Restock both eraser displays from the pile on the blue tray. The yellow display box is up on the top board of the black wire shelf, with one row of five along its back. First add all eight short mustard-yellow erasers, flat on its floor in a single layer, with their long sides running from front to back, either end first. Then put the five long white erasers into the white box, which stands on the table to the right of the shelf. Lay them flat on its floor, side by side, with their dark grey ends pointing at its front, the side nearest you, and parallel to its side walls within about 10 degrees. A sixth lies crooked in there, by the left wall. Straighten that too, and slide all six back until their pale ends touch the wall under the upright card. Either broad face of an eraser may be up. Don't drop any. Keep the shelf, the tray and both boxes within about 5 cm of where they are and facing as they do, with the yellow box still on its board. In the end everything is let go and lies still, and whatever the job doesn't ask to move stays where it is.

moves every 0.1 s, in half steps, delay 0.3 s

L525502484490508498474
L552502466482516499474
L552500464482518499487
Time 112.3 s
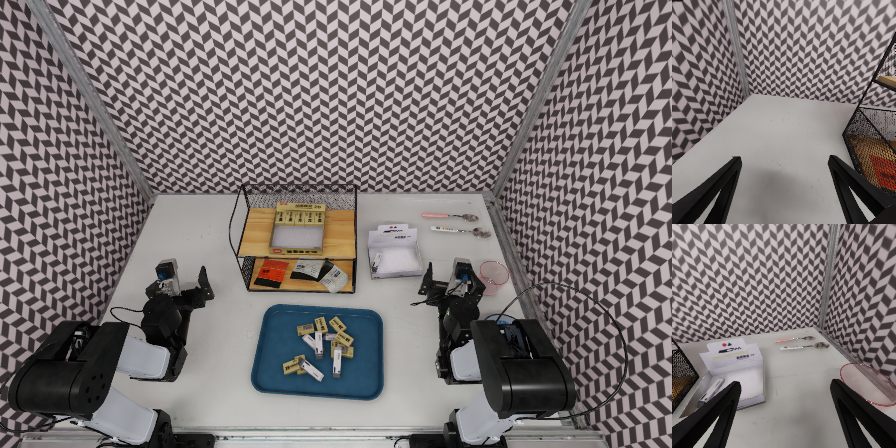C550 R566684377518506598598499482092 L401695379484518597599500516092

L558514457474520498500
L559540451462520500500
L565546448460522499500
L568540446459522501500
L566542446457522503500
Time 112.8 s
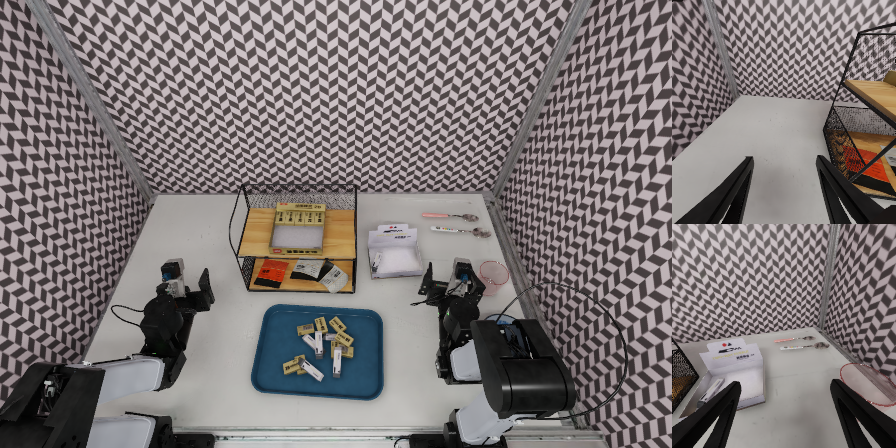C550 R566684377518506598598499482092 L411690373496524597600500504067

L563534449461520504500
L559526449463518506500
L559524447462518508500
L555522448464516508500
L553516448466514509500
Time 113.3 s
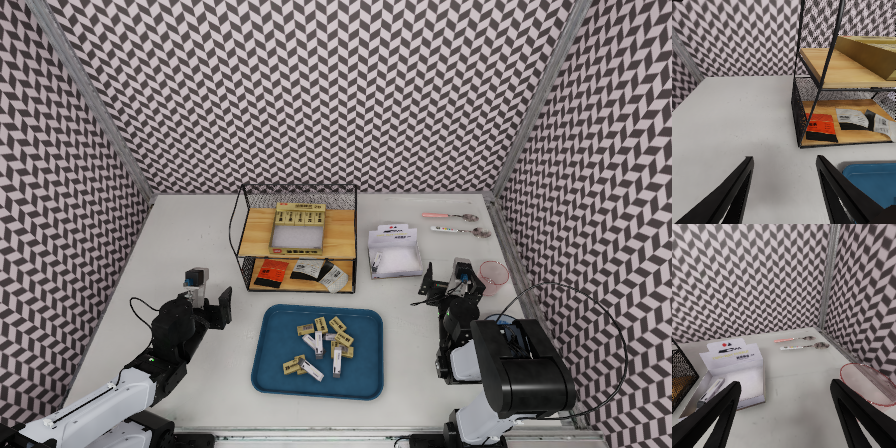C550 R566684377518506598598499482092 L427694364514542590599500485067

L553516446466514511500
L551512450468514509500
L551512450470514511500
L551514448469514513500
L551512450471514514500
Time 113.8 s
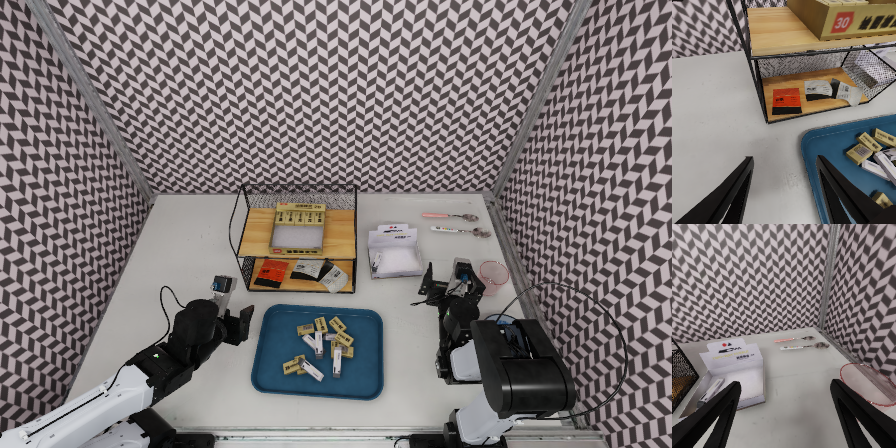C550 R566684377518506598598499482092 L442695353526559576595500468067

L552508452471514514500
L552506452473514516500
L550506453475514514500
L553506450475516516500
L551506450475516516500
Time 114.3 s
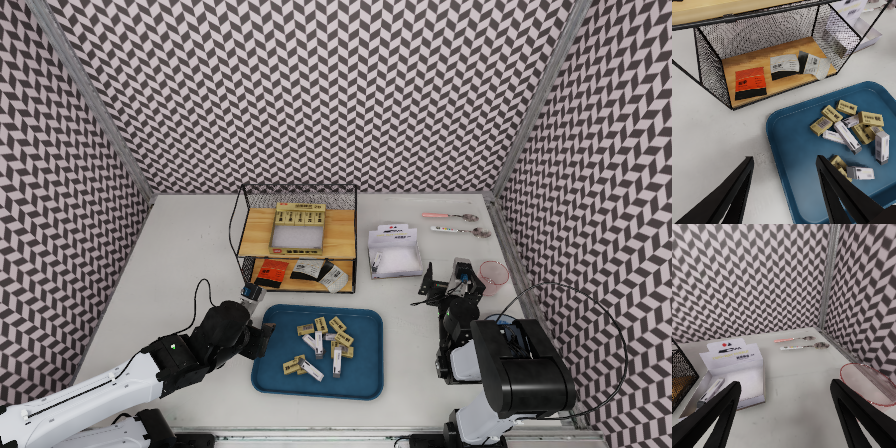C550 R566684377518506598598499482092 L456696344531574560589500454067

L552504452475516516500
L532504465480510511500
L523506469482508509500
L519506471484508510500
L527502470486508510500
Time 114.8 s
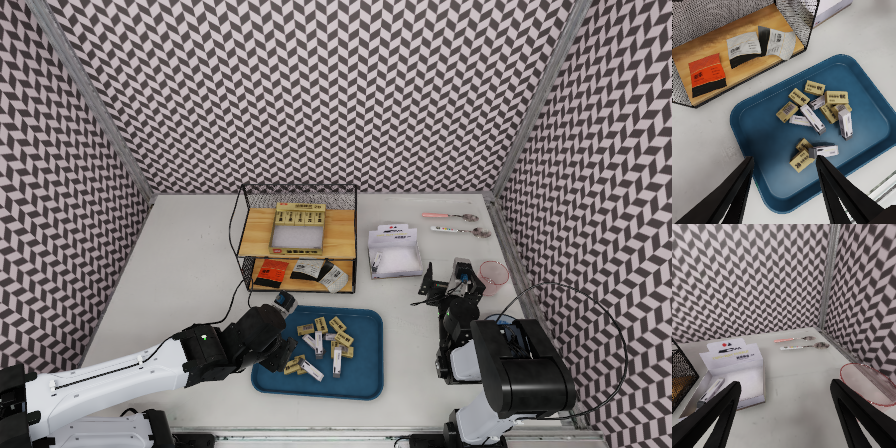C550 R566684377518506598598499482092 L467697336531583547583501444067

L525500474489508508500
L518500479491506507500
L513502482491504507500
L513502484491504507500
L515500484491504507500
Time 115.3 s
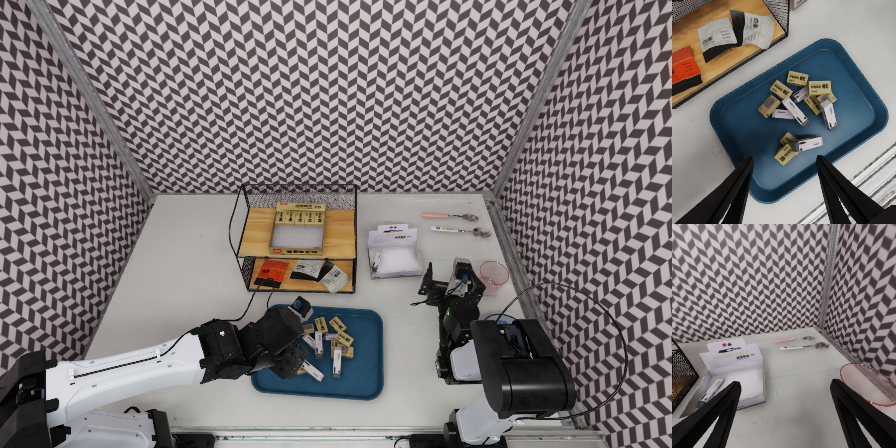C550 R566684377518506598598499482092 L473697331529588538578501438067

L513500484493504505500
L510500487493502505500
L504500490495500503500
L501500494
L499498494
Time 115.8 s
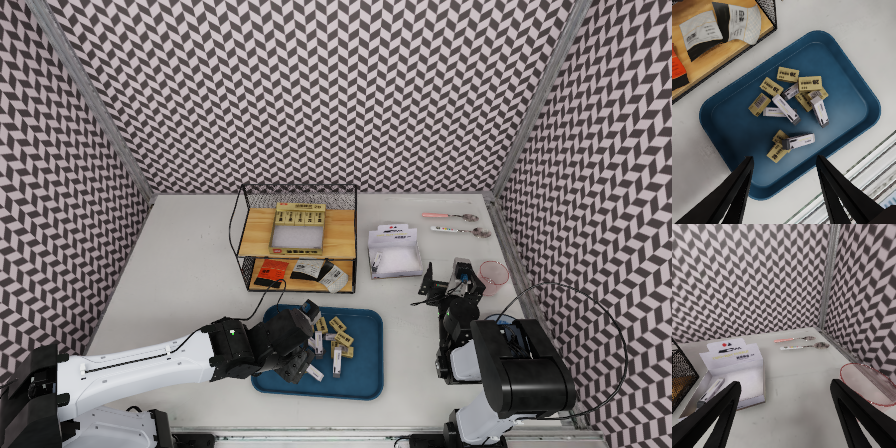C550 R566684377518506598598499482092 L475697329528590534576501435067

L501498496
L499498496
hold
hold
hold
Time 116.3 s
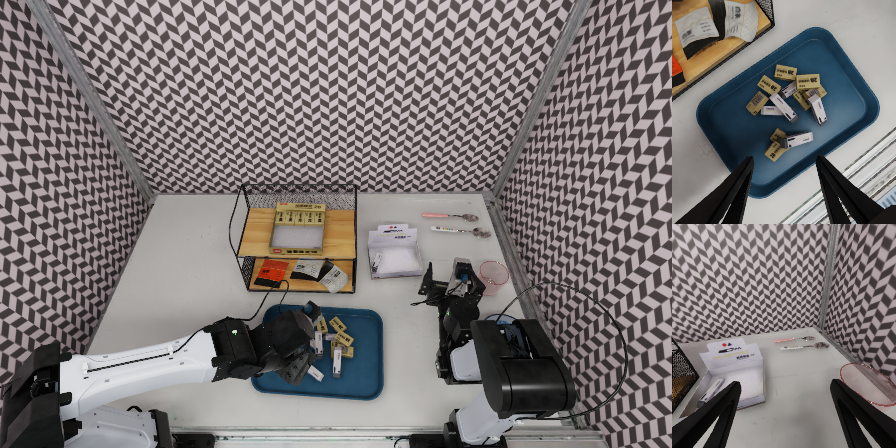C550 R566684377518506598598499482092 L476697328527590533576501436067

hold
hold
L513500508500518500480
L524502516500534498480
L533502524501548496490
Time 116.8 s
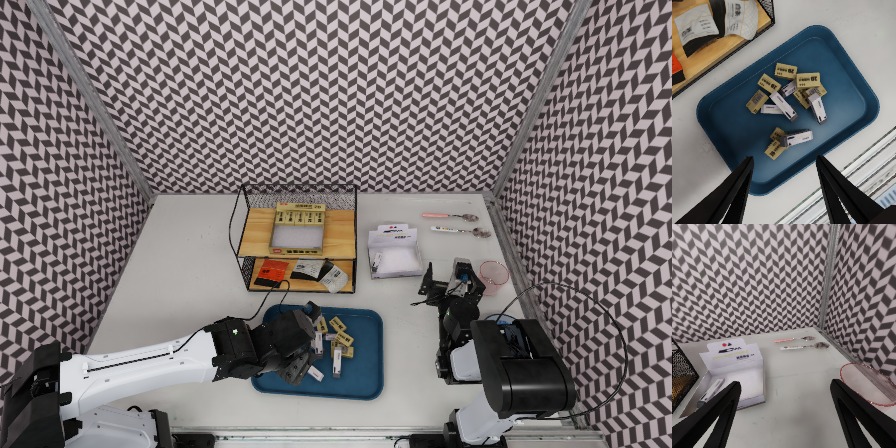C550 R566684377518506598598499482092 L475697328527591533577501436067

L538500530501554494500
L546494530503558492500
L550492526504562490500
L549494524504564488500
L546496526504564488500
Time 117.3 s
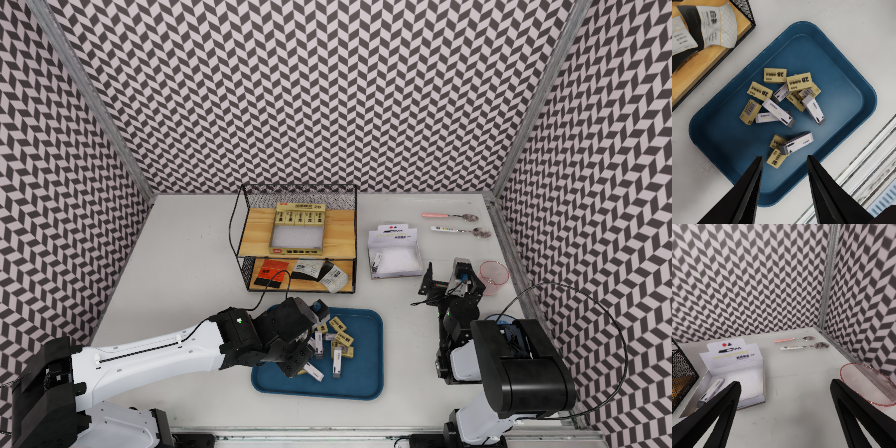C550 R566684377518506598598499482092 L478699331531592525564500423047

L544496526504564488500
L547494524502564488500
L545494522502566488500
L540496519500566490500
L532500513499564492500
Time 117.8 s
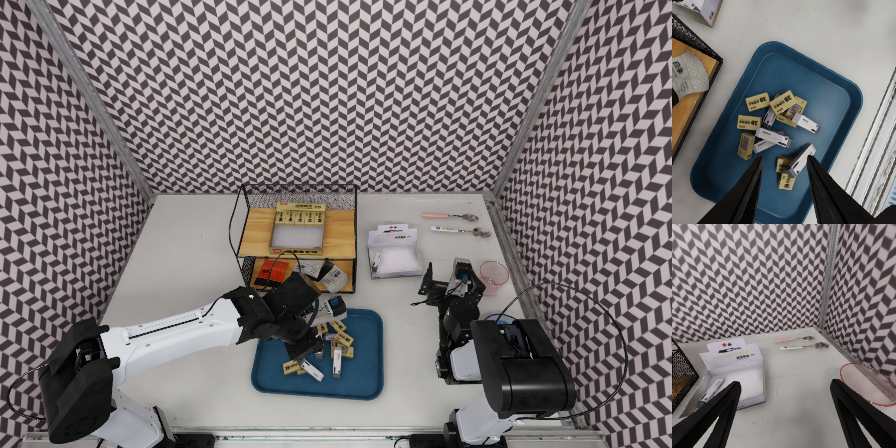C550 R566684377518506598598499482092 L487699338541590511531497405047

L529504511497564493500
L524508504497564495500
L520512501495564495500
L513524494494548497500
L506528489494532497500
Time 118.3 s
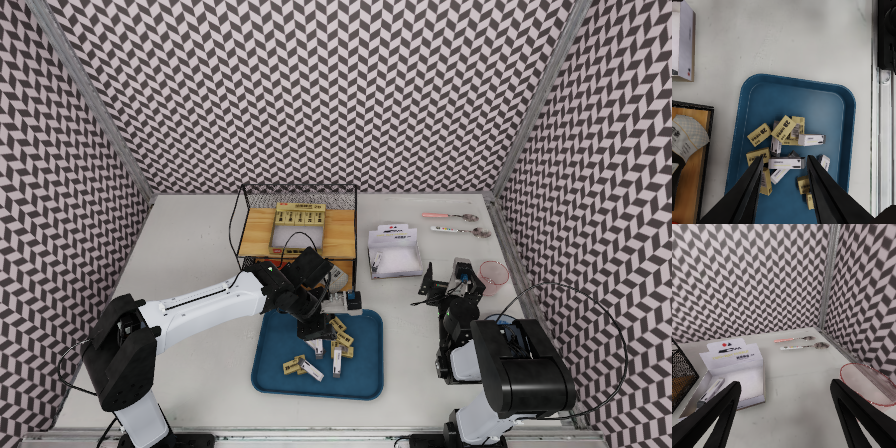C550 R566684377518506598598499482092 L497699344546589495496497400047

L501530484494520497500
L502524488495514495500
L504524490495510495500
L505528493494508497500
L505530493496506497500
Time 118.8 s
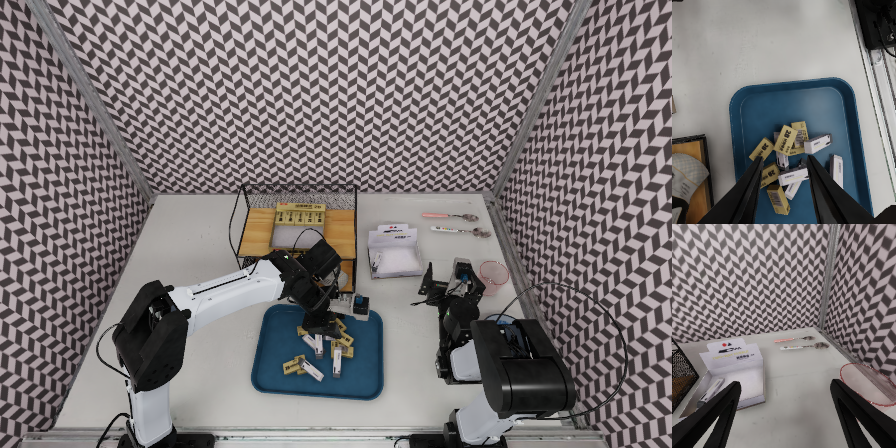C550 R566684377518506598598499482092 L499702345544589486478496403047

L507530493496506497500
L505524495497504495500
L501520494496504497500
L499516492496504497500
L499514492496504497500
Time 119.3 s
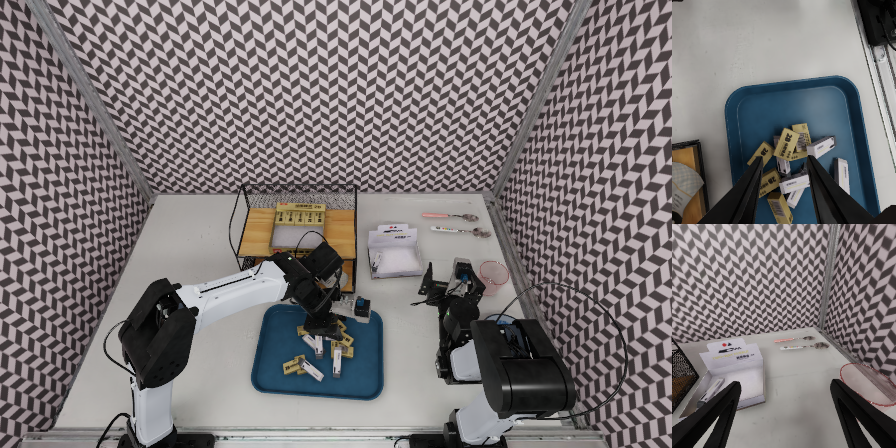C550 R566684377518506598598499482092 L500705345544589485476496403047

L499516492496504497500
L497516491494504497500
L497512491496504497500
L501506496
hold
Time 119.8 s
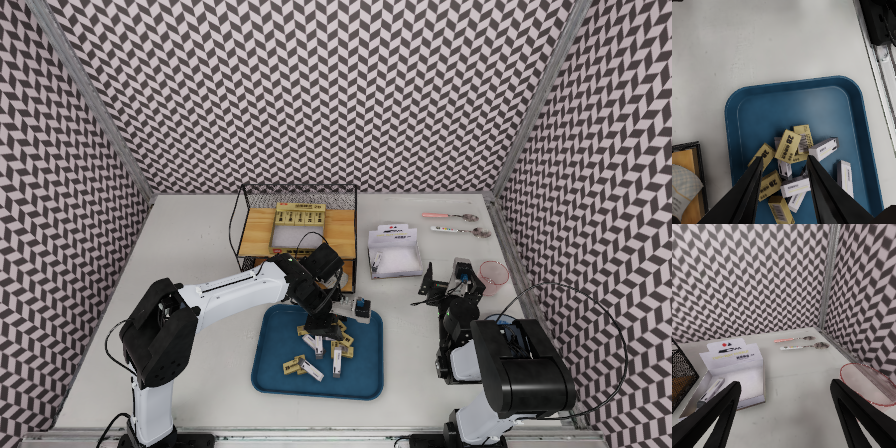C550 R566684377518506598598499482092 L501706345545588485476496403047

hold
hold
hold
hold
L502508500498510500491
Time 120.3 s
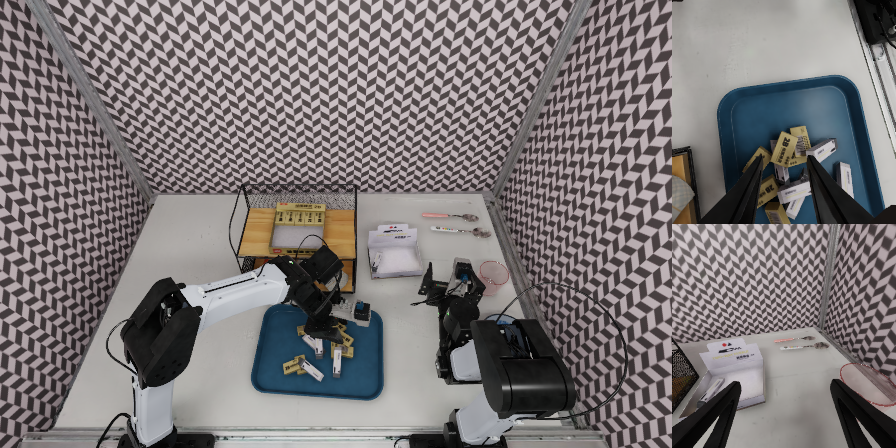C550 R566684377518506598598499482092 L501707344545587483474495404047

L504516501496522497491
L506520501497526495500
L504514501497526495500
L502504500499520496500
L504498499501514496500
L503500496500508498500
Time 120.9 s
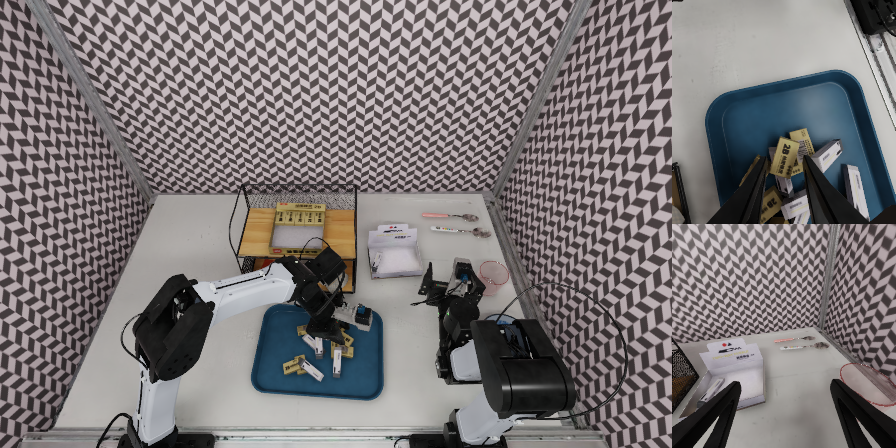C550 R566684377518506598598499482092 L502712344544587476463493407039

L503504496
L503508496
L503506496
hold
hold
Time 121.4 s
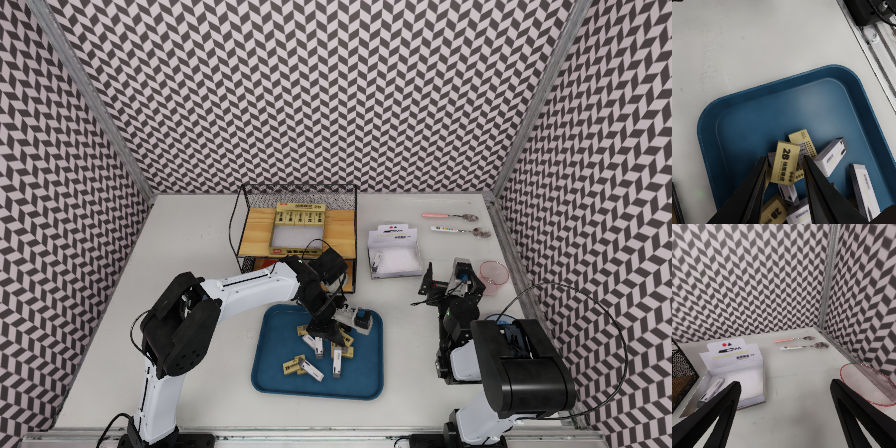C550 R566684377518506598598499482092 L503714343544586474458494409039

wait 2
L499500496
L497500493
L497500495498500500476
L499500496498500500476
L500496498500500500488
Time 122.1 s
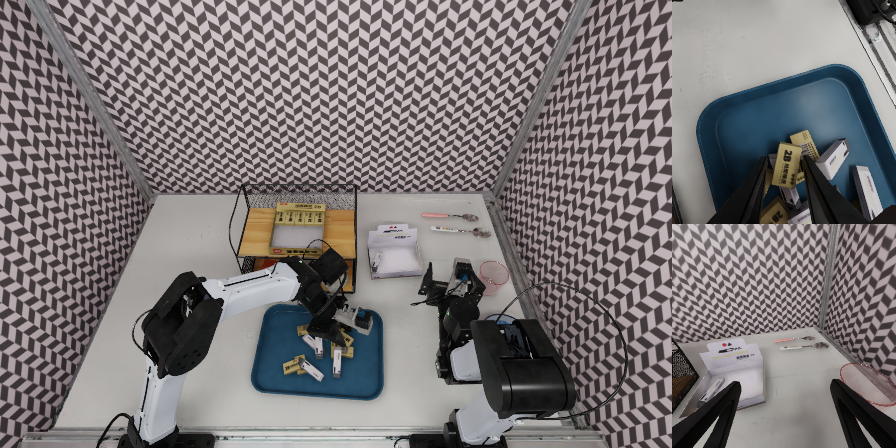C550 R566684377518506598598499482092 L503714343544586474458494409039

L500496500500500500494
L500496500500500500495
L500496500500500500495
L500496500500500500505
hold
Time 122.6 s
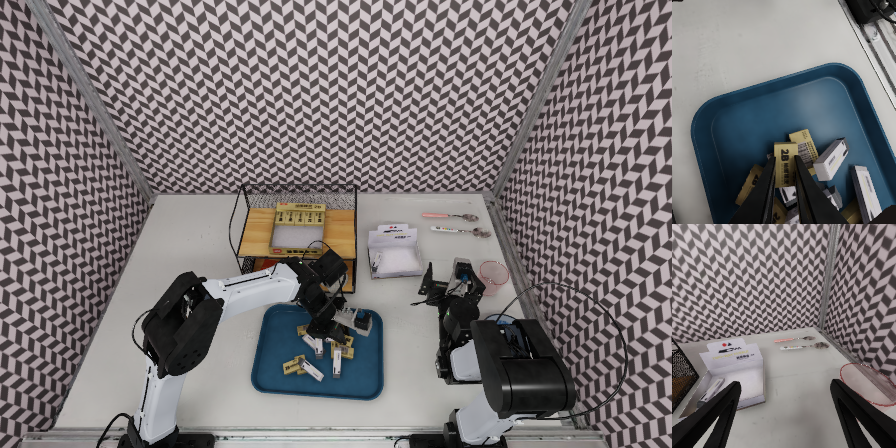C550 R566684377518506598598499482092 L503714343544586474458494409020

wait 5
L502496500
L502496500
L502496502
L502496502
L502496502
L502496502
L502464502508500491500
L502432502512500486500
L497404508515490484500
L490392515515480484500
L476408520508464491500
L468432525502452498500
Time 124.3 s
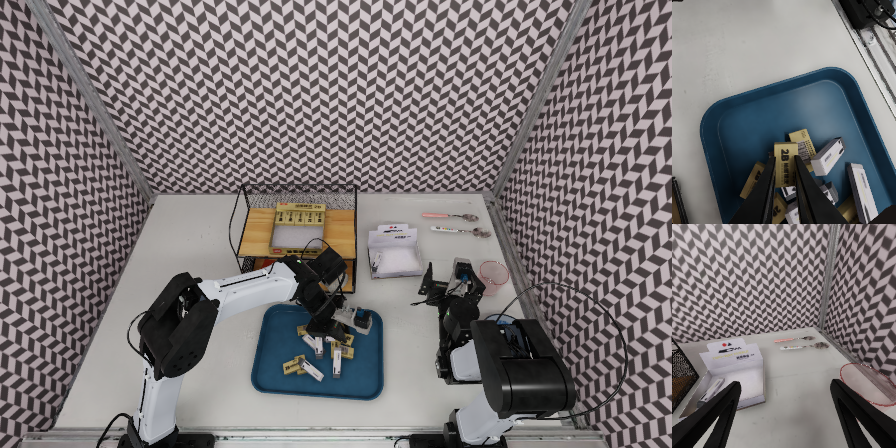C550 R566684377518506598598499482092 L503710343546585476458497409020

L462446536497444504500
L460448546499438504500
L461444552499436504500
L459440550500434502500
L457440550500434502500
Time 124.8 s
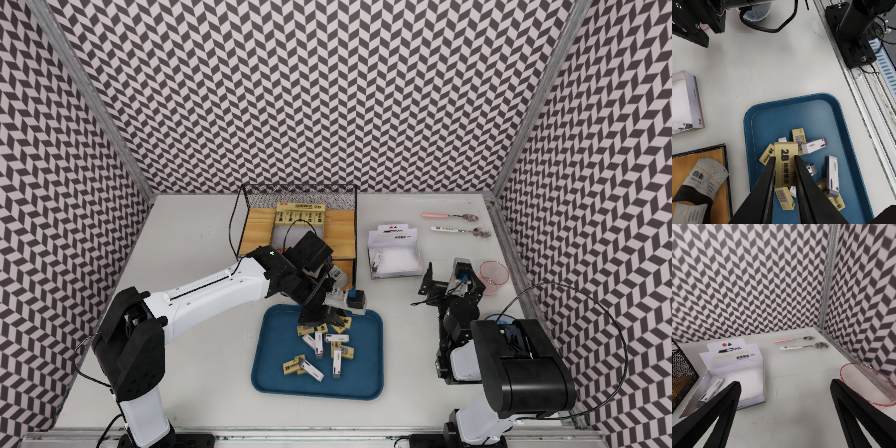C550 R566684377518506598598499482092 L500689346556582491479503402020

L457436552502434502500
L456434556502434502500
L457432562504432503500
L455436566504432501500
L453442567504432501500
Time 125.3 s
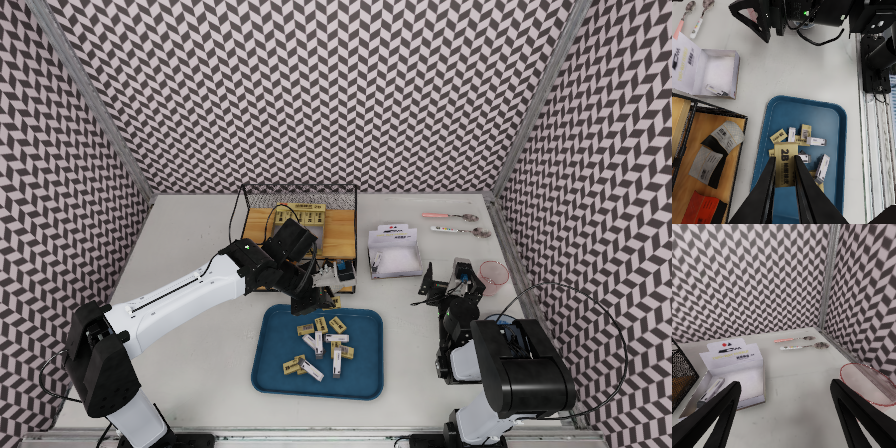C550 R566684377518506598598499482092 L494678351556582508513501401020

L450448571504432501500
L452450573504430501500
L451454579506430501500
L450462581506430501500
L449478589504432503500
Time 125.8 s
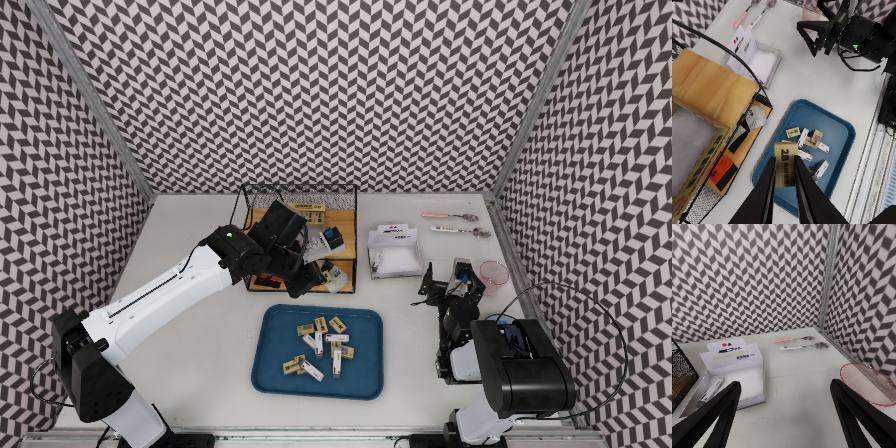C550 R566684377518506598598499482092 L488667360550582527547500412020

L450492593501432504500
L450502597501432506500
L448502597501432504500
L446498595503430505500
L444496596506430503500
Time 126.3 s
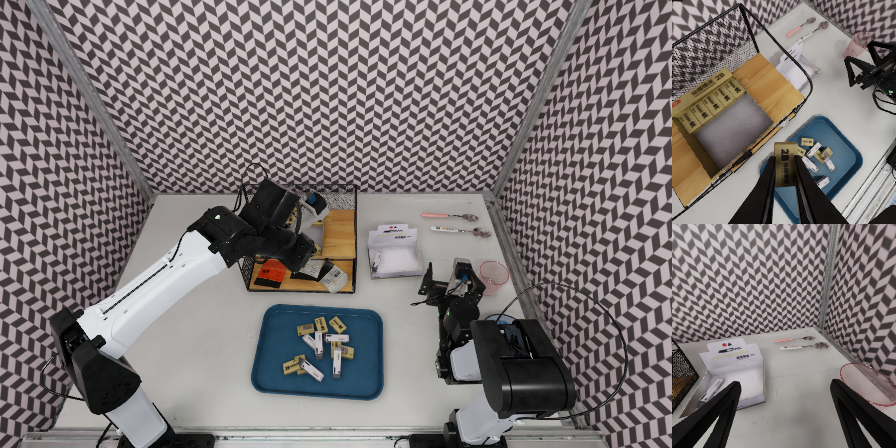C550 R566684377518506598598499482092 L482660371541581541572499430020

L444496594505430505500
L445500590505432505500
L452504569503448507500
L450512559501450508500
L451516551501452508500
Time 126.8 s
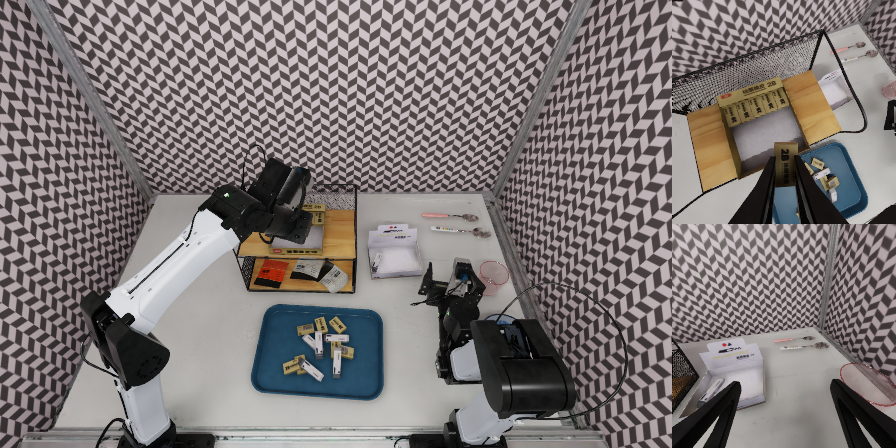C550 R566684377518506598598499482092 L476657386525581553592498460020

L455516549503456509500
L457530538494466509500
L461534526490476511500
L464534521488482510500
L469534515488486510500
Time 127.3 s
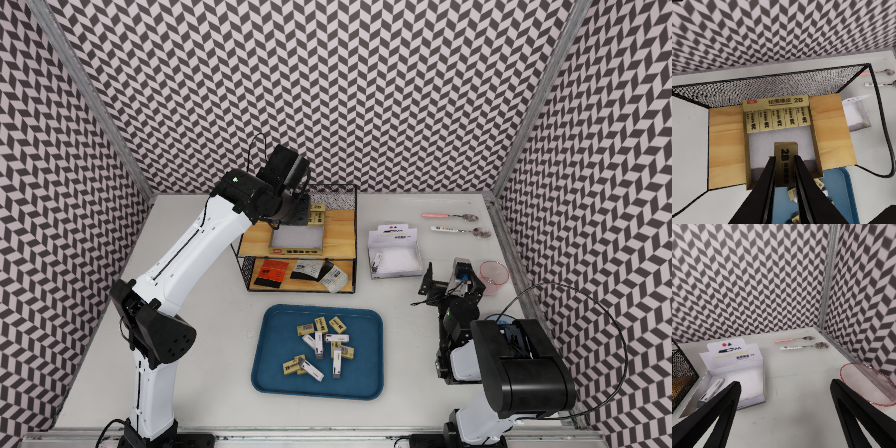C550 R566684377518506598598499482092 L473658393513582555598497482020

L474534512489490508500
L478536513487490508500
L478536513487492508500
L481530515491492507500
L478530509492492509500
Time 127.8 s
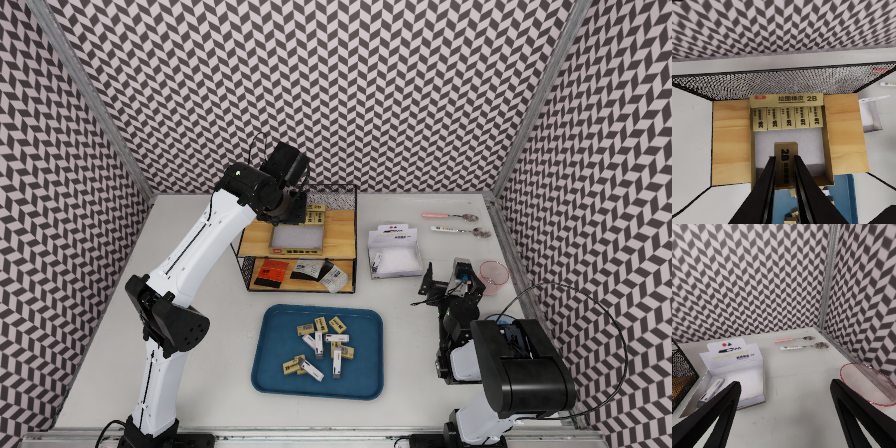C550 R566684377518506598598499482092 L469661394508587549599498487020

L482520509497492508500
L484516514501492506500
L487514516501492506500
L487514518501492506500
L487510516503492505500
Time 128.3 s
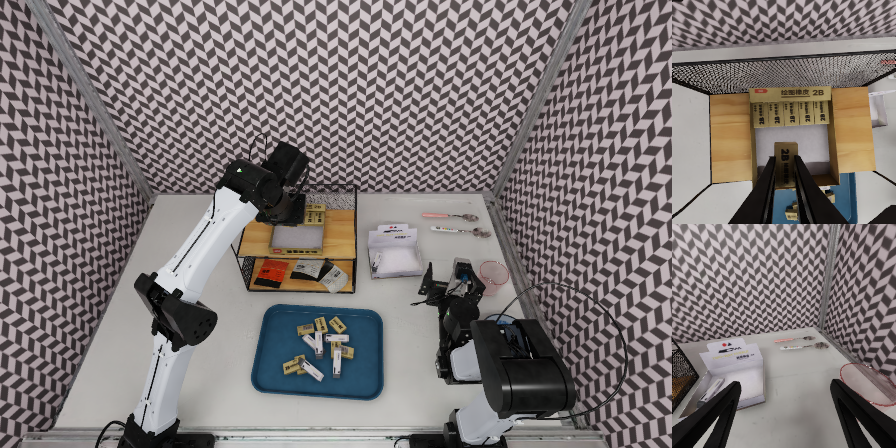C550 R566684377518506598598499482092 L469663394507589544599498488020

L486510512503494507500
L489504508503496505500
L497486508506498499500
L499482506507498497500
L500484502507500497500
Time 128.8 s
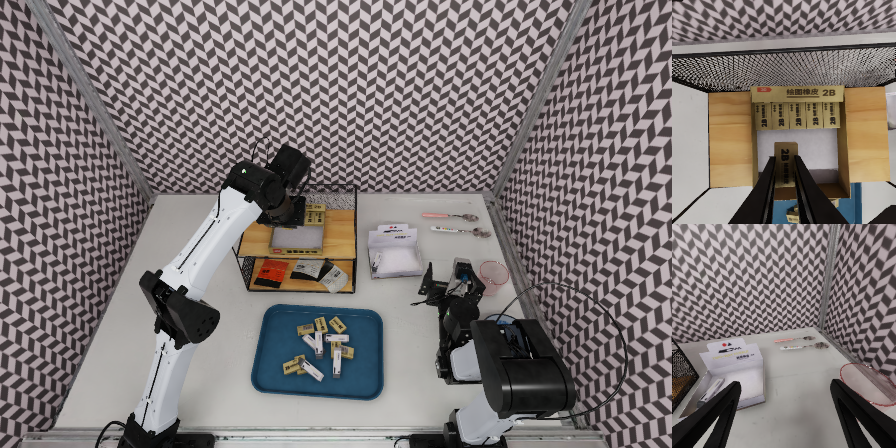C550 R566684377518506598598499482092 L467667395503590542600502490020

L502486502
L500488498
L500486498
L499488496
L499494496
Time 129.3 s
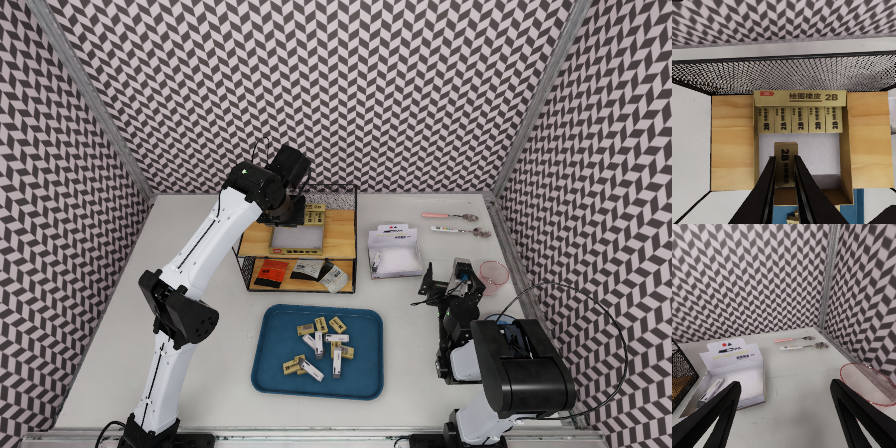C550 R566684377518506598598499482092 L467667397503589545600501491020

hold
L500506498
L502508498
L502506498
L502506500
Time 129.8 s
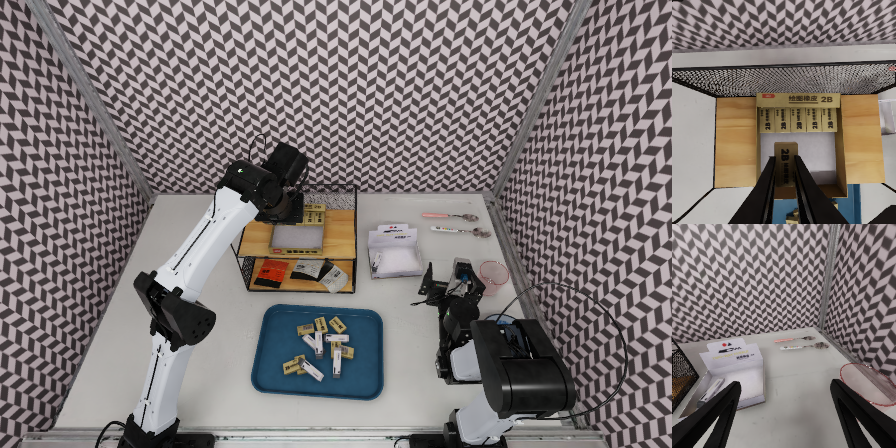C550 R566684377518506598598499482092 L467665396504589546600500491020

L502506500
L500506500
L502506498
L502506500
L500506500
L494524499
L488540498
L488532498
L494506509509500493500
L500490514514500490500
L500488510511500492500
L499492508509502493500
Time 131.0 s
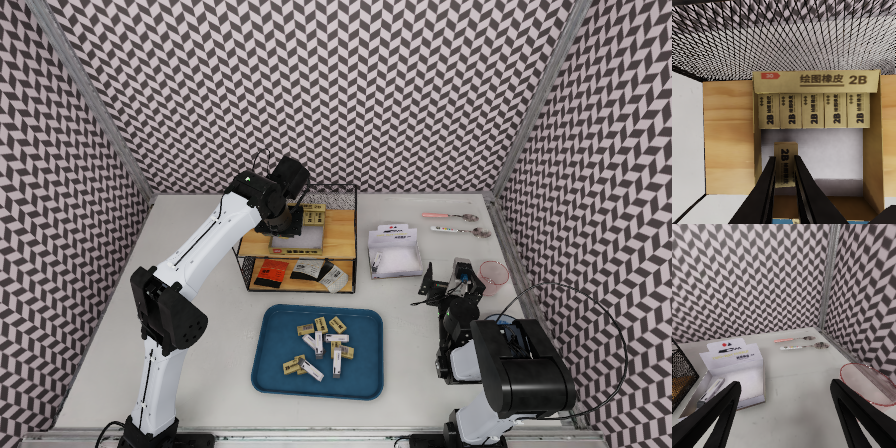C550 R566684377518506598598499482092 L464675394500591541600504492020

L499496508509502493500
L497500504507502495500
L499492504507500493500
L499492508505500495500
L496492510505500495500
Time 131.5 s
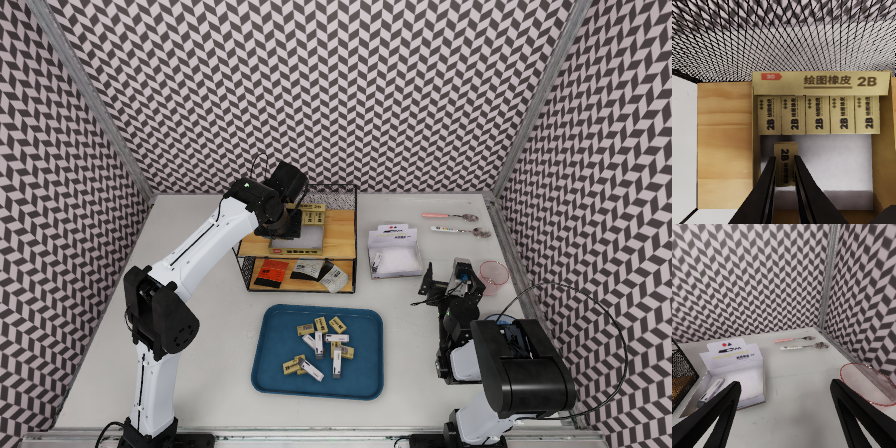C550 R566684377518506598598499482092 L464677395501590543600503491020

L496492512
L496492510
L499492508
L501492508
L503492509
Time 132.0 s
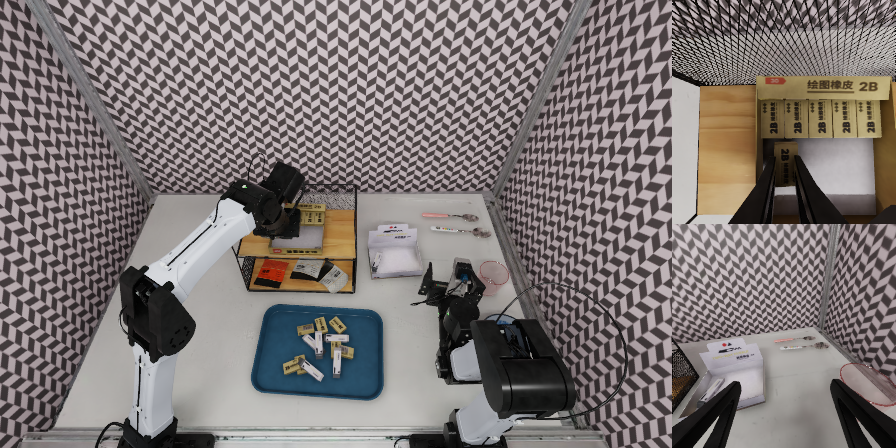C550 R566684377518506598598499482092 L463677396501589545600502492020

L503492507
L505492507
L505492507
L505492507
L505492507
L503492505
L504494503
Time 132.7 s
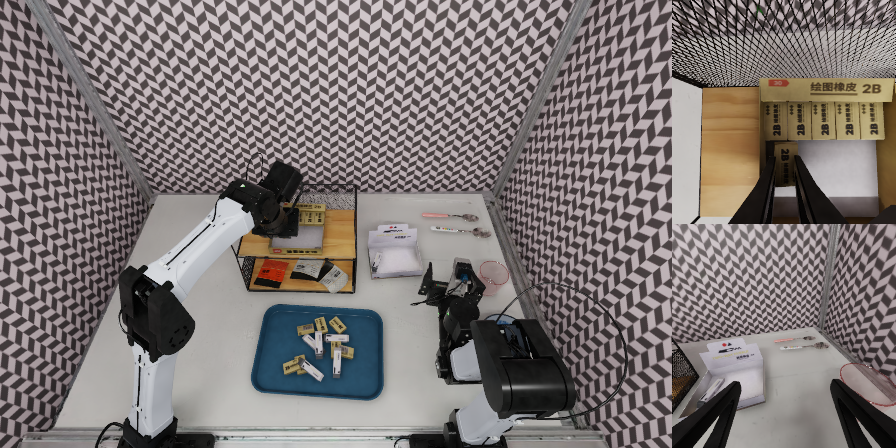C550 R566684377518506598598499482092 L463677397502589545600502492020

hold
hold
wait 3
L502500498500500500514
L504500499500502500511
L504506499500502500506
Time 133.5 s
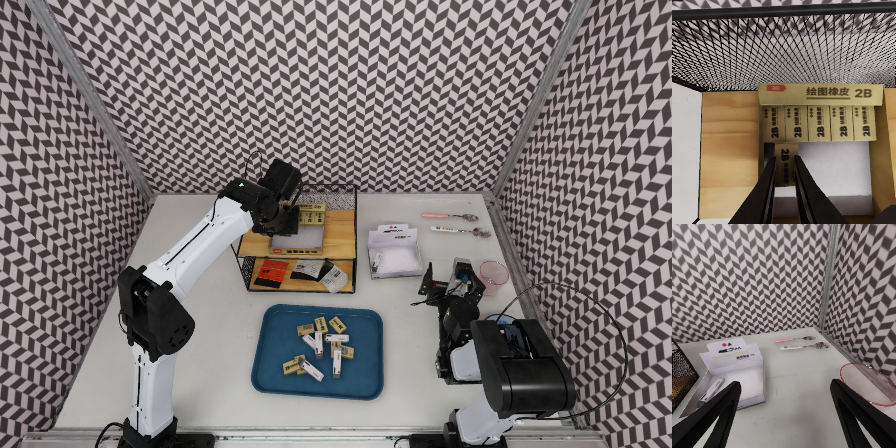C550 R566684377518506598598499482092 L463676397504589546600500491020

L502512498
L503518496
L501524494
L499522492
L501518494
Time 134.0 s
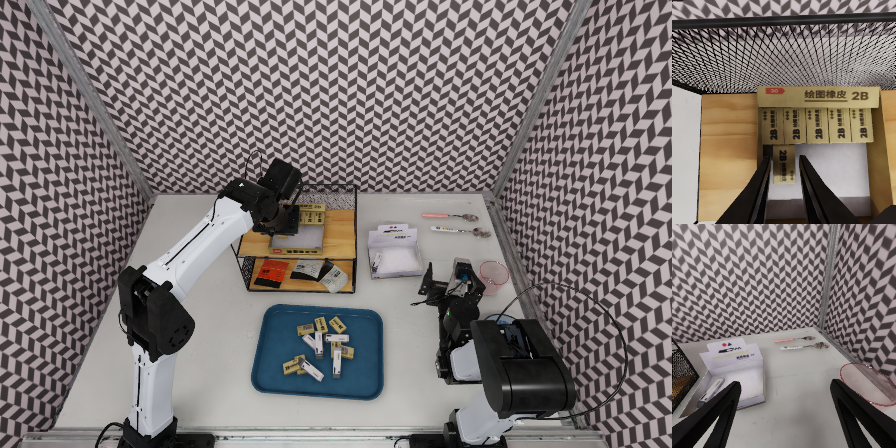C550 R566684377518506598598499482092 L464677398504588546600500491031

L499512492
L498508489
L498510489
L498510489
L498510489
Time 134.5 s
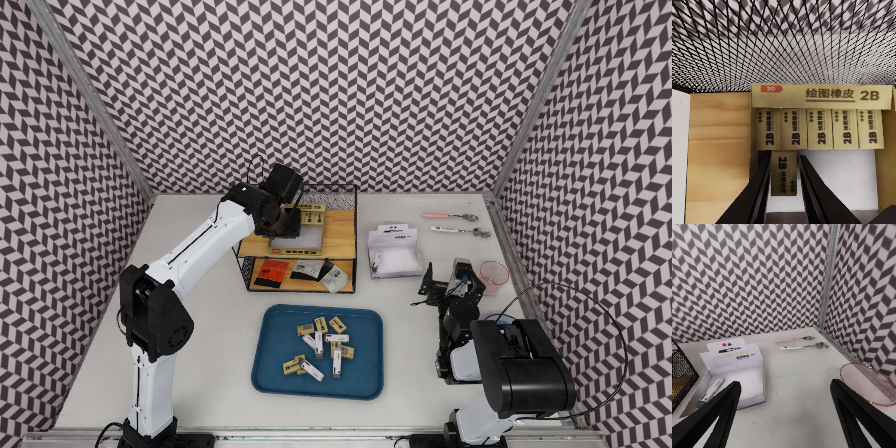C550 R566684377518506598598499482092 L464679398504588547600500491031

L496510489
L496510489
L496510489495500503500
L496510489493500503500
L496510489493500503500
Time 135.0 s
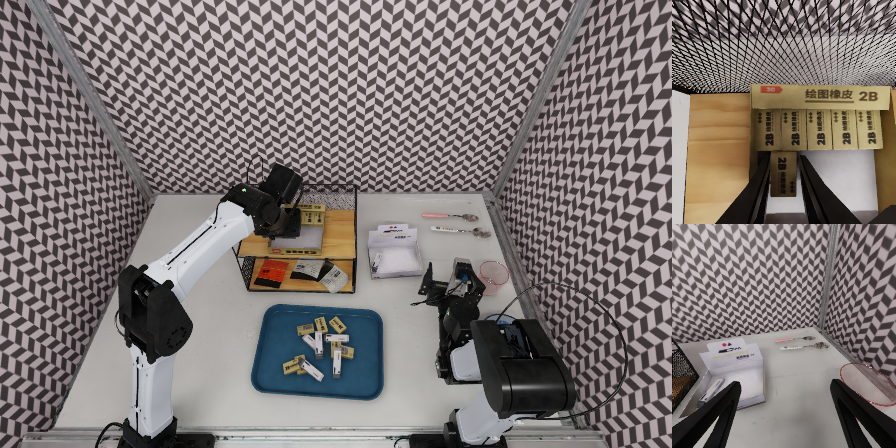C550 R566684377518506598598499482092 L464679398505588548600499491031

L495508491493500503500
L496508489493500503500
L497508491495500503500
L497506493
L497508493
L495506495
L497506493
L497506495
L497506495
L496506497
L498506498
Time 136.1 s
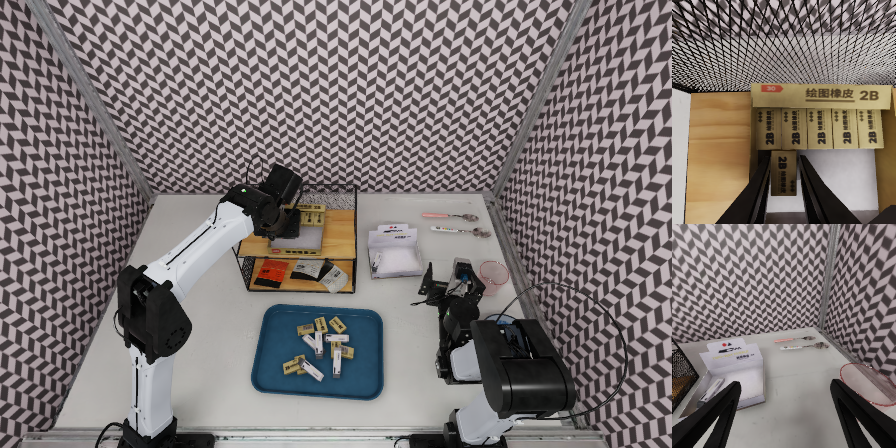C550 R566684377518506598598499482092 L464679398505588547600500491031

L498506498
L498506498
L498506500
L498506500
L498506498
L498506498
L498506500
L498506500
L498508498
L500510498
L498512498
L498510498
L500510498
L500510498
L500510498
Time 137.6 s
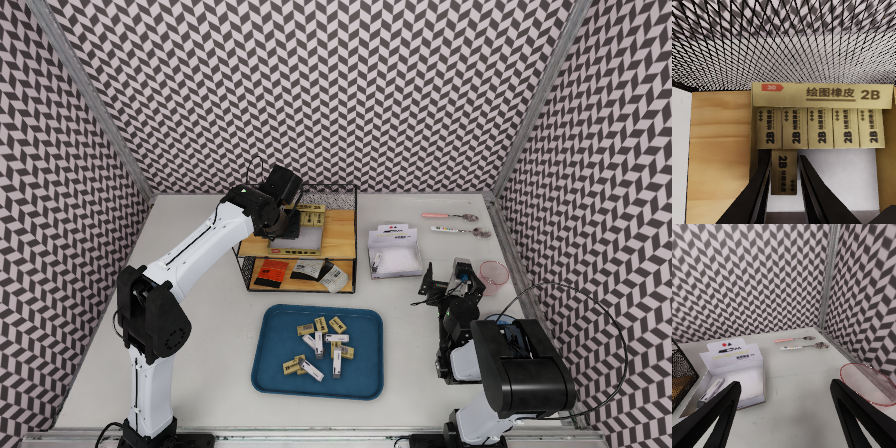C550 R566684377518506598598499482092 L464679398504588548600500491031

L500510498
L502510498
L500510498
L500510498
L500510498
L502510498
L502510498
L502510498
L501480496503500496500
L501448494510500491500
L502414486514500490500
L503378480516500488500
L521372469520494487500
L543374458527488484500
L550392453527484484500
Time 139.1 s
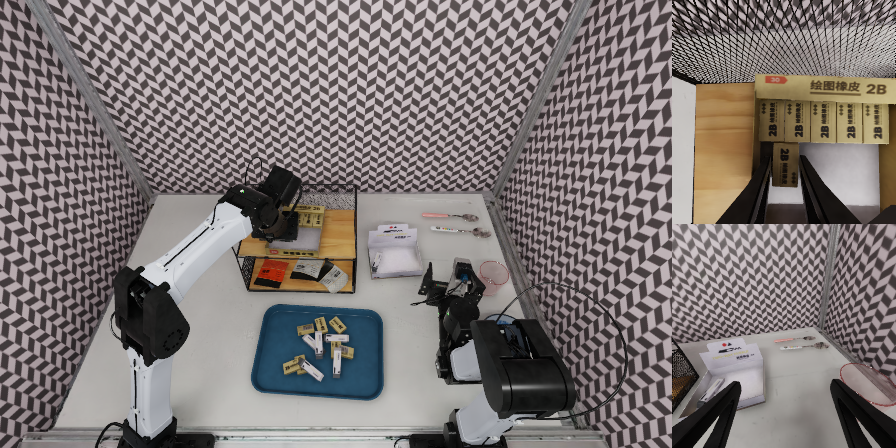C550 R566684377518506598598499482092 L461678393501590543600503491031

L552414454527480484509
L549428461529474484509
L549436461529470482505
L553450460529470482500
L555460462527468482500
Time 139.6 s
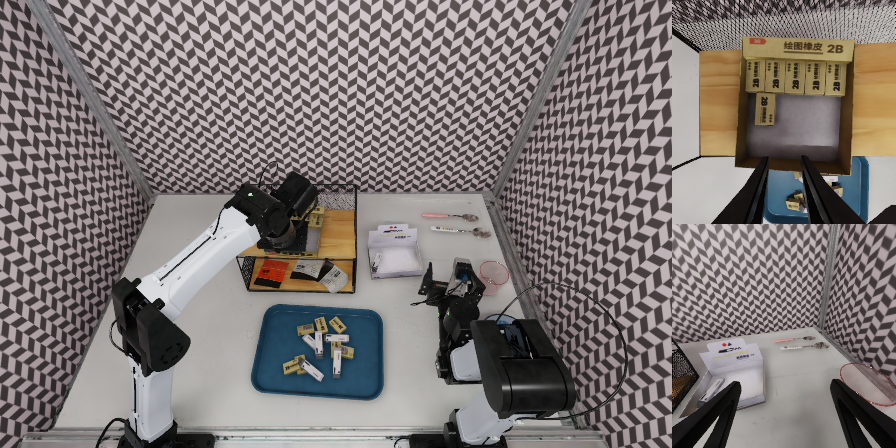C550 R566684377518506598598499482092 L469672379497591542600506494039

L554466466528466480500
L553478472528466480500
L555498476525466482500
L556514481523466483500
L559528487521466483500
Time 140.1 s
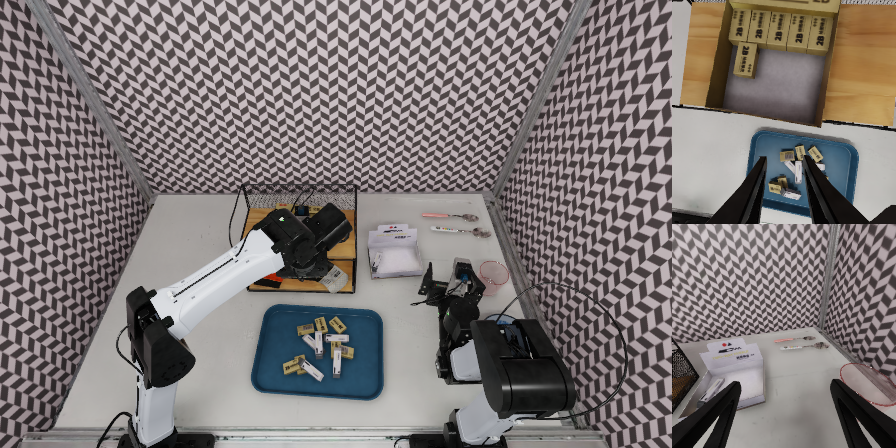C550 R566684377518506598598499482092 L478674364490590543599508507039

L560538492521468483500
L558542493519470483500
L560542494519470481500
L564542494520472479500
L566544493520472479500
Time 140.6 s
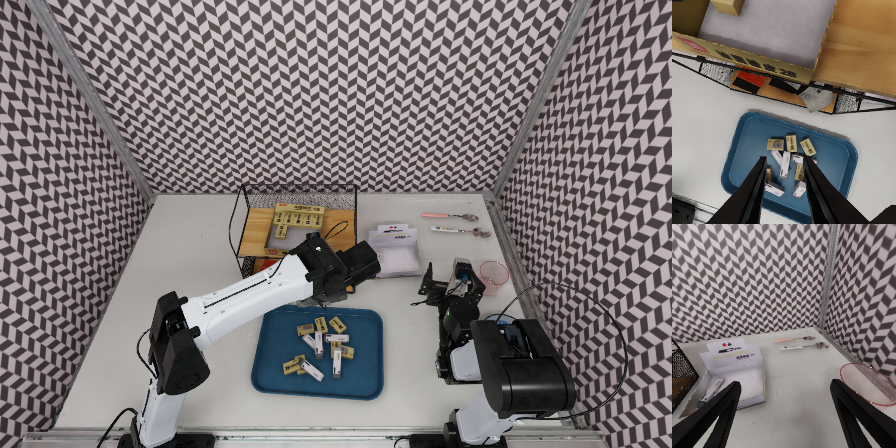C550 R566684377518506598598499482092 L484684356481589542597510521039

L566548495520472479500
L565548498520474479500
L562538504520476479500
L559522510520480477500
L555510521520486475500
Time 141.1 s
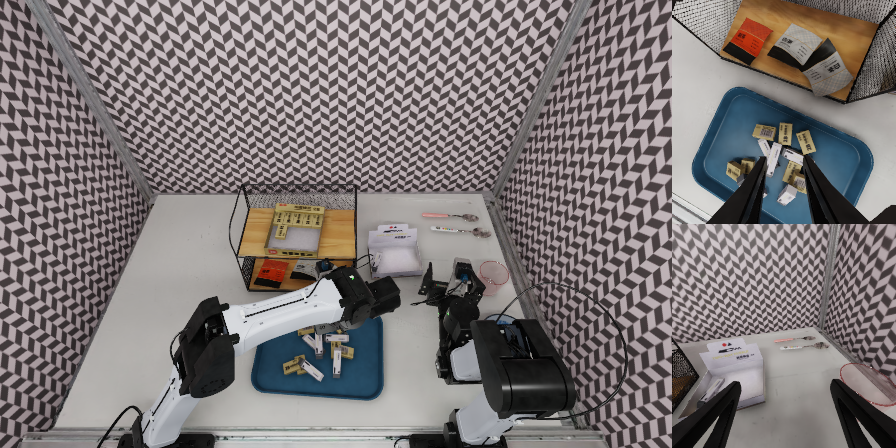C550 R566684377518506598598499482092 L490699348473588539593513534039

L548504526520490475500
L545502532518494475500
L544506531518496477500
L542506529518498479500
L544506529518498479500
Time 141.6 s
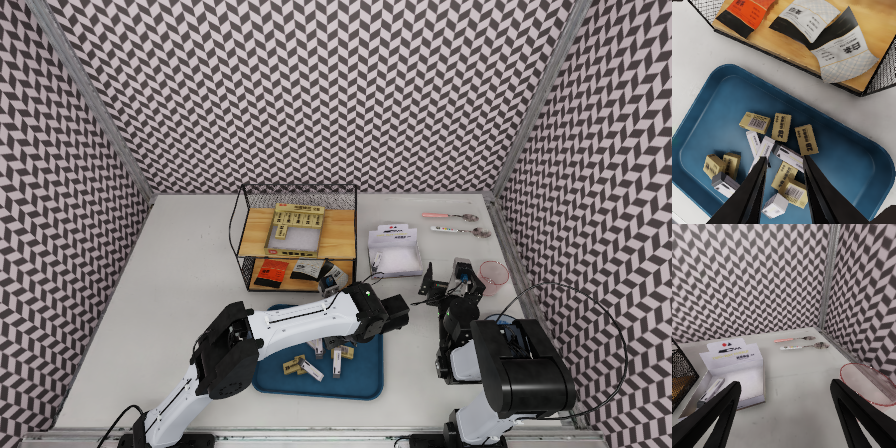C550 R566684377518506598598499482092 L493708346469587538589513543039

L542504531516498478500
L542504531515498480500
L542502531515498480500
L542498529515498480500
L540492529515498480500
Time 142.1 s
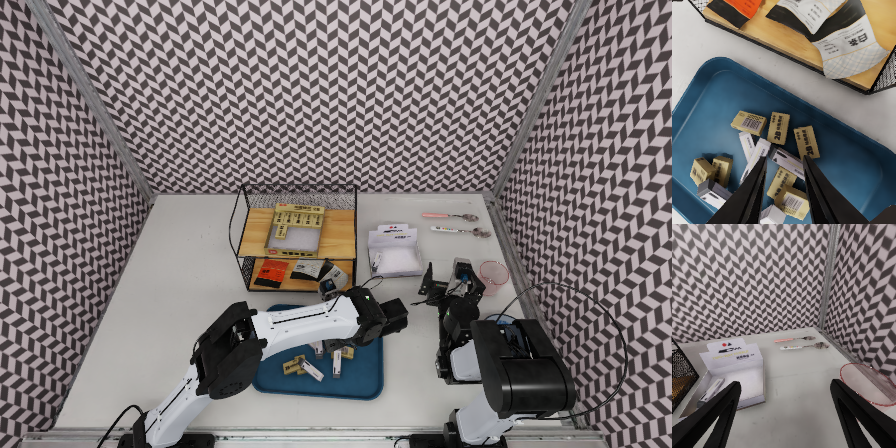C550 R566684377518506598598499482092 L493712346470587538589512543039

L538488528515498480500
L538488528515498480500
L538486528515498480500
L538484528515498480500
L536484526515498482500
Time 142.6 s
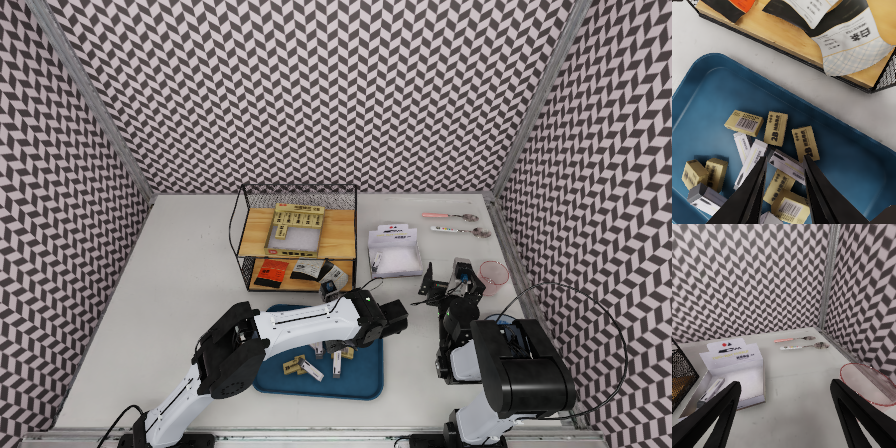C550 R566684377518506598598499482092 L493714346470587538589512543039

L529484521512498486500
L522486516508500489500
L511492508505500495500
L504496503
hold
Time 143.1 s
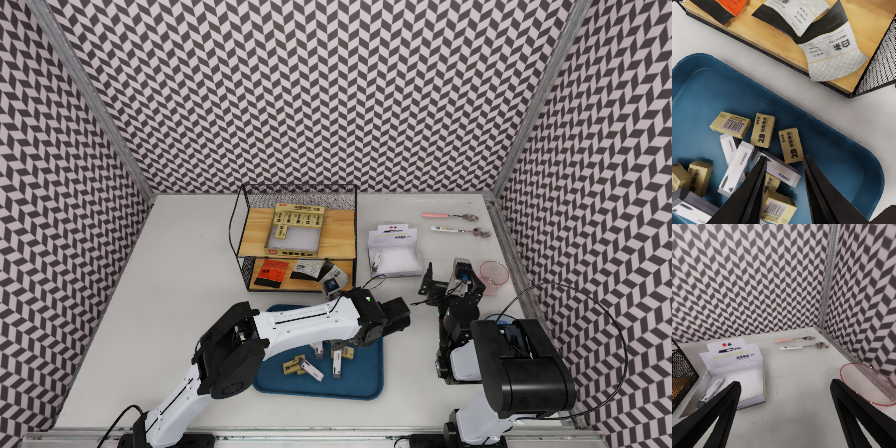C550 R566684377518506598598499482092 L497713349476587543590503544039

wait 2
L498508502
L497518506
L497518504
L493524505
L489530502
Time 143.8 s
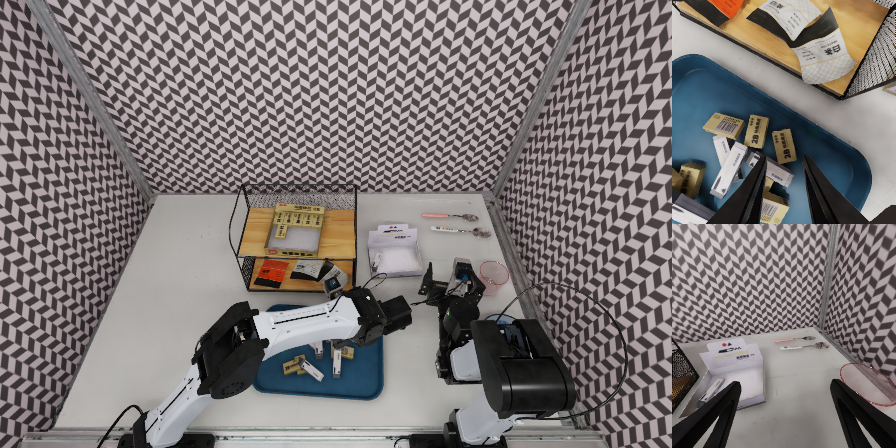C550 R566684377518506598598499482092 L498712350477587545590501544039

L488534502497500506500
L488530500497500506500
L488532500497502506500
L488536500497502506500
L488538502497502506500
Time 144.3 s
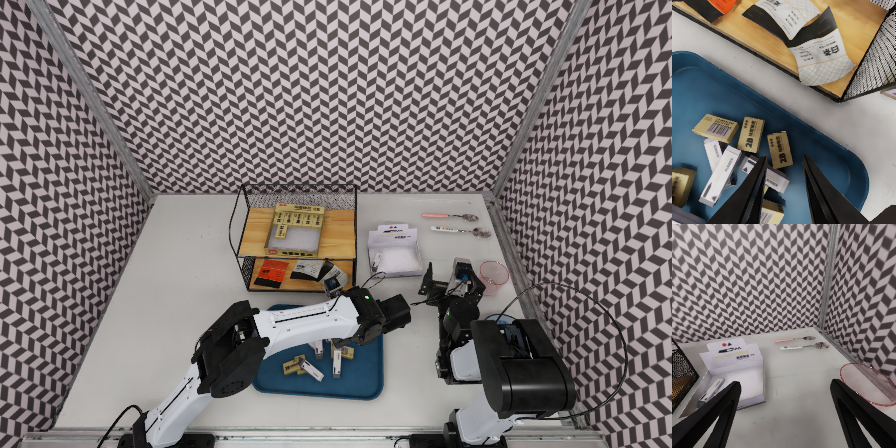C550 R566684377518506598598499482092 L499714351479587545589498545039

L489532502497502506500
L490528500497502508500
L488526498495502507500
L488524496495502507500
L490520496495504507500
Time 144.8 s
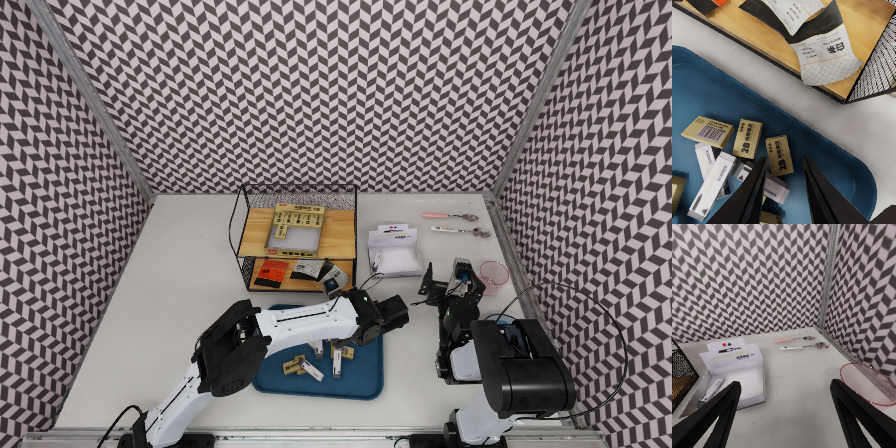C550 R566684377518506598598499482092 L499716352479587546589497546039

L490520496495504507500
L490518496497502506500
L493514495
L496506497
hold
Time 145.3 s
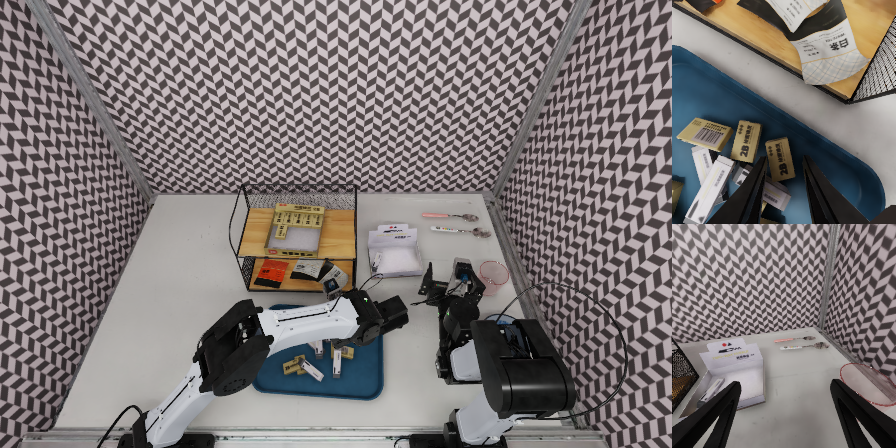C550 R566684377518506598598499482092 L498718352478587545589500545039

hold
hold
L500500498498500500475
L500498500500500500475
L500500500500500500487
L500500498498500500494
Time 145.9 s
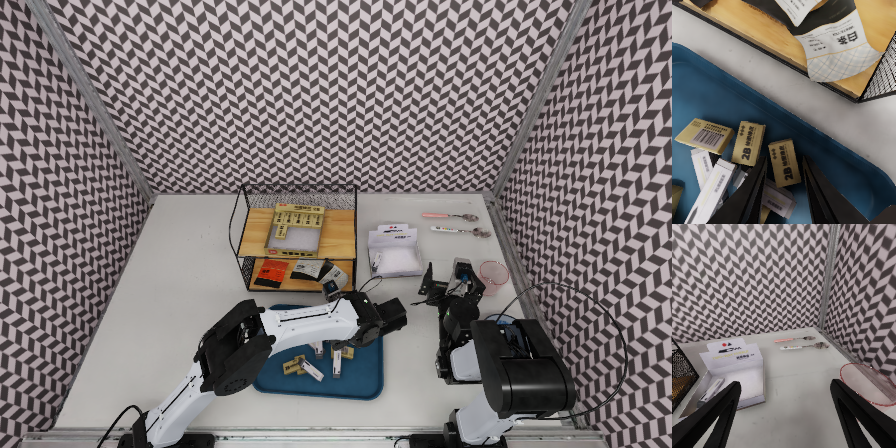C550 R566684377518506598598499482092 L497719352477587545589501545028

L500500498498500500494
L500500498498500500494
L500466498501500492504
L500432500507500485500
L495390507509506483500
L493352517509512481500
L487328532510518485500
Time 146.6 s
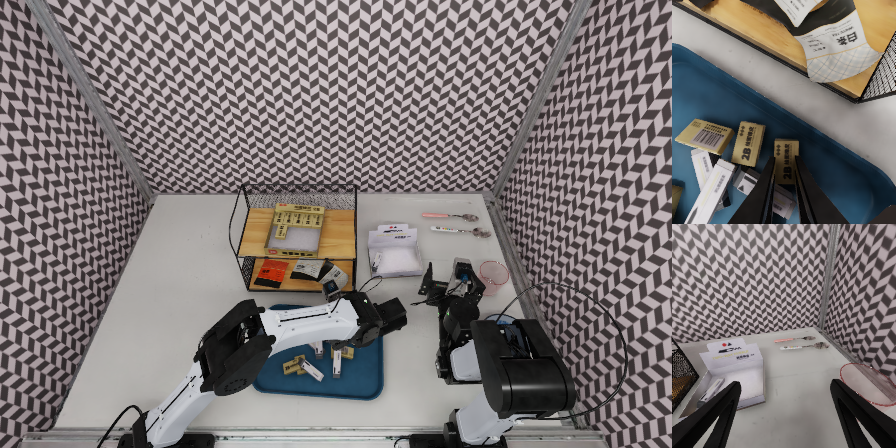C550 R566684377518506598598499482092 L497719351477586544589501545021

L473326538507524495500
L469330540506528501500
L464334537505532507500
L458336536505534509500
L455338539507536509500
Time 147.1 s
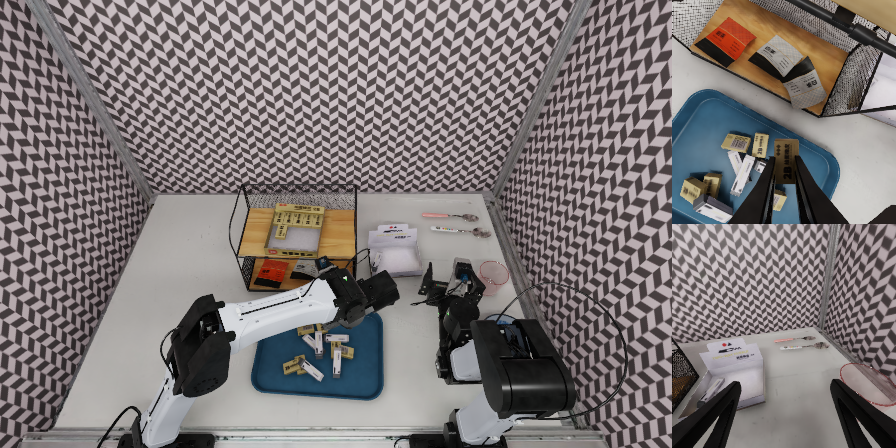C550 R566684377518506598598499482092 L494694358487586550593493536021

L446354558507538509500
L441370575507540509500
L446406580505538507500
L457434578505534505500
L472460570505534505500
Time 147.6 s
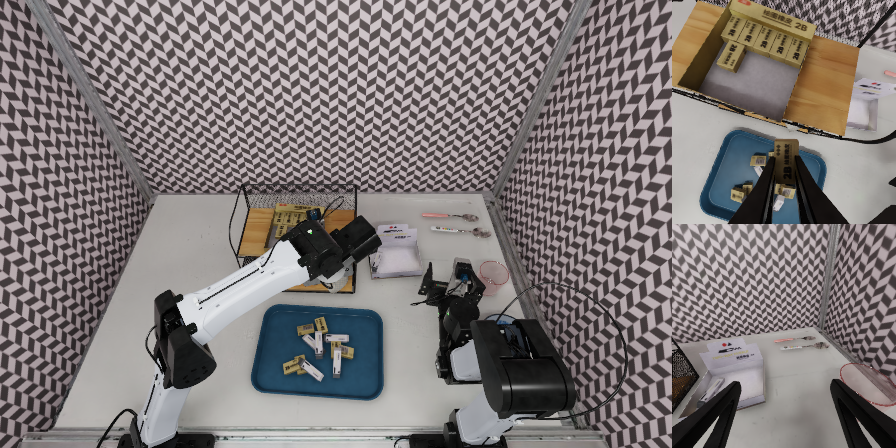C550 R566684377518506598598499482092 L486669371492583555598497518020

L494468550506528501500
L501472559509526495500
L504480563509524493500
L501486569509522493500
L502484565511520494500
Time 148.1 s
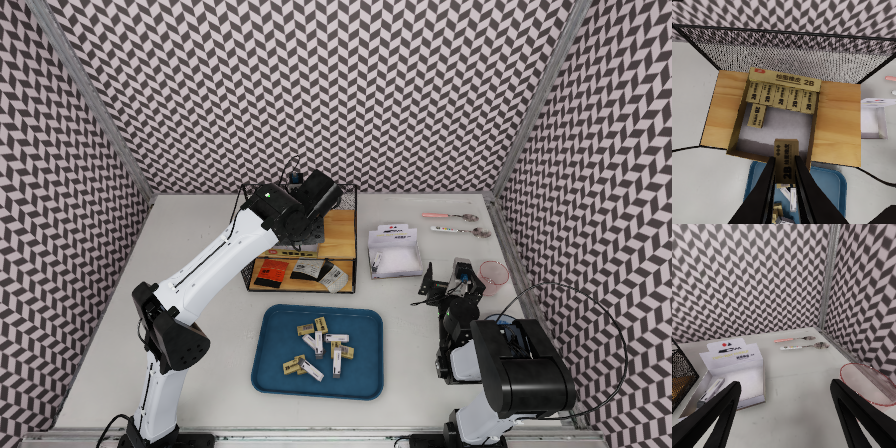C550 R566684377518506598598499482092 L475662384495583555600504503020

L513478545511516492500
L520484528508512491500
L521492520504510490500
L515498519500506490500
L510502516500504490500
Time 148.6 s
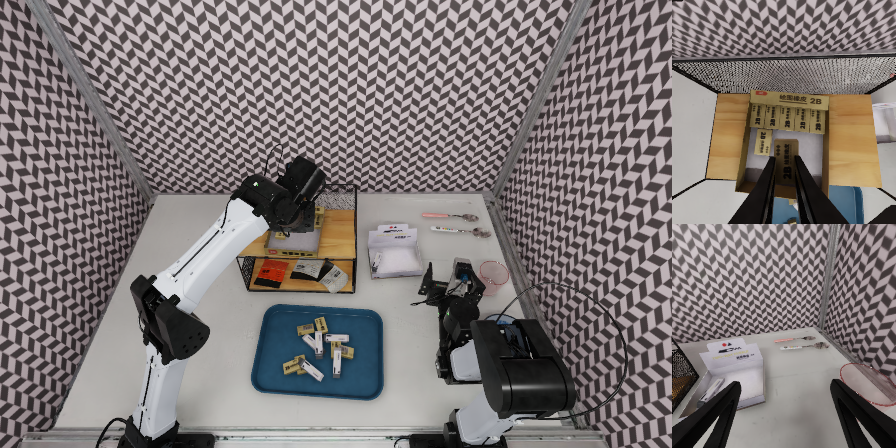C550 R566684377518506598598499482092 L471664393498584555600506496020

L508498513500502490500
L509498510497502491500
L509502508497502491500
L507504507497502493500
L505498505499502494500
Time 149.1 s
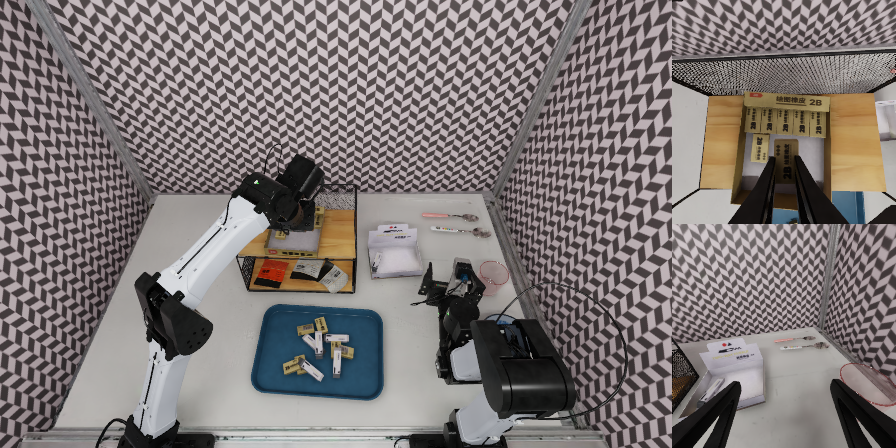C550 R566684377518506598598499482092 L472667395500585552600504493020

L507494505501502494500
L509492506503502494500
L511490506503502492500
L511488506503502492500
L511486506503502492500
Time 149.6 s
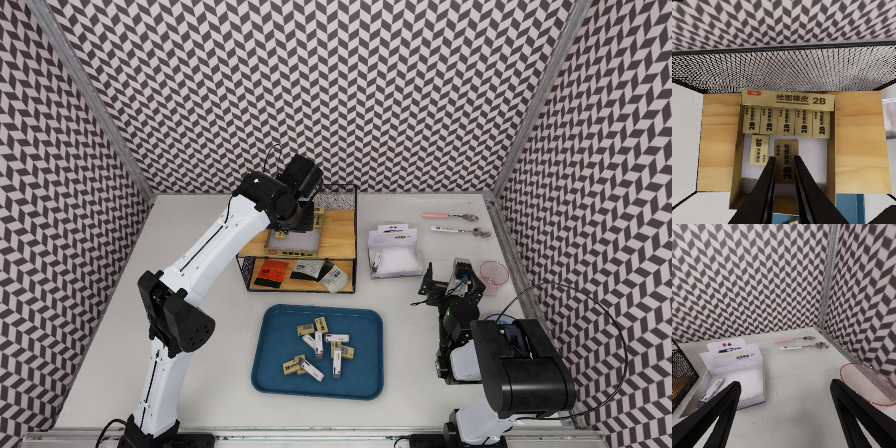C550 R566684377518506598598499482092 L471669395500587549600504493020

L509486508505502495500
L507488507505500495500
L505492505
L503492505
L503494505
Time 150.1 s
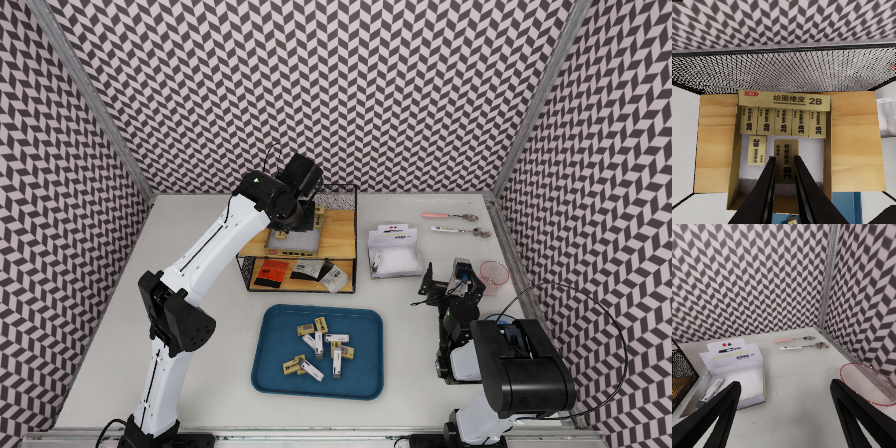C550 R566684377518506598598499482092 L472668395502587549600502492020

L502494502
L500496502
hold
hold
hold
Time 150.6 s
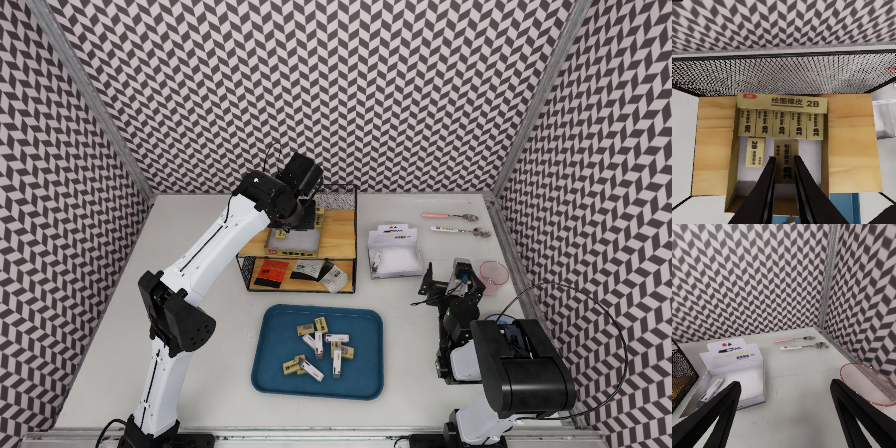C550 R566684377518506598598499482092 L473668396503586550600501492020

hold
hold
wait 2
L498496498
L498496498
L498496498
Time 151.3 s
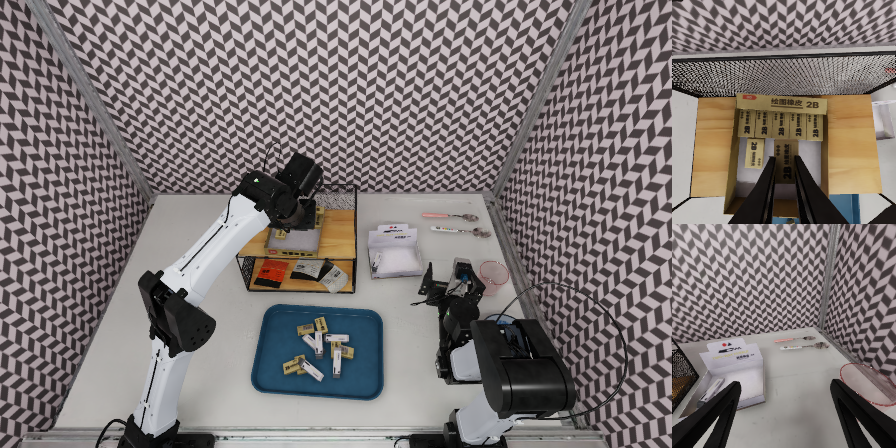C550 R566684377518506598598499482092 L473668396503586550600501492020

L495498493500504500500
L491496490502508500500
L490494488502512498500
L493486493505514497500
L500482498507512495500
L506484503505508495500
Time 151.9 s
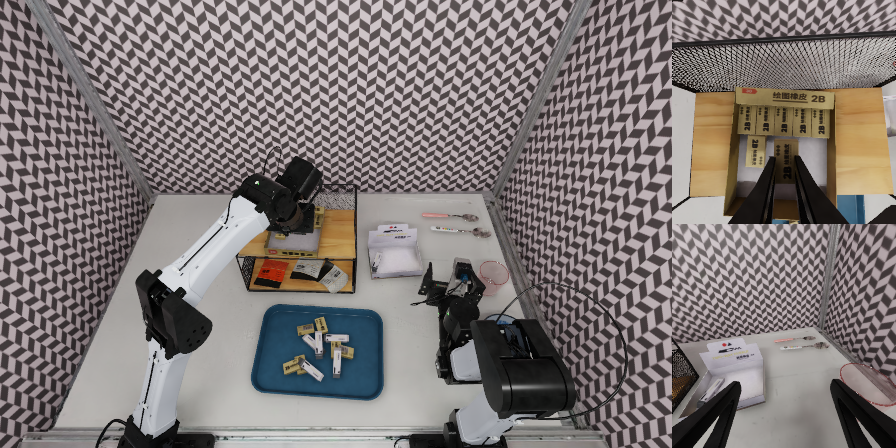C550 R566684377518506598598499482092 L471670394502588548600503491020

L508488503505506497500
L506492503
L504492501
L504492501
L502492498
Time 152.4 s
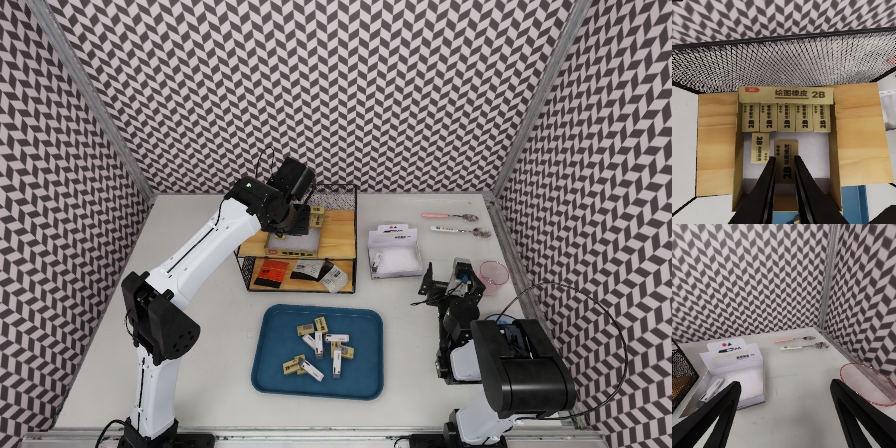C550 R566684377518506598598499482092 L470669394506587549599501487020

L502490500
L500492500
L500496500
hold
hold
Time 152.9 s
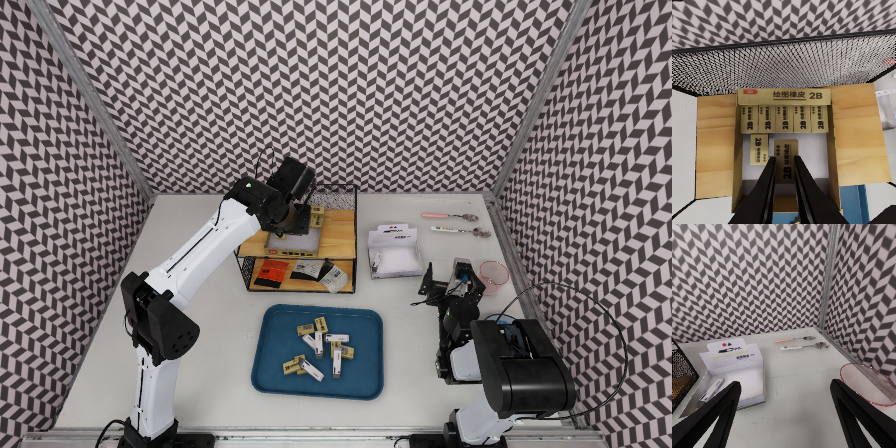C550 R566684377518506598598499482092 L471669394507586550599501485020

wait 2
L496514497
L494528497
L494526497
L495522503
L499518506
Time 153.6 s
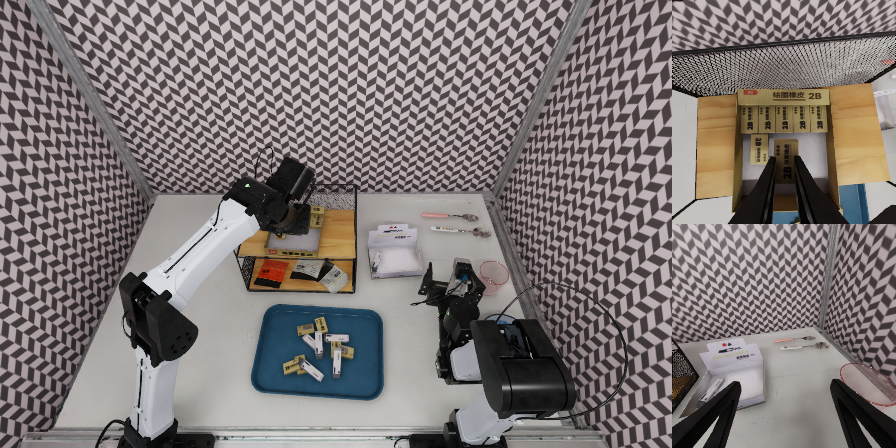C550 R566684377518506598598499482092 L470669394507586550599501485020

L498514502
L500512502
L499512504
L498516502
L497512506
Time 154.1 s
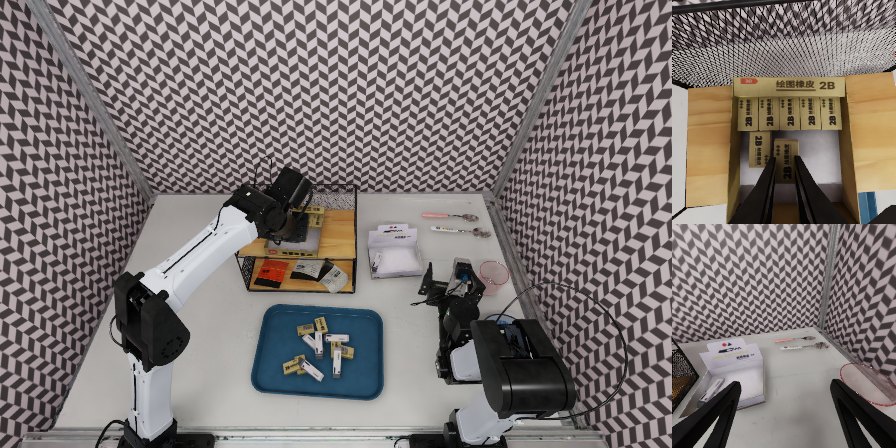C550 R566684377518506598598499482092 L469674393506587550599501485020

L499506508
L498502512
L498502510
L500502510
L502502511
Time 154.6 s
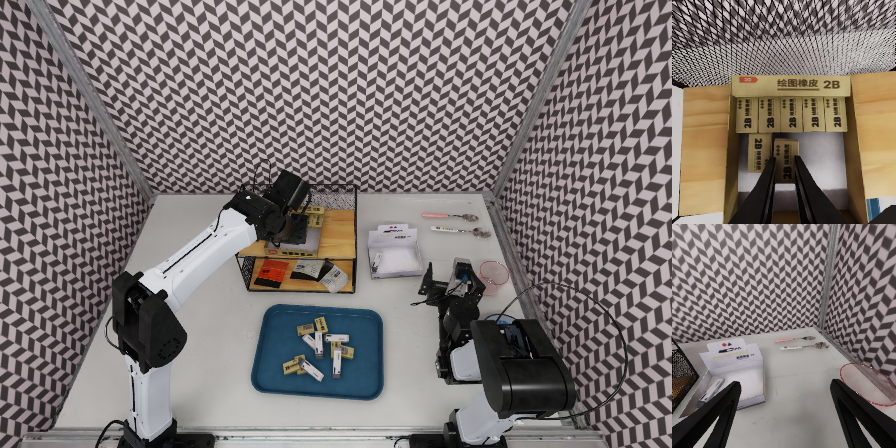C550 R566684377518506598598499482092 L469676393507586550599501485020

L502502511
L503504509
L503508507
L503508507
L503508507
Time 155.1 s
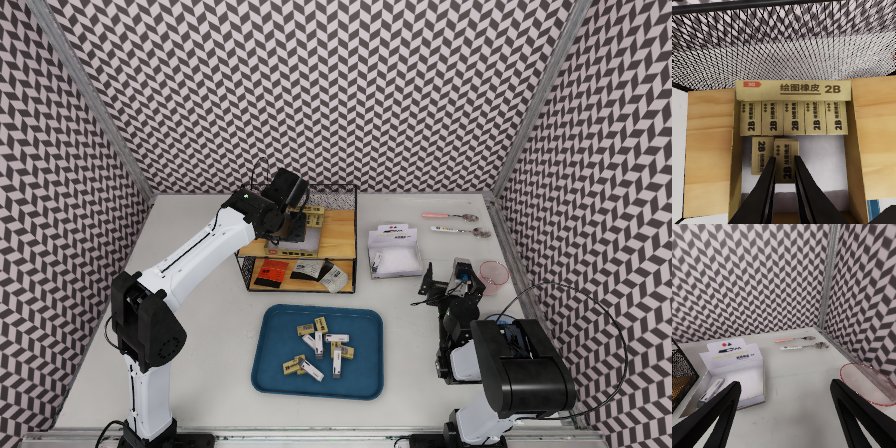C550 R566684377518506598598499482092 L468675394507586551599500485020

L503510505
L502516502
L502518502
L502516502
L500510500
L500504498
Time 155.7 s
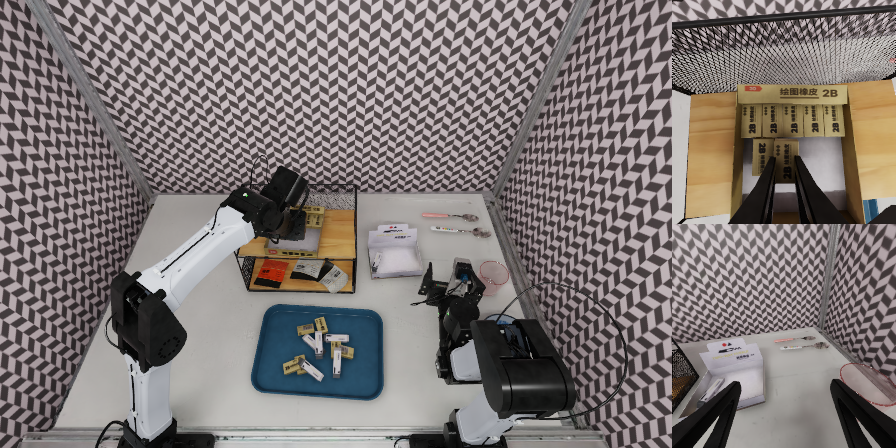C550 R566684377518506598598499482092 L468675395507586551599500485020

L498504498
L498504498
L498504498
L498504498
hold
L498504498
L500504498
L498504498
hold
L500502498498500502514
L498502498498500502510
L500500498498500502506
hold
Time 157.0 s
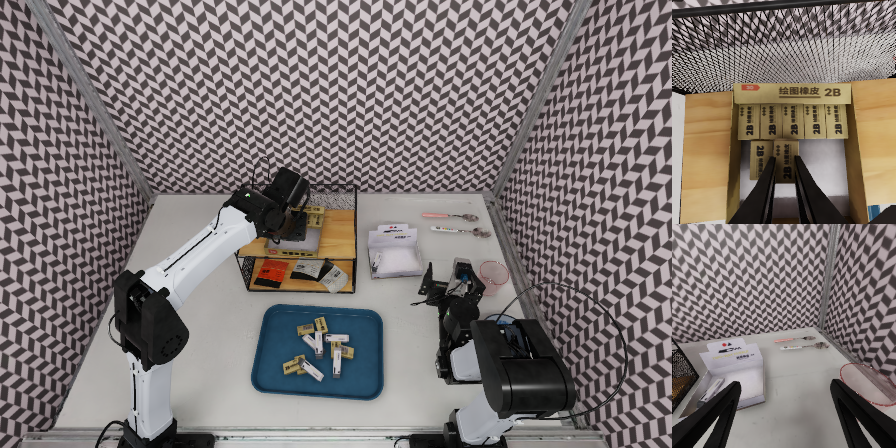C550 R566684377518506598598499482092 L469676395507586551599500485024

L501464496507500495500
L499430492514500490500
L504400466514500490500
L507370442516498490500
L515388421515498492500
L523426409513496492500
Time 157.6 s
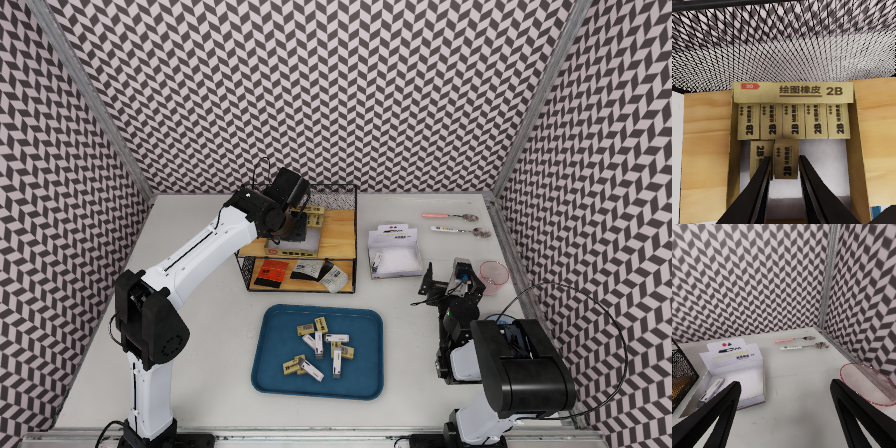C550 R566684377518506598598499482092 L468676395507586550599501485031

L522472404509492497500
L511492435506490499500
L513498445511488498500
L513496443513488496500
L517490432515488492500
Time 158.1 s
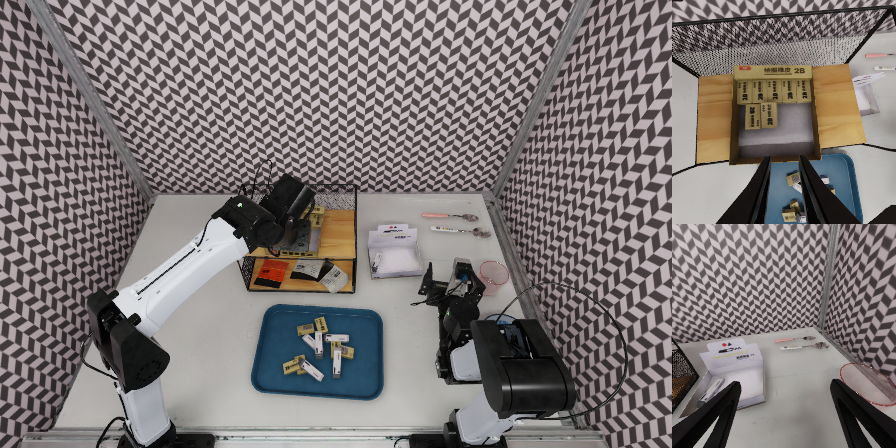C550 R566684377518506598598499482092 L474667378510585552598500483031

L521472449518490489500
L520476453518488489500
L520484451518488489500
L520498438515488492500
L518490450513490492500
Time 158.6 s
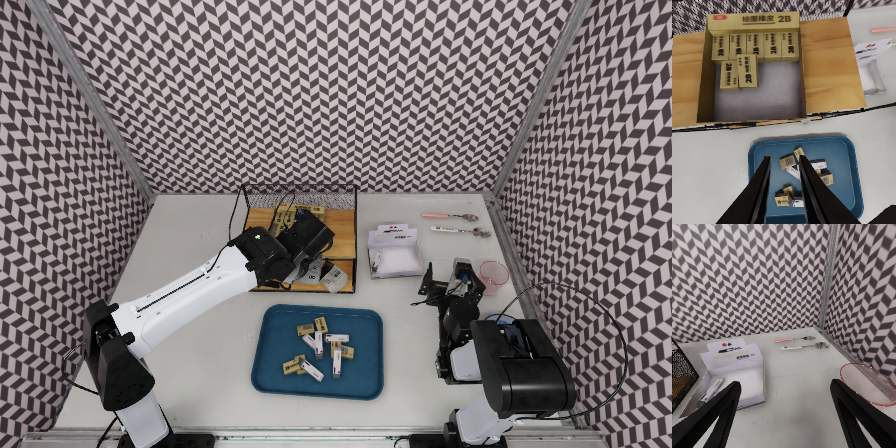C550 R566684377518506598598499482092 L478672365507585553599502484031

L518492454514488490500
L516498454516486488500
L515510444516486490500
L516498454514490490500
L517498458514488488500
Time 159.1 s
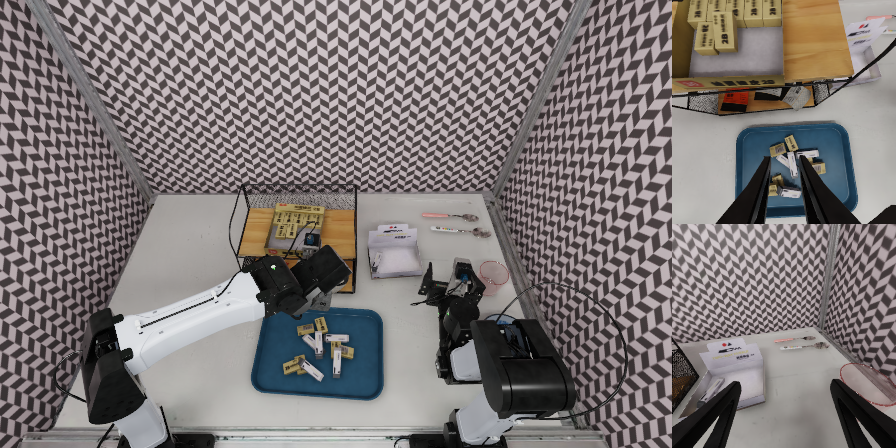C550 R566684377518506598598499482092 L482679354505584554599503486031

L517504458514488488500
L517518448514486490500
L515510458513490492500
L517514460513488492500
L517526460513488494500
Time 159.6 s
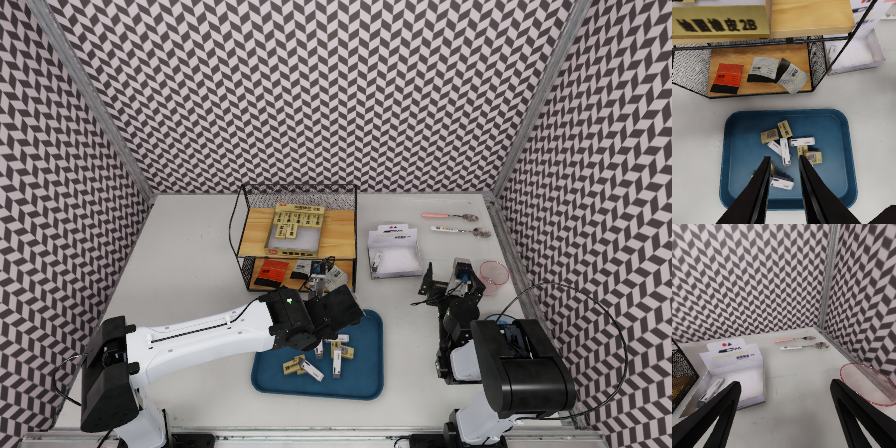C550 R566684377518506598598499482092 L486686343505583556599503488031

L518542450513488496500
L515534460511490498500
L514532462511490496500
L516528464511488496500
L514534462511490496500
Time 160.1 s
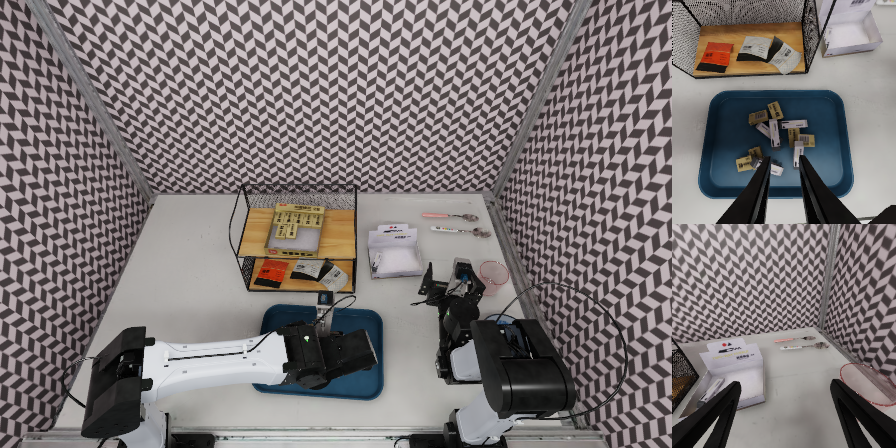C550 R566684377518506598598499482092 L490693331505581558599502489031

L514534462511492498500
L507528483511492498500
L504522503511492496500
L500520512511494498500
L500516512509496497500
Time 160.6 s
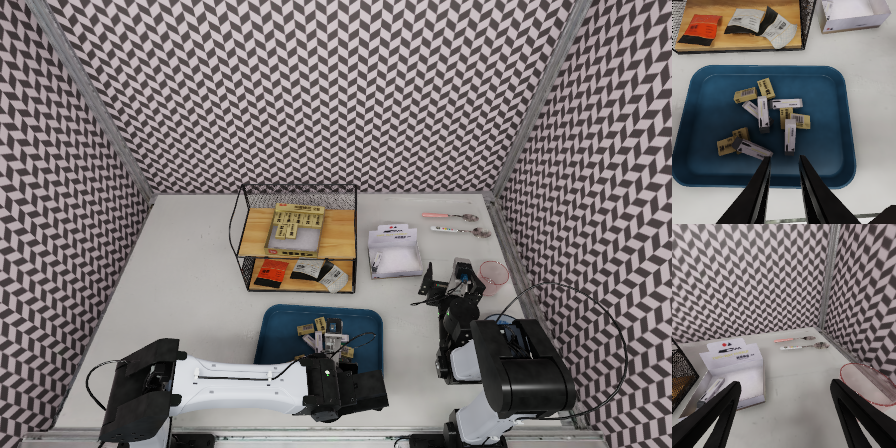C550 R566684377518506598598499482092 L494702323503581559600502492031

L500512514509496497500
L500510514508496499500
L497510516508496499500
L497512516508496501500
L495510515508496501500
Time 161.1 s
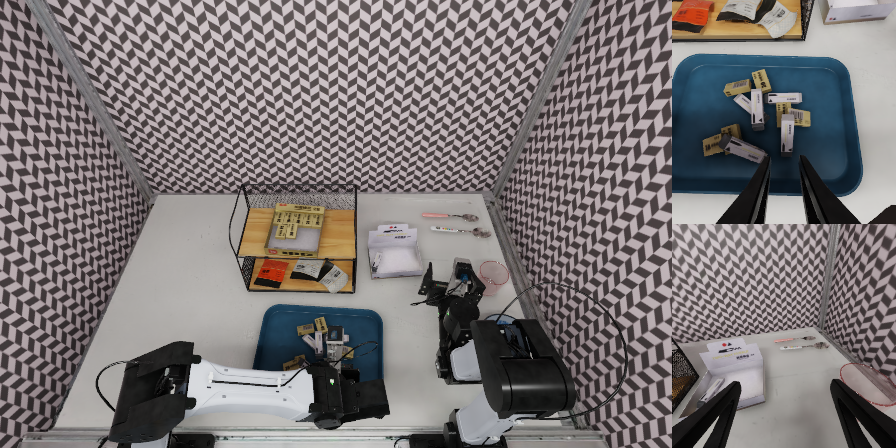C550 R566684377518506598598499482092 L495708322504580560600500493031

L496502513508496501500
L494498511508498501500
L494494509508498501500
L492494509508498503500
L492492509508498503500
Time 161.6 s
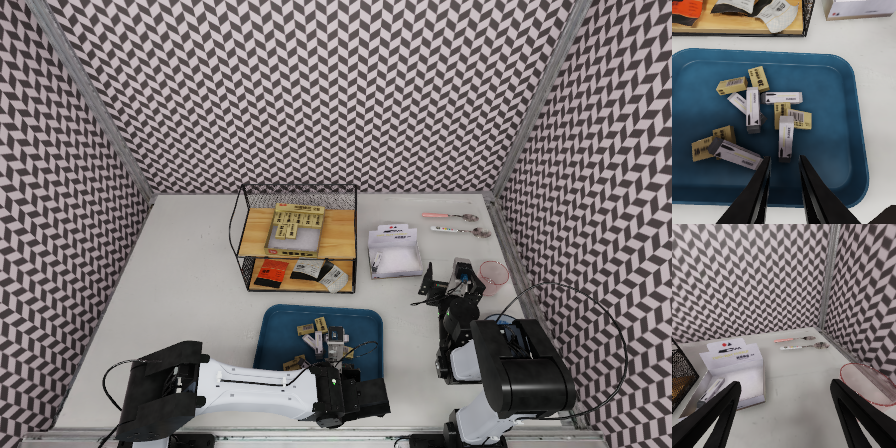C550 R566684377518506598598499482092 L496710323504580560600499494031

L492492509508498503500
L493494507508498503500
L495494505506498503500
L495496503
hold
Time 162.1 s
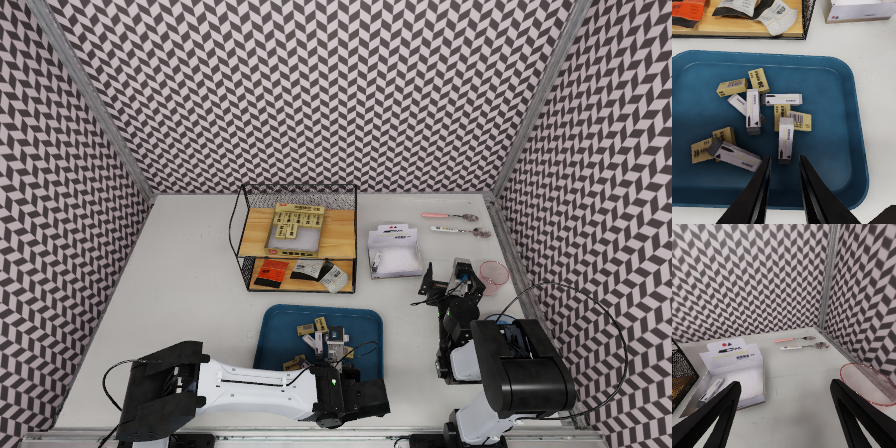C550 R566684377518506598598499482092 L496710324504579562600499494031

hold
hold
hold
hold
hold
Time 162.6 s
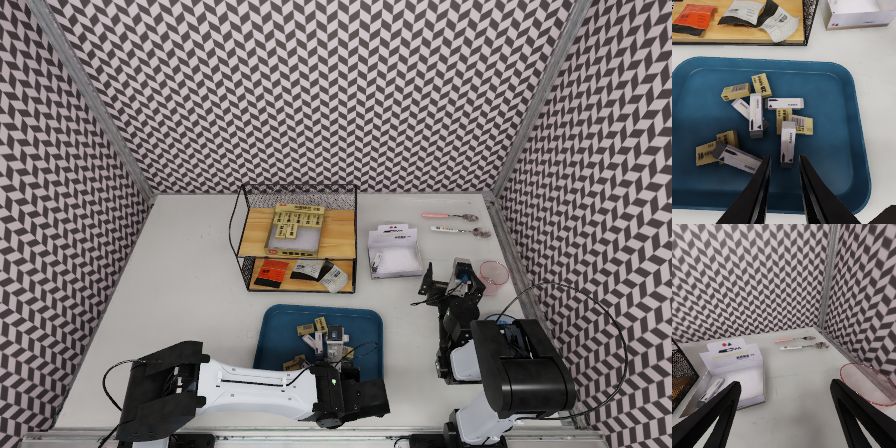C550 R566684377518506598598499482092 L495709325503578563600501495031

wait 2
L506510503492506499500
L505518507486510500500
L505524509482512501500
L505526505480512501500
L508524501484512499500
L508524499488510498500
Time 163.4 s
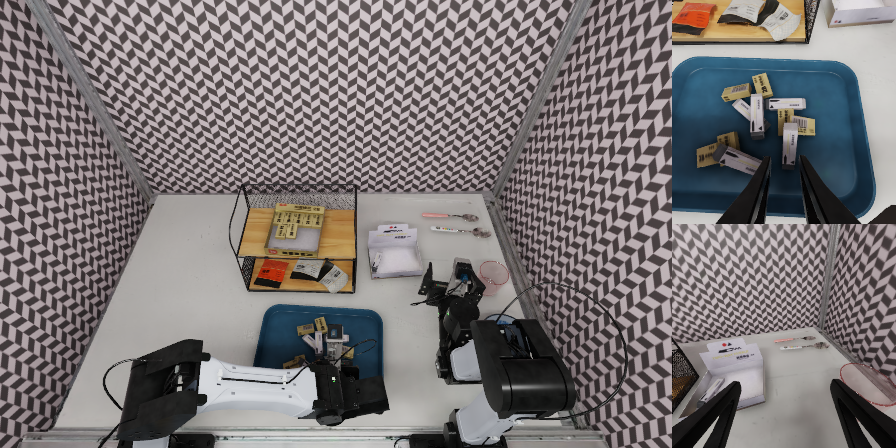C550 R566684377518506598598499482092 L494711326502579561600502494031

L508524501492508499500
L508524503494506497500
L506520501494504497500
L504518499494504497500
L505512497494504497500
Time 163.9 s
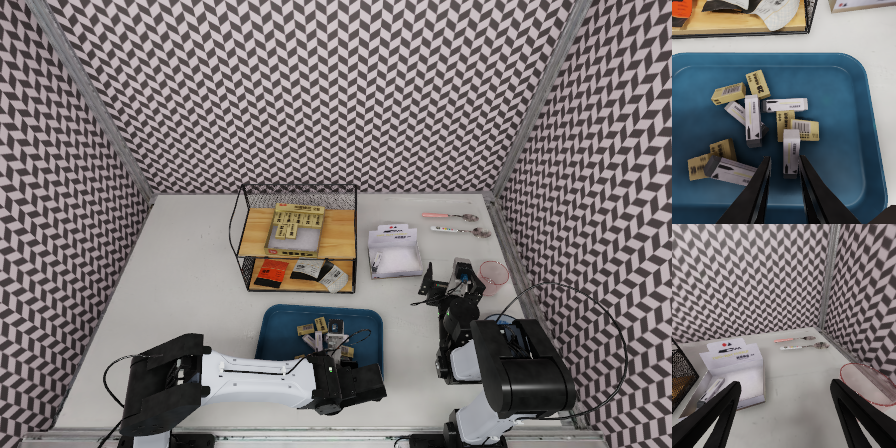C550 R566684377518506598598499482092 L495713328504582557600502491031

L505512497494504499500
L503510496494504499500
L503510496494504499500
L502508498494504499500
L502504498
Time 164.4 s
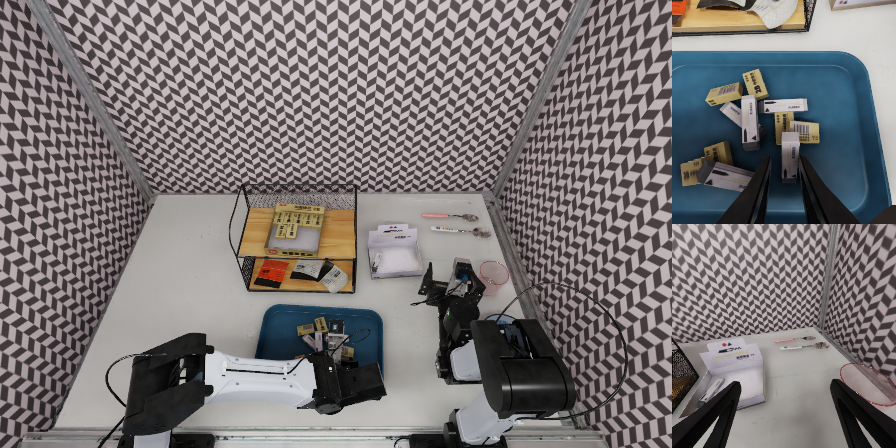C550 R566684377518506598598499482092 L495714328504582557600501490031

hold
hold
hold
hold
hold
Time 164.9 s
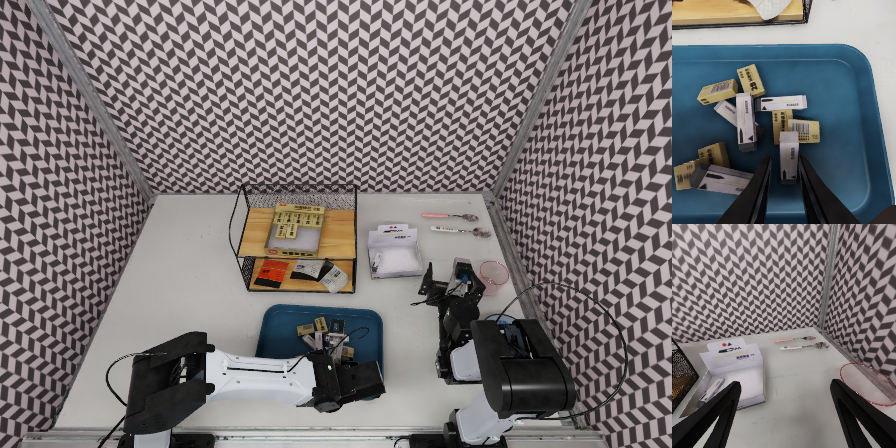C550 R566684377518506598598499482092 L495716328505584555599501489031

L502498498
L507498497
L507498497502500500478
L507498497502500500478
L507498497502500500489
L507498497502500500495
L506498499502500500495
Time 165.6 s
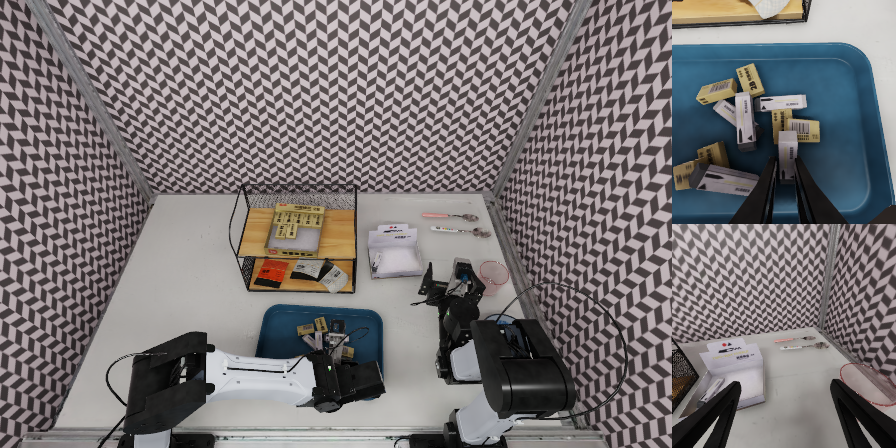C550 R566684377518506598598499482092 L495716328506584554599501488014

L504498501502498500495
L504498501502500500504
hold
hold
hold
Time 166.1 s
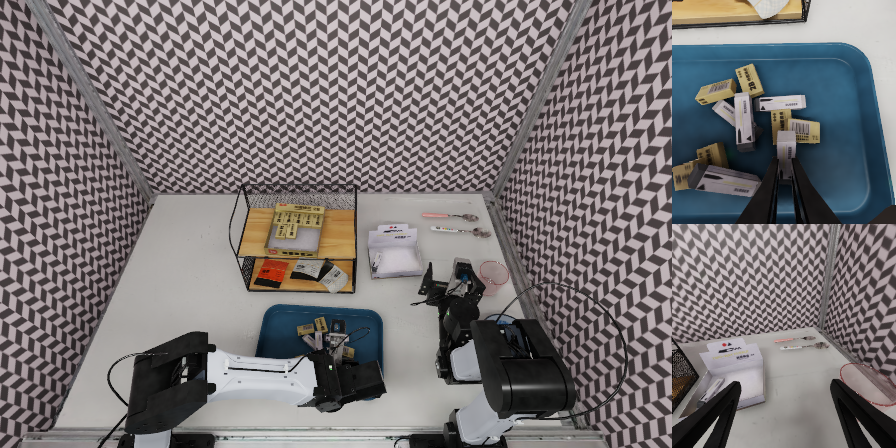C550 R566684377518506598598499482092 L496716328505584554599501488014

L502466500501500492500
L502436500503500484500
L508410499502500478500
L514388498500502474500
L519414493484506483500
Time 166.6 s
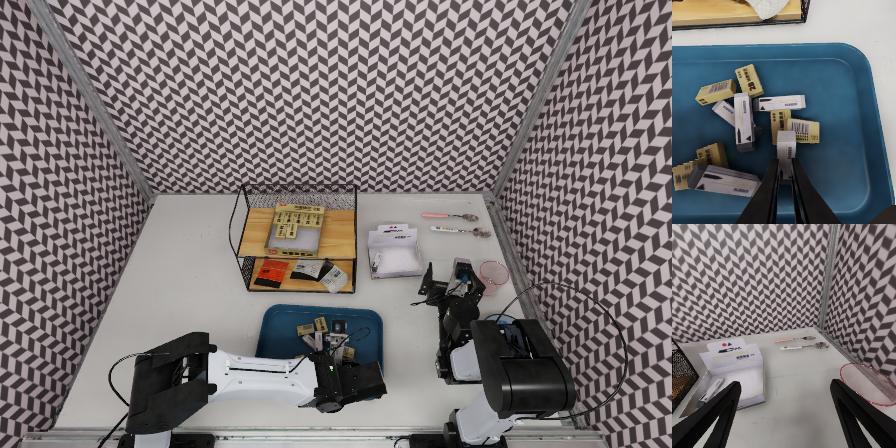C550 R566684377518506598598499482092 L496715328506583555599501488014

L522450489468512497500
L521488483456518509500
L517514483448522518500
L514532478445524524500
L513534472443526525500
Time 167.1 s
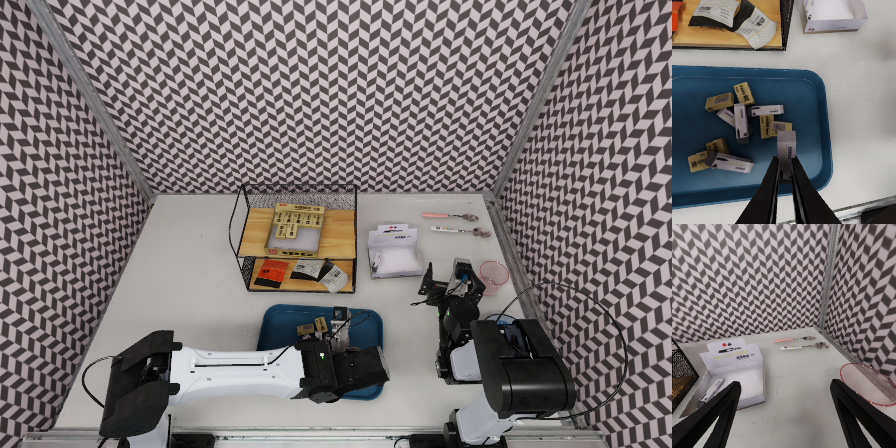C550 R566684377518506598598499482092 L502699327517586549598489486014

L513528468442524523500
L513522468442524523500
L507524467444522523500
L501528468445522525500
L489538468458516522500
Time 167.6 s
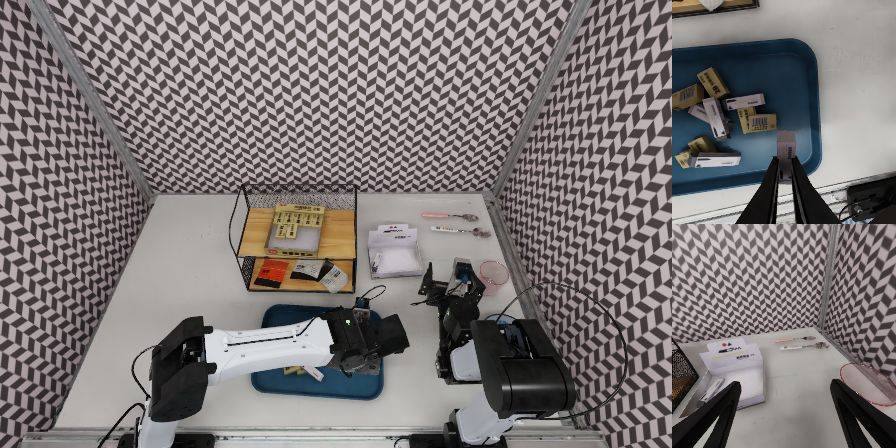C550 R566684377518506598598499482092 L508704326510597523597495478014

L482544473469510515500
L476542476480506509500
L482530485485504504500
L489528490490502500500
L499522496492502497500
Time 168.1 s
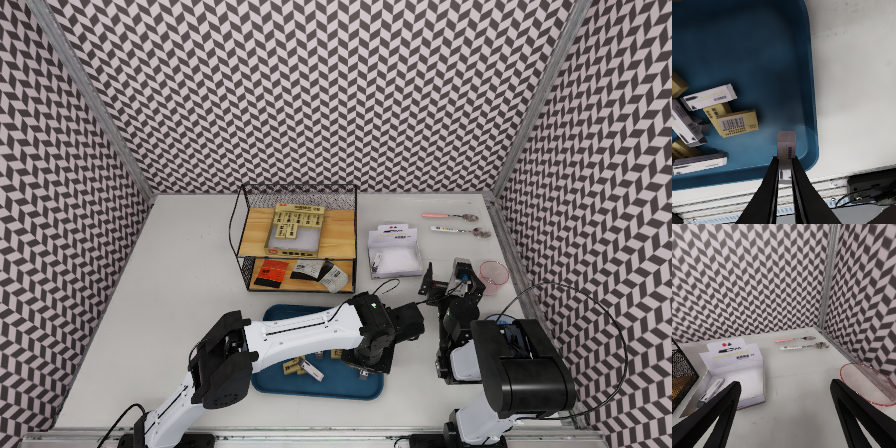C550 R566684377518506598598499482092 L512710323501600501595500470014

L498524498492502497500
L498524498492502499500
L496520497492502499500
L494522497492502499500
L492524497492500499500
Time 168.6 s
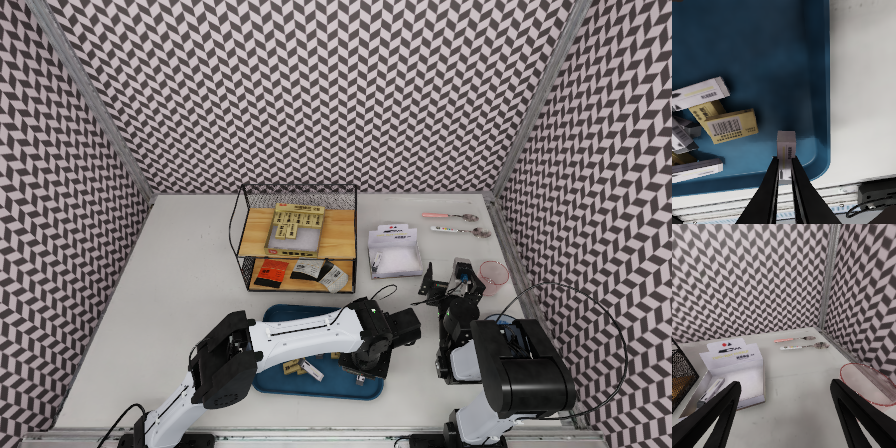C550 R566684377518506598598499482092 L510714322499600499595501469014

L494524497492500499500
L496518497494500499500
L496512497494500499500
L494512497494500501500
L492512497492500501500
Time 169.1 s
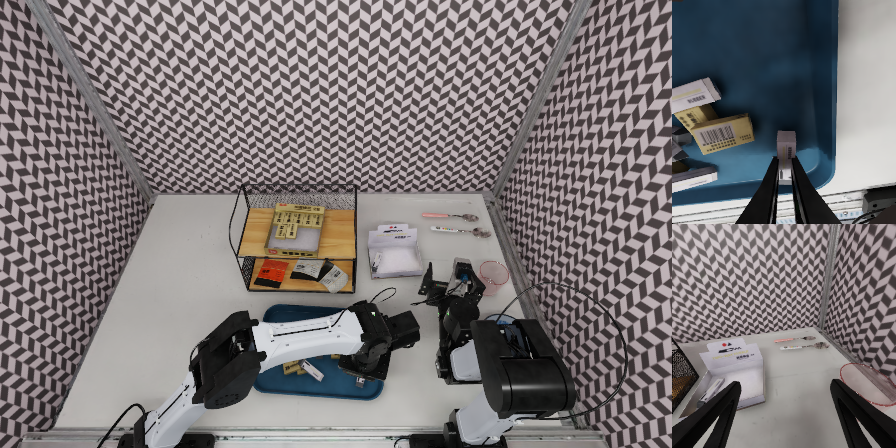C550 R566684377518506598598499482092 L510717322499600499595500469014

L492510497492500501500
L492510497494500501500
L492508499
L494506499
hold
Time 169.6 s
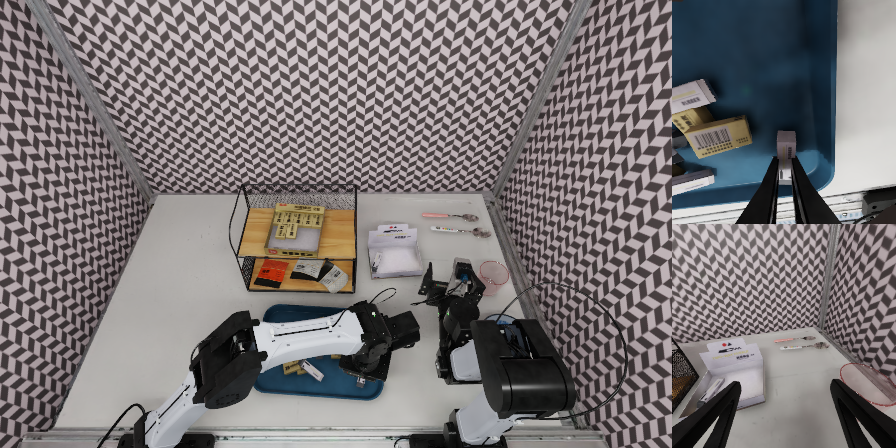C550 R566684377518506598598499482092 L511718322500600498595500469014

hold
hold
hold
hold
hold
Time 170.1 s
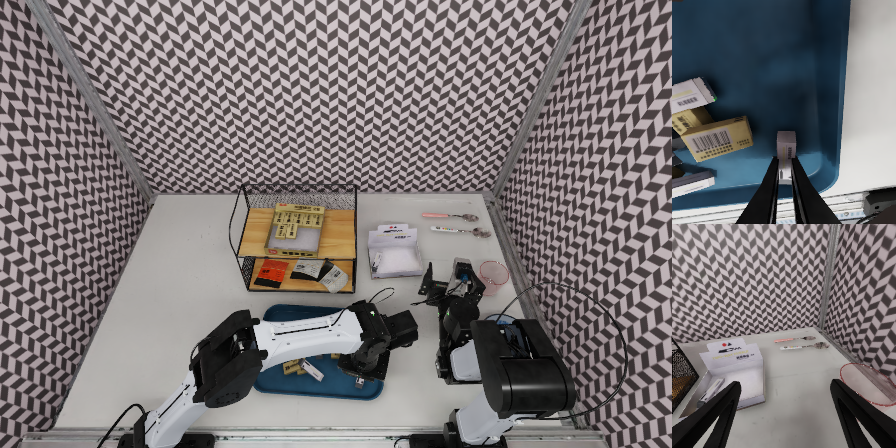C550 R566684377518506598598499482092 L510718322499600496595499469014

L498500500500500500514
L498498500500500500509
L500496500500500500505
L506492501
L506468499503500492500
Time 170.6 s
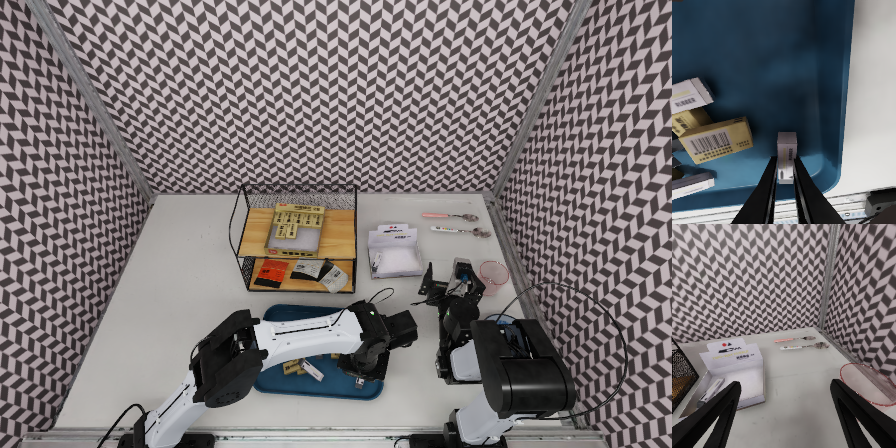C550 R566684377518506598598499482092 L509719322499600496595500469021

L506446499504500487500
L503424507507500481500
L500404512508502473500
L491410531501506468513
L483430544495508467513
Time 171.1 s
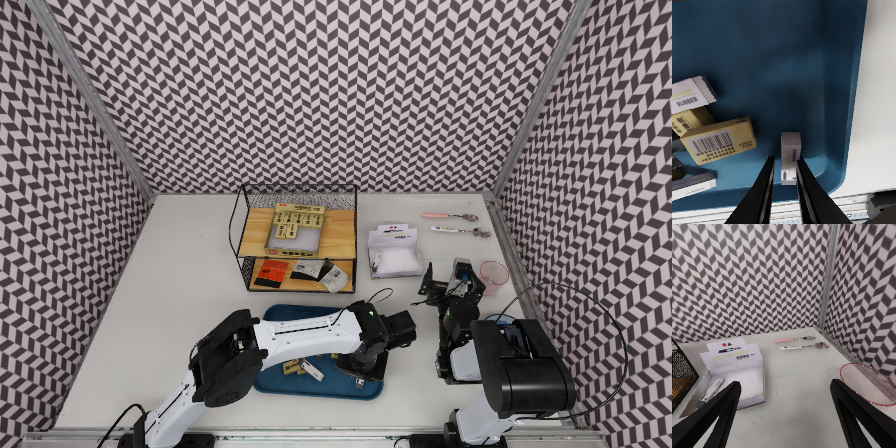C550 R566684377518506598598499482092 L508718322500600496595499469023

L485456540494508475507
L499474520503546482500
L512478500510584485500
L516476488518612487500
L514476490520626487500
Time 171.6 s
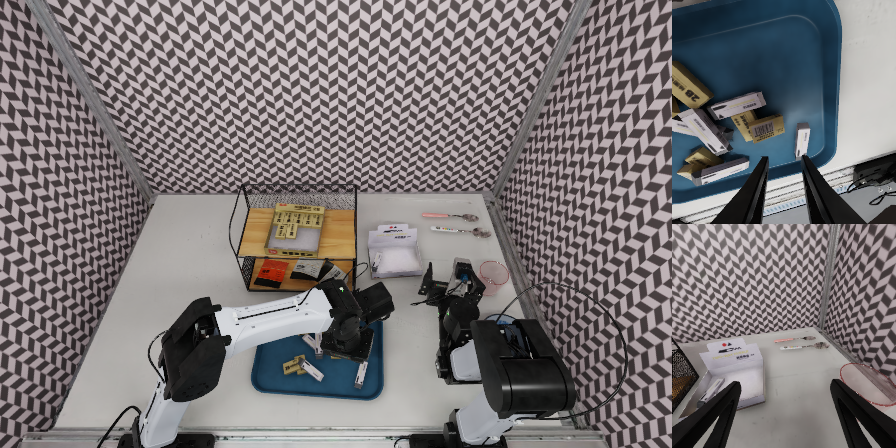C550 R566684377518506598598499482092 L503709330512599494593487466036

L513476492522632487500
L513474492524636488500
L513476492524636488500
L513474492524638488500
L503476505517604483500
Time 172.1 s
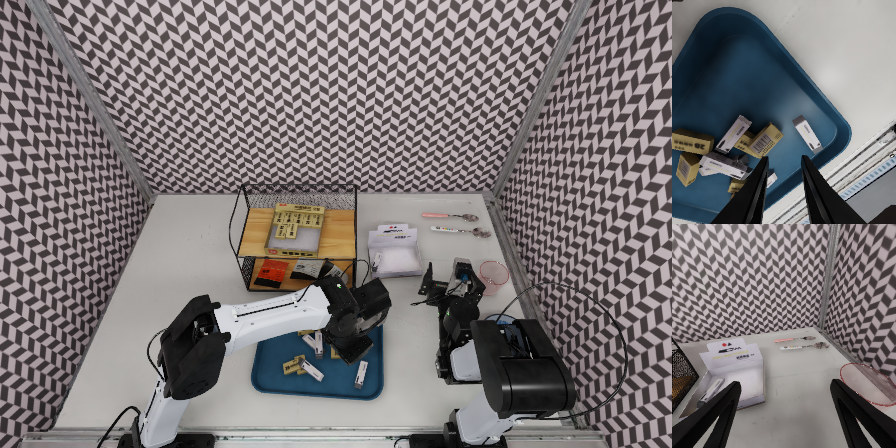C550 R566684377518506598598499482092 L504709331511599494548490413036

L498476514509568481500
L495474517502540478500
L500468522500522478500
L508470515501514480500
L512476504501512482500
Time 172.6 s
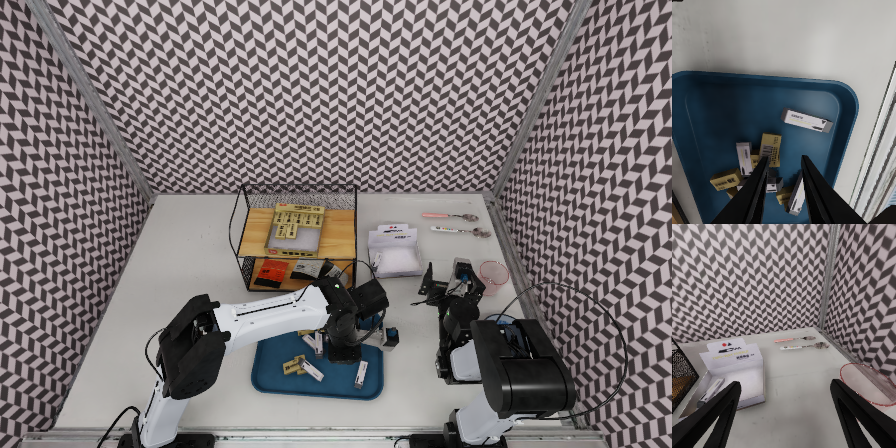C550 R566684377518506598598499482092 L502711333511599493493494400036

L512482500501510484500
L510484502501506484500
L509482508501504484500
L509482508501504484500
L513476506501502484500
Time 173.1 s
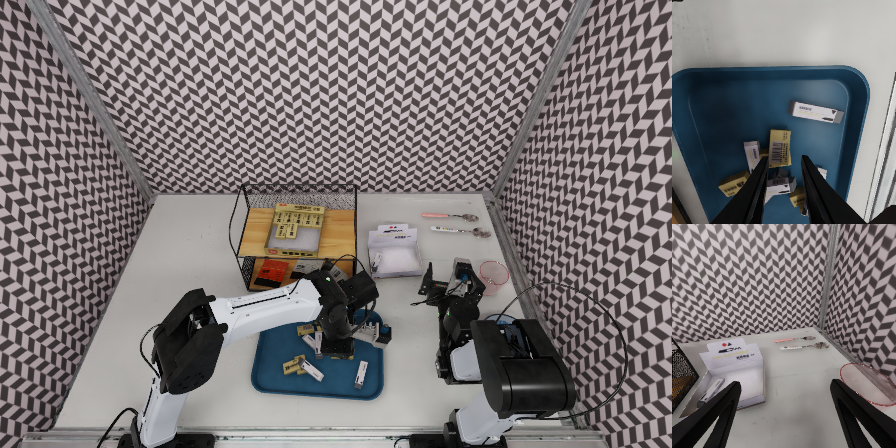C550 R566684377518506598598499482092 L501712336514599491487493401036

L516472503503502484500
L516468499502502486500
L514468498502502486500
L514468498502502488500
L514468498502502488500
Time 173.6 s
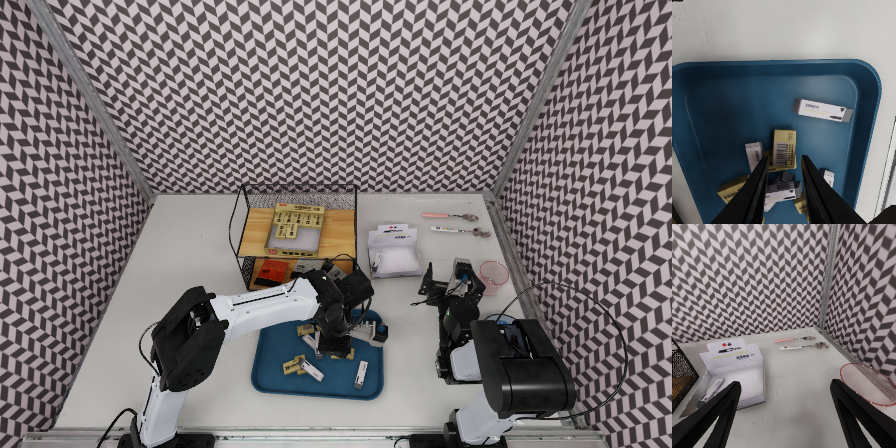C550 R566684377518506598598499482092 L500714337515598490486492401036

L512470498502502488500
L510480500501502492500
L506492499
L502504498
L500506500
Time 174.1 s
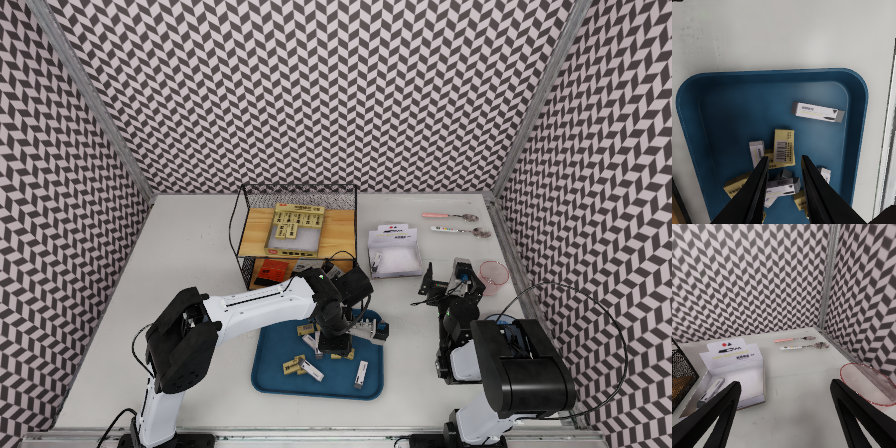C550 R566684377518506598598499482092 L502709337521597491485494401036

L500506500
L500506500
L500506500
L500506500
L500506500
L500506500
L500504500
L500504500
L500516500498502500500
L498524498496504497500
L498532498494504497500
L494530497494504497500
L496526499494502497500
L496524499494504497500
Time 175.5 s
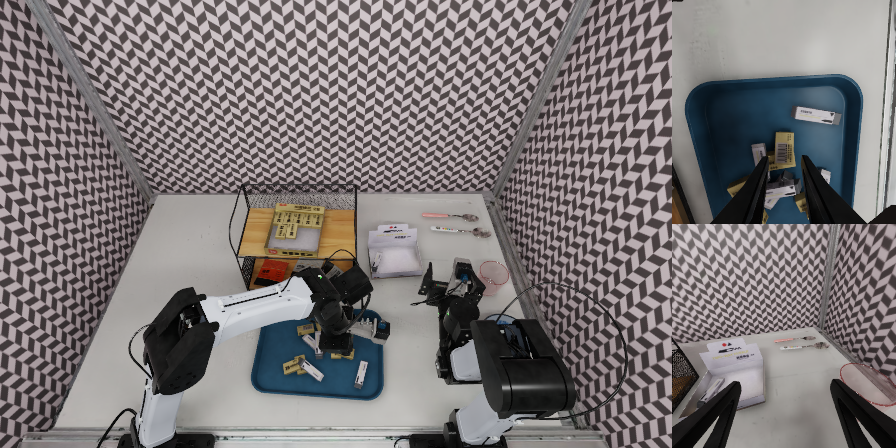C550 R566684377518506598598499482092 L502711336522597490483494402036

L496524499492504497500
L496528499492504497500
L494528499492504497500
L494522497
L496514497
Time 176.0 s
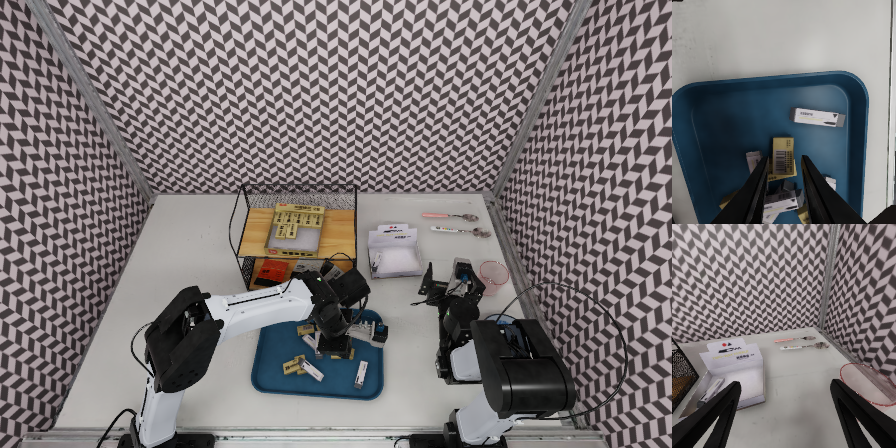C550 R566684377518506598598499482092 L503714336525596487480492402036

L496510497
L494510499
L492510499
L492510499
L492510499
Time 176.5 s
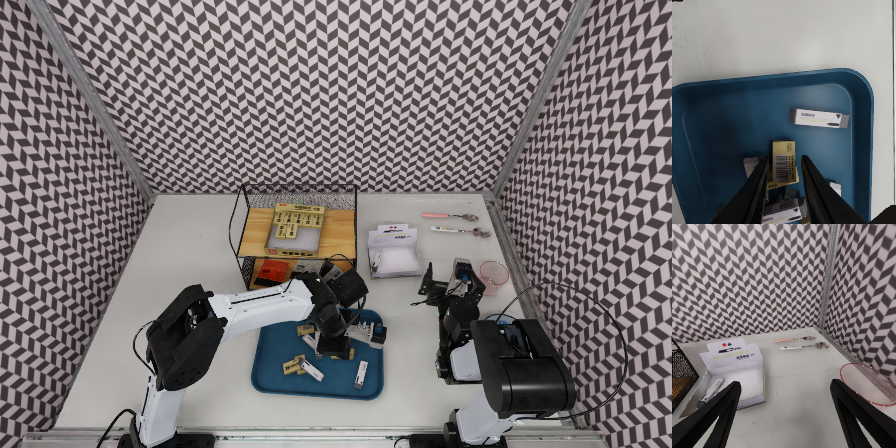C550 R566684377518506598598499482092 L503716336526595486478492403036

L496506497
L498504498
hold
hold
hold
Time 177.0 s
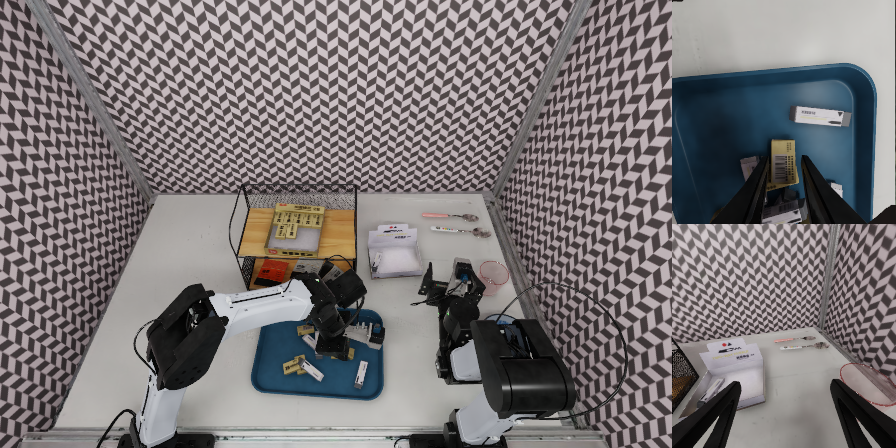C550 R566684377518506598598499482092 L502717336526595485479490403036

hold
L502500498
L502500500500500500479
L502500500500500500479
L502498500500500500489
L502498500500500500494
L502498500500500500494
L502498500500500500494
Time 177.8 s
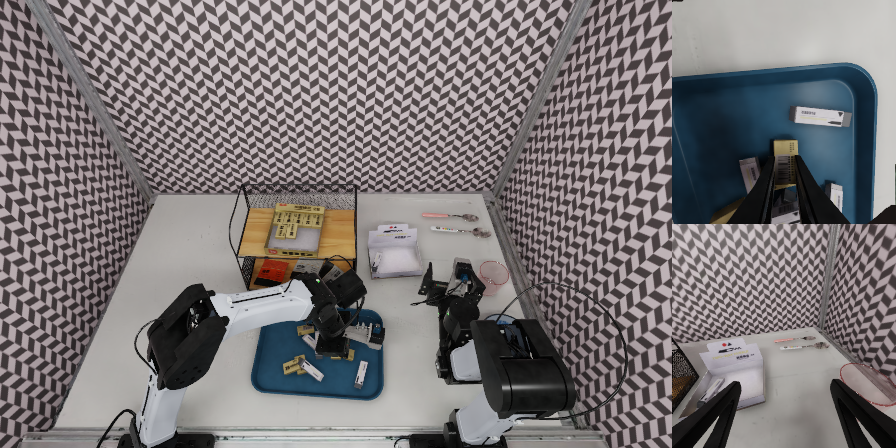C550 R566684377518506598598499482092 L502717336525595484479490403021

L502498500500500500505
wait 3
L502466500505500493500
L502432500510500485500
L498404512513490482500
L494378521516480478500
L486380536513464482500
L476394549508452487500
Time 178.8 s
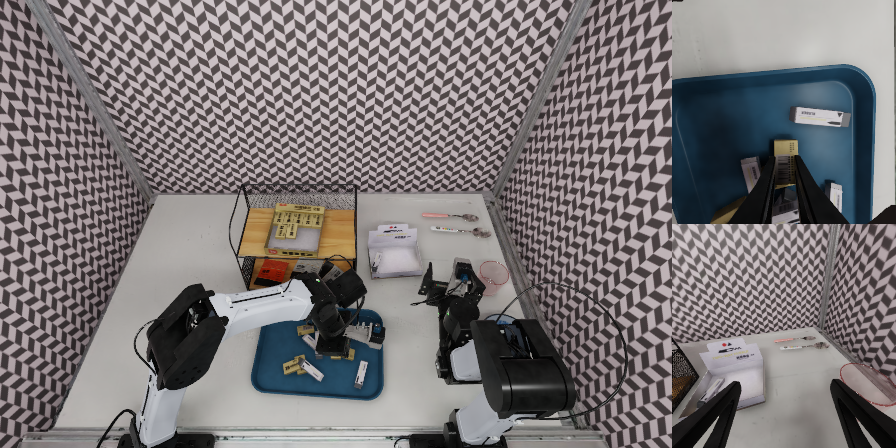C550 R566684377518506598598499482092 L502714336528595486479492403021

L470408558506444491500
L472408562505442493500
L474400563508440491500
L474394563508440489500
L470392562510438489500
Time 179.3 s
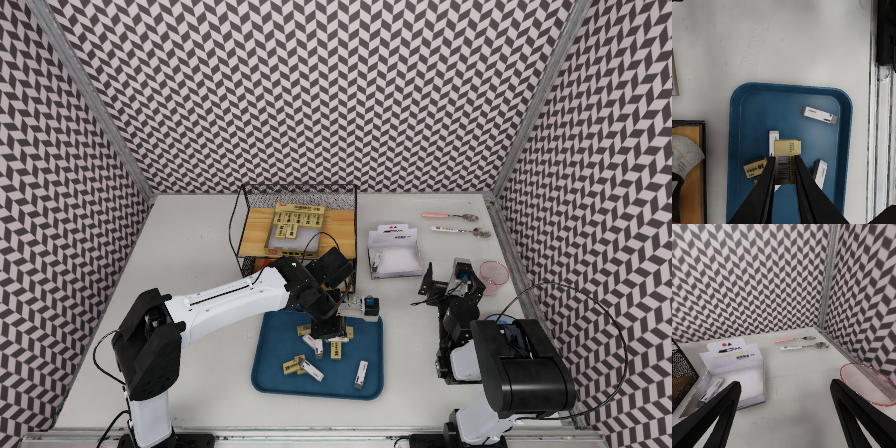C550 R566684377518506598598499482092 L500698343537593496499496400021

L468394562510438491500
L466396561511438492500
L463396563511436492500
L459404564511436494500
L457406566511436494500
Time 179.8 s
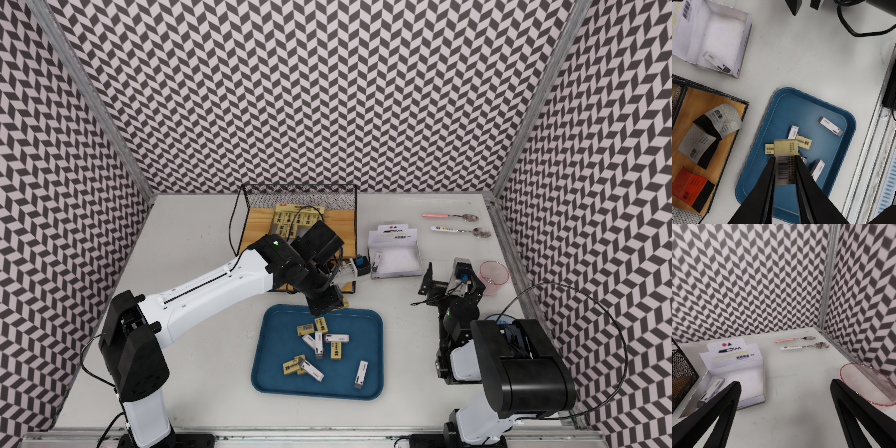C550 R566684377518506598598499482092 L497682354540591512535497406021

L454420570511436494500
L452436571511436496500
L451458577508436499500
L450468581508434501500
L447476587510434502500
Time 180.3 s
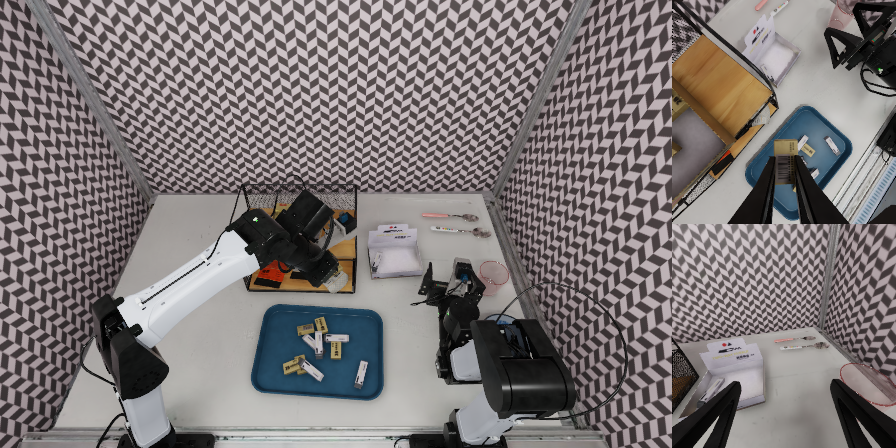C550 R566684377518506598598499482092 L492665365539587530565497424021

L445478588512434500500
L440482592512436500500
L442482592514438500500
L452484569512452502500
L456490560512454502500
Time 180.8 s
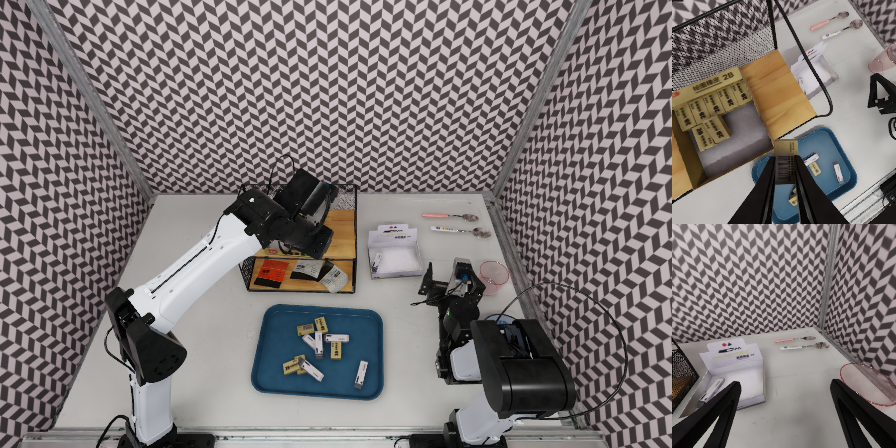C550 R566684377518506598598499482092 L486662379526586543587498451021

L457492552512456502500
L459492554512456502500
L463490543512466504500
L469500529508476503500
L471506516505484505500
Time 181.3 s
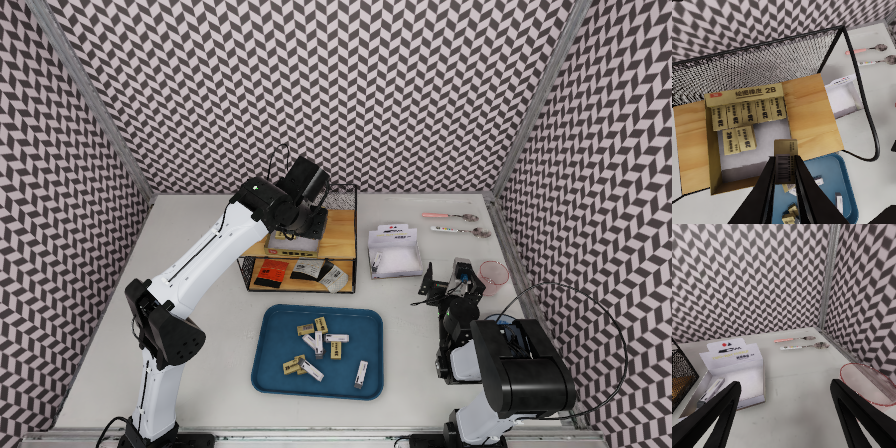C550 R566684377518506598598499482092 L481663389515585551596498474021

L475508514503486505500
L477508515503488505500
L479504517506488503500
L481508517506490503500
L481514515504490503500
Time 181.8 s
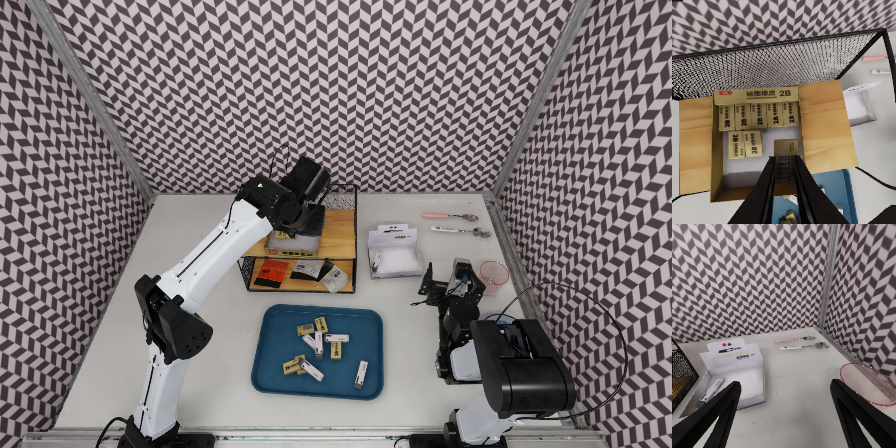C550 R566684377518506598598499482092 L479666391511586550598499480021

L485506518506490503500
L487494518508492499500
L489490518508492499500
L489490516510492500500
L489490516508494499500
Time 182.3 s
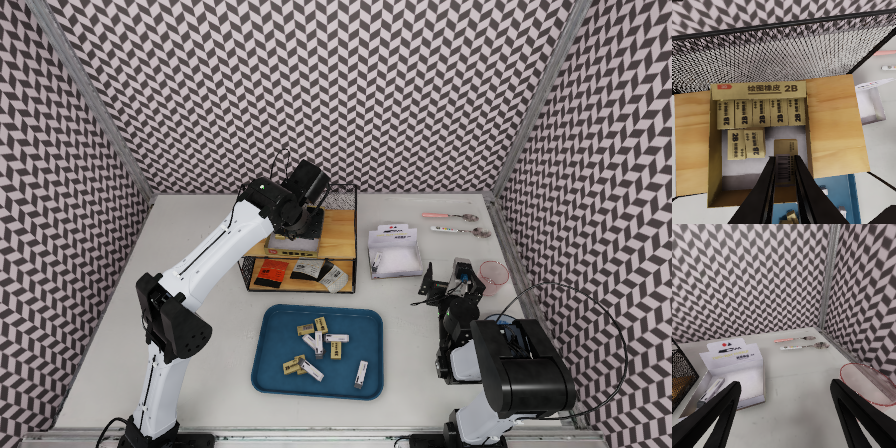C550 R566684377518506598598499482092 L478669391508587548598500482021

L491490517508494499500
L490486515508494499500
L490488511508494501500
L495490505506496501500
L496492501
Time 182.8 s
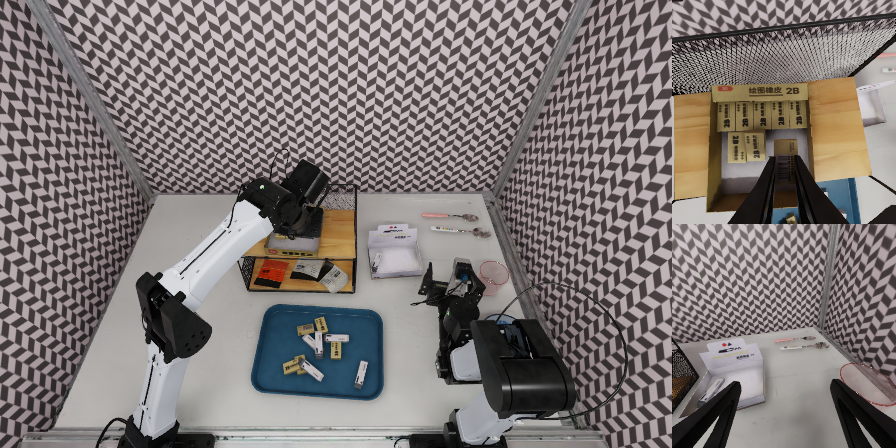C550 R566684377518506598598499482092 L478669392508587549599500483021

L498492498
L499492496
L499492496
L501492496
L501492496
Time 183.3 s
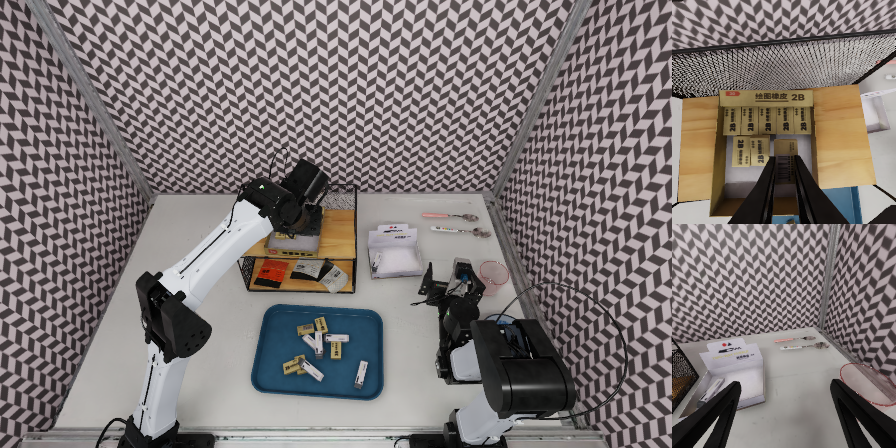C550 R566684377518506598598499482092 L477669394506586551599501485021

L501490496
L501492496
L501492496
L500494498
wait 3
L505514497
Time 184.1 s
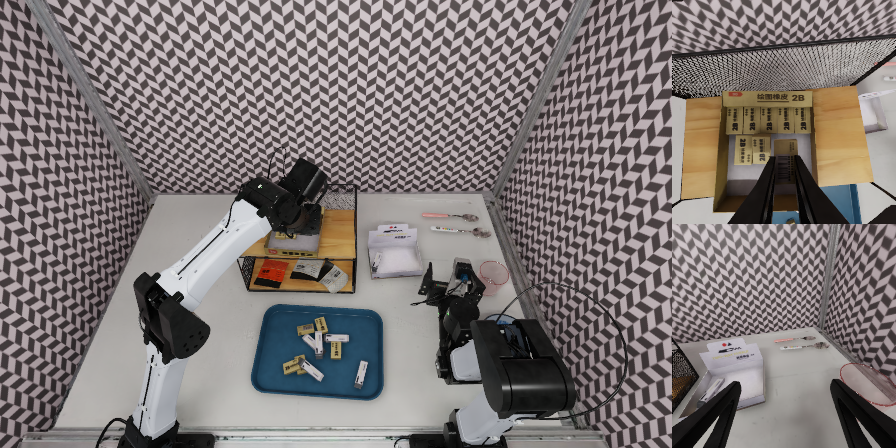C550 R566684377518506598598499482092 L477668394507585552599501486021

L507526493
L507530495
L509528497
L512518502
L510514502505502497500
L510506504507502497500
L510506504505502497500
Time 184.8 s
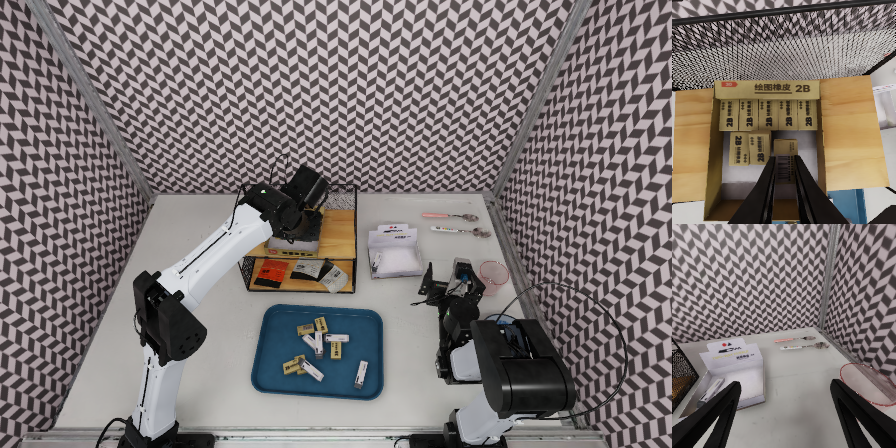C550 R566684377518506598598499482092 L476674392505587549599502486021

L510510504
L508516503
L508516501
L508508501
L508500503
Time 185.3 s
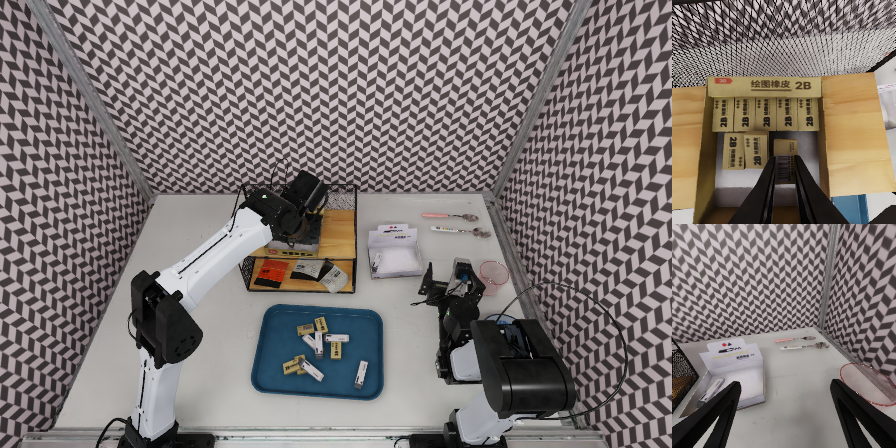C550 R566684377518506598598499482092 L476676392506586550599502486021

L508498501
L506500501
L506500499
L506502499
L504502499
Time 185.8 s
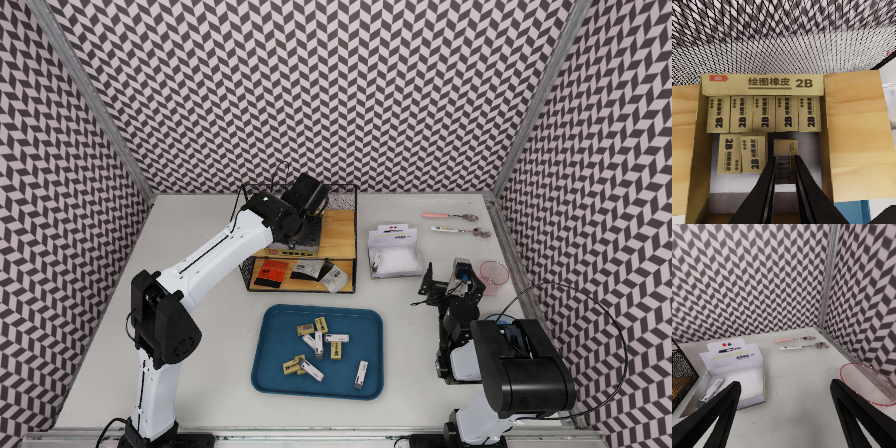C550 R566684377518506598598499482092 L476677392506586551599501486021

hold
hold
hold
hold
L497500506
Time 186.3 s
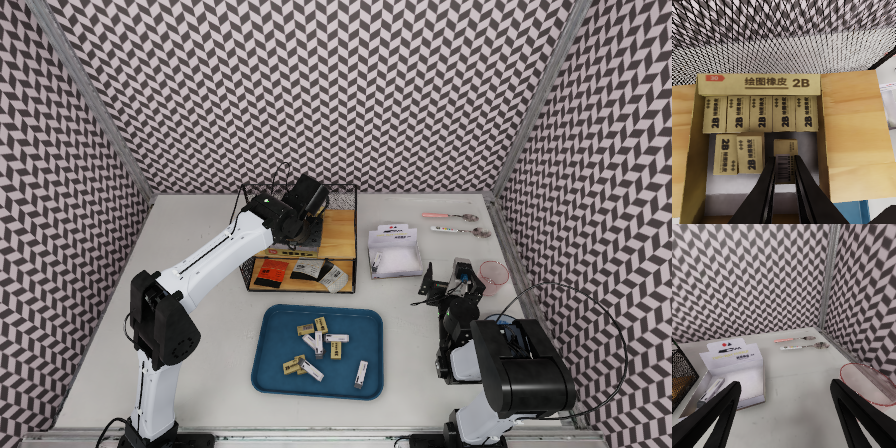C550 R566684377518506598598499482092 L477677392507586551599501485021

L494500509
L496500513
L498500514
L496500513
L492504513
L488508512
L484508512
L484508510
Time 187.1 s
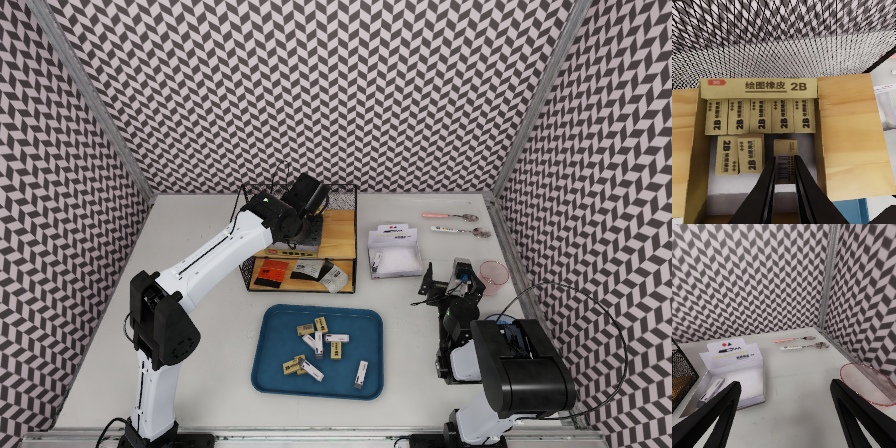C550 R566684377518506598598499482092 L477676393508585552599501485021

L485508508
L485506506
L485502506
L485498508
L485500508
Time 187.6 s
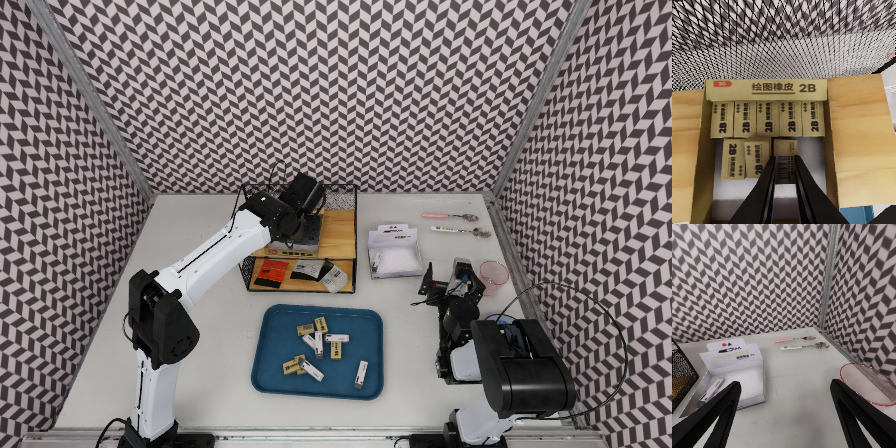C550 R566684377518506598598499482092 L475677394506586551599502485021

L489500506
L491502505
L493504505
L493504505
L493504505
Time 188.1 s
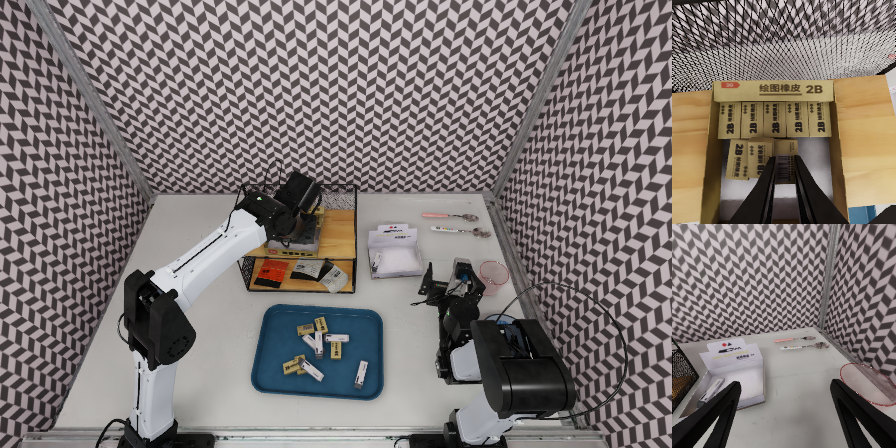C550 R566684377518506598598499482092 L473676394507585552599501485021

L493502503
L496502501
hold
hold
hold
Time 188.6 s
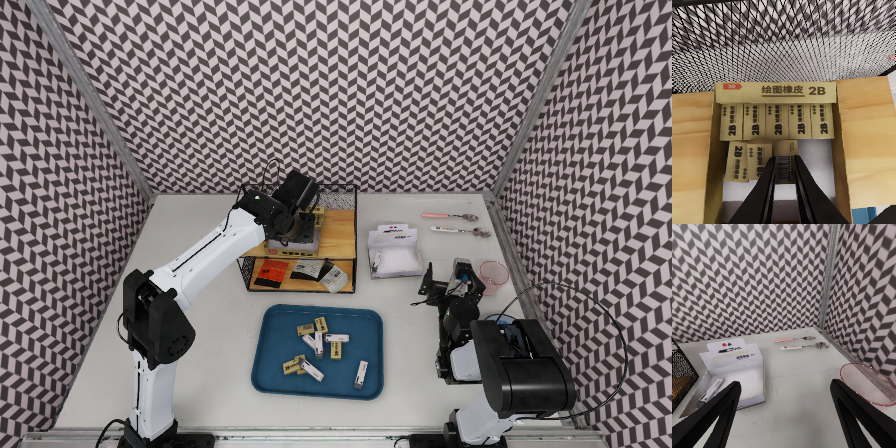C550 R566684377518506598598499482092 L473677395507585551599501485021

L502502498
L506502499
L506502499
L504502499
L504502499500498500514
L504500499500498500510
L504500499500498500505
hold
L500472502507498497477
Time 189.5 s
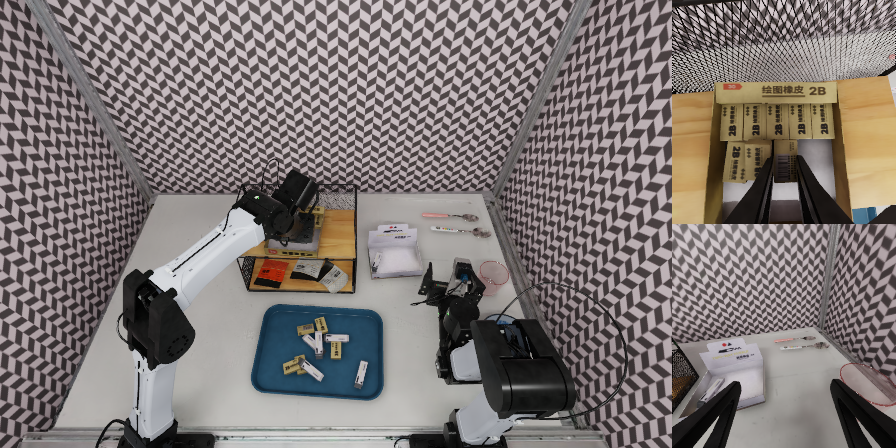C550 R566684377518506598598499482092 L473677395507586551599501485032

L499448506513498492478
L489452520507498495488
L478460533502498498500
L483474532
L477518529489502506500
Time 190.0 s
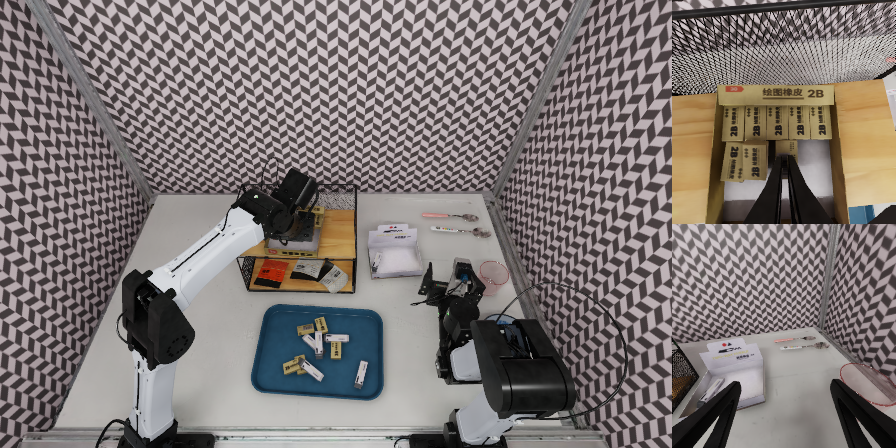C550 R566684377518506598598499482092 L473674395509584553599499485007

L500500500500500500500
L500500500500500500500
L500492498
L500488502
L500486500
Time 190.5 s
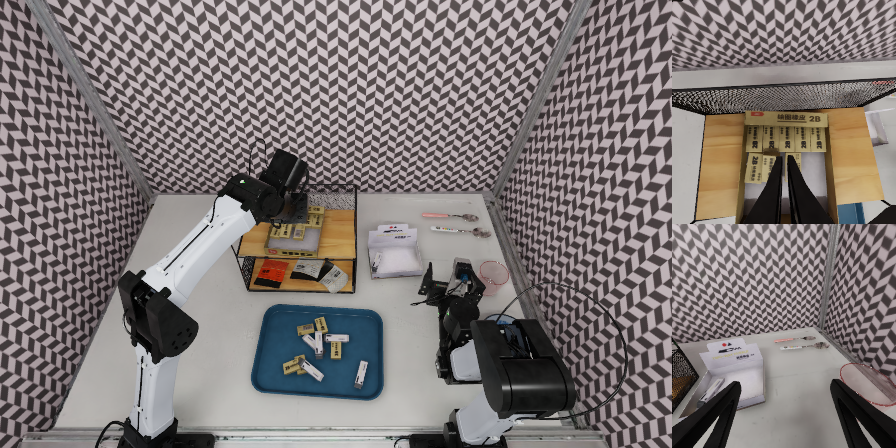C550 R566684377518506598598499482092 L470666400509582557599497488007

L492498511498502502500
L483510519493504505500
L487514518491504505500
L483544517485504508500
L486564512480506511500
L490562511480508511500
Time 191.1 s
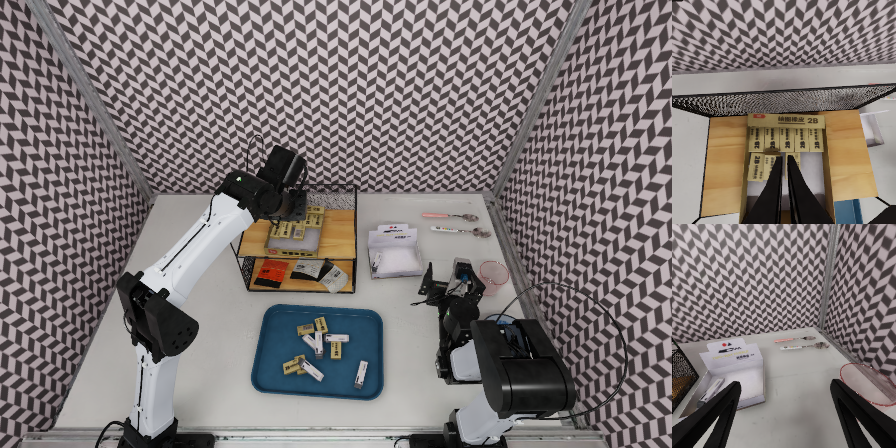C550 R566684377518506598598499482092 L469661403511580559599496488007

L494554509485506508500
L497546508489506506500
L499544504491506505500
L499544504491504503500
L501546504493504503500
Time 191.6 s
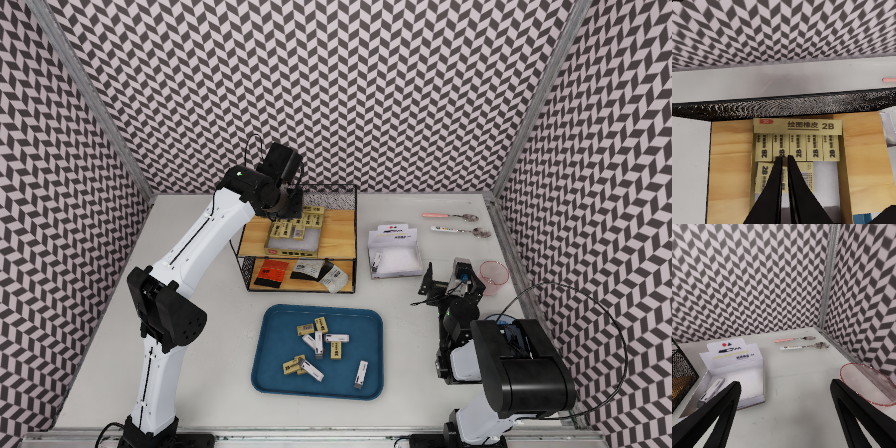C550 R566684377518506598598499482092 L467667404508584554599499487007

L501538506
L503528509
L503514509
L503500509
L501502506
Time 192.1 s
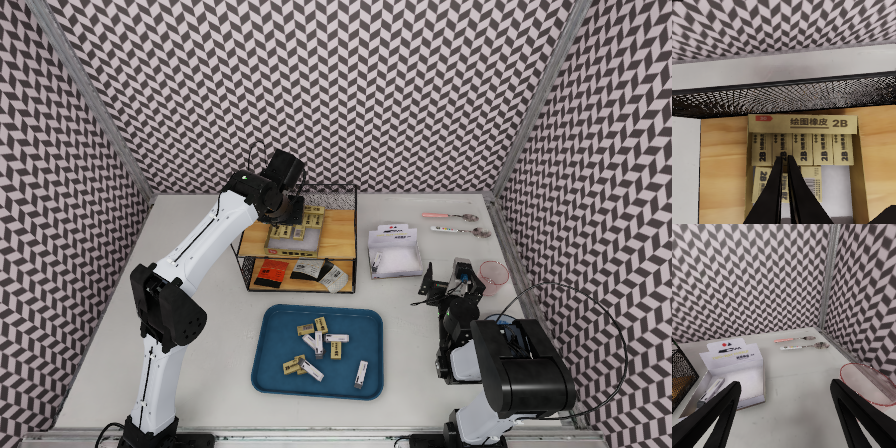C550 R566684377518506598598499482092 L466674404506587549599501486007

L499504504
L499504504
hold
L500494502
L500494500
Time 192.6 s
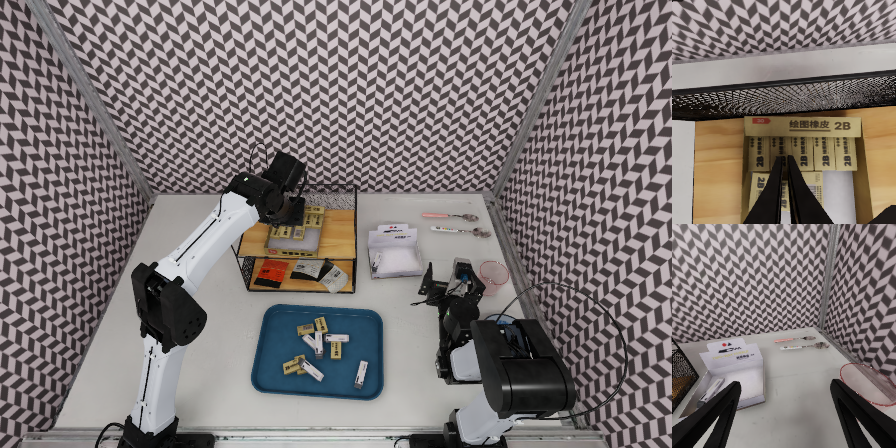C550 R566684377518506598598499482092 L467675405507586550599501486007

L500496498
L500496498
L500496498
L500496500
hold
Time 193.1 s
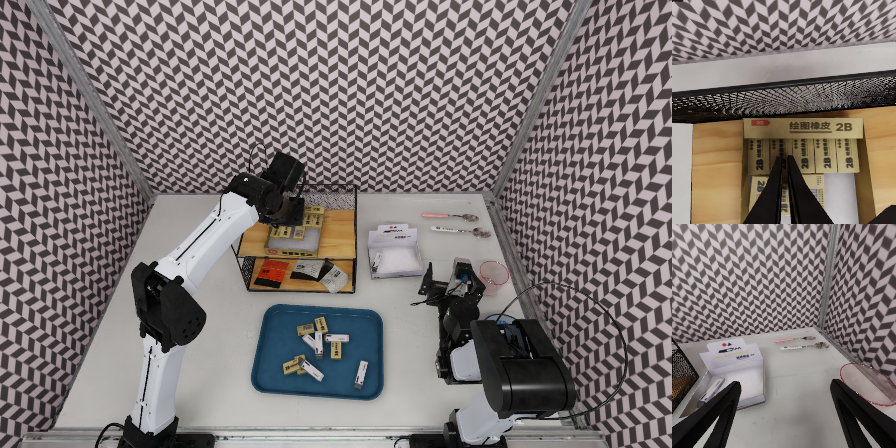C550 R566684377518506598598499482092 L467675405508586550599500485007

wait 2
L498504498
L495508495
L495508493
L497504493
L501504492
L504504490
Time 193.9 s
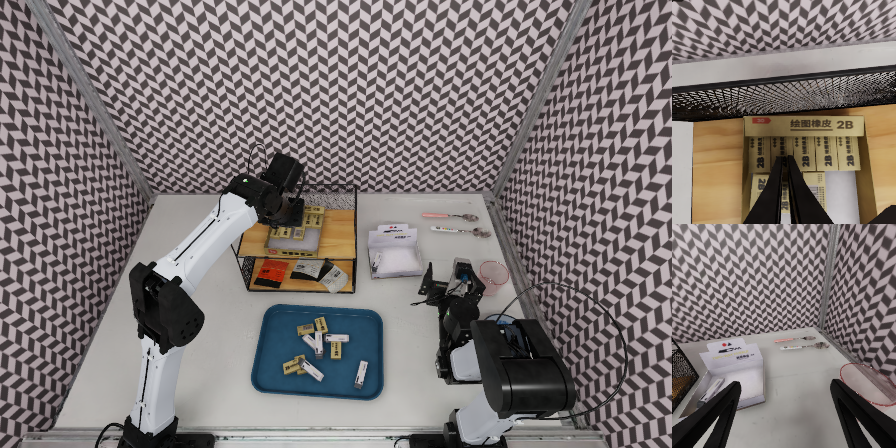C550 R566684377518506598598499482092 L466675404508586550599500485007

L504506488
L502506486
L500506486
L500508486
L502508486
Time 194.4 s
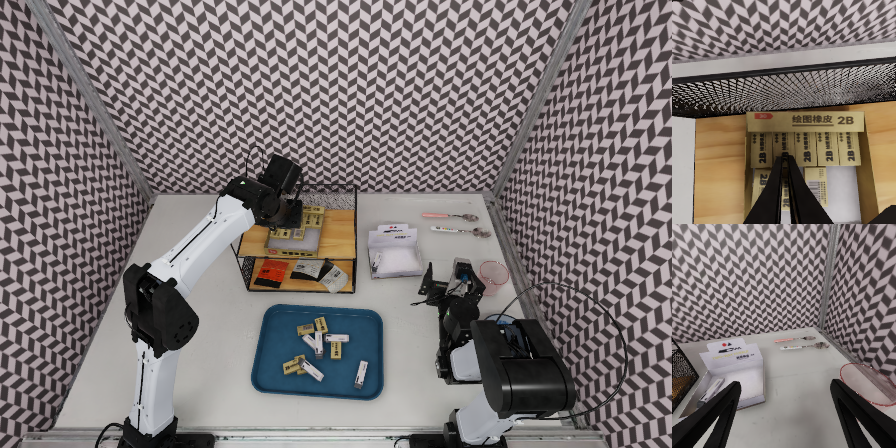C550 R566684377518506598598499482092 L466675403508586551599500485007

L503508484
L503510484
L503510482
L505510485
L506512487
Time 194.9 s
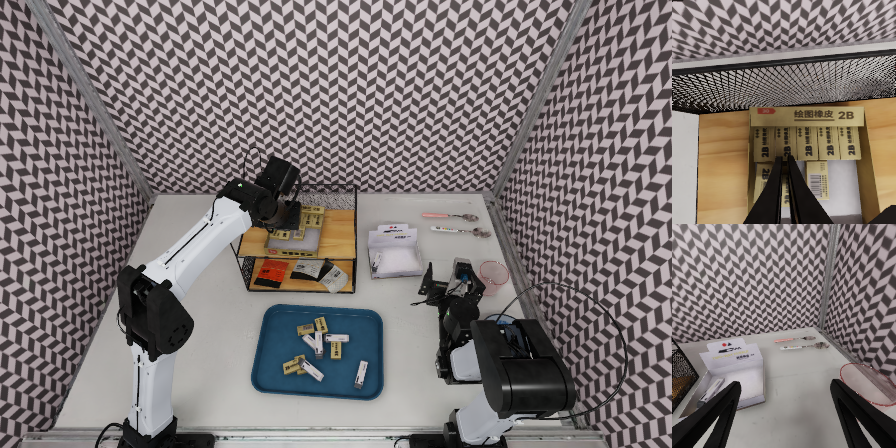C550 R566684377518506598598499482092 L465674402508585551599499485007

L506512491
L506512491
L506512491
L506512491
L506512491
L503512492
L501512494
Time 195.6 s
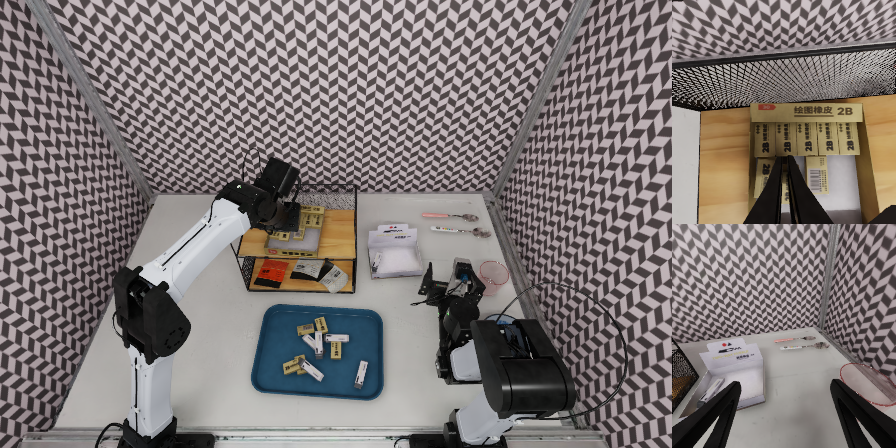C550 R566684377518506598598499482092 L465674401508585552599500485007

L499508496
hold
L497500504
L497500504
L499500504
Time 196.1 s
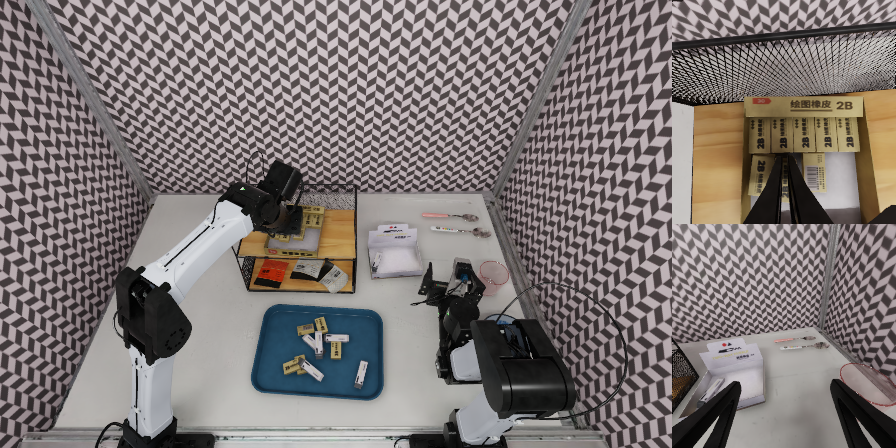C550 R566684377518506598598499482092 L466676399507586550599500485007

L499500504
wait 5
L501486494502502498513
L500472488503502496513
L492474472492500499508
L482474459482500501500
L484474463484500501500
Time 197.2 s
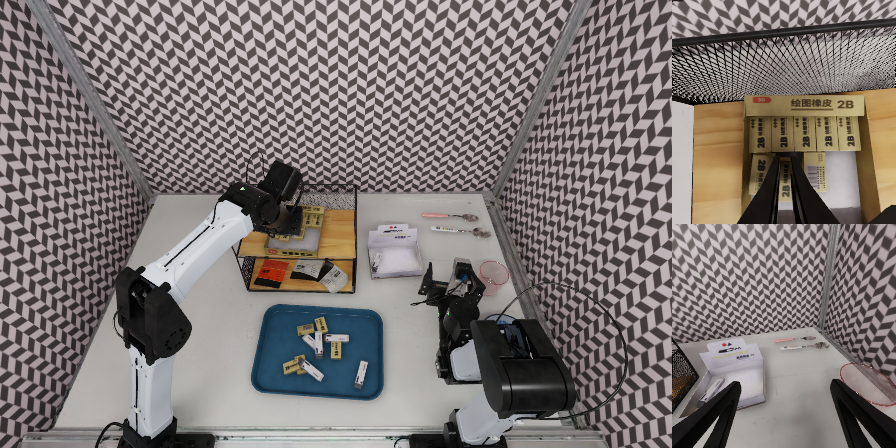C550 R566684377518506598598499482092 L466676399507586550599500485019

L482488461479500503500
L480508458473498506500
L480514460473498506500
L483520469477498506500
L482528471474498508500
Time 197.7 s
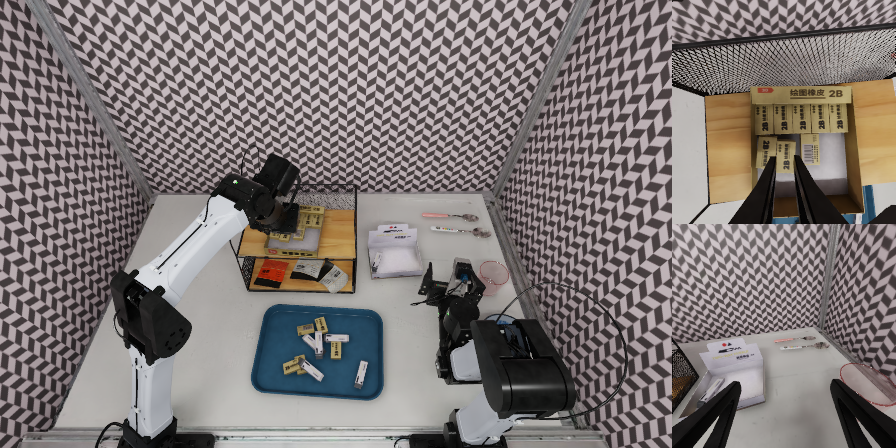C550 R566684377518506598598499482092 L464670394508589544599499484020

L482526475477496506500
L483520477479496507500
L480520472477496506500
L483518477479496505500
L485520481483498505500
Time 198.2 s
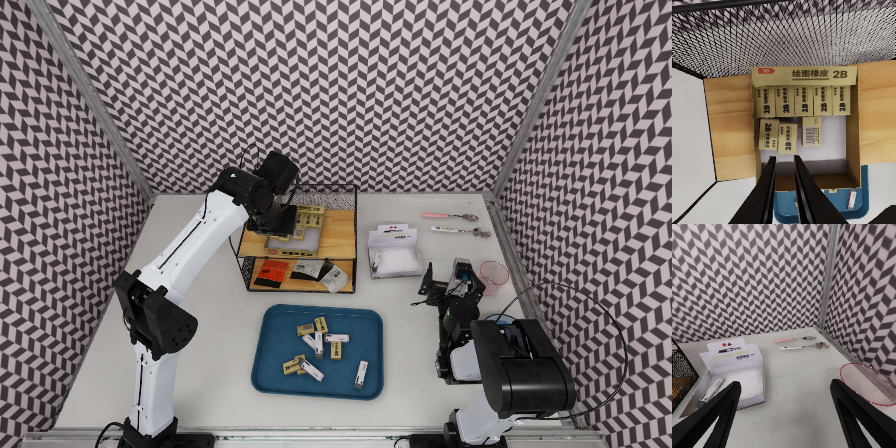C550 R566684377518506598598499482092 L463670389506594535599499484020

L486520486487498504500
L489518490489498504500
L491516494491498503500
L491516494491498503500
L492516497493498503500
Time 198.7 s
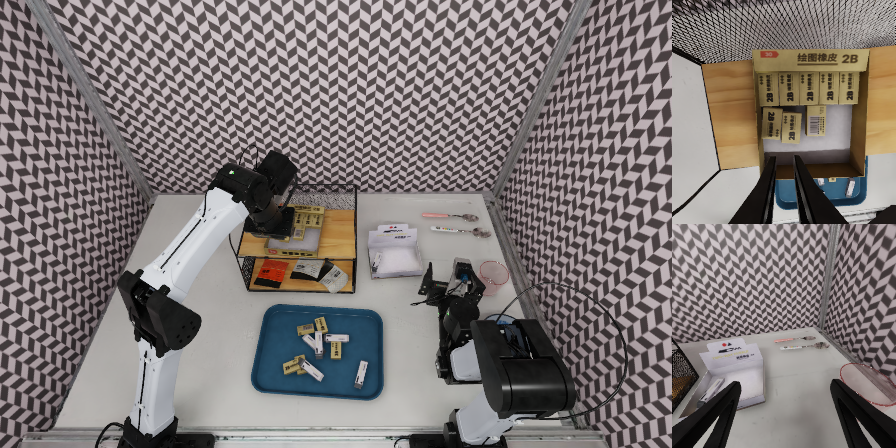C550 R566684377518506598598499482092 L462670387506595530599499484020

L492514497493498503500
L496512497495498503500
L498508498
hold
hold
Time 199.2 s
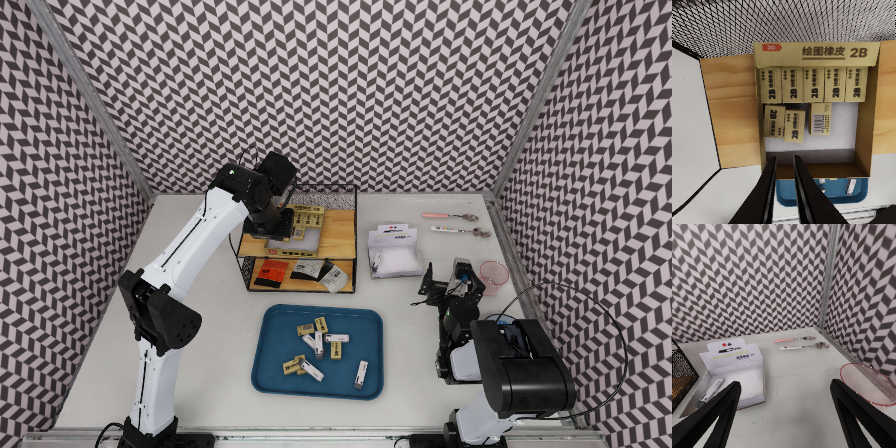C550 R566684377518506598598499482092 L461672386504596527599500484020

L500496502
L500496502
L500496502
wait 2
L500504500
L500508498
L501514496
L503514494
L505504497505502497500
L507492497509502495500
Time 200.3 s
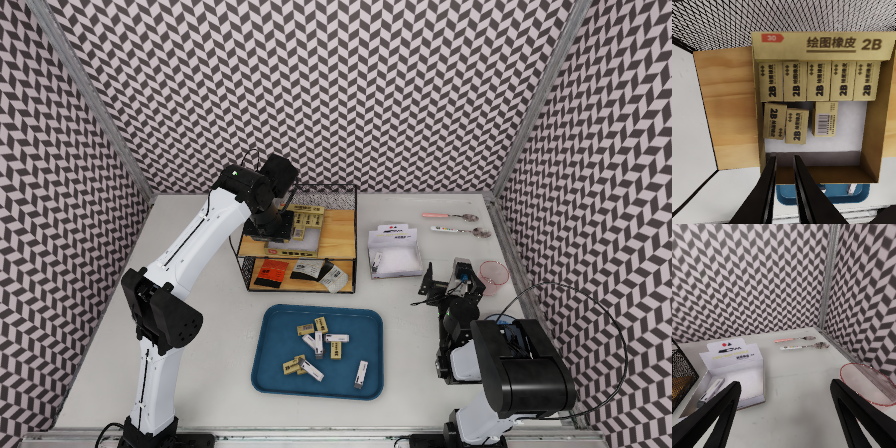C550 R566684377518506598598499482092 L461675386503597524599501485020

L506482499511502494500
L504484499509502495500
L502488500507500495500
L502492498507500497500
L502492502507500497500
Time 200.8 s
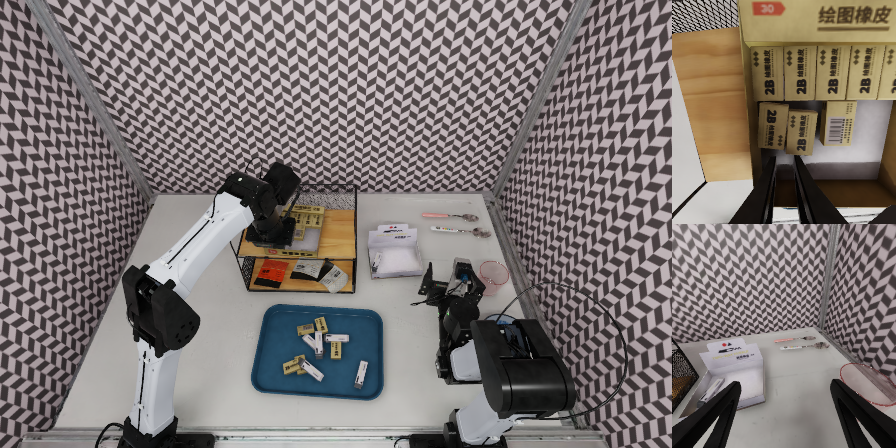C550 R566684377518506598598499482092 L460679385502597523599501485020

L501490506507500497500
L501492508
L502492511
L504492513
L504492515
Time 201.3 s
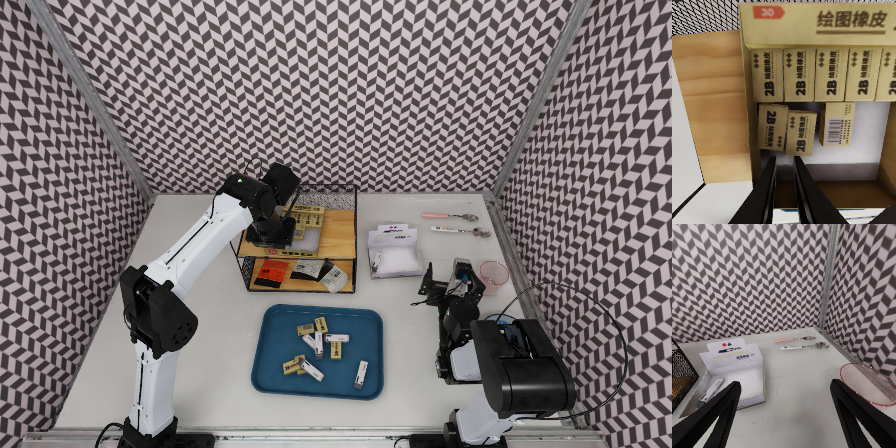C550 R566684377518506598598499482092 L461679386503597525599501486020

L503494517
L500502514
L498508510
L497508504
L498508502
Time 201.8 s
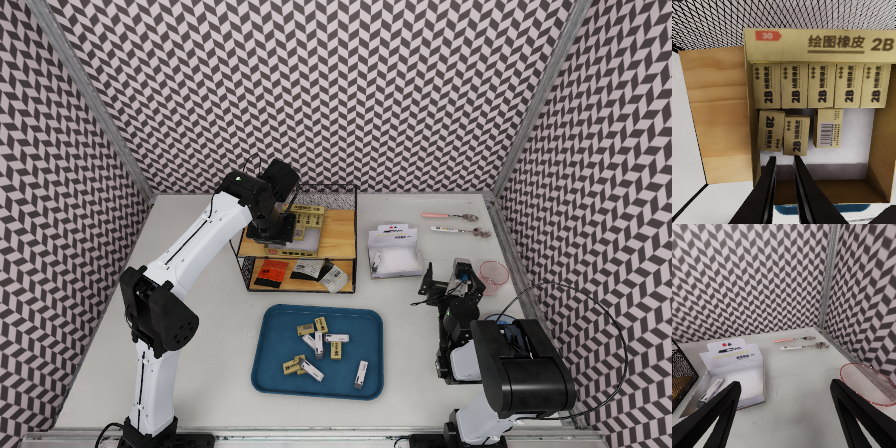C550 R566684377518506598598499482092 L462677388505596528599499486020

L498508502
L498508502
L498508502
L498508502
L498508502
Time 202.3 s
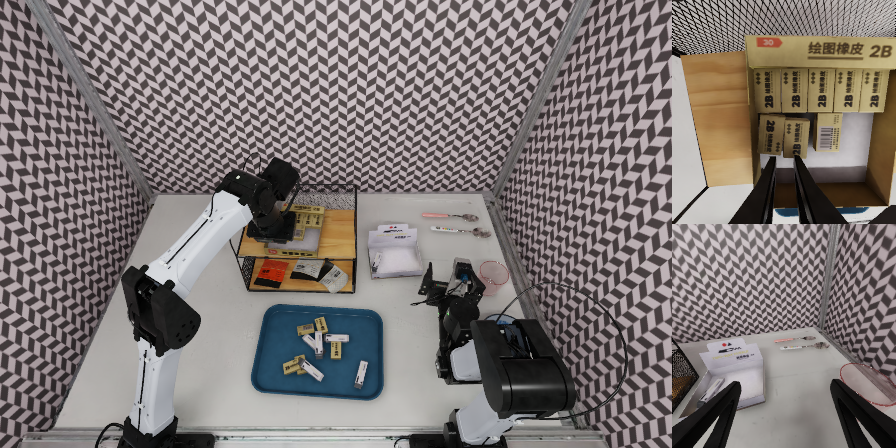C550 R566684377518506598598499482092 L462677388504596528599499486020

L498508502
L498508502
L498508502
L498508502
L498508502
L498506502
L498506502
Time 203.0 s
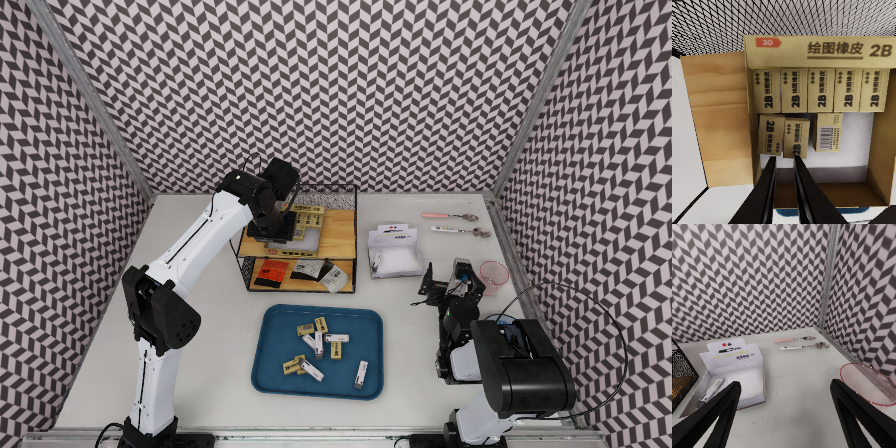C550 R566684377518507598598499482092 L462677388505596527599499485020

L498506502
L498506502
L498506502
L498506502
L498506500
L498506500
L498506500
L498506500
L498498500
L496492499
L497490491
L499490484
L501490482
L499496480
L500500476
L498500475
L500504478
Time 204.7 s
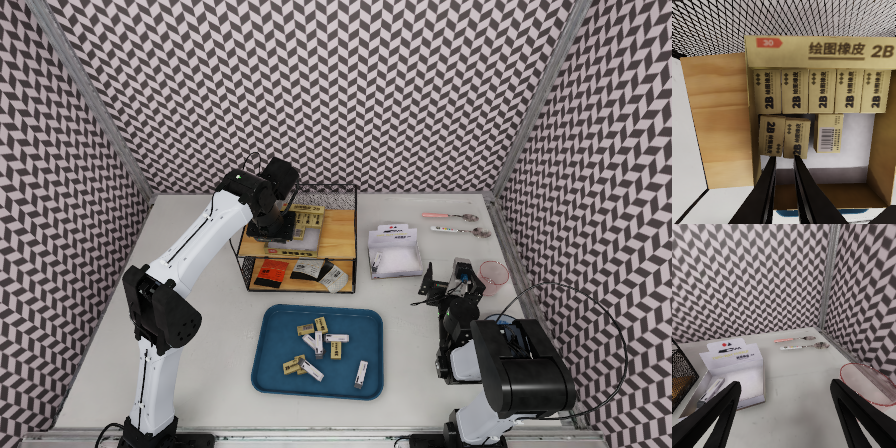C550 R566684377518506598598499482092 L461677389505596528599499485020

L500508478
L500510478495502503500
L500514478493502505500
L500512478493502505500
L500514478491502505500
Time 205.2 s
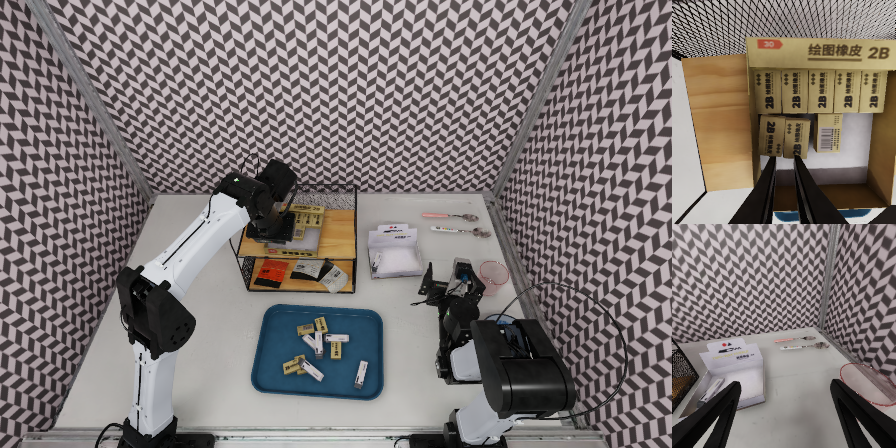C550 R566684377518506598598499482092 L461677389506595530599498485020

L500514476491502505500
L500514476491502505500
L500514476491502505500
L500514476491502505500
L500514478491502505500
L500514476491502505500
L500514476491502505500
L500514476491502505500
L500514476491502505500
L500514476491502505500
L500514476491502505500
L498502489491500505500
L495490503491500507500
L496480501491500505500
L494474497493502503500
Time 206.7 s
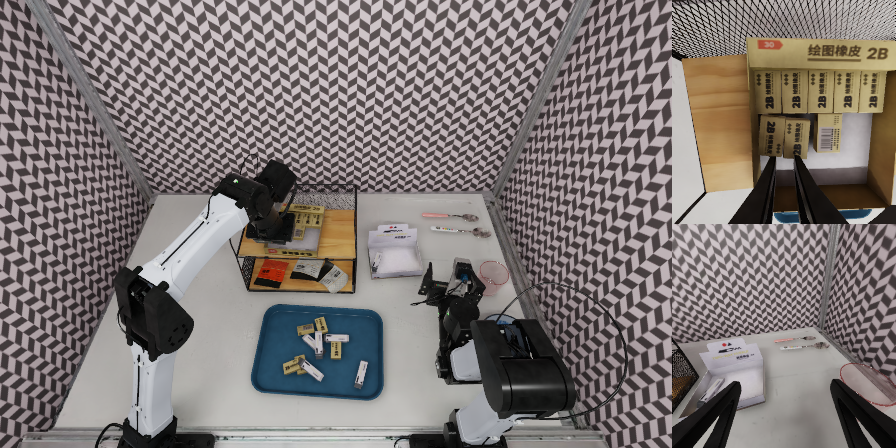C550 R566684377518506598598499482092 L461677389506595530599498485020

L498474477495504503500
L499472471
L499474467
L498474463
L498478461
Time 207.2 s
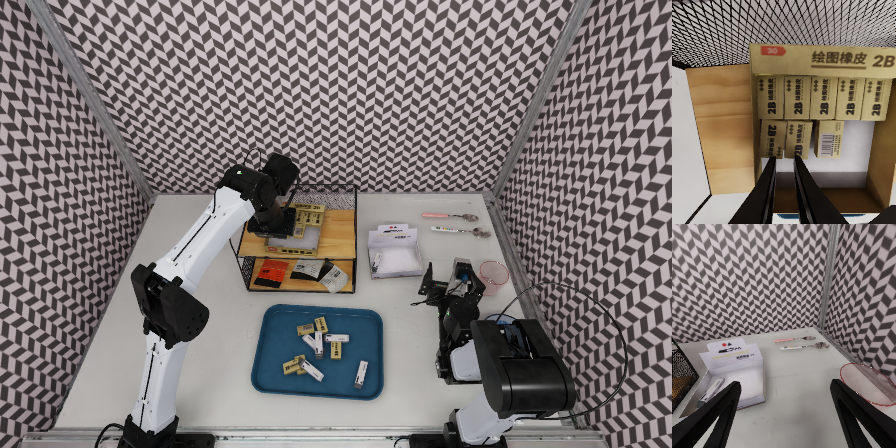C550 R566684377518506598598499482092 L461677392504596527599500486020

L499482459
L499486459
L500492462
L500496464
L500502464494502501500
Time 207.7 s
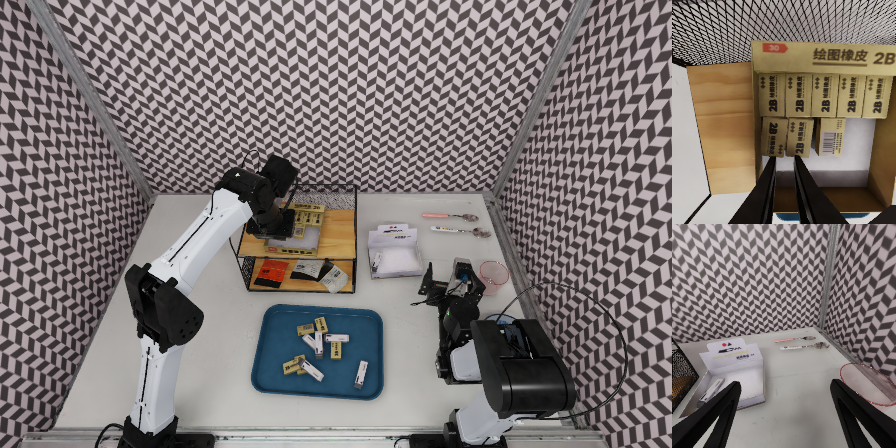C550 R566684377518507598598499482092 L461677391505596529599499486020

L502502464493502503500
L502504464491504503500
L502508464489504504500
L502510464489504504500
L502514464489504504500
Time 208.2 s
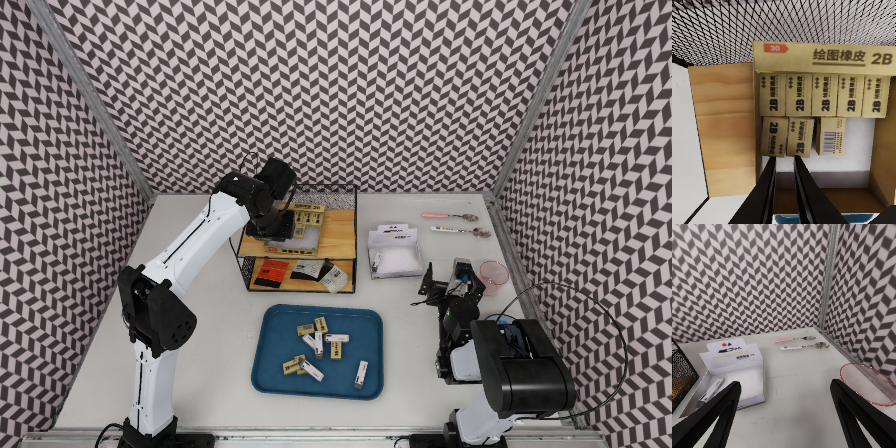C550 R566684377518506598598499482092 L461677391506595532599499486020

L502512464489504504500
L502512464489504504500
L502512464487504504500
L502512464487504504500
L502512464487504504500
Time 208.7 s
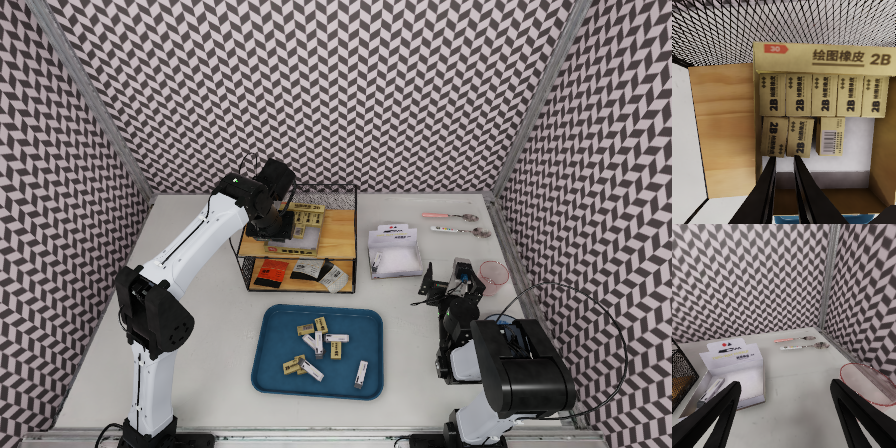C550 R566684377518506598598499482092 L461677391506594532599498486020

L502512464487504504500
L502512464487504504500
L502512464487504504500
L502512464487504504500
L502512464487504504500
L502512464487504504500
L502512464487504504500
L502512464487504504500
L501502482487504504500
L502492498487504504500
L502480500487504504500
L499470494489502502500
L500444474504504501500
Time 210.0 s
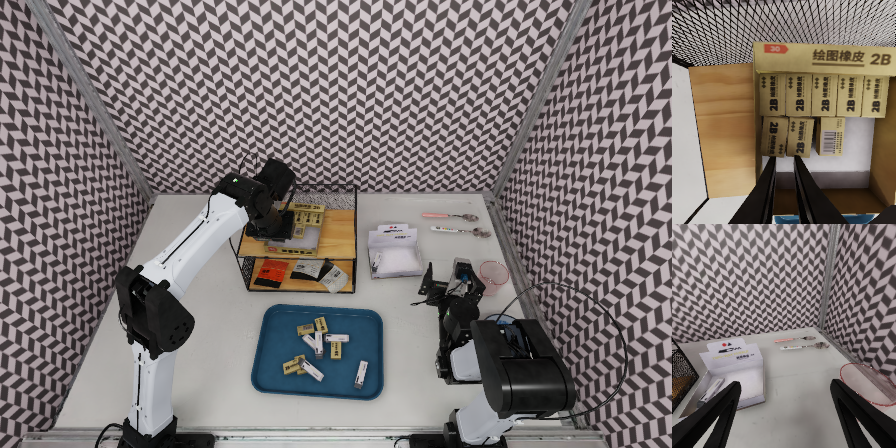C550 R566684377518506598598499482092 L461677391505595531599499486020

L502418466521504497500
L512408441523510496500
L521396420521516493500
L541386424524520488500
L546396416525524486500
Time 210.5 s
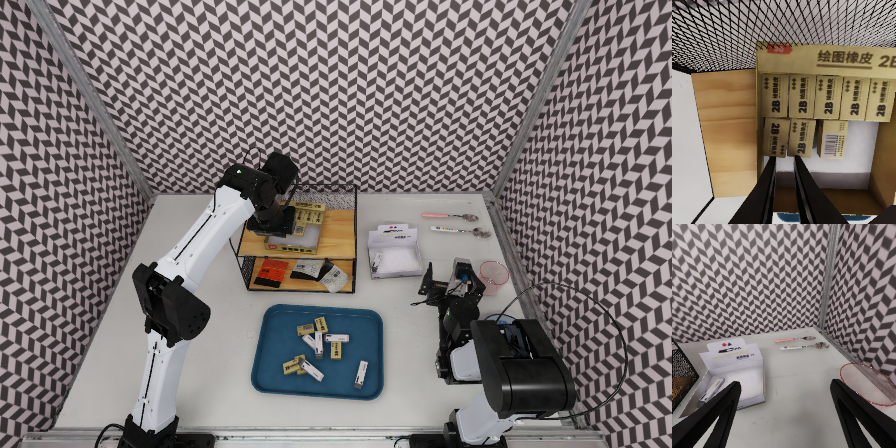C550 R566684377518506598598499482092 L460677392502596527599502486020

L539416409521524485500
L536430407518524487500
L537442413521524485500
L536454417521524483500
L534464418521524483500
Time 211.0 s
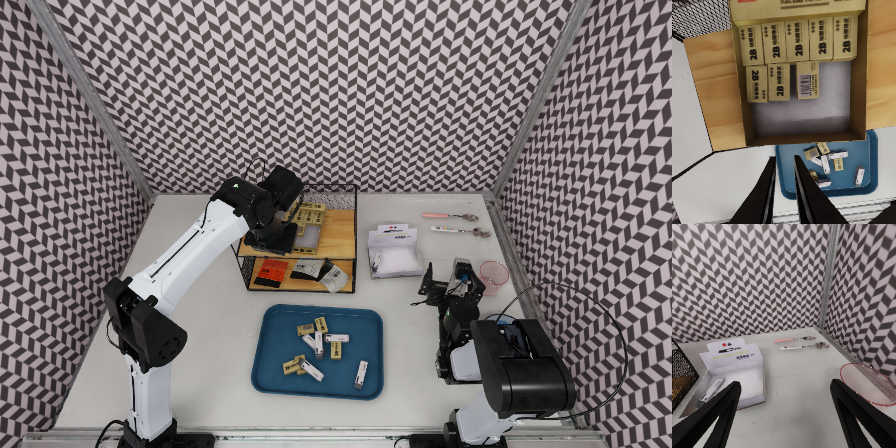C550 R566684377518506598598499482092 L463672374503596528596505474020

L533470424521522481500
L534476431522522479500
L531482434522522479500
L533484436522522477500
L535486435520522477500
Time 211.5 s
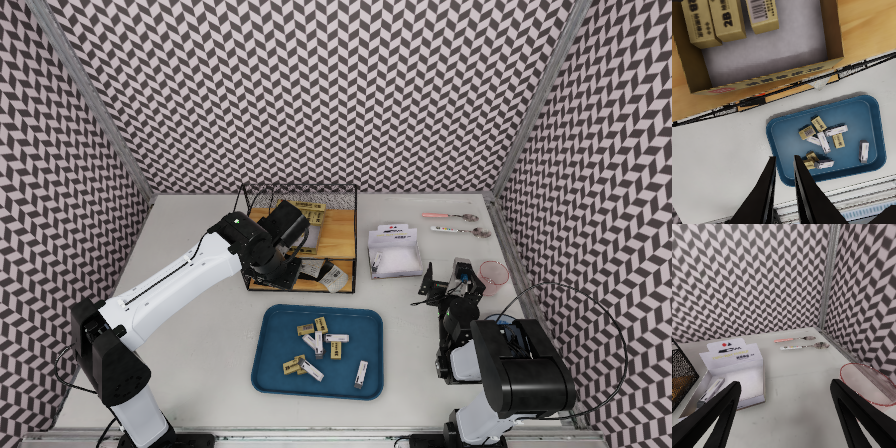C550 R566684377518506598598499482092 L466678358506596528592505461020

L537484437520522477500
L537486437520520477500
L536488439518520477500
L534488443518518477500
L533474461516512476500
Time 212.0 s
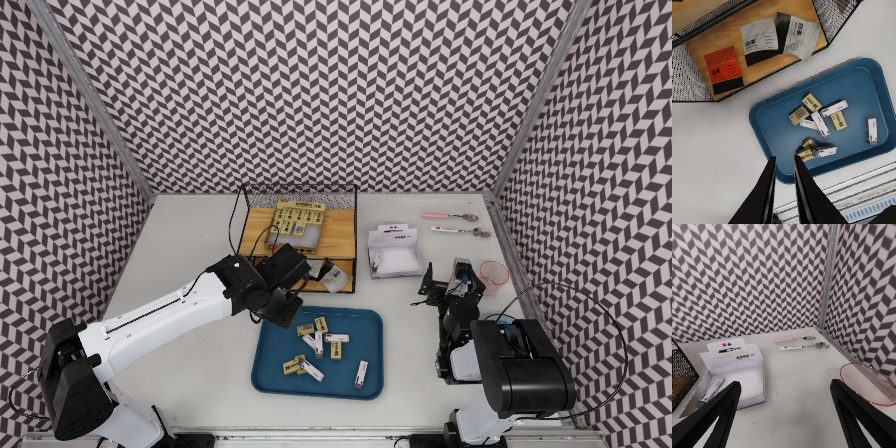C550 R566684377518506598598499482092 L467688344511595528586505450020

L531468469516510476500
L533464473514508474500
L529468470512508476500
L527466472512508478500
L528464476512506478500
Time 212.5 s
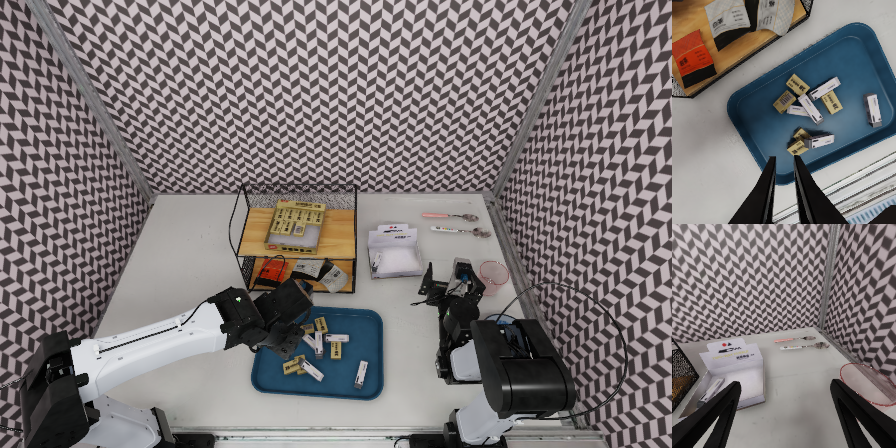C550 R566684377518506598598499482092 L469695336514595529582505442020

L526462478512506478500
L525460482510506477500
L525458482509504479500
L525458482509504479500
L526460480509506479500
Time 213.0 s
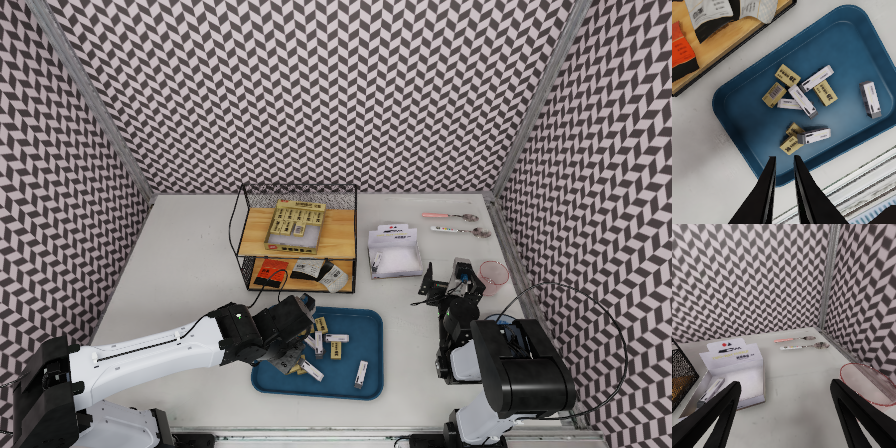C550 R566684377518506598598499482092 L470699331517594529579505439020

L521458485509504479500
L522454491509502479500
L523450496509502479500
L521450495509502479500
L521452493507502481500
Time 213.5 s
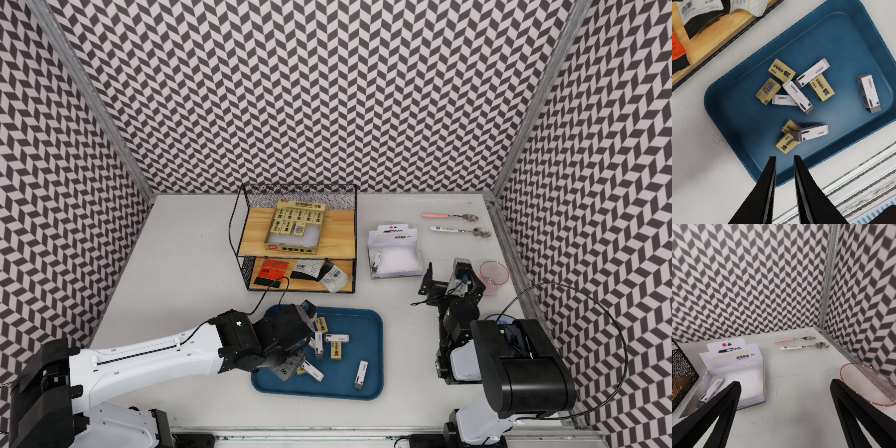C550 R566684377518506598598499482092 L470700329518594529578505438020

L521452493507502481500
L517456495507502483500
L514466498504500487500
L510480500503500492500
L508490501
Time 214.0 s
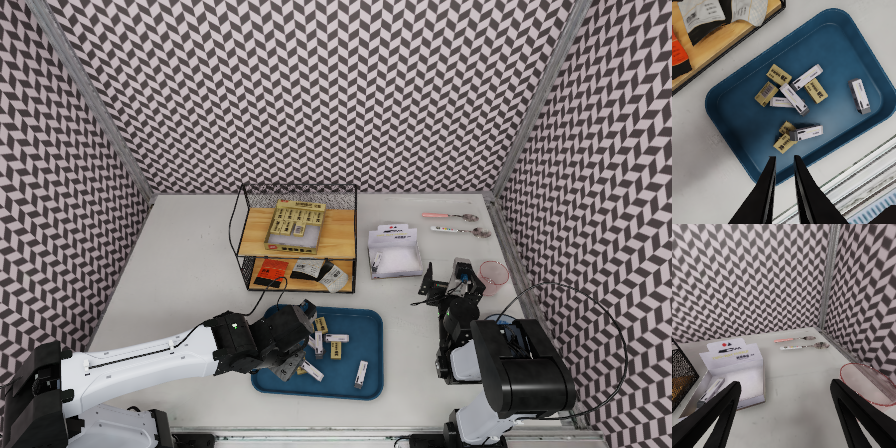C550 R566684377518507598598499482092 L472697328523592531578502437020

L506494501
L504496503
hold
hold
hold
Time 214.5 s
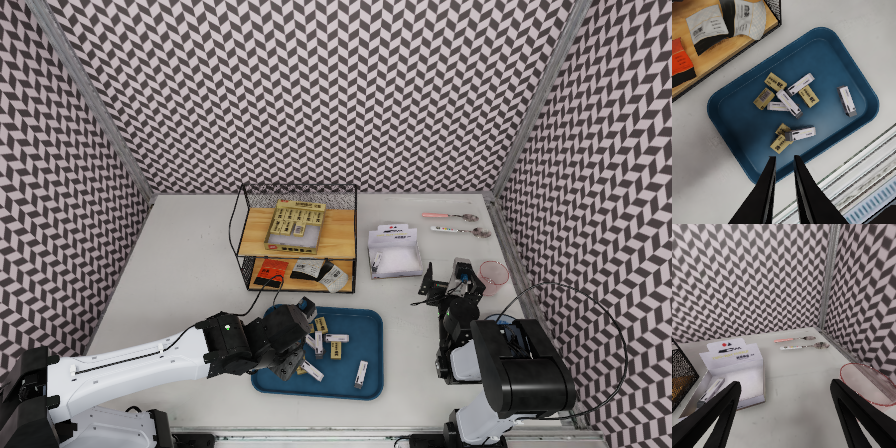C550 R566684377518506598598499482092 L473694328526591533578501437020

L500474500
L500448500
L512452502502490500500
L516476499502480502500
L523524498501466504500
L530556503503456507500
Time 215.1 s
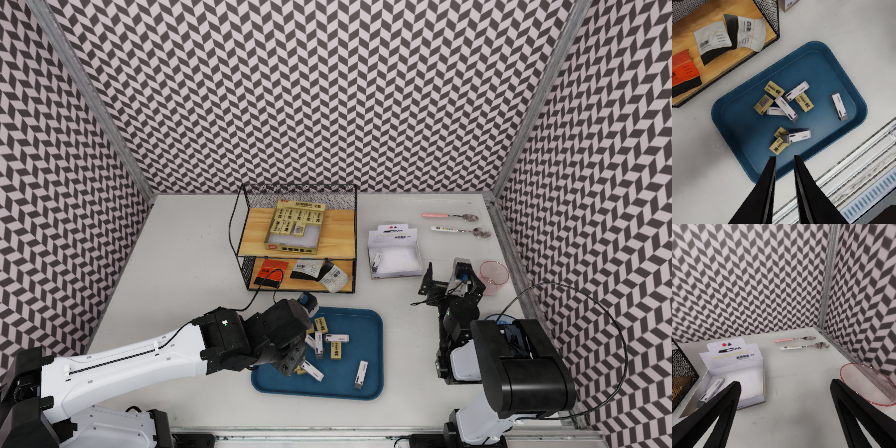C550 R566684377518506598598499482092 L476686330530589535578498438020

L535566510506448503500
L546558518511444498500
L551548523515442492515
L551544523517440493515
L543548521517442495508
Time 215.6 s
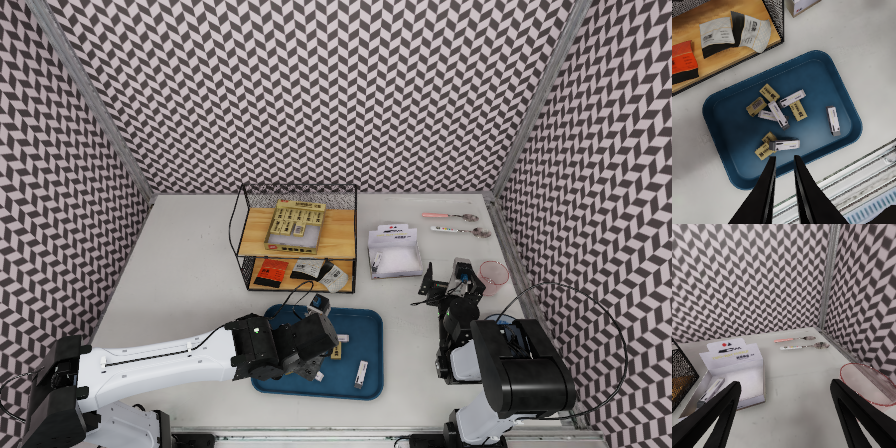C550 R566684377518506598598499482092 L484694328519589541590502456020

L531546521517446497500
L513538518514456500500
L497536518510470504500
L485534516507482505500
L481536515505490509500
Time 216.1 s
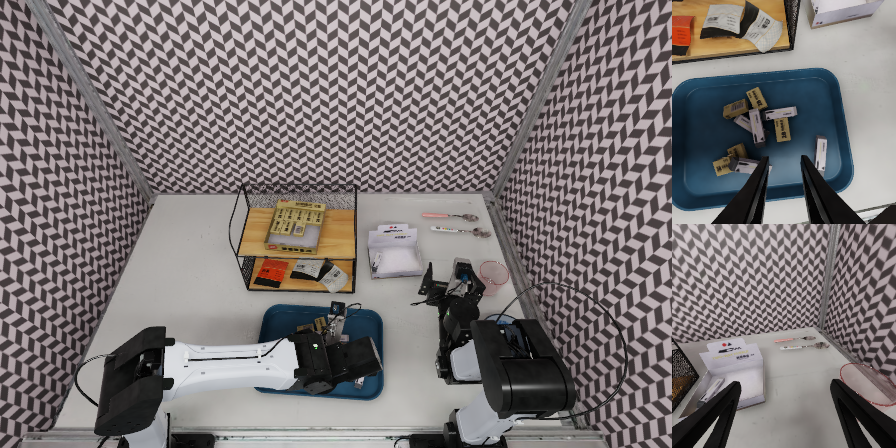C550 R566684377518506598598499482092 L497703330509585552599499485035

L484538514503494509500
L480544511502496512500
L478544511502496512500
L476544510502496512500
L474544512502496512500
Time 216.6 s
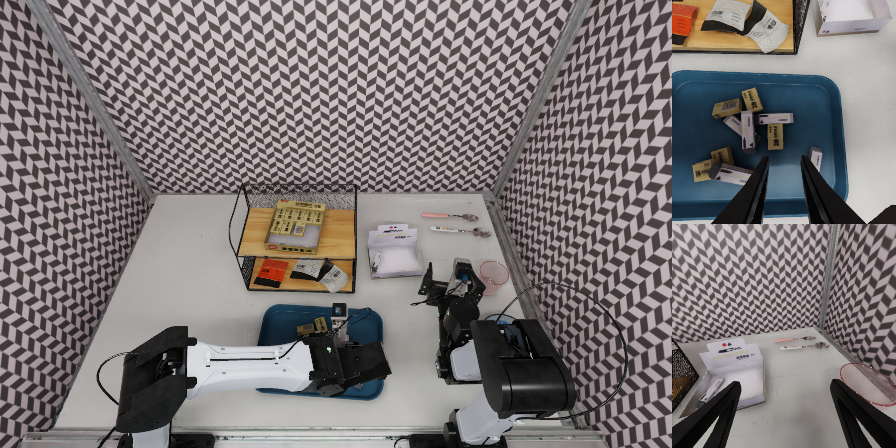C550 R566684377518506598598499482092 L499705331508583555600496491035

L474540512500498512500
L472536512500498514500
L472532510500498514500
L473530506500498514500
L473530506500498514500
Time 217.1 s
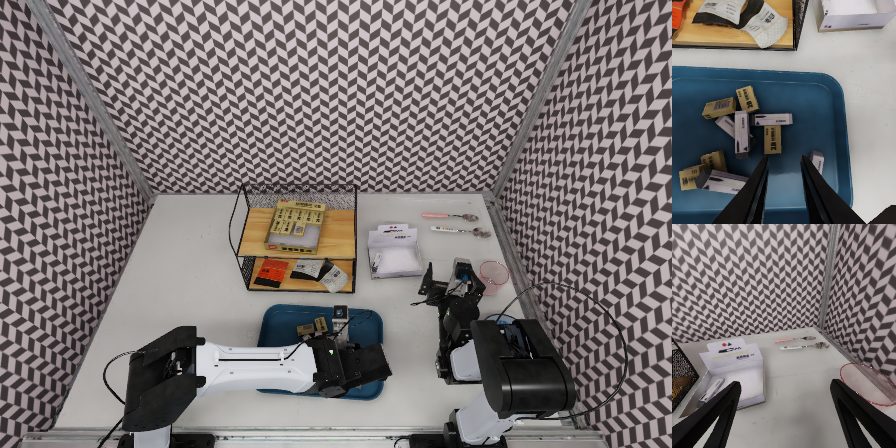C550 R566684377518506598598499482092 L499708332509583555600495492035

L471530505499498516500
L471530503499498516500
L473526504500498514500
L479514503500500510500
L488504502501500506500
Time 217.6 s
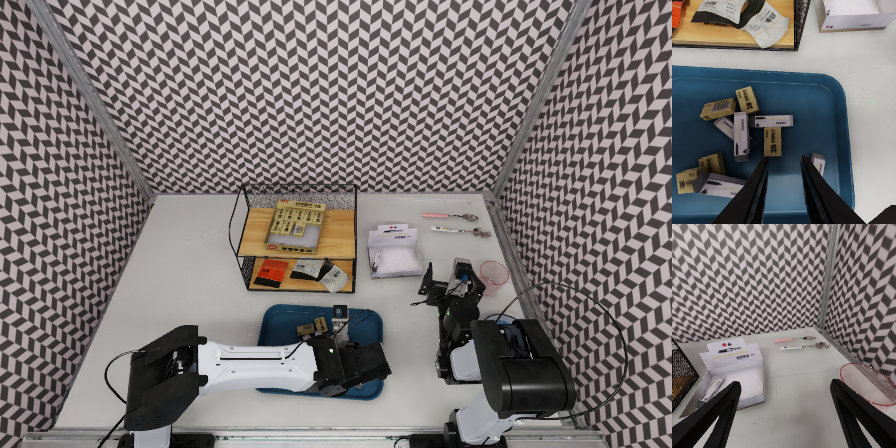C550 R566684377518506598598499482092 L498710333507583555600497493035

L494498501
hold
hold
hold
hold
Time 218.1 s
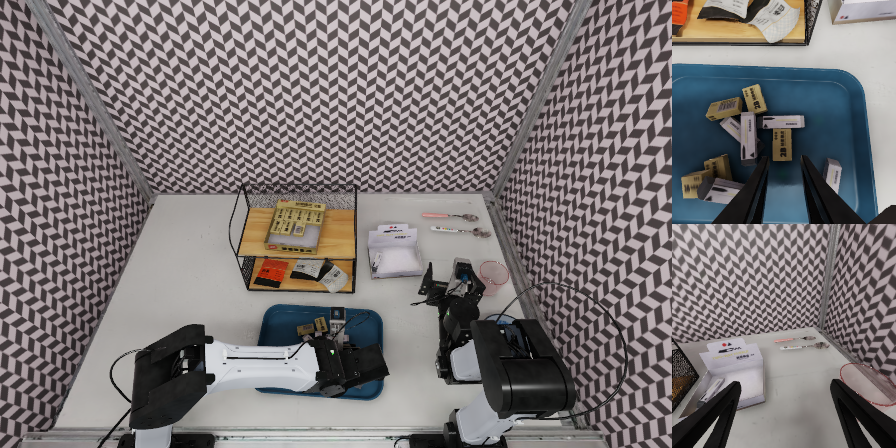C550 R566684377518506598598499482092 L496712333503583555600501493035

hold
L501510504
L500518510
L498524512
L500528512
L505520509
L509518506
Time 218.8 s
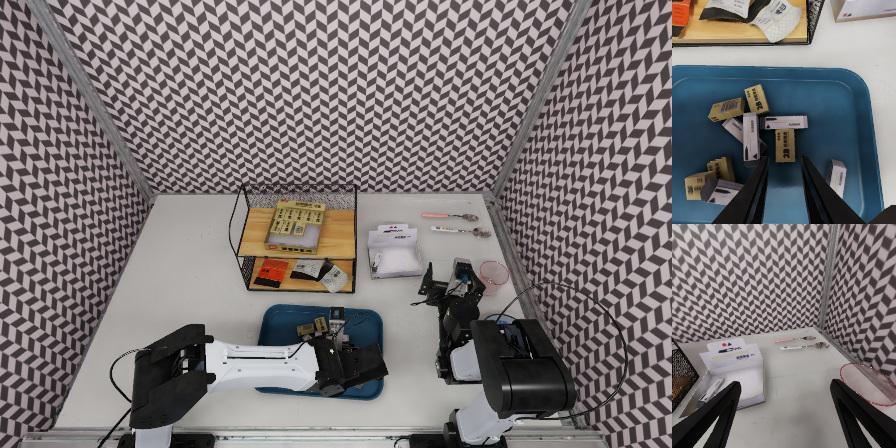C550 R566684377518506598598499482092 L495713334502583555600502493035

L509518506
L507522507
L505524507
L505520505
L508512503
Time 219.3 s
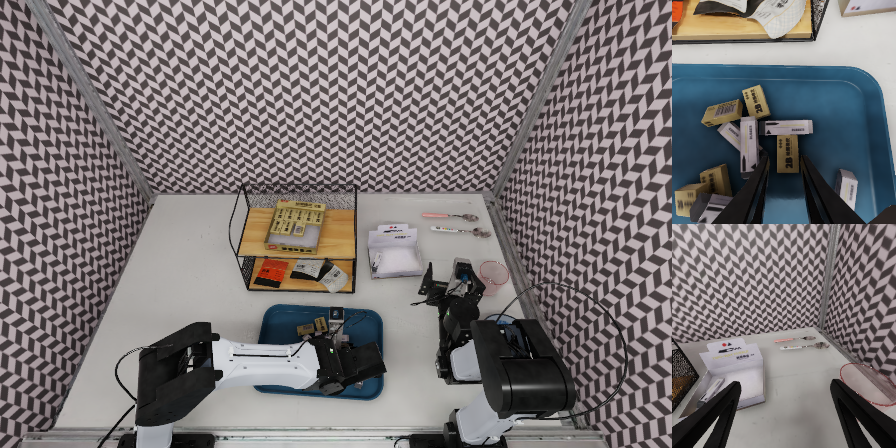C550 R566684377518506598598499482092 L495716335502583555600503493035

L508508501
L508506501
L506506501
L506506501
L504506501
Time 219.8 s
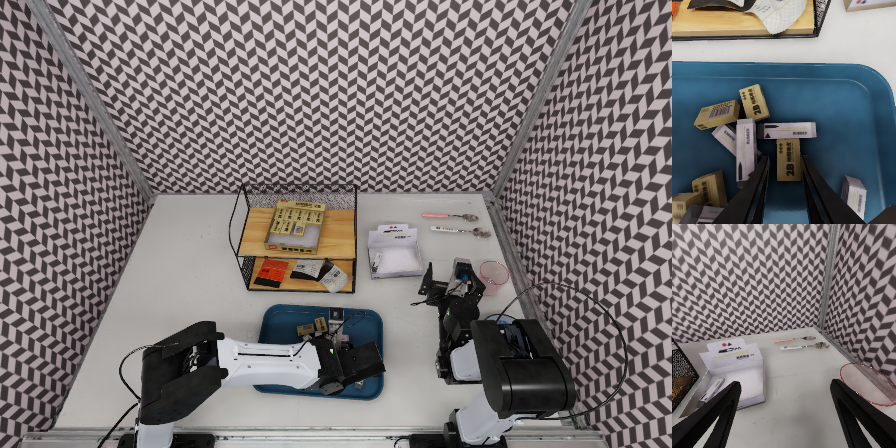C550 R566684377518506598598499482092 L495718336502583556600503493035

L502506498
L500504498
hold
hold
hold
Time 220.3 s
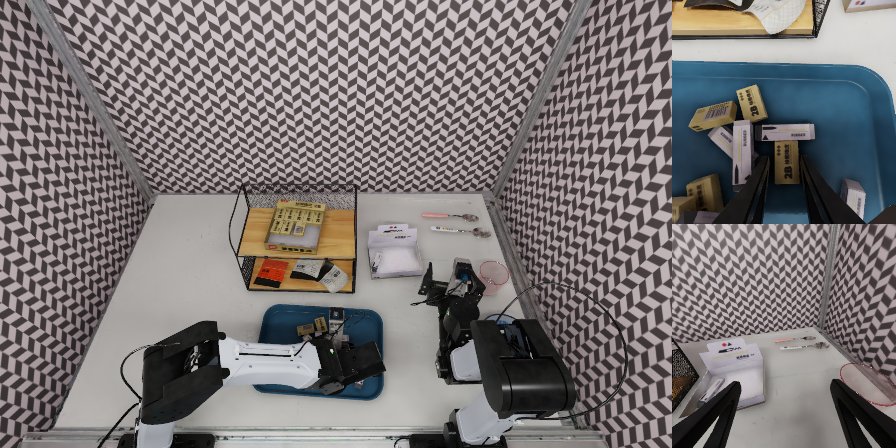C550 R566684377518506598598499482092 L495718336502583556600502493035

L500502498498500500480
L500502498498498500480
L500502498498498500489
L500500498500500500495
L500500498500500500495
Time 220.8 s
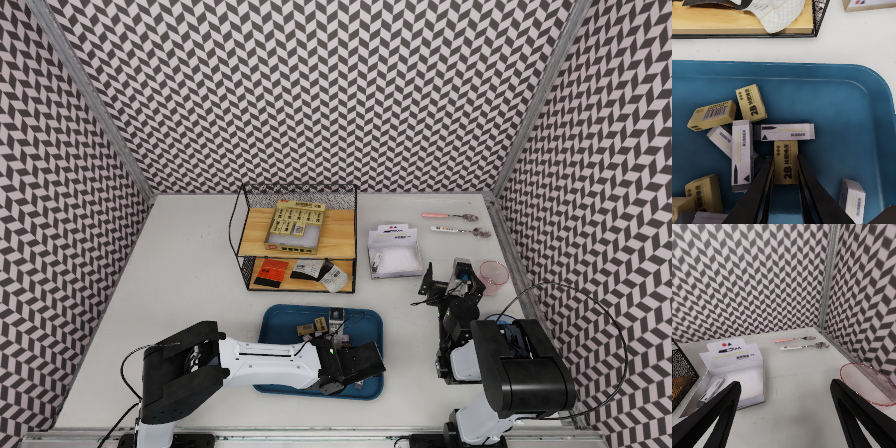C550 R566684377518506598598499482092 L495719336503583556600501493021

L500500498500500500495
L500500498500500500505
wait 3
L502466500502500490500
L502432500505500481500
L503394519507500479500
L510358540510502477500
L513344567509502485500
L513346583507504495500
L506352586504508503500
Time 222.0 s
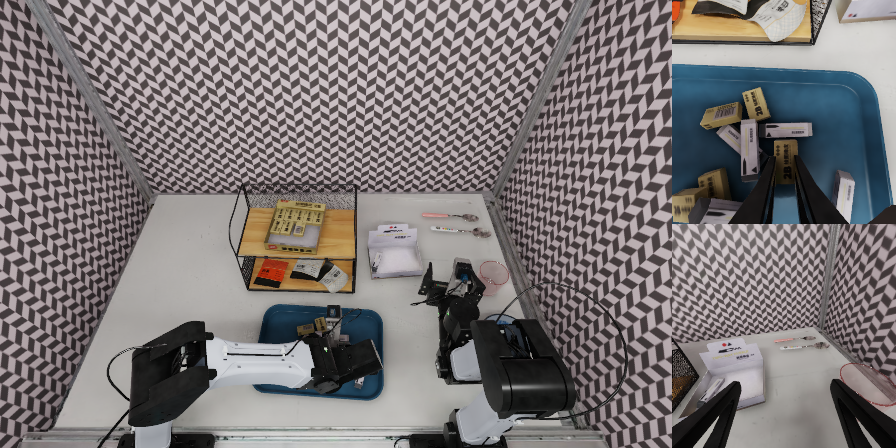C550 R566684377518506598598499482092 L495713337506583556600497493020

L497362581503510509500
L491378580502512512500
L487394581499514518500
L473412589499514520500
L462420597499514520500
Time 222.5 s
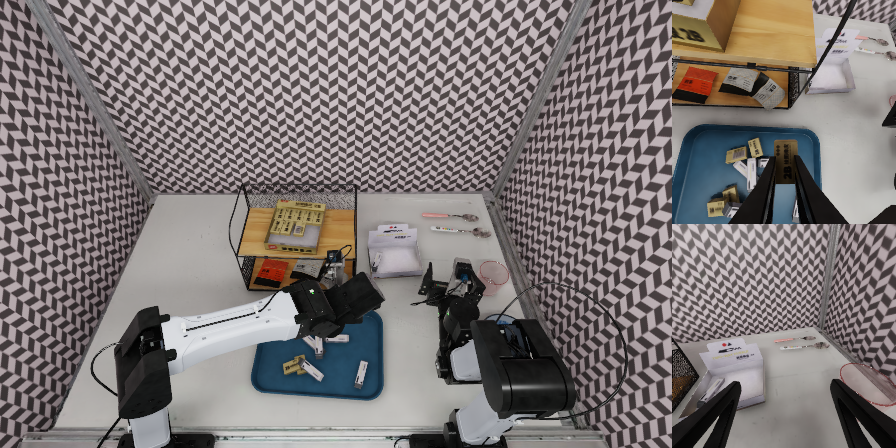C550 R566684377518506598598499482092 L499683355513579560599489494020

L453442590497512518500
L453458577498512514500
L456470568498514514500
L473478544498512510500
L476476549501512506500
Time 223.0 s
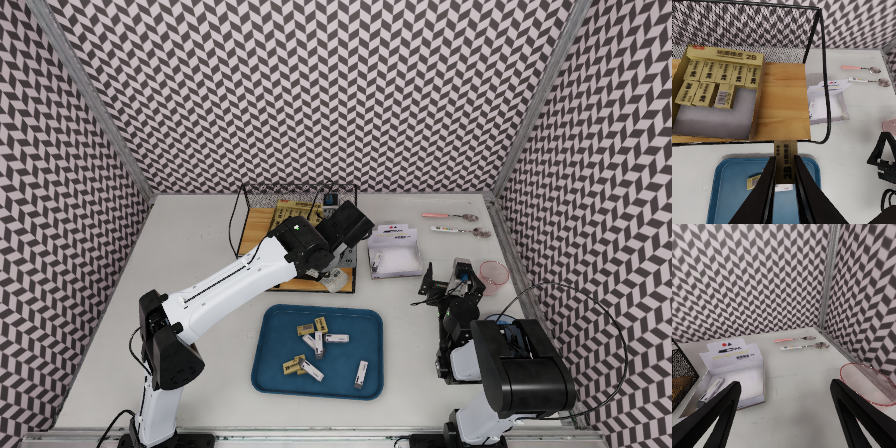C550 R566684377518507598598499482092 L493665378509579561600495491020

L474480546501512504500
L471478552504510503500
L473478552504508503500
L486478534506506501500
L495492519500508500500
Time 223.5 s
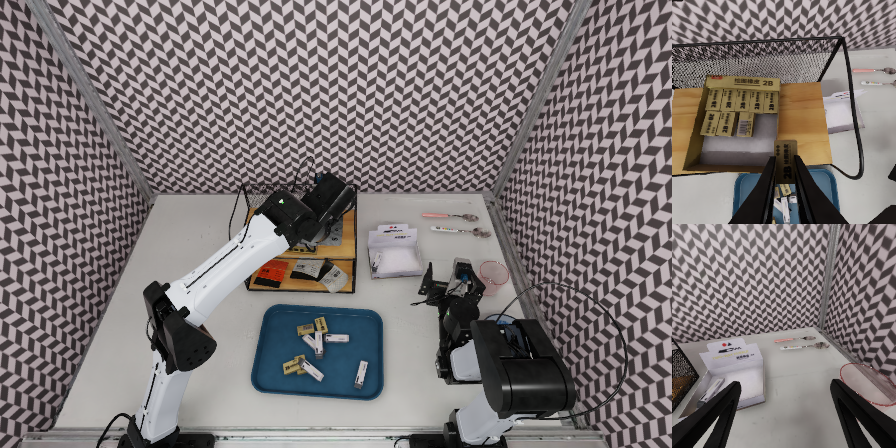C550 R566684377518507598598499482092 L486664388507581558599500487020

L495504505496506501500
L495508507494506501500
L494508509494504499500
L494502509494502497500
L495500507496502497500
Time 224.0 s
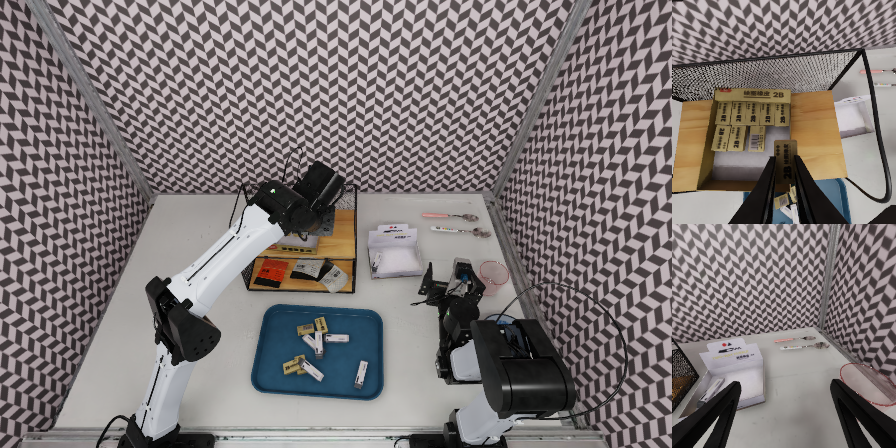C550 R566684377518507598598499482092 L484665392507582557599502485020

L497498508496502497500
L497498508
L499496508
L499492506
L499488506
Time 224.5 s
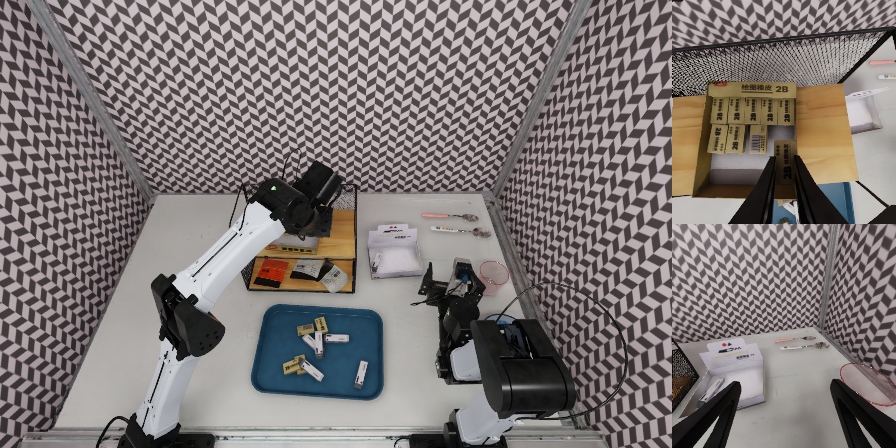C550 R566684377518507598598499482092 L482669393506586551599502485020

L499488506
L499488506
L499488506
L499486506
L501484506
L503484505
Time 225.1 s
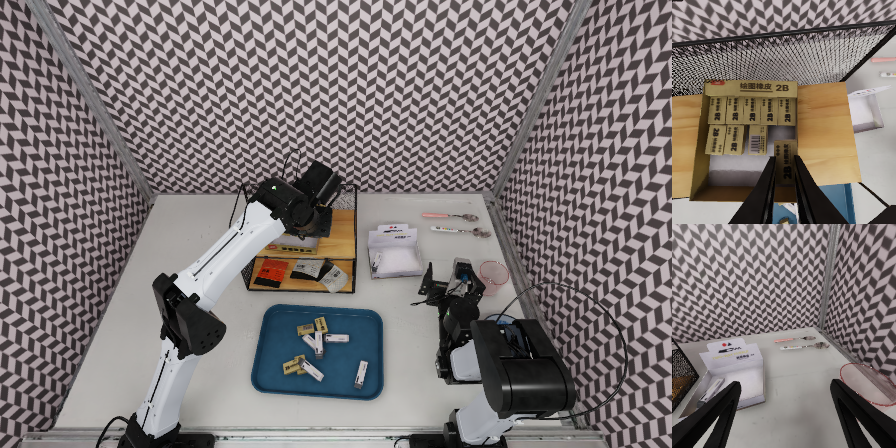C550 R566684377518507598598499482092 L482670393506586550599502485020

L504484503
L502486500
L500486500
L500488500
L500488498
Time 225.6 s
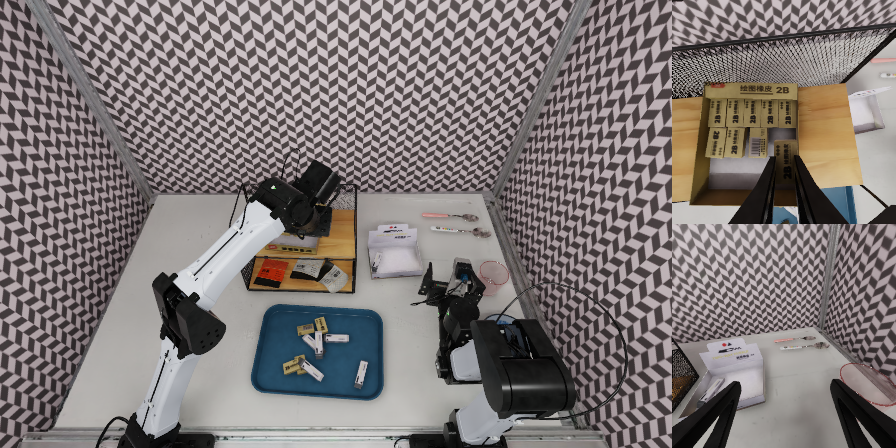C550 R566684377518507598598499482092 L482669394507586551599502484020

L500488498
L495502505500504498500
L492514511500506498500
L492518511
L494526509
L501528506
L502524502
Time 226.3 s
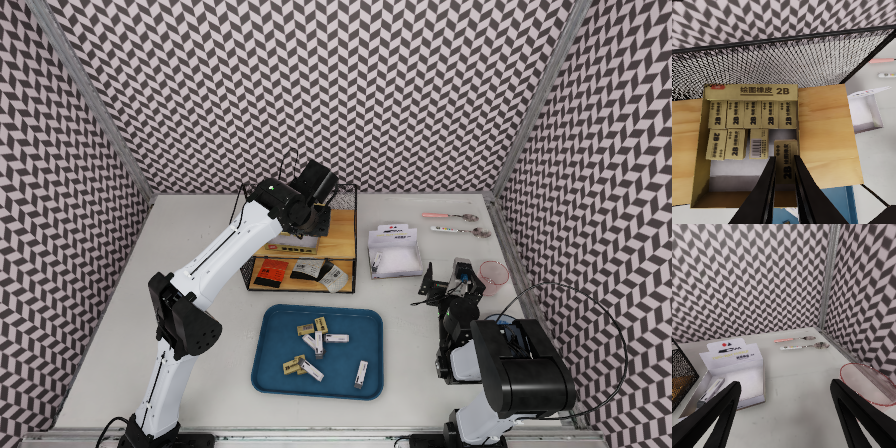C550 R566684377518507598598499482092 L481670394508586551598501483020

L501518504
L499516504
L496518501
L498514502
L499510506
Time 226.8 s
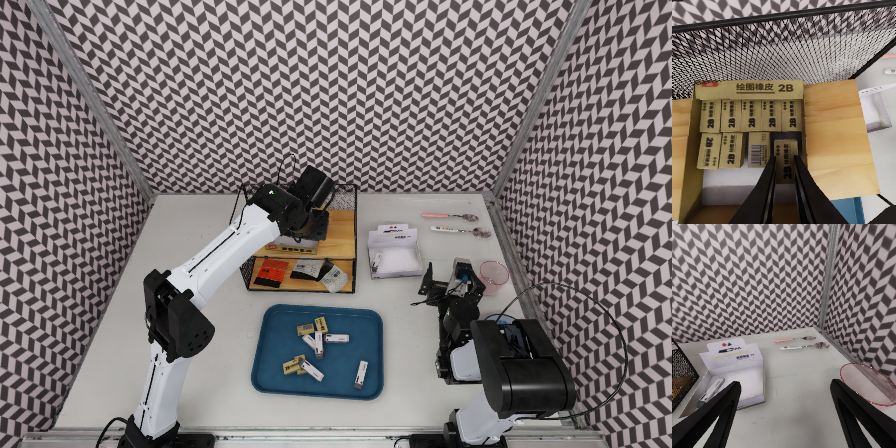C550 R566684377518507598598499482092 L481674395509586551598501482020

L498506510
L496506510
L496508510
L498508510
L500508512
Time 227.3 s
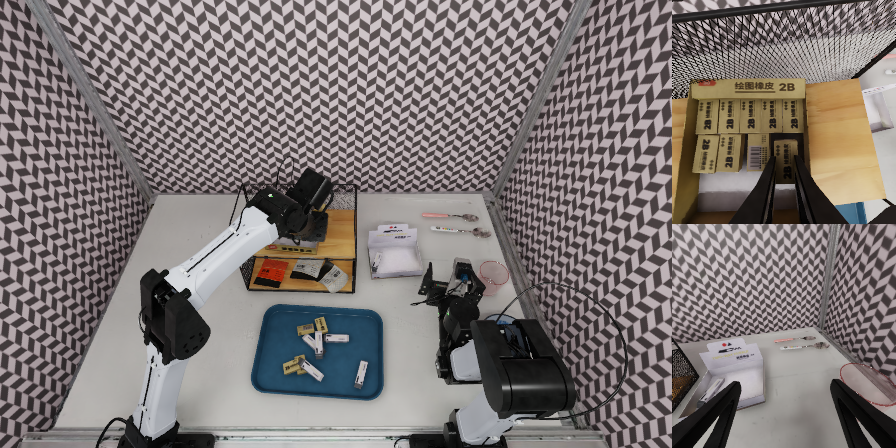C550 R566684377518507598598499482092 L480675395509585551598501482020

L500508510
L501512508
L501518504
L501520504
L502520502
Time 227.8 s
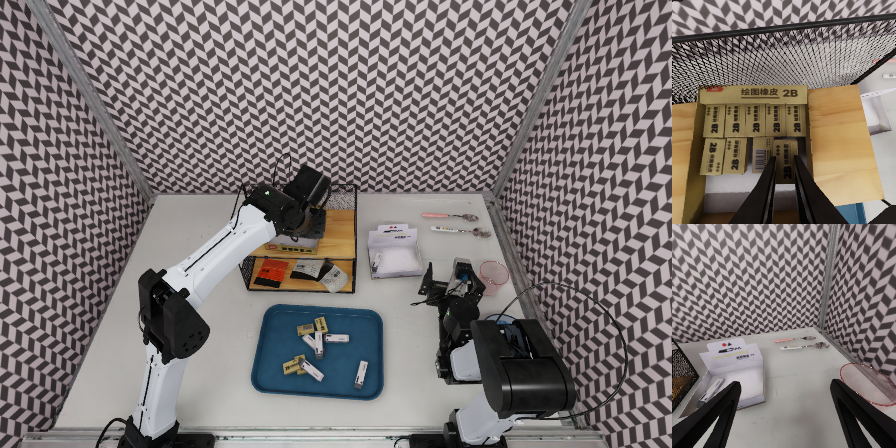C550 R566684377518507598598499482092 L479674396510585553598500482020

L502520502
L502520502
L502520502
L502520502
L500516502
L500508500
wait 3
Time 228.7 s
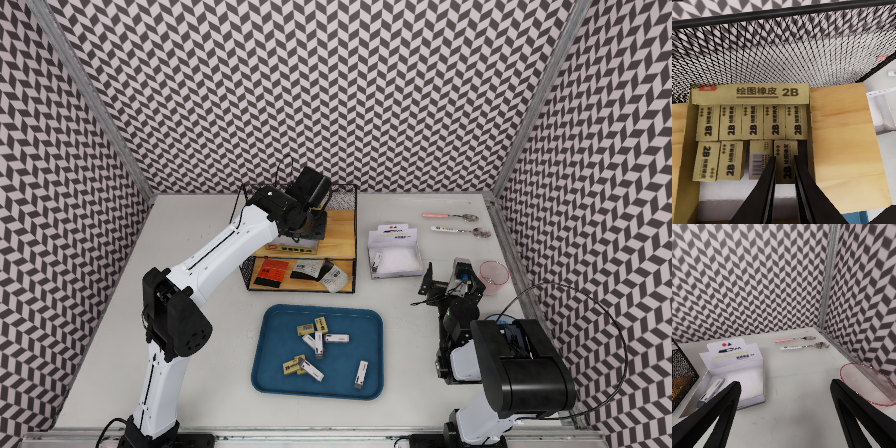C550 R566684377518507598598499482092 L480676397509585551598501482020

hold
hold
L498500498500500500514
L498498500500500500511
L498498500500500500506
L500498500
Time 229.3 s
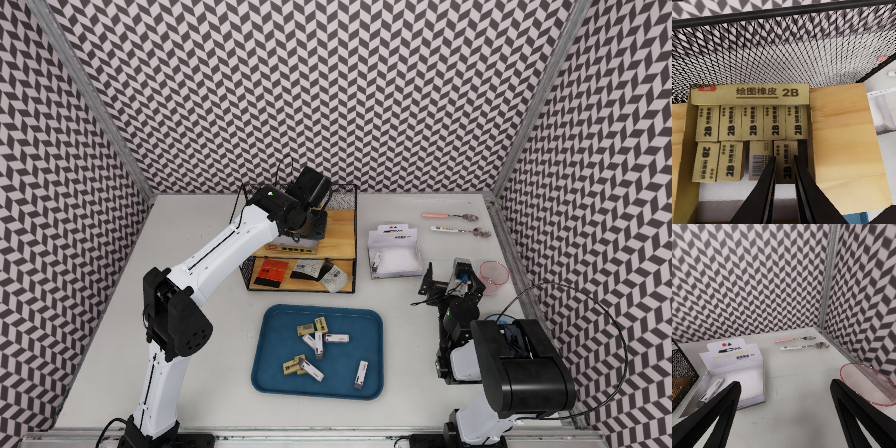C550 R566684377518507598598499482092 L480676397509585551598501482024

L499466496507500495500
L499432492514500490500
L494402473514504490500
L487372453514506490500
L479394430513518492506
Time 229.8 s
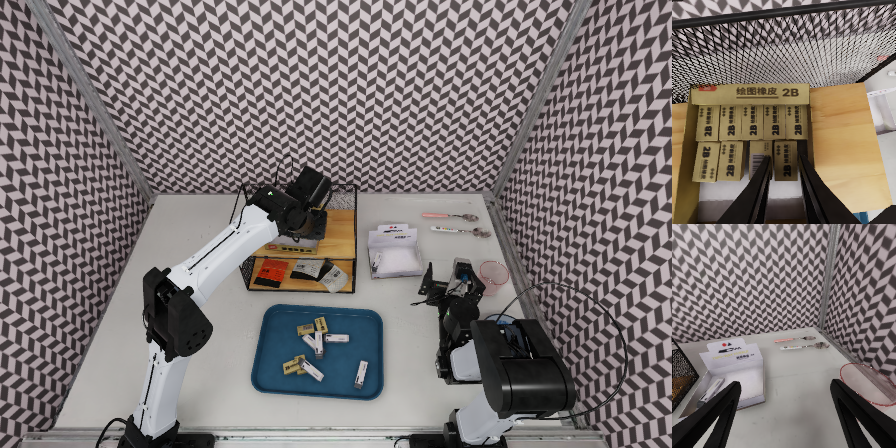C550 R566684377518507598598499482092 L480676397509585551598501482031

L472436412511530494506
L478478413509534497500
L492498428511538494500
L504508438513542492500
L506514440513542492500
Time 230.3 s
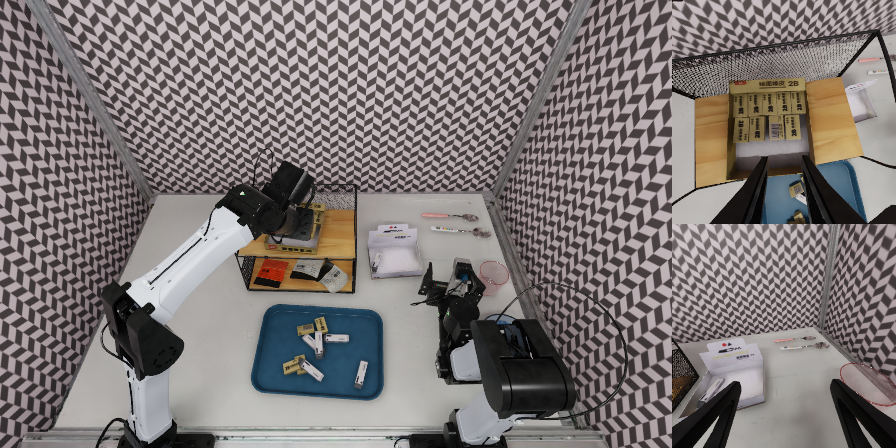C550 R566684377518507598598499482092 L472664384515584553596500473036

L508508440516542490500
L510506439518544487500
L508508440516542488500
L510514439516542488500
L514520441516544486500
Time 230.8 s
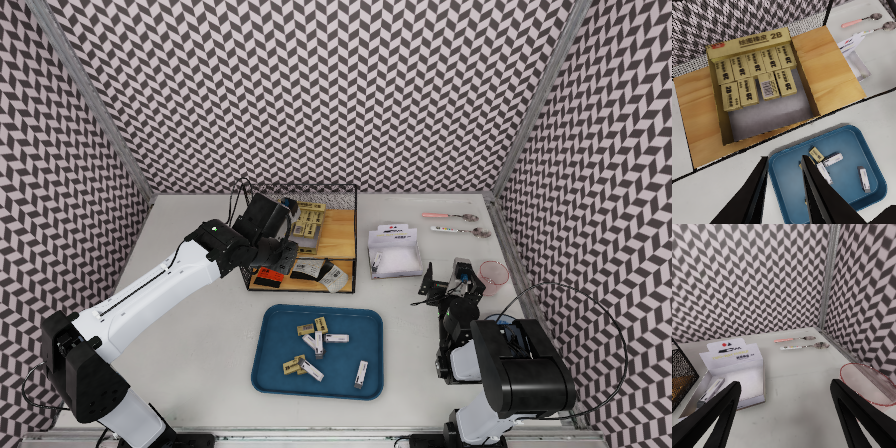C550 R566684377518507598598499482092 L468671371527583550588501452036

L512526441514542488500
L512528439514544488500
L514526437516544486500
L514526439514542486500
L512526437514544486500
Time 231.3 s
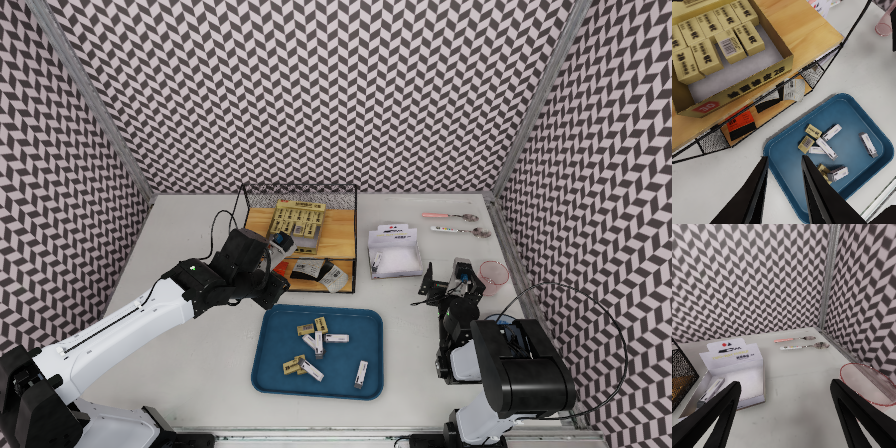C550 R566684377518507598598499482092 L465680358539581544574500433036

L514528437514544486500
L512530437512544486500
L511532435512544486500
L511532435512546486500
L510530437512542486500
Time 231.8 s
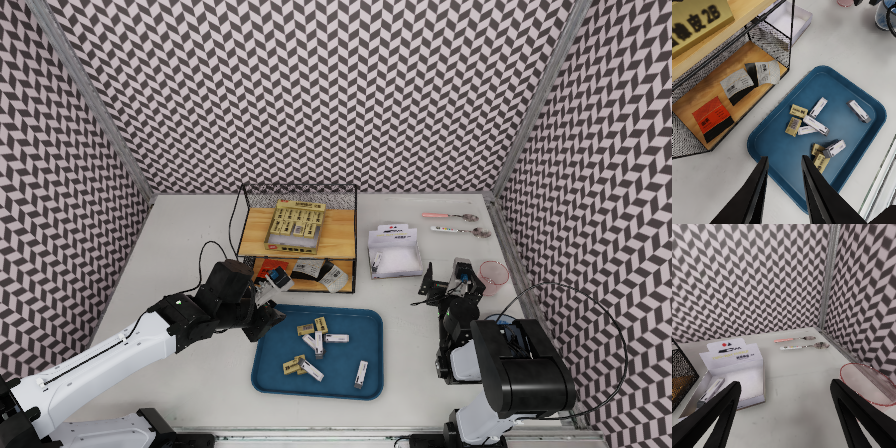C550 R566684377518507598598499482092 L464690345551578535556501417036

L510532439510544485500
L511532443510542485500
L511530447509540485500
L513518460509532485500
L518514477508522487500
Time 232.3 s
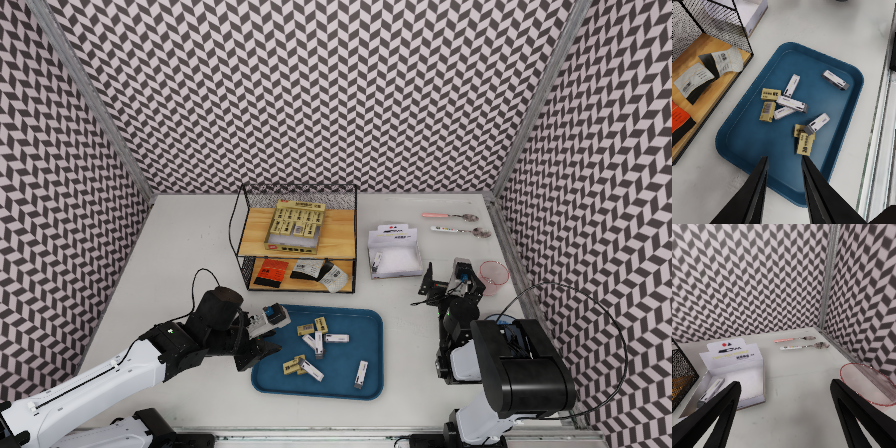C550 R566684377518507598598499482092 L463699334560576525537501407036

L524514488508514487500
L526518492506510489500
L524518492504508490500
L521512493504508490500
L521510493504506490500
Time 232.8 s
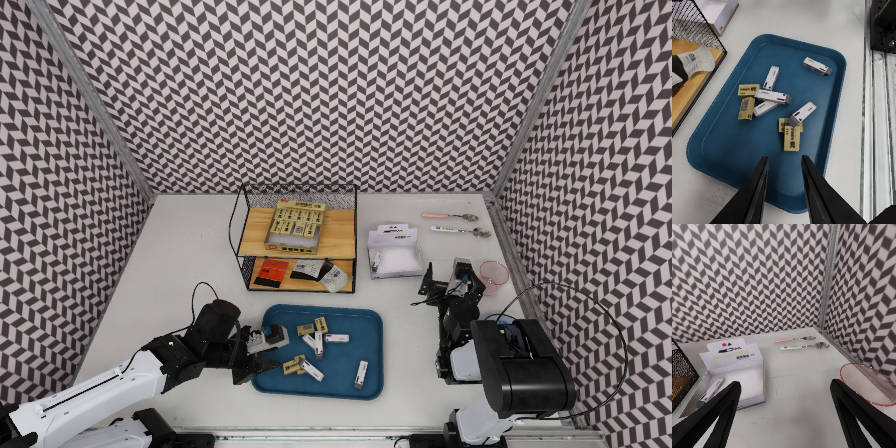C550 R566684377518507598598499482092 L464705329565574518524502403036

L519512493503506492500
L520514491503506492500
L515512492503504492500
L513506494501504492500
L511500496501502494500
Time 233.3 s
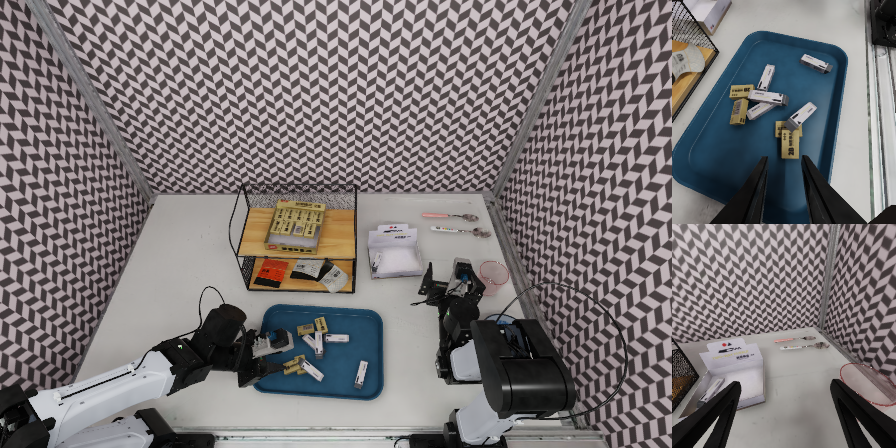C550 R566684377518507598598499482092 L466709329566573517522503402036

L509498495501502494500
L509498493501502494500
L507498493501502494500
L505498493
L503498494
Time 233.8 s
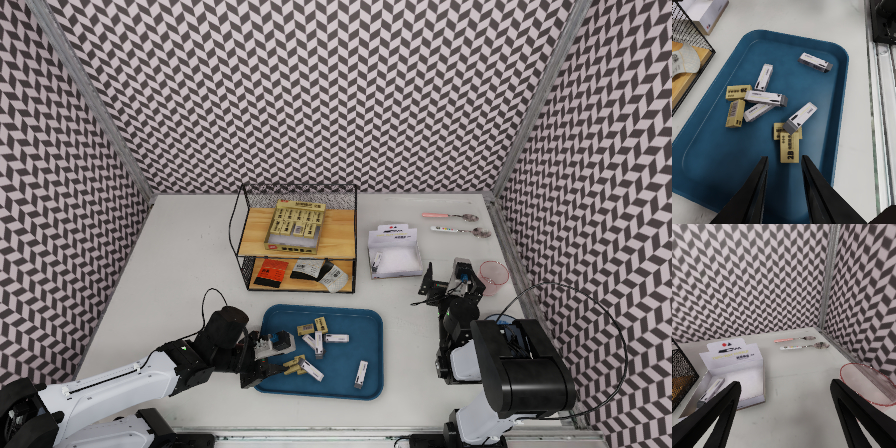C550 R566684377518507598598499482092 L467710329567573517521504402036

L505496497
L503496496
hold
hold
hold
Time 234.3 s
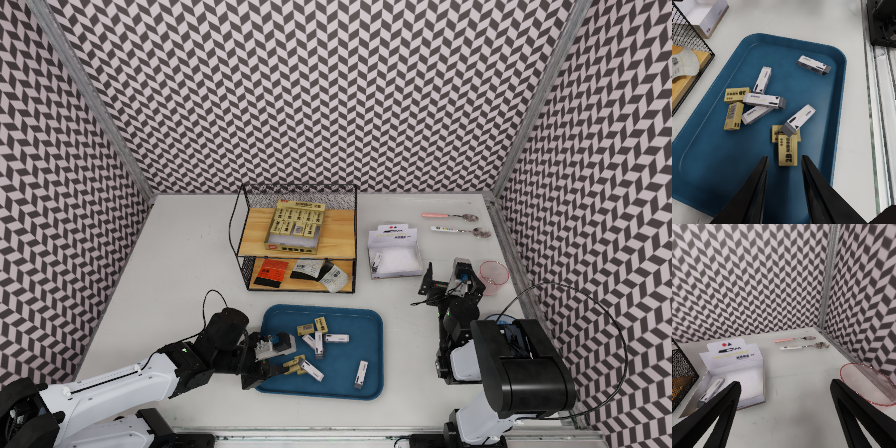C550 R566684377518507598598499482092 L468710328568571517520504402036

hold
hold
L504512499501500494500
L508520499502500488500
L512526500503502484500
L517518507503502484500
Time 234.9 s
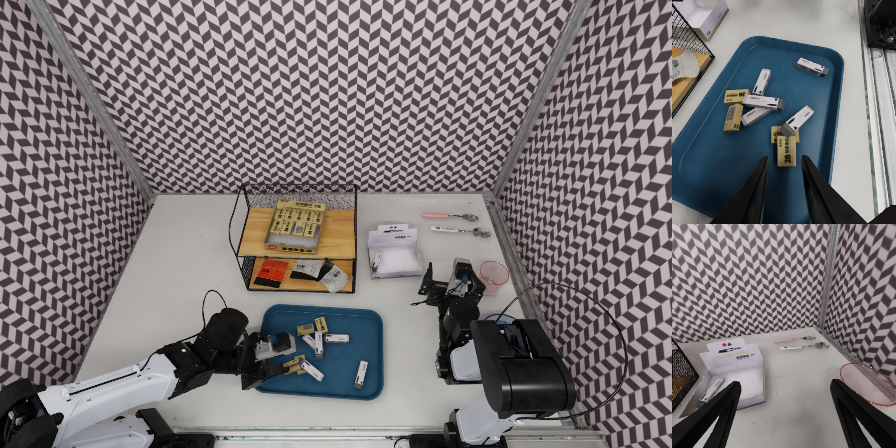C550 R566684377518507598598499482092 L468710328569570517520504402036

L518500513507500485500
L520494515506500489500
L516496513506500491500
L515508509
L513512506
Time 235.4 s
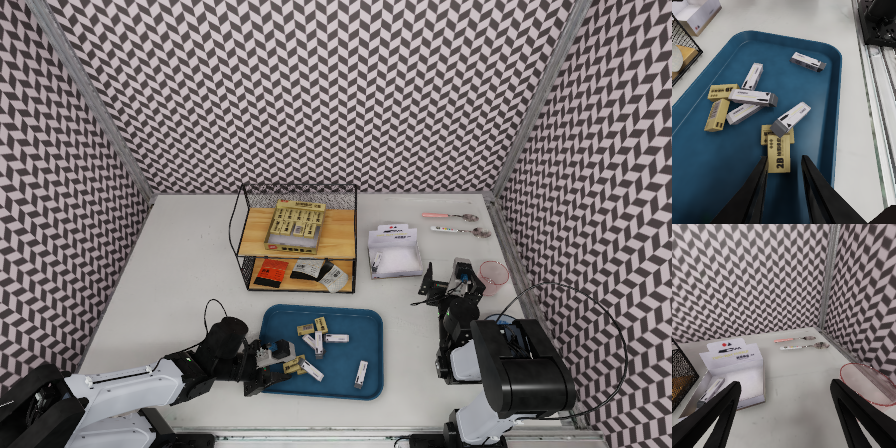C550 R566684377518507598598499482092 L470715327574566516519503402036

L511510506
L507504507
L503500507
L501502506
L499504504
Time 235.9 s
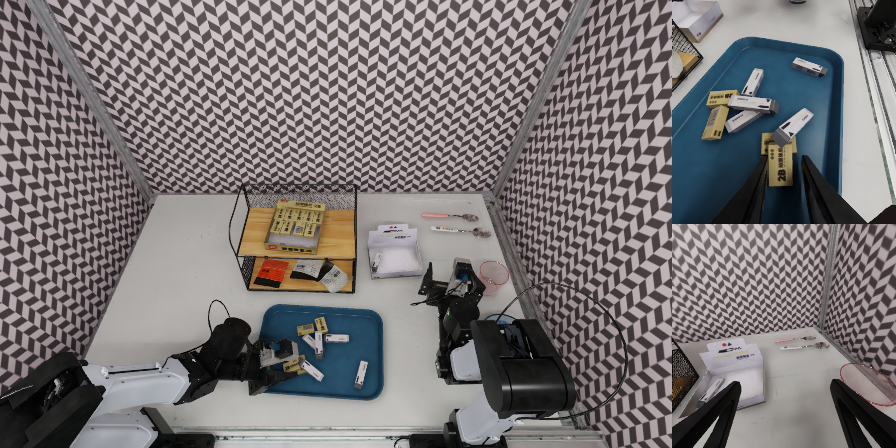C550 R566684377518507598598499482092 L472716327575564516519502402036

L499504504
L500504502
L500504502
L500502502
L498502502
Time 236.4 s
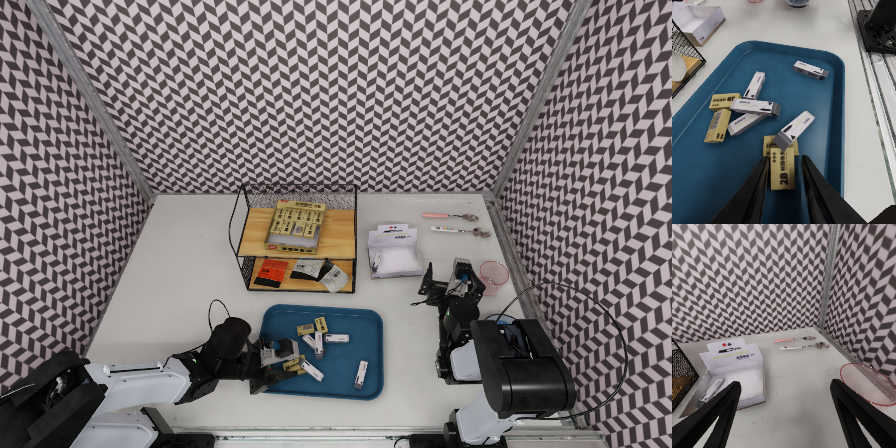C550 R566684377518507598598499482092 L472716328576563516519503402036

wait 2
L497500506
L497500508
L497500508502498502478
L499500506500500502478
L499500506500500502489
L499500504500500500494
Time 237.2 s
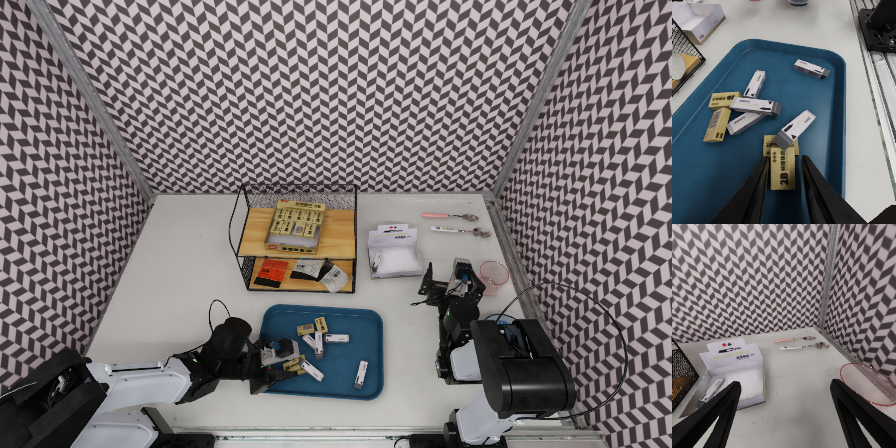C550 R566684377518507598598499482092 L472717328575564517519503402026

L499500504500500500494
L499500504500500500494
L499500504500500502504
L499500504
L499500504
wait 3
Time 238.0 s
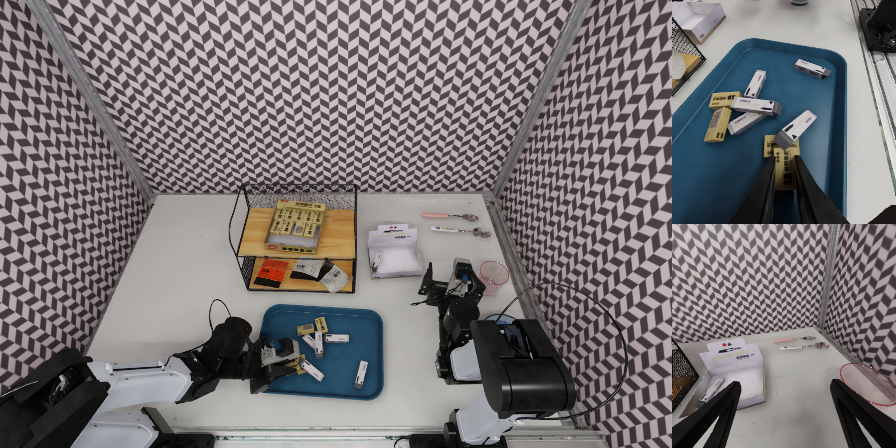C550 R566684377518507598598499482092 L472717328575564517519503402021

hold
L485496504
L473494506
L471470503
L481446495
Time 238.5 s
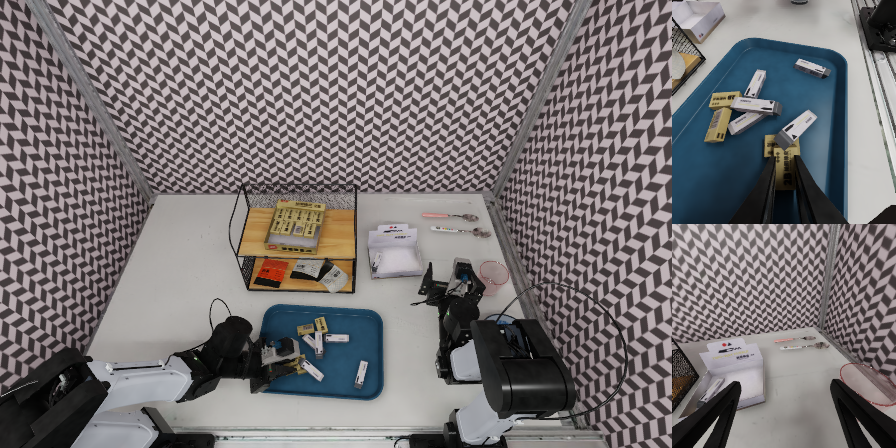C550 R566684377518507598598499482092 L472717329575564516519503402020

L494414497498502498500
L499398508496496499500
L496404526491480507500
L491418541486464514500
L485432552481452517500
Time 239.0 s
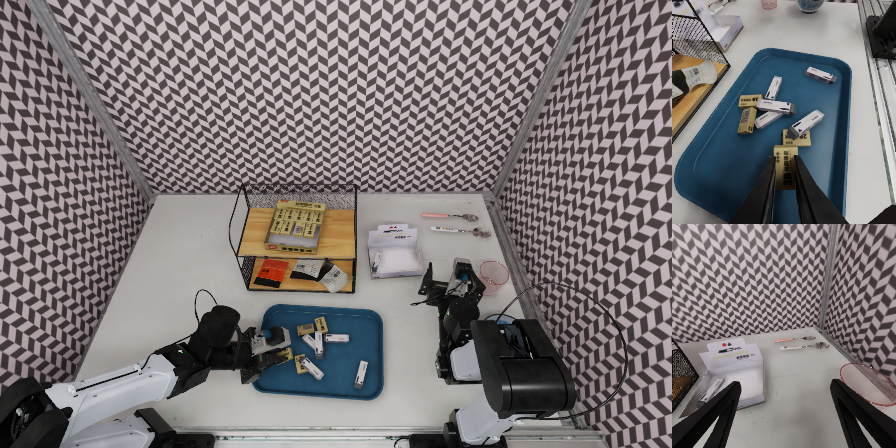C550 R566684377518507598598499482092 L468706333574564522523507403020

L484434560479446517500
L486436563479442517500
L485434564479442517500
L485436568479440515500
L484436570479440515500
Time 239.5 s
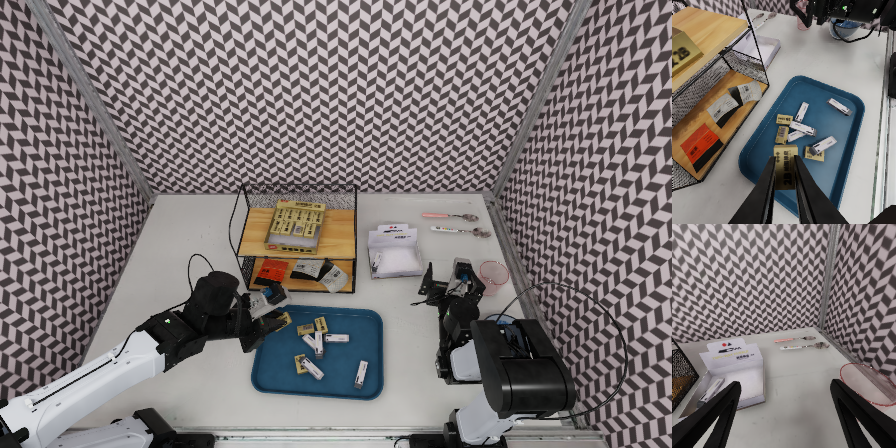C550 R566684377518507598598499482092 L467684346562569537547505412020

L484446574480440513500
L483452576480440513500
L482464574480444511500
L480472572480446509500
L479484555483454507500
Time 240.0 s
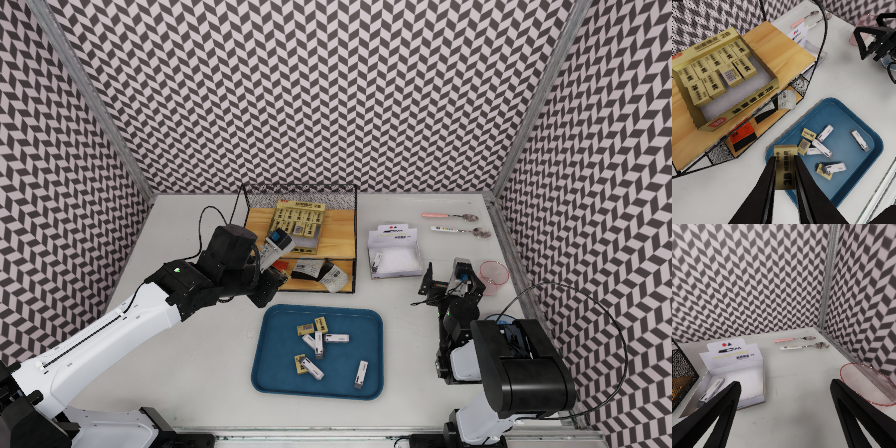C550 R566684377518507598598499482092 L467670361544576548571503430020

L478488557485456508500
L482490562485456506500
L484490562487460506500
L484496562487458506500
L482500550485462506500
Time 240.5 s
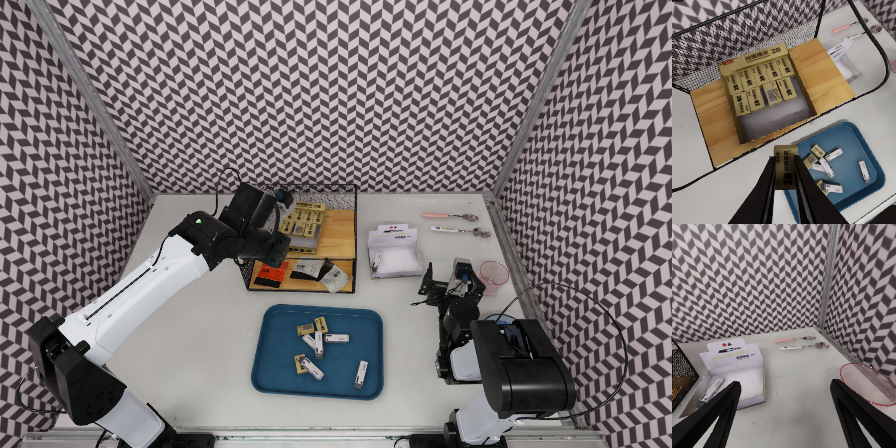C550 R566684377518507598598499482092 L466663376526582550588501452020

L484500546487464504500
L483504532487468504500
L481518515489476504500
L481528503491484505500
L484532497493490503500
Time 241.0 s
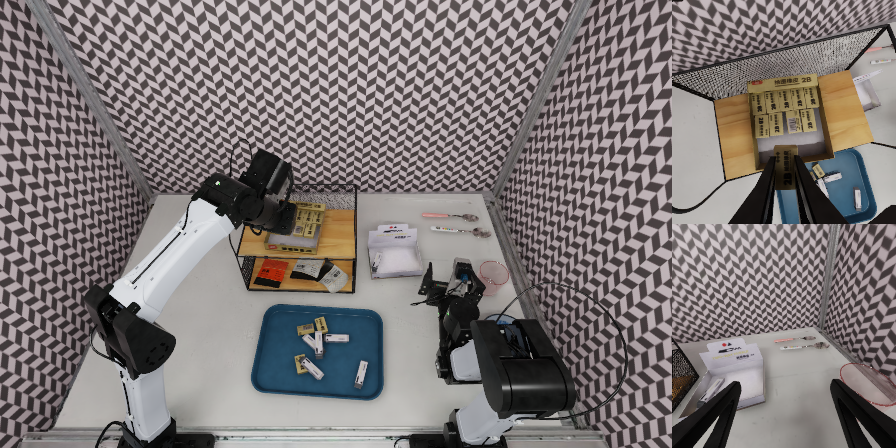C550 R566684377518507598598499482092 L466660391514586549596500473020

L488532500495492503500
L491522505500492500500
L496510510505492497500
L496508510507492497500
L498502510507494497500
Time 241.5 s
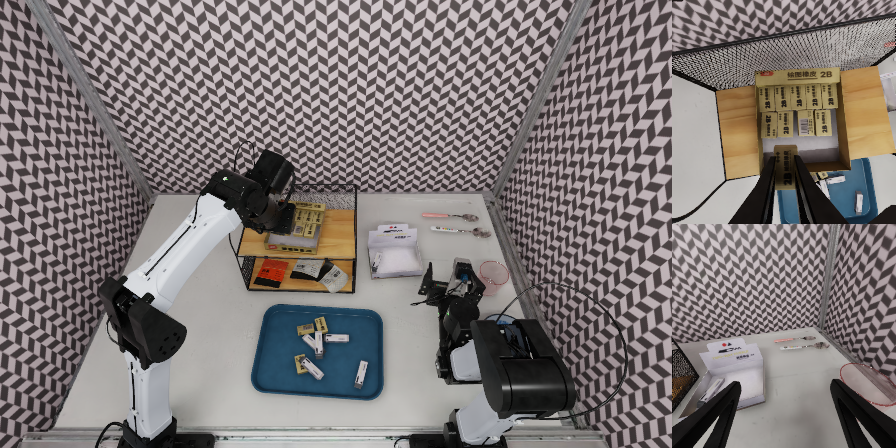C550 R566684377518507598598499482092 L463665391509589544598501478020

L499492508509494495500
L499484508509494495500
L497484506509494495500
L497482504509494495500
L498482502509496495500
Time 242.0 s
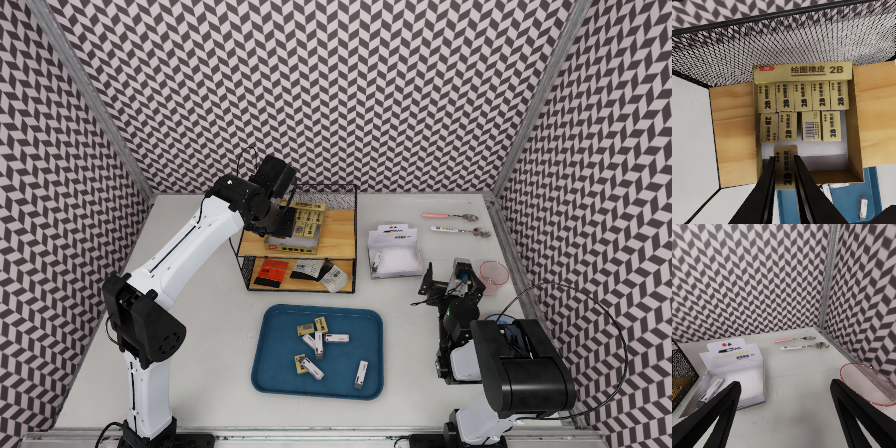C550 R566684377518507598598499482092 L463670391508590543598502479020

L498480502509496497500
L498478502507496497500
L500482502507496497500
L502488500
L502492500
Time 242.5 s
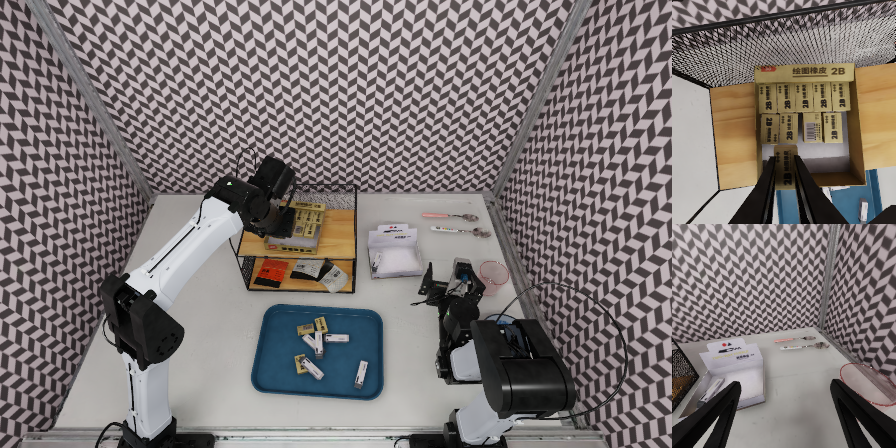C550 R566684377518507598598499482092 L462669392508589545598501480020

hold
L502502498
L502504498
L502504498
hold
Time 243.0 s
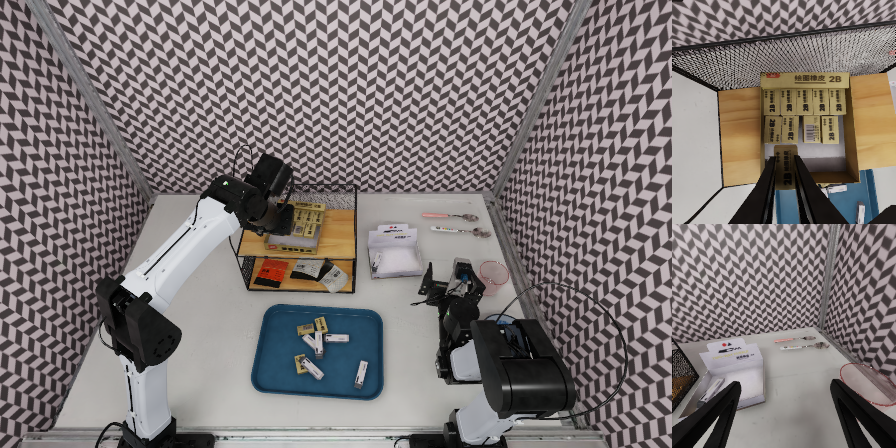C550 R566684377518507598598499482092 L462667392508588547598501482020

hold
L498512498
L499520496
L499522496
L500512498
L500506500
L500508500
L498512498
L500514500
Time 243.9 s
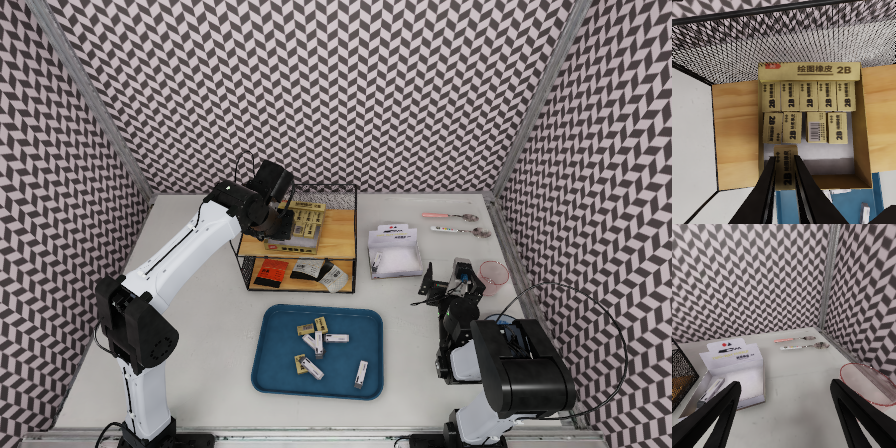C550 R566684377518507598598499482092 L462671391507589546598501482020

L500508500
hold
L502496502
L502496500
hold
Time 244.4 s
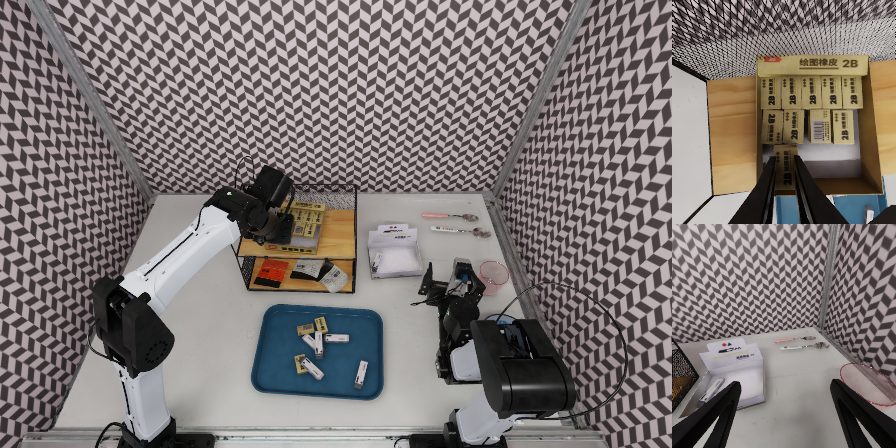C550 R566684377518507598598499482092 L461674391508588546598501482020

hold
L501496494
L502496490
L500500488
L502502488
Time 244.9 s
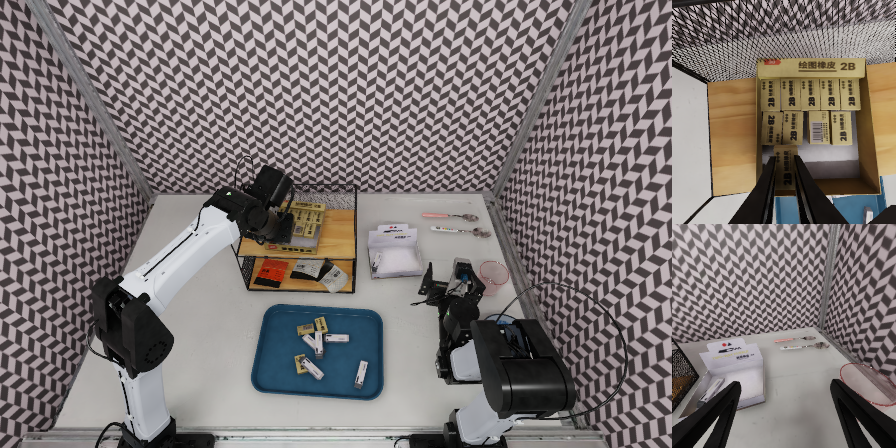C550 R566684377518507598598499482092 L462673391508588547598501482020

L499510492
L499516496
L498518500
L498518502
L498518502
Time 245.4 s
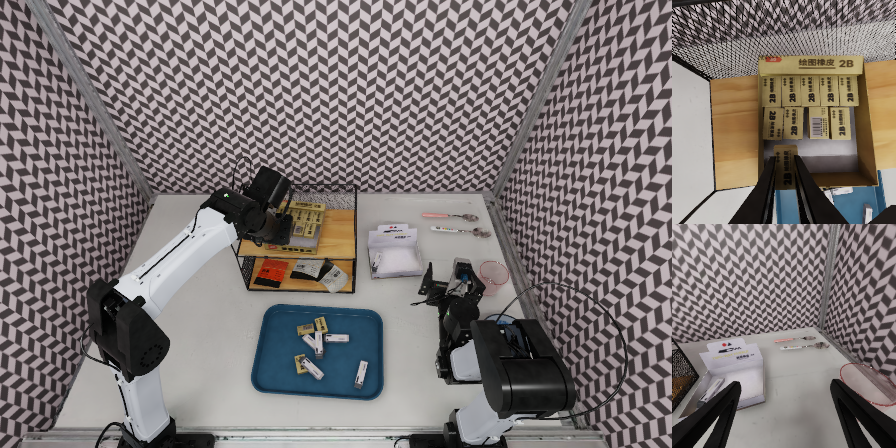C550 R566684377518507598598499482092 L461673389508588547598501482020

L500514500
L500506502
L497502504
L498502502
hold
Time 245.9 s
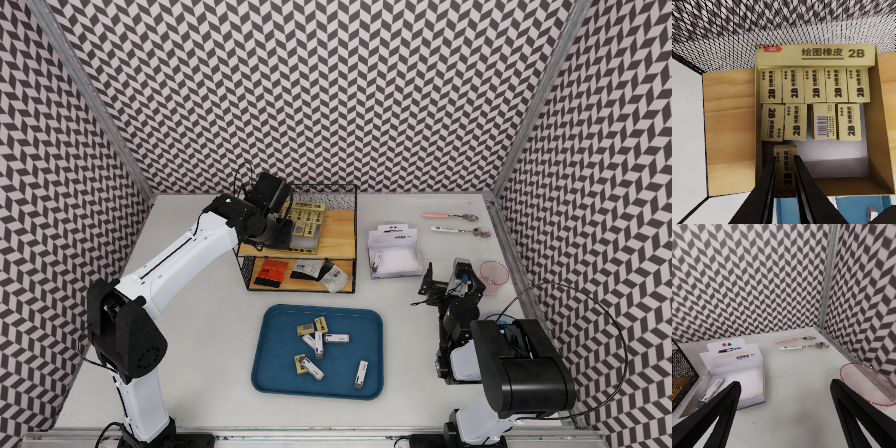C550 R566684377518507598598499482092 L461676389508588547598501482020

hold
hold
L498504502
L498504502
hold
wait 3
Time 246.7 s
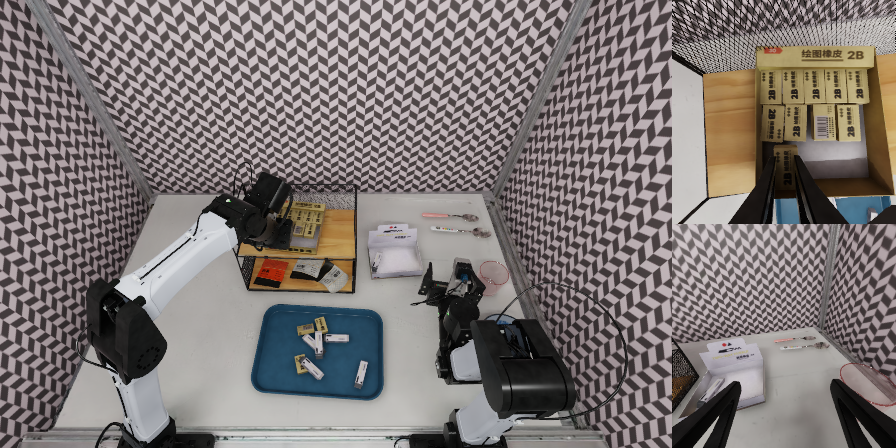C550 R566684377518507598598499482092 L461676389508588547598500482020

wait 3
L502502498498502500514
L502502498498500500510
L502500500498500500506
hold
L502470502507500495500
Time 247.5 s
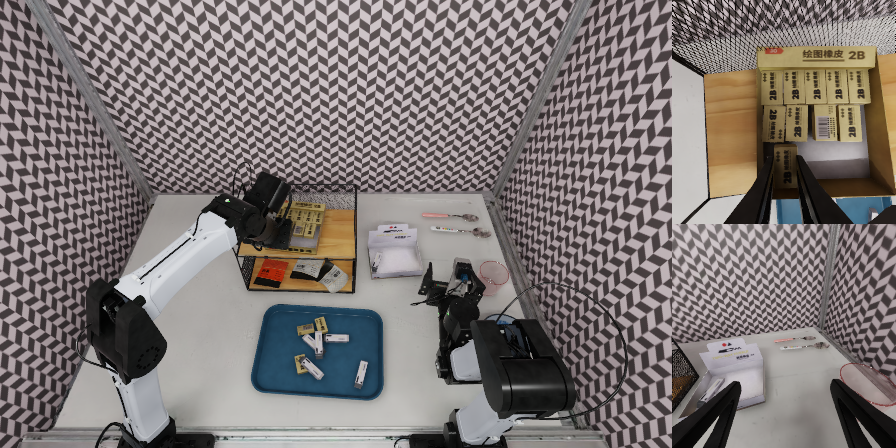C550 R566684377518507598598499482092 L460676390508588547598501482028

L501438504516500490500
L501410482513500492500
L503382460513500492500
L514416437503496496500
L521474418492494501500
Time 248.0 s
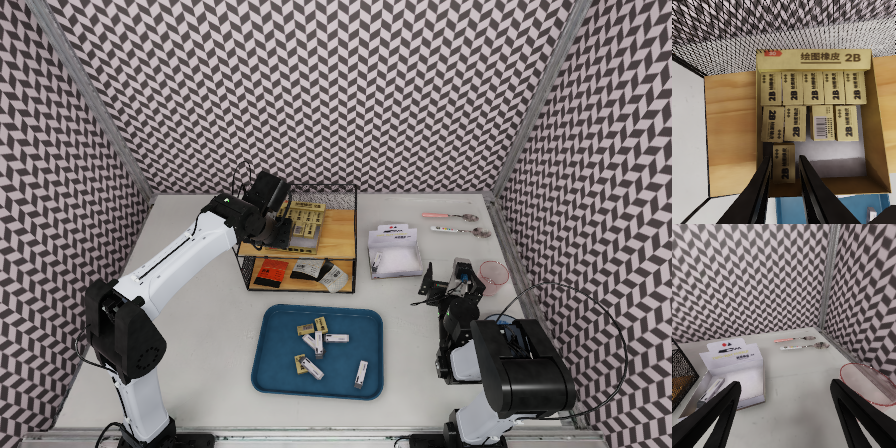C550 R566684377518507598598499482092 L461674390509587548598500481031

L527528411481490507500
L524558417476488510500
L521564422476484510500
L520562426478484509500
L520562428480482509500
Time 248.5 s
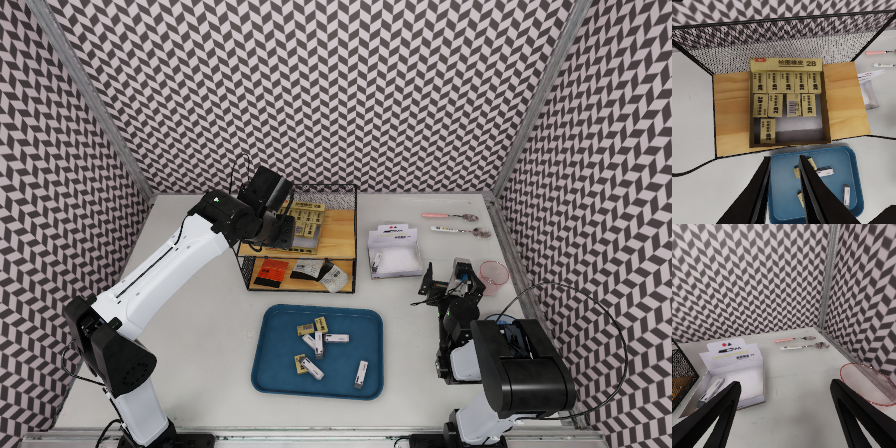C550 R566684377518507598598499482092 L467664378513587547598496481031

L520566428480484509500
L520566430482484509500
L519570432480484509500
L521572433480484509500
L521574435480484511500
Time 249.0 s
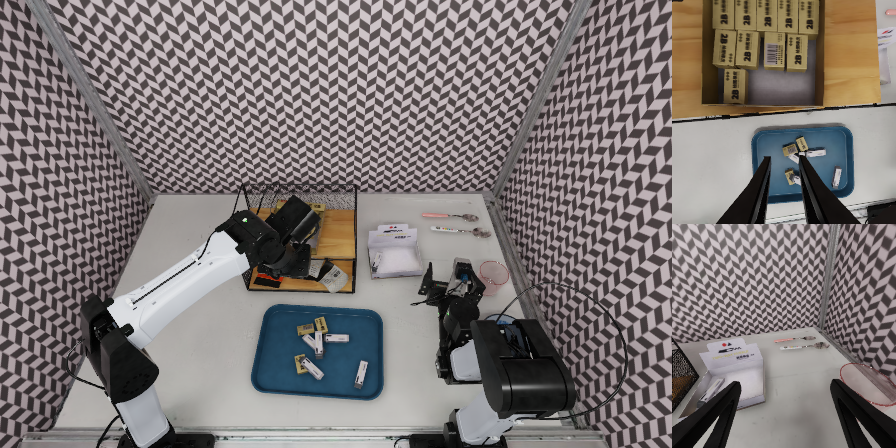C550 R566684377518507598598499482092 L473675363508593536599496486031

L523582433478484511500
L523586431476484510500
L523586431476486510500
L523586433476486508500
L522582437479486507500
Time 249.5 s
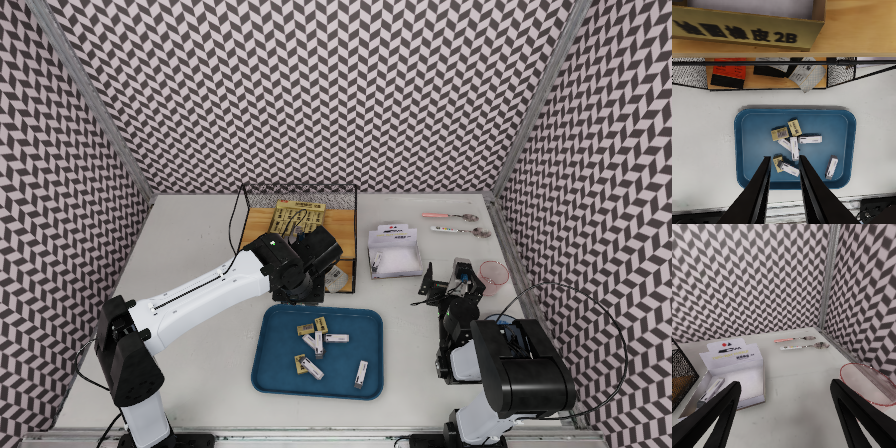C550 R566684377518507598598499482092 L479686352504596527600498493031

L519574444481486505500
L515562456483488505500
L507556469489492504500
L500554476493494505500
L495552479495496507500
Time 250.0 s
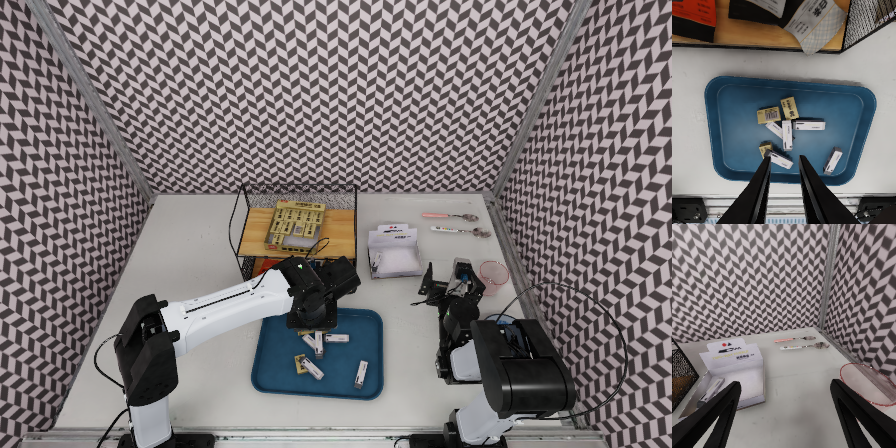C550 R566684377518507598598499482092 L485697341501599516600499498031

L499544484495496505500
L500540486497498506500
L496540485497498508500
L495542483495498507500
L495542483495498507500
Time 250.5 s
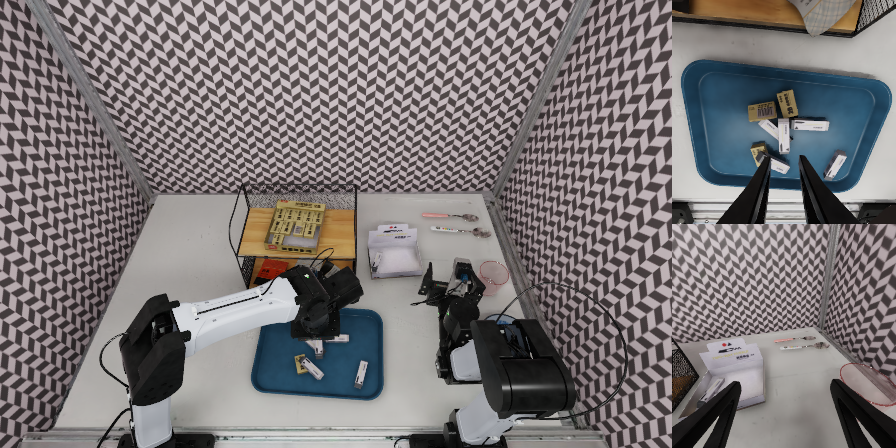C550 R566684377518507598598499482092 L485703340502599514600498501031

L495538483495498507500
L494532485497500508500
L492526485496500510500
L490524484496500510500
L490524484496498510500
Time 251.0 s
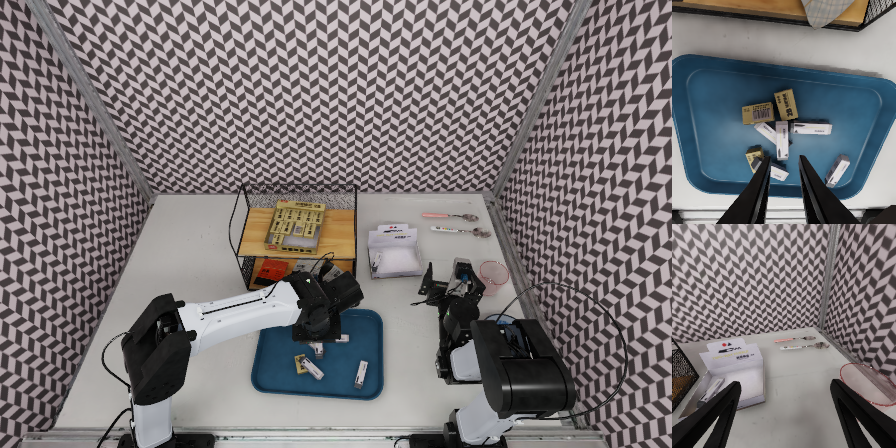C550 R566684377518507598598499482092 L486706340502599514600497501031

L490524486496498510500
L490520488496498510500
L491512492497500506500
L492502497
L494500499
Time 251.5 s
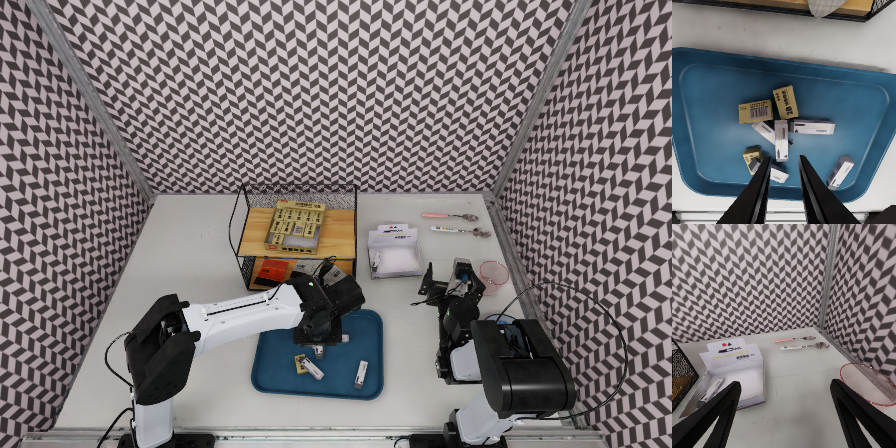C550 R566684377518507598598499482092 L486708338501599513600499501031

L498496502
L498496502
L498496502
L498496502
L498496502
L498496502
L498496500
L500496500
hold
L500506502499500508500
L500516502498500512500
L501522504496498513500
L501528504495500515500
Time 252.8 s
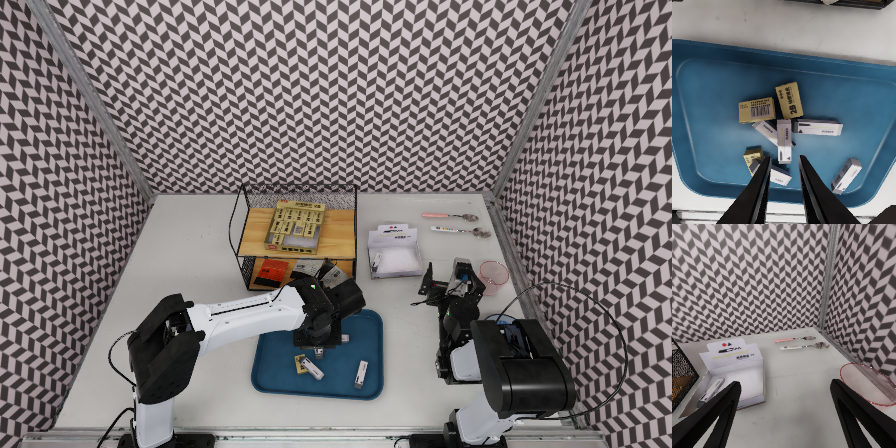C550 R566684377518507598598499482092 L485710337499599512600501501031

L500528502496500512500
L500524502499500506500
L502522500
L502524500
L504522501
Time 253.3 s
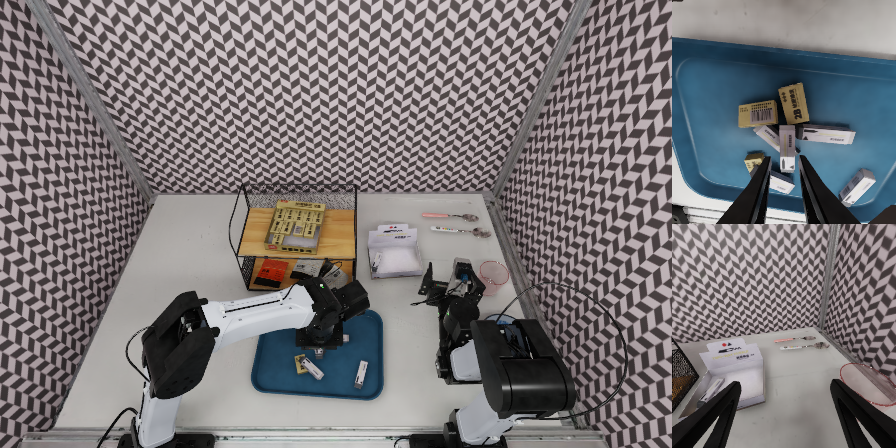C550 R566684377518507598598499482092 L485713338492599510600508501031

L504520503
L506518503
L504518503
L504516501
L504516501
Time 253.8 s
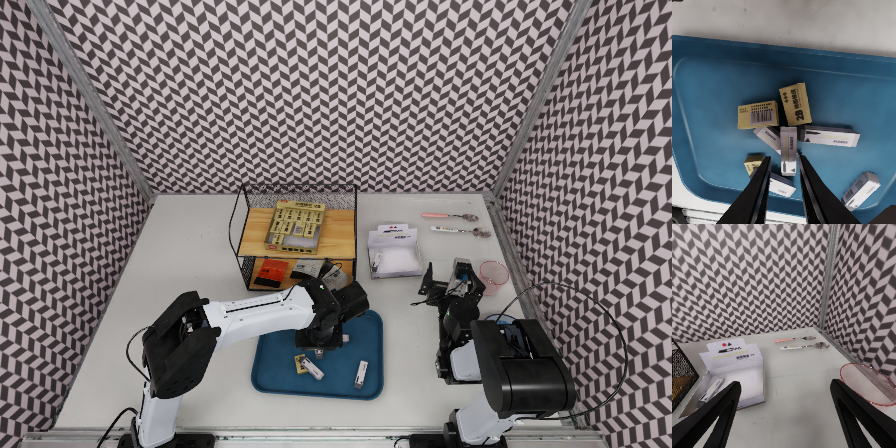C550 R566684377518507598598499482092 L484714338492599510600508501031

L502514500
L502510500
L502504500
hold
hold
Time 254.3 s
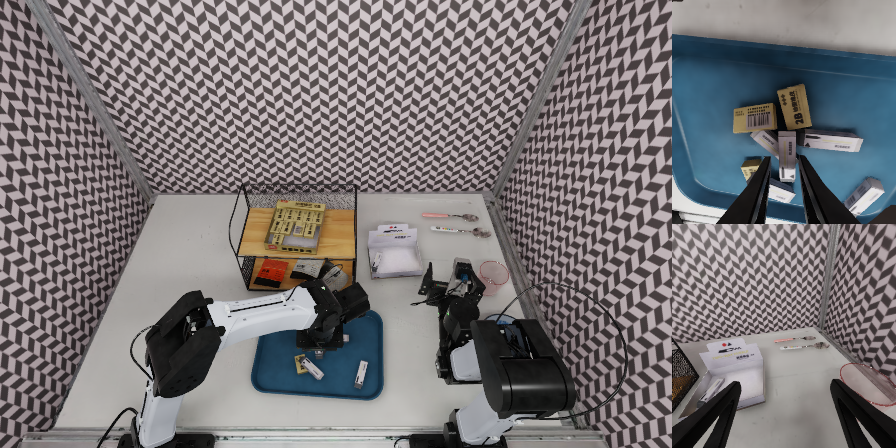C550 R566684377518507598598499482092 L484716338491599510600509501031

hold
hold
L500500500500498502478
L500500500500498500478
L500500500500500500489
L500498500500500500495
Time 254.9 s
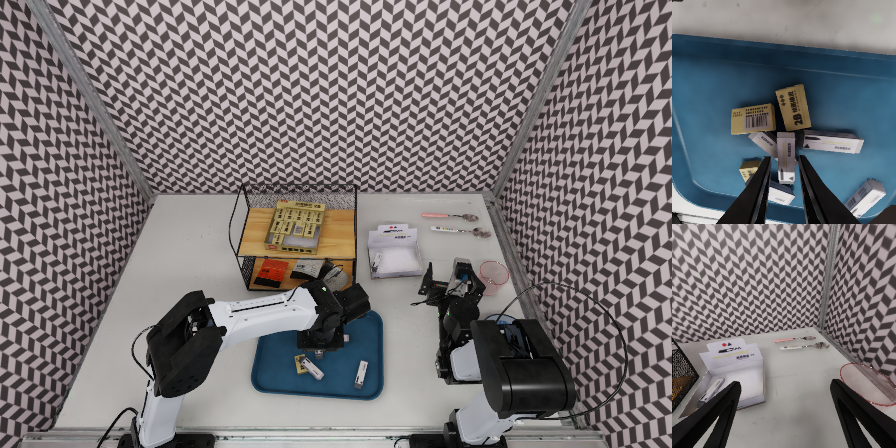C550 R566684377518507598598499482092 L485716338491599510600509501025

L500498500500500500495
L500498500500500500495
L500470500503500492504
L502444500509500485500
L520434487511508482500
L541428474513518480500
L561452461511528484500
L565478460508532489500
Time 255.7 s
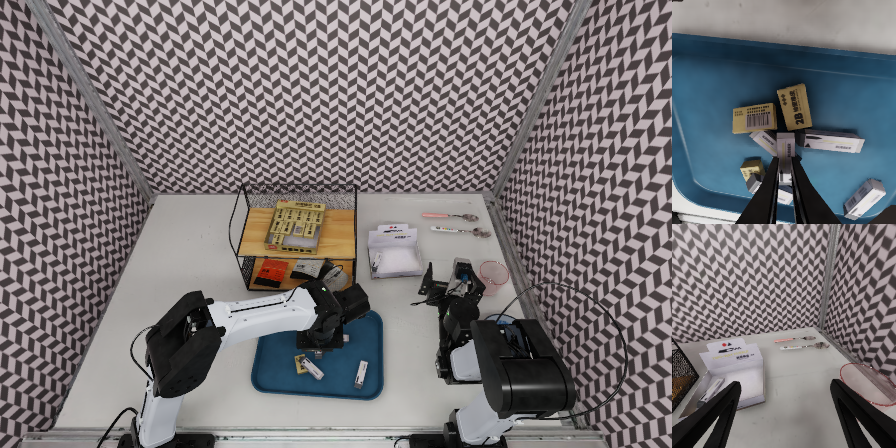C550 R566684377518507598598499482092 L485713338493599511600507501014

L559488471506530491500
L545506487505520493500
L531520497503514494500
L522528502503508496500
L516524501503506496500
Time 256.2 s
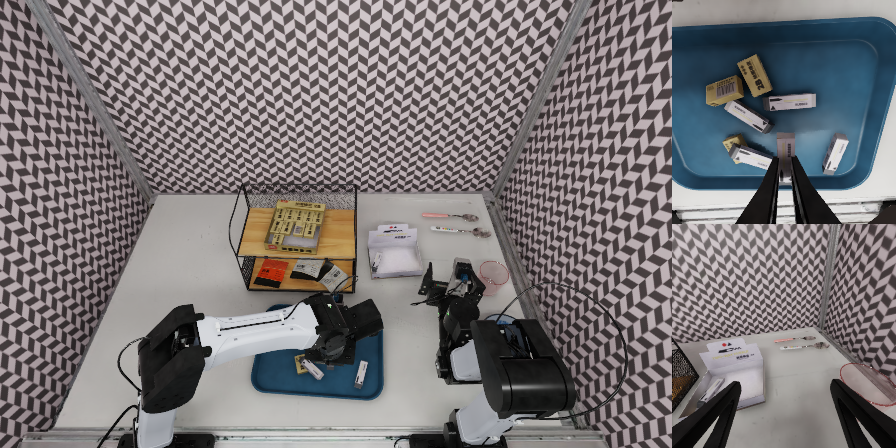C550 R566684377518507598598499482092 L494709329501599515599502484014

L510522500503506496500
L508520501503506496500
L506520503
L505514505
L505516505
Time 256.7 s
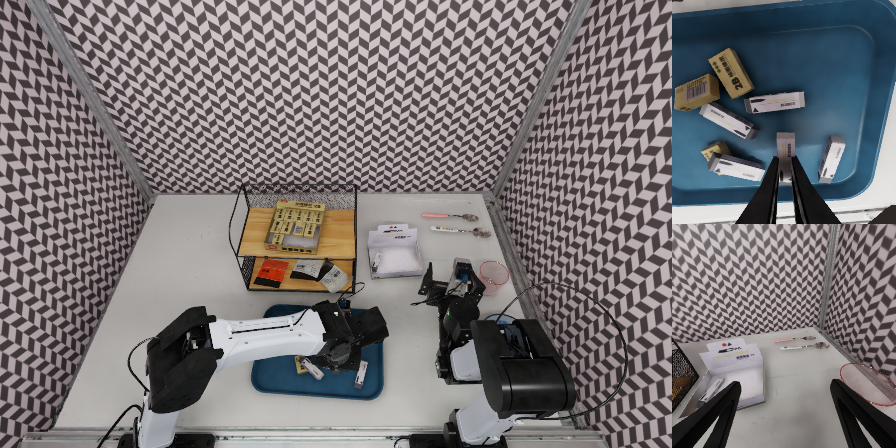C550 R566684377518507598598499482092 L496714329502599516598501482014

L506516503
L504516503
L504512503
L504508503
L503504505
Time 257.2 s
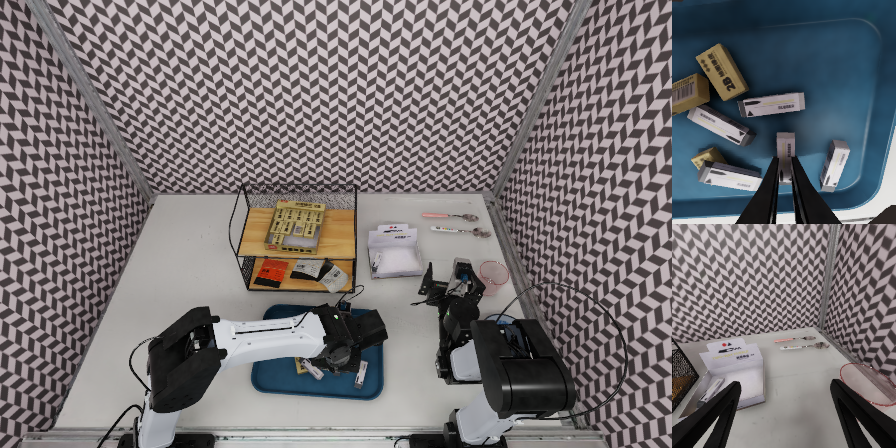C550 R566684377518507598598499482092 L496717329503599516598500482014

L502504502
L502504502
L502504502
hold
hold
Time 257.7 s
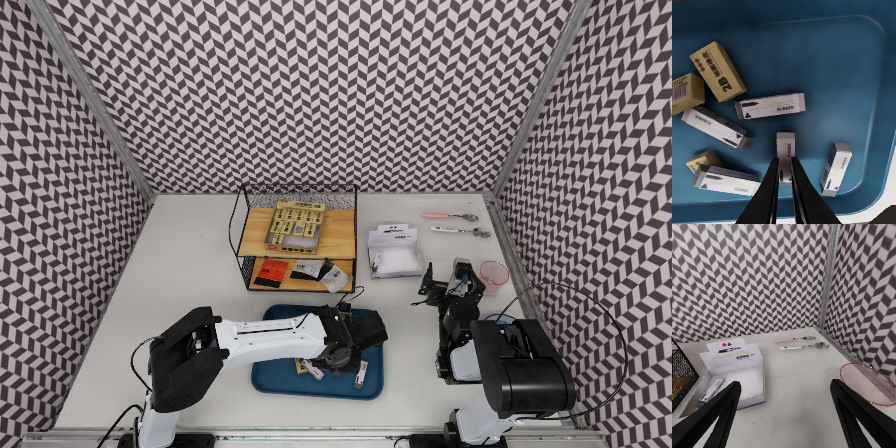C550 R566684377518507598598499482092 L497717329503599516598500482014

hold
hold
hold
L500498500500498502514
L498498500500498502509
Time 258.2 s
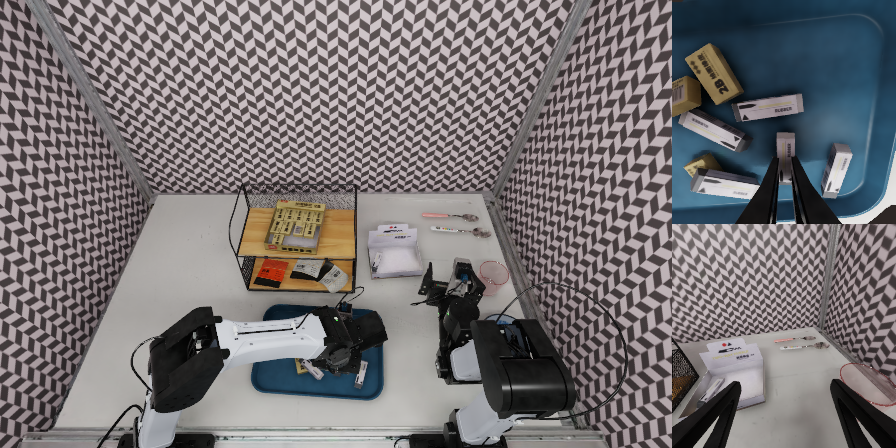C550 R566684377518507598598499482092 L497718329504599517598500480014

hold
L502494500
L502462500504500490500
L504430501507500481500
L490418523517498481500
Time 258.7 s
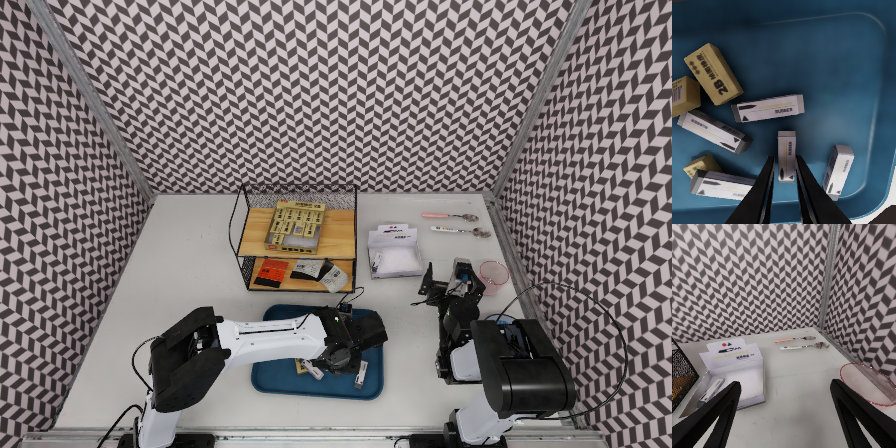C550 R566684377518507598598499482092 L497718329503599517598500480023

L478412547528494480500
L478434547525494486500
L469464566527494494524
L465482575529494499524
L463486577531494499512
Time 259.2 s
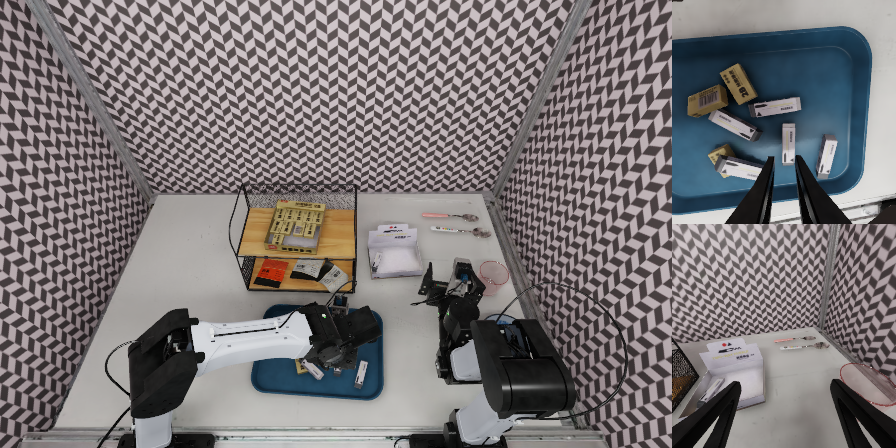C550 R566684377518507598598499482092 L495708332510596525598495481023

L470478570529494497500
L484476562527498494500
L492480551523498494500
L493486543519498493500
L494488538517498493500
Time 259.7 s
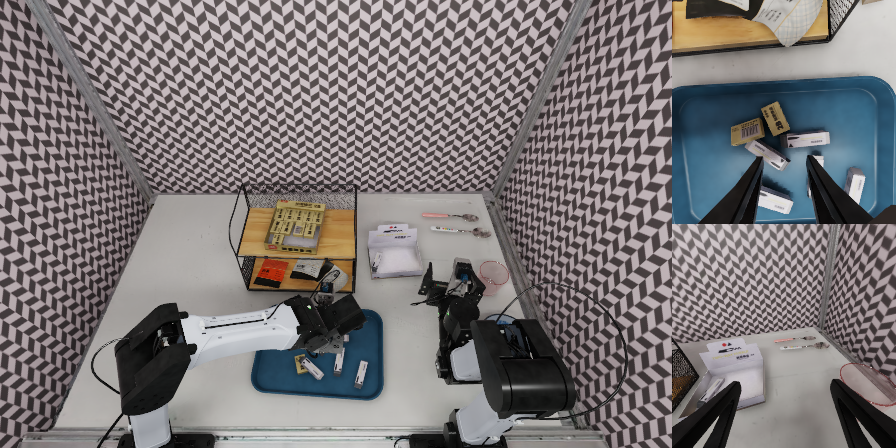C550 R566684377518507598598499482092 L487710344504592538599501485046

L496490534513500494500
L497488530513500494500
L497488530511500494500
L495494528511498496500
L496494526511498496500
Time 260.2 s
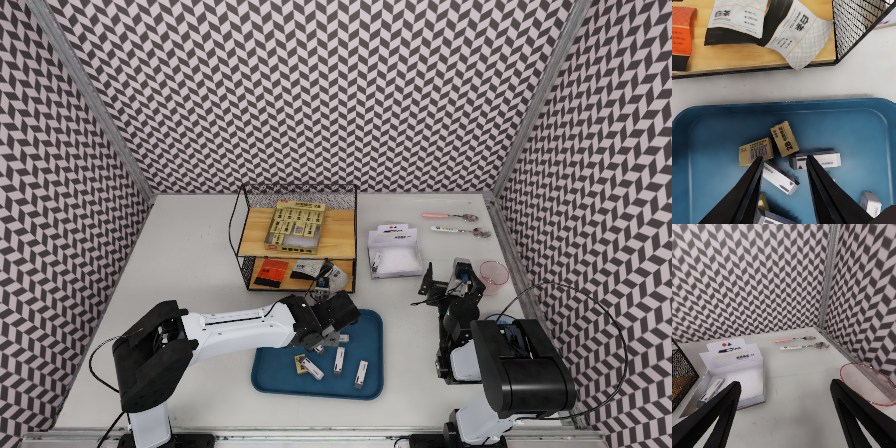C550 R566684377518507598598499482092 L486711349504590544599502486046

L496494522509498495500
L497494516507500497500
L498492512505500497500
L498492510
L498494510
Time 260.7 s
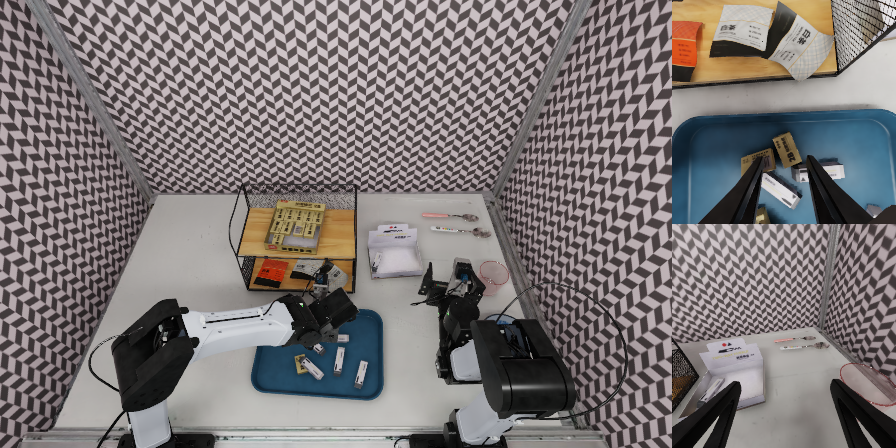C550 R566684377518507598598499482092 L485712352505588547599502486046

L498494510
L499492508
L499492506
L502492502
L502492502
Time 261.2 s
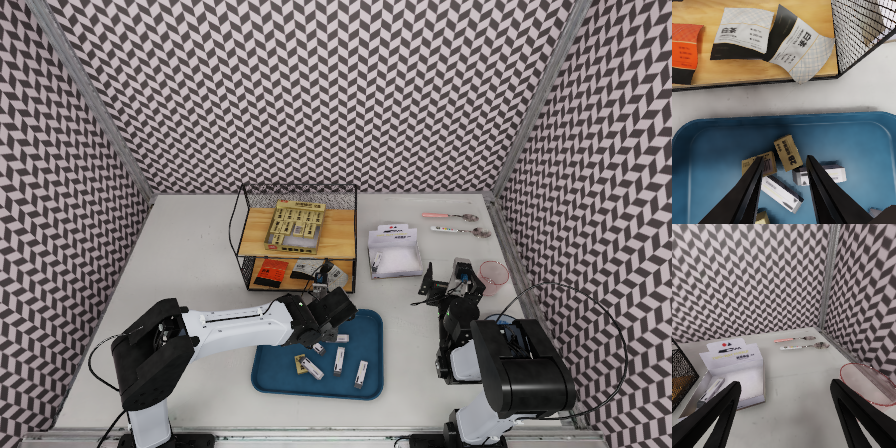C550 R566684377518507598598499482092 L485712353505588548599502486046

L500492500
L500492500
L500492500
L500496500
hold
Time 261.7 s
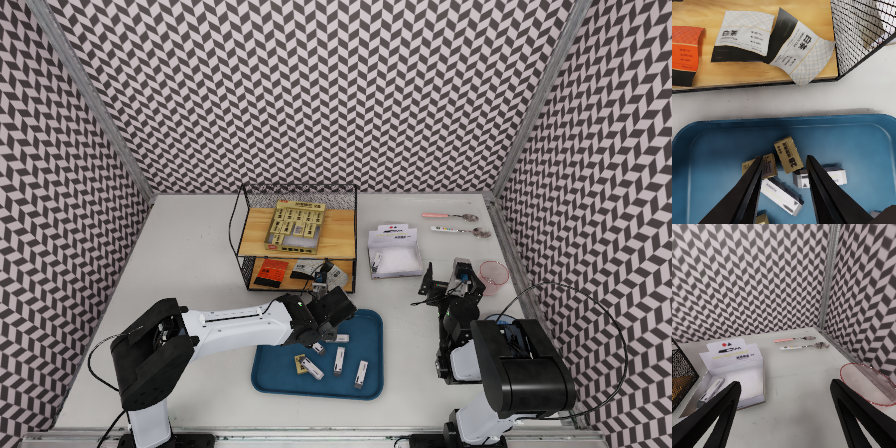C550 R566684377518507598598499482092 L485712353506587549599502486046

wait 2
L499510504
L501520506
L501520506
L501528506
L501532504
L501538504
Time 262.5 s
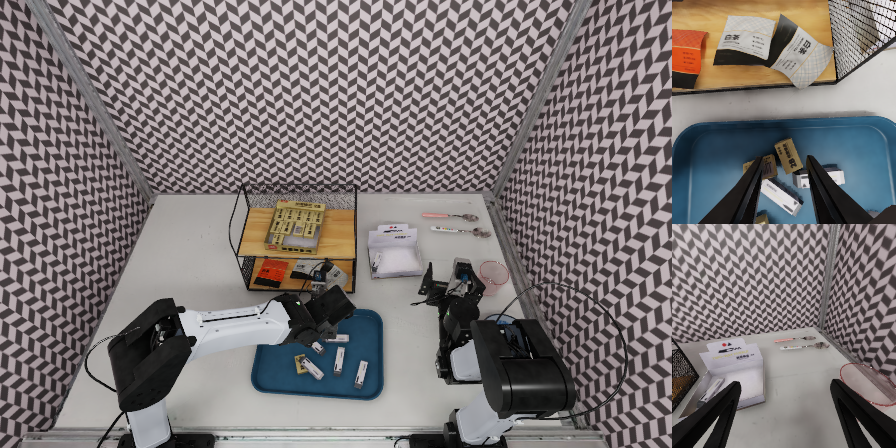C550 R566684377518507598598499482092 L485711354506587549599500487046

L502536502
L502540502
L500542502
L500544502
L500542500495502505500
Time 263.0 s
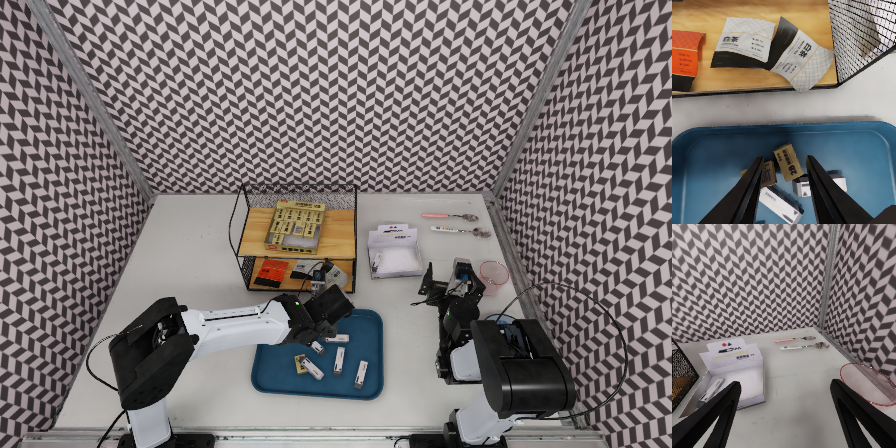C550 R566684377518507598598499482092 L485712355507586550599499487046

L500536498
L500530498
L499528496
L499528496
L499530496
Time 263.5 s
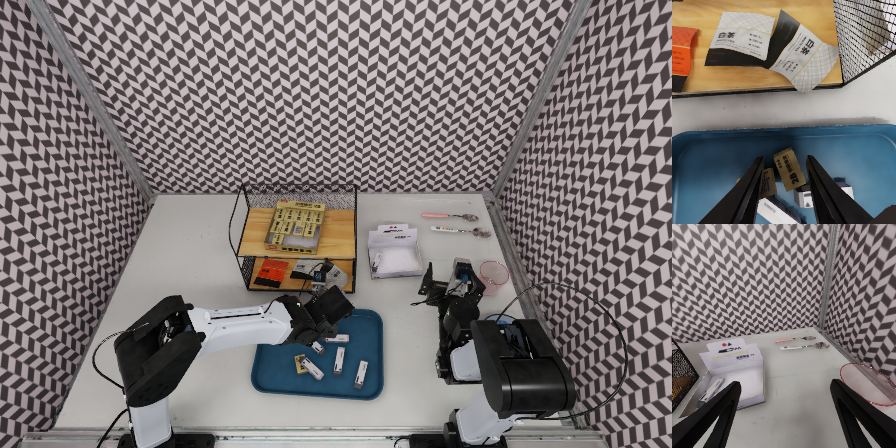C550 R566684377518507598598499482092 L485715356507586551599500486046

L499526496
L501518496
L503506496
L504500499
hold
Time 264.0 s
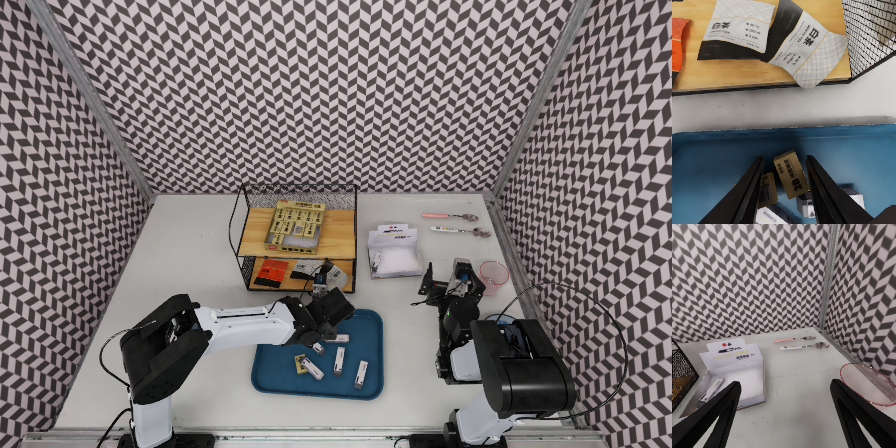C550 R566684377518507598598499482092 L485718356505587549599502486046

hold
hold
hold
L500498500500500498469
L500498500500500498469
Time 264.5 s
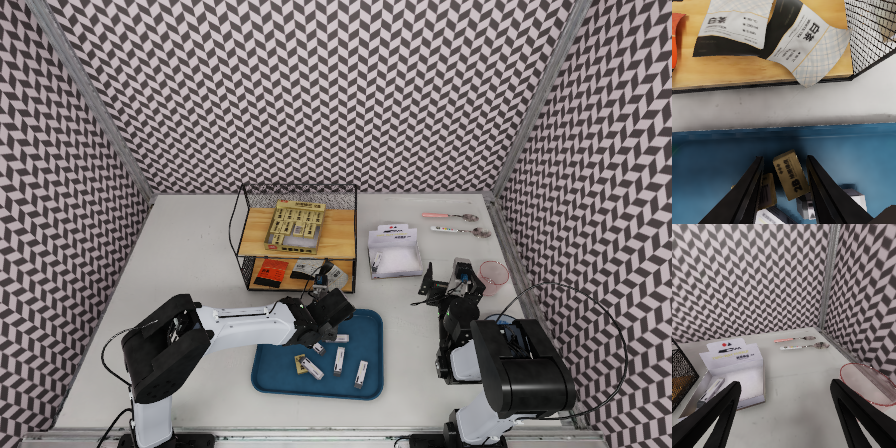C550 R566684377518507598598499482092 L485719356506587549599501486046

L500498500502500500484
L496500497500500502492
L496500497500500502493
L496500497500500502493
L496500497
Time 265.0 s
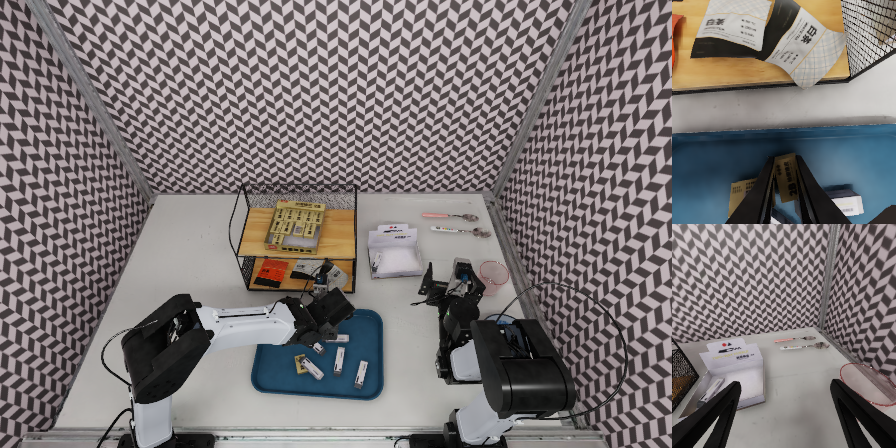C550 R566684377518507598598499482092 L486718356507587549599500486023

L496500497
L496500497
L496500497
L496500497
L496500497
L496500497
L496500497
L496500497
hold
L498468500505498493490
L498436502510498485490
L497400508513500482490
L505368519516500478490
L505352529513500484490
L500348538508500489490
L495346544505502495504
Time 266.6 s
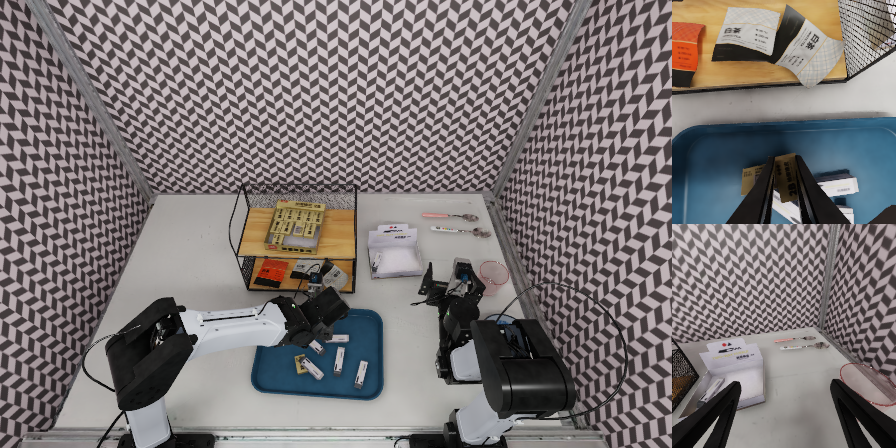C550 R566684377518507598598499482092 L483712354508586550599499486022

L486350536502504500500
L483356532500506502490
L479360529497506504490
L472376548495506503490
L469396564493506507504
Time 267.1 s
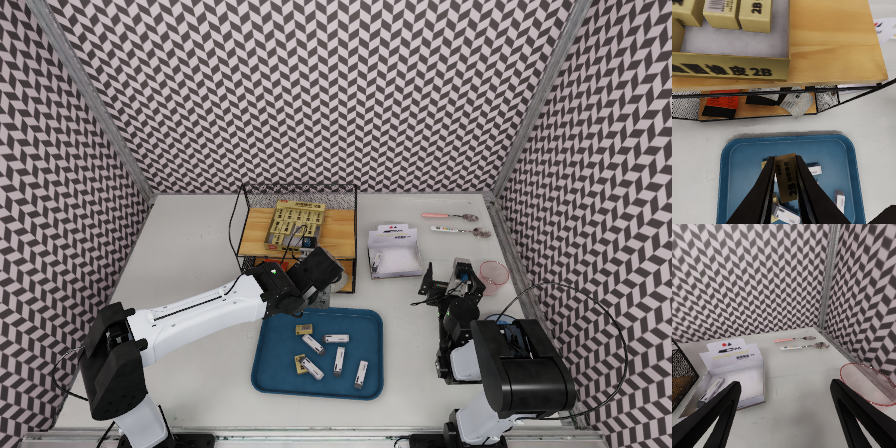C550 R566684377518507598598499482092 L482681363511583555599496486022

L471444576492506509500
L477478577490508511490
L482494572490510509490
L490498573493510505504
L493498568498510500500
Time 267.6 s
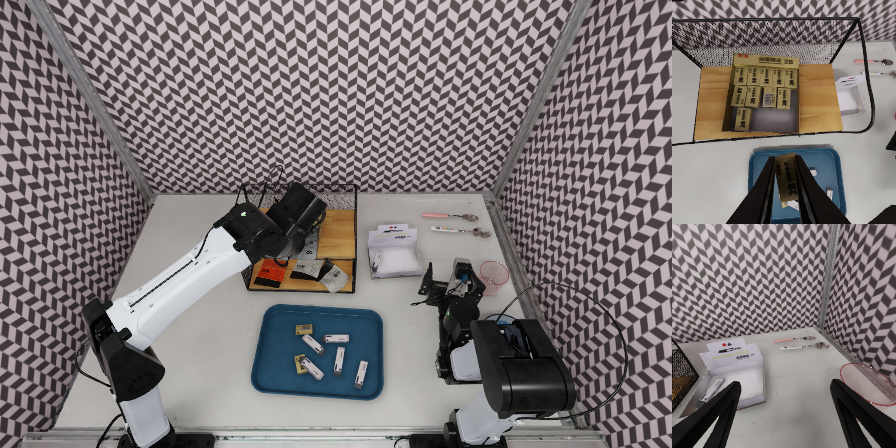C550 R566684377518507598598499482092 L476660375509583556599498487022

L496502560498510498490
L501502553501508496490
L508506540503506494504
L510512526503506494500
L511514520503506492490
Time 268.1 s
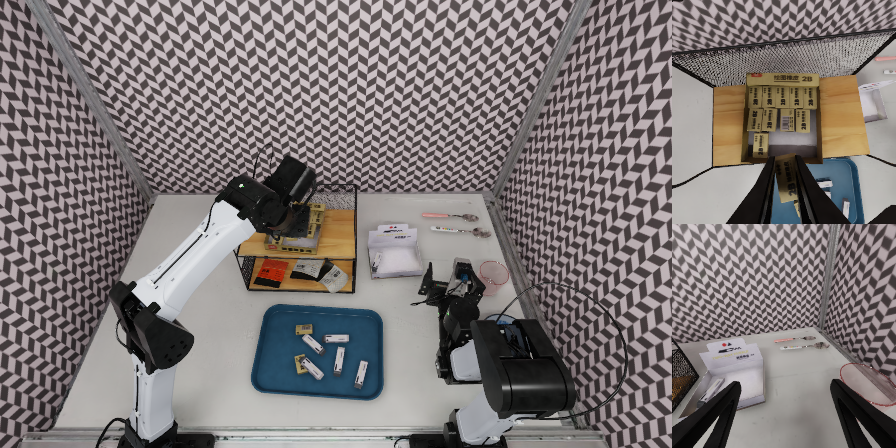C550 R566684377518507598598499482092 L470661388505586551599503485022

L513508522506504489490
L512496526510502487504
L514484527515502484500
L514478525515502484500
L512472524517502484490
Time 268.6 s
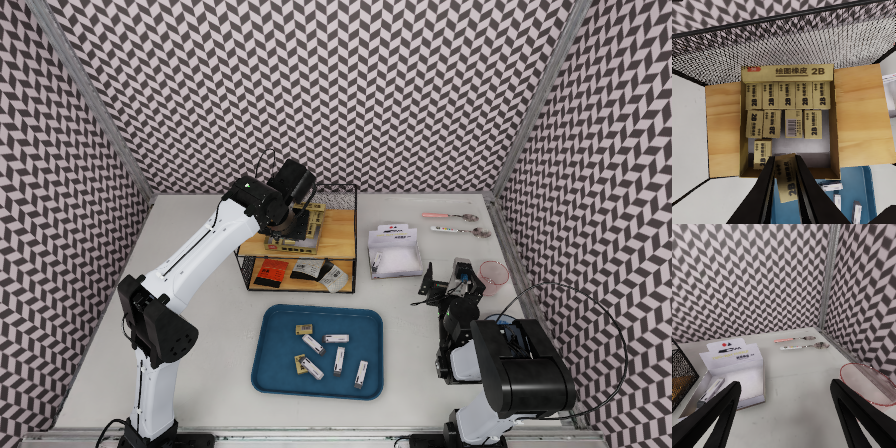C550 R566684377518507598598499482092 L469669389502589546598507483022

L512468524515502484490
L513468522515500484504
L513468522514500486500
L513468522514500486500
L513468522512500486500
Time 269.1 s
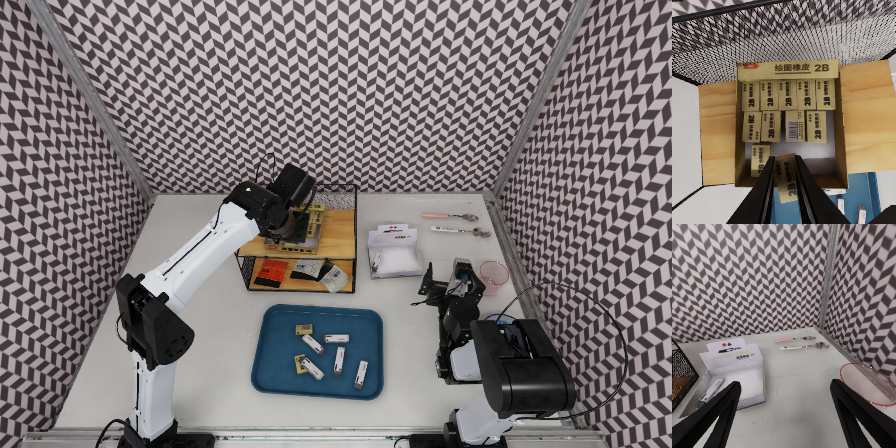C550 R566684377518507598598499482092 L469671390503588547598506482022

L513468522512500486500
L511470520512500488500
L510472514510500489500
L509476508507502493500
L506484503505502495500
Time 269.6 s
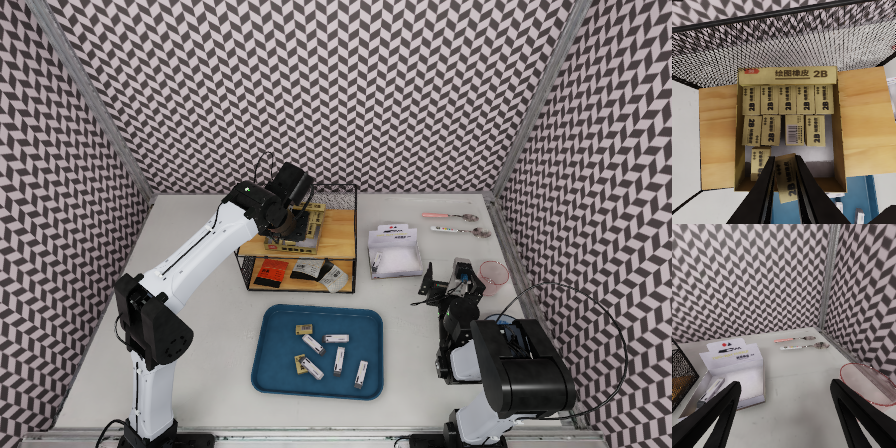C550 R566684377518507598598499482092 L469670392505587549598504483022

L504490501
L502494500
hold
L498504500
L498504500
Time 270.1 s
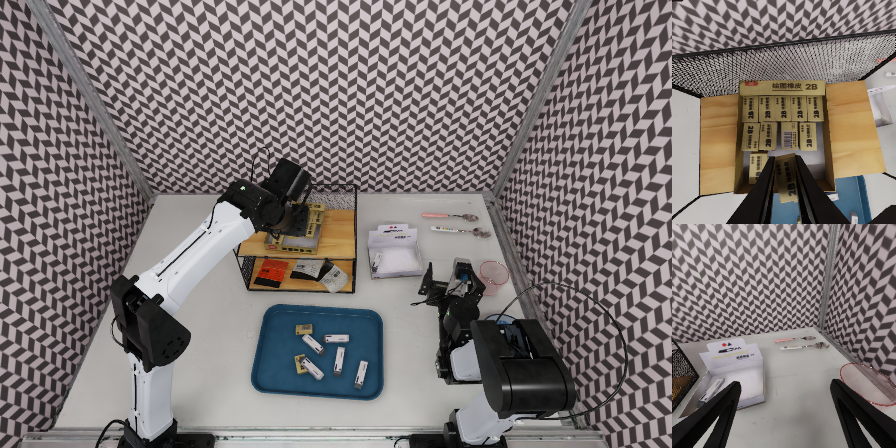C550 R566684377518507598598499482092 L470667393509585552598500482022

L498504500
L498504500
L498504500
hold
L500504498
L500504498
L496514499
L494520499
L492524501
L495514503
L497508504
L498508502
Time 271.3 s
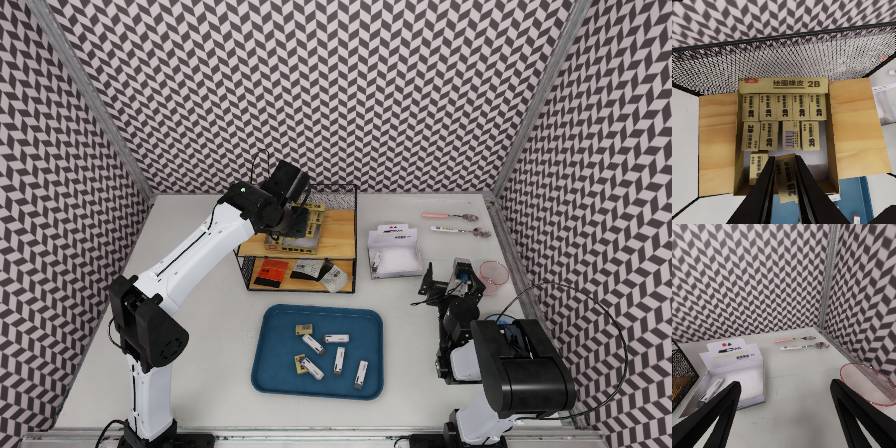C550 R566684377518506598598499482092 L470669392508586551598501482022

L496512501
L495512503
L497508504
L500504502
L502500502
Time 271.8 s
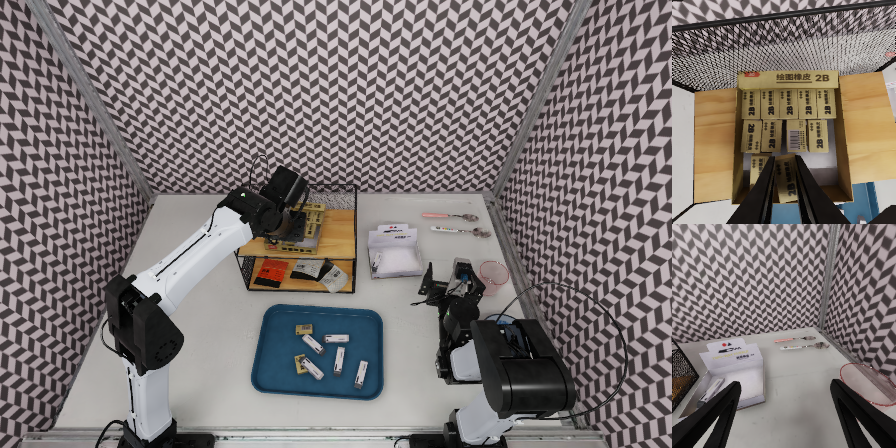C550 R566684377518506598598499482092 L468673393508586551598501482022

hold
hold
hold
L501496494
L502496488
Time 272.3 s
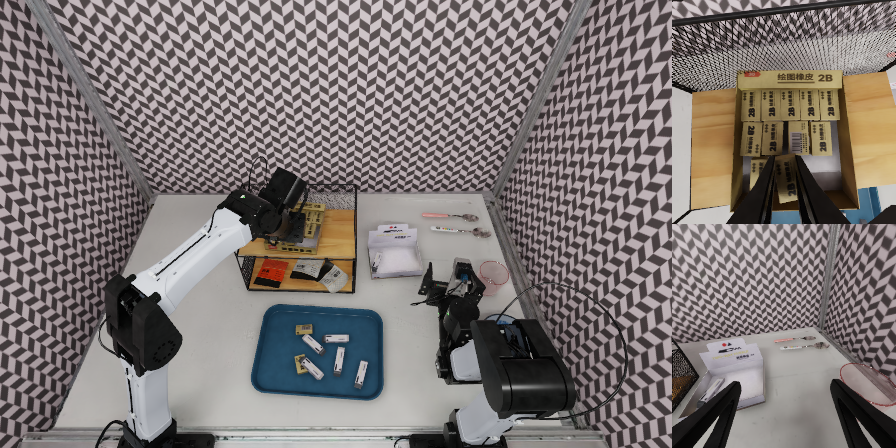C550 R566684377518506598598499482092 L468673393509585552598501482022

L502496488
L504500488
L501508492
L499516496
L500516498
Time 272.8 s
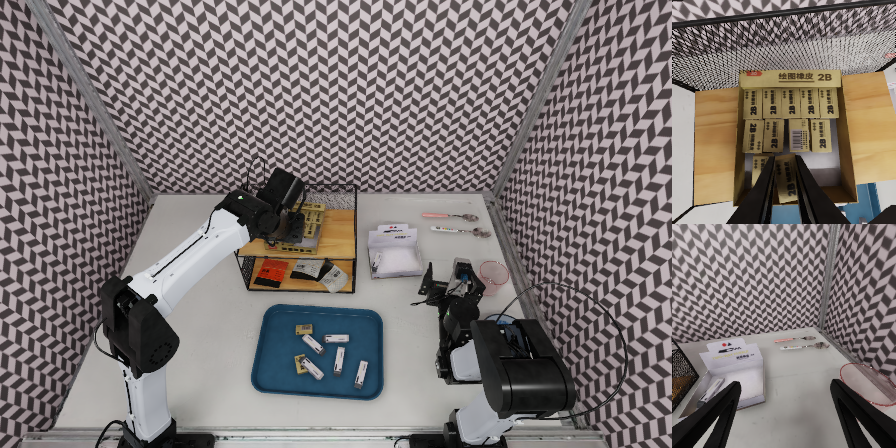C550 R566684377518506598598499482092 L468672392509585552598501482022

L502514500
L502516498
L502512498
L500506500
L500502502
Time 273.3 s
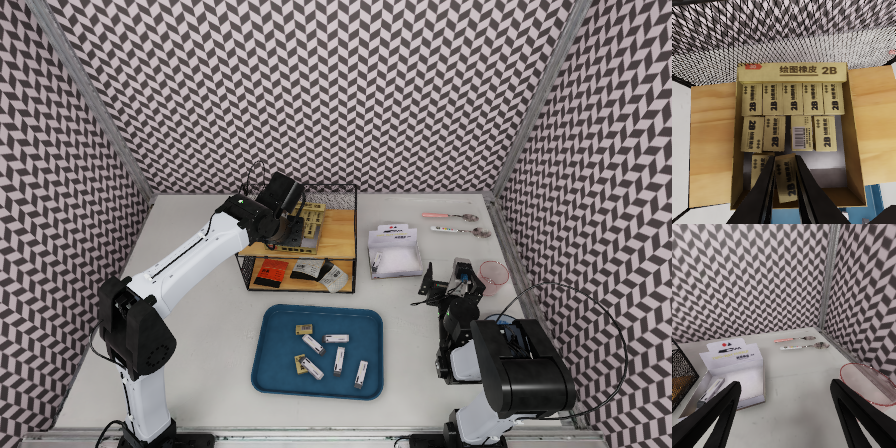C550 R566684377518506598598499482092 L467675391509585552598501482022

hold
hold
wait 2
L500500500500500500514
L500502500500500500509
hold
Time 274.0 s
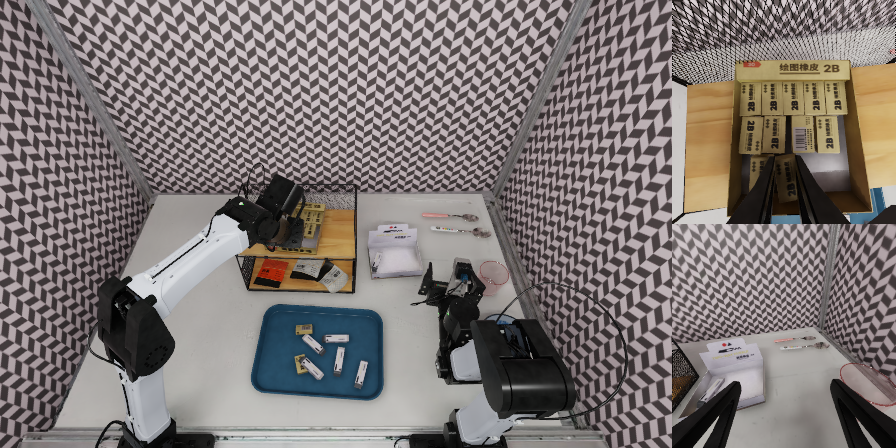C550 R566684377518506598598499482092 L467676392509585552598501482022

hold
hold
hold
hold
L500468502507500497500
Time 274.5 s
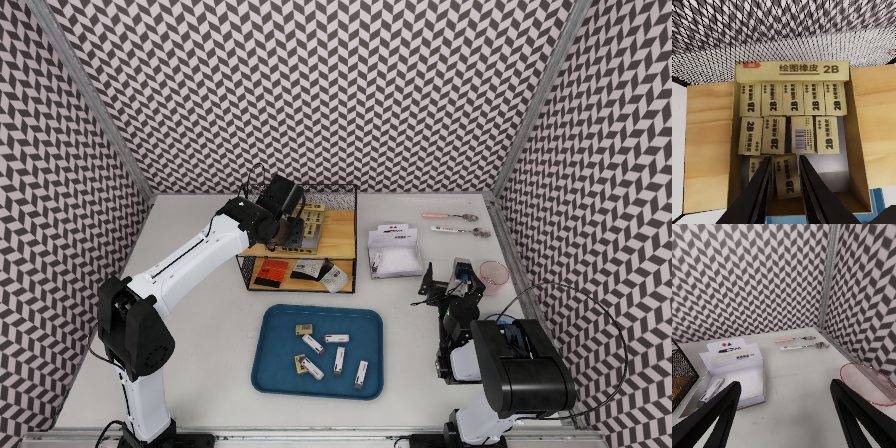C550 R566684377518506598598499482092 L467676392509585552598500482031

L499436504513500492500
L497404479511498492500
L495382457509494493500
L493422430496480497500
L492480410485466504500
L492522428481468507500
L491552434476462508500
L490560436476456508500
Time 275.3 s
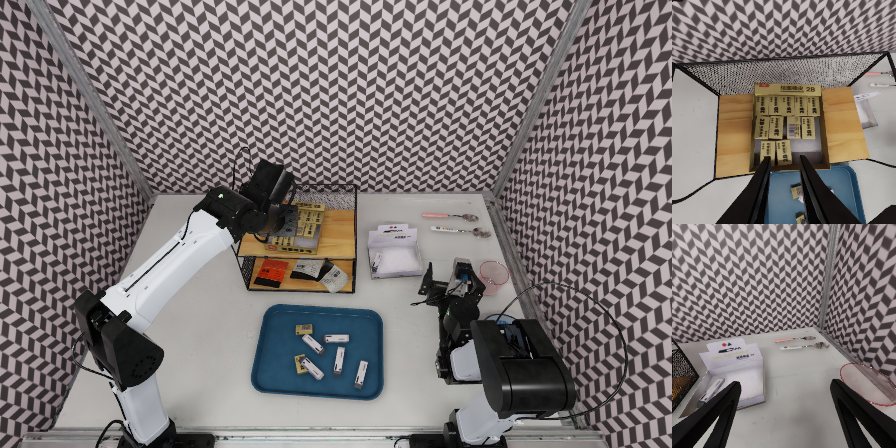C550 R566684377518506598598499482092 L467659385512581558599495487031

L491560442480460509500
L502568436478460509500
L504578436478458509500
L504580440478458509500
L508588438478458509500
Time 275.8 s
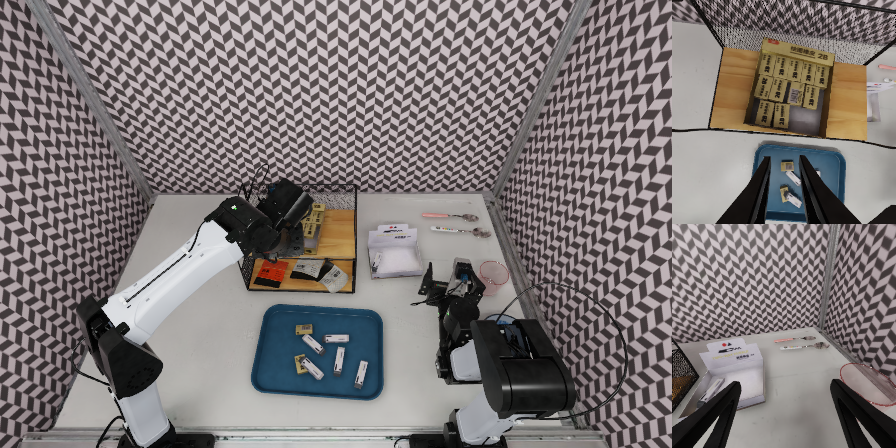C550 R566684377518506598598499482092 L469664373503587550600494504031

L510592439478456509500
L511586443480458509500
L512586441479456507500
L512588439479454505500
L512582441479458505500
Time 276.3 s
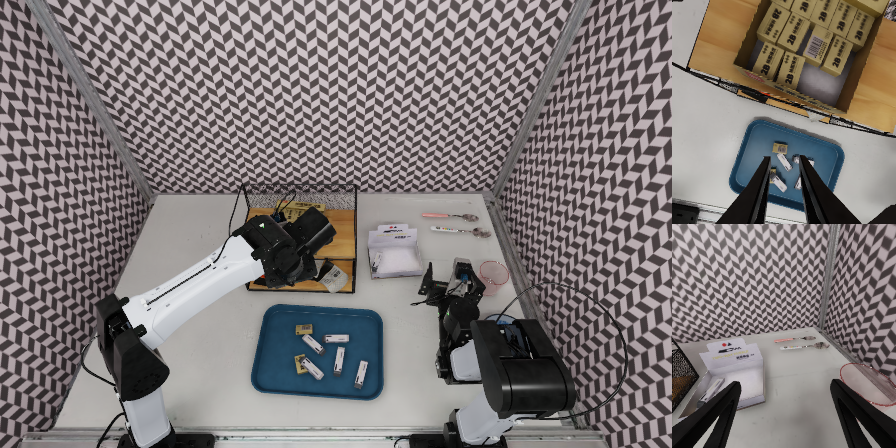C550 R566684377518506598598499482092 L473675361495592539596494526031

L514584437477458504500
L517588434475458502500
L513582435477462504500
L513586433477460502500
L516582440480460501500
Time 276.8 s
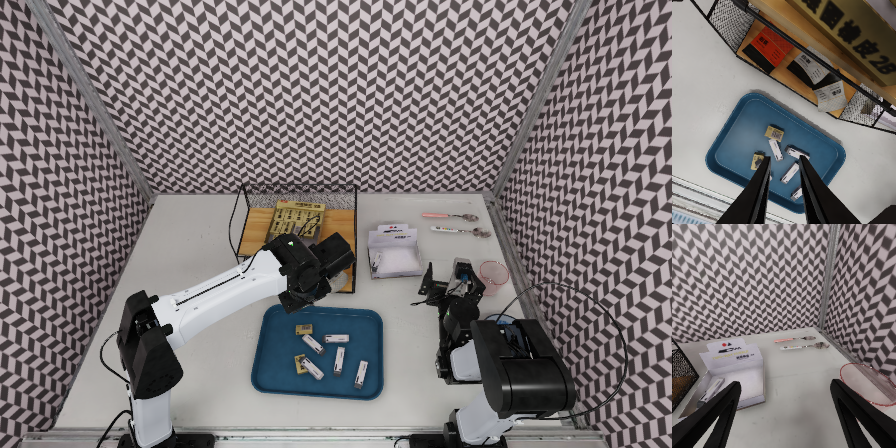C550 R566684377518506598598499482092 L478688351491596528586493550031

L515580444480462501500
L511564457484470501500
L505560468489480504500
L498556475491488507500
L495556479492492509500
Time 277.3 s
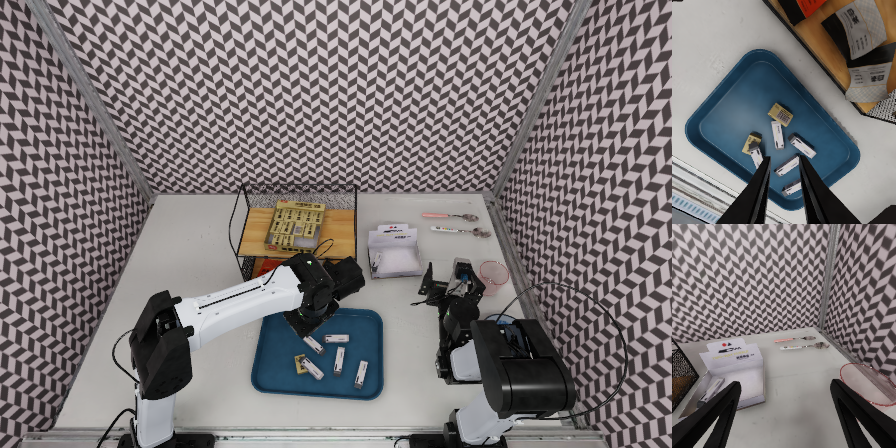C550 R566684377518506598598499482092 L483699342491598517574495567031

L497552481492496511500
L497548483492496511500
L495548481492498511500
L491548480492498513500
L491546480492498513500
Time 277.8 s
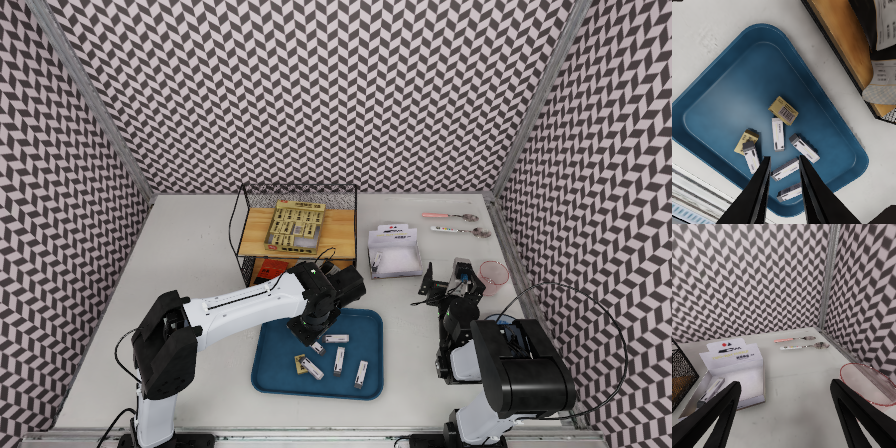C550 R566684377518506598598499482092 L484703341493599515571494570031

L493544481494498513500
L489540480492498513500
L489536480491498515500
L487530482491498515500
L487530482491498515500
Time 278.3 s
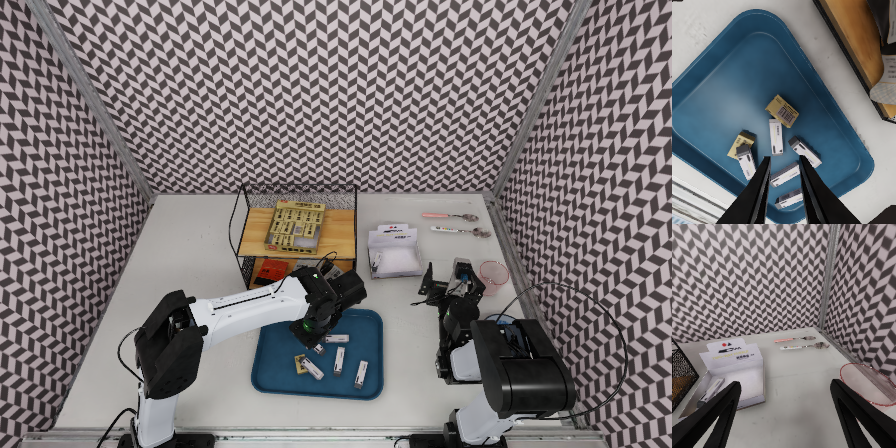C550 R566684377518506598598499482092 L484707341494599515571494570031

L487528482494498513500
L487526482494498513500
L488522484494500513500
L488514488494500511500
L487504494497500508500
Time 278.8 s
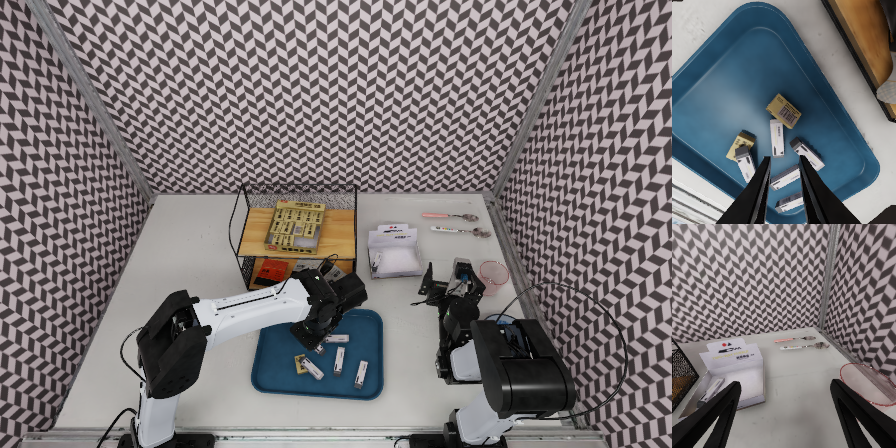C550 R566684377518506598598499482092 L484709340492599514570495571031

L492496499
L498494502
L500494502
L501494504
L501494504
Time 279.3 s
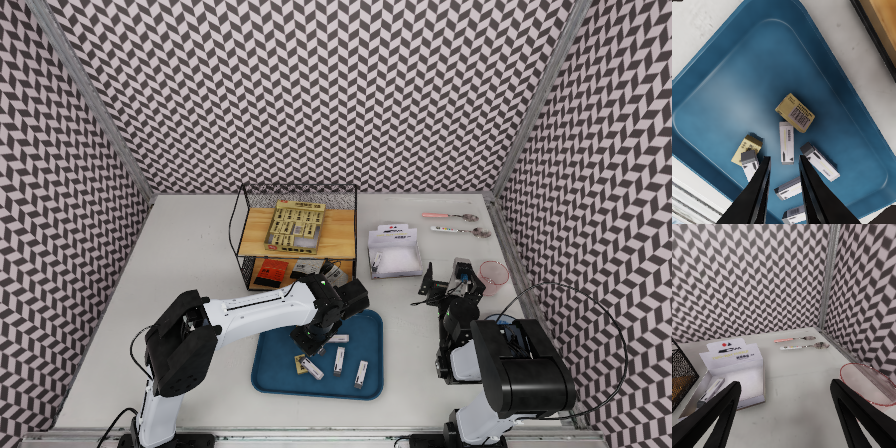C550 R566684377518506598598499482092 L483712338487599511570501571031

L503496505
L503494505
L503496505
L501496504
L502496502
L502498502
hold
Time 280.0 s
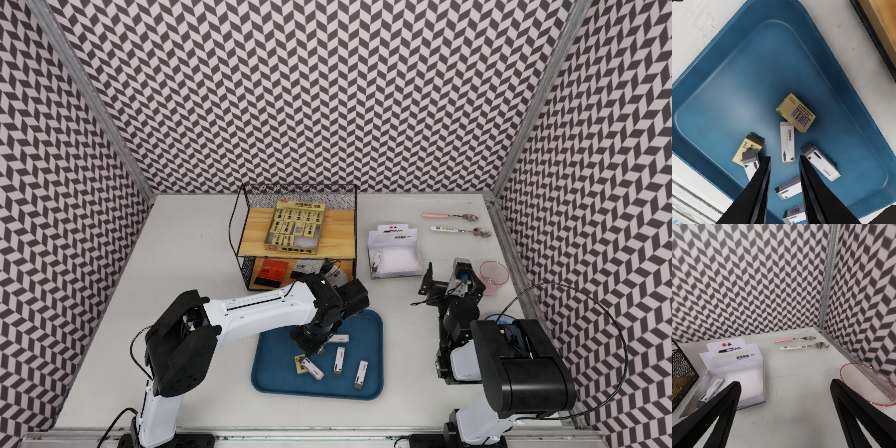C550 R566684377518506598598499482092 L483712338487599511570501571031

hold
L502508502500498498495
L502518500500498498495
L502518500
L500526498
L499530496500496500500
L499534496
L499534496
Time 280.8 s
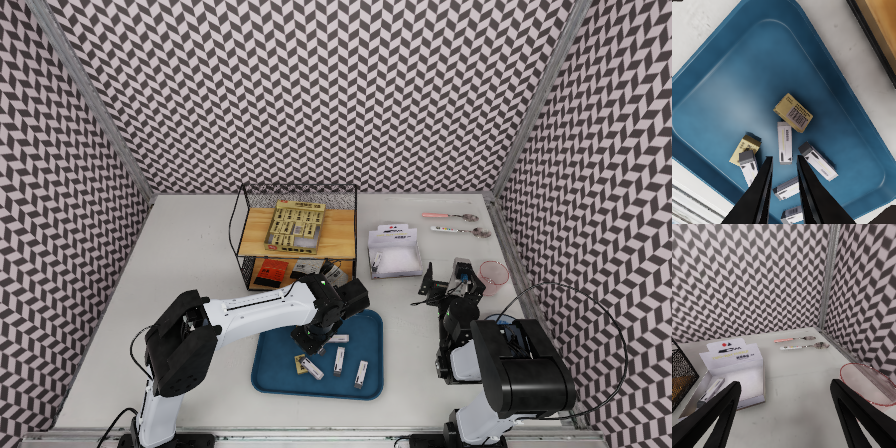C550 R566684377518506598598499482092 L483712338488599512570500571027

L498536498498496502500
L499538496
L497538495
L495534493
L495530493
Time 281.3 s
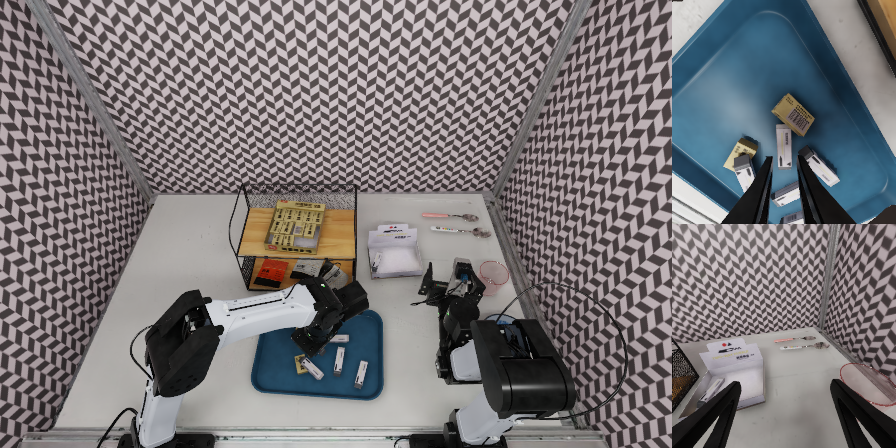C550 R566684377518506598598499482092 L484714338489599513569498572027

L495526495
L495526493
L495526493
L495522493
L497514495
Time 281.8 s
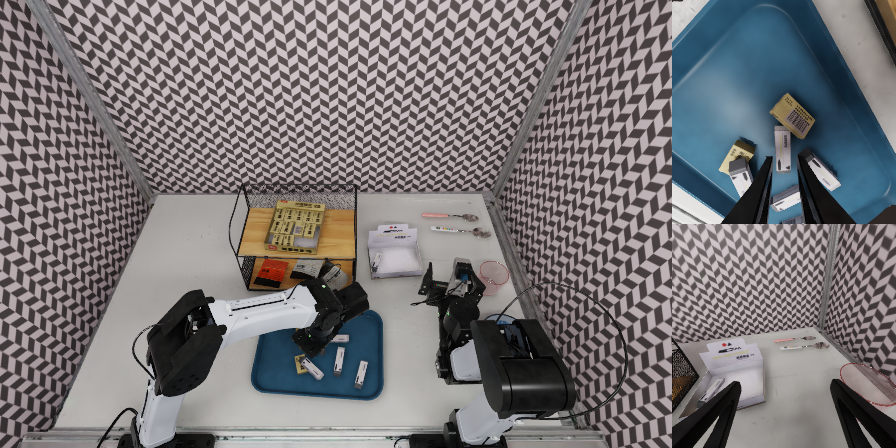C550 R566684377518506598598499482092 L484716339489599513569498572027

L500504498
hold
hold
hold
L500500498500498500482
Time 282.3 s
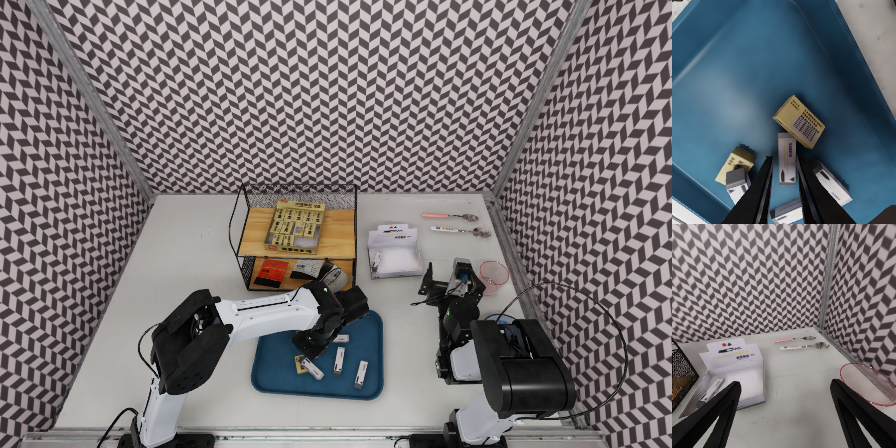C550 R566684377518506598598499482092 L483719338487598512569500573027

L500500498500498500482
L500500498500500500491
L500498498500500500495
L500500498500500500495
L500500498500500500495
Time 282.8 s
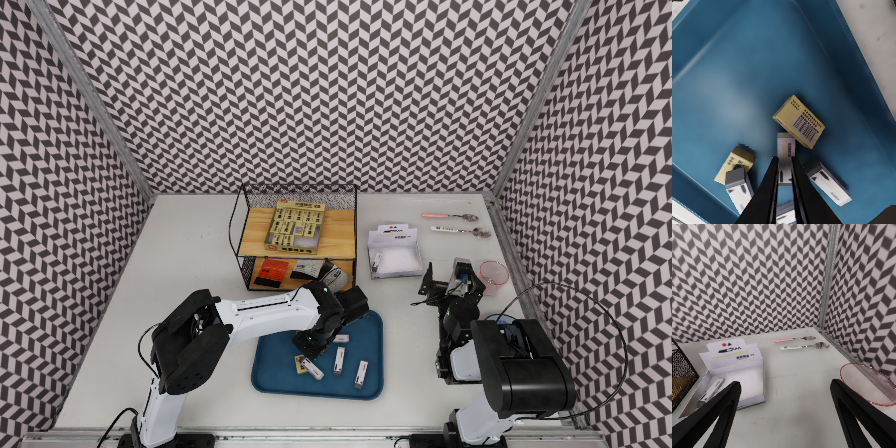C550 R566684377518506598598499482092 L483719338487598512568500573014

L500472498503500492504
L502446500508500487500
L508436491506500489500
L515428484505500493500
L515458480500500500500
L511484482497500504500
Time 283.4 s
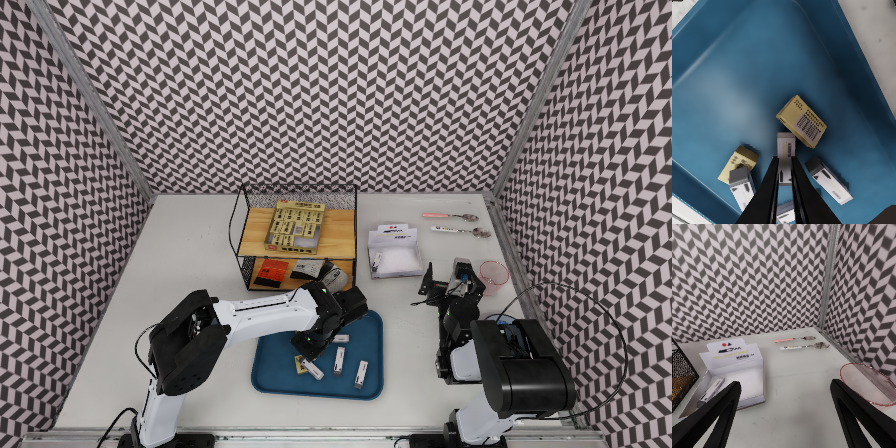C550 R566684377518506598598499482092 L483717338488599512568499573014

L502504486495498507500
L500510490495498507500
L501512494
L501508496
L502508500
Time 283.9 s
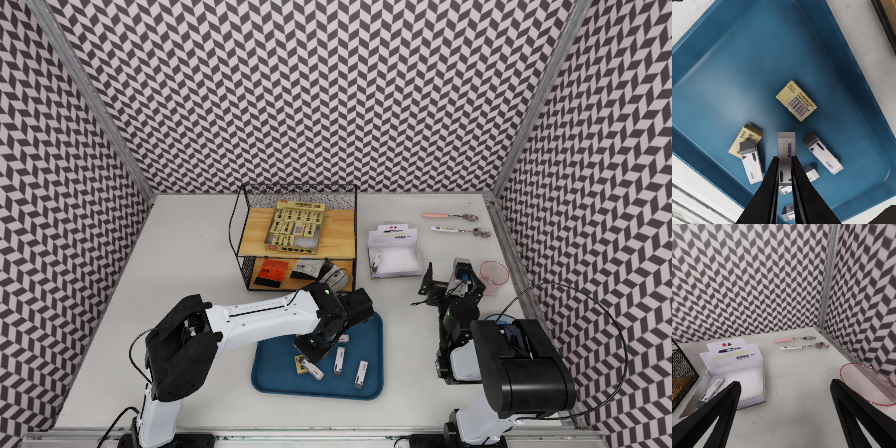C550 R566684377518506598598499482092 L485714334488598512568500573014

L502508500
L502512500
L500518500
L500518500
L500514500
L504506501
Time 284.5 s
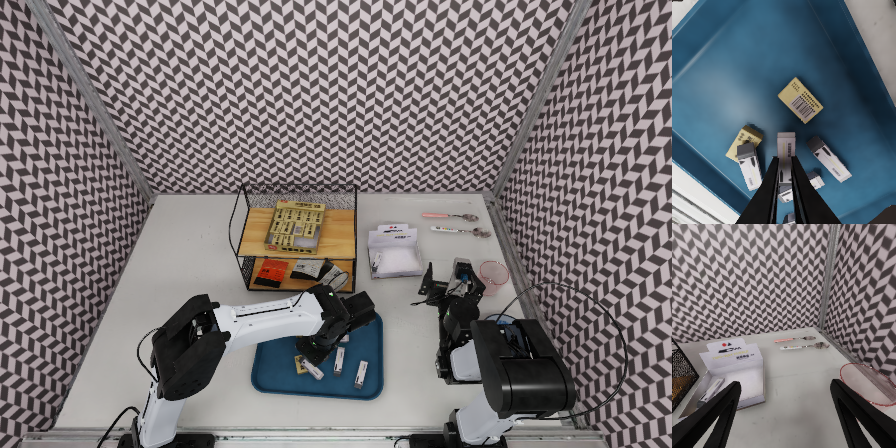C550 R566684377518506598598499482092 L485716334487598512568500573014

L502502500
L502502500
hold
L502502500500500500514
L500500500500500500509
L500500500500500500505
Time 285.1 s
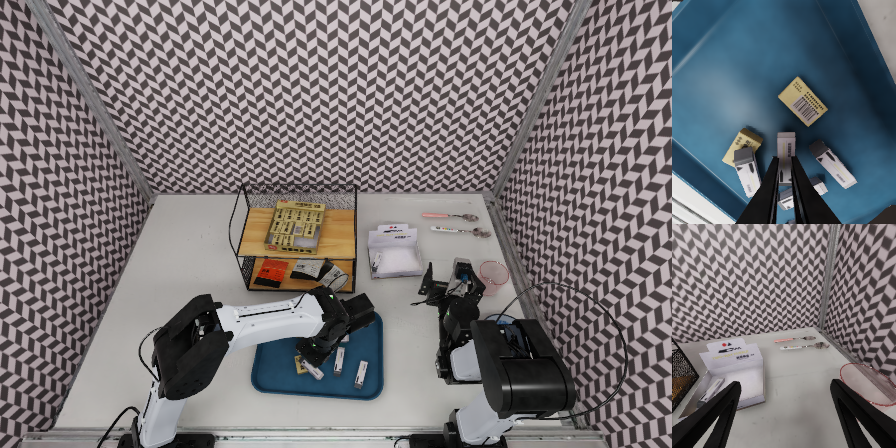C550 R566684377518506598598499482092 L485717334487598511568501573014

hold
L502470500503500492500
L504442501509500485500
L499426506508500473500
L498412514510502463500
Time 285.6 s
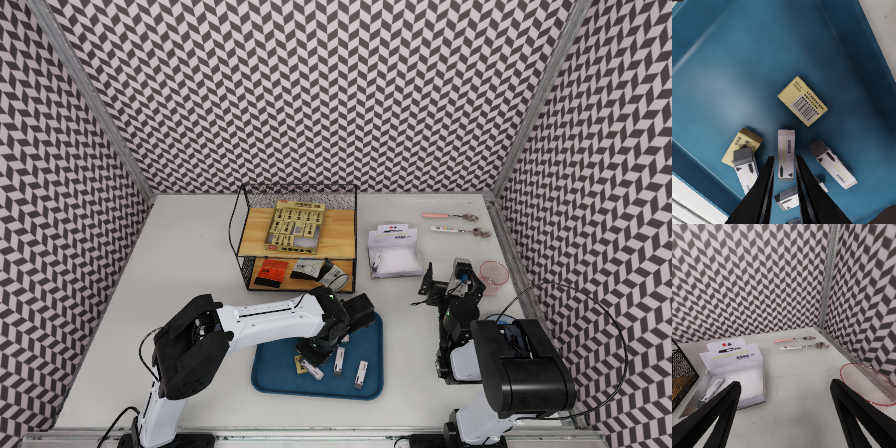C550 R566684377518506598598499482092 L485717334487598511568501573023

L494428523505504454512
L492454535500506451512
L491478541494510450507
L497484542495514446500
L513480531506558462500
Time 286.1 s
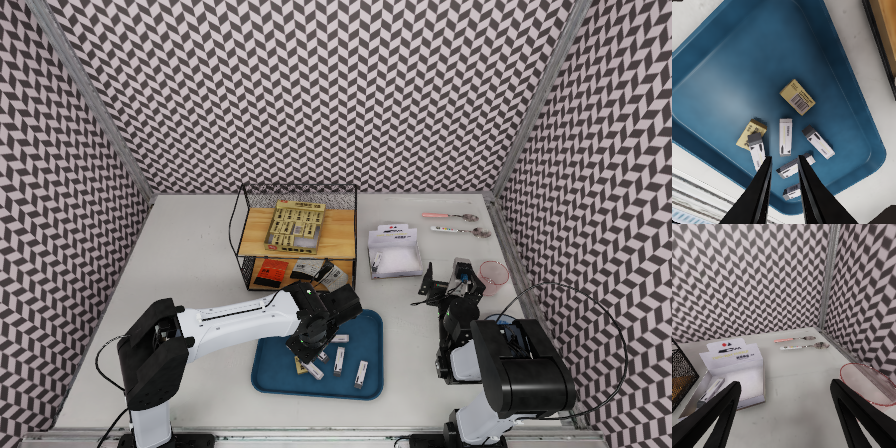C550 R566684377518506598598499482092 L483708335504599513566487574034

L523472520520600479500
L530468513532632491500
L523470510538648500500
L515472510542654505500
L513472510543656507500
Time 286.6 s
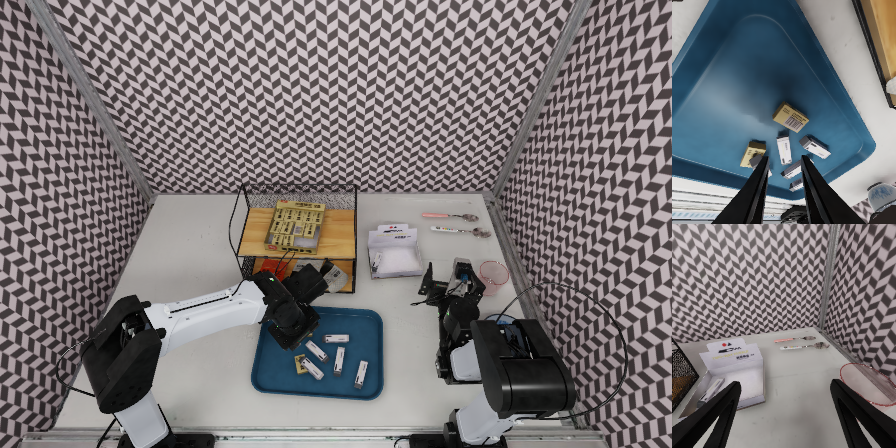C550 R566684377518506598598499482092 L479709339521598506584479550035

L513474510543658507500
L512472512545658507500
L510474512545660507500
L510474512545660507500
L510474512545660507500
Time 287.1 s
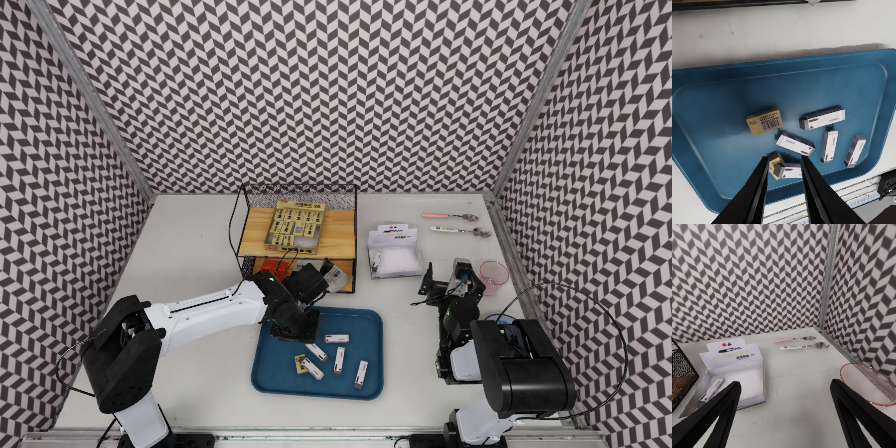C550 R566684377518506598598499482092 L478709340520598505590484460035

L510474512545658507500
L504474523536618488500
L496474534523578469500
L494476539511546455500
L503470543509528447500
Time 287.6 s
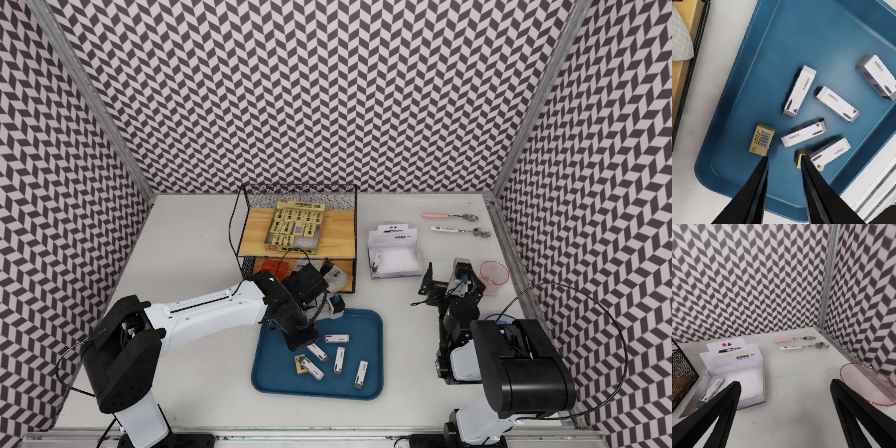C550 R566684377518506598598499482092 L479709342518598506524502403035

L521466532508522453500
L531470523508518461500
L533472522509514467500
L525482518509512471500
L517488519508508475500
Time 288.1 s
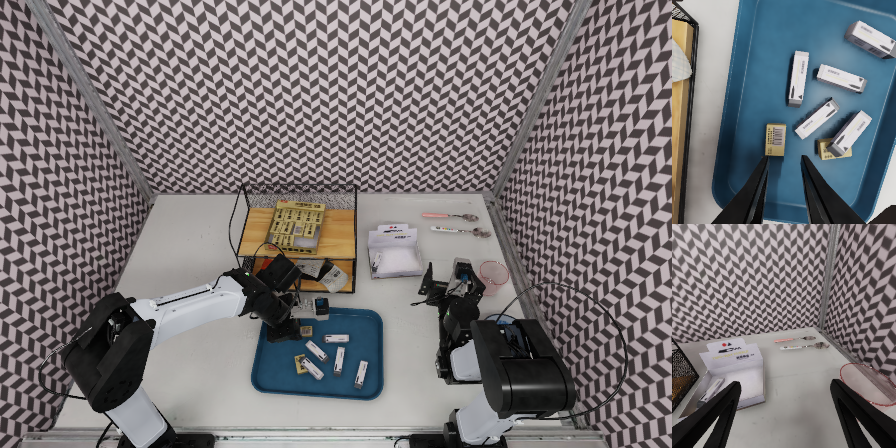C550 R566684377518506598598499482092 L474711347536593501509498400035

L517490521508508477500
L517490521507506479500
L517488519507506481500
L516488515507506485500
L514488512506506487500
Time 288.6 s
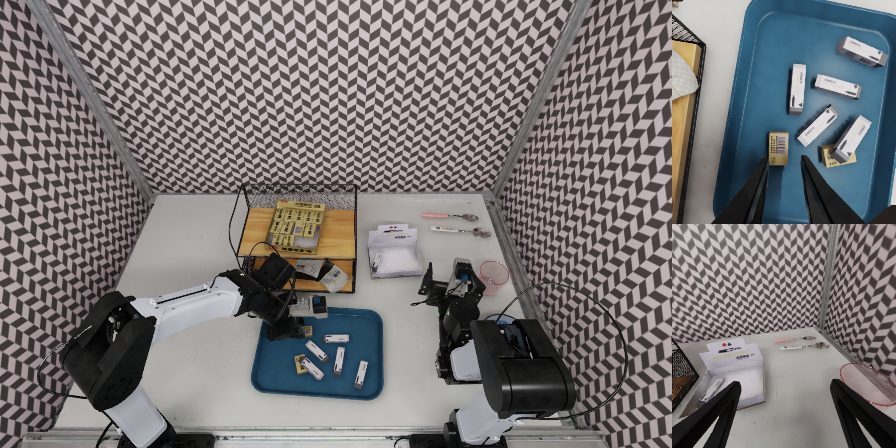C550 R566684377518506598598499482092 L476712348543590500506498400035

L512486512506504487500
L512486512506504489500
L510486512506504489500
L510486512506502491500
L507490507503502492500
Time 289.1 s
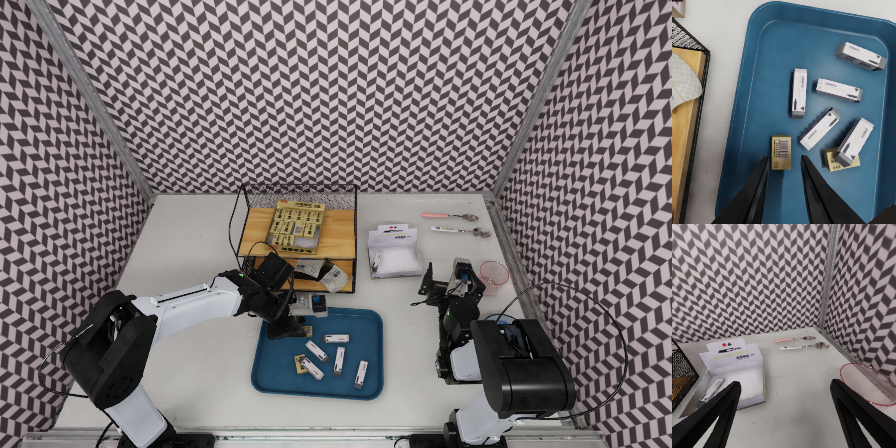C550 R566684377518506598598499482092 L476712349546589500505498400035

L505492505
L502494502
L500496500
hold
hold
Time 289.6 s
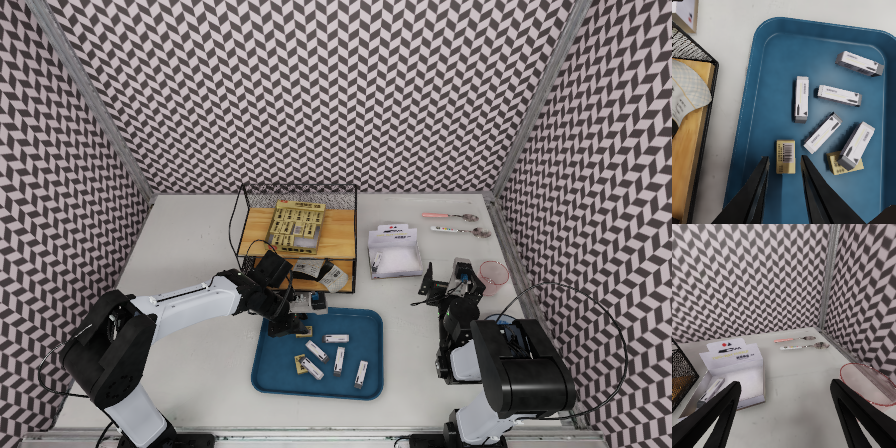C550 R566684377518506598598499482092 L478711351550587501503500400035

L500510498
L502518498502502500500
L505526497
L505526497
L505524497500504502500
L505526497
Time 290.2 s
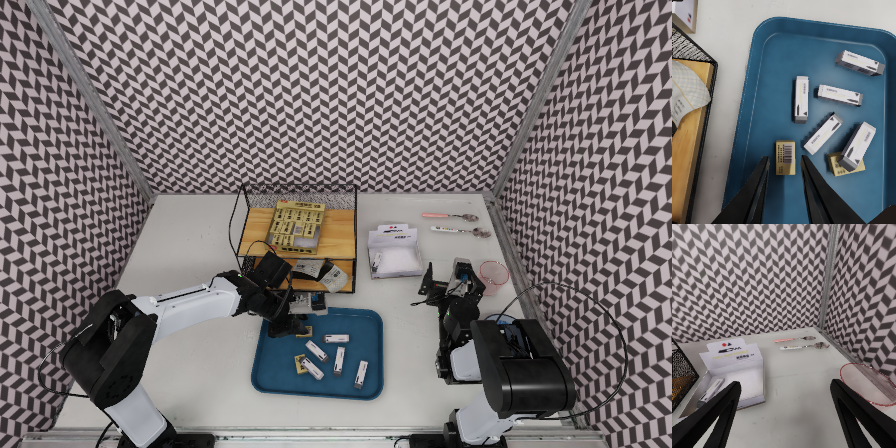C550 R566684377518506598598499482092 L478712350551586502503500400035

L507526497
L507528497
L507530495
L505524495
L503520494
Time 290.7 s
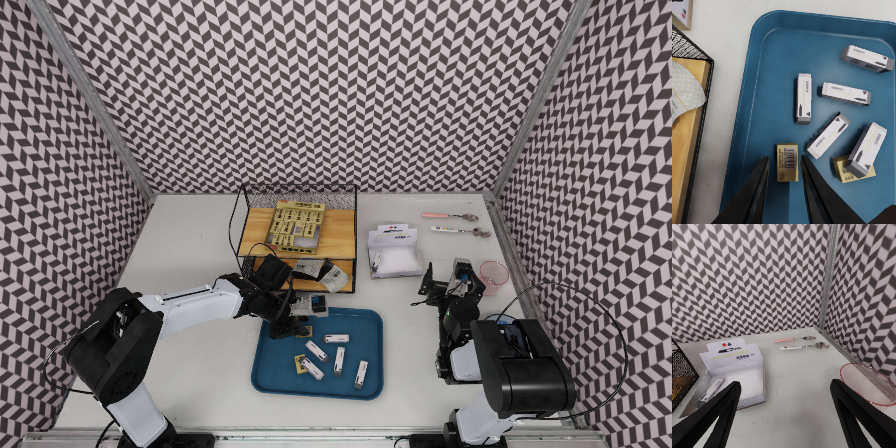C550 R566684377518506598598499482092 L478715351551586502502501400035

L503514494
L503514494
L501514492
L501514492
L501512492
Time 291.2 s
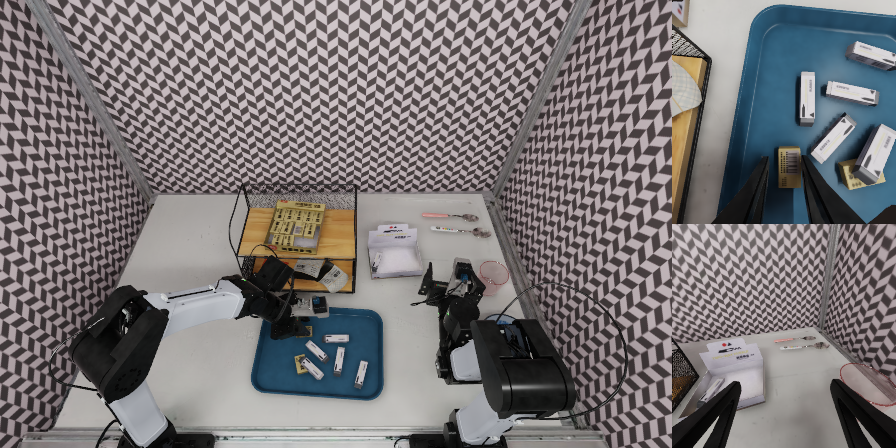C550 R566684377518506598598499482092 L479716352551586502502501400035

L501508494
L500504498
hold
hold
hold
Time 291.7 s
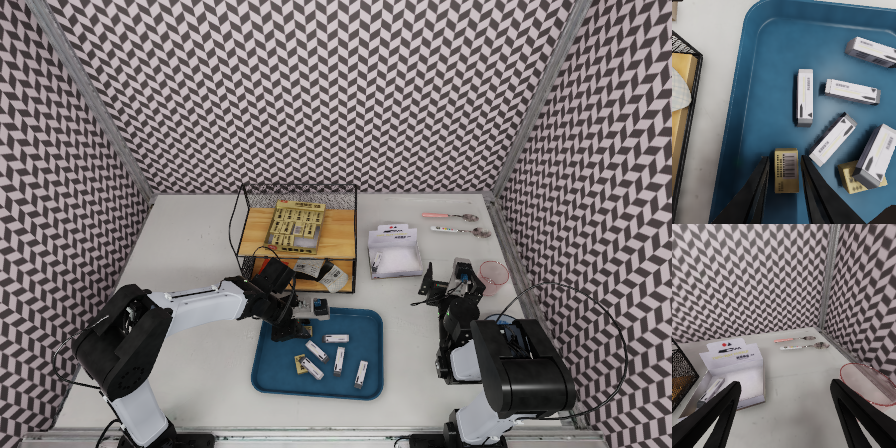C550 R566684377518506598598499482092 L479718351550587501501500400035

L500500500500498500480
L500500500500498500480
L500500500500498500489
L500500500500500500495
L500500500500500500495
L500500500500500500495
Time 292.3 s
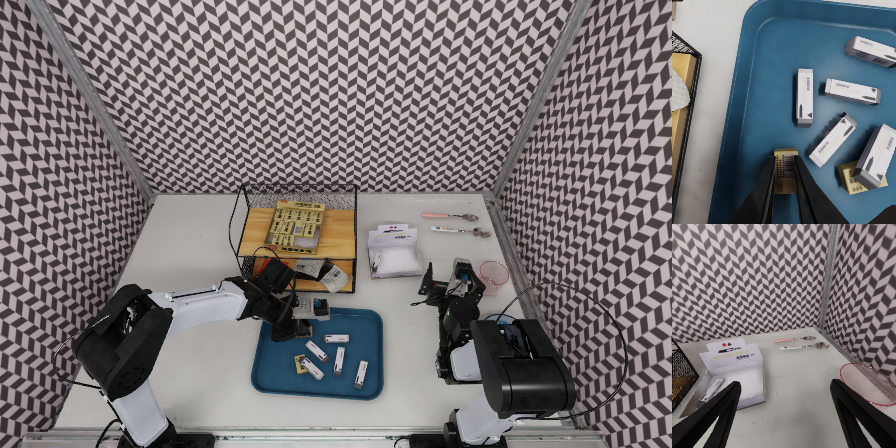C550 R566684377518506598598499482092 L479718351550587501501500400020

L500500500500500500505
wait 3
L500466502507498495500
L500434502516498488500
L501402506518490487500
L503376517520480487500
L502376525511464492500
L497386530504452499500
L493390533498444500500
L489392533496442501500
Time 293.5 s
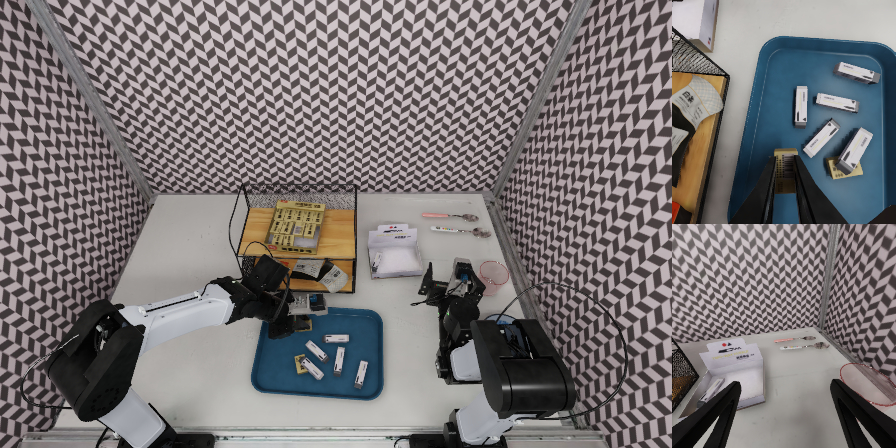C550 R566684377518506598598499482092 L479706351555583510506508400020

L483392532496438501500
L483390530496438501500
L478394533496436501500
L476398537496436501500
L474410544496436501500
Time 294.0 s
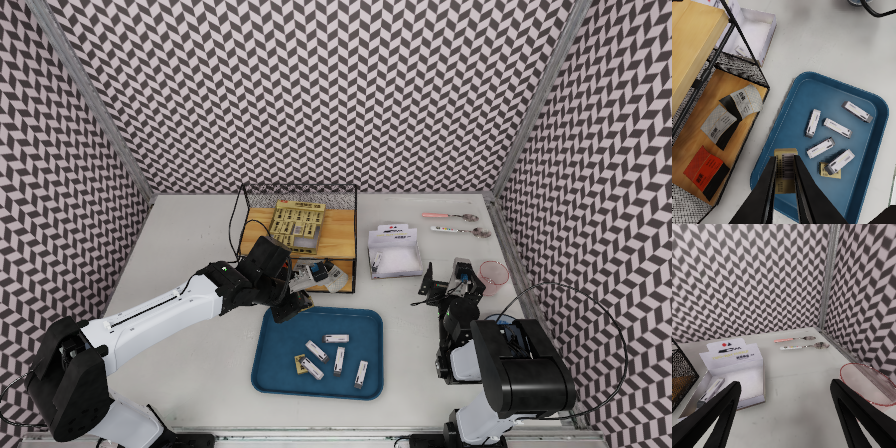C550 R566684377518506598598499482092 L480688356550583525535507407020

L476426549495436503500
L475446557493436505500
L474456563493436505500
L472460572493436503500
L471460578496436501500
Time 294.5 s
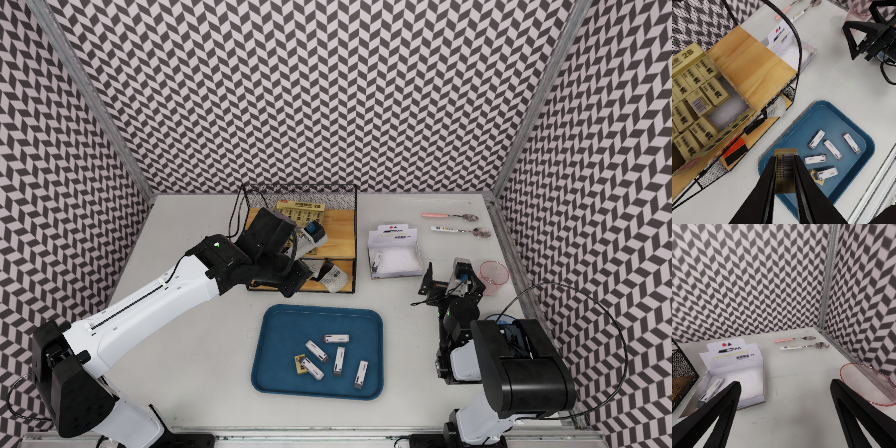C550 R566684377518506598598499482092 L480669363541582540565504424020

L470466584498436502500
L463474589498438502500
L463482567497452504500
L462488557497454504500
L464488549499456504500
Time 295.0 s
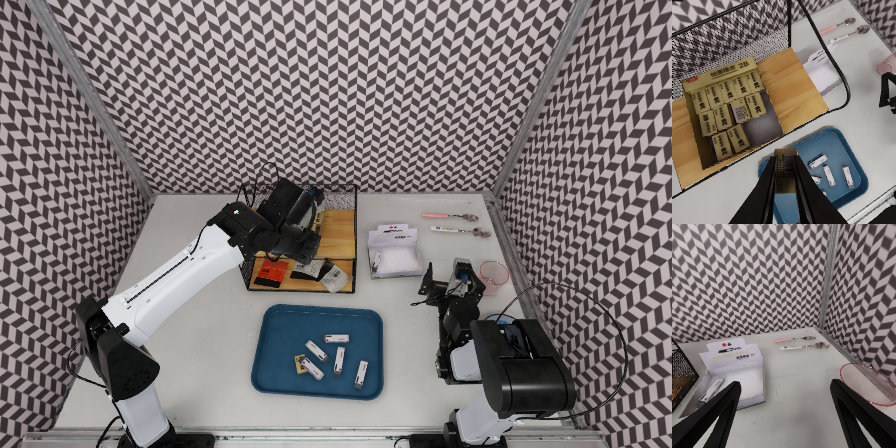C550 R566684377518506598598499482092 L481663377527584548587500451020

L469486552501458504500
L468490537499468504500
L464506522499476506500
L464512512499482506500
L468514511501486506500
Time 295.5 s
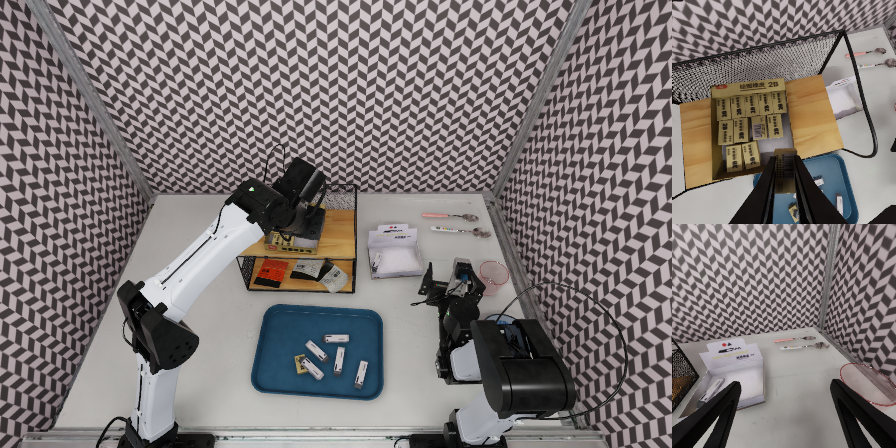C550 R566684377518506598598499482092 L481661389516584552596498474020

L473506514505488505500
L475498518508490501500
L479490519510490500500
L478484521512490498500
L479476519512492498500
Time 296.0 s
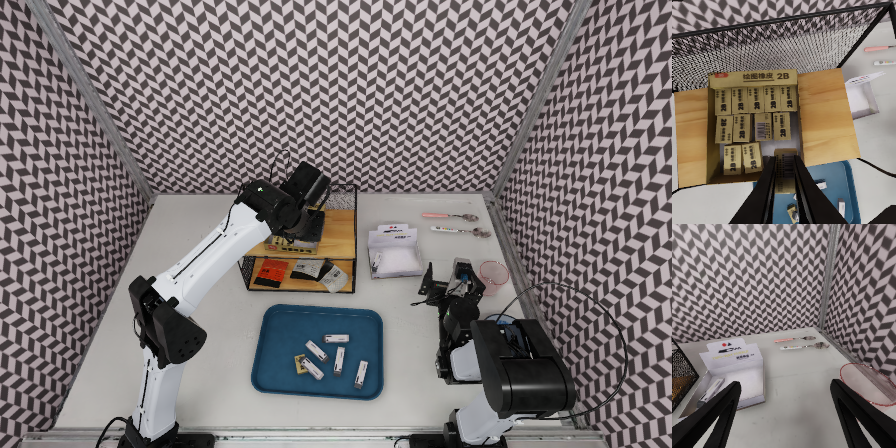C550 R566684377518506598598499482092 L479669388510587547598501478020

L479468517512492498500
L477458517515492496500
L477456515515492496500
L477458515512492498500
L476456512512492498500
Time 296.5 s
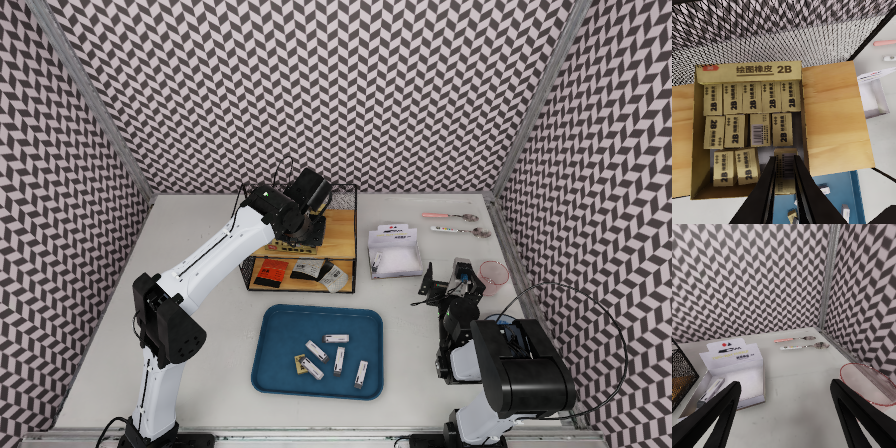C550 R566684377518506598598499482092 L479672389509588547598501479020

L476454512512492498500
L478456511512494498500
L487464508511496498500
L495478505506498499500
L503496505
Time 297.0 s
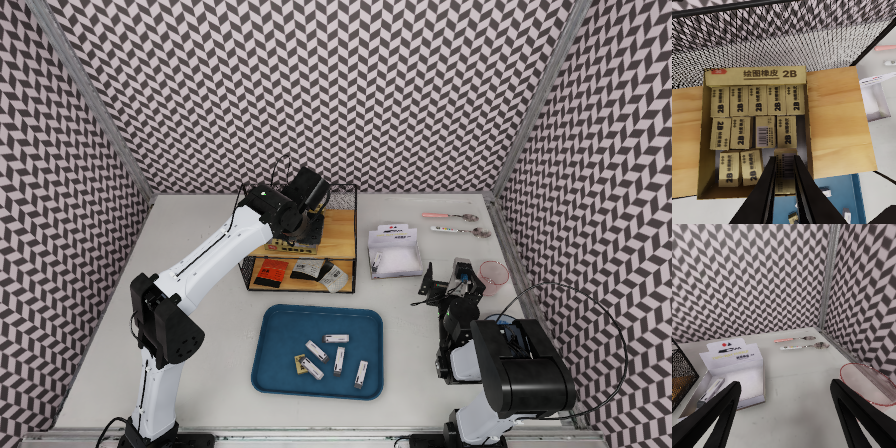C550 R566684377518506598598499482092 L477671390508587549598501481020

L504506503
L504514499
L504514499
L504514499
L504514499
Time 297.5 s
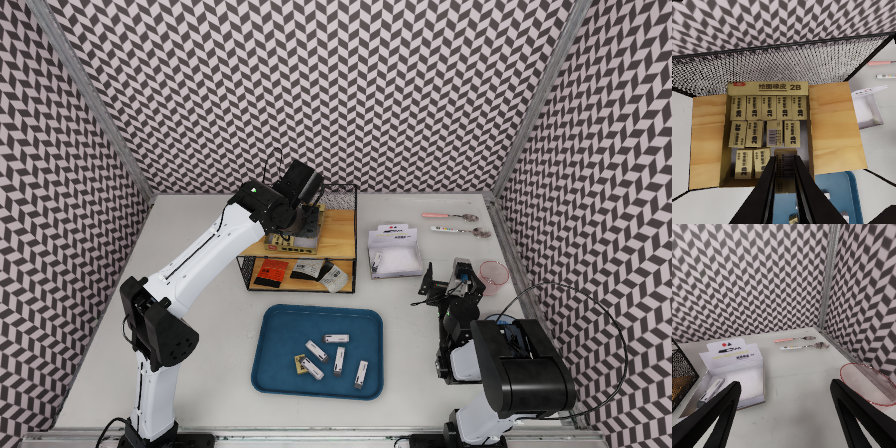C550 R566684377518506598598499482092 L476665391509584554598501483020

L502514498
L502514498
L502514498
L502514500
L502512500
L502510498
L500504498
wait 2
L501510496
L501518496
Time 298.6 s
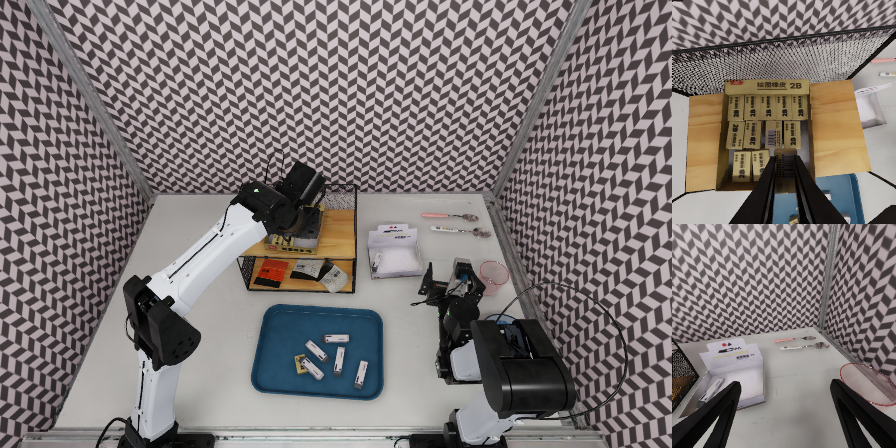C550 R566684377518506598598499482092 L476667391508585553598501483020

L499518496
L500498500505500495500
L504484503508500491500
L506480501510500491500
L505486497507502493500
L505492497505502493500
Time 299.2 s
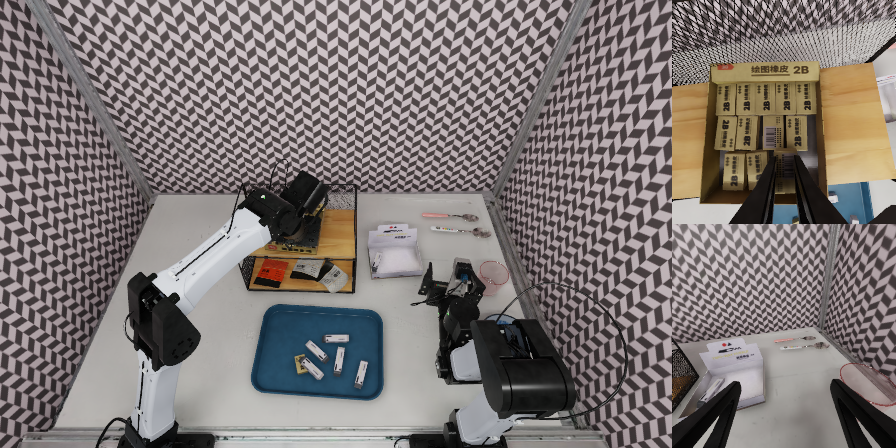C550 R566684377518506598598499482092 L476674390506587550598504483020

L503490496505502495500
L503490496
L503490496
L503490496
L503490496
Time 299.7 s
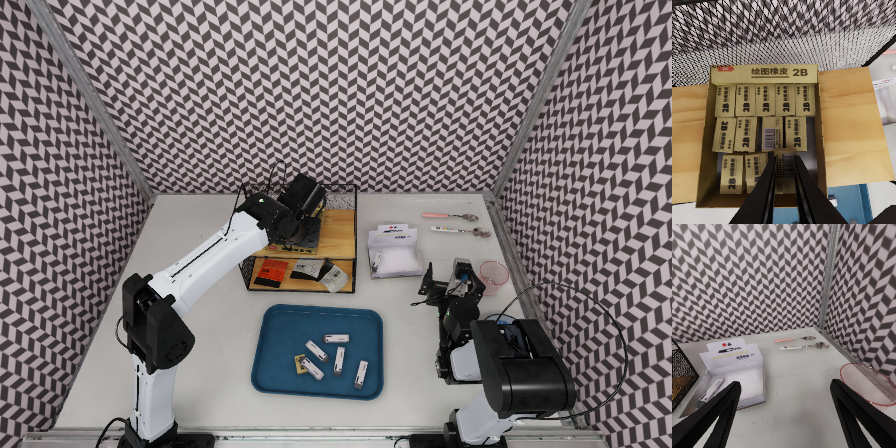C550 R566684377518506598598499482092 L476674390507585552598502483020

L503490496
L503490496
L503492496
L503492496
L503492496
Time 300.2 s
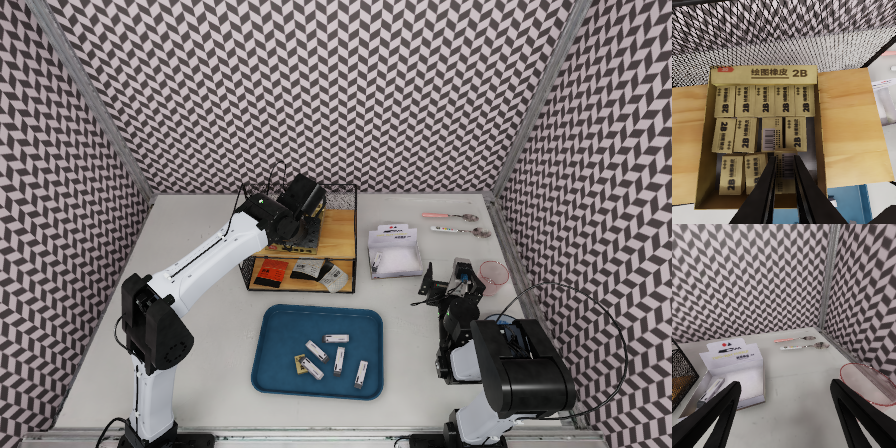C550 R566684377518506598598499482092 L476674391507585552599502483020

L503492496
L500492498
L498492500
L498494500
L498496502
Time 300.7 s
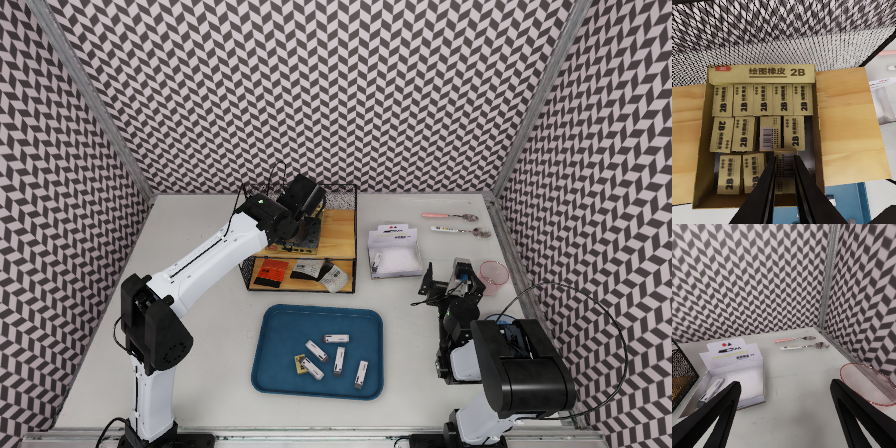C550 R566684377518506598598499482092 L476674390509585552598501482019

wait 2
L496498497
L497496493
L497496491
L498500489
L497508491
L497516495
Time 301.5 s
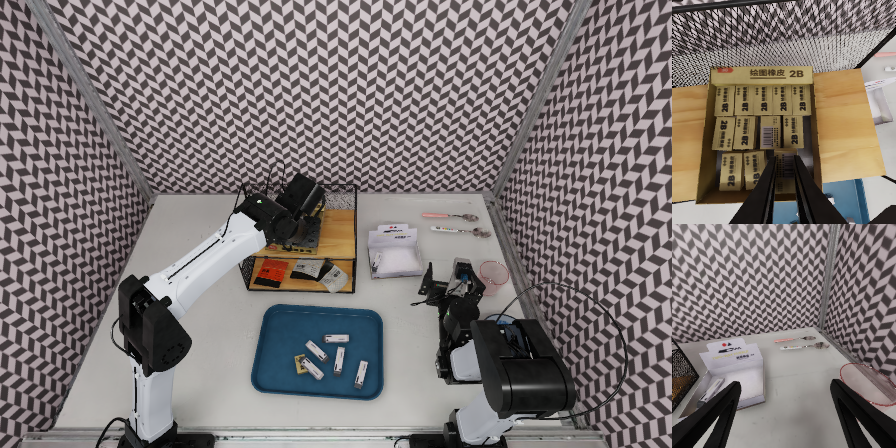C550 R566684377518506598598499482092 L476673390509584553598500482019

L498518500
L500516502
L500514502
L502512502
L502508502
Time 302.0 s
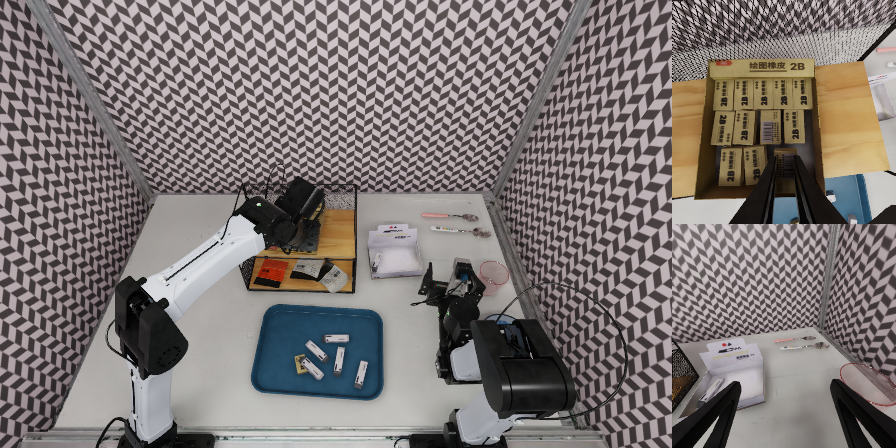C550 R566684377518506598598499482092 L476675388509585552598501482019

L501504504
L501500504
L503500505
L503498505
L501500504
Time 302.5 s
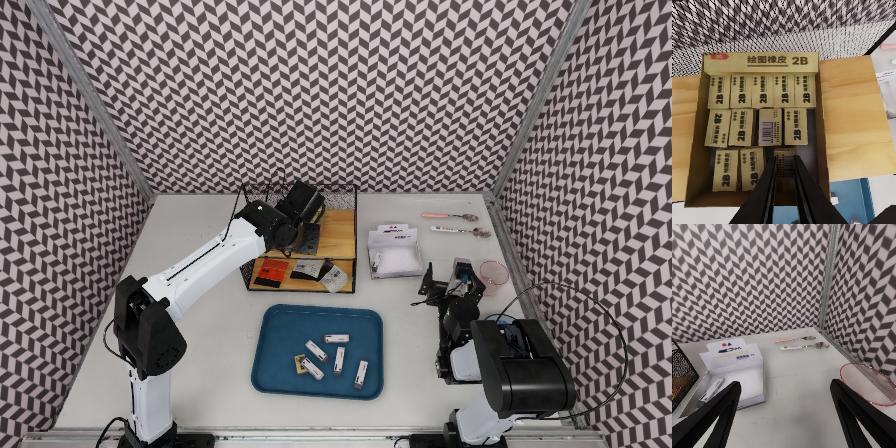C550 R566684377518506598598499482092 L476676388508585552598501482019

L501500504
hold
hold
hold
hold
L494500501
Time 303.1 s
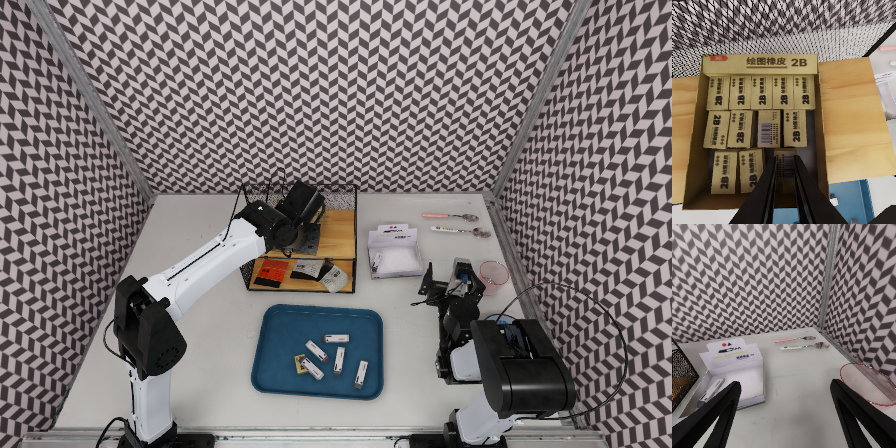C550 R566684377518506598598499482092 L476676388509585552598501482019

L487500504
L483498503
L483498505
L483496505
L481498507
L481498507
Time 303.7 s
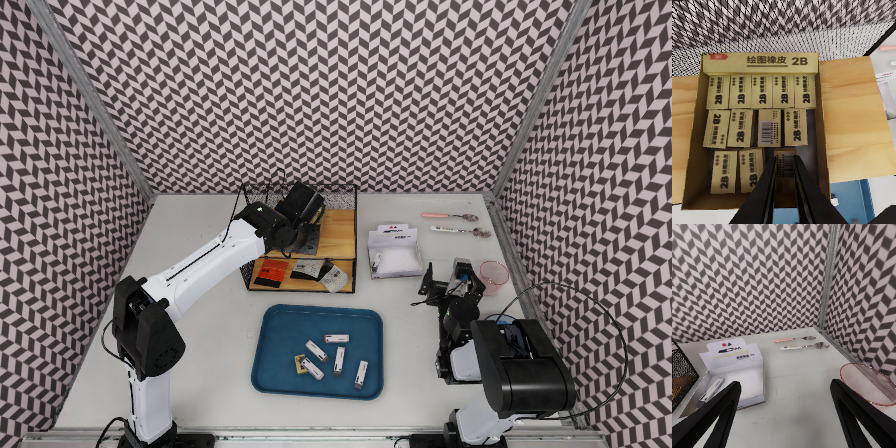C550 R566684377518506598598499482092 L475677388509585552598501482019

L481500507
L483500507
L483500507
L483500507
L485500508
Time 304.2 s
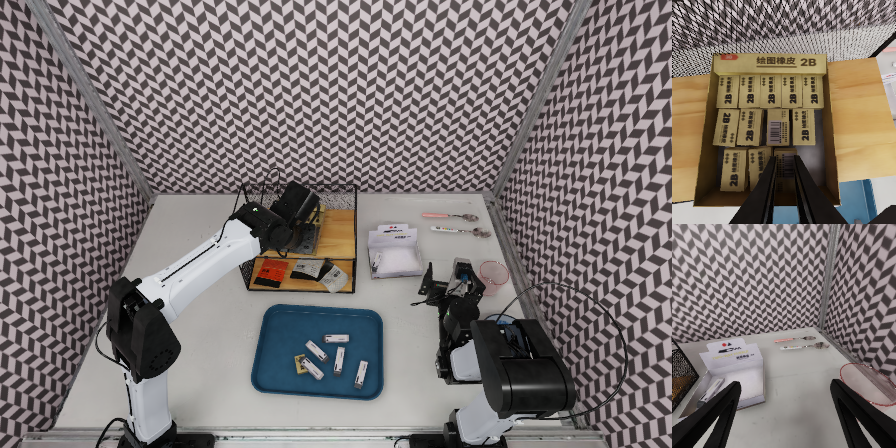C550 R566684377518506598598499482092 L473676388509584553598501483019

L489500506
L491502503
L493502503
L493502503
L493502503
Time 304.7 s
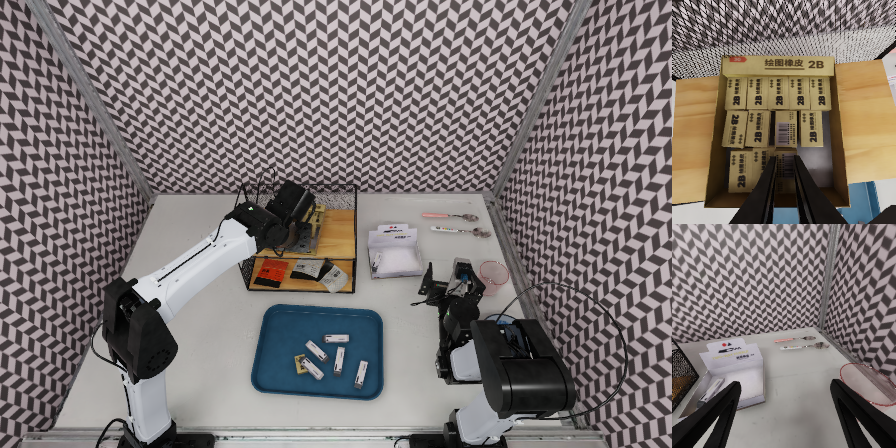C550 R566684377518506598598499482092 L471676389508584553598501483019

L496502501
L496500501
hold
hold
L500500500
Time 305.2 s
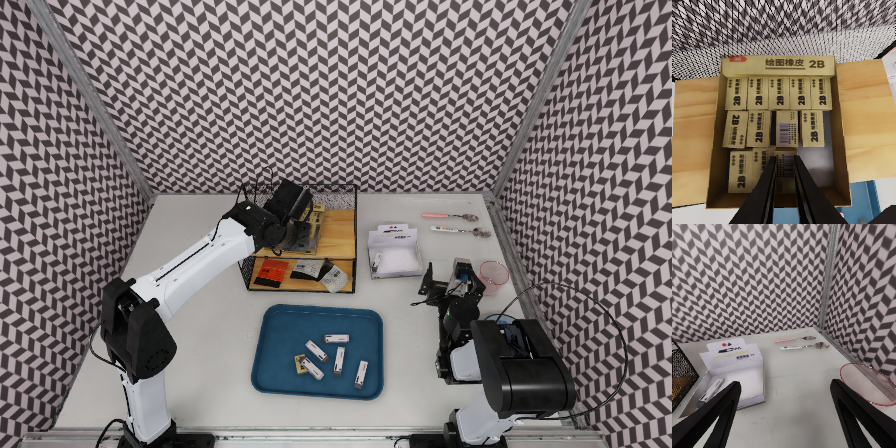C550 R566684377518506598598499482092 L471676389509585553598500482019

L504500501
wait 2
L504500501500498500514
L504500501500498500511
L504498501500498502506
hold
L504470503507498495500
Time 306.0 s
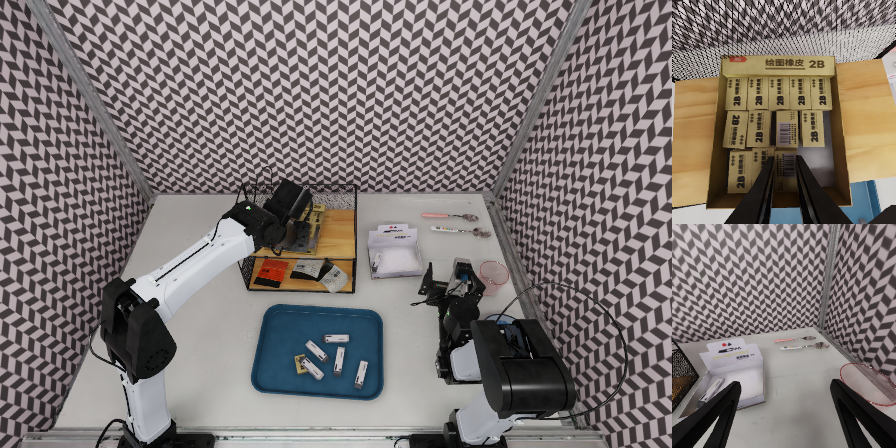C550 R566684377518506598598499482092 L471676389510585553598500481031

L502448502514498490500
L502422478511500492500
L501394456510504491500
L503410444504520490500
L506446436495534493500
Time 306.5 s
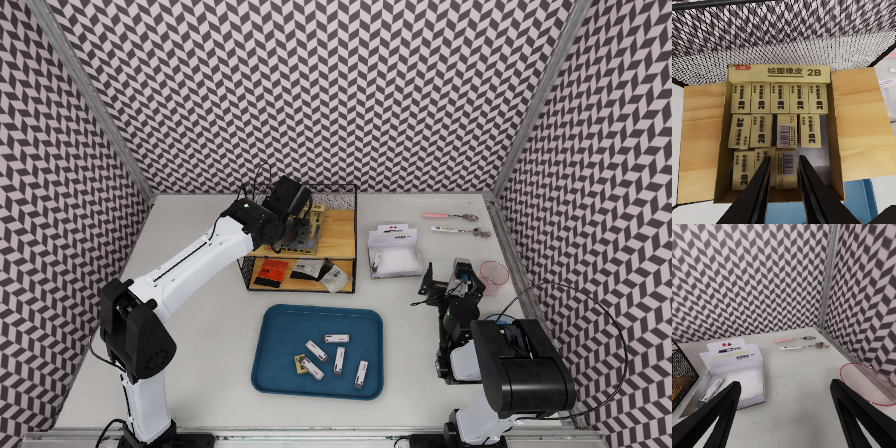C550 R566684377518506598598499482092 L471672390510583555598500482031

L511496433486548498500
L519532432482556501500
L523548431479560503500
L523540433482562501500
L525526435486564498500
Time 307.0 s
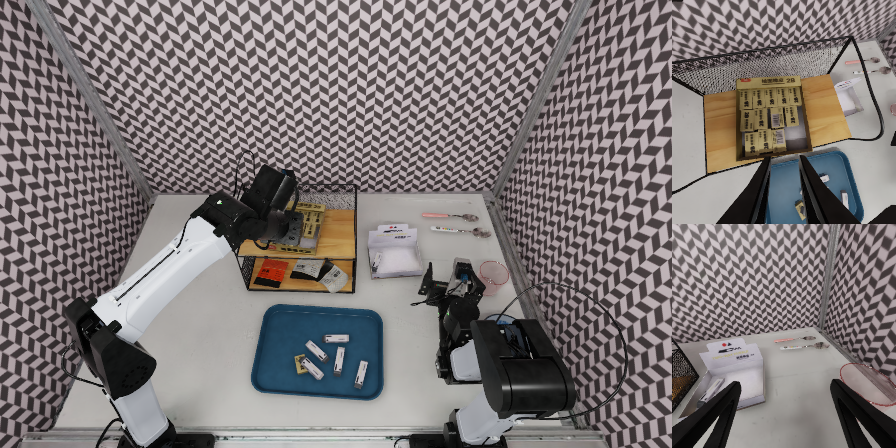C550 R566684377518506598598499482092 L472660381523582553594495466031

L523522433487564496500
L523524433486564498500
L521528433486564498500
L521532431486564500500
L518536430484564501500
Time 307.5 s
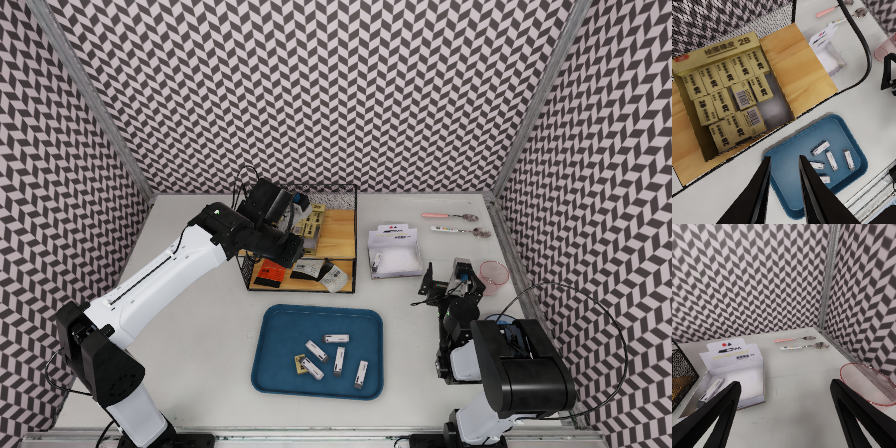C550 R566684377518506598598499482092 L475668371535587534578493437031

L518534430484564501500
L518538430484564501500
L518548430481564505500
L518556428481564507500
L518562428480564509500
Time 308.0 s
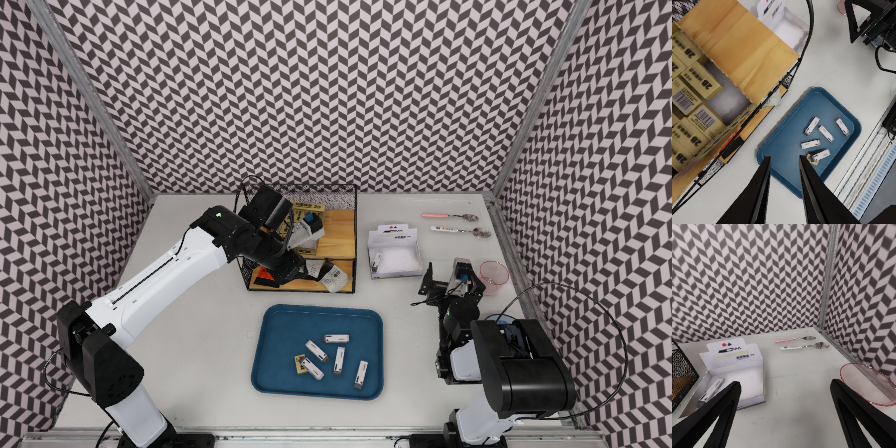C550 R566684377518506598598499482092 L477672362542589516552491415031

L518558428480564509500
L518556426481566507500
L516554428481564507500
L516550430483564507500
L515546432485564508500
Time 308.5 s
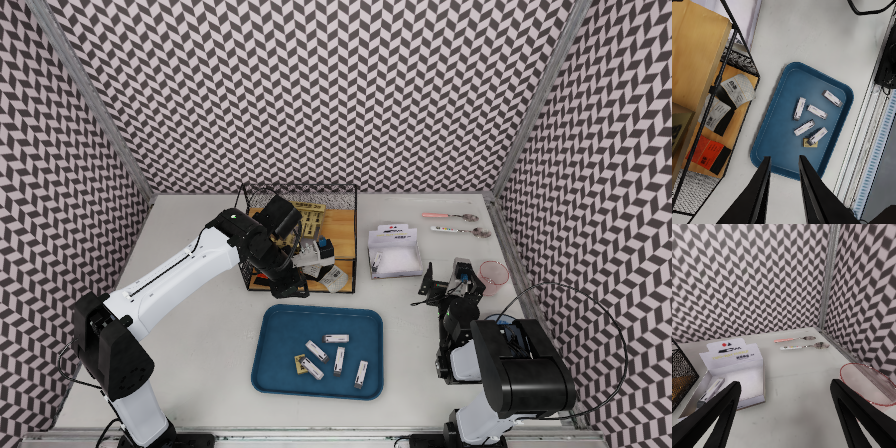C550 R566684377518506598598499482092 L479679355538593499525488404031

L515544434485562508500
L513544433485562508500
L509544433484560510500
L507546434486560510500
L504546436488560512500
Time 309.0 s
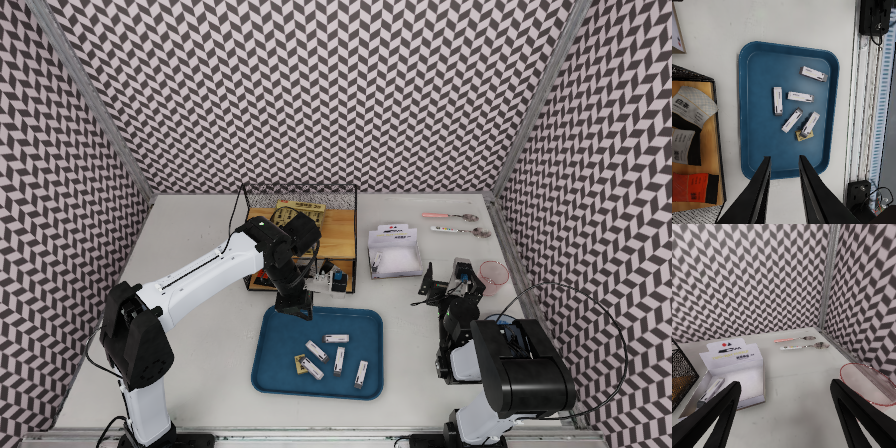C550 R566684377518506598598499482092 L482688346526595483490485402030

L502546439490560515500
L499548443491560515500
L495550446491558515500
L490536460492542513500
L485536467490526511500
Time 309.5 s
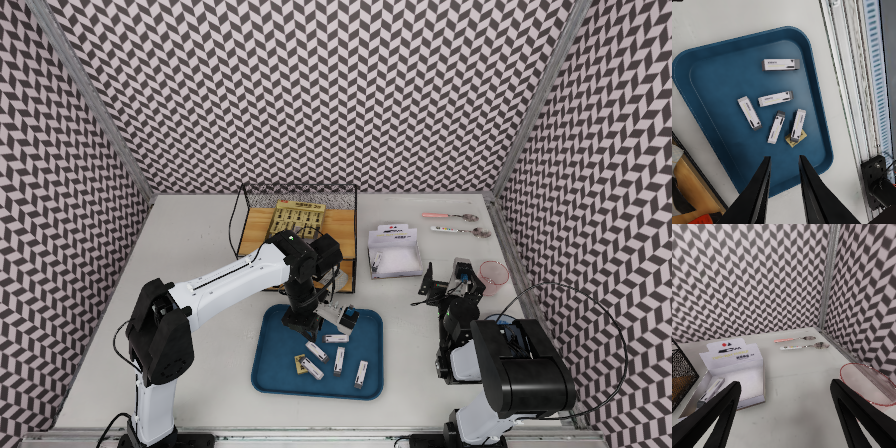C550 R566684377518506598598499482092 L485697337512596473458481411030

L482536473491514507500
L481538470489510506500
L484538471489508504500
L492530476491506503500
L494526477492504501500
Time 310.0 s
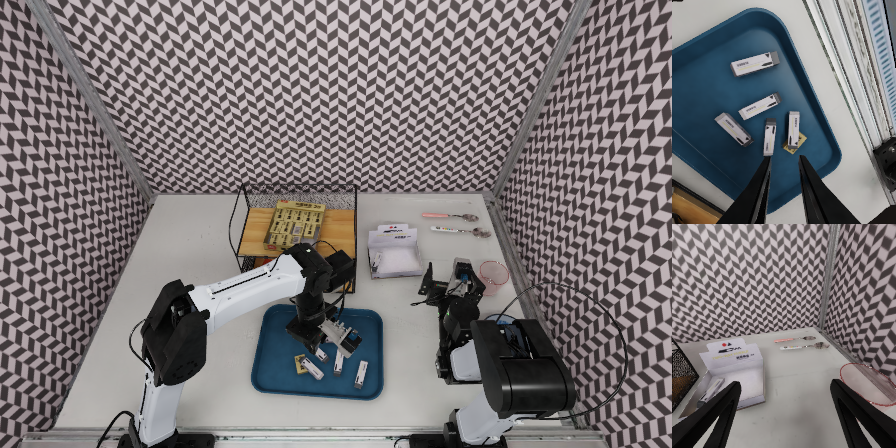C550 R566684377518506598598499482092 L485703333502596473442479421030

L492526476491504503500
L492526474491504503500
L494522475492504501500
L494516475492504501500
L494510477492504501500
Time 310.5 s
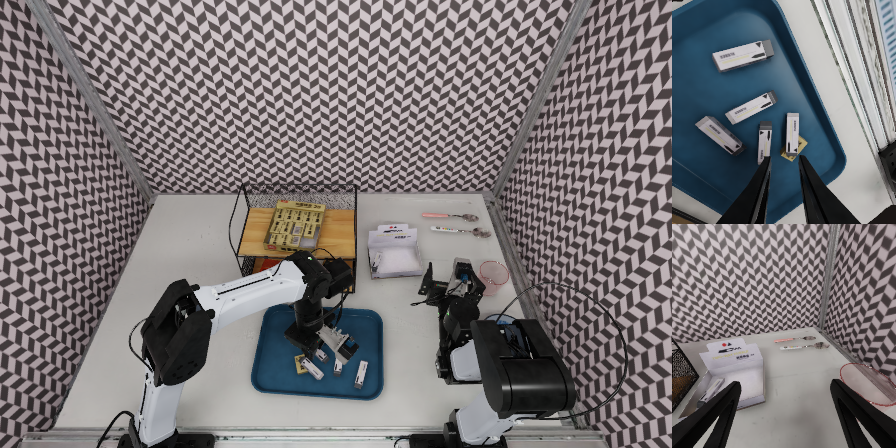C550 R566684377518506598598499482092 L484708332500596472442478422030

L496506477492504501500
L494504477491504503500
L492504476491504503500
L493502479491502503500
L495500483492502501500
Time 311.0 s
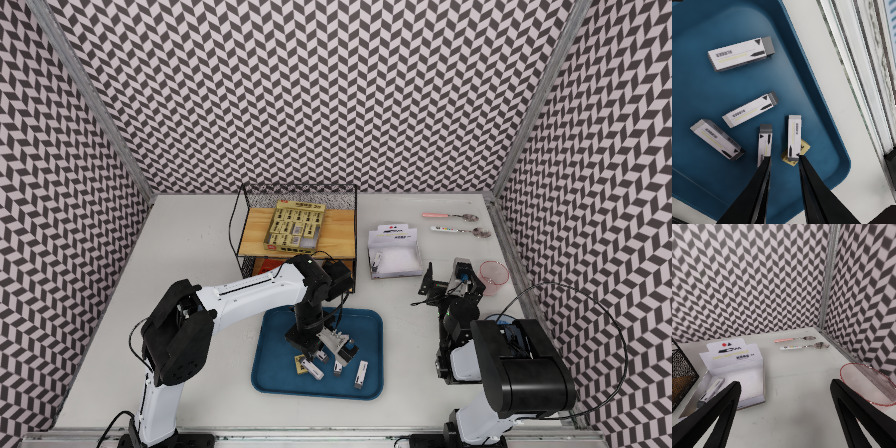C550 R566684377518506598598499482092 L484710332501596472441478422030

L496496487494500501500
L498496489494500501500
L497498491
L499498496
hold
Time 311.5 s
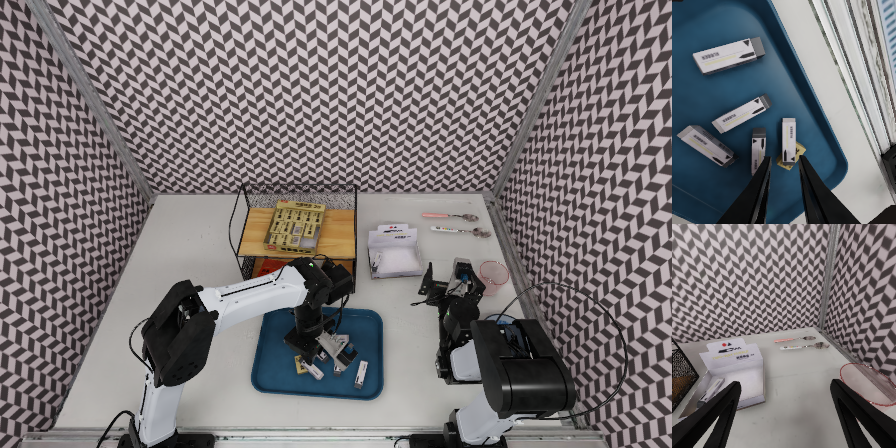C550 R566684377518506598598499482092 L484710330499595470440476424030

hold
hold
hold
L498510500498498498500
L496520497
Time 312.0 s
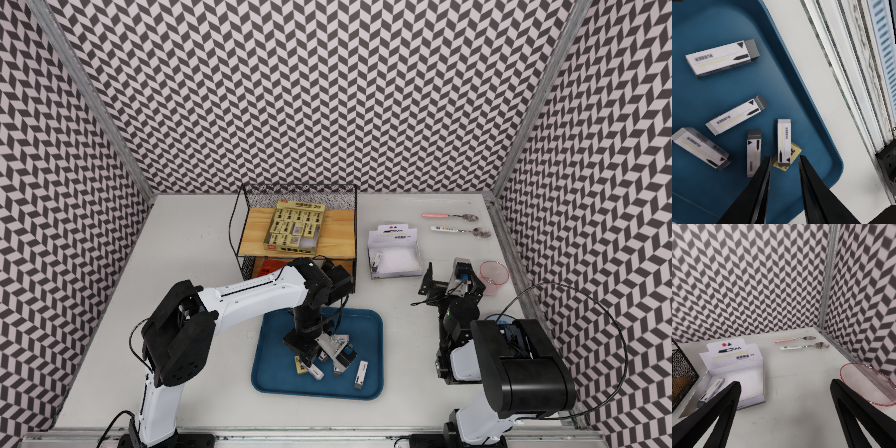C550 R566684377518506598598499482092 L483710329499595468440474424030

L496526497494498497500
L501518504
L507516507499498494500
L503522507499498494500
L501526504
L501528506497496495500
L503522509499496496500
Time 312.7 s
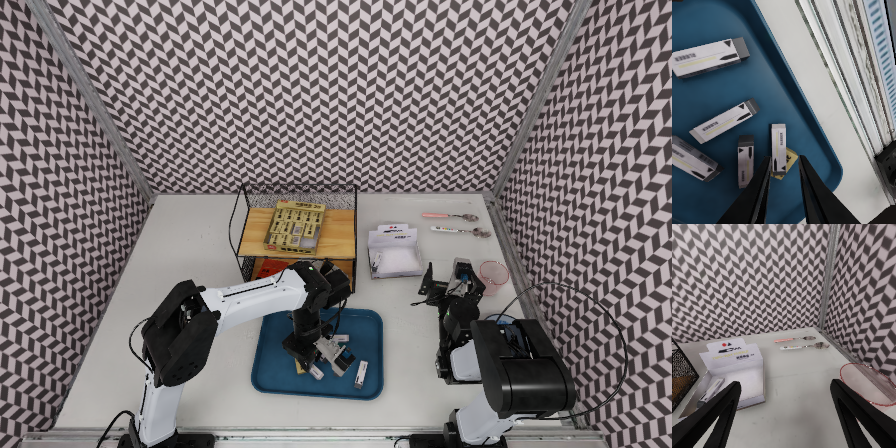C550 R566684377518506598598499482092 L482713327499594465440471425030

L503518509
L503516509
L502514511
L503514509
L500514510
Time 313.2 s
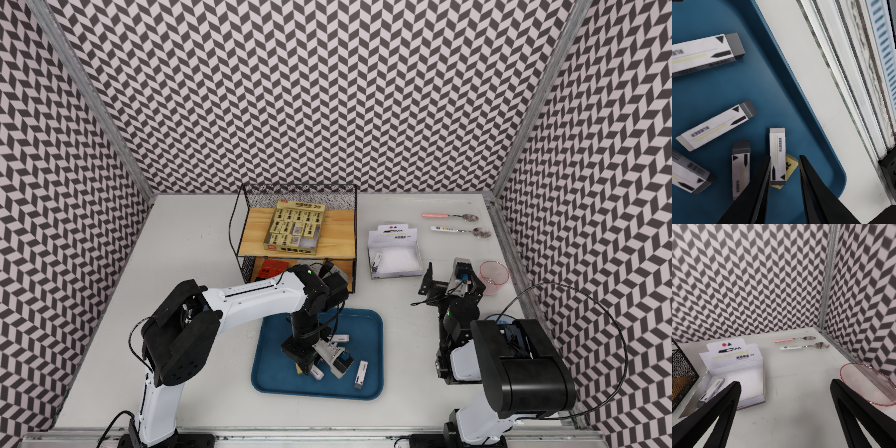C550 R566684377518506598598499482092 L482715326500593464440471425030

L501514508
L499510504
L500506502
hold
hold
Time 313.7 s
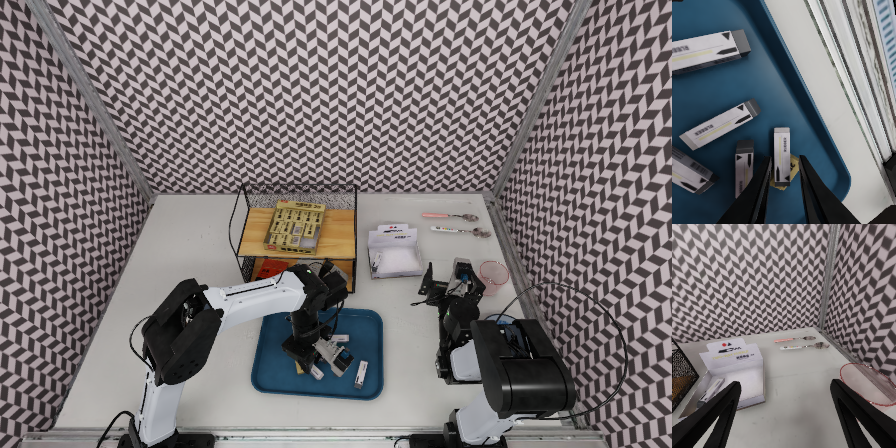C550 R566684377518506598598499482092 L482716327501593464441472425030

hold
L500500500500500500478
L500500500500500500478
L500500500500500500490
L498500500500500500495
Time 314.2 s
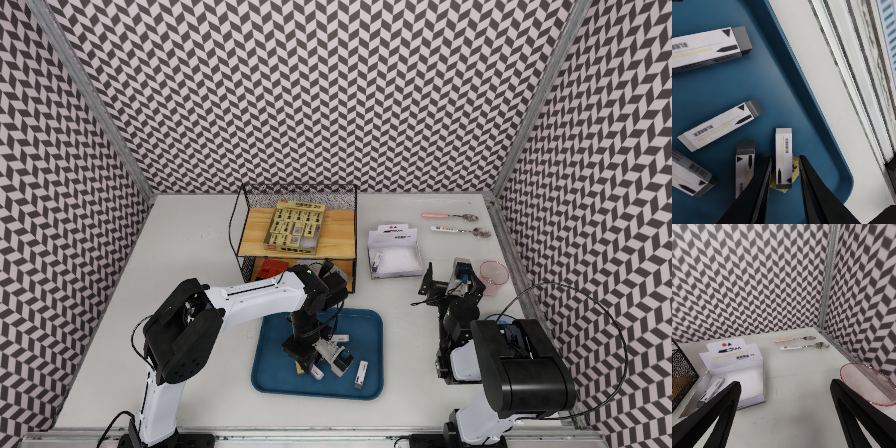C550 R566684377518506598598499482092 L482716327501593464441472425019

L498500500500500500495
hold
L498500498500500500505
hold
hold
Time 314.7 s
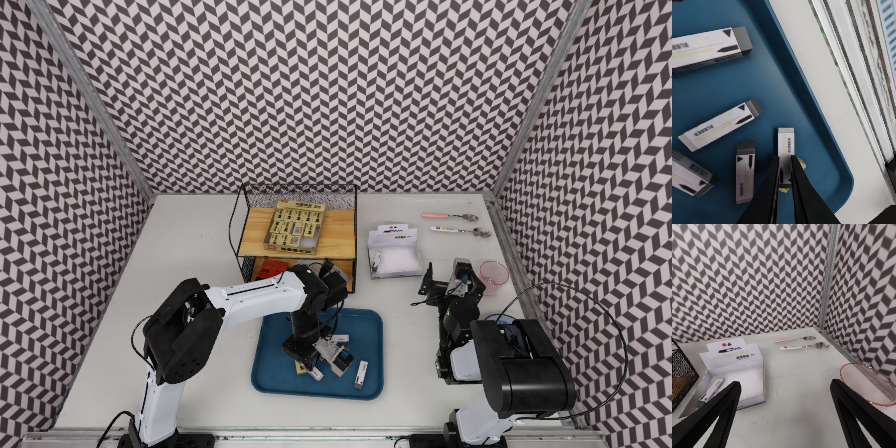C550 R566684377518506598598499482092 L482716327502593464441472425013

hold
L500472500505500493500
L500442500512500486500
L489436504525500484500
L486434514539502484500
L478454523550500490500
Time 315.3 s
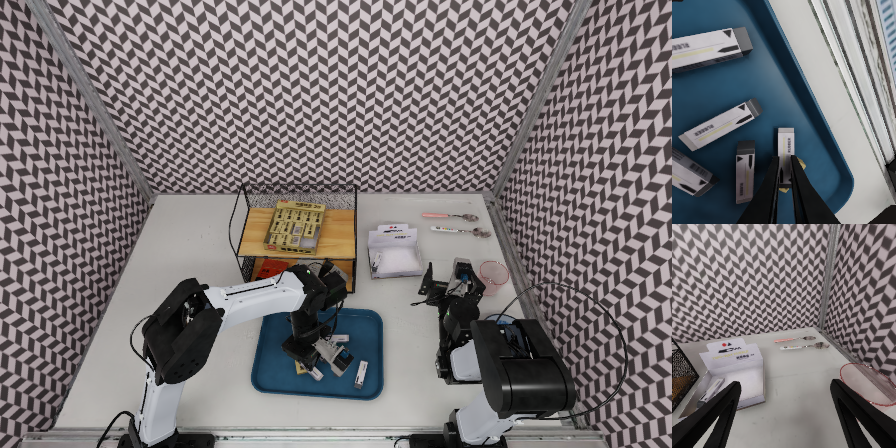C550 R566684377518506598598499482092 L482716327502593464441472424013

L476476533555498497500
L474492534557494501500
L477494541561492502500
L492488539544444501500
L506480539527400498500
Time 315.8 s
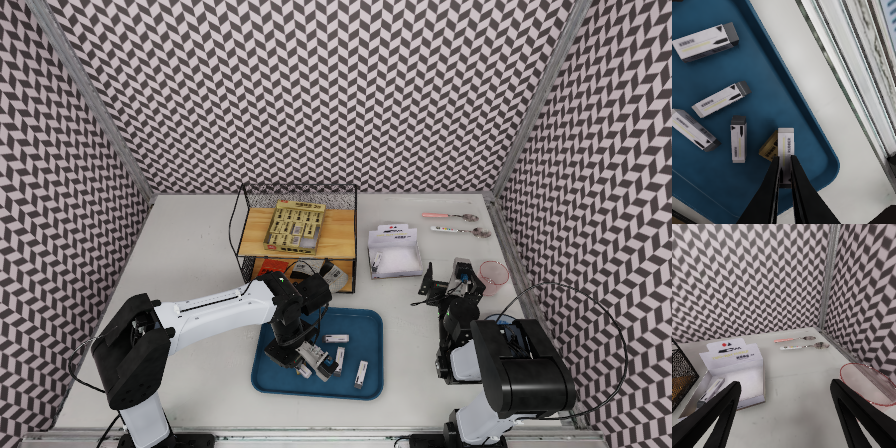C550 R566684377518506598598499482092 L474710327506599485438492422013

L517478535513362494500
L516480527505344493500
L513480522501336492500
L511480518499332492500
L512480516497330491500
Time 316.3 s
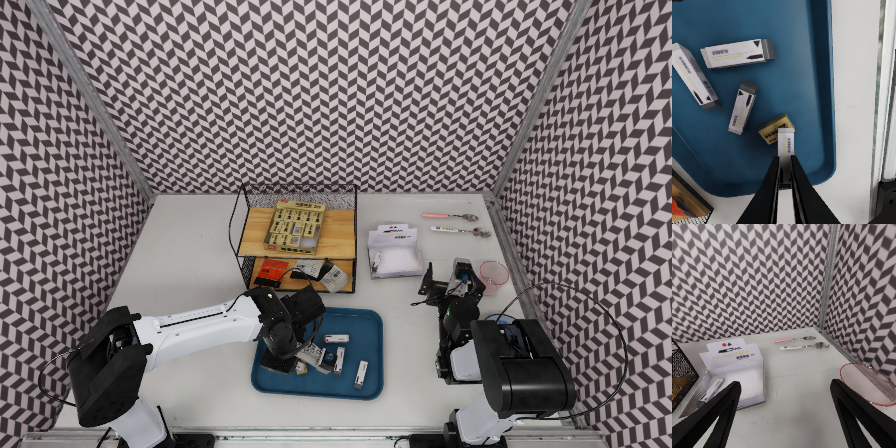C550 R566684377518506598598499482092 L470710329504600499486499401013

L512480516497328491500
L512480516497328491500
L512480516497328491500
L498482522516372488500
L486486526536416490500
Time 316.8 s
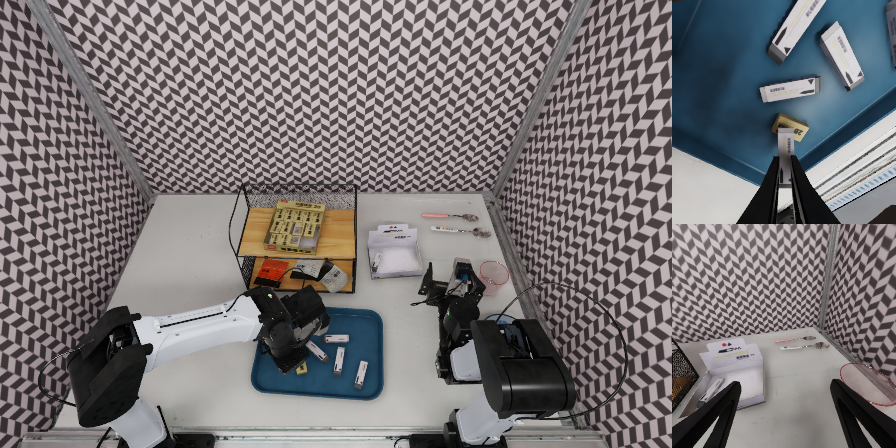C550 R566684377518506598598499482092 L469710327505600497575494434013

L475486530552454494500
L477480543562472494500
L483486552564482494500
L489492553558486495500
L500488549548488494500
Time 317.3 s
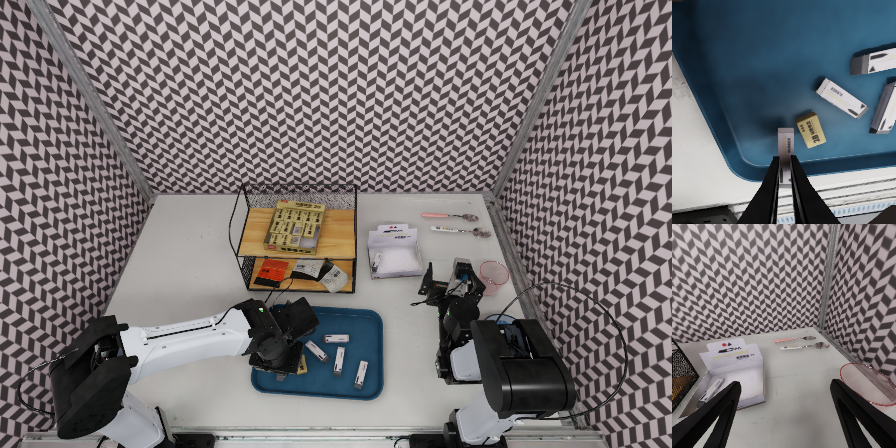C550 R566684377518506598598499482092 L464713325504599510598498479013

L511486546538490492500
L516484541530492491500
L517486535524492490500
L516488529520494491500
L516492527519494493500
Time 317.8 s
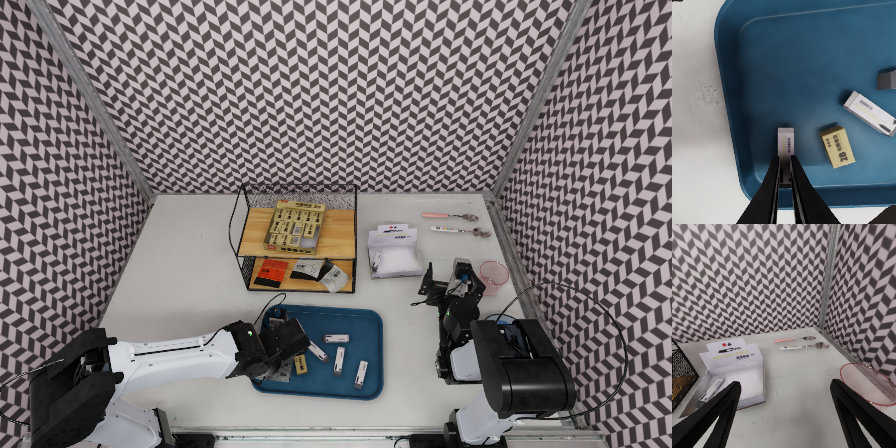C550 R566684377518506598598499482092 L460716328502596527598503482013

L514496525517494493500
L512498524515494494500
L511498522513494494500
L511496520513496496500
L511494518511496496500
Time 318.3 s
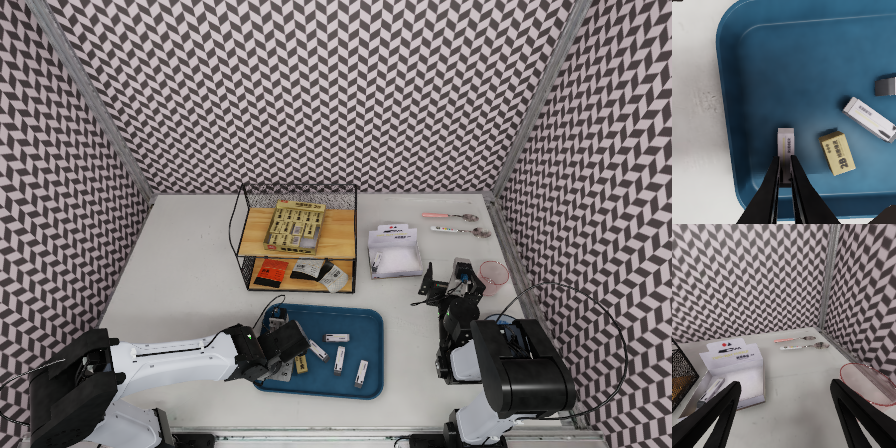C550 R566684377518506598598499482092 L461717329504595531599502483013

L511494518511496498500
L509494518511496498500
L512494516511496498500
L510494516511496498500
L506492513509496497500
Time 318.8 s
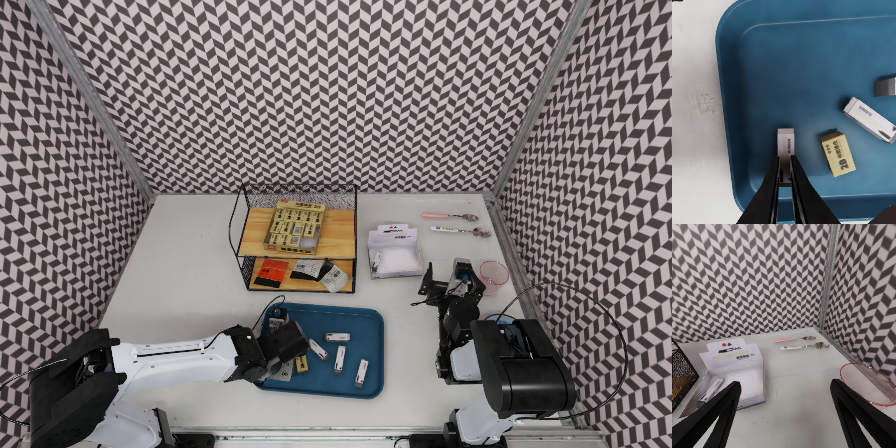C550 R566684377518506598598499482092 L461718330504595532599501483013

L505492509507498497500
L503492507
L500494502
L498494500
L500496498
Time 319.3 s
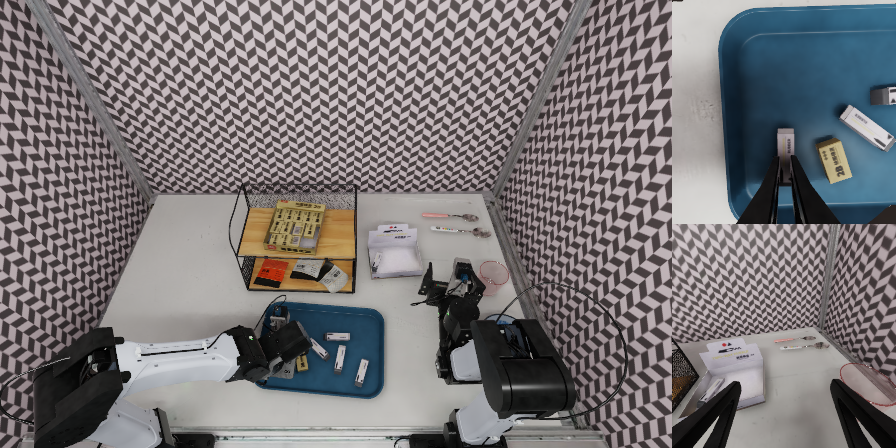C550 R566684377518506598598499482092 L462718332505593536599500485013

L500496498
L498496498
L498496500
L498496500
hold
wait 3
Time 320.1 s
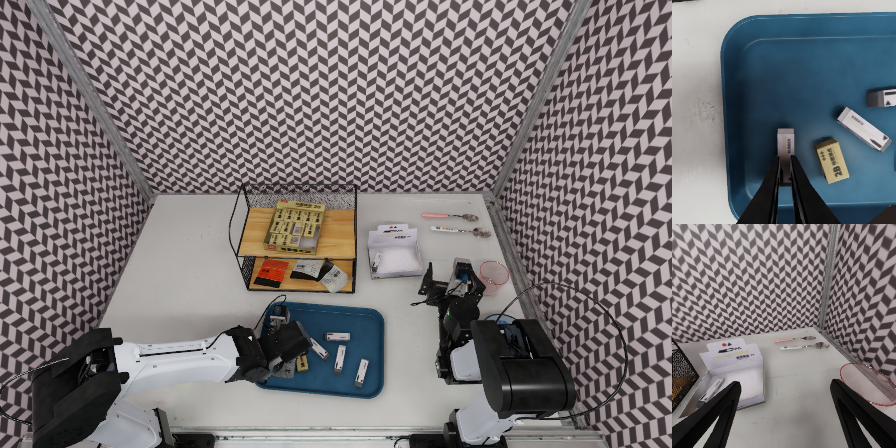C550 R566684377518506598598499482092 L462717332506593537599500485013

L498500498498500502514
L500500498498500502510
L500498498500500502505
hold
L504468501504500490500
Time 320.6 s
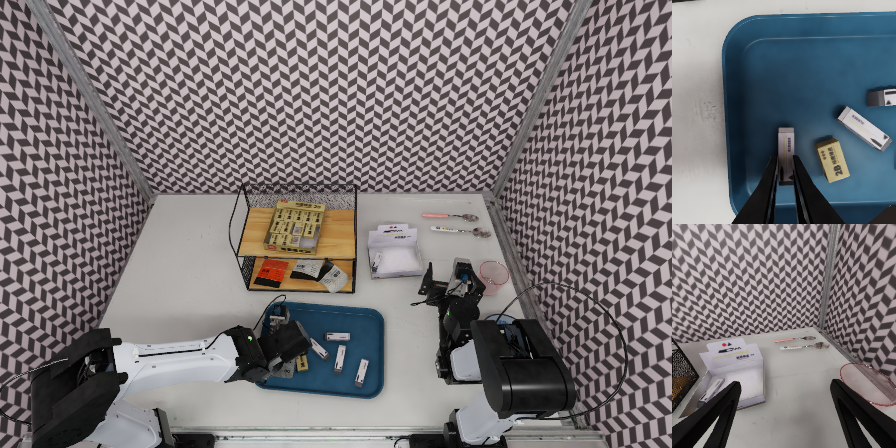C550 R566684377518506598598499482092 L462717332505593537599501485021

L506438499509500483500
L513414494511508480500
L518412487509514483500
L526428480505528495500
L532442475501540504500
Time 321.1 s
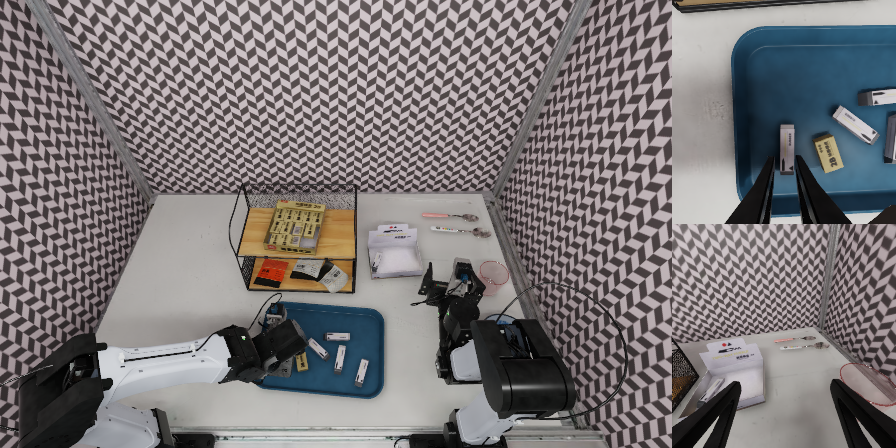C550 R566684377518506598598499482092 L462712331509592539599497485023

L536450467498548510500
L540450464498552512500
L541448462498554512500
L541448462498556512500
L539452462500556512500
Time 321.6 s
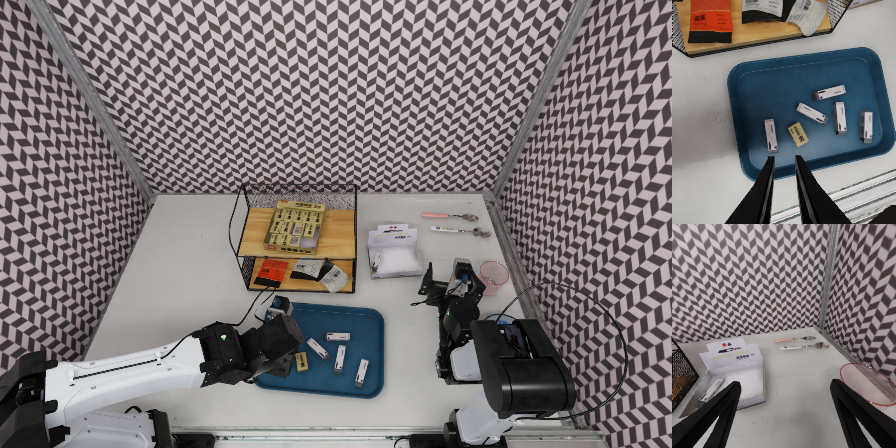C550 R566684377518506598598499482092 L468696328520589540593494465023

L541456462500558512500
L529476470498542510500
L517494483497528508500
L508506489495516507500
L508508491495510505500
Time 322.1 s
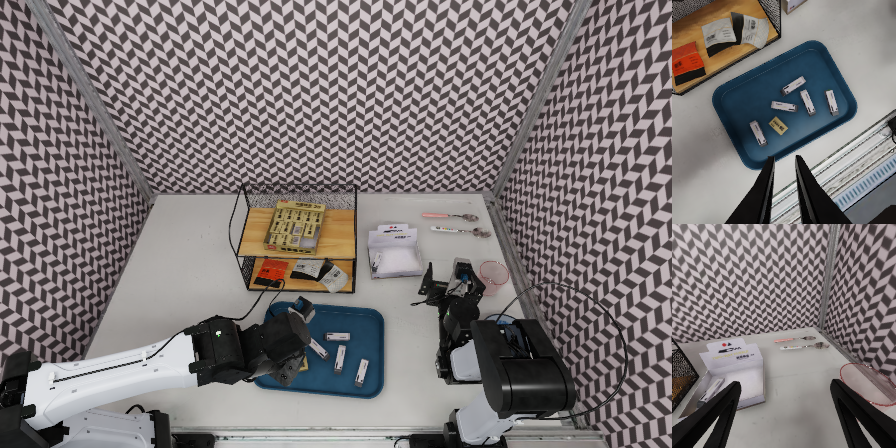C550 R566684377518506598598499482092 L475685323528589535578499438023

L511504494496508501500
L513502496498506500500
L512500498
L510498500
L508498499
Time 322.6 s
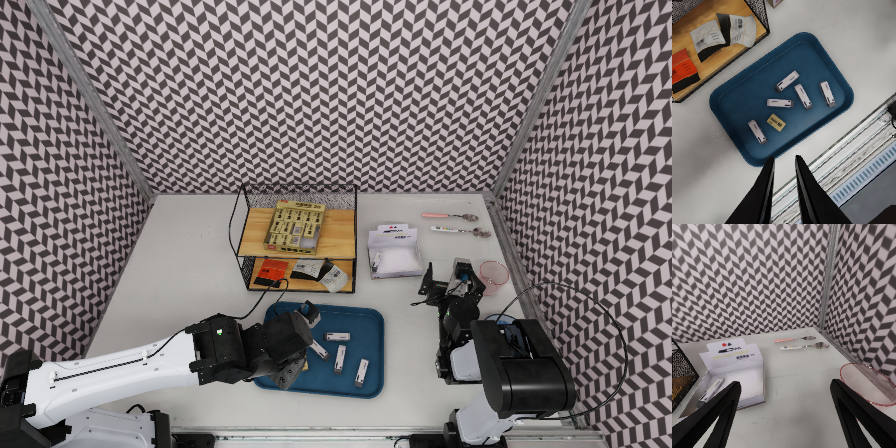C550 R566684377518506598598499482092 L475686322527591532575501434023

L506498499
L504498501
L504498501
hold
hold
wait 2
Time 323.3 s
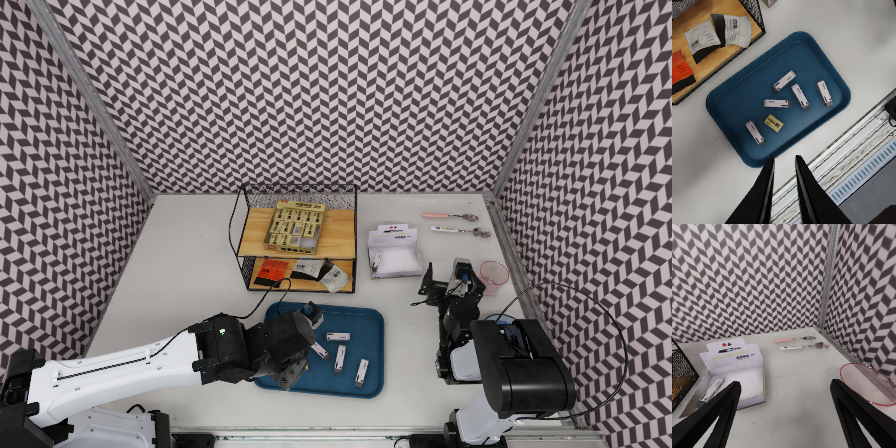C550 R566684377518506598598499482092 L476686322527591531574501433023

hold
hold
L499510504500484498515
L499520508502468498515
L496530512504456499508
L491536517504448501500
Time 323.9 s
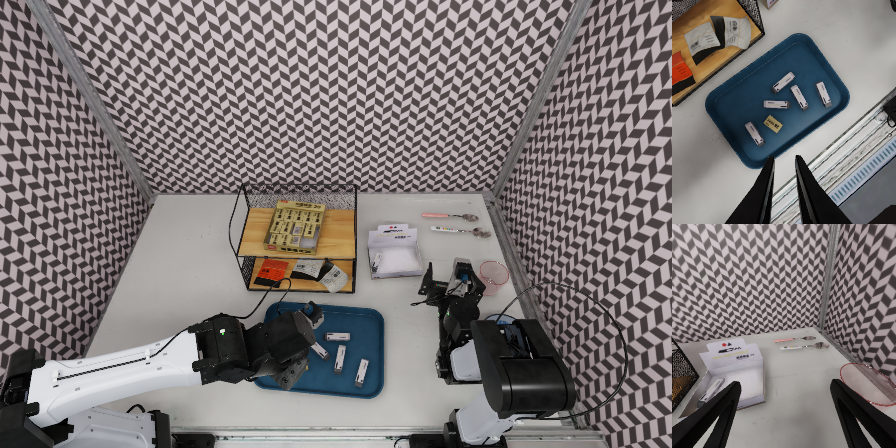C550 R566684377518506598598499482092 L476685322528591531574500433029

L487540520506444499500
L482540521506440501500
L482540521508440501500
L480540521508440501500
L480534521510440502500
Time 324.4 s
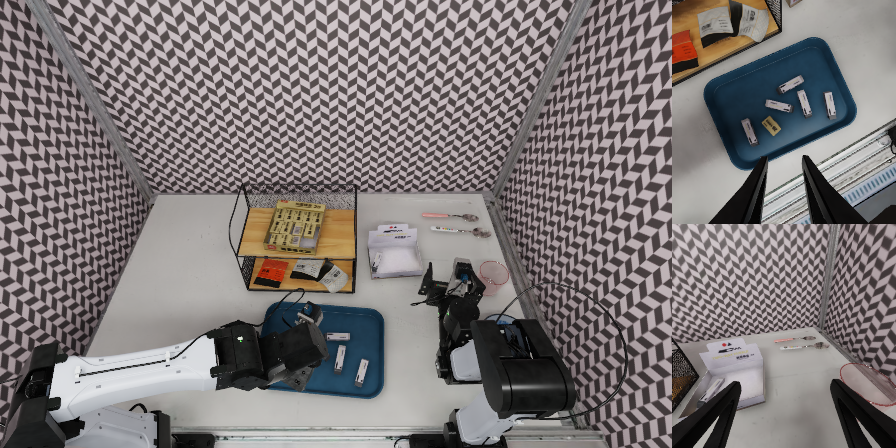C550 R566684377518506598598499482092 L478691322521590538589499454037

L480530521510440500500
L482526521510440500500
L478526521512440502500
L476528520512440504500
L473530518511442508500
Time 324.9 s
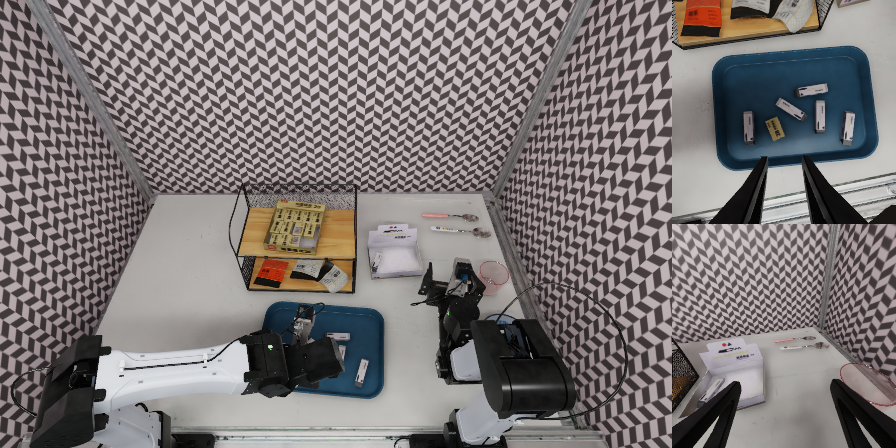C550 R566684377518506598598499482092 L478698324507589544599499486037

L469532517509458508500
L467530515507474507500
L467526513507486509500
L469528513505490509500
L469528513504492511500
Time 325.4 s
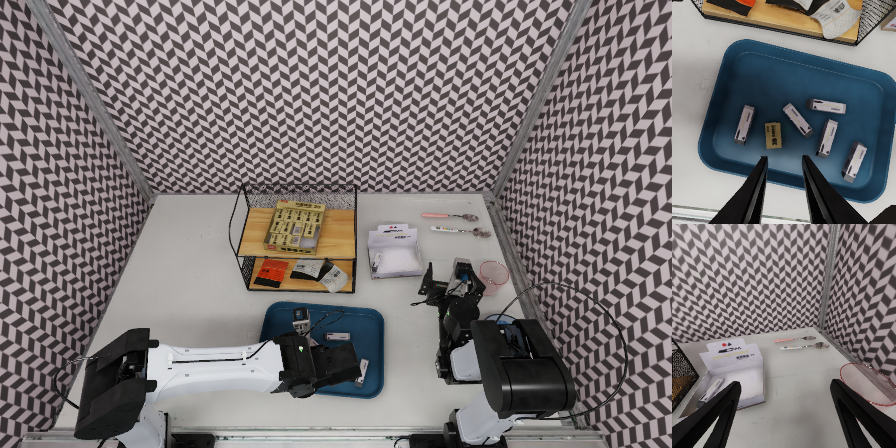C550 R566684377518506598598499482092 L480704326496588547599497513037

L469530513504494511500
L467528515504494511500
L467530515504494513500
L469524513504496513500
L470520511504496513500
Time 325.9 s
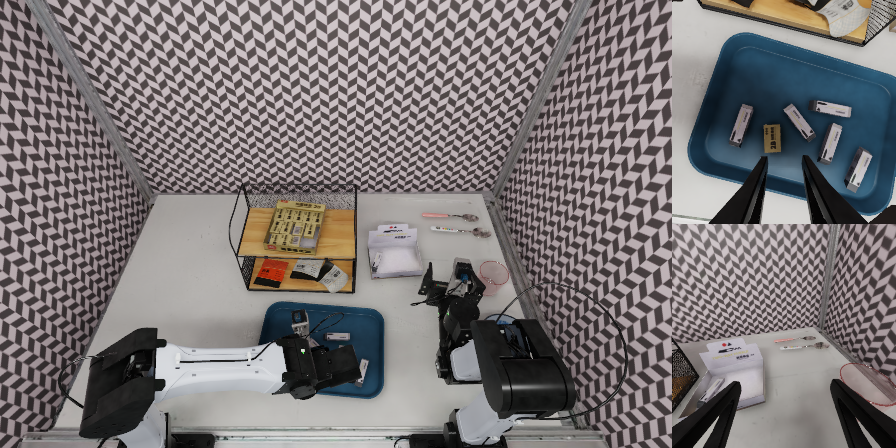C550 R566684377518506598598499482092 L480708326497588548599496515037

L468514509504496513500
L468512509504496513500
L466512509504496515500
L464512508504496515500
L468510507502496512500
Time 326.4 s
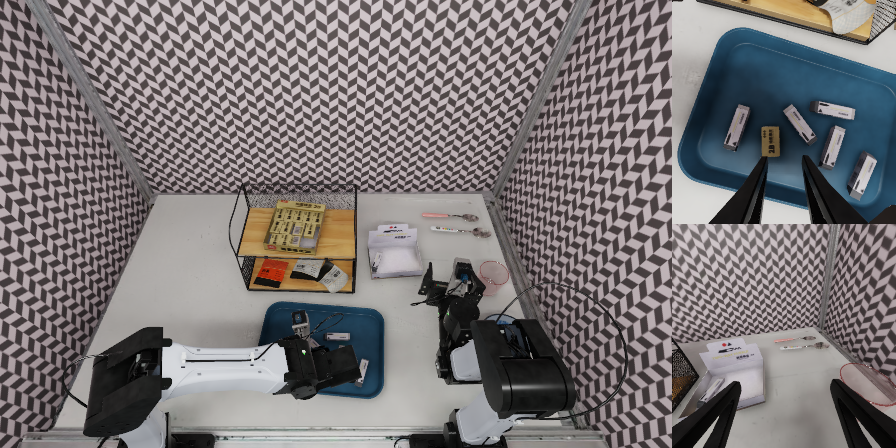C550 R566684377518506598598499482092 L480710327497588548599495515037

L477506504500498510500
L486502502501500506500
L492500499
L496500499
hold
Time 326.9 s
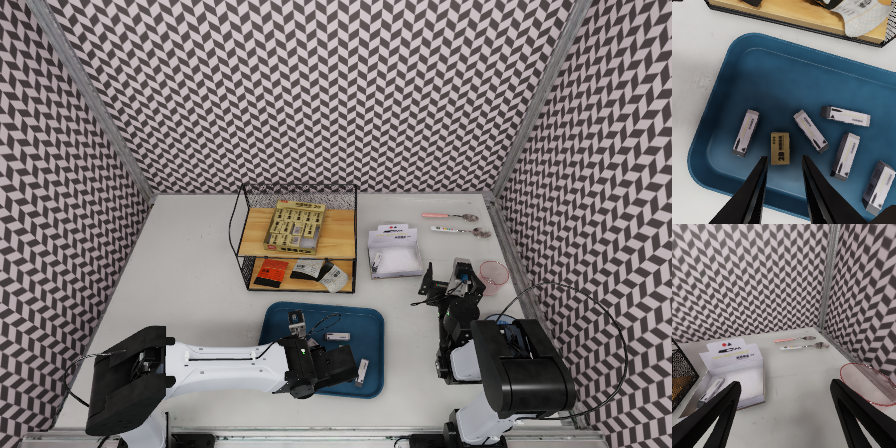C550 R566684377518506598598499482092 L476711328492587549599500517037

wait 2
L500510502
L499520506
L501518506
L505520509
L509518508
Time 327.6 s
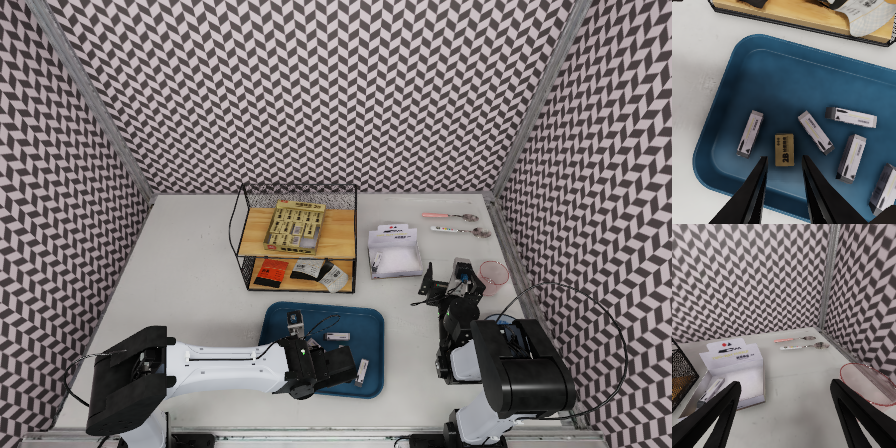C550 R566684377518506598598499482092 L475712328490587549599502517037

L507520507
L509520510
L509520510
L509520510
L509516508
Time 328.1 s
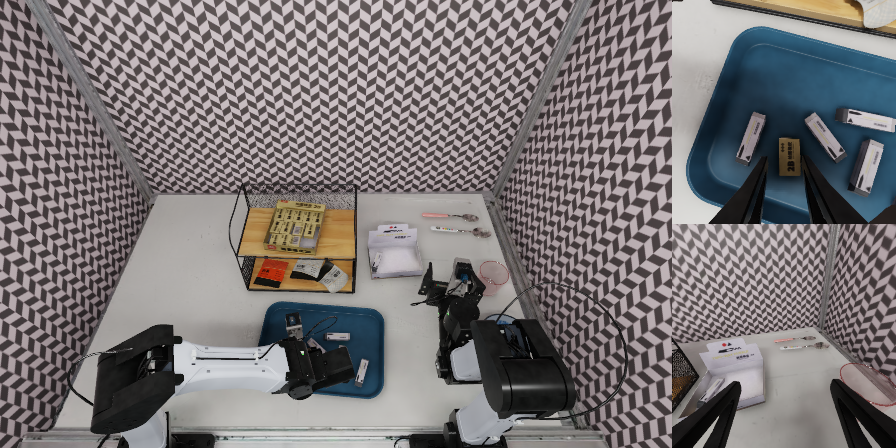C550 R566684377518507598598499482092 L474715329489587549598503517037

L509510506
L511506506
L510504504
L508504503
L508504503
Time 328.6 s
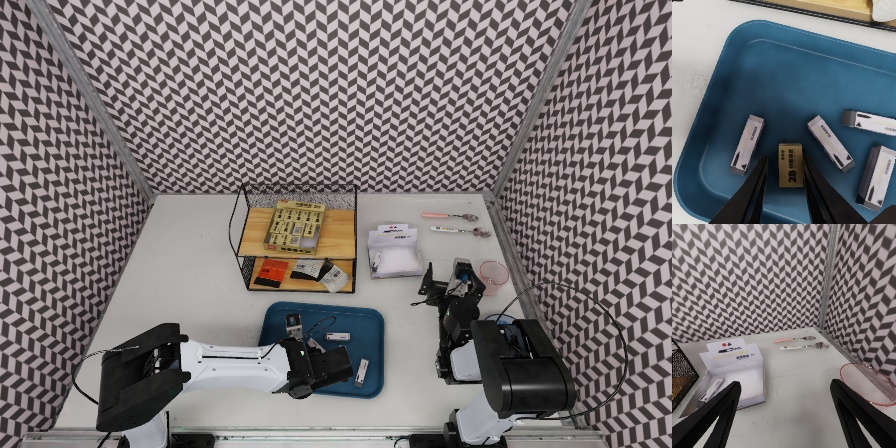C550 R566684377518507598598499482092 L474718330489587549598502517037

L506504503
L504502501
hold
hold
hold
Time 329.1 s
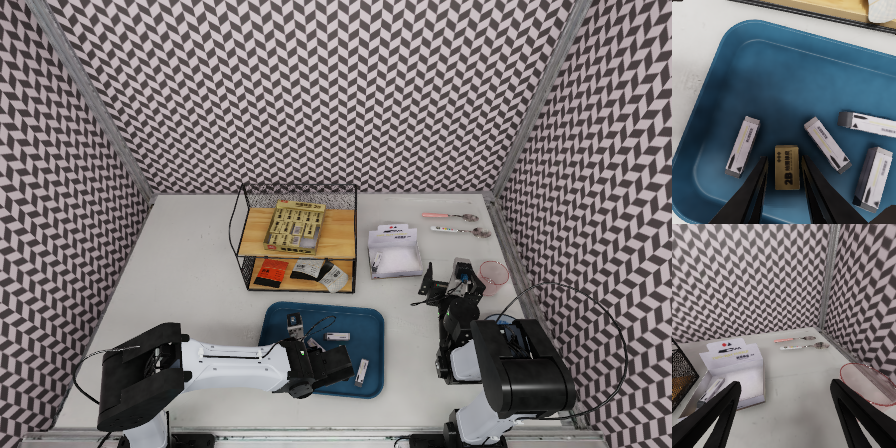C550 R566684377518507598598499482092 L475718331491586550599501517037

hold
L500500498498500500478
L500500498498500500478
L500500498498500500488
L500500498498500500494
L500500498498500500495
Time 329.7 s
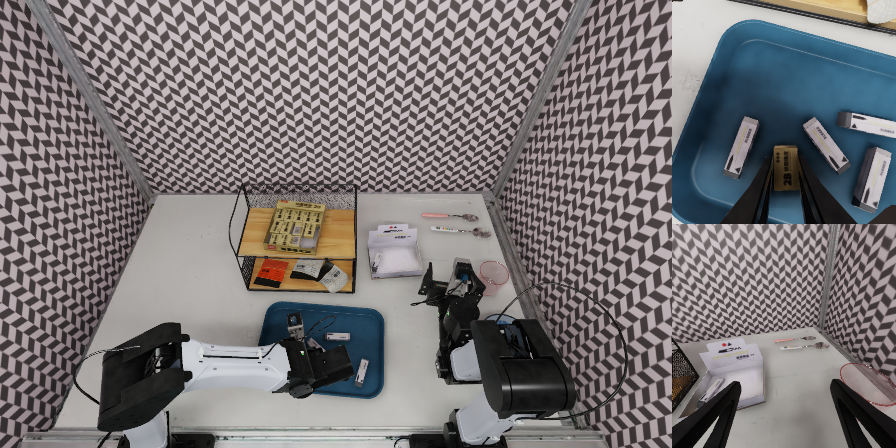C550 R566684377518507598598499482092 L475718331491586550599501517024

L500500498498500500495
L500500498498500500505
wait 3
L502466500502500490500
L502432500505500481500
L505396521507504479500
L505374541511506482500
L507374570509512493500
L510378585508518501500
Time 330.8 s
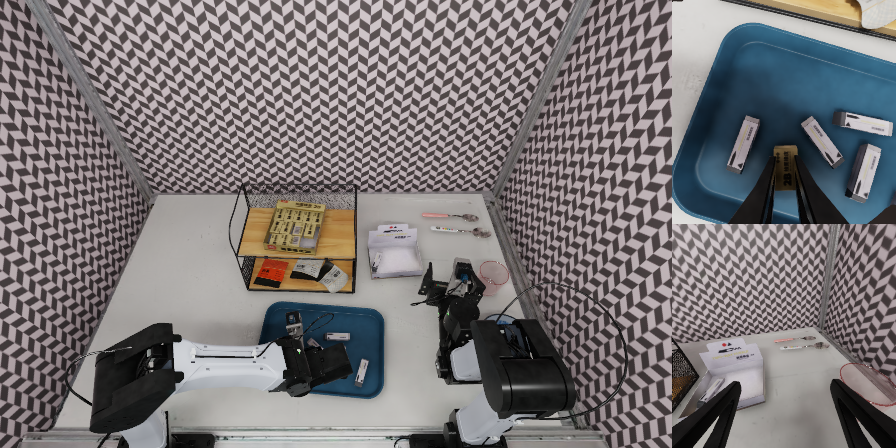C550 R566684377518507598598499482092 L475712331497587550598494516020

L510380589507524507500
L508380588506526511500
L508382586506528511500
L508390586504528515500
L508402586503528517500
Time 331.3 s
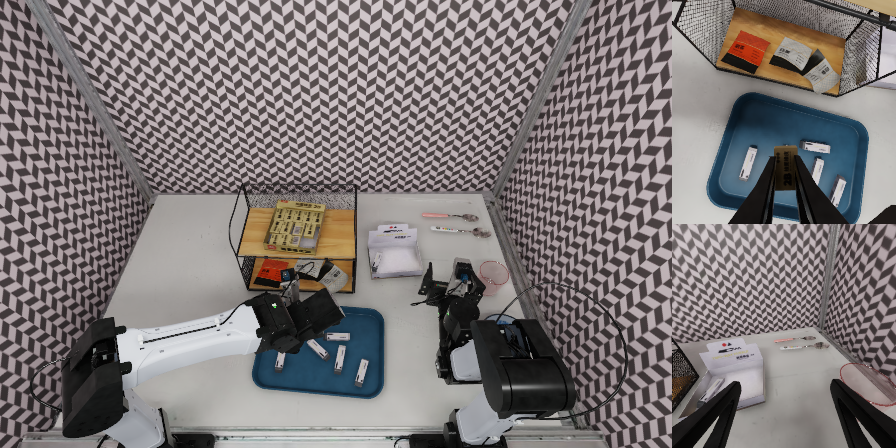C550 R566684377518507598598499482092 L477688348503584554599490510020

L510406587503528517500
L511424581502526514500
L510440575502524512500
L511456569502524512500
L509472544501518508500
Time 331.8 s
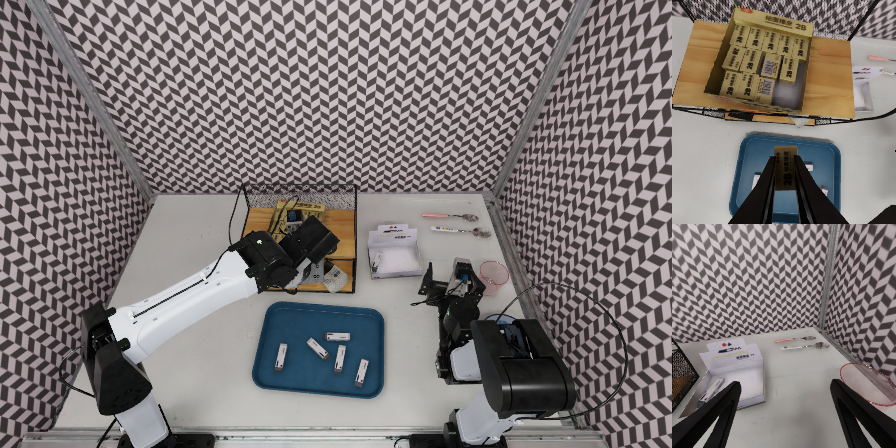C550 R566684377518507598598499482092 L479666369506582557600494498020

L512482549503518507500
L516488553503516505500
L520486562506516503500
L519490558506514503500
L512502536504510503500
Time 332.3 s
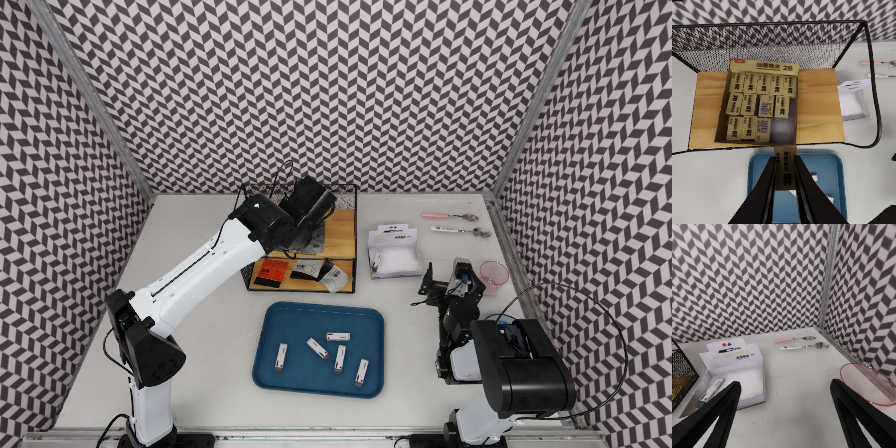C550 R566684377518507598598499482092 L480661381508583555599499487020

L509510520502508500500
L506512511500504498500
L506514511
L508506515503502494500
L510504516503502494500
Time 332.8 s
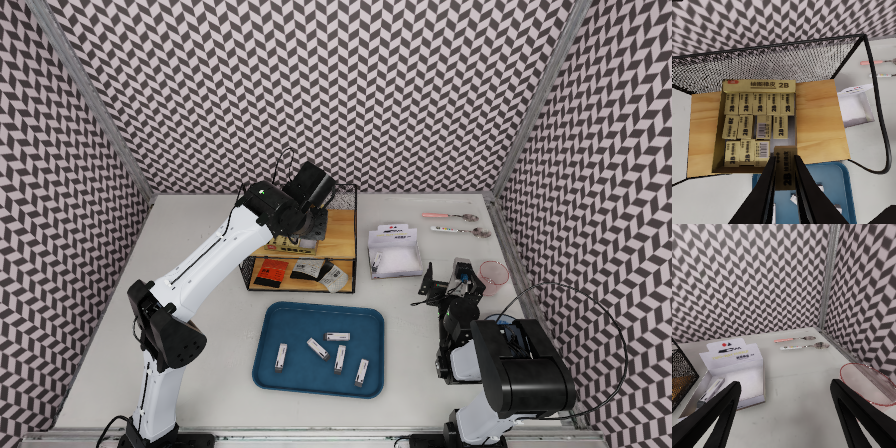C550 R566684377518507598598499482092 L480664387507584553598503482020

L509498518505500493500
L512500516505500495500
L512500516507500495500
L514498514507500495500
L514498514507500495500
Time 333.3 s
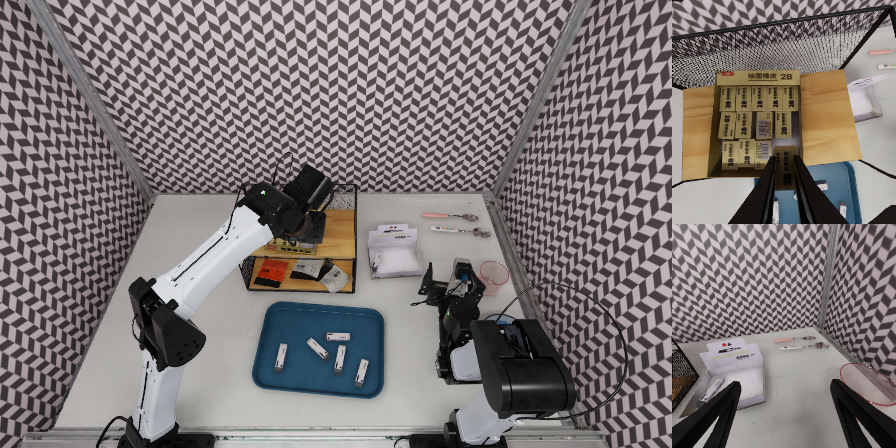C550 R566684377518507598598499482092 L479667387507586550598503481020

L514494514507500493500
L514494516507500493500
L514492516507500493500
L510492514507500495500
L509494510505500497500
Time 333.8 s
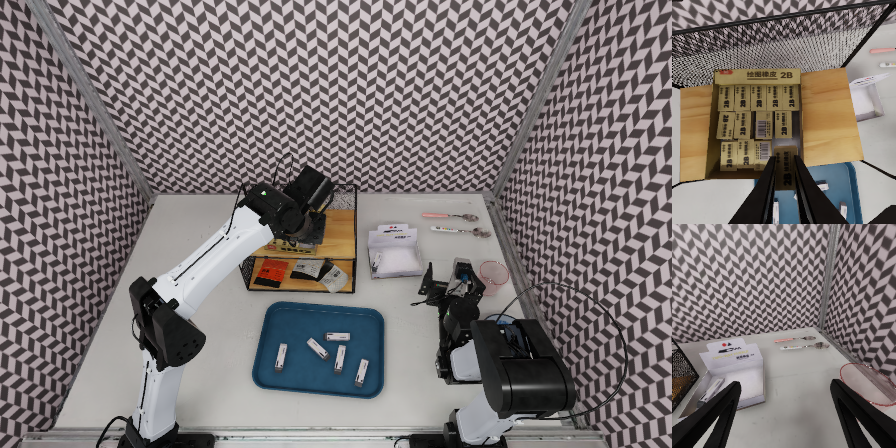C550 R566684377518507598598499482092 L479668387508586550598502481020

L505496505
hold
hold
hold
hold
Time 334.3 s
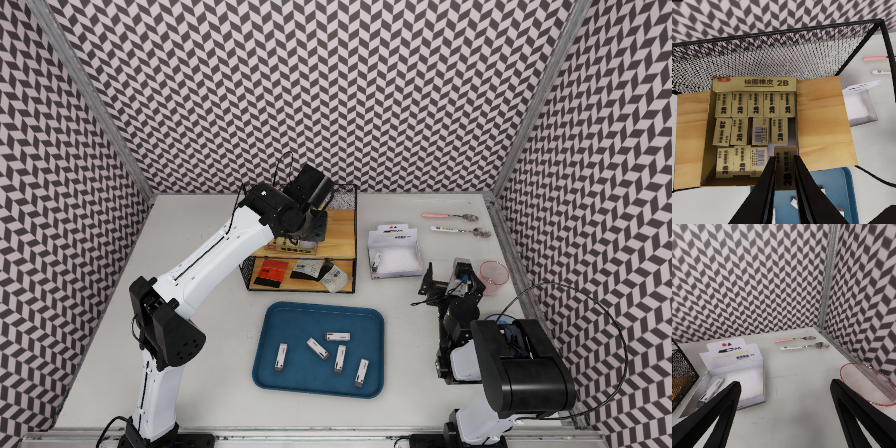C550 R566684377518507598598499482092 L481667389510585553598501481020

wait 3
L496506499
L494516499
L492524499
L490512496
L490494498505500497500
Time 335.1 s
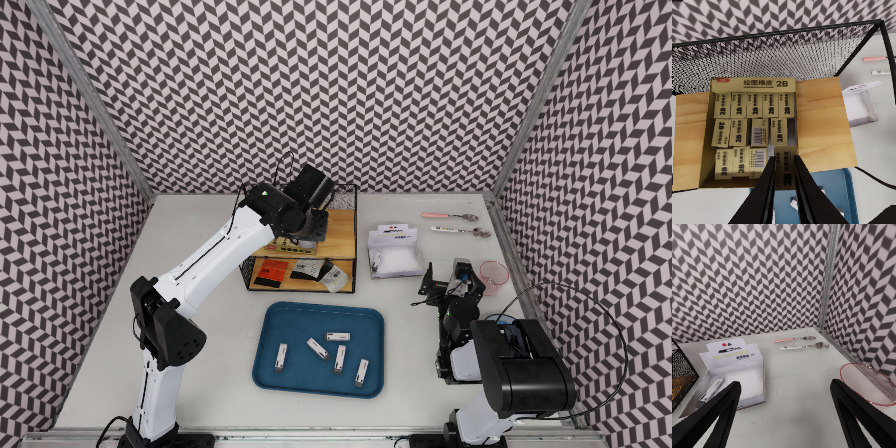C550 R566684377518507598598499482092 L481669389509585552598501481020

L490484498507500495500
L488484498507500493500
L487488496507498495500
L487490496505498497500
L486488498
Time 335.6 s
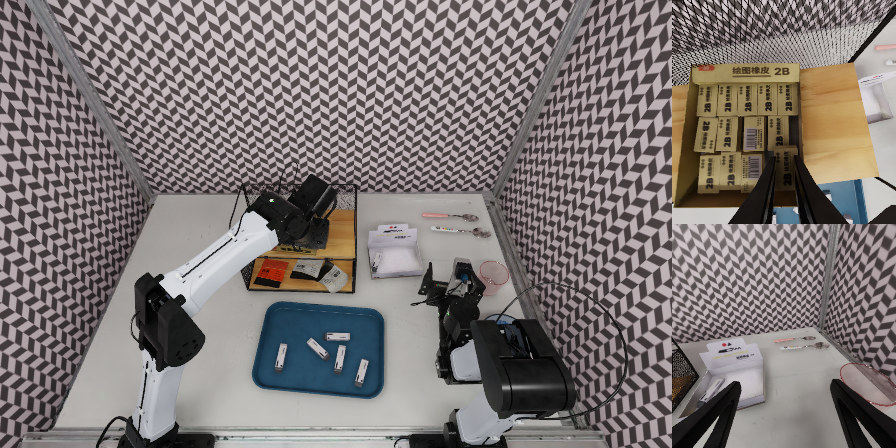C550 R566684377518507598598499482092 L481674389508586551598502481020

L487488496
L487488496
L487488496
L487488496
L487490496
L488490496
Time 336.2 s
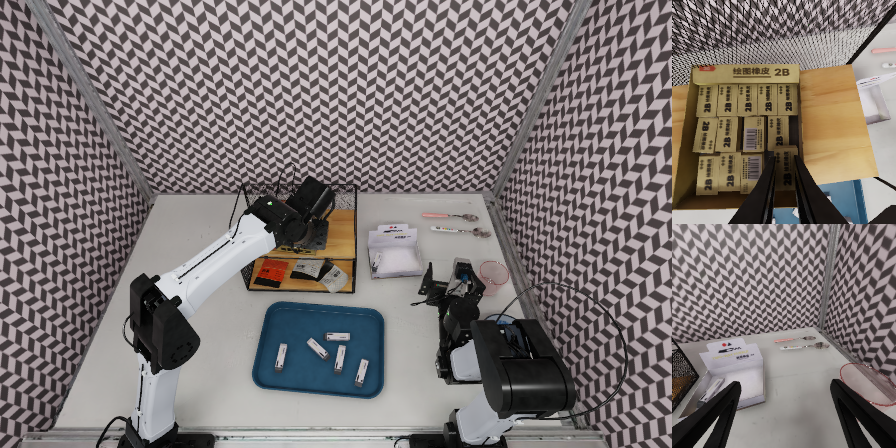C550 R566684377518507598598499482092 L481674389509585552598501481020

L494490497
L500490498
L502494498
hold
hold
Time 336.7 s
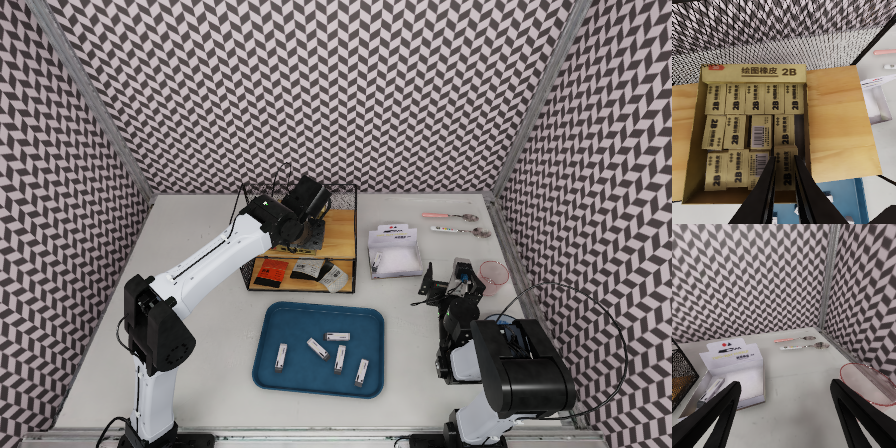C550 R566684377518507598598499482092 L479674389509585552598501482020

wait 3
L501496494
L502494490
L500494488
L500498488
L498508489
L495520493
L496524497
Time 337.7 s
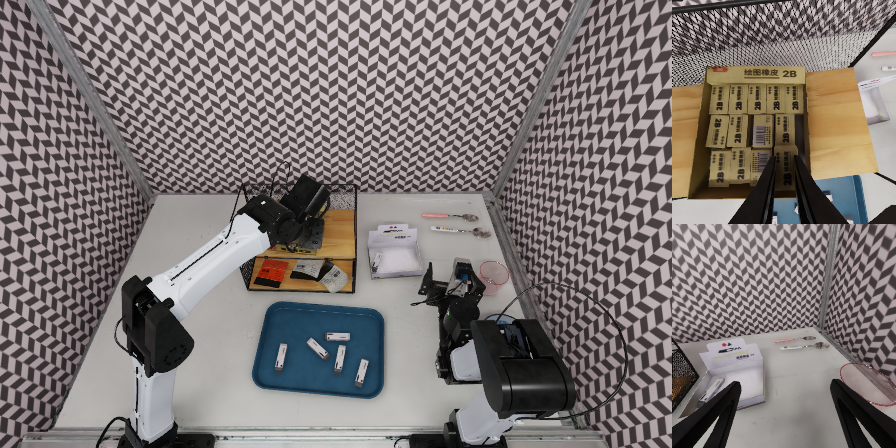C550 R566684377518507598598499482092 L478672389509584554598501482020

L500522502
L501520504
L501514504
L501508504
L501502506
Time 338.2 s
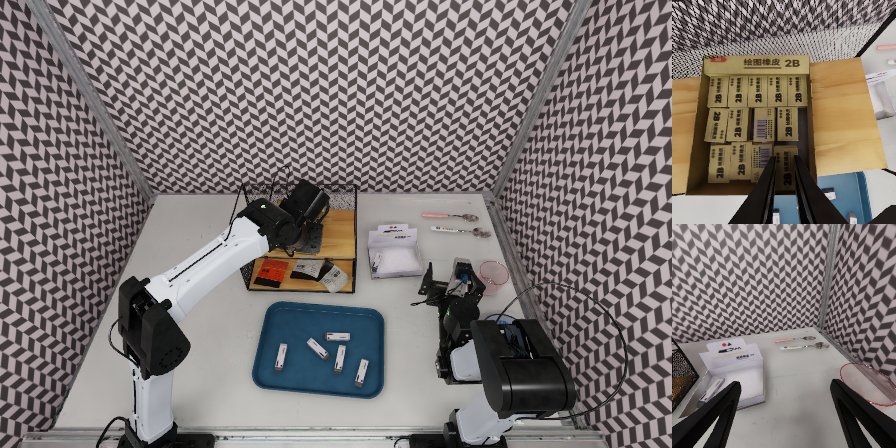C550 R566684377518507598598499482092 L477675387508585552598502481020

L503502505
L501502504
L501504504
L501504504
L501502504
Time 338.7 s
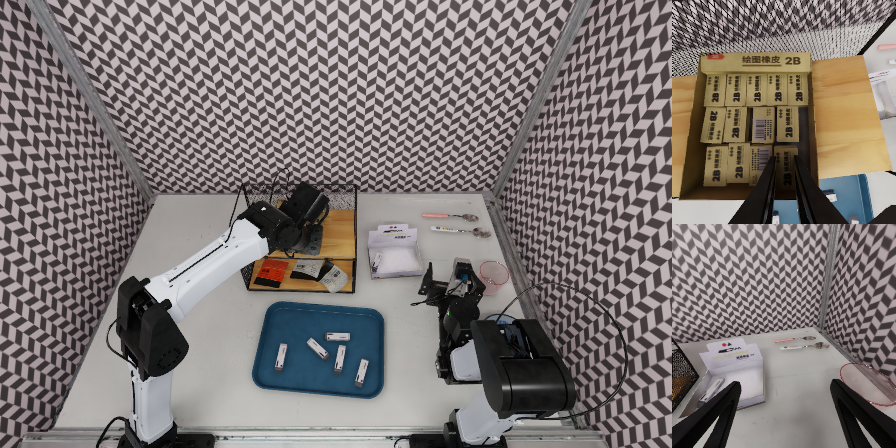C550 R566684377518507598598499482092 L477676387508585552598502481020

hold
hold
hold
hold
hold
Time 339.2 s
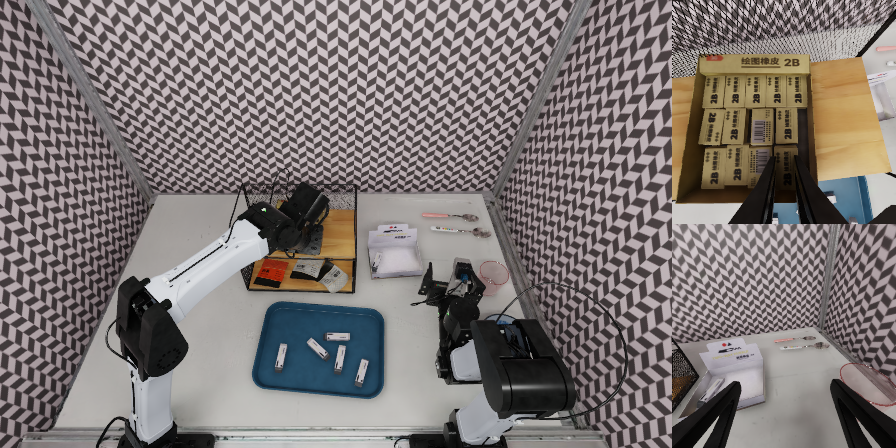C550 R566684377518507598598499482092 L478676388509584553598501482020

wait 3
L501500496
L499498492
L499498492
L501500494
L503500496
L503502496
L503502496
L503500496
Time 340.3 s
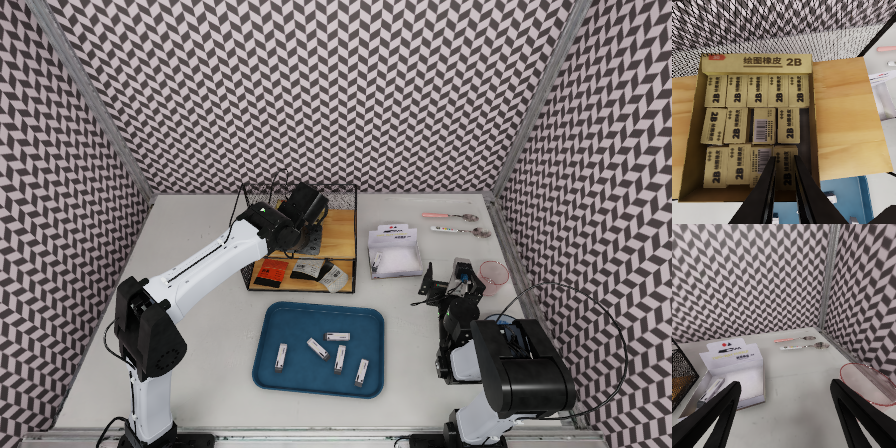C550 R566684377518507598598499482092 L477676387508584553598502482020

L503498496
L503498496
L502498498
L503498496
L502498498
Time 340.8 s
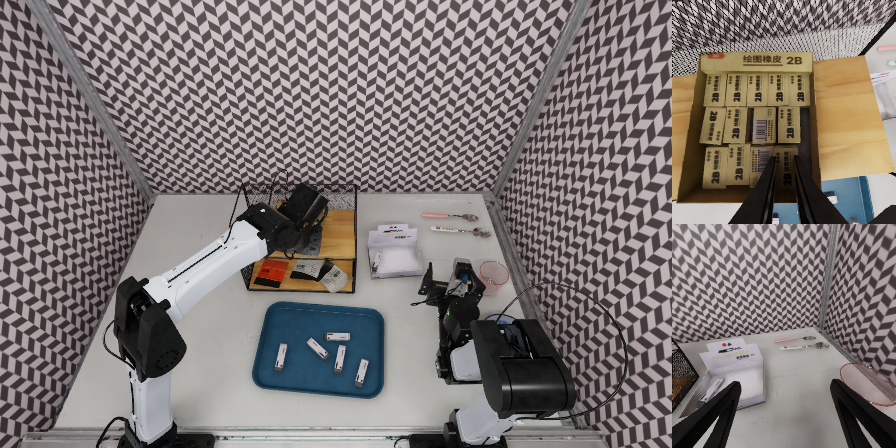C550 R566684377518507598598499482092 L477676387509584553598501482020

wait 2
R481508507486496502460 L502498498500502500514
R463516514471492503460 L502498498500502500510
R446520520459488503460 L500496500500500500505
R444532521451490504477
R447558516441490504486 L500468502507500495500
R450572508435492503500 L501438504512500490500
R468564499447496501500 L501436504514500488500
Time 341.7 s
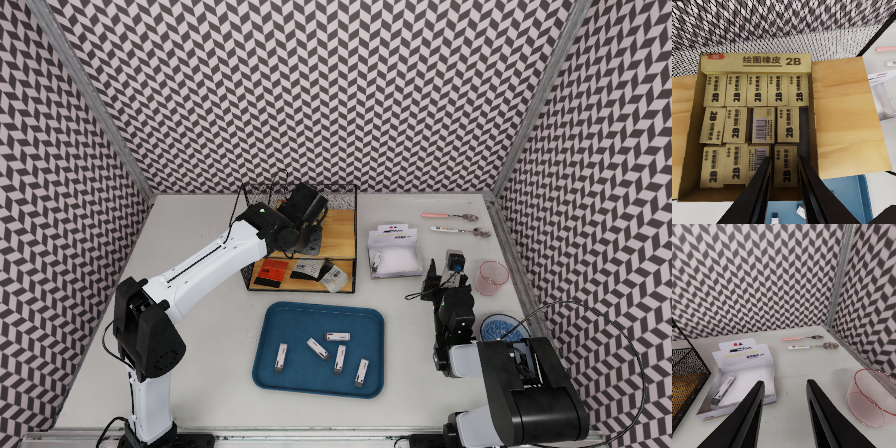C550 R559681381511515598599499489032 L477676387509584553598501482030

R470552495453496500500 L495424491510500491500
R470544497458496499500 L487424478
R467532503462496500500 L484432473498500500500
R458532507457494501500 L466460470480500509500
R453542504451492500500 L451486468465502517500
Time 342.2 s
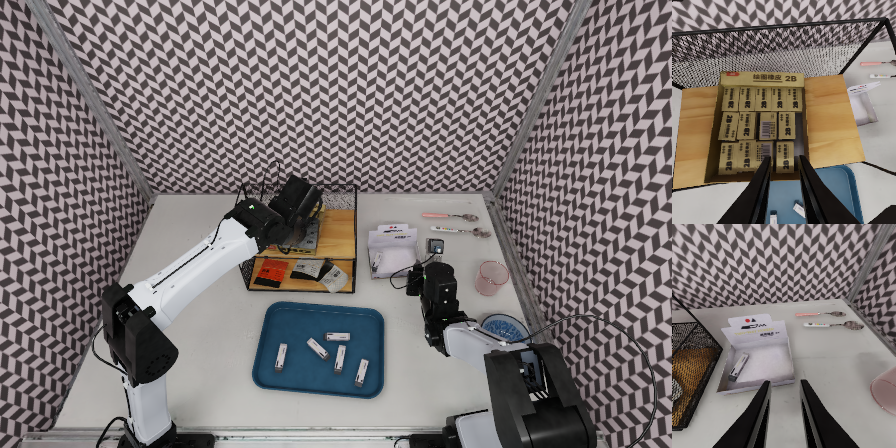C550 R551689385506542591600497495030 L477666387513581558598497482030

R447546503445490499500 L461512475465502517500
R443548501441490499500 L470552483468500519500
R446552497440490496500 L482570485472502520500
R453554492442490497500 L493558491479502515500
R468550483452492496500 L498546498486502510500
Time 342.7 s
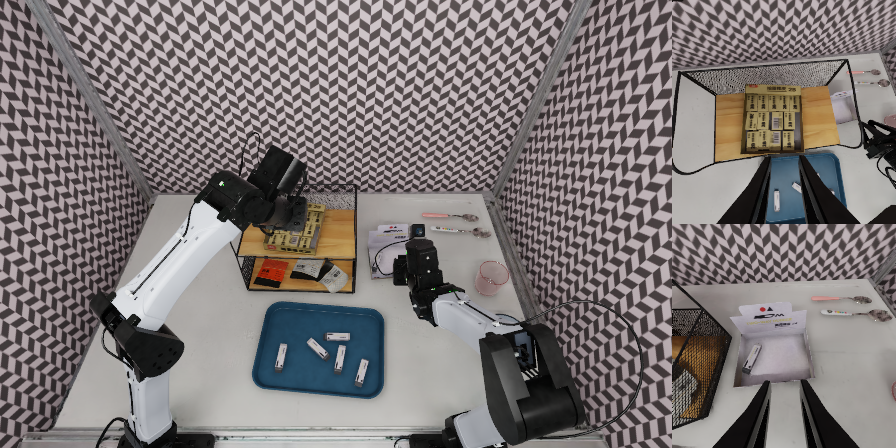C550 R541692391501563577600497502030 L471652383513584553598496482030

R481548481466496498500 L502540502489502508500
R484544483476498498500 L503532505493500507500
R483538493486500500500 L501522504495500505500
R484528501490500500500 L499508504
R485520506
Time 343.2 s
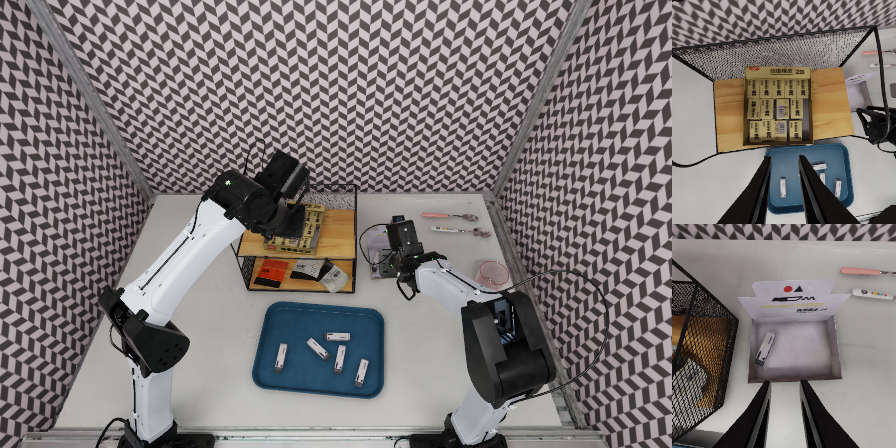C550 R534700393499579561600496507030 L471658381509588546598500481030

R486514510 L498494502
R484512510 L498494502
R484512512 L498494502
R486508512 L498494502
R488502512 L498496502
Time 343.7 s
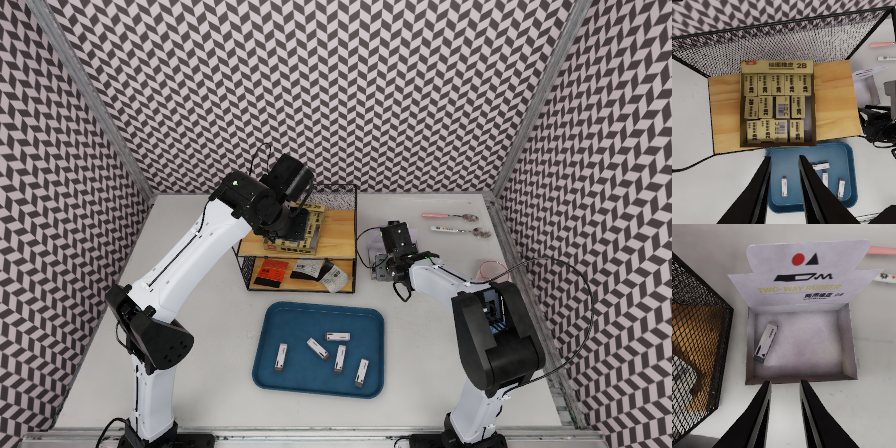C550 R533705393499582557600496508030 L471659381508589545598501481030

R490498509 L500496502
R490496509 L500496502
R492496509 L500496502
R493496507 L500496502
R493498505 L500496502
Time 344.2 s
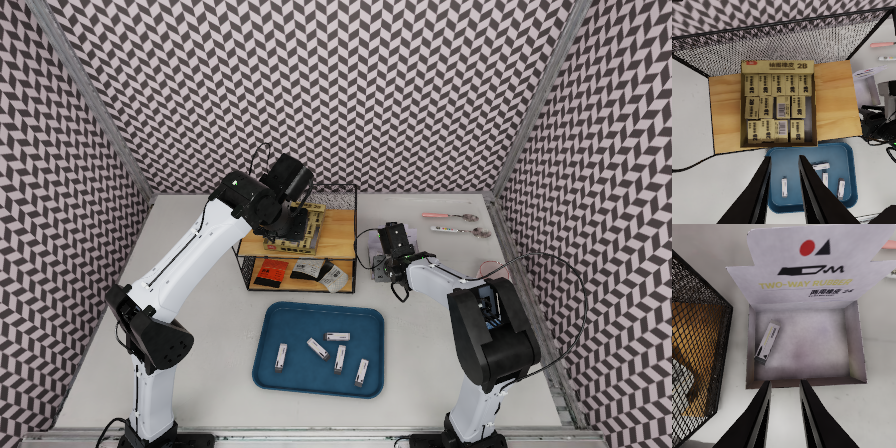C550 R532706393499582557600496508030 L471659382508589545598501481030

R498500502 L500496502
L500496500
L500496502
L500496502
L500496500
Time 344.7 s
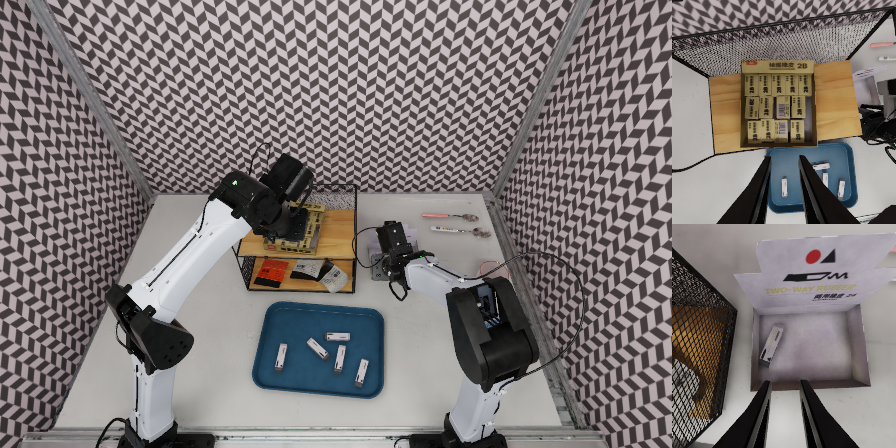C550 R531706394498582557600497508030 L471659382508589545598501481030

L500496500
hold
R494492525508488499500 L474500486
R486484548514476500500 L448502471504498499500
R484482550516474501500 L446498469
R484492546514476502513 L444484471509498493500
R485504540512480502513 L448486473511500492500
R485514540510480502508 L435506463507500497500
R487510528508484501500 L458504475507500497500
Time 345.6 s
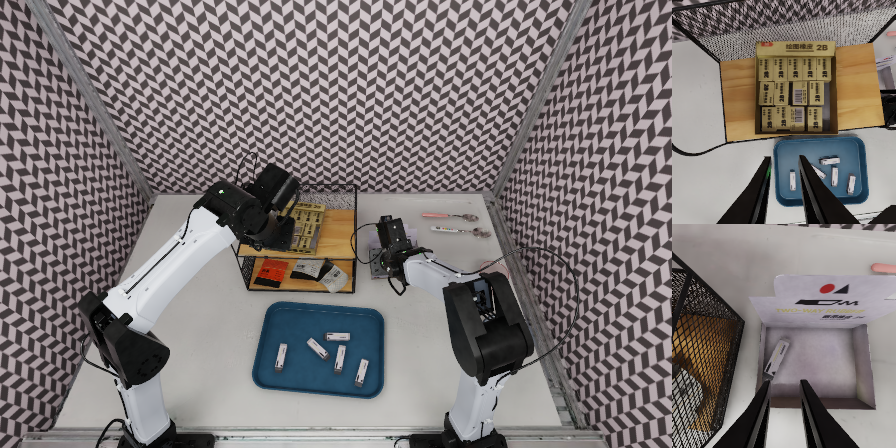C550 R529704400494579561599496515035 L462660377507589546598502483030

R493500519508488503500 L459500475507502495500
R494490511508492503500 L454504472507502495500
R496490510506494503500 L435512461
R497494506504494501500 L458504471
R499494504 L462500472505504495500
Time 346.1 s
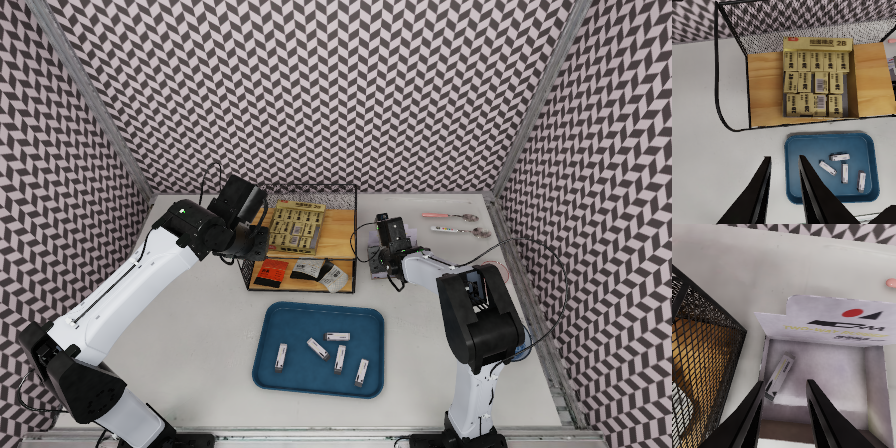C550 R527707404490577563598496521043 L449661370506587549599502485030

R499496504 L458510469503504494500
L440520458501504496500
L460510469
L462504470503506494500
L461510467503506496500
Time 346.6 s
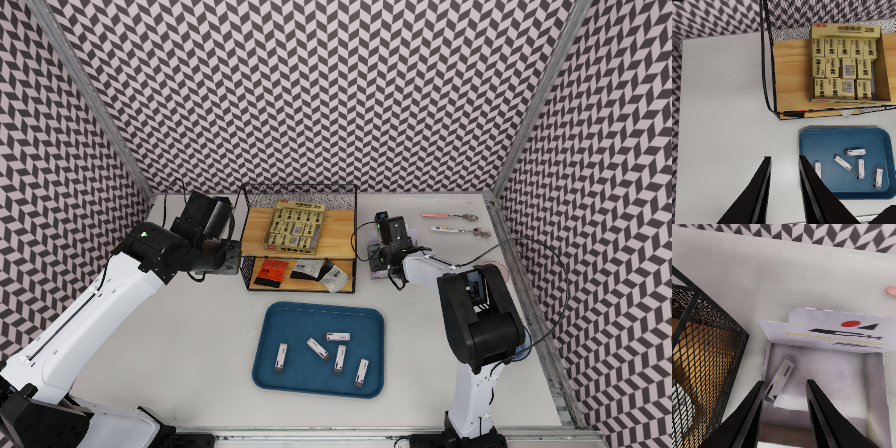C550 R527706405488576564597496523043 L435662363504585552599502488030

L442520458
L463512468501506496500
L465510468503508496500
L461518465501508496500
L450522459499506496500
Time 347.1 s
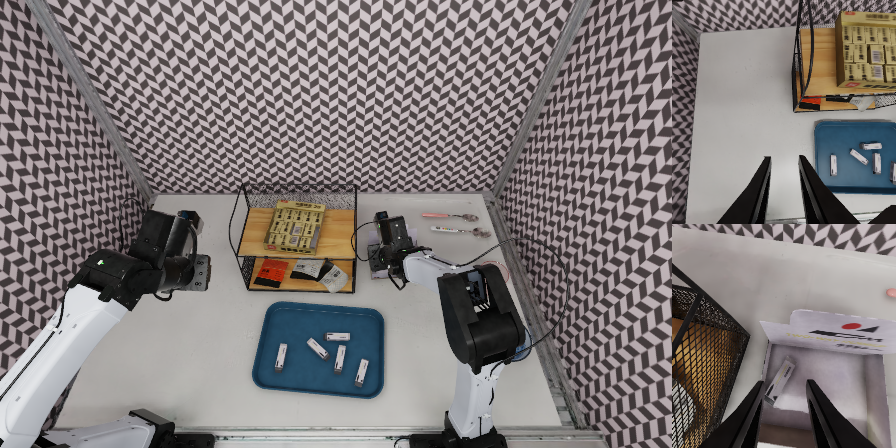C550 R527706405488576564597496524043 L424662357503583555599503490030

L466514470501508496500
L480512474501512496500
L485518477497512495500
L483520477497510495500
L489516480497510495500
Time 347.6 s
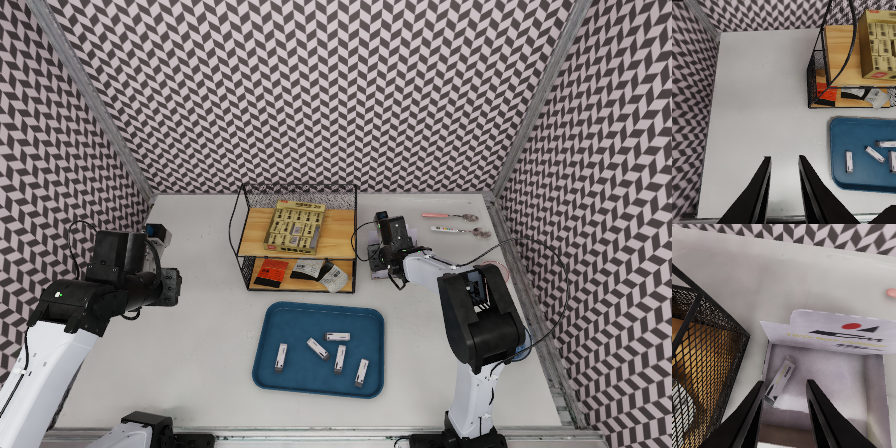C550 R527706405488576564597496524043 L411662350502581559600503493030

L495514481497512495500
L499516484495512493500
L501518484495510493500
L505518485495510493500
L505518485495510493500
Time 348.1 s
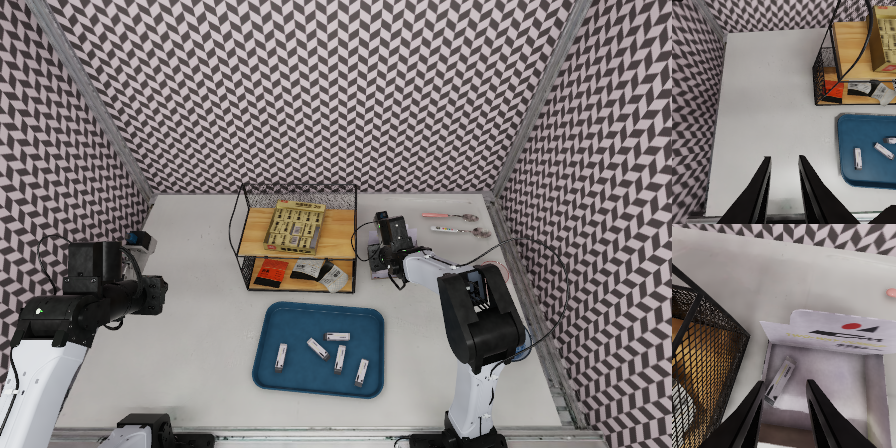C550 R527706405488576564597496524043 L405663348501580560600504493030

L505516485495508493500
L508516487493508493500
L514516490493510493500
L515516492493508493500
L515516492495508493500
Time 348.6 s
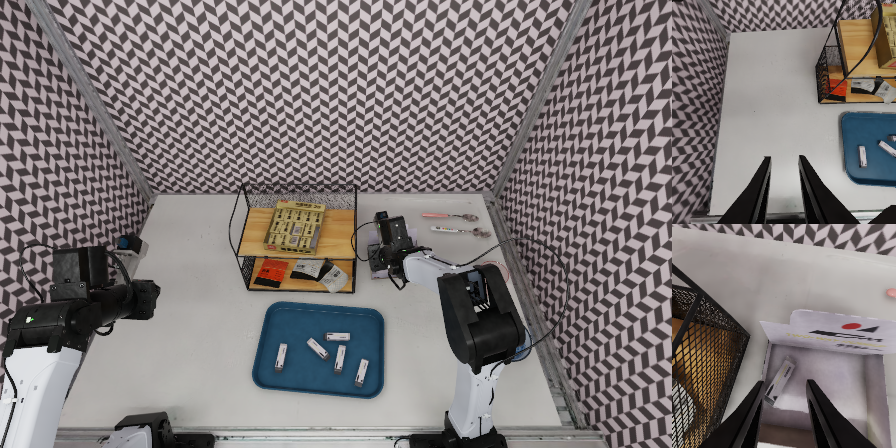C550 R527706405488576564597496524043 L402663346501579561600504493030

L515516494495506493500
L515514494495506493500
L513510496495506495500
L509506497497504495500
L506506499
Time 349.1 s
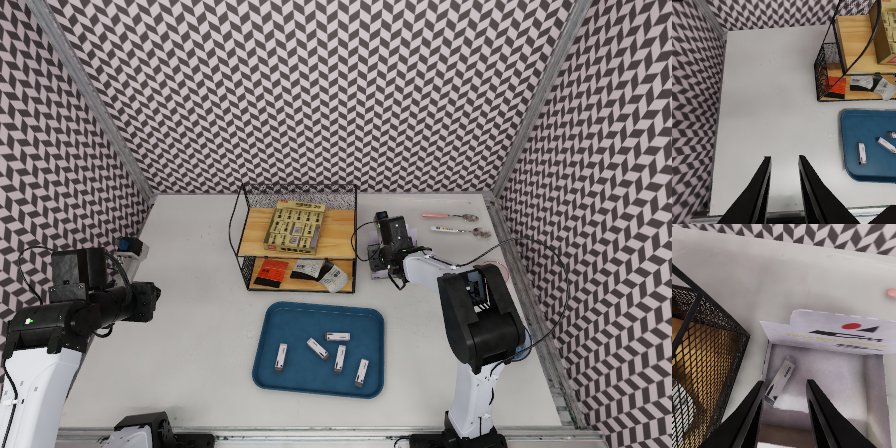C550 R527706405488576564597496524043 L403664345503580560600503491030

L502504498
hold
hold
hold
hold
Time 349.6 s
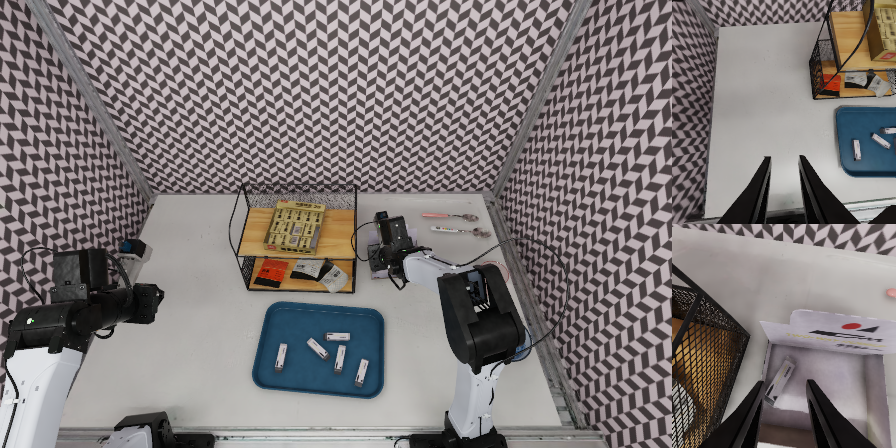C550 R527706405488576564597496524043 L404665345506581559599500489030

R499512504
R498522510
R499522508
R500530512
R500530514
R499530516
R500524514500502500500
R500518514
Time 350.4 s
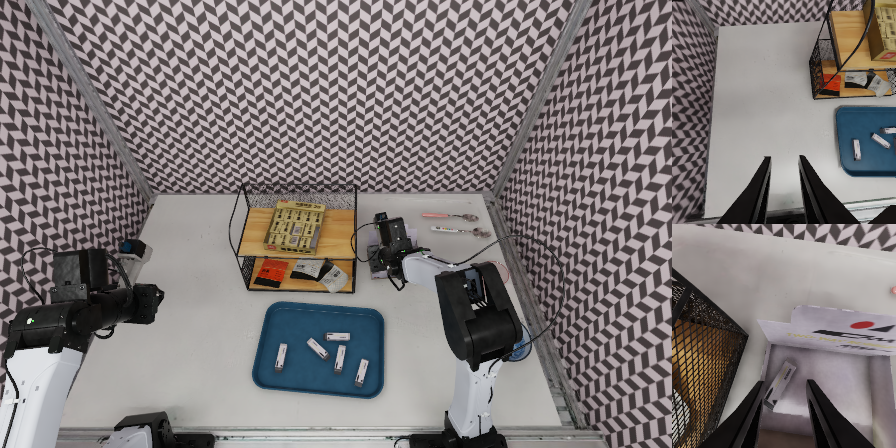C550 R526709406488576564597496524043 L404665345506581559599500489030

R499514516
R499516518
R499518520
R499514518
R499508518
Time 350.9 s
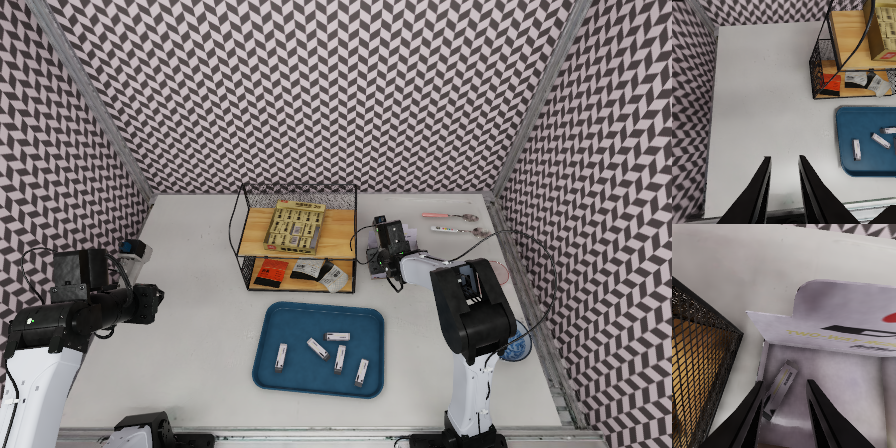C550 R526713406488577563597496524043 L404665345506581559599500489030

R500502514
R500502514
R500502512
R500502512
R500502510
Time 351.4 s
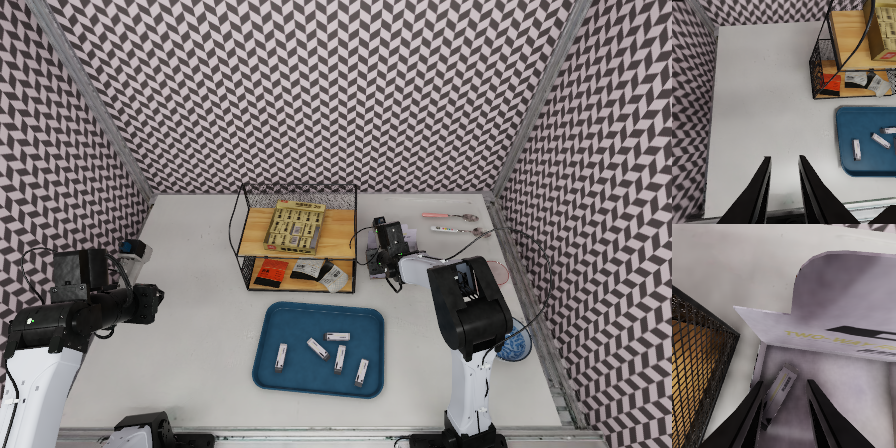C550 R526715407488577563597496524043 L404665345506581559599500489030

R501502506
hold
hold
hold
hold
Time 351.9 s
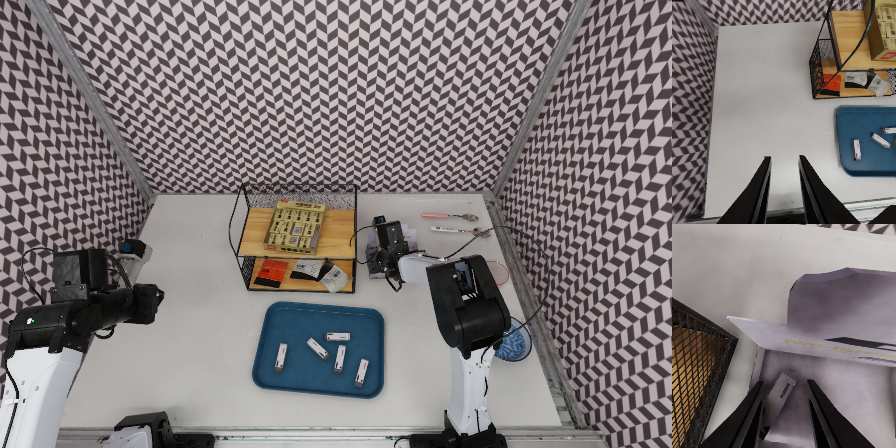C550 R526715408488576564597496523043 L404665345506581559599500489030

R494500499
R490500496
R490500496500500502466
R494500497500500502466
R496502497500500500482
R498508489496500499495
R498508489
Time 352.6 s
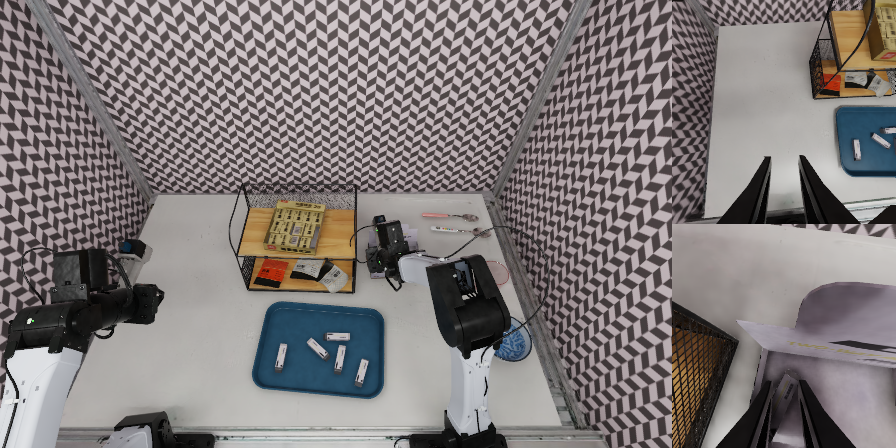C550 R526714409488575565597496523021 L404665345506581559599500489030

R498508489
R496508489496500499505
R496508489
R497508491
R497508491
R499506494
R501506494
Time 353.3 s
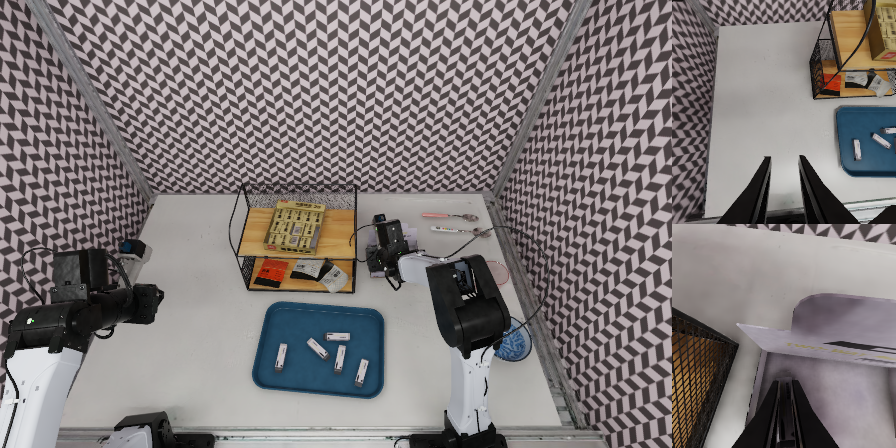C550 R526714409488575565597496523013 L404665345506581559599501489030

R501506494
R501506494
R501506494
R501506494
R501506494
R501506494
R501506494
R501506494
R501506494
R501494496500500500500
R500482500504500503500
R500470502508500503500
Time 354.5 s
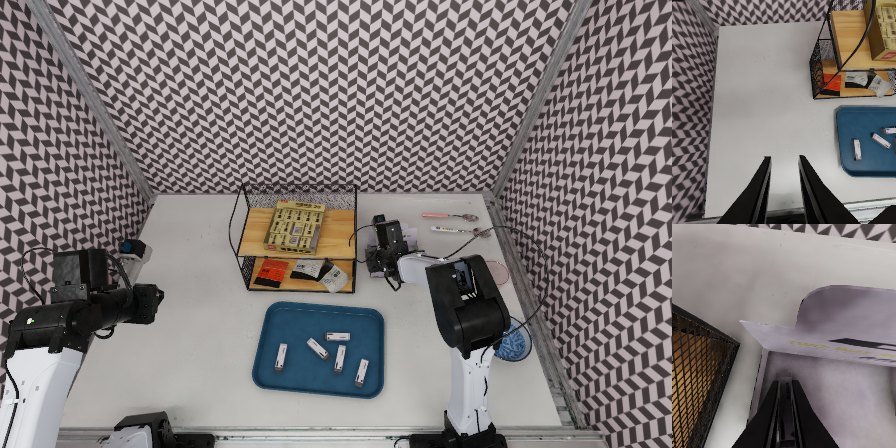C550 R526714409488575565597496522013 L404665345506581559599501489030

R499458504512500504500
R499454504510510516500
R499450508509518530500
R496444512509526542500
R495440515510530548500
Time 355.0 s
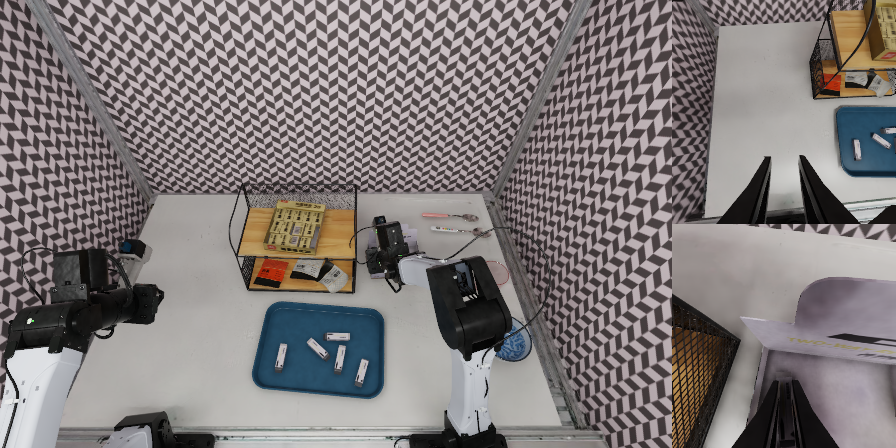C550 R526714407488575565598497522013 L404665345506581559599501489030

R494440521514524539500
R494440527516514527500
R497442532517508519500
R497442532518504513500
R499442532518504511500
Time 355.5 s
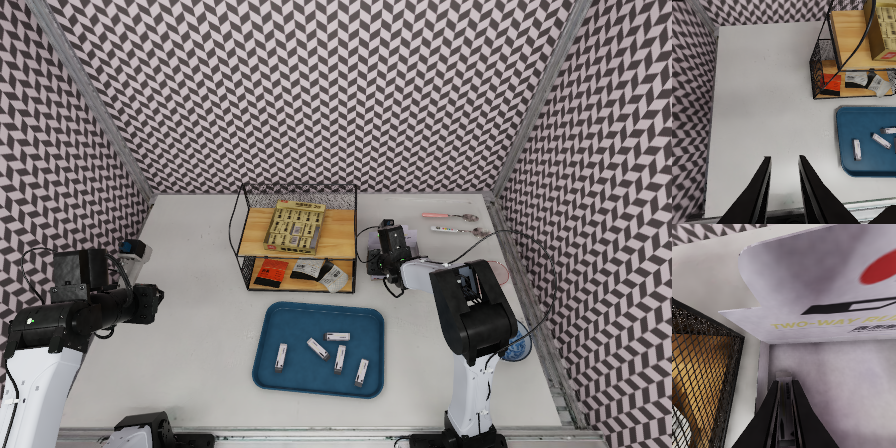C550 R526714405484575564599515508013 L404665345506581559599501489030

R499442532521502509500
R501444533519502507500
R499452528517502505500
R499470520512500502500
R498484514506500501500
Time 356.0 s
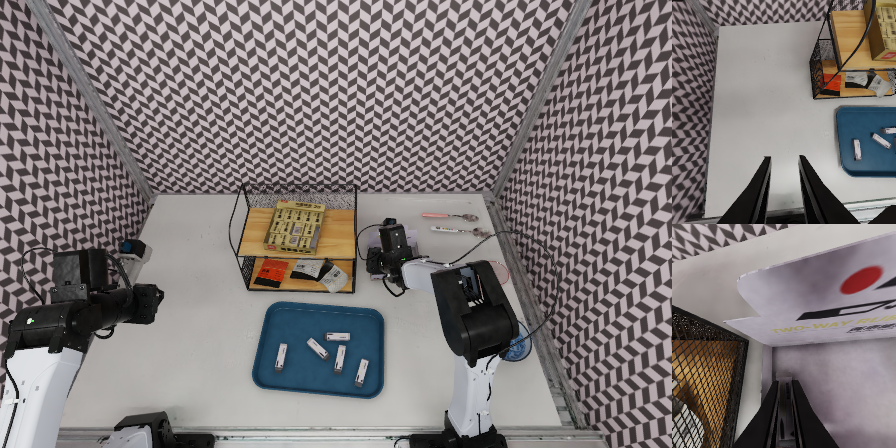C550 R526710406482572567598519506013 L404665345506581559599501489030

R499490508
R499496504
hold
hold
hold
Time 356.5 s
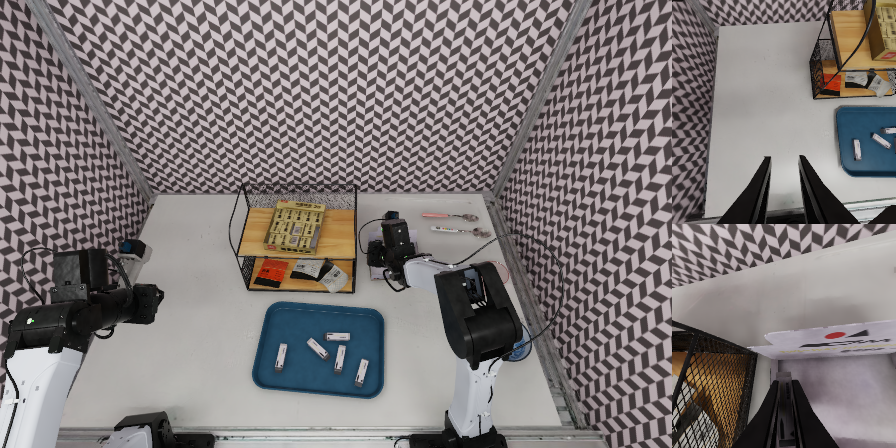C550 R526706409481568571598520507013 L404665345506581559599501489030

R501510504
R501520508
R501518508
R500528510
R501538508
R501546508
R501548506494500499500
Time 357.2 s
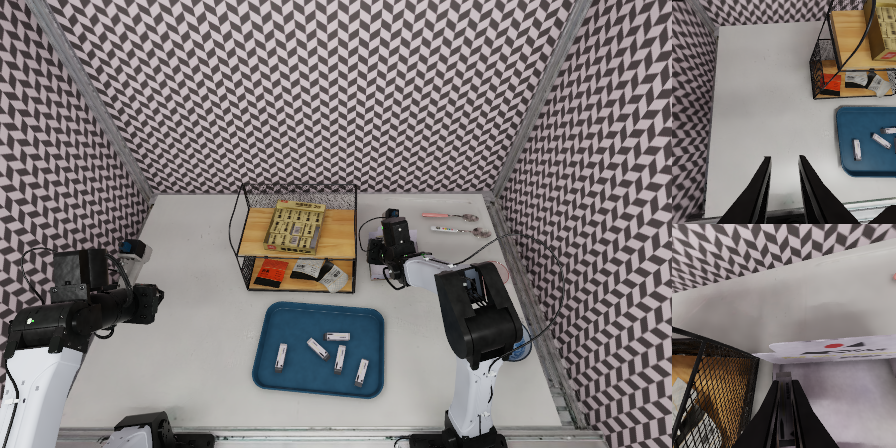C550 R526704410481566572598521507013 L404665345506581559599501489030

R499544506
R499542508
R499536506
R499532504
R500528500
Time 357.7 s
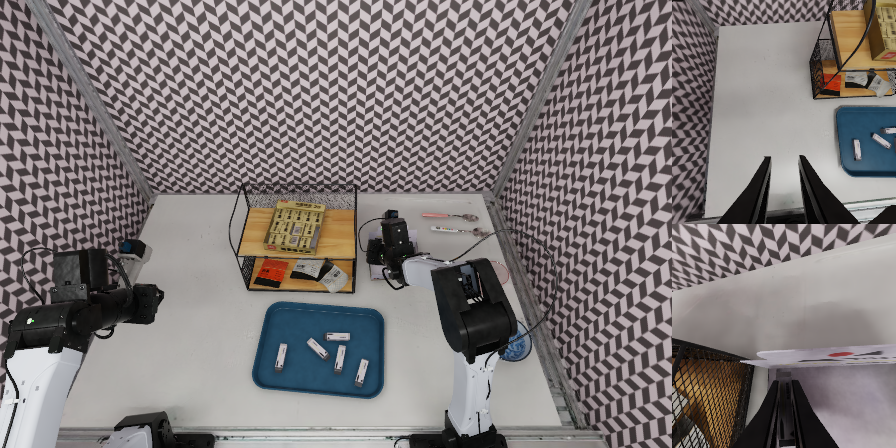C550 R526708412481567572598521507013 L404665345506581559599501489030

R500528500
R500528498
R500530498494498497500
R501526496
R501516496
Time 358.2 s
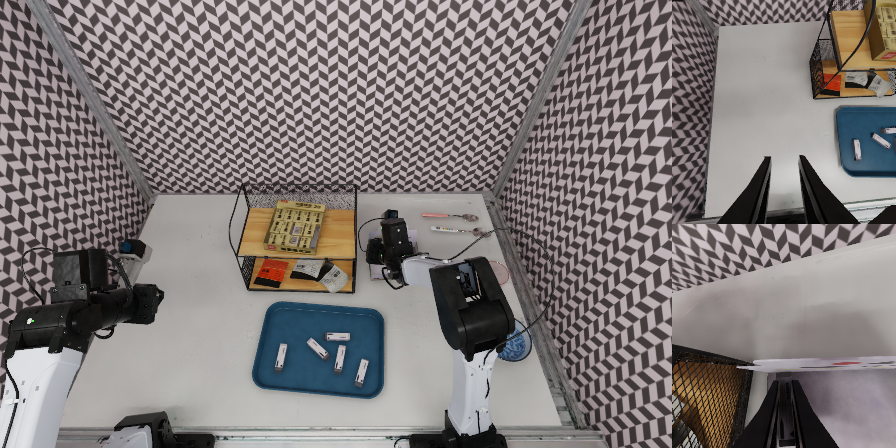C550 R526709412481566572598521507013 L404665345506581559599501489030

R500506498
hold
hold
R500502500
R500502502
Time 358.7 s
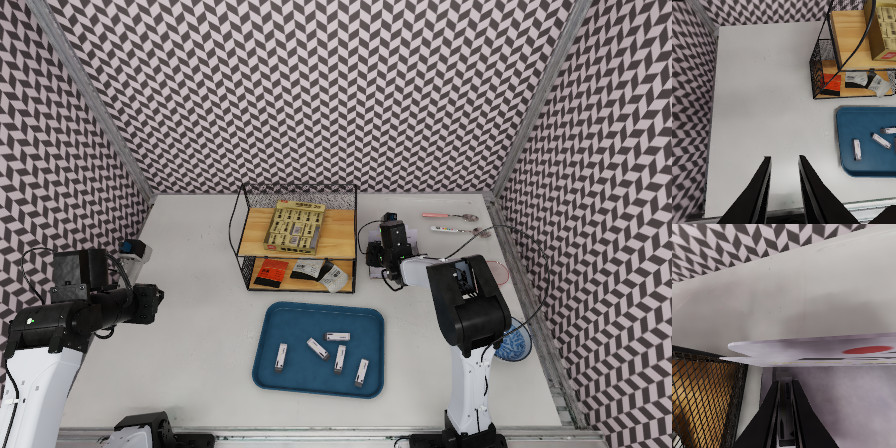C550 R526712412481568571598520507013 L404665345506581559599501489030

R499500504
R499502504
R499502504
hold
R500502502
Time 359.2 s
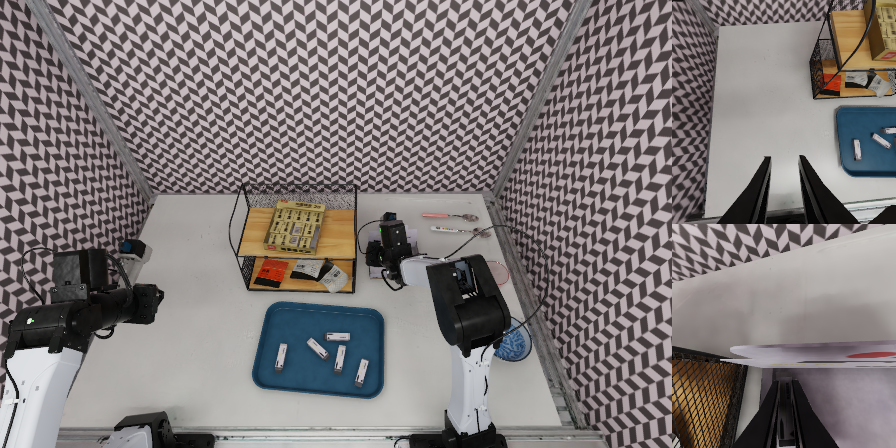C550 R525712413481568571598520507013 L404665345506581559599501489030

R500502502
hold
R500504502
R500506500
R500506500
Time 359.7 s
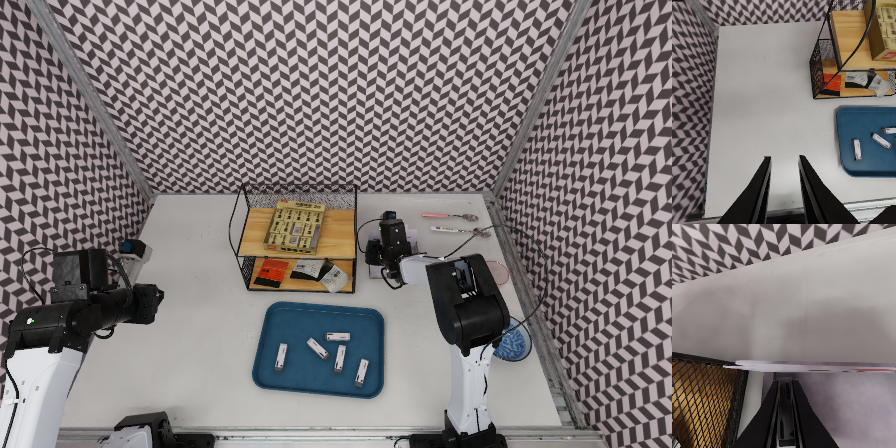C550 R525711414481568571598520507013 L404665345506581559599501489030

R500506498
R502506498
R503506496
R503506496
R501506496
R501506496
R501504496
hold
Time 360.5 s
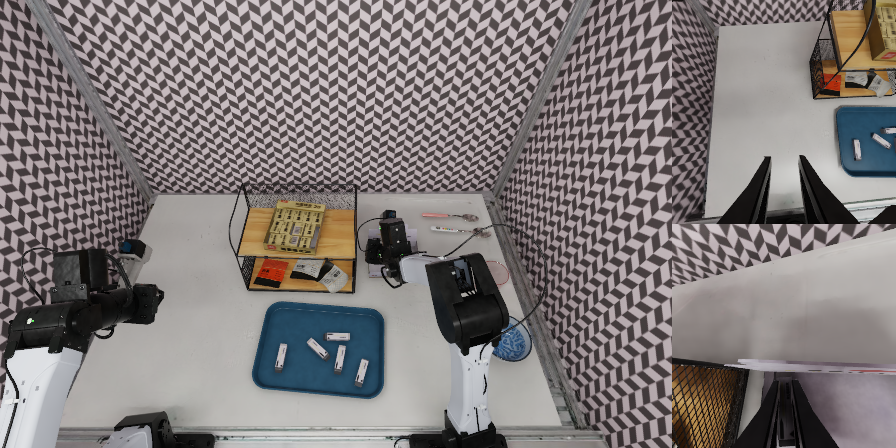C550 R525711414481568571598520507013 L404665345506581559599501489030

hold
hold
hold
R500500500500502502514
R500500500500502502510
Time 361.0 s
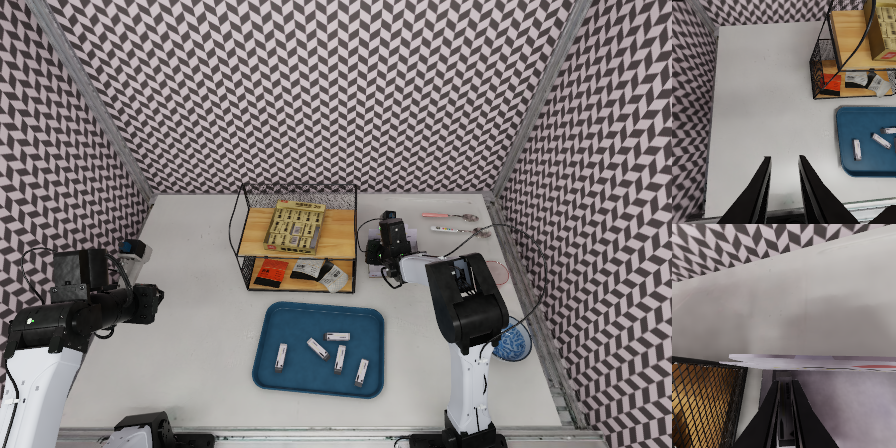C550 R525712414481568570598520507013 L404665345506581559599501489030

R498500500500500500505
hold
hold
hold
hold
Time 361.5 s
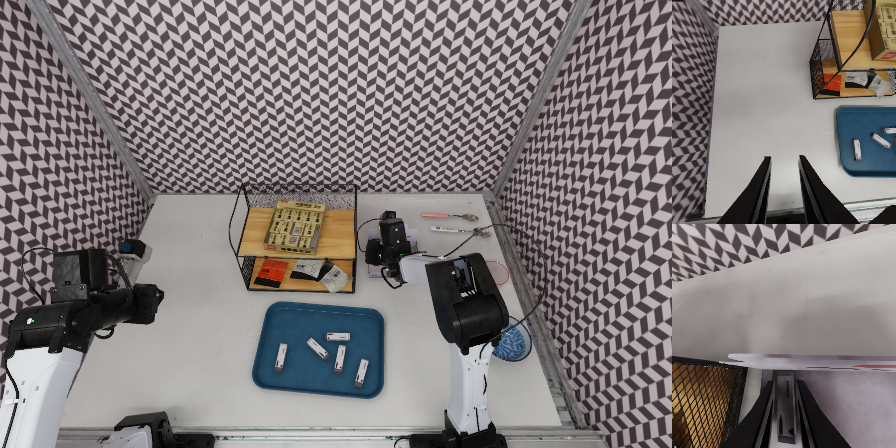C550 R525712414481568570598520507023 L404665345506581559599501489030

R501466496508500503500
R501434492513502504500
R505410458512502502500
R508392428510502502500
R515416409504504499509
R514456401499504496509
R515498397493504493505
R515514419491506492500
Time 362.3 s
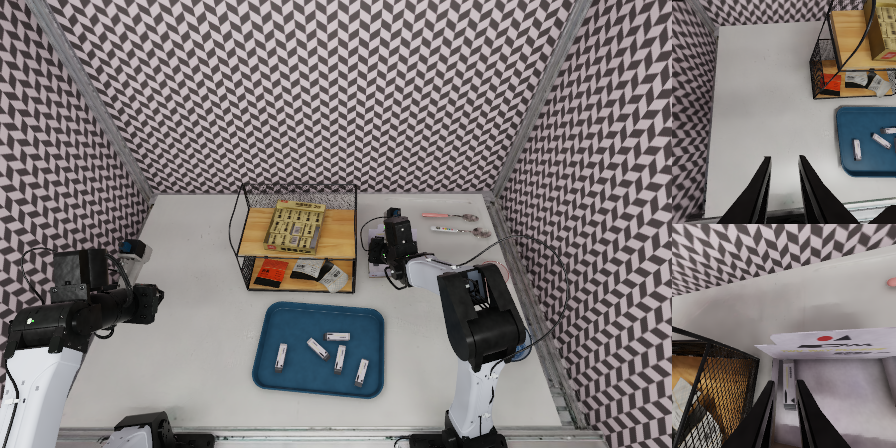C550 R527698407480564575597521508026 L404665345506581559599501489030

R513506423493506493500
R509494422497506493500
R507492406495506493500
R506494426497506495500
R495498428495508493500
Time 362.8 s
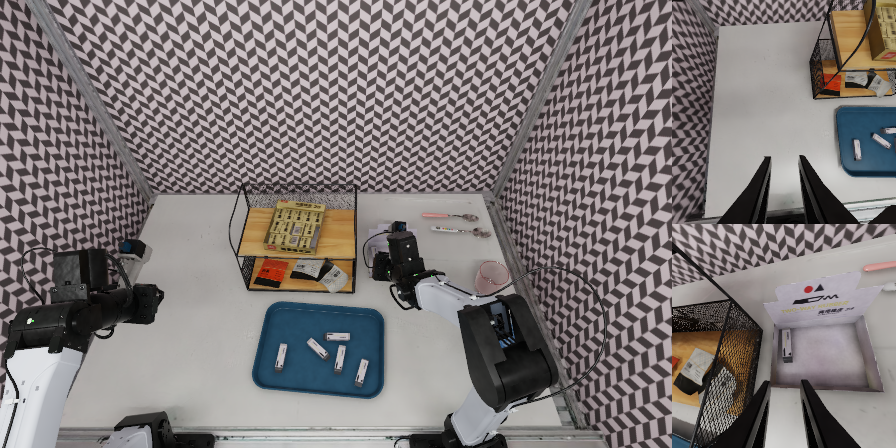C550 R528698391484568572598517506031 L404665345506581559599501489030

R486506425493510493500
R474508409491510490500
R489506429495510493500
R486506439495514491500
R475510443493516491500
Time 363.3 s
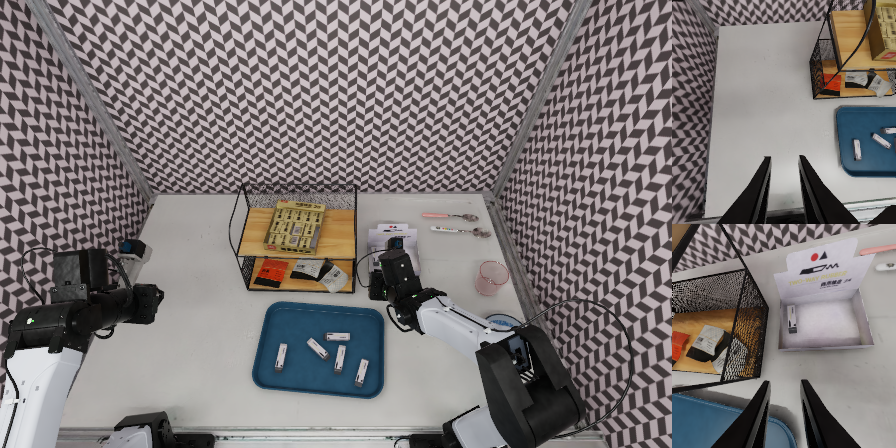C550 R523697376485570570599514506031 L404665345506581559599501489030

R458510436493514491500
R471502453495514493500
R472498463497516493500
R466500462497518491500
R451502453496516489500
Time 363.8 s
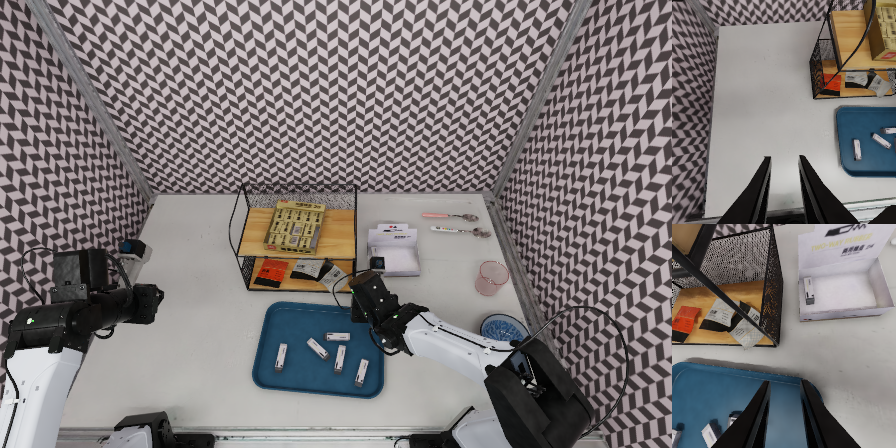C550 R512698364488573567599511506031 L404665345506581559599501489030

R468502462497514491500
R474502463497516491500
R472502459498516489500
R455502452498516489500
R468500462499512492500
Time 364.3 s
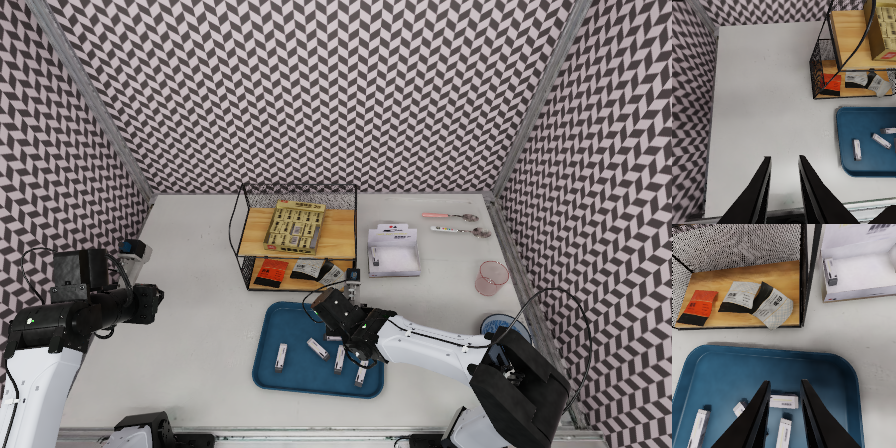C550 R502698357492575565600509502031 L404665345506581559599501489030

R476502464500516490500
R474502461498516488500
R457502454498514488500
R472500461500512488500
R478500462500512488500
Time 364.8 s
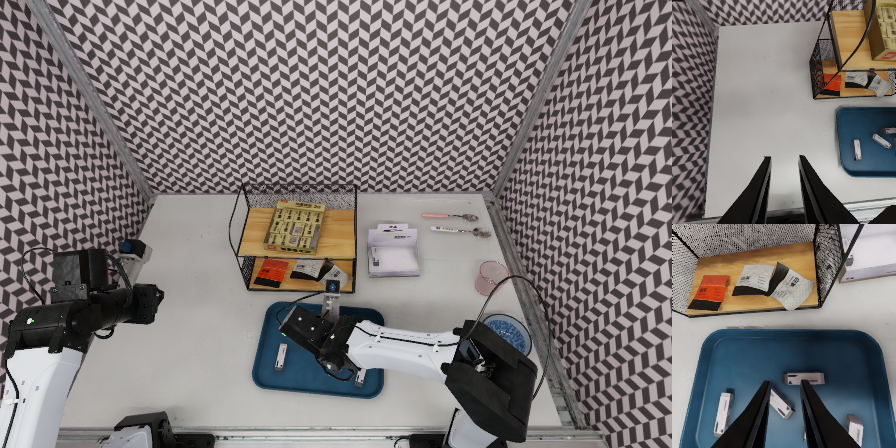C550 R489699349497578563600506498031 L404665345506581559599501489030

R478502460498514486500
R461502453498512486500
R476502462500510486500
R480502462501512484500
R484502463499512484500
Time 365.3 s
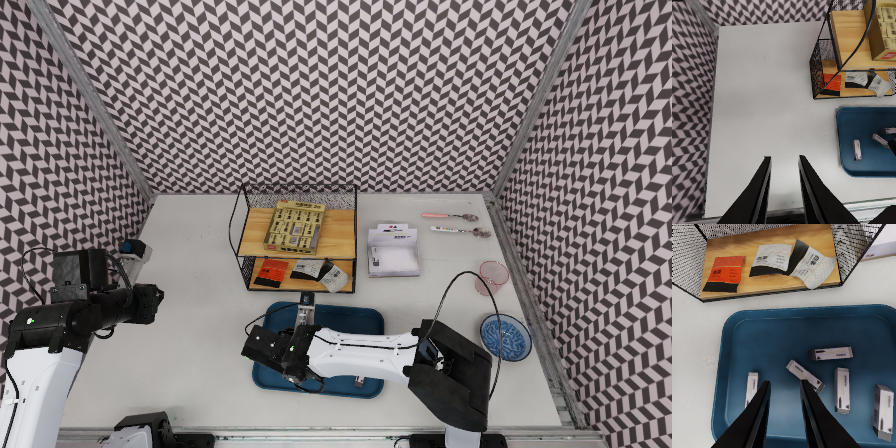C550 R475700340500580560600505495031 L404665345506581559599501489030

R474502461501510484500
R482502463501508484500
R504502476501508484500
R518514491503506484500
R524522500503504484500
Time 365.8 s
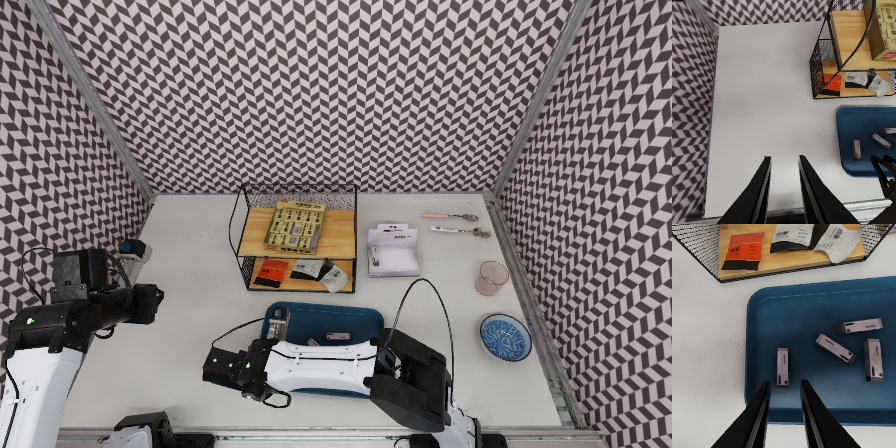C550 R463701332503582557600503491031 L404665345506581559599501489030

R520528501502504486500
R518530503502502486500
R515526505504502488500
R512522504504502490500
R512520504503502492500
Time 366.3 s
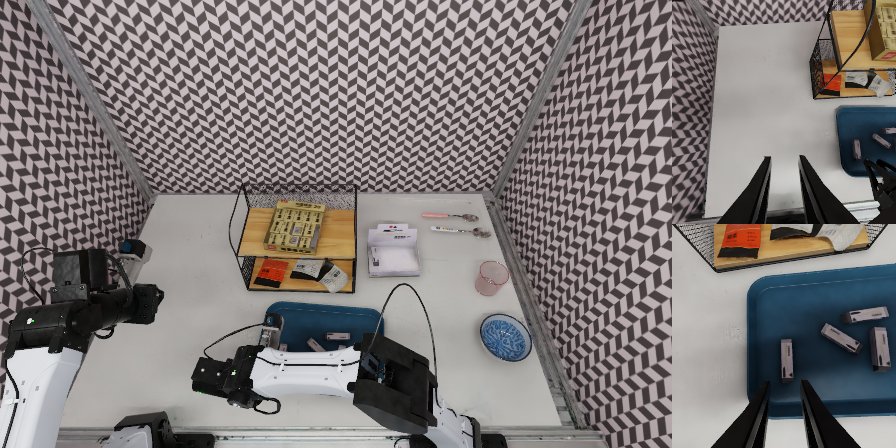C550 R463704331507582557599499489031 L404665345506581559599501489030

R511520506503502492500
R511518506503502492500
R513514504503502492500
R516510503503502492500
R516506503503502492500
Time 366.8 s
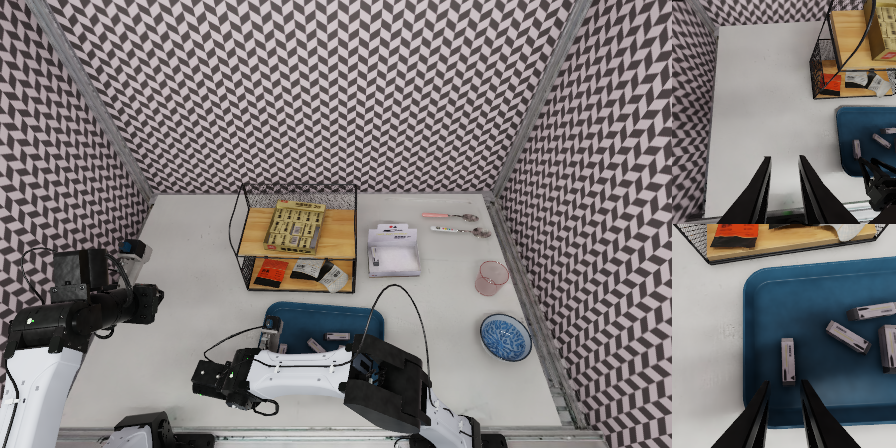C550 R462707331507582556599499489031 L404665345506581559599501489030

R518506503503502492500
R518506503504500490500
R518506503504500490500
R518506503504500490500
R518504503501500492500
R514502502501500494500
R508500501
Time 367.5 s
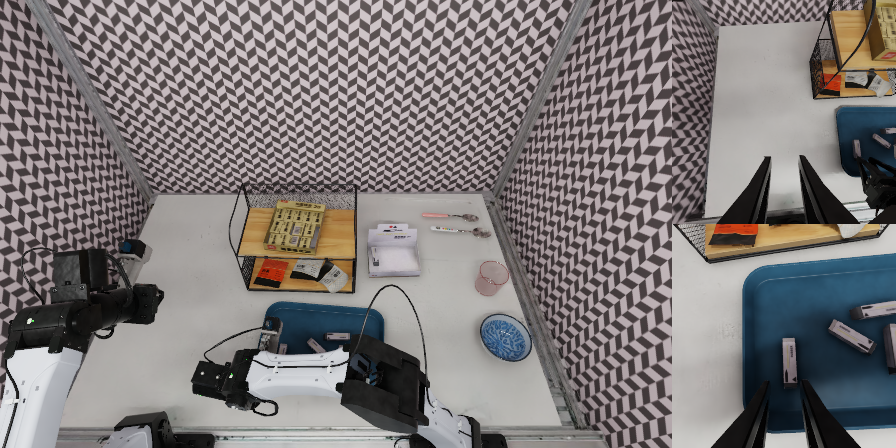C550 R462708332508582557599498488031 L404665345506581559599501489030

hold
hold
hold
hold
R497510504
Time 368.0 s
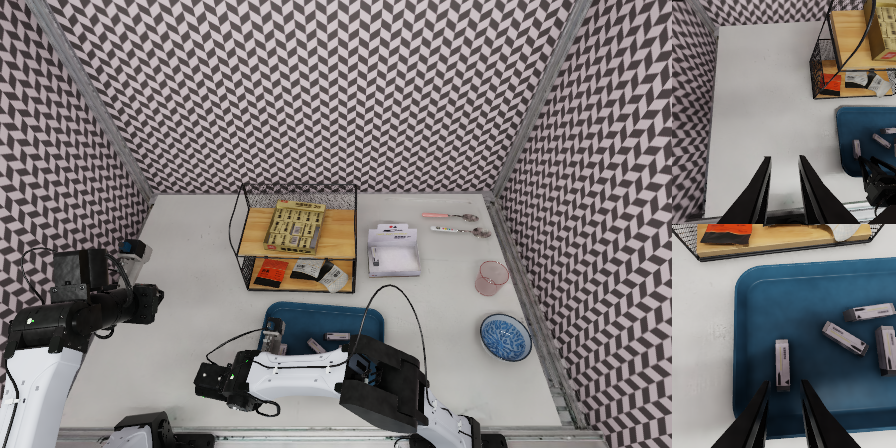C550 R464709332511581557599495488031 L404665345506581559599501489030

R499522508
R497522508
R492526511
R490524513
R488524512501496504500
R490520511
R489518508
R487518508
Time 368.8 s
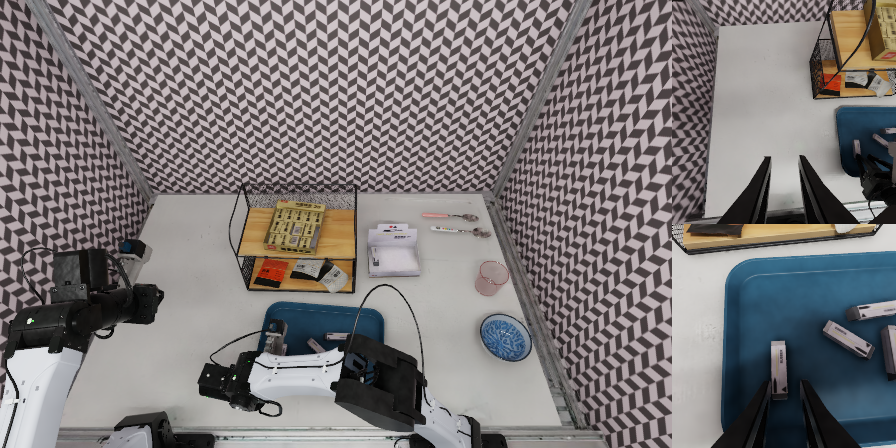C550 R465713333512581557599494488031 L404665345506581559599501489030

R487518506
R489520506
R491514505
R491512505
R493512503
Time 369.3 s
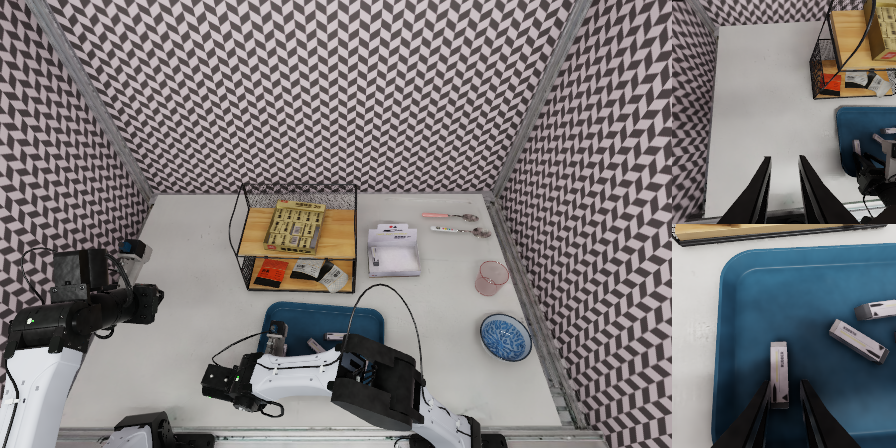C550 R464716333510581558599495489031 L404665345506581559599501489030

R493512503
R493512503
R494512501
R494512501
R496512499
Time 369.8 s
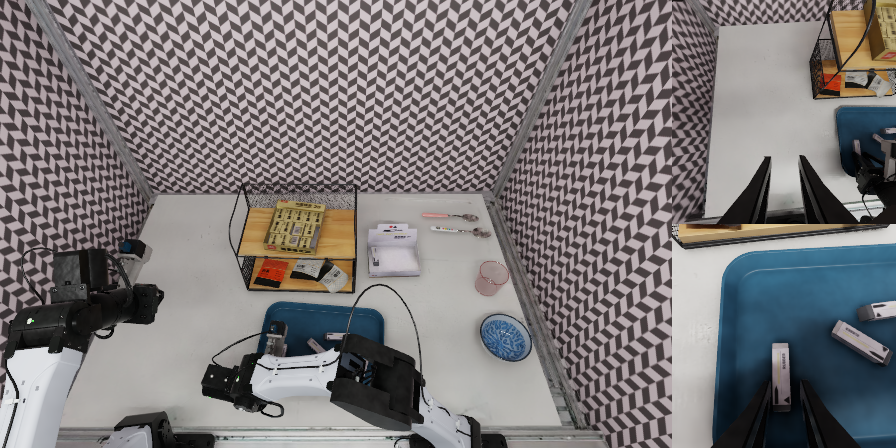C550 R464716333510580559599496489031 L404665345506581559599501489030

R498512500
R498512498
R501512496
R503512496
R503510496
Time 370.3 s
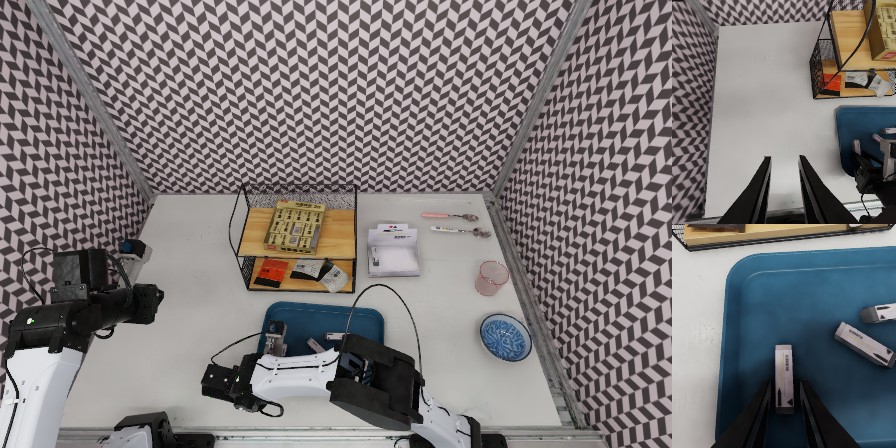C550 R463716334509580559599496490031 L404665345506581559599501489030

R501510496
R503510496
R501510496
R503510496
R503502496
R501492496
R503490496
R498488498
R498488498
R498488498
R498488498
R501490496
R499490496
R500490498
R500490498
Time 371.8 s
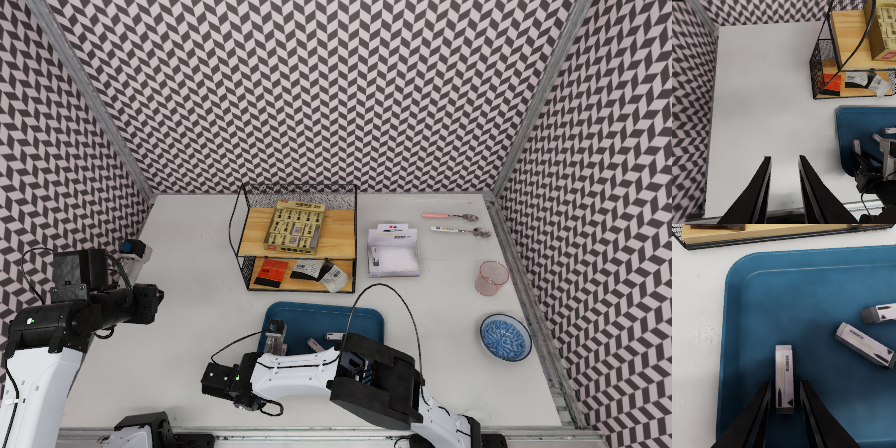C550 R463716334509581558599496490031 L404665345506581559599501489030

R500490498
R500490498
R498490500
R500490502
R498490502
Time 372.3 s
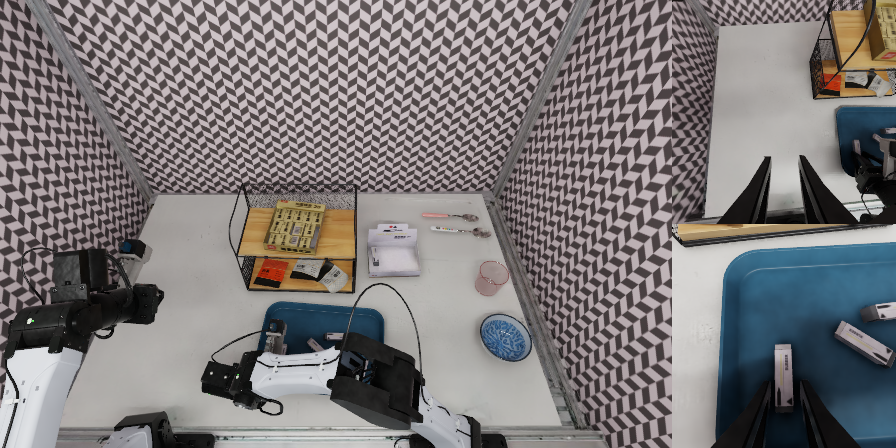C550 R463716334510582557599496489031 L404665345506581559599501489030

R495492503
R495492503
R495492503
R495492503
R495492503502500502478
R497492504502500502478
R497492504502500502488
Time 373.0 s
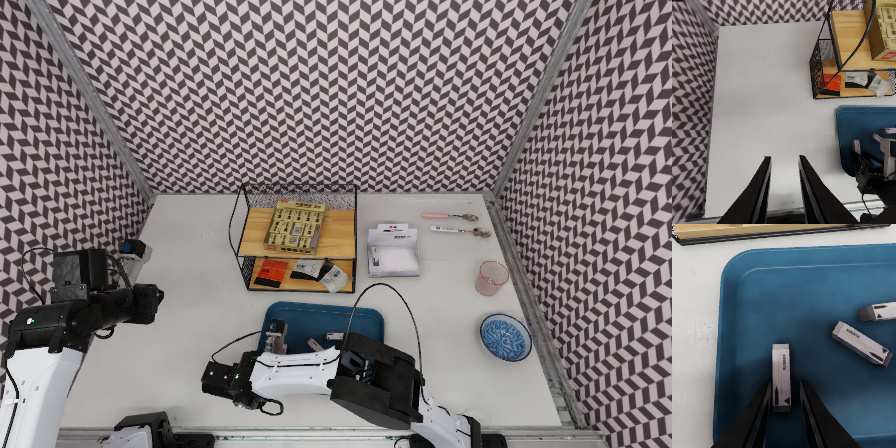C550 R464716334510582557599495490031 L404665345506581559599501489030

R500498502502500502495
R500498502502500500495
R500498502502500500495
R500464502502500511504
R502430502505500519500
R526422514505500519500
R548432526505498517500
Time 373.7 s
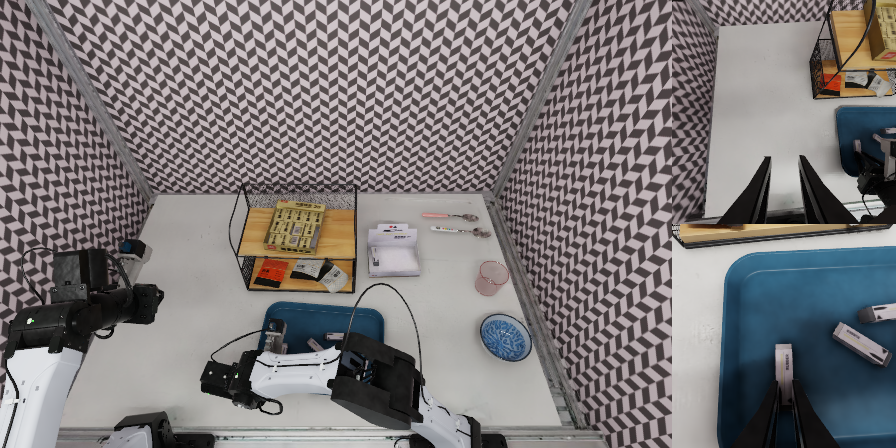C550 R463715334510581557599495490014 L404665345506581559599501489030

R562462532505496509500
R570488540502496500500
R567500539502492498500
R567502539502492498500
R544500527500492500500
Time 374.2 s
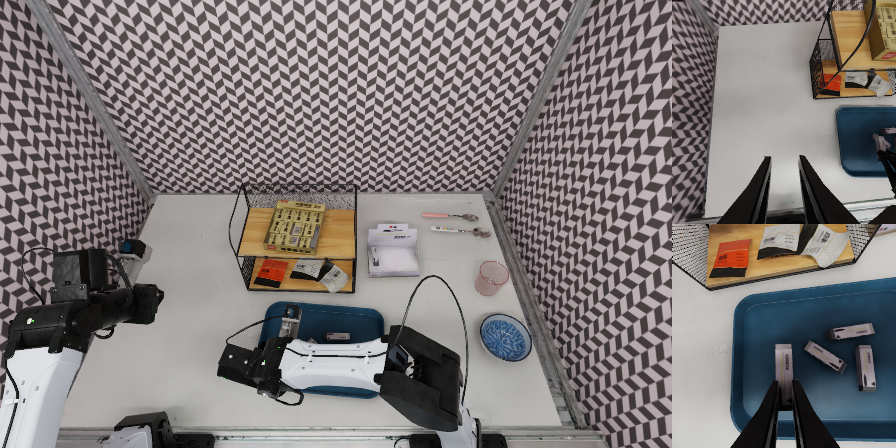C550 R474702338503580560599505489014 L404665345506581559599501489030

R540498529500490502500
R545500532500490502500
R564504533498488500500
R546502528498490502500
R540502527499488504500
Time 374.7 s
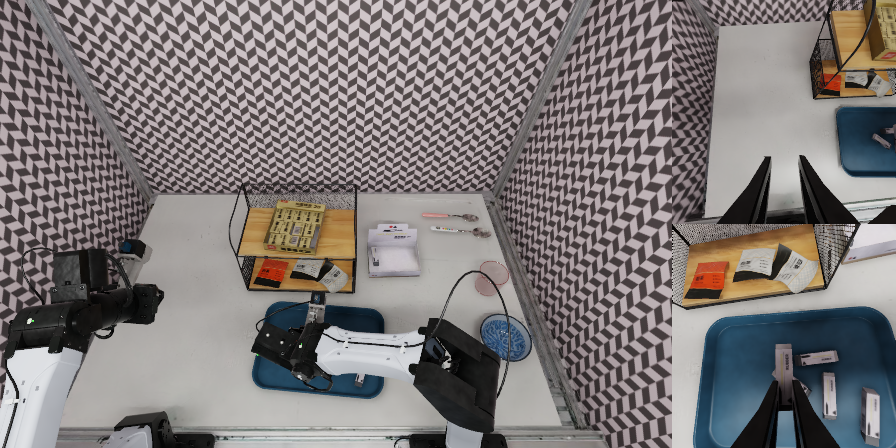C550 R487701345504579561600502491014 L404665345506581559599501489030

R542504529499488504500
R558506532498488502500
R540502527498490502500
R536500528500486502500
R540502529499486504500
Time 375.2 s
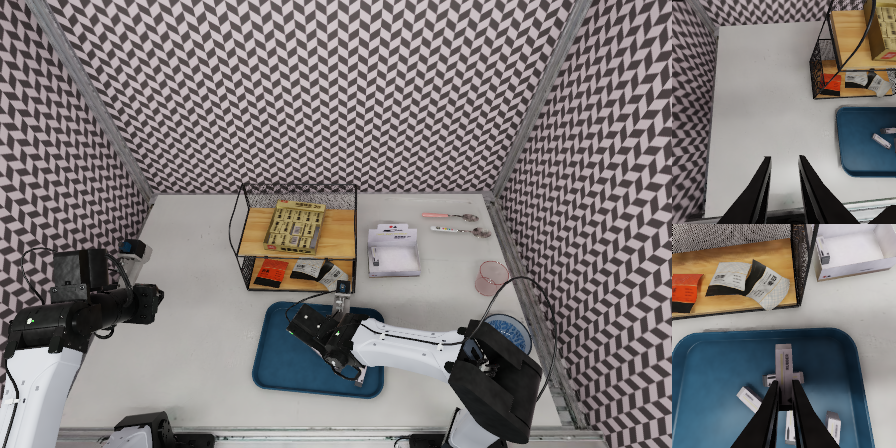C550 R503701352505579561600500492014 L404665345506581559599501489030

R555504533500486502500
R540502529499488504500
R531502531501484504500
R537502536501484504500
R550502541501484504500
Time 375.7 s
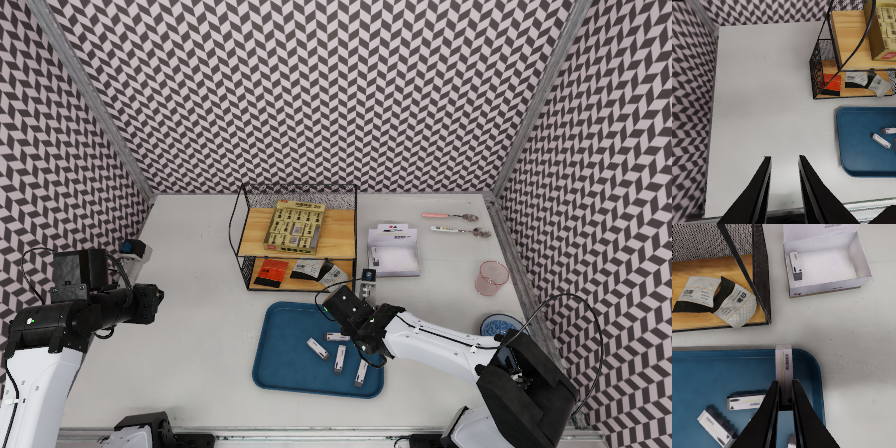C550 R517700358506579561600498493014 L404665345506581559599501489030

R533500534501486504500
R519498544501482504500
R513498557503480505500
R523496573503482505500
R510496562503484505500
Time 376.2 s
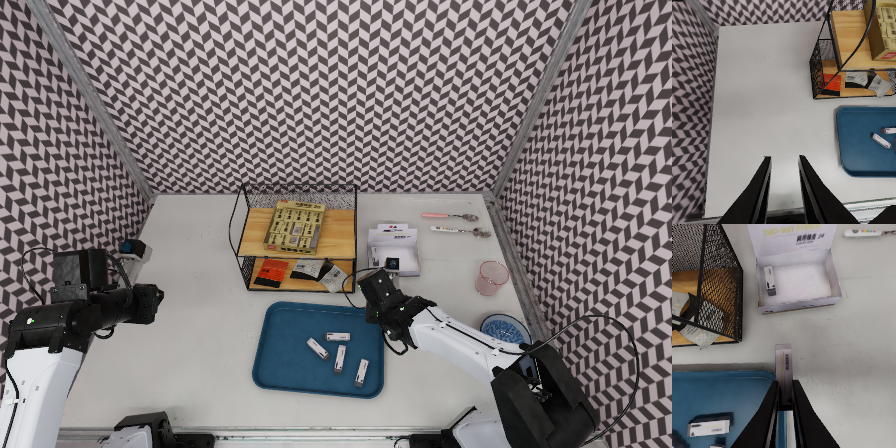C550 R528700364505579561600497496014 L404665345506581559599501489030

R488490573505480505500
R478486588507480505500
R477486604507482505500
R482488584507486507500
R477488581507486507500
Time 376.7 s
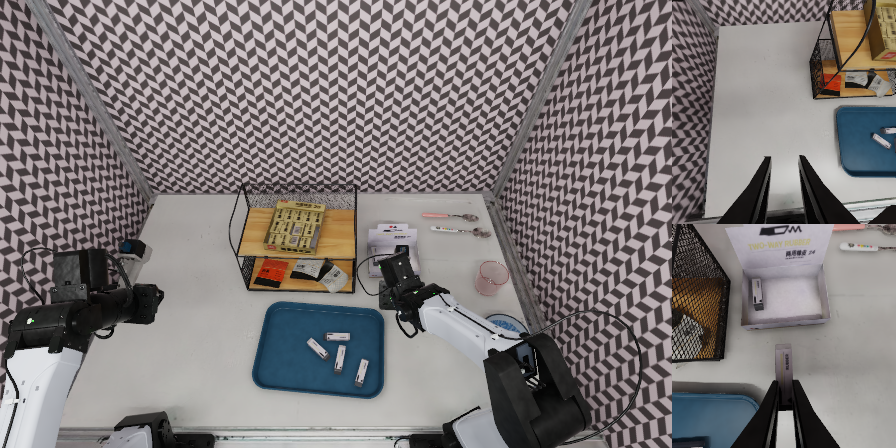C550 R534700375504580560600495500014 L404665345506581559599501489030

R471492578507486507500
R470494584507488505500
R474496575505490505500
R477496553505490507500
R479506543505492507500
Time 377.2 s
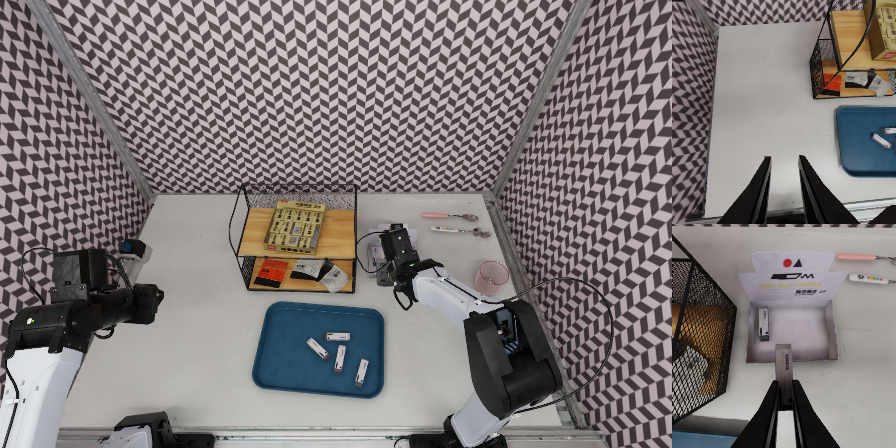C550 R533699389503579561600494504014 L404665345506581559599501489030

R482516534503492507500
R480522535503492507500
R482518538505494507500
R481510540507494509500
R479506539509494510500
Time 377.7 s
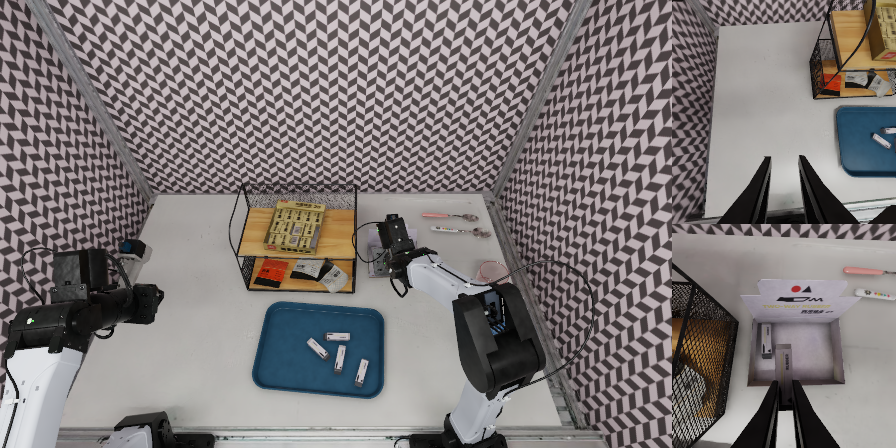C550 R532701395502579561600493506014 L404665345506581559599501489030

R482508538507494509500
R480510537507494509500
R481508531507494507500
R481504527507494507500
R482500523507494507500
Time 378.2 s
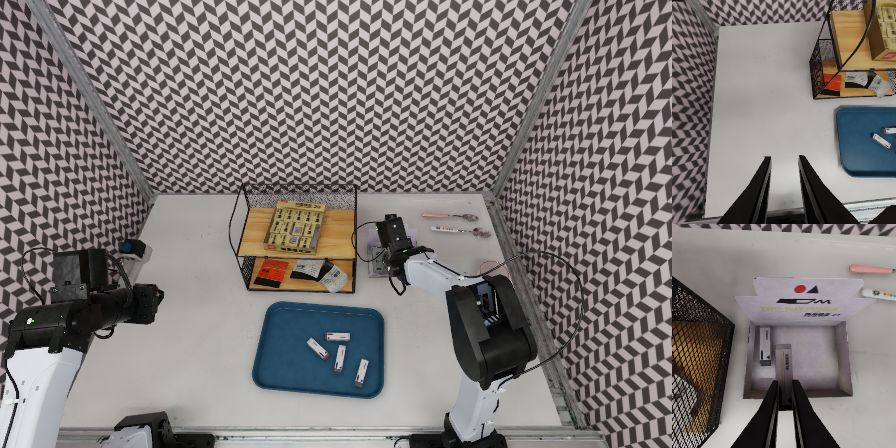C550 R532703398502579561600493506014 L404665345506581559599501489030

R482500521507494509500
R482500521505494509500
R484502522505496509500
R487502518505496507500
R490500513503498505500
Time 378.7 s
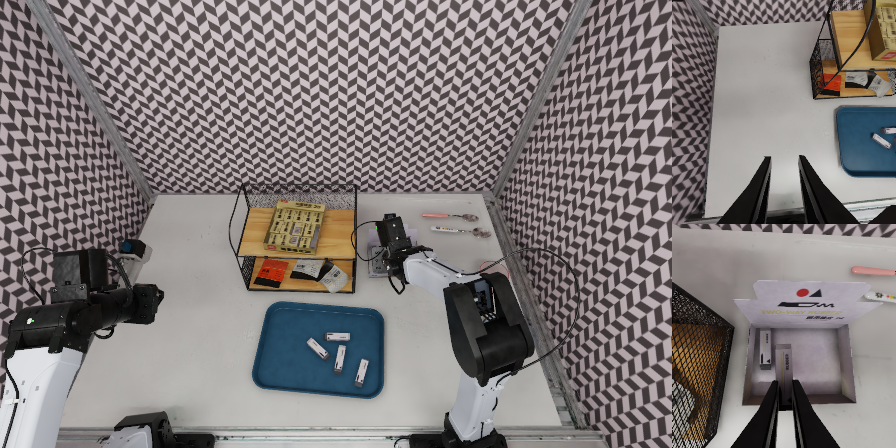C550 R531703400501579562600494507014 L404665345506581559599501489030

R493496507
R497498504
hold
hold
R500502498
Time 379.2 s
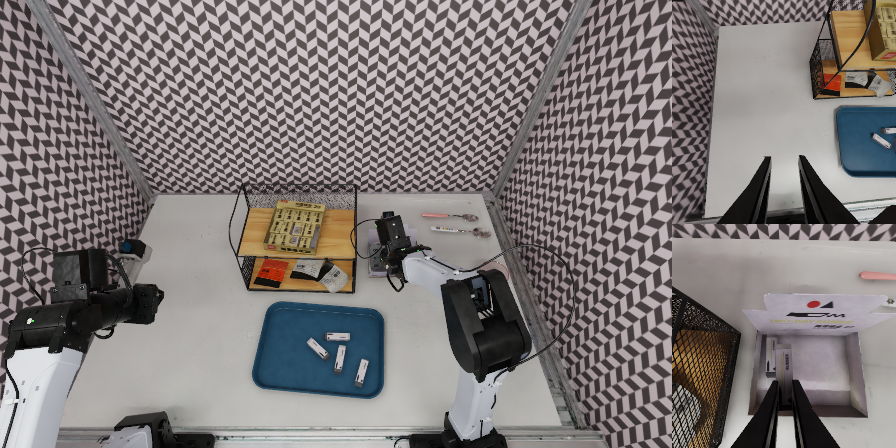C550 R530703402497577563600497508014 L404665345506581559599501489030

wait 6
R501518504498504500500
R500528510498506500500
R500530512500508500500
R502524514502508500500
R503512517506506501500
R505508519506506501500
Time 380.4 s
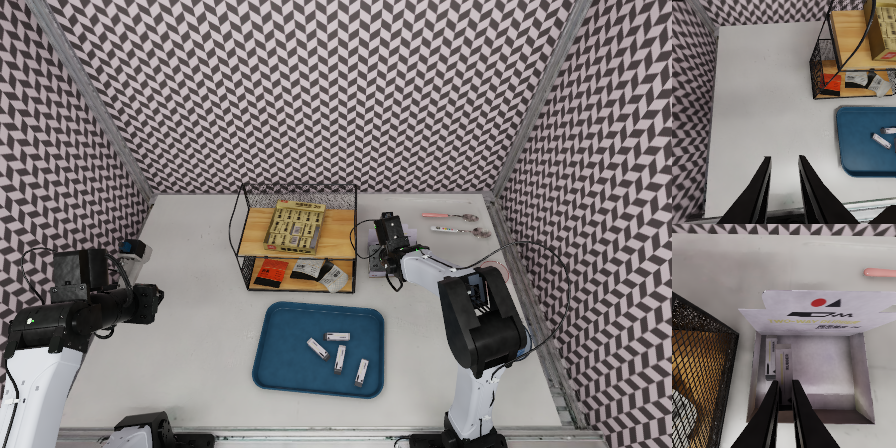C550 R530708403499579561600496507014 L404665345506581559599501489030

R503504517506504501500
R501506516506504501500
R500506514506504501500
R499508516506504501500
R500506514
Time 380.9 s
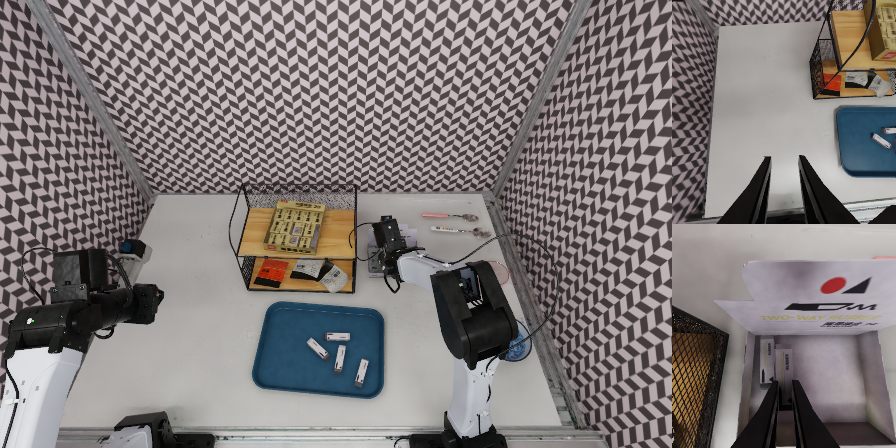C550 R530711404500579561600496506014 L404665345506581559599501489030

R502502512
R500496510
R501494508
R501494508
R501496506
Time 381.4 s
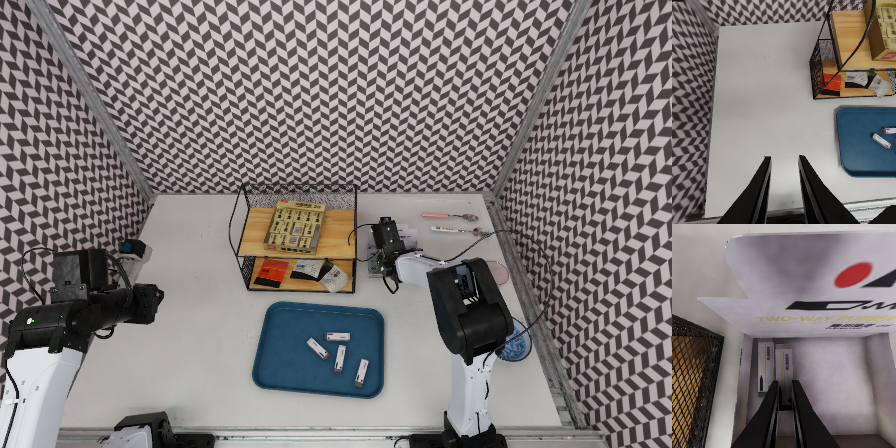C550 R530713405500579562600496505014 L404665345506581559599501489030

R501496506
R501496504
hold
hold
hold
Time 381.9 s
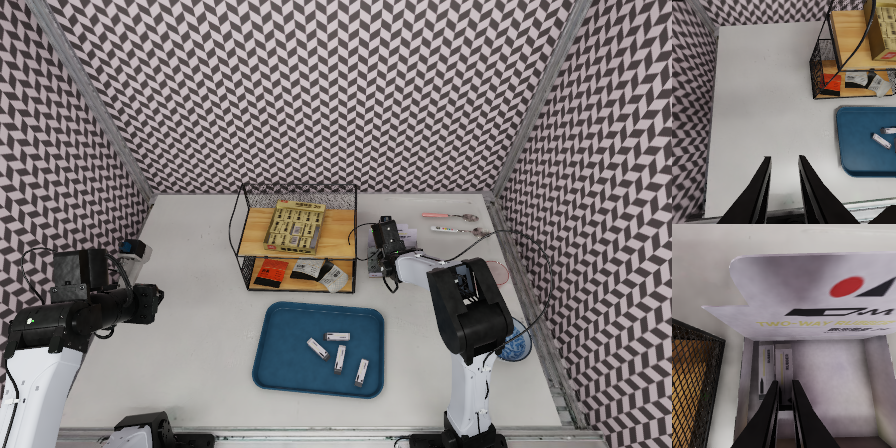C550 R530713406500578563600496505014 L404665345506581559599501489030

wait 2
R500502500
R500502502
R499502504
R499500506
R499498508
R499498506
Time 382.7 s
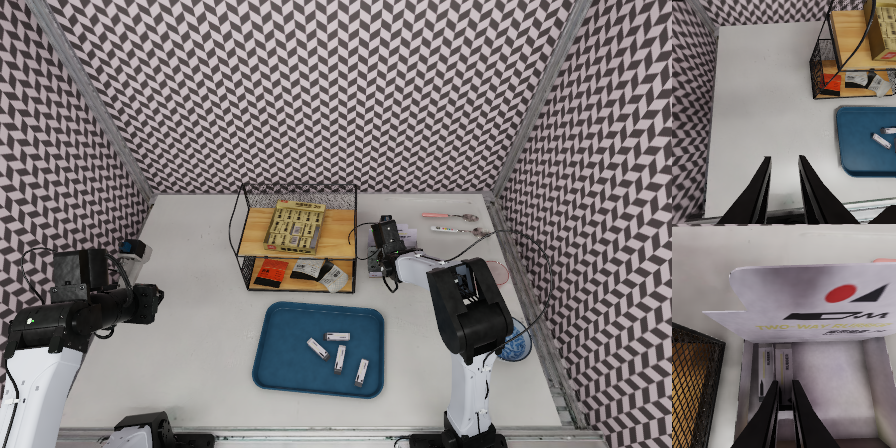C550 R530713406501577563600496504014 L404665345506581559599501489030

R501500504
R501502504
R501500504
R501500504
hold
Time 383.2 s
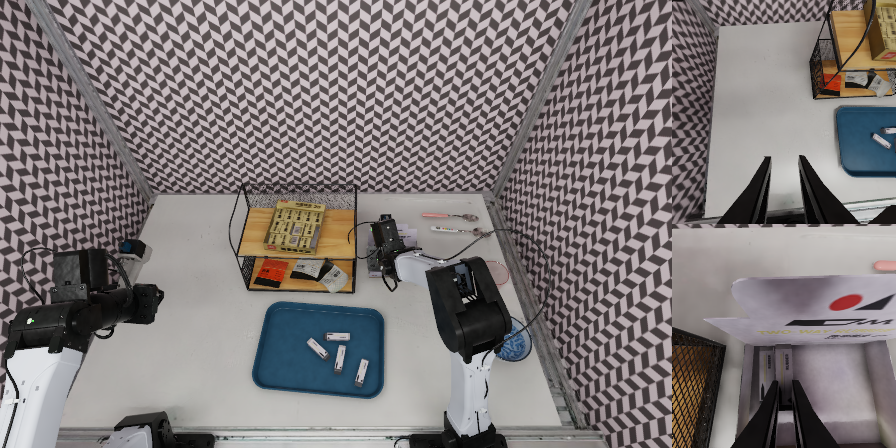C550 R529713407501577564600496504014 L404665345506581559599501489030

hold
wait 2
R502500500498498500514
R500500500498498500509
R500500498
R499502496
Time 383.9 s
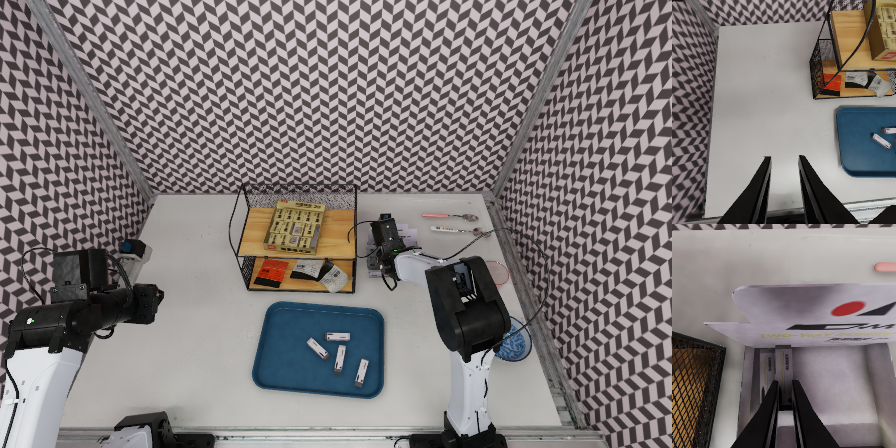C550 R529712408501577564600496504018 L404665345506581559599501489030

R498474489504498503500
R498442488512498504500
R504416462512500504500
R510394439512500504500
R517418420506502503508
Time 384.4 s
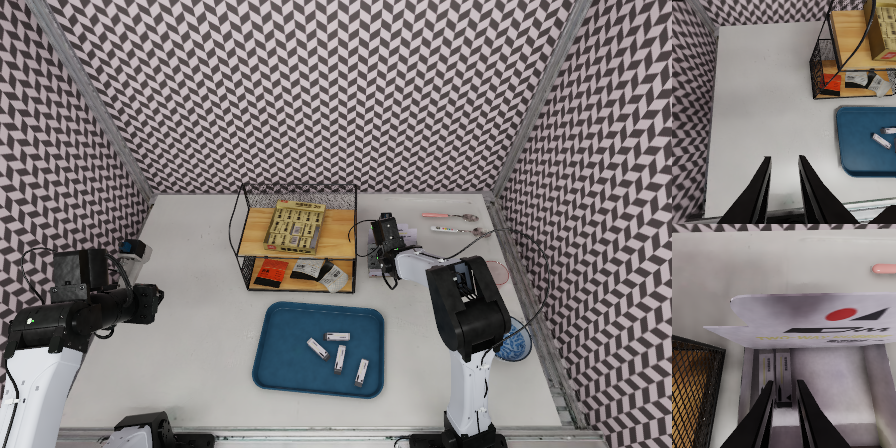C550 R530711408501577564600496503023 L404665345506581559599501489030

R527456409500506500508
R530496402494506499505
R527512399492508499500
R520504400494508499500
R515492407498508500500
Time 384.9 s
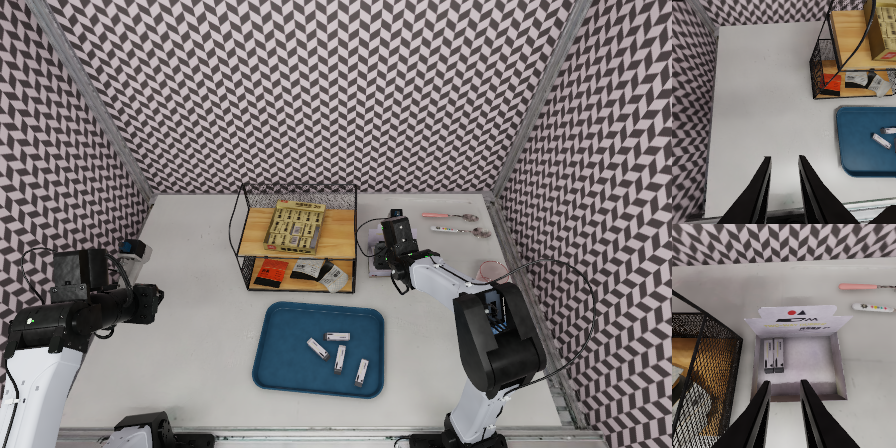C550 R534698396500574567600498502031 L404665345506581559599501489030

R501490407500510500500
R493496406498510500500
R485502404496512499500
R479504407496514499500
R472504412496516499500
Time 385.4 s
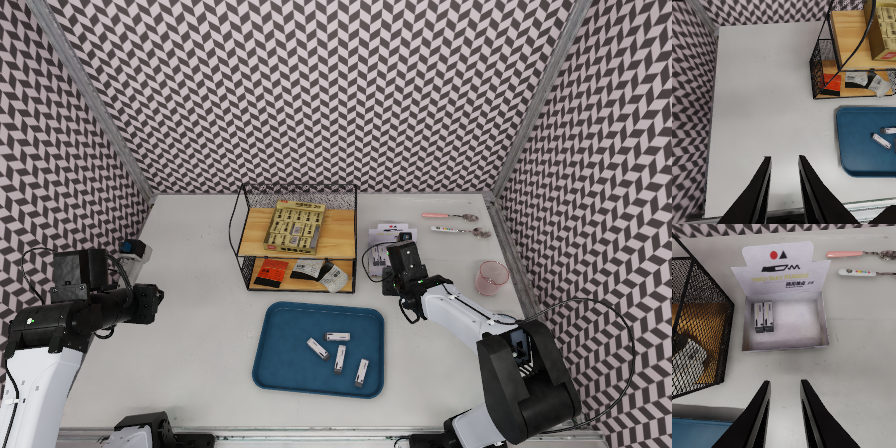C550 R535698378502576565600497500031 L404665345506581559599501489030

R469506416496516499500
R469506418496518497500
R469508418496518497500
R468506422496520497500
R470500426498520498500
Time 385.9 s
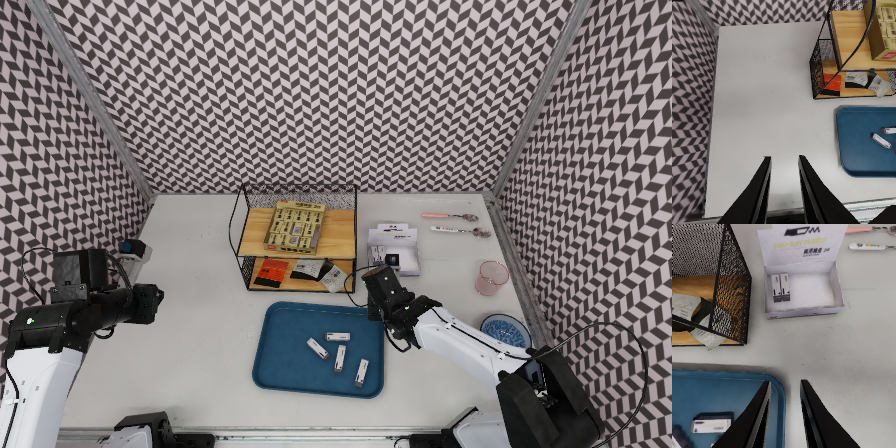C550 R526698364503578563600498499031 L404665345506581559599501489030

R467496432498522498500
R466496436500520498500
R466498434501520496500
R469498432501520496500
R468496434501520496500
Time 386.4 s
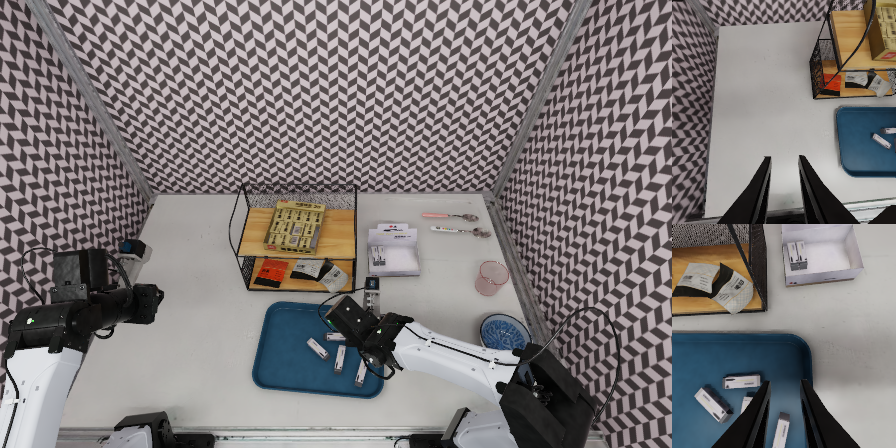C550 R513699348505580559600497495031 L404665345506581559599501489030

R470496436501522496500
R475498441501520496500
R484500449503518494500
R495498459503516494500
R506508479505514495500
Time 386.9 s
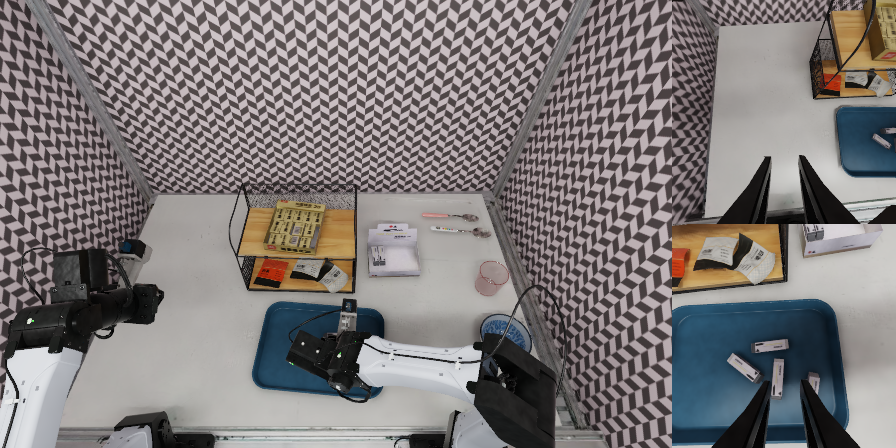C550 R500700335507582556599498490031 L404665345506581559599501489030

R513514492505510495500
R518520501505508493500
R516520503505504493500
R516522503505504493500
R516522503505502493500
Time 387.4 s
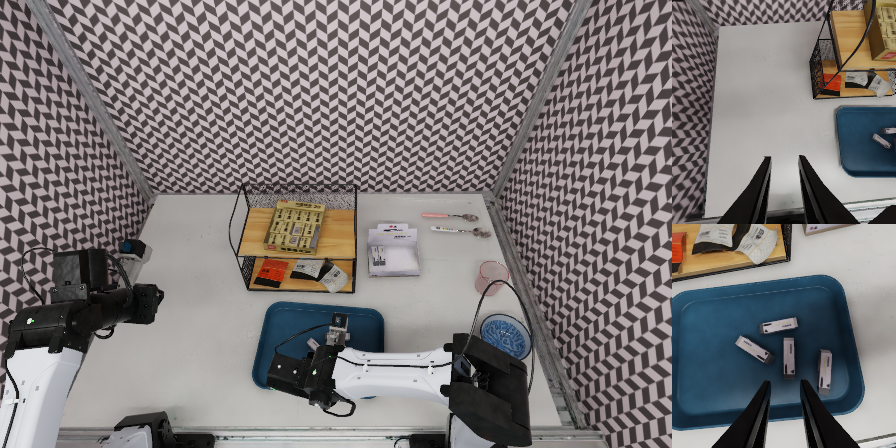C550 R496702330510583555599498484031 L404665345506581559599501489030

R518522503505502493500
R518522503507502493500
R518516503507502495500
R520512503507502495500
R520506503505502493500
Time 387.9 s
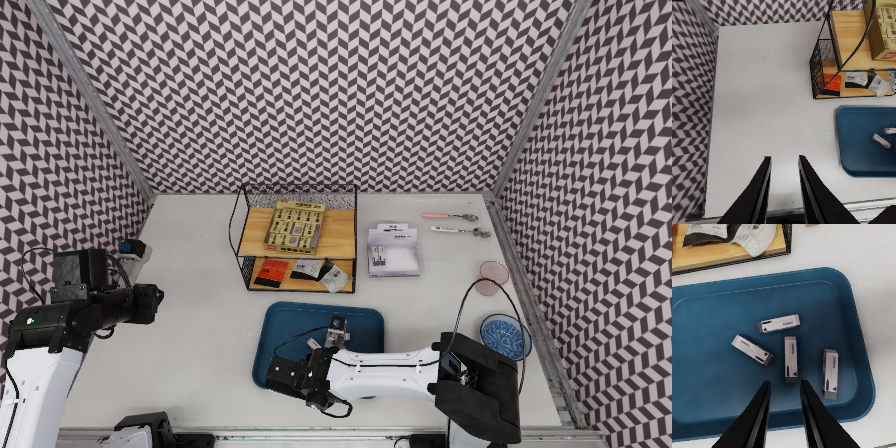C550 R496706330511583555599498483031 L404665345506581559599501489030

R520504501505502493500
R520502501505502493500
R520502501505502493500
R520502501505502493500
R516500501503500494500
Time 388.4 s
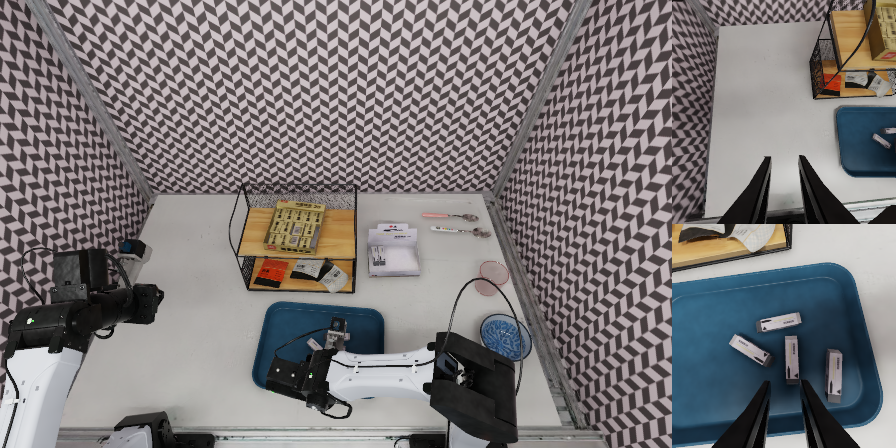C550 R496707330511583555599499483031 L404665345506581559599501489030

R510498500
R506498499
R502496498
hold
hold
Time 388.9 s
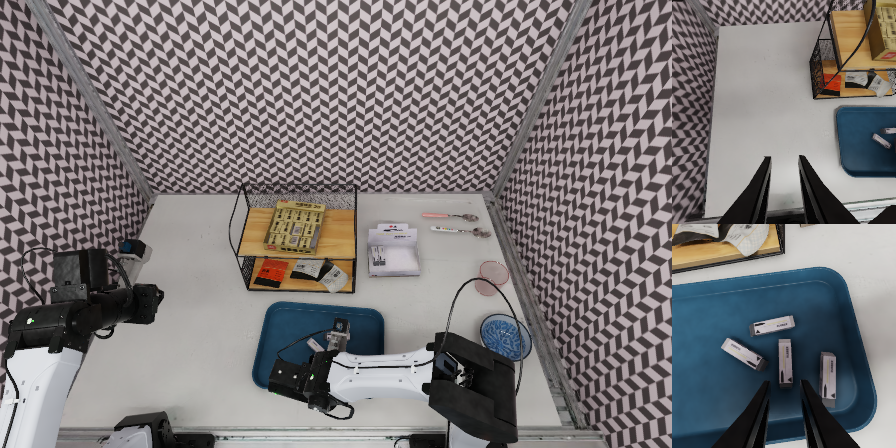C550 R498707330513581557598496482031 L404665345506581559599501489030

hold
hold
hold
hold
hold
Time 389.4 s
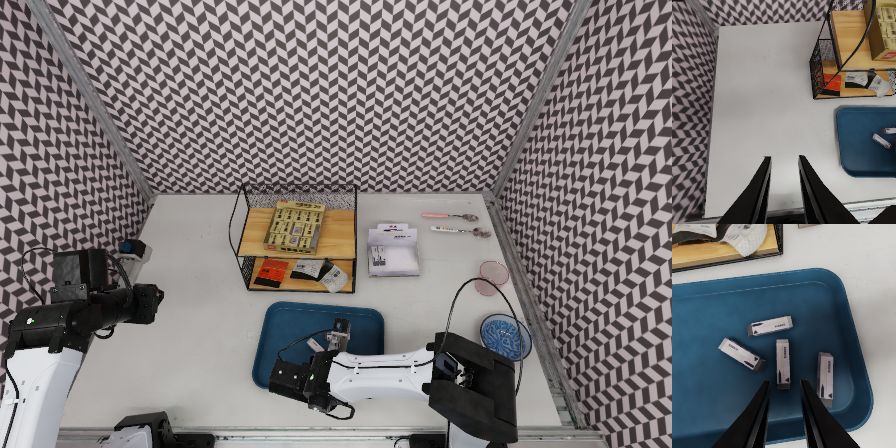C550 R498707330514581557598495482031 L404665345506581559599501489030

R499508504
R499518506
R499520506
R496522510
R494524511
R496528512
R496524510
R498528510
R498530510
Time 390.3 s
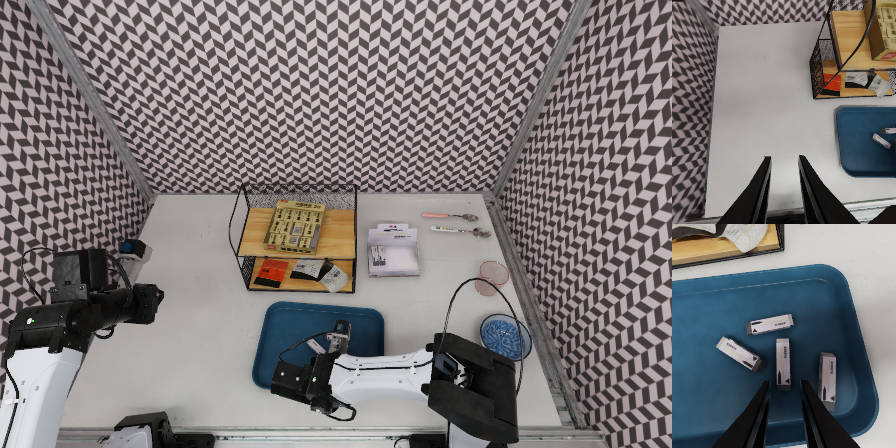C550 R498709330512581557599497483031 L404665345506581559599501489030

R500532512
R500530510
R498524510
R499518508
R499516506
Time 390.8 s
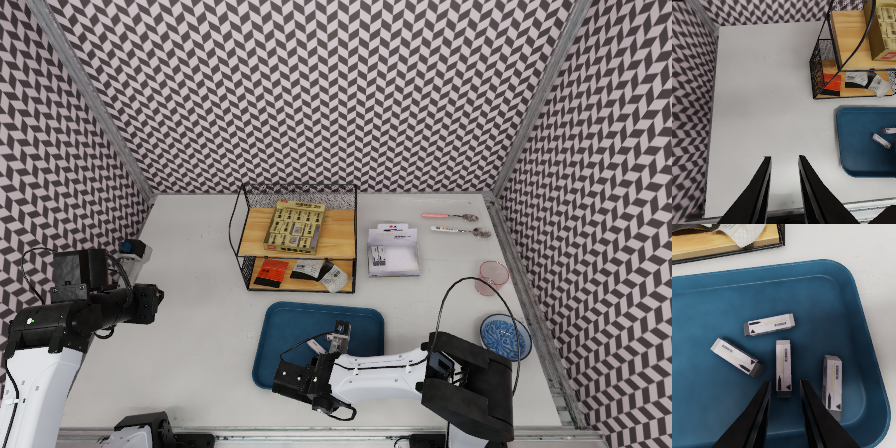C550 R499712331513581557598497483031 L404665345506581559599501489030

R501516506
R501516506
R501514504
R500510502
R498504500
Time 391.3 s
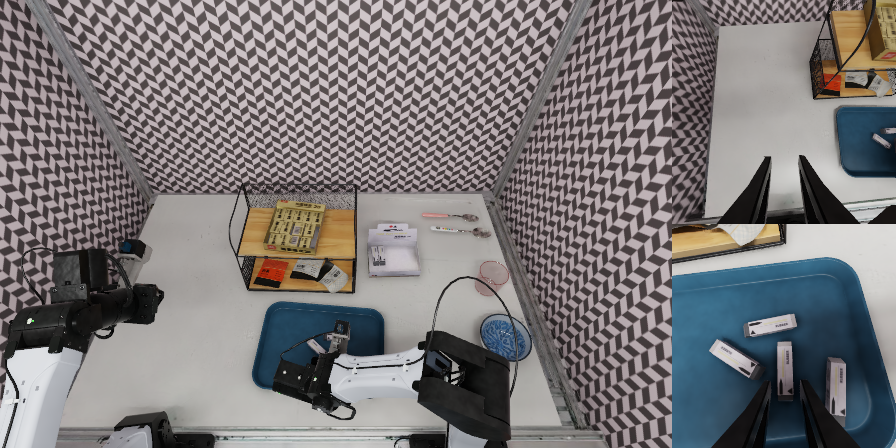C550 R498713332513581557598497483031 L404665345506581559599501489030

hold
hold
hold
R500502498500500500478
R500502498500500500478
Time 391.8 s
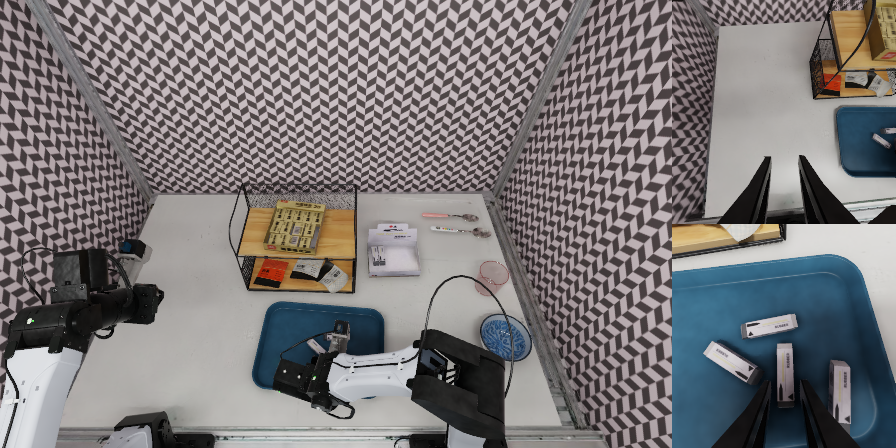C550 R498714332513581557598496483031 L404665345506581559599501489030

R500502498500500500488
R500500498500500500495
hold
hold
R500468500503500509505
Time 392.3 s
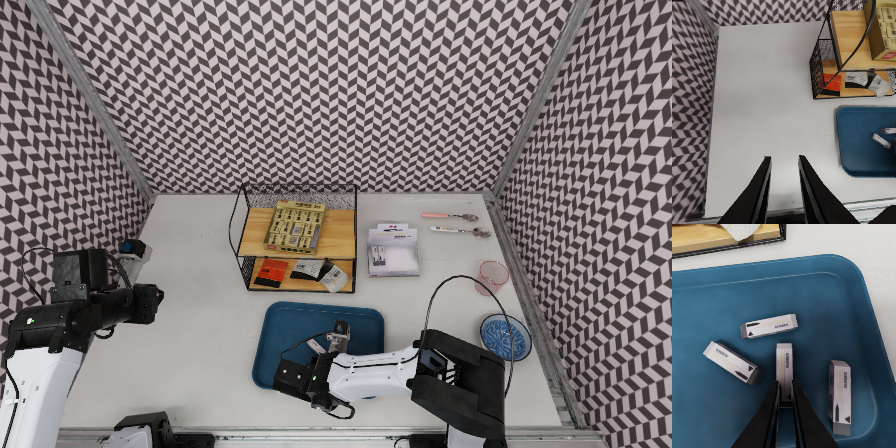C550 R498714332513581557598496483014 L404665345506581559599501489030

R502436502505500519500
R519422521507498519500
R534422540507496517500
R545446548505494507500
R548468552502490500500
R544478556502486498500
R544480564504484501500
R521480546504484503500
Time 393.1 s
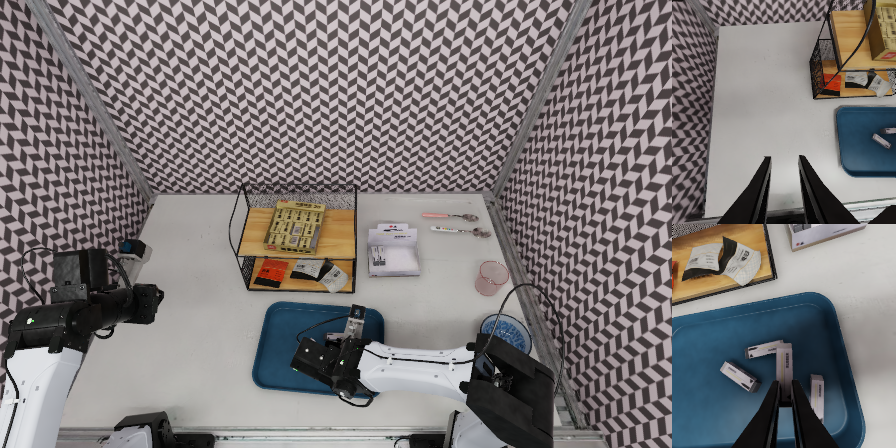C550 R507704339507580559598504482014 L404665345506581559599501489030

R516478549506484503500
R517476557506482503500
R533476568508484503500
R520474554507486505500
R511472557509482506500
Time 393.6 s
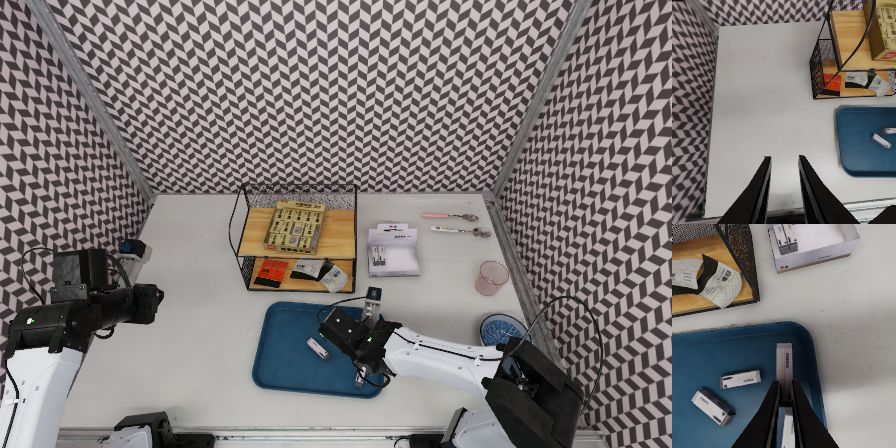C550 R517704349508581558599500485014 L404665345506581559599501489030

R507472566509482506500
R521472582510484504500
R507472566510486504500
R496470572512482504500
R492464586513482506500
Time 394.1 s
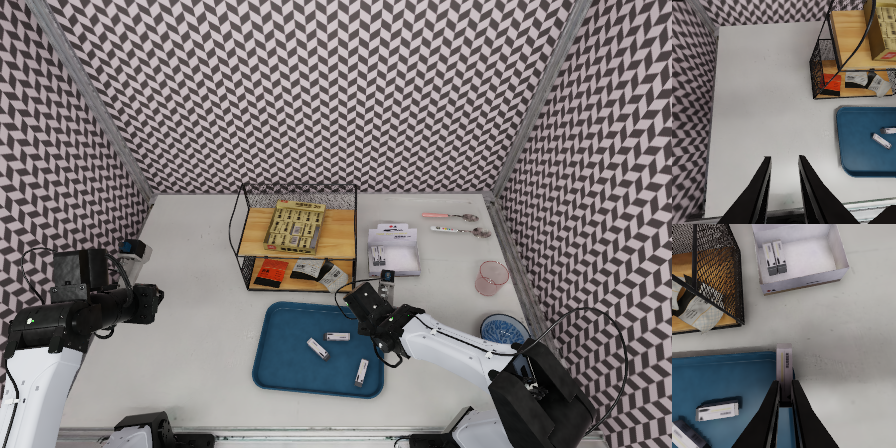C550 R525703358508581558599499488014 L404665345506581559599501489030

R501460604515482507500
R496460585515486507500
R490460586515484507500
R489460591515484505500
R494460609515484505500
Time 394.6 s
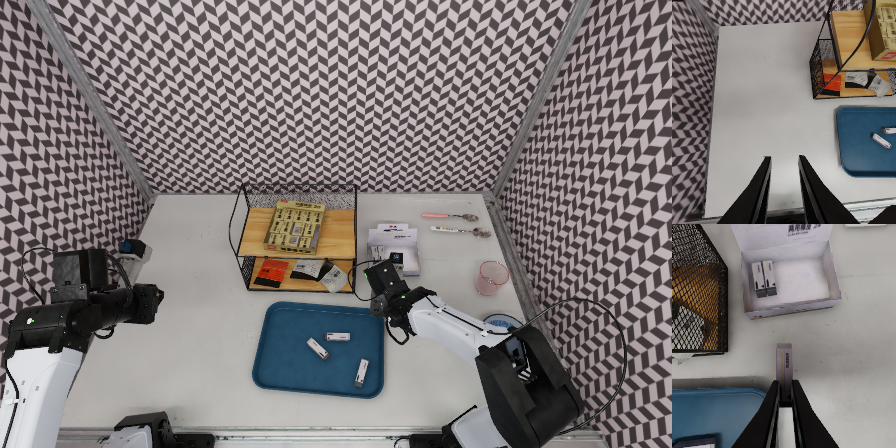C550 R532704372508582557600496492014 L404665345506581559599501489030

R496460588515488505500
R494460586515486505500
R492462584515486505500
R494464588515486505500
R497464583515488505500
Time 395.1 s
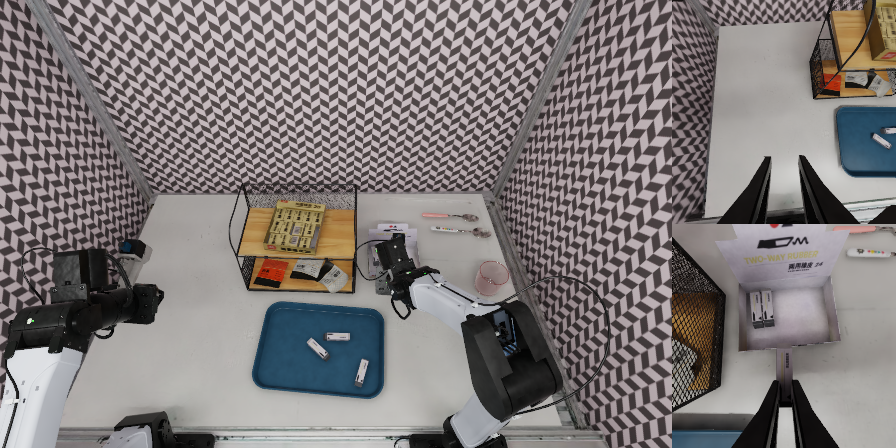C550 R534703384506581558600495497014 L404665345506581559599501489030

R492462562515490505500
R485470554515492505500
R484478548515492507500
R486484548515494507500
R490482547515496507500
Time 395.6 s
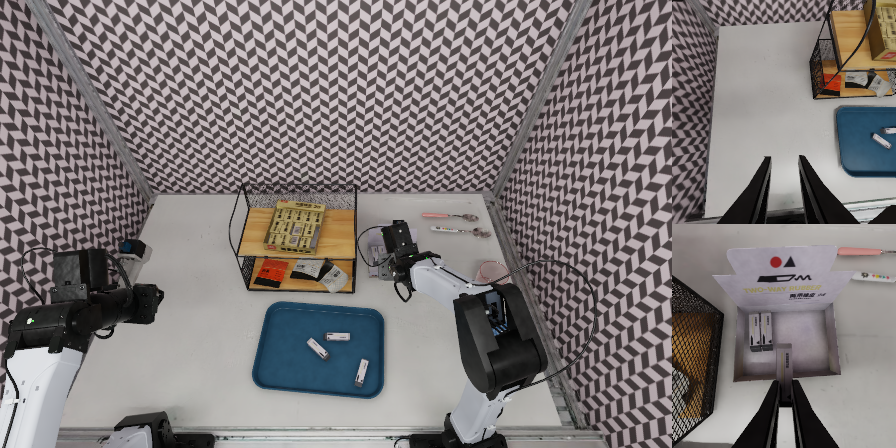C550 R536703393504581559600494501014 L404665345506581559599501489030

R488476549517496507500
R488472549517496507500
R488472549517496507500
R488472549517496507500
R487470542517496507500
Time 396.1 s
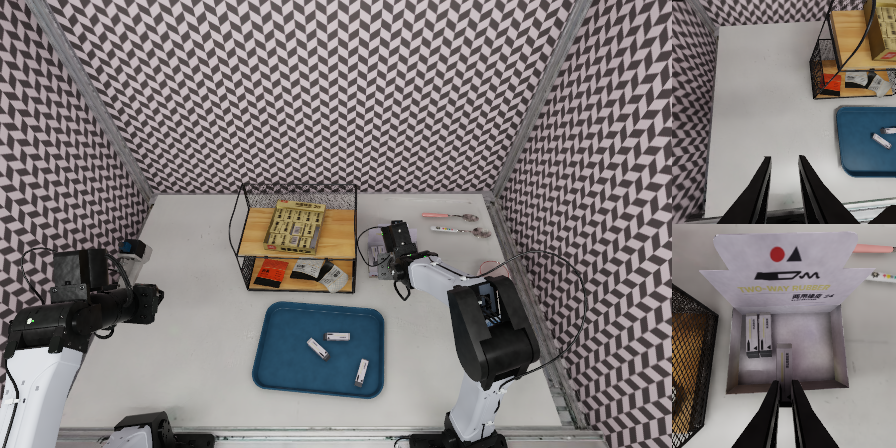C550 R536707396504581558600494503014 L404665345506581559599501489030

R486466538515496507500
R486466534515496507500
R488466535515498507500
R489466533515498507500
R489466533513498506500
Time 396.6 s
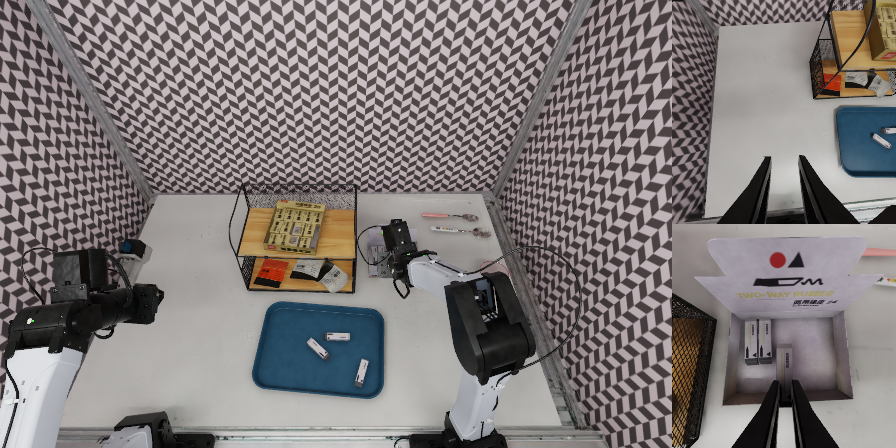C550 R536708398503581559600494503014 L404665345506581559599501489030

R489470529513498506500
R493480519510498504500
R497492508
hold
hold
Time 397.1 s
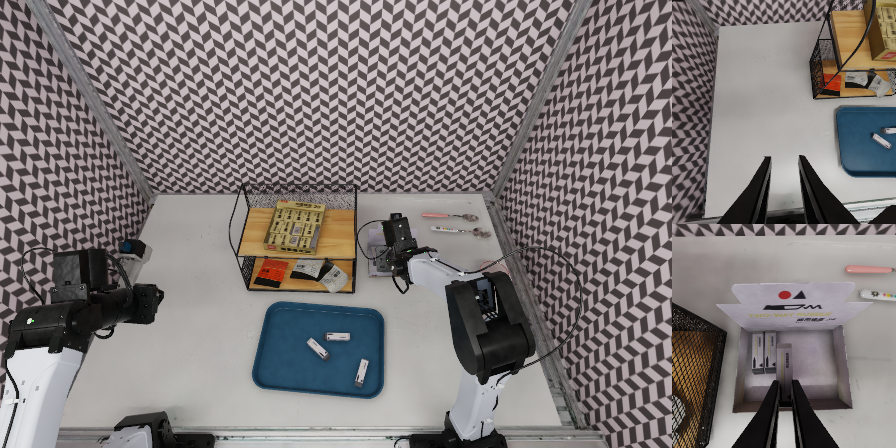C550 R535704401501578563600496504014 L404665345506581559599501489030

hold
R503516507
R504526515
R504530515
R500528514
R497516516
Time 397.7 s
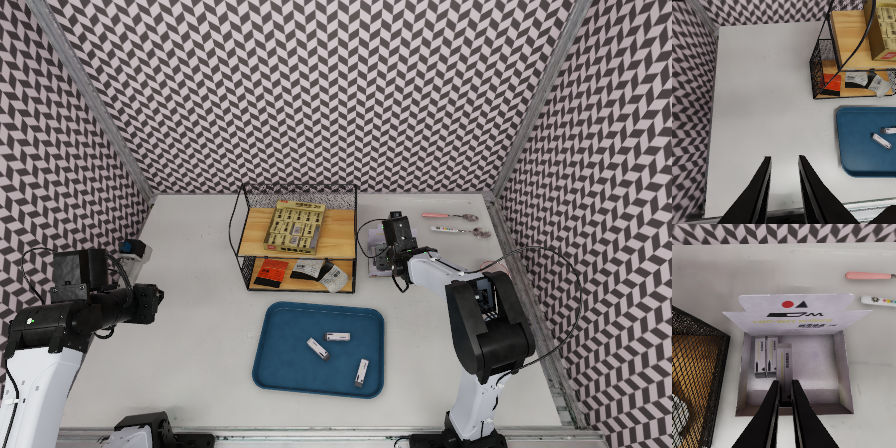C550 R534704402500577564600496504014 L404665345506581559599501489030

R497512518
R498508514
R498508512
R498510512
R498512512
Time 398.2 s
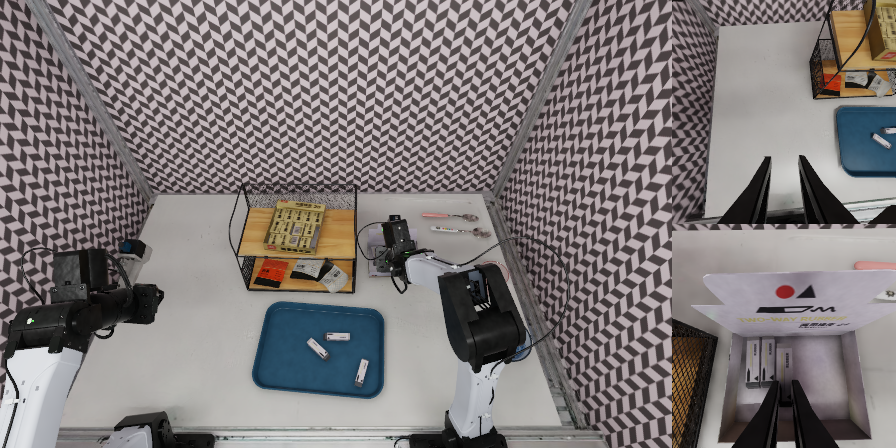C550 R535710404501577563600496504014 L404665345506581559599501489030

R500514512
R501510508
R499502506
R497498504
R497498504
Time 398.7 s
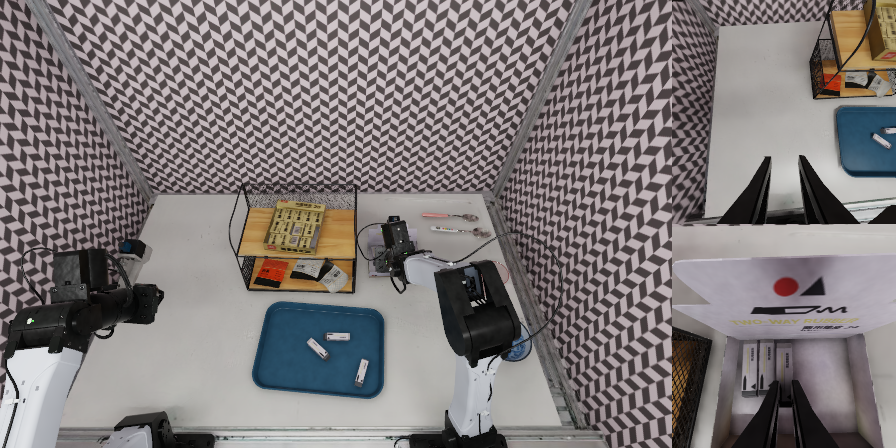C550 R535712406500577563600496504014 L404665345506581559599501489030

hold
hold
hold
R496502501
R493502503
R495502503
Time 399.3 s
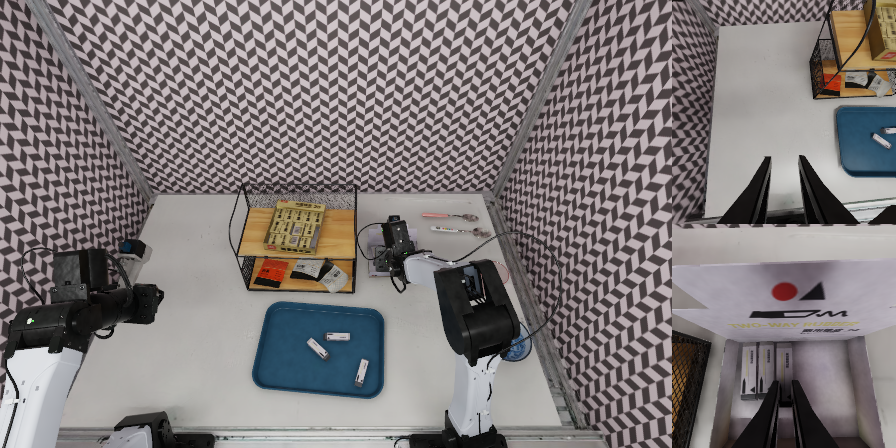C550 R535712406500577564600496504014 L404665345506581559599501489030

R497500504
R500502502
R500502502
R500504502
hold
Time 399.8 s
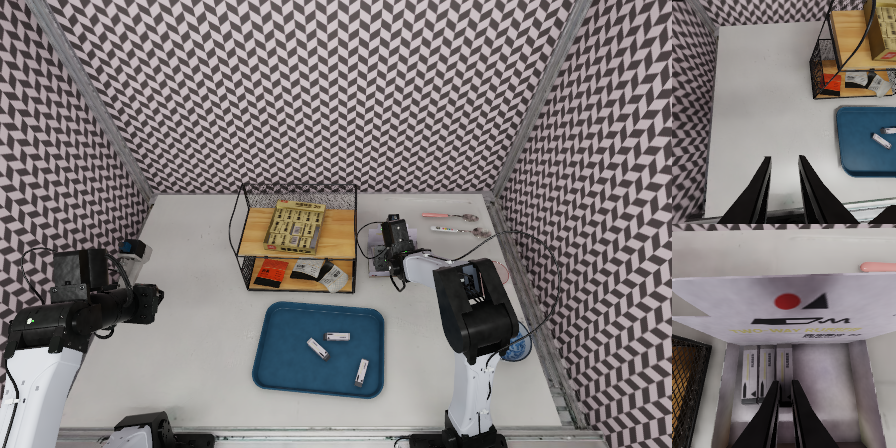C550 R534712407500577564600496504014 L404665345506581559599501489030

R500502500
R500502500
hold
hold
R503502496
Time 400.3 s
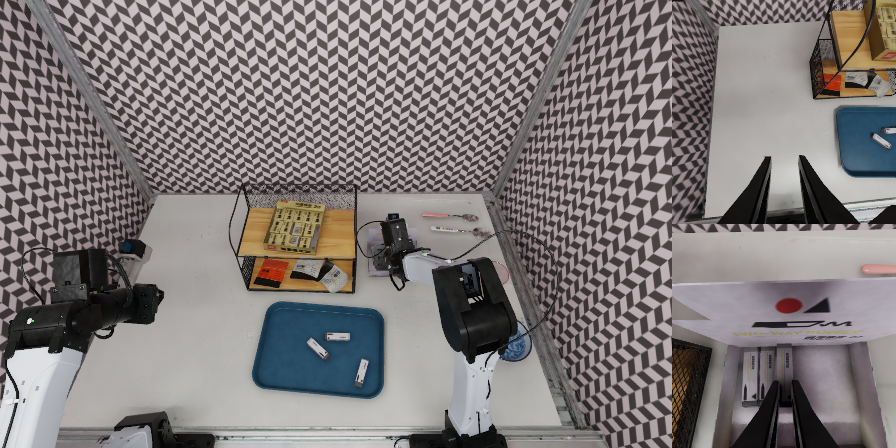C550 R534712408500576565600496504014 L404665345506581559599501489030

R503502496
R503502496
R500502498
hold
hold
hold
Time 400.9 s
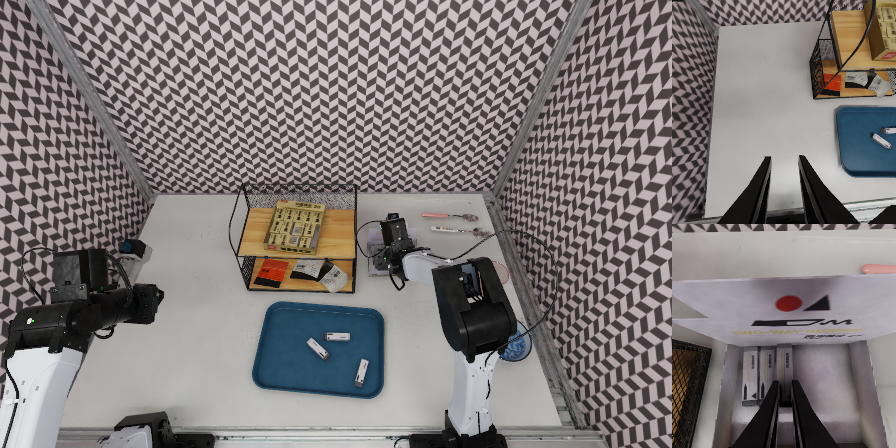C550 R534712408500577564600496504014 L404665345506581559599501489030

hold
R502502500500500500514
R502500500500500500509
R502500500500500500505
R500498500
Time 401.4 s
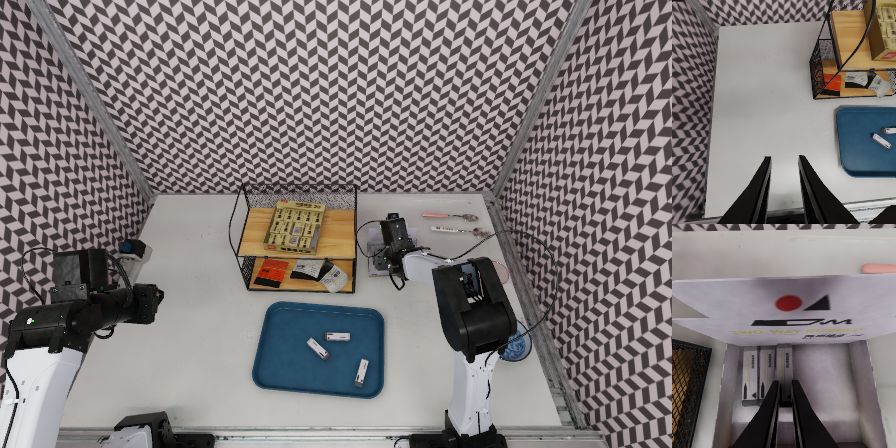C550 R534712408500577564600496504017 L404665345506581559599501489030

R499468496506500501500
R499436492513500504500
R498412463513494504500
R497392433512490504500
R491420409506482503505
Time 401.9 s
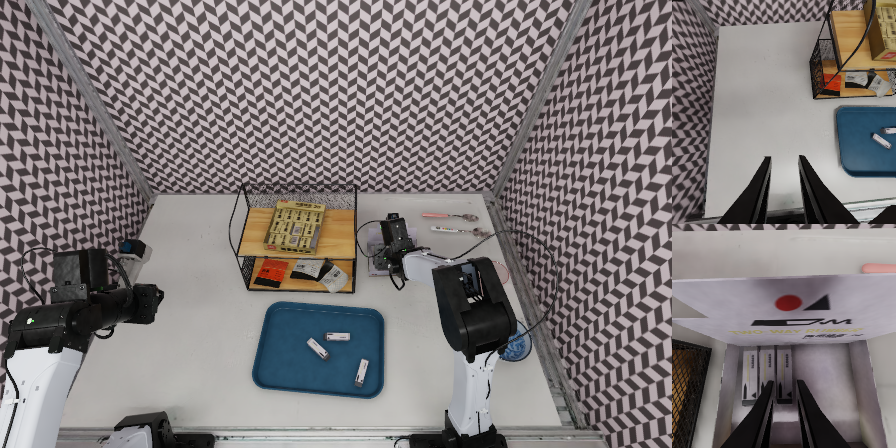C550 R534712408500577564600496504023 L404665345506581559599501489030

R482460400498476500505
R479500393492470499500
R483514420490476498500
R480506422494474499500
R476496421498472500500
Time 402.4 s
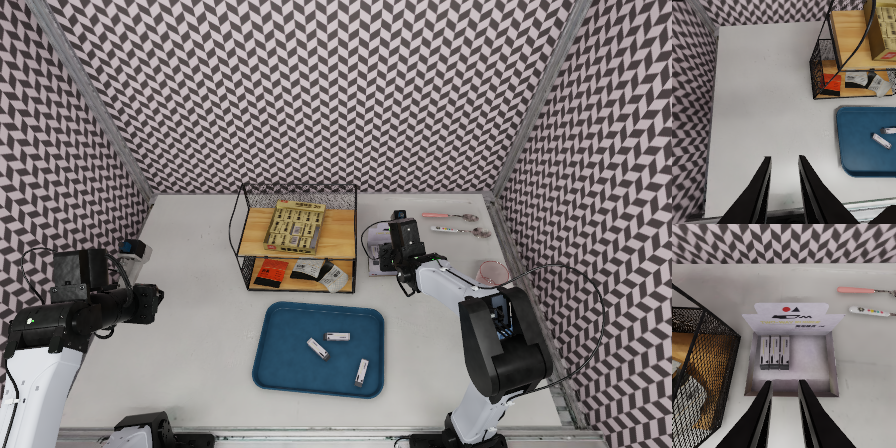C550 R534697395495573568599497510027 L404665345506581559599501489030

R471496402496468499500
R475494427498474502500
R469496430498474502500
R464504423496472499500
R455508405494468499500
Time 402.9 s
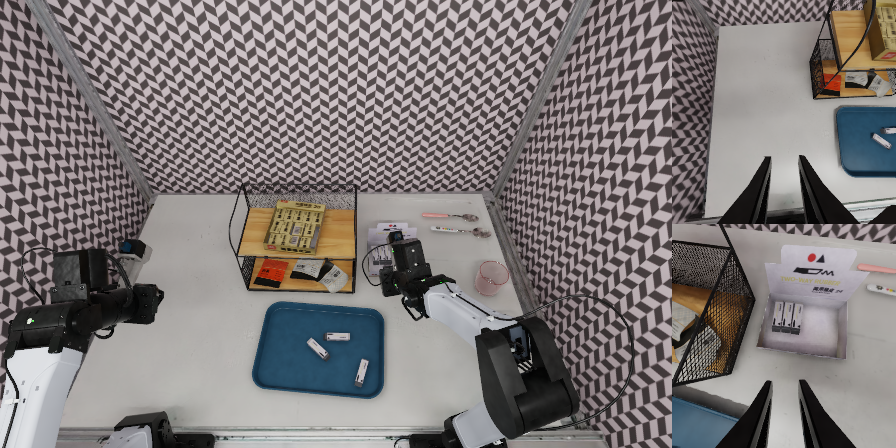C550 R531698380487575564597497524027 L404665345506581559599501489030

R467504428494474499500
R462502433494476499500
R455506430494474499500
R441510415494470499500
R462508433494478499500
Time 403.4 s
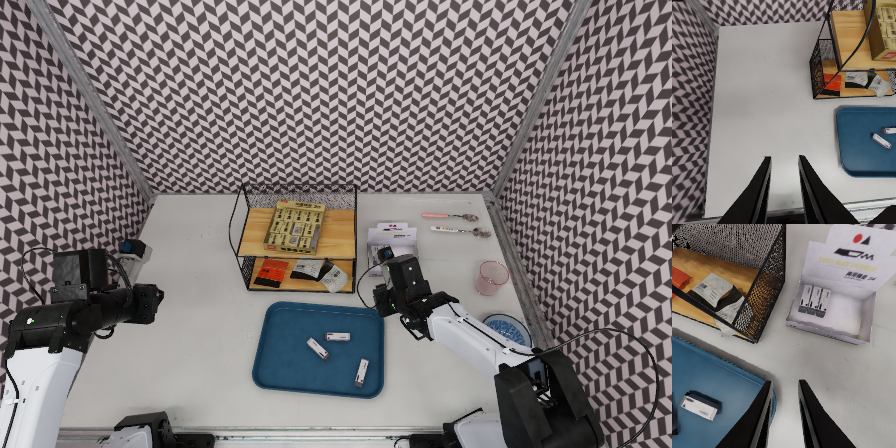C550 R525697369479577561593497537027 L404665345506581559599501489030

R461508439494480497500
R453508440494480497500
R437508427494474497500
R458504445496482499500
R466504450496486499500
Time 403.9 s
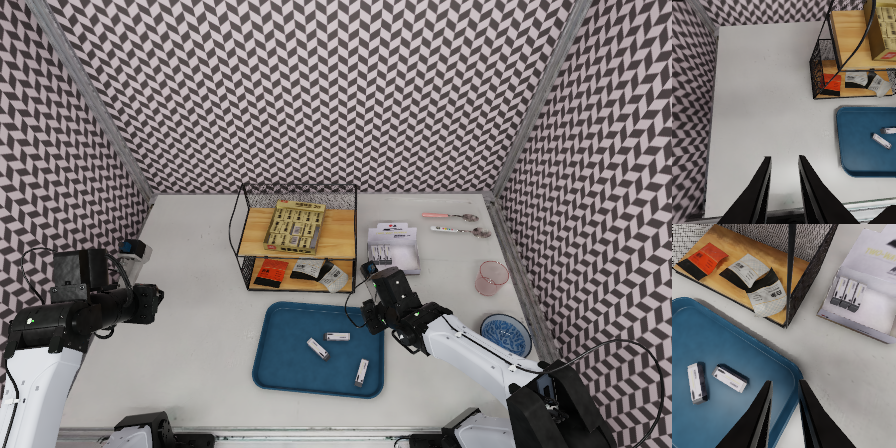C550 R513698357470579554585496552027 L404665345506581559599501489030

R460502447496486499500
R444502434496480499500
R459500451496486499500
R460502457496488499500
R456502460498486500500
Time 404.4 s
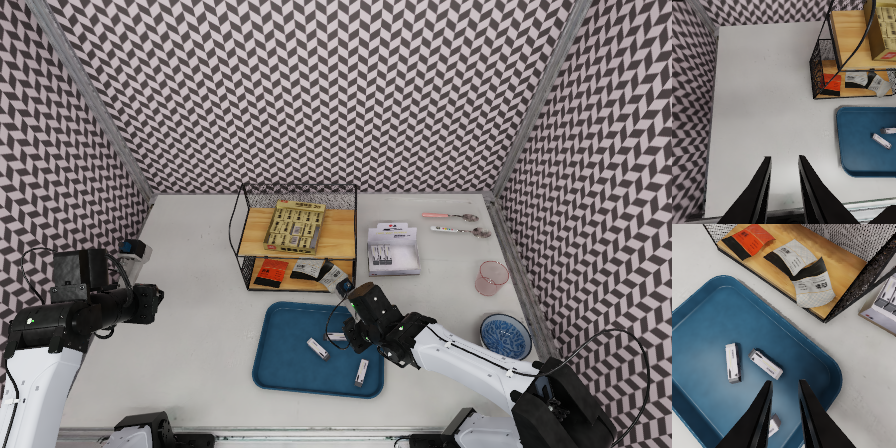C550 R501699345464580547576496565027 L404665345506581559599501489030

R447502455498484500500
R454500460498486500500
R469508481500492502500
R479516493
R484520499
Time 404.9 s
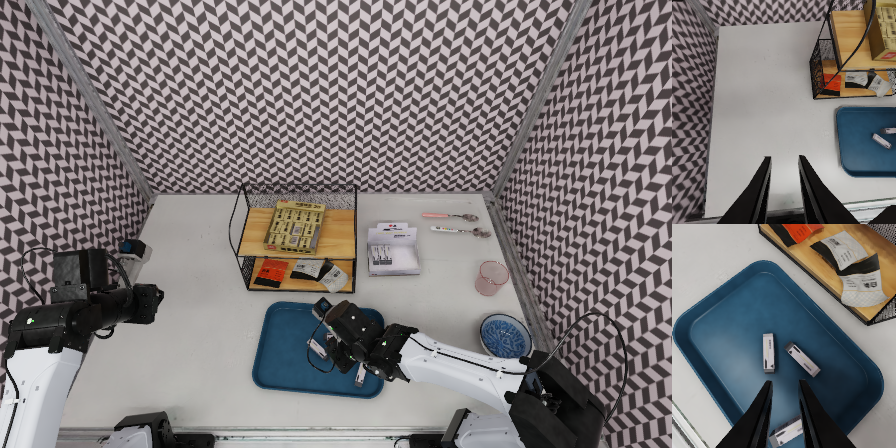C550 R492701337460582541568496573027 L404665345506581559599501489030

R484518499
R486516498
R490518496
R493520495500500502500
R493522495
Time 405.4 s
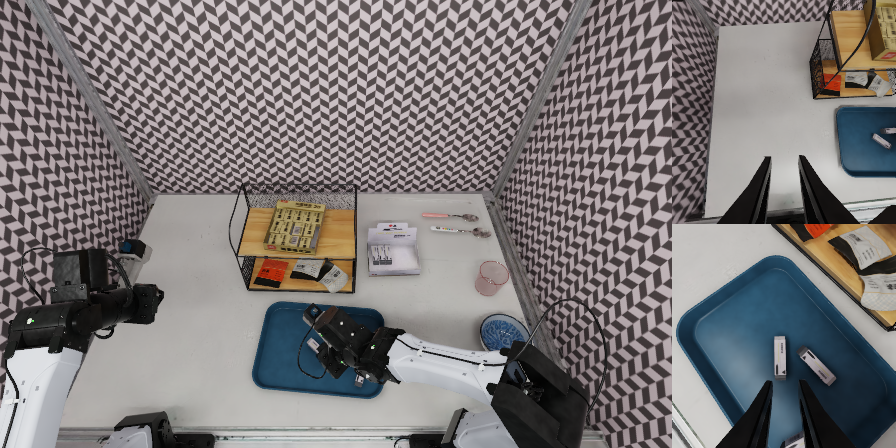C550 R488704336460582540566496575027 L404665345506581559599501489030

R495518495
R497512495
R499506494
R501506494
R501508492
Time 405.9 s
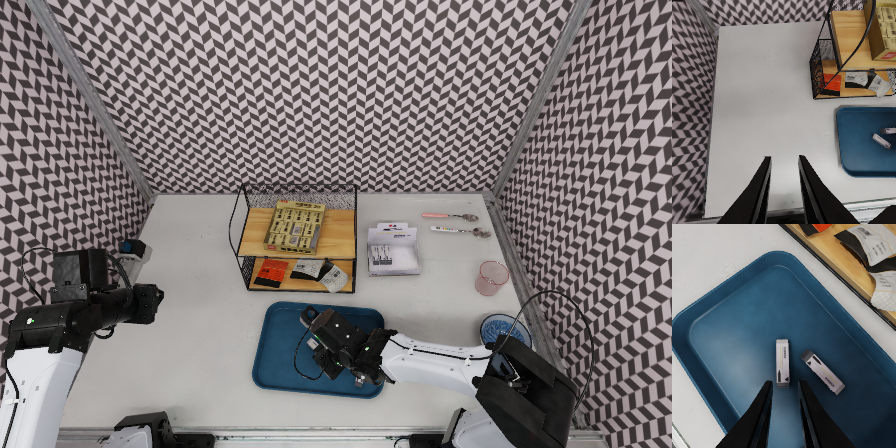C550 R487707336460583540566496575027 L404665345506581559599501489030

R503508492
R503506492
hold
hold
R498496500
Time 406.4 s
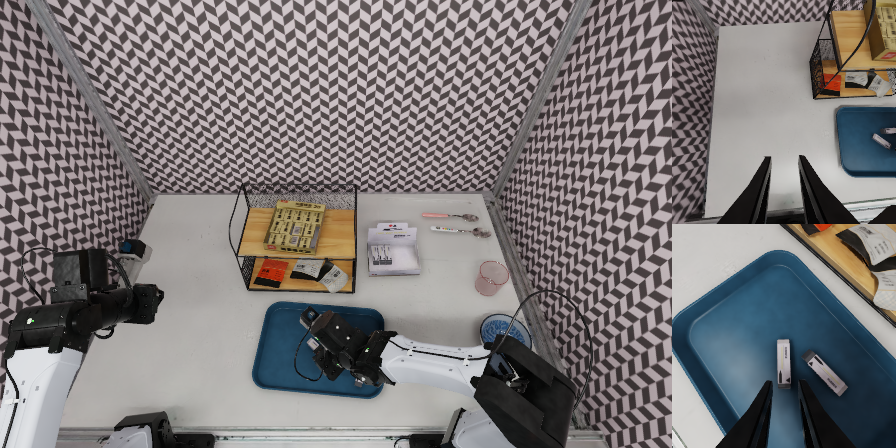C550 R487708336460583540566496575027 L404665345506581559599501489030

R500496500
hold
hold
hold
hold
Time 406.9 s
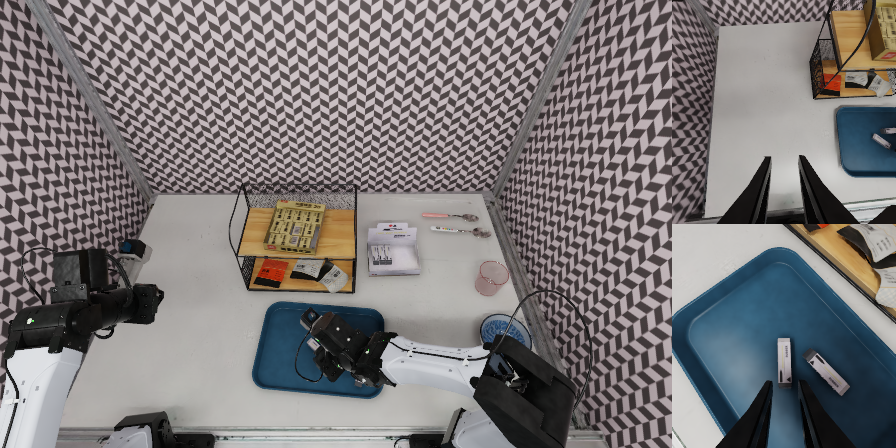C550 R487708335459582540566497575027 L404665345506581559599501489030

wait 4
R497512504
R495520505
R493528507
R493526505
R495526505
R493522507
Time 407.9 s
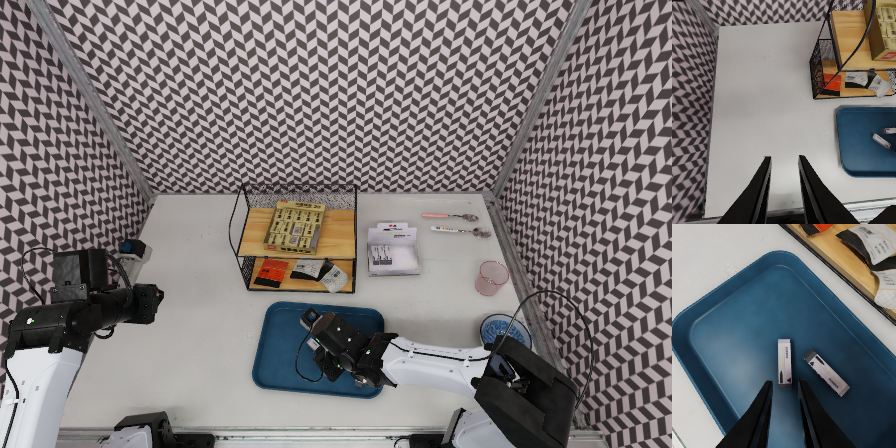C550 R486708336459582540566497575027 L404665345506581559599501489030

R492524509
R494528509
R496526510
R497522508
R497516506
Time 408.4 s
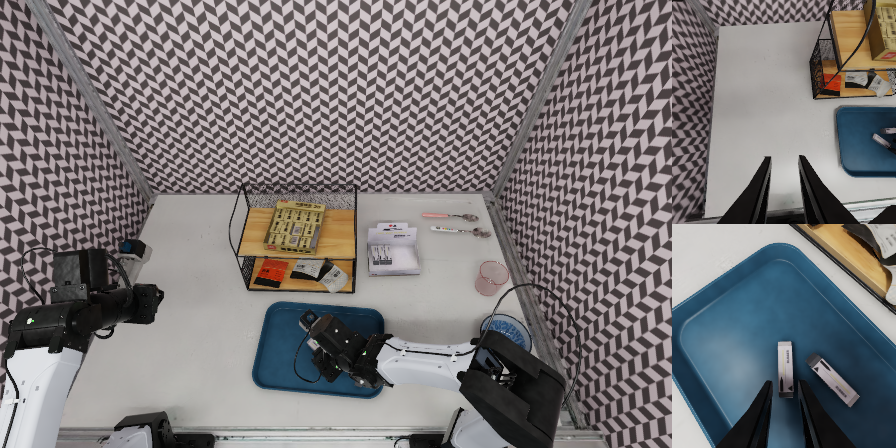C550 R485712336459582540566497575027 L404665345506581559599501489030

R497512504
R500512502
R502512502
R502510500
R502506502
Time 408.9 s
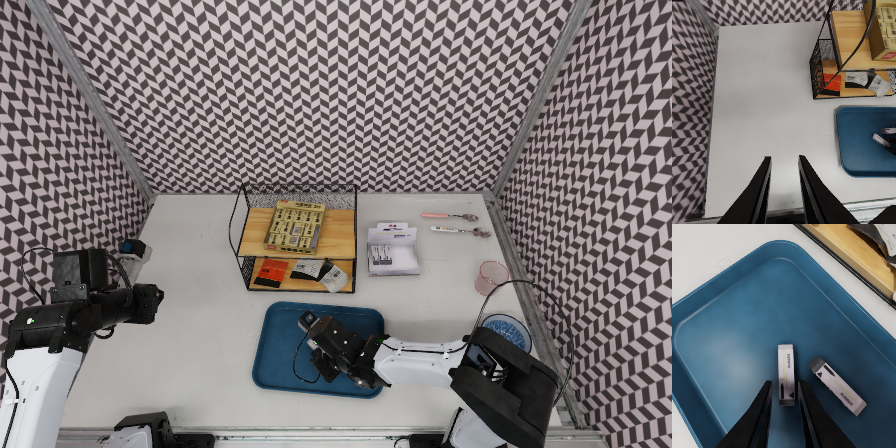C550 R485713337458581540566497575027 L404665345506581559599501489030

hold
hold
hold
hold
hold
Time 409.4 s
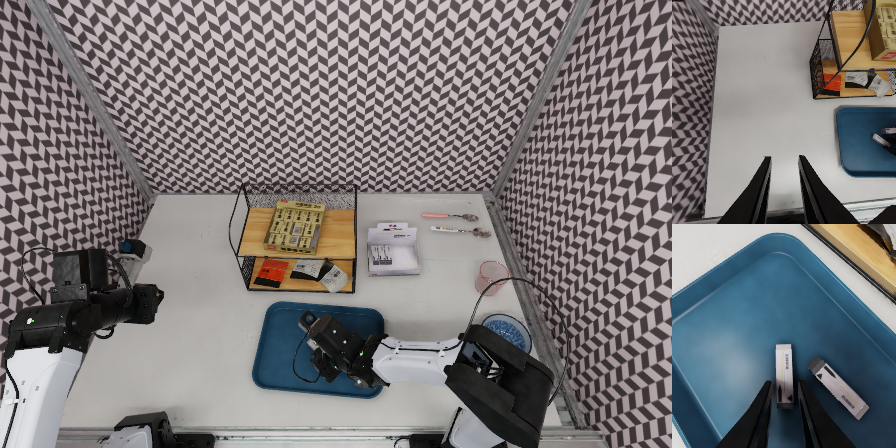C550 R485715337459582540566496575027 L404665345506581559599501489030

R500500500500500500481
R500500500500502500481
R500500500500502500491
R500500500500502500495
hold
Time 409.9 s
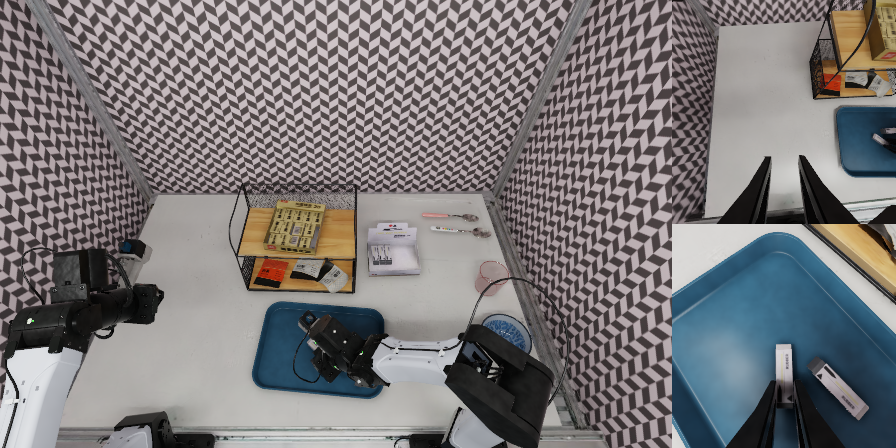C550 R485715337459582540566496575016 L404665345506581559599501489030

hold
R500466500505500509505
R500430502511500518500
R524420516513508518500
R547426532512516516500
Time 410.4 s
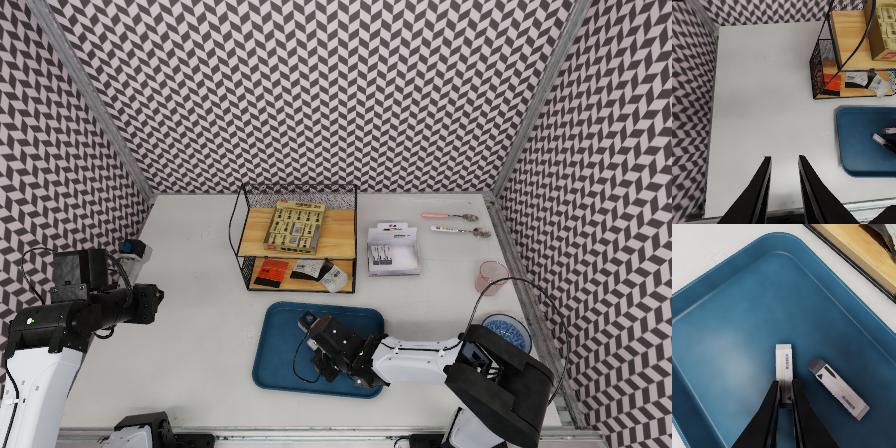C550 R485715337459582540566496575014 L404665345506581559599501489030

R563456537505520507500
R575484535500522500500
R578494533497522495500
R581494538497522495500
R559494526498514498500
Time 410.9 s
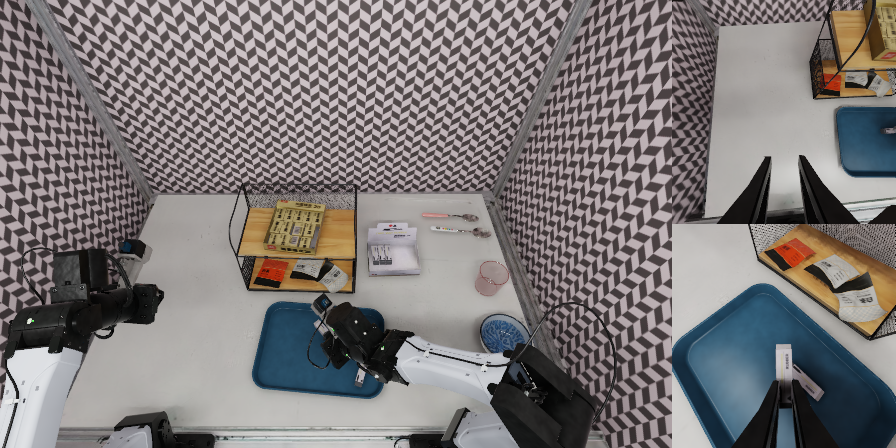C550 R493702344456574551574499567014 L404665345506581559599501489030

R557494525500514498500
R560494530500514498500
R570490540498518498500
R556490531500514498500
R547486534500514498500
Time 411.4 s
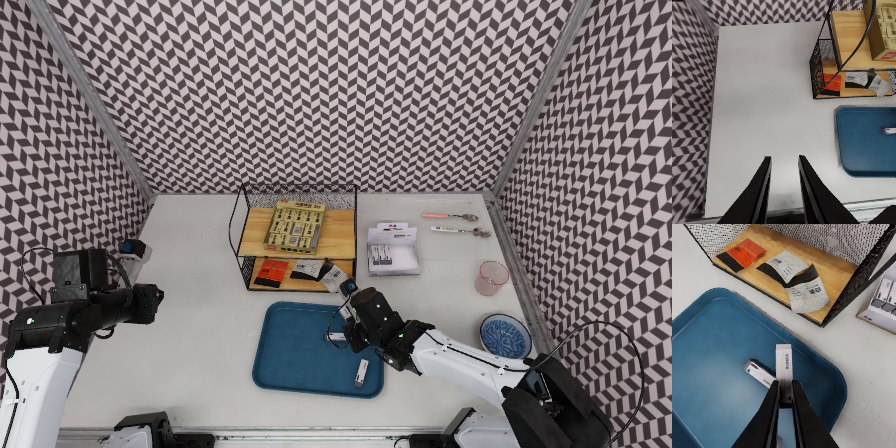C550 R505701352464575555583499556014 L404665345506581559599501489030

R543482546502514498500
R551478561502520500500
R538480553502516498500
R531480556502514498500
R532482562502516498500
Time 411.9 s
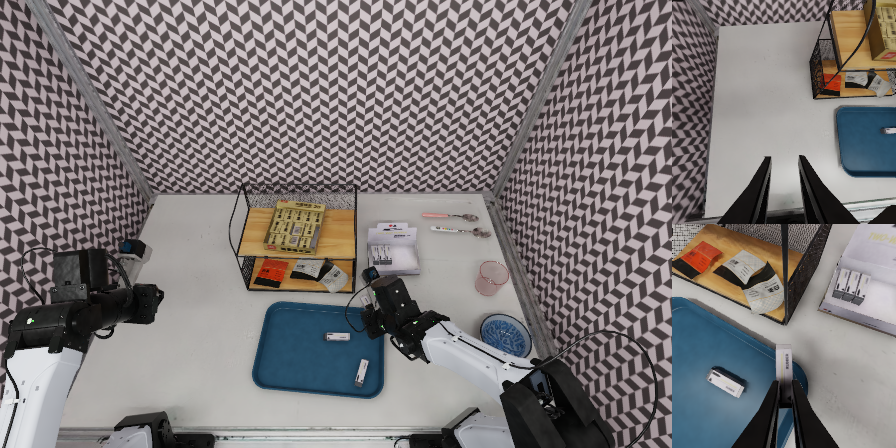C550 R518702361473577559590498543014 L404665345506581559599501489030

R540482577502520498500
R534482562502516498500
R528480563502516498500
R529478570502520498500
R537480583502524498500
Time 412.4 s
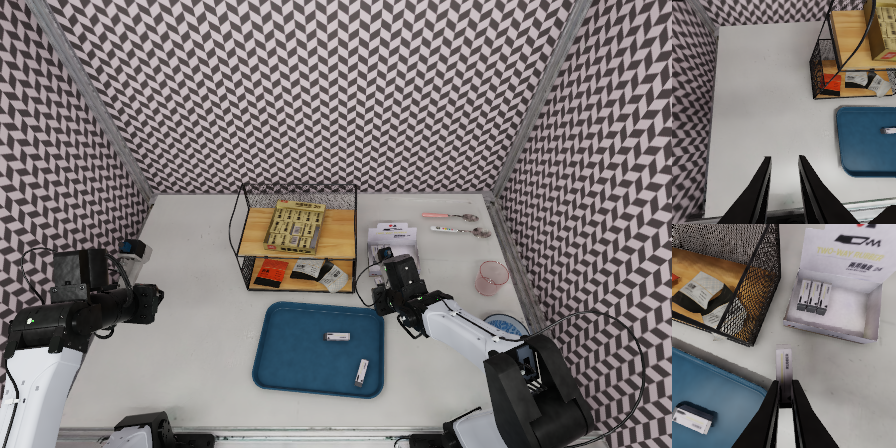C550 R527701374483577561596498529014 L404665345506581559599501489030

R532482564502522498500
R532486562502522498500
R533486560500522498500
R534486566500524498500
R533486558500522498500
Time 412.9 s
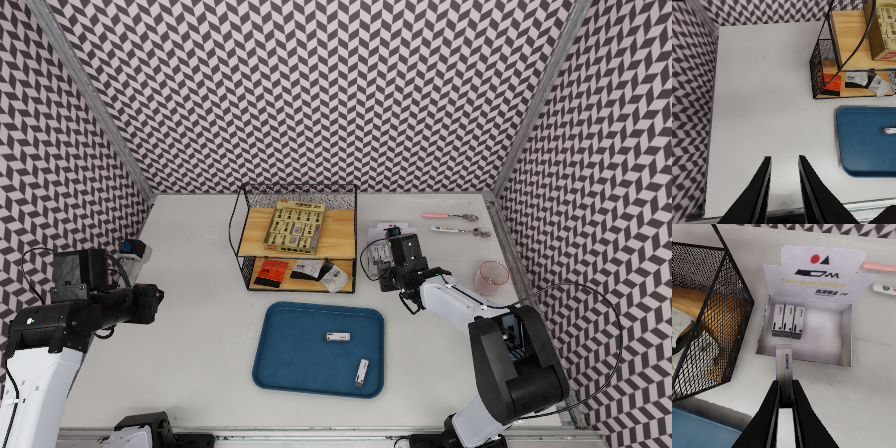C550 R532700387490577563598497519014 L404665345506581559599501489030

R522488536500516500500
R516500525500512500500
R513508520500510500500
R512510524500508498500
R510504526502508498500
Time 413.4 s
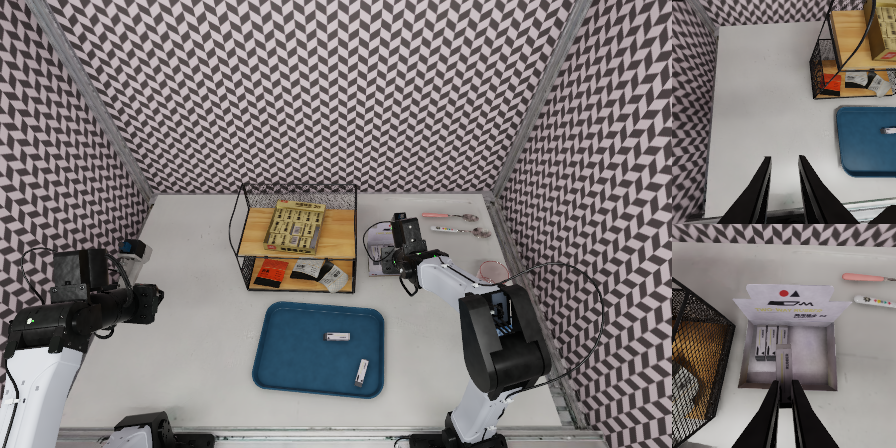C550 R536699397497577564600497509014 L404665345506581559599501489030

R509494530506506501500
R507488532508506501500
R507490532508506501500
R505492531508506501500
R504490527508506501500
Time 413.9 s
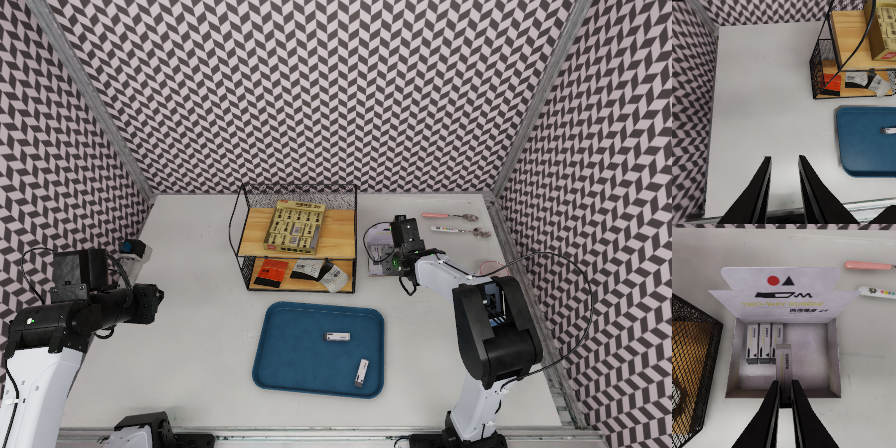C550 R538704399499579561600496507014 L404665345506581559599501489030

R504486523508506501500
R505480519508504501500
R505478519508504499500
R505480519506504499500
R504482515506504501500
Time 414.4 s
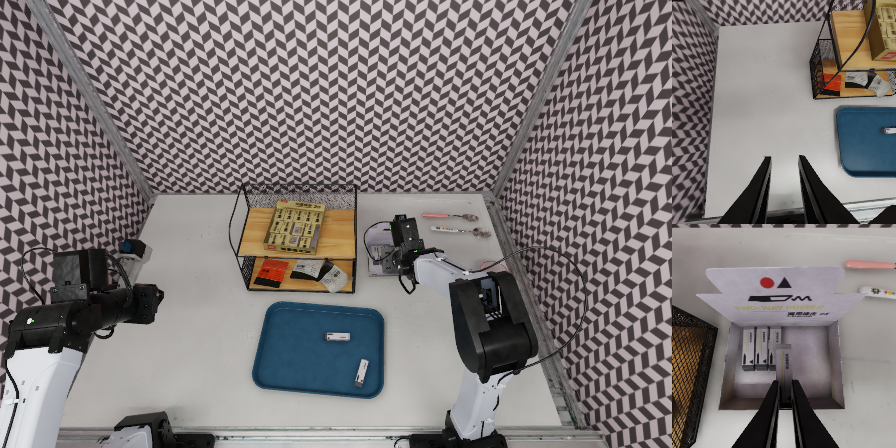C550 R538706401499579561600496506014 L404665345506581559599501489030

R503490509
hold
hold
hold
hold
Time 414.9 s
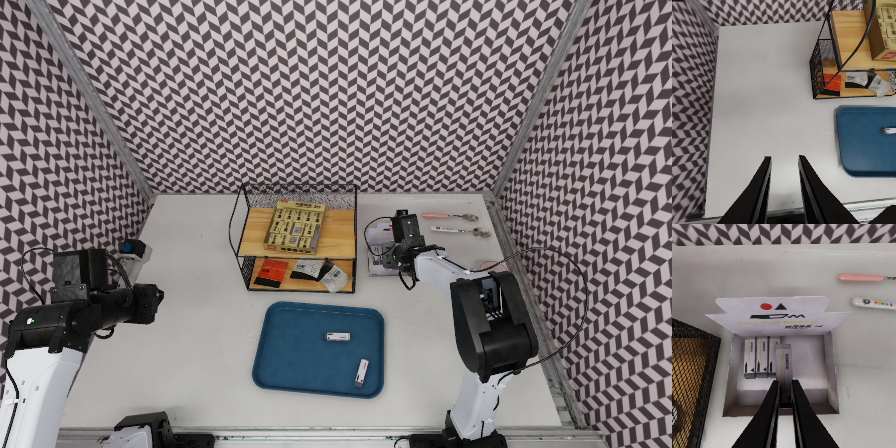C550 R538703403500577564600497504014 L404665345506581559599501489030

hold
R503516507
R506528513
R508530515
R504526515
R497516516
R493512517
R494508513
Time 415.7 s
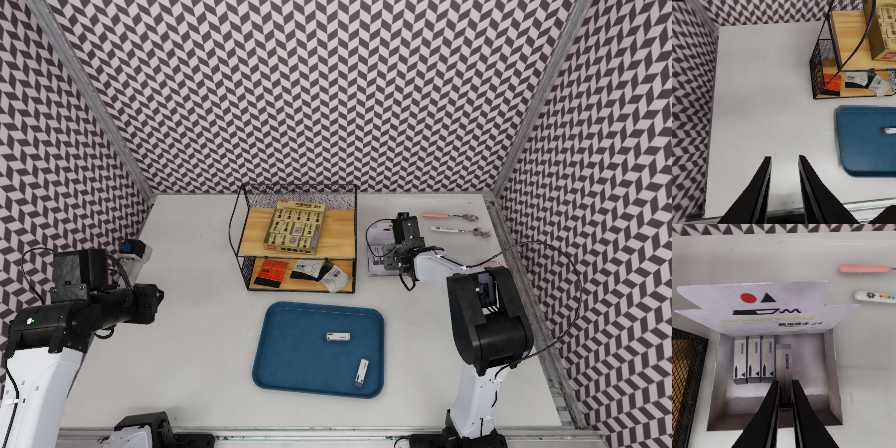C550 R540708404502578562600496502014 L404665345506581559599501489030

R494508513
R494506513
R495510515
R496512513
R496506510
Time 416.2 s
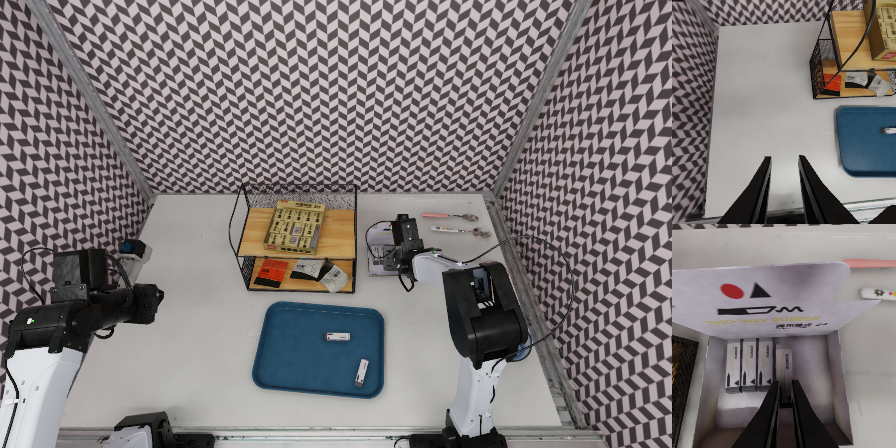C550 R540711406501578563600496502014 L404665345506581559599501489030

R495500507
R493496507
R493496505
R493498505
R495498503
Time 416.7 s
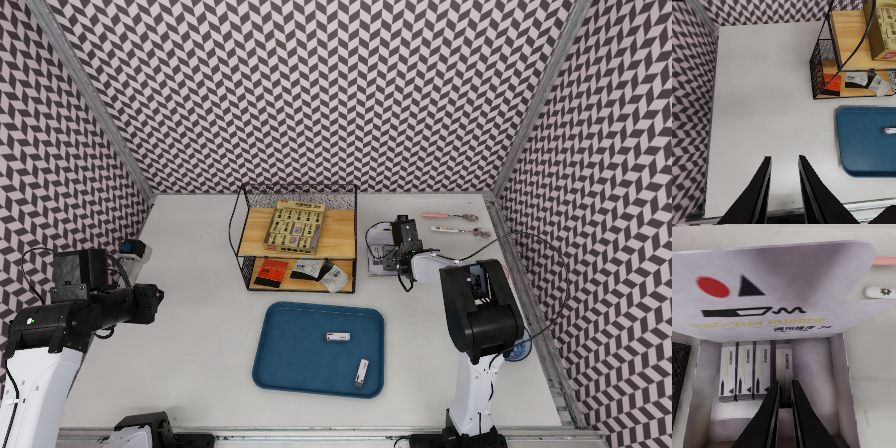C550 R540713407502578563600497502014 L404665345506581559599501489030

R496500501
hold
hold
hold
R498502502
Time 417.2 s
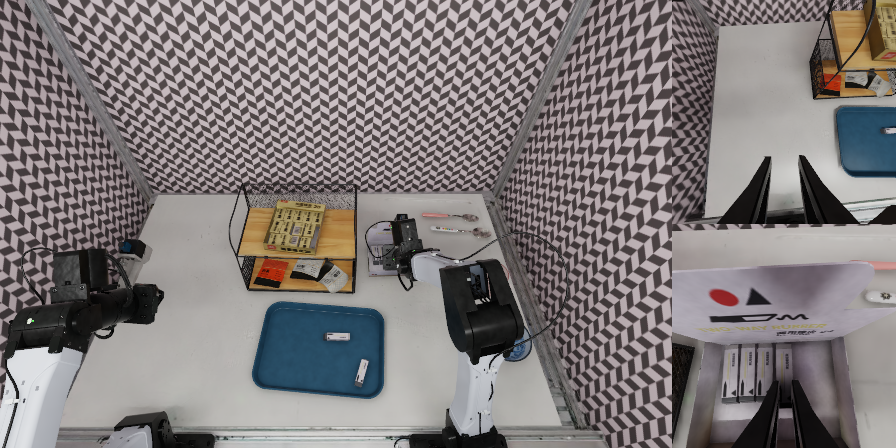C550 R540712408501577564600497503014 L404665345506581559599501489030

R495500503
R495500503
R495500503
R498500502
R498502502
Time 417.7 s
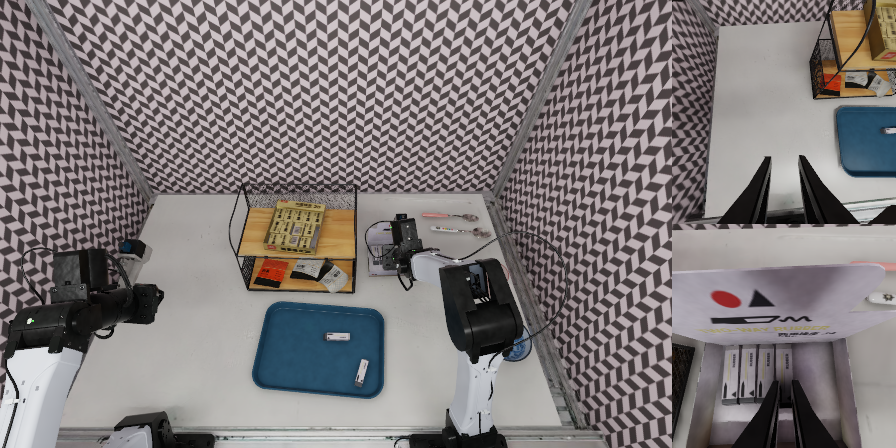C550 R540712408501577564600497503014 L404665345506581559599501489030

R498502502
R496502501
hold
R496502499
hold
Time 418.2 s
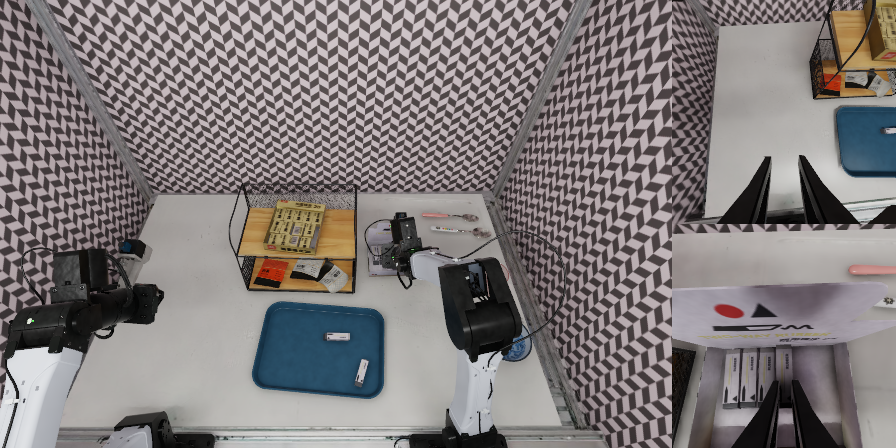C550 R539712409500577564600497503014 L404665345506581559599501489030

hold
R499502496
R499502496
R501502496
R501502496
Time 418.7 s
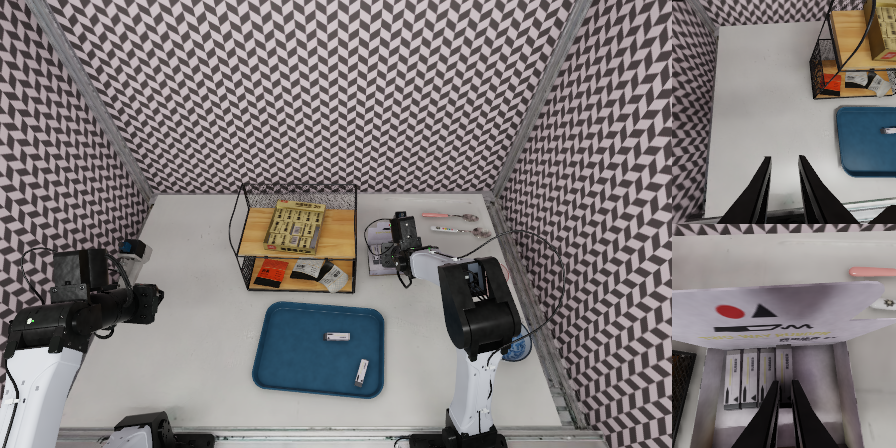C550 R539712410500577564600497503014 L404665345506581559599501489030

R501502496
R501502496
R500502498
hold
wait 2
R500500500500500500514
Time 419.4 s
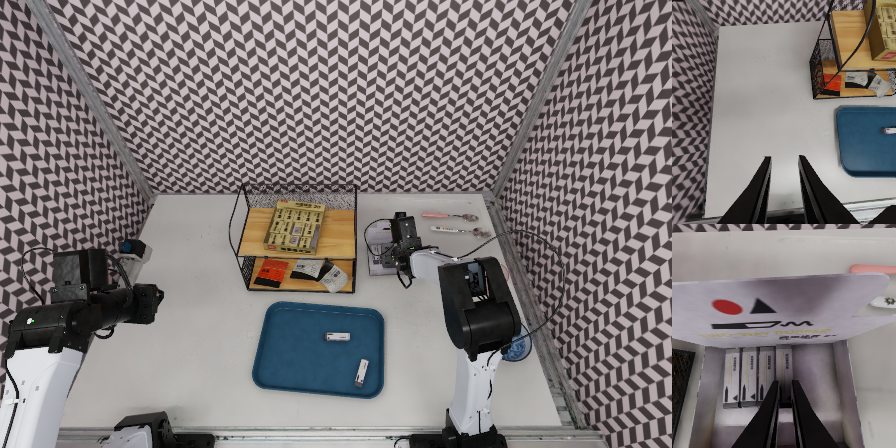C550 R539712409501577564600497503014 L404665345506581559599501489030

R500498500500498500509
R500498500500500500505
hold
R499466496508500501500
R502434490516500503500
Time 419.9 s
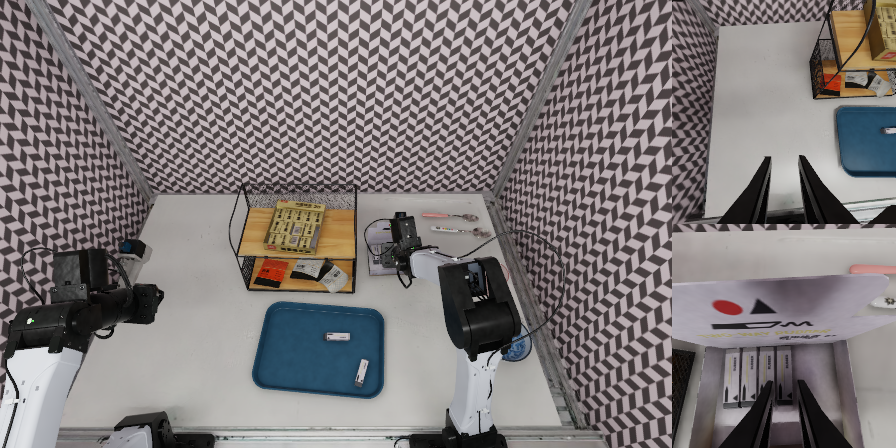C550 R539712409501577564600497503023 L404665345506581559599501489030

R495410459514502502500
R487394429512504502500
R476424411506506501508
R474466400498510500508
R478506397490514498505
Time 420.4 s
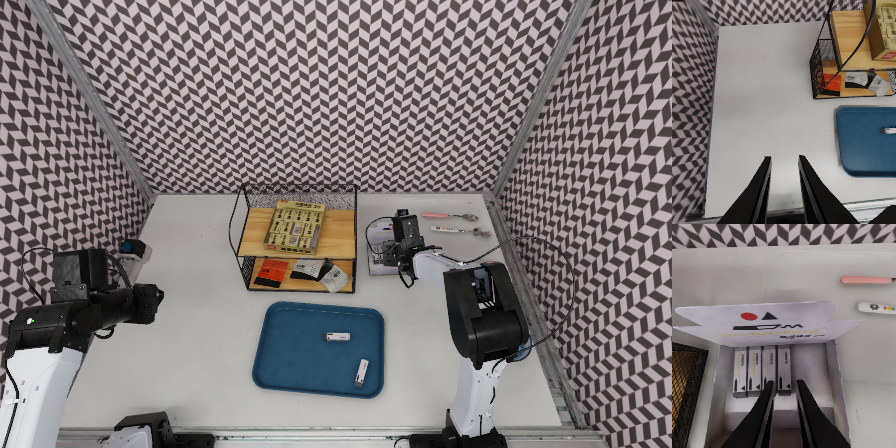C550 R539705407500574567600497503023 L404665345506581559599501489030

R493518420490514496500
R494508424494516497500
R493498422496518497500
R487496409498518498500
R494496428498516498500
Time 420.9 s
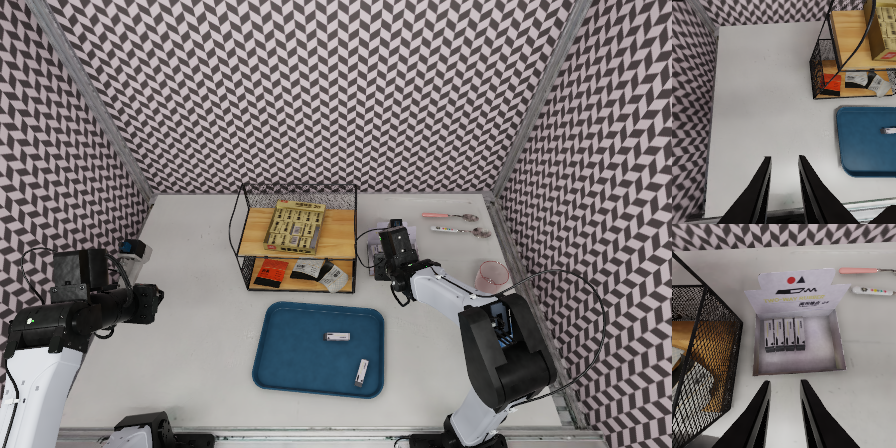C550 R532698391501575566600498502031 L404665345506581559599501489030

R500500427498518498500
R499504421496518497500
R491506405496518497500
R498502425496516497500
R504504426496518497500
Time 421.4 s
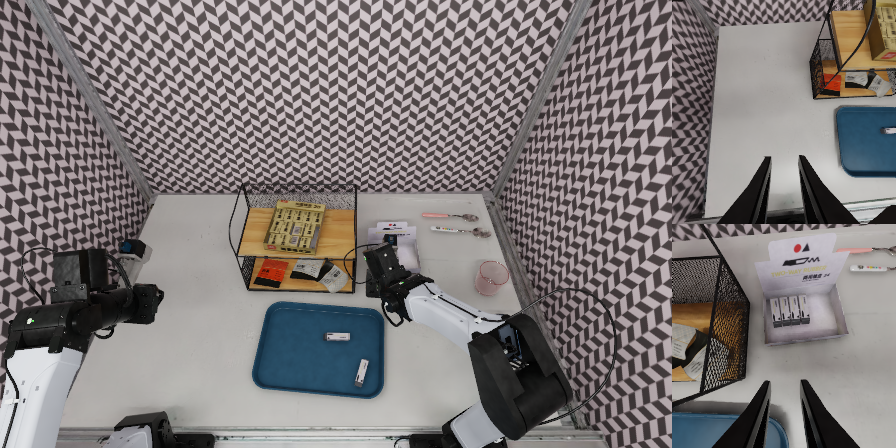C550 R526698377505576565600498496031 L404665345506581559599501489030

R505506422497520495500
R497508404497520495500
R504504426499518496500
R512506427499520496500
R513506423497522493500
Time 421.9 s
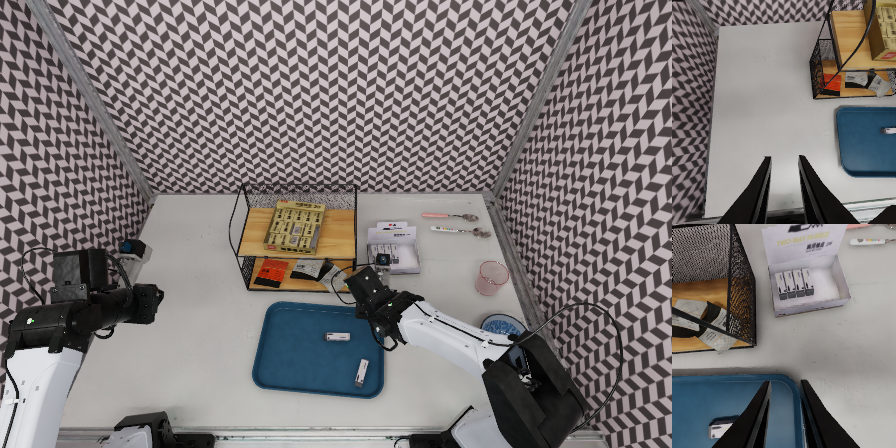C550 R519698362506578562600498492031 L404665345506581559599501489030

R505506410497520493500
R510504427499518494500
R513498433501522494500
R509494431501522494500
R499494419501520494500
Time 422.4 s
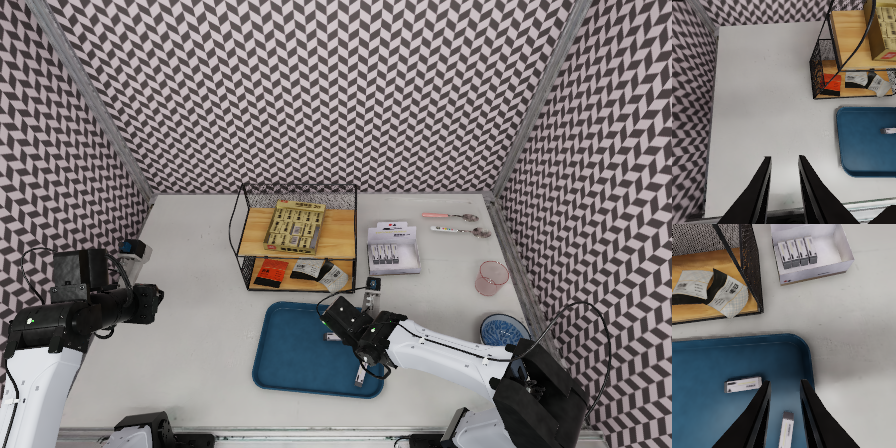C550 R514699347509580559599498488031 L404665345506581559599501489030

R506496440503518494500
R512500441501522492500
R512498439501522492500
R506496436503518492500
R509496443503516492500
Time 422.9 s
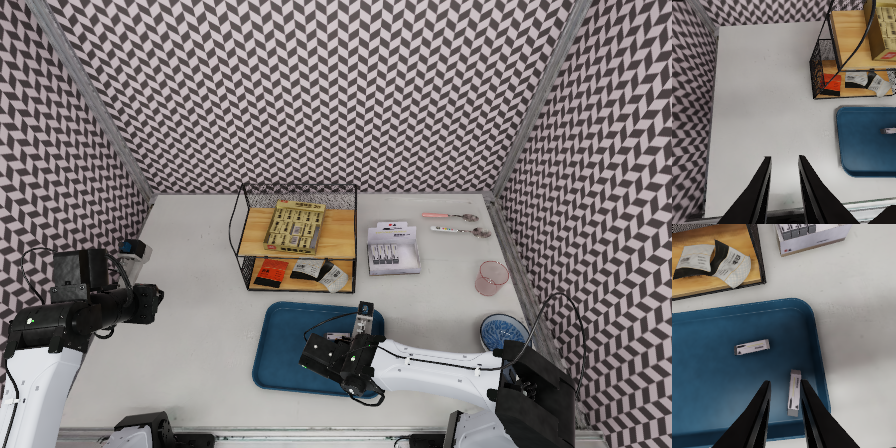C550 R510699335511582556598499482031 L404665345506581559599501489030

R522496467504516490500
R527508484504514490500
R527518494504510490500
R527524496504506490500
R525528496504502490500
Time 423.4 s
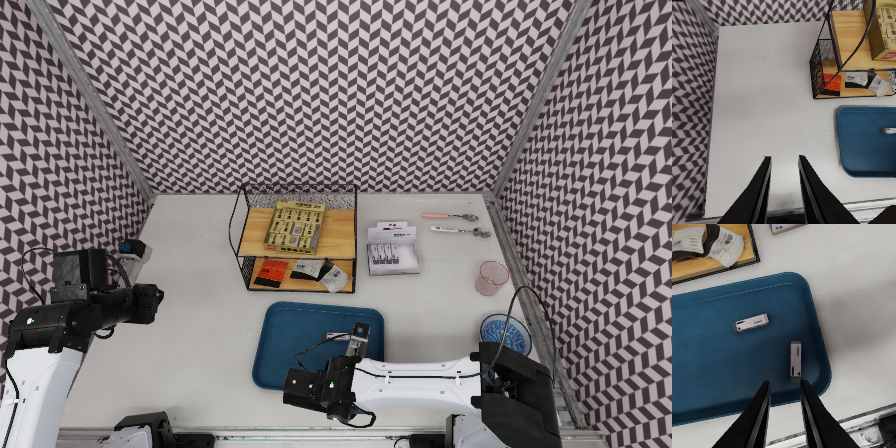C550 R507700324515583554597499475031 L404665345506581559599501489030

R525528496504502490500
R521524497503502492500
R521524497503502492500
R521524497503500492500
R521520497504500490500
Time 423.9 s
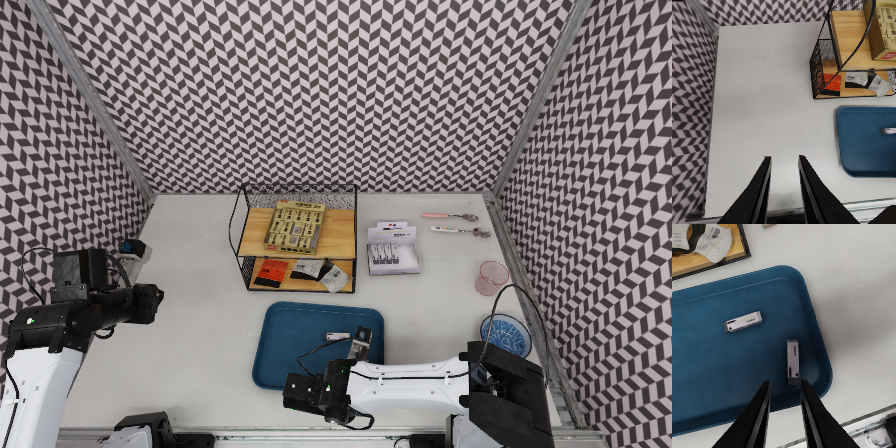C550 R508703324517582554596499471031 L404665345506581559599501489030

R521514497504500490500
R521508497504500490500
R523506498504500490500
R525506498504500490500
R525506498504500490500
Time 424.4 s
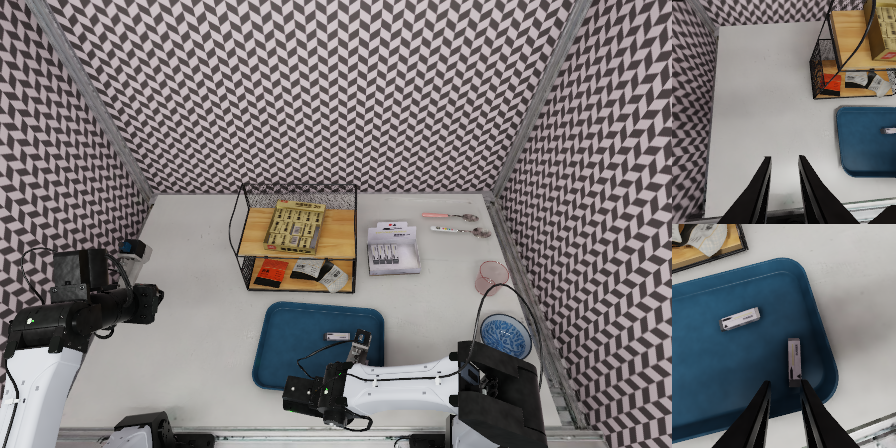C550 R507706323517582554596499471031 L404665345506581559599501489030

R522504500503500492500
R516500503503500492500
R512496504
R508496503
R506496501
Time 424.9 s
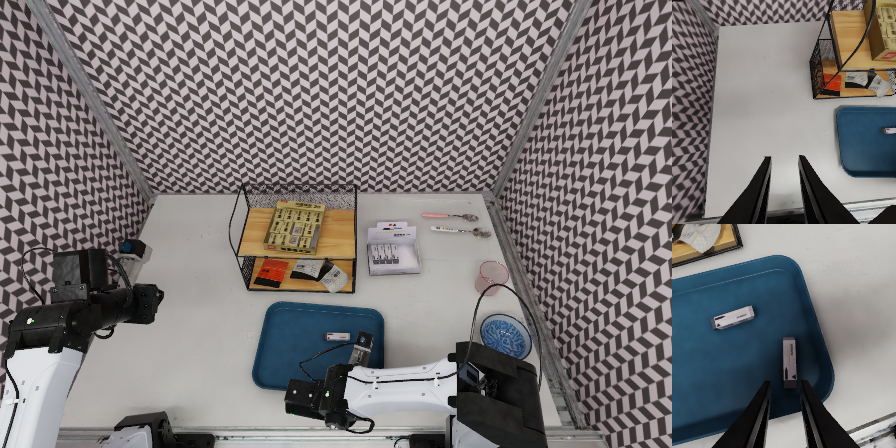C550 R509707323519582554596497471031 L404665345506581559599501489030

hold
hold
hold
hold
hold
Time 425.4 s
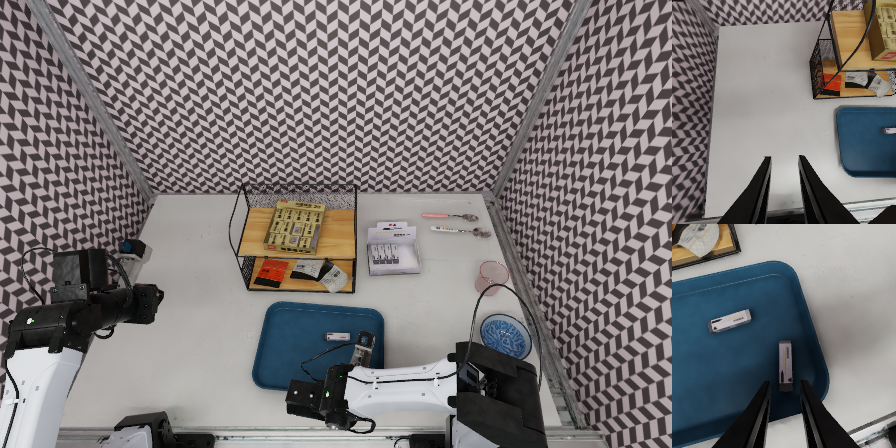C550 R510707323521581555595495471031 L404665345506581559599501489030

hold
R499510504
R501520506
R501520506
R503524509
R498522510
R500524512
R500524512
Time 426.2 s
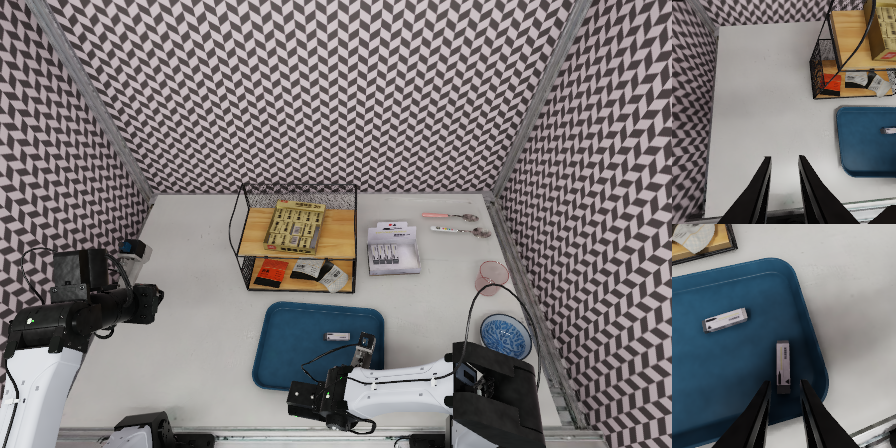C550 R511709323521581555595495471031 L404665345506581559599501489030

R500524512
R498524510
R498520510
R497514508
R497508508
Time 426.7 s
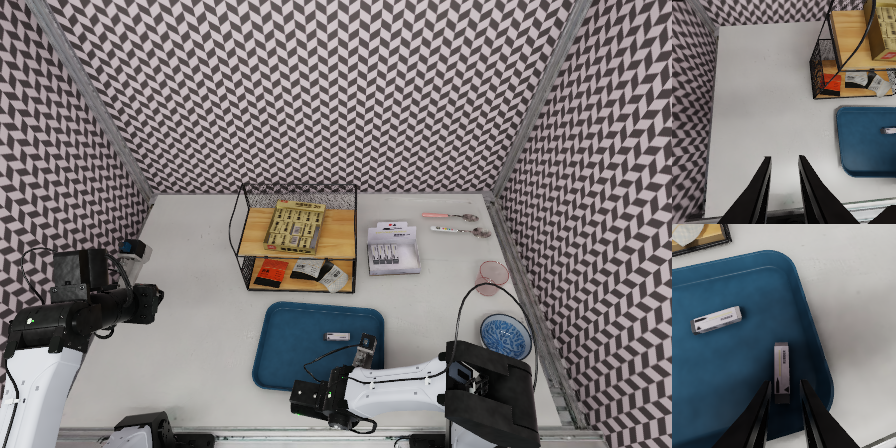C550 R512713324521581555595495470031 L404665345506581559599501489030

R497506508
R499506506
R501506506
R501504504
hold
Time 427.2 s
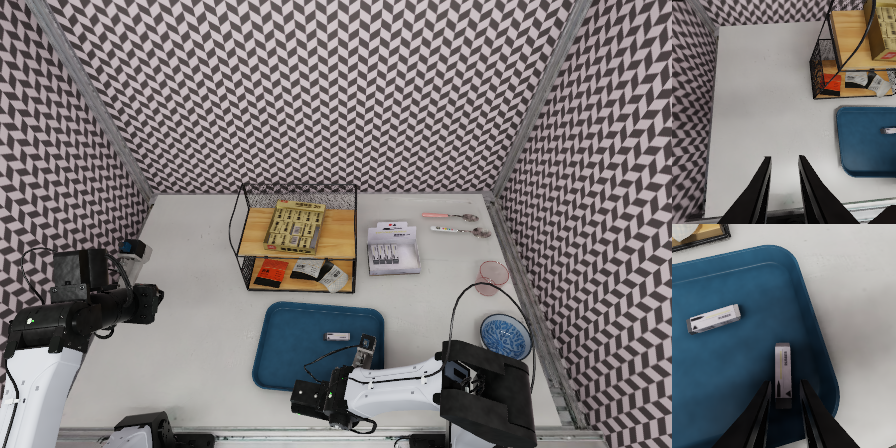C550 R511714324521581555595496471031 L404665345506581559599501489030

hold
hold
hold
hold
R500500500500502500478
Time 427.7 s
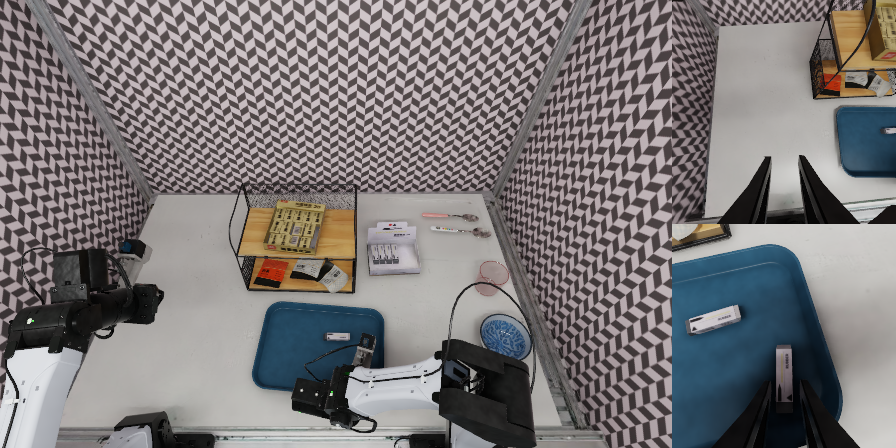C550 R511714325520581555596496471031 L404665345506581559599501489030

R500500500500502500478
R500500500500502500489
R500500500500502502495
hold
hold
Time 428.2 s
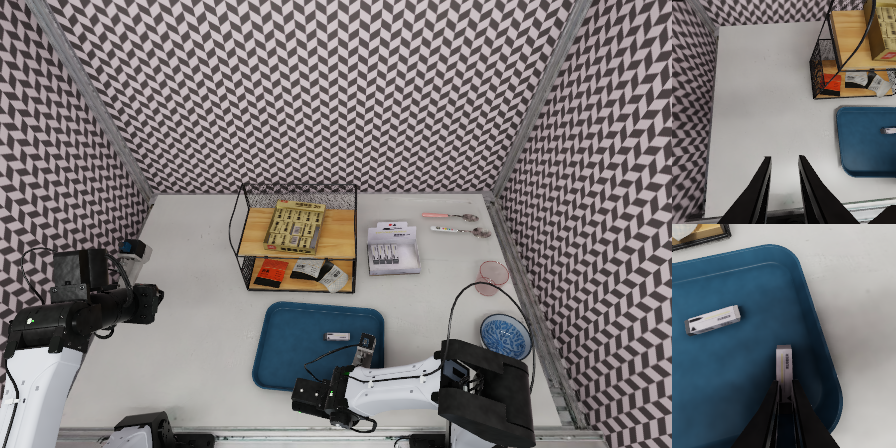C550 R511714325520581555596496471014 L404665345506581559599501489030

R498464500502502511505
R498430502505500521500
R510422528505498521500
R522430552503494517500
R530454564501490504500
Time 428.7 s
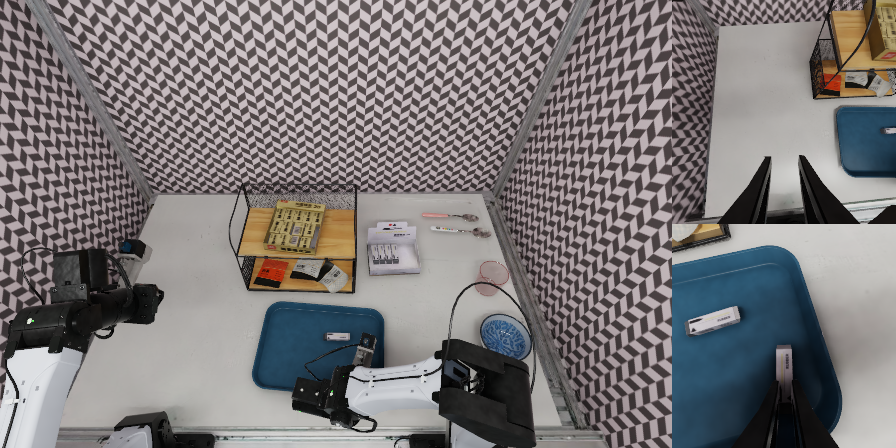C550 R512713325519581556596497471013 L404665345506581559599501489030

R530476566501482496500
R522486566501476496500
R518490574500474498500
R503490557500476500500
R496488560502474502500
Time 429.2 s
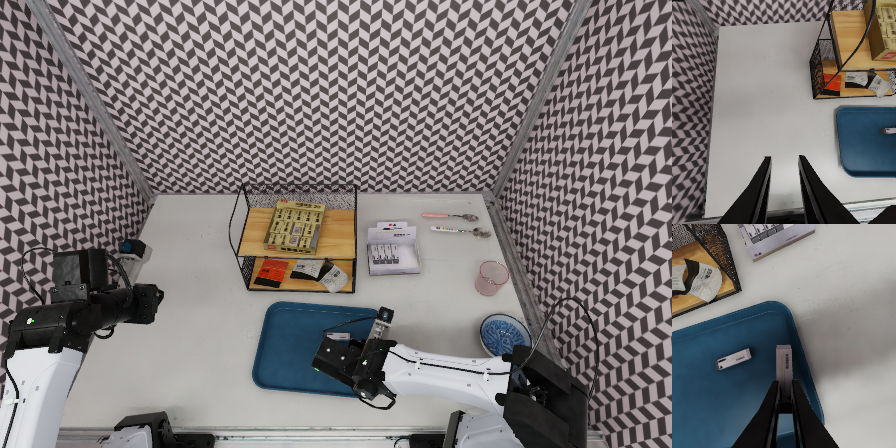C550 R520702338515580557595504469013 L404665345506581559599501489030

R497486566504472503500
R507486580503474505500
R500486565505476505500
R493484566505474505500
R494486574505472505500
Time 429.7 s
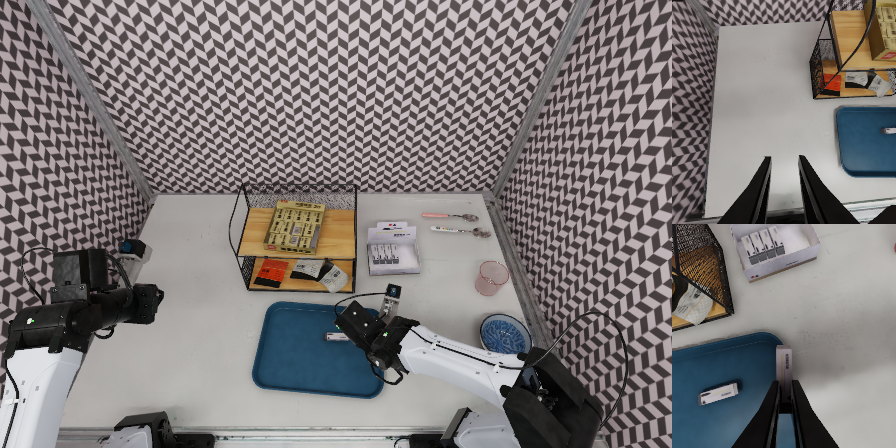C550 R527702351515581557597500475013 L404665345506581559599501489030

R502484587507474505500
R491478578509476506500
R482468584513474508500
R485464593515474509500
R495464605515474509500
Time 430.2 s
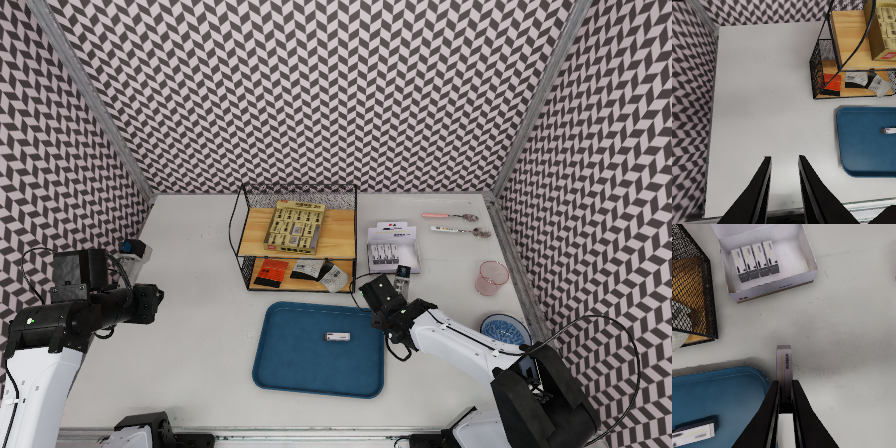C550 R534704361515582555598496480013 L404665345506581559599501489030

R492466586515478509500
R490466587515476507500
R493464594515474507500
R497464607515474507500
R495462590517478507500
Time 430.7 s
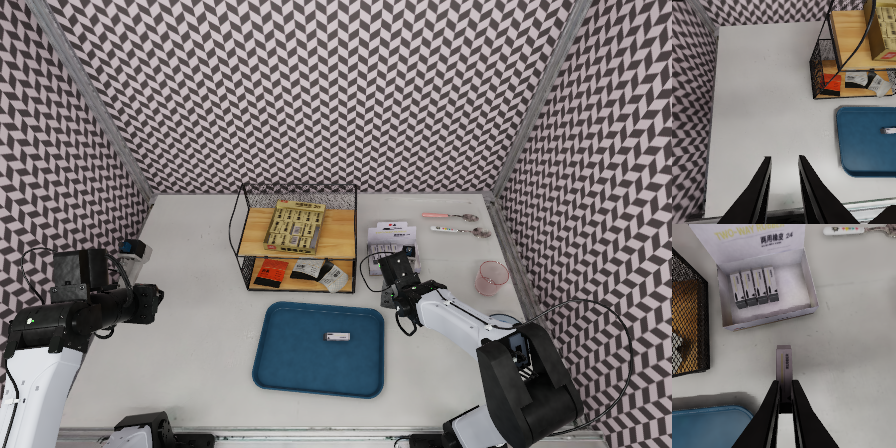C550 R539703374511582557599495488013 L404665345506581559599501489030

R494462588517476507500
R494464588517476505500
R495466592517476505500
R496466586517478505500
R487466565517480507500
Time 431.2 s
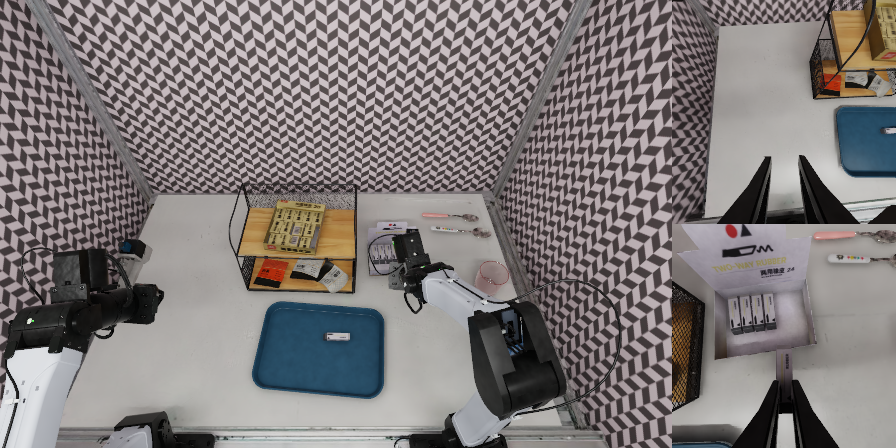C550 R543703388507582557600494496013 L404665345506581559599501489030

R481472556517484507500
R479480551517486507500
R479484551515488507500
R481484552517490507500
R482478550517490507500
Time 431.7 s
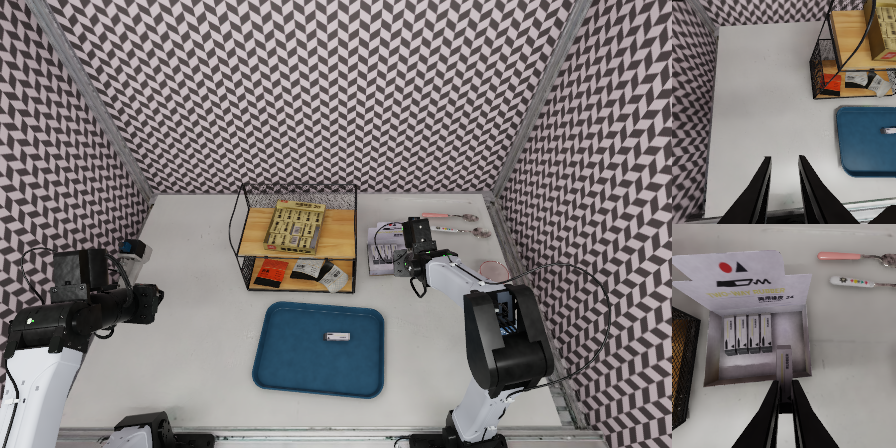C550 R546703395505581558600494501013 L404665345506581559599501489030

R482476550519490509500
R482474550519490509500
R484476550519490509500
R480472545517490507500
R479468541517492507500
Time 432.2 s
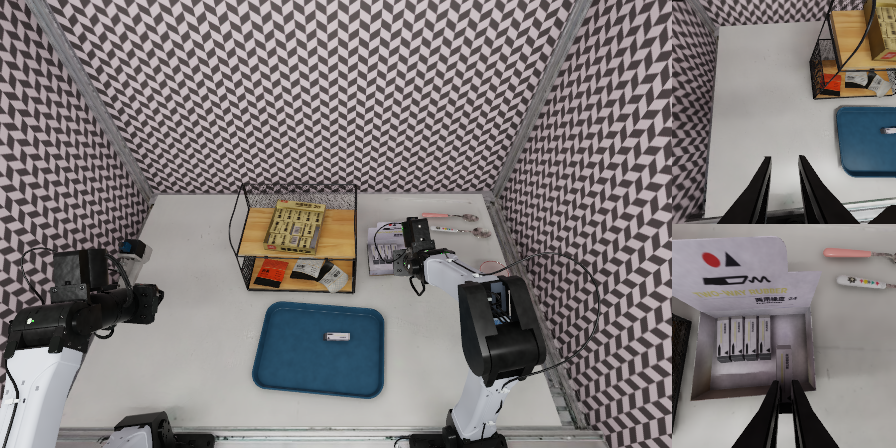C550 R546707398504582558600493502013 L404665345506581559599501489030

R480466537517492507500
R478468535517492507500
R478468535517492507500
R478470533515492509500
R481472529513492506500
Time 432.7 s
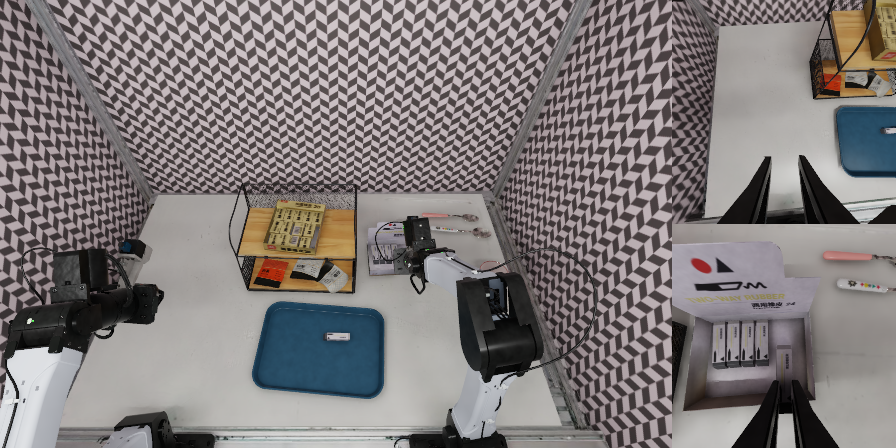C550 R547707400504581558600493502013 L404665345506581559599501489030

R487480520509494506500
R492490509506496503500
hold
hold
R500502498
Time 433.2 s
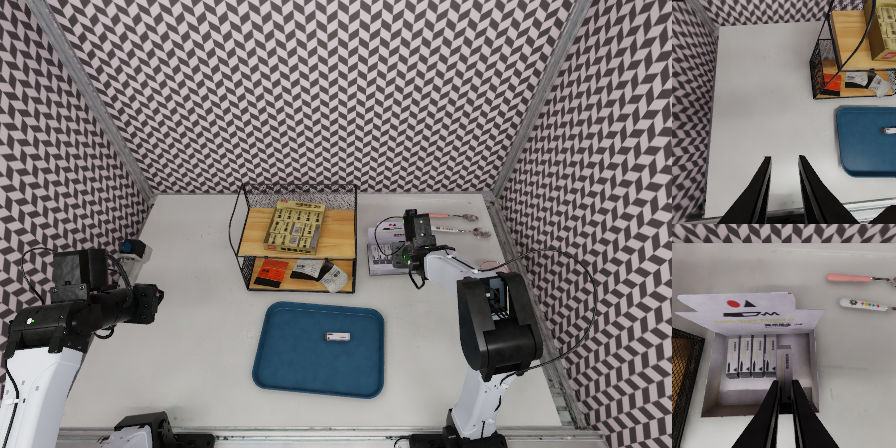C550 R544703404499577564600496505013 L404665345506581559599501489030

R503504496
R503504496
R503504496
R501504496
R501504496
R501504496
R503504496
R503518505
R504528513
R504532515
R506532515
R503520517
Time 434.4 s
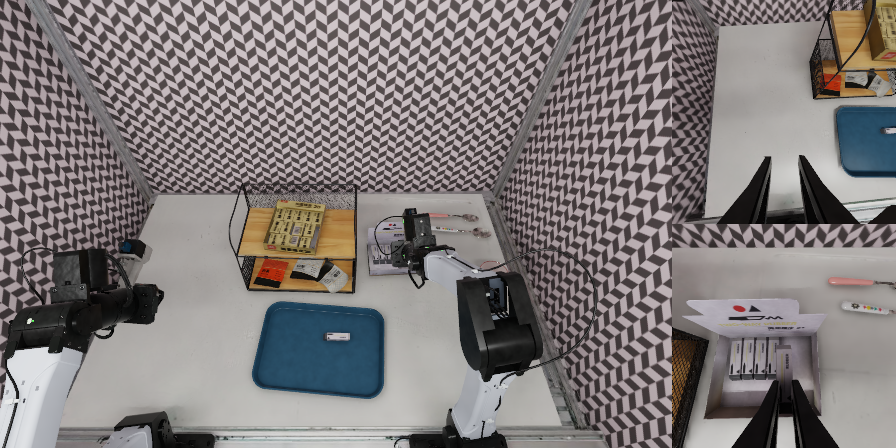C550 R544704405499577564600497506013 L404665345506581559599501489030

R501512518
R501508516
R502506514
R501506516
R501510516
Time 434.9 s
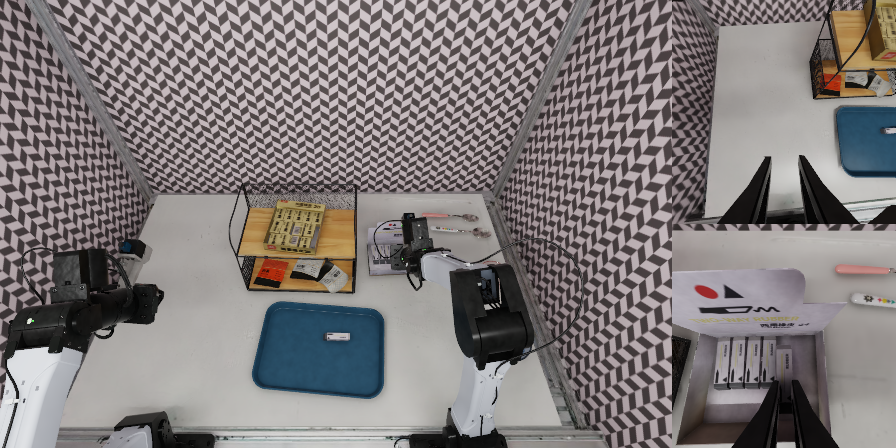C550 R544710406499578563600496506013 L404665345506581559599501489030

R501510518
R501504516
R502496514
R502490514
R500488514
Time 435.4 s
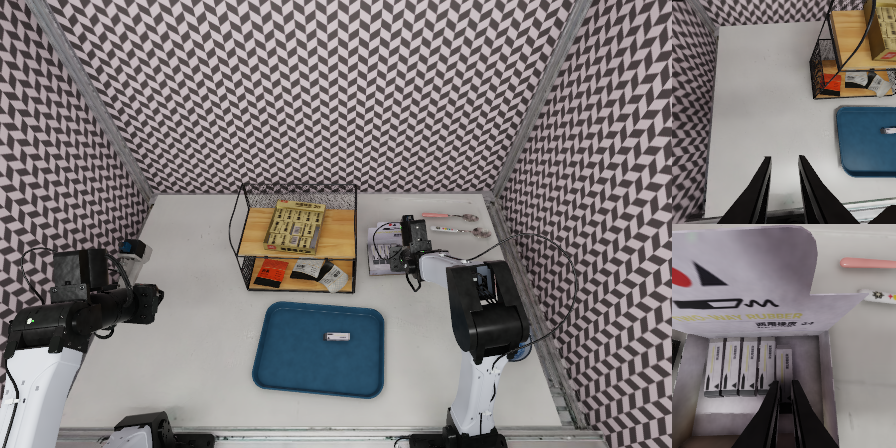C550 R544713407499578563600496506013 L404665345506581559599501489030

R500490512
R500490512
R500492510
R501494508
hold
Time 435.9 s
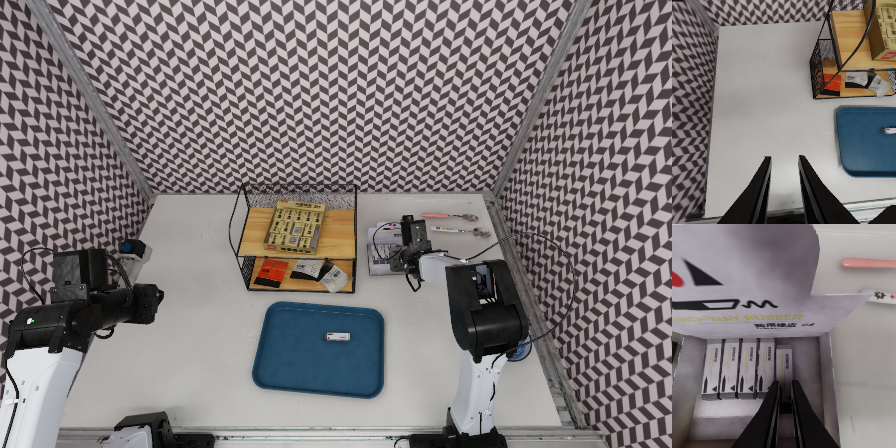C550 R544713407499578563600496506013 L404665345506581559599501489030

hold
hold
hold
R498502500
R496502501
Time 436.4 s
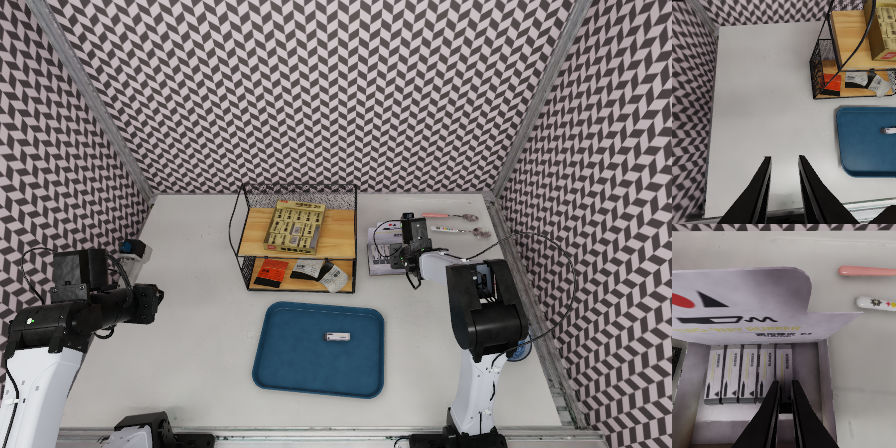C550 R544712409499577564600496506013 L404665345506581559599501489030

R495502503
R495500505
R495500503
R495500503
hold
R498500502
hold
R498502500
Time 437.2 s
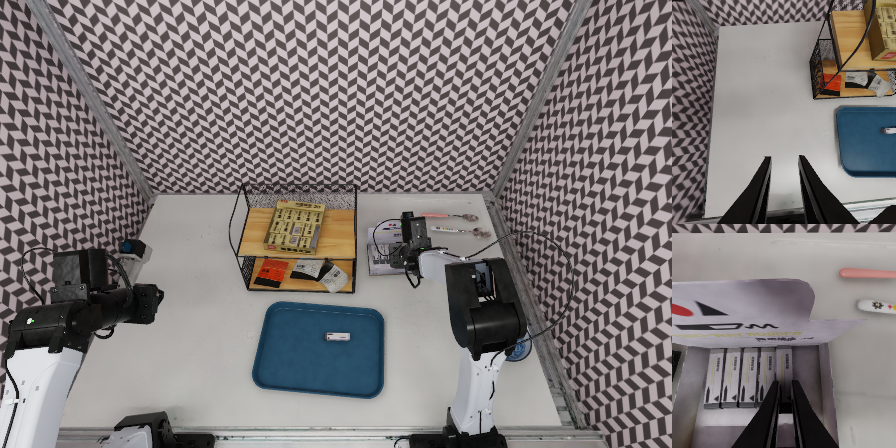C550 R544712410499576564600496506013 L404665345506581559599501489030

hold
hold
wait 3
R500502498498500500514
R500500498498500500509
R500498500500500500505
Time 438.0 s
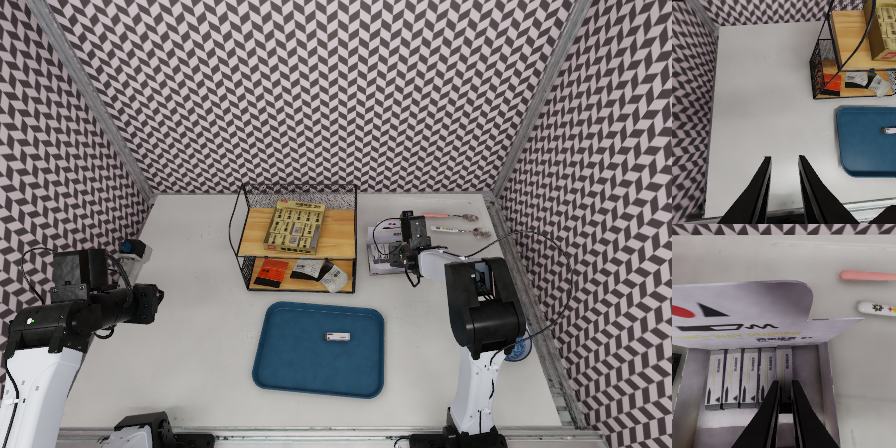C550 R544712411499576564600496506013 L404665345506581559599501489030

hold
R499468494506500501500
R500438490514500502500
R497414467512494502500
R495396446510488502500
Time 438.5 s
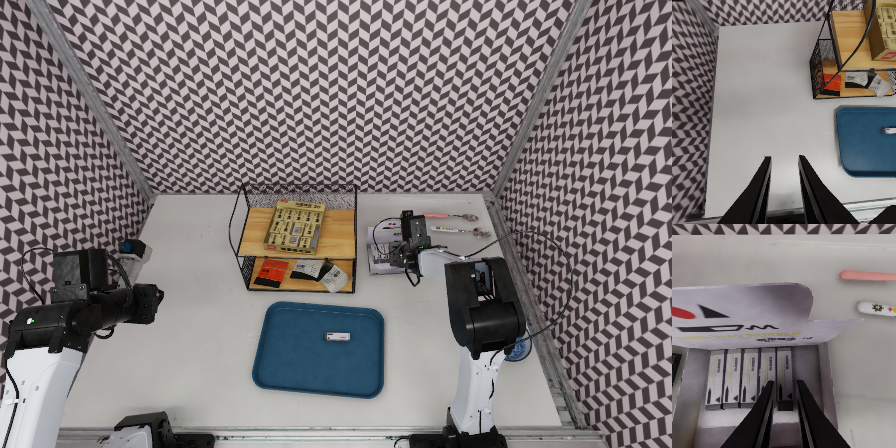C550 R544712411499577564600496506023 L404665345506581559599501489030

R484420422500474500507
R477460407488462498507
R480500422484468497505
R477516415480462497500
R473514406481458495500
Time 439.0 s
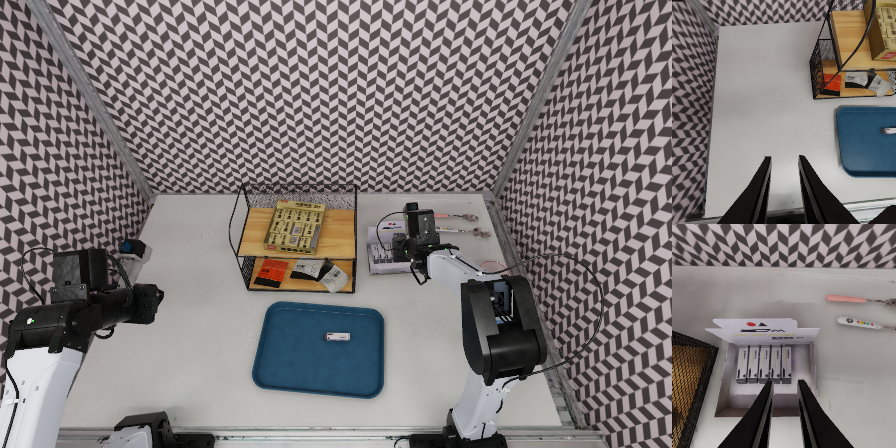C550 R543697405495572569599497511027 L404665345506581559599501489030

R478502421487464496500
R475494419488460496500
R473496415487456496500
R478504421488464496500
R477504415487460494500
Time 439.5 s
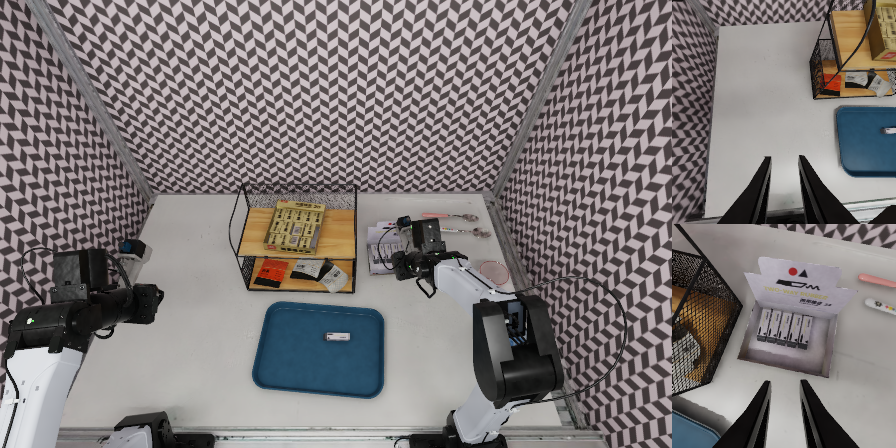C550 R538698391482580558594497533030 L404665345506581559599501489030

R475506407485456493500
R477504419489462494500
R472504410487458494500
R469506404485454491500
R475506417487462494500
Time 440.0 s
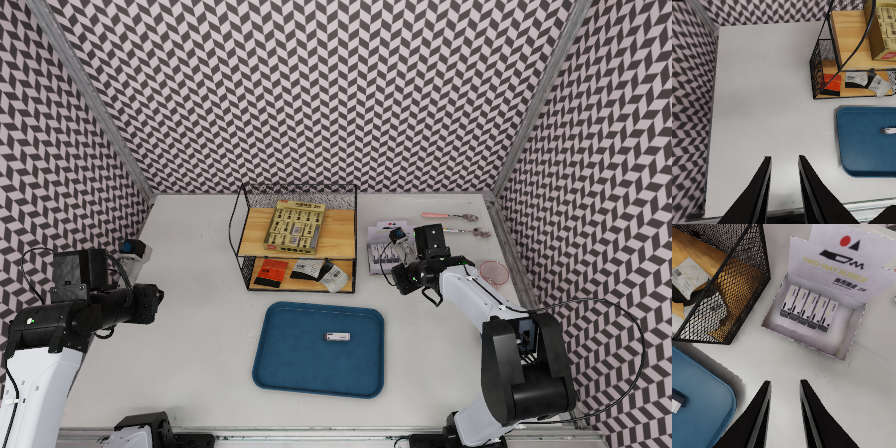C550 R535698378474584547585497553030 L404665345506581559599501489030

R469506414487458494500
R466508409485456491500
R453508401484448489500
R447508402484446487500
R443506412484444485500
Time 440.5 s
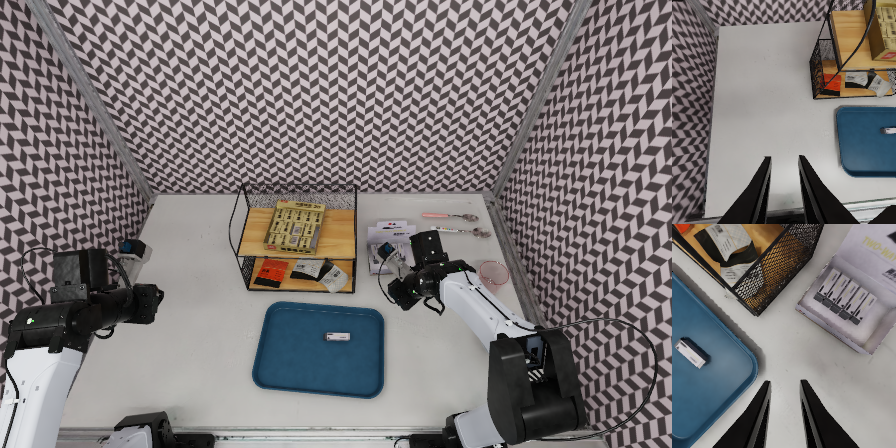C550 R529698366469588535570496571030 L404665345506581559599501489030

R440502423486446486500
R433498440488446484500
R431504452489448480500
R430510460489450478500
R429510464491452478500
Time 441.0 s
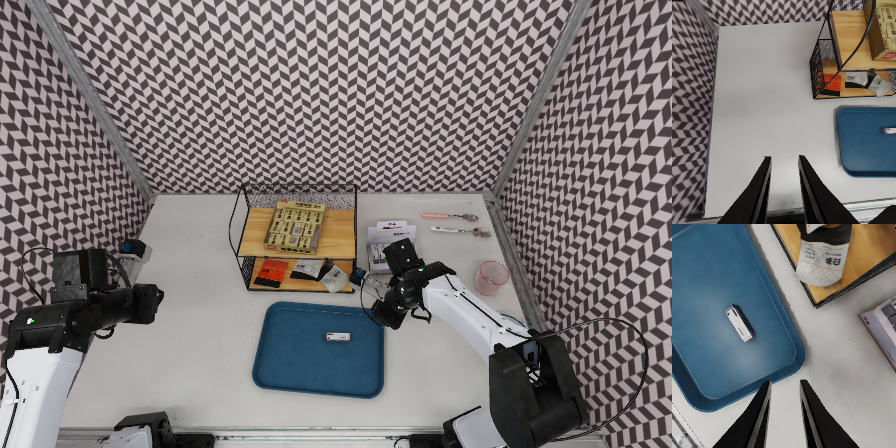C550 R515699352467593517541498591030 L404665345506581559599501489030

R456506473495466483500
R464508474495468483500
R469510477495468483500
R467512478495468483500
R477522478496476487500
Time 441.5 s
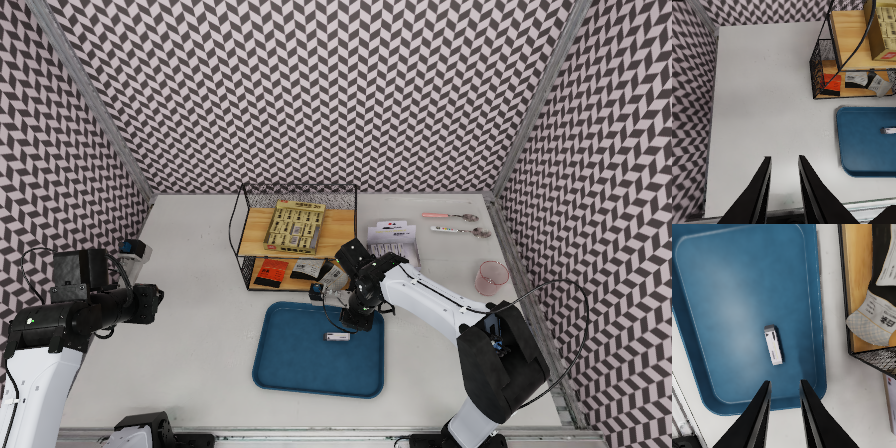C550 R500700347474596506514497599030 L404665345506581559599501489030

R495526479496486489500
R507530483495492491500
R507530483495494493500
R505530483497494495500
R505532483497494495500
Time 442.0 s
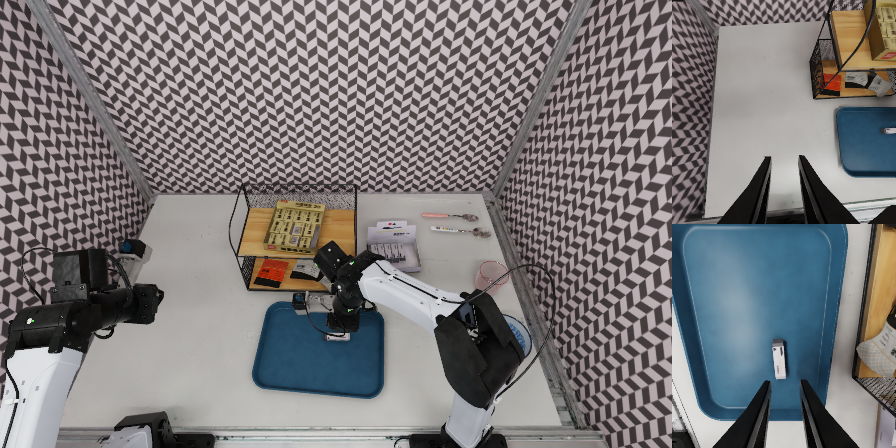C550 R494703346478598503502497600030 L404665345506581559599501489030

R505532483497494495500
R503532482495494495500
R505528483495494495500
R507522483497496495500
R509516481497496495500
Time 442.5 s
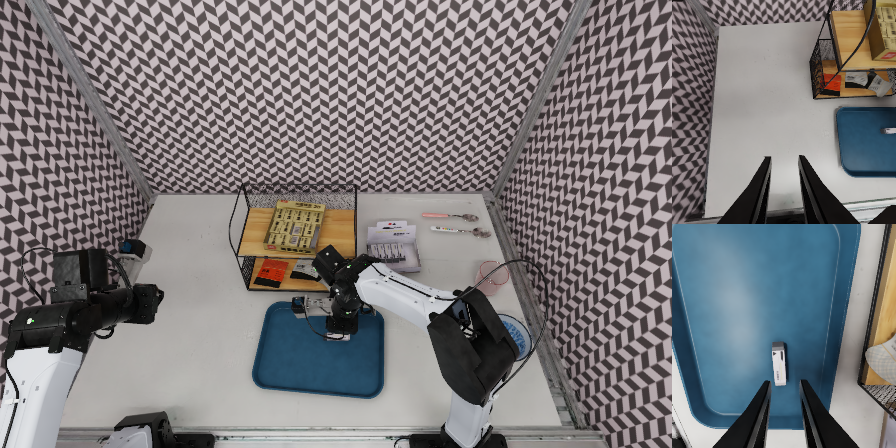C550 R493706346479598503501498600030 L404665345506581559599501489030

R509514481497496495500
R509512481494496497500
R509512481494496497500
R509510483496496497500
R504504488
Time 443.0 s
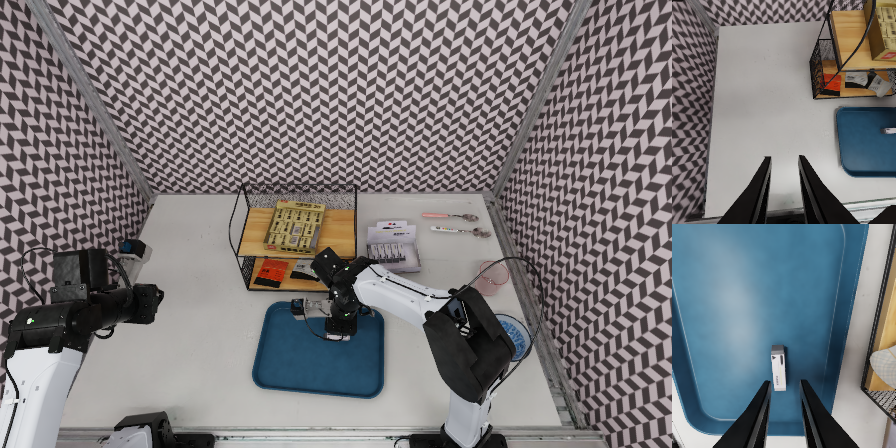C550 R493708346480598502500498600030 L404665345506581559599501489030

R501500492
R500496498
R500496498
R500496500
R500496500
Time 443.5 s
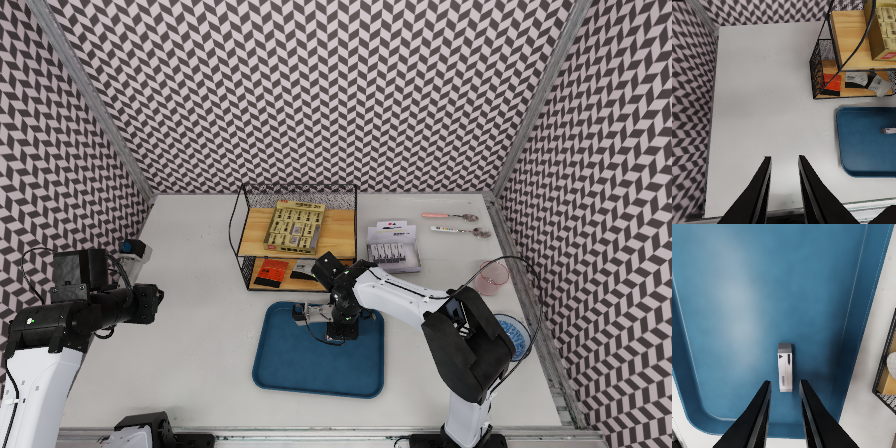C550 R494710344481598500499499600030 L404665345506581559599501489030

R500494500
R500494500
R498496500
R498496500
R498496502
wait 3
R500510500
R500520500
R500528500
R498522502
R495520505
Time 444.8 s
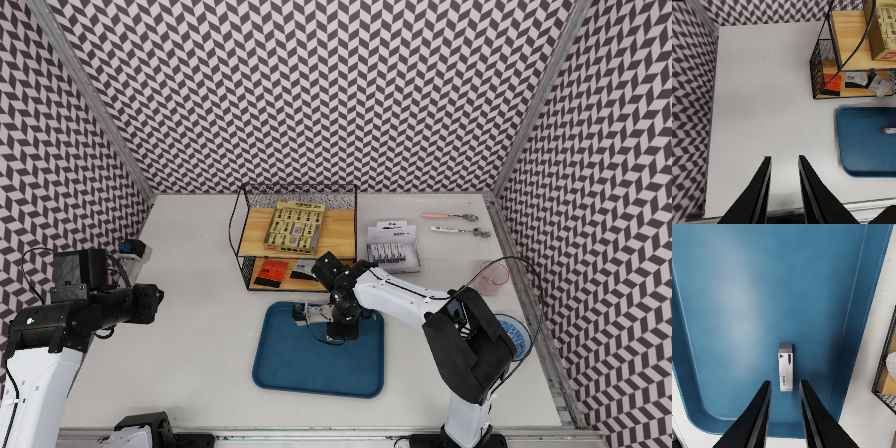C550 R494710343481598500498499600030 L404665345506581559599501489030

R497524504
R498528502
R500532500
R500534502
R500530502
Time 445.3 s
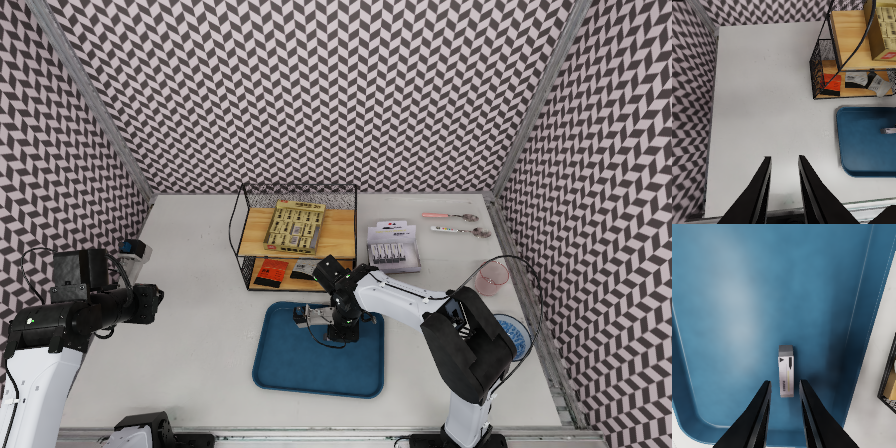C550 R494712343480598501498498600030 L404665345506581559599501489030

R500526502
R500524500
R500522500
R502522498495500495500
R502522498495500495500
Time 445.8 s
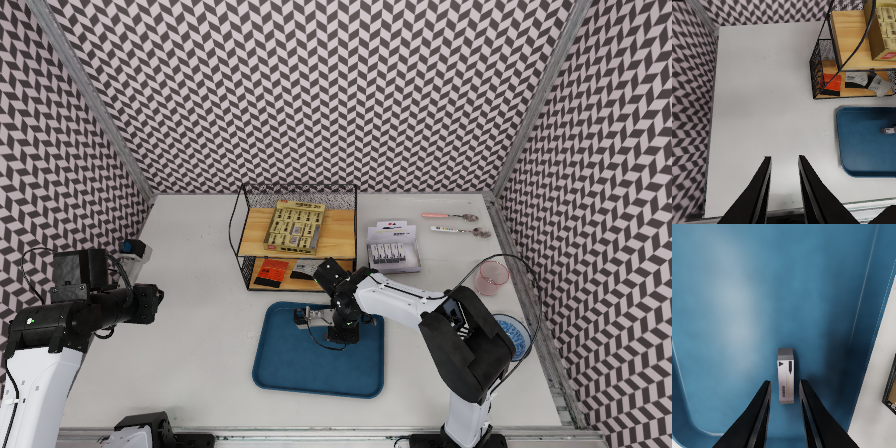C550 R494714344479598502498497600030 L404665345506581559599501489030

R502518498
R500508502
hold
hold
hold
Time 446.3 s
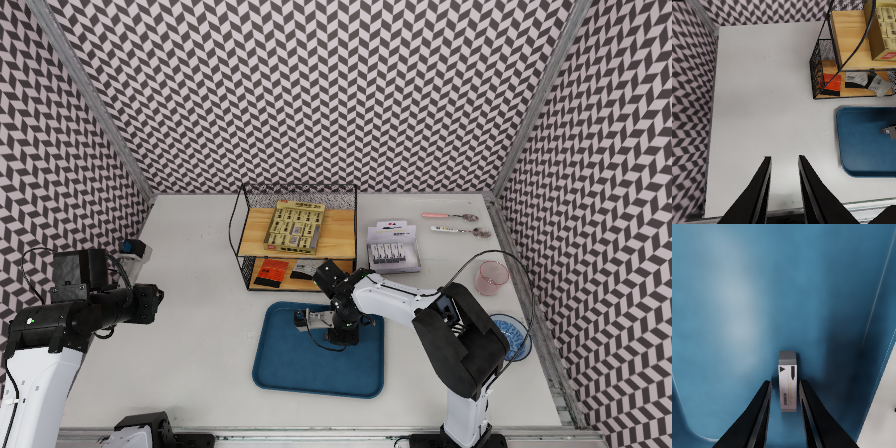C550 R494717343481598500498500600030 L404665345506581559599501489030

R498498502
R498498502
R498498502502500500479
R498498502502500500479
R498498502500500500489
R500498502500500500495
R500498502500500500495
R500498500500500500495
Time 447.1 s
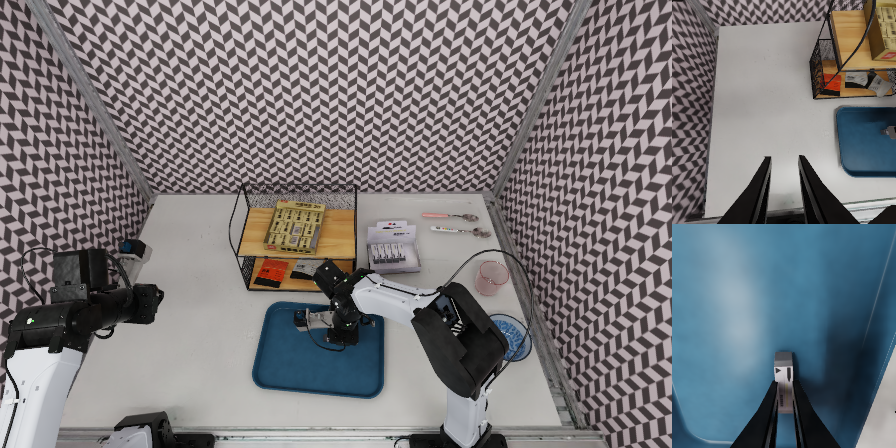C550 R494717343481598500498500600014 L404665345506581559599501489030

R500466502509500508504
R498434502516500515500
R498430498516488515500
R501440492514476514500
R504474487505460505500
R509494485498452498500
R507496485497446495500
R506498491495444495500
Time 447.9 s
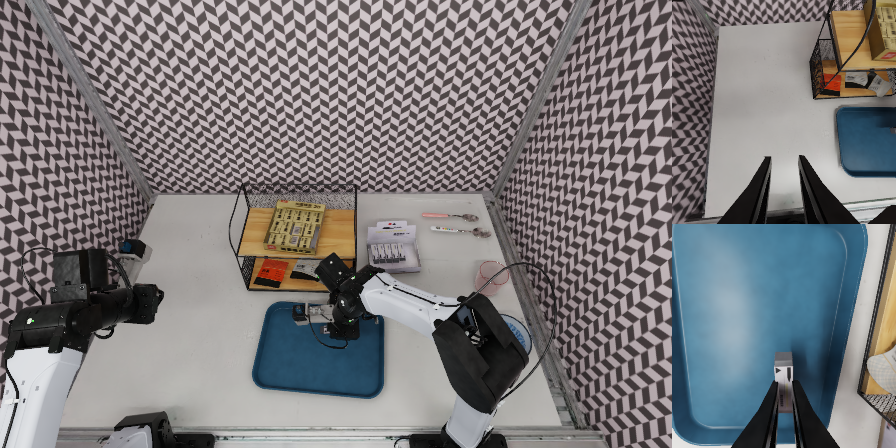C550 R492708344473596507490490599014 L404665345506581559599501489030

R508500489495442495500
R510502485493442493500
R513502484493442493500
R513502484493442491500
R513504482493442491500
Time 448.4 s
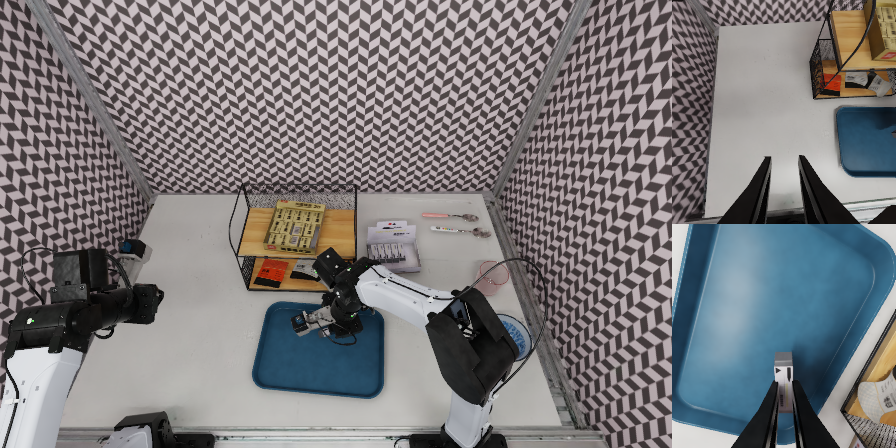C550 R492707343475597497458492590014 L404665345506581559599501489030

R515504482493442491500
R515504480493440491500
R517504481494440489500
R518512479494446489500
R518520477496452489500
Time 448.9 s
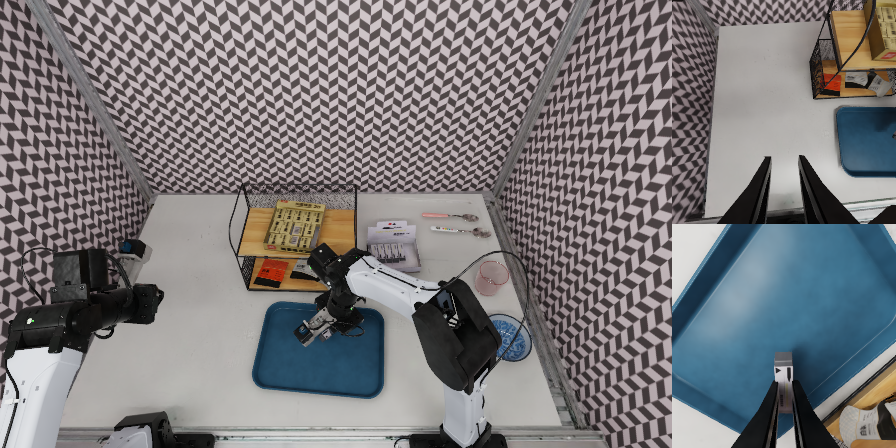C550 R493708342481598490432494573014 L404665345506581559599501489030

R520528477496466489500
R517528481495480491500
R519528485495490491500
R519530485495494491500
R518526487497496491500
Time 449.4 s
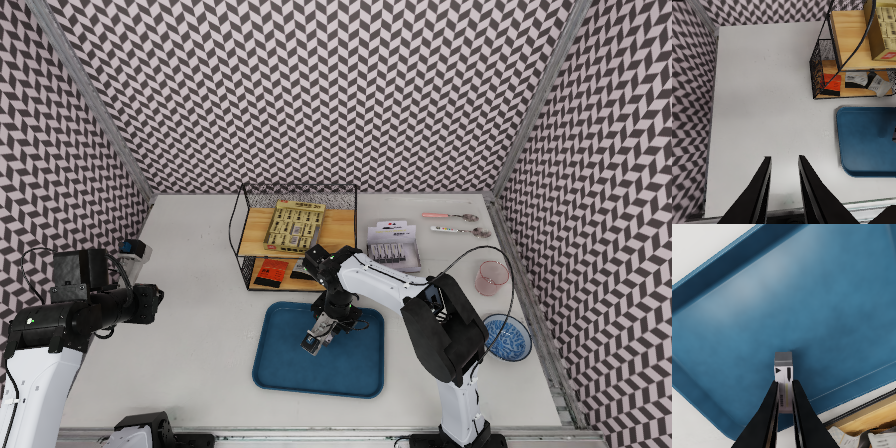C550 R494710341486598485414496551014 L404665345506581559599501489030

R516526486497498493500
R514526486497498493500
R514528486497498493500
R514522488497498493500
R514518486495498493500
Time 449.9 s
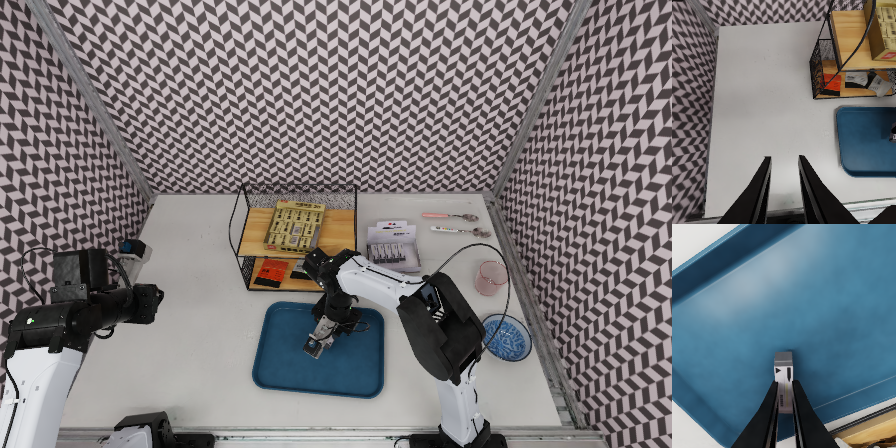C550 R494713340487598484413496549014 L404665345506581559599501489030

R514514486495498493500
R516514486495498493500
R514512486495498493500
R514512486495498493500
R514510486497498493500
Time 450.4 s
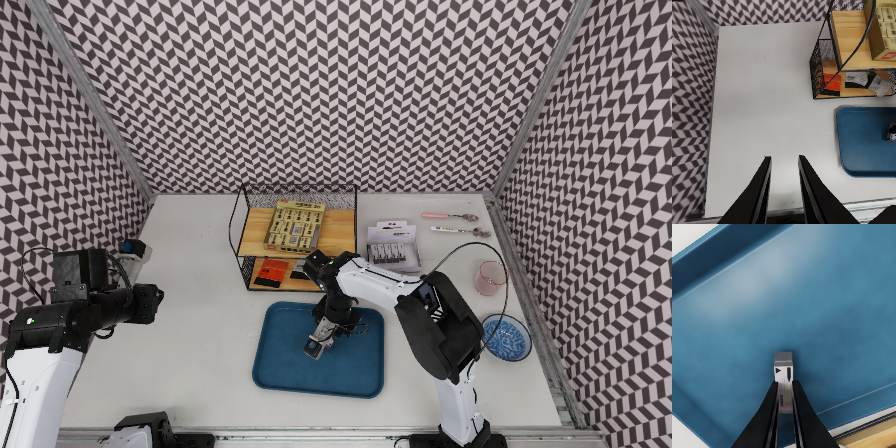C550 R494715340487598484413496549014 L404665345506581559599501489030

R512508490497498493500
R509504493
R505500497
R503498496
R503498496
hold
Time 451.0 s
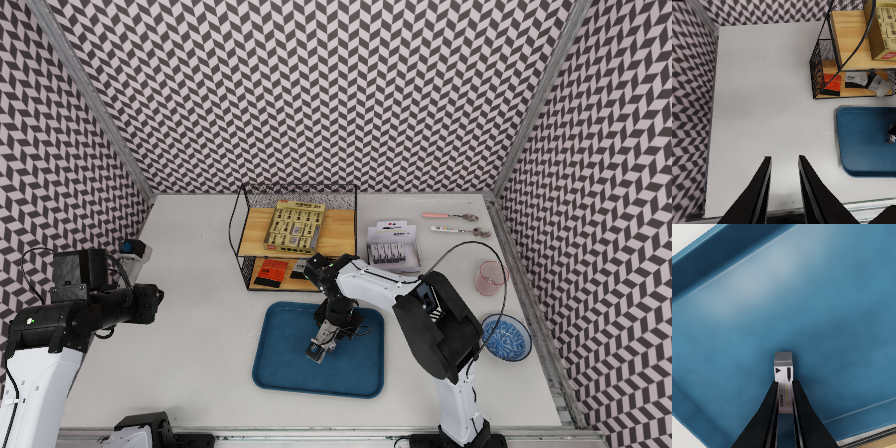C550 R496716339490598483412499548014 L404665345506581559599501489030

hold
hold
hold
hold
R498498502500502502514
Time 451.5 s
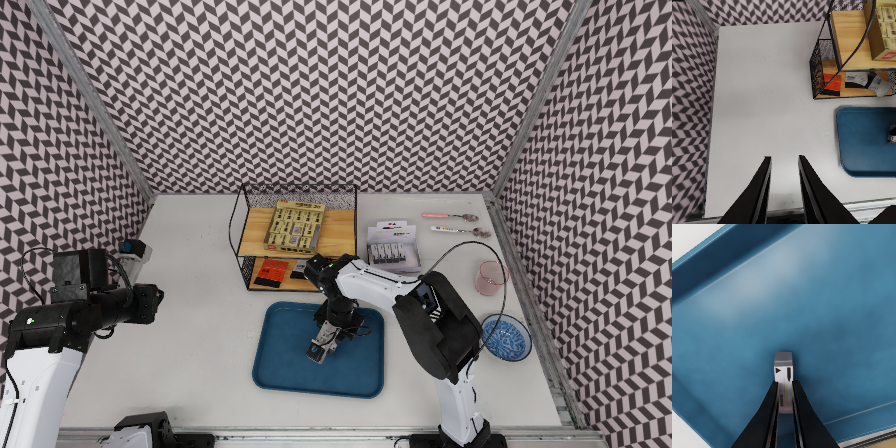C550 R496716338491598482412500548014 L404665345506581559599501489030

R498496502500502502509
R498496502500500500505
R498496502
R497470504507500507500
R497444506512500512500
R493428503522502514500
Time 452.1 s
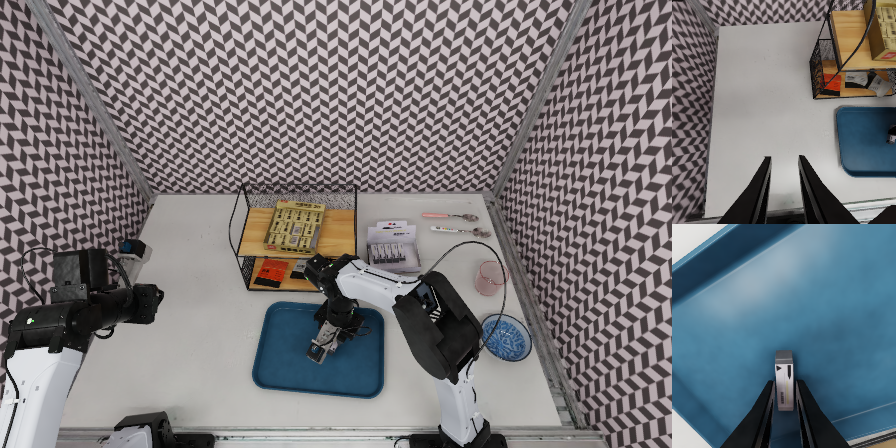C550 R497716338491598482412501548023 L404665345506581559599501489030

R492418497528502513500
R497444491531502499508
R499472494533506485508
R502492498536508476505
R505496505539512474500
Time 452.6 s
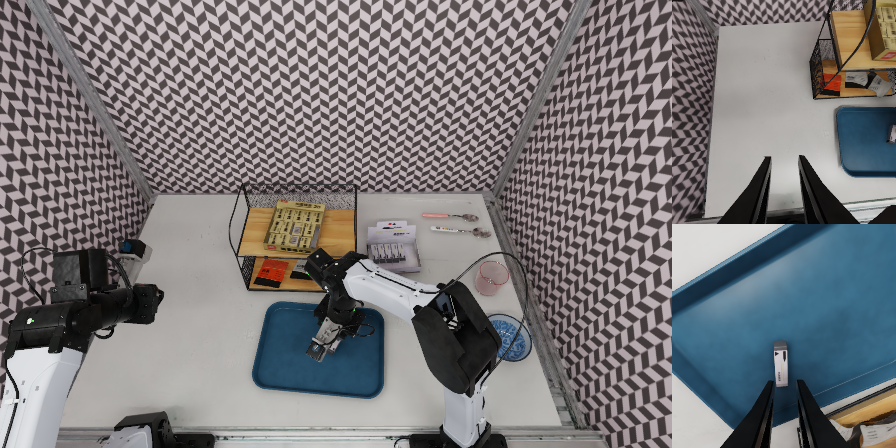C550 R495705337486599493412490546026 L404665345506581559599501489030

R505492509543512475500
R504488515546514477500
R505488517538556492500
R507488519529598509500
R507490521524632524500
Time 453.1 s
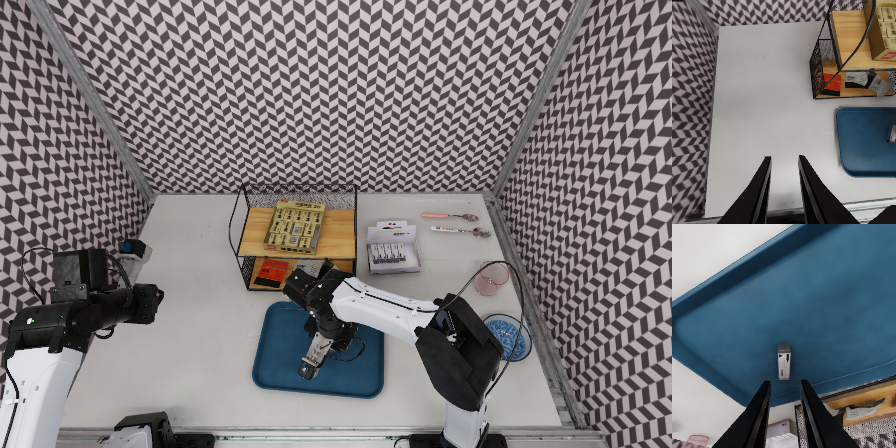C550 R494707334502600510410497544031 L404665345506581559599501489030

R503490517521648532500
R502492514521656536500
R500492512518660537500
R500492512518662539500
R500492510518664539500
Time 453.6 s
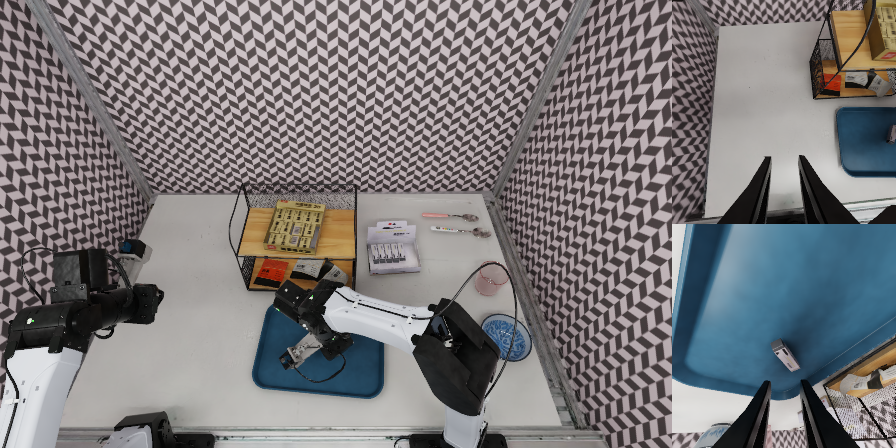C550 R493707336509598520457486589031 L404665345506581559599501489030

R498492510518664539500
R498492510518664539500
R498492510518664539500
R498492510518664539500
R498492510518664539500
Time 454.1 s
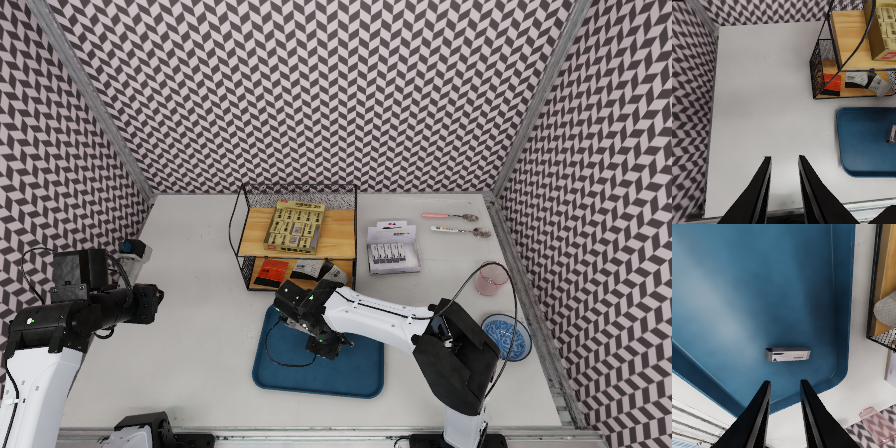C550 R492706339510598520550478584031 L404665345506581559599501489030

R498492510518664539500
R498492510518662539500
R498492510520662540500
R497492508528620527500
R497494506535578510500
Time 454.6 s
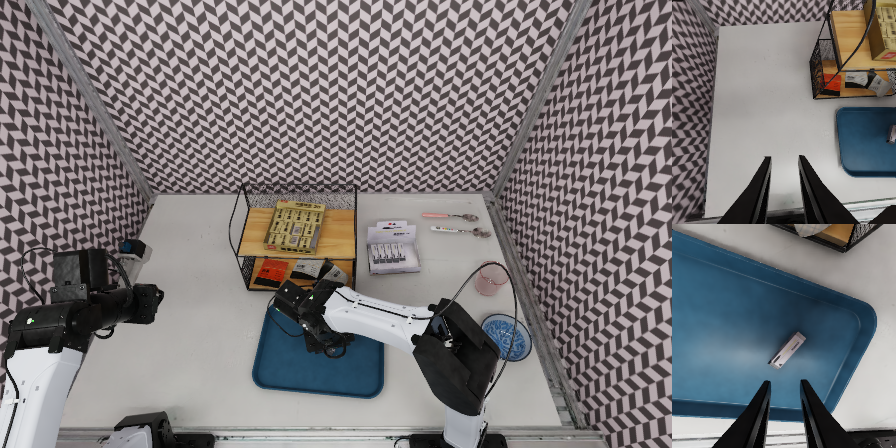C550 R494705342510598519599489505031 L404665345506581559599501489030

R497494506542544493500
R501496508545528483500
R508500515546520477500
R509500520549516474500
R508498524542512480500
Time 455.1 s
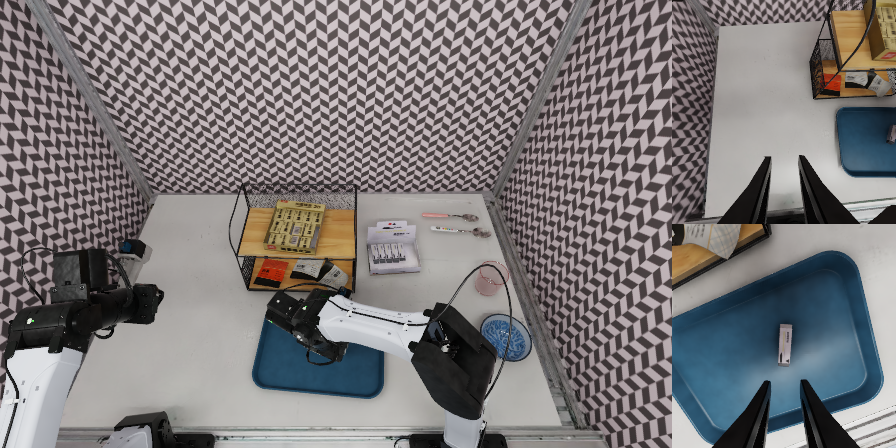C550 R494705339516595528591497458031 L404665345506581559599501489030

R506498525534510487500
R504498527527510494500
R504502523523508496500
R501508518521504495500
R499504516519504497500
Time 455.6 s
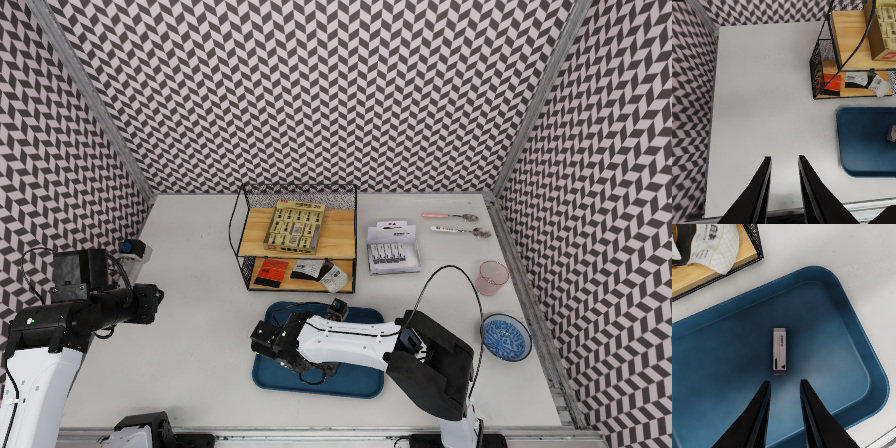C550 R495707339529586542588493453031 L404665345506581559599501489030

R499502516516502499500
R501500516514502500500
R501498516512502500500
R502498514512502500500
R502498514512502500500
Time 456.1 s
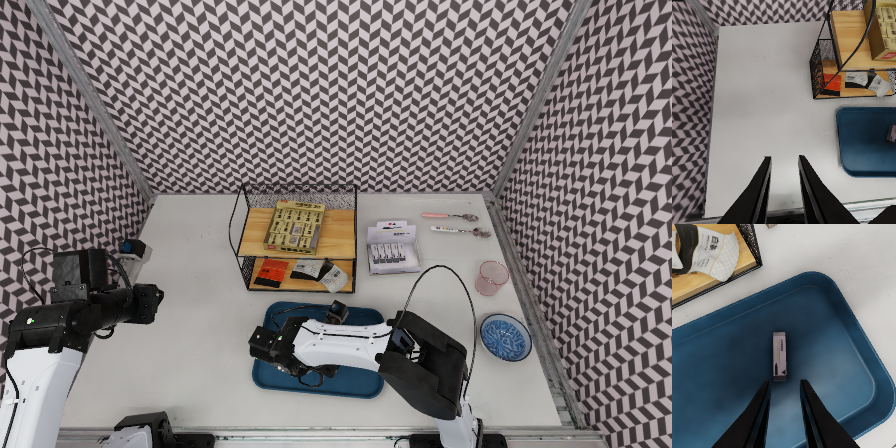C550 R495708339531584545587493452031 L404665345506581559599501489030

R500500512510502500500
R501500508506502501500
R499500506
hold
hold
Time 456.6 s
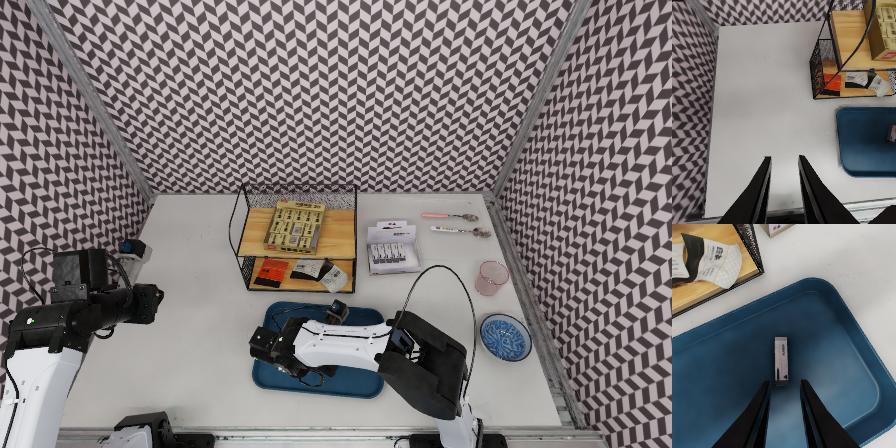C550 R496707341532582548587495451031 L404665345506581559599501489030

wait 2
R503510505
R505518509
R505518507
R503520509
R501518508
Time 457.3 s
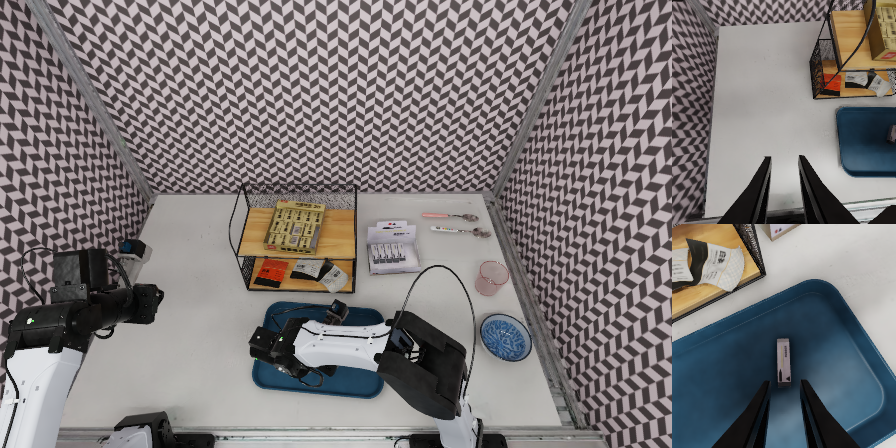C550 R496708341531581549587496451031 L404665345506581559599501489030

R500518510
R501514508
R501512508
R501514508
R503516509500496498500
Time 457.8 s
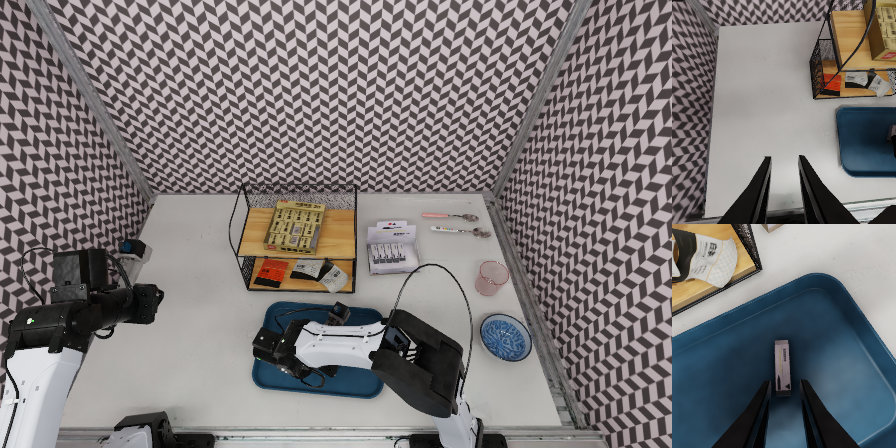C550 R496711342532581549587497450031 L404665345506581559599501489030

R503516509
R501508506
R499502506
R499500504
hold
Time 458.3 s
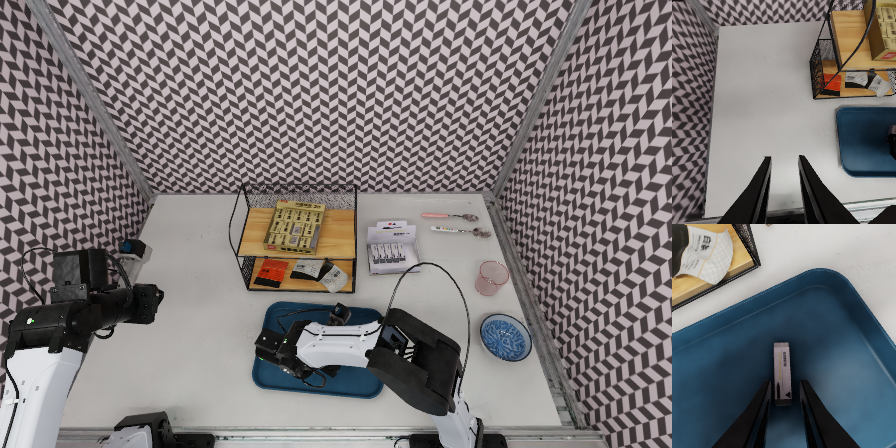C550 R497714343532581549587497450031 L404665345506581559599501489030

hold
hold
hold
hold
hold
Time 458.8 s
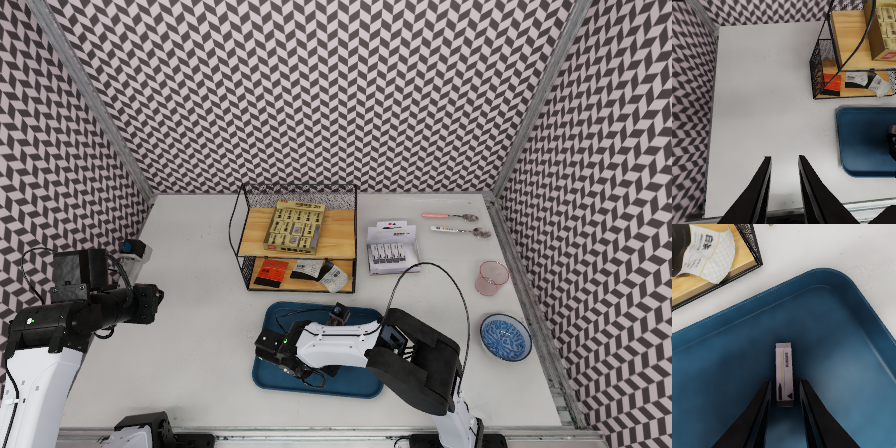C550 R496714343531581550587497451031 L404665345506581559599501489030

hold
R500500500500500500478
R500500500500500500478
R500500500500500500489
R500500500500500500495
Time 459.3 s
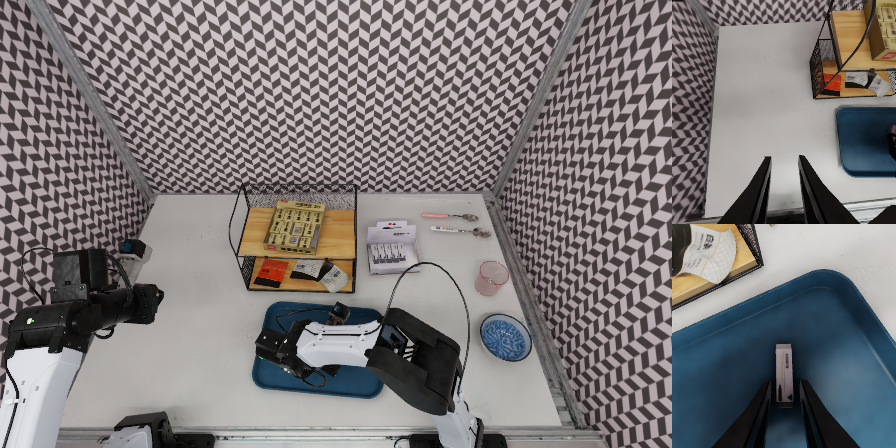C550 R497714343531581550587496452021 L404665345506581559599501489030

hold
hold
R500466502503500509505
R502434502507500517500
R521422522509494520500
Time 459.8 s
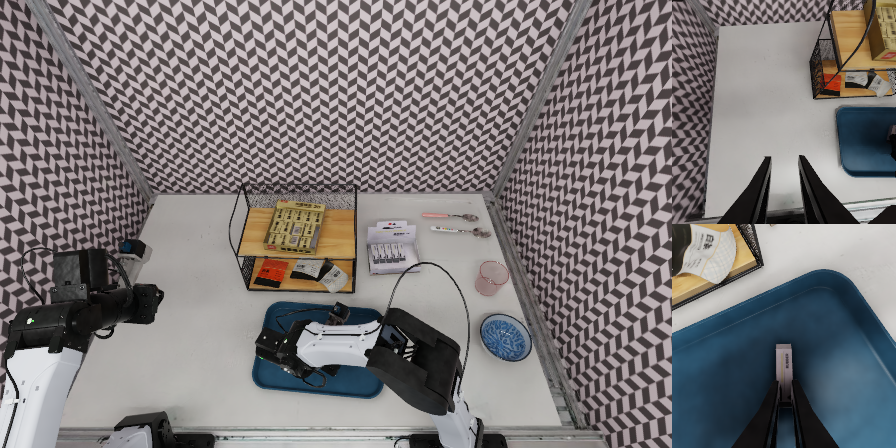C550 R497714343531581550587496452013 L404665345506581559599501489030

R538420539509488518500
R543438548506484513500
R544462552505480505500
R542474555504474503500
R545478560504472503500
R523478546503476507500
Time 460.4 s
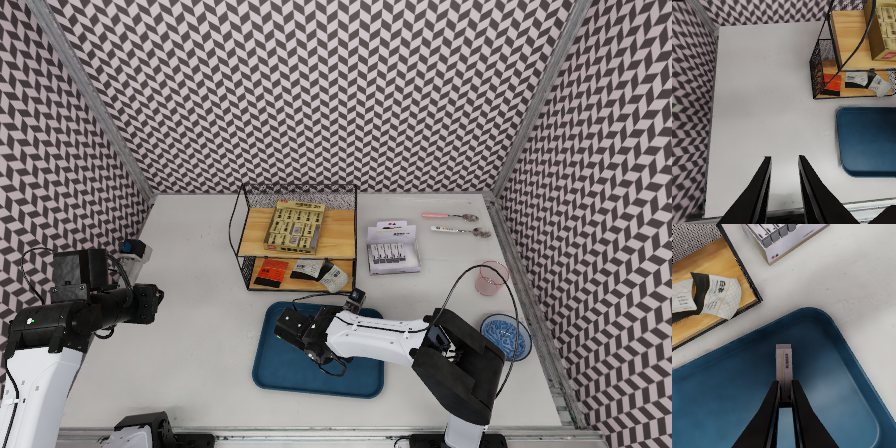C550 R506704350524581553589503454013 L404665345506581559599501489030

R517476547505474507500
R516476551505472507500
R531478560505470507500
R520476550505476509500
R512474553507472509500
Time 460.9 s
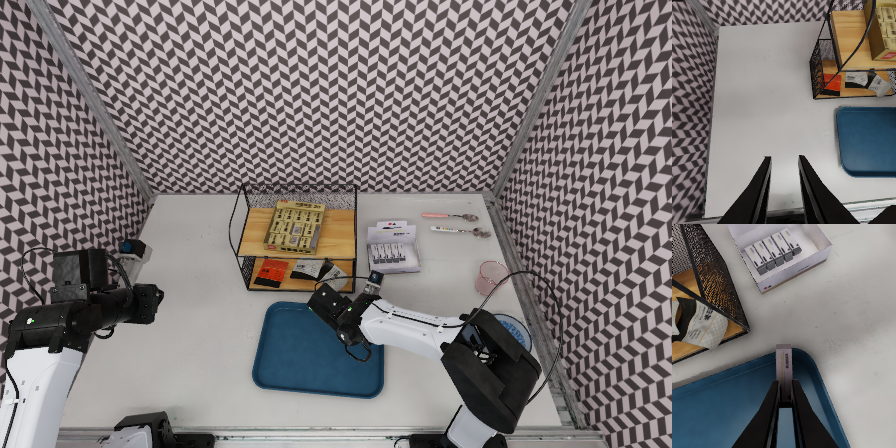C550 R518704359523580555593498464013 L404665345506581559599501489030

R511472558509470510500
R523472569509468510500
R515470557511474510500
R506468560511470510500
R505466566513468510500
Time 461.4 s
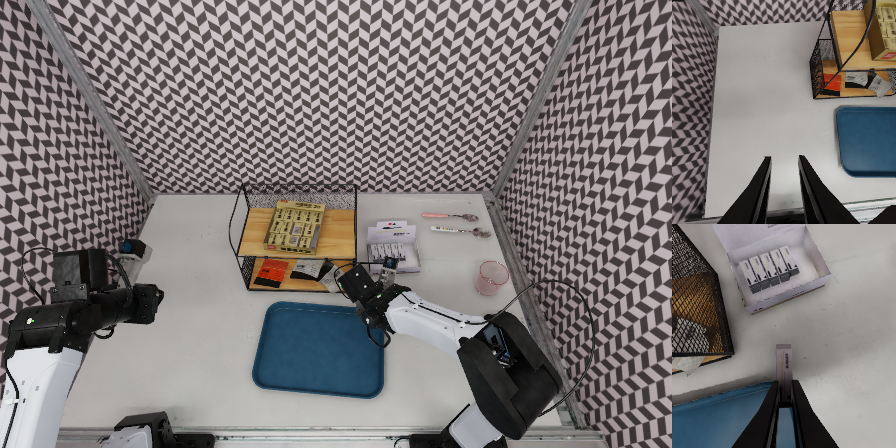C550 R530704369520581555596495472013 L404665345506581559599501489030

R518466578513468510500
R509466566513474510500
R500466573515470509500
R498464585515468509500
R506458600517466509500
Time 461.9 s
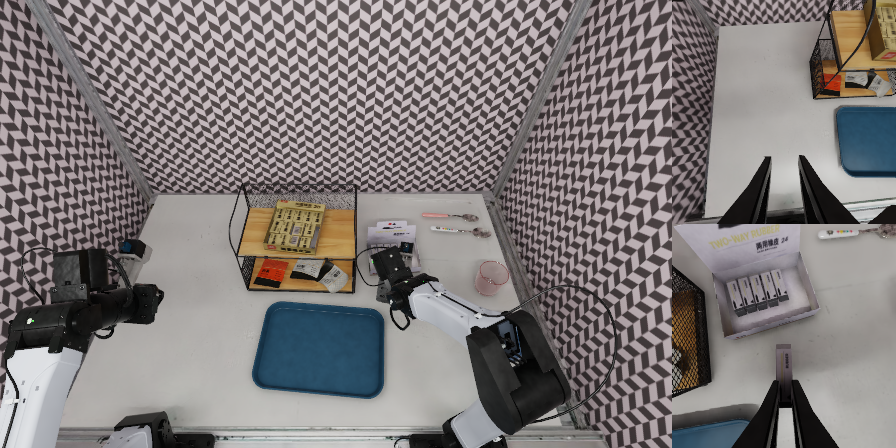C550 R539704377516581556598494481013 L404665345506581559599501489030

R502456585517472509500
R498456585519470509500
R497458583519470509500
R498460585519470509500
R501458581519474507500
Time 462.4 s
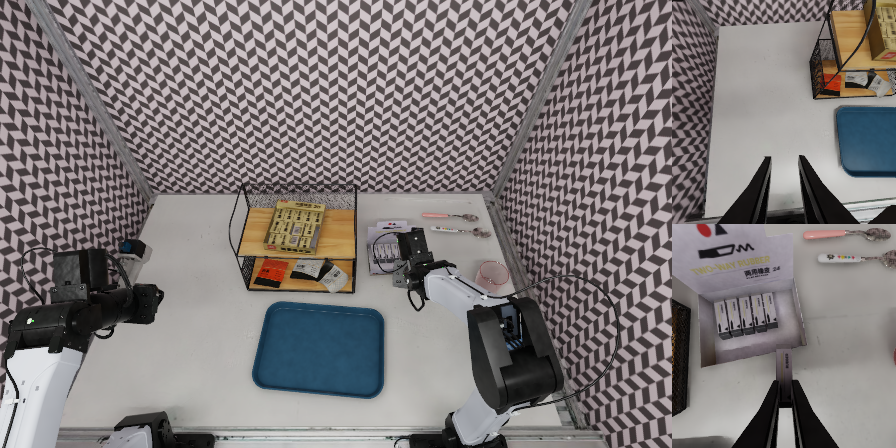C550 R547703388510582557600493493013 L404665345506581559599501489030

R490458563519478509500
R480466558519480509500
R477474551517484509500
R479478551517486509500
R480476549517488509500
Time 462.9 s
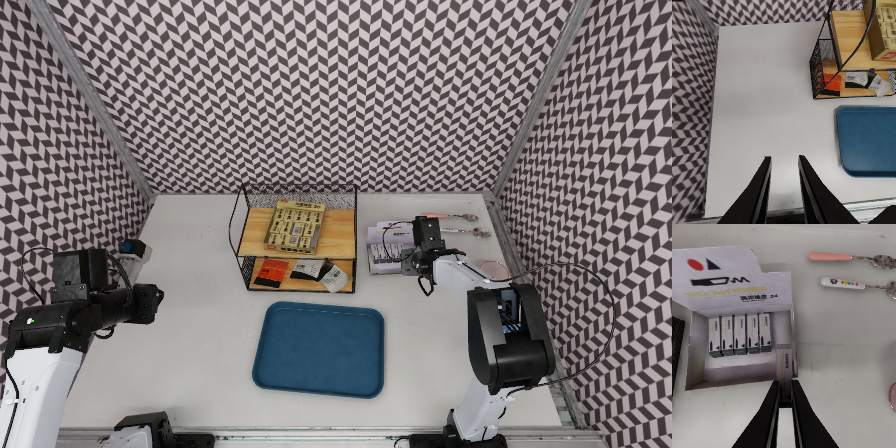C550 R551703396505581558600493502013 L404665345506581559599501489030

R482472550519490509500
R481468552521492509500
R481470552520492511500
R482470550518492511500
R482466546518492511500
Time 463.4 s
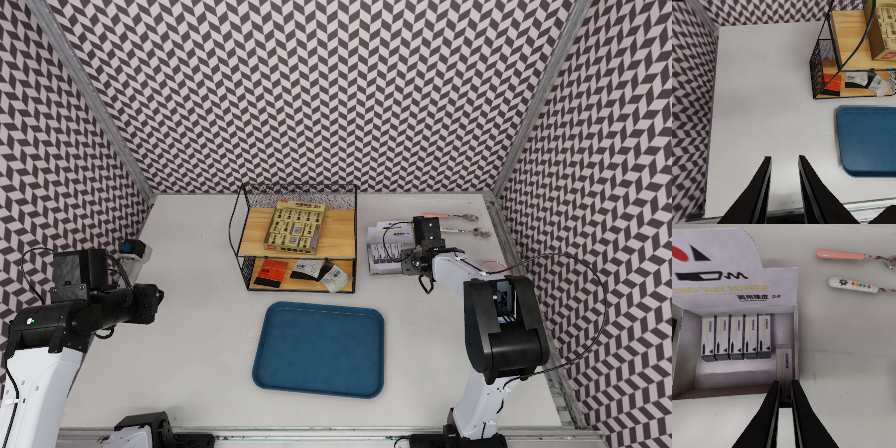C550 R551707399503582557600492505013 L404665345506581559599501489030

R481466540517492509500
R480466535517492509500
R480466533517492509500
R480466533517494509500
R480466533517494509500
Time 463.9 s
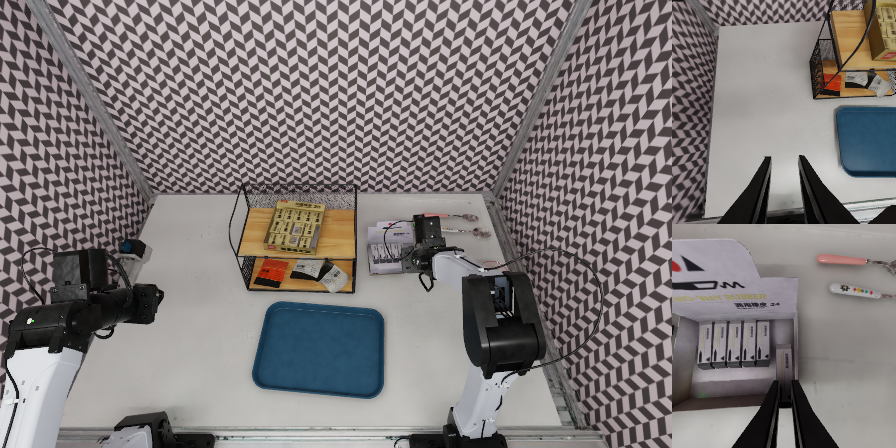C550 R551708401502581558600493506013 L404665345506581559599501489030

R483468530515494509500
R486476522511496506500
R492486511505498505500
R495494503
hold
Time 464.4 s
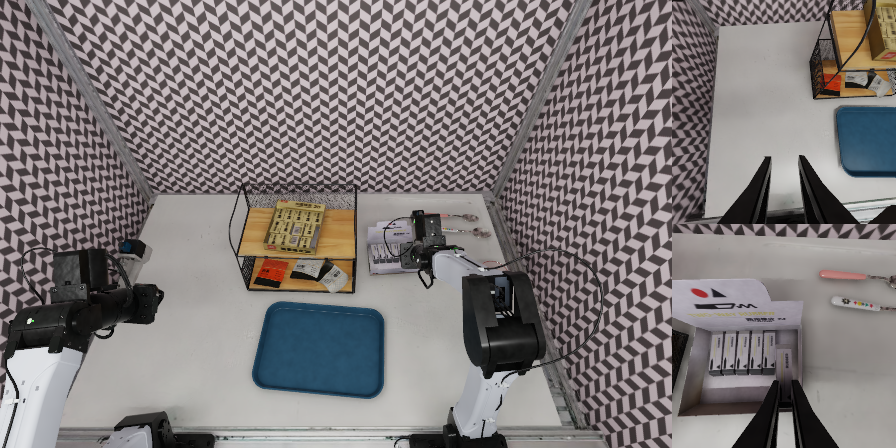C550 R549705404499578563600495508013 L404665345506581559599501489030

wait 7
R503502496
R503502496
hold
hold
hold
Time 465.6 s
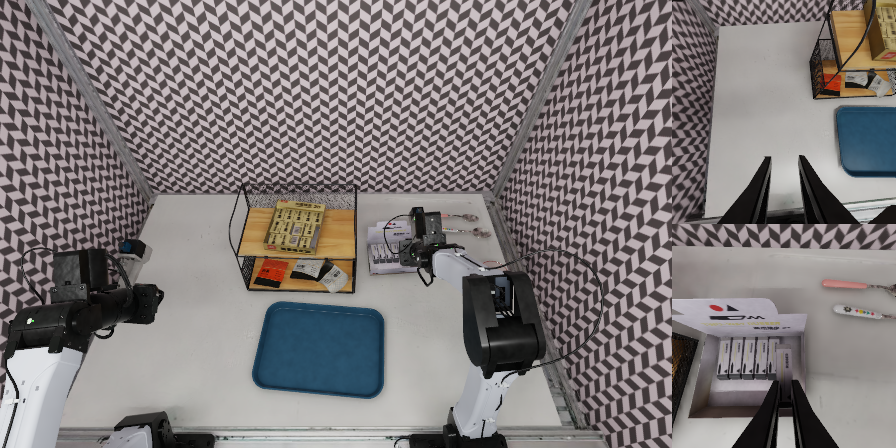C550 R548703405497577564600497509013 L404665345506581559599501489030

hold
R501514508501500492500
R500524514502500486500
R501526516503500484500
R501526520502500488500
R496516522506498491500
R496512524507498493500
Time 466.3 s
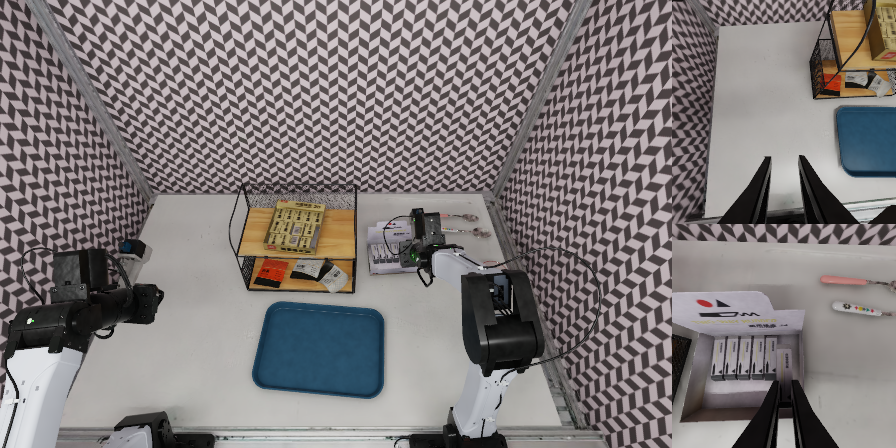C550 R549707405500578562600494507013 L404665345506581559599501489030

R495508519507496495500
R497508518505496495500
R497510518505496495500
R499512520505496497500
R499514518505496497500
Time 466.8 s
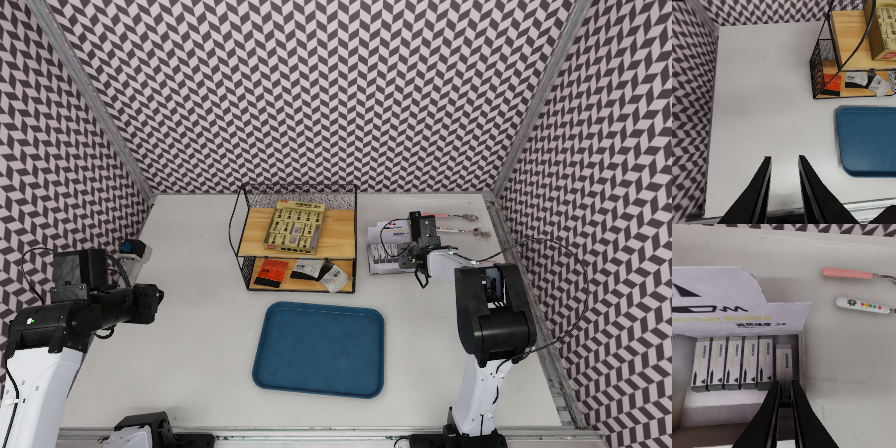C550 R550710407502578562599492506013 L404665345506581559599501489030

R499508516505498497500
R498502514507496497500
R498498512507498497500
R500498512507498497500
R501500508505498497500
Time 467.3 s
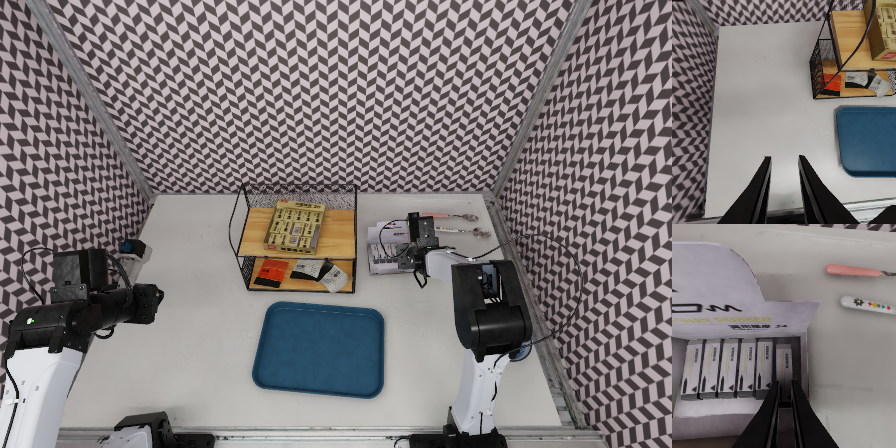C550 R550712408502578562599492507013 L404665345506581559599501489030

R501502508
R501502506
R500504502
hold
hold
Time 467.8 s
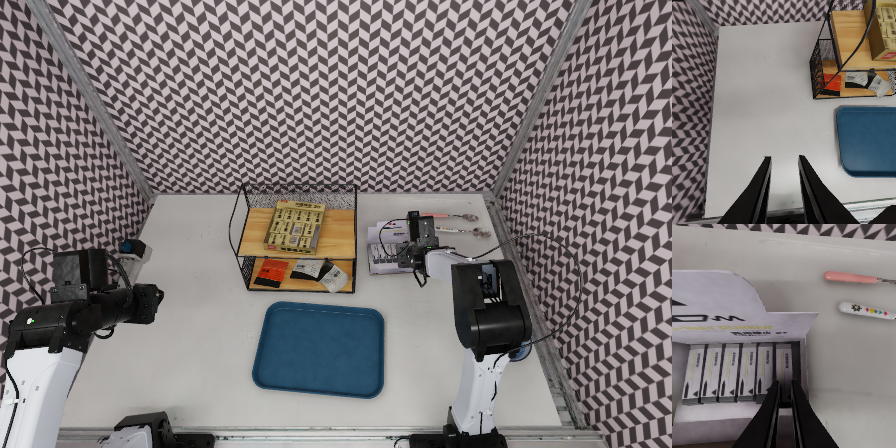C550 R550712410502577564599491507013 L404665345506581559599501489030

hold
R498504498
R498504498
R499504496
R498504498
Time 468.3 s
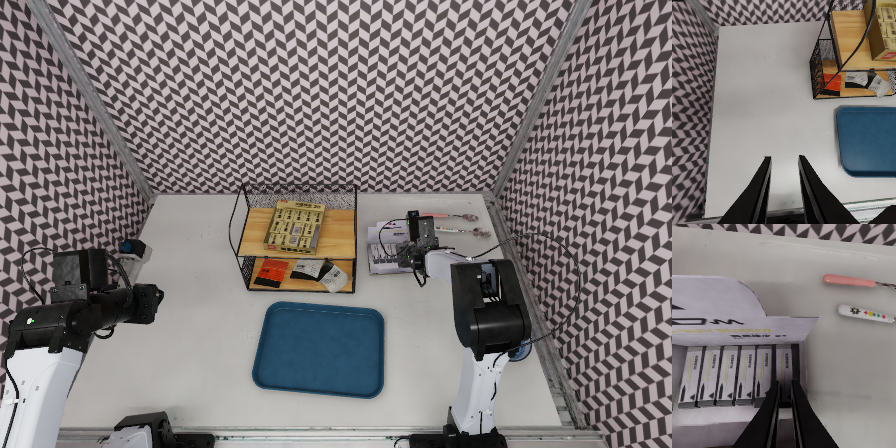C550 R550712410503576565599490507013 L404665345506581559599501489030

R498502498
R496502499
R494502501
R493502503
R497500504
R499498506
R501494508
R500494510
R500492512
R500490510
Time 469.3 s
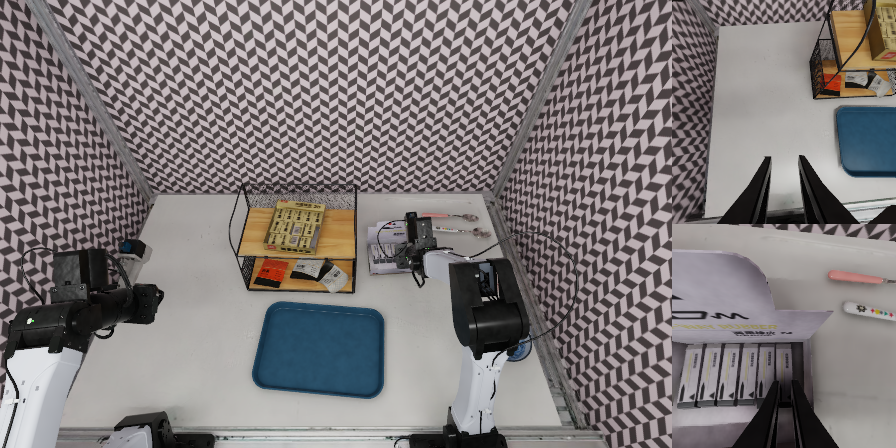C550 R549713410503577564599490508013 L404665345506581559599501489030

R500490510
R501492508
R501492506
R501494506
R499492506
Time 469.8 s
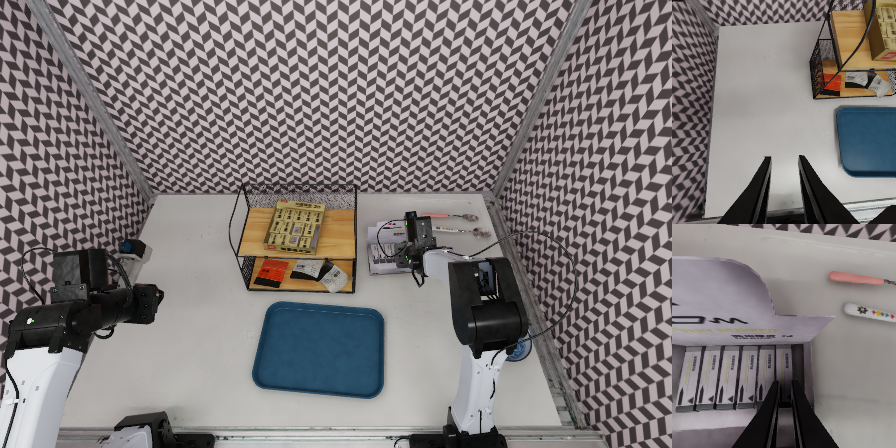C550 R549713411503577564599490508013 L404665345506581559599501489030

R499494504
R500496502
hold
hold
hold
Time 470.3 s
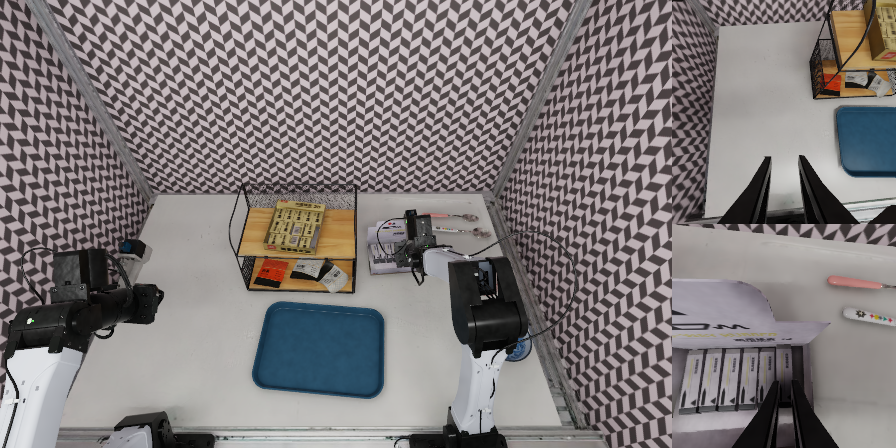C550 R549712412503576564599490508013 L404665345506581559599501489030

hold
R500500500500498500514
R500498500500498500510
R500498500500498500505
hold
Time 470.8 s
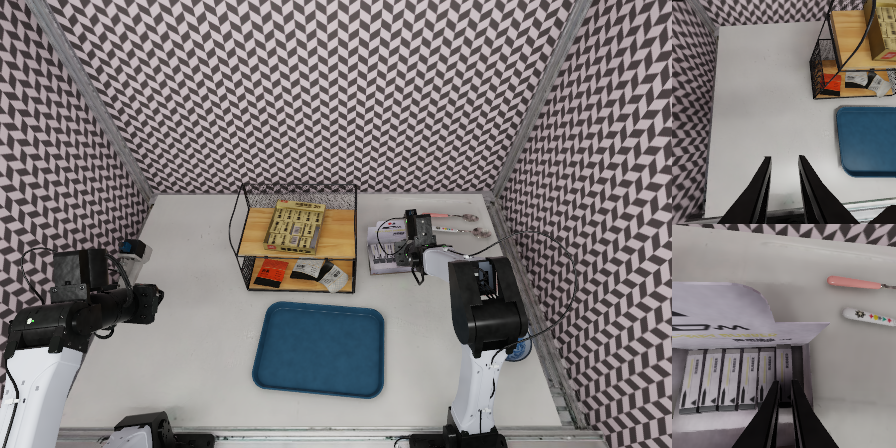C550 R549712412503577564599490508017 L404665345506581559599501489030

R501472494506498501500
R501444492512500502500
R496418475512500502500
R493400458508500503500
R483426444491498505500
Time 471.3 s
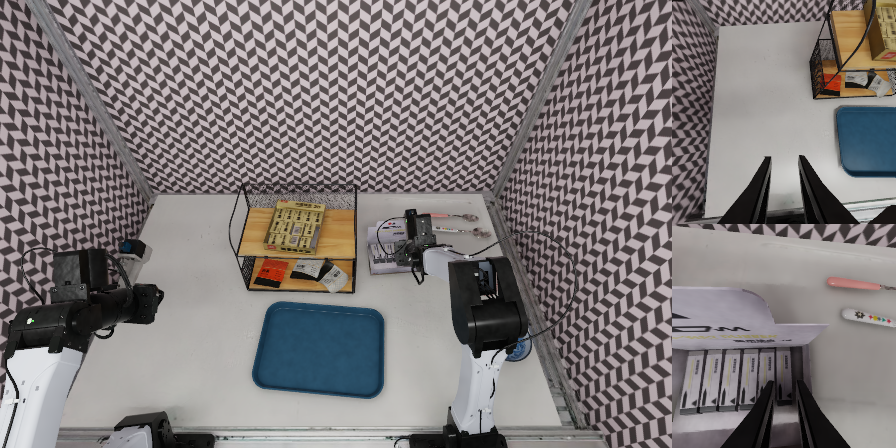C550 R549711412503576565599490508023 L404665345506581559599501489030

R477466440477500506500
R475500441469500505500
R478508448469500505500
R481504454475502506500
R484500463481502505500
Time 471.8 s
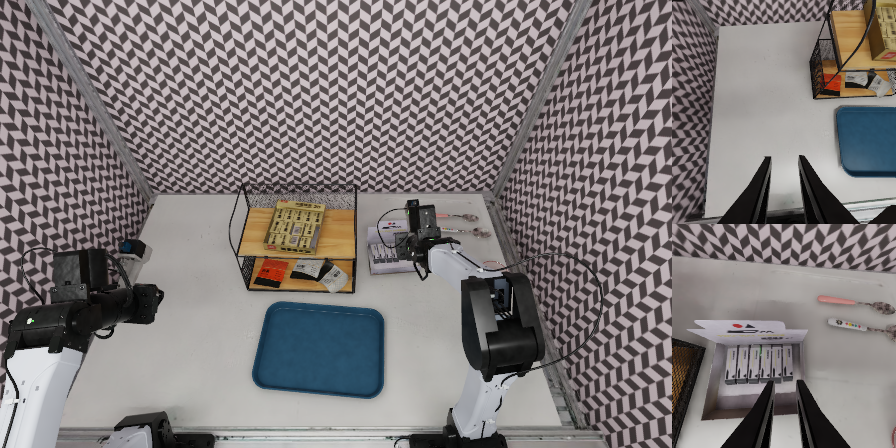C550 R546698407501576565599491509023 L404665345506581559599501489030

R485500467483502505500
R484498471485500506500
R486496473487500506500
R486498475487500506500
R487500478489500504500
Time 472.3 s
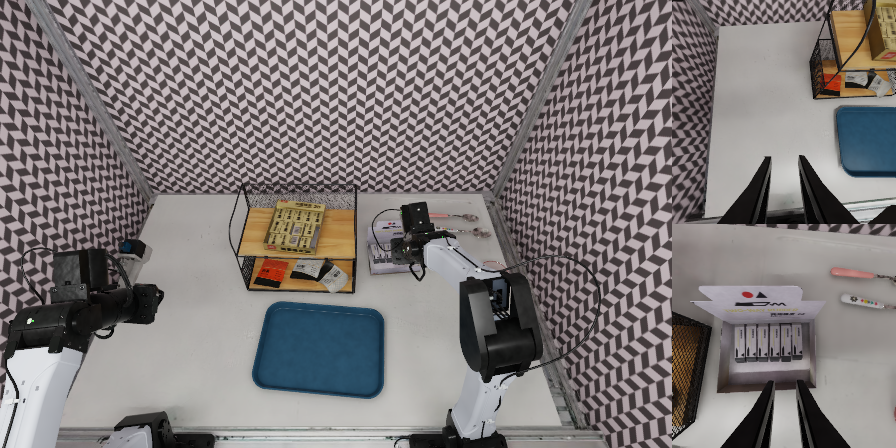C550 R543700401500585553599494509023 L404665345506581559599501489030

R490498484491500505500
R494498487495500503500
R495498491
R495500491
R495500491
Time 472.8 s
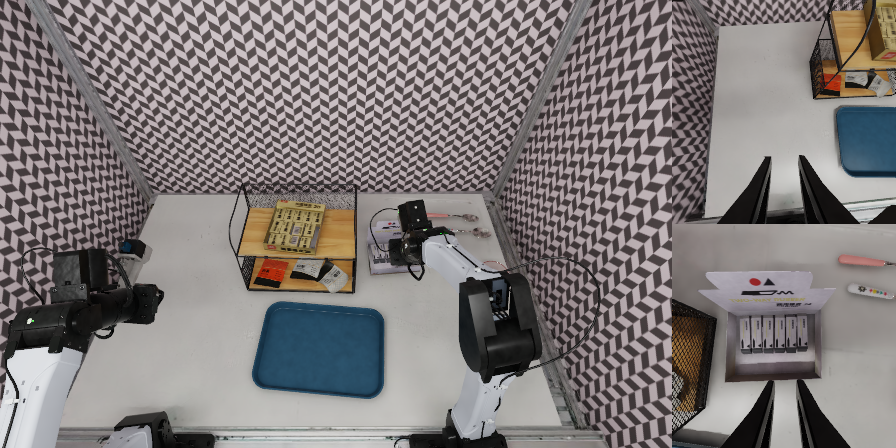C550 R541700399499587549599495510023 L404665345506581559599501489030

R497498493
R497498493
R499498496
hold
hold
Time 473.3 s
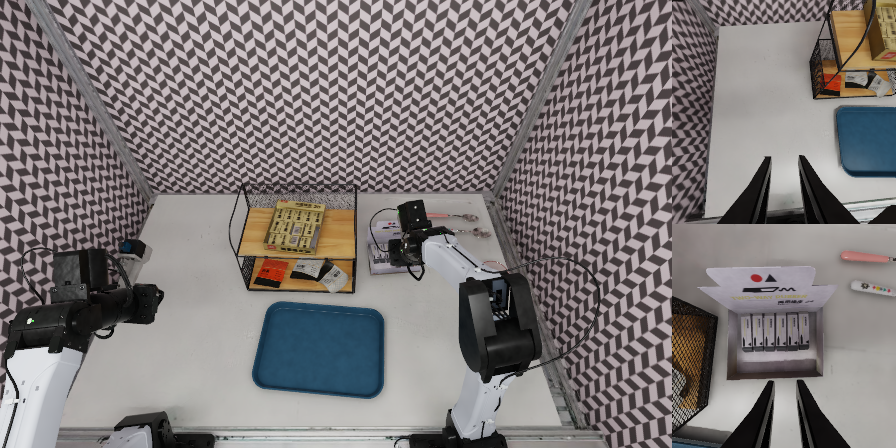C550 R541700398499588548599496510023 L404665345506581559599501489030

hold
hold
hold
hold
hold
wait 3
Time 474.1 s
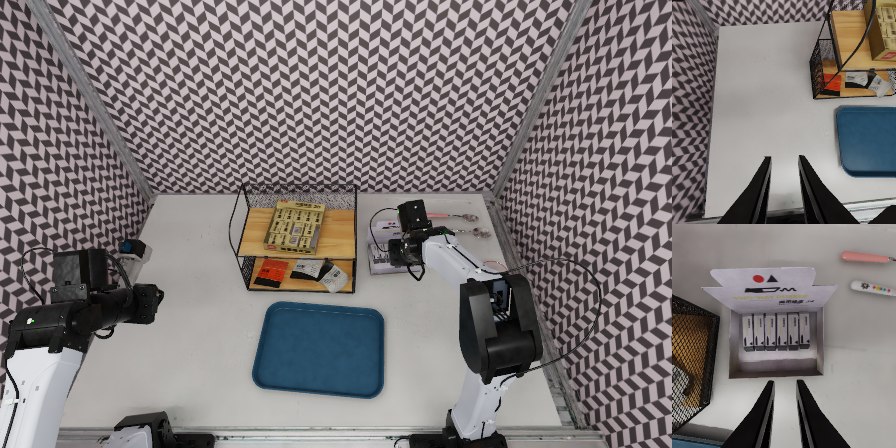C550 R541699398498587548599497510023 L404665345506581559599501489030

hold
hold
hold
hold
hold
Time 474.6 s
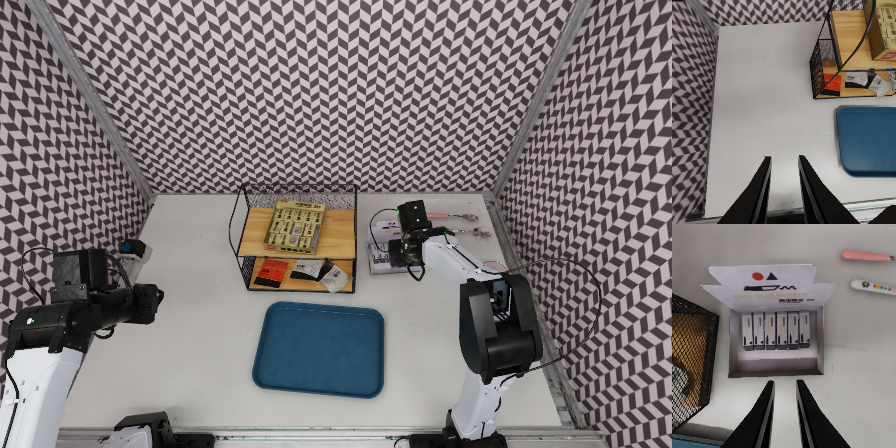C550 R541700397498588548599497510023 L404665345506581559599501489030

hold
hold
hold
hold
hold
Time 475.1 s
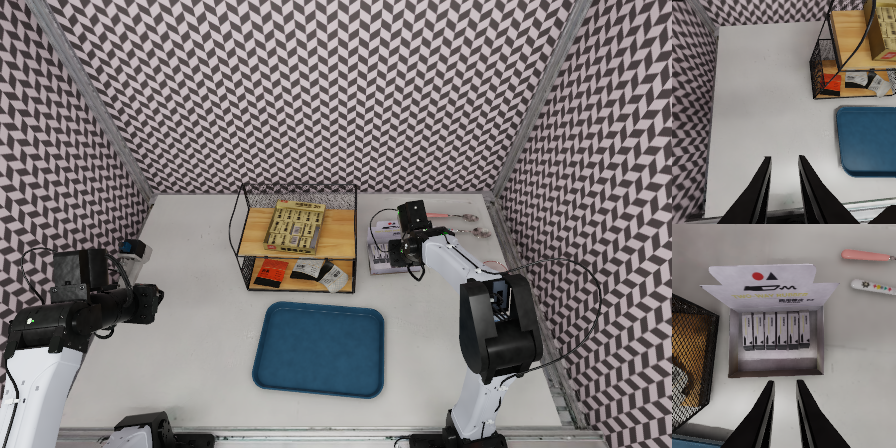C550 R541700397498588548599497510023 L404665345506581559599501489030

hold
hold
hold
hold
hold
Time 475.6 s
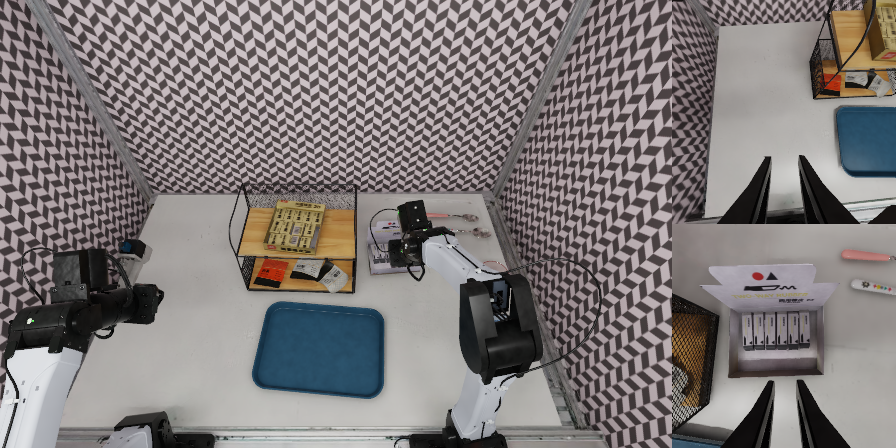C550 R541700397498588548599497510023 L404665345506581559599501489030

done
